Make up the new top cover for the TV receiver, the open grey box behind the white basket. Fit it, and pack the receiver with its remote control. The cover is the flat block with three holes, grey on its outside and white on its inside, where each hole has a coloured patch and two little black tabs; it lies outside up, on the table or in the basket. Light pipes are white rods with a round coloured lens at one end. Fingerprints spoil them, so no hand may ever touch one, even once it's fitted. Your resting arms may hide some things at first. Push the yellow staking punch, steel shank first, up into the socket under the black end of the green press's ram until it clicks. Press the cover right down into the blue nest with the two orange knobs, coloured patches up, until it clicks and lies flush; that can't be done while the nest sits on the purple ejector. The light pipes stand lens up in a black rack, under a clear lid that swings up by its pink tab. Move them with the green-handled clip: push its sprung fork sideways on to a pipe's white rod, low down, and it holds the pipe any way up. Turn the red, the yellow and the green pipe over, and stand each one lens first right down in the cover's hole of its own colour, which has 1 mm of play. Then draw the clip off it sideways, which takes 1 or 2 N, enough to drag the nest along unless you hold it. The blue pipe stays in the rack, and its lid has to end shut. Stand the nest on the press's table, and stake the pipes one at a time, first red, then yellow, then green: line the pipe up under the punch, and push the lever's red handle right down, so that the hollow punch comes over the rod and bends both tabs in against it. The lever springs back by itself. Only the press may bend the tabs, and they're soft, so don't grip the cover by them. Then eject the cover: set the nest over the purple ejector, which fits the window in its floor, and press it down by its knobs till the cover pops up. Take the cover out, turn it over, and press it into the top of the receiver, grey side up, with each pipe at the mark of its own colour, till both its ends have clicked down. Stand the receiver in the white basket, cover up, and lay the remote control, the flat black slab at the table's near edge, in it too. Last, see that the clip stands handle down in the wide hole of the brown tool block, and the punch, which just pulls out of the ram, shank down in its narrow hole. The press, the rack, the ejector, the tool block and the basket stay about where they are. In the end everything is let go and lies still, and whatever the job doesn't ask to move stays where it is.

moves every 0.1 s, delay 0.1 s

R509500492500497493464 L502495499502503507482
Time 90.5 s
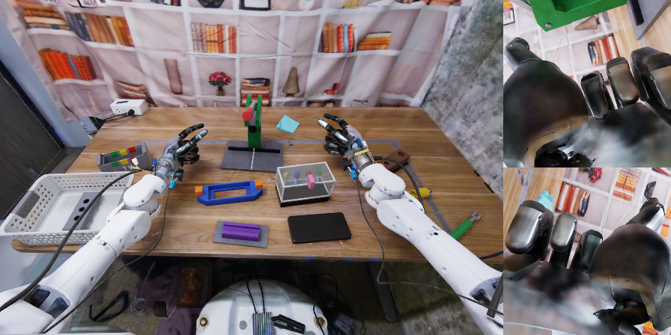C546 R561616408430457557460459418094e601596262 L467620401591481537475545585094e422596262

R519500483501494486464 L504490498503506514482
R528500478501493482489 L503484498505507517495
R529501476500492482500 L505483497505508517500
R528501475500492481500 L505484497504507517500
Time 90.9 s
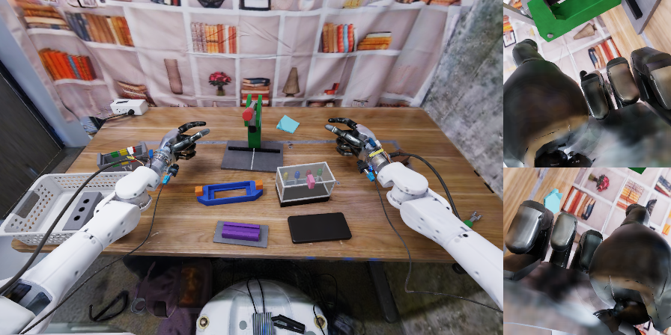C546 R569616400417473548460468414056e611591258 L468616400596500528474535590076e416592263

R528501474501493481500 L505484497504507518500
R528501474501492481500 L504483497504506518500
R528501474500492481500 L503484497504506518500
R529500476501492481500 L503484497504506519500
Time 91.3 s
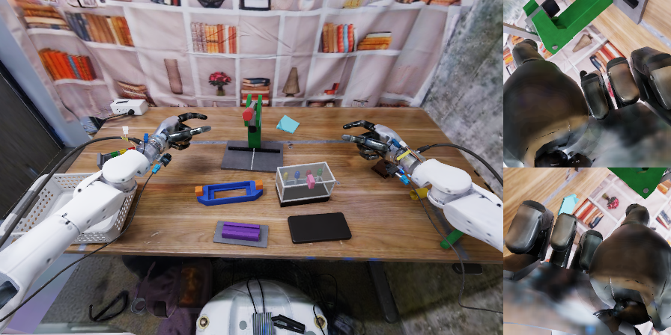C546 R580617390408497539463479409056e623581252 L469610399595524520474524594076e408584264

R527500476501492481500 L502484498504505519500
R528501477500492481500 L502483498504504519500
R527501478500492481500 L501483497504503519500
R527502480501492482500 L501483497504503519500
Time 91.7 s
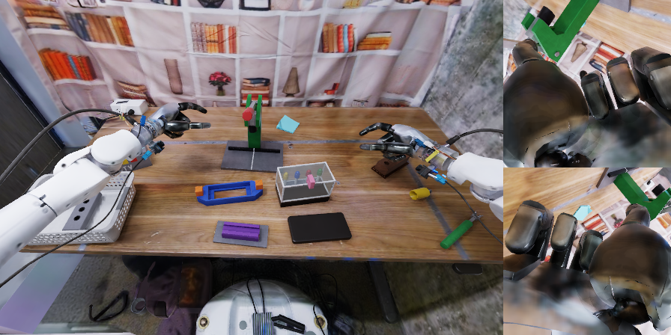C546 R591617381406521528470489405056e632569249 L468605398586548517474512596076e400576265

R527503481501492482500 L500484497504503519500
R529505483500493481500 L500484497504502519500
R529504485500492481500 L499485497503501519500
R528505486501492481500e503492497 L499484496503500519500
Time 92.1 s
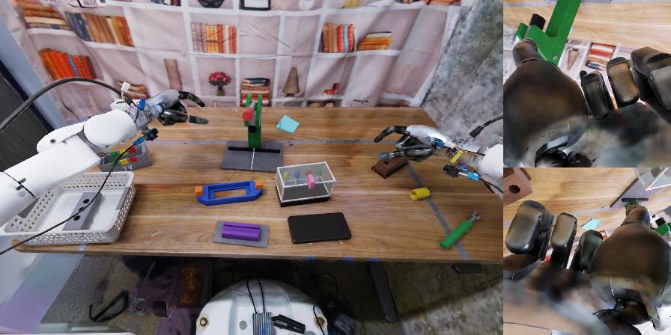C546 R601618374412545517479497402056e636560248 L467600397570569519474500597076e395568266

R528506489501493482500e501499496 L498484496504500519500
R528503493501494484500 L497485496504500519500
R528503494501493482500 L496487496504499519500
R528505494501492481500e500499503 L494487496504497518500
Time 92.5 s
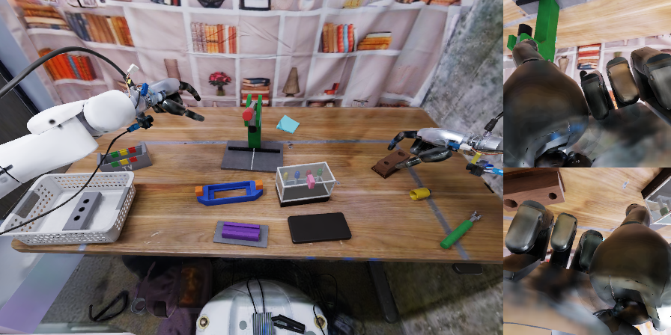C546 R612622369426567508490502400056e637557248 L464595396548585524474487596076e392561268

R527506495501492482500e498505503 L494488495504497518500
R526504500502493484500 L492490495504496518500
R527503501503492483500 L490491494504495518500
R526505500502492483500e499502506 L487494492504493516500
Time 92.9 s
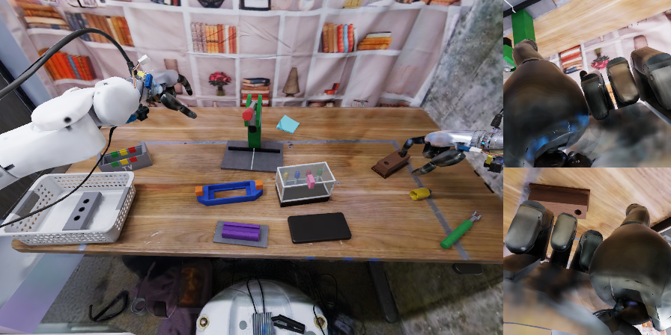C546 R623626367446584502504504400056e637556250 L458590395522592532472474592076e392557270

R526507499501493483500e498506505 L484496491505492515500e503503505
R524504501502493484500 L479502489504490513500e503507503
R524504501502493483500 L475508487504488511500
R522505499501493484500e499503502 L473514486503487507500
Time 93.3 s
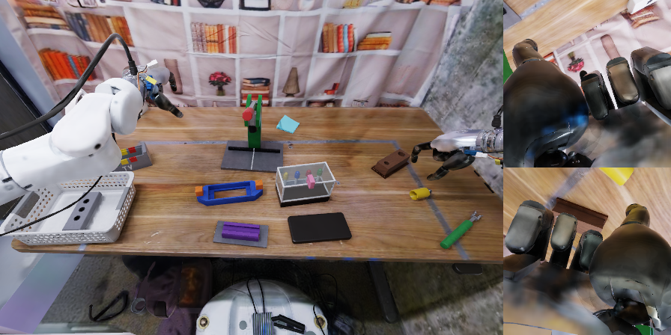C546 R634630366470595498515502401056e637556251 L447588392496591542465459584076e392558272

R518506498501493486500e498508501 L473517485502487503500
R512503501502495491500 L476516487501489502500
R506506502502497495500 L477518487500489500500e506518493
R502514500501498497500 L473519487500488498500e507522490
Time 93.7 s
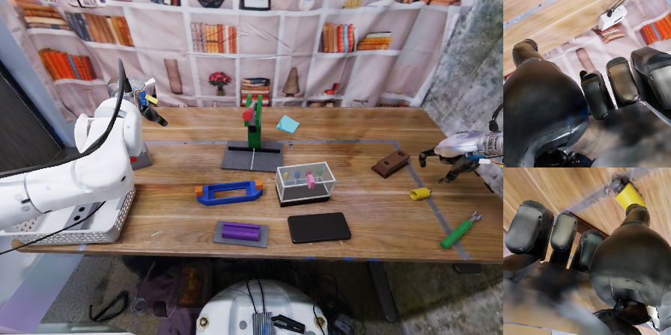C546 R641633365486599497523500403056e637558252 L437592388486589544453455575076e394562271

R500519499500499498500e494516501 L470522486500487496500
R500512499e495516501 L469521486500487496500
R497502502 L470520486499487495500
R500496504 L471520485499488494500
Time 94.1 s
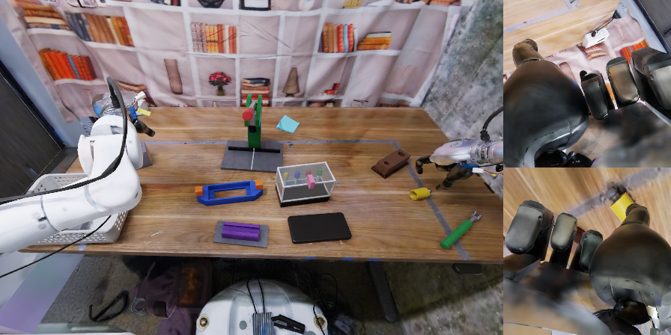C546 R641638364488599497524500403056e636561252 L425599383483589542438457565076e397570266

R501498502 L470521485499487493500
L468521484498487493500
L471520485498488493500
L471518485499488493500e515523483
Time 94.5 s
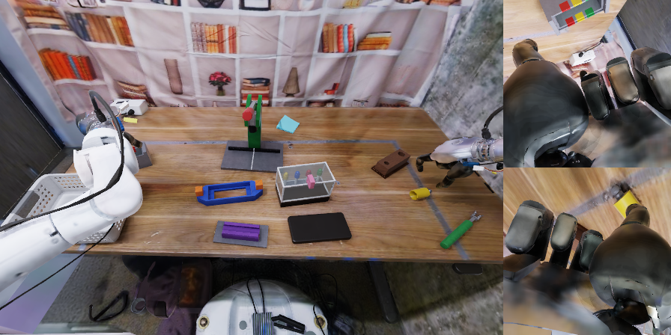C546 R641638365488599497524500403056e635561252 L414606377485591538424465555076e401580260

Re497507500 L471520484498487493500
Re497507500 L473519485497488493500
R498498501 L473517485498488493500
L471516484498487493500e516517489
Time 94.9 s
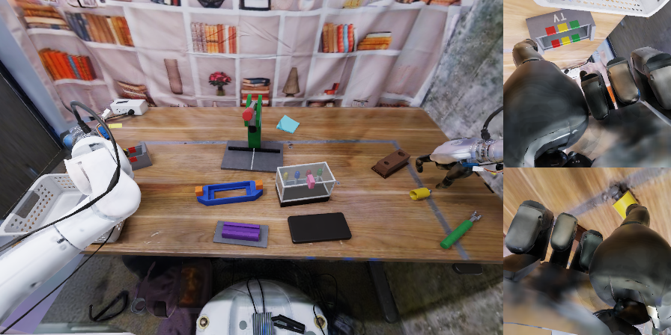C546 R641638365488599497524500403056e635563252 L404613372488593533413474542076e406586255

L474516485497489494500
L474516484497488493500
L472516483497487493500e515512496
L476515485497488494500e516513496
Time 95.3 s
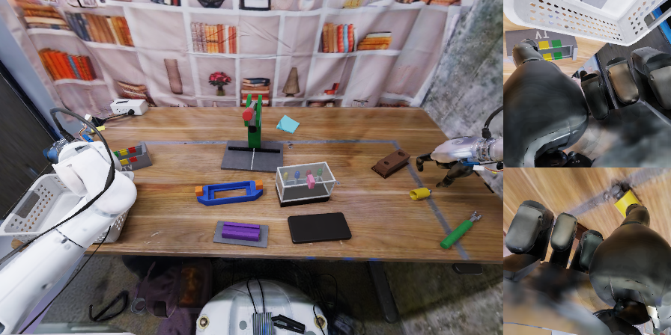C546 R641637365488599497524500403056e635563252 L394619365492596528405484528076e411591253

L476515483497488494500
L474516481497487493500
L476512485497488495500e515510501
L478511486497489496500e520513502
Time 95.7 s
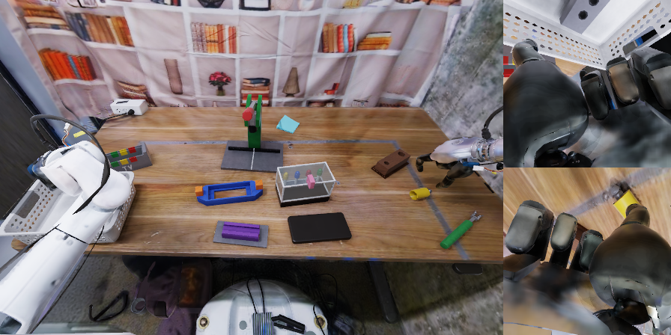C546 R641638365488599497524500403056e635563252 L385625359495597522401492512076e415594253

L481513486497490495500
L482511487498491495500
L485507490498492497500e518509504
L490504494499495498500e522511503
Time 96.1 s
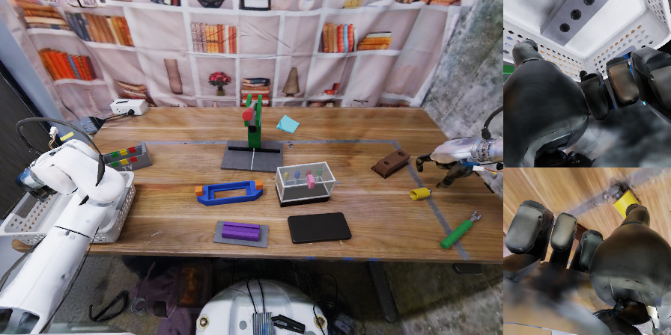C546 R641638365488599497524500403056e635563252 L378629354497598518400497501076e421597254

L496509497500497497500
L496508499
L498509500e519508501
L498508500e524510502
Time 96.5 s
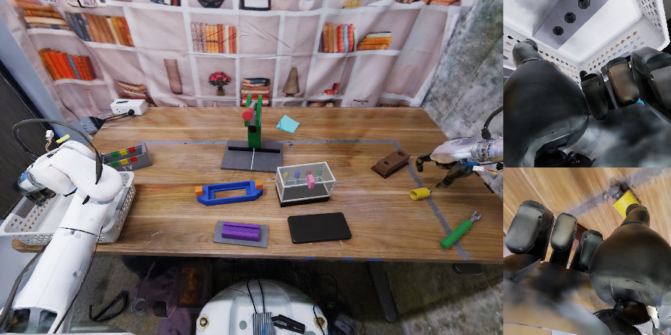C546 R641638365488599497524500403056e635563252 L377631354499598518400499499076e427600254

L499509499499498499500
L497508499
L498508500e518505503
L499505500e517505501
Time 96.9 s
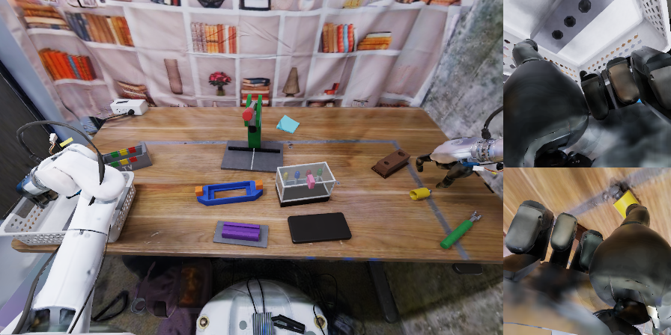C546 R641638365488599497524500403056e635563252 L376635354498599517400499498076e433602255

L500503499
L498499499
hold
hold
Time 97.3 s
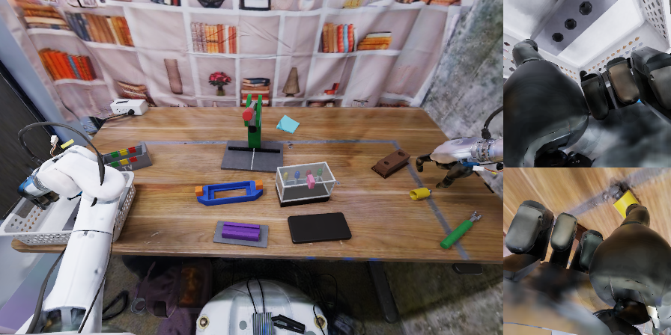C546 R641638365488599497524500403056e635563252 L376635353499599517400500497076e436603255

R499509498 L499512500
R498518496 L499524500501500499500
R496523495 L500531498
R497521495 L499526498e519504500
R498515497500500500500 L499518499e519504502
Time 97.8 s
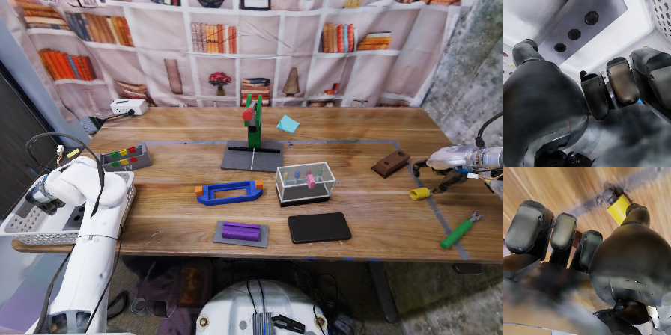C546 R640645363488599497524500403056e634565251 L376644354499598518400500497076e439604254

R498512499 L500515500
R498511500 L499513501
R498511500 L500513501
R499508501 L501510501
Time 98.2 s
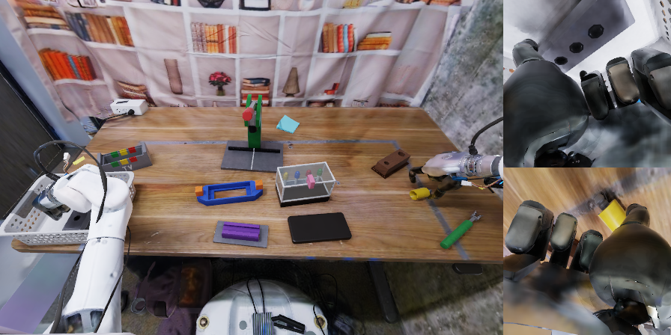C546 R639650362489599497524500403056e633567251 L376650354500598518400500497076e443605255

R499506501 L500505501
R499506501 L500502501
R499507502 Le507501502
R499507502 Le508501502
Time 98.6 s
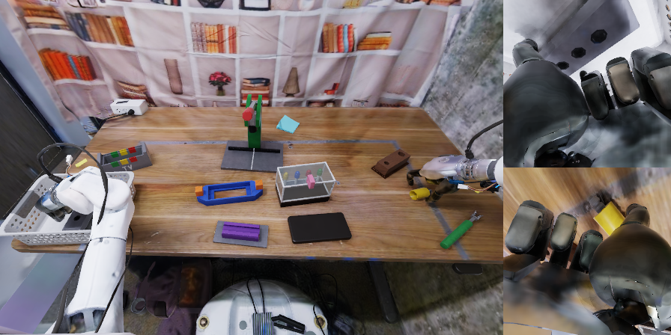C546 R639652362489599497524500403056e632568251 L376651355500598518400500497076e444605255

R500505502
R500501501
hold
hold
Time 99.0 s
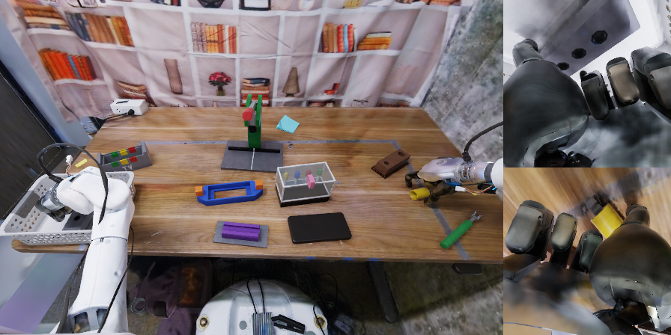C546 R639654362489599497524500403056e632569251 L376651355500598518400501497076e445605256

hold
hold
hold
R500500501500500500460 L500500500500500499460
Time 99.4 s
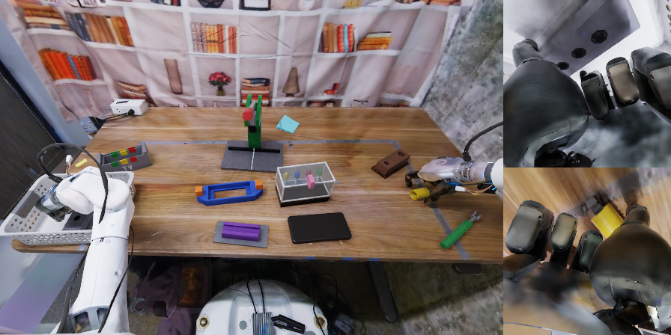C546 R639654362488599497524500403056e632569251 L376651355500598518400501497076e446605256

R500500501500500500460 L500500500500500499460
R500500501500500500470 L500500500500500500460
R500500501500500500475 L500500500500500500460
R500500500500500500475 L501500500500500500460
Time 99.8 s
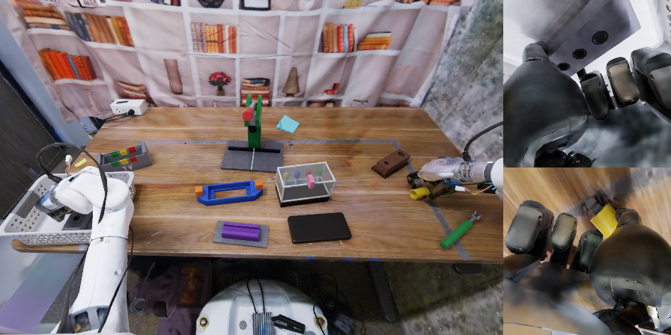C546 R639654362488599497524500403027e632569251 L376651355500598518400501497049e446605256

R500500500500500500475 L501500500500500500460
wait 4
R500488500
R500477500
R494468502502499497490
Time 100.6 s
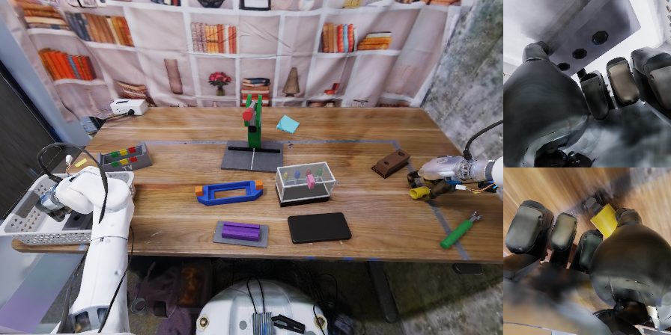C546 R638650363488599497524500403027e633568250 L376651355500598518400501497049e446605256

R486467502503498494490
R474473501504496493490
R468480501505496492490
R465484501506496492490
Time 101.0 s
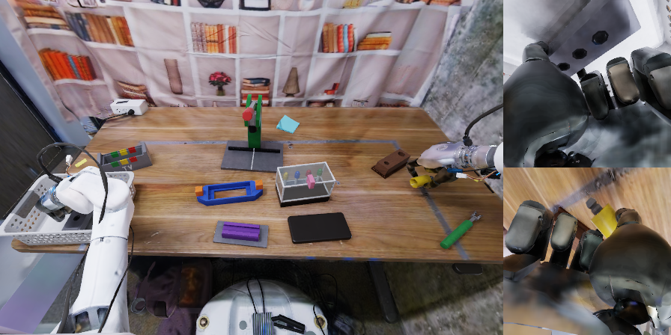C546 R631638364498600502527503404027e634566244 L376651355500598518400501497049e446605256

R476491500504497495490
R477490500504497495490
R474487501504497493490
R463483501505495493490
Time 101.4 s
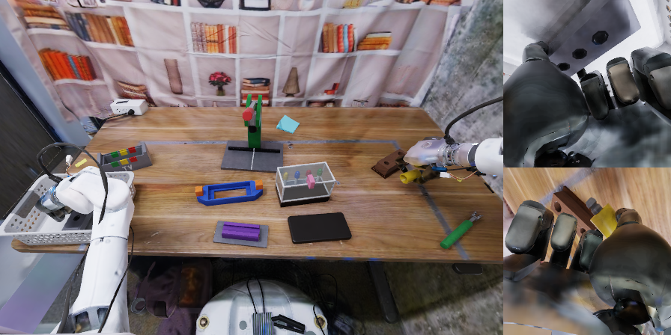C546 R620634365507599508532506405027e633568240 L376651355500598518400501497049e446605256

R477490501504497495490
R476491500504497495490
R472488500504497493490e500499498
R462484501505495493490e500499501
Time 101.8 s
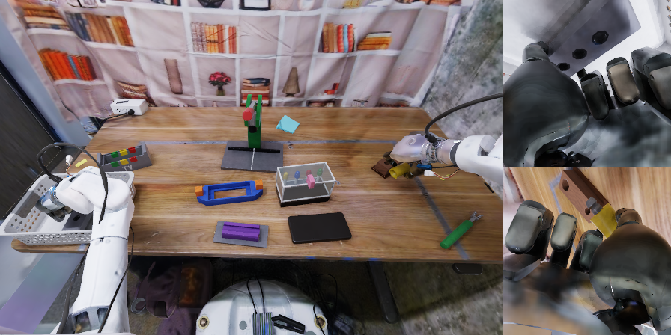C546 R610628366515598515536509407027e633569239 L376651355500598518400501497049e446605256

R477491500503497495490
R476492500503497495490
R472487503505497493490
R461484504506495492490
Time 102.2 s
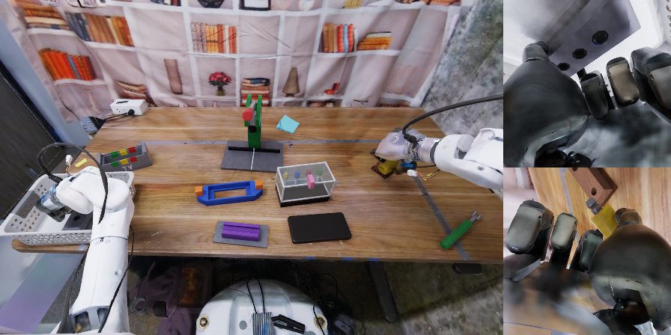C546 R601624366524595522541511409027e632570240 L376651355500598518400501497049e446605256

R475490502503496495490
R474492503503496496490
R472490506505497492490
R460488506506495492490
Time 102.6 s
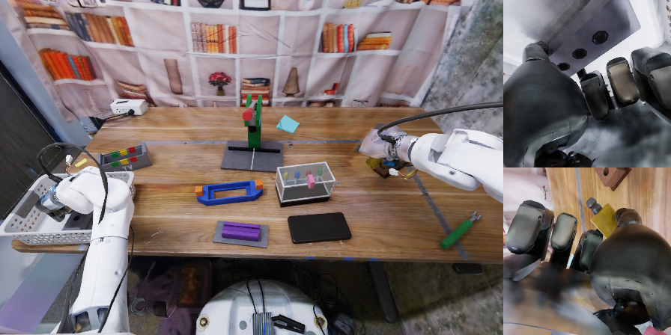C546 R591619368532590529546512412027e631572243 L376651355500598518400501497049e446605256

R471493503504496496490
R473494505504496496490
R470494508505497493490
R466495506504496494490
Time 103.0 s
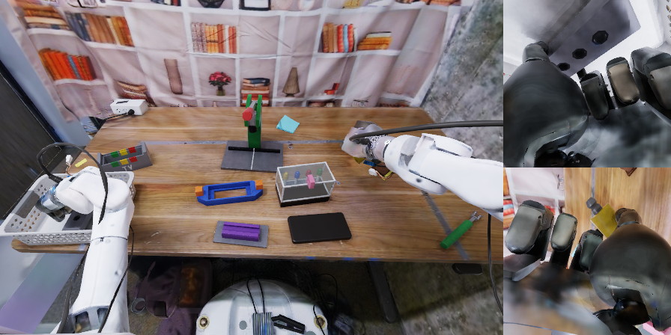C546 R580616371539585536551513415027e628576249 L376651355500598518400501497049e446605256

R464498507504495494490
R464498511506495492490
R463500510505495493490
R463504510504496493490
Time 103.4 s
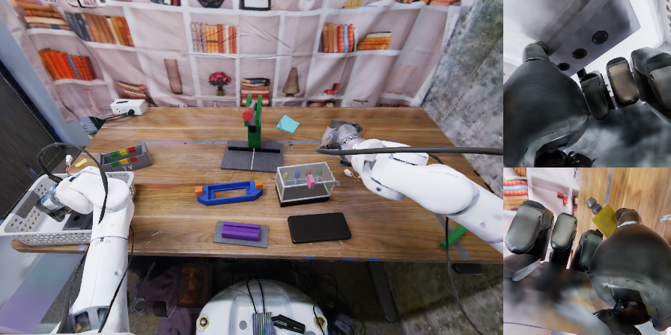C546 R567615374545577545557513419027e621583257 L376651355500598518400501497049e446605256

R464505513505496492490
R461507513505495492490
R474505507502497496490
R475507508502497496490
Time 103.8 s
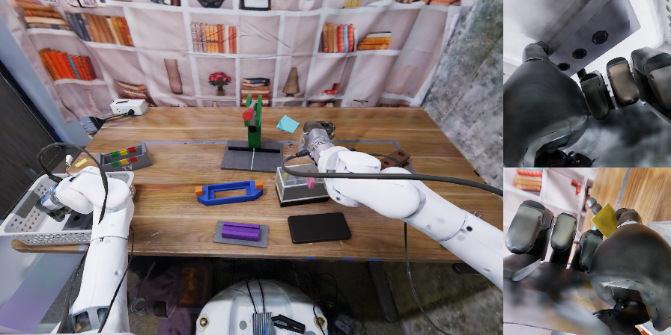C546 R555617379550569552563512423027e612589264 L376651355500598518400501497049e446605256

R473507514505497493490
R464512515504495492490
R476509508502496496490
R477508509503497496490
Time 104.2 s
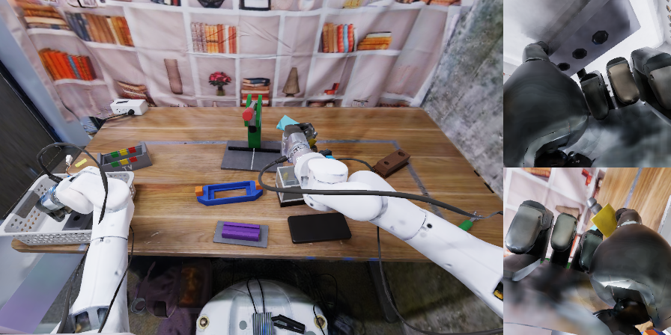C546 R545620384553562558567511427027e604592269 L376651355500598518400501497049e446605256

R474509515505497493490
R465514516504496492490
R478509510502497495490
R478508510503497496490
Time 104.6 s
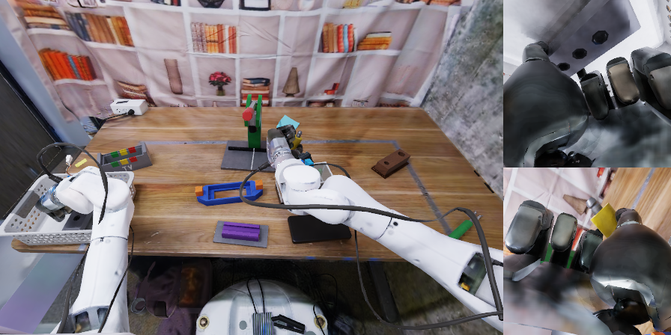C546 R536623389556553563571509430027e596594273 L376651355500598518400501497049e446605256

R475509515505497494490
R466514516505496493490
R478509510503498495490
R479509511502498495490e482497514
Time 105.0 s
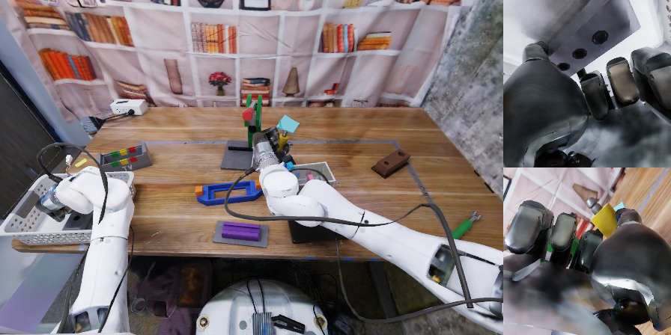C546 R527627394558544569574507433027e587595278 L376651355500598518400501497049e446605256

R475509516504497493490e477496517
R468511518506496492490
R478508510503497495490
R482508508502498496490
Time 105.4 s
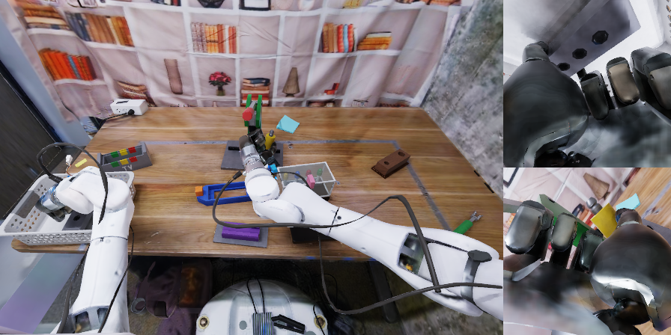C546 R517631400558535573577504436027e578594283 L376651355500598518400501497049e446605256

R481505511504498495490
R479506511503497495490
R483506509502498496490
R487503508503499497490
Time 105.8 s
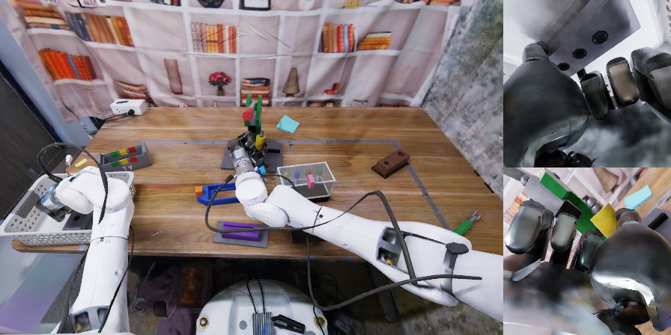C546 R511633404558529576579502439027e571593285 L376651355500598518400501497049e446605256

R491501504
R493501503501499498490
R493501504
R492500504502499498490
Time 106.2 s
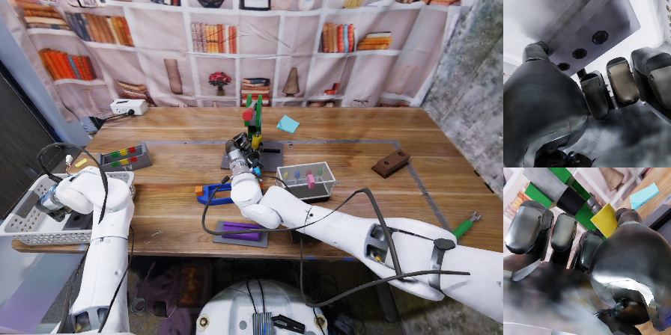C546 R508635405558526577580501439027e567592287 L376651355500598518400501497049e446605256

R492500504
R492501504501499498490
R492501504
R495500503501499499490
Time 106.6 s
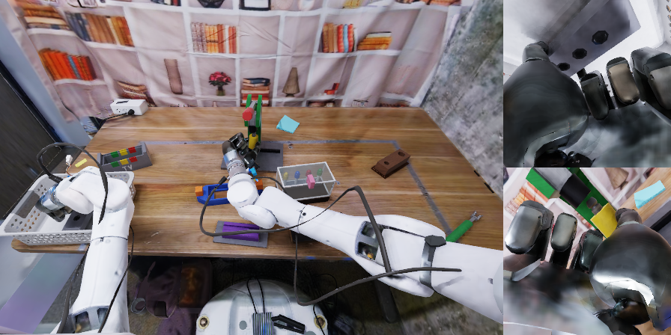C546 R505635407558524578580500440027e563592288 L376651355500598518400501497049e446605256

R497499501
R499498500
R499498500
R499498501
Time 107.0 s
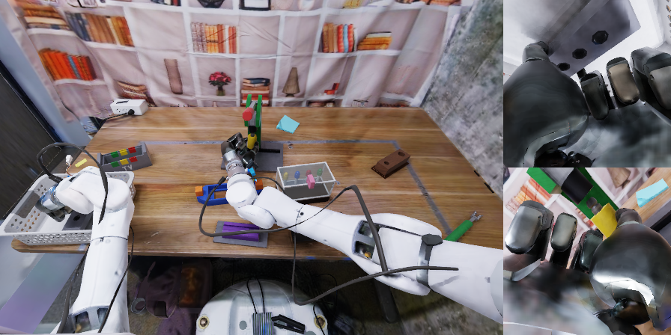C546 R505635407558523578580500441027e562591288 L376651355500598518400501497049e446605256

hold
hold
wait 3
R500496499503500499490
R501492498506500498490
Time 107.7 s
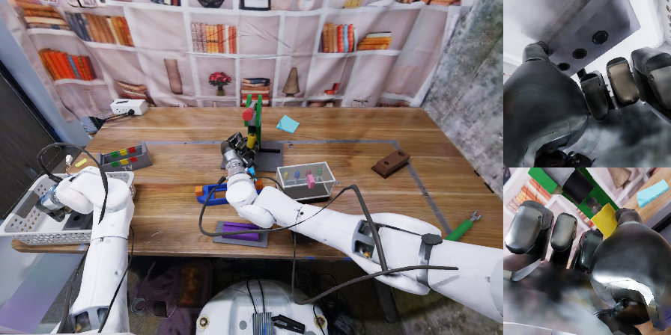C546 R505634407558521579581500441027e562591288 L376651355500598518400501497049e446605256

R502493499504500498490
R502492501503500499490
R502491502503500499490
R501488502503500498490e504495508
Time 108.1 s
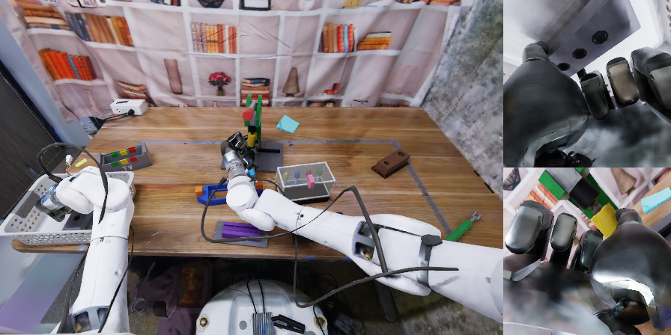C546 R505632407558516580581501441027e563591288 L376651355500598518400501497049e446605256

R501487502e507494509
R500485502
R500489502
R500493502
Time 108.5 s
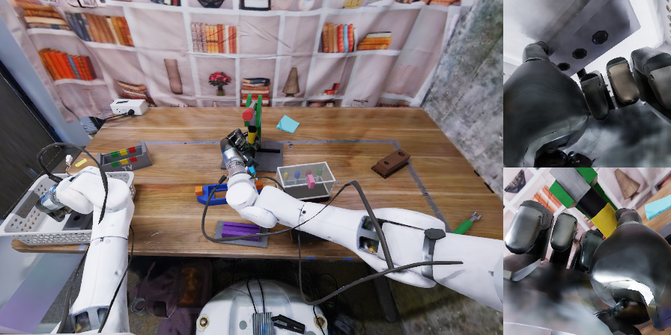C546 R505629407558514580581500441027e565590290 L376651355500598518400501497049e446605256

R500494502
R500494502
R500494502
R500494502
R500494502
R500494502
R500494502
R500494502
R500494502
R500494502
R500494502502500501540 L500488500
R500494502502500501540 L500475500
R500495502501501500540 L502465503503504502490
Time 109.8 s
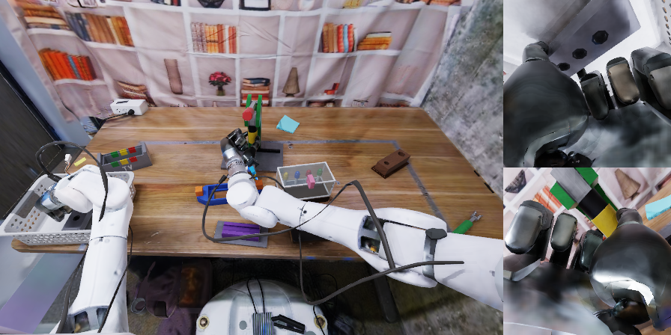C546 R505625408558513581581503441057e565590290 L376647354501599517400501497049e445605254

R502508498498501499517 L506463505505508504490
R495510489498500500508 L513470504507512506490
R489510481 L518477503509515506490
R482508471498500501500 L522479500509516507490
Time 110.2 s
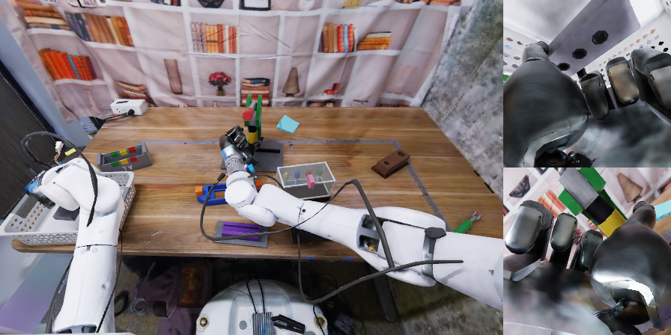C546 R504627405559514580580502440072e564590289 L381634357498596528401495512049e443606246

R479505466497500502500 L523477498509515508490
R484504475497500502500e499503496 L517486497506509505490
R495504483493501505500e507502498 L519487496505508504490
R504500486490502508500 L525481499507511505490
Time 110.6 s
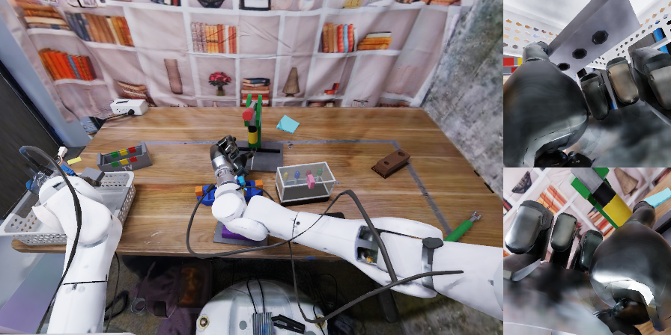C546 R498629395559521578580502440072e565592287 L389627357496592538405485526049e443606232

R507498489491503508500 L523483498507510505490
R509500491492503508500 L523485496506509504490
R510502491490503509500 L527483495506511504490
R511502492490503508500 L529481496506511504490
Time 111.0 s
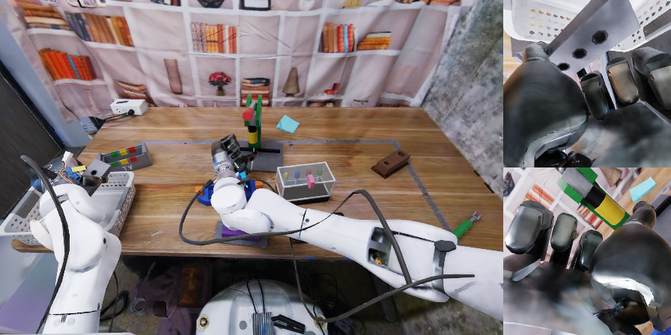C546 R501628391558539572577504436072e570593286 L399619357496587549411475538049e443604222

R510500492492503508500 L528482494506510504490
R510500491492503509500 L531482494506511503490
R510502490491503509500 L532482493506511503490
R508501493494502506500 L520488495503507502490
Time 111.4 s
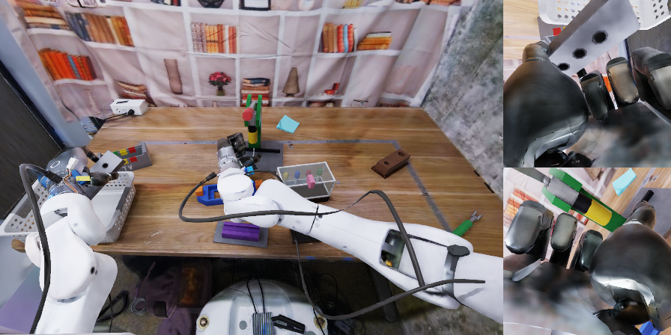C546 R504628388554554564574505433072e574594284 L410611355500582557418467548049e443601212

R508501493495501506500 L521490494503507501490
R508503490493502508500 L528485494504509501490
R509502489492502509500 L532483492504511501490
R507501492495501506500 L522489494503508501490
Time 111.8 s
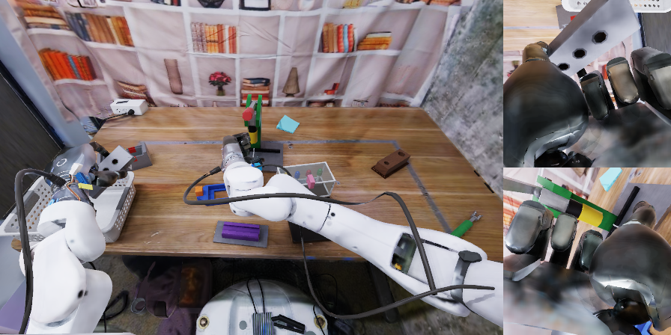C546 R506628384548565558572508431072e577595282 L421605353506579561425464555049e442597205

R508501492495502506500 L521490493503507501490
R507504488492502509500 L526487492503509499490
R508502487492502510500 L533485491503511499490
R508501492496501506500 L520490493502507500490
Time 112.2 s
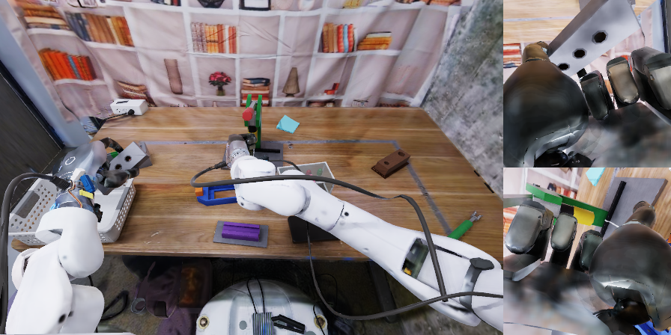C546 R508628381541576551570510429072e581596279 L431600350514576563432461562049e440594199

R507501491495501506500 L521491493502507499490e490490489
R505503487493501509500 L527488491502510497490e488488488
R507500487493502510500 L533486489502512497490
R506501491495501507500 L519491492501507499490
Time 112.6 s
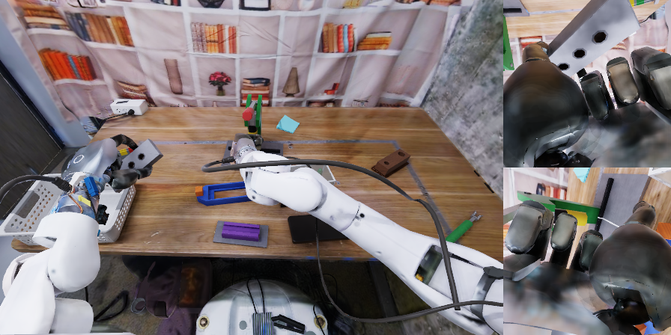C546 R509628376532584544568512427072e584597276 L442596347525574562439462570049e437590194

R506500491495501507500 L520492492501507497490
R505501487494501510500 L528491490501510494490
R507500486494501511500 L530489489501512494490
R507501483492501512500 L529490489500512492490
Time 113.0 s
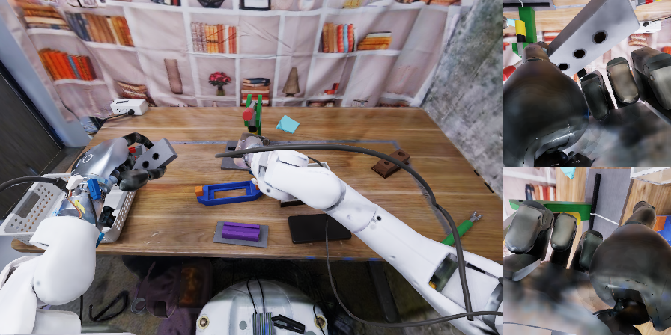C546 R511627372521590537565515426072e588598271 L453593343539571559446466577049e435586191

R507501481491501514500 L530491488499512491490
R506500486494502511500 L522494491499509493490
R507501484494502512500 L522495491499509491490
R504501478491500516500 L526495490498510487490
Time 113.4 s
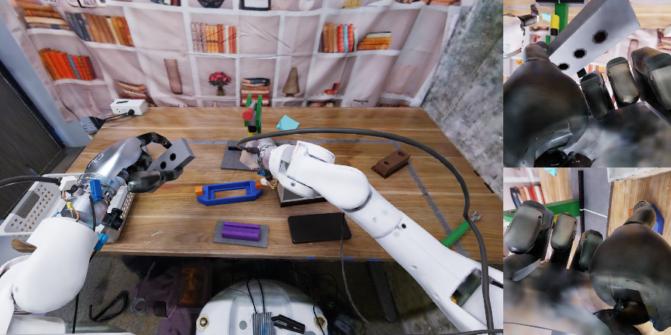C546 R511626365504596527562519424072e593599265 L464590339557565551453474585049e433584189

R507501476490501517500 L525498490497510485490
R508500478491501516500 L522499491496510485490
R506501477491501517500 L518501493496508485490
R505502477490501517500 L516501494496507484490
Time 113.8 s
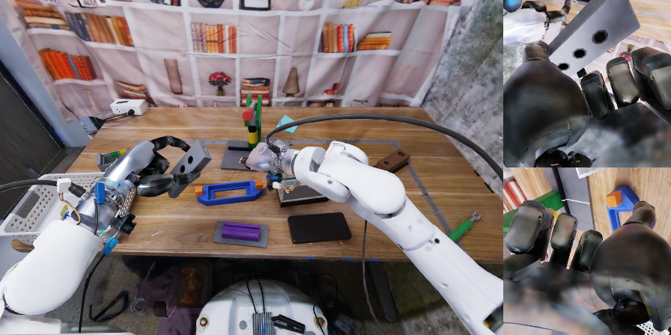C546 R511625355478597514556524421073e599599255 L474589335577552538462489592049e433585190

R504503476490501517500 L514503495495506482490
R504502477490501516500 L511504497494505482490
R503502477489501516500 L508505498493504482490
R502500478490500517500 L507505499493503482490
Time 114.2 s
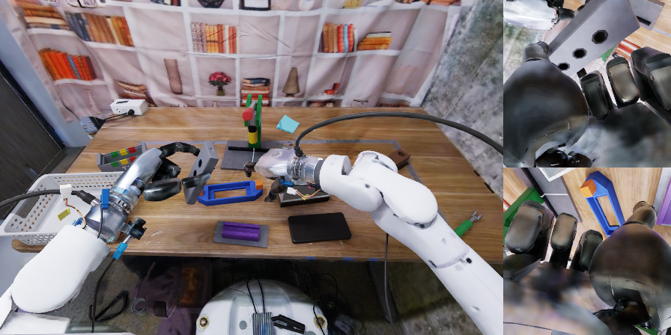C546 R510624345454589501550526417073e603598245 L479590333590532528468506595049e435587191

R501501478490500517500 L505506500493502482490
R501503479489500516500 L503507501493501482490
R499502480488500516500 L500508502492499482490
R498501481488501516500 L498510503491498482490
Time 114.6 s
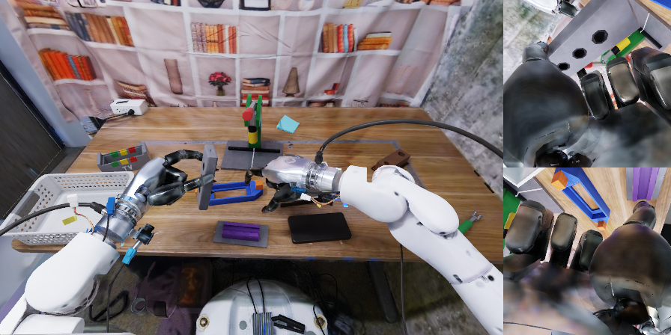C546 R509622337434574488544526414073e605598237 L480592333596510525474524593049e438589192

R497501483487501515500 L496511503491498482490
R496501483487501515500 L494511504491497483490e507502500
R495500485487501515500 L493511504491497485490e506501500
R494501486486501515500 L494511503491497486490
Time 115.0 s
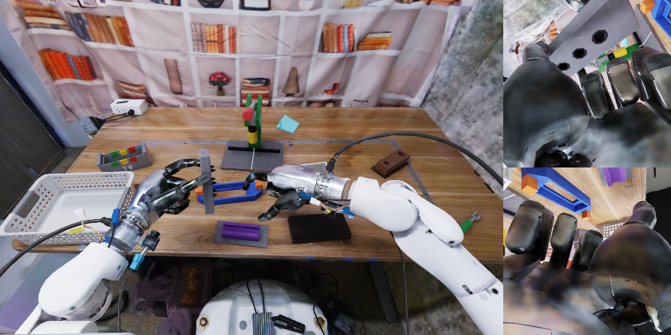C546 R506621330419554477538519410073e604598233 L478596334596491528478542588049e442590192

R494500489485501515500e496501494 L496506502495498492490
R494500489485502514500e496501494 L499502501
R493501491484502513500
R492500492483502513500
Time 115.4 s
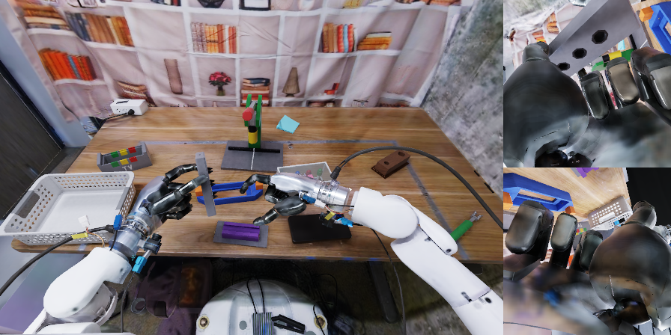C546 R504619326409530470533508406073e601599230 L477597334594486530480547586049e444590192

R493500495483503512500
R494500496483504512500
R494500497483504512500
R495501498483504511500
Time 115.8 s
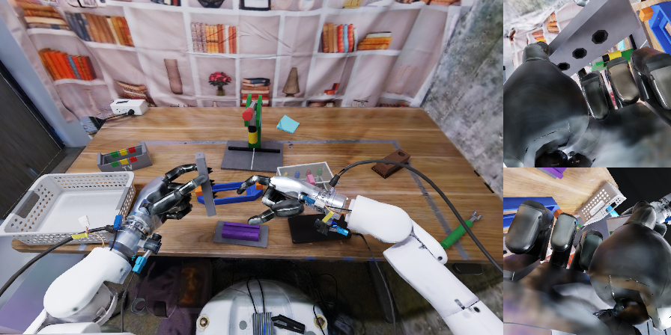C546 R502617326405506471529491405073e597600227 L477597334594485530480547586049e444590192

R496501501482505510500
R497501502482506510500
R498500503483506510500
R499501504483506510500
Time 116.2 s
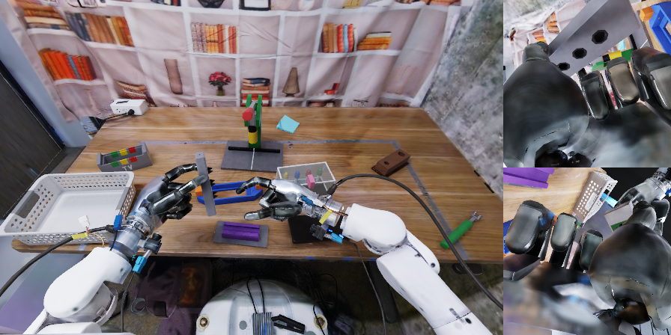C546 R500616327403485479524472407073e592601224 L477597334594485530480547586049e444590192

R500500505483507509500
R501500505483508509500
R497498503489505506500
R493499500495502502500
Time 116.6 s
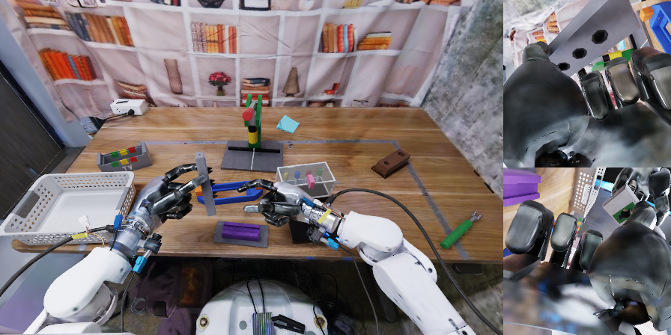C546 R500616329404472492520455413073e588602220 L477597334594485530480547586049e444590192

R492497499
R491497499499501501500
R492498499
R491499498498500502500
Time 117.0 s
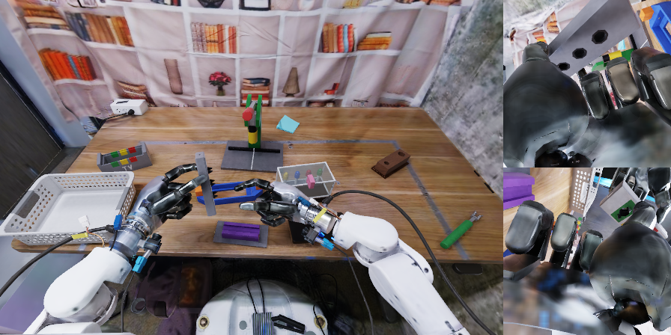C546 R497614330405471494520454413073e586602220 L477597334594485530480547586049e444590192

R493500498
R496500499
hold
hold
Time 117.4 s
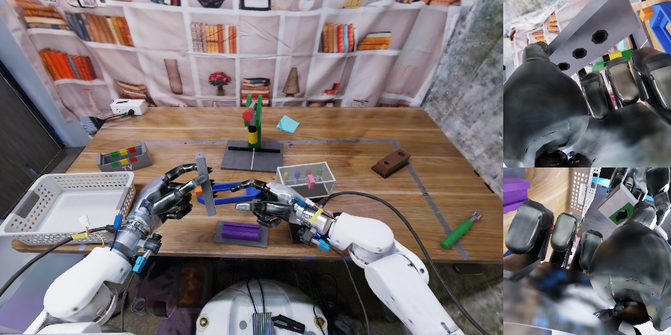C546 R496614329405469494520453414073e585603220 L477597334594485530480547586049e444590192

hold
R487497501
R477494502500499499500
R480494500
R484493500
R484496500
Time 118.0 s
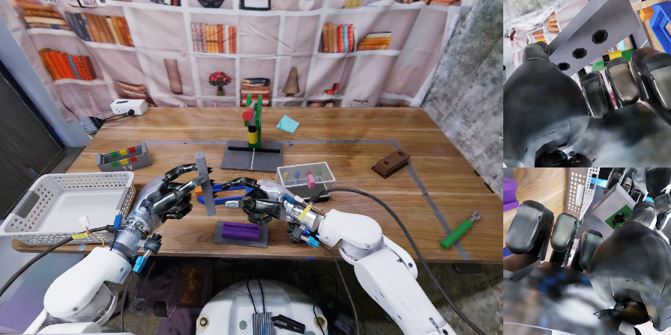C546 R489613330405471494520453414073e583603222 L477597334594485530480547586049e444590192

R484495499
R488496499
R491497499
R492497499
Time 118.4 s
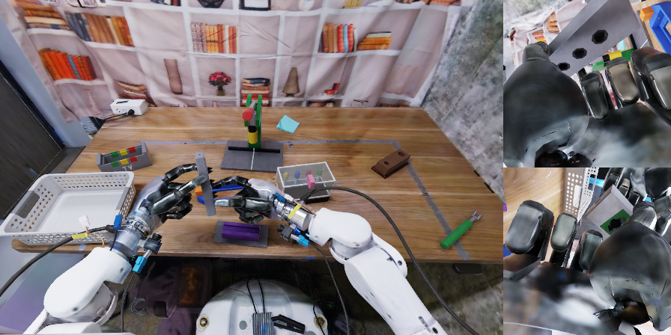C546 R484611330405470494521453414073e581604222 L477597334594485530480547586049e444590192

R492497499
R492498499
R492498499
R494498499
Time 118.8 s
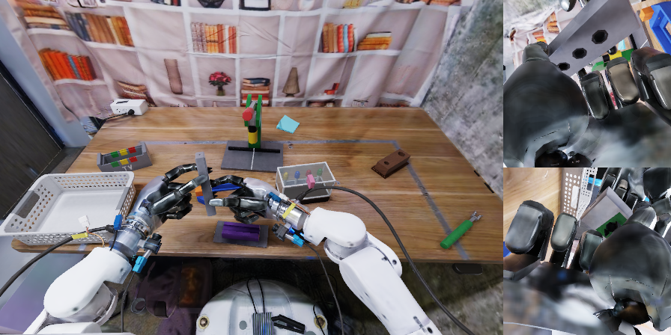C546 R481611329405470494521453414073e580604223 L477597334594485530480547586049e444590192

R497498500
hold
hold
hold
R499501500500499500460
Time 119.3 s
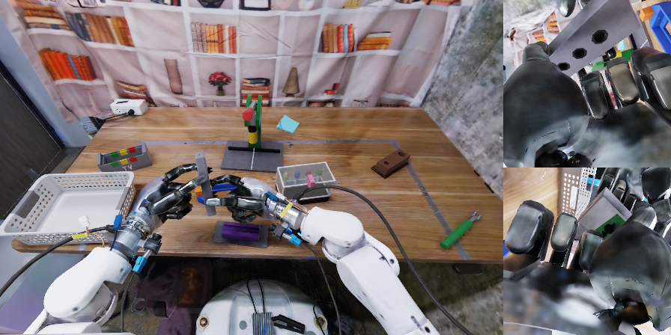C546 R480610329405470493521453414073e579604223 L477597334594485530480547586049e444590192

R499501500500499500460
R500501500500500500460
R501501500500500500460
R501501500500500500460
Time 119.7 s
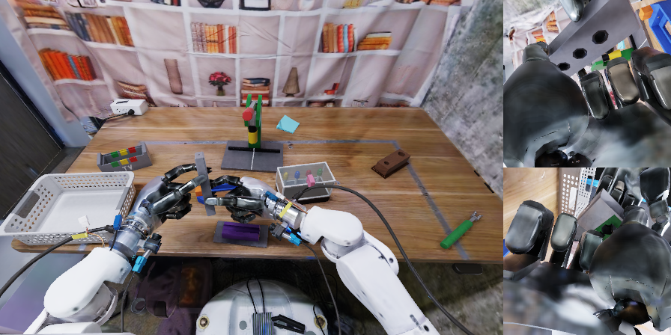C546 R480610329405470493522453414049e579604223 L477598335594485531479547586049e444590192

R501501500500500500460
hold
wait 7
L501499499500501500531
L501499499500501500531
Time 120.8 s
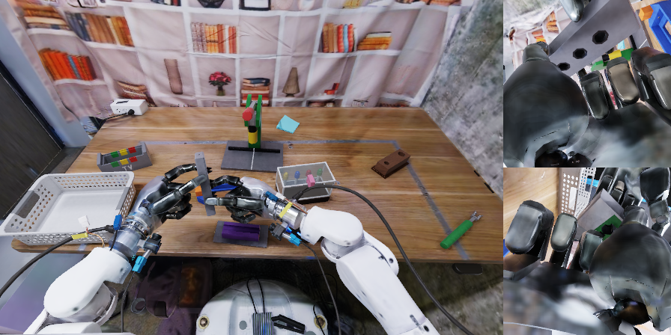C546 R480610329405470493522453414049e579604223 L477597335594485531479547586049e444590192

L501499499500501500525
L498502501
L498502501
L499501501
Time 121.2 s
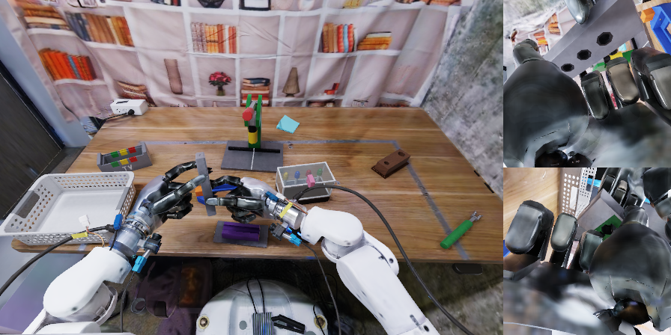C546 R480610329405470493521453414049e579604223 L477597335594485530480547586074e443590192

L499502501
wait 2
L487502496
L475504492
L466508491500499502500
L465510492500500504500
R509502506503499493490 L474513500500502511500
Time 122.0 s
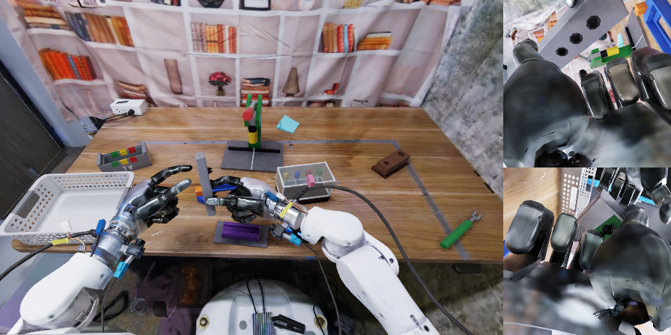C546 R480610329405470493521453414049e581604225 L467599331595486529480546587074e439589192

R518504512506497487490 L484515508500504517500
R524503519508497484490 L492512513501506519500
R525502520509497483490 L494512515501506519500
R525501519509497483490 L495511515501505518500
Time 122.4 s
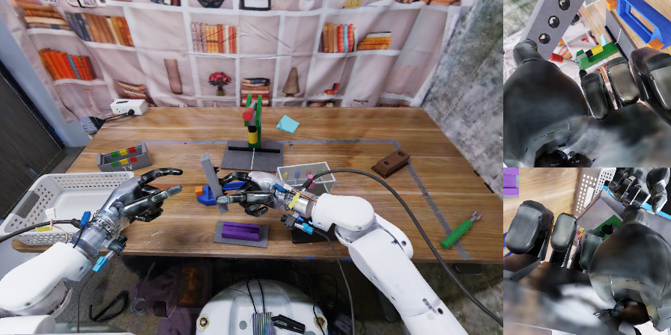C546 R488613334401491487516456411049e587604231 L462605335597511522475540588074e430589197

R525501519509497483490 L496511514501505518500
R524502519509497483490 L497511514501505518500
R523502518509497483490 L496512515501506518500
R520503518509497483490 L497512515501506518500
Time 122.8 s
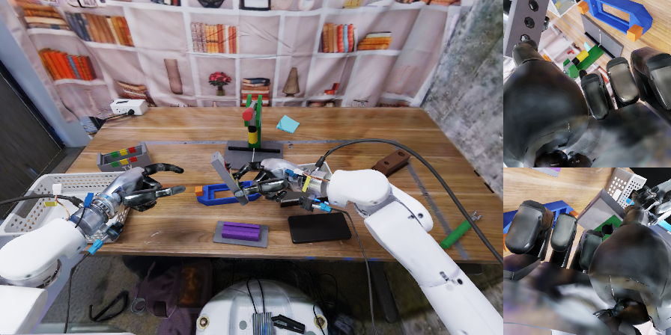C546 R498615340403517483510464407049e596601241 L460611341592537515472532591074e421588204

R516504517508496483490 L498512514501506518500
R512506517508496483490 L499512513501506518500
R509507518509497483490 L499512514500506518500e475491522
R504509516508496483490 L499512514500506518500e476490524
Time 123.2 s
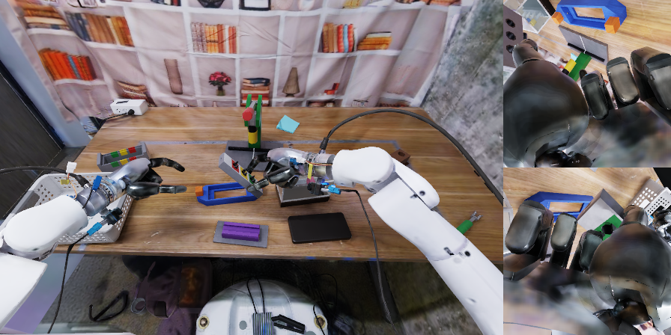C546 R505618347411542482506473404049e603597252 L458616346580560509472524593074e412586213

R500510515508496483490e509487535 L500512513501506518500
R496512517508496483490 L501512513501506518500
R494513517508496483490 L501513513500506518500
R489515515508496483490 L501512513500506518500
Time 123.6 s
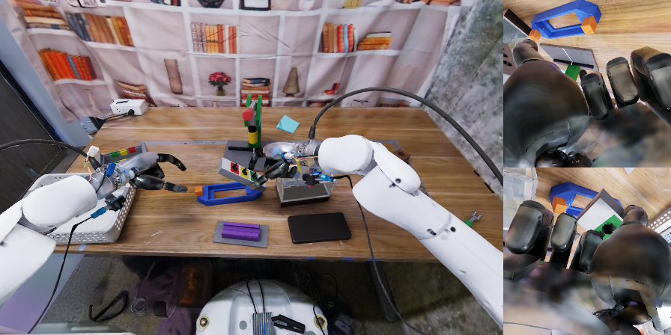C546 R505624354425564484505482402049e604594265 L456622352561579504473515595074e404583223

R486516515508496483490 L502511513501506517500
R483517514507495484490 L502512513501507517500
R482517515507495484490 L501513512500507518500
R483517516507496483490 L500514513500506518500
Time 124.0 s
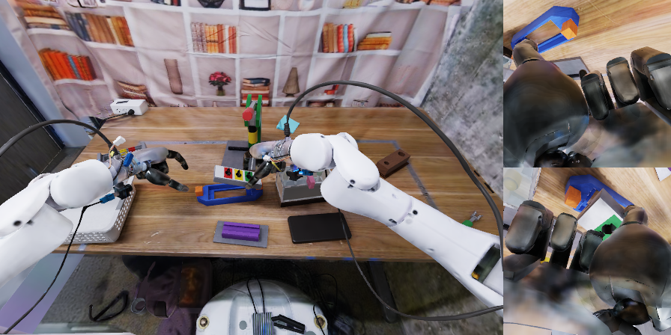C546 R501631360443582489507491401049e598591277 L455627357539592501478508597074e399579234

R482517515507496483490 L501513513500506518500
R484517512506496487490 L502513511500505516500
R488516509505497490490 L502510509500504512500
R493514508504498492490 L503509506500504509500
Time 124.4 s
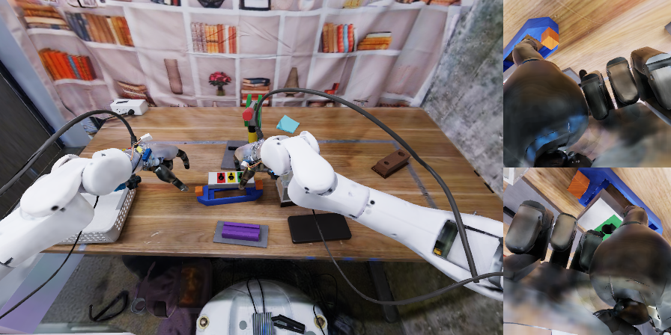C546 R496638365461592494510498401049e590589286 L454631362517599500483503599074e396576244

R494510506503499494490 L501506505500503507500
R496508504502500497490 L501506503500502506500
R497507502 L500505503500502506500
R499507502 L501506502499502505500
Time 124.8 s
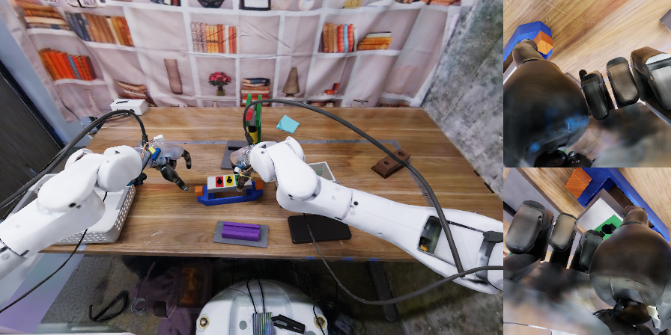C546 R495642367466594496511500401049e587589288 L454633364507600500487501599074e396576248

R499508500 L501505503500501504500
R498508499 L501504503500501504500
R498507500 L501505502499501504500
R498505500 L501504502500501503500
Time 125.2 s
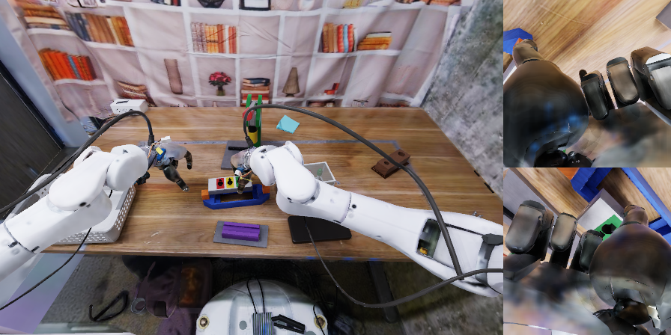C546 R495645367466594496511500401049e587590287 L453634365501600500488500599074e396576251

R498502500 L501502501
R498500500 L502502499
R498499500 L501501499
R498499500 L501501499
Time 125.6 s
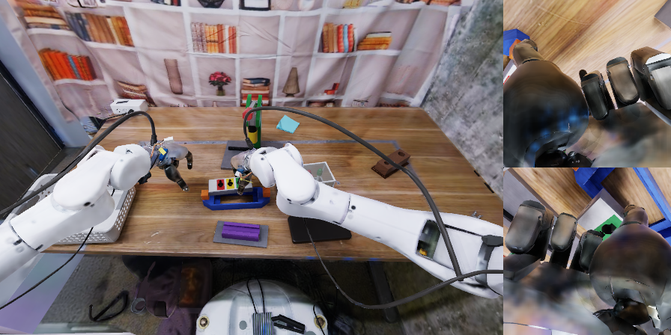C546 R495646367466594496511500401049e586590287 L453635366500600501488499599074e397576252

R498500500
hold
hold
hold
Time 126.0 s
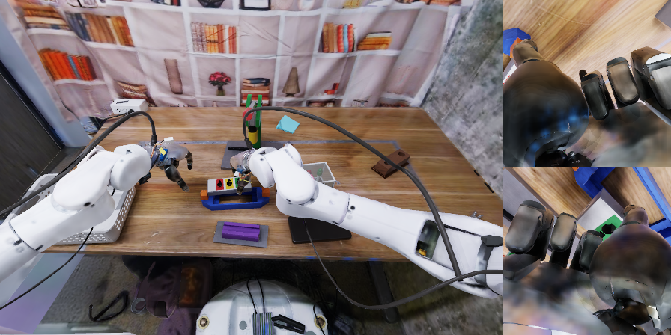C546 R495646367466594496511500401049e586590287 L454635366500600500489499599074e397576252

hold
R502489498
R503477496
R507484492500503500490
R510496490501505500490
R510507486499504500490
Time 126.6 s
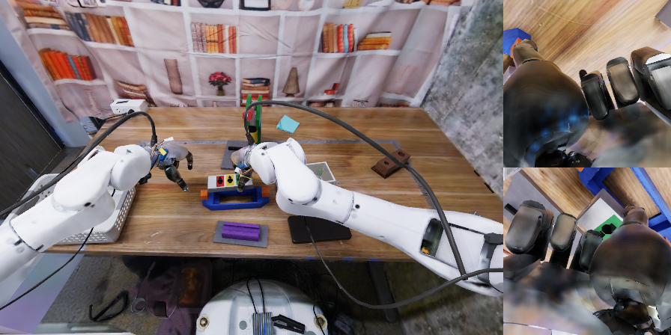C546 R497640364465594498507501400049e588590286 L454635366500600500489500599074e397576252

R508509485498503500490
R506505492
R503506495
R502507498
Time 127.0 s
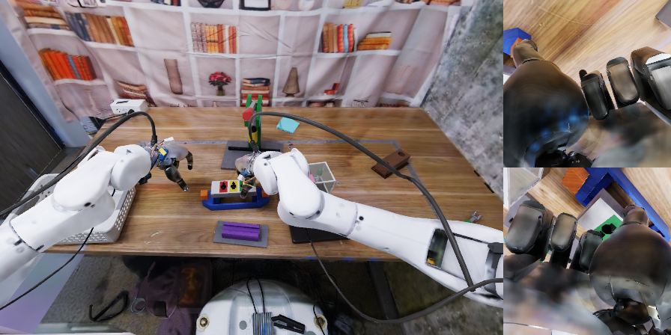C546 R498642360465594498505499400049e589592284 L454635366500600500489500599074e397576252

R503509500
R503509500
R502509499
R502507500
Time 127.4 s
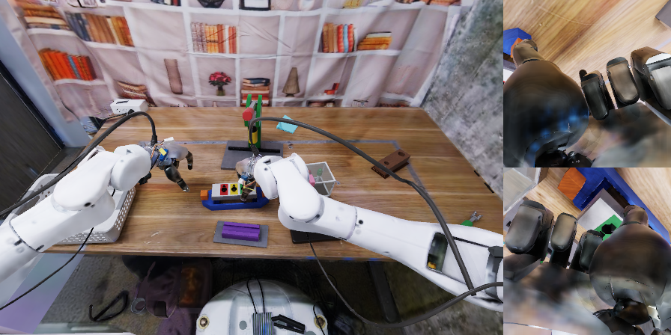C546 R499645360465594498505500400049e589592283 L454635366500600500489500599074e397576252

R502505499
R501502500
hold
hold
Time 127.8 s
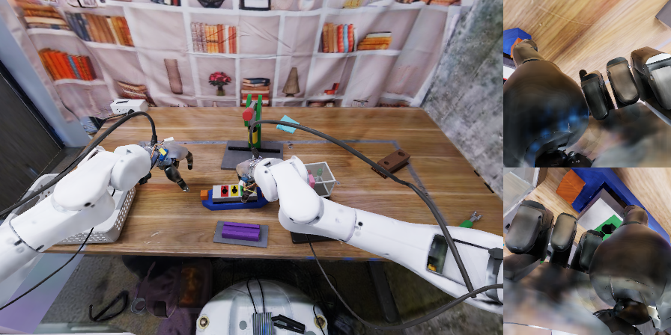C546 R499647360465594497505499400049e589592282 L454635366500600500489500599074e397576252

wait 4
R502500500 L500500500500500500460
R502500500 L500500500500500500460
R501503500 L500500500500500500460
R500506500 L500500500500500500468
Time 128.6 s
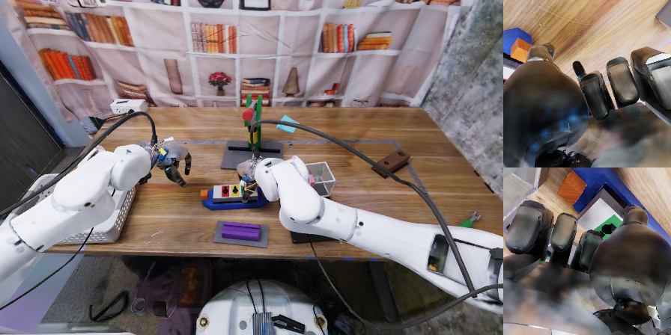C546 R499647360465594498505500400049e589592282 L454635366500600500489500599019e397576252

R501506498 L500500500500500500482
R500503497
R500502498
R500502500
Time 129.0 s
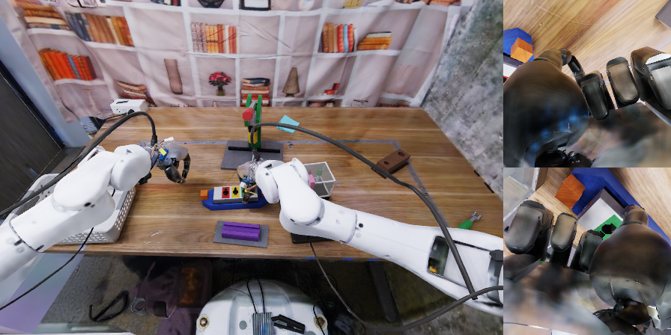C546 R499648360465594498505499400049e589593281 L454635366500600500489500599000e397576252

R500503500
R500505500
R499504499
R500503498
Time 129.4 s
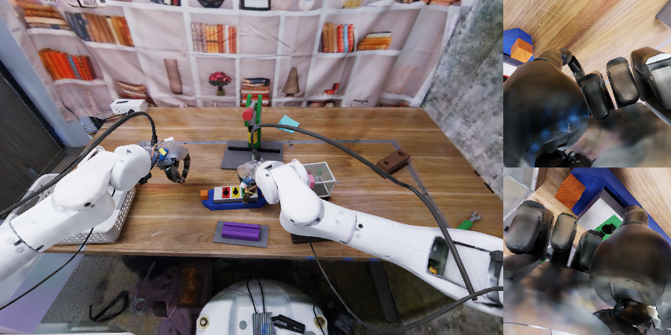C546 R499649361465594498505500400049e589593281 L454635366500600500489500599000e397576252

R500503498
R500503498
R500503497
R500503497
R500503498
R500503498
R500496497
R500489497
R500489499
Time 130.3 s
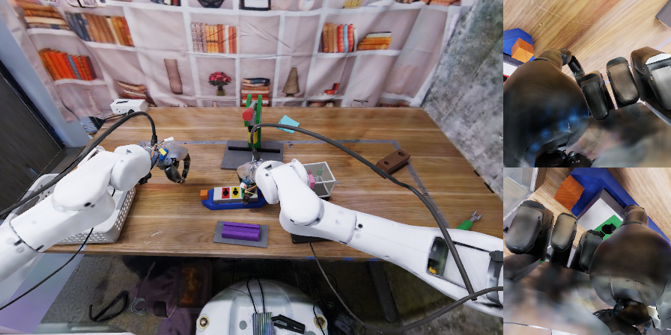C546 R499648359466594497505498400049e589593281 L454635366500600500489500599000e397576252

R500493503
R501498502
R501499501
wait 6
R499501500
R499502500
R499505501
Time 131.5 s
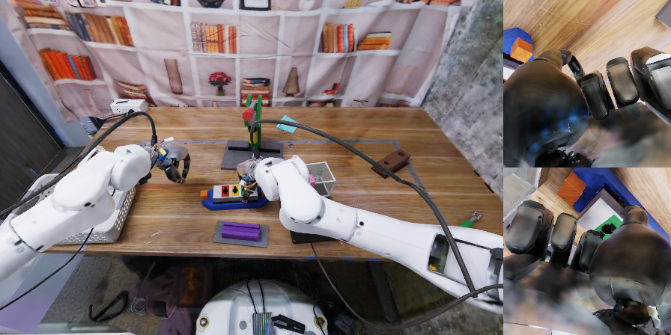C546 R499646360466594498504499400049e589592282 L454635366500600500489500599000e397576252

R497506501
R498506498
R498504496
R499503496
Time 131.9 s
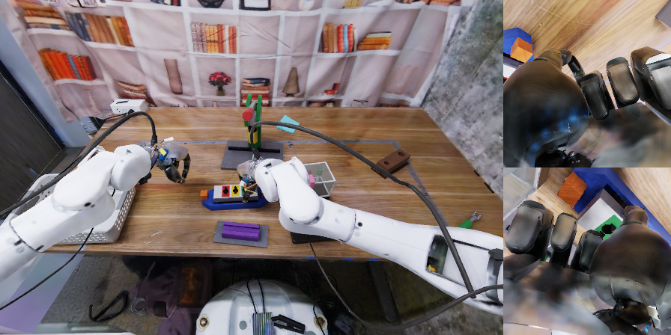C546 R499648360466594498504499400049e589593282 L454635366500600500489500599000e397576252

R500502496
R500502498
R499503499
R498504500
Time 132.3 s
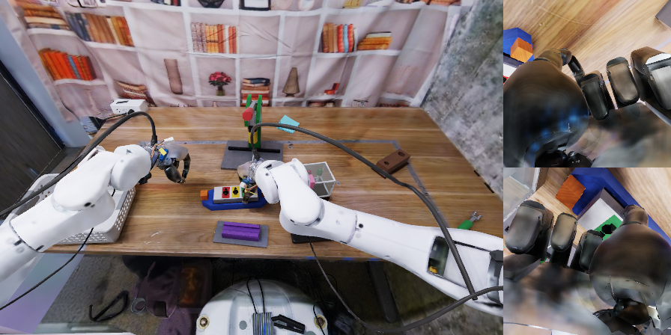C546 R500648360466594498504500400049e589593281 L454635366500600500489500599000e397576252

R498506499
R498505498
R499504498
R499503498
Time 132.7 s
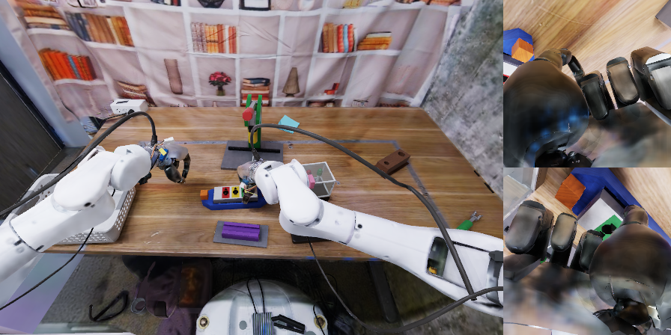C546 R499649361466594498504500400049e589593281 L454635366500600500489500599000e397576252

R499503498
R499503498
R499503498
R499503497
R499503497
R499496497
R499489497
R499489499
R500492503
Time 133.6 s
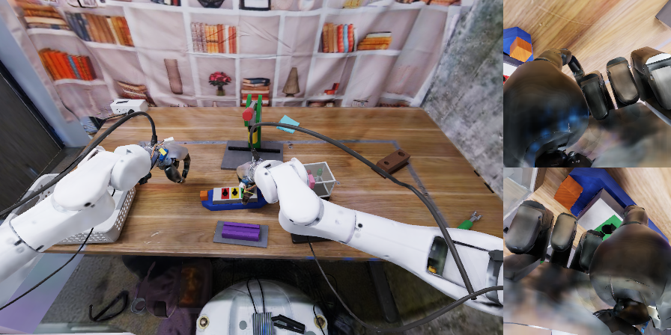C546 R499647359465594497505499400049e589593282 L454635366500600500489500599000e397576252

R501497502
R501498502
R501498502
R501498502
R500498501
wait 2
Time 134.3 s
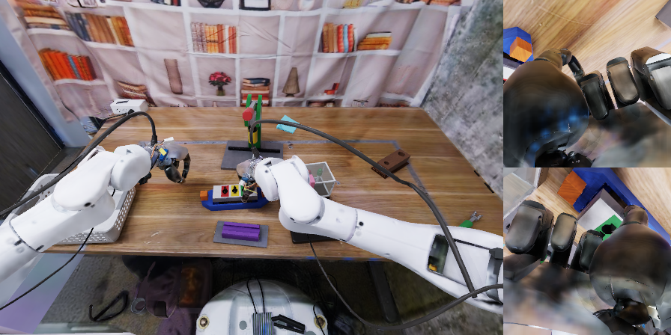C546 R499646360465594498505499400049e589592282 L454635366500600500489500599000e397576252

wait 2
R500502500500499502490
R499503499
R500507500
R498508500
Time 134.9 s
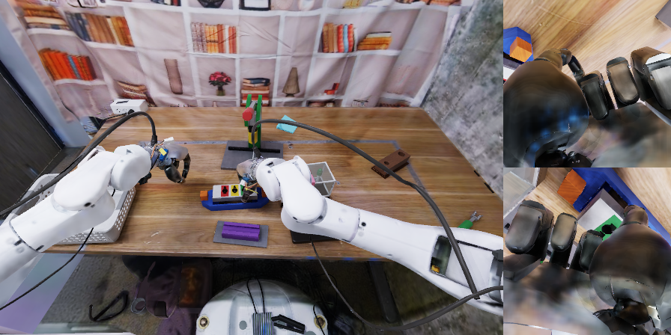C546 R499647360464593498505500400049e590593281 L454635366500600500489499599000e397576252

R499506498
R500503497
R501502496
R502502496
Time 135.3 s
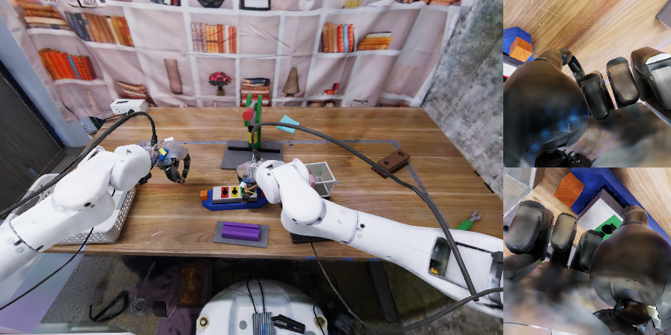C546 R499648360464593497505499400049e590593281 L454635366500600500489499599000e397576252

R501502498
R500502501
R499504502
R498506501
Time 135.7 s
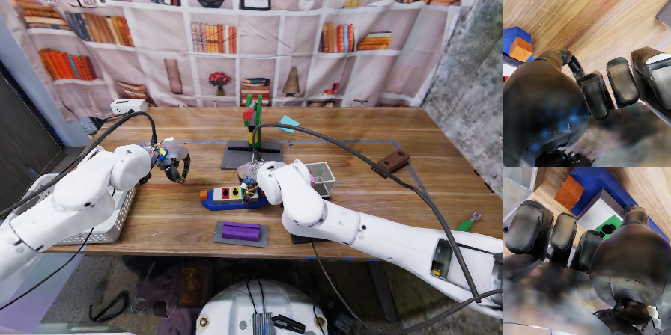C546 R499649360464593498505500400049e590593280 L454635366500600500489499599000e397576252

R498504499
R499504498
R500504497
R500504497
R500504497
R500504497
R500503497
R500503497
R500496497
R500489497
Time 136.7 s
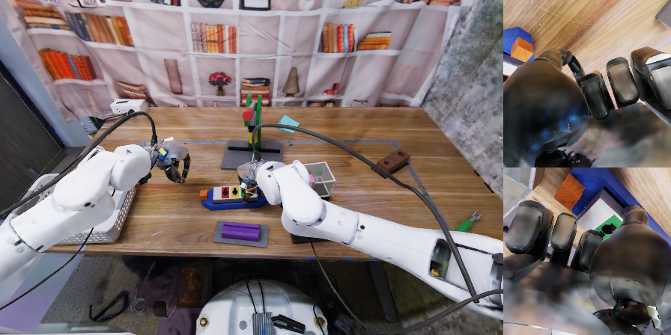C546 R499649360464593497505499400049e590593280 L454635366500600500489499599000e397576252

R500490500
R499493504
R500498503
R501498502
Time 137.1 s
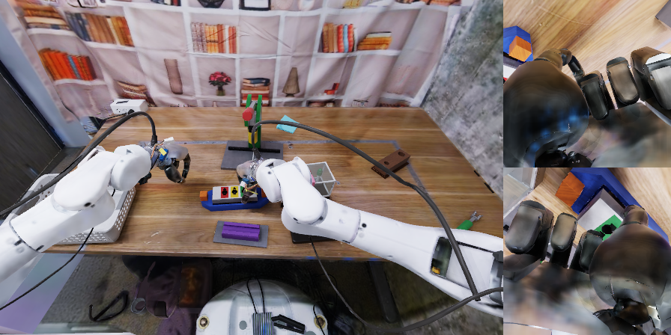C546 R499647359464593497506499400049e590593281 L454635366500600500489499599000e397576252

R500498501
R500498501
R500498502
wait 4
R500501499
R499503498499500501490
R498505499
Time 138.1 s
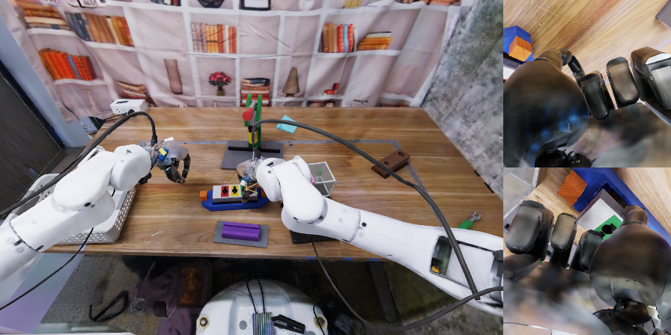C546 R499646360463593497505499400049e590593281 L454635366500600500489499599000e397576252

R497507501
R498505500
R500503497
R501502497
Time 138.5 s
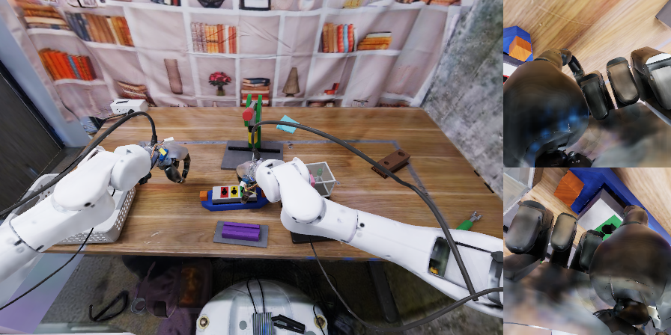C546 R498648360463593497505499400049e589593281 L454635366500600500489499599000e397576252

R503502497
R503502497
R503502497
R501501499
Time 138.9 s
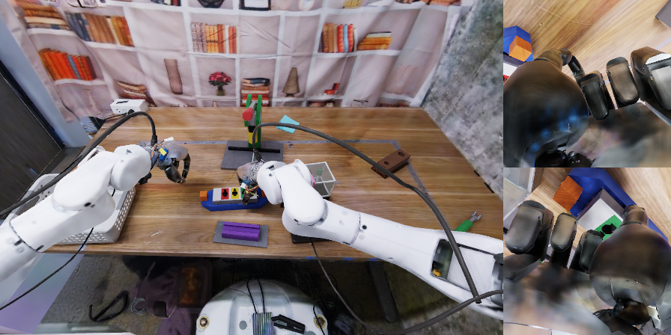C546 R499648359463593497506498400049e590593280 L454635366500600500489499599000e397576252

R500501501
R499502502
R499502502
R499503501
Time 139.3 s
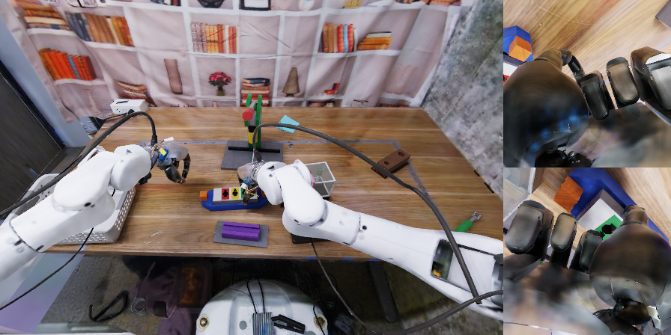C546 R499649359463593497505499400049e590593280 L454635366500600500489499599000e397576252

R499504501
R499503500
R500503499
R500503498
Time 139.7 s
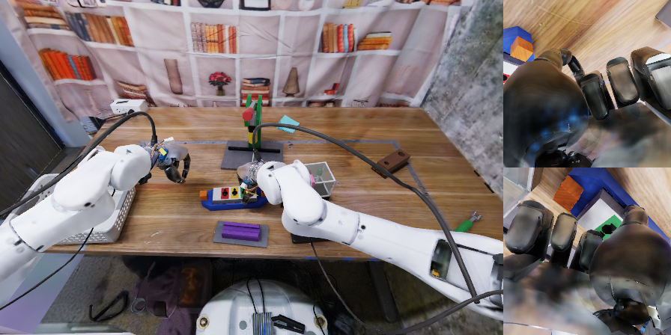C546 R499649360463593497505499400049e590593280 L454635366500600500489499599000e397576252

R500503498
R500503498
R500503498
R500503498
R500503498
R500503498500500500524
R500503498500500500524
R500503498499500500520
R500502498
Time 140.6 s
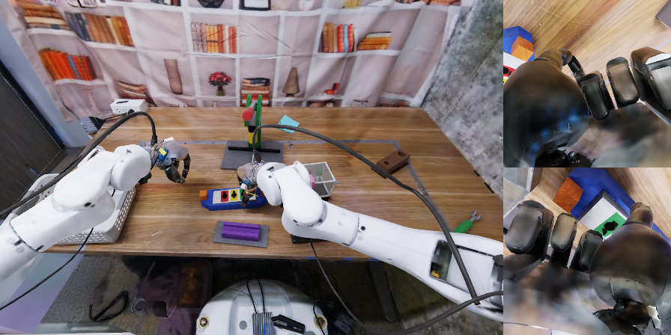C546 R499650359463593497505499400066e590594280 L454635366500600500489499599000e397576252

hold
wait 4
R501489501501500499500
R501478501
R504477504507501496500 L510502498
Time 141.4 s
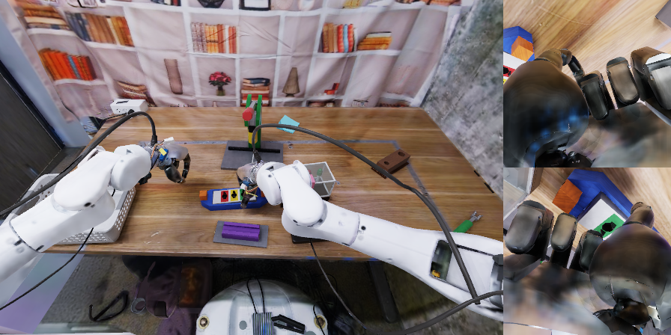C546 R499646359464593497505498400066e589593280 L454635366500600500489499599000e397577252

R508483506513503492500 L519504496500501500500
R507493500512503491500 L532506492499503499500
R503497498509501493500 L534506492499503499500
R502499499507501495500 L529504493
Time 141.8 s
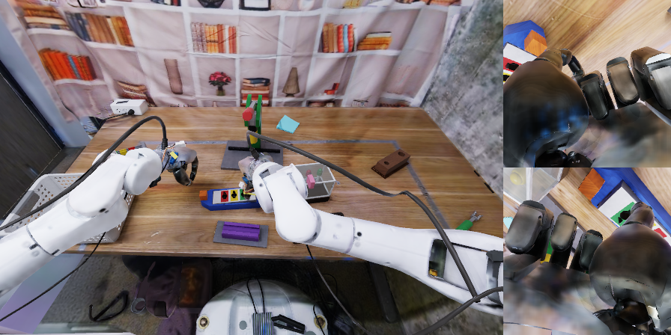C546 R502641361474596515502516401066e588593281 L463637363500600500490500600000e400580253

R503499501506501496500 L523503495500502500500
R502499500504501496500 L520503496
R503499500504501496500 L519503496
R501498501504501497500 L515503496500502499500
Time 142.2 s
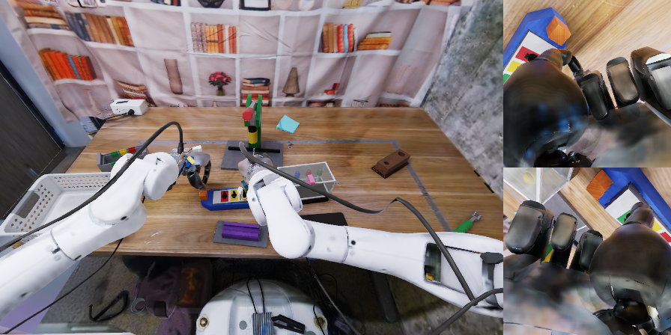C546 R504639362480595522502523403066e587594281 L471638362500600500492500600000e404584255

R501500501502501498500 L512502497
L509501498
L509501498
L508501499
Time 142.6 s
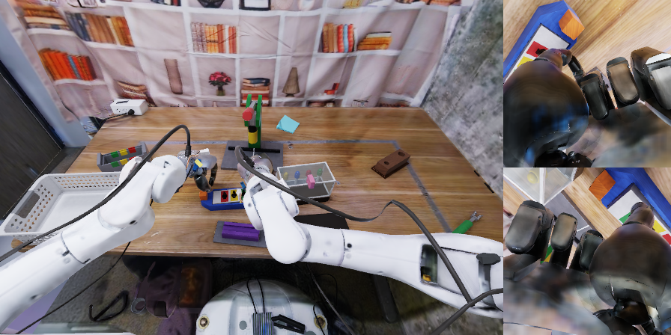C546 R504640362482595524501525403066e586594281 L474639361500600500493500600000e405585255

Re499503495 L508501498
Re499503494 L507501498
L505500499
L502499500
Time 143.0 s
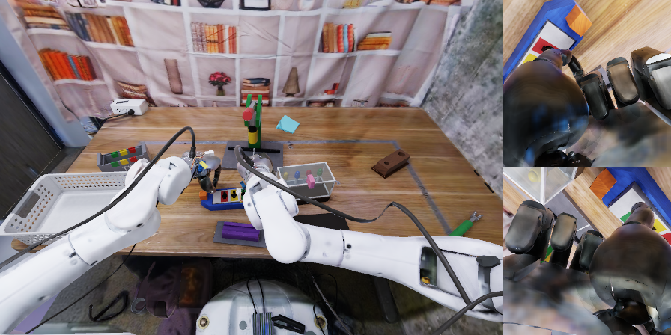C546 R504639362482595524501525403066e585595280 L477640360500600500493500600000e407587256

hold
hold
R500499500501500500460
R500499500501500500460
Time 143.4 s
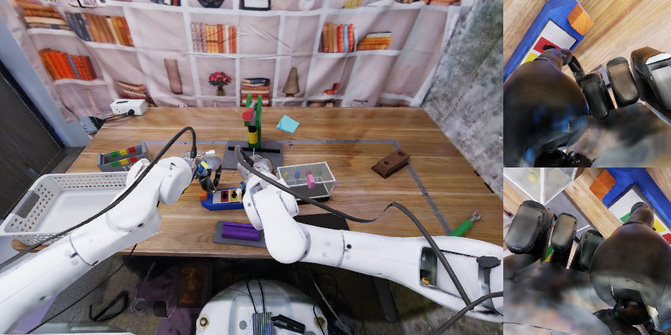C546 R504639362482595525501525403044e585595280 L477639360500600500493500600000e407587256

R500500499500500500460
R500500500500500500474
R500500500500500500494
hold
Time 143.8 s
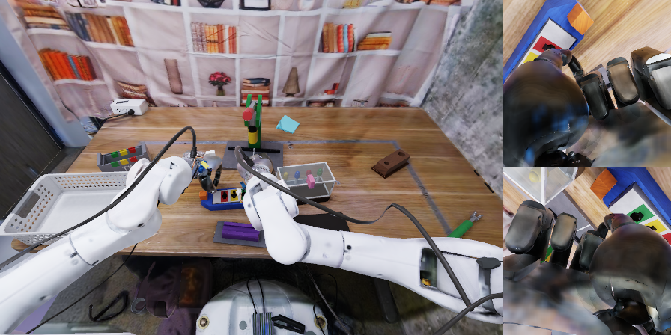C546 R504639362482595525501525403000e585595279 L477639360500600500494500600000e407587256

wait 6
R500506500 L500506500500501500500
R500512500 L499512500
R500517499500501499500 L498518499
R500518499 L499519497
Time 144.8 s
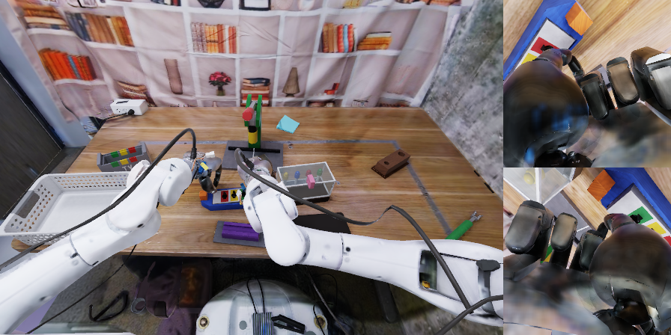C546 R504643362482595525501526403000e585596278 L476642361500600501494499600000e407587255

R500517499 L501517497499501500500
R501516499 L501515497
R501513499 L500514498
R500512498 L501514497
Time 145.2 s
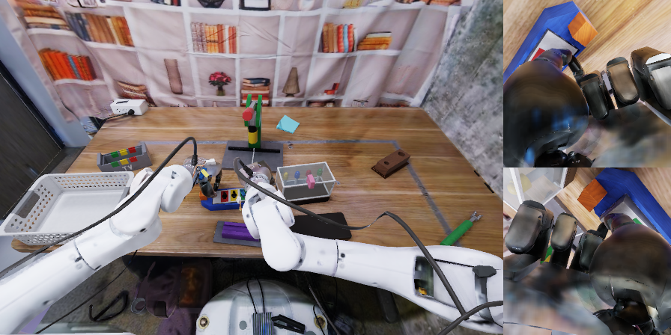C546 R504648363483595526501526403000e583597277 L476647361500600501495499600000e408588254

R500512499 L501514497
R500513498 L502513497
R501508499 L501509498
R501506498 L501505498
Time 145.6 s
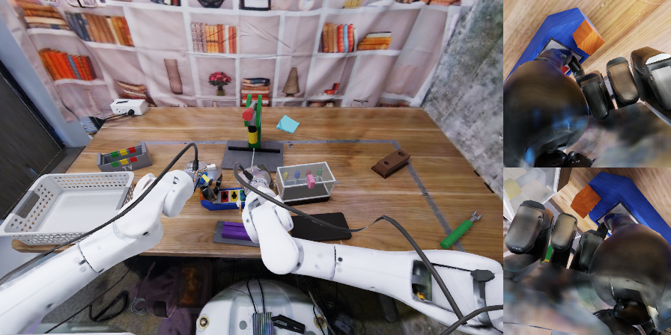C546 R504651363482595527501527404000e583598276 L476650361500600501495499600000e408588254

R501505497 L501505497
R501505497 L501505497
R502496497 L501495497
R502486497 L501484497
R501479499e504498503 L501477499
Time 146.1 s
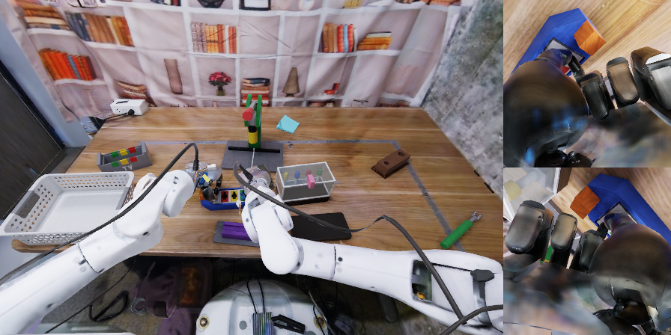C546 R504649362483595525500525403000e583597276 L476648359500600499495501600000e408588254

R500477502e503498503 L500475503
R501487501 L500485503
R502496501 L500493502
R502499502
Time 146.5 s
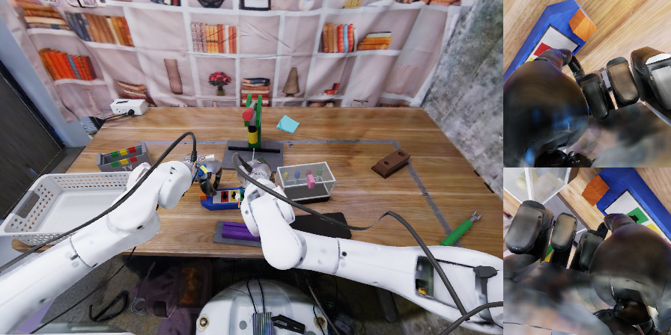C546 R503643362483595525501526403000e584597277 L476642360500600500495500600000e407587255

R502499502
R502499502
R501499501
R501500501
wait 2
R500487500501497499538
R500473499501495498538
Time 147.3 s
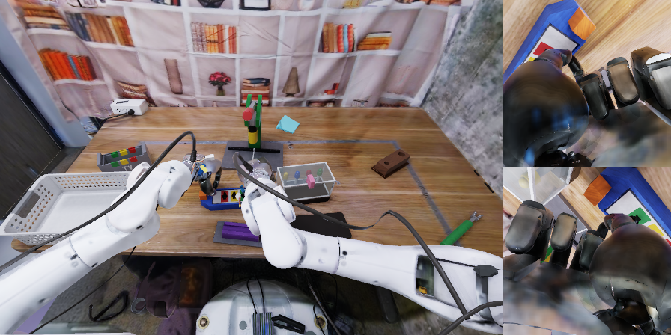C546 R504642362483595525502526403013e586596278 L476642360500600500495500600000e407587255

R500473498502489496524
R499482497503483495500
R501489496503481493500
R501488496503481493500
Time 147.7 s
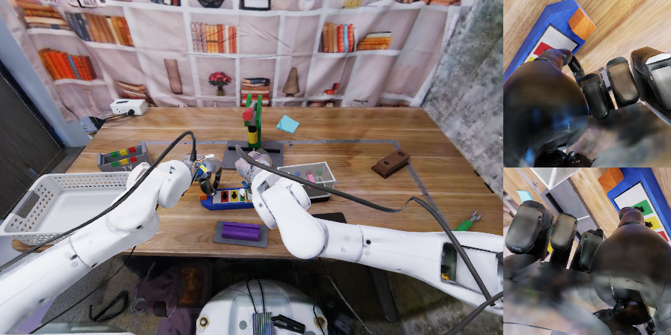C546 R504635360485596524524527407035e595590281 L476642360500600500495500600000e407587255

R500487496503481494500
R501487497503481494500
R503488497503481493500
R506487498503481493500
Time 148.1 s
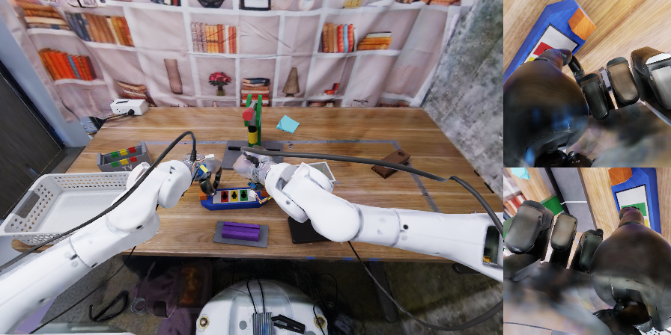C546 R503631358487596523551526418035e607581284 L476642360500600500495500600000e407587255

R509487498503481493500
R512486499503481493500
R516486499503481494500
R520486500504481494500e527469494
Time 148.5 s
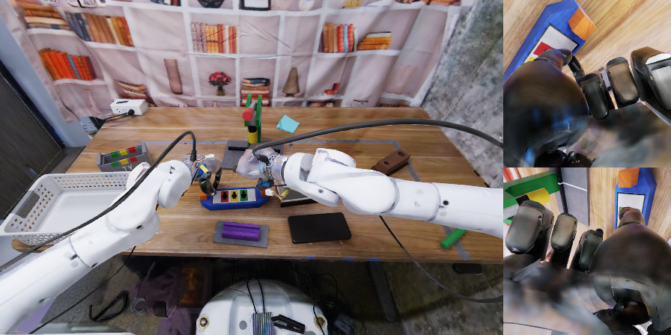C546 R507627356489597521574522436035e619569285 L476642360500600500495500600000e407587255

R526487500504482493500e526468492
R528487500503482493500
R532487500503482493500
R536487501503482493500
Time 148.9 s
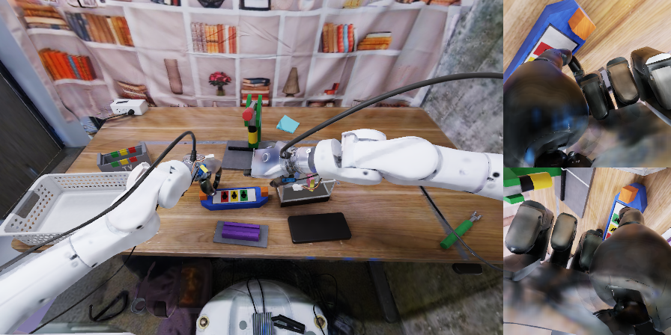C546 R516622353491597522590517461035e628556282 L476642360500600500495500600000e407587255

R539488501503483493500
R540487501503483493500
R526492503503490496500
R526492503502490496500
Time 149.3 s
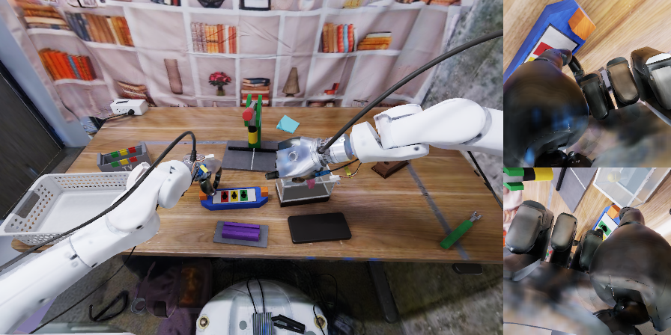C546 R530619353494597524598510482035e634545278 L476642360500600500495500600000e407587255

R529492497501486495500
R526492503502490496500
R521492503502492497500
R520494499501490496500
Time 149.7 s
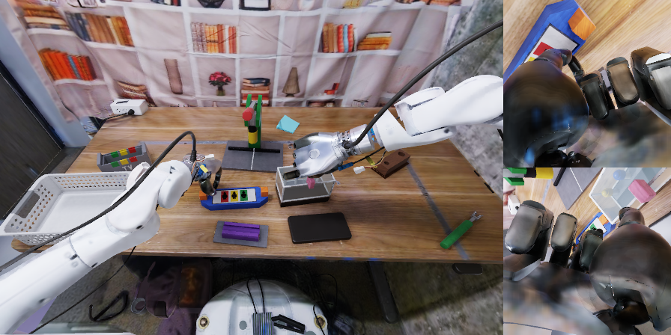C546 R538616351495597524600505499035e635541276 L476642360500600500495500600000e407587255

R520494500501491496500
R516494501501493498500e501500497
R509497501501496499500e500503497
R505504502
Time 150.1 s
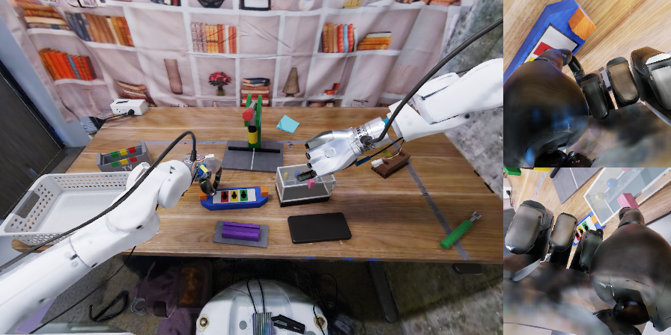C546 R545614351496597526600501510035e636539276 L476642360500600500495500600000e407587255

R503508501500499499500
R502509501
R500508499500498500500
R501509499
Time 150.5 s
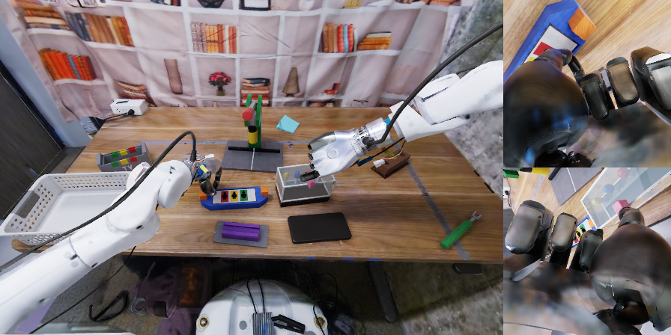C546 R546617352497596526599500511035e635540276 L476642360500600500495500600000e407587255

R501509500499498500500
R501508500
R499505499
R499503498
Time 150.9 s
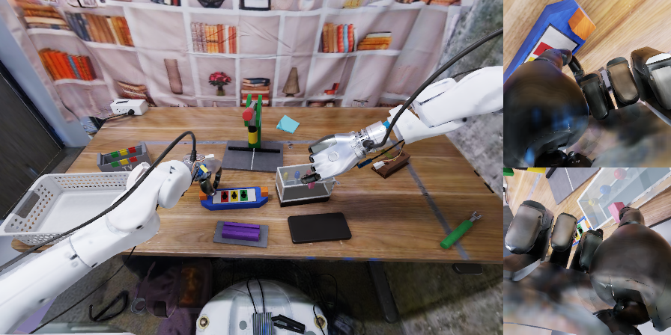C546 R547618352497597526599500513035e635541276 L476642360500600500495500600000e407587255

R499502498
R499502498
R499502498
R499502499
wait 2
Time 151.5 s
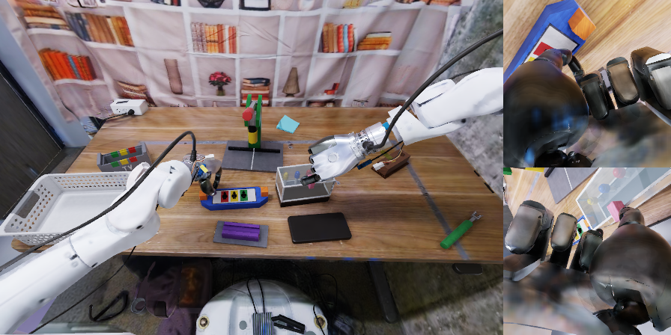C546 R547619352497597525599500513035e635542277 L476642360500600500495500600000e407587255

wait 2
R499508502
R499514503
R499516502500500501500
R499511501
R500509501
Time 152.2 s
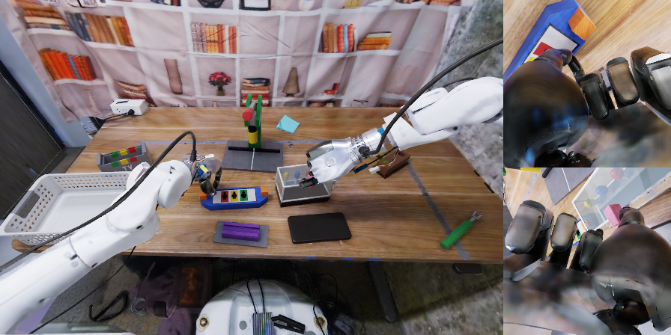C546 R546624353496596526599500513035e634544277 L476642360500600500495500600000e407587255

R499508502
R499508502
R499507501
R500507501
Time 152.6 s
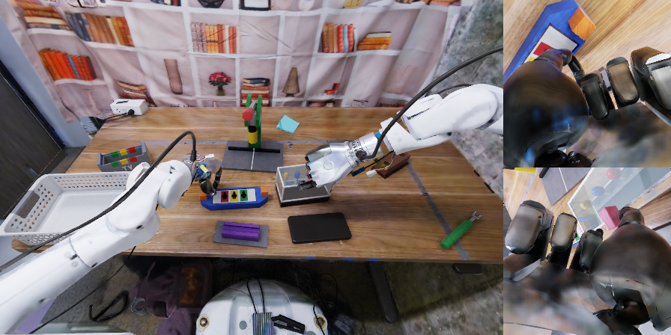C546 R546627354496596526599500513035e634545278 L476642360500600500495500600000e407587255

R500507502
R500504501
hold
Re499505498
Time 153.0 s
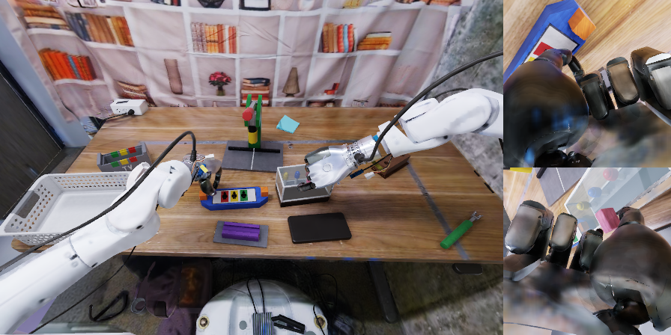C546 R546629354496596526599501513035e633546278 L476642360500600500495500600000e407587255

Re499505498
R500500500500500501463
R500500500500500500463
R500500501500500500490
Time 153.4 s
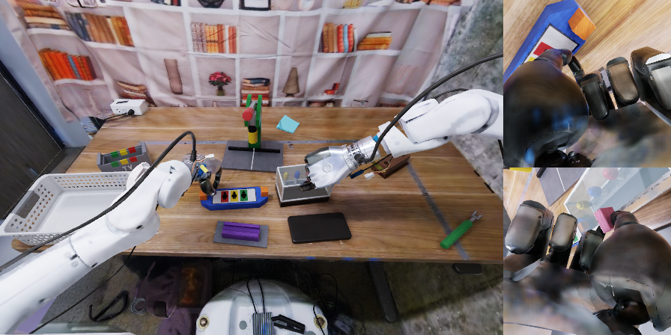C546 R546629354495596526599501513012e633547278 L476642360500600500495500600000e407587255

R500500501500500500490
R500500500500500500490
hold
hold
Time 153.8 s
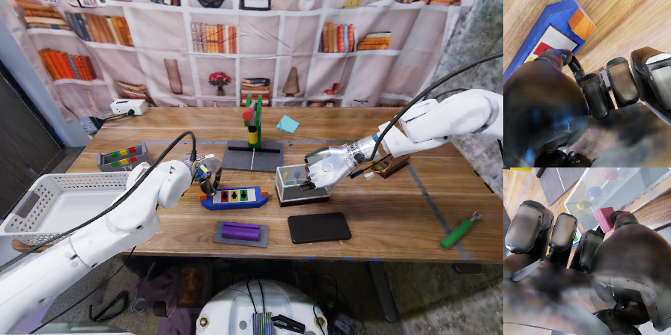C546 R546629354496597526599501513012e633547278 L476642360500600500495500600000e407587255

hold
hold
R499492511502500500490
R497484522
R495479534504500501490
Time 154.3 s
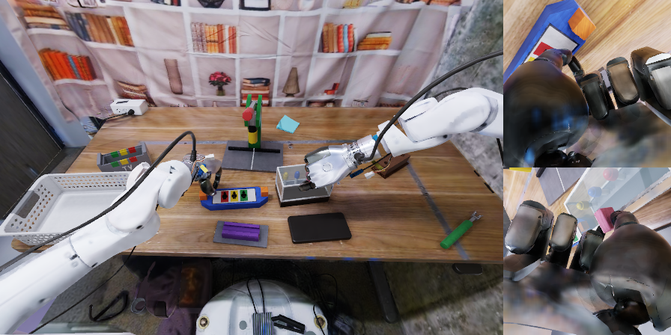C546 R546628356496597525599501514012e632547280 L476642360500600500495500600000e407587255

R494477543506500501490
R496484534505501501490
R497491532504501500490
R497494535504500500490
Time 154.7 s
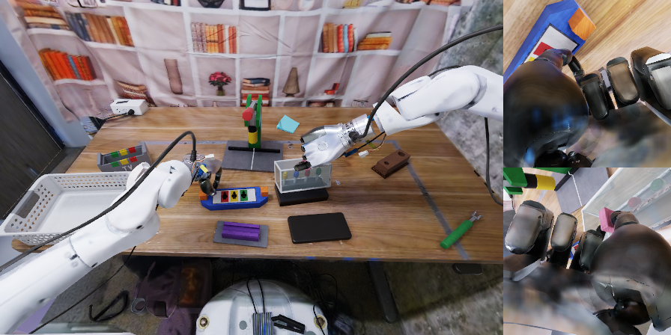C546 R544621369495595531599501514012e628548287 L476642360500600500495500600000e407587255

R497496530
R497501529502501500490
R497505534503501500490
R498505529
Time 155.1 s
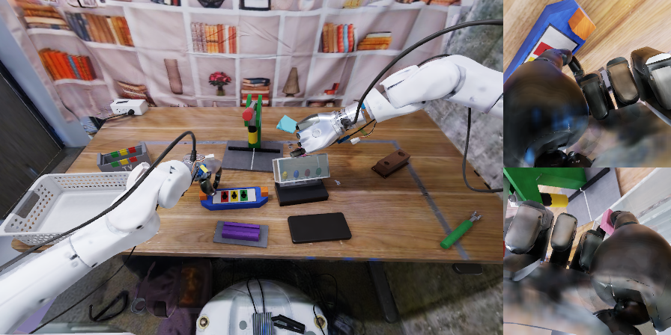C546 R542620382494593535599501514012e623549293 L476642360500600500495500600000e407587255

R498510527502500501490
R497514531503500501490
R498514526
R499515520501501500490
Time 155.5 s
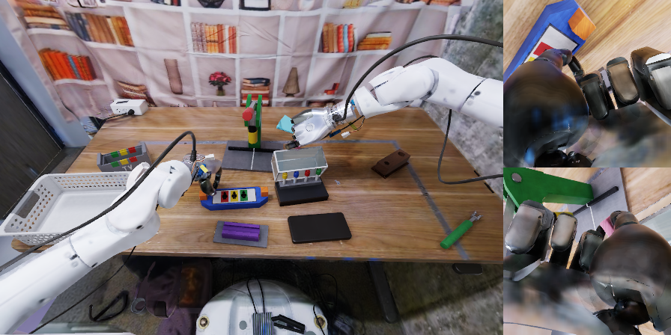C546 R540625393493592539599501514012e616552299 L476642360500600500495500600000e407587255

R500516517502501500490
R500516515
R500514512
R501511509500500499490
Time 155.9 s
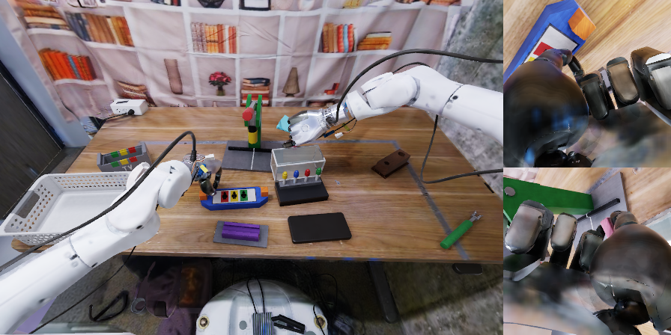C546 R540630400493591541599502514012e612554302 L476642360500600500495500600000e407587255

R501509506
R501508505501500500490
R501508504
R501508504
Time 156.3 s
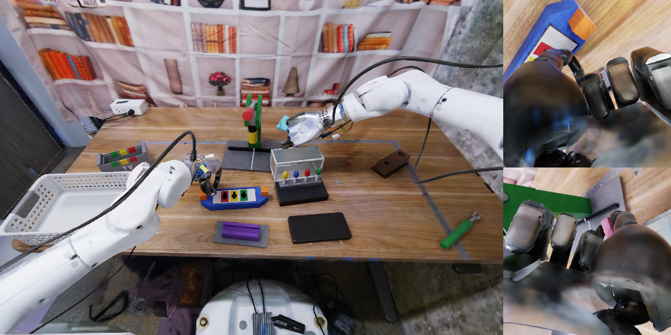C546 R539632402493591542599501514012e609555304 L476642360500600500495500600000e407587255

R501508504
R501508504
R502505503
R502503501
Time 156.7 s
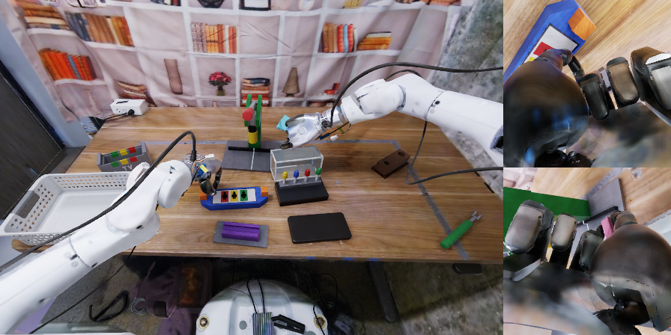C546 R539634403493591542599502514012e607556305 L476642360500600500495500600000e407587255

R502502500
R502502500
R502502500
R502502500
R502502500
R502501500
R502501500
R502502500501500499538
R502502500501500499538
R501501499500500500528
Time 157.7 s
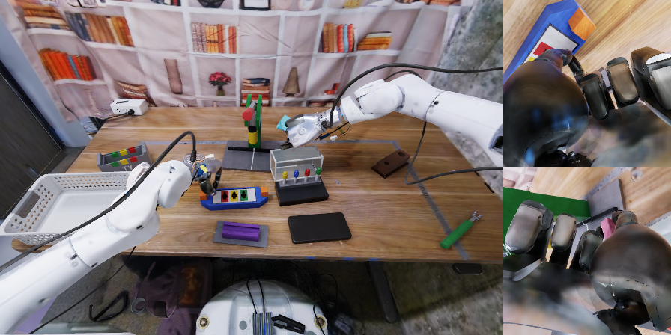C546 R540635404494590543599500513041e607556305 L476642360500600500495500600000e407587255

R498501497499500501505
R498501497
R498501497
R498501497
R499501498
R499501498
R500488494
R501474490
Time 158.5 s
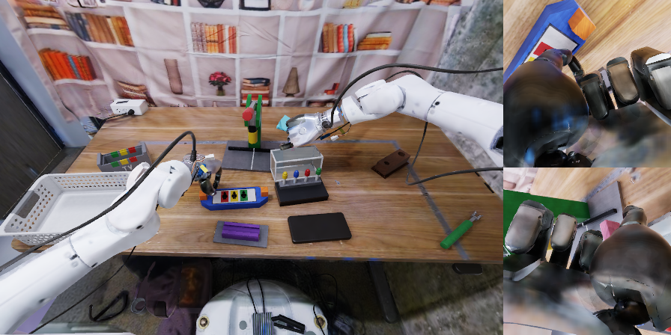C546 R539634402493591541599502514044e609555304 L476642360500600500495500600000e407587255

R509466485500503500500
R515462484501507500500
R519470479501510499500
R519478475501511499500
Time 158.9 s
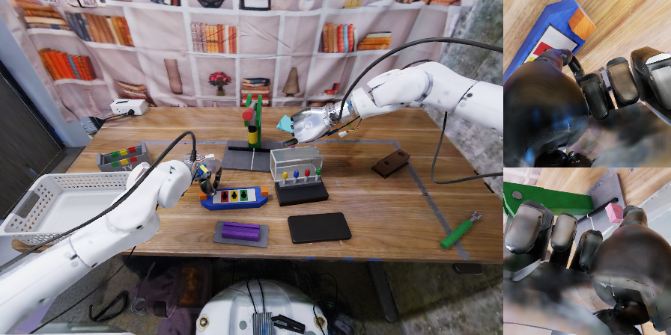C546 R543623393496592540600502505044e619552296 L476642360500600500495500600000e407587255

R518483477501510499500
R519482478501511497500
R519480477501513496500
R516481480502512497500
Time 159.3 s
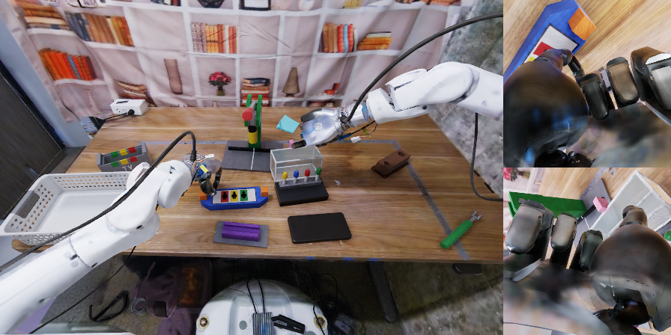C546 R549617382505592538599499488044e628549285 L476642360500600500495500600000e407587255

R516480480503513496500
R518479478503515495500
R514482483503512496500
R514483483503512495500
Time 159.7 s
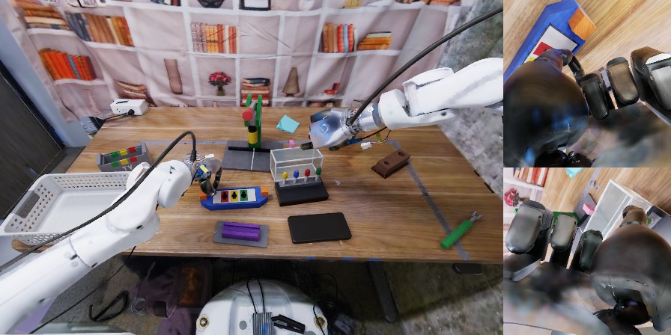C546 R555611373517591537595494471044e635544276 L476642360500600500495500600000e407587255

R516480479503515494500
R511483486503511496500
R512484485504511496500e505495485
R518482480505516494500e505495484
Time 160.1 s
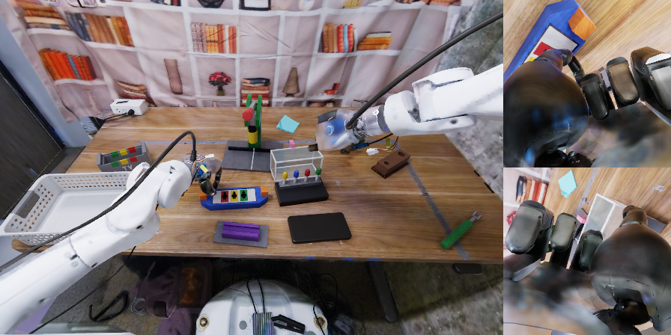C546 R560606365529589535588489454044e637541269 L476642360500600500495500600000e407587255

R512486486504511496500
R512489485503510496500
R521487481504516494500
R513489485504511496500
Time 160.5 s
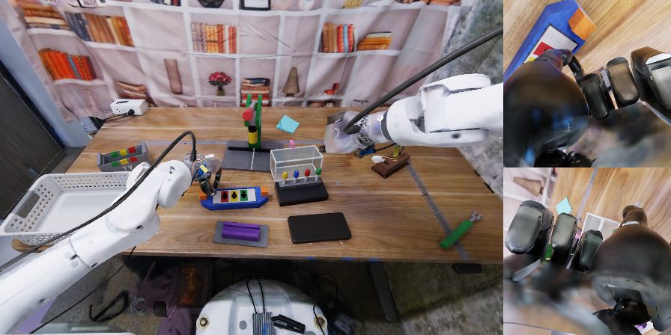C546 R567602357543585532576485437044e639539265 L476642360500600500495500600000e407587255

R514493484504509497500
R525494482505513495500
R520496483504511496500
R520502483503510499500
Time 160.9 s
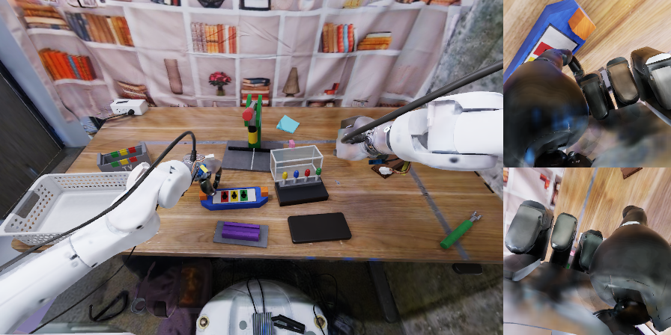C546 R573600349551581529566484427044e639540259 L476642360500600500495500600000e407587255

R528505483504510499500
R535508479505512498500e499538453
R529507483503510499500e497542460
R533513480502510501500e494547449
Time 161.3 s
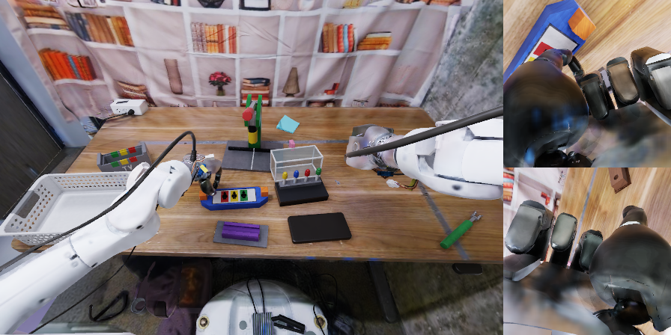C546 R580602344555578528559487420044e639548248 L476642360500600500495500600000e407587255

R534516482502509502500
R533519481501508503500
R523513488500505502500
R523514489500504502500
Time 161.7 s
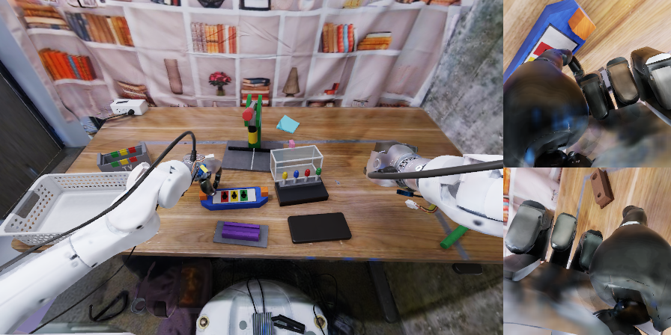C546 R591609338555579525553490416044e636560229 L476642360500600500495500600000e407587255

R528515491502503502500
R533521486501504503500
R524514490500504502500
R524514490500503502500
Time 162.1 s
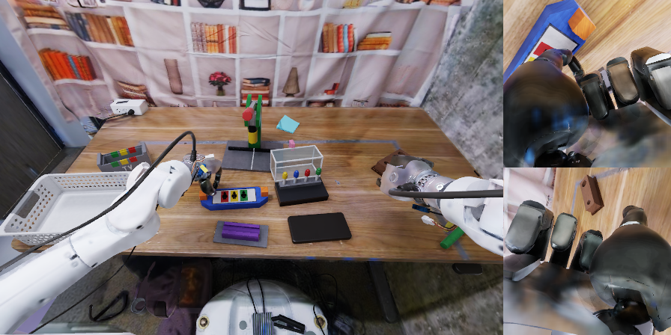C546 R599615334553581525551493414044e632563214 L476642360500600500495500600000e407587255

R527516491501501502500
R535522486500503503500
R525514491500503502500
R525513491500502501500
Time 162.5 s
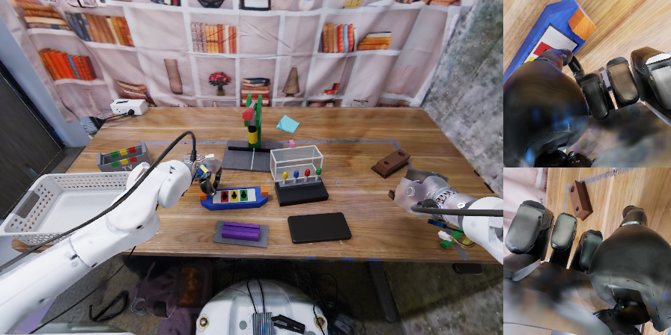C546 R607622330550583525551495414045e628562203 L476642360500600500495500600000e407587255

R527515492501500502500
R534521487500501503500
R526513491
R526513491
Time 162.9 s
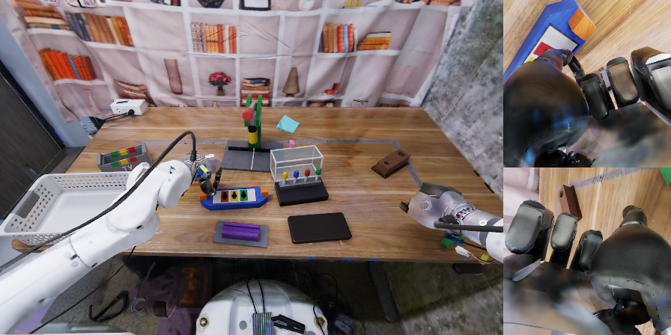C546 R616629325547585526553497415045e625559196 L476642360500600500495500600000e407587255

R528515491501500501500
R534521487500500502500
R526512492
R524511492500501501500
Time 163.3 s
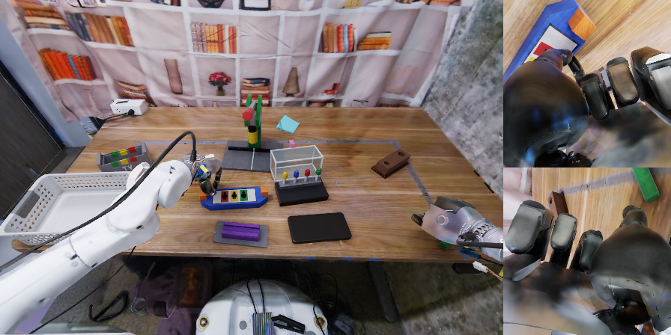C546 R624636321544586526554498416045e624557192 L476642360500600500495500600000e407587255

R523511494
R528513491500501500500
R522510494
R519507496501500500500
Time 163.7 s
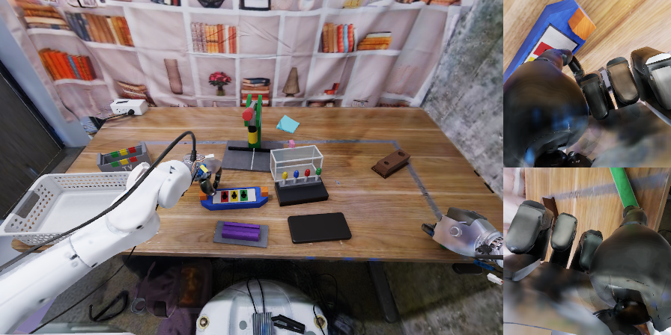C546 R630641318542587527556499417045e623556191 L476642360500600500495500600000e407587255

R514506500
R513506502
R509505505
R508503506
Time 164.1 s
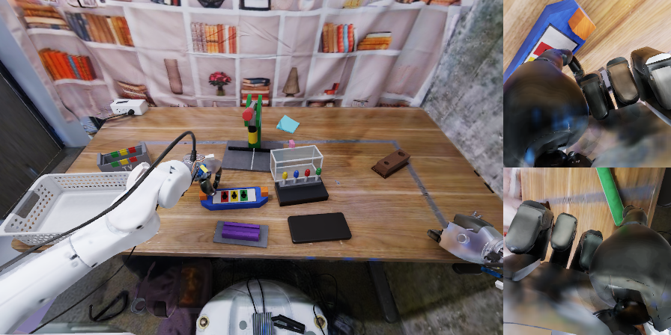C546 R634645317541587527556499417045e623556191 L476642360500600500495500600000e407587255

R507503507
R507503506
R507503506
R506500506
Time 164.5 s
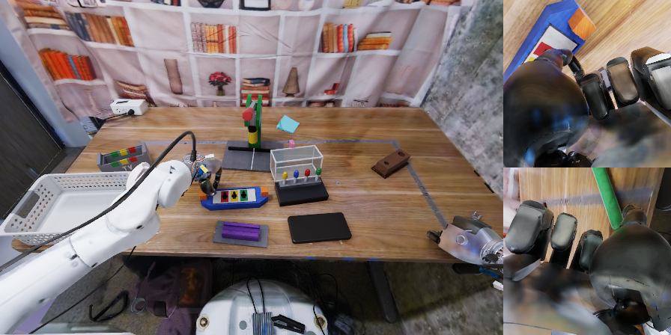C546 R635648317541587527556499417045e623557192 L476642360500600500495500600000e407587255

R505497505
R504496505
R504496505
R504496505
R504496505
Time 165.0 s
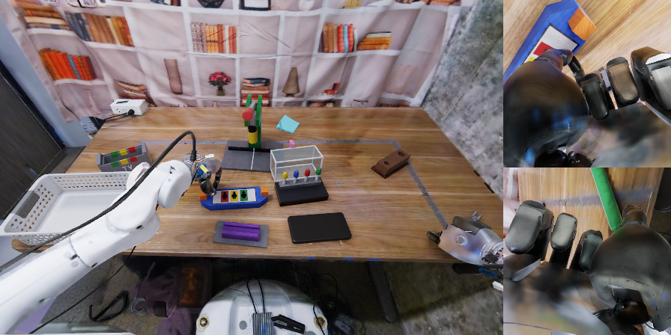C546 R635648318541587527556499417045e623558192 L476642360500600500495500600000e407587255

R503497503
R503498502
R502499501
hold
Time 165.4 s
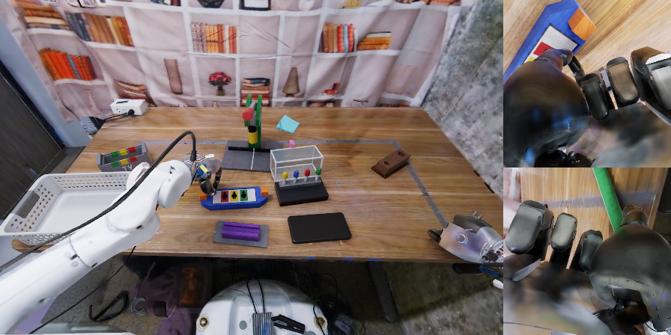C546 R636647318541587528556500417045e624558193 L476642360500600500495500600000e407587255

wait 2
R502505505
R503510509500502501500
R501508507
R500508505
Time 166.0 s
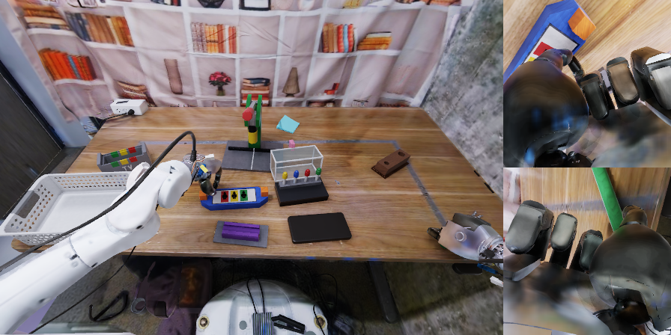C546 R638649321542587527554500416045e624560195 L476642360500600500495500600000e407587255

R502509503
R502510503
R500507502
R500506501
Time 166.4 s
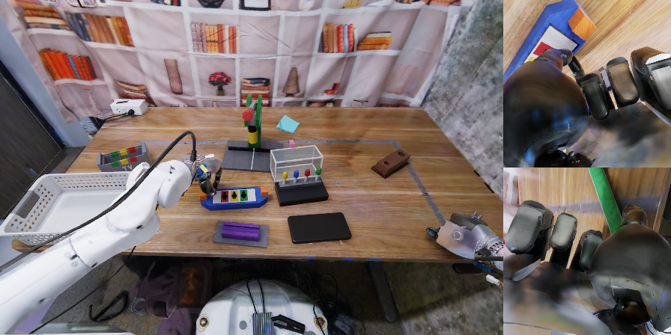C546 R639652322542587527554500416045e624562197 L476642360500600500495500600000e407587255

R500507501
R501508502
R500508502
R499505501
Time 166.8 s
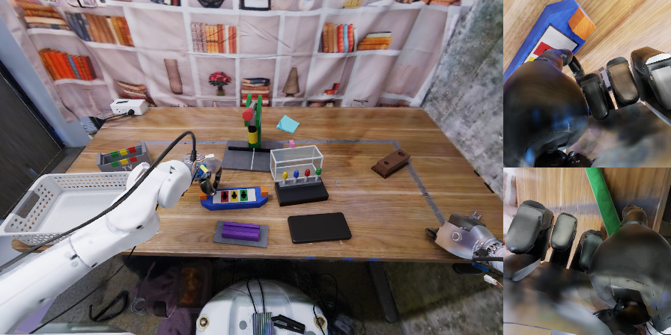C546 R640654323542587527554500416045e624563198 L476642360500600500495500600000e407587255

R498503500
R498501500
R498501500
R498501499
R498501499
hold
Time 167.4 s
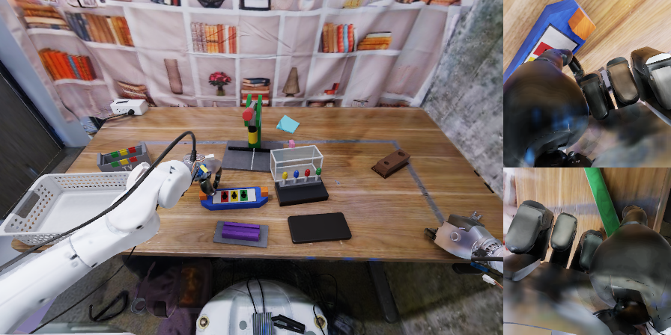C546 R640655323542587527554500416045e624563198 L476642360500600500495500600000e407587255

hold
R499500499499500500460
R500500499500500500460
R500500500500500500481
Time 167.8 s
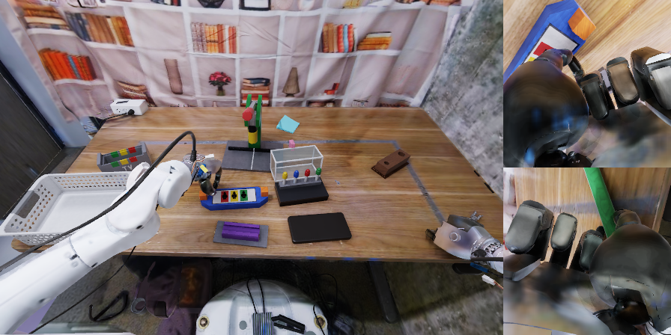C546 R639655323541587527554500416017e624563198 L476642360500600500495500600000e407587255

R501500500500500500485
R500500500500500500485
R500500500500500500485
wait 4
R500488500 L498486500501501499540
R500476500 L496472499501502498540
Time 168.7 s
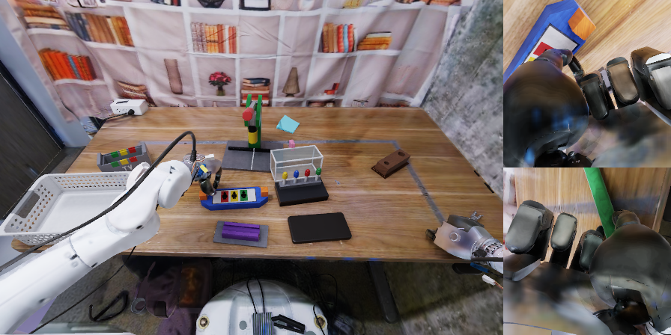C546 R639654323541587527554500416017e625562198 L476641359501600500496500600015e404585253

R501466501 L486465499506505493531
R501464500 L478465498510508489512
R487472501500498505490 L471473496509507491505
R474480502500497510490 L472478495508506492500
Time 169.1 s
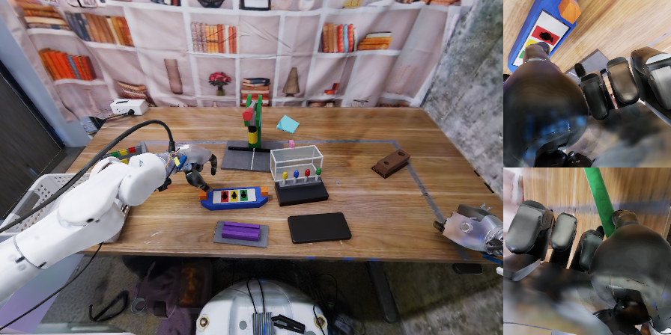C546 R637642323538589527555502416017e626558196 L471627359515598509505490599046e396575246

R472486503500497510490 L476483496506505493500
R471488503501497510490 L477486496505504493500
R468489502501496511490 L480485497506504492500
R466490502500496511490 L479484496506505493500
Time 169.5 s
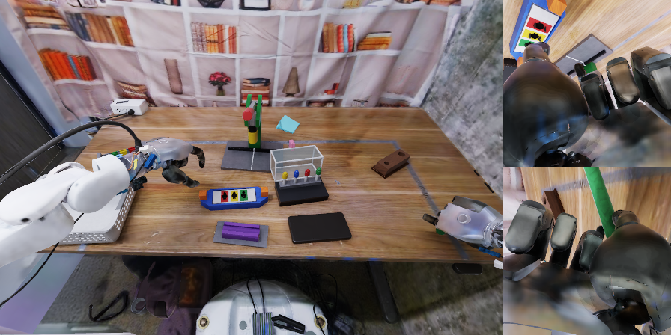C546 R624637324522593529558512419017e626556195 L465619357529594517511479597046e391567237

R481494501500498506490 L485492498503503496500
R480491503501497506490 L487491499503502496500
R471488503501496510490 L491485497505504493500
R465486503501495511490 L488482497506505491500
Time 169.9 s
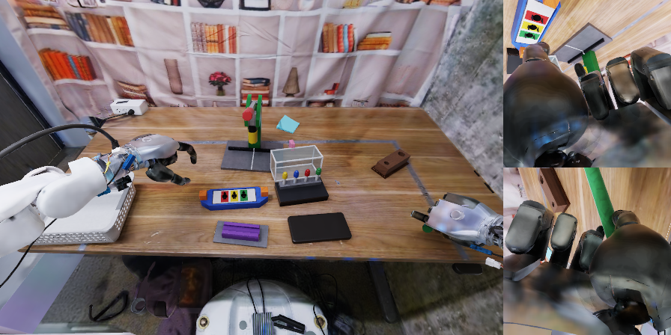C546 R613634324508595529559519422017e626556195 L461614356538590520516472595046e390565233

R479491503501497506490 L490490499504503495500
R479489503501496506490 L492491499504502495500
R471486502501495509490 L497485497505505493500
R467484503501495510490 L496483497506505491500
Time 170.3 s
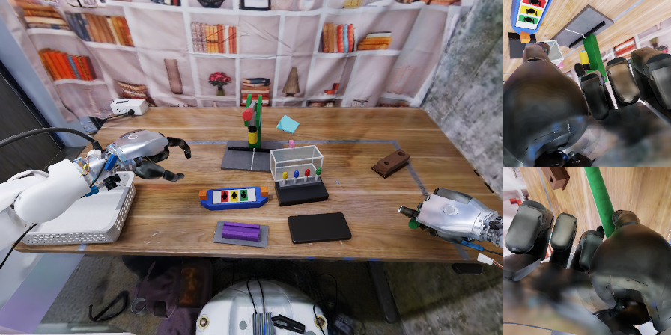C546 R602630324496595530561526425017e627556196 L459609354548585523519464591046e390564232

R480490503500497506490 L496488500504503495500
R479490503501496506490 L500489500504503495500
R472486502501495508490 L504483498505505492500
R466484502501494510490 L505482497506506491500
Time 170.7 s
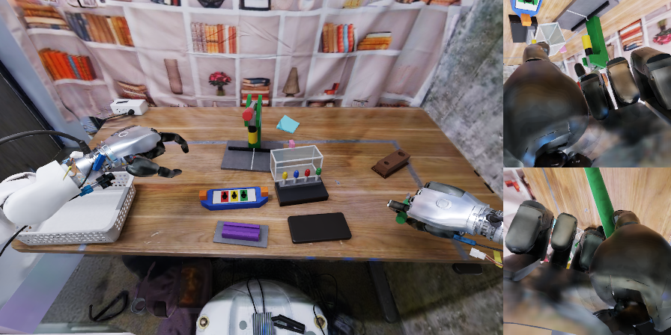C546 R593625325484594530561534428017e628557198 L460602353557578526521456587046e390565233

R478489502500496506490 L502490499504503495500
R479489501500496506490 L505490499504503495500
R472486501501495508490 L510485497505505492500
R466483502501493509490 L512483497506506491500
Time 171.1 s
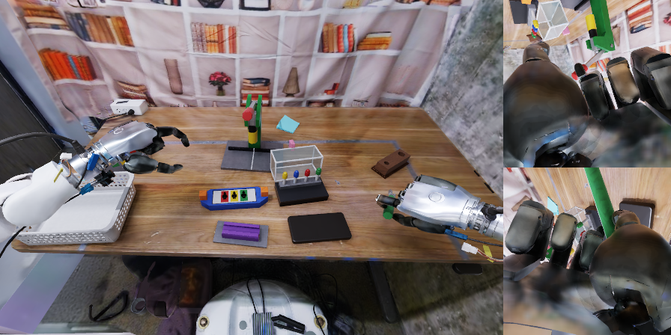C546 R582620325472591529562541432017e629557201 L463597352566570527522448583046e391567235

R478489502500495506490 L507490499504503495500
R479489503501495506490 L508489499504503495500
R473486502501495508490 L511484497505505492500
R466483502500493509490 L514482497506506491500
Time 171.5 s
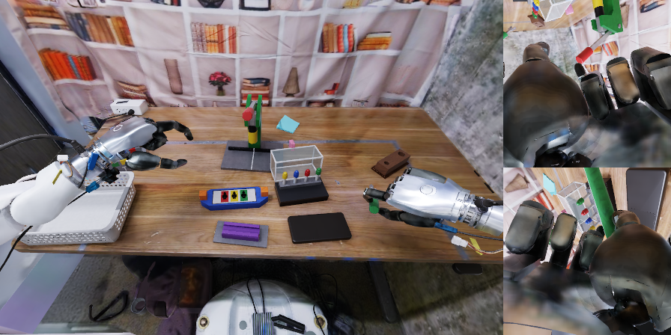C546 R572615326460588527562547437017e630558204 L467591350574562527521441578046e393571238

R478489502500495506490 L509490499504504495500
R479490503501495506490 L510489499504504495500
R473487503500494508490 L512485498505505492500
R466483503500492509490 L516482498506506491500
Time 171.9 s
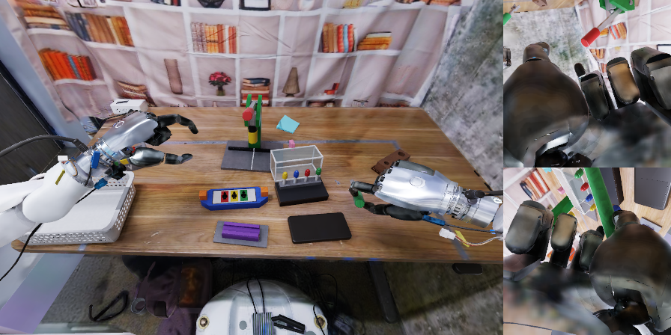C546 R562609327449583523561554442017e632559210 L471585349581552525520433572046e395574242

R479490502501495505490 L510490500504503495500
R479490503501495505490 L510498502502501497500
R472486504500493508490 L513504503
R466483506500492510490 L517505504501501498500
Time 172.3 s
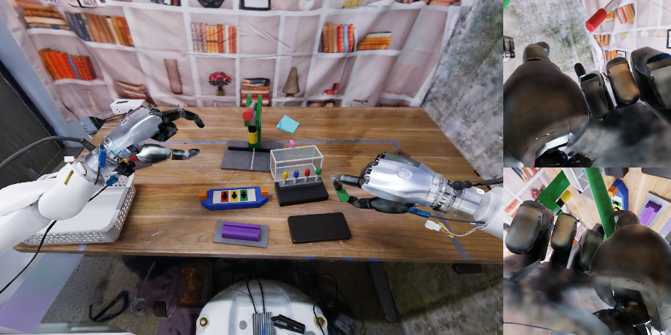C546 R551604327439577519560560447017e634560217 L476584349585547525519430569046e398578245

R479491504500495505490 L512502503
R479491505500494505490 L505500502
R473487507500492508490
R467485508501491509490e502505536
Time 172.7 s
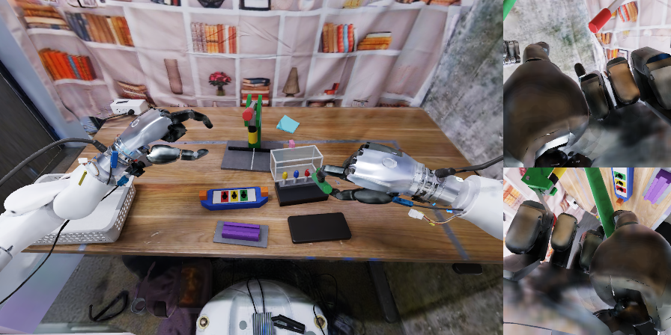C546 R541599329430570512558566453017e635561227 L479584350585546525519429568046e400580247

R479492505500495505490e499508521
R479491506500494505490
R472488508500492508490
R467485509500490509490
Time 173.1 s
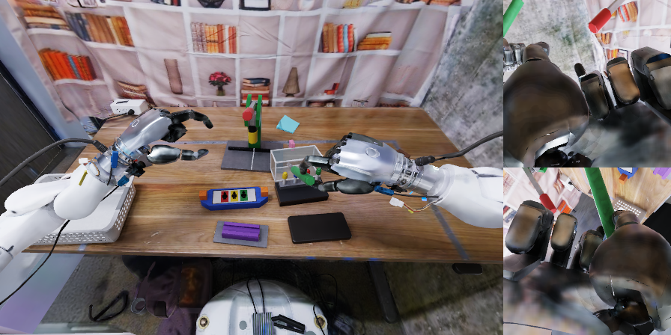C546 R531595332423563505556572458017e635564239 L479584350585546525519429568046e400581247

R466486510499489508490
R466484512500489509490e480531540
R467483513500490509490e477532538
R469483512500491508490
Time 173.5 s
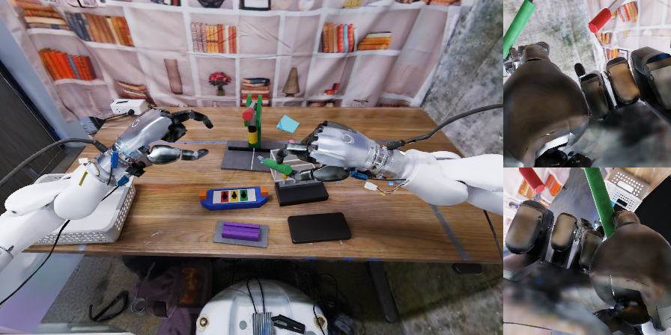C546 R518590335416554492553577465017e629572254 L479584350585546525519429568046e400581247

R473484511500492507490
R477486510499493506490
R481490508499494505490
R486492506500496504490
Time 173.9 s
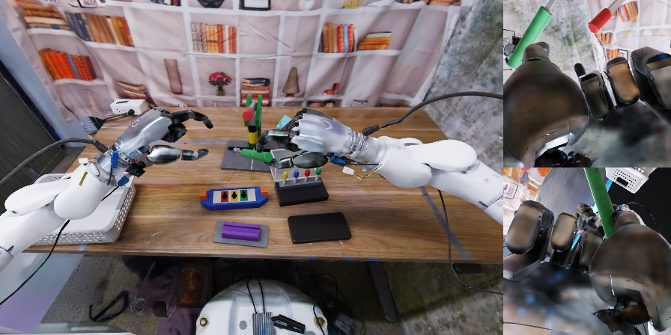C546 R509585338413546483549581469017e622579265 L479584350585546525519429568046e400581247

R489493504500496503490
R491494503500497502490
R492494504500497502490
R493495503499497502490
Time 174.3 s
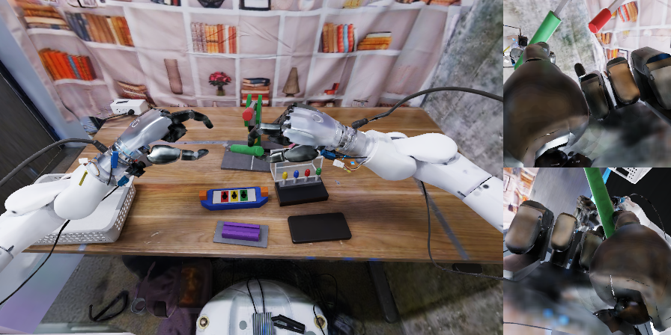C546 R505583339412543479548583470017e618580271 L479584350585546525519429568046e400581247

R493495503499498502490
R493495503500498502490
R493495502500498502490
R495496502
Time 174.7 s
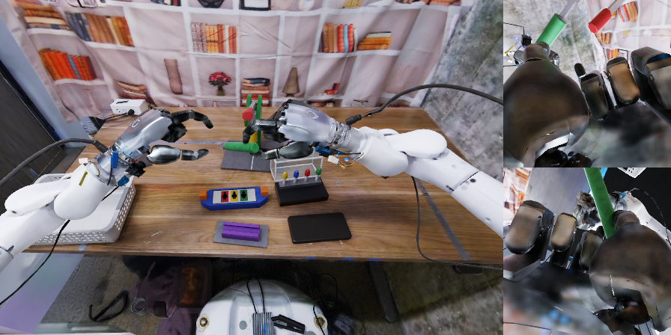C546 R503582340412541476547583471017e616581274 L479584350585546525519429568046e400581247

R498498501
hold
hold
hold
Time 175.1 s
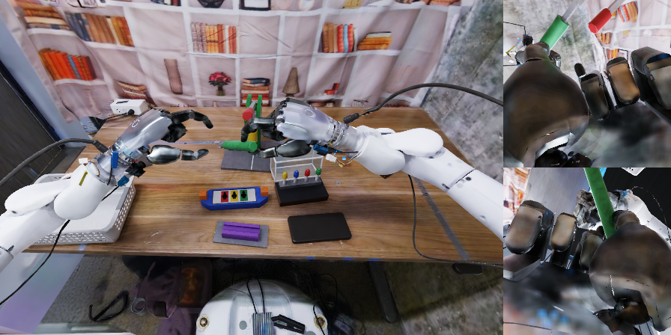C546 R503582340412541476546584471017e615581275 L479584350585546525519429568046e401582247

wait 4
L509507502500499498500
L517512503499499497500
L515510502499499497500
L512507503
L512506504
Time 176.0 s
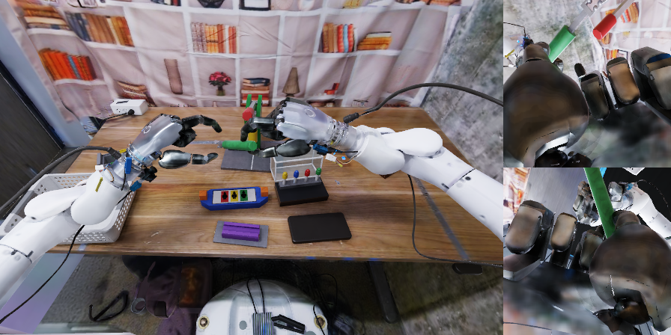C546 R502582340412541476546584471017e615581275 L484588351586543526516429568046e404585247

L512506504499500499500
L509504503
L507504503
L506503502
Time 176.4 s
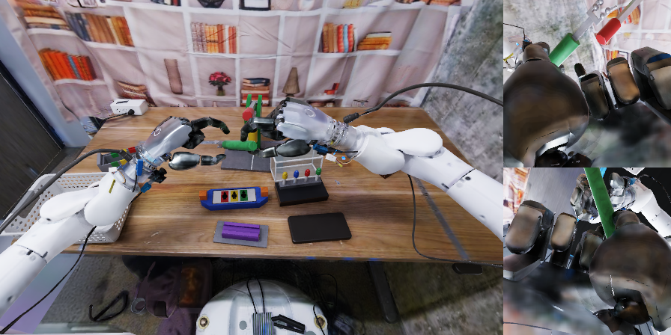C546 R502582340412541476546584471017e615581275 L488590352587543525515429569046e406587248

L506503502
L507503502
L507503503
L505503502
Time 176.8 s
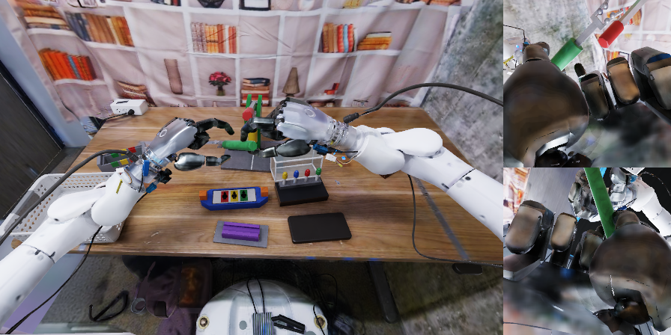C546 R502582340412541476546584471017e615581275 L491591353587543525515429569046e407588249

L502502502
hold
hold
hold
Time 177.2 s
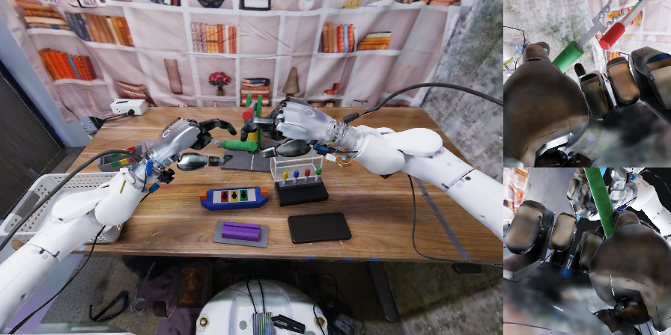C546 R502582340412541476546584471017e615581275 L491592353587543525515429569046e408589249

L500500500500499500460
L500500500500499500460
L500499499500500500483
L500500499501500500486
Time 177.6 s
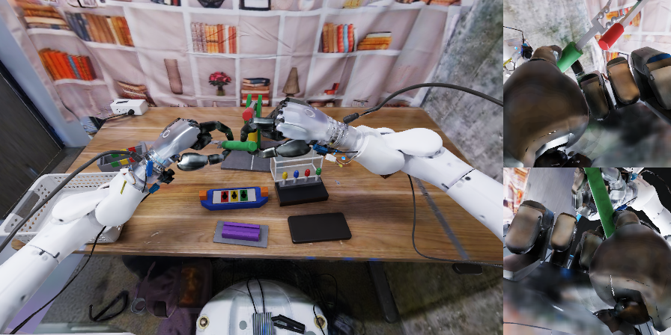C546 R502582340412541476546584471017e615581275 L491592353587543526514429569017e408589249

L500500499501500500486
L500500500500500500486
hold
hold
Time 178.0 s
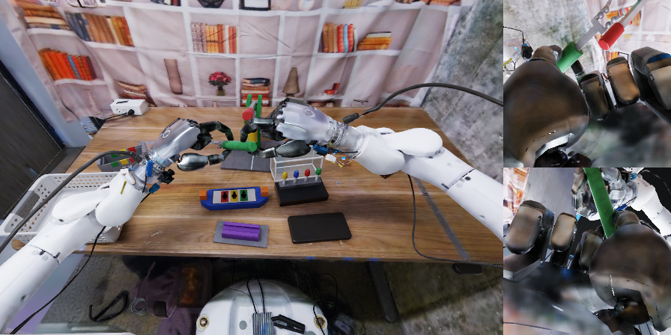C546 R502582340412541476547584471017e615581275 L491592353587543526514429569017e408589249

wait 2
R500499500500500500527
R500499500500500500527
R500499500500500500521
R500501499500500500505
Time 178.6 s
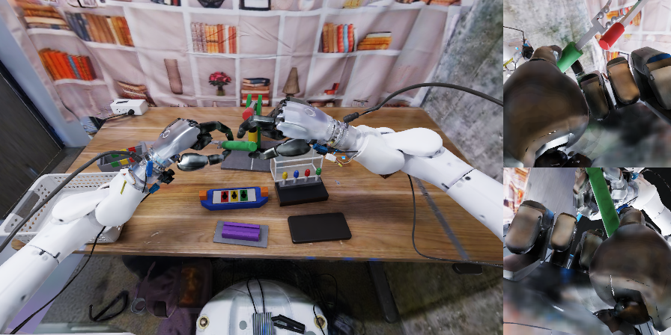C546 R502581340412540476546584471038e615581274 L491592353587543526514429569017e408589249

hold
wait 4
R500500499503505497500
R500499499507511494500
R500499496509513493500
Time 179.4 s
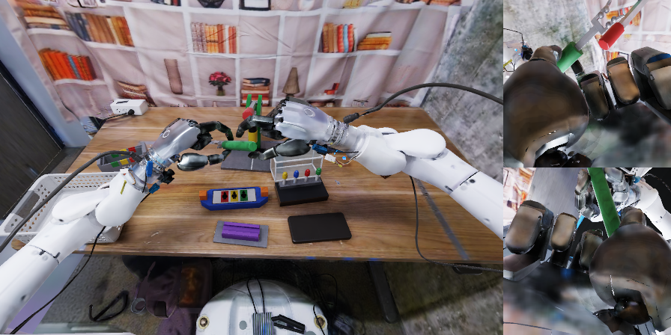C546 R502581341412545485547583472039e617581270 L491592353587543526514429569017e408589249

R500500495509514493500
R500500495508515493500
R500499494508514494500
R500499494508514495500
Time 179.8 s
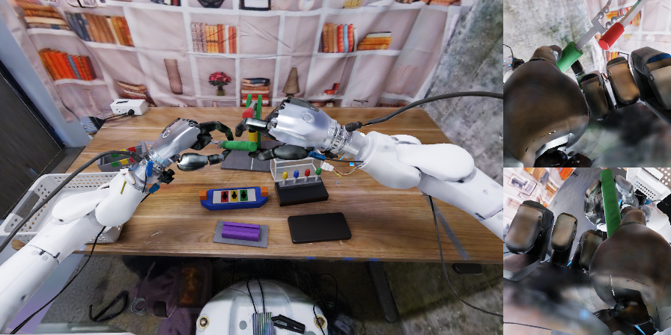C546 R502581341416554510550582472039e622581256 L491592353587543526514429569017e408589249

R501500495508515495500
R500500494508515495500
R499500494508514496500
R498498494508514497500
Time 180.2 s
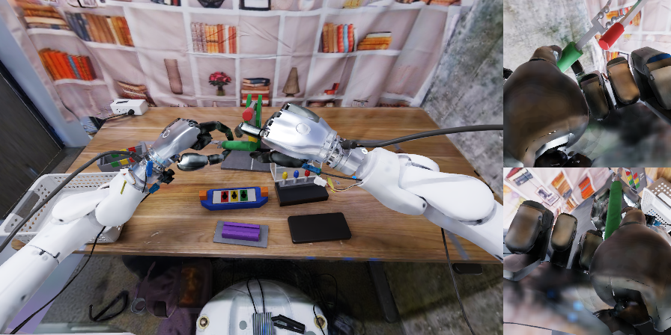C546 R503581341426558535551582473039e622584243 L491592353587543526514429569017e408589249

R498499495508515497500
R497500494507514497500
R496501494506514497500
R496501495507514497500
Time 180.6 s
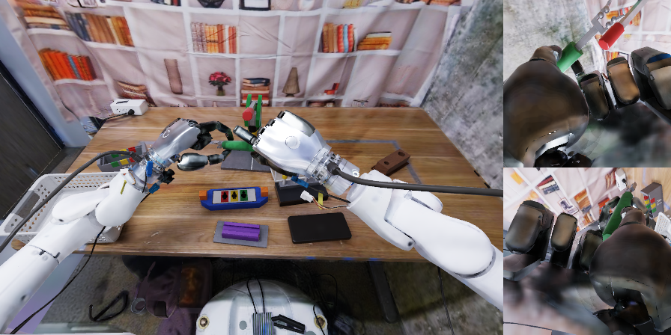C546 R504581341441556558551581473039e617589233 L491592353587543526514429569017e408589249

R495501493507514498500
R495502494506514497500
R495503494506514497500
R495502495507514497500
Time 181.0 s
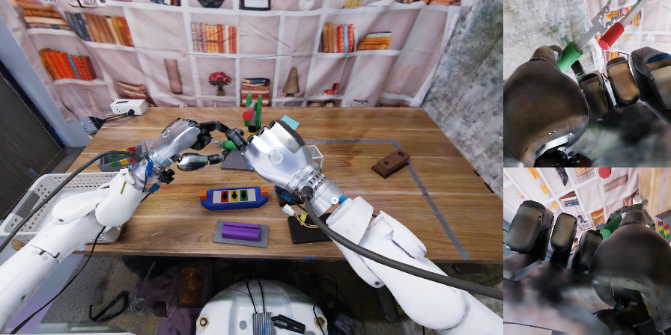C546 R504580340460550577551582474039e607594224 L491592353587543526514429569017e408589249

R495505495506514498500
R495505496505512498500
R494506497504511498500
R496505498502506499500
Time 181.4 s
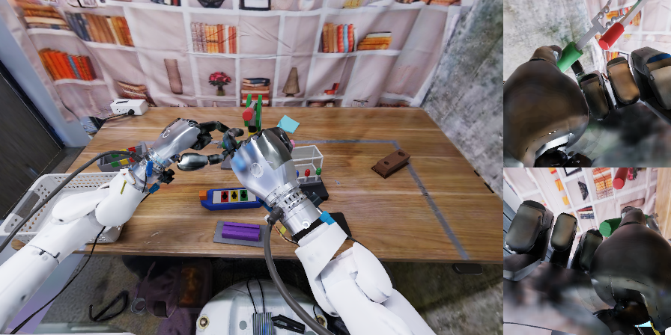C546 R503580340479542588551582473039e597599219 L491592353587543526514429569017e408589249

R496505498
R499502500
hold
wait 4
R500500500500500500460
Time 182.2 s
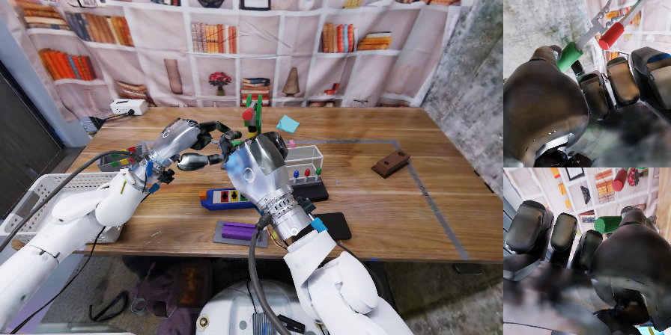C546 R502581339479543588550582472039e593599217 L491592353587543526514429569017e408589249

R500500500500500500460
R500500500500500500486
R500500500500500500485
R500500500500500500485
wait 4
L500500500500501500534
L500500500500500500534
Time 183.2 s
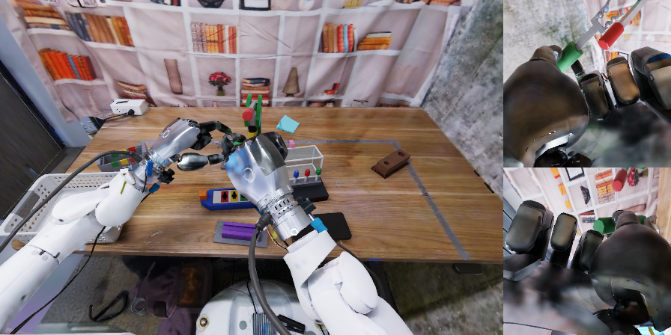C546 R502581339479543588550582472017e593599217 L491592353587543526515429569021e408589249

L500500500500500500525
hold
hold
hold
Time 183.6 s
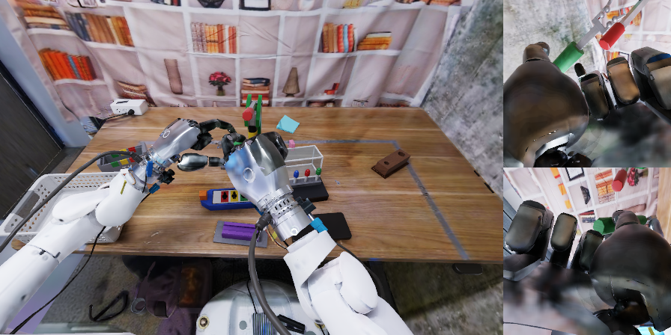C546 R502581339479543588550582472017e593599217 L491592353587543526515429569046e407588248

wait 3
L489494497
L478489493
L469487492499499500500
L466489491498499501500
L479495494
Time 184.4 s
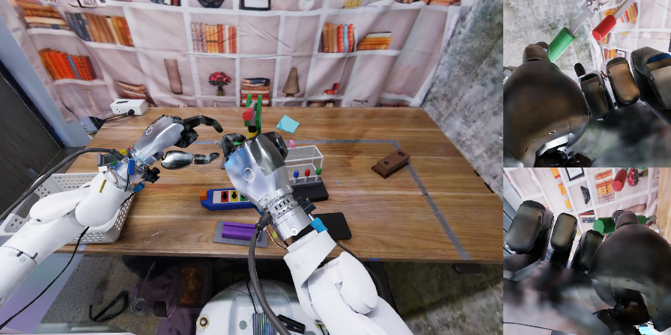C546 R502581339479543588550582472017e594599217 L481587351587543526514430570046e403584246

R510506495495498505490 L484509500492497503500
R519512491489496509490 L483521504485494505500
R526515488488496510490 L480528505483492507500
R528515486488496511490 L482530504483493507500
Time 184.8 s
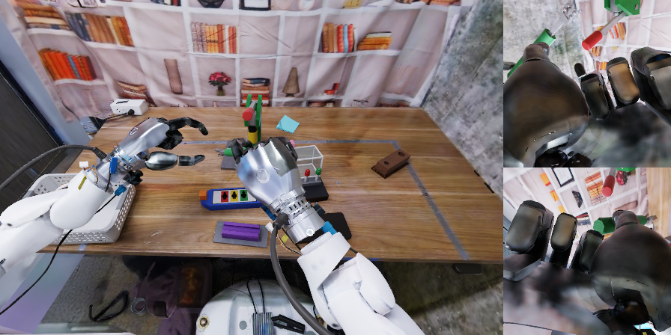C546 R508585336469551581542583463017e600595214 L473593353582552524512443581046e398578241

R528515486488497511490 L484532503483493506500
R528514486488497511490 L484532504484493506500
R519509490493499507490 L490522501490496504500
R517509492494500506490 L491522502491497503500
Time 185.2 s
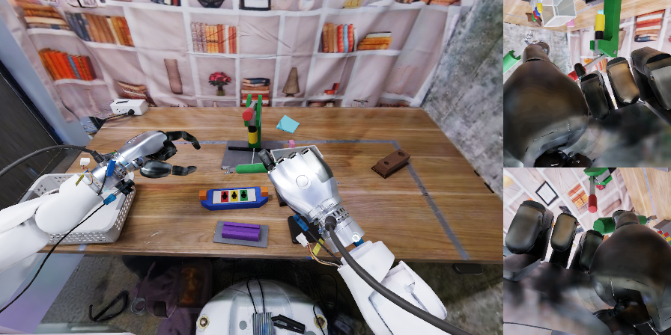C546 R518591332458557571530582452017e611586209 L467605354575563519508462592046e395574237

R517512490492499509490 L489528504488495504500
R518510490493499508490 L489530504488495504500
R518510491493500508490 L491530502489496503500
R519511491493501509490 L490532503489496504500
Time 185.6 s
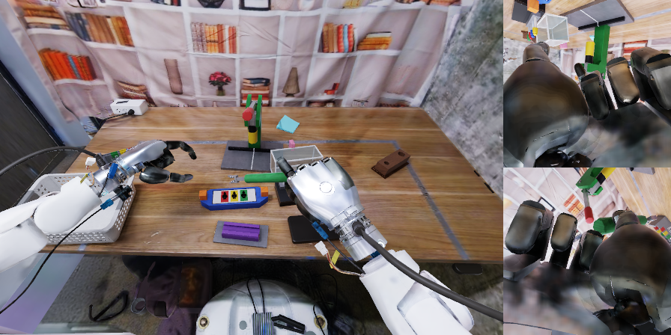C546 R524595328449558564519580443017e616579205 L463616356571569514504477597046e394573237

R519512491493501509490 L488534504489495504500
R519514492492501509490 L489533505489495504500
R519514493492502509490 L490535505488495504500
R519513493493502508490 L490533505489495503500
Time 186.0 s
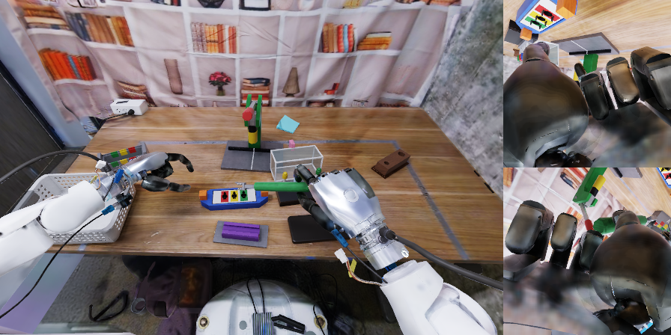C546 R531600326442557558506574433017e620572202 L457630358565575507498493600046e395574238

R522517493492503511490 L501529503493497501500
R525521494490504513490 L511526502496498500500
R528524496490506513490 L511516500
R529523498490507514490 L505506500
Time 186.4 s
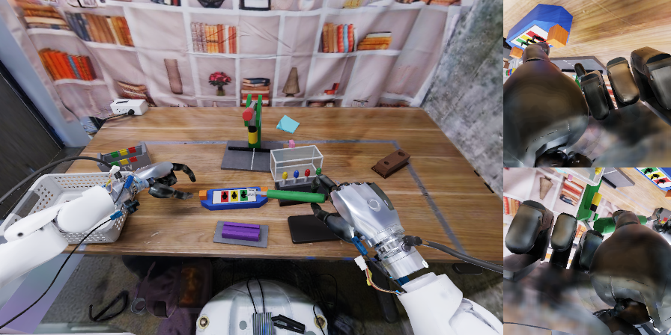C546 R540607324435552555488564424017e621568198 L459639359564576503495500600046e396576240

R528525500490508514490
R528524502491508513490 Le498497502
R528525503492509513490 Le498497502
R528525505492510513490
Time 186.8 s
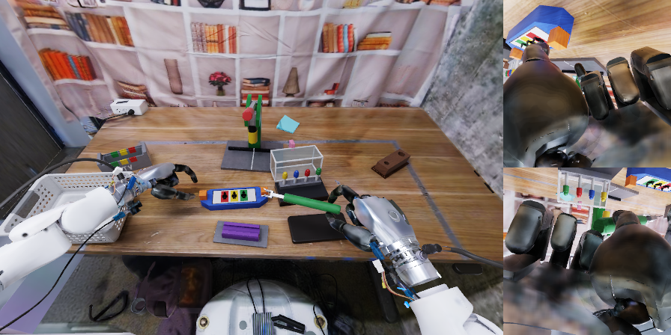C546 R551618324431546555467548419017e618567194 L459640359564577503495500600046e397577240

R517516504495506508490
R517514506496507507490
R521519508494510510490
R517515506495507507490
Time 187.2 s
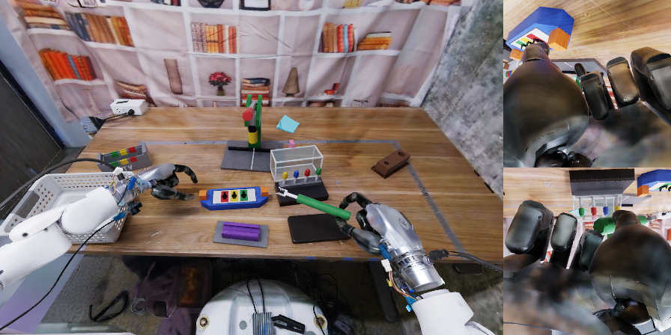C546 R560626326432542560451534420017e615570192 L459640359564576503494500600046e396577241

R515515506495507507490e494507500
R520520508494510510490
R516516506496508507490
R516515506495508507490
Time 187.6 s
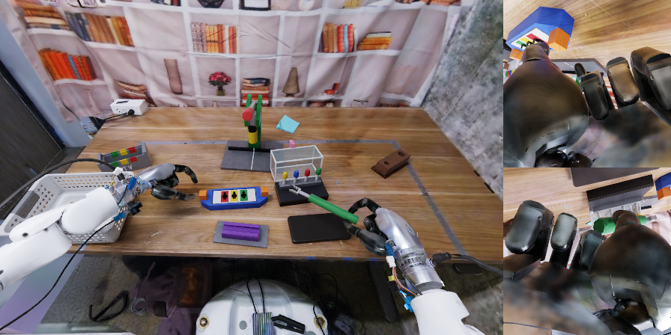C546 R566633328434539564439523424017e611574192 L459640359564576503494500600046e396576241

R518519507494510509490
R516515506496508506490
R514512506496507505490
R513512505496508505490
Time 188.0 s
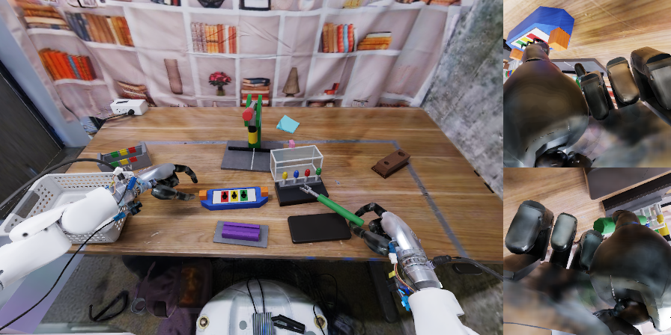C546 R572639330437538568429510430017e607577191 L459640359564576503494500600046e396576241

R513511505497508504490
R509509504497506504490
R507507503498504503490
R503504505499502502490
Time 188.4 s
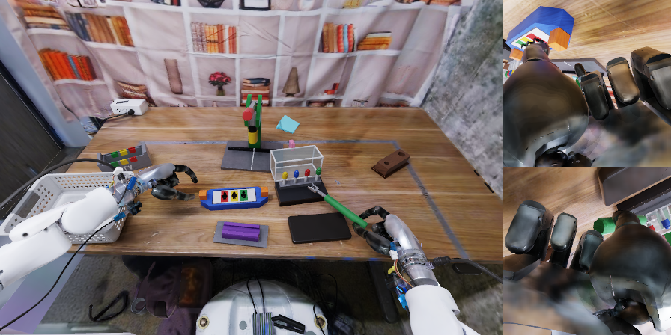C546 R576644332442538572423503436017e604580192 L459640359564576503494500600046e396576241

R501502506499502501490
R499501507
R496501507500501502490
R497502508499502502490
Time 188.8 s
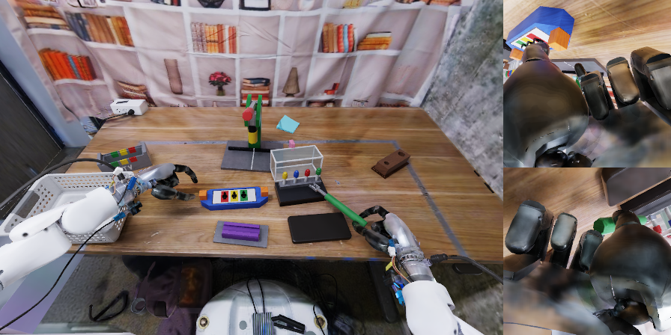C546 R576644334443537573422501438017e602582193 L459640359564576503494500600046e396576241

R498502506
R498499503
R498499501
hold
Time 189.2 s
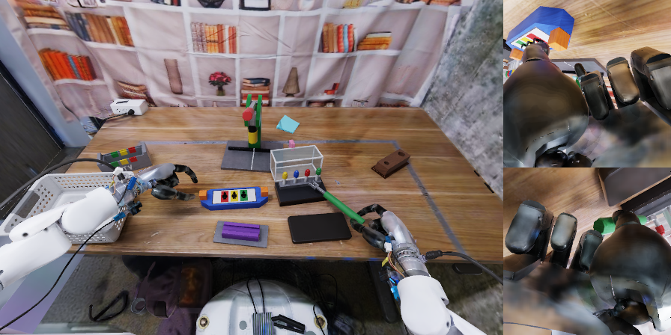C546 R576645335443538573421500439017e601584195 L459640359564576503494500600046e397577241

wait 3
R496499504501500500490 L506505500
R493499509502500499490 L511511500
R493500510 L514515499
R493501509 L512515500500500501500
R494501508 L510514501
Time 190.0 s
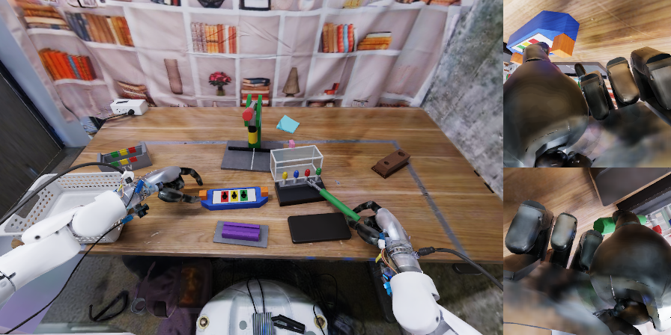C546 R573645339444537574421501439017e600586197 L464644359564577504495500600046e399579241

R494501508 L510512501
R495501508 L505508500
R494501508 L502504500
R496500505
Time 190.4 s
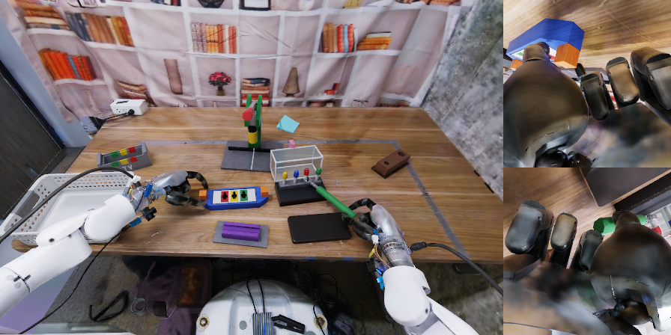C546 R571646342444537574421501439017e599588199 L466647359564577504495500600046e400582242

R498500502
hold
hold
R500497499
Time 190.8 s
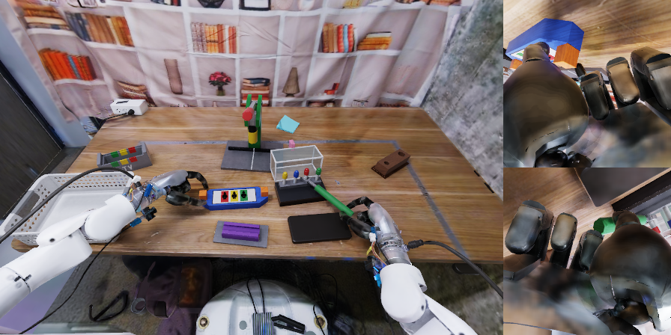C546 R571646342444537574421501439017e599589200 L466647359564577504495500600046e400582242

R501494498
R501490499
R502489499
R502491499
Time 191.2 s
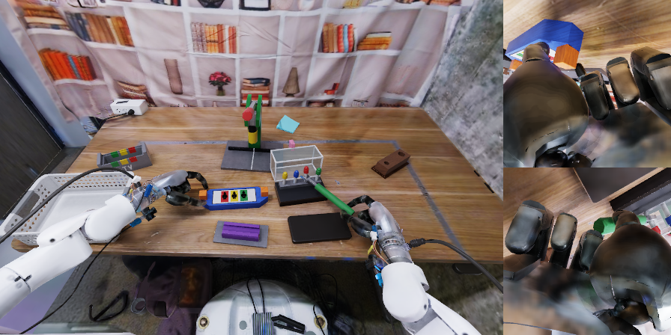C546 R570643342444537574421501439017e599588199 L466647359564577504495500600046e400582242

R502493499
R501493499
R501492499
R501492499
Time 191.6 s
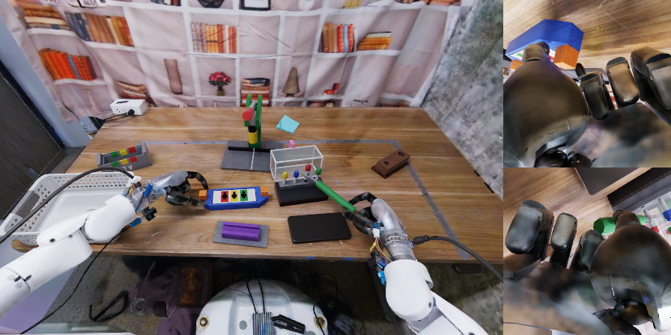C546 R570640342444536574421501439017e599588198 L466647359564577504495500600046e400582242

R502495499
R501498500
hold
hold
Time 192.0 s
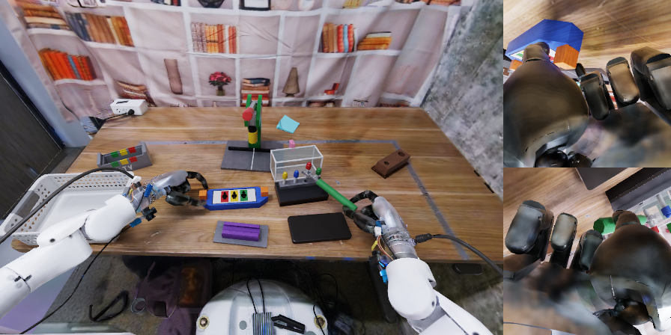C546 R571638342444537574421501439017e600587198 L466647359564577504495500600046e400582242

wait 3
L500500500500500500460
L500500500500500500460
L500500500500500500480
L500500500500500500484
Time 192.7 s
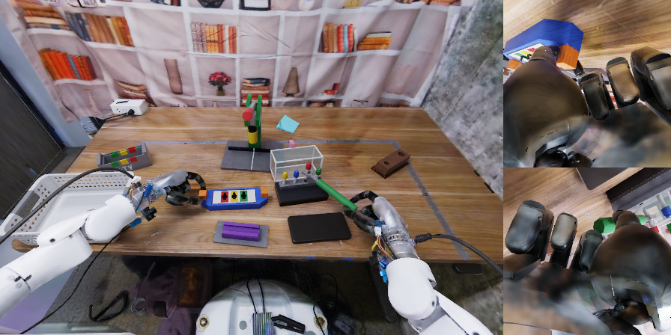C546 R571638342444537574421501439017e600587198 L466647359564577504494500600019e400582242

L500500500500500500484
L500500500500500500484
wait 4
L493500497
L486500494
L480500493
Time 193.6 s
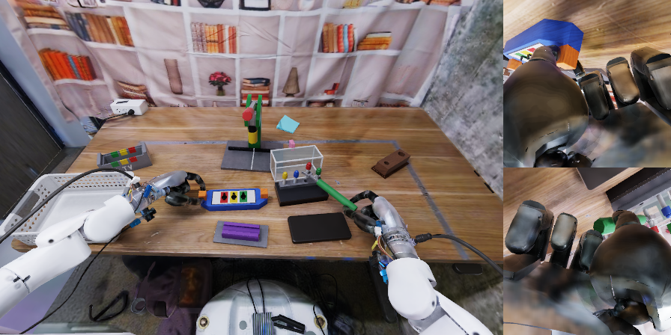C546 R571638342444537574421501439017e600587198 L464647358564577503495500600019e400581242

L479500493
L481500494
L484501495
L486501496
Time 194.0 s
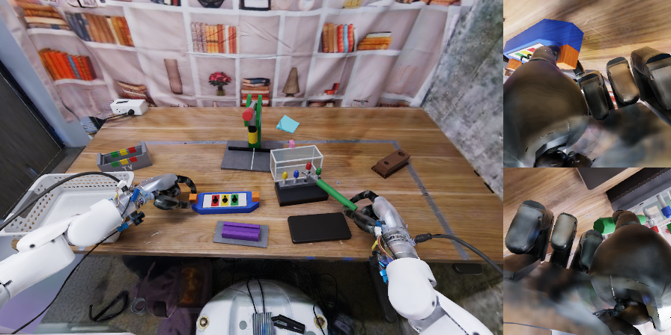C546 R571638342444537574421501439017e600587198 L458647356564577504495500600019e398578240

L491500498
L492500498
L492501498
L490501497
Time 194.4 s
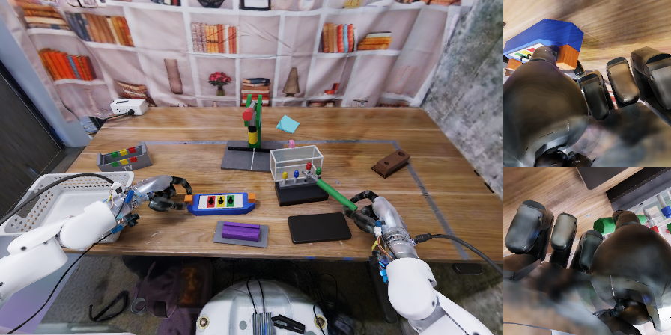C546 R571638342444537574421501439017e600587198 L455647355564577504495500600019e397577239

L490501497
L490501497
L493501498
L496501499
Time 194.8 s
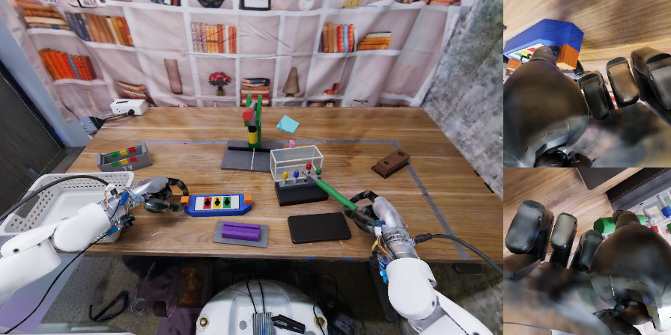C546 R571638342444537574421501439017e600587198 L453647354564577504495499600019e396576239

L497501500
L497501500
L497501500
L497501500
L498501500
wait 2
R501487496499500503490
R501474491497499506490
R502471484493499511490
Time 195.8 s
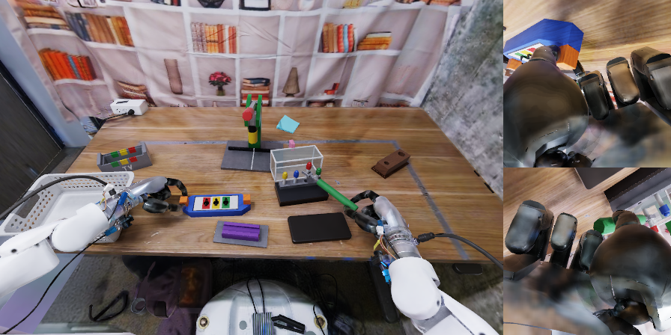C546 R570634340441536573421496438017e600585195 L452647354564577504495500600019e396576239

R503476478490498514490
R506477475490498515490
R509476476491499515490
R510476477491499515490
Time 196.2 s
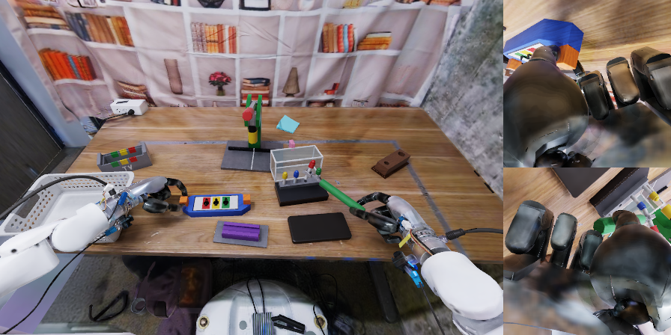C546 R570626330430532564428469438017e601578188 L452647354564577504495500600019e396576239

R510475478490498515490
R511474480491498515490
R512473483492499515490
R511475485491498515490
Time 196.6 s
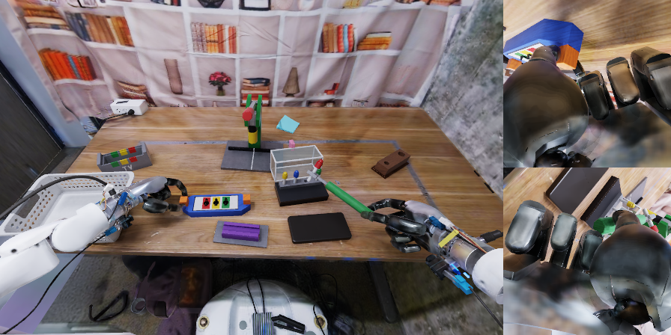C546 R570616321421522557442443441017e600575184 L452647354564577504495500600019e396576239

R510475487491498515490
R508474491492498514490
R506474493493497515490
R503475496493497515490
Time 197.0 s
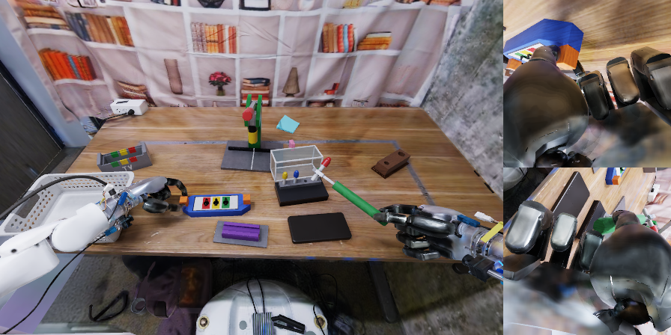C546 R569607314413509549463423448017e602577187 L452647354564577504495500600019e396576239

R503478499492498515490
R498479501492497515490e523506527
R496481503492496515490e526502527
R496487504491496514490
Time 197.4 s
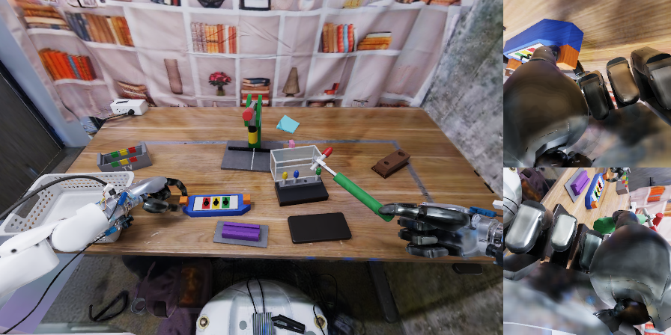C546 R567599312410494544485411458017e608581197 L452647354564577504495500600019e396576239

R491487506490497515490
R485487508490496517490
R485492510490496516490
R482497510489497515490
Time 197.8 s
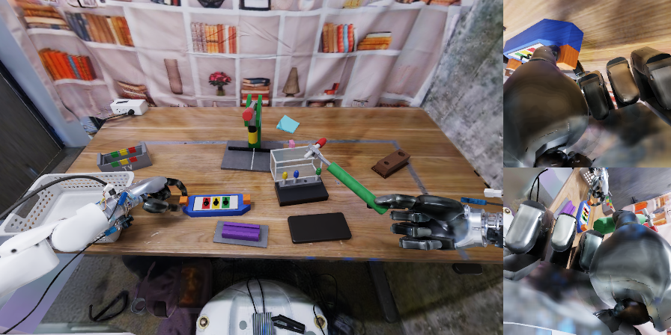C546 R561593314411479540510405471017e616581208 L452647354564577504495500600019e396576239

R478499510489497515490e516495522
R475503510488497515490e514495522
R472505511487497515490
R469508511487497516490
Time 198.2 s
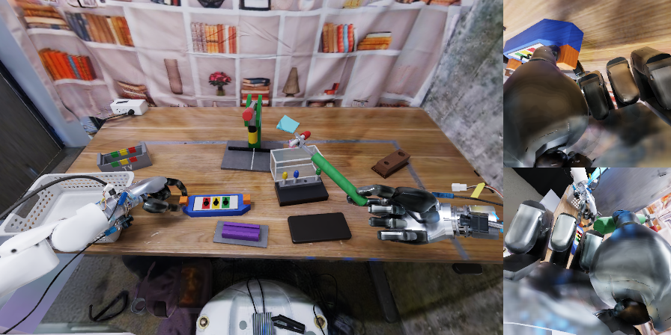C546 R551593317415466541531406488017e622580216 L452647354564577504495500600019e396576239

R468509511488497516490e511495523
R465511510487497516490e513492522
R464516507486497514490
R476513503491499508490
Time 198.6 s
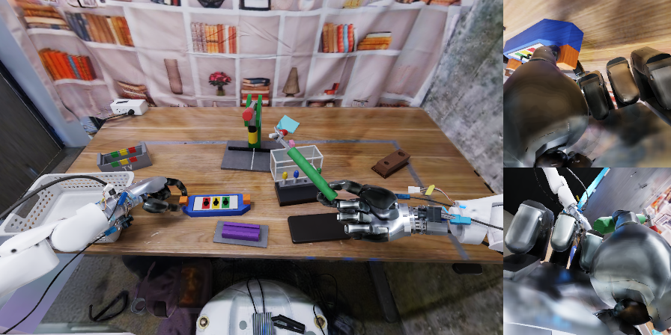C546 R538596321423456545552415505017e624579225 L452647354564577504495500600019e396576239

R477511504492499509490e502501514
R471511507489500513490e498505518
R476513503491499509490
R474514502491499509490
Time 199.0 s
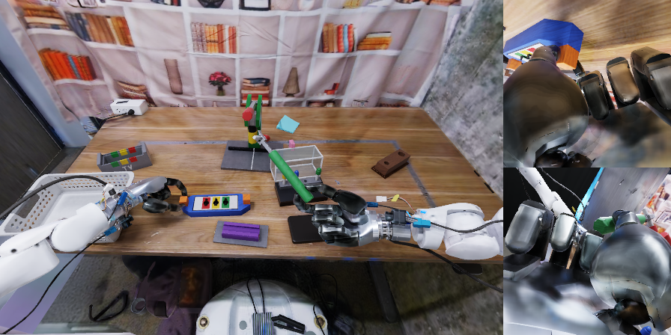C546 R528600323428452550562423515017e623582230 L452647354564577504494500600019e396576239

R470513505489501512490
R474511503491501510490
R474513502491501509490e486514508
R470514503490501511490e481517508
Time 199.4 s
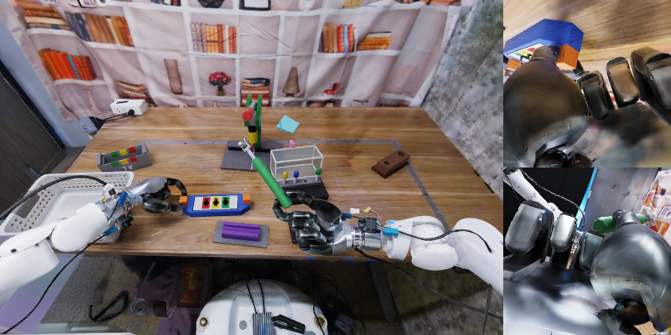C546 R519605324436449557572435523017e617589233 L452647354564577504494500600019e396576239

R473513500491500510490
R473513500490501510490
R470515501489503511490
R473514498491502509490
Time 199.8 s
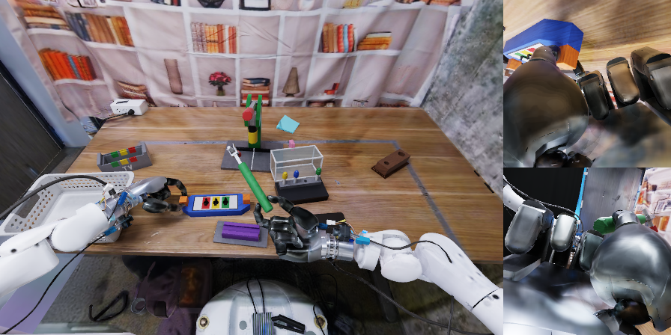C546 R508611325444449566581449529017e609595234 L452647354564577504494500600019e396576239

R473514497491502510490
R471516498489503511490
R474515496490503509490
R474515495490503510490
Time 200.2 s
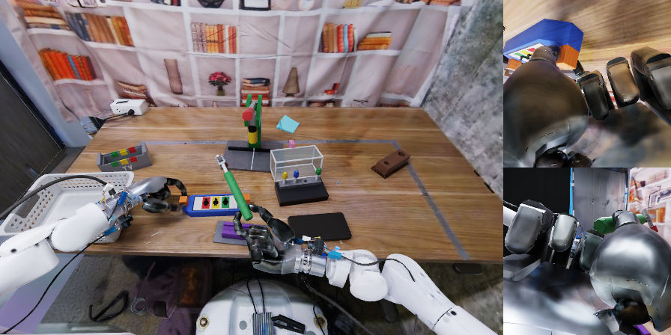C546 R498617323453452574587464532017e599600233 L452647354564577504494500600019e396576239

R472517494489505511490
R474515493491503508490
R475514492490504509490
R474516492489505510490
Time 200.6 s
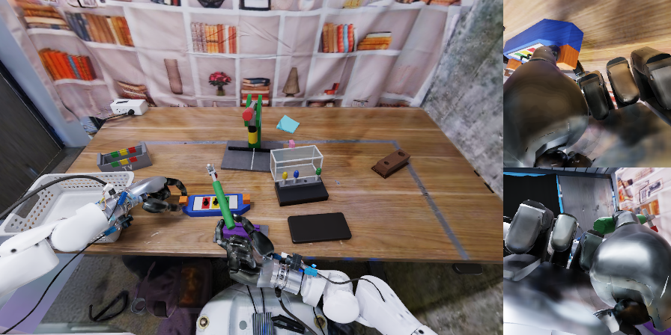C546 R490622322464456582593479530017e589604231 L452647354564577504494500600019e396576239

R475515490490504508490
R481515492493503506490
R486515495494503505490
R487515496495502504490
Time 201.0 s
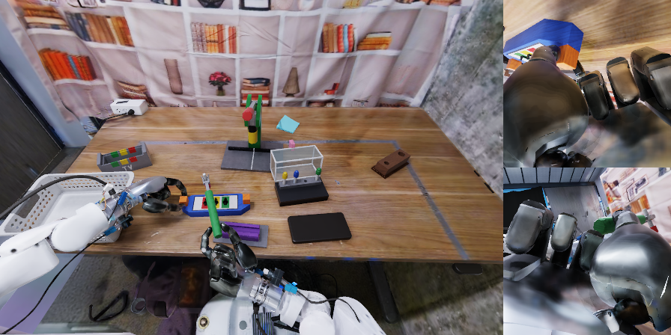C546 R482629318472463589596492527017e580605229 L452647354564577504494500600019e396576239

R489511498496502504490
R493506499498501503490
R496506500
R498506501
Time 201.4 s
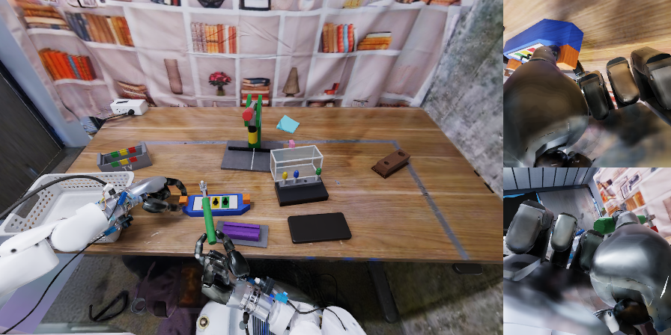C546 R480633317475465590597496525017e576606230 L452647354564577504494500600019e396576239

R498506501
R497506500
R497506500
R497506501
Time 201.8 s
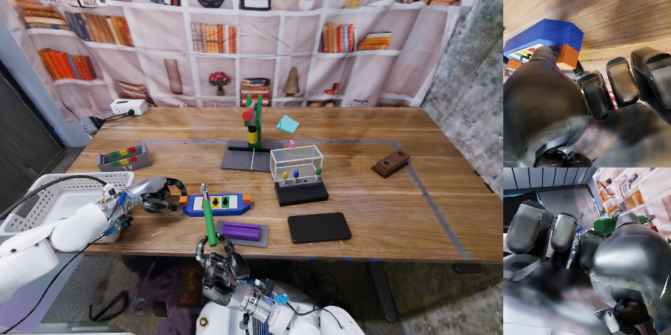C546 R480636317475465590597496525017e576606233 L452647354564577504494500600019e396576239

R498503501
R498500501
R498498500
R498498500
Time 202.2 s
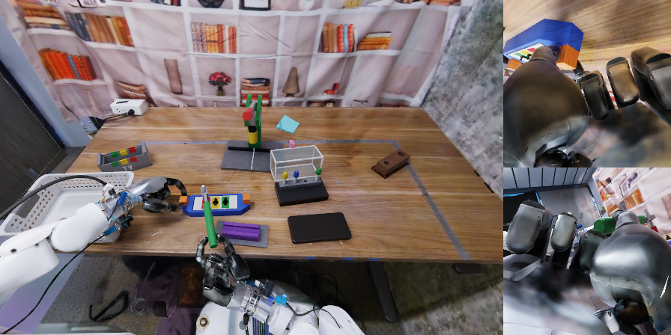C546 R480637318475465590597496525017e575606234 L452647354564577504494500600019e396576239

R498498500
R498499501
R499499501
hold
hold
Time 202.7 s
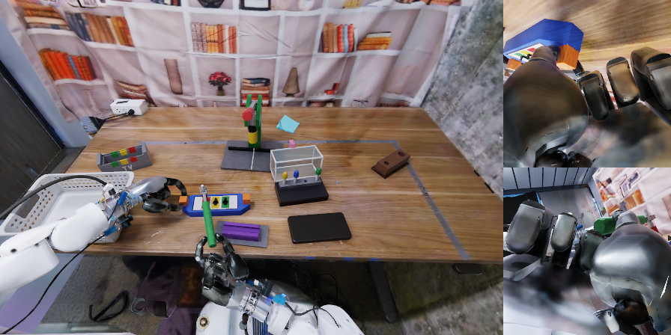C546 R479637318475464590597496525017e575606234 L452647354564577504494500600019e396576239

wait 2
R500504499499500499490
R499508499498500499490
R500510499
R500510499
R500508500
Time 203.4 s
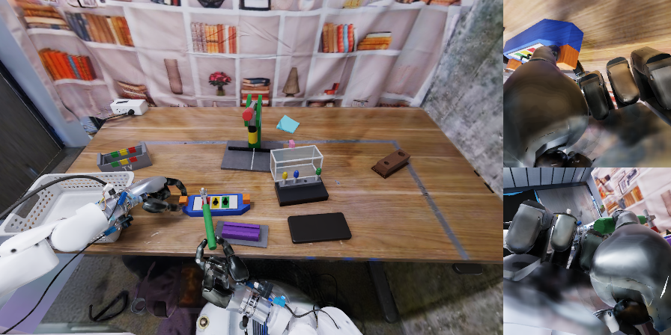C546 R479640317475466591597496525017e574607235 L452647354564577504494500600019e396576239

R499508500
R499505500
R499505500
R500506500
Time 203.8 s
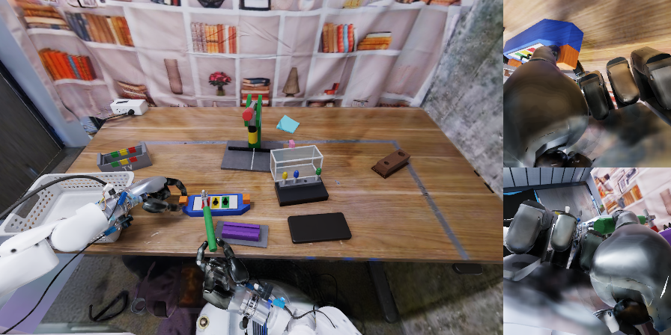C546 R479642317475466591597496525017e573607237 L452647354564577504494500600019e396576239

R499506500
R499503500
hold
R499501500
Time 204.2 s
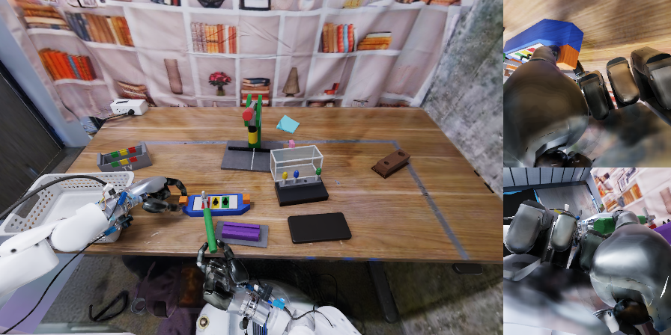C546 R479643317475466591597496525017e573607239 L452647354564577504494500600019e396576239

hold
R499501500
hold
R499501501
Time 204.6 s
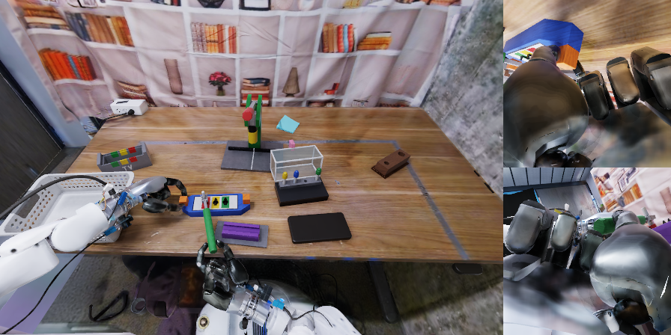C546 R479644317475466591597496526017e572607239 L452647354564577504494500600019e396576239

R500501500
R500502500
R500502500
hold
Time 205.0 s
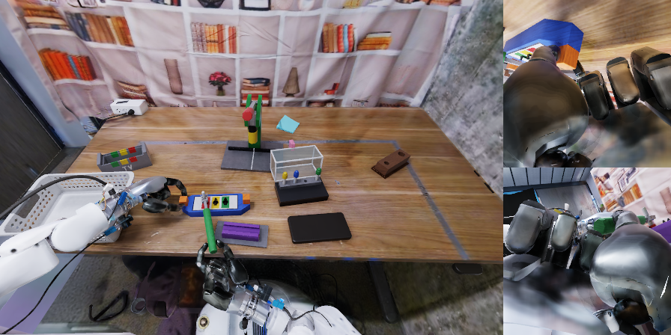C546 R479644317475466591597496526017e572607239 L452647354564577504494500600019e396576239

hold
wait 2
R500502500
R500504500
R500505500
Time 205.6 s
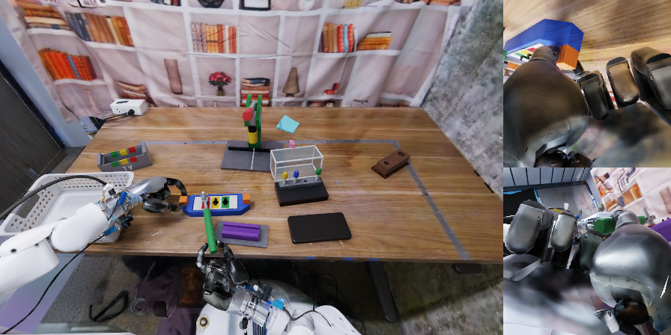C546 R479645317475466591597496525017e572607240 L452647354564577504494500600019e396576239

R500505500
R500503500
hold
R500500498
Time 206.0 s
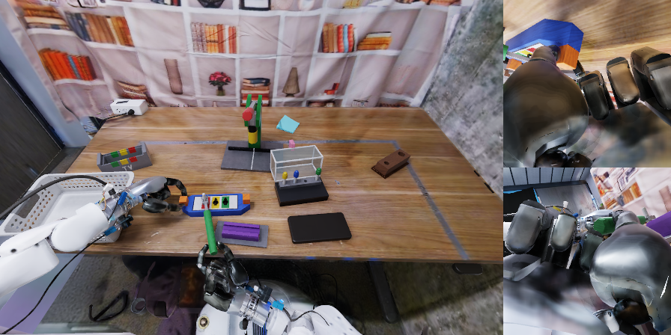C546 R479646317475466591597496525017e571607241 L452647354564577504494500600019e396576239

R501500497
R502500495
R502501494
R503502492
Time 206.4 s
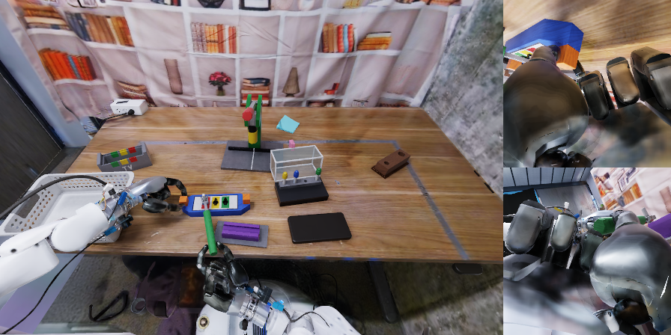C546 R479646316475466591597496525017e571607241 L452647354564577504494500600019e396576239

R503502490
R503502492
R503502493
R504502493
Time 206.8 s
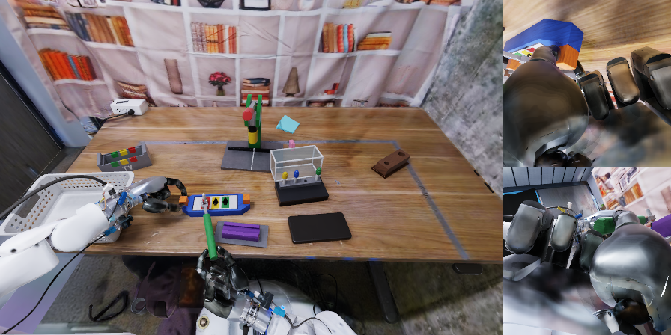C546 R479645313475466591597496526017e572607238 L452647354564577504494500600019e396576239

R504502492
R504502492
R503502495
R503502498
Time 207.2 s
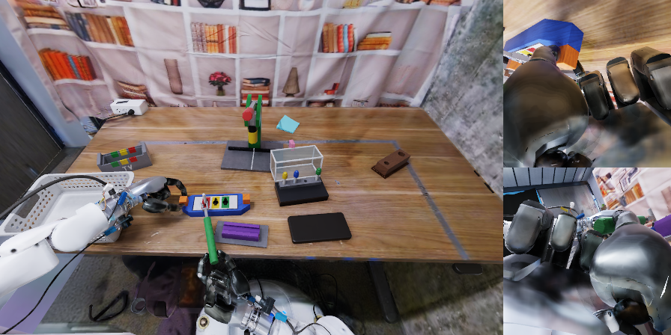C546 R480646311474466591597496526017e573607237 L452647354564577504494500600019e396576239

R502501500
R502501500
R502502500
R502502500
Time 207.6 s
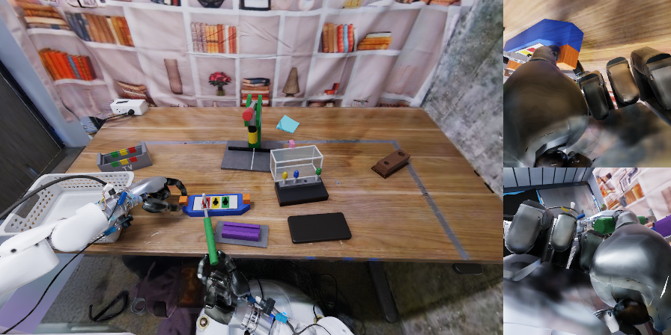C546 R480646311475466590597496526017e573607236 L452647354564577504494500600019e396576239

R502502500
hold
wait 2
R502486500500500499490
R503473500501499498490
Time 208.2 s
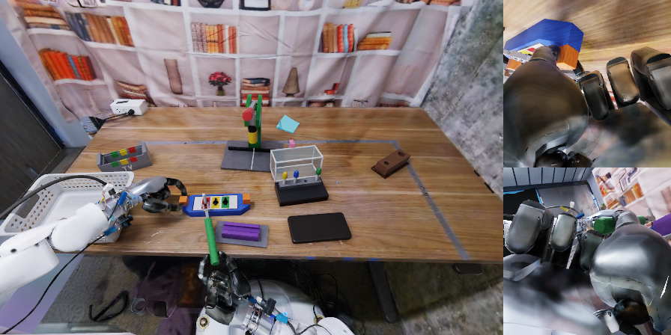C546 R480645311474467591596495526017e576606234 L452647354564577504494500600019e396576239

R510474497504496492490
R517484496507493486490
R522490497508492484490
R521491498509492484490
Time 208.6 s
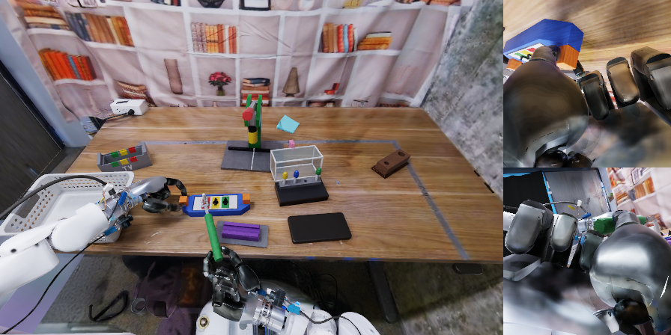C546 R485638310461466585592477533017e587603226 L452647354564577504494500600019e396576239

R520491497509492484490
R520491497509492484490
R520492496509492484490
R520492496509492484490
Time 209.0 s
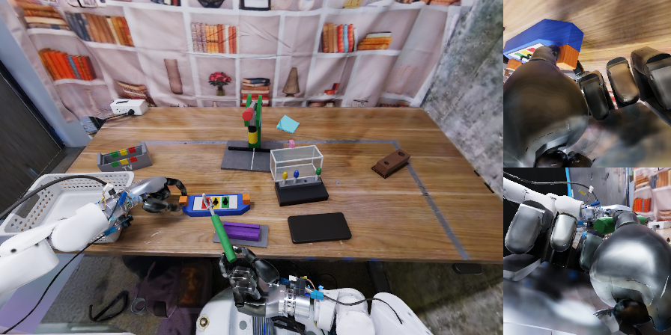C546 R493636308443468576579453539017e600598224 L452647354564577504494500600019e396576239

R519491496510493484490
R518491496510493484490
R518492496510493484490
R518492496510493484490
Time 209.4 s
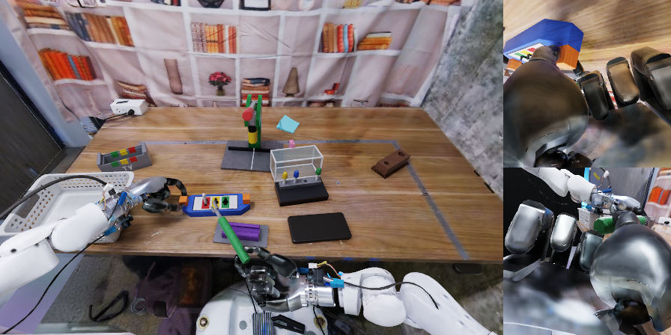C546 R500634306429474565561431539017e611592224 L452647354564577504494500600019e396576239

R518492497511494484490
R518492497511494484490
R518493497511494483490
R518494498512494484490
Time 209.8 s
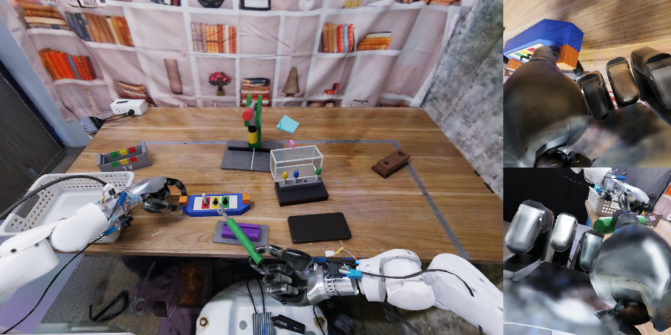C546 R507632305419484556539414532017e619585225 L452647354564577504494500600019e396576239

R518494498512494484490
R519495499511495484490
R518495500512495484490
R518497501512495484490
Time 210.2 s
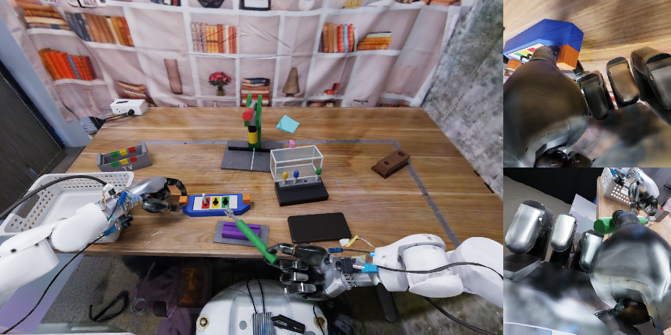C546 R515630305412495548516403519017e626577226 L452647354564577504494500600019e396576239

R518497502513496485490
R518497503513496485490
R518498503512496485490
R518499505513496484490
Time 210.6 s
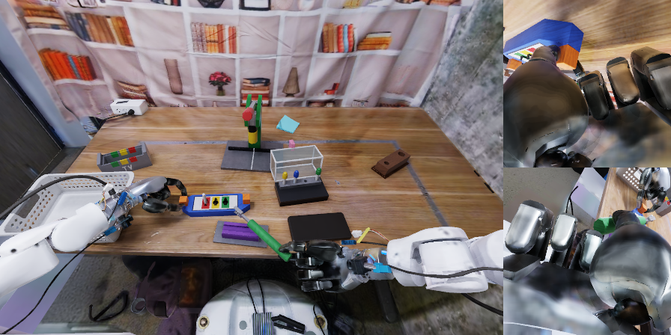C546 R523630306410507543493400502017e630571226 L452647354564577504494500600019e396576239

R518500507513497485490
R517500507513497486490
R518502508513497485490
R518503508513497485490
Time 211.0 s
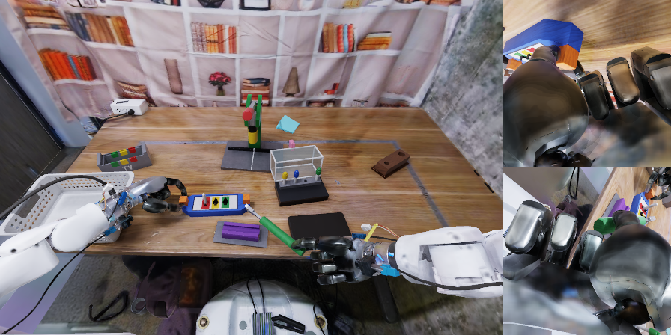C546 R531631310411520542471406483017e632567225 L452647354564577504494500600019e396576239

R518503510513497486490
R518504510513497487490
R518505512514498487490
R518506511514498487490
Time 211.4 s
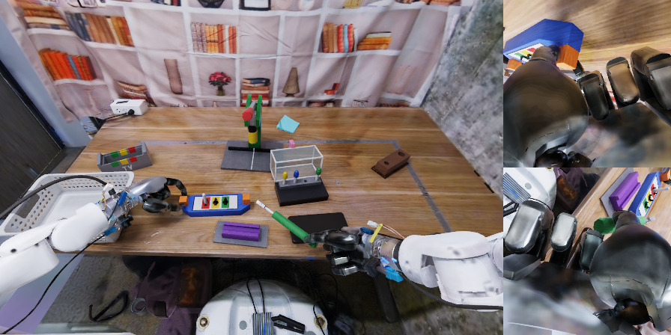C546 R540633316415529544453420463017e634564224 L452647354564577504494500600019e396576239

R517508510513497487490
R517510511512497487490
R518510513513497488490
R519511513514497488490
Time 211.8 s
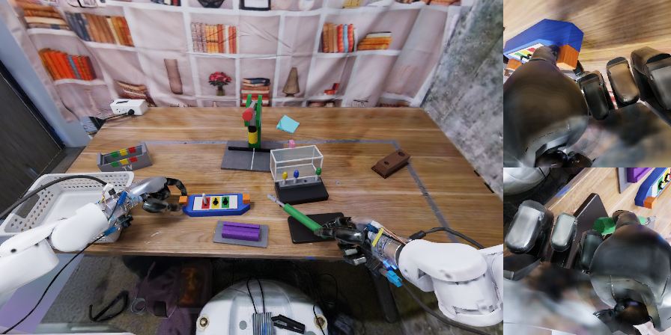C546 R548635323420535548441440446017e634562224 L452647354564577504494500600019e396576239

R519514512513496488490
R520515512513496488490e498503495
R522514515514496489490e496506493
R521515514513496490490
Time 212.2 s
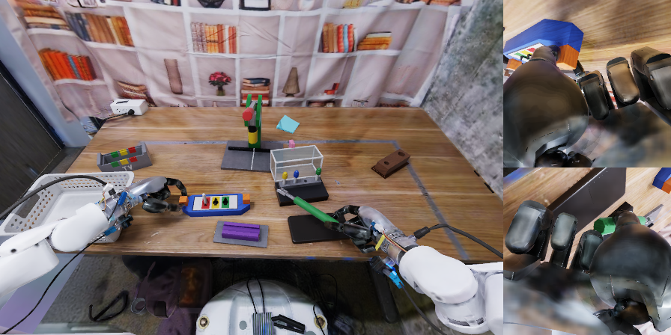C546 R556638330423538552436465431017e635561224 L452647354564577504494500600019e396576239

R522515514514495490490
R521513515514495491490
R515511509508497494490e495509495
R513509508506498495490e495510494
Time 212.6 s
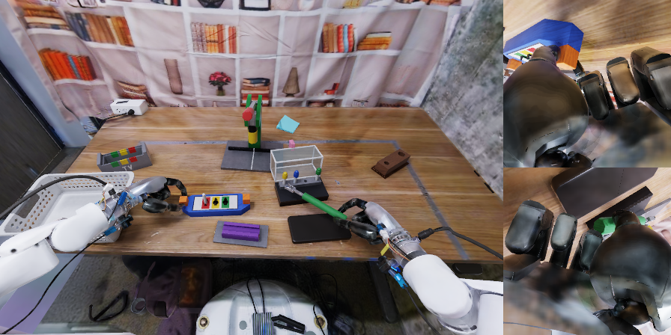C546 R564643336424538553439487422017e634563224 L452647354564577504494500600019e396576239

R513505510508498496490
R513505510508497496490
R511505508507498497490
R507504505504499498490
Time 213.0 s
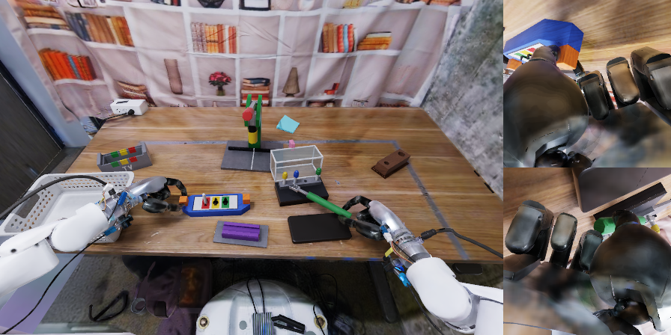C546 R568644339424537554441499419017e633565224 L452647354564577504494500600019e396576239

R501503505502499499490
R497501507502499499490
R496500508502499499490
R496501507502499499490
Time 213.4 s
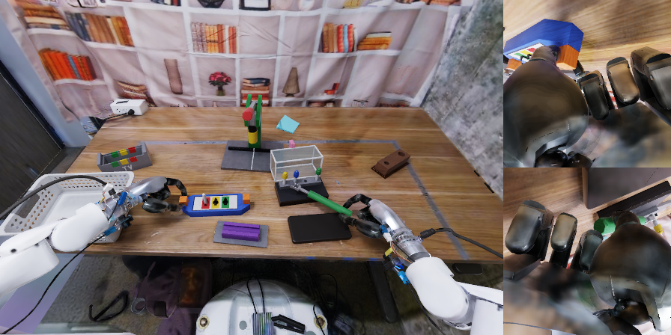C546 R568645341424536554442502418017e632567224 L452647354564577504494500600019e396576239

R496501507503499499490e494510499
R497501505
R498500503
hold
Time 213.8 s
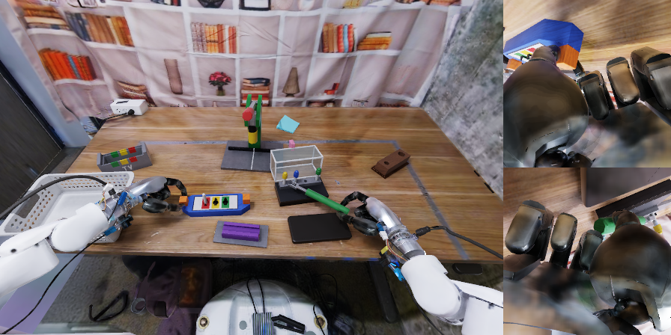C546 R568645343424536555443504418017e631570225 L452647354564577504494500600019e396576239

hold
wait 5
R496500503499499500490
R492501506499498499490
R491499508
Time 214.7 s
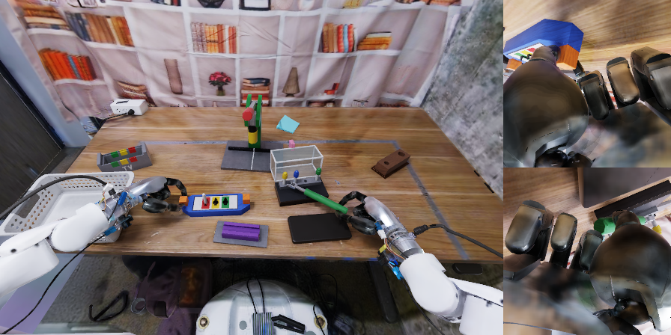C546 R566646344424537553444504417017e630571225 L452647354564577504494500600019e396576239

R491499507
R492500506
R492501505
R493501505
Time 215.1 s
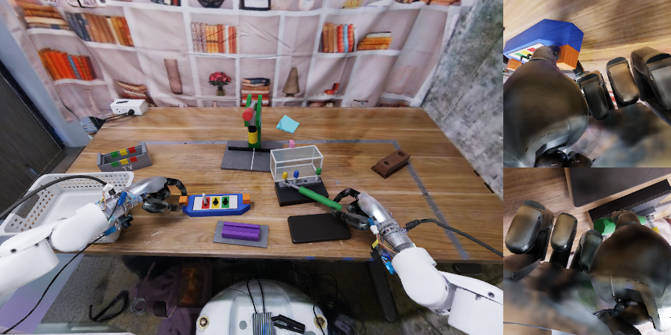C546 R563646347424537553445504417017e629573227 L452647354564577504494500600019e396576239

R493501505
R496500504
R499500502
hold
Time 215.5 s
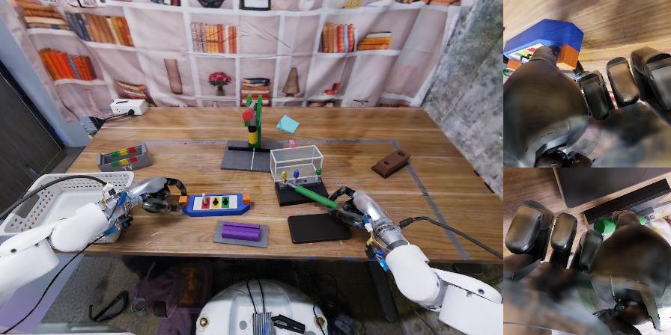C546 R561646348424537553445504417017e628575227 L452647354564577504494500600019e396576239

hold
R501497499
R502493499
R502489499
R502488500
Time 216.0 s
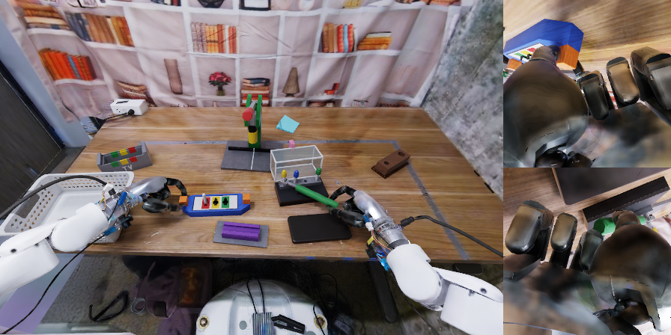C546 R561644348423537553445504417017e629574227 L452647354564577504494500600019e396576239

R501486500
R501484500
R501489499
R501495499
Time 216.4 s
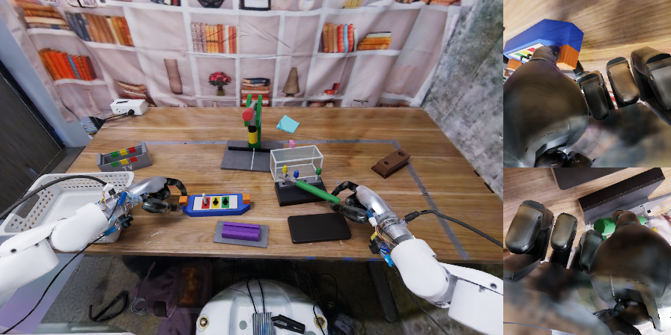C546 R561638348423537553445504417017e630571227 L452647354564577504494500600019e396576239

hold
hold
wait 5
R499488499496501501490
R498476498493502502490
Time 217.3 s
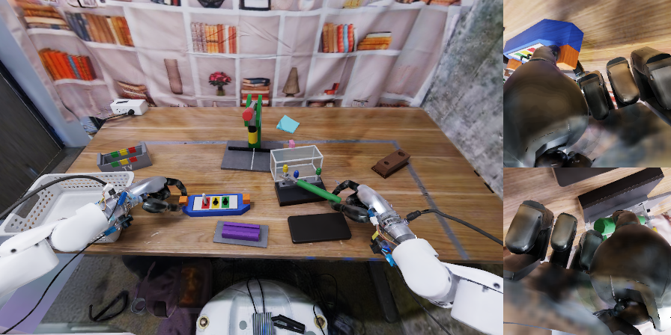C546 R562638347424538553443501418017e631569227 L452647354564577504494500600019e396576239

R493472497490503504490
R492479495486505506490
R492481495485505508490
R492478497486505509490
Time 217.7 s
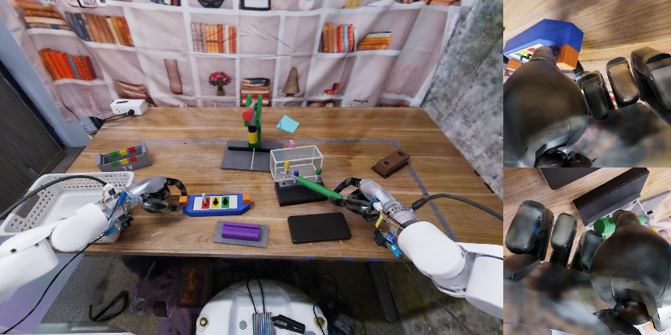C546 R559631344424542549439479423017e633567227 L452647354564577504494500600019e396576239

R494477499486506508490
R495475501487506508490
R495474503488505510490
R496474503488505510490
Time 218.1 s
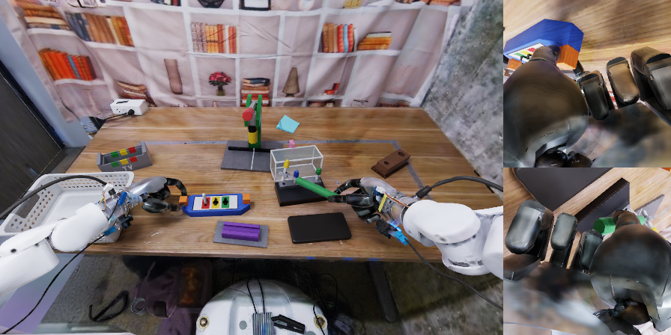C546 R556626340422543545438454436017e629573230 L452647354564577504494500600019e396576239

R497475504487506510490
R498474506488506511490
R498474508489506511490e499503532
R502478508489507510490e511486530
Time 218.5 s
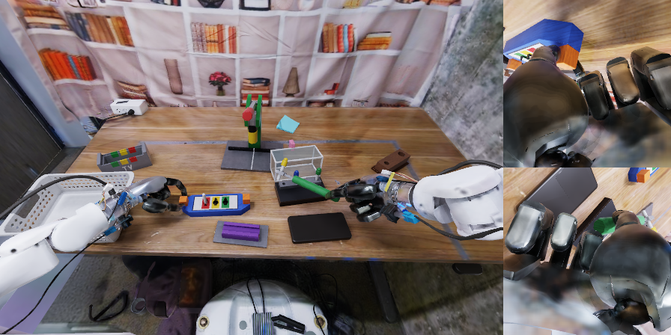C546 R552618337417539540445431453017e625580238 L452647354564577504494500600019e396576239

R503483506488507510490
R503485506488506511490
R499488502487505512490e522463512
R498490500486506512490e522459509
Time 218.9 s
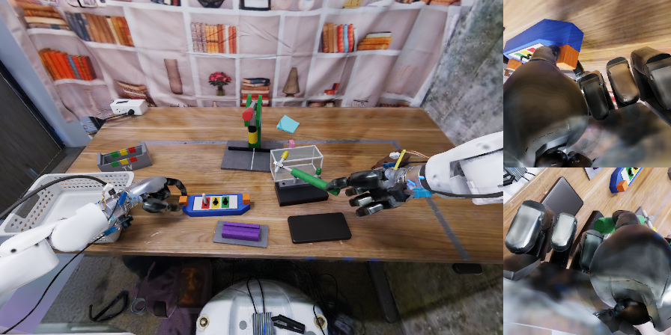C546 R550611337414531539456415471017e630573245 L452647354564577504494500600019e396576239

R497494497486505512490
R495496496487505512490
R492495497487505513490e509476503
R491496497487505514490e509476503
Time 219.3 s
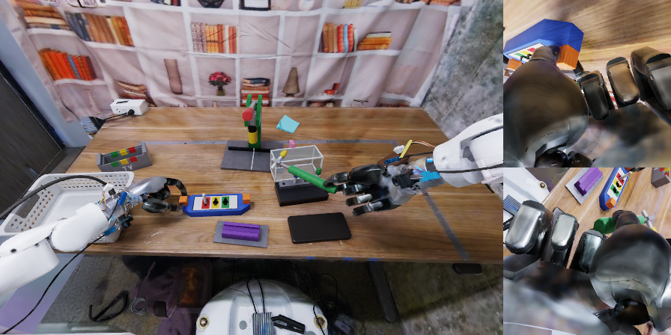C546 R546607335411522540472404491017e635563248 L452647354564577504494500600019e396576239

R491500495487504514490
R489502494487504514490
R487502495488505515490
R486501496489505515490
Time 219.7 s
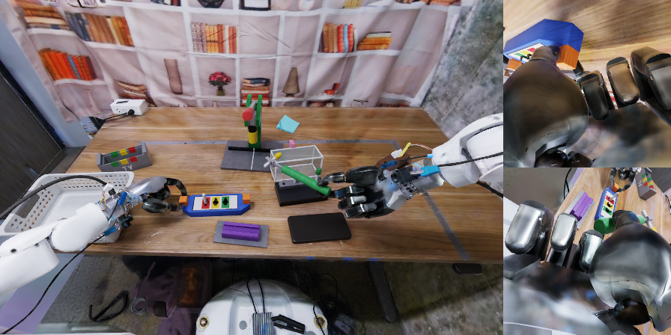C546 R542607332410511542492401509017e636561248 L452647354564577504494500600019e396576239

R484504495488505516490
R483505495488505516490
R481506494488505517490
R480506494489505517490
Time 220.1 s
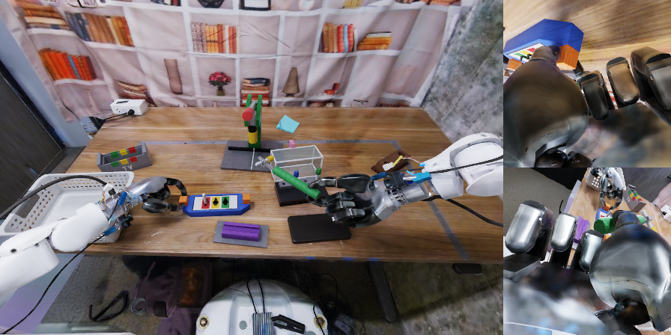C546 R535607330412498547515404524017e633567246 L452647354564577504494500600019e396576239

R479509494489506517490
R478510494489506517490
R476511493489505517490
R476511493489505518490
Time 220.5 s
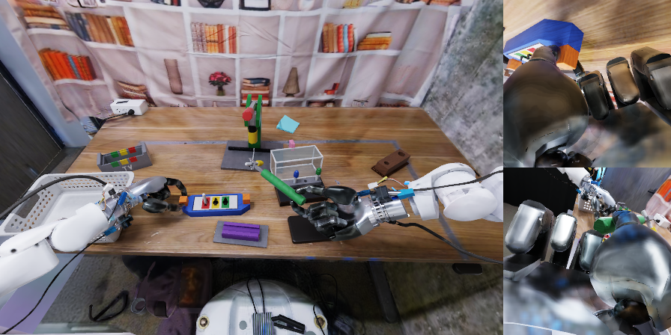C546 R527610328417485554539415535017e628576243 L452647354564577504494500600019e396576239

R475512493489506518490
R474513492489506517490e480524488
R474514492490506517490e478523488
R474515493490506517490
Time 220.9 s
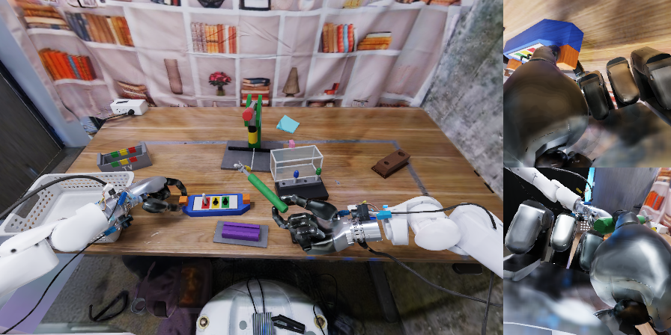C546 R517615326427474563560432542017e619586238 L452647354564577504494500600019e396576239

R473515493490506517490
R472514492490506518490
R472514492490507518490
R472514491490507517490
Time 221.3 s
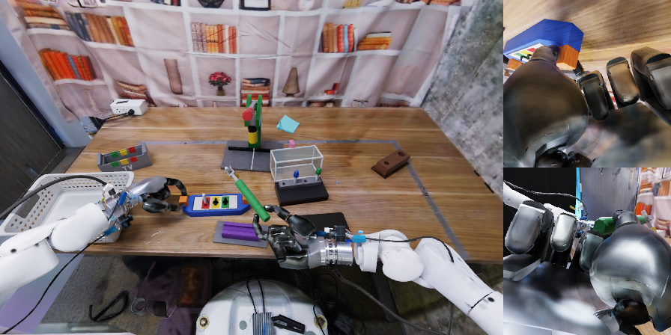C546 R507620324441467573578454542017e607595234 L452647354564577504494500600019e396576239

R472513491490507517490
R472513492491507517490
R472513492491507518490
R473512492491507517490e468511499
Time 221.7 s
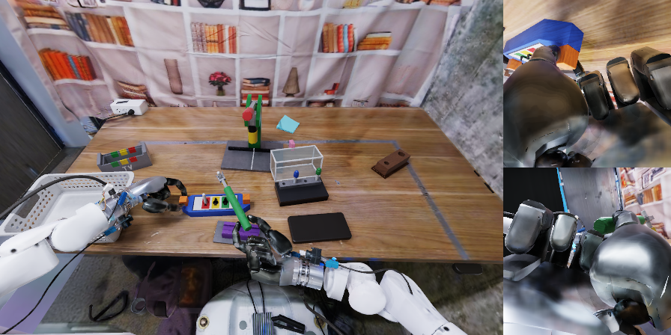C546 R497625321457464583590479538017e595602230 L452647354564577504494500600019e396576239

R482507495494504510490e483505502
R486510497496502507490
R489512499497503507490
R488512498496503507490
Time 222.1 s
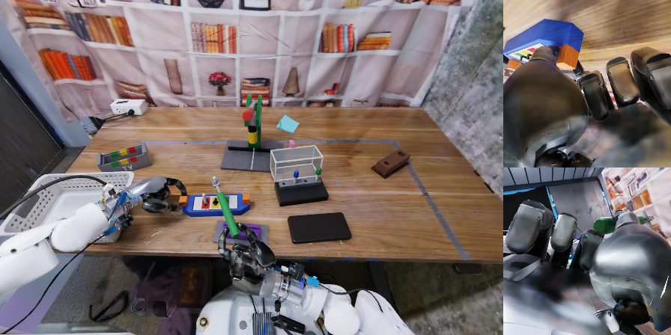C546 R492629319466465587594493533017e586604231 L452647354564577504494500600019e396576239

R491508499497502505490
R494507500
R497507500
R498506501
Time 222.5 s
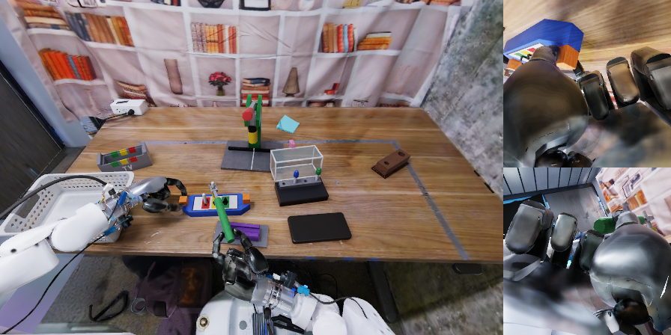C546 R490633319470466589595498532017e582605233 L452647354564577504494500600019e396576239

R498506501e502500511
R498506501e503500512
R497507499
R497504499
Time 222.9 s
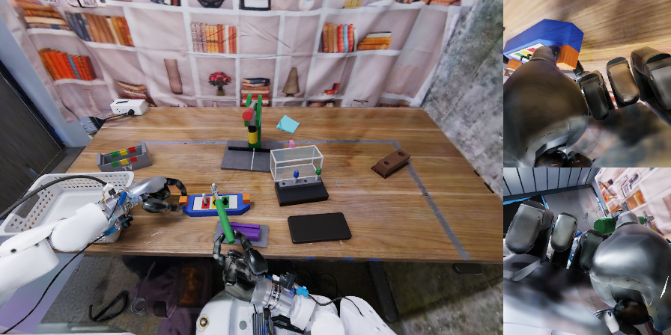C546 R490636319470465589595498532017e583606236 L452647354564577504494500600019e396576239

hold
hold
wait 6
R500504500
R499507500502501499490
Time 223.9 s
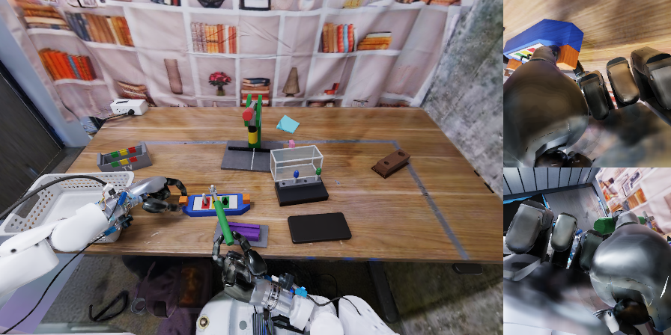C546 R489637319470465589595498532017e582606238 L452647354564577504494500600019e396576239

R499508500
R500508501
R500508501
R499507500
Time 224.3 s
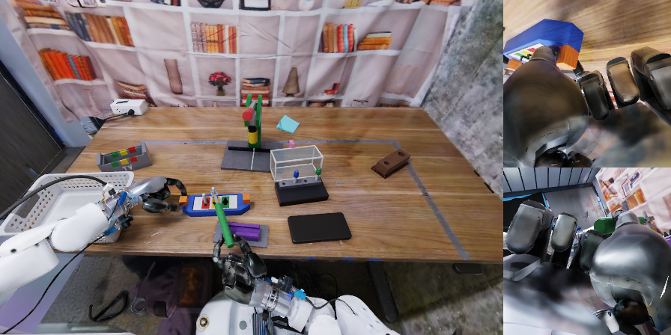C546 R489640319470464588595497531017e581606240 L452647354564577504494500600019e396576239

R499504500
R499504500
R500506500
R500504500
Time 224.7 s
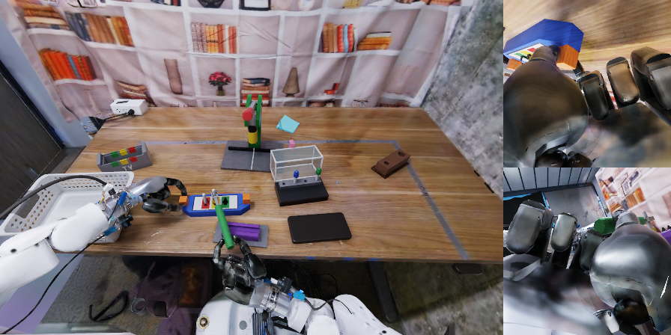C546 R489642319470464588595497531017e580606242 L452647354564577504494500600019e396576239

hold
R500500500e505499504
R501500500e505499504
R501502498
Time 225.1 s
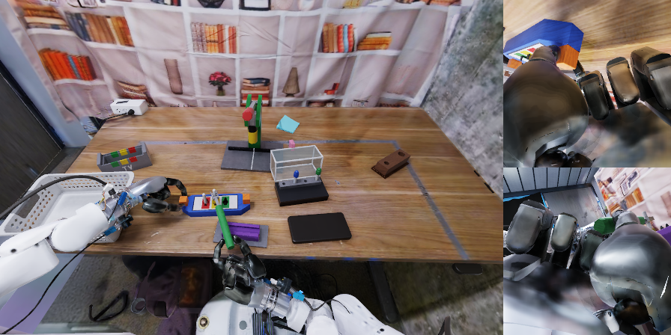C546 R489643319470464588595497531017e580606244 L452647354564577504494500600019e396576239

hold
R502501501
hold
R501501501
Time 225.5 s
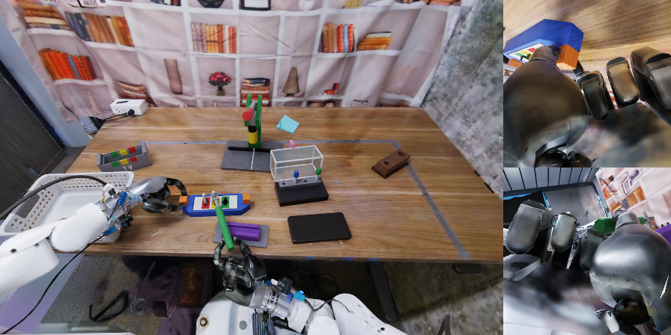C546 R489643319470464588595497531017e580606244 L452647354564577504494500600019e396576239

R500502501
R500502500
hold
hold
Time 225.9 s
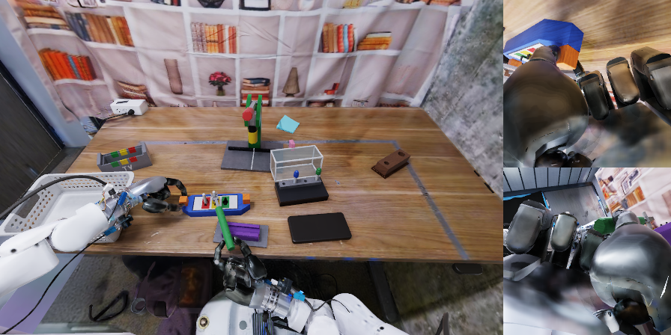C546 R489643319470464588595497531017e580606245 L452647354564577504494500600019e396576239

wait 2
R500503500
R500505500
R499506501
R499506501
R499504500
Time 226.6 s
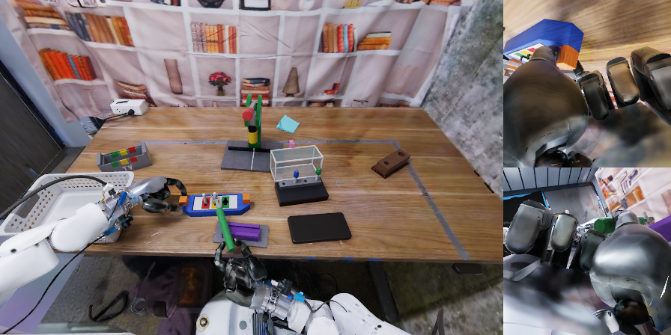C546 R490645319470464588595497531017e579606246 L452647354564577504494500600019e396576239

hold
R500500498
R500500497
R501500495
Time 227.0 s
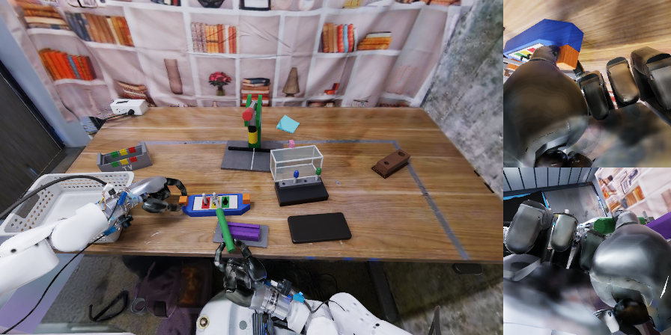C546 R489645318470464588595497531017e579606247 L452647354564577504494500600019e396576239

R502501495
R503502493
R504502491
R503502492
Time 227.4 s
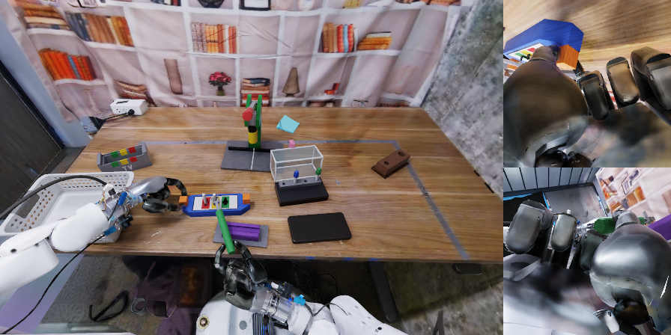C546 R490645316470464588595497531017e579606245 L452647354564577504494500600019e396576239

R503502493
R503501493
R504501493
R504501493
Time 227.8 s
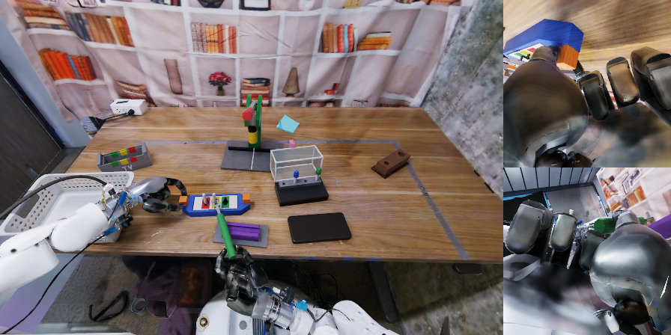C546 R491645313470464588595497531017e581606243 L452647354564577504494500600019e396576239

R503501495
R502501498
hold
hold
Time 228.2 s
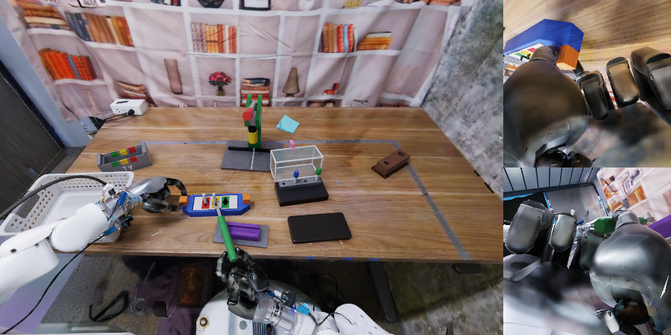C546 R492646312470464588595497531017e583605240 L452647354564577504494500600019e396576239

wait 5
R501486499501499499490
R502471499501498498490
R508468497505494493490
R512473494508491488490
R516476497510490486490
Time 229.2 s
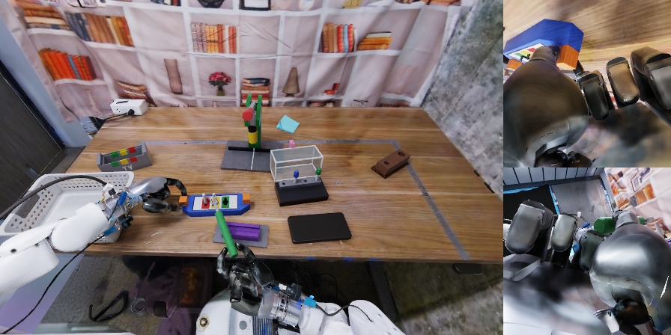C546 R493636311459463584591485538017e592603235 L452647354564577504494500600019e396576239

R515475496511490487490
R515475496511490486490
R515476496511491486490
R516476496511491486490
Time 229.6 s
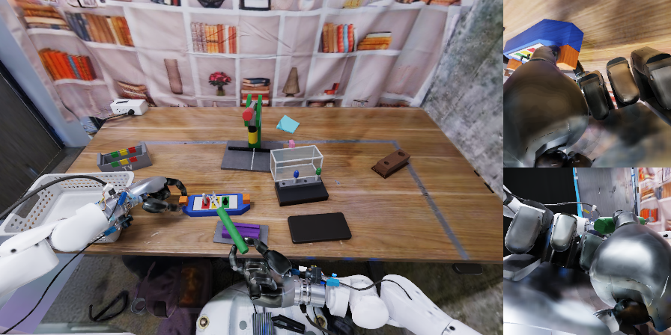C546 R499627310441462571580462546017e607596234 L452647354564577504494500600019e396576239

R515476496511491486490
R516476496512492485490
R516477496513493485490
R517478496513493485490
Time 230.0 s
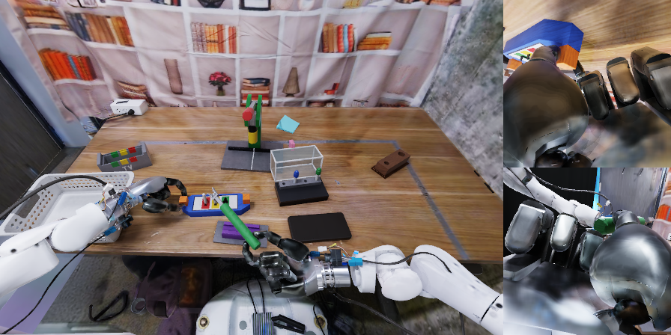C546 R505618308426466558564439547017e620586236 L452647354564577504494500600019e396576239

R517479497512494485490
R519481498513495485490
R519483498513495485490
R520486499513495484490
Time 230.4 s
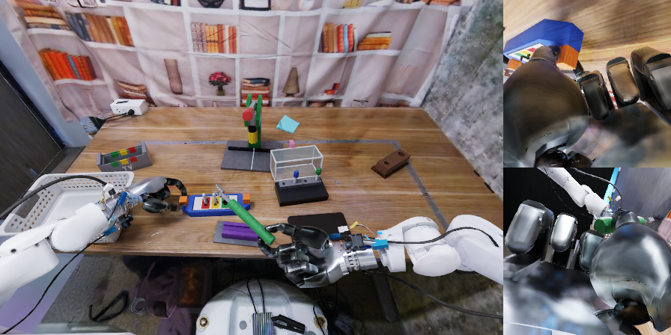C546 R513611307415474546545420539017e630573238 L452647354564577504494500600019e396576239

R521487500513496484490
R522490501513497484490
R522492502513498484490
R523495503513499484490e503490484
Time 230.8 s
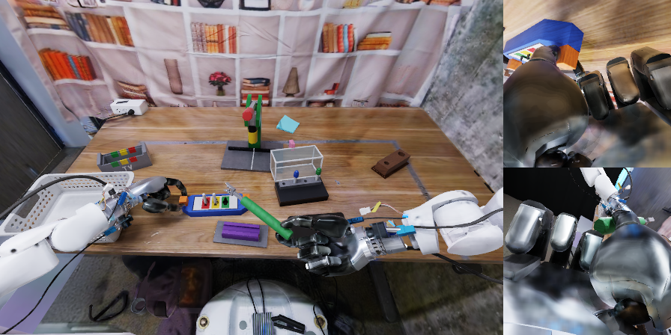C546 R521608307409487539524406524017e636561237 L452647354564577504494500600019e396576239

R523496503513499485490e500499481
R523497505513500485490
R523499506513500485490
R524502506512500485490
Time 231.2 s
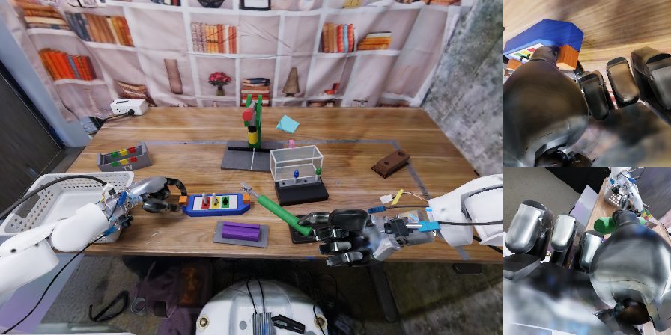C546 R531608309407502537501400506017e637559230 L452647354564577504494500600019e396576239

R524504507512501485490
R524506507513501485490
R522507506513501485490
R522510507512502485490
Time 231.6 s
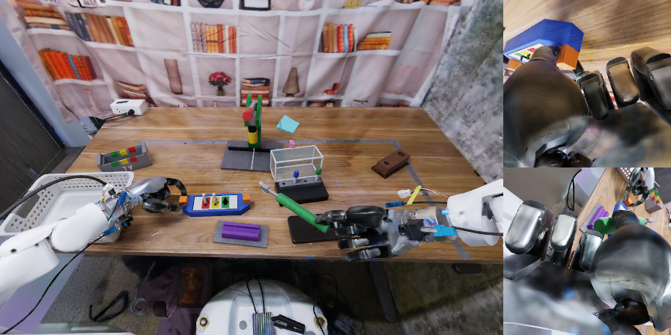C546 R541611313409516539478403488017e636559224 L452647354564577504494500600019e396576239

R522511507512502485490
R521513506512502486490
R520514506512502486490
R519516505511502486490
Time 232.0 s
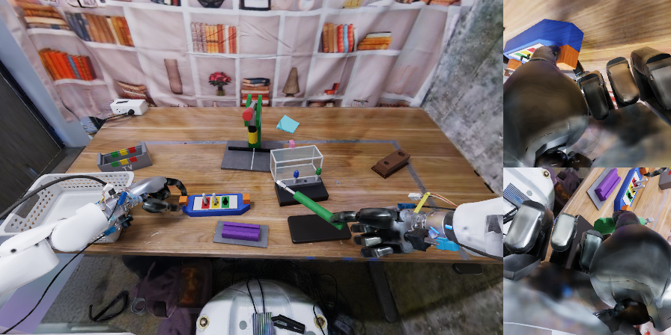C546 R551617317416528547456415472017e633561217 L452647354564577504494500600019e396576239

R518518504511502486490
R517519504511502487490
R515520503510502488490
R514522502510502488490
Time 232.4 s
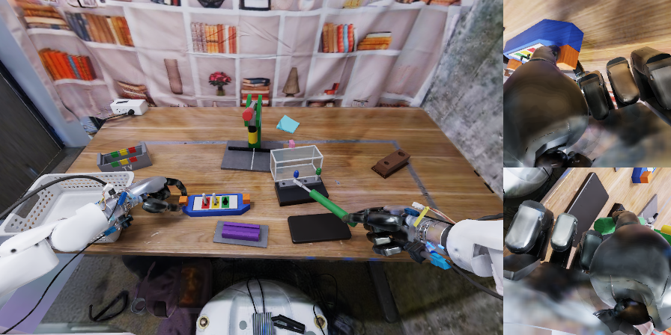C546 R561623322425536555437434459017e631563211 L452647354564577504494500600019e396576239

R514523502510502487490
R513525500510501487490
R514526501510501487490
R514528500510501487490
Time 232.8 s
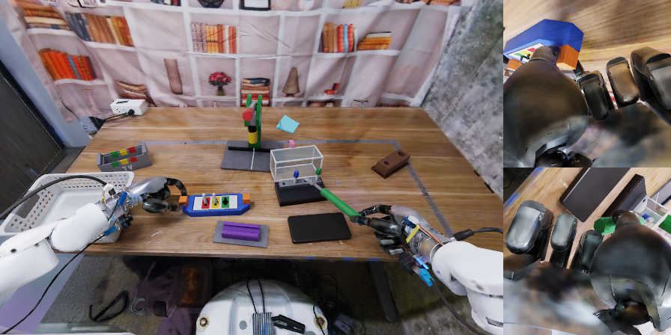C546 R569630326435540565425457450017e630562208 L452647354564577504494500600019e396576239

R515528501511501487490e491513495
R515527502511501487490e486519491
R514526502510502489490
R508517501506501493490
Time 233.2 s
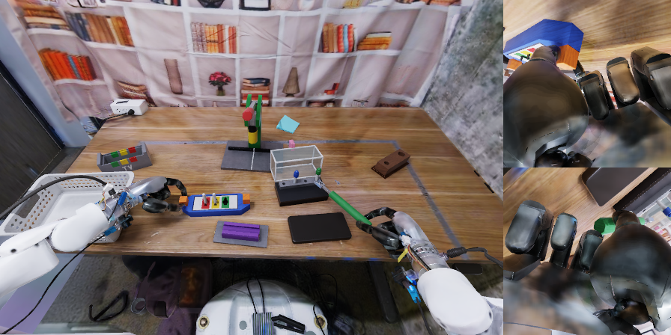C546 R577638329444539573418483446017e627566206 L452647354564577504494500600019e396576239

R507515501506501494490e486515491
R509510505508500493490e482518487
R509515502506501495490
R508511502505501496490
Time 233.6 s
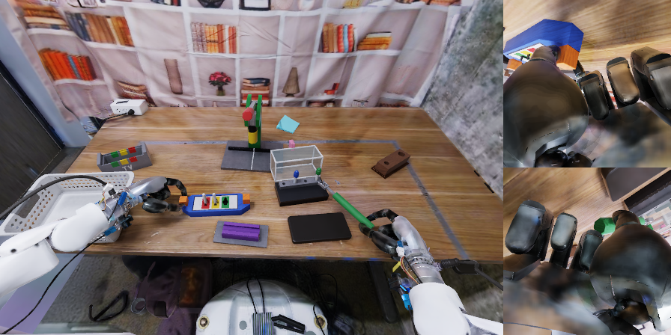C546 R580643330447538576417496444017e622572204 L452647354564577504494500600019e396576239

R503507504503501497490e485514492
R499504506502501498490e481515490
R499504507
R499503508502501499490
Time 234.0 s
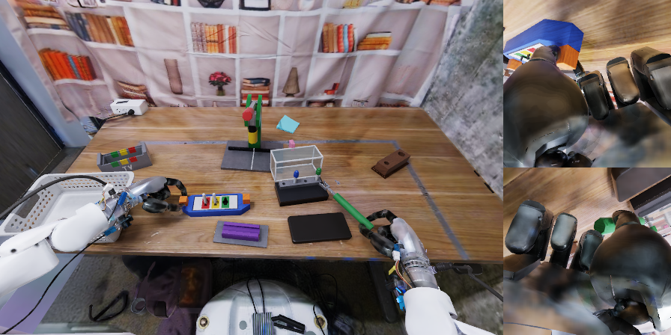C546 R580645332449537578417501445017e617576202 L452647354564577504494500600019e396576239

R499502508
R499501506501500499490e486511495
R499500504e487508493
R502501501
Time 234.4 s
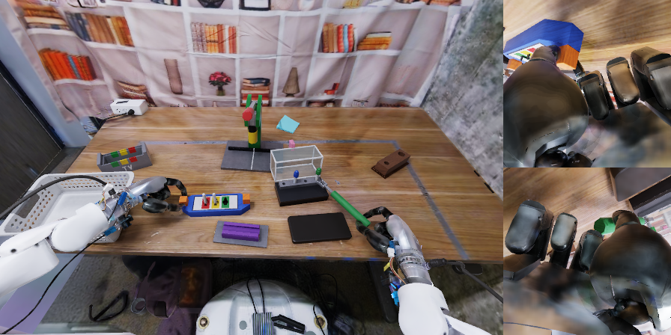C546 R579645334449536578417503444017e615579202 L452647354564577504494500600019e396576239

R502501500
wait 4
R499500506
R497500511
R495500512
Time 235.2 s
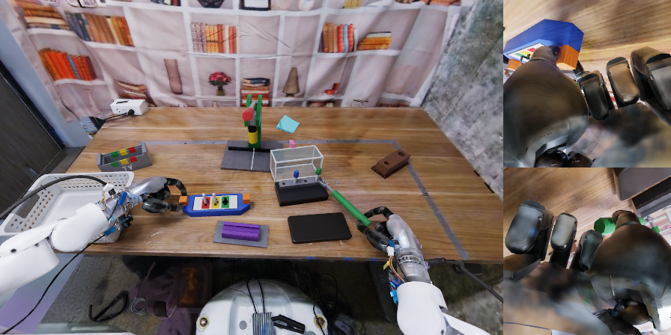C546 R580645336450537578417504445017e613581202 L452647354564577504494500600019e396576239

R494501511
R494501509e490510502
R493501508e490510501
R495502507
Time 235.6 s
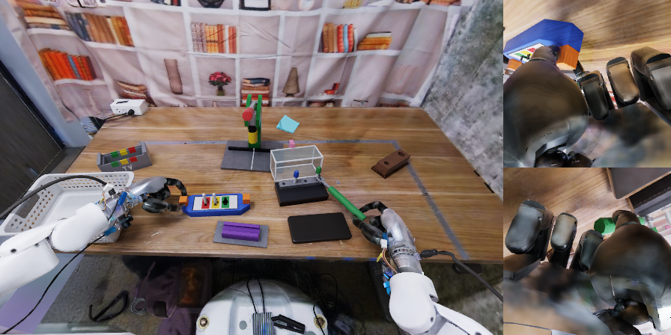C546 R578646339450537578417503445017e611584204 L452647354564577504494500600019e396576239

R495501509
R496500506
R498499502
hold
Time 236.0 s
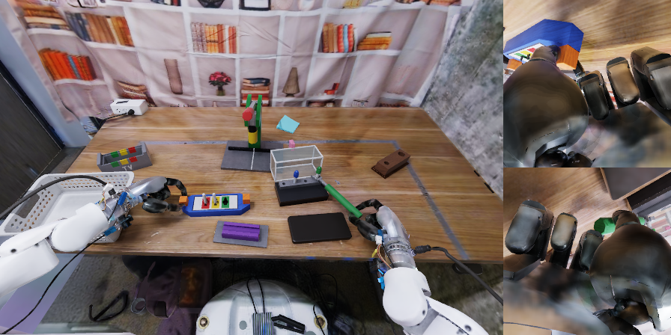C546 R577646341450536578417503445017e610585205 L452647354564577504494500600019e396576239

hold
R500496500
R500493499
R500489499
R500488499
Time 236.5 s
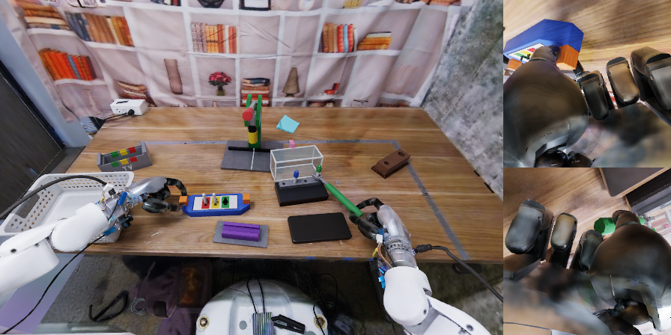C546 R577644341450536578417503445017e610585205 L452647354564577504494500600019e396576239

R500485499
R500484499
R500490499
R500497499
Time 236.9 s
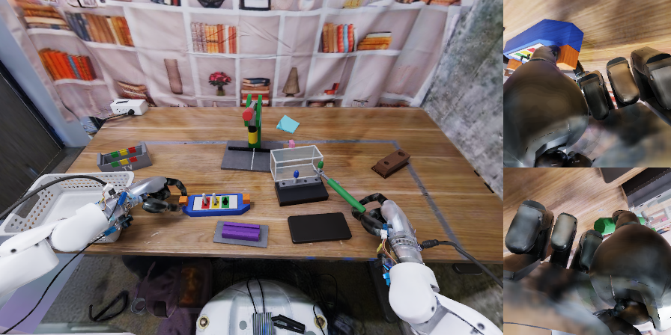C546 R577638341450536579416504445017e611583204 L452647354564577504494500600019e396576239

hold
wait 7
R496487496498499502490
R492474492496498505490
R486471485494497509490
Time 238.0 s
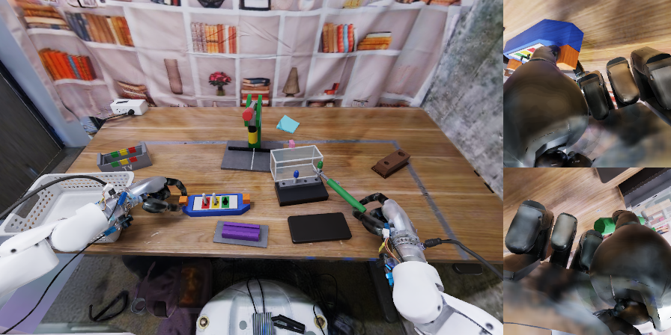C546 R575635339447537576417498444017e612581202 L452647354564577504494500600019e396576239

R482477479491496513490
R488486484494497509490
R490485484495497508490
R484486478492496512490
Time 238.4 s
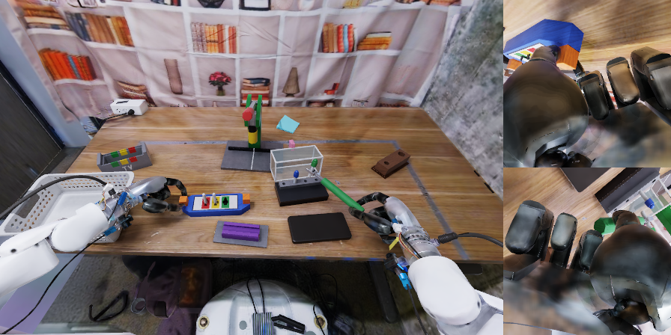C546 R568628332437536569423479440017e614575196 L452647354564577504494500600019e396576239

R489487483494497509490
R491486483494496509490
R485484478492495512490
R491486484495497508490
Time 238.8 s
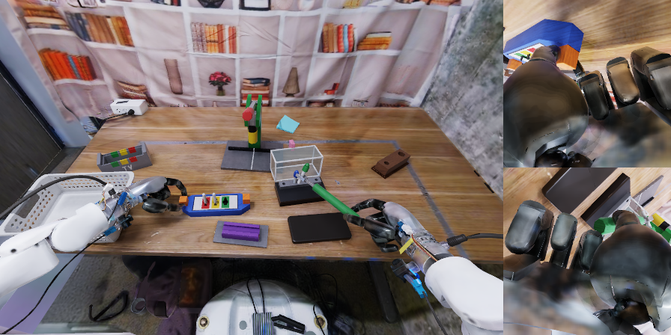C546 R560623323426531560433460438017e614570191 L452647354564577504494500600019e396576239

R492487485495496509490
R485486479493493513490
R493488486496496508490
R494489487495496508490
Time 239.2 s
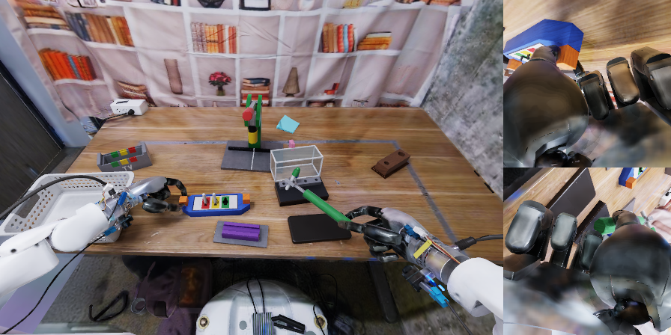C546 R555618317418525552444447437017e614565186 L452647354564577504494500600019e396576239

R485487480492493513490
R485486480491492514490
R488488482491492513490
R489489485491492513490e508498506
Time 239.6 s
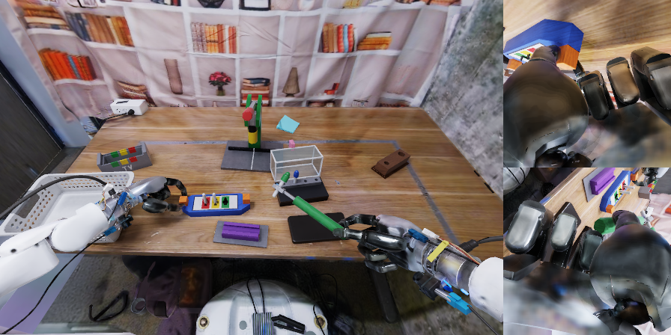C546 R547613307409512539465428440017e614563185 L452647354564577504494500600019e396576239

R488491487491493513490e510501511
R488494490490493512490
R487495491489492512490
R488497495490492512490
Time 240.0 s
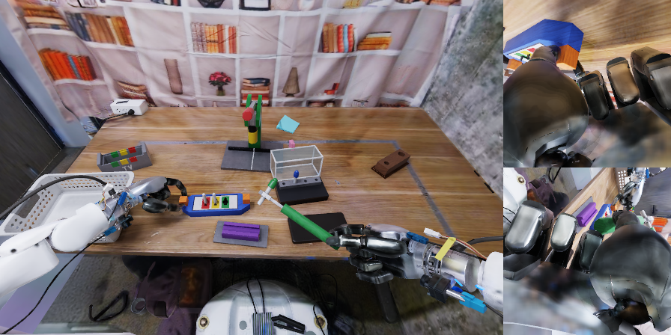C546 R540609301404498527488414450017e617564190 L452647354564577504494500600019e396576239

R488499497489493513490
R486501498488494513490
R486502499487494513490
R485504501487495513490
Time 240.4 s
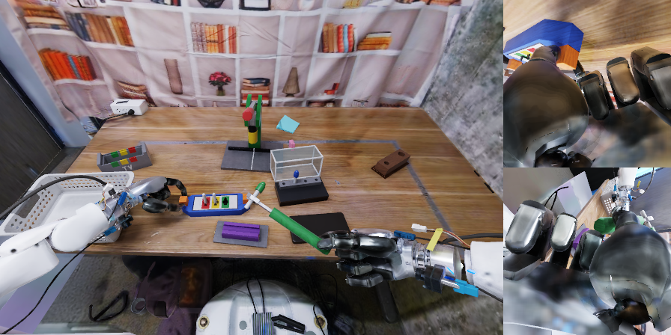C546 R534608299404483520510407465017e621570200 L452647354564577504494500600019e396576239

R485506503486495513490
R484506504485496513490
R485507505486496513490
R485509507486497513490
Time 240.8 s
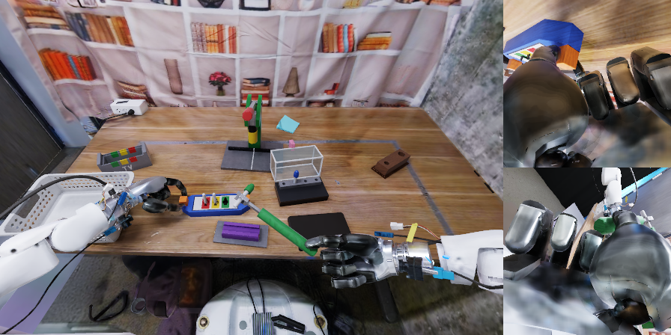C546 R528610300407468519529405486017e622577212 L452647354564577504494500600019e396576239

R484509507484498513490
R484510508484499513490e498512528
R484510509485500513490e498510526
R485514508485500512490
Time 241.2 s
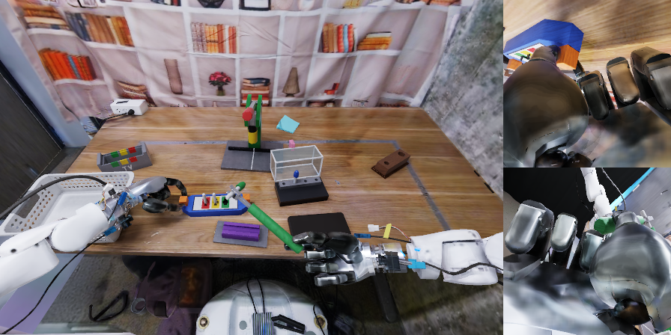C546 R523613303414456527547412506017e619584222 L452647354564577504494500600019e396576239

R484513508484500512490
R483511509484501513490
R482510510484503513490e488514517
R482510510484503513490e489511515
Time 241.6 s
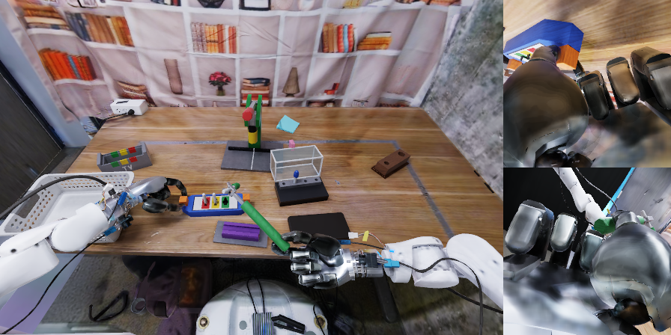C546 R517616307425448540564426523017e615590228 L452647354564577504494500600019e396576239

R482515508484503512490
R482512508484504513490
R481510507485504513490
R481510508485505512490e483511505
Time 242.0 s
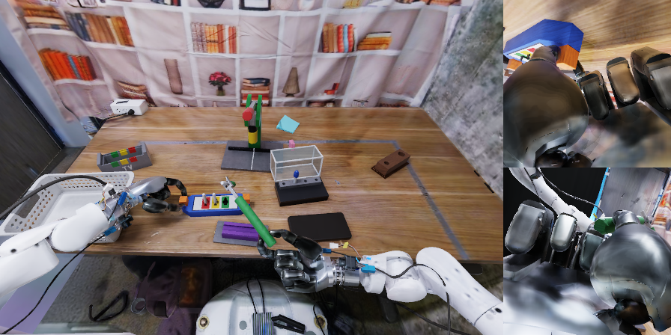C546 R511621310437446556576444533017e608595231 L452647354564577504494500600019e396576239

R481509508485506512490e484510504
R480512505486506511490
R480512504485506512490
R480509505485507512490
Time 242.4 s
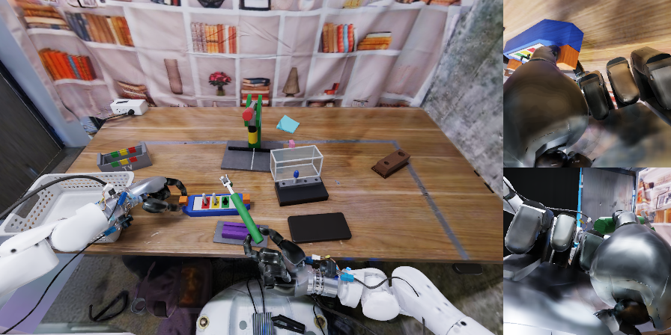C546 R505624314453449572588466534017e600599231 L452647354564577504494500600019e396576239

R479509505486508512490
R479509503486509512490
R479508502486509512490
R481511500489508510490
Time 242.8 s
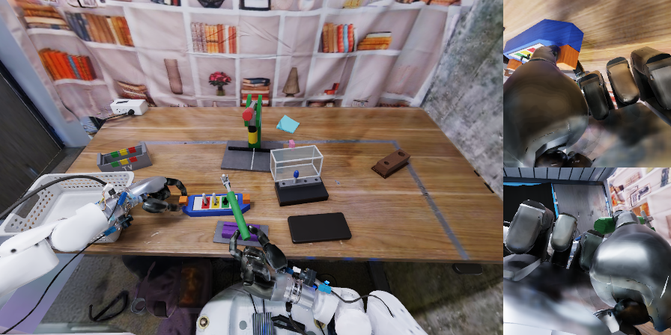C546 R498627317471458586596487526017e590603227 L452647354564577504494500600019e396576239

R484513500492506508490
R488513500493504506490
R491507500496502503490
R496505501
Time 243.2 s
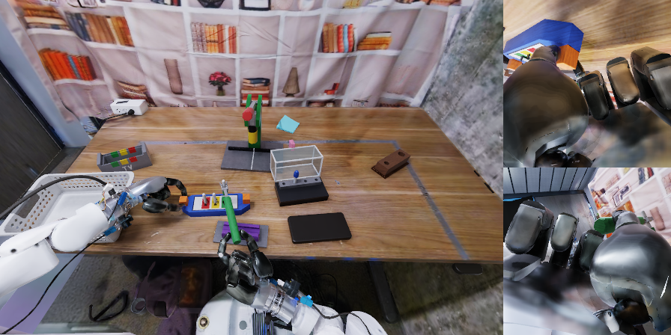C546 R494632317480465591598497520017e582604226 L452647354564577504494500600019e396576239

R498505501
R497507500
R497505499
R497505499
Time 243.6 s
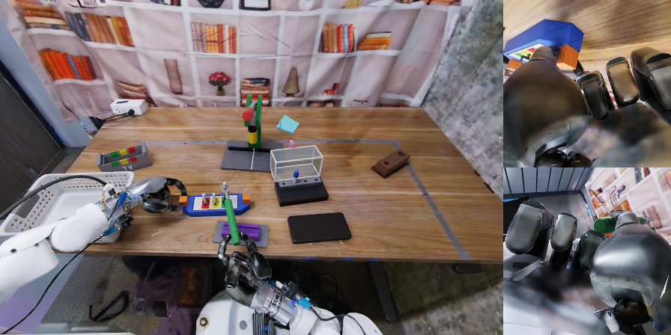C546 R494635318481465592598497520017e581605227 L452647354564577504494500600019e396576239

R497505500
R496503500
R496500500
R497498499
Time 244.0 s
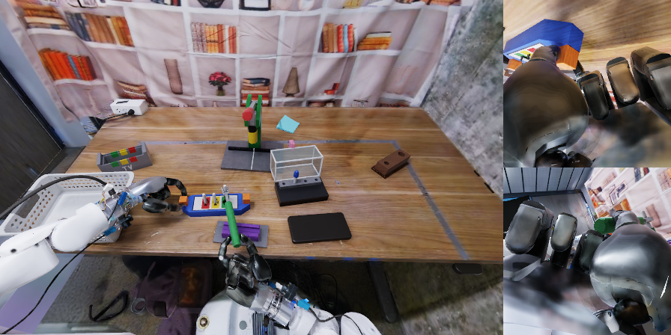C546 R494637318481465592598497520017e580605229 L452647354564577504494500600019e396576239

R497497499
R497497499
R498498500
hold
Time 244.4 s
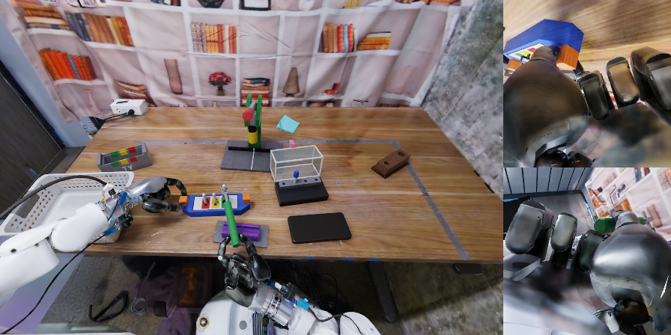C546 R493637318480464591598498520017e580605229 L452647354564577504494500600019e396576239

hold
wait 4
R499504500
R499507499501500500490
R500508500
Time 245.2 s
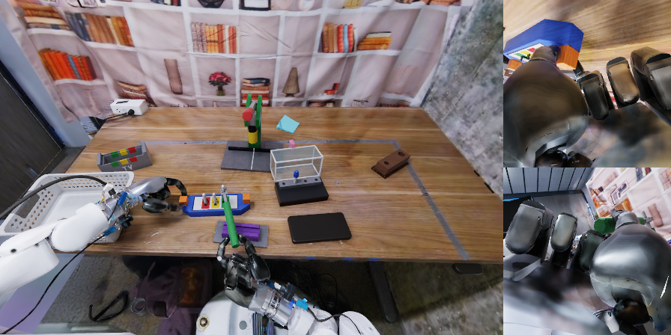C546 R493638317480464591598497520017e580606230 L452647354564577504494500600019e396576239

R500508501
R500507501
R500507501
R500504501
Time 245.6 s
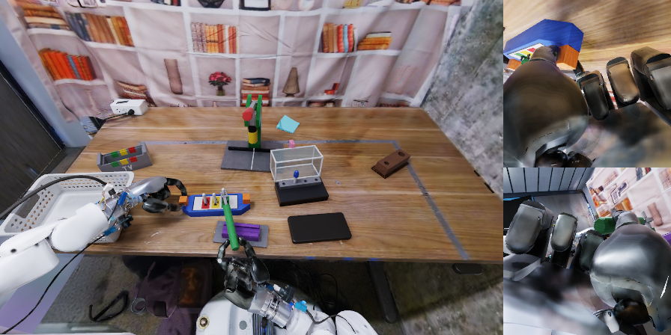C546 R493641317480464591598497520017e579606233 L452647354564577504494500600019e396576239

R500504501
R501506501
R501505501
R500502501
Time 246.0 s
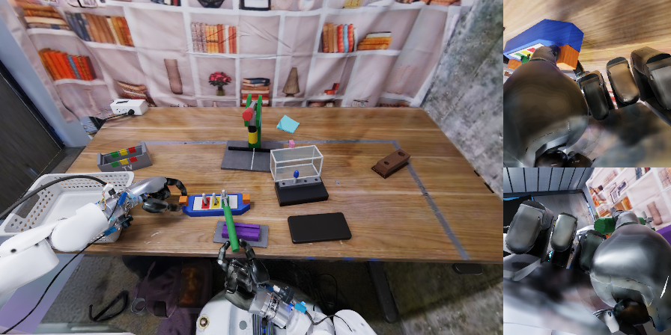C546 R493643318480464591598497520017e578606235 L452647354564577504494500600019e396576239

hold
R499500500
hold
hold
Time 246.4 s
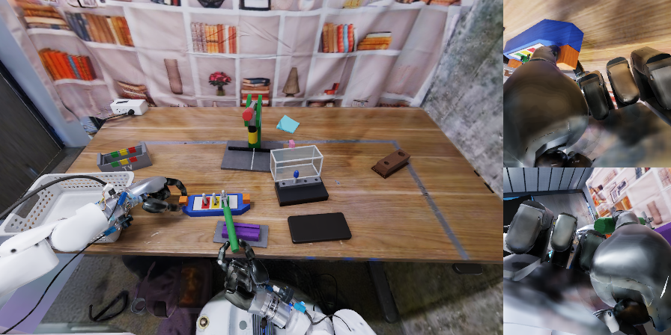C546 R493643317480464591598497520017e578606236 L452647354564577504494500600019e396576239

R500501500
R501501500
R501501501
R501501501
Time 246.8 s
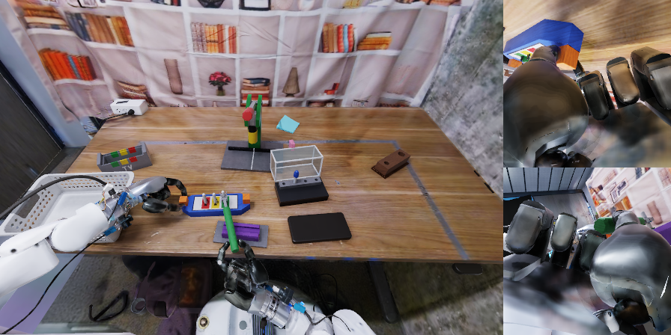C546 R493643318480464591598497520017e577606236 L452647354564577504494500600019e396576239

R501502500
hold
hold
hold
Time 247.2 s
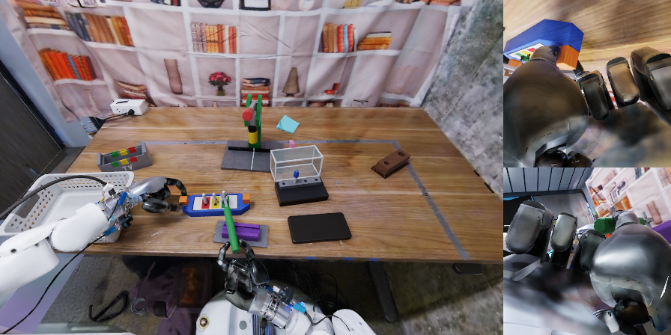C546 R493644318480464591598497520017e577606237 L452647354564577504494500600019e396576239

hold
R500502500
R500504500
R500506501
R500506501
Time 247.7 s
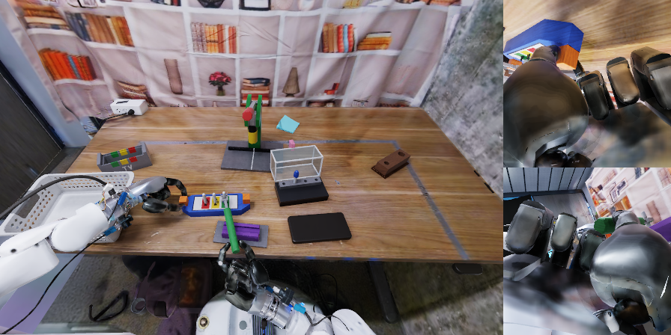C546 R493645317480464591598497520017e577606238 L452647354564577504494500600019e396576239

R499503501
hold
R500500498
R501501496
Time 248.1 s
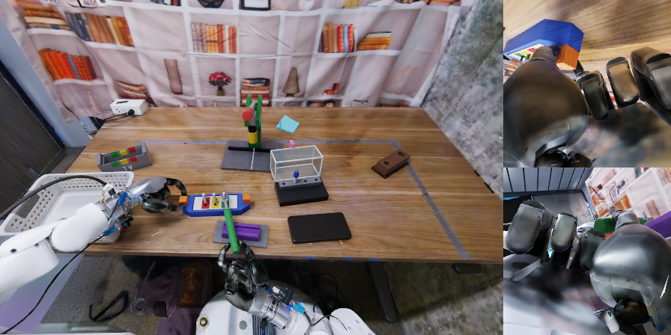C546 R493646318480463591598497520017e576607239 L452647354564577504494500600019e396576239

R502501495
R502501494
R502501491
R503502490
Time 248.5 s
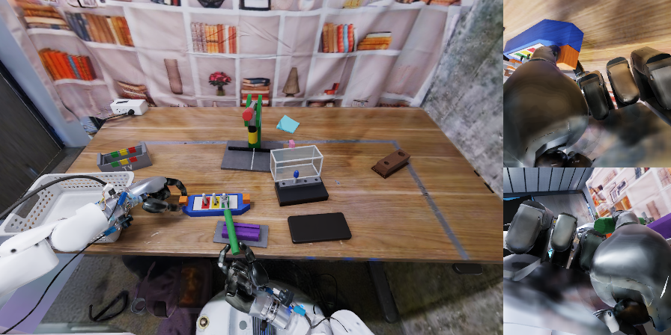C546 R493645316481463591598498520017e577606238 L452647354564577504494500600019e396576239

R503502492
R503502493
R503501493
R504501492
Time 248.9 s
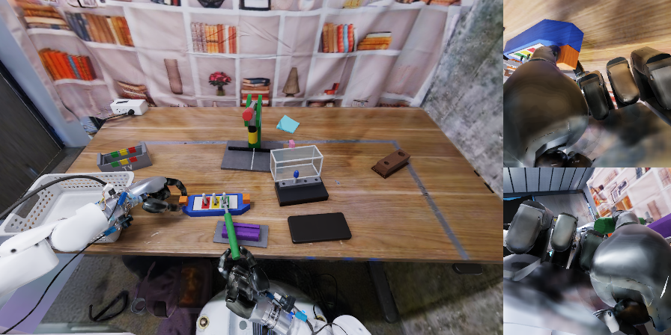C546 R494646313480463591598498520017e578606235 L452647354564577504494500600019e396576239

R504501492
R503502495
R502502498
R502501499
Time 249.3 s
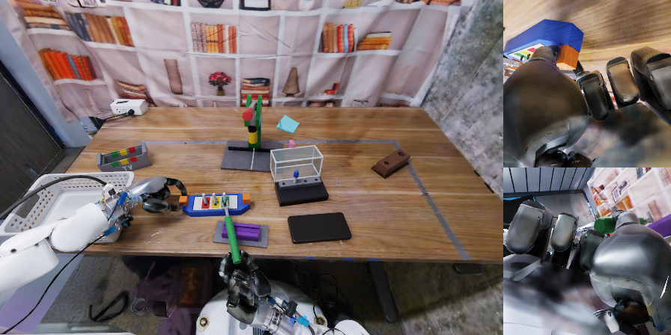C546 R494646311480463591598498520017e579606233 L452647354564577504494500600019e396576239

hold
hold
R501501500
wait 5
R501487501501500499490 L501500500500501500532
R501473502502500498490 L501500500500501500532
R503469509506499493490 L501499500500500499524
R504474516509497487490 L502494502
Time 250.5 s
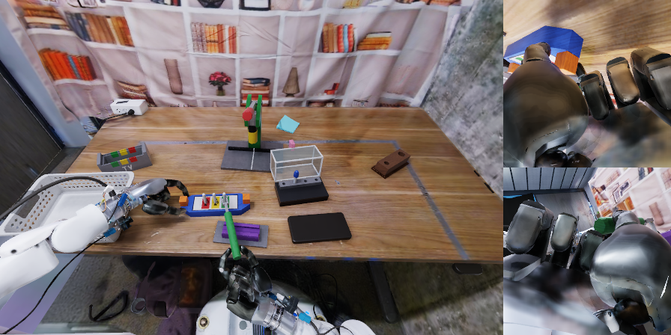C546 R494639312477462590597492522017e583605229 L452649353563577503495501600045e396575239

R507478523510497485490 L493484502
R506479525511497485490 L484474501
R505479524511498485490 L486467500498497496500
R505478526512499485490 L495464497495494491500
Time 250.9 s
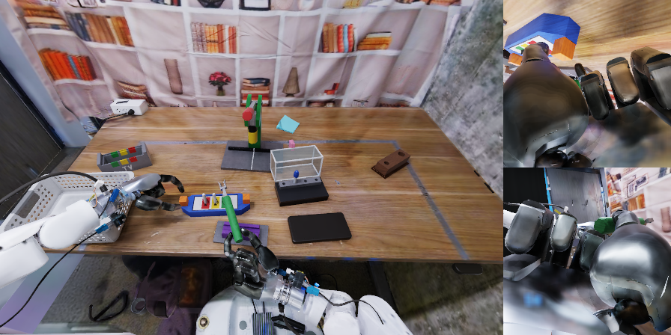C546 R495632321464457583591467523017e590603227 L447640354566575504492502600046e394572237

R505478525512499485490 L507469494492493488500
R504479524512499485490 L513474493491492486500
R504479524513500485490 L517475493491492485500
R504479523514501485490 L518475494491491485500
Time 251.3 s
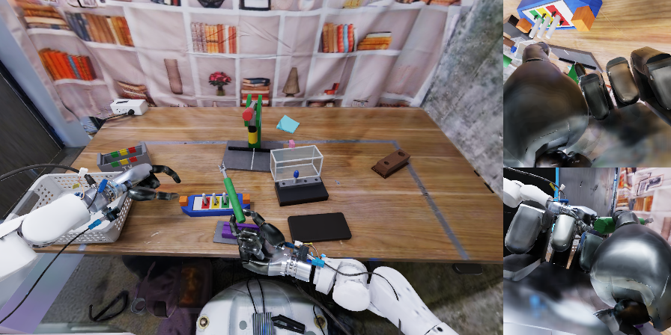C546 R497625330453454575581444517017e595601229 L451629352580560504482517597046e392567231

R504480520514502486490 L518474495491491486500
R504481518513502486490 L518473494491491485500
R503483515513503486490 L518473495491491485500
R503483513514503487490 L518473495491491485500
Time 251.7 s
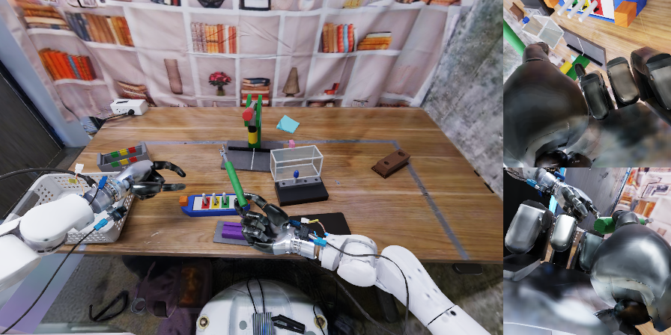C546 R498619338445452568567426503017e598600230 L458619350590543508475535590046e392567225

R503484508514504488490 L518472495491492485500
R503487505514504488490 L517472495491492485500
R502488501514505489490 L517472496492491486500
R502489500514506489490 L517472496492491486500
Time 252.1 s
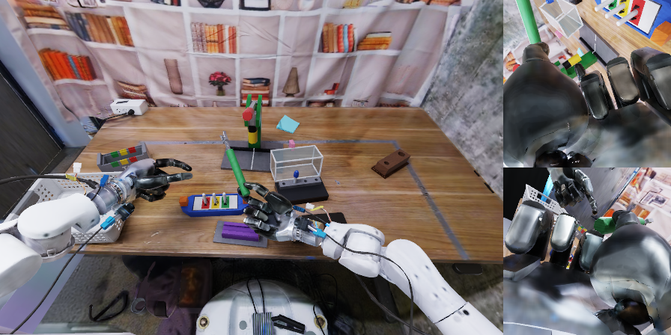C546 R500614341440449561552417482017e599599228 L465609349596525516473553580046e394568220

R501491497514507490490 L518472496491491485500
R500492494514506491490 L517471497492491485500
R499493491513506493490 L518472497493492486500
R499493492511506495490 L516475498494493488500
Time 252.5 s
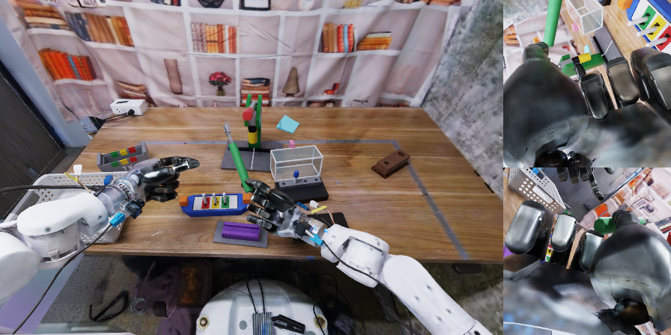C546 R501611340437446556536416460017e599598222 L472599347596507526476569568046e398572216

R498495492508505497490 L512479499495494491500
R498496494507504498490 L511486502498497495500
R498497495506503498490 L512491504
R499497496505503499490 L512495504500499499500
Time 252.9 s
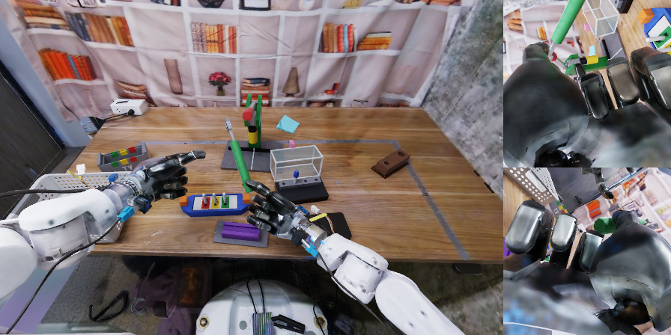C546 R502610338438443554529419448017e597598217 L476594347595501531478574564046e400576216

R499498497504502499490 L511496503
R498499497504502499490 L510497502500500498500
R499499498504502499490 L509497502
R498499497 L506498502
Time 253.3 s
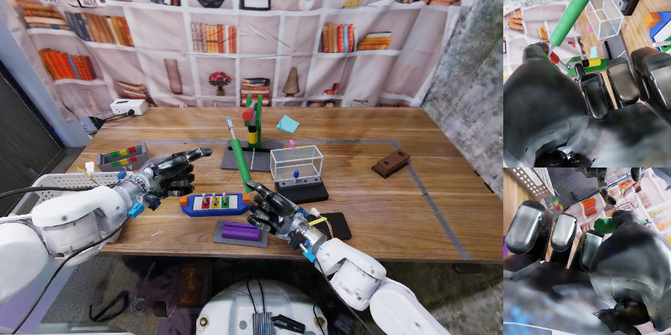C546 R502609338439441553525422442017e596598215 L480594348595500532479575563046e400577219

R499498497506503498490 L503497501
R500496496511506497490 L501498500
R498498496506504499490
R497502497
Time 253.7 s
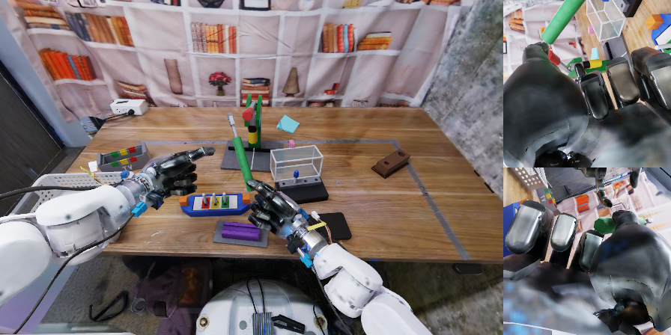C546 R502608337440438550519428434017e594598213 L481594348595499532479575563046e401578220

hold
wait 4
L513498504
L523497507499501500500
L522497504
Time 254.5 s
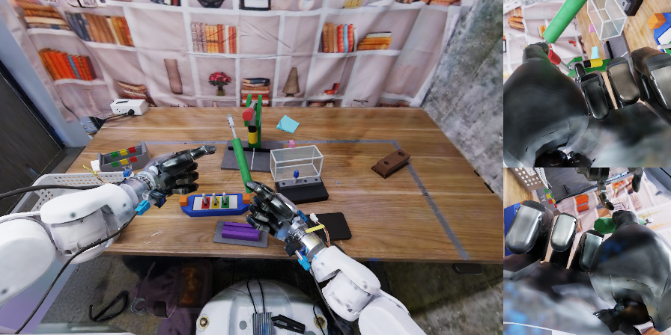C546 R502608337440438551519427434017e593598212 L484593349595499533479575562046e401580222

L518498504
L517500504
L518499503
L513499502
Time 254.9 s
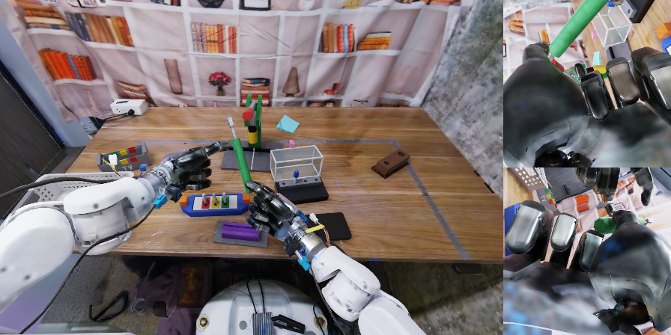C546 R502608337440438551519427434017e593598212 L490592351595499532479575563046e403583228

L511500502
L509501502
L509501502
L508501502
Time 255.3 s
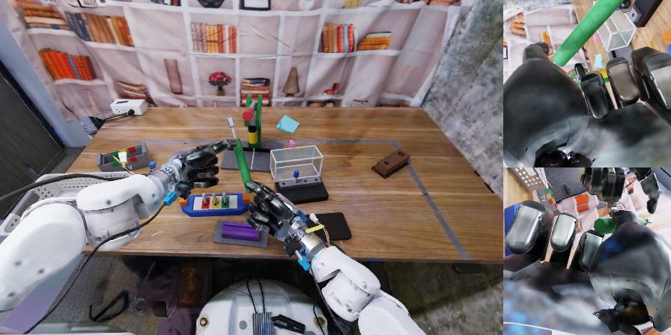C546 R502608337440438551519427434017e593598212 L494592352595499531480575563046e404585232

L508502502
L507502502
L504502502
L501502501
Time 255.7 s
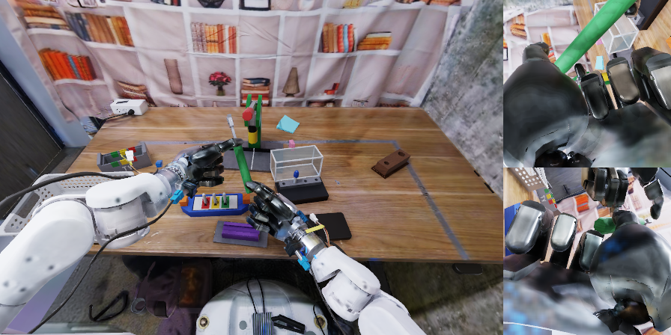C546 R502608337440438551519427434017e593598212 L496592353595499531480575563046e405586233

L500502501
L500503500
L500503500
L499503500
L499502500
hold
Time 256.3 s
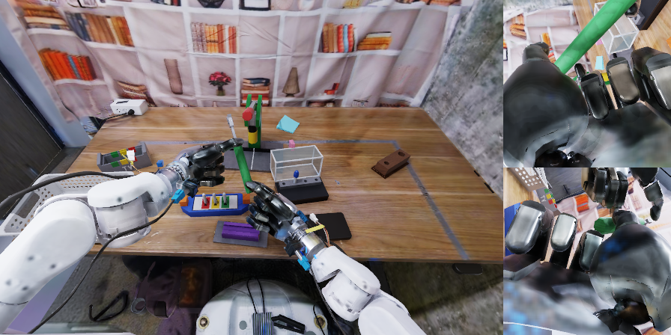C546 R502608337440438551519427434017e593598212 L496592353595499531480575563046e405586234

L500501500500501500460
L500500500500501500460
L499500501500500500480
L499499500500500500486
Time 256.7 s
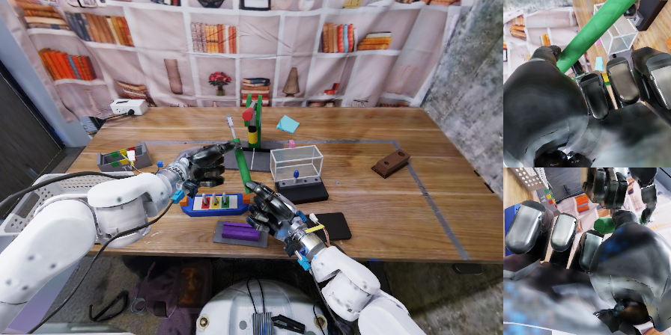C546 R502608337440438550520427434017e593598212 L497592353595499531481575563017e405586234

L499499500500500500486
L499499501500500500486
L500499501
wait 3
R500500500500500500527
R500500500500500500527
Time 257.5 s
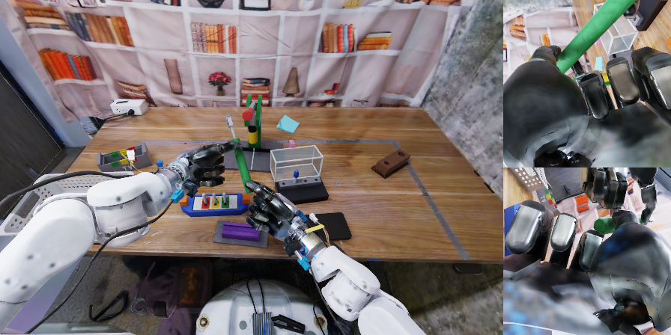C546 R502608337440438550520428434018e593598212 L496592353595499530481575563017e405586234

R500500500500500500521
R500500500500500500505
hold
hold
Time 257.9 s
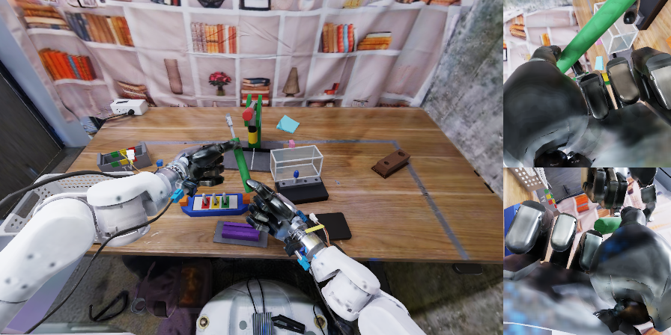C546 R502608337440438550520428434039e595597214 L496592353595499531481575563017e405586234

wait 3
R500500501500494495500
R499500502501488490500
R502496505503485487500
R501494505503485486500
R501494506504485486500
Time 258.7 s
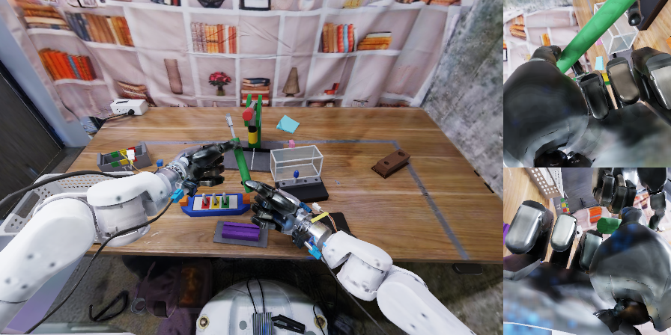C546 R501609337423449537520424438039e604596223 L496592353595499531481575563017e405586234

R501493506505484486500
R501493507506484486500
R500492507506485487500
R499492507506485487500
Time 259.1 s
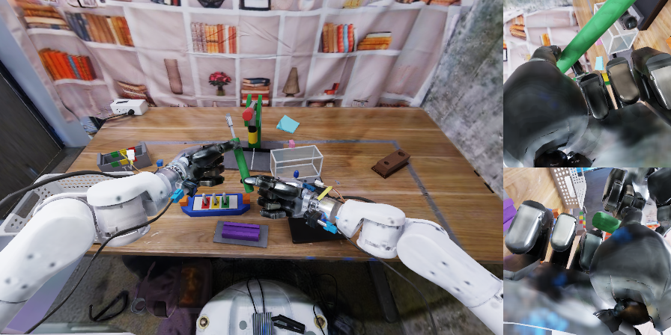C546 R501607338409463516520424438039e613591239 L496592353595499531481575563017e405586234

R499493507506484487500
R499492509506484487500
R499493510505485486500
R498491510505485486500
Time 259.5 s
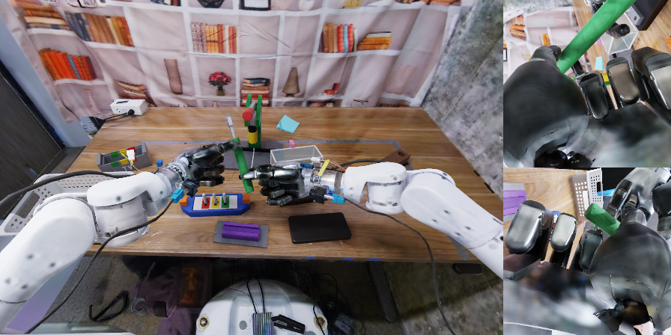C546 R500605340402480493520424438039e618585257 L496592353595499531481575563017e405586234

R498491510506484487500
R498490511506484487500
R497490512505485486500
R497490511504486488500
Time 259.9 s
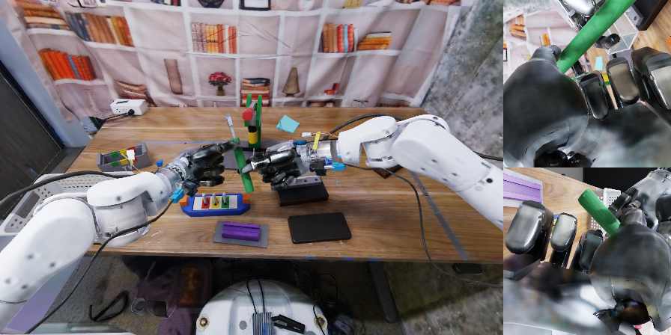C546 R500603343404499471519424438039e617578276 L496592353595499531481575563017e405586234

R496489510504487489500
R497494506503492493500
R498496503501497498500
hold
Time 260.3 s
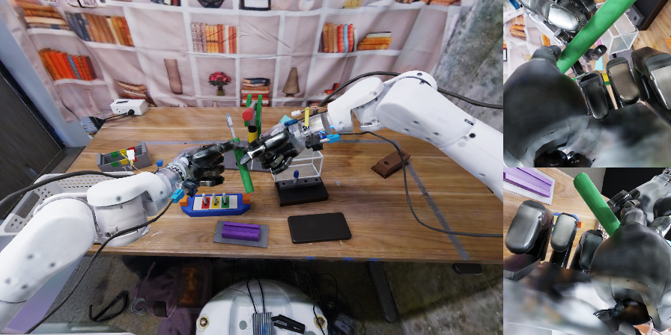C546 R499600346409509460520425437039e615571288 L496592353595499531481575563017e405586234

hold
hold
hold
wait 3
R500500500500500500460
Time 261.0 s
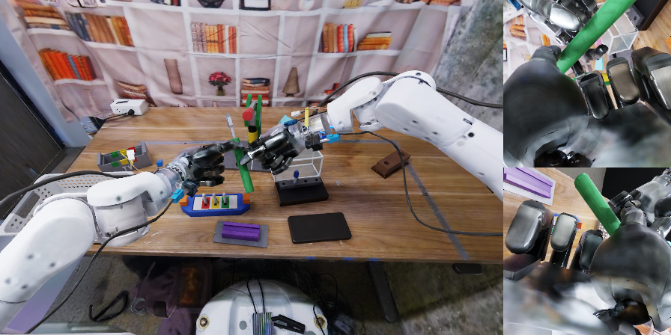C546 R499600346409509460520425437039e615571288 L496592353595499531481575563017e405586234

R500500500500500500460
R500500500500500500485
R500500500500500500485
R500500500500500500485
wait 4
L500500500500500500534
L500500500500500500534
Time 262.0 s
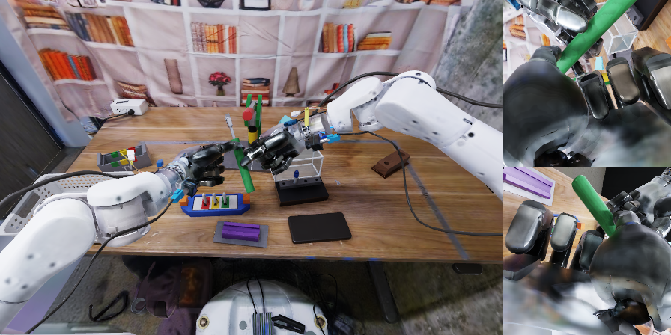C546 R499600346409509460520425437018e615571288 L496592353595499531481575563021e405586234

L500500500500500500525
hold
hold
hold
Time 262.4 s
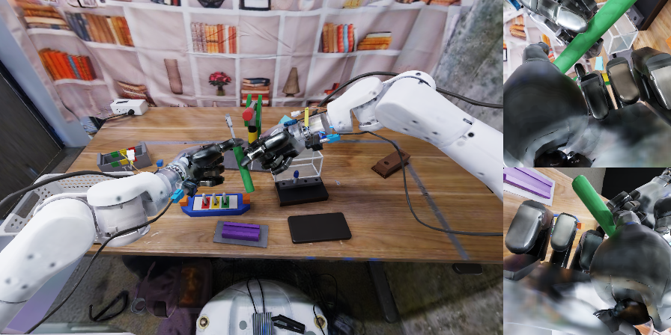C546 R499600346409509460520425437018e615571288 L496592353595499531481575563046e404585232

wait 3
L488500496
L475501492
L464504491501500502500
L461506490501500503500
L472506495500499503500
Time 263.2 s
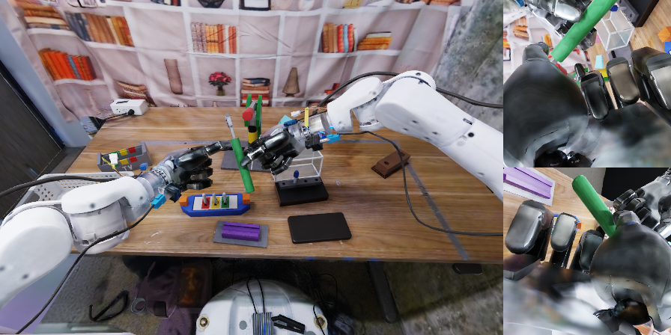C546 R499600346409509460520425437018e615571287 L486592349596499529482574564046e400580226

R513502506503504499490 L477513499503503508500
R526504511505507499490 L477517501506507513500
R535506513506509498490 L476520502506506514500
R536506513506509498490 L482517502505506512500
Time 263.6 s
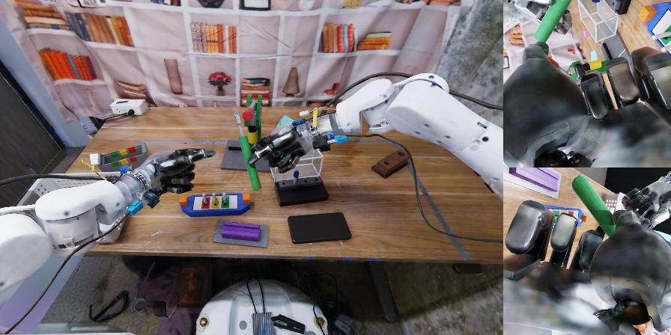C546 R507601349406513468514428432018e619570283 L478597349597511522476566571046e396573223

R536505512506509498490 L486516502504506510500
R522504507503505499490 L489510502503503506500
R522504507503505499490 L489510502503503506500
R529504511505507499490 L488512502504505509500
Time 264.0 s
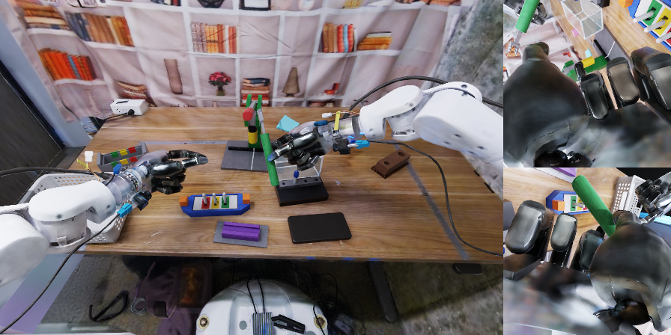C546 R517602353404516477506433426018e626568274 L474601349597520516475559576046e394569223

R537506514506510497490 L485514503505505510500
R523505507503506498490 L490509502503503506500
R522504506503505499490 L490510501502503506500
R529504510505507499490 L489512502504505509500
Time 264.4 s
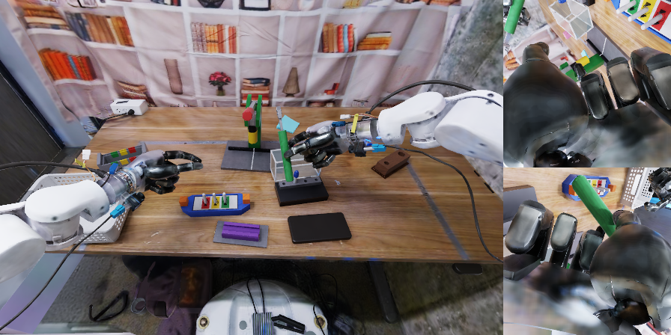C546 R527604358403519488498438422018e630565267 L470605350595529512474552581046e392566225

R537507513506509498490 L486514503505505511500
R524506507503506498490 L490510502503503507500
R524506507503506498490 L491510500503503506500
R529504511505507498490 L489513501504505508500
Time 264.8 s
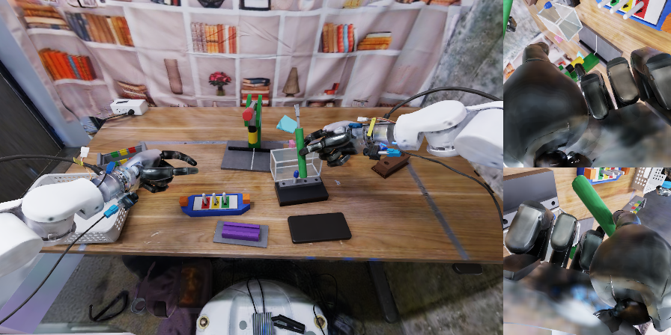C546 R538605362402522499489443419018e633562260 L466609351591540508473544586046e390563226

R536506513505509498490e504500478 L487515502504506510500
R523505507503506499490e500506484 L490510502502503506500
R523505507503506500490 L491509502503503506500
R529504511505507499490 L489512501505505509500
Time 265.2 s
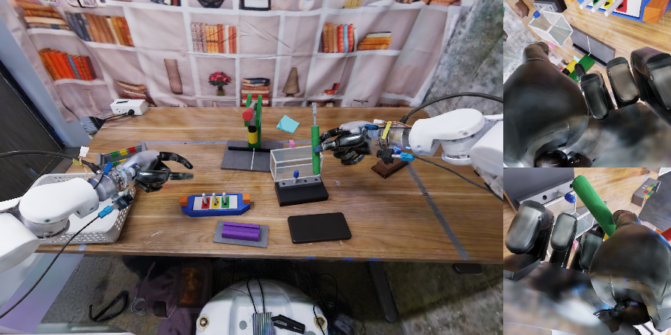C546 R548607366403523509480449417018e635562254 L463613351587549505475536590046e389561228

R536507513506509497490 L487514502505506510500
R523505507503506498490e499508487 L491510502503503506500
R523505507503506499490e497511487 L490509502503503506500
R528503511505508500490 L489511501504505509500
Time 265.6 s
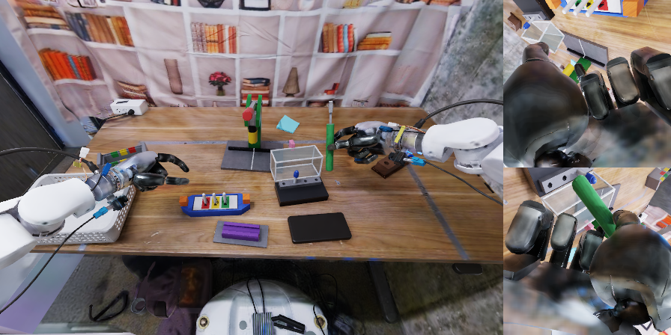C546 R559609370405525520471455416018e635563249 L459617351582557503477528593046e389560230

R535505514506509498490 L486514503505506510500
R522505507503505499490 L491509502503504506500
R522504507503506499490 L490510502502503506500
R529504511505508499490 L489511502504505509500e501505502
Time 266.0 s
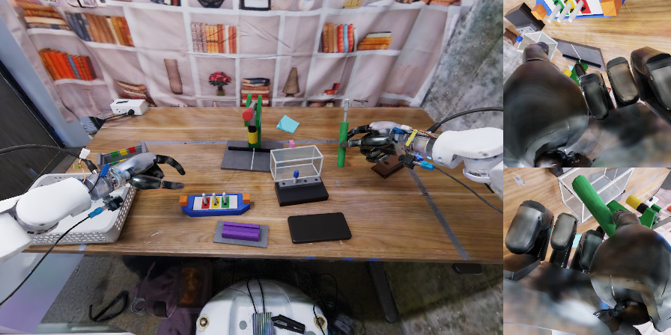C546 R570610375408525530462461416018e634565245 L455622352575566501481521596046e388559232

R535506513506509498490 L486513503505506510500e502506502
R522505508503505499490 L491507503503503505500
R522504508503505499490 L491508503503503506500
R529503511505507499490e495510493 L489511502505505509500
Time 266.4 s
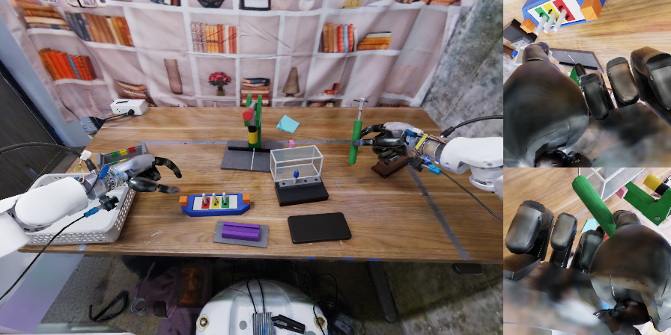C546 R580612379412525540453467418018e633567242 L452626352567574500486513598046e388560233

R535505513506509499490e494512492 L486513503506505510500
R522504508504506500490 L491508502503503506500e502506500
R522504509504506499490 L492509501502503506500e503508500
R529503512505508498490 L489510504505504508500
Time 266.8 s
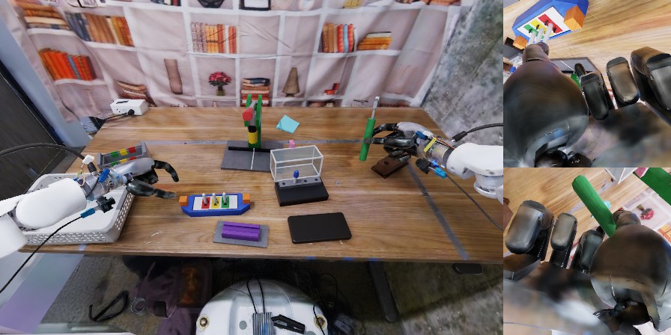C546 R591613383417523550445474421018e632570240 L448630352559581500491507599046e388560235

R534506513506509499490 L487512504506505510500
R521503508504505499490 L491509502503504506500
R521504509503506499490 L499509502501502502500
R528502513505507499490 L503514502501501502500e505513501
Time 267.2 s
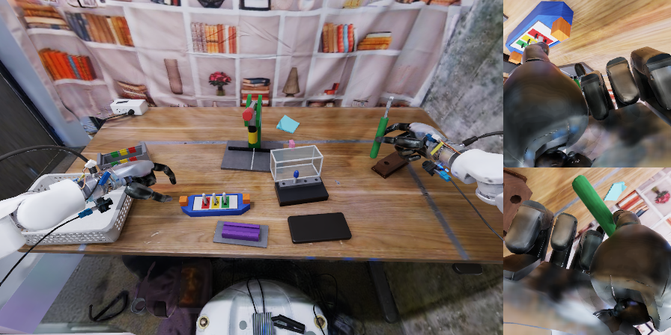C546 R602615387423521560437480425018e630573240 L445634353552586502496501600046e389562236

R534504514506509499490 L505517501e506515501
R522503509504506499490 L503510501
R520503509504505499490 L500503502
R527503513506507499490 L499500502
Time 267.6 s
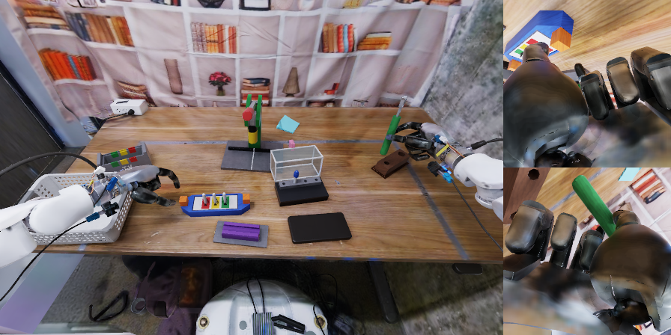C546 R612616392429518568430486430018e628577241 L447638353551586501497500600046e390565236

R534505515506509499490
R521503509503506499490
R521502510504506499490
R528502513506507498490
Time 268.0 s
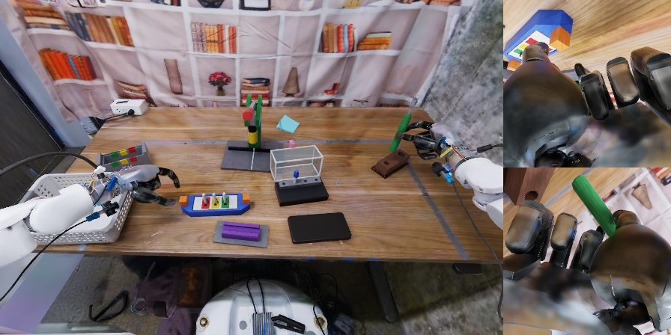C546 R623618396436515575423492436018e625580244 L446638354551586502497500600046e390565237

R533505514506508499490
R522502510504506500490
R517505508503505500490
R516507508503504499490
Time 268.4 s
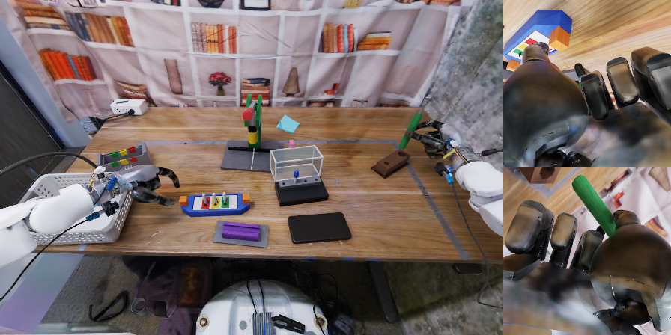C546 R633620400443511582418497443018e622583249 L446638354551586502497500600046e390565237

R517509508503504499490
R514506507503504499490
R509503505502503500490
R504504503
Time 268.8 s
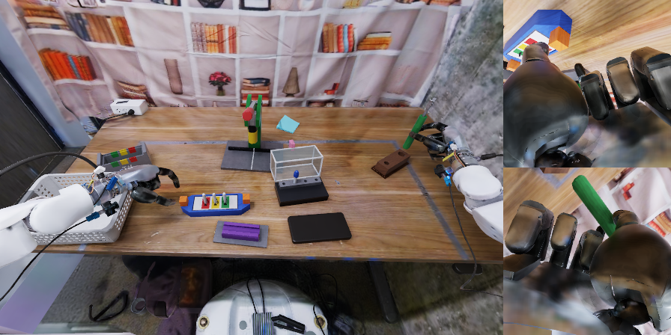C546 R638623402447509585415499447018e619585253 L446638354551586502497500600046e390565237

R501505501
R500507501
R500507501
R500506501
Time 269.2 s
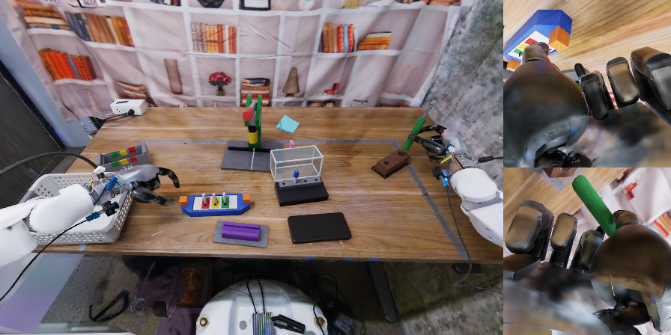C546 R639626402448509585415500447018e618586254 L446638354551586502497500600046e390565237

R500506501
R500504501
hold
hold
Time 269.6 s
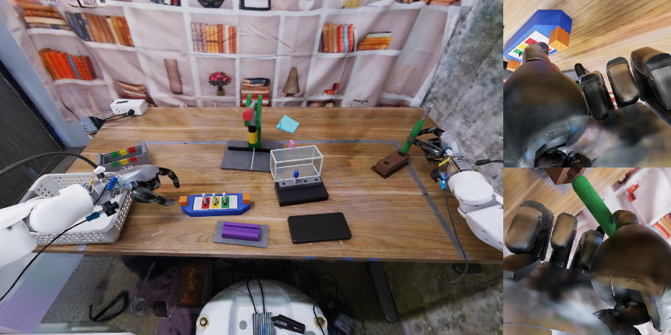C546 R639628402448509585415500448018e617587255 L446638354551586502497500600046e390565237

R499498500
hold
hold
hold
hold
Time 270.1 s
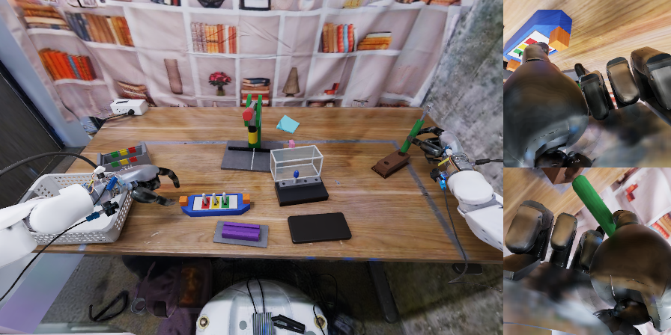C546 R639628402448509585415500447018e617587255 L446638354551586502497500600046e390566237

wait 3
L504507500501500501500
L507513500
L507510499
L506508500
L505508501
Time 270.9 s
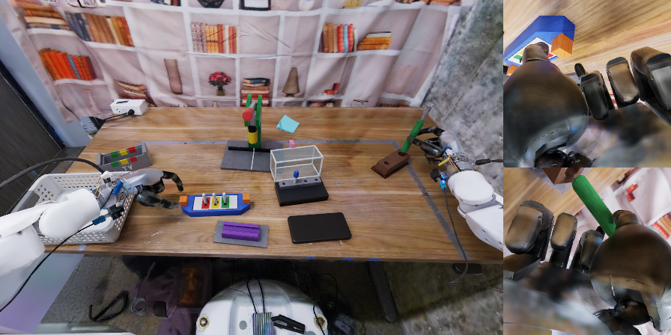C546 R639628402448509585415500447018e617587255 L449642354550587503497499600046e391568237

L505509500
L503506501
L503505501
L503506501
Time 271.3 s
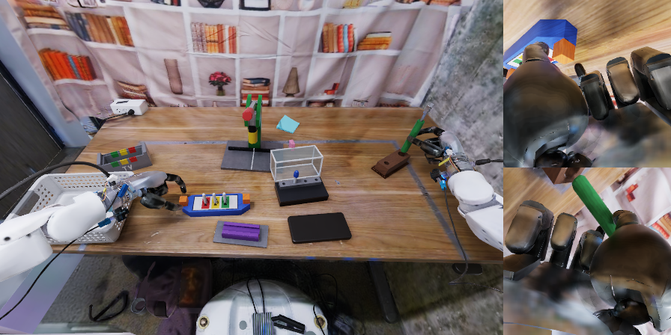C546 R639628402448509585415500447018e617587255 L450645354550587502497499600046e393570238

L504507500
L504506500
L502504500
hold
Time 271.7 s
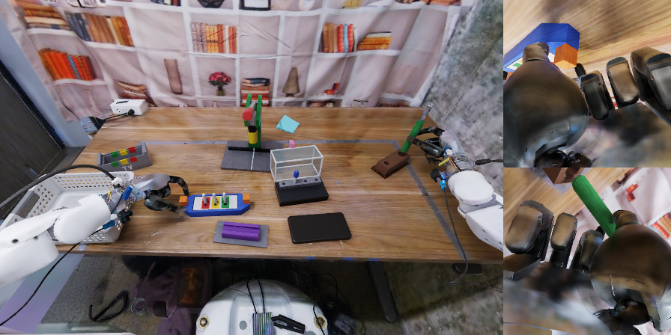C546 R639628402448509585415500447018e617587255 L452647354550587502497499600046e393572238

hold
hold
R501503501500500501490
R502506501499500502490
R500507501499500503490
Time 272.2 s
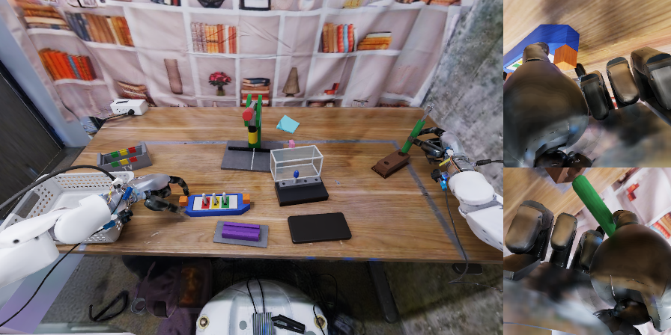C546 R640629402448509585415499448018e617587256 L451647354550587502497499600046e393572238

R498506501
R497507501
R497507501
R496508501
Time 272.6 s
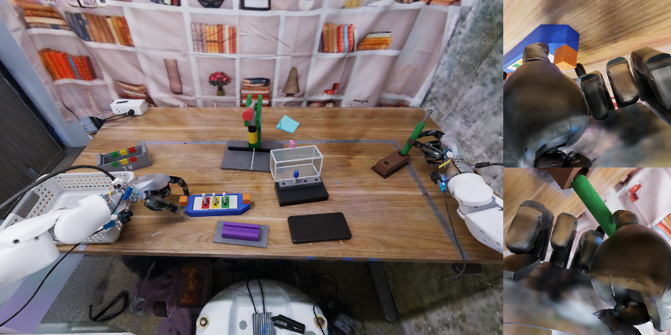C546 R640630402448507585415497448018e616587257 L451647354550587502497499600046e393572238

R496510500
R496512500
R496515499
R500500500500500500490
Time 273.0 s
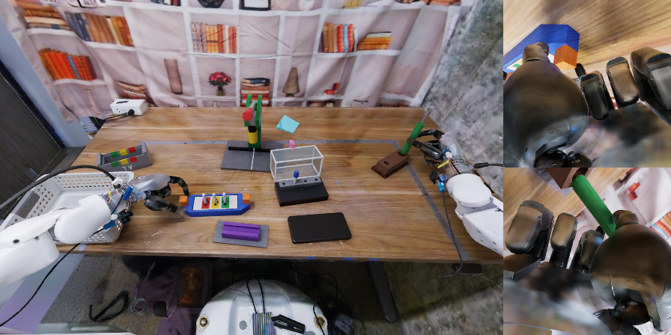C546 R640630403448506585415498448018e615588258 L451647354550587502497499600046e393572238

R500500500
hold
hold
R499498500 L500500500500500501460
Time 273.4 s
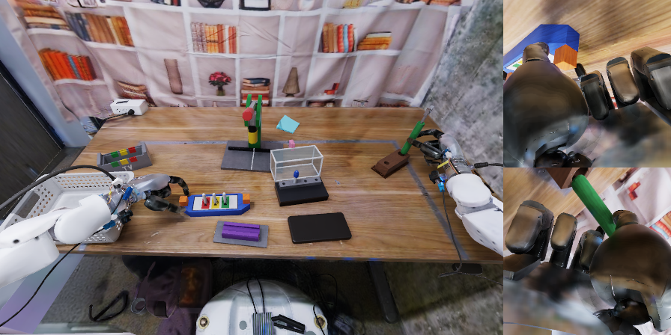C546 R640630403448506585415498448018e615588258 L452647354550587502497499600046e393572238

R499496500 L500500500500500501460
R500494500 L501499500500501500483
R500496500 L501500499499501500485
L500500500500500500485
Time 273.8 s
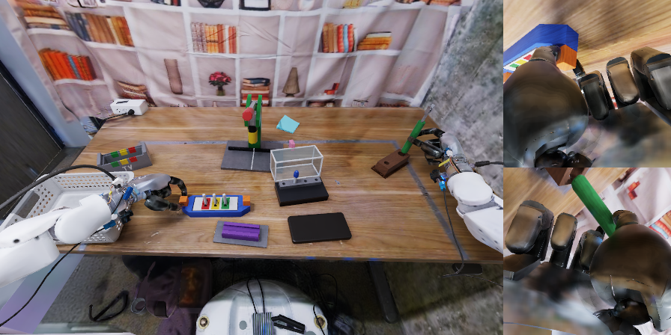C546 R640629403448506585415498448018e616587258 L452647354550587502497499600018e393572238

L499500500500500500485
hold
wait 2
L496500500
L493500500
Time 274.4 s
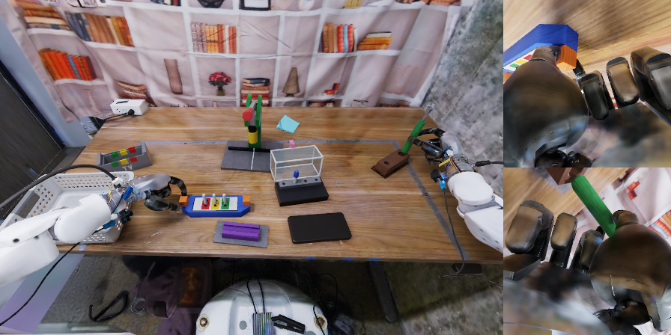C546 R640629403448506585415498448018e616587257 L451647354550587502498499600018e393571238

L491500501
L493500502
L492500502
L491500501
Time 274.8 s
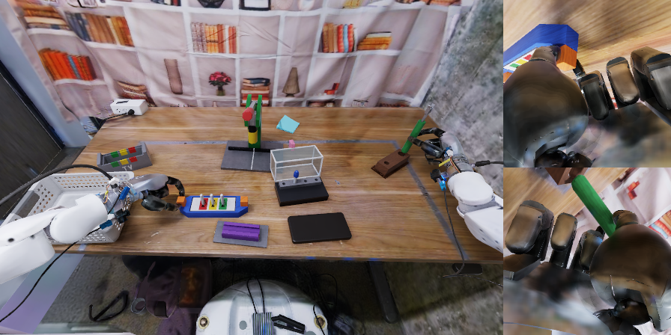C546 R640629403448506585415498448018e616587257 L449647354550587501498500600018e393571239

L489500501
L492500501
L495500501
L498500501
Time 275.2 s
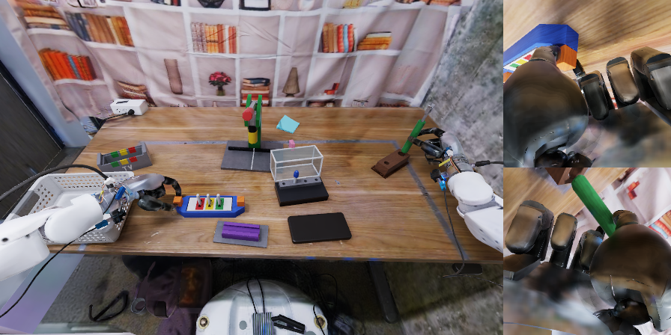C546 R640629403448506585415498448018e616587257 L447647354550587502498499600018e393570239

L498500501
L498500501
L498500501
hold
R498501498
R496502497501500501490
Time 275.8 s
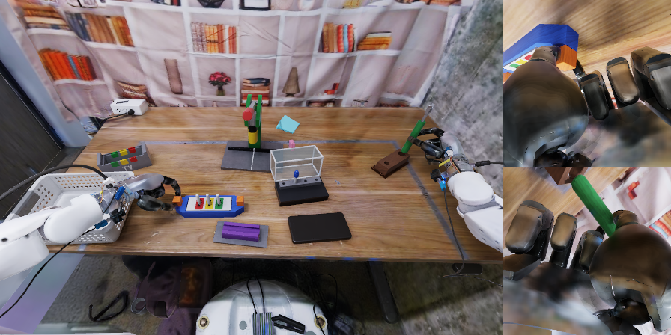C546 R640629403448506585415498448018e616587257 L447647354550587502497499600018e393570239

R495503496
R494504496
R497503498
R500504501
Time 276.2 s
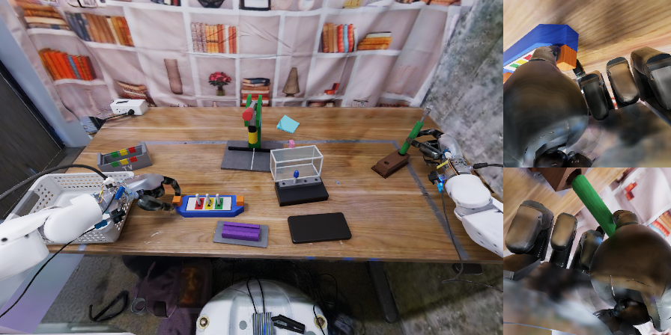C546 R638629402448505585415498448018e616588256 L447647354550587502497499600018e393570239

R502503502
R500502503
R499502503
R499503503
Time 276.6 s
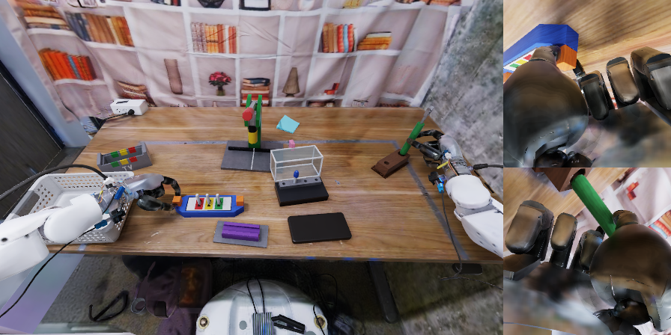C546 R640630403448505585414498448018e615588257 L447647354550587502497499600018e393570239

R498505501
R498508500
R497508499
R497511499
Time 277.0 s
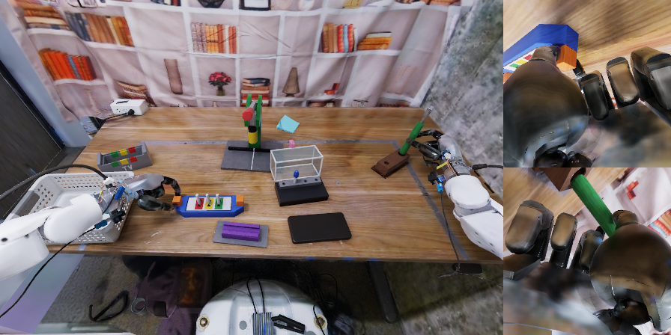C546 R640630403448504585415498448018e614588259 L447647354550587502497499600018e393570239

R497514499
R497516498
R500500500500500500490
hold
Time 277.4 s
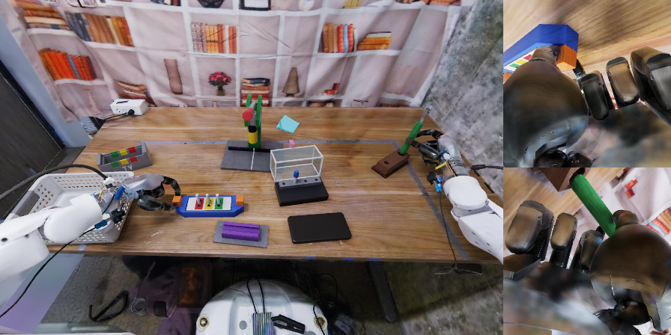C546 R639630404448503585415499448018e614589260 L447647354550587502497499600018e393570239

hold
hold
R500497500
R500492500
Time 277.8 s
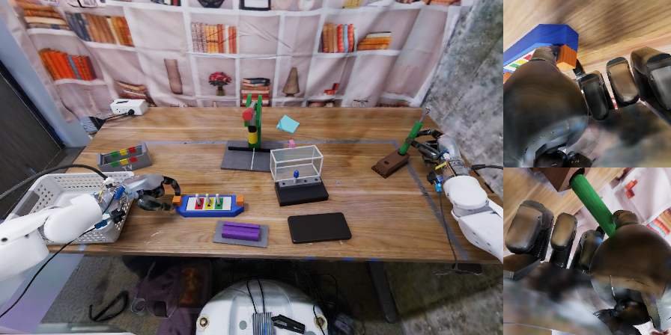C546 R639630403448503585415499448018e614588259 L447647354550587502497499600018e393570239

R500492500
R500496500
hold
hold
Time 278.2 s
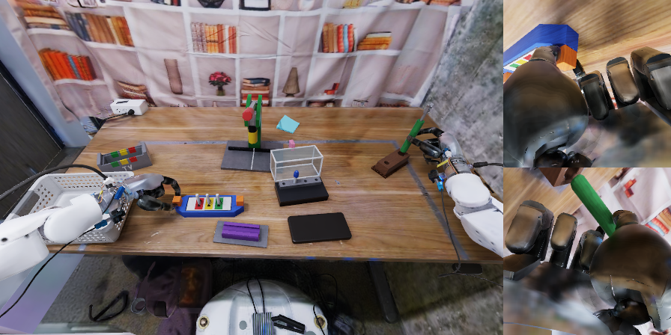C546 R639628403448503585415499448018e615588258 L447647354550587502497499600018e393570239

R501503500
R500506499501500501490
R498507500
R497508501
R498507501
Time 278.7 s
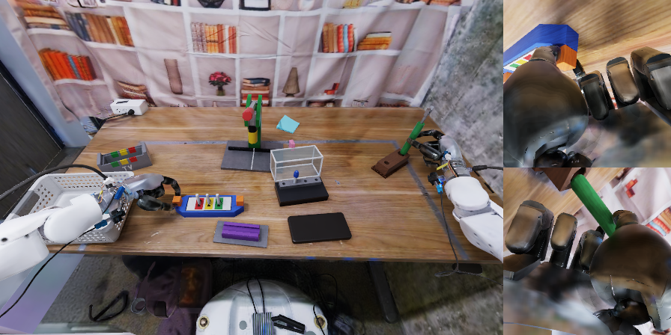C546 R640630403448502585415499448018e614589260 L447647354550587502497499600018e393570239

R497509501
R497512500
R497514499
R500500500500500500490
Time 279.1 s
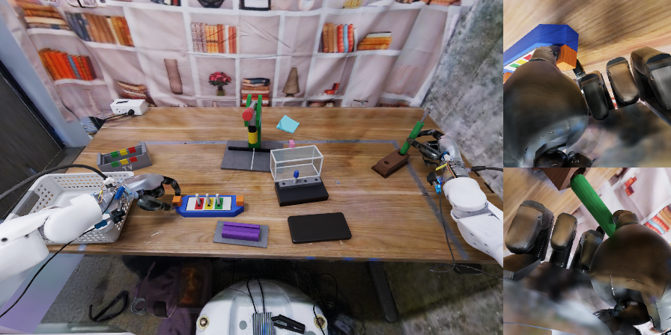C546 R640630404448500585415500448018e613589262 L447647354550587502497499600018e393570239

hold
hold
hold
R500497500
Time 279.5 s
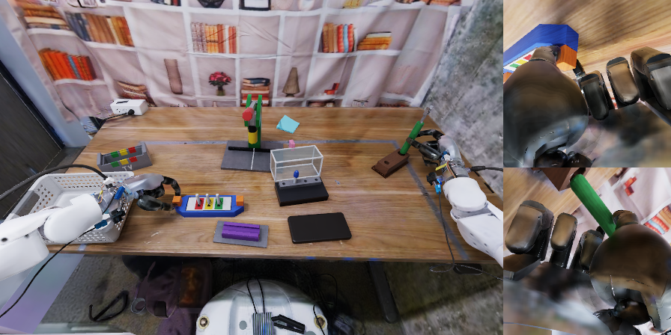C546 R640630404448500585415500448018e613589261 L447647354550587502497499600018e393570239

R500492500
R500492500
R500495500
hold
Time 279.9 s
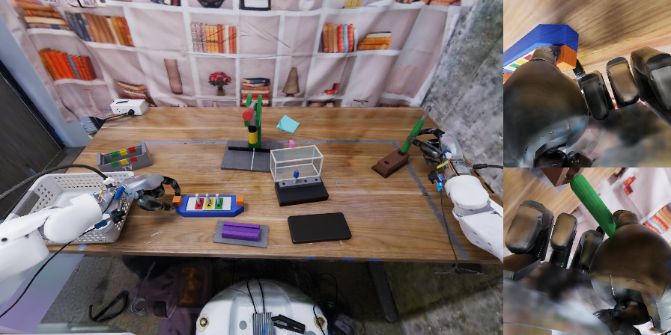C546 R640628403448501585415499448018e614589260 L447647354550587502497499600018e393570239

hold
R501498501
R501498501
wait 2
R499502501501500500490
R498505501
R496509501501500501490
R496509500
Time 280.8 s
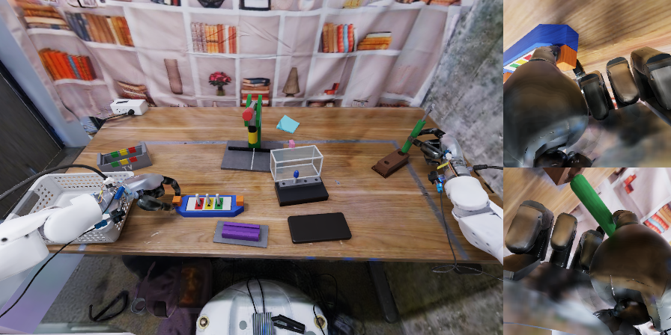C546 R640629404448499586414500448018e613589262 L447647354550587502497499600018e393570239

R496509500
R497509501
R497512500
R496514499
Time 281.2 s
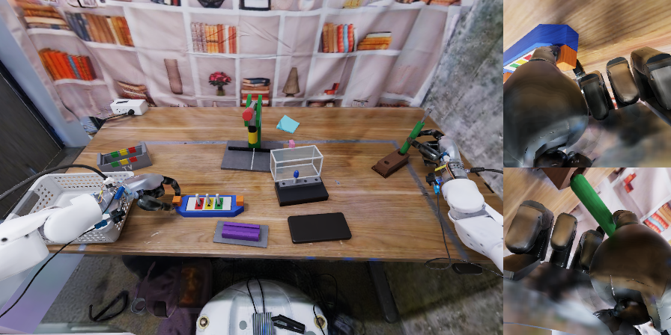C546 R641630404449497586414501449018e611589264 L447647354550587502497499600018e393570239

R496517499
R500500500500500500490
R500500500
R499502499
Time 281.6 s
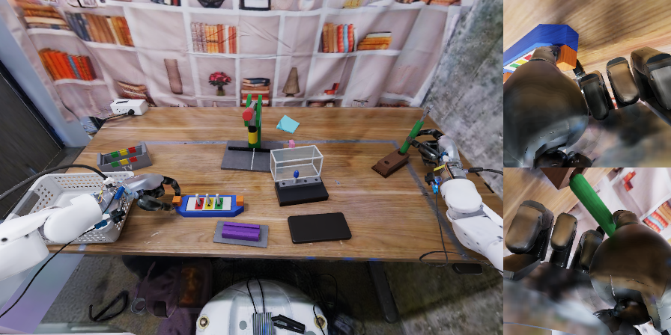C546 R641630405449497586414501449018e610589266 L447647354550587502497499600018e393570239

R499502499
R499497499
R499492499
R499493499
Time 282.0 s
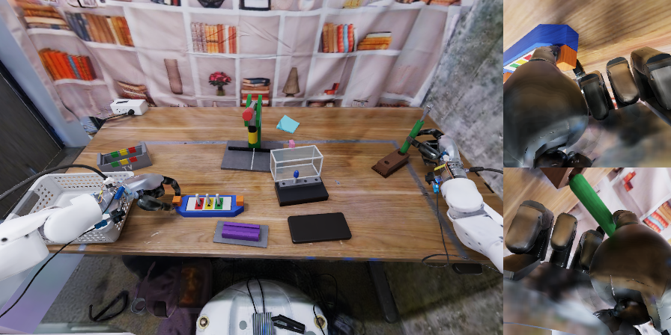C546 R641629405449497586414501449018e611589265 L447647354550587502497499600018e393570239

R499499499
R499502499
R499502499
R499502500
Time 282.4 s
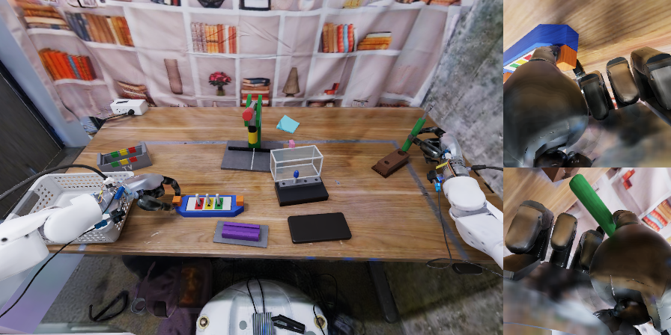C546 R641628405449497586414501449018e612589263 L447647354550587502497499600018e393570239

R499502499
hold
hold
hold
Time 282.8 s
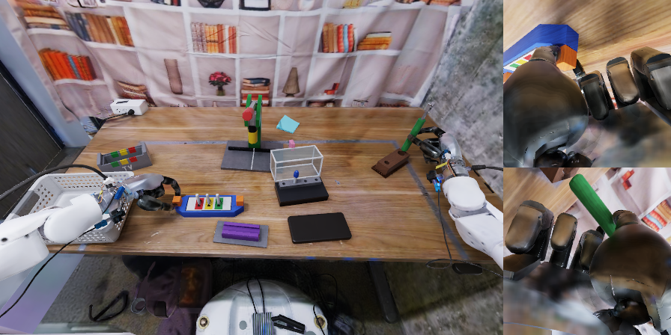C546 R640628404449497586414501449018e612589263 L447647354550587502497499600018e393570239

hold
R499502499
R498503499
R497504498
R496504498
R495503498
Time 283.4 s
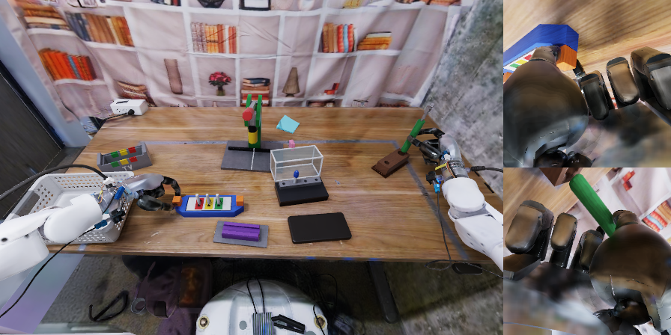C546 R640629404449497586414501449018e612589263 L447647354550587502497499600018e393570239

R495503498
R496502499
R498501500
hold
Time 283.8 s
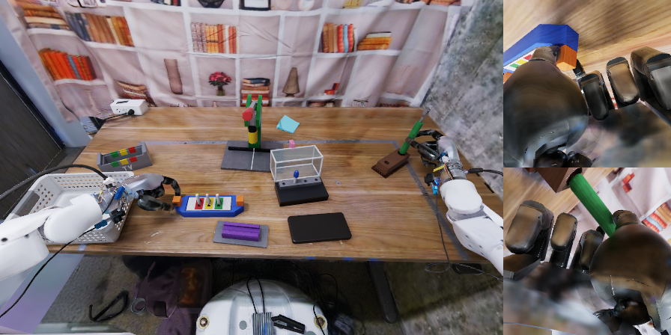C546 R639630403449497586414501449018e611590262 L447647354550587502497499600018e393570239

hold
R497498501
R497498501
hold
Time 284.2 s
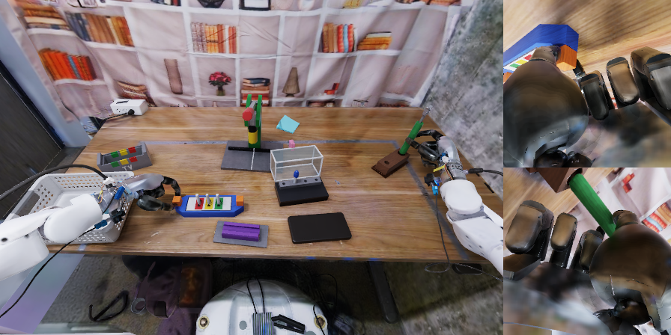C546 R639630403449497586414501449018e611590262 L447647354550587502497499600018e393570239

hold
hold
R500502500
R500503499
R500502500
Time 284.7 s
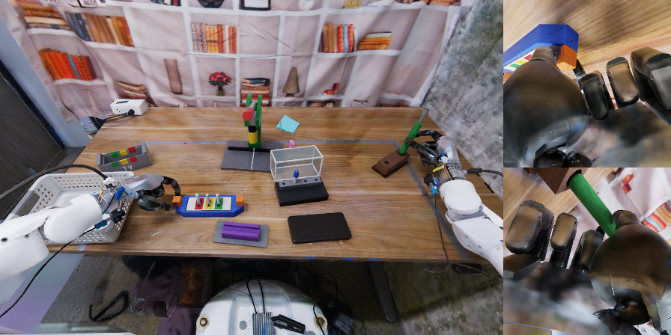C546 R639631403449497586414501449018e611590263 L447647354550587502497499600018e393570239

R500501500
R499501501
R499502501
R500502501
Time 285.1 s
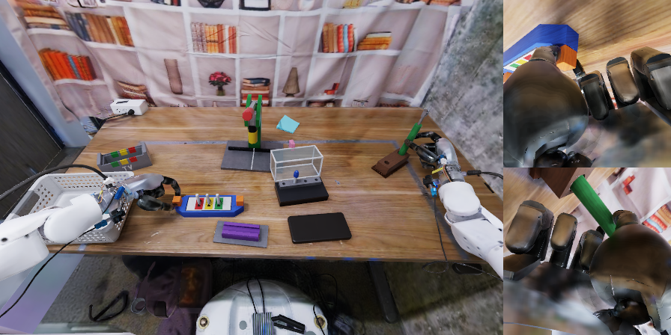C546 R639632403449497586414501449018e611590263 L447647354550587502497499600018e393570239

R500502500
R500503500
R499505501
R500504501
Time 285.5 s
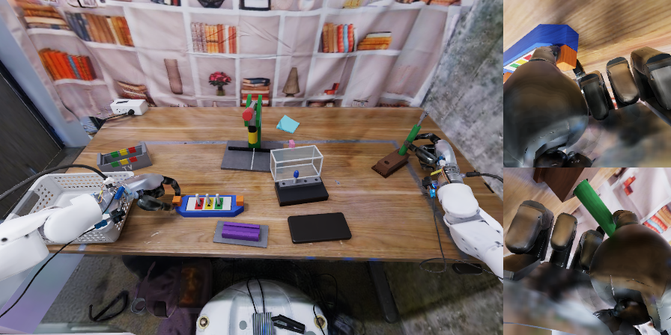C546 R639634403449497586414501449018e609590265 L447647354550587502497499600018e393570239

R500505501
R500505501
R499504501
R499504501
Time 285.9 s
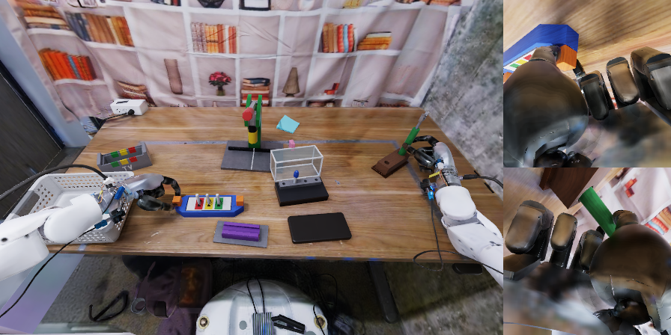C546 R639636403449497586414501449018e608590268 L447647354550587502497499600018e393570239

R500505501e493497517
R500505502e493497517
R500504502e492495519
R500504502
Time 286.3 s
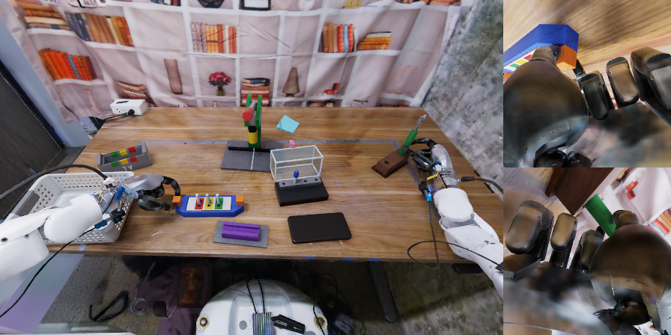C546 R638638403449497586414501449018e606589272 L447647354550587502497499600018e393570239

R500503501e491492525
R500502502e494493518
R500502501e496495513
Re497496510
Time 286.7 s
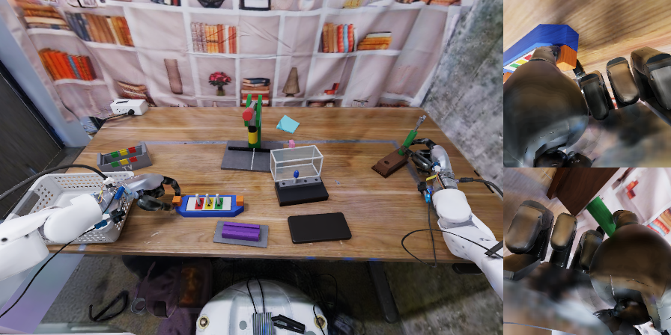C546 R639639403449497586414501449018e604588276 L447647354550587502497499600018e393570239

Re497498507
Re498498506
Re498498506
Re498498505
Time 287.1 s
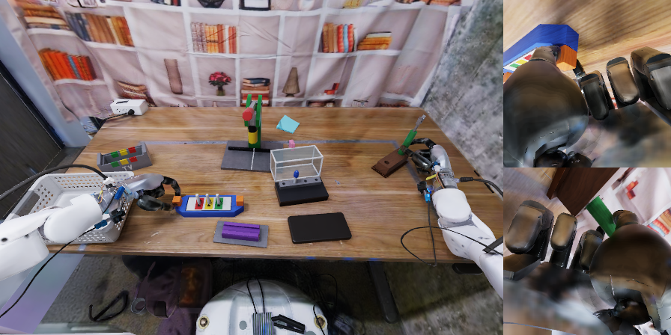C546 R639639403449496586414501449018e604588277 L447647354550587502497499600018e393570239

Re498498505
Re498498505
Re498498505
Re498498505
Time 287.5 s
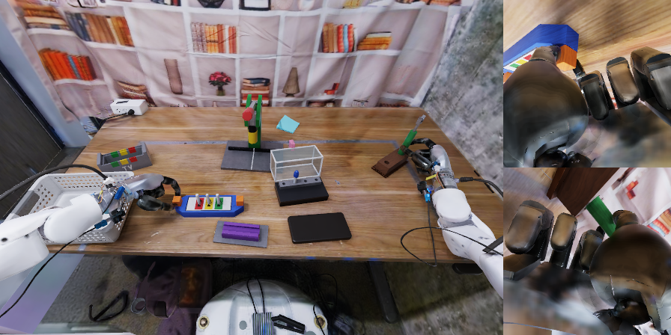C546 R639639403449497586414501449018e604588277 L447647354550587502497499600018e393570239

R500501499500500500533
R500501499500500500533
R500501499500500500525e497497507
R499498501501500500505e497497507
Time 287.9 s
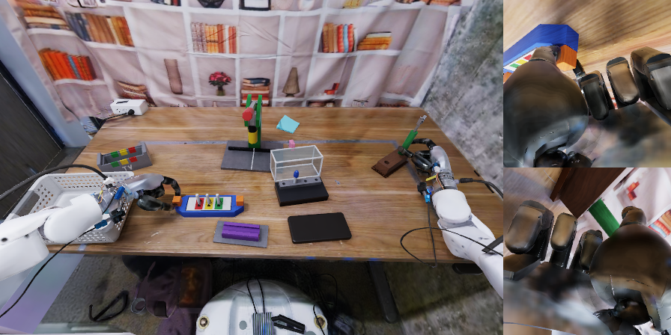C546 R638640403449497586414501449044e604588278 L447647354550587502497499600018e393570239

R500497501e498497507
R502496501
R500498501
R501498500
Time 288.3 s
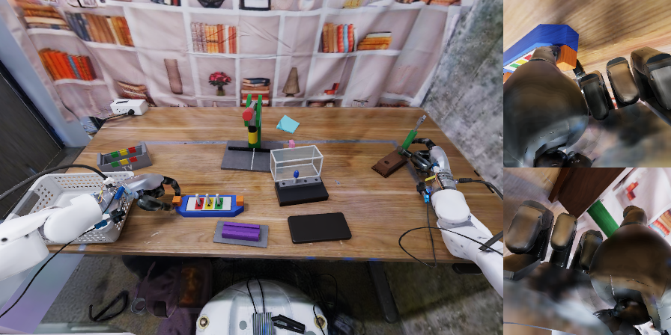C546 R638640403449497586414501449045e604587278 L447647354550587502497499600018e393570239

hold
hold
R501502499e498498504
R508502488e503502494
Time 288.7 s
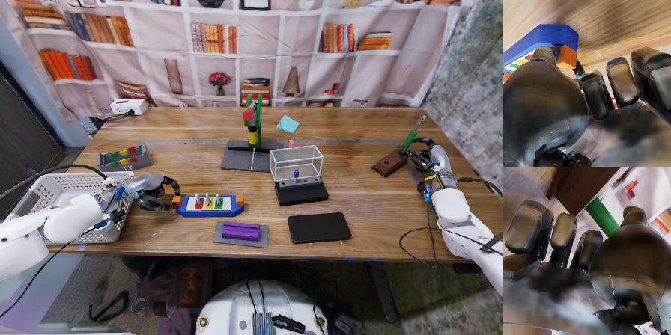C546 R638639403449497586414501449045e605588276 L447647354550587502497499600018e393570239

R514501477e513508470
R513498468501498496500e517508461
R505495464502495492500
R491488472504492488500
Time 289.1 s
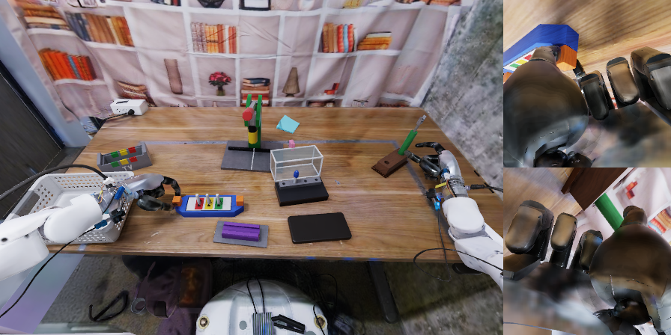C546 R642638393446498584416507446045e609589267 L447647354550587502497499600018e393570239

R480485479505490485500
R473482484506489485500
R474483483505490485500
R474482483505490485500
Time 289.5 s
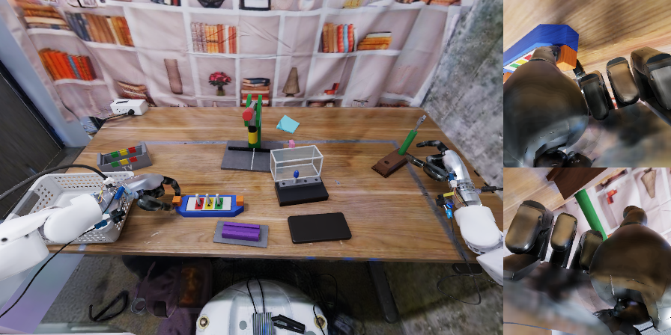C546 R633631386435505576428529437045e615588259 L447647354550587502497499600018e393570239

R473482482505489484500
R473482482505489484500
R474481482506490485500
R475481483506490485500
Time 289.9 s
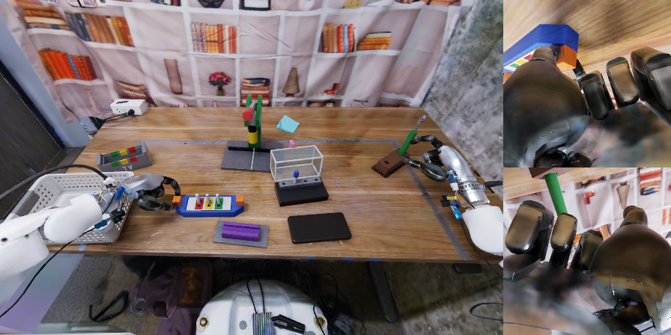C546 R622623379427515566447548430045e622583251 L447647354550587502497499600018e393570239

R475480483505490485500
R476480485505490485500
R474481485506490484500
R474482487506490484500
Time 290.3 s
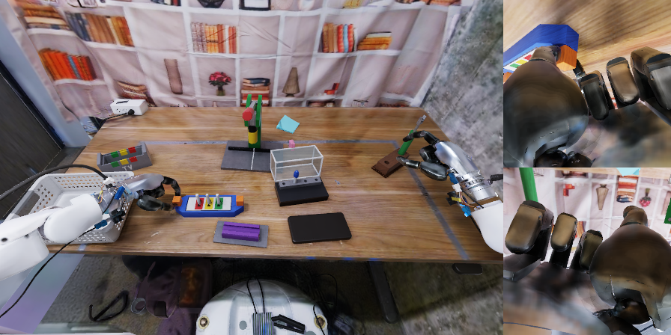C546 R612616373423528557470563429045e628576246 L447647354550587502497499600018e393570239

R474482488506489485500
R474484490506489485500
R475485492506490484500
R474486494506490485500e506490495
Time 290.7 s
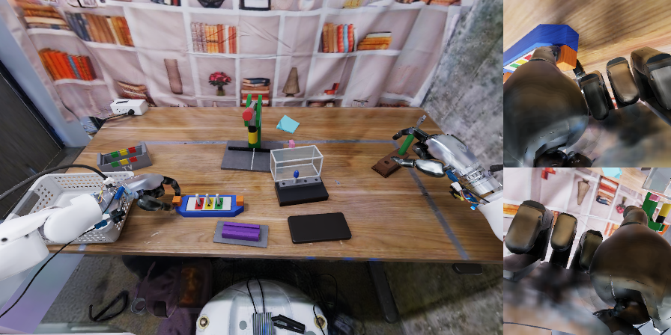C546 R602611369423542548496573431045e632570244 L447647354550587502497499600018e393570239

R473487495506490485500e504493496
R475487498506491486500
R475489500506490485500
R474492502506489484500
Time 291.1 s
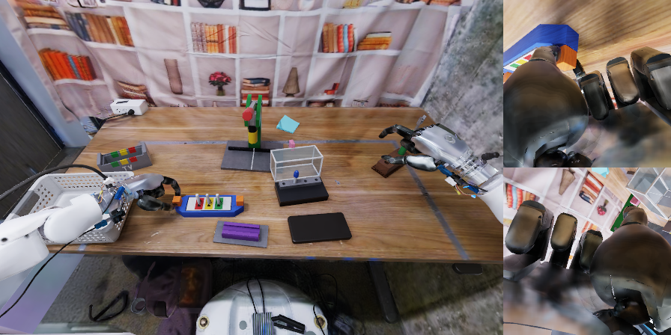C546 R592608367427555541522575438045e634566244 L447647354550587502497499600018e393570239

R473492505506490484500e500499510
R472494507506490485500e498503512
R472492510507490487500
R472494513507489486500
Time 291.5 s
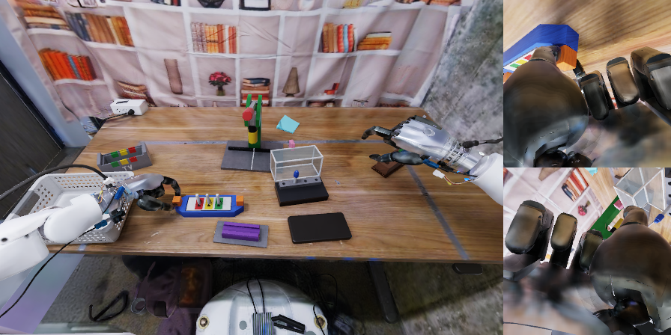C546 R582608369436568536547572449045e634565249 L447647354550587502497499600018e393570239

R471499512506489485500
R471499514507489485500
R471500515507489485500
R470501518506489485500
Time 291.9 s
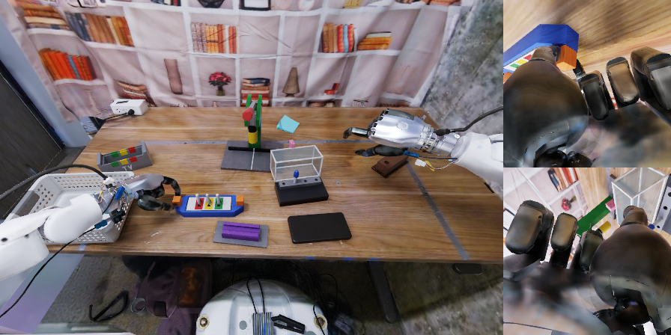C546 R573610374448579533570561463045e633564259 L447647354550587502497499600018e393570239

R469501518506489486500
R468501520507489486500
R469502520507489486500
R468503520506489486500
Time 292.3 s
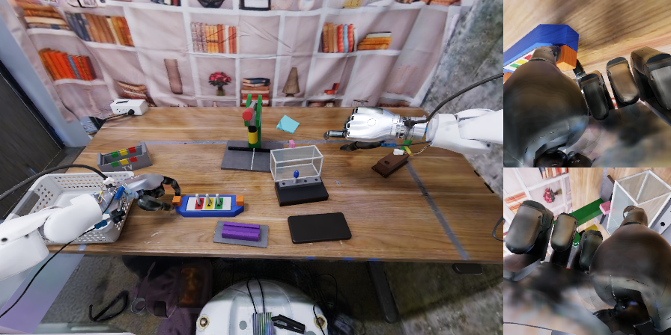C546 R563614382463587533587545479045e628565271 L447647354550587502497499600018e393570239

R468503520506489486500
R468503520506489486500
R468503519506489486500
R467503518506489486500
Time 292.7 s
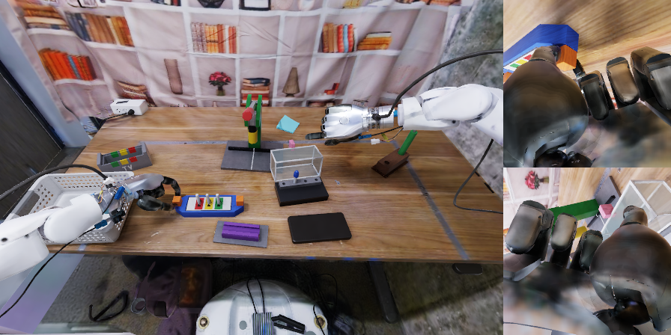C546 R554618390478591536596526494045e622564284 L447647354550587502497499600018e393570239

R467503517506489486500
R477500509503492492500
R480500507503493493500
R484504510504494491500
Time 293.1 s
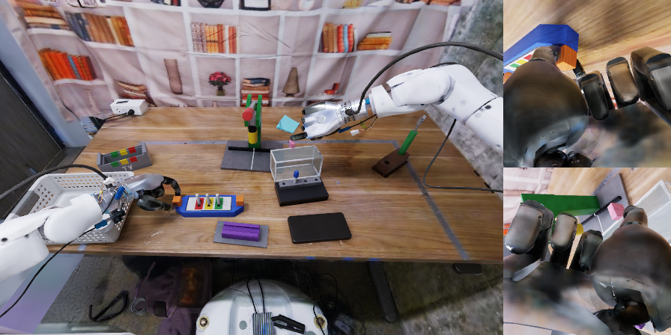C546 R546620395489591539599510506045e615562294 L447647354550587502497499600018e393570239

R479503508503493492500
R484501505502495495500
R490503504501497497500
R494507503
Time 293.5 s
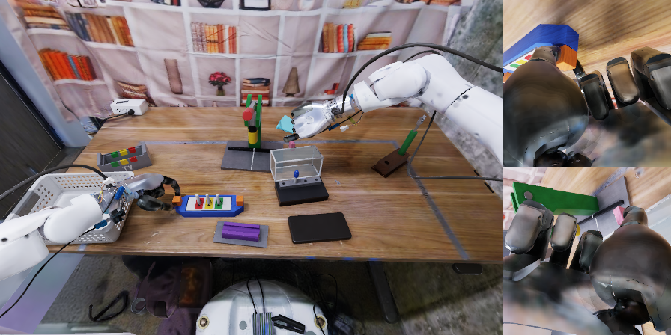C546 R541622398494591541599501512045e611561299 L447647354550587502497499600018e393570239

R495507503
R495506503
R495505503
R495505503501499499500e498496504
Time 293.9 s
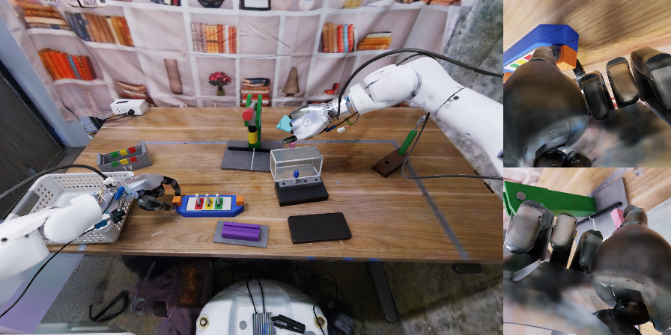C546 R540625399494591541599500513045e609561300 L447647354550587502497499600018e393570239

R495505503e498495505
R498503502
hold
R497499500
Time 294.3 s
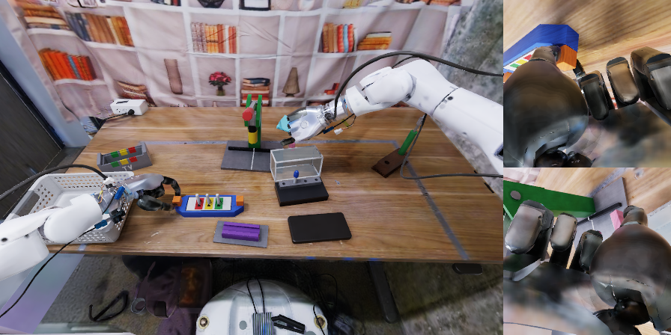C546 R540626400495591541599499513045e609560301 L447647354550587502497499600018e393570239

R497498500
R498498500
hold
hold
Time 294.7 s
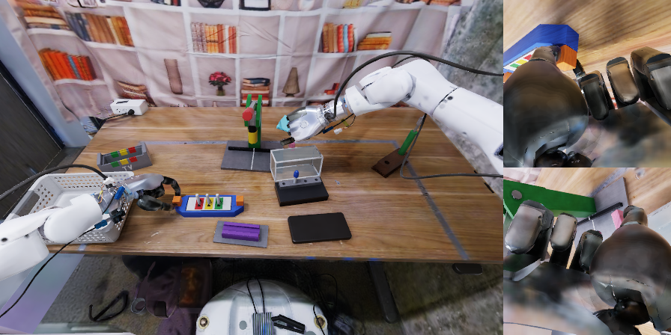C546 R539626400495591542599499513045e609560301 L447647354550587502497499600018e393570239

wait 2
R499507502500499500500
R498513505501499500500
R498515505
R498512502500499501500
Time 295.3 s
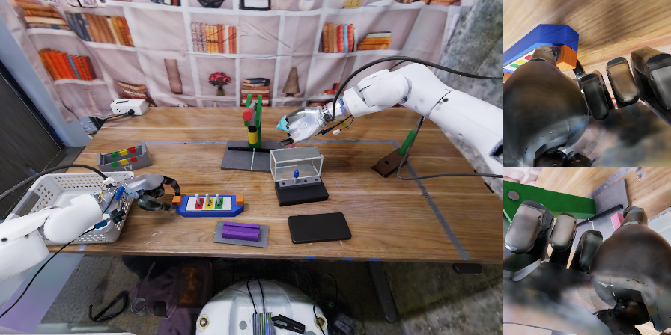C546 R539629402494590543599499514045e607561302 L447647354549587502497499600018e393570239

R499510501
R500510502
R499510502
R499509502
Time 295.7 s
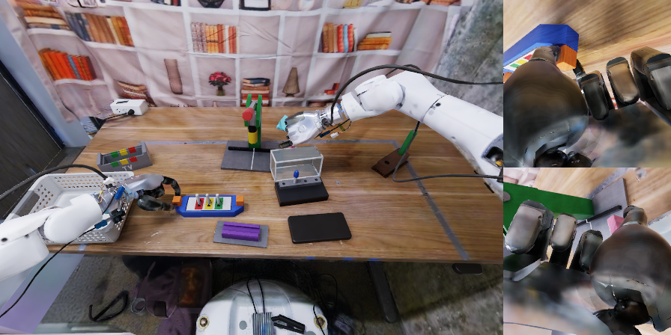C546 R538632403493590543599500515045e606561303 L447647354549587502497499600018e393570239

R500508502
R500506502e499496503
R500503501e501495503
R503502501
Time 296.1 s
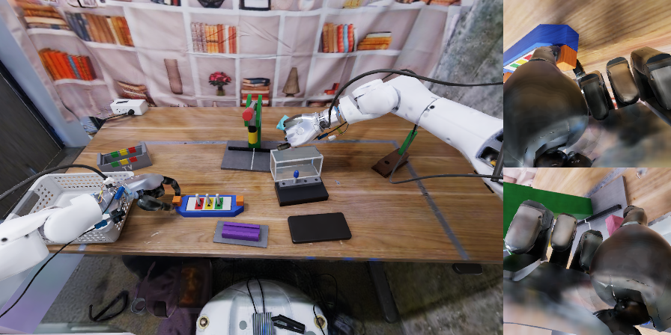C546 R537634403493590543599501516045e604561304 L447647354549587502497499600018e393570239

R504502501
R503502501
R503501500
R502501500
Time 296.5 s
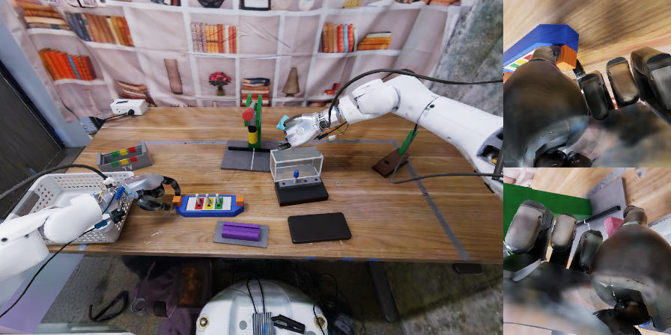C546 R538634404493590543599500515045e605561304 L447647354549587502497499600018e393570239

hold
R501501500500500499460
R500501500500500499460
R499500500500500500481
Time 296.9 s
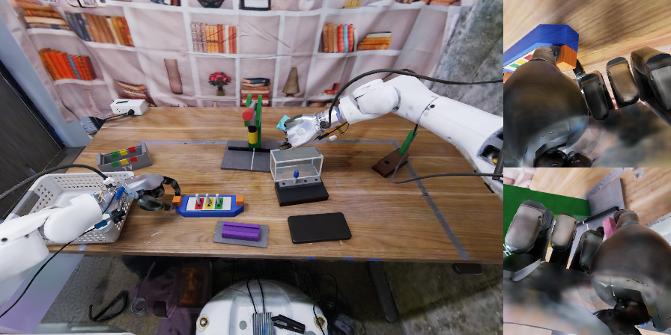C546 R539635404494590543599499515012e605561304 L447647354549587502497499600018e393570239

R498499500500500501491
R498499500500500500491
R499499500500500500491
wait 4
R500489491499500500490
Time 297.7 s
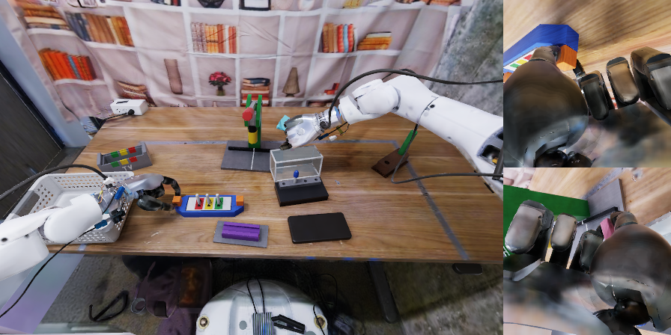C546 R539635404494590543599499515012e606560303 L447647354549587502497499600018e393570239

R501478482498500500490
R503472471497499500490
R504472464496499500490
R505478462496499500490
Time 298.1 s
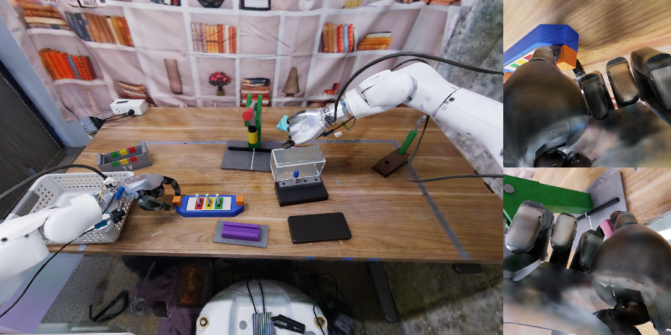C546 R540625394495592539599499514012e612558299 L447647354549587502497499600018e393570239

R504484463497499500490
R503490470
R503494469498499500490
R504497465497499500490
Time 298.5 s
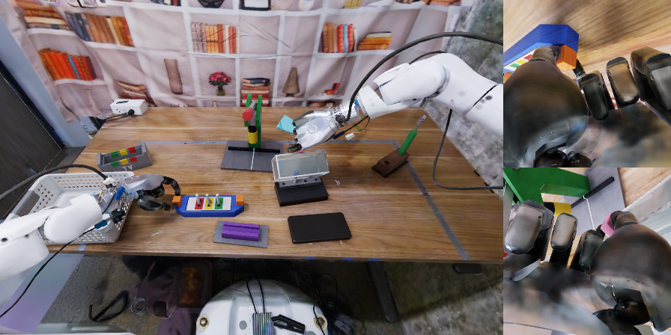C546 R542620382495593536599499514012e620557292 L447647354549587502497499600018e393570239

R504499468497499500490
R503503468497500500490
R504507465497500500490
R503508468497499500490e513494483
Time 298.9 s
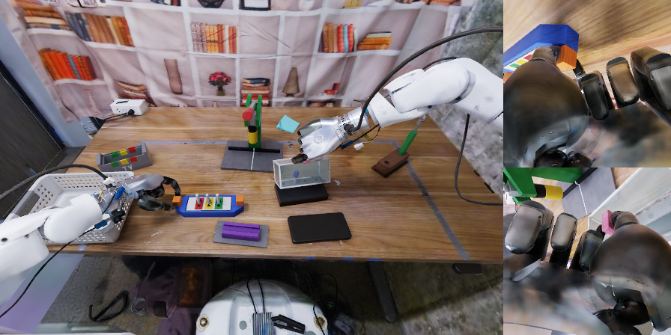C546 R544621369496595532599499514012e626556285 L447647354549587502497499600018e393570239

R503511472497499500490e511495486
R502512476497499500490
R502512477497499500490
R501511481
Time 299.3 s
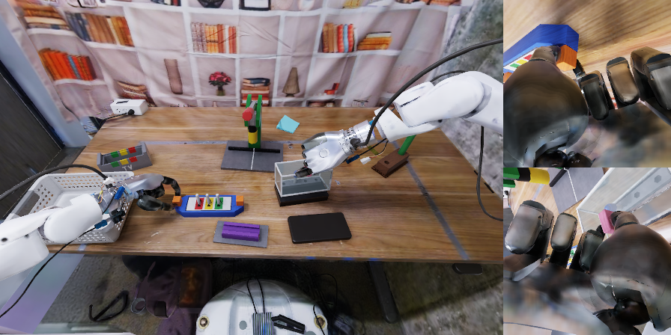C546 R545624361496595530599499515012e629555280 L447647354549587502497499600018e393570239

R501509484
R500508487498500500490
R500508488
R500507490
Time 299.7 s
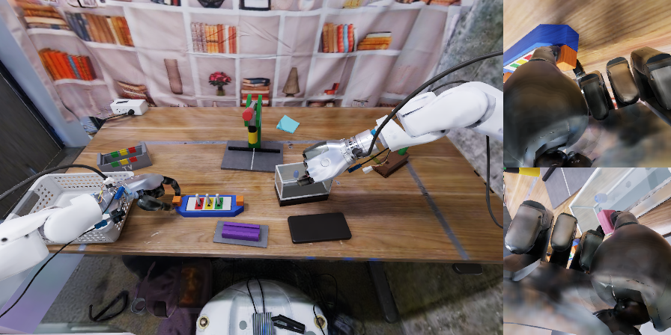C546 R546627357497596529599499514012e631555277 L447647354549587502497499600018e393570239

R500507490498500500490
R500507490
R500508490498499500490
R499506491
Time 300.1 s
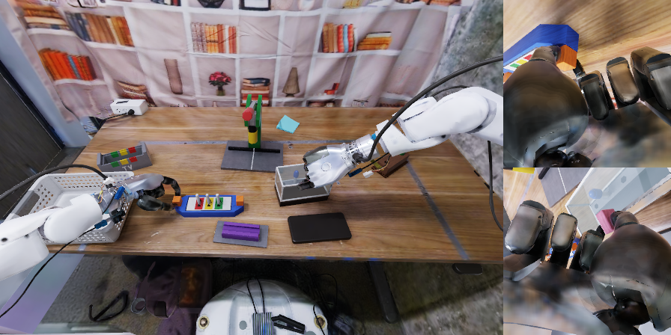C546 R546628355497596528599499514012e631555276 L447647354549587502497499600018e393570239

R499506491
R499506491
R499506492
R499506492
R499506491
R499506491
R499506492
R499506492
R499506492497499500536
R499506491497499500536
R500506492498500500526
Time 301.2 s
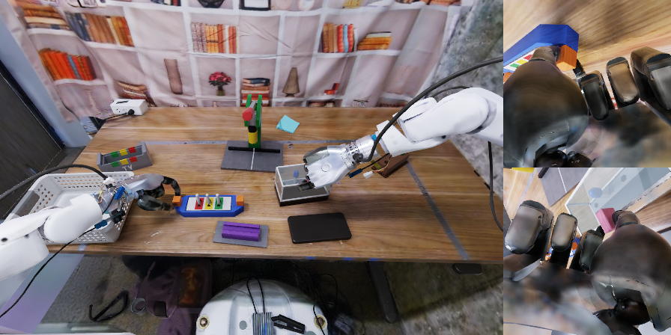C546 R545629353496596526599500515039e631555276 L447647354549587502497499600018e393570239

R502503499500500500505
R502502500
hold
hold
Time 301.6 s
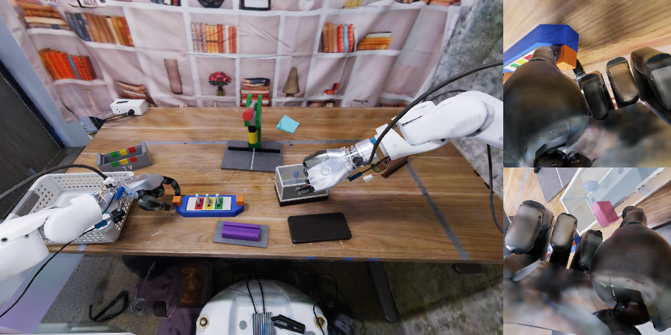C546 R545630353496597526599500515043e632555276 L447647354549587502497499600018e393570239

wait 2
R501487498
R502473496
R497467498499505501500
R492469501497511503500
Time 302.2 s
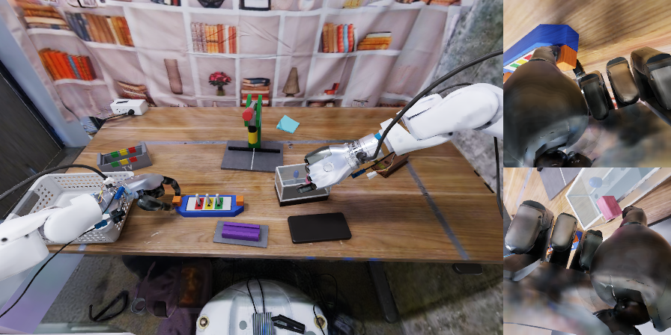C546 R545623351496597524599502512043e632553275 L447647354549587502497499600018e393570239

R488480502496514504500
R487489503495516504500
R485493502494516505500e497513496
R483493502494516505500e497515496
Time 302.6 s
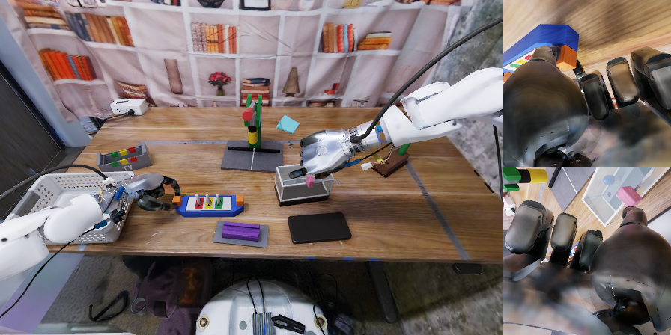C546 R539616352494598517599508489043e633553274 L447647354549587502497499600018e393570239

R482493501494517506500
R482493501494517506500
R482495500494516505500
R481496500494516506500
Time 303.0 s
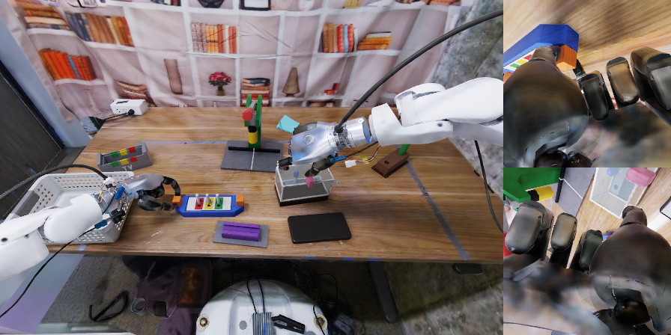C546 R533613353490599510592513464043e632557273 L447647354549587502497499600018e393570239

R480497499493516506500
R480499499493516506500
R479501499493516506500e488525498
R479504497493516506500e486528497
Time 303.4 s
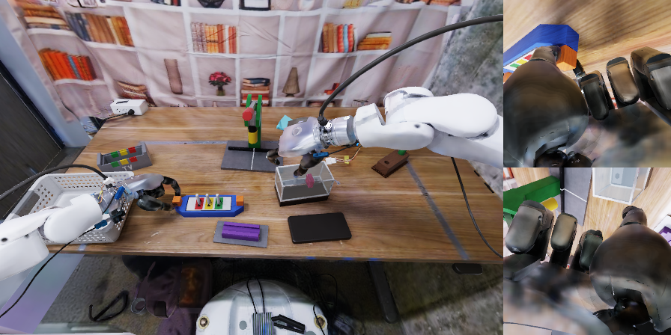C546 R526613354484599504579515441043e629564272 L447647354549587502497499600018e393570239

R478506497493517507500
R479508498493517507500
R478512497493516507500
R478514497493516507500
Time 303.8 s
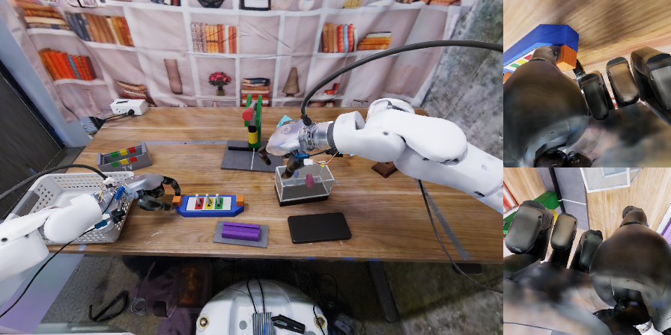C546 R520616355477597501560515422043e621575272 L447647354549587502497499600018e393570239

R477517496492516507500
R477519496492516507500
R477520496492516507500
R478521496492516506500
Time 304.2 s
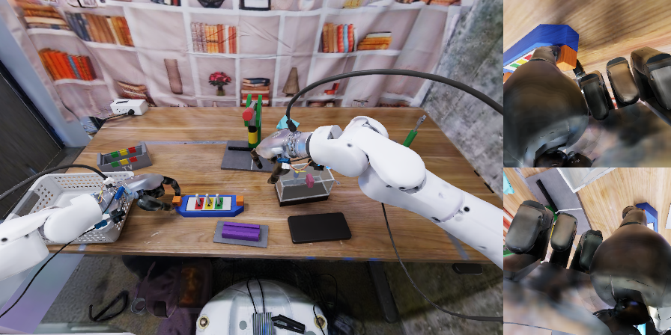C546 R513622356468595499538512408043e611586271 L447647354549587502497499600018e393570239

R478522496492516506500
R477522496492516507500
R478521496492515507500
R481518496494513505500
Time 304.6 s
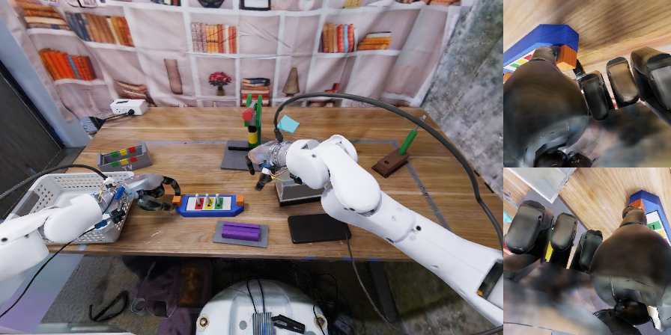C546 R506630356460592498515504401043e598595270 L447647354549587502497499600018e393570239

R485515497495510504500
R489509496496505503500
R494508498
R495507500
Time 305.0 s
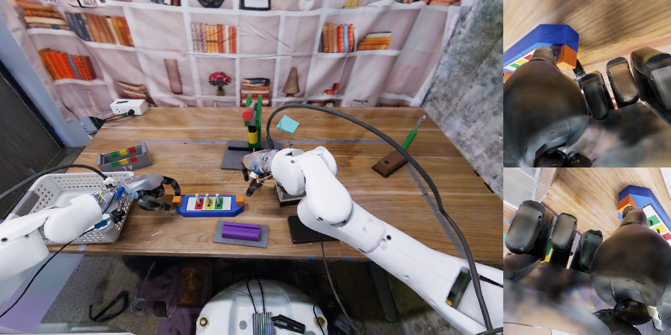C546 R502634355456590498506500400043e591599269 L447647354549587502497499600018e393570239

R495508500500501500500
R495507500
R495507499
R495507499500501501500
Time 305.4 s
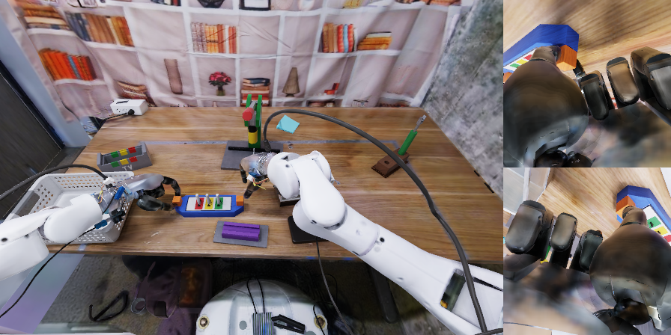C546 R500637356457590498505500400043e589599268 L447647354549587502497499600018e393570239

R495507499
R497504499
R498501500
R499500500
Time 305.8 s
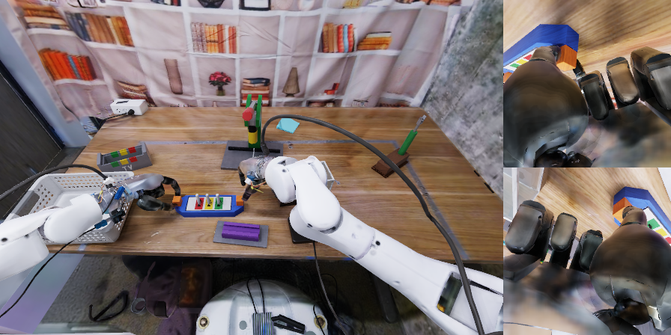C546 R499639355456590498504500400043e587600267 L447647354549587502497499600018e393570239

hold
R496506497500503499500
R494511495499505498500
R492512492498503499500
R493510495
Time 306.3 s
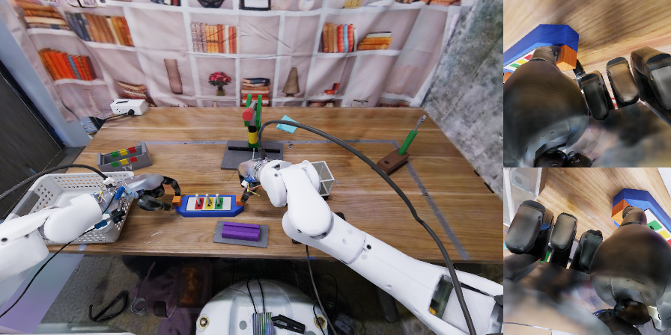C546 R498642354458591500499499400043e585601267 L447647354549587502497499600018e393570239

R494510498
R495510499
R496507499
R496506499
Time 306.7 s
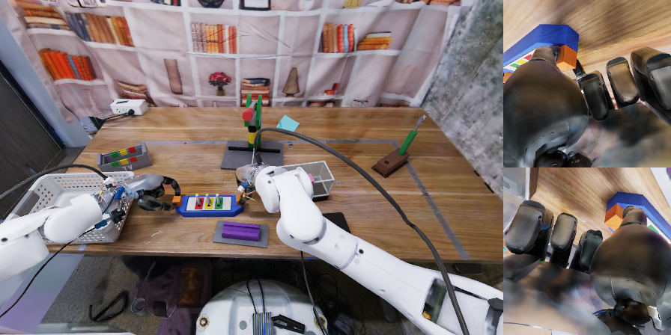C546 R497645354458591500499500400043e583602266 L447647354549587502497499600018e393570239

R495506499
R496507498
R495508498
R496505499
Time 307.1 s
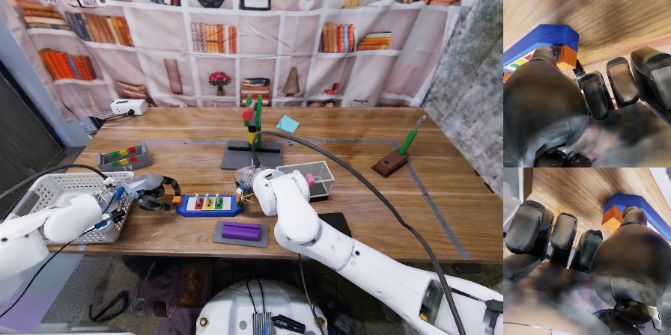C546 R495647354458591500499500400043e582602266 L447647354549587502497499600018e393570239

R498502499
hold
hold
hold
R499500499500500500460
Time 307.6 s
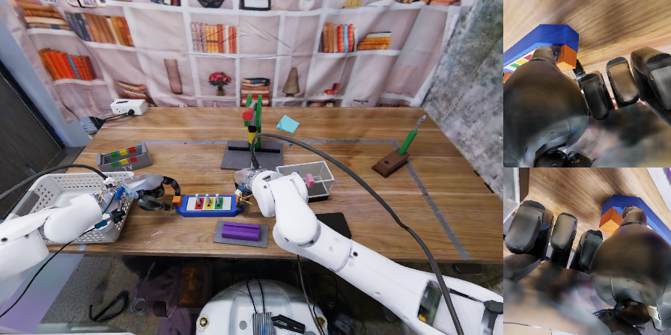C546 R495648354458591500499499400043e581602265 L447647354549587502497499600018e393570239

R499500499500500500460
R499500500500500500483
R499500500500500500483
R499500500500500500483
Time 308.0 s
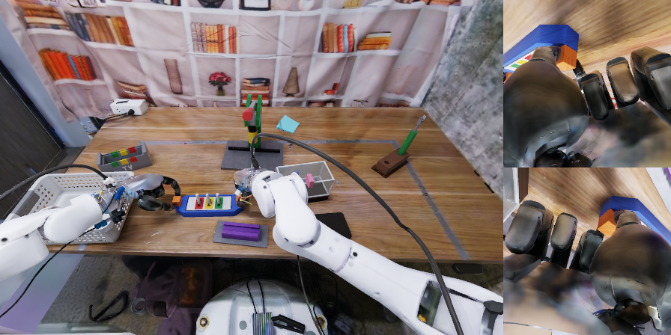C546 R495648354458591500499499400020e581602266 L446647354549587502497499600018e392570239

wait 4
R500489501 L501489502
R501478503 L501478503
R503473516 L503473518
R505475527501501501490 L506475529501501500490
R510479532501502500490 L510478536501502500490
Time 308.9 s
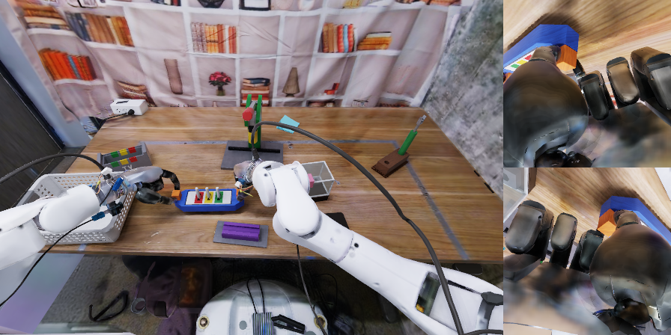C546 R496640358458591499498499400020e581600270 L448640359549587501498500600018e392569241

R513482533501503500490 L513482537
R510489522 L510489525
R513492521 L514492524501501499490
R519495524500501500490 L519496527500502500490
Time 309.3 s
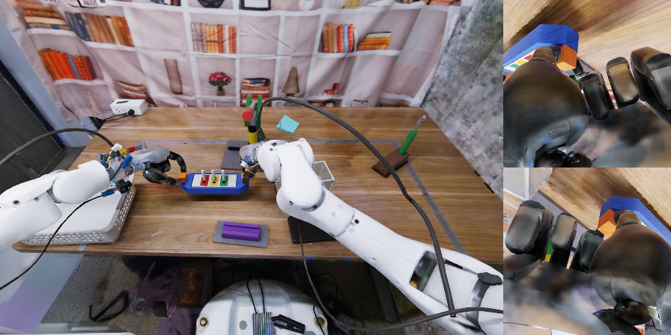C546 R500636367458591501496499400020e582598275 L452636369549587500500500600018e394572250

R516495520 L516495522
R517495521501502500490 L518494523501502499490
R521498523 L522497526
R518497519 L518496521
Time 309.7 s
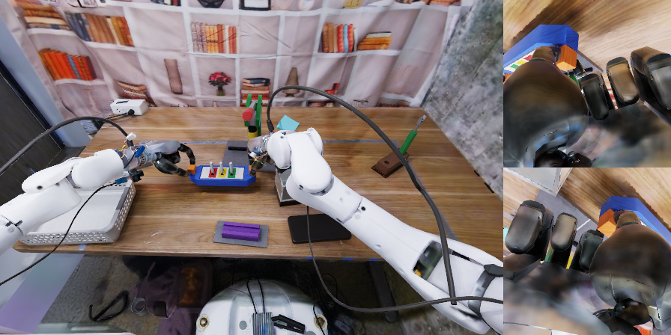C546 R507636375457590501494499400020e584596278 L459635378549587498502501600018e398576258

R519496519501502500490 L519495522501501500490
R522498522 L522497525501502500490
R518497518 L518496520
R519498518500502500490 L520497520
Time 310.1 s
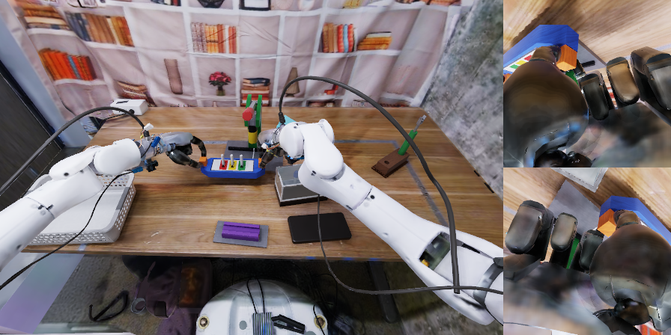C546 R514635382457590503492499400020e587594280 L466635386549587498504500600018e404580267

R524501521 L525500523500502500490
R520501516 L520500518
R522501516501501499490 L522500517
R525505516 L526504517
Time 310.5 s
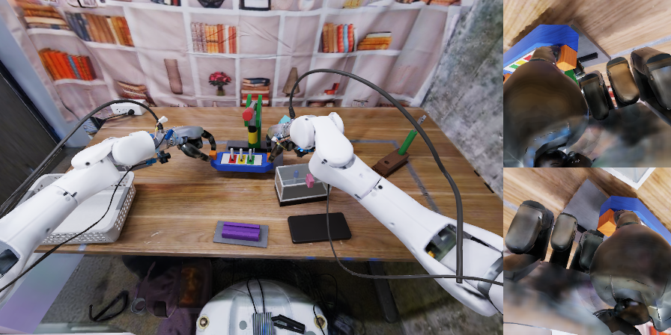C546 R521636388457590503491499400020e589593281 L473636393548587498506500600018e409582274

R522505512 L522504513500501499490
R519503511501501500490 L519502512
R518503511 L518502512
R518504510500502500490 L518503511500501499490
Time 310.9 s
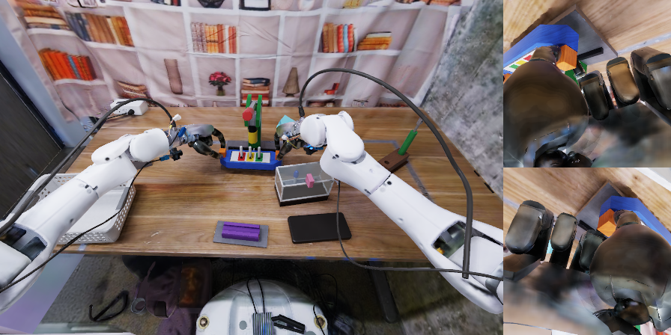C546 R529638393458590504490499401020e592591282 L481638398549587497506500600018e415583279

R515504508 L515502509
R511502507 L511500507
R509502506 L509501506
R508503505 L508502505
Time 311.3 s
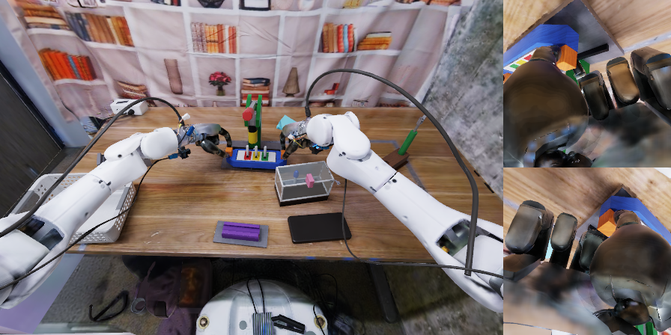C546 R532640395458591504489499401020e593591282 L484639400549587496507500600018e418583283

R507504504 L508503504
R507504504 L507503504
R507504503 L507504503501501500490
R506504503 L506503503
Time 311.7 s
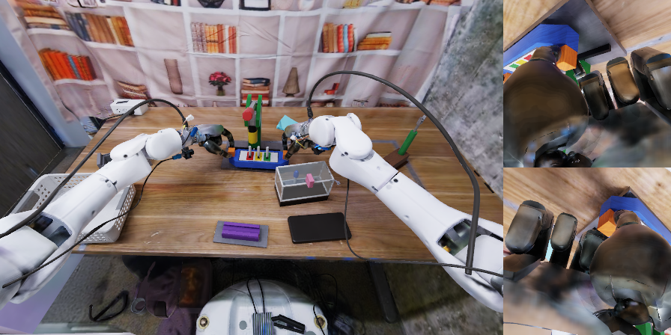C546 R534641396458591504488499401020e594591282 L486641401549587497507500600018e420584284

R504502502 L504501502
R503501501 L503500500
R502499501 L503499500
R502499501 L502499500
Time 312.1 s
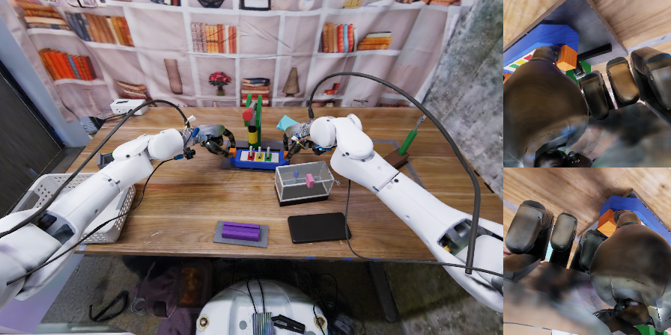C546 R535642396458591504488499401020e594591282 L487642402549587497508499600018e421584285

R502499501 L502499500
R502499501 L502499500
L502499500
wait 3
R501505501 L501505500
R502510501 L502510501
R502509506 L502509507
R501505511 L501506511
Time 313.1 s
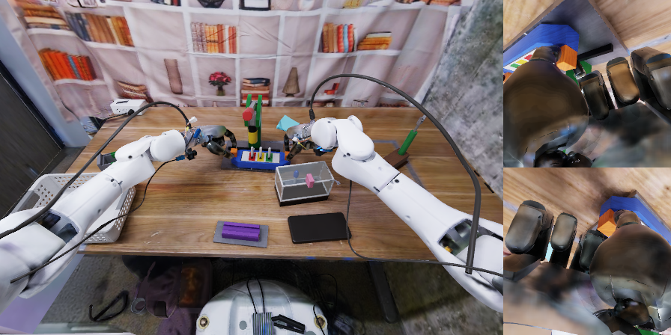C546 R536645397458591504488499401020e594590282 L488644403549587497508499600018e423583287

R500500512 L500501512
R499499510 L499500510
R499500509 L499501508
R499500509 L499501508
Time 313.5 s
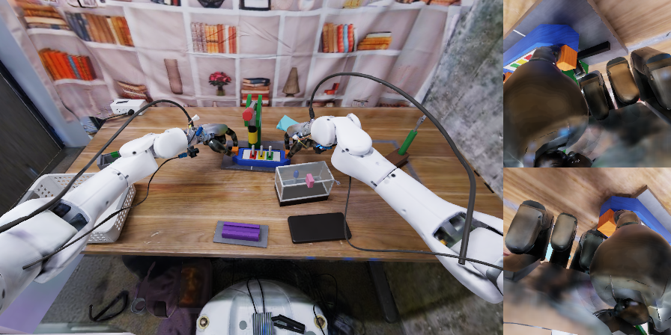C546 R537645401458591504488499401020e592589285 L489644407549587497508499600018e426582291

R499500507 L499501507
R499500507 L499501507
R499500508 L499501507
R499500505 L499501505
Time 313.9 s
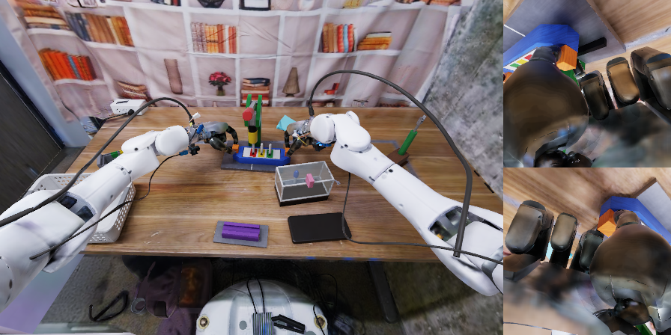C546 R537645404458591504488499401020e591588287 L489644410549587497508499600018e428581294

R499500502 L499501502
L499502501
L499502501
L499501501
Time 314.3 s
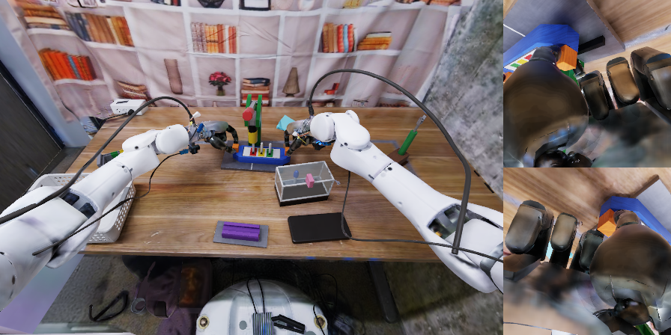C546 R537645404458591504488499401020e591588287 L489644410549587497508499600018e429580295

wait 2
L499501501
hold
L499501501499500500531
L499501501499500500531
L499501501499499500523
L496504500
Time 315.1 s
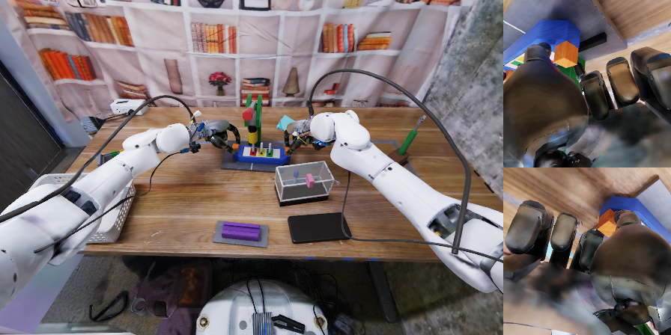C546 R537645404458591504488499401020e591588287 L489644410549587496509499600044e429580295

L497503499
L497501500
L497501500
hold
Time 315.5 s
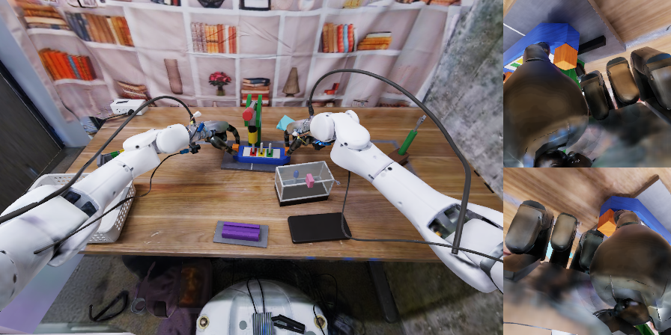C546 R537645404458591504488499401020e591588287 L489644410549587496508500600044e429580295

hold
L493489501
L487477501
L485464504505503502500
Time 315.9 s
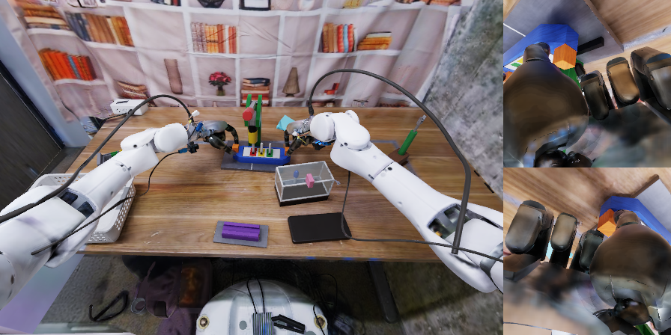C546 R537645404458591504488499401020e591588287 L486641410549587495508501600044e426579294

L488458504510506504500
L494460504513509507500
L499463504515510508500
L501465502515511507500
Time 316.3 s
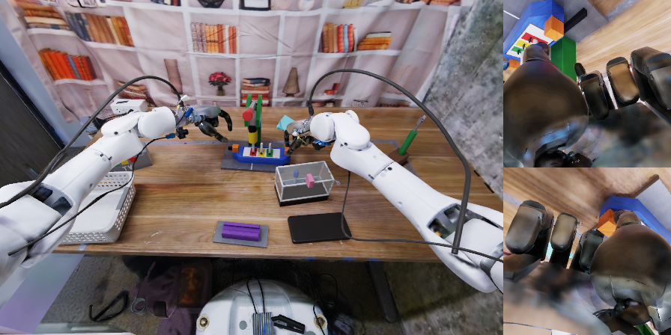C546 R537645404458591504488499401020e591588287 L482626412542591505519486597044e420575293

L501467500515511507500
L500467499515511508500
L501467498515512508500
L501468497514512508500
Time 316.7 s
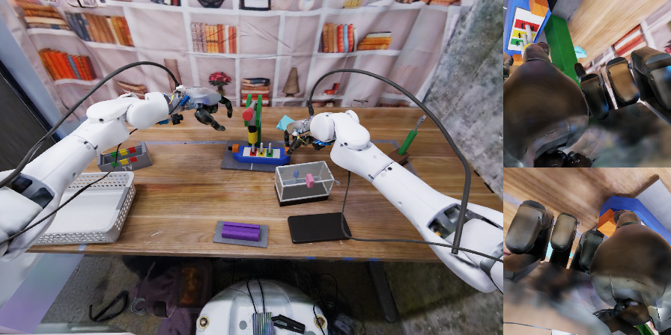C546 R537645404458591504488499401020e591588287 L482613411534592519536469588044e415570294

L500469496514512509500
L501469495514512509500
L502470494514513508500
L504472492513513508500
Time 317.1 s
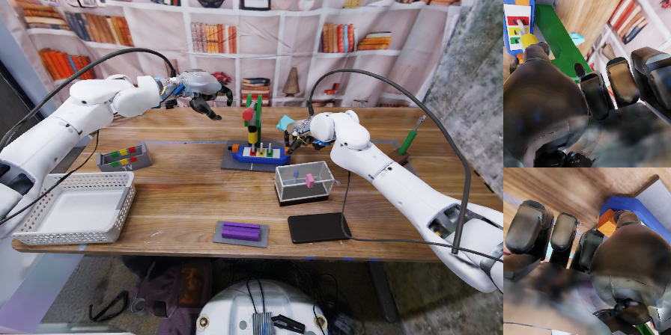C546 R537645404458591504488499401020e591588287 L482601409527591532554458573044e411565295

L504474491512513509500
L507475490512513509500
L508475490512513509500
L510478488512513510500
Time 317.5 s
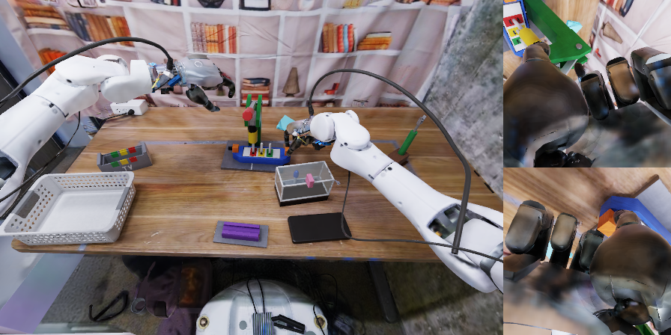C546 R537645404458591504488499401020e591588287 L483592406522588542571455555044e409559296

L511480488512513510500
L514483486511514510500
L516485485510514511500
L518486485509514512500
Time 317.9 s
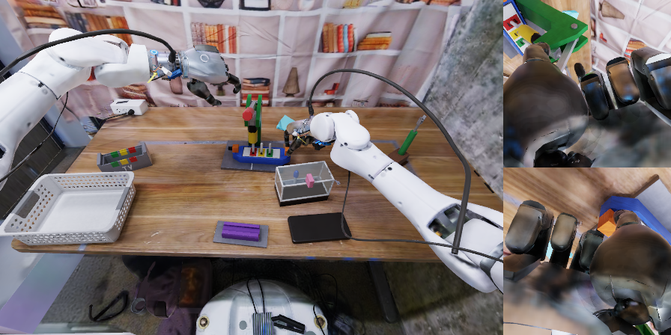C546 R537645404458591504488499401020e591588287 L488586401518583552585460534044e408553298

L519487485509514512500
L521488485509514512500
L522490483508514512500
L522492483507514513500
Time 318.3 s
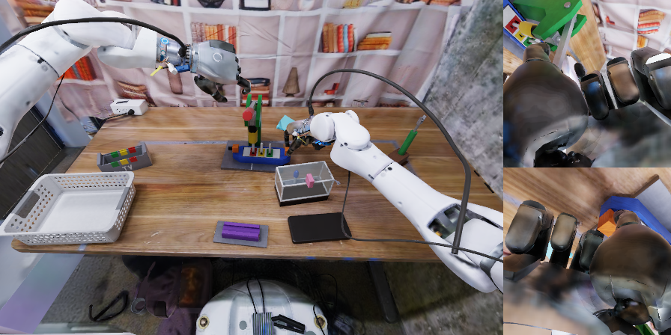C546 R537645404458591504488499401020e591588287 L494582395514580559596473513044e409548302

L520493484507513513500
L515495489505508509500
L511496490503507508500e502483507
L509498490503507509500e503480508
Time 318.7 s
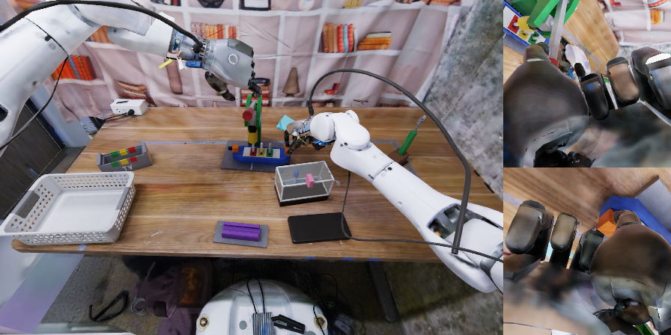C546 R537645404458591504488499401020e591588287 L500581390511577562599487499044e411543305

L508496490504507510500
L505498494503505507500
L505502496501504504500
L503506497501502503500
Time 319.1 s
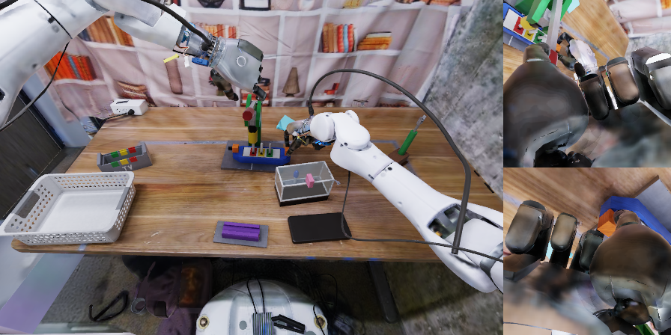C546 R537645404458591504488499401020e591588287 L502580388509576565600496491044e412538307

L503508497501502503500e499493500
L503508496501502503500e498492500
L501508496500502503500
L501505498
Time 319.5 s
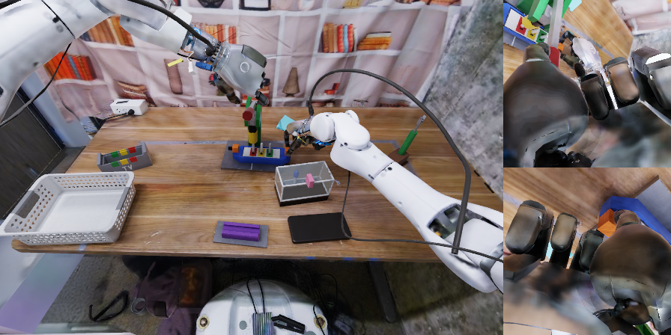C546 R537645404458591504488499401020e591588287 L503582387507576565599499489044e412537307

L501502499
L501501500
hold
L500501500500500500469
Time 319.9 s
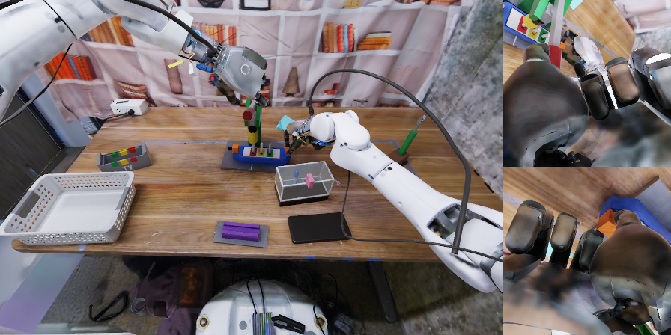C546 R537645404458591504488499401020e591588287 L503583386507576565599500489044e412536307

L500501500500500500469
L500501500500500500490
hold
hold
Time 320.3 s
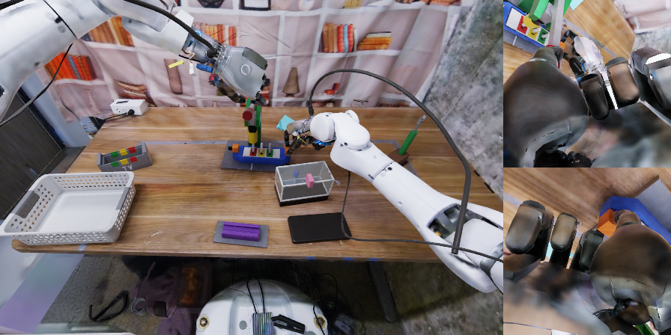C546 R537645404458591504488499401020e591588287 L503583386507576565599500489013e411537307

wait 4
L499512493503500500500
L498523486506500500500
L498534482506500500500
L500537483506501499500
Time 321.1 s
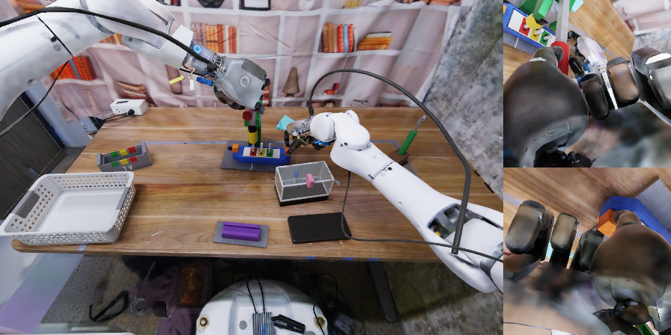C546 R537645404458591504488499401020e591588287 L503589384508570571599500490013e408541302

L498532486503501500500
L498534488503500500500
L498538490504500500500
L499534490502500501500
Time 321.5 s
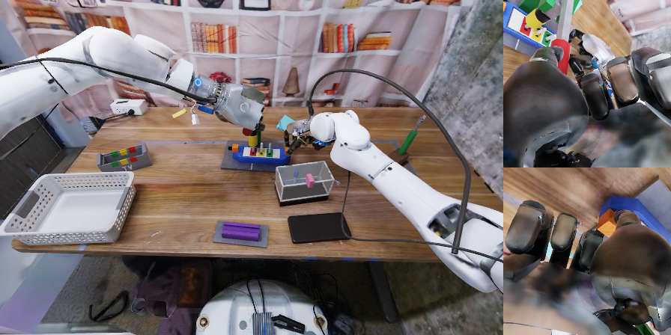C546 R537645404458591504488499401020e591588287 L502600381509564577599500489013e403548296

L499532492502500500500
L499534495504500500500
L499528494
L499523495500500500500
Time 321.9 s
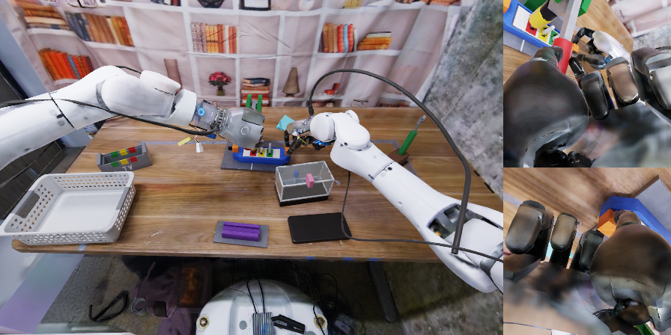C546 R537645404458591504488499401020e591588287 L502610381509559580599500490013e402553292

L499524497501501500500
L499521497
L499520497500500500500
L499521498501500501500
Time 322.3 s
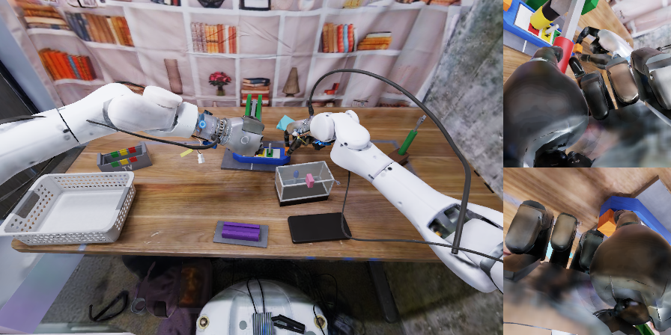C546 R537645404458591504488499401020e591588287 L502614381510556582599499489013e402555291

L499521498
L499516497
L498515497499500500500
L497516498500500500500
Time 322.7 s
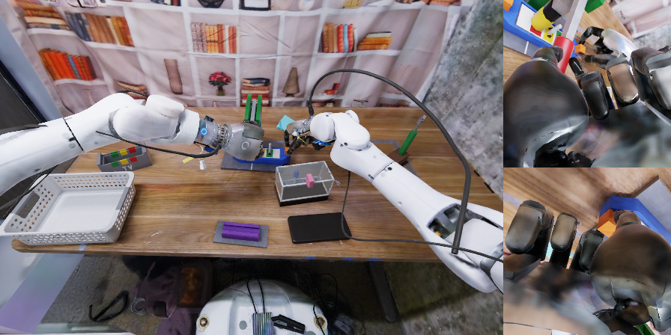C546 R537645404458591504488499401020e591588287 L502618382510554583599500488013e402557290

L497517498
L497517498500499501500
L496518498
L496517497
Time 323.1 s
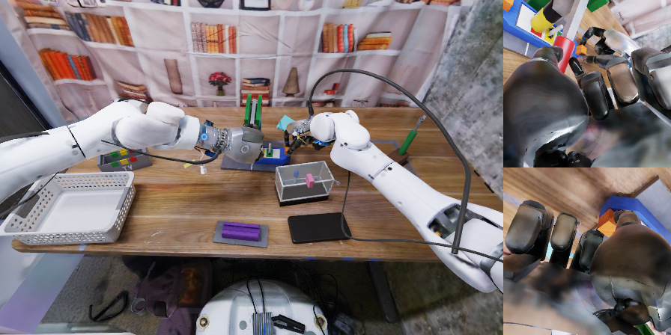C546 R537645404458591504488499401020e591588287 L502620383510552585599499488013e402559289

L495515497
L495515497
L495515497
L495515496
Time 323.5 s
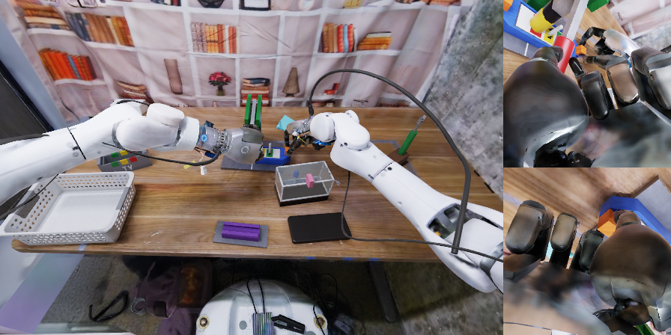C546 R537645405458591504488499401020e591588287 L503620383511552585599498488013e402558289

L495515496
L495515496
L495515496
L495515496
L495515496
L495515496
L497501493496499502500
L498488490493499503500
L498474490492500503500
L499465495493501502500
L499465498494501501500
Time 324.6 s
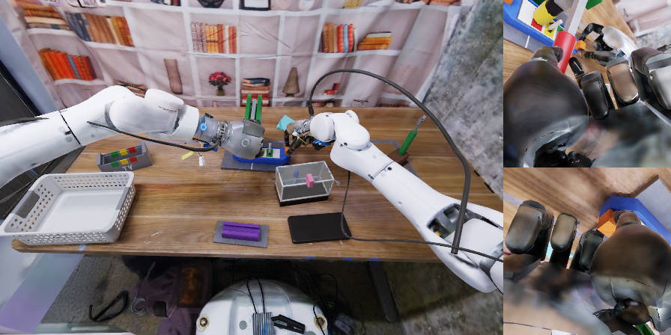C546 R537645405458590504488499401020e591588287 L502612379509561579599500489013e402554292

L499464502495500501500
L500463505494500501500
L500464507495500501500
L500463511495500501500
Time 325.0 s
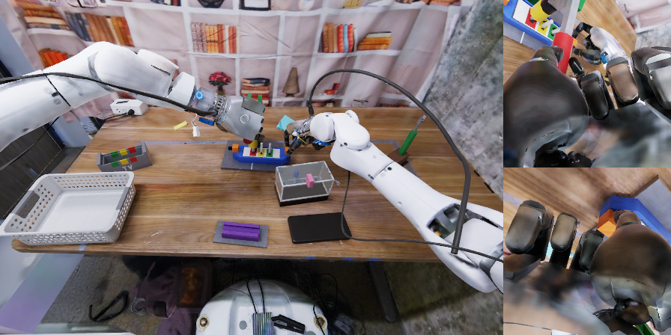C546 R537645405458590504488499401020e591588287 L502599379509568573599500488013e404547297

L500463515494499501500
L500466515495499501500
L501470516497499501500
L500477514497500501500
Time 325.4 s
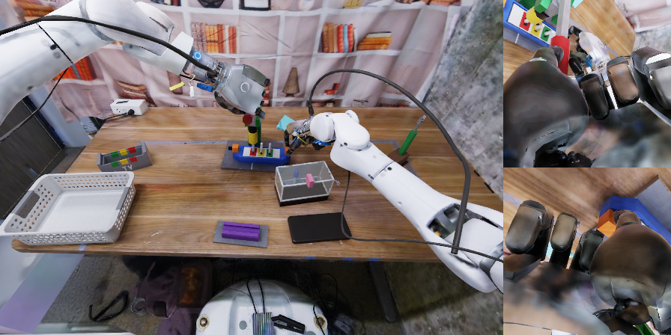C546 R537645405458590504488499401020e591588287 L503586384508573567599500489013e409540304

L500485509
L500492505
L500498501
R494500501
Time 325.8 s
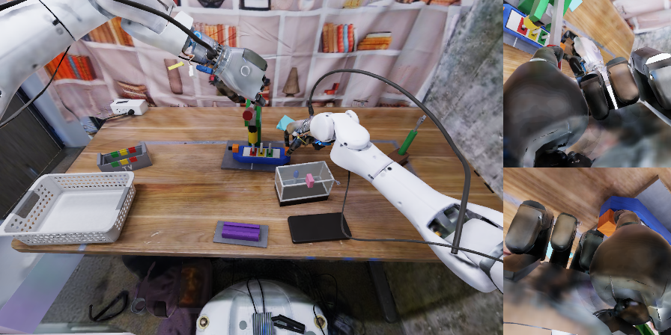C546 R537645405458590504488499401020e591588288 L503583386507574566599500489013e412537307

R489500502
R486500502
R487500501 Le499493500
R490500501 Le498492500
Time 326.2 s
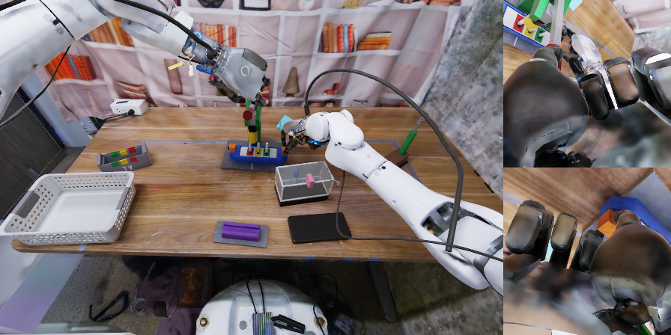C546 R533645405458591504488499401020e589588289 L503583386508575566599500488013e412536307

R494500501
R495500501
R493500501
R490500501
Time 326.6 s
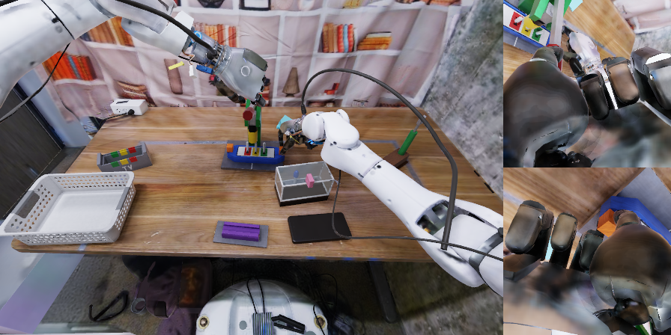C546 R531645406458591504488499401020e587588289 L503583386507575566599501489013e411535307

R491500501
R495500500
hold
hold
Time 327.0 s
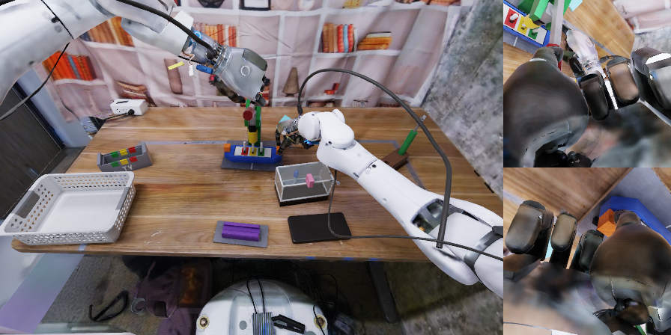C546 R529645406458590504488499401020e586588290 L503583386507575566599501489013e410536306

hold
L500512494501499499500
L500524488504498499500
L499536484505499499500
L500539483505500499500
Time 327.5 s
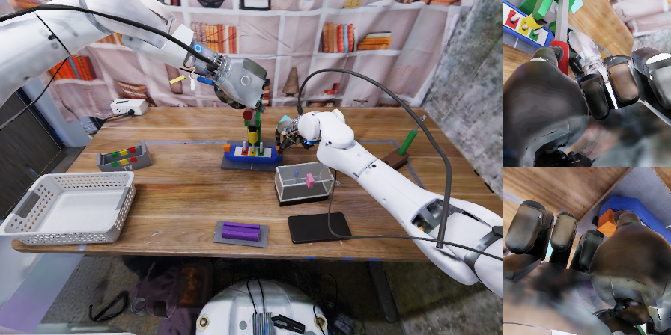C546 R529645406458591504488499401020e586588290 L503589384507570571600499491013e407539302

L498532487
L499534489503500500500
L499538491505500500500
L499535490
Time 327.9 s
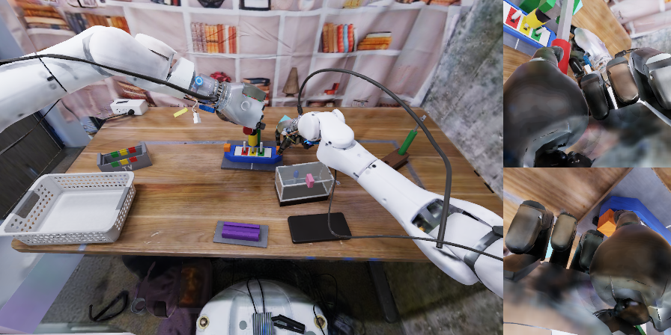C546 R529645406458591504488499401020e586588290 L503600382508564577600499491013e403546296

L499533492502500500500
L499535495504501500500
L500537495503501500500
L500532497502500500500
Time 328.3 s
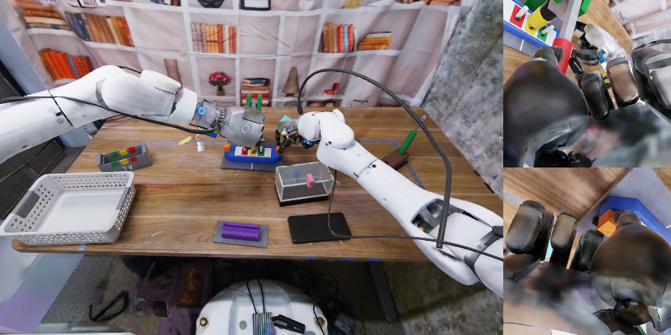C546 R529645406458591504488499401020e586588290 L502610381508559581600499490013e402551293

L499522496
L499520497
L499521498500500501500
L499523498
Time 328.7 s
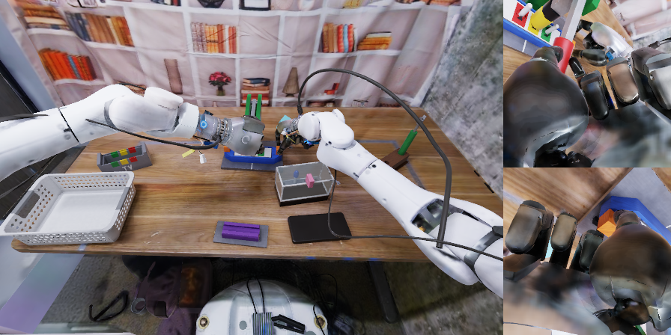C546 R529645406458591504488499401020e586588290 L503615382508556582600499490013e402554291

L499517497500500501500
L498516497
L498516497500500500500
L497518497
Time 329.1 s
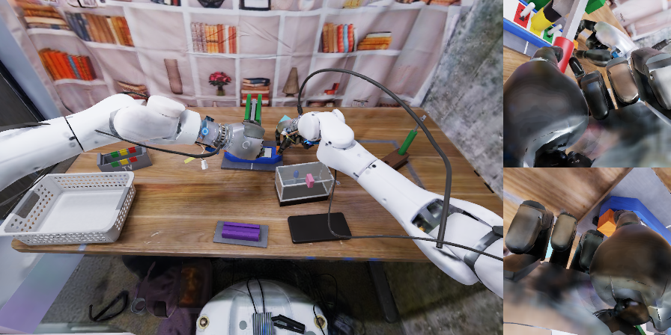C546 R529645406458591504488499401020e586588290 L503618383509554583600499490013e402556291

L497518497
L496518498499500502500
L496518497
L496515496
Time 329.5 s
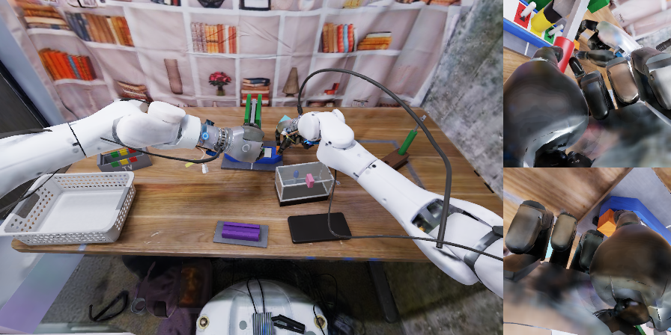C546 R529645406458591504488499401020e586588290 L503620383509553584599498490013e402557290

L496514496
L496514496
L496514496
L496514496
L496514496
L496514496
L496514496
L496514496
L496514496
L497500493496500502500
L499486489493500502500
L499473490493500502500
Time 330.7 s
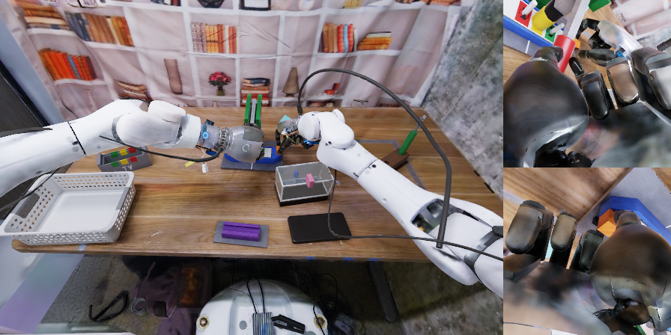C546 R529645406458591504488499401020e586588290 L502618381508557581600499491013e402555291

L499466495494500502500
L500467497494500501500
L500466501494500501500
L500464504494501501500
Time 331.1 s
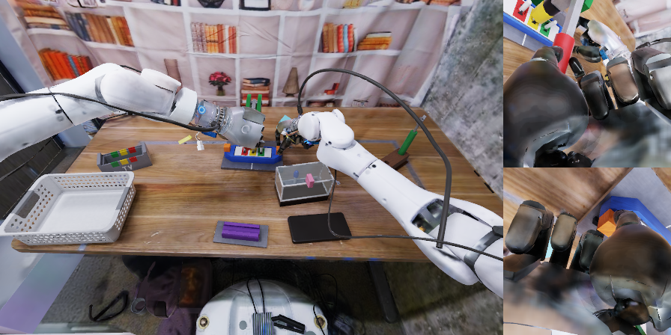C546 R529645406458591504488499401020e586588290 L502605379507565576600499491013e402548295

L500465506495501501500
L501465510495500501500
L501466513494500501500
L501468514495500501500
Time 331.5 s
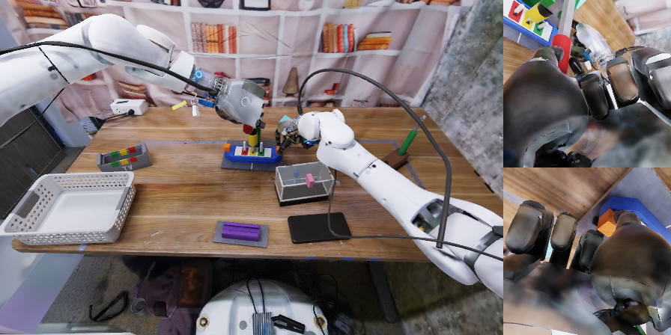C546 R529645406458591504488499401020e586588290 L503592382507572569600500490013e406541301

L501472515496499501500
L501478513496499501500
L500486509
L500493505
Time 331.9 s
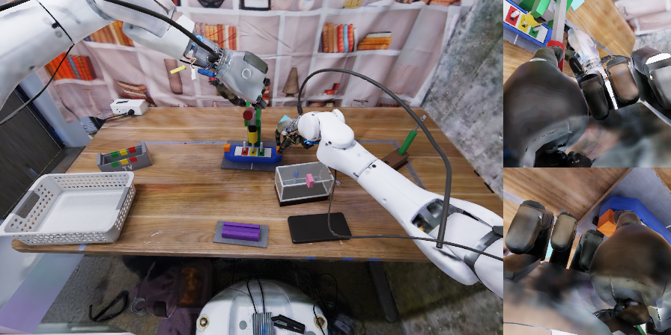C546 R529645406458591504488499401020e586588290 L503583386506575566600500491013e411536306

hold
R494500500
R489500501
R486499501
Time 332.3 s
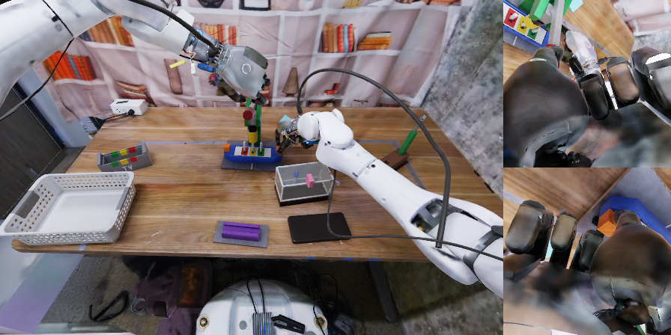C546 R527645406458591504488499401020e585588290 L503582387506575566600500491013e411535307

R489500501
R492500501
R493499501
R492499501 Le499494500
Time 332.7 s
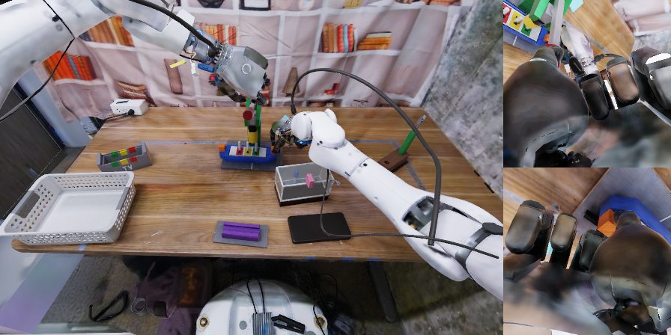C546 R524645406458591504488499401020e582588291 L503582387506575566600500491013e411535307

R491500501 Le499493500
R493500501 L498500501
R497499501
hold
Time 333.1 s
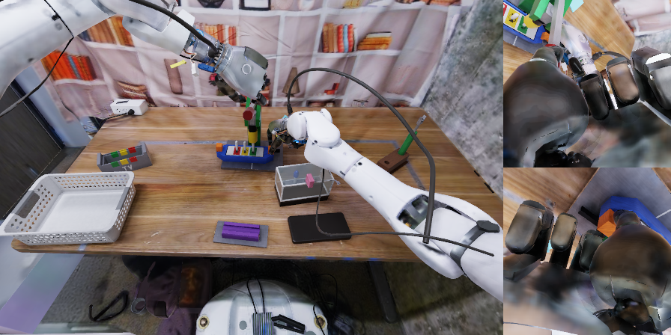C546 R522645407458591504488499401020e581587292 L503583387506575565600500491013e411534307

hold
hold
hold
hold
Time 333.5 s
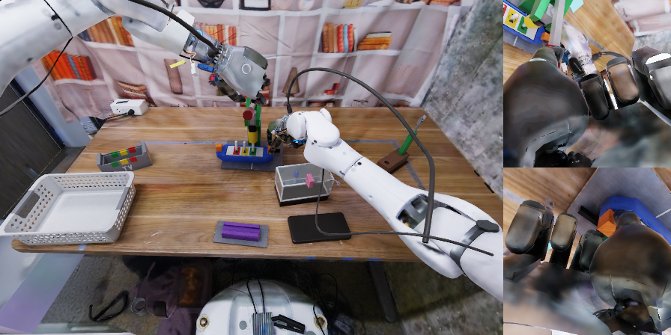C546 R522645407458591504488499401020e580587292 L503583387506575566600500491013e411534307

hold
L500511494502501499500
L500523487505501499500
L499536484506501500500
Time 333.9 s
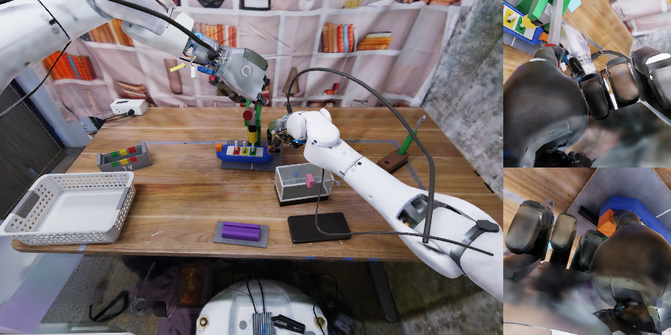C546 R522645407458591504488499401020e580587292 L503586385507573568600499491013e409536304

L500539484506501500500
L499531487
L499534488502500500500
L500539490504500500500
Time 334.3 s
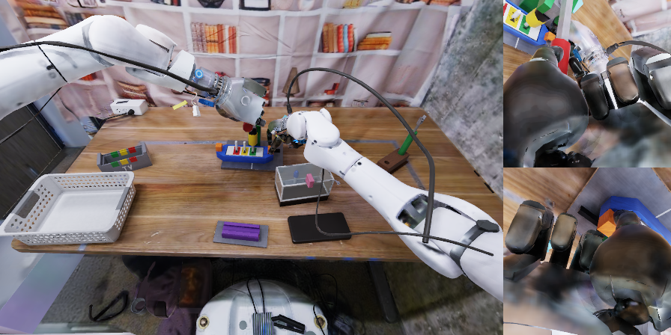C546 R522645407458591504488499401020e580587292 L503596382508566575600499490013e404542298

L500535490503500500500
L500533492502500500500
L500535494503501500500
L500528494
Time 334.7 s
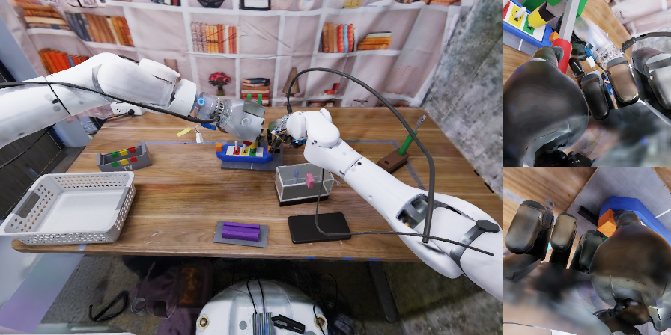C546 R522645407458591504488499401020e580587292 L502607381508561579599500490013e402548294

L500523495501500500500
L500525497502500500500
L500521496
L500519497500500500500
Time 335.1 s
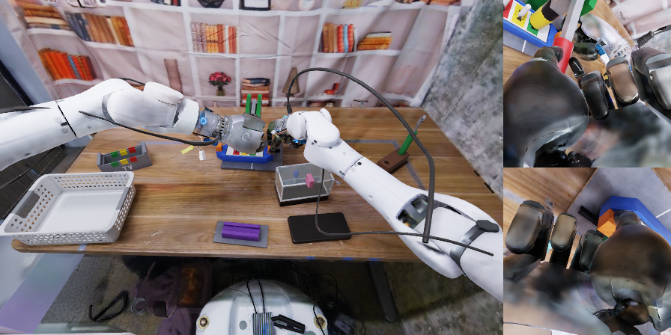C546 R522645407458591504488499401020e580587292 L502613382508557581600499490013e402551292

L500521498
L500522498500500501500
L500516497
L499515497500500500500
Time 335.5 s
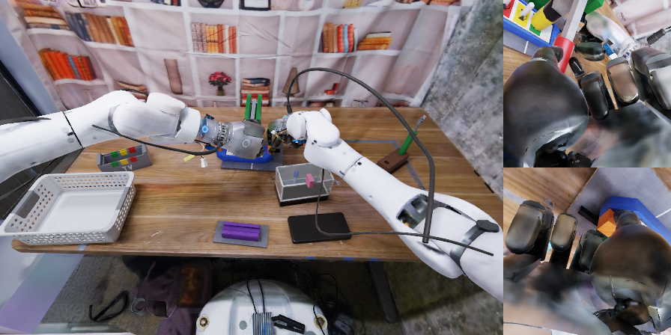C546 R522645407458591504488499401020e580587292 L503617382508556583600499490013e402554292

L499516497
L498517497500500501500
L497517497
L497518497
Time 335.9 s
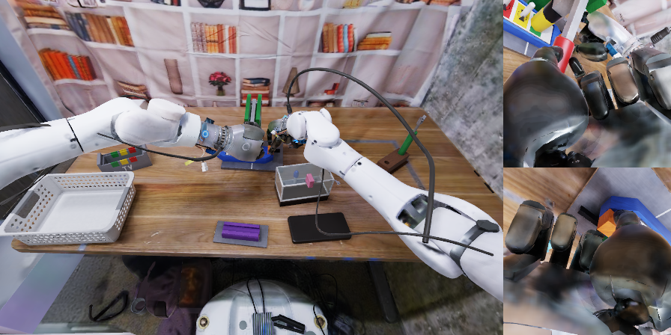C546 R522645407458591504488499401020e580587292 L503619383509553584599499490013e402555291

L497517497499500501500
L497515497
L497514496
L497513496
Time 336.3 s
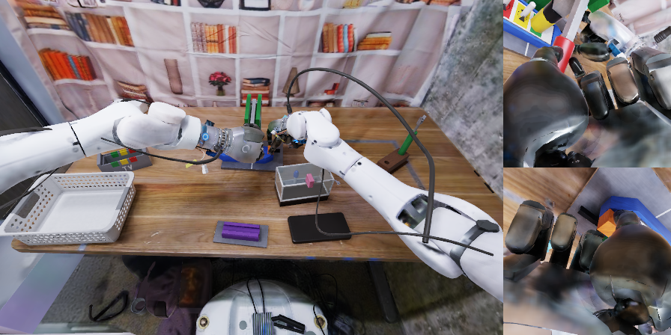C546 R522645407458591504488499401020e580587292 L503620383510553584599499489013e402555291

L497513496
L497513496
L497513496
L497513496
L497513496
L497513496
L497513496
L498499493496500502500
L500486489493500502500
L500467490491500502500
L500454493491500502500
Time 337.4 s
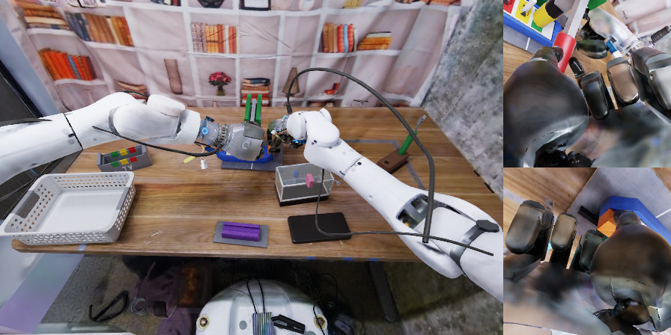C546 R522645407458591504488499401020e580587292 L502614380508560579600499491013e402551293

L501447500492501502500
L501446506492501501500
L502448514492500501500
L502449519492500501500
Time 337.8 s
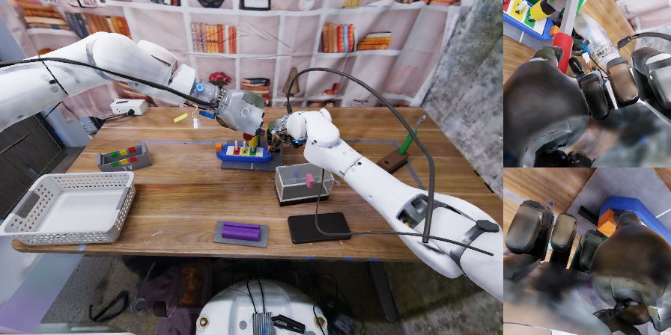C546 R522645407458591504488499401020e580587292 L502595381507571570599500490013e405541300

L502458520495500501500
L502467519496499500500
L501485510
L500494505
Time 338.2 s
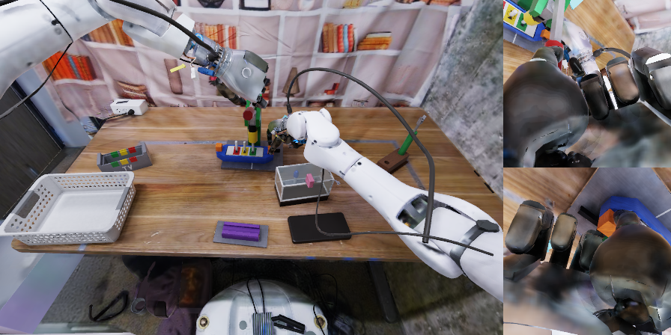C546 R522645407458591504488499401020e580587292 L503582387507575565600499490013e411534307

hold
hold
hold
L498493502499497500533
L495484505498493499533
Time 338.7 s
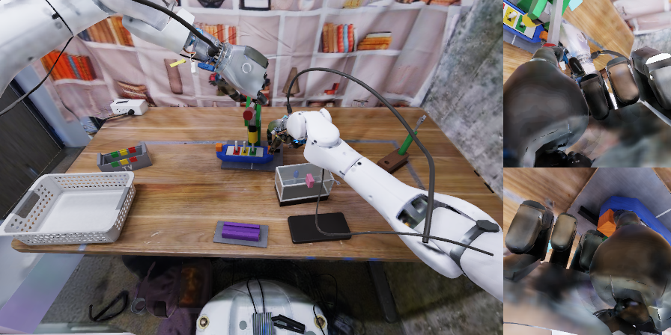C546 R522645407458591504488499401020e580587292 L503582386506577564600500492029e411533307

L491484510497487497515
L488489513496483495500
L486496514495481495500
L485496513495481496500
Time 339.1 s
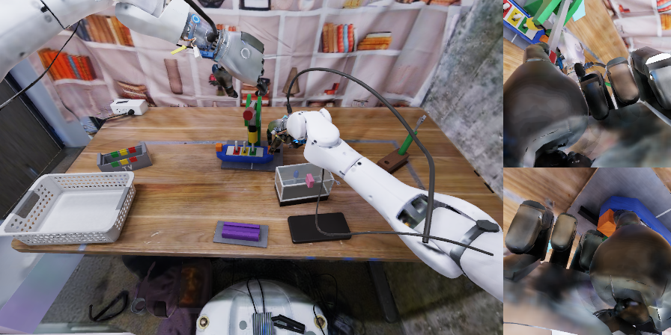C546 R522645407458591504488499401020e580587292 L500577390497580559599494514044e410533306

L486496513495482496500
L487497512496482496500
L487501511495482496500
L488504510495482495500
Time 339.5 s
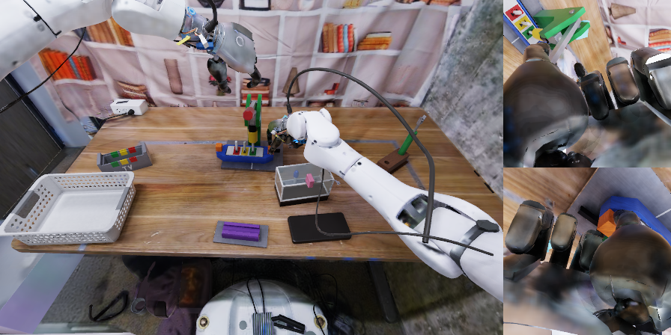C546 R522645407458591504488499401020e580587292 L495576395487585551591490540044e408536304

L488508511495482495500
L488512510495482496500
L488518510494482496500
L489523509494482495500
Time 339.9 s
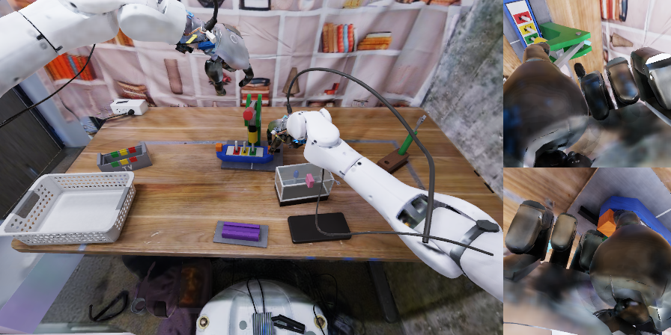C546 R522645407458591504488499401020e580587292 L490580400481590540577489563044e407540302

L489530509494482495500
L489534508494482495500
L494523504496489497500
L497524502497491498500
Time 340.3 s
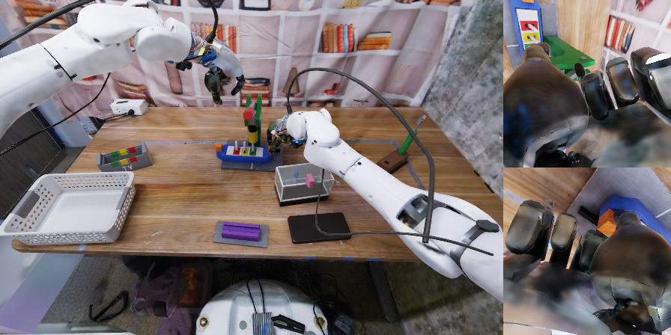C546 R522645407458591504488499401020e580587292 L485591403478593529560490579044e407546301

L495529506497488497500
L494531504496489497500
L494533504495489497500
L492534507496487497500
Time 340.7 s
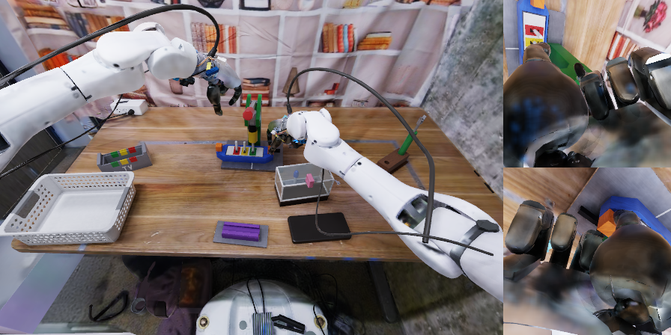C546 R522645407458591504488499401020e580587292 L483600406479595521546491588044e409551300

L492534506496488498500
L492536504495489497500
L492536506495487497500
L491535506496488497500
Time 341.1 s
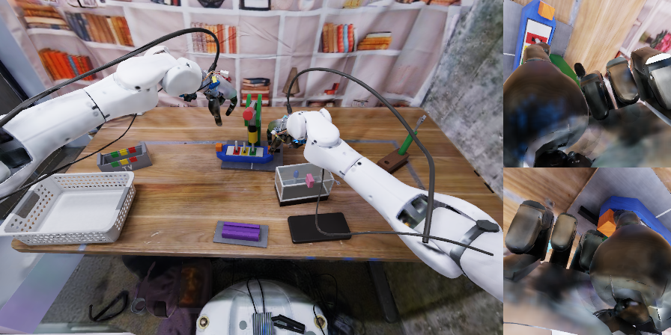C546 R522645407458591504488499401020e580587292 L480613409480597512529494596044e412557301

L493533505496489497500
L492530505497490498500
L494526504497491499500
L495521503497493499500
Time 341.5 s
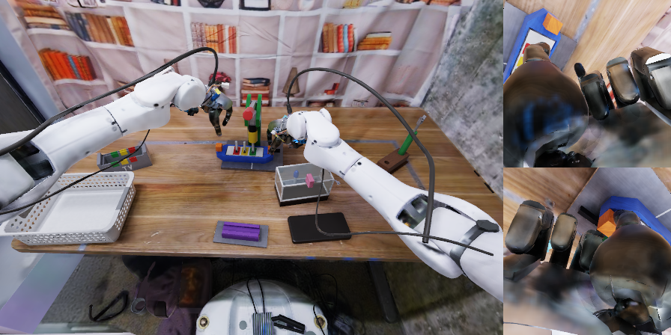C546 R522645407458591504488499401020e580587292 L478625411482598505515498599044e416562301

L497513502498496499500
L497511501
L498511500500499499500
L498512500
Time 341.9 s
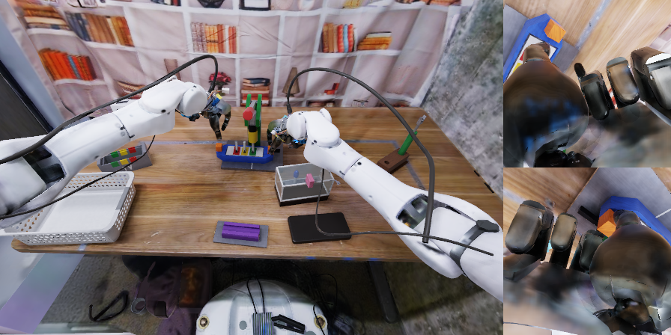C546 R522645407458591504488499401020e580587292 L477629412483599503512499599044e418564301

L498511500
L498509500500499500500
L498509499
L498509500
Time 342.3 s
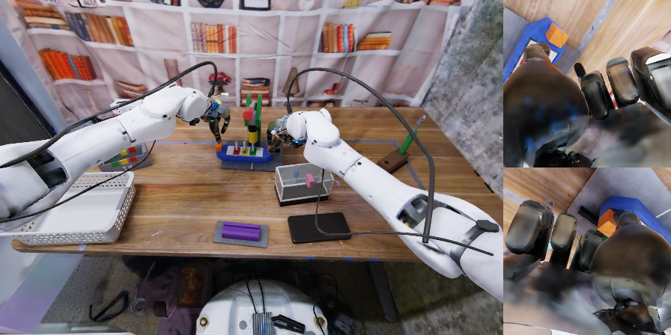C546 R522645407458591504488499401020e580587292 L476632412484599503511499599044e419565301

L498506500
L499503500
hold
hold
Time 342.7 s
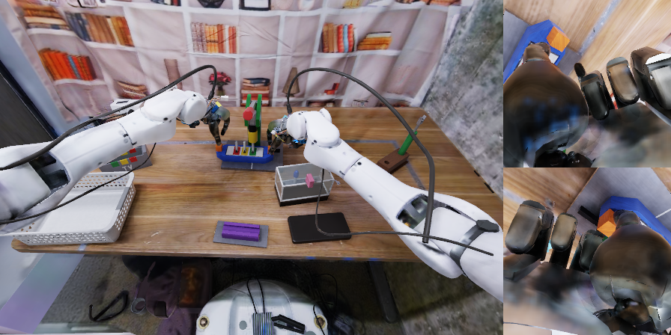C546 R522645407458591504488499401020e580587292 L476634412483599503511499599044e419566301

hold
L498509500499499501500
L496516499
L497513499
L497512499
L498510500
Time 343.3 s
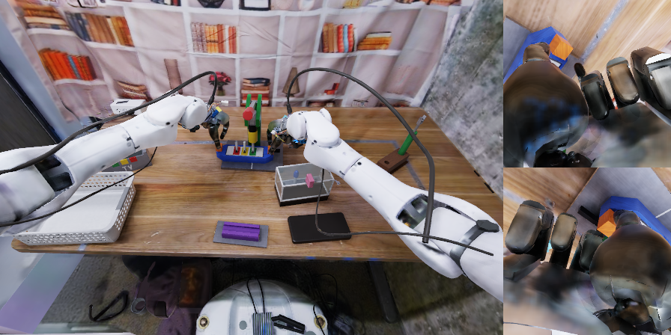C546 R522645407458591504488499401020e580587292 L475638412483598502510500600044e420567301

L498511499
L498509499
L499507500
L498507500
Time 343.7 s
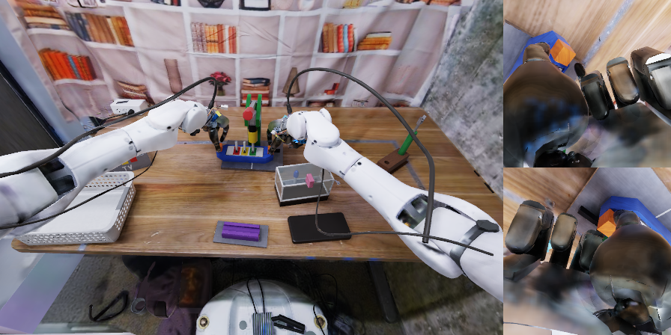C546 R522645407458591504488499401020e580587292 L474642412483598502510500600044e421568300

L498508500
L498509500
L499506499
L500502499
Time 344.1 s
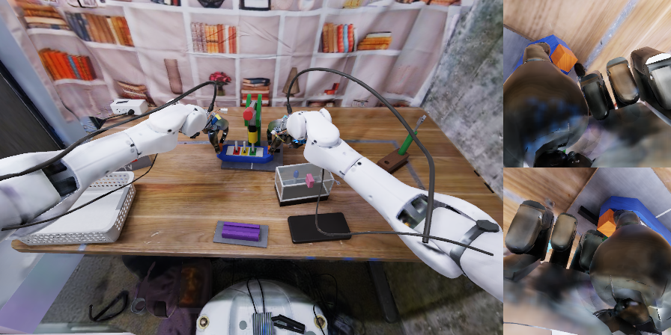C546 R522645407458591504488499401020e580587292 L474644412483598502510500600044e421568300

hold
hold
hold
L500500500500500500460
L500500500500500500460
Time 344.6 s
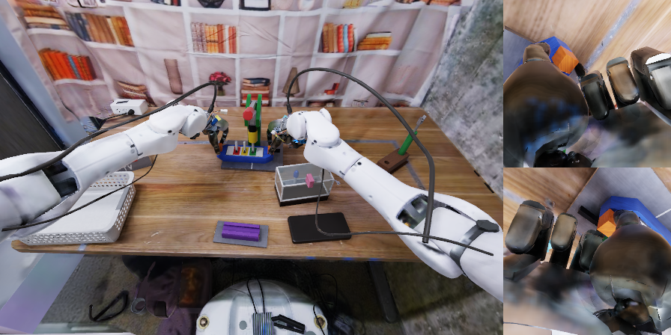C546 R522645407458591504488499401020e580587292 L474644412483598502510500600019e421569300

L500500500500500500484
L500500500500500500484
L500500500500500500484
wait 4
R499500489 L499500489
R498499478 L498499479
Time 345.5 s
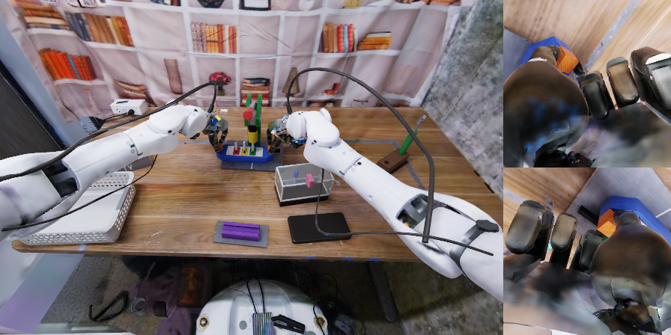C546 R521644406458591505488500401020e581588291 L473644411482598502510500600019e420569299

R498496474 L499495474
R498491476499500501490 L499490476
R490484478 L491483479
R483481478 L484480479
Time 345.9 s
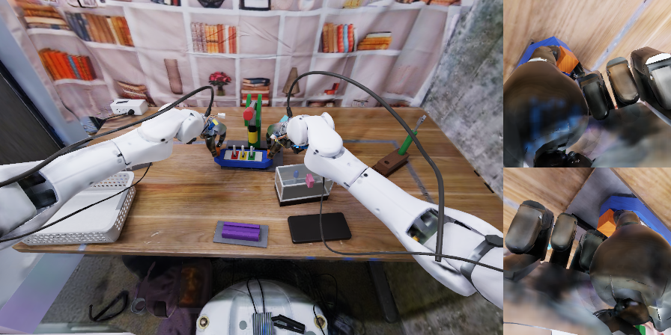C546 R519641397458590504488499401020e583591287 L471640402482598502510500600019e412568293

R478483476 L479482477
R476487474 L477485475
R484494481 L485492482
R486494479 L487493480
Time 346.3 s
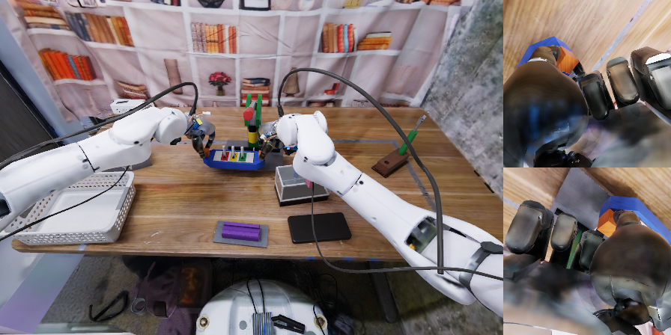C546 R511635388457590504488499401020e582593284 L463635393482598502510500600019e403564286

R485491472499501500490 L486490474
R488494478 L489492480
R497496476 L498494477
R504496468 L504494469
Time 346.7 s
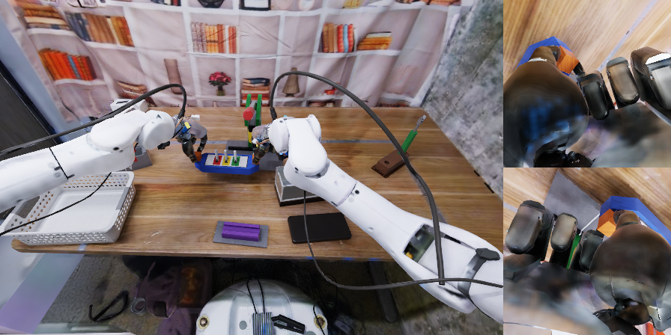C546 R508631380457590505488499401020e582594282 L460631385482598502510500600019e397561279

R503499474 L504497476
R507501474 L508498476
R512498469e520502487 L513496471500501500490
R509500475e517500491 L510498477
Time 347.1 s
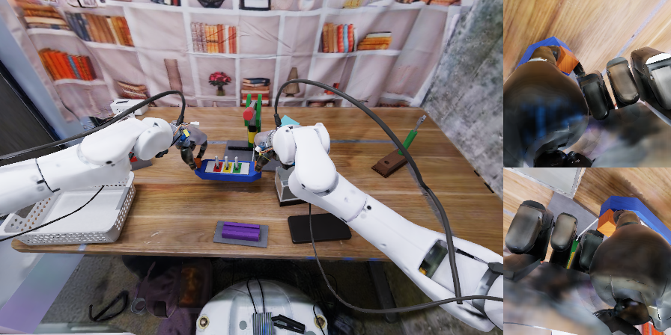C546 R510630369457590505487499401020e587596277 L462630374482598502510500600019e394559275

R510501474 L510498476
R512499468 L513497470
R509502474 L510499476
R509502473499501500490 L510500475
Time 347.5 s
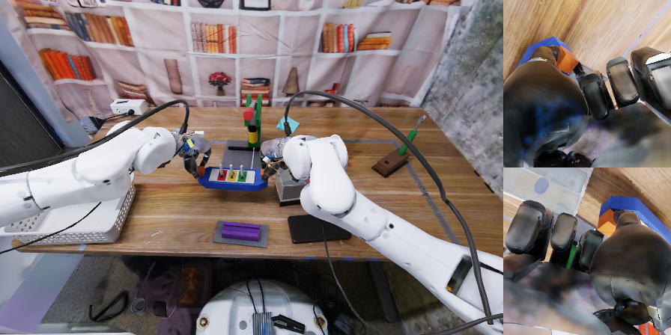C546 R514629360457590505487499401020e593596271 L466629365482598502510500599019e393559271

R512500467 L513497470e498505488
R509502473e516497490 L511500475e499506489
R508504472e516497491 L509501474
R509502468 L510499469500501500490
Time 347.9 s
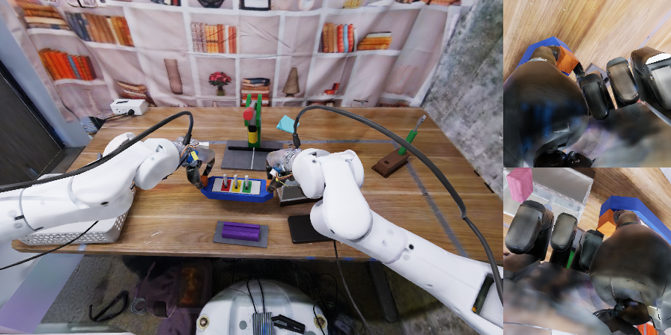C546 R518628350457590506486500401020e598597266 L470628356482598502510500599019e392560267

R507503473 L508501475
R504508471 L505506472
R502508468 L503506470
R501510471 L502507472
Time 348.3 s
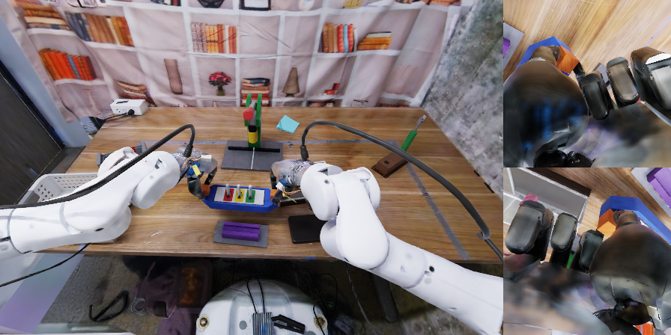C546 R519628340457590507486501401020e602596260 L471629346482598503511499599019e391560264

R501510474 L502508476
R501508477 L502506479e497502485
R500509477498500499490e497505479 L501507480e498502485
R500508481e496506480 L500506483
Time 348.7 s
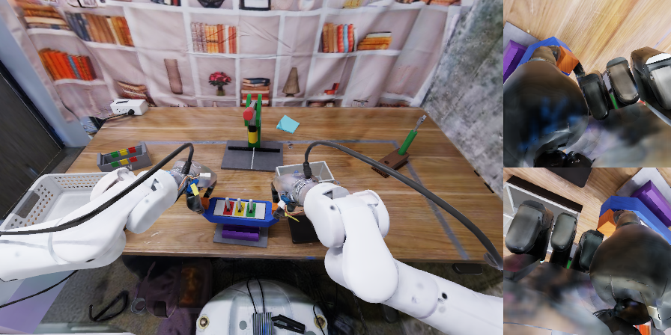C546 R520631332458590506486500401020e603597254 L472631338482598502511500599019e390560259

R500507486 L500504488
R500507491 L501504493
R500509495 L501506497
R501510495 L501507498
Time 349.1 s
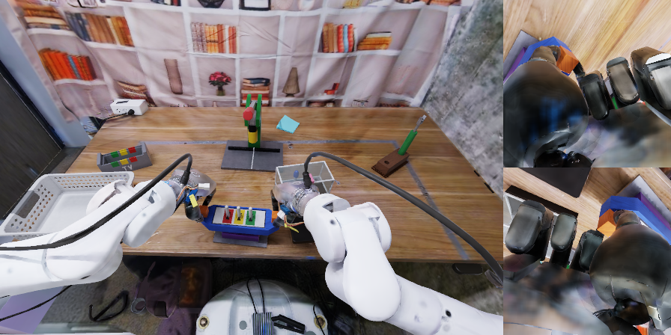C546 R519633329458590506486500401020e602598249 L471633335481598502511500599019e389561257

R501511495 L502508497
R501511495e499502490 L502508498e501507492
R501509496e498502490 L502507498e501506492
R501506497 L501503499
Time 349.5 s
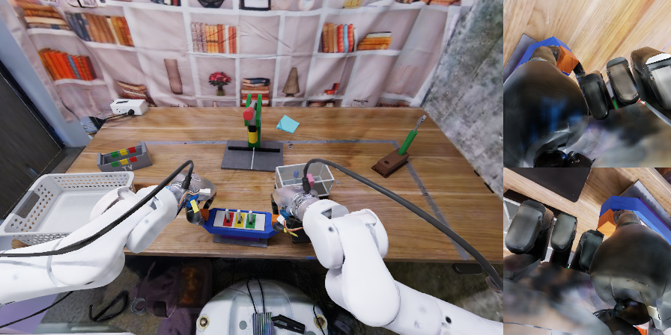C546 R519636328458591505486499401020e602599247 L471636334481598502511500599019e390562256

R500503498
R500502498
R500502498
R501501498
R500501498
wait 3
R500506499500501501490 L501504501501501500490
R501511499 L501508502
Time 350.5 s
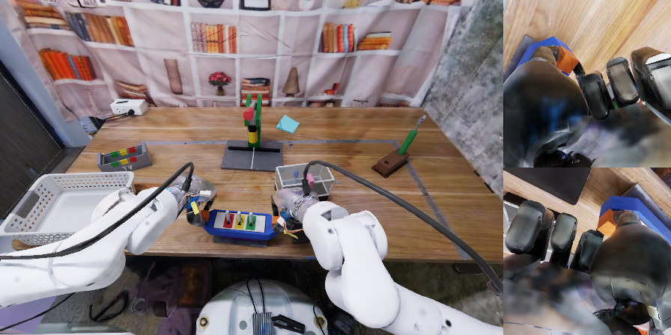C546 R519637328457590506485499401020e602599246 L472637334482598502512500599019e390563255

R501514498 L501512500
R501514498 L501513500
R500513498 L501513500
R500512498 L500511499
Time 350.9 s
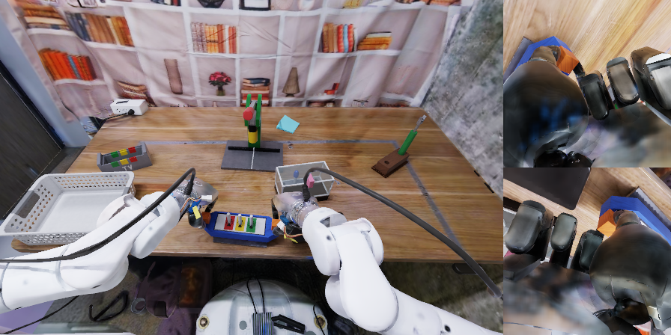C546 R520642328457590506485499401020e603599244 L472641335482598503512499599019e391565254

R500510498 L500509499
R500509498 L500509499
R500510498 L501510499e503507493
R500510498 L500510498e503507492
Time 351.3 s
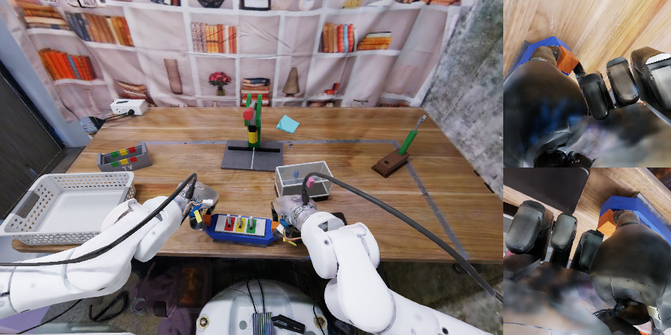C546 R520645328457590506485499401020e603599243 L472644335482598503512499599019e392567254

R500507498 L500507498
R500504498 L500503499
R500502498
R500502498 L500502499
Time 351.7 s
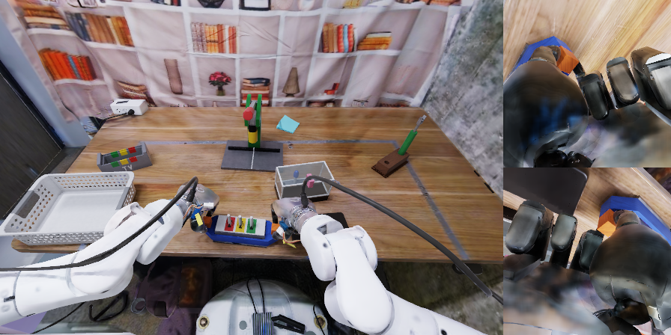C546 R520646328457590506485499401020e603599243 L472646335482598503512499599019e392568252

R500502498 L500502499
R500502498 L500502499
R499502498
R499502498
R500502498
R500502498
R500502498
R500502498500500500540
R500502498500500500540
R500502499500500499540
R502499503501501499523
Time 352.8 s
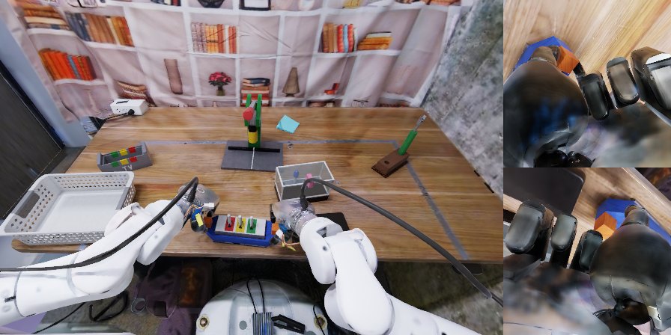C546 R520647327457590505485499401058e603599242 L472646334482598503512499599019e392569252

R500498503500501500514
R500498502500500500506
R500498503
R501498502
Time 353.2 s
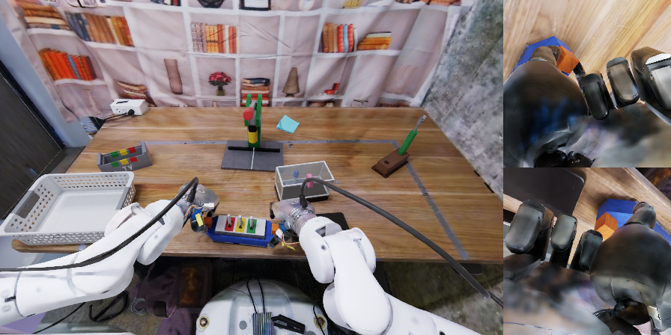C546 R519647327457590505485499401071e602599243 L472646334482598503512499599019e392569252

hold
hold
hold
R506489499
R511477499
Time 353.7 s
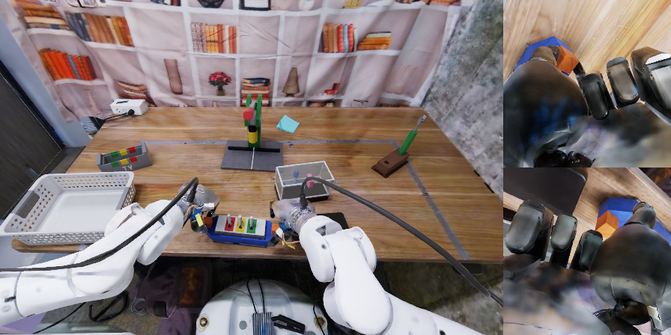C546 R520646327458591505485498401071e604598243 L472646334482598503512499599019e392569252

R509471501501497502500
R504471503501494504500
R497478506502489505500
R492485509503487505500
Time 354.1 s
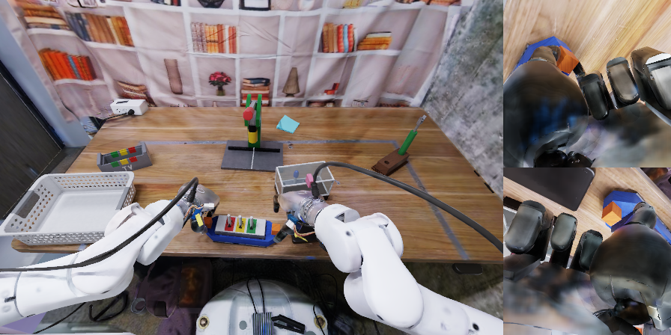C546 R520636326452588500495497400071e611594245 L472646334482598503512499599019e392569252

R495490509503490503500
R497497506502495501500
R497503504
R496508500
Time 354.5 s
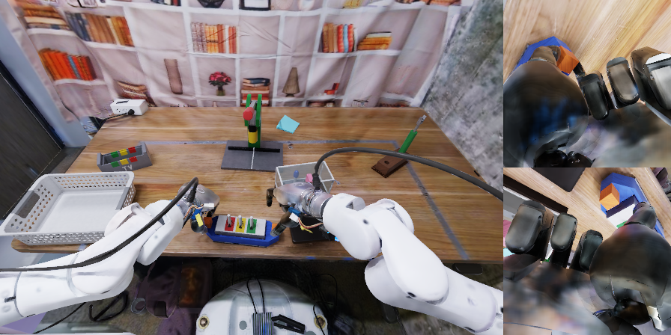C546 R519635329450587498504500400071e615590247 L472646334482598503512499599019e392569252

R494507499
R494507499
R494507499500499501500
R495506499
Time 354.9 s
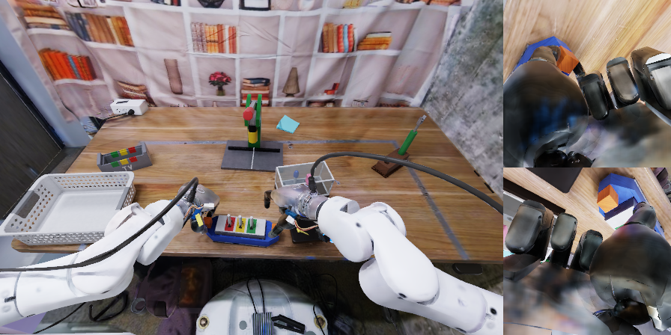C546 R517637329450587498505501400071e614591247 L472646334482598503512499599019e392569252

R498504498
R498502498
R498502498
R498502498
R499501498
R499501498
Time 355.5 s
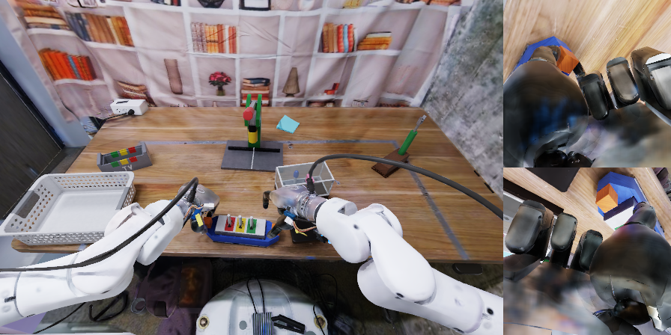C546 R517638329450587498505500400071e614591247 L472646334482598503512499599019e392569252

hold
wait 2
R496507501499499499500
R493513502
R495510502
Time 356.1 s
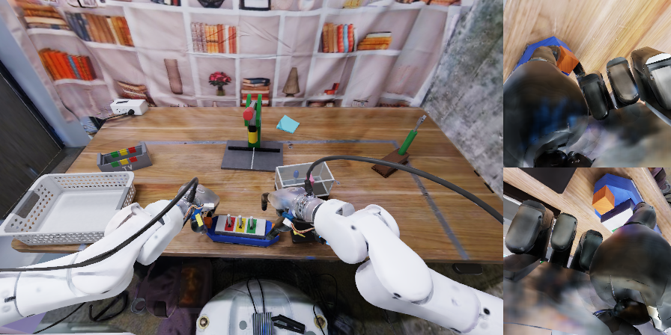C546 R515641329450587496506499400071e613592247 L472646334482598503512499599019e392569252

R496508502
R496508502
R496508502
R497505502
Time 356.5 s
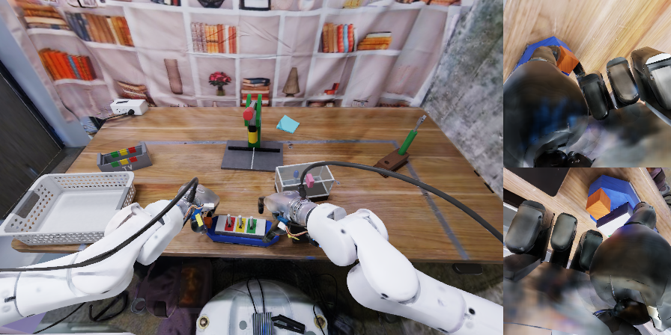C546 R513644329451587496506499400071e611594247 L472646334482598503512499599019e392569252

R497505502
R497505502
R497506501
R497505501
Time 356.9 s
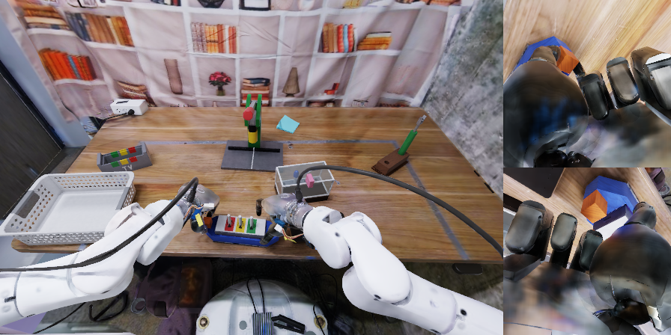C546 R512646329450587496506499400071e610594247 L472646334482598503512499599019e392569252

R499503501
hold
hold
hold
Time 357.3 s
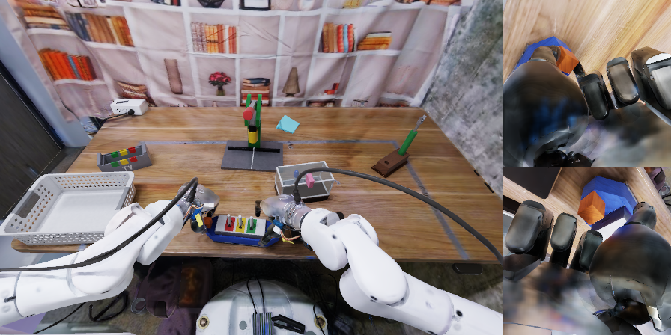C546 R511647329451587496506499400071e609595247 L472646334482598503512499599019e392569252

hold
R500500501500500500460
R500500501500500500460
R500499501500500500460
R501500501500500500460
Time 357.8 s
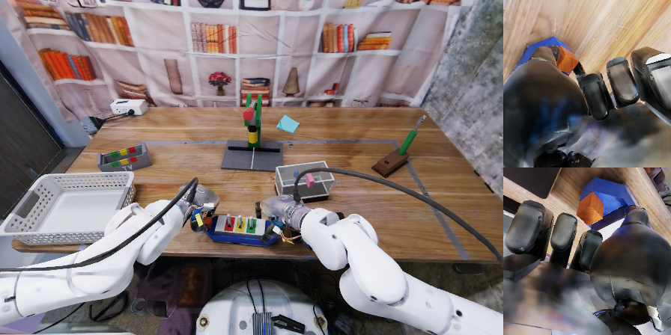C546 R511647329451587496506499400050e609595247 L472646334482598503512499599019e392569252

R501500501500500500460
hold
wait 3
L501500500500501500540
L501500500500501500540
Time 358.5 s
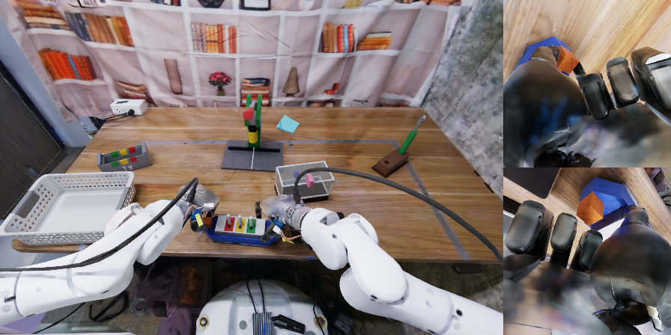C546 R511647329450587496506499400050e609595247 L472646334482598503513500599024e392568252

L500499500500501500540
L500498502501500500525
L500498502501500500516
L501499501501500500506
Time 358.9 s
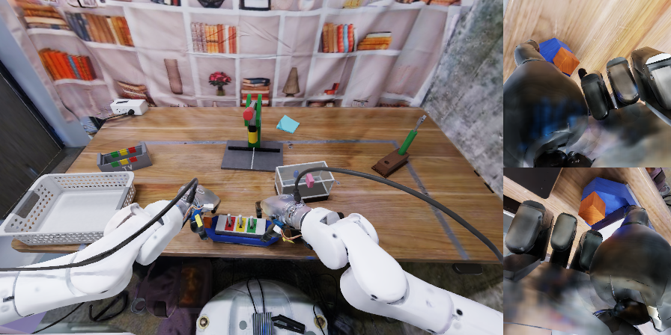C546 R512647329451587496506499400050e609595247 L472646334481598503513500599074e392568252

hold
hold
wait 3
L502487499
L505474499
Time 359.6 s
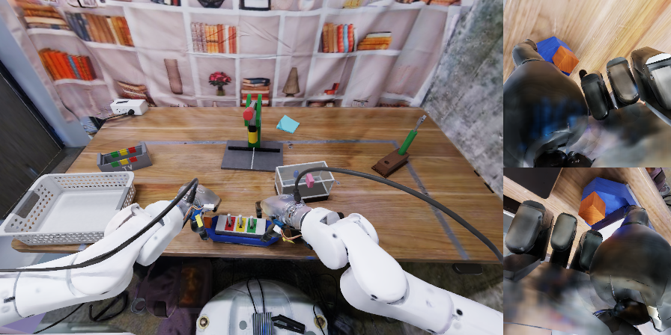C546 R512647329451587496506499400050e609595247 L472645333481598502513500599074e392567253

R499488500 L509462507498499496500
R499477500 L511457512494498492500
R503469501500501505490 L509457520493496489500
R508468500499502509490 L509459526493496487500e498490512
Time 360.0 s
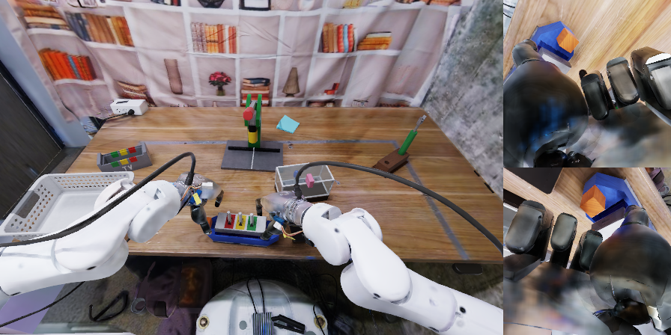C546 R511640328448585495506498400050e611593246 L477633334492599490510511599074e391564257

R517474501499504513490 L508460528493495486500e500495509
R521480500498504516490 L507460528493494486500
R527484500497505516490 L506462525493494485500
R528484502498505517490 L506463523493493484500
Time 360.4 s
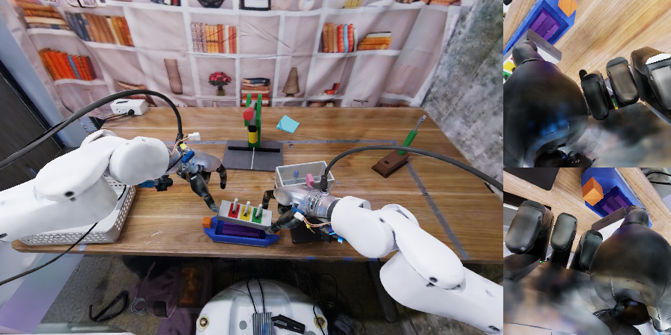C546 R517632327430571494502493400050e620585238 L482620340514596475507524597074e391562260

R527485502498505517490 L504465520493493485500
R528488501497506516490 L505468515493493484500e506513499
R523488500496506516490 L505471511494493483500e506515494
R518488500496505517490 L504475507493492483500
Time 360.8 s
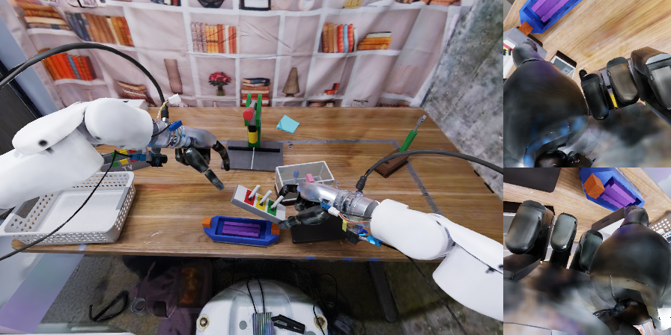C546 R524625327414550495499489401050e625578225 L485607345539586467506534594074e392565260

R512487500497505517490 L501478503494492484500
R508488500497505517490 L501479501494492483500
R500487498496505518490 L499482497495492482500
R495487499496505519490 L498484495495491482500
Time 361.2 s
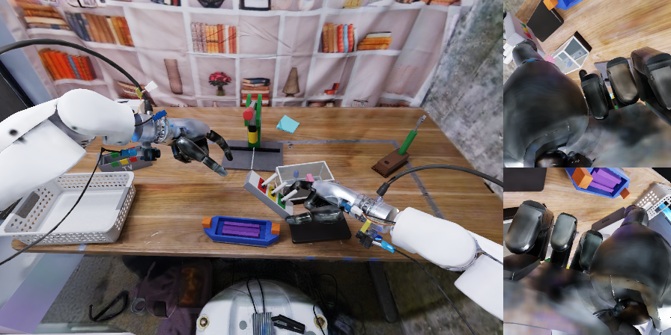C546 R526620326404527499496483402050e621579215 L487599344561571464506541591074e395572253

R489486498496505519490 L496486492495491483500
R485487498496504519490e486510492 L495486491496491483500
R480487497496504519490e485511494 L494484490497491482500
R478487497496504518490 L493484490497490482500
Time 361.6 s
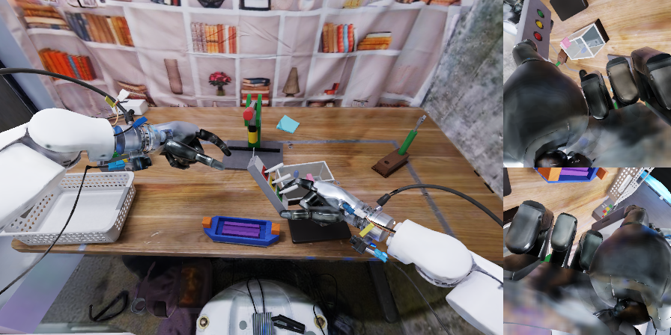C546 R521614326400501505495476403050e615584211 L487593341581550469506545589074e400581241

R476485497496504519490 L491484491497490483500
R476484498496504520490 L491484491497490483500
R483488498497502515490 L497491494499494489500
R489493499498501508490 L503498495500497496500
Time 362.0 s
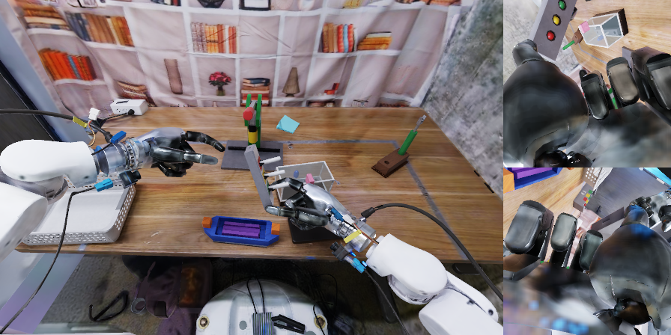C546 R513609325403478510497470405050e608588208 L484587338593530478505548588074e407587229

R493495500499501505490 L507499497500499498500
R494494500499501506490 L508500497
R494494500500501506490 L508501497
R494494500500501505490 L508501497500499499500
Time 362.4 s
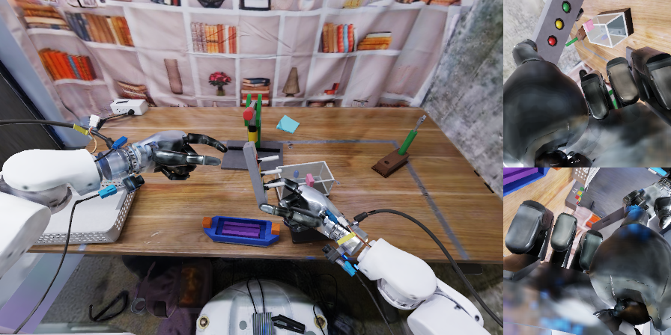C546 R511608325405472511498469405050e605590208 L487587336593529479505547588074e409589226

R495495500500501504490 L506501498
R498496500 L503500498
R499497500
R500498500
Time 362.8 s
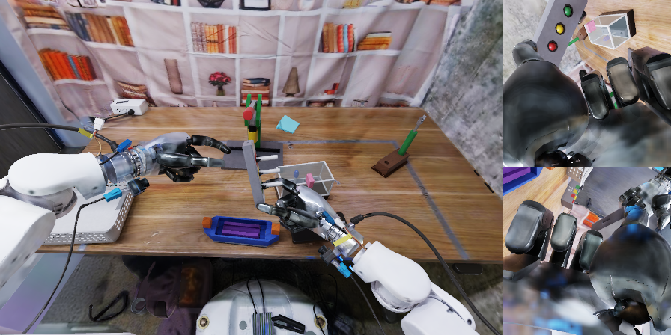C546 R509607325406469512498468405050e603591207 L489588336594528480505548588074e410589225

R500498500
R500498500
hold
hold
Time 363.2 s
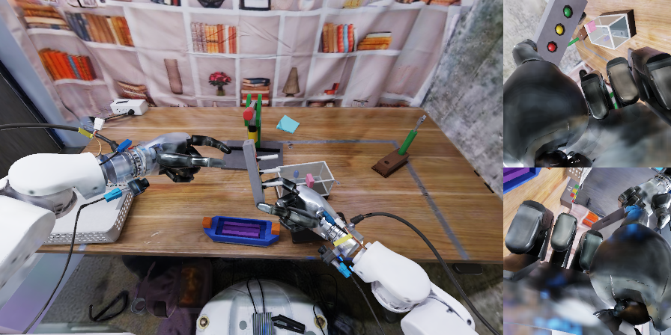C546 R509607325406469512498469405050e603591207 L489588336594528480505548588074e410589225

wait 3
L511505497500501499500
L520508495
L520507493
L517505494500502498500
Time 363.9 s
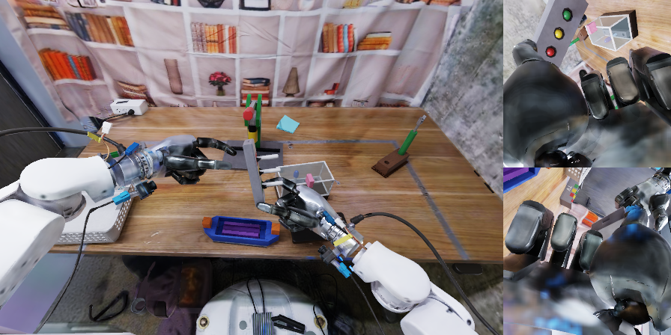C546 R509606325406468512498469405050e603591207 L493589335594527479506547588074e411590225

L516506495
L516506495
L512504496
L510502497
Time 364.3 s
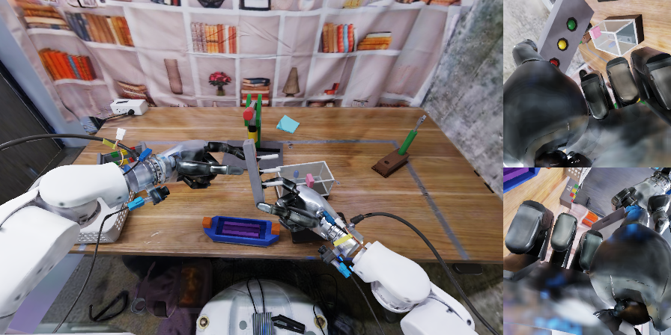C546 R509606325406468512498469405050e603591207 L498591334594526479507547588074e412591225

L509502498
L509502497
L509502497
L509502497
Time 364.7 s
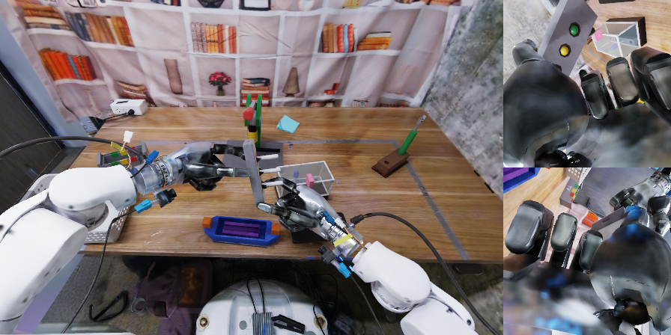C546 R509606325406468512498469405050e603591207 L501592333594526479507547588074e413591225

L508502498
L505501498
L502500499
hold
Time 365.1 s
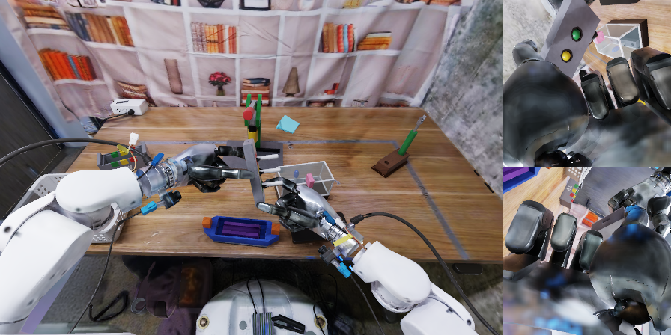C546 R509606325406468512498469405050e603591207 L503593332594526479507547588074e413592225

hold
L501500500500500500460
L501500500500500500460
L501500500500500500460
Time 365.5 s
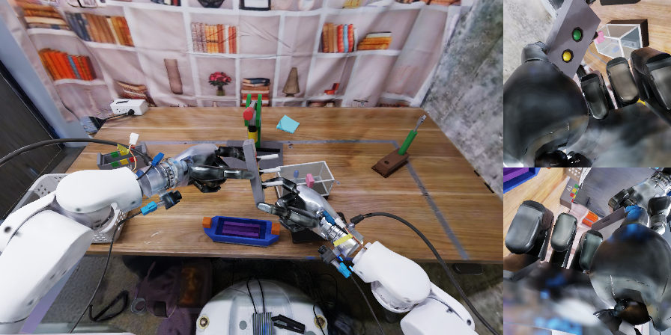C546 R510607325406468512498469405050e603591207 L503593332594526478507547588050e413592225

L500500500500500500460
L500500500500500500460
L500500500500500500460
hold
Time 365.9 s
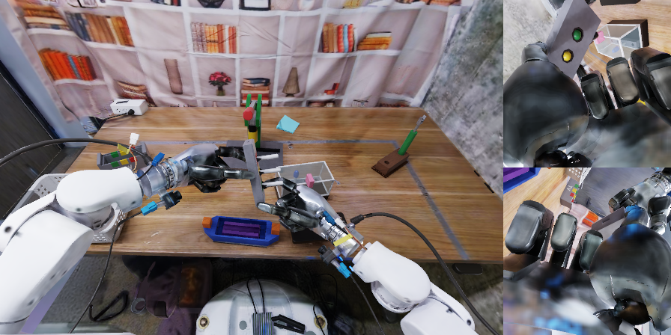C546 R510607325406468512498469405050e603591207 L503593332594526478507547588050e413592225

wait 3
R499499500500500500527
R499499500500500500527
R500499500500500500522
R501502500499500499505
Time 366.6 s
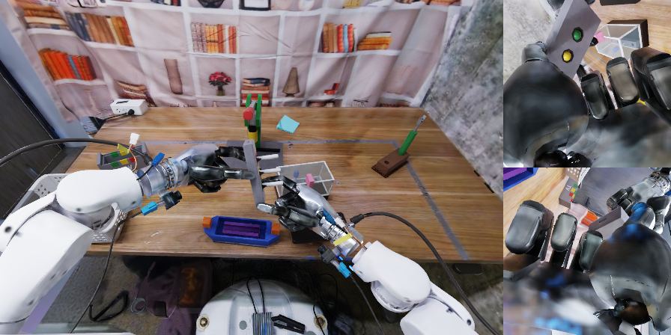C546 R509606325406468512498469405070e603591207 L503593332594526478507547588050e413592225

R501502500
R501502501
R501502501
hold
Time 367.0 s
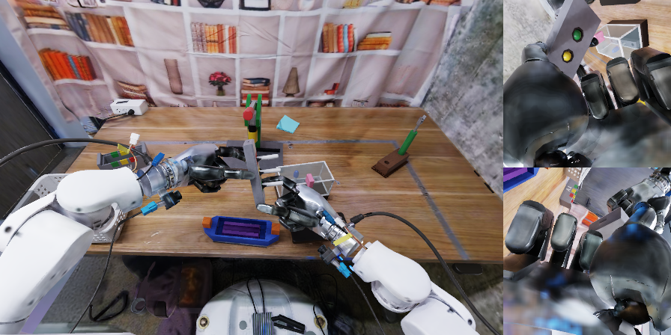C546 R509606324406469512498468405071e603591207 L503593332594526478507547588050e413592225

hold
R512504499
R524507497
R530514496503498496500
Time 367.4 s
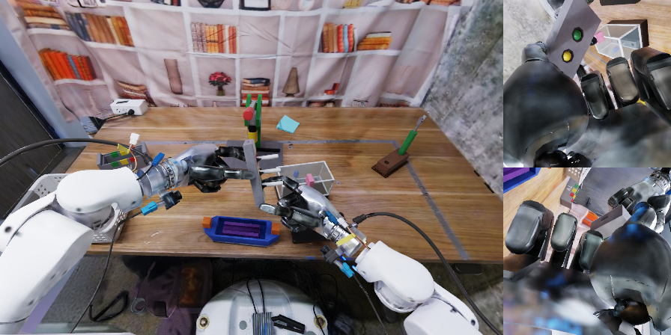C546 R514607324406468512498468405071e605590207 L503593332594526478507547588050e413592225

R530518497505496493500
R515515501508495490500 L488502507500500506490
R500511503510493487500 L476504515500501511490
R492505504510492488500 L468503522502501514490
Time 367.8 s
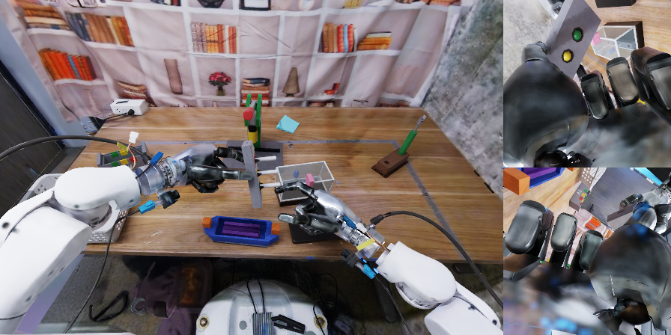C546 R520613323402481502502478402071e610588210 L499594334592532477505548587050e410590228

R491503504509493490500 L466504523502500514490
R491503503508494491500 L467504522502500514490
R491503502508494491500 L467504522501500514490
R491504502508494491500 L467504522501500514490
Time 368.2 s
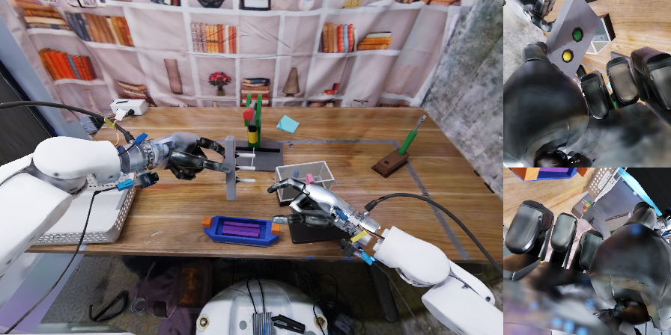C546 R517615325400496492508489401071e612589217 L487596342584549476497547588050e402583237

R491503502508494491500 L468504522502500514490
R490503503508494491500 L468504521501500514490
R490503503508493491500 L468504521501500514490
R490503502508494491500 L469504521501501514490
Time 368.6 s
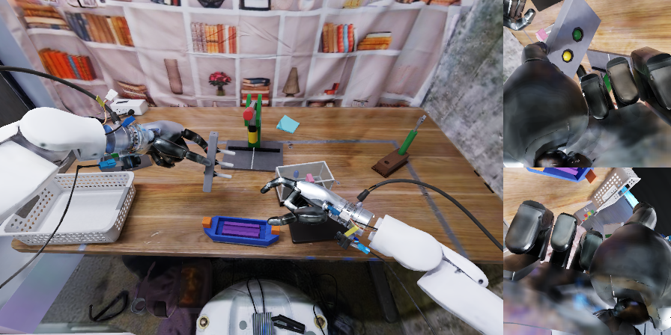C546 R513617326402510484516498401071e614589223 L474598350573565477488545589050e396575245

R491503503508494491500 L469505520501501514490
R490503502508494491500 L468505521501500514490
R491503503508494491500 L469505520501500513490
R490502502507494492500 L469505520501501514490
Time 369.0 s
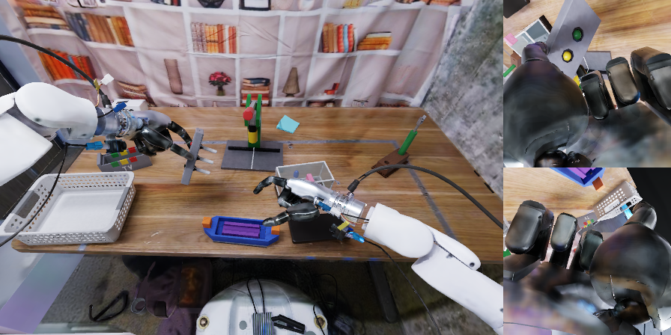C546 R510619327406525479523506403071e615590229 L462600358559578477481541589050e391566252

R490503502508494491500 L468506520500501514490e492474518
R490503502508494491500 L469505520500501514490
R492502503508494491500 L469505520501500514490
R495502505508495490500 L469505520501500514490
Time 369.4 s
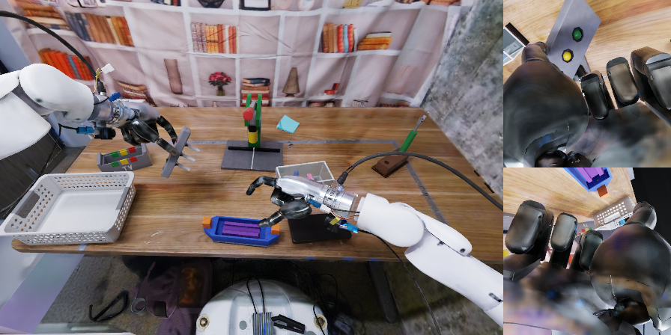C546 R507621328412540475532513406071e616590234 L450603365542588477475536590050e389558259

R496502505508496490500 L470505519500501513490
R498502506508497490500 L469505520500501513490e503499516
R500502507508498490500 L468504521501500514490e505503516
R501501508508498491500 L473504519501500512490
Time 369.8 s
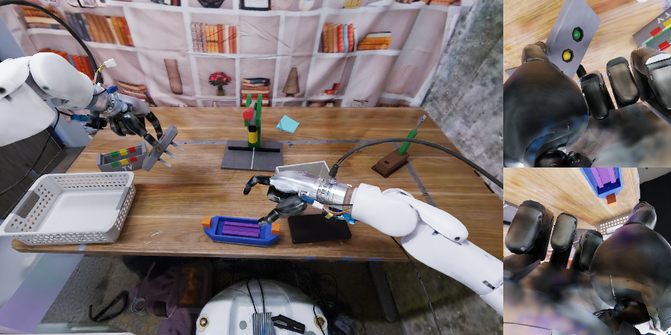C546 R507623331420555477538518409071e617589239 L437605373524594478469529590050e389554265

R501501508508499490500 L473505519500501512490
R502502510509499489500 L470505520500501513490
R502500509508499490500 L471505519501501513490
R502500510508499490500 L471505519501500513490
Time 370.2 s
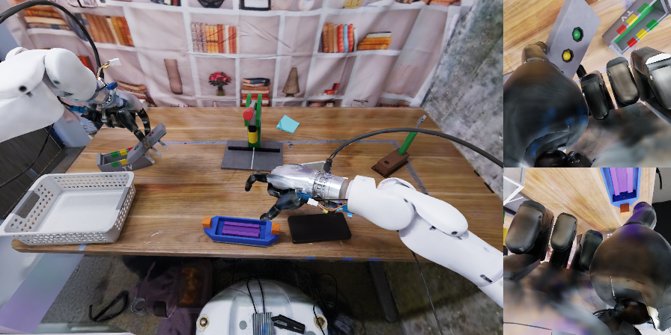C546 R509624335429569484542523412071e617588242 L426607380506597479466522591050e391554271

R502501511508500489500 L470506519500500513490
R501501511507500490500 L471505519500501513490
R500500511507499490500 L470505519500501513490
R501501512507499489500 L470506519500500513490
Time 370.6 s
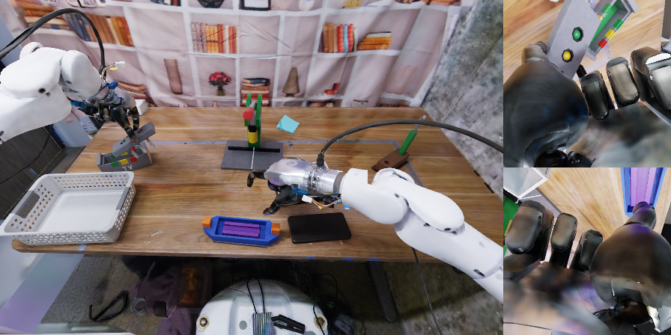C546 R511625340441580492546525415071e617589246 L414610388487597479463515592050e393554276

R500500512507500489500 L470506518500500513490
R499500513507500489500 L471506518500500513490
R498499513507499490500 L469506519500500513490
R498499513506499490500 L470506519500501513490
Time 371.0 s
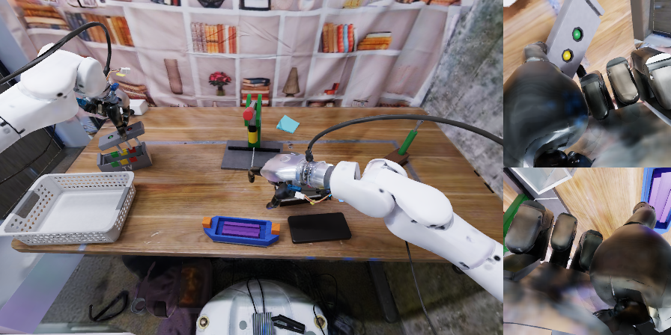C546 R512626345455590500550525417071e615589251 L402612395469593480462507592050e396555282

R498500516507500488500 L471510517501501512490
R497499518508500486500 L472515516501500512490
R495499512506499491500 L480514510499499508490
R495499514506499490500 L492518504499500503490
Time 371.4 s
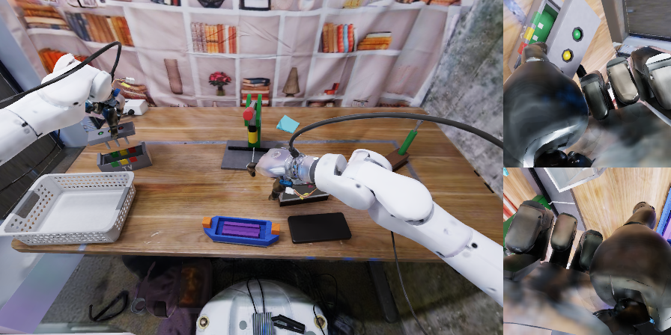C546 R513627352471595509554524419071e611591258 L392617401455587480462501592050e399557286

R498502519508500485500 L496520502
R494500521509499483500 L497516499
R492500521509498483500 L498508498
R492500522509498483500 L497500500
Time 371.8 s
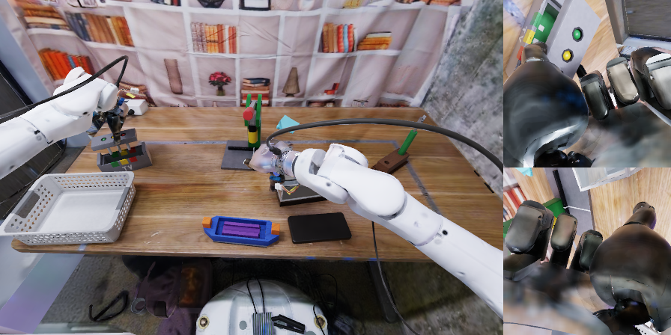C546 R514627361495597522559520422071e605592267 L392622402454587481462501593050e401559287

R492501521509499483500 L497499500
R491502520509499484500 L497499500
R490502520509498484500 L498499500
R490502520509498483500 L498499500
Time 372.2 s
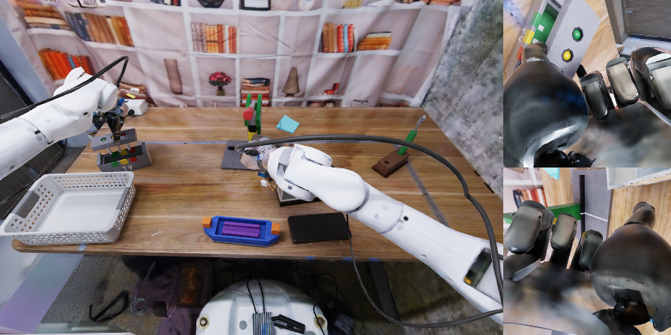C546 R513628370518592535564516424071e596593276 L391622402454587481462500593050e401559287

R489502520510498483500
R488503519510497483500
R488504517509497483500
R488503517510497483500
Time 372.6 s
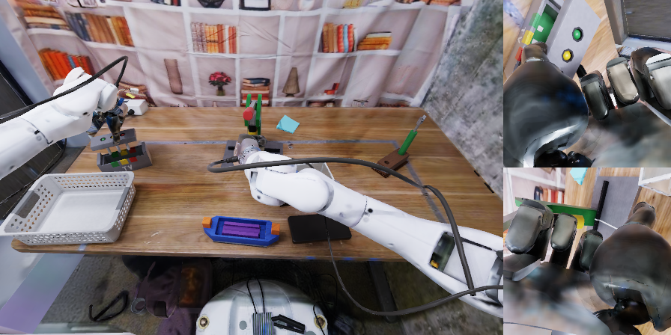C546 R510628379538579548568511428071e588592283 L391622402454587481462500593050e401559287

R487502517511497484500
R487503516511497484500
R487503516512497484500
R487504516512496485500
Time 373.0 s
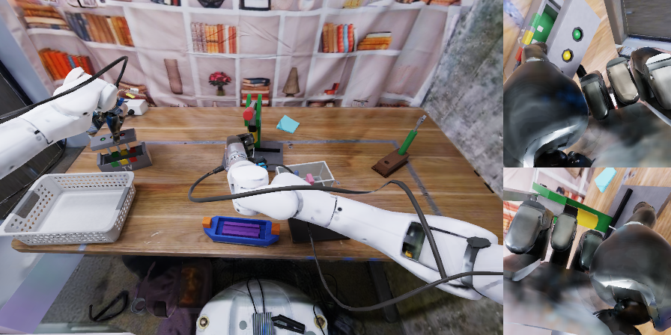C546 R507628386553559561572507431071e579591287 L391622402454587481462500593050e401559287

R487506515512495486500
R489507515513495486500
R490507514512495487500
R493507508507496492500
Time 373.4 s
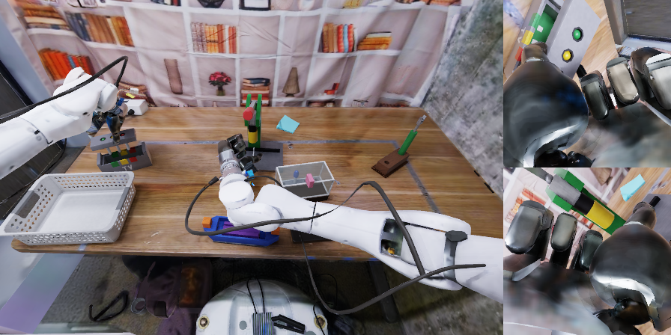C546 R503630393558536573578504437071e573590289 L391622402454587481462500593050e401559287

R494504507506497493500
R494502509508497492500
R493503508508497492500
R495504506505497494500
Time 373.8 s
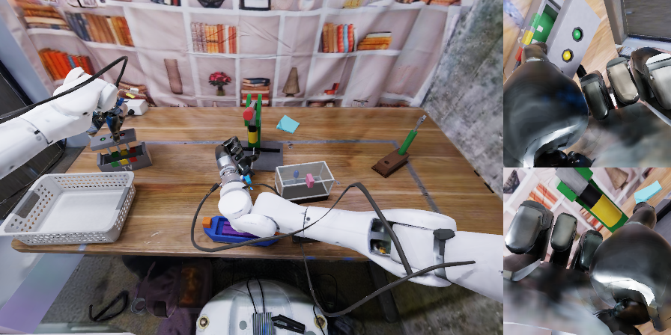C546 R502631396558522578580502440071e568590290 L391622402454587481462500593050e401559287

R495503505504498495500
R495500506506498495500
R494501506506497495500
R495503506505497494500
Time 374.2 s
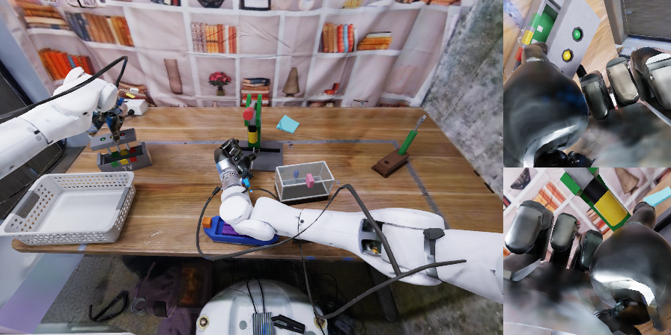C546 R500632399557513581582501443071e564590290 L391622402454587481462500593050e401559287

R496501504503499496500
R496500501
R496498500
R498498500
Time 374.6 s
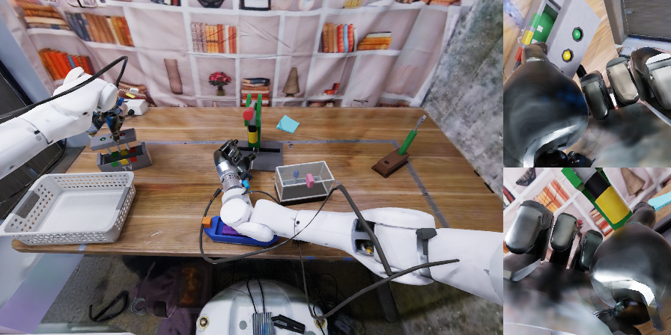C546 R500633400557509582582499443071e562589290 L391622402454587481462500593050e401559287

R498498500
R498498499
R498498499
hold
hold
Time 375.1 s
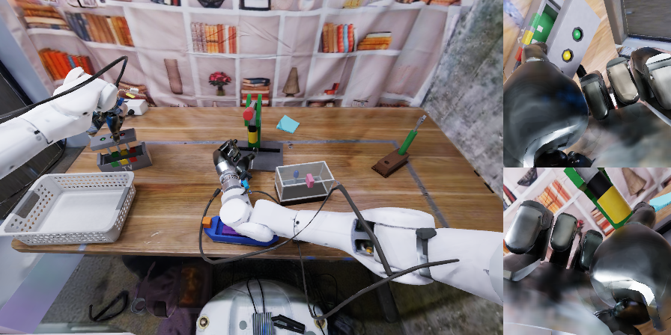C546 R499632400556509582583500444071e562589291 L391622402454587481462500593050e401559287

hold
hold
R505500507501499500485 L500511500
R510500513501499500485 L501521500499499499490
R514501517501499499494 L503529498
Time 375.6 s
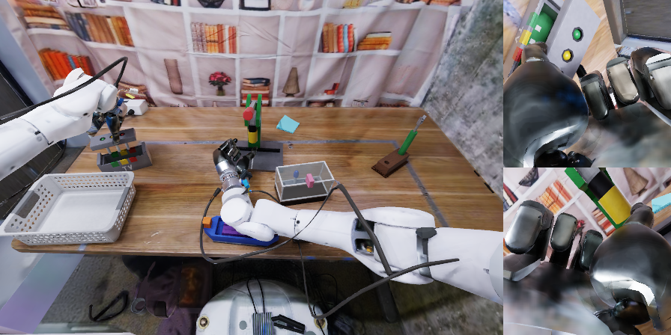C546 R500632402555508583583500445058e562589291 L390625402454587481461500592050e401560287

R513500517 L503530498
R512500516 L502524498
R511500515 L502519498
R508500509 L502515499
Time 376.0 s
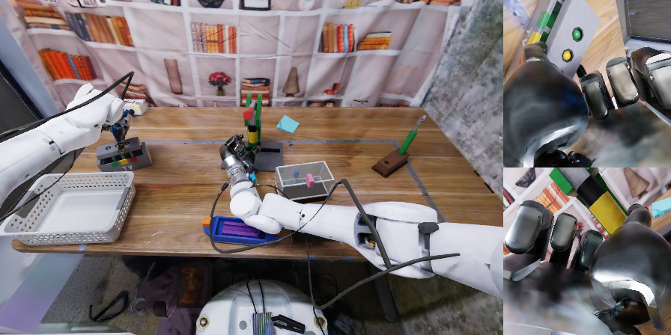C546 R505633408555507584584500445058e563588292 L391633402455587480461501592050e404563288

R502499503 L502513499
L502513498
L502513499
L501513498
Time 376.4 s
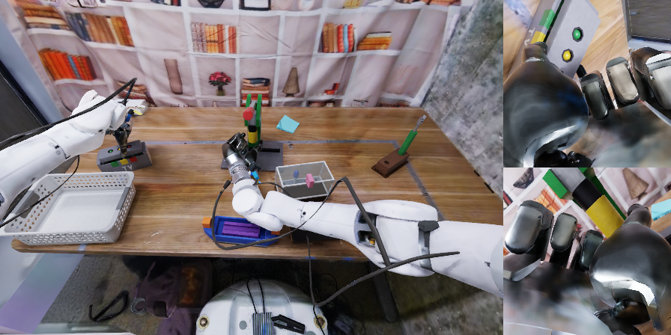C546 R505632408555507583584500445058e563587293 L391637403455587481461500592050e405564288

L502514497
L502512497
L503512495
L504511494
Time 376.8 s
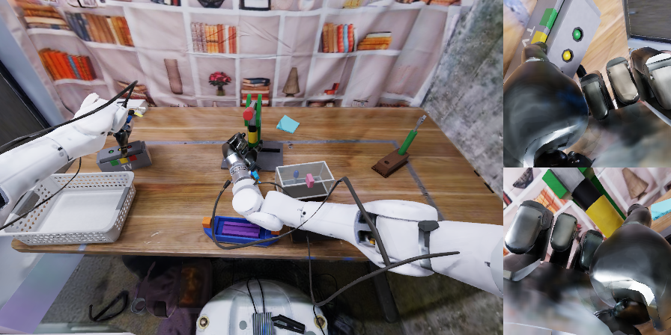C546 R505632408555507583584500445058e563587293 L390637404455587482461499592050e405565288

L504511494
L504511494
L504509494
L504507494
L504506494
L503504495
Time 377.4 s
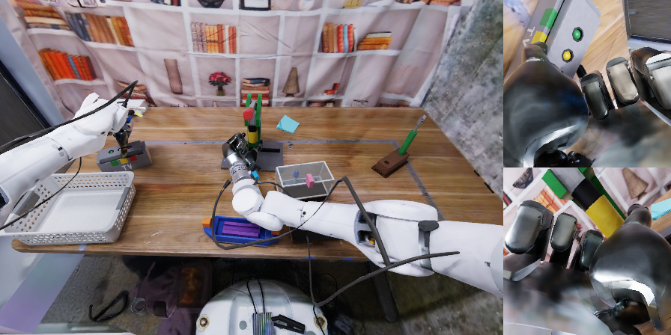C546 R505632408555507583584500445058e563587293 L390637403455587481461500592050e405565288

L503504495
L503504496
L502504497
L502504497
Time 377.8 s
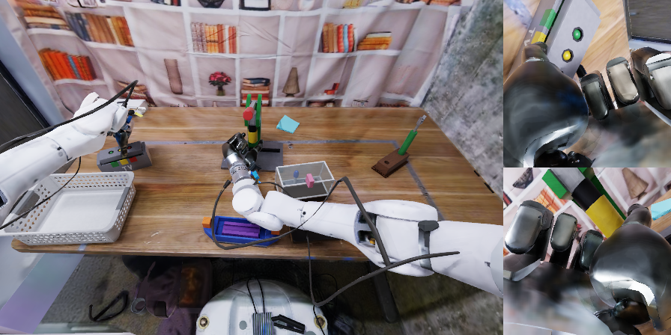C546 R505632408555507583584500445058e563587293 L391637403455587481461500592050e405565288

L502504497
L502504498
L502504498
L502504498
L502504498
L502504498
R500500500500500500460 L502497498
R500500500500500500460 L502492498
R500500500500500500470 L502492498499501499490
R500500500500500500475 L501493500500502498490
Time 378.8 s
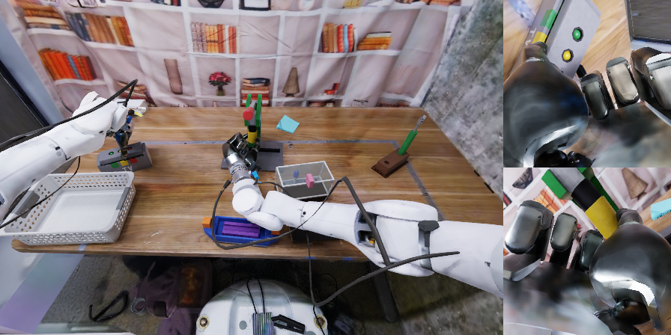C546 R506632408555508583584500445027e563587293 L392637401456587479462503592050e404564287

R500500500500500500475 L500497502
R500500500500500500475 L498501504
L498504504
L498506503
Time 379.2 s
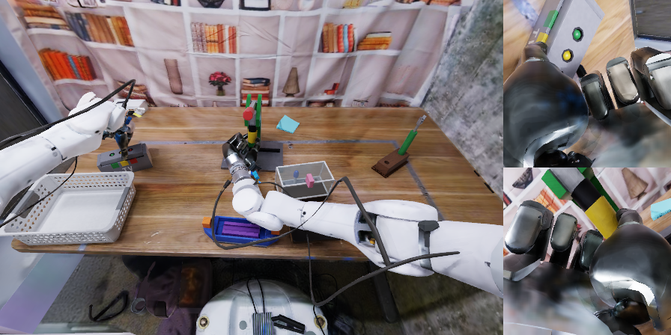C546 R506632408555508583584500445027e563587293 L392638401457588480463503593050e404564287

L499508501
L500510499
L500512497
L500511496
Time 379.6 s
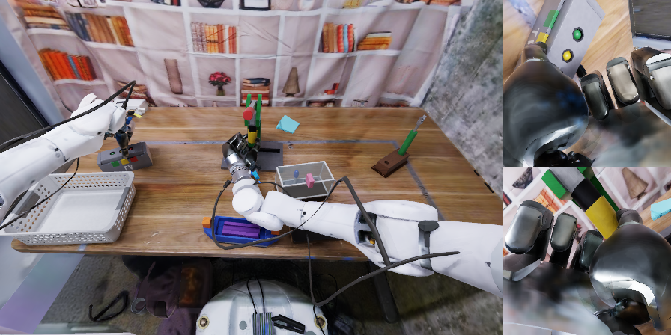C546 R506632408555508583584500445027e563587293 L391638403456588481463501593050e404565287

L501511495
L501511494
L501511494
L501508494
L501505494
L501503494
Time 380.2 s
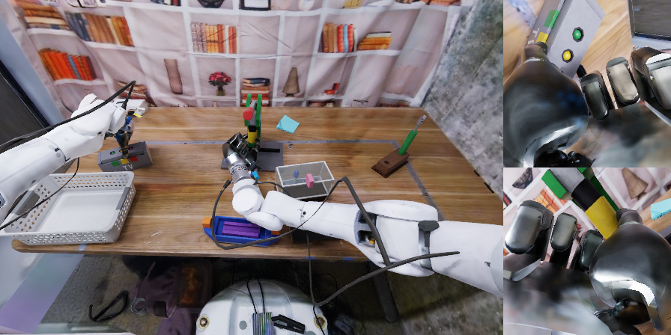C546 R506632408555508583584500445027e563587293 L391638403456588481462501593050e405565287

L501503495
L501504496
L501504497
L500504497
L500504497
L500504497
L500504497
L500504497
L500504497499500500536
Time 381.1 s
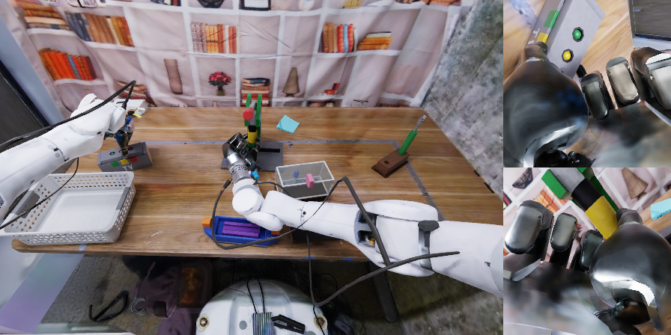C546 R506632408555508583584500445027e563587293 L392638402456588481463502593050e404565287

L500504497499500500536
L500504497499500500529
L499497502500500501505
L499495503
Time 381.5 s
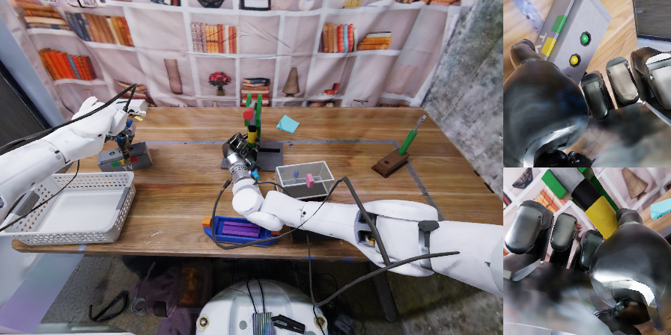C546 R506632408555508583584500445027e563587293 L392640400456588479463504593080e404565287

L500496503
L500498501
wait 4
L498503500502504494500
L495507499504508488500
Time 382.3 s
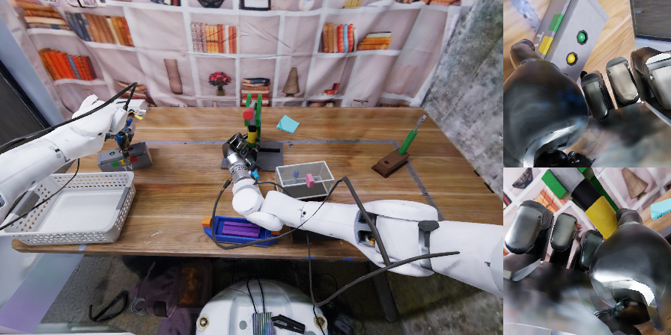C546 R506632408555508583584500445027e563587293 L393640402459589482466503594080e403564286

L490506496503505492500
L489506494502503494500
L496508496503505491500
L490508496503506491500
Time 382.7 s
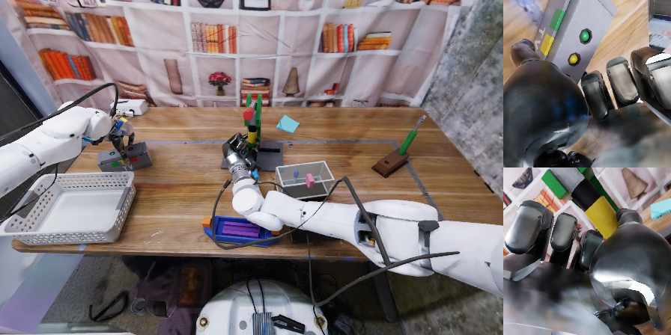C546 R506632408555508583584500445027e563587293 L392642401470595490474502597080e400563282

L490506496501503495500
L491505496501503494500
L495506497502505491500
L490506496502504493500
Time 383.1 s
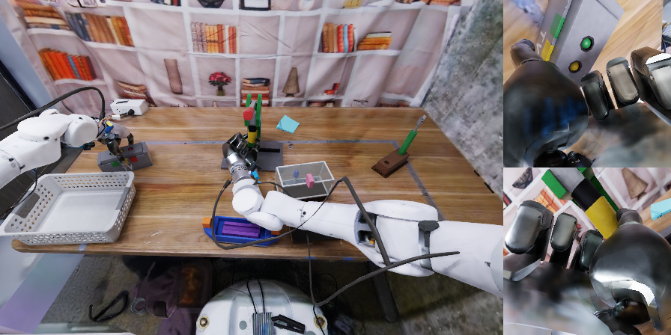C546 R506632408555508583584500445027e563587293 L390644401480598495482502598080e398562280

L492503497501501497500
L496500499
hold
hold
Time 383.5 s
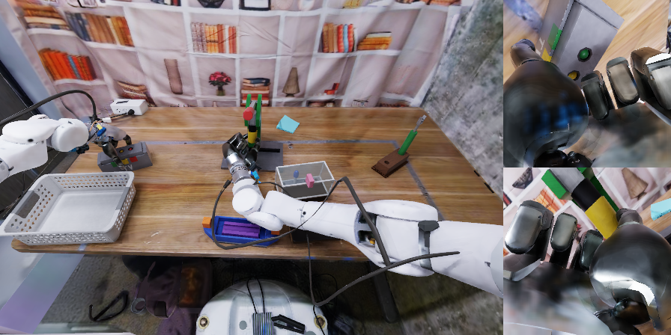C546 R506632408555508583584500445027e563587293 L389645400482598496483501599080e398561280

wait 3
L499501499500500500460
L499501499500500500460
L499501499500500500460
L500501500500500500460
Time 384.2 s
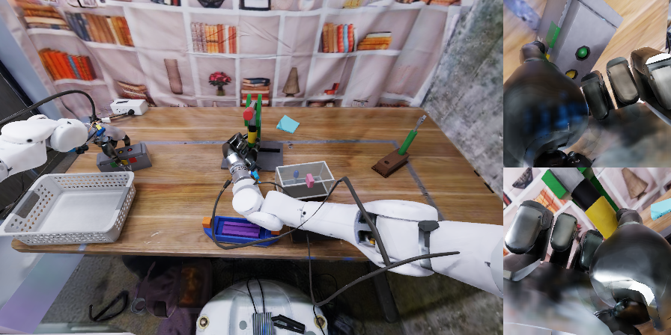C546 R506632408555508583584500445027e563587293 L388645400482598496483501599058e398561280

L500501500500500500460
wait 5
R500505500499500501490 L501488500
R500510500 L501476500
R499514499497500501490 L497463500501498501490
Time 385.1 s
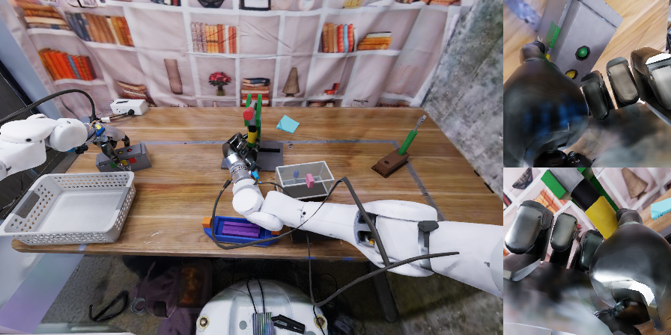C546 R506633409555508583584501445027e562588293 L388643398482598494483503598058e397560279

R499516498496500501490 L494454501502496501490
R499508499 L496466502502498501490
R499506499498501502490 L492471497501495502490
R499507499 L485472489500490503490
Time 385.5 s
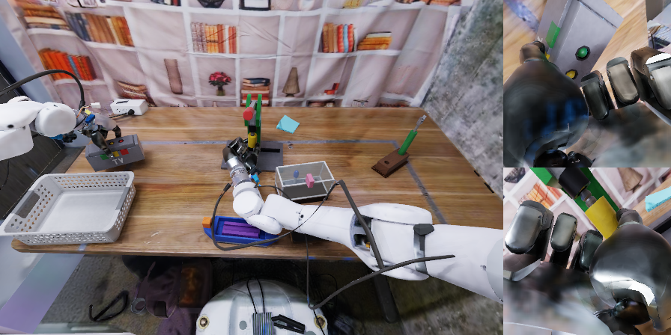C546 R506638408555512583583500445027e560588292 L386632396481598491477504597058e393555274

R498507499498500502490 L482468489501489503490
R497505496 L484467488502490503490
R495501493498500501490 L486468485501490502490
R495500491 L485468484501490502490
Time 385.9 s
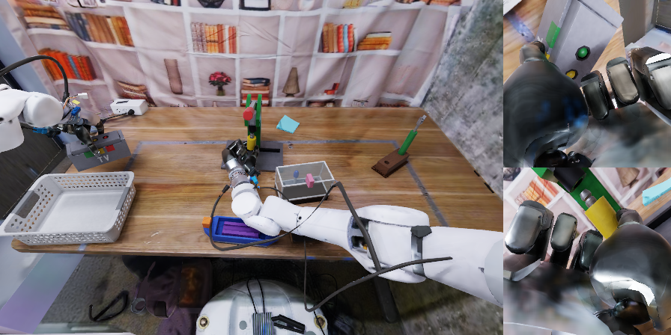C546 R504640406554515582583500445027e560589291 L378622389479597487461504592058e389551269

R496498488498500504490 L485469483501489503490e494492484
R497497484497500506490 L484470481502488503490e495493484
R498497484497500506490 L487472482502489501490
R509492488497501511490 L486478478502488501490
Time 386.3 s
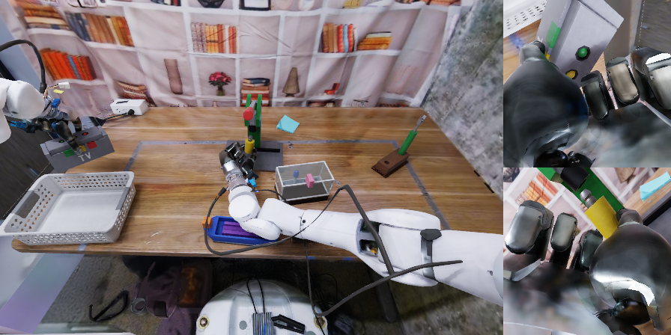C546 R502639401553521582584503445027e567590290 L371613380479596483445503584058e387546263

R519488491498501515490 L485481475502487502490
R521488495499501513490 L488487479501490502490e498495487
R520489494499501513490 L490494478502490501490e499501486
R521487493498501515490 L491500473504487500490
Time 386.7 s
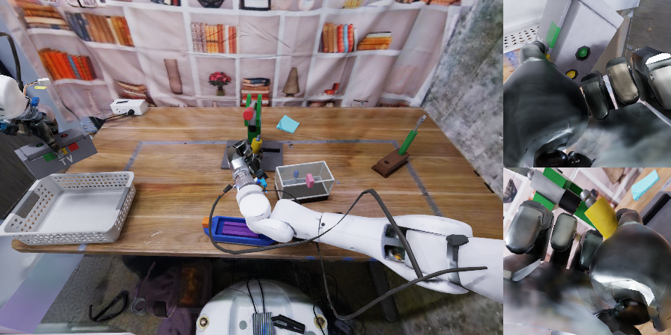C546 R509635398549533581581517444027e577592287 L366609370482597481431501573058e385542257

R519489495499501512490 L492501476502489501490
R519487495499501512490 L495505477502490500490
R520487493498501515490 L495508474503488499490e501520483
R519487494499501513490 L496508475503490500490e501527483
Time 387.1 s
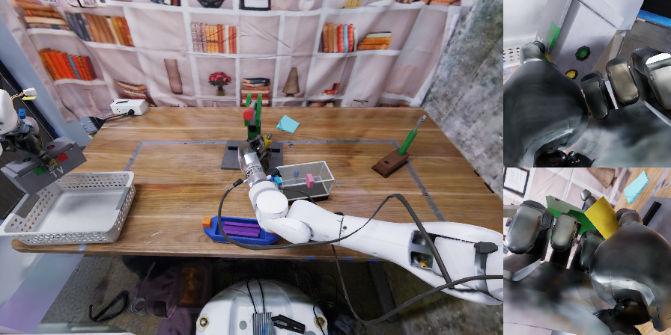C546 R517630395542544579575531442027e587592284 L361612359484597480420499559058e385543252

R520487494499501513490 L501512475504489497490
R522486493498501515490 L501510473505488497490
R520487494499502512490 L500507478504490498490
R522485493499501514490 L501510488503494499490e505524489
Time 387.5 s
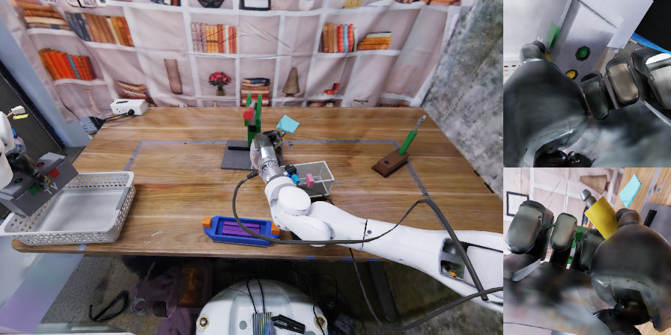C546 R525625393535552578568543440027e597591279 L361619347492598482411501545058e386552246

R525484491498501518490 L501512496503497500490e507528492
R531481492499502519490 L504509500
R530481492499502520490 L501500502
R530483491498502520490e528488485 L498492506
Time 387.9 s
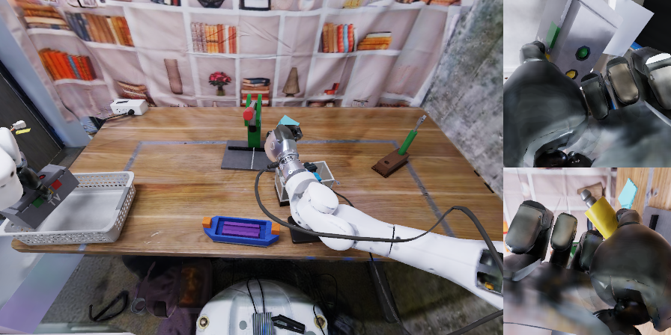C546 R535619389520563575553558438027e607589273 L362624345494598483410502543058e387558243

R530483492499502519490e527486486 L498492506e503508499
R529483493499501519490 L499493505e503509499
R530485493499501519490 L500494505
R531485494499502519490 L499494504
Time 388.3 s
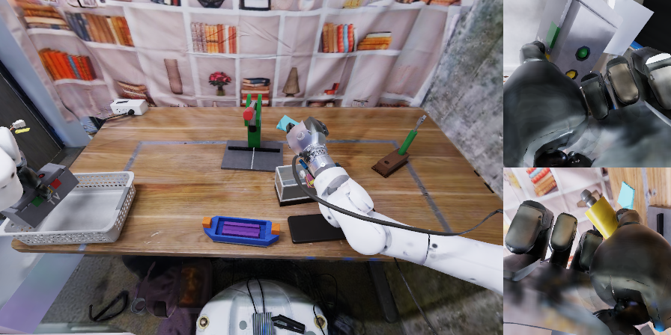C546 R546614386503568573533568435027e617583267 L361623345493598484410501543058e388560243

R530487494499502519490 L500496503
R530489495499501519490 L500498501
R530490496499501518490
R530491498499502518490
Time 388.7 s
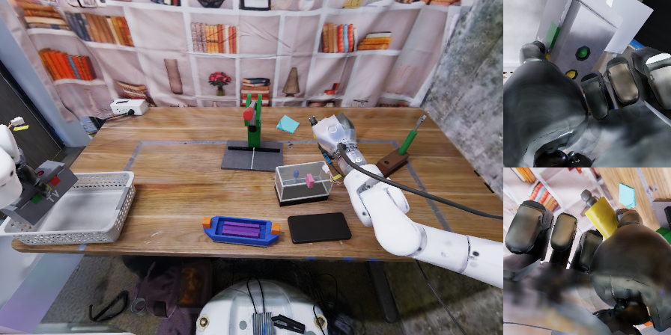C546 R557611384484569571511573432027e625577260 L361622346493599484410500543058e388560243

R530492499499502518490
R530493499500502518490
R530494500500501518490 Le502506499
R530497501499501518490 Le502506499
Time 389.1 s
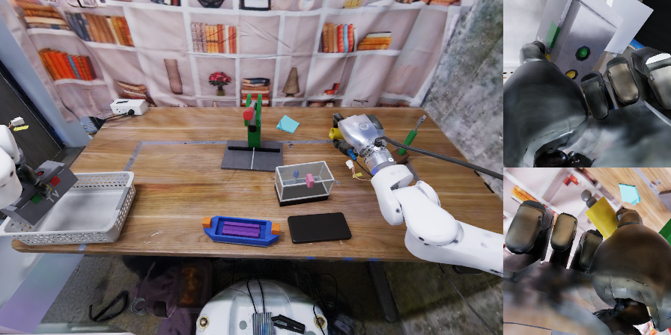C546 R568610383466564569489570430027e630571254 L361622346492598484410500543058e388560243

R532498503499502518490e507492480
R532501504499502518490e504497481
R534504504499502518490
R534506505499502518490
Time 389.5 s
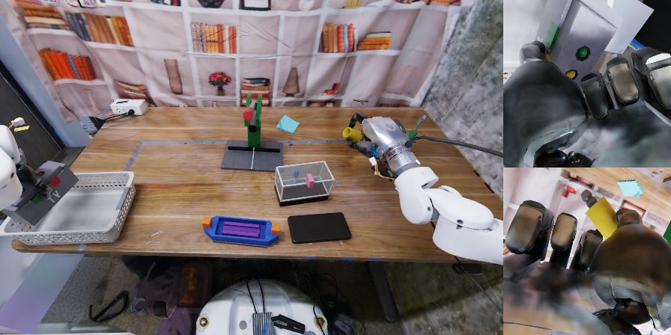C546 R579611384451554568469563428027e633568248 L361622346493599484410500543058e388561242

R534507506499502518490
R533508506499502519490
R533509506498502519490
R533511506498503519490e493513494
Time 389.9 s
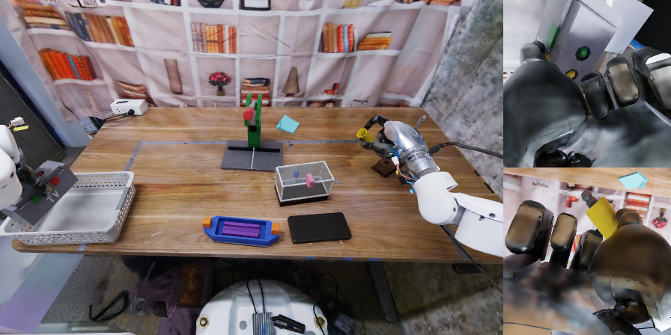C546 R591614386438540568452550428027e632569245 L361622346493599484410500543058e388561242

R533511507498503519490e491516496
R533512507498502519490
R533510508498502519490
R533509508499502519490
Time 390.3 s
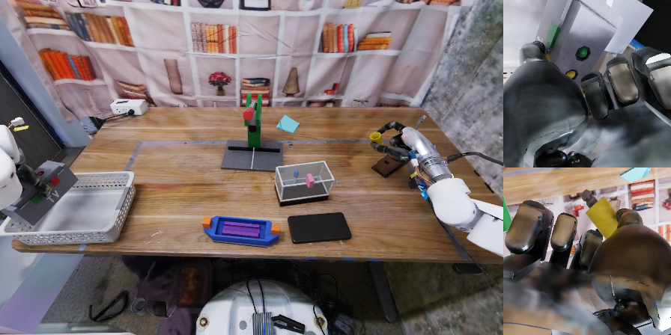C546 R603619388431524568439532427027e629574244 L361622346493599484410500543058e389562242

R532509508499502519490
R532510507498502519490
R530509507498502519490
R519505505499502511490
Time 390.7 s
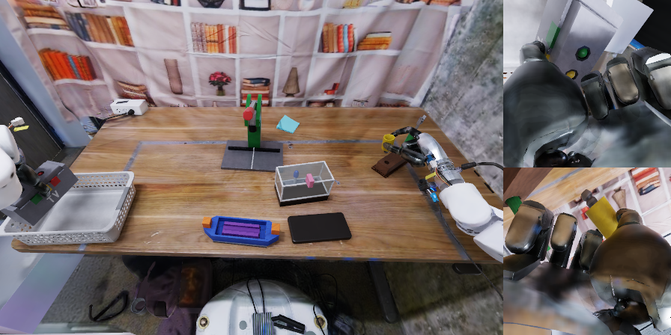C546 R615623390428506569432511428027e625580248 L361622346493599484410500543058e389562242

R514507505500502508490
R512509504500501509490
R513512503499501509490
R510507503500501507490
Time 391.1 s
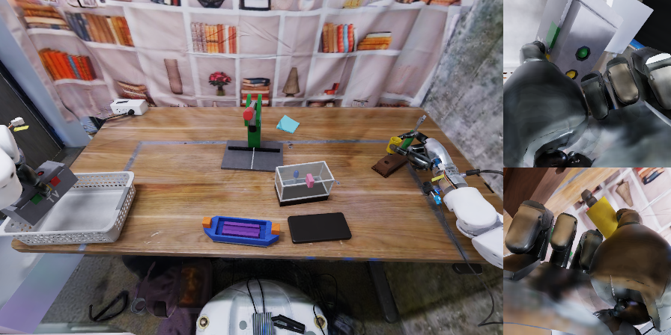C546 R620627391429499570430502429027e622583251 L361622346493599484410500543058e389562242

R505506503500500503490
R502507502
R500506502
R499506502
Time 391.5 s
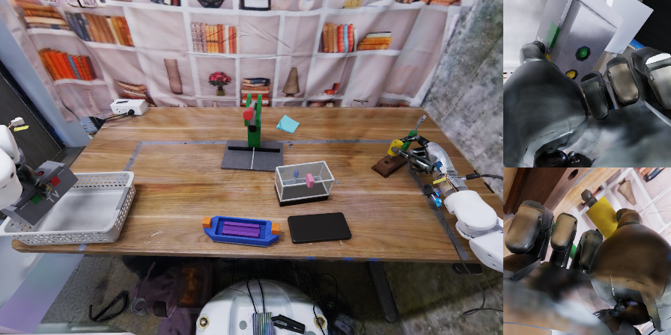C546 R622630392429497570429500429027e619585254 L361622346493599484410500543058e389562242

R499507501
R499507501
R499504501
R499501502
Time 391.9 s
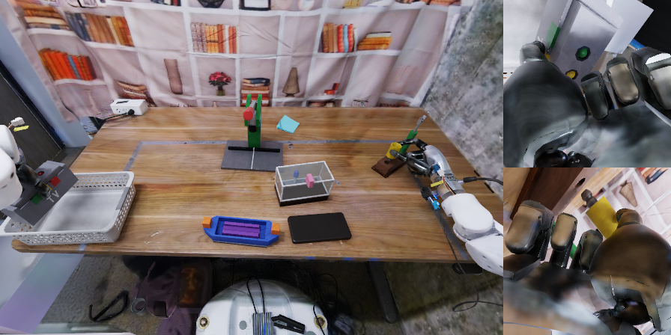C546 R622633392429497571429500429027e617587256 L361622346493599484410500543058e389562242

R499499501
R498499501
R498499501
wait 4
L502512502499499500490
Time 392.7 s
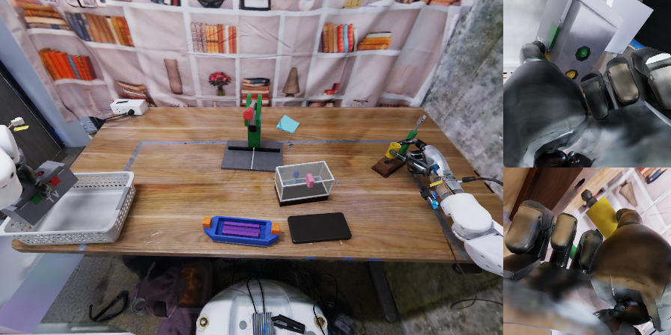C546 R621632392429497570430500429027e617587256 L361622346493599484410500543058e389562243

L504524504
L505533502
L503533500499499499490
L501521499
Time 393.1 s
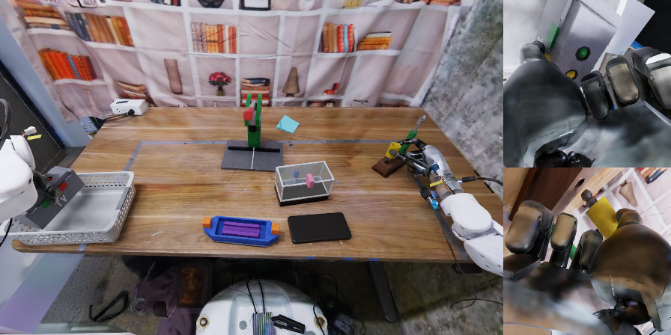C546 R621632392429497570430500429027e617587256 L362632347493598484409501542058e391566245

L501517499
L500517501
L502519499
L502516499
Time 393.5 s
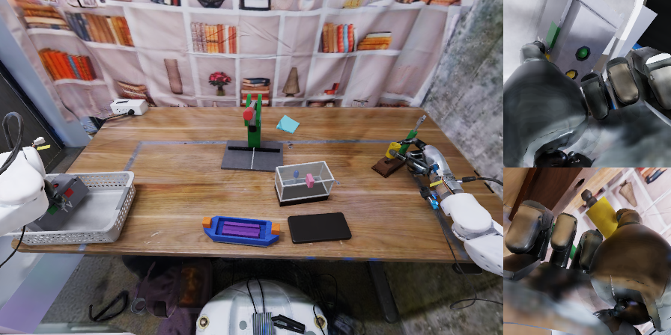C546 R621632392429497570430500429027e617587256 L362638347494598483409501541058e393570245

L501512500
L501510499
L501509499
L501506499
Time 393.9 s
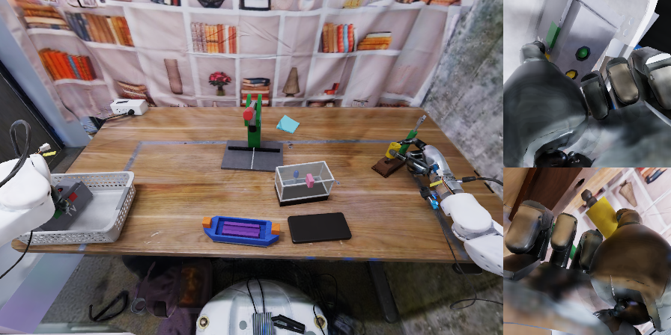C546 R621632392429497570430500429027e617587256 L362642347494598484409501541058e394572245

L501506500
L501507500
L501509499
L501506499
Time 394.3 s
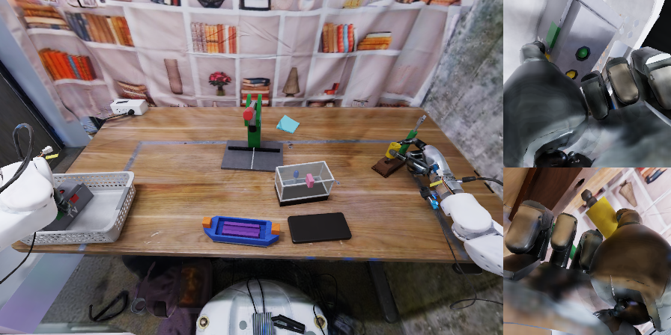C546 R621632392429497570430500429027e617587256 L362644347494598484409501541058e394573245

L501503500
L501502500
L501502499
L501502499
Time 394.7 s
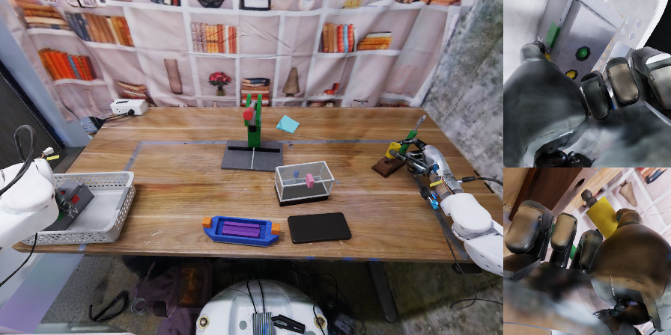C546 R621632392429497570430500429027e617587256 L362644347493598484409501541058e395574245

L501502499
L501502499
L501502499
L501502499
L501502499
L501502499
L501502499
L501502499
R500502499 L501502499
R499503498 L501501499
R499504498 L501502499
R500504498 L501502499
R501504499 L501501499
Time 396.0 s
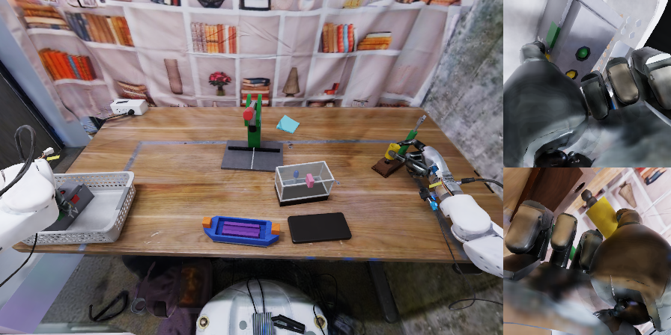C546 R621634391429497570430500429027e616587257 L362644347493598484409500541058e395574245

R501503500 L501501499
R500503500 L501501499
R500503500 L501501499
R500505500 L501501499
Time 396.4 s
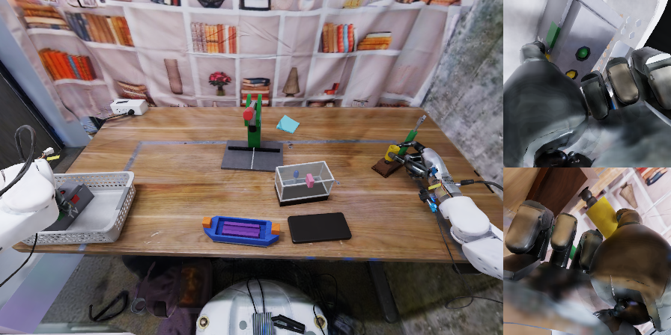C546 R621635391429497570430500429027e615588258 L362644347493598484409500541058e395574245

R500506500
R500507501
R500508500
R500507500
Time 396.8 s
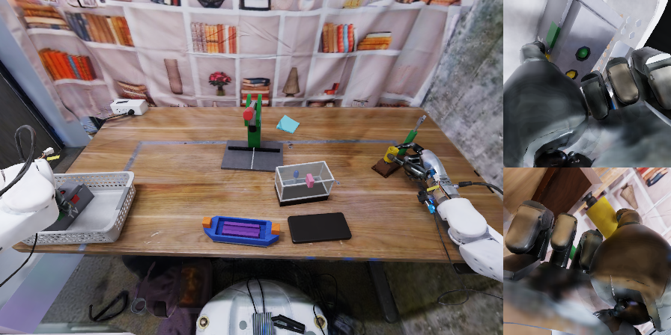C546 R621637391429497570430501429027e613589260 L362644347493598484409500541058e395574245

R500506500
R500507500
R501505500
R501503500
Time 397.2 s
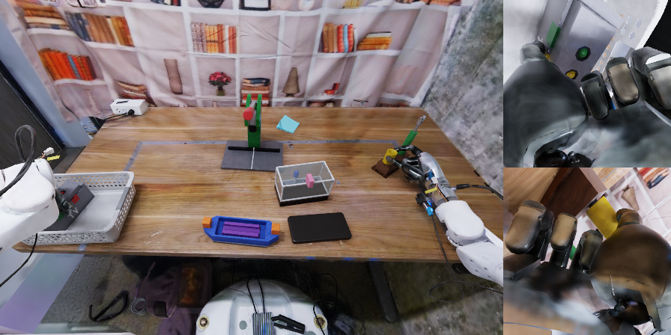C546 R621639391429497570430500429027e612589263 L362644347493598484409501541058e395574245

hold
hold
hold
R500501500500500501533 L500501500500500500522
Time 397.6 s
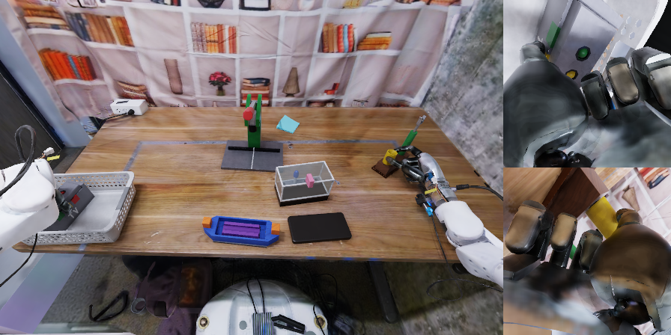C546 R621639391429497570430500429027e611590263 L362644347493598484409501541058e395574245

R500501500500500501533 L500501500500500500522
R500500500500501500527 L500501500500500500517
R500499500500501500506 L497496502
L497495503
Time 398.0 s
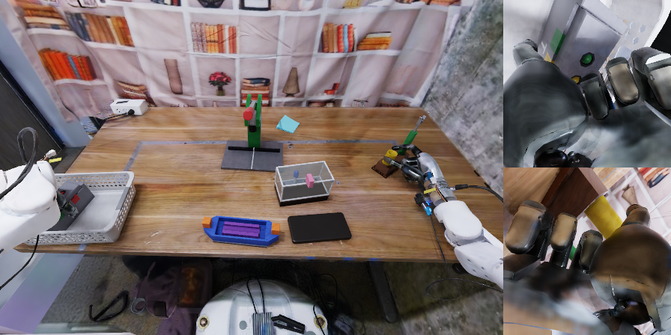C546 R620639391429496570430500429055e611590263 L363646346494598483409502541074e395574245

R502501499 L497496503
L498497502
L499498502
hold
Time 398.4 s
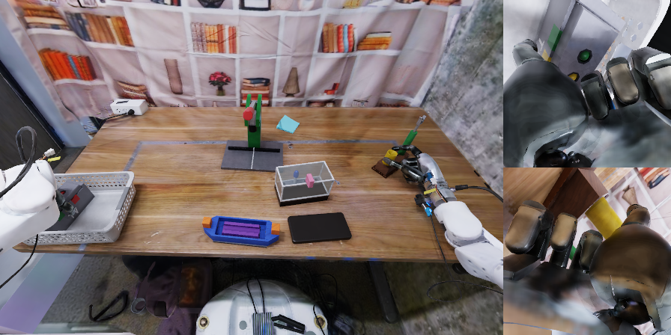C546 R621640391429497571429500429055e611590263 L362645347493598483409501541074e395574245

hold
hold
R508500493 L500490499
R515501486 L500479499
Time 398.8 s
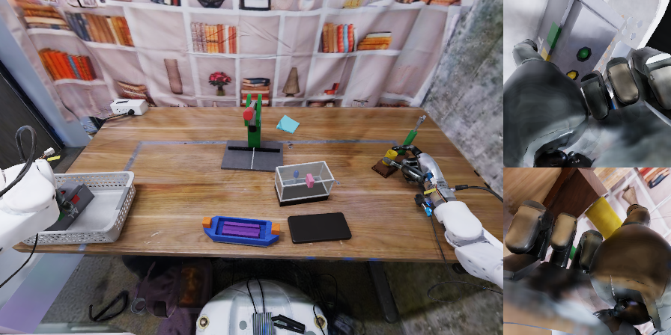C546 R622639391429496571429500429055e612590262 L362644347494598483409501541074e394572245

R520500481e504498495 L502466502
R521499479 L505462502500502500500
R515498484 L504472502
R511493488 L515481502501505498500
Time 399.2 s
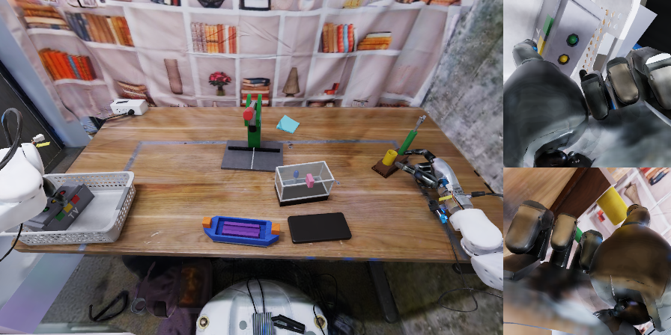C546 R629639384430496571429500430055e615588258 L363632347493598483409501542074e391567244

R509487489 L529486500502508495500
R510483488 L535484500502509495500
R506490491 L523489500501506497500
R503493493 L524490499501506496500
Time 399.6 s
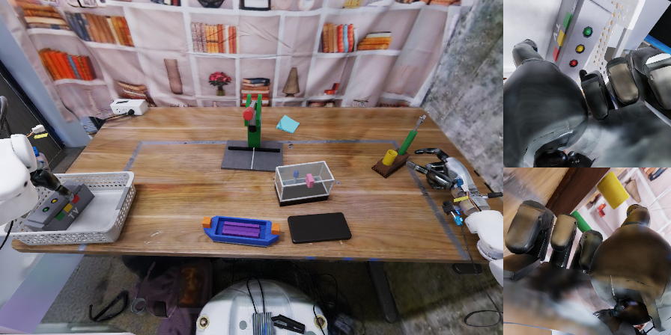C546 R633633380430496571429500430055e619586251 L374627347497599486414505551074e390565240

R503493494 L530487499502508495500
R504491495 L535484499503509495500
R502494496 L523489499502506497500
R500498498 L524491497501506496500
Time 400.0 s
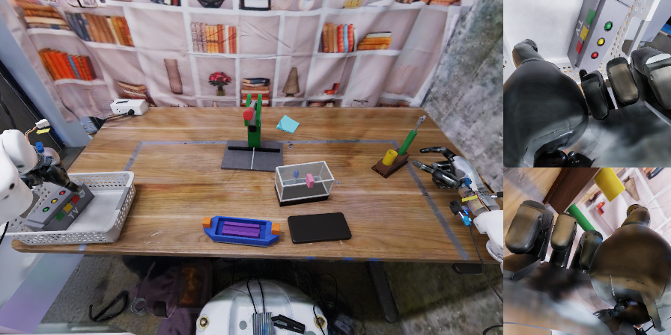C546 R634630378430496571429500429055e622584248 L385622347502599488420508559074e390565236

L531489496502507495500
L535486496502508495500
L524491497501506497500e498495494
L524492497502506497500e498495494
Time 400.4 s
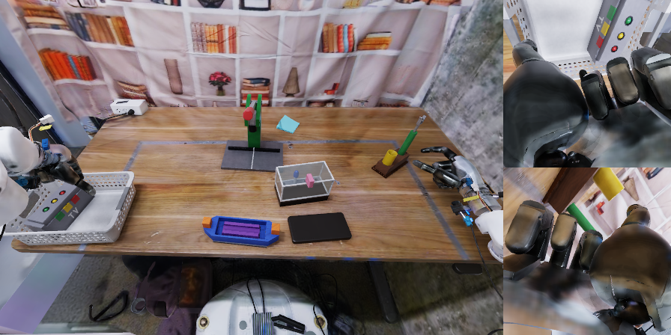C546 R634630378429496571429500429055e622583247 L396618346507599490426512567074e390565233

L531492495502507497500
L537491494502508496500
L526494496502505497500
L526496495502505498500
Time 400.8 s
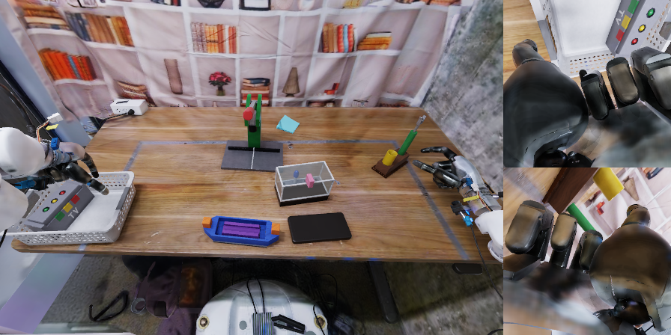C546 R634630378429496571429500429055e622583247 L407615344510599492433513573074e390565231

L532496494502506498500
L538497493502508497500
L526499495501505498500
L527501494501505498500
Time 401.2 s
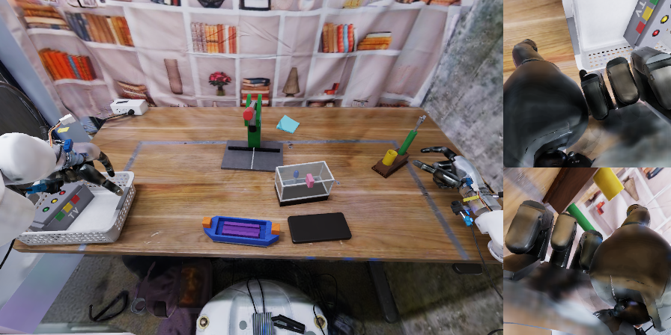C546 R634630378429496571429500429055e622583247 L418614342513599494439513578074e391566229

L533501494501506498500
L540501493502507498500
L527500496501505498500
L528502495501505498500
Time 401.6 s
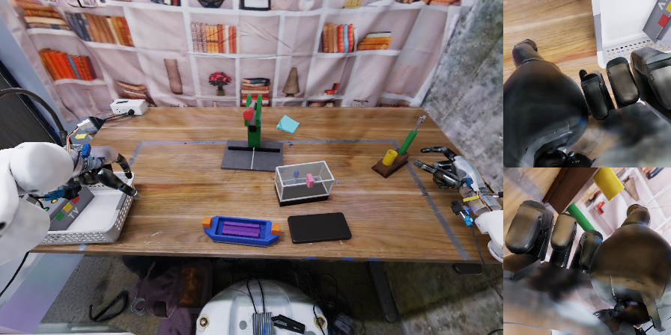C546 R634630378429496571429500429055e622583247 L430614340515599495445513583074e391567230

L533502495502506499500
L541504493501507499500
L528503495500505499500
L528503496501506499500
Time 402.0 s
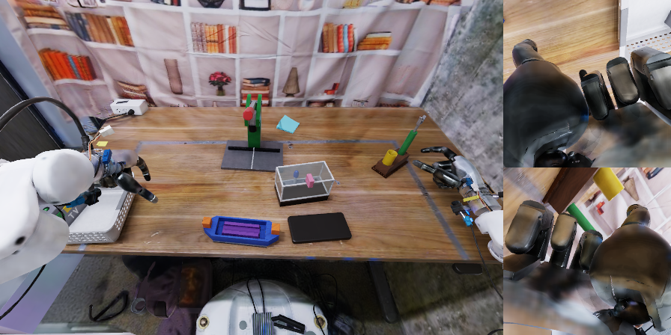C546 R634630378429496571429500429055e622583247 L442616338516599495451512586074e392568233

L533504496502506499500
L540506493501507499500
L529505495500505499500
L529505496501505499500
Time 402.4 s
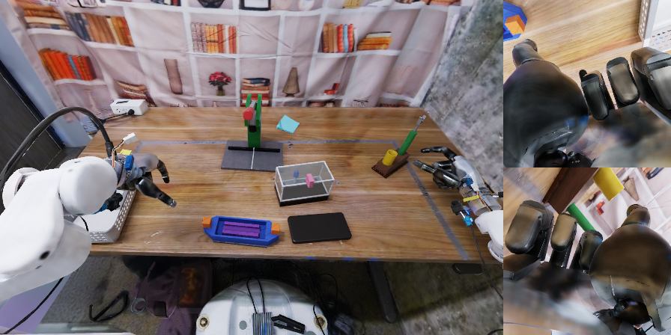C546 R634630378429496571429500429055e622583247 L453617337516599496457510590074e393570238

L533506496502506499500e510517511
L540508493500507499500e514523511
L529507494499505498500
L530508496500505498500
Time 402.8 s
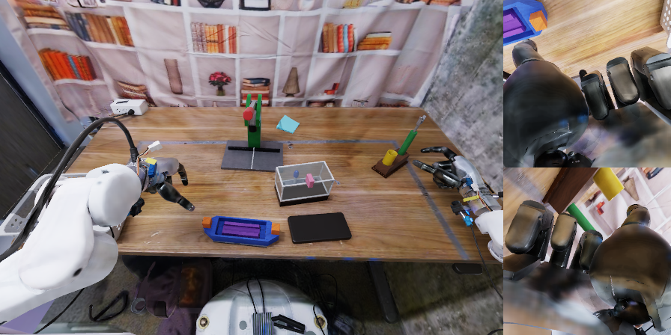C546 R634630378429497571429500429055e622583247 L465619336517598497464509593074e396576242

L532508497501505500500
L540511494500506499500
L529508495500505499500e517520503
L528508496500505499500e518519501
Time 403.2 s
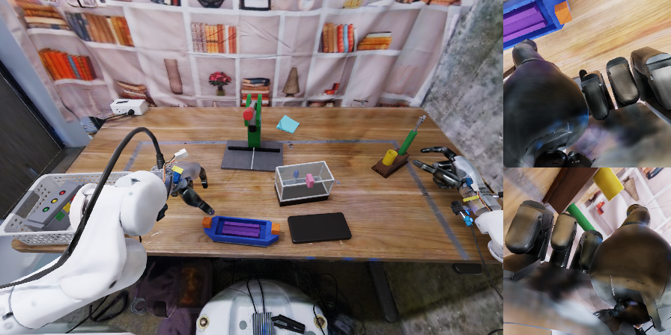C546 R634630378429497571429500429055e622583247 L477622335517598498470507595074e402584246

L531509497500505500500
L538512496500506500500
L527508497500505500500
L527509496500505499500
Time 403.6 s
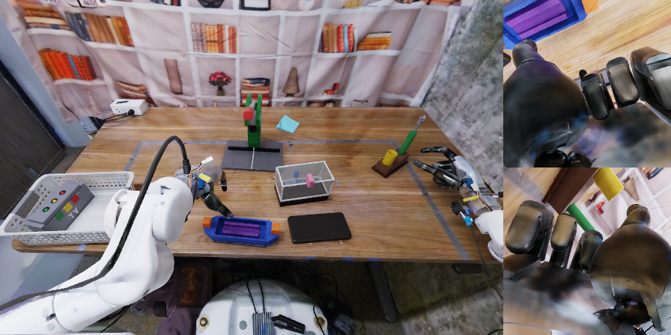C546 R634630378429497571429500429055e622583247 L488625334517599498476506597074e410591247

L531508499501505500500
L537511497500506500500
L526508497500505500500
L525507498500505500500
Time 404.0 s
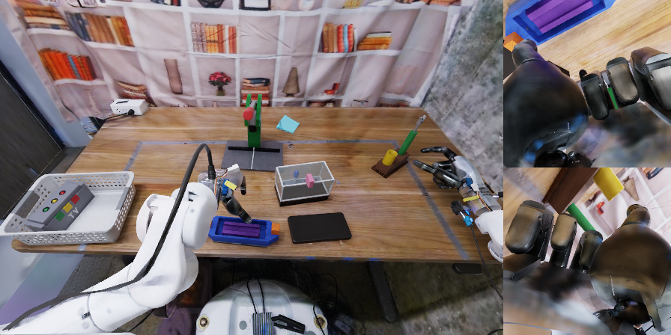C546 R634630378429497571429500429055e622583247 L500628333517598498482505598074e417596249

L531508500501505500500
L537510499501506500500
L526508498500504500500
L525507499500505500500
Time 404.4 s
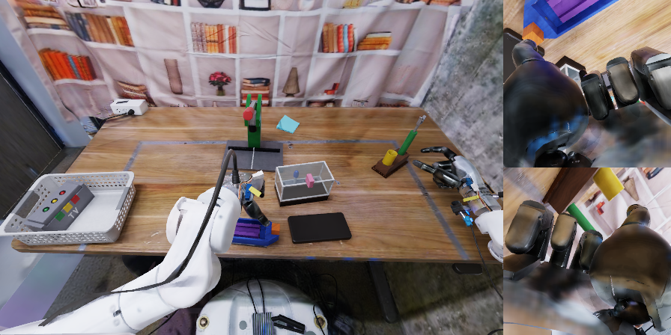C546 R634630378429497571429500429055e622583247 L511631333517598498488504599074e424599251

L531508501501506500500
L537510499501506500500
L525508499501504500500
L525507499501505500500
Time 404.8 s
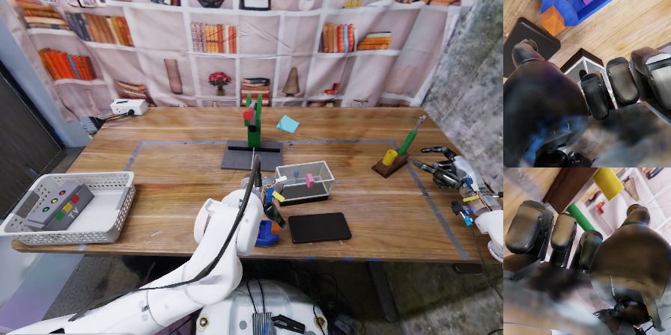C546 R634630378429497571429500429055e622583247 L523634334517598499495502600074e431602254

L531509500500506500500
L538510499500507500500
L525506500501504500500
L523506500501504500500
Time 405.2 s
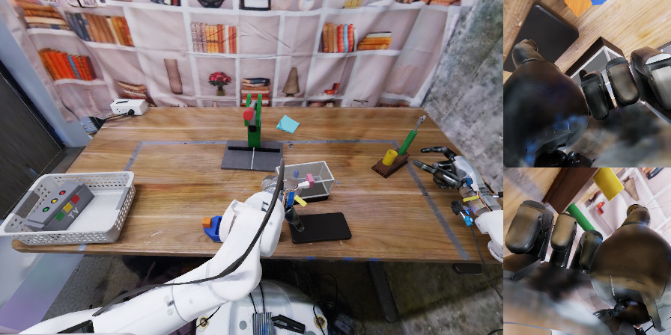C546 R634630378429497571429500429055e622583247 L534637334517598499502501600074e438604256

L526508501500505500500
L526508500500505500500
L521505501501504500500e515502502
L516504499
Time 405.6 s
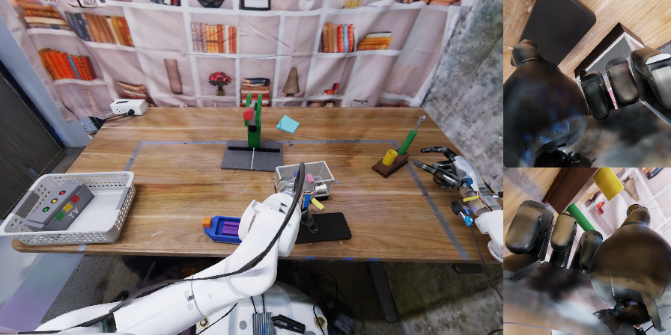C546 R634630378429497571429500429055e622583247 L544639334517598499509500600074e443604258

L510508499
L505510500
L504511498
L504509498
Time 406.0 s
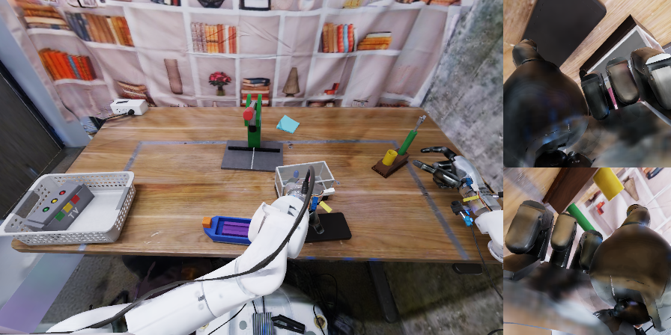C546 R634630378429497571429500429055e622583247 L547642335518598499509499600074e446605258

L504508497499501500500
L503508498
L503508498
L502506498
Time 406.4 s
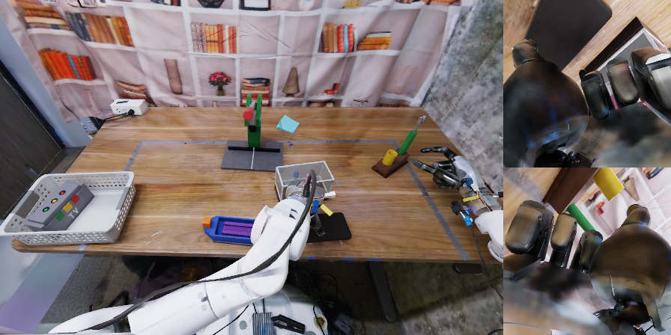C546 R634630378429497571429500429055e622583247 L548644335518598499509500600074e446605257

L502503498
L501502498
L501501498
L501501498
L501501498
L501501498
hold
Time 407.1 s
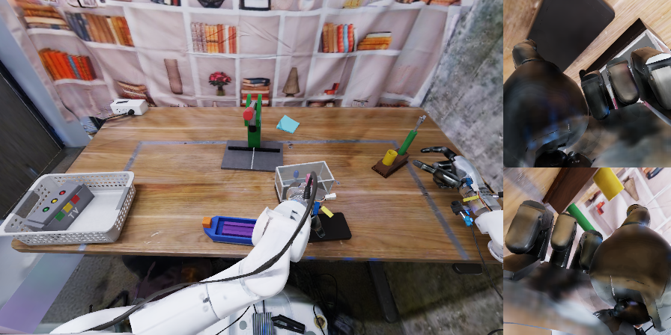C546 R634630378429497571429500429055e622583247 L548645334518598498510500600074e447605257

hold
hold
hold
L500508499501501500518
L500514499501501501518
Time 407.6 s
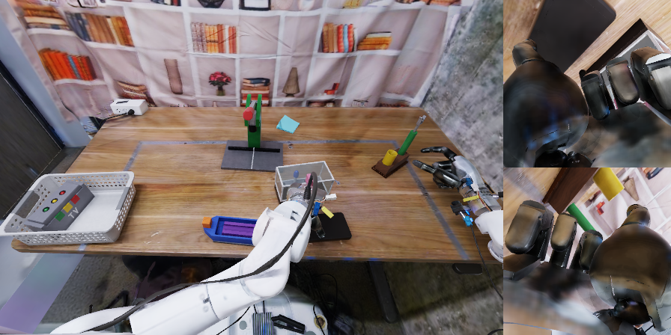C546 R634630378429497571429500429055e622583247 L549646334518598499510499599084e447605257

L498513498500500501509
L500511499
L501510500
L500510500
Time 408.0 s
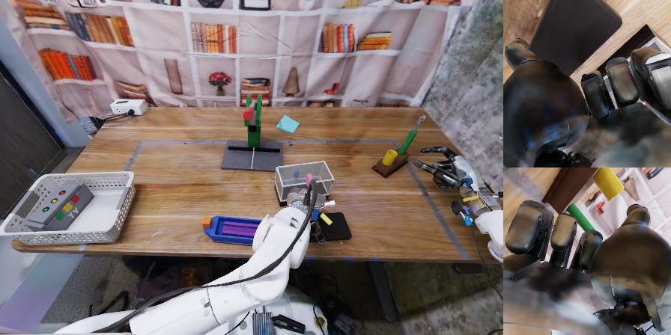C546 R634630378429497571429500429055e622583247 L549651333517598499510499599092e447605256

L500506500
L501506500
L501506500
L501508500
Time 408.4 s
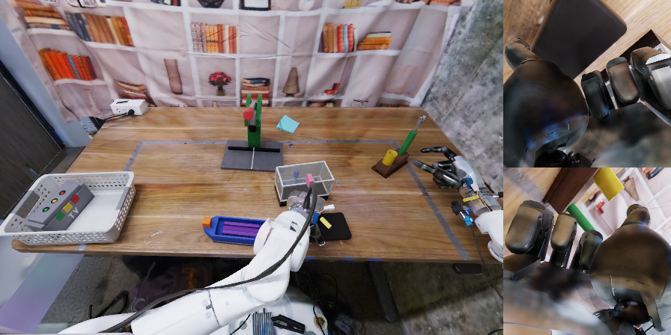C546 R634630378429497571429500429055e622583247 L549653333517598499510499599092e447606255

L501507500
L501504500
hold
hold
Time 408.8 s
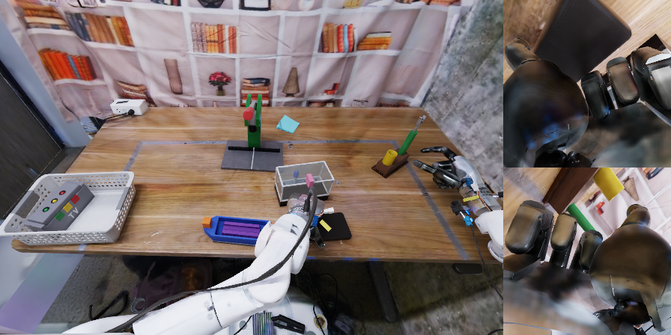C546 R634630378429497571429500429055e622583247 L549655333517599499510499599092e447606255

hold
L500499501500500500460
L500499501500500500460
L499500501500500500460
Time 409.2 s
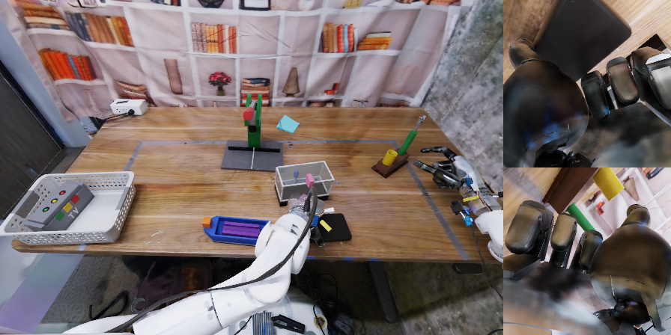C546 R634630378429497571429500429055e622583247 L549655333517599499510500599083e447606255

L500500501500500500460
L499500501500500500460
L499500501
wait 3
L499486500
L499473500
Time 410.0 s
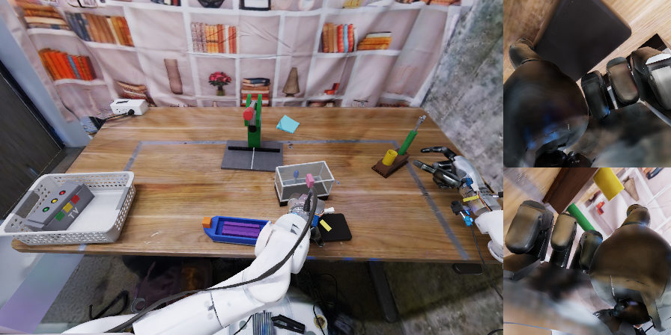C546 R634630378429497571429500429055e622583247 L549655333516599497510501599083e447606255

L495461502502499499490
L488457500503497499490
L472461498503494498490
L461466495504492497490
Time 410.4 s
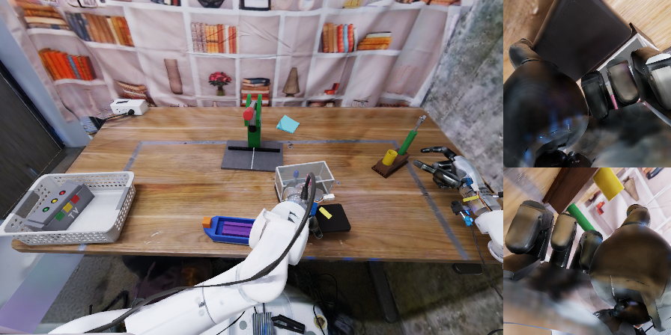C546 R634630378429497571429500429055e622583247 L543639333517598501506498600083e443605255

L452470495504490498490
L452470494504490498490
L452469495504490497490
L452470494504490497490
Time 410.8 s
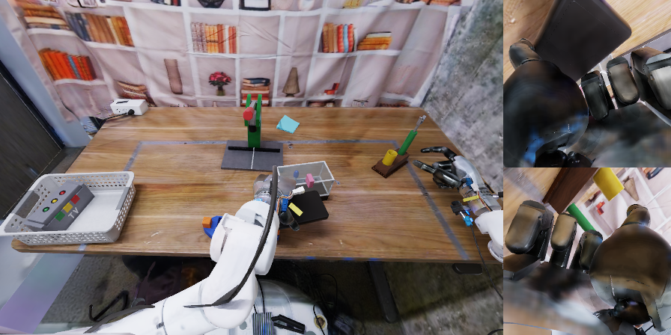C546 R634630378429497571429500429055e622583247 L523628332519598510492492599083e432603248

L458474496504491498490
L465479496503493498490
L468481497502493498490
L479487499501495499490e494497485
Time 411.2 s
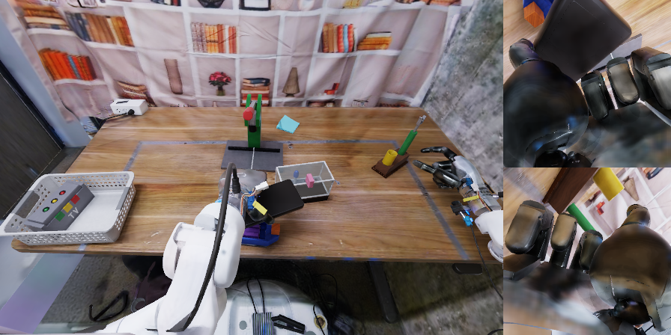C546 R634630378429497571429500429055e622583247 L507619331519597516480488597083e423600242

L479488500502495499490e494497484
L472485499502494499490
L466481500503493499490
L479487500502495499490
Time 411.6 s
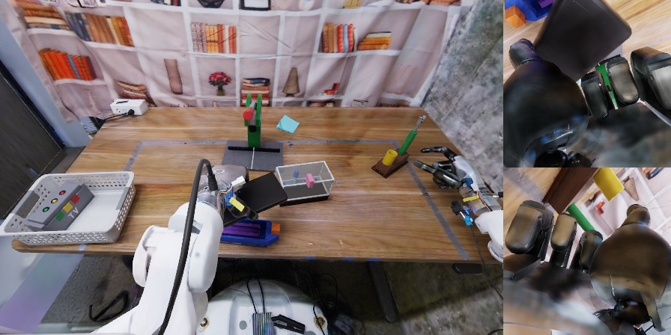C546 R634630378429497571429500429055e622583247 L497614331519596520473486595083e419597238

L478489500502495499490
L472487500502494498490
L465483501503492498490e487489482
L478488501502495499490e496495483
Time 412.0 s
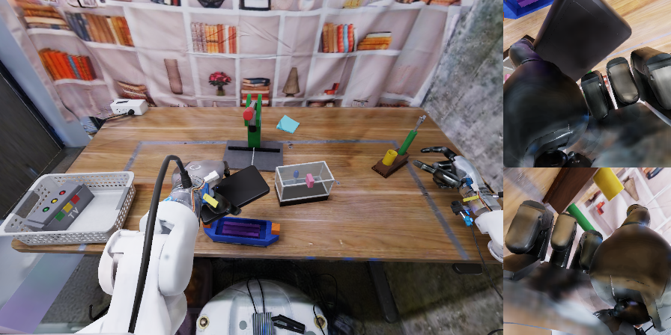C546 R634630378429497571429500429055e622583247 L487609331519595524465483592083e414594234

L477491500501495499490
L470490501502493499490
L463486503503491499490
L477491501501495499490e496494485
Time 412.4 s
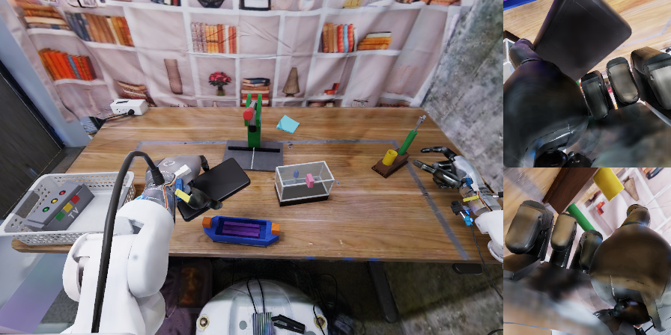C546 R634630378429497571429500429055e622583247 L476605332518594528457482588083e410590229

L476492503501495499490e498494482
L468493503502492498490
L461490505503490498490
L475494502501494499490
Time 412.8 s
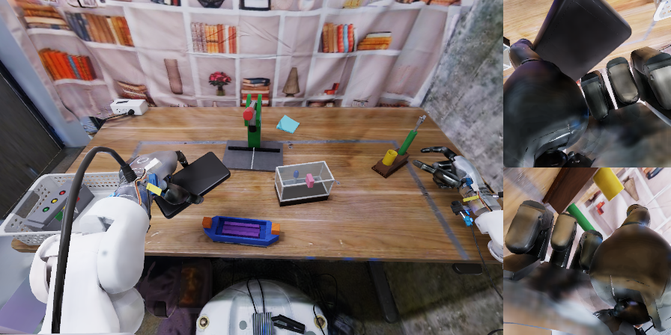C546 R634630378429497571429500429055e622583247 L465603333517594531449482584083e408587224

L475495504501494500490e507500481
L469497505501492499490e511502475
L459498506501489498490
L472499504500492499490
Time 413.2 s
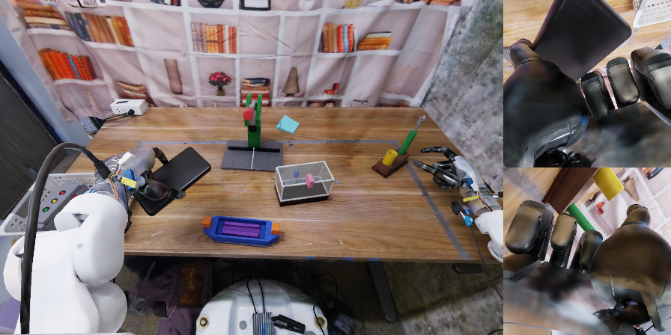C546 R634630378429497571429500429055e622583247 L454602335516593533441483579083e409586219

L473501505500492500490e513506486
L469504508500491499490e518509484
L461507508500489498490
L473503505500493499490
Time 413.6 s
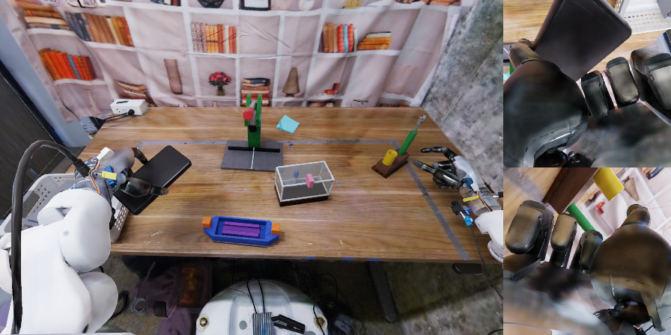C546 R634630378429497571429500429055e622583247 L443604337514593534432485572083e412588215

L474505505500492499490
L470510507499490499490e519513497
L465512509498489498490e522516500
L465514510498489498490
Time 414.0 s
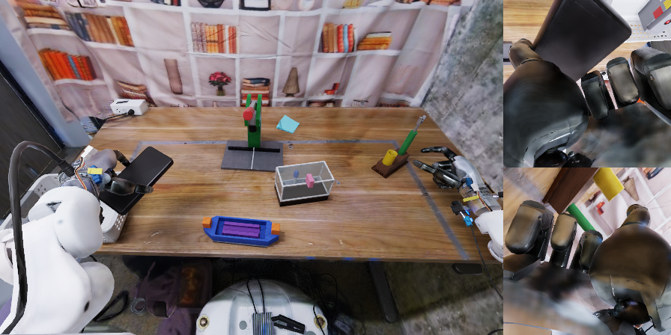C546 R634630378429497571429500429055e622583247 L432608340512594533424488563083e416590215

L465514510498488499490
L467516509497488498490
L479509507499493499490e516512507
L478510507499492500490e519513507
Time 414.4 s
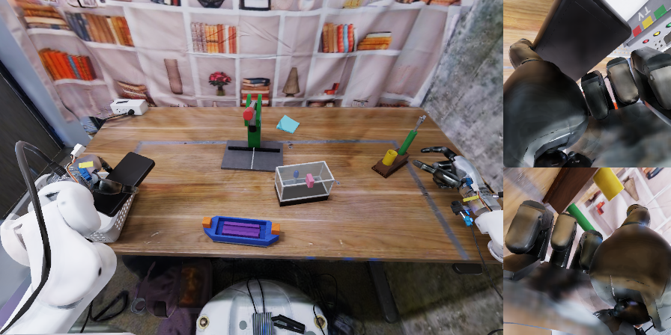C546 R634630378429497571429500429055e622583247 L421613343510594531416491553083e420595220

L472516506497489499490
L468519508496488498490
L478510506498493499490
L478509505497492499490e515510514
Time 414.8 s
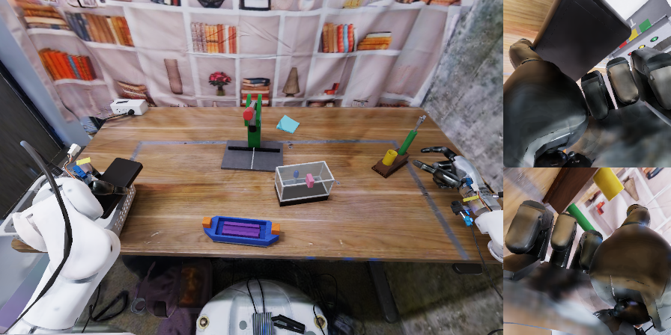C546 R634630378429497571429500429055e622583247 L411620345508596528409495542083e425599225

L472514505496489499490e520512520
L468517507496487499490
L479509505497492500490
L481506504497493500490
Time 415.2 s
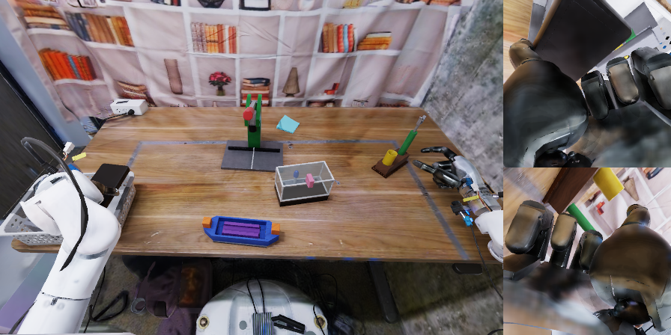C546 R634630378429497571429500429055e622583247 L401625346505597523405498530083e430602232

L478506503497492500490e514507516
L477507503498492499490e518507516
L482506502498493499490
L484504501498494500490
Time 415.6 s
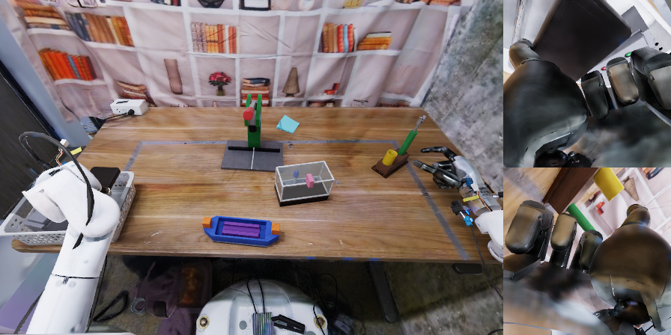C546 R634630378429497571429500429055e622583247 L393628347504598519402500520083e434604237

L491502502499497500490
L495504501e512504504
L496506500500498500490e515504503
L496508499
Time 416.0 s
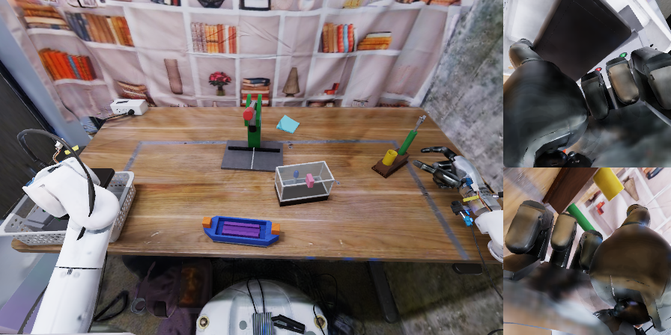C546 R634630378429497571429500429055e622583247 L391630348503598518402500517083e436605240

L495506500499498500490
L496506500
L496506500500498500490e510502503
L497504500e512503502
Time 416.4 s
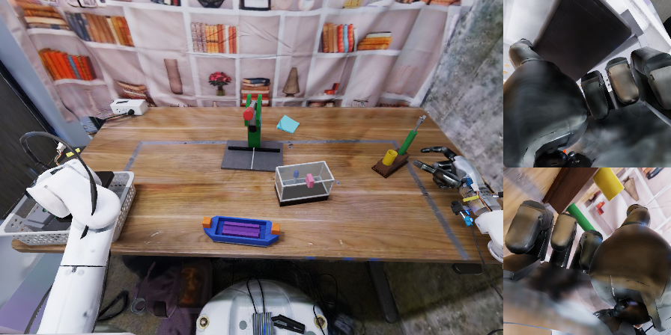C546 R634630378429497571429500429055e622583247 L389632348503598517401500516083e438605241

L499502500
hold
hold
hold
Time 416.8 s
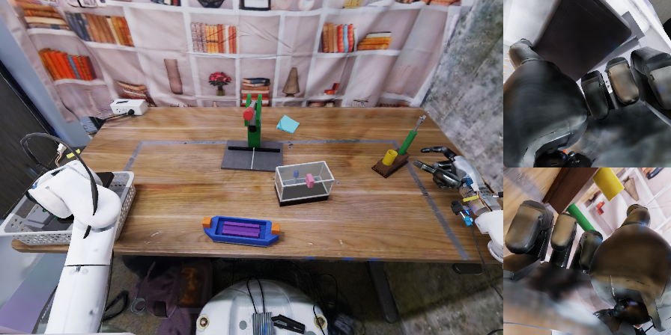C546 R634630378429497571429500429055e622583247 L389633348503598517401500515083e440606241

hold
hold
L500511500500500501490
L500523499500499502490
L504533498
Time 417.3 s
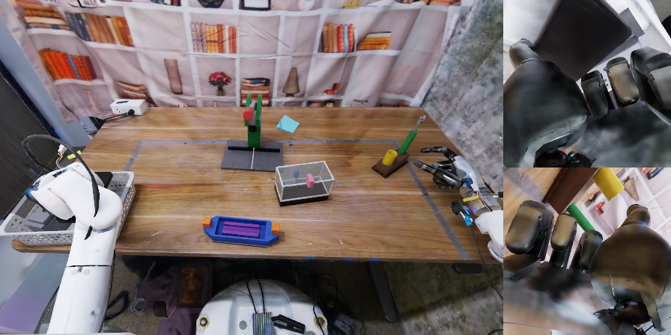C546 R634630378429497571429500429055e622583247 L388636348500598519401498514083e441606240

L505533498
L503521498
L502518498
L501518500
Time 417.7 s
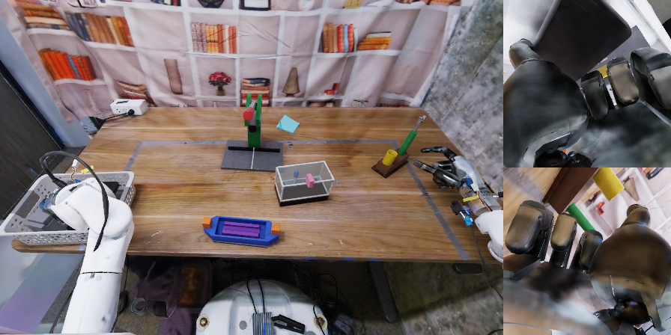C546 R634630378429497571429500429055e622583247 L388645348500598518401498514083e444606239

L502519498
L502514498
L501511499
L501510499
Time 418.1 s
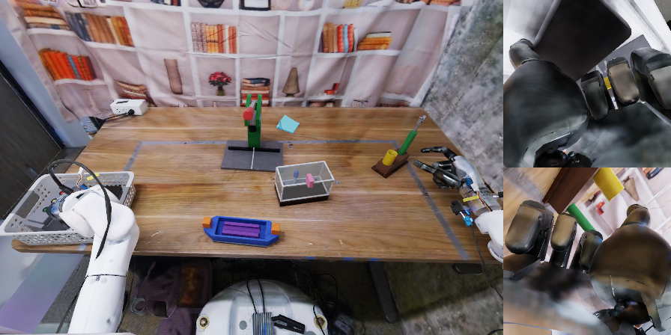C546 R634630378429497571429500429055e622583247 L389651348501598518401498514083e446607239

L501509499
L501509499
L501509499
L501508499
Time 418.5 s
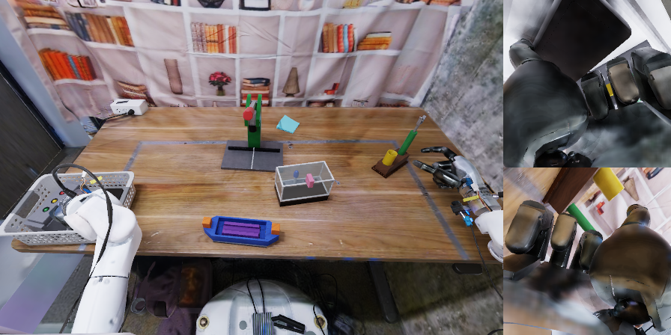C546 R634630378429497571429500429055e622583247 L389654348501598518401498514083e446607239

L501505499
L501503499
L501503499
L501503499
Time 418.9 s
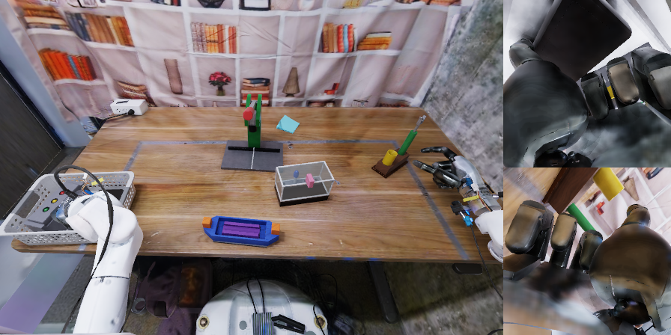C546 R634630378429497571429500429055e622583247 L389654348500598518401498514083e447607239

L501503499
L501503499
L501503498
L501503498
L501503498500500500514
L501503498500500500511
L501503498500500499508
L501502499
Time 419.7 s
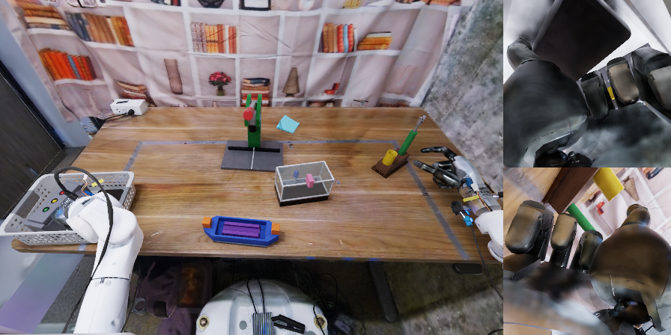C546 R634630378429497571429500429055e622583247 L389655348500598518401498514089e447607238

hold
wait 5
L501491500
L501481500
L498468502
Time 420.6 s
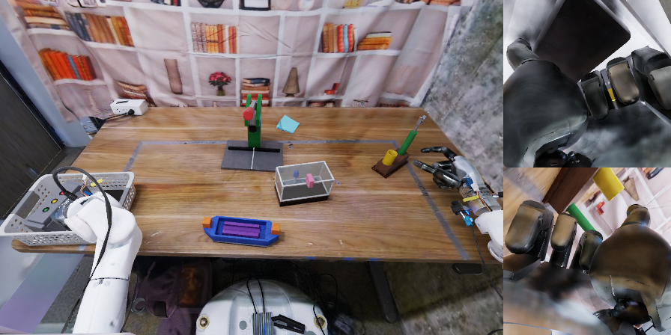C546 R634630378429497571429500429055e622583247 L390653347502599517401500514089e446607238

L497460504
L498455505
L498451506
L498458506
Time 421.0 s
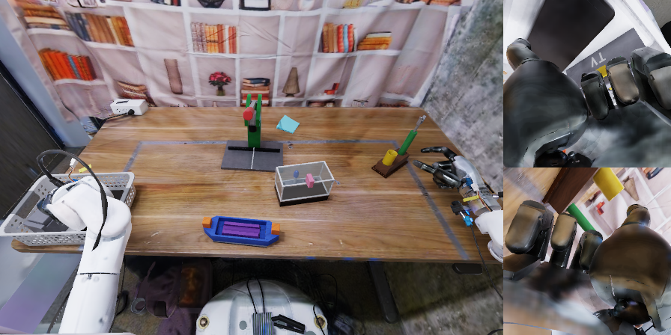C546 R634630378429497571429500429055e622583247 L390639346502599516401500514089e442606239

L498466505
L497479504
L496488504
L497493502
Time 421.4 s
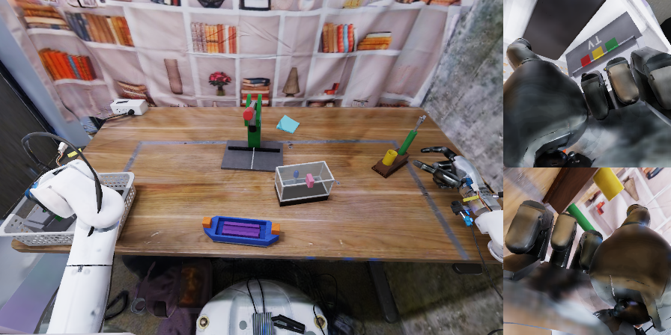C546 R634630378429497571429500429055e622583247 L390632347502598517401500514089e440606241

L497494502
L497494502
L497494502
L497495502
L498497501
L499498501
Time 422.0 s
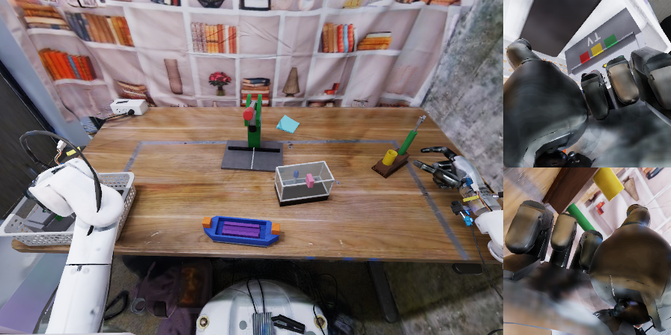C546 R634630378429497571429500429055e622583247 L389630347501598518401499514089e440606241

hold
hold
hold
hold
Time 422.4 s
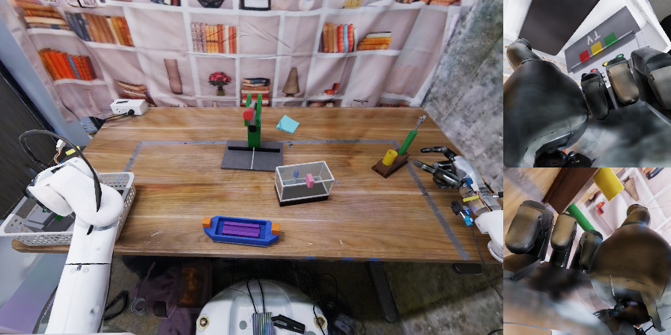C546 R634630378429497571429500429055e622583247 L389630348501598518401498514089e440606241

hold
hold
hold
hold
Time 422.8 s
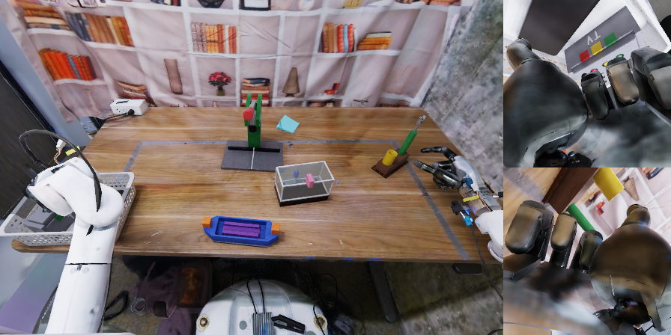C546 R634630378429497571429500429055e622583247 L389630348501598518401498514089e440606241

hold
hold
hold
hold
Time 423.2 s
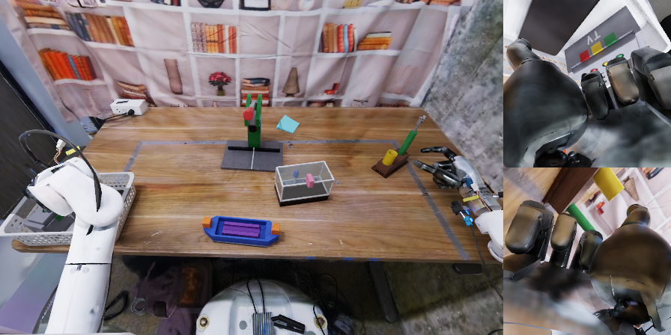C546 R634630378429497571429500429055e622583247 L389630348501598518401498514089e440606241

hold
hold
hold
hold
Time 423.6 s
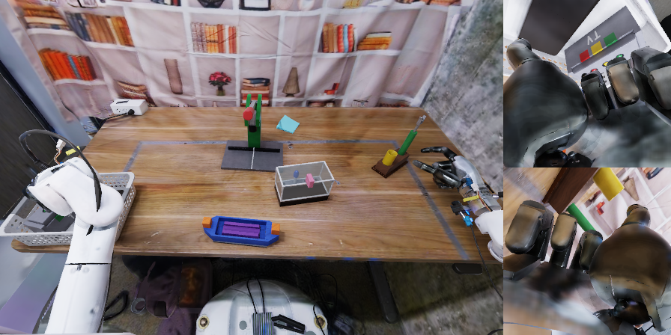C546 R634630378429497571429500429055e622583247 L389630348501598518401498514089e440606241

done
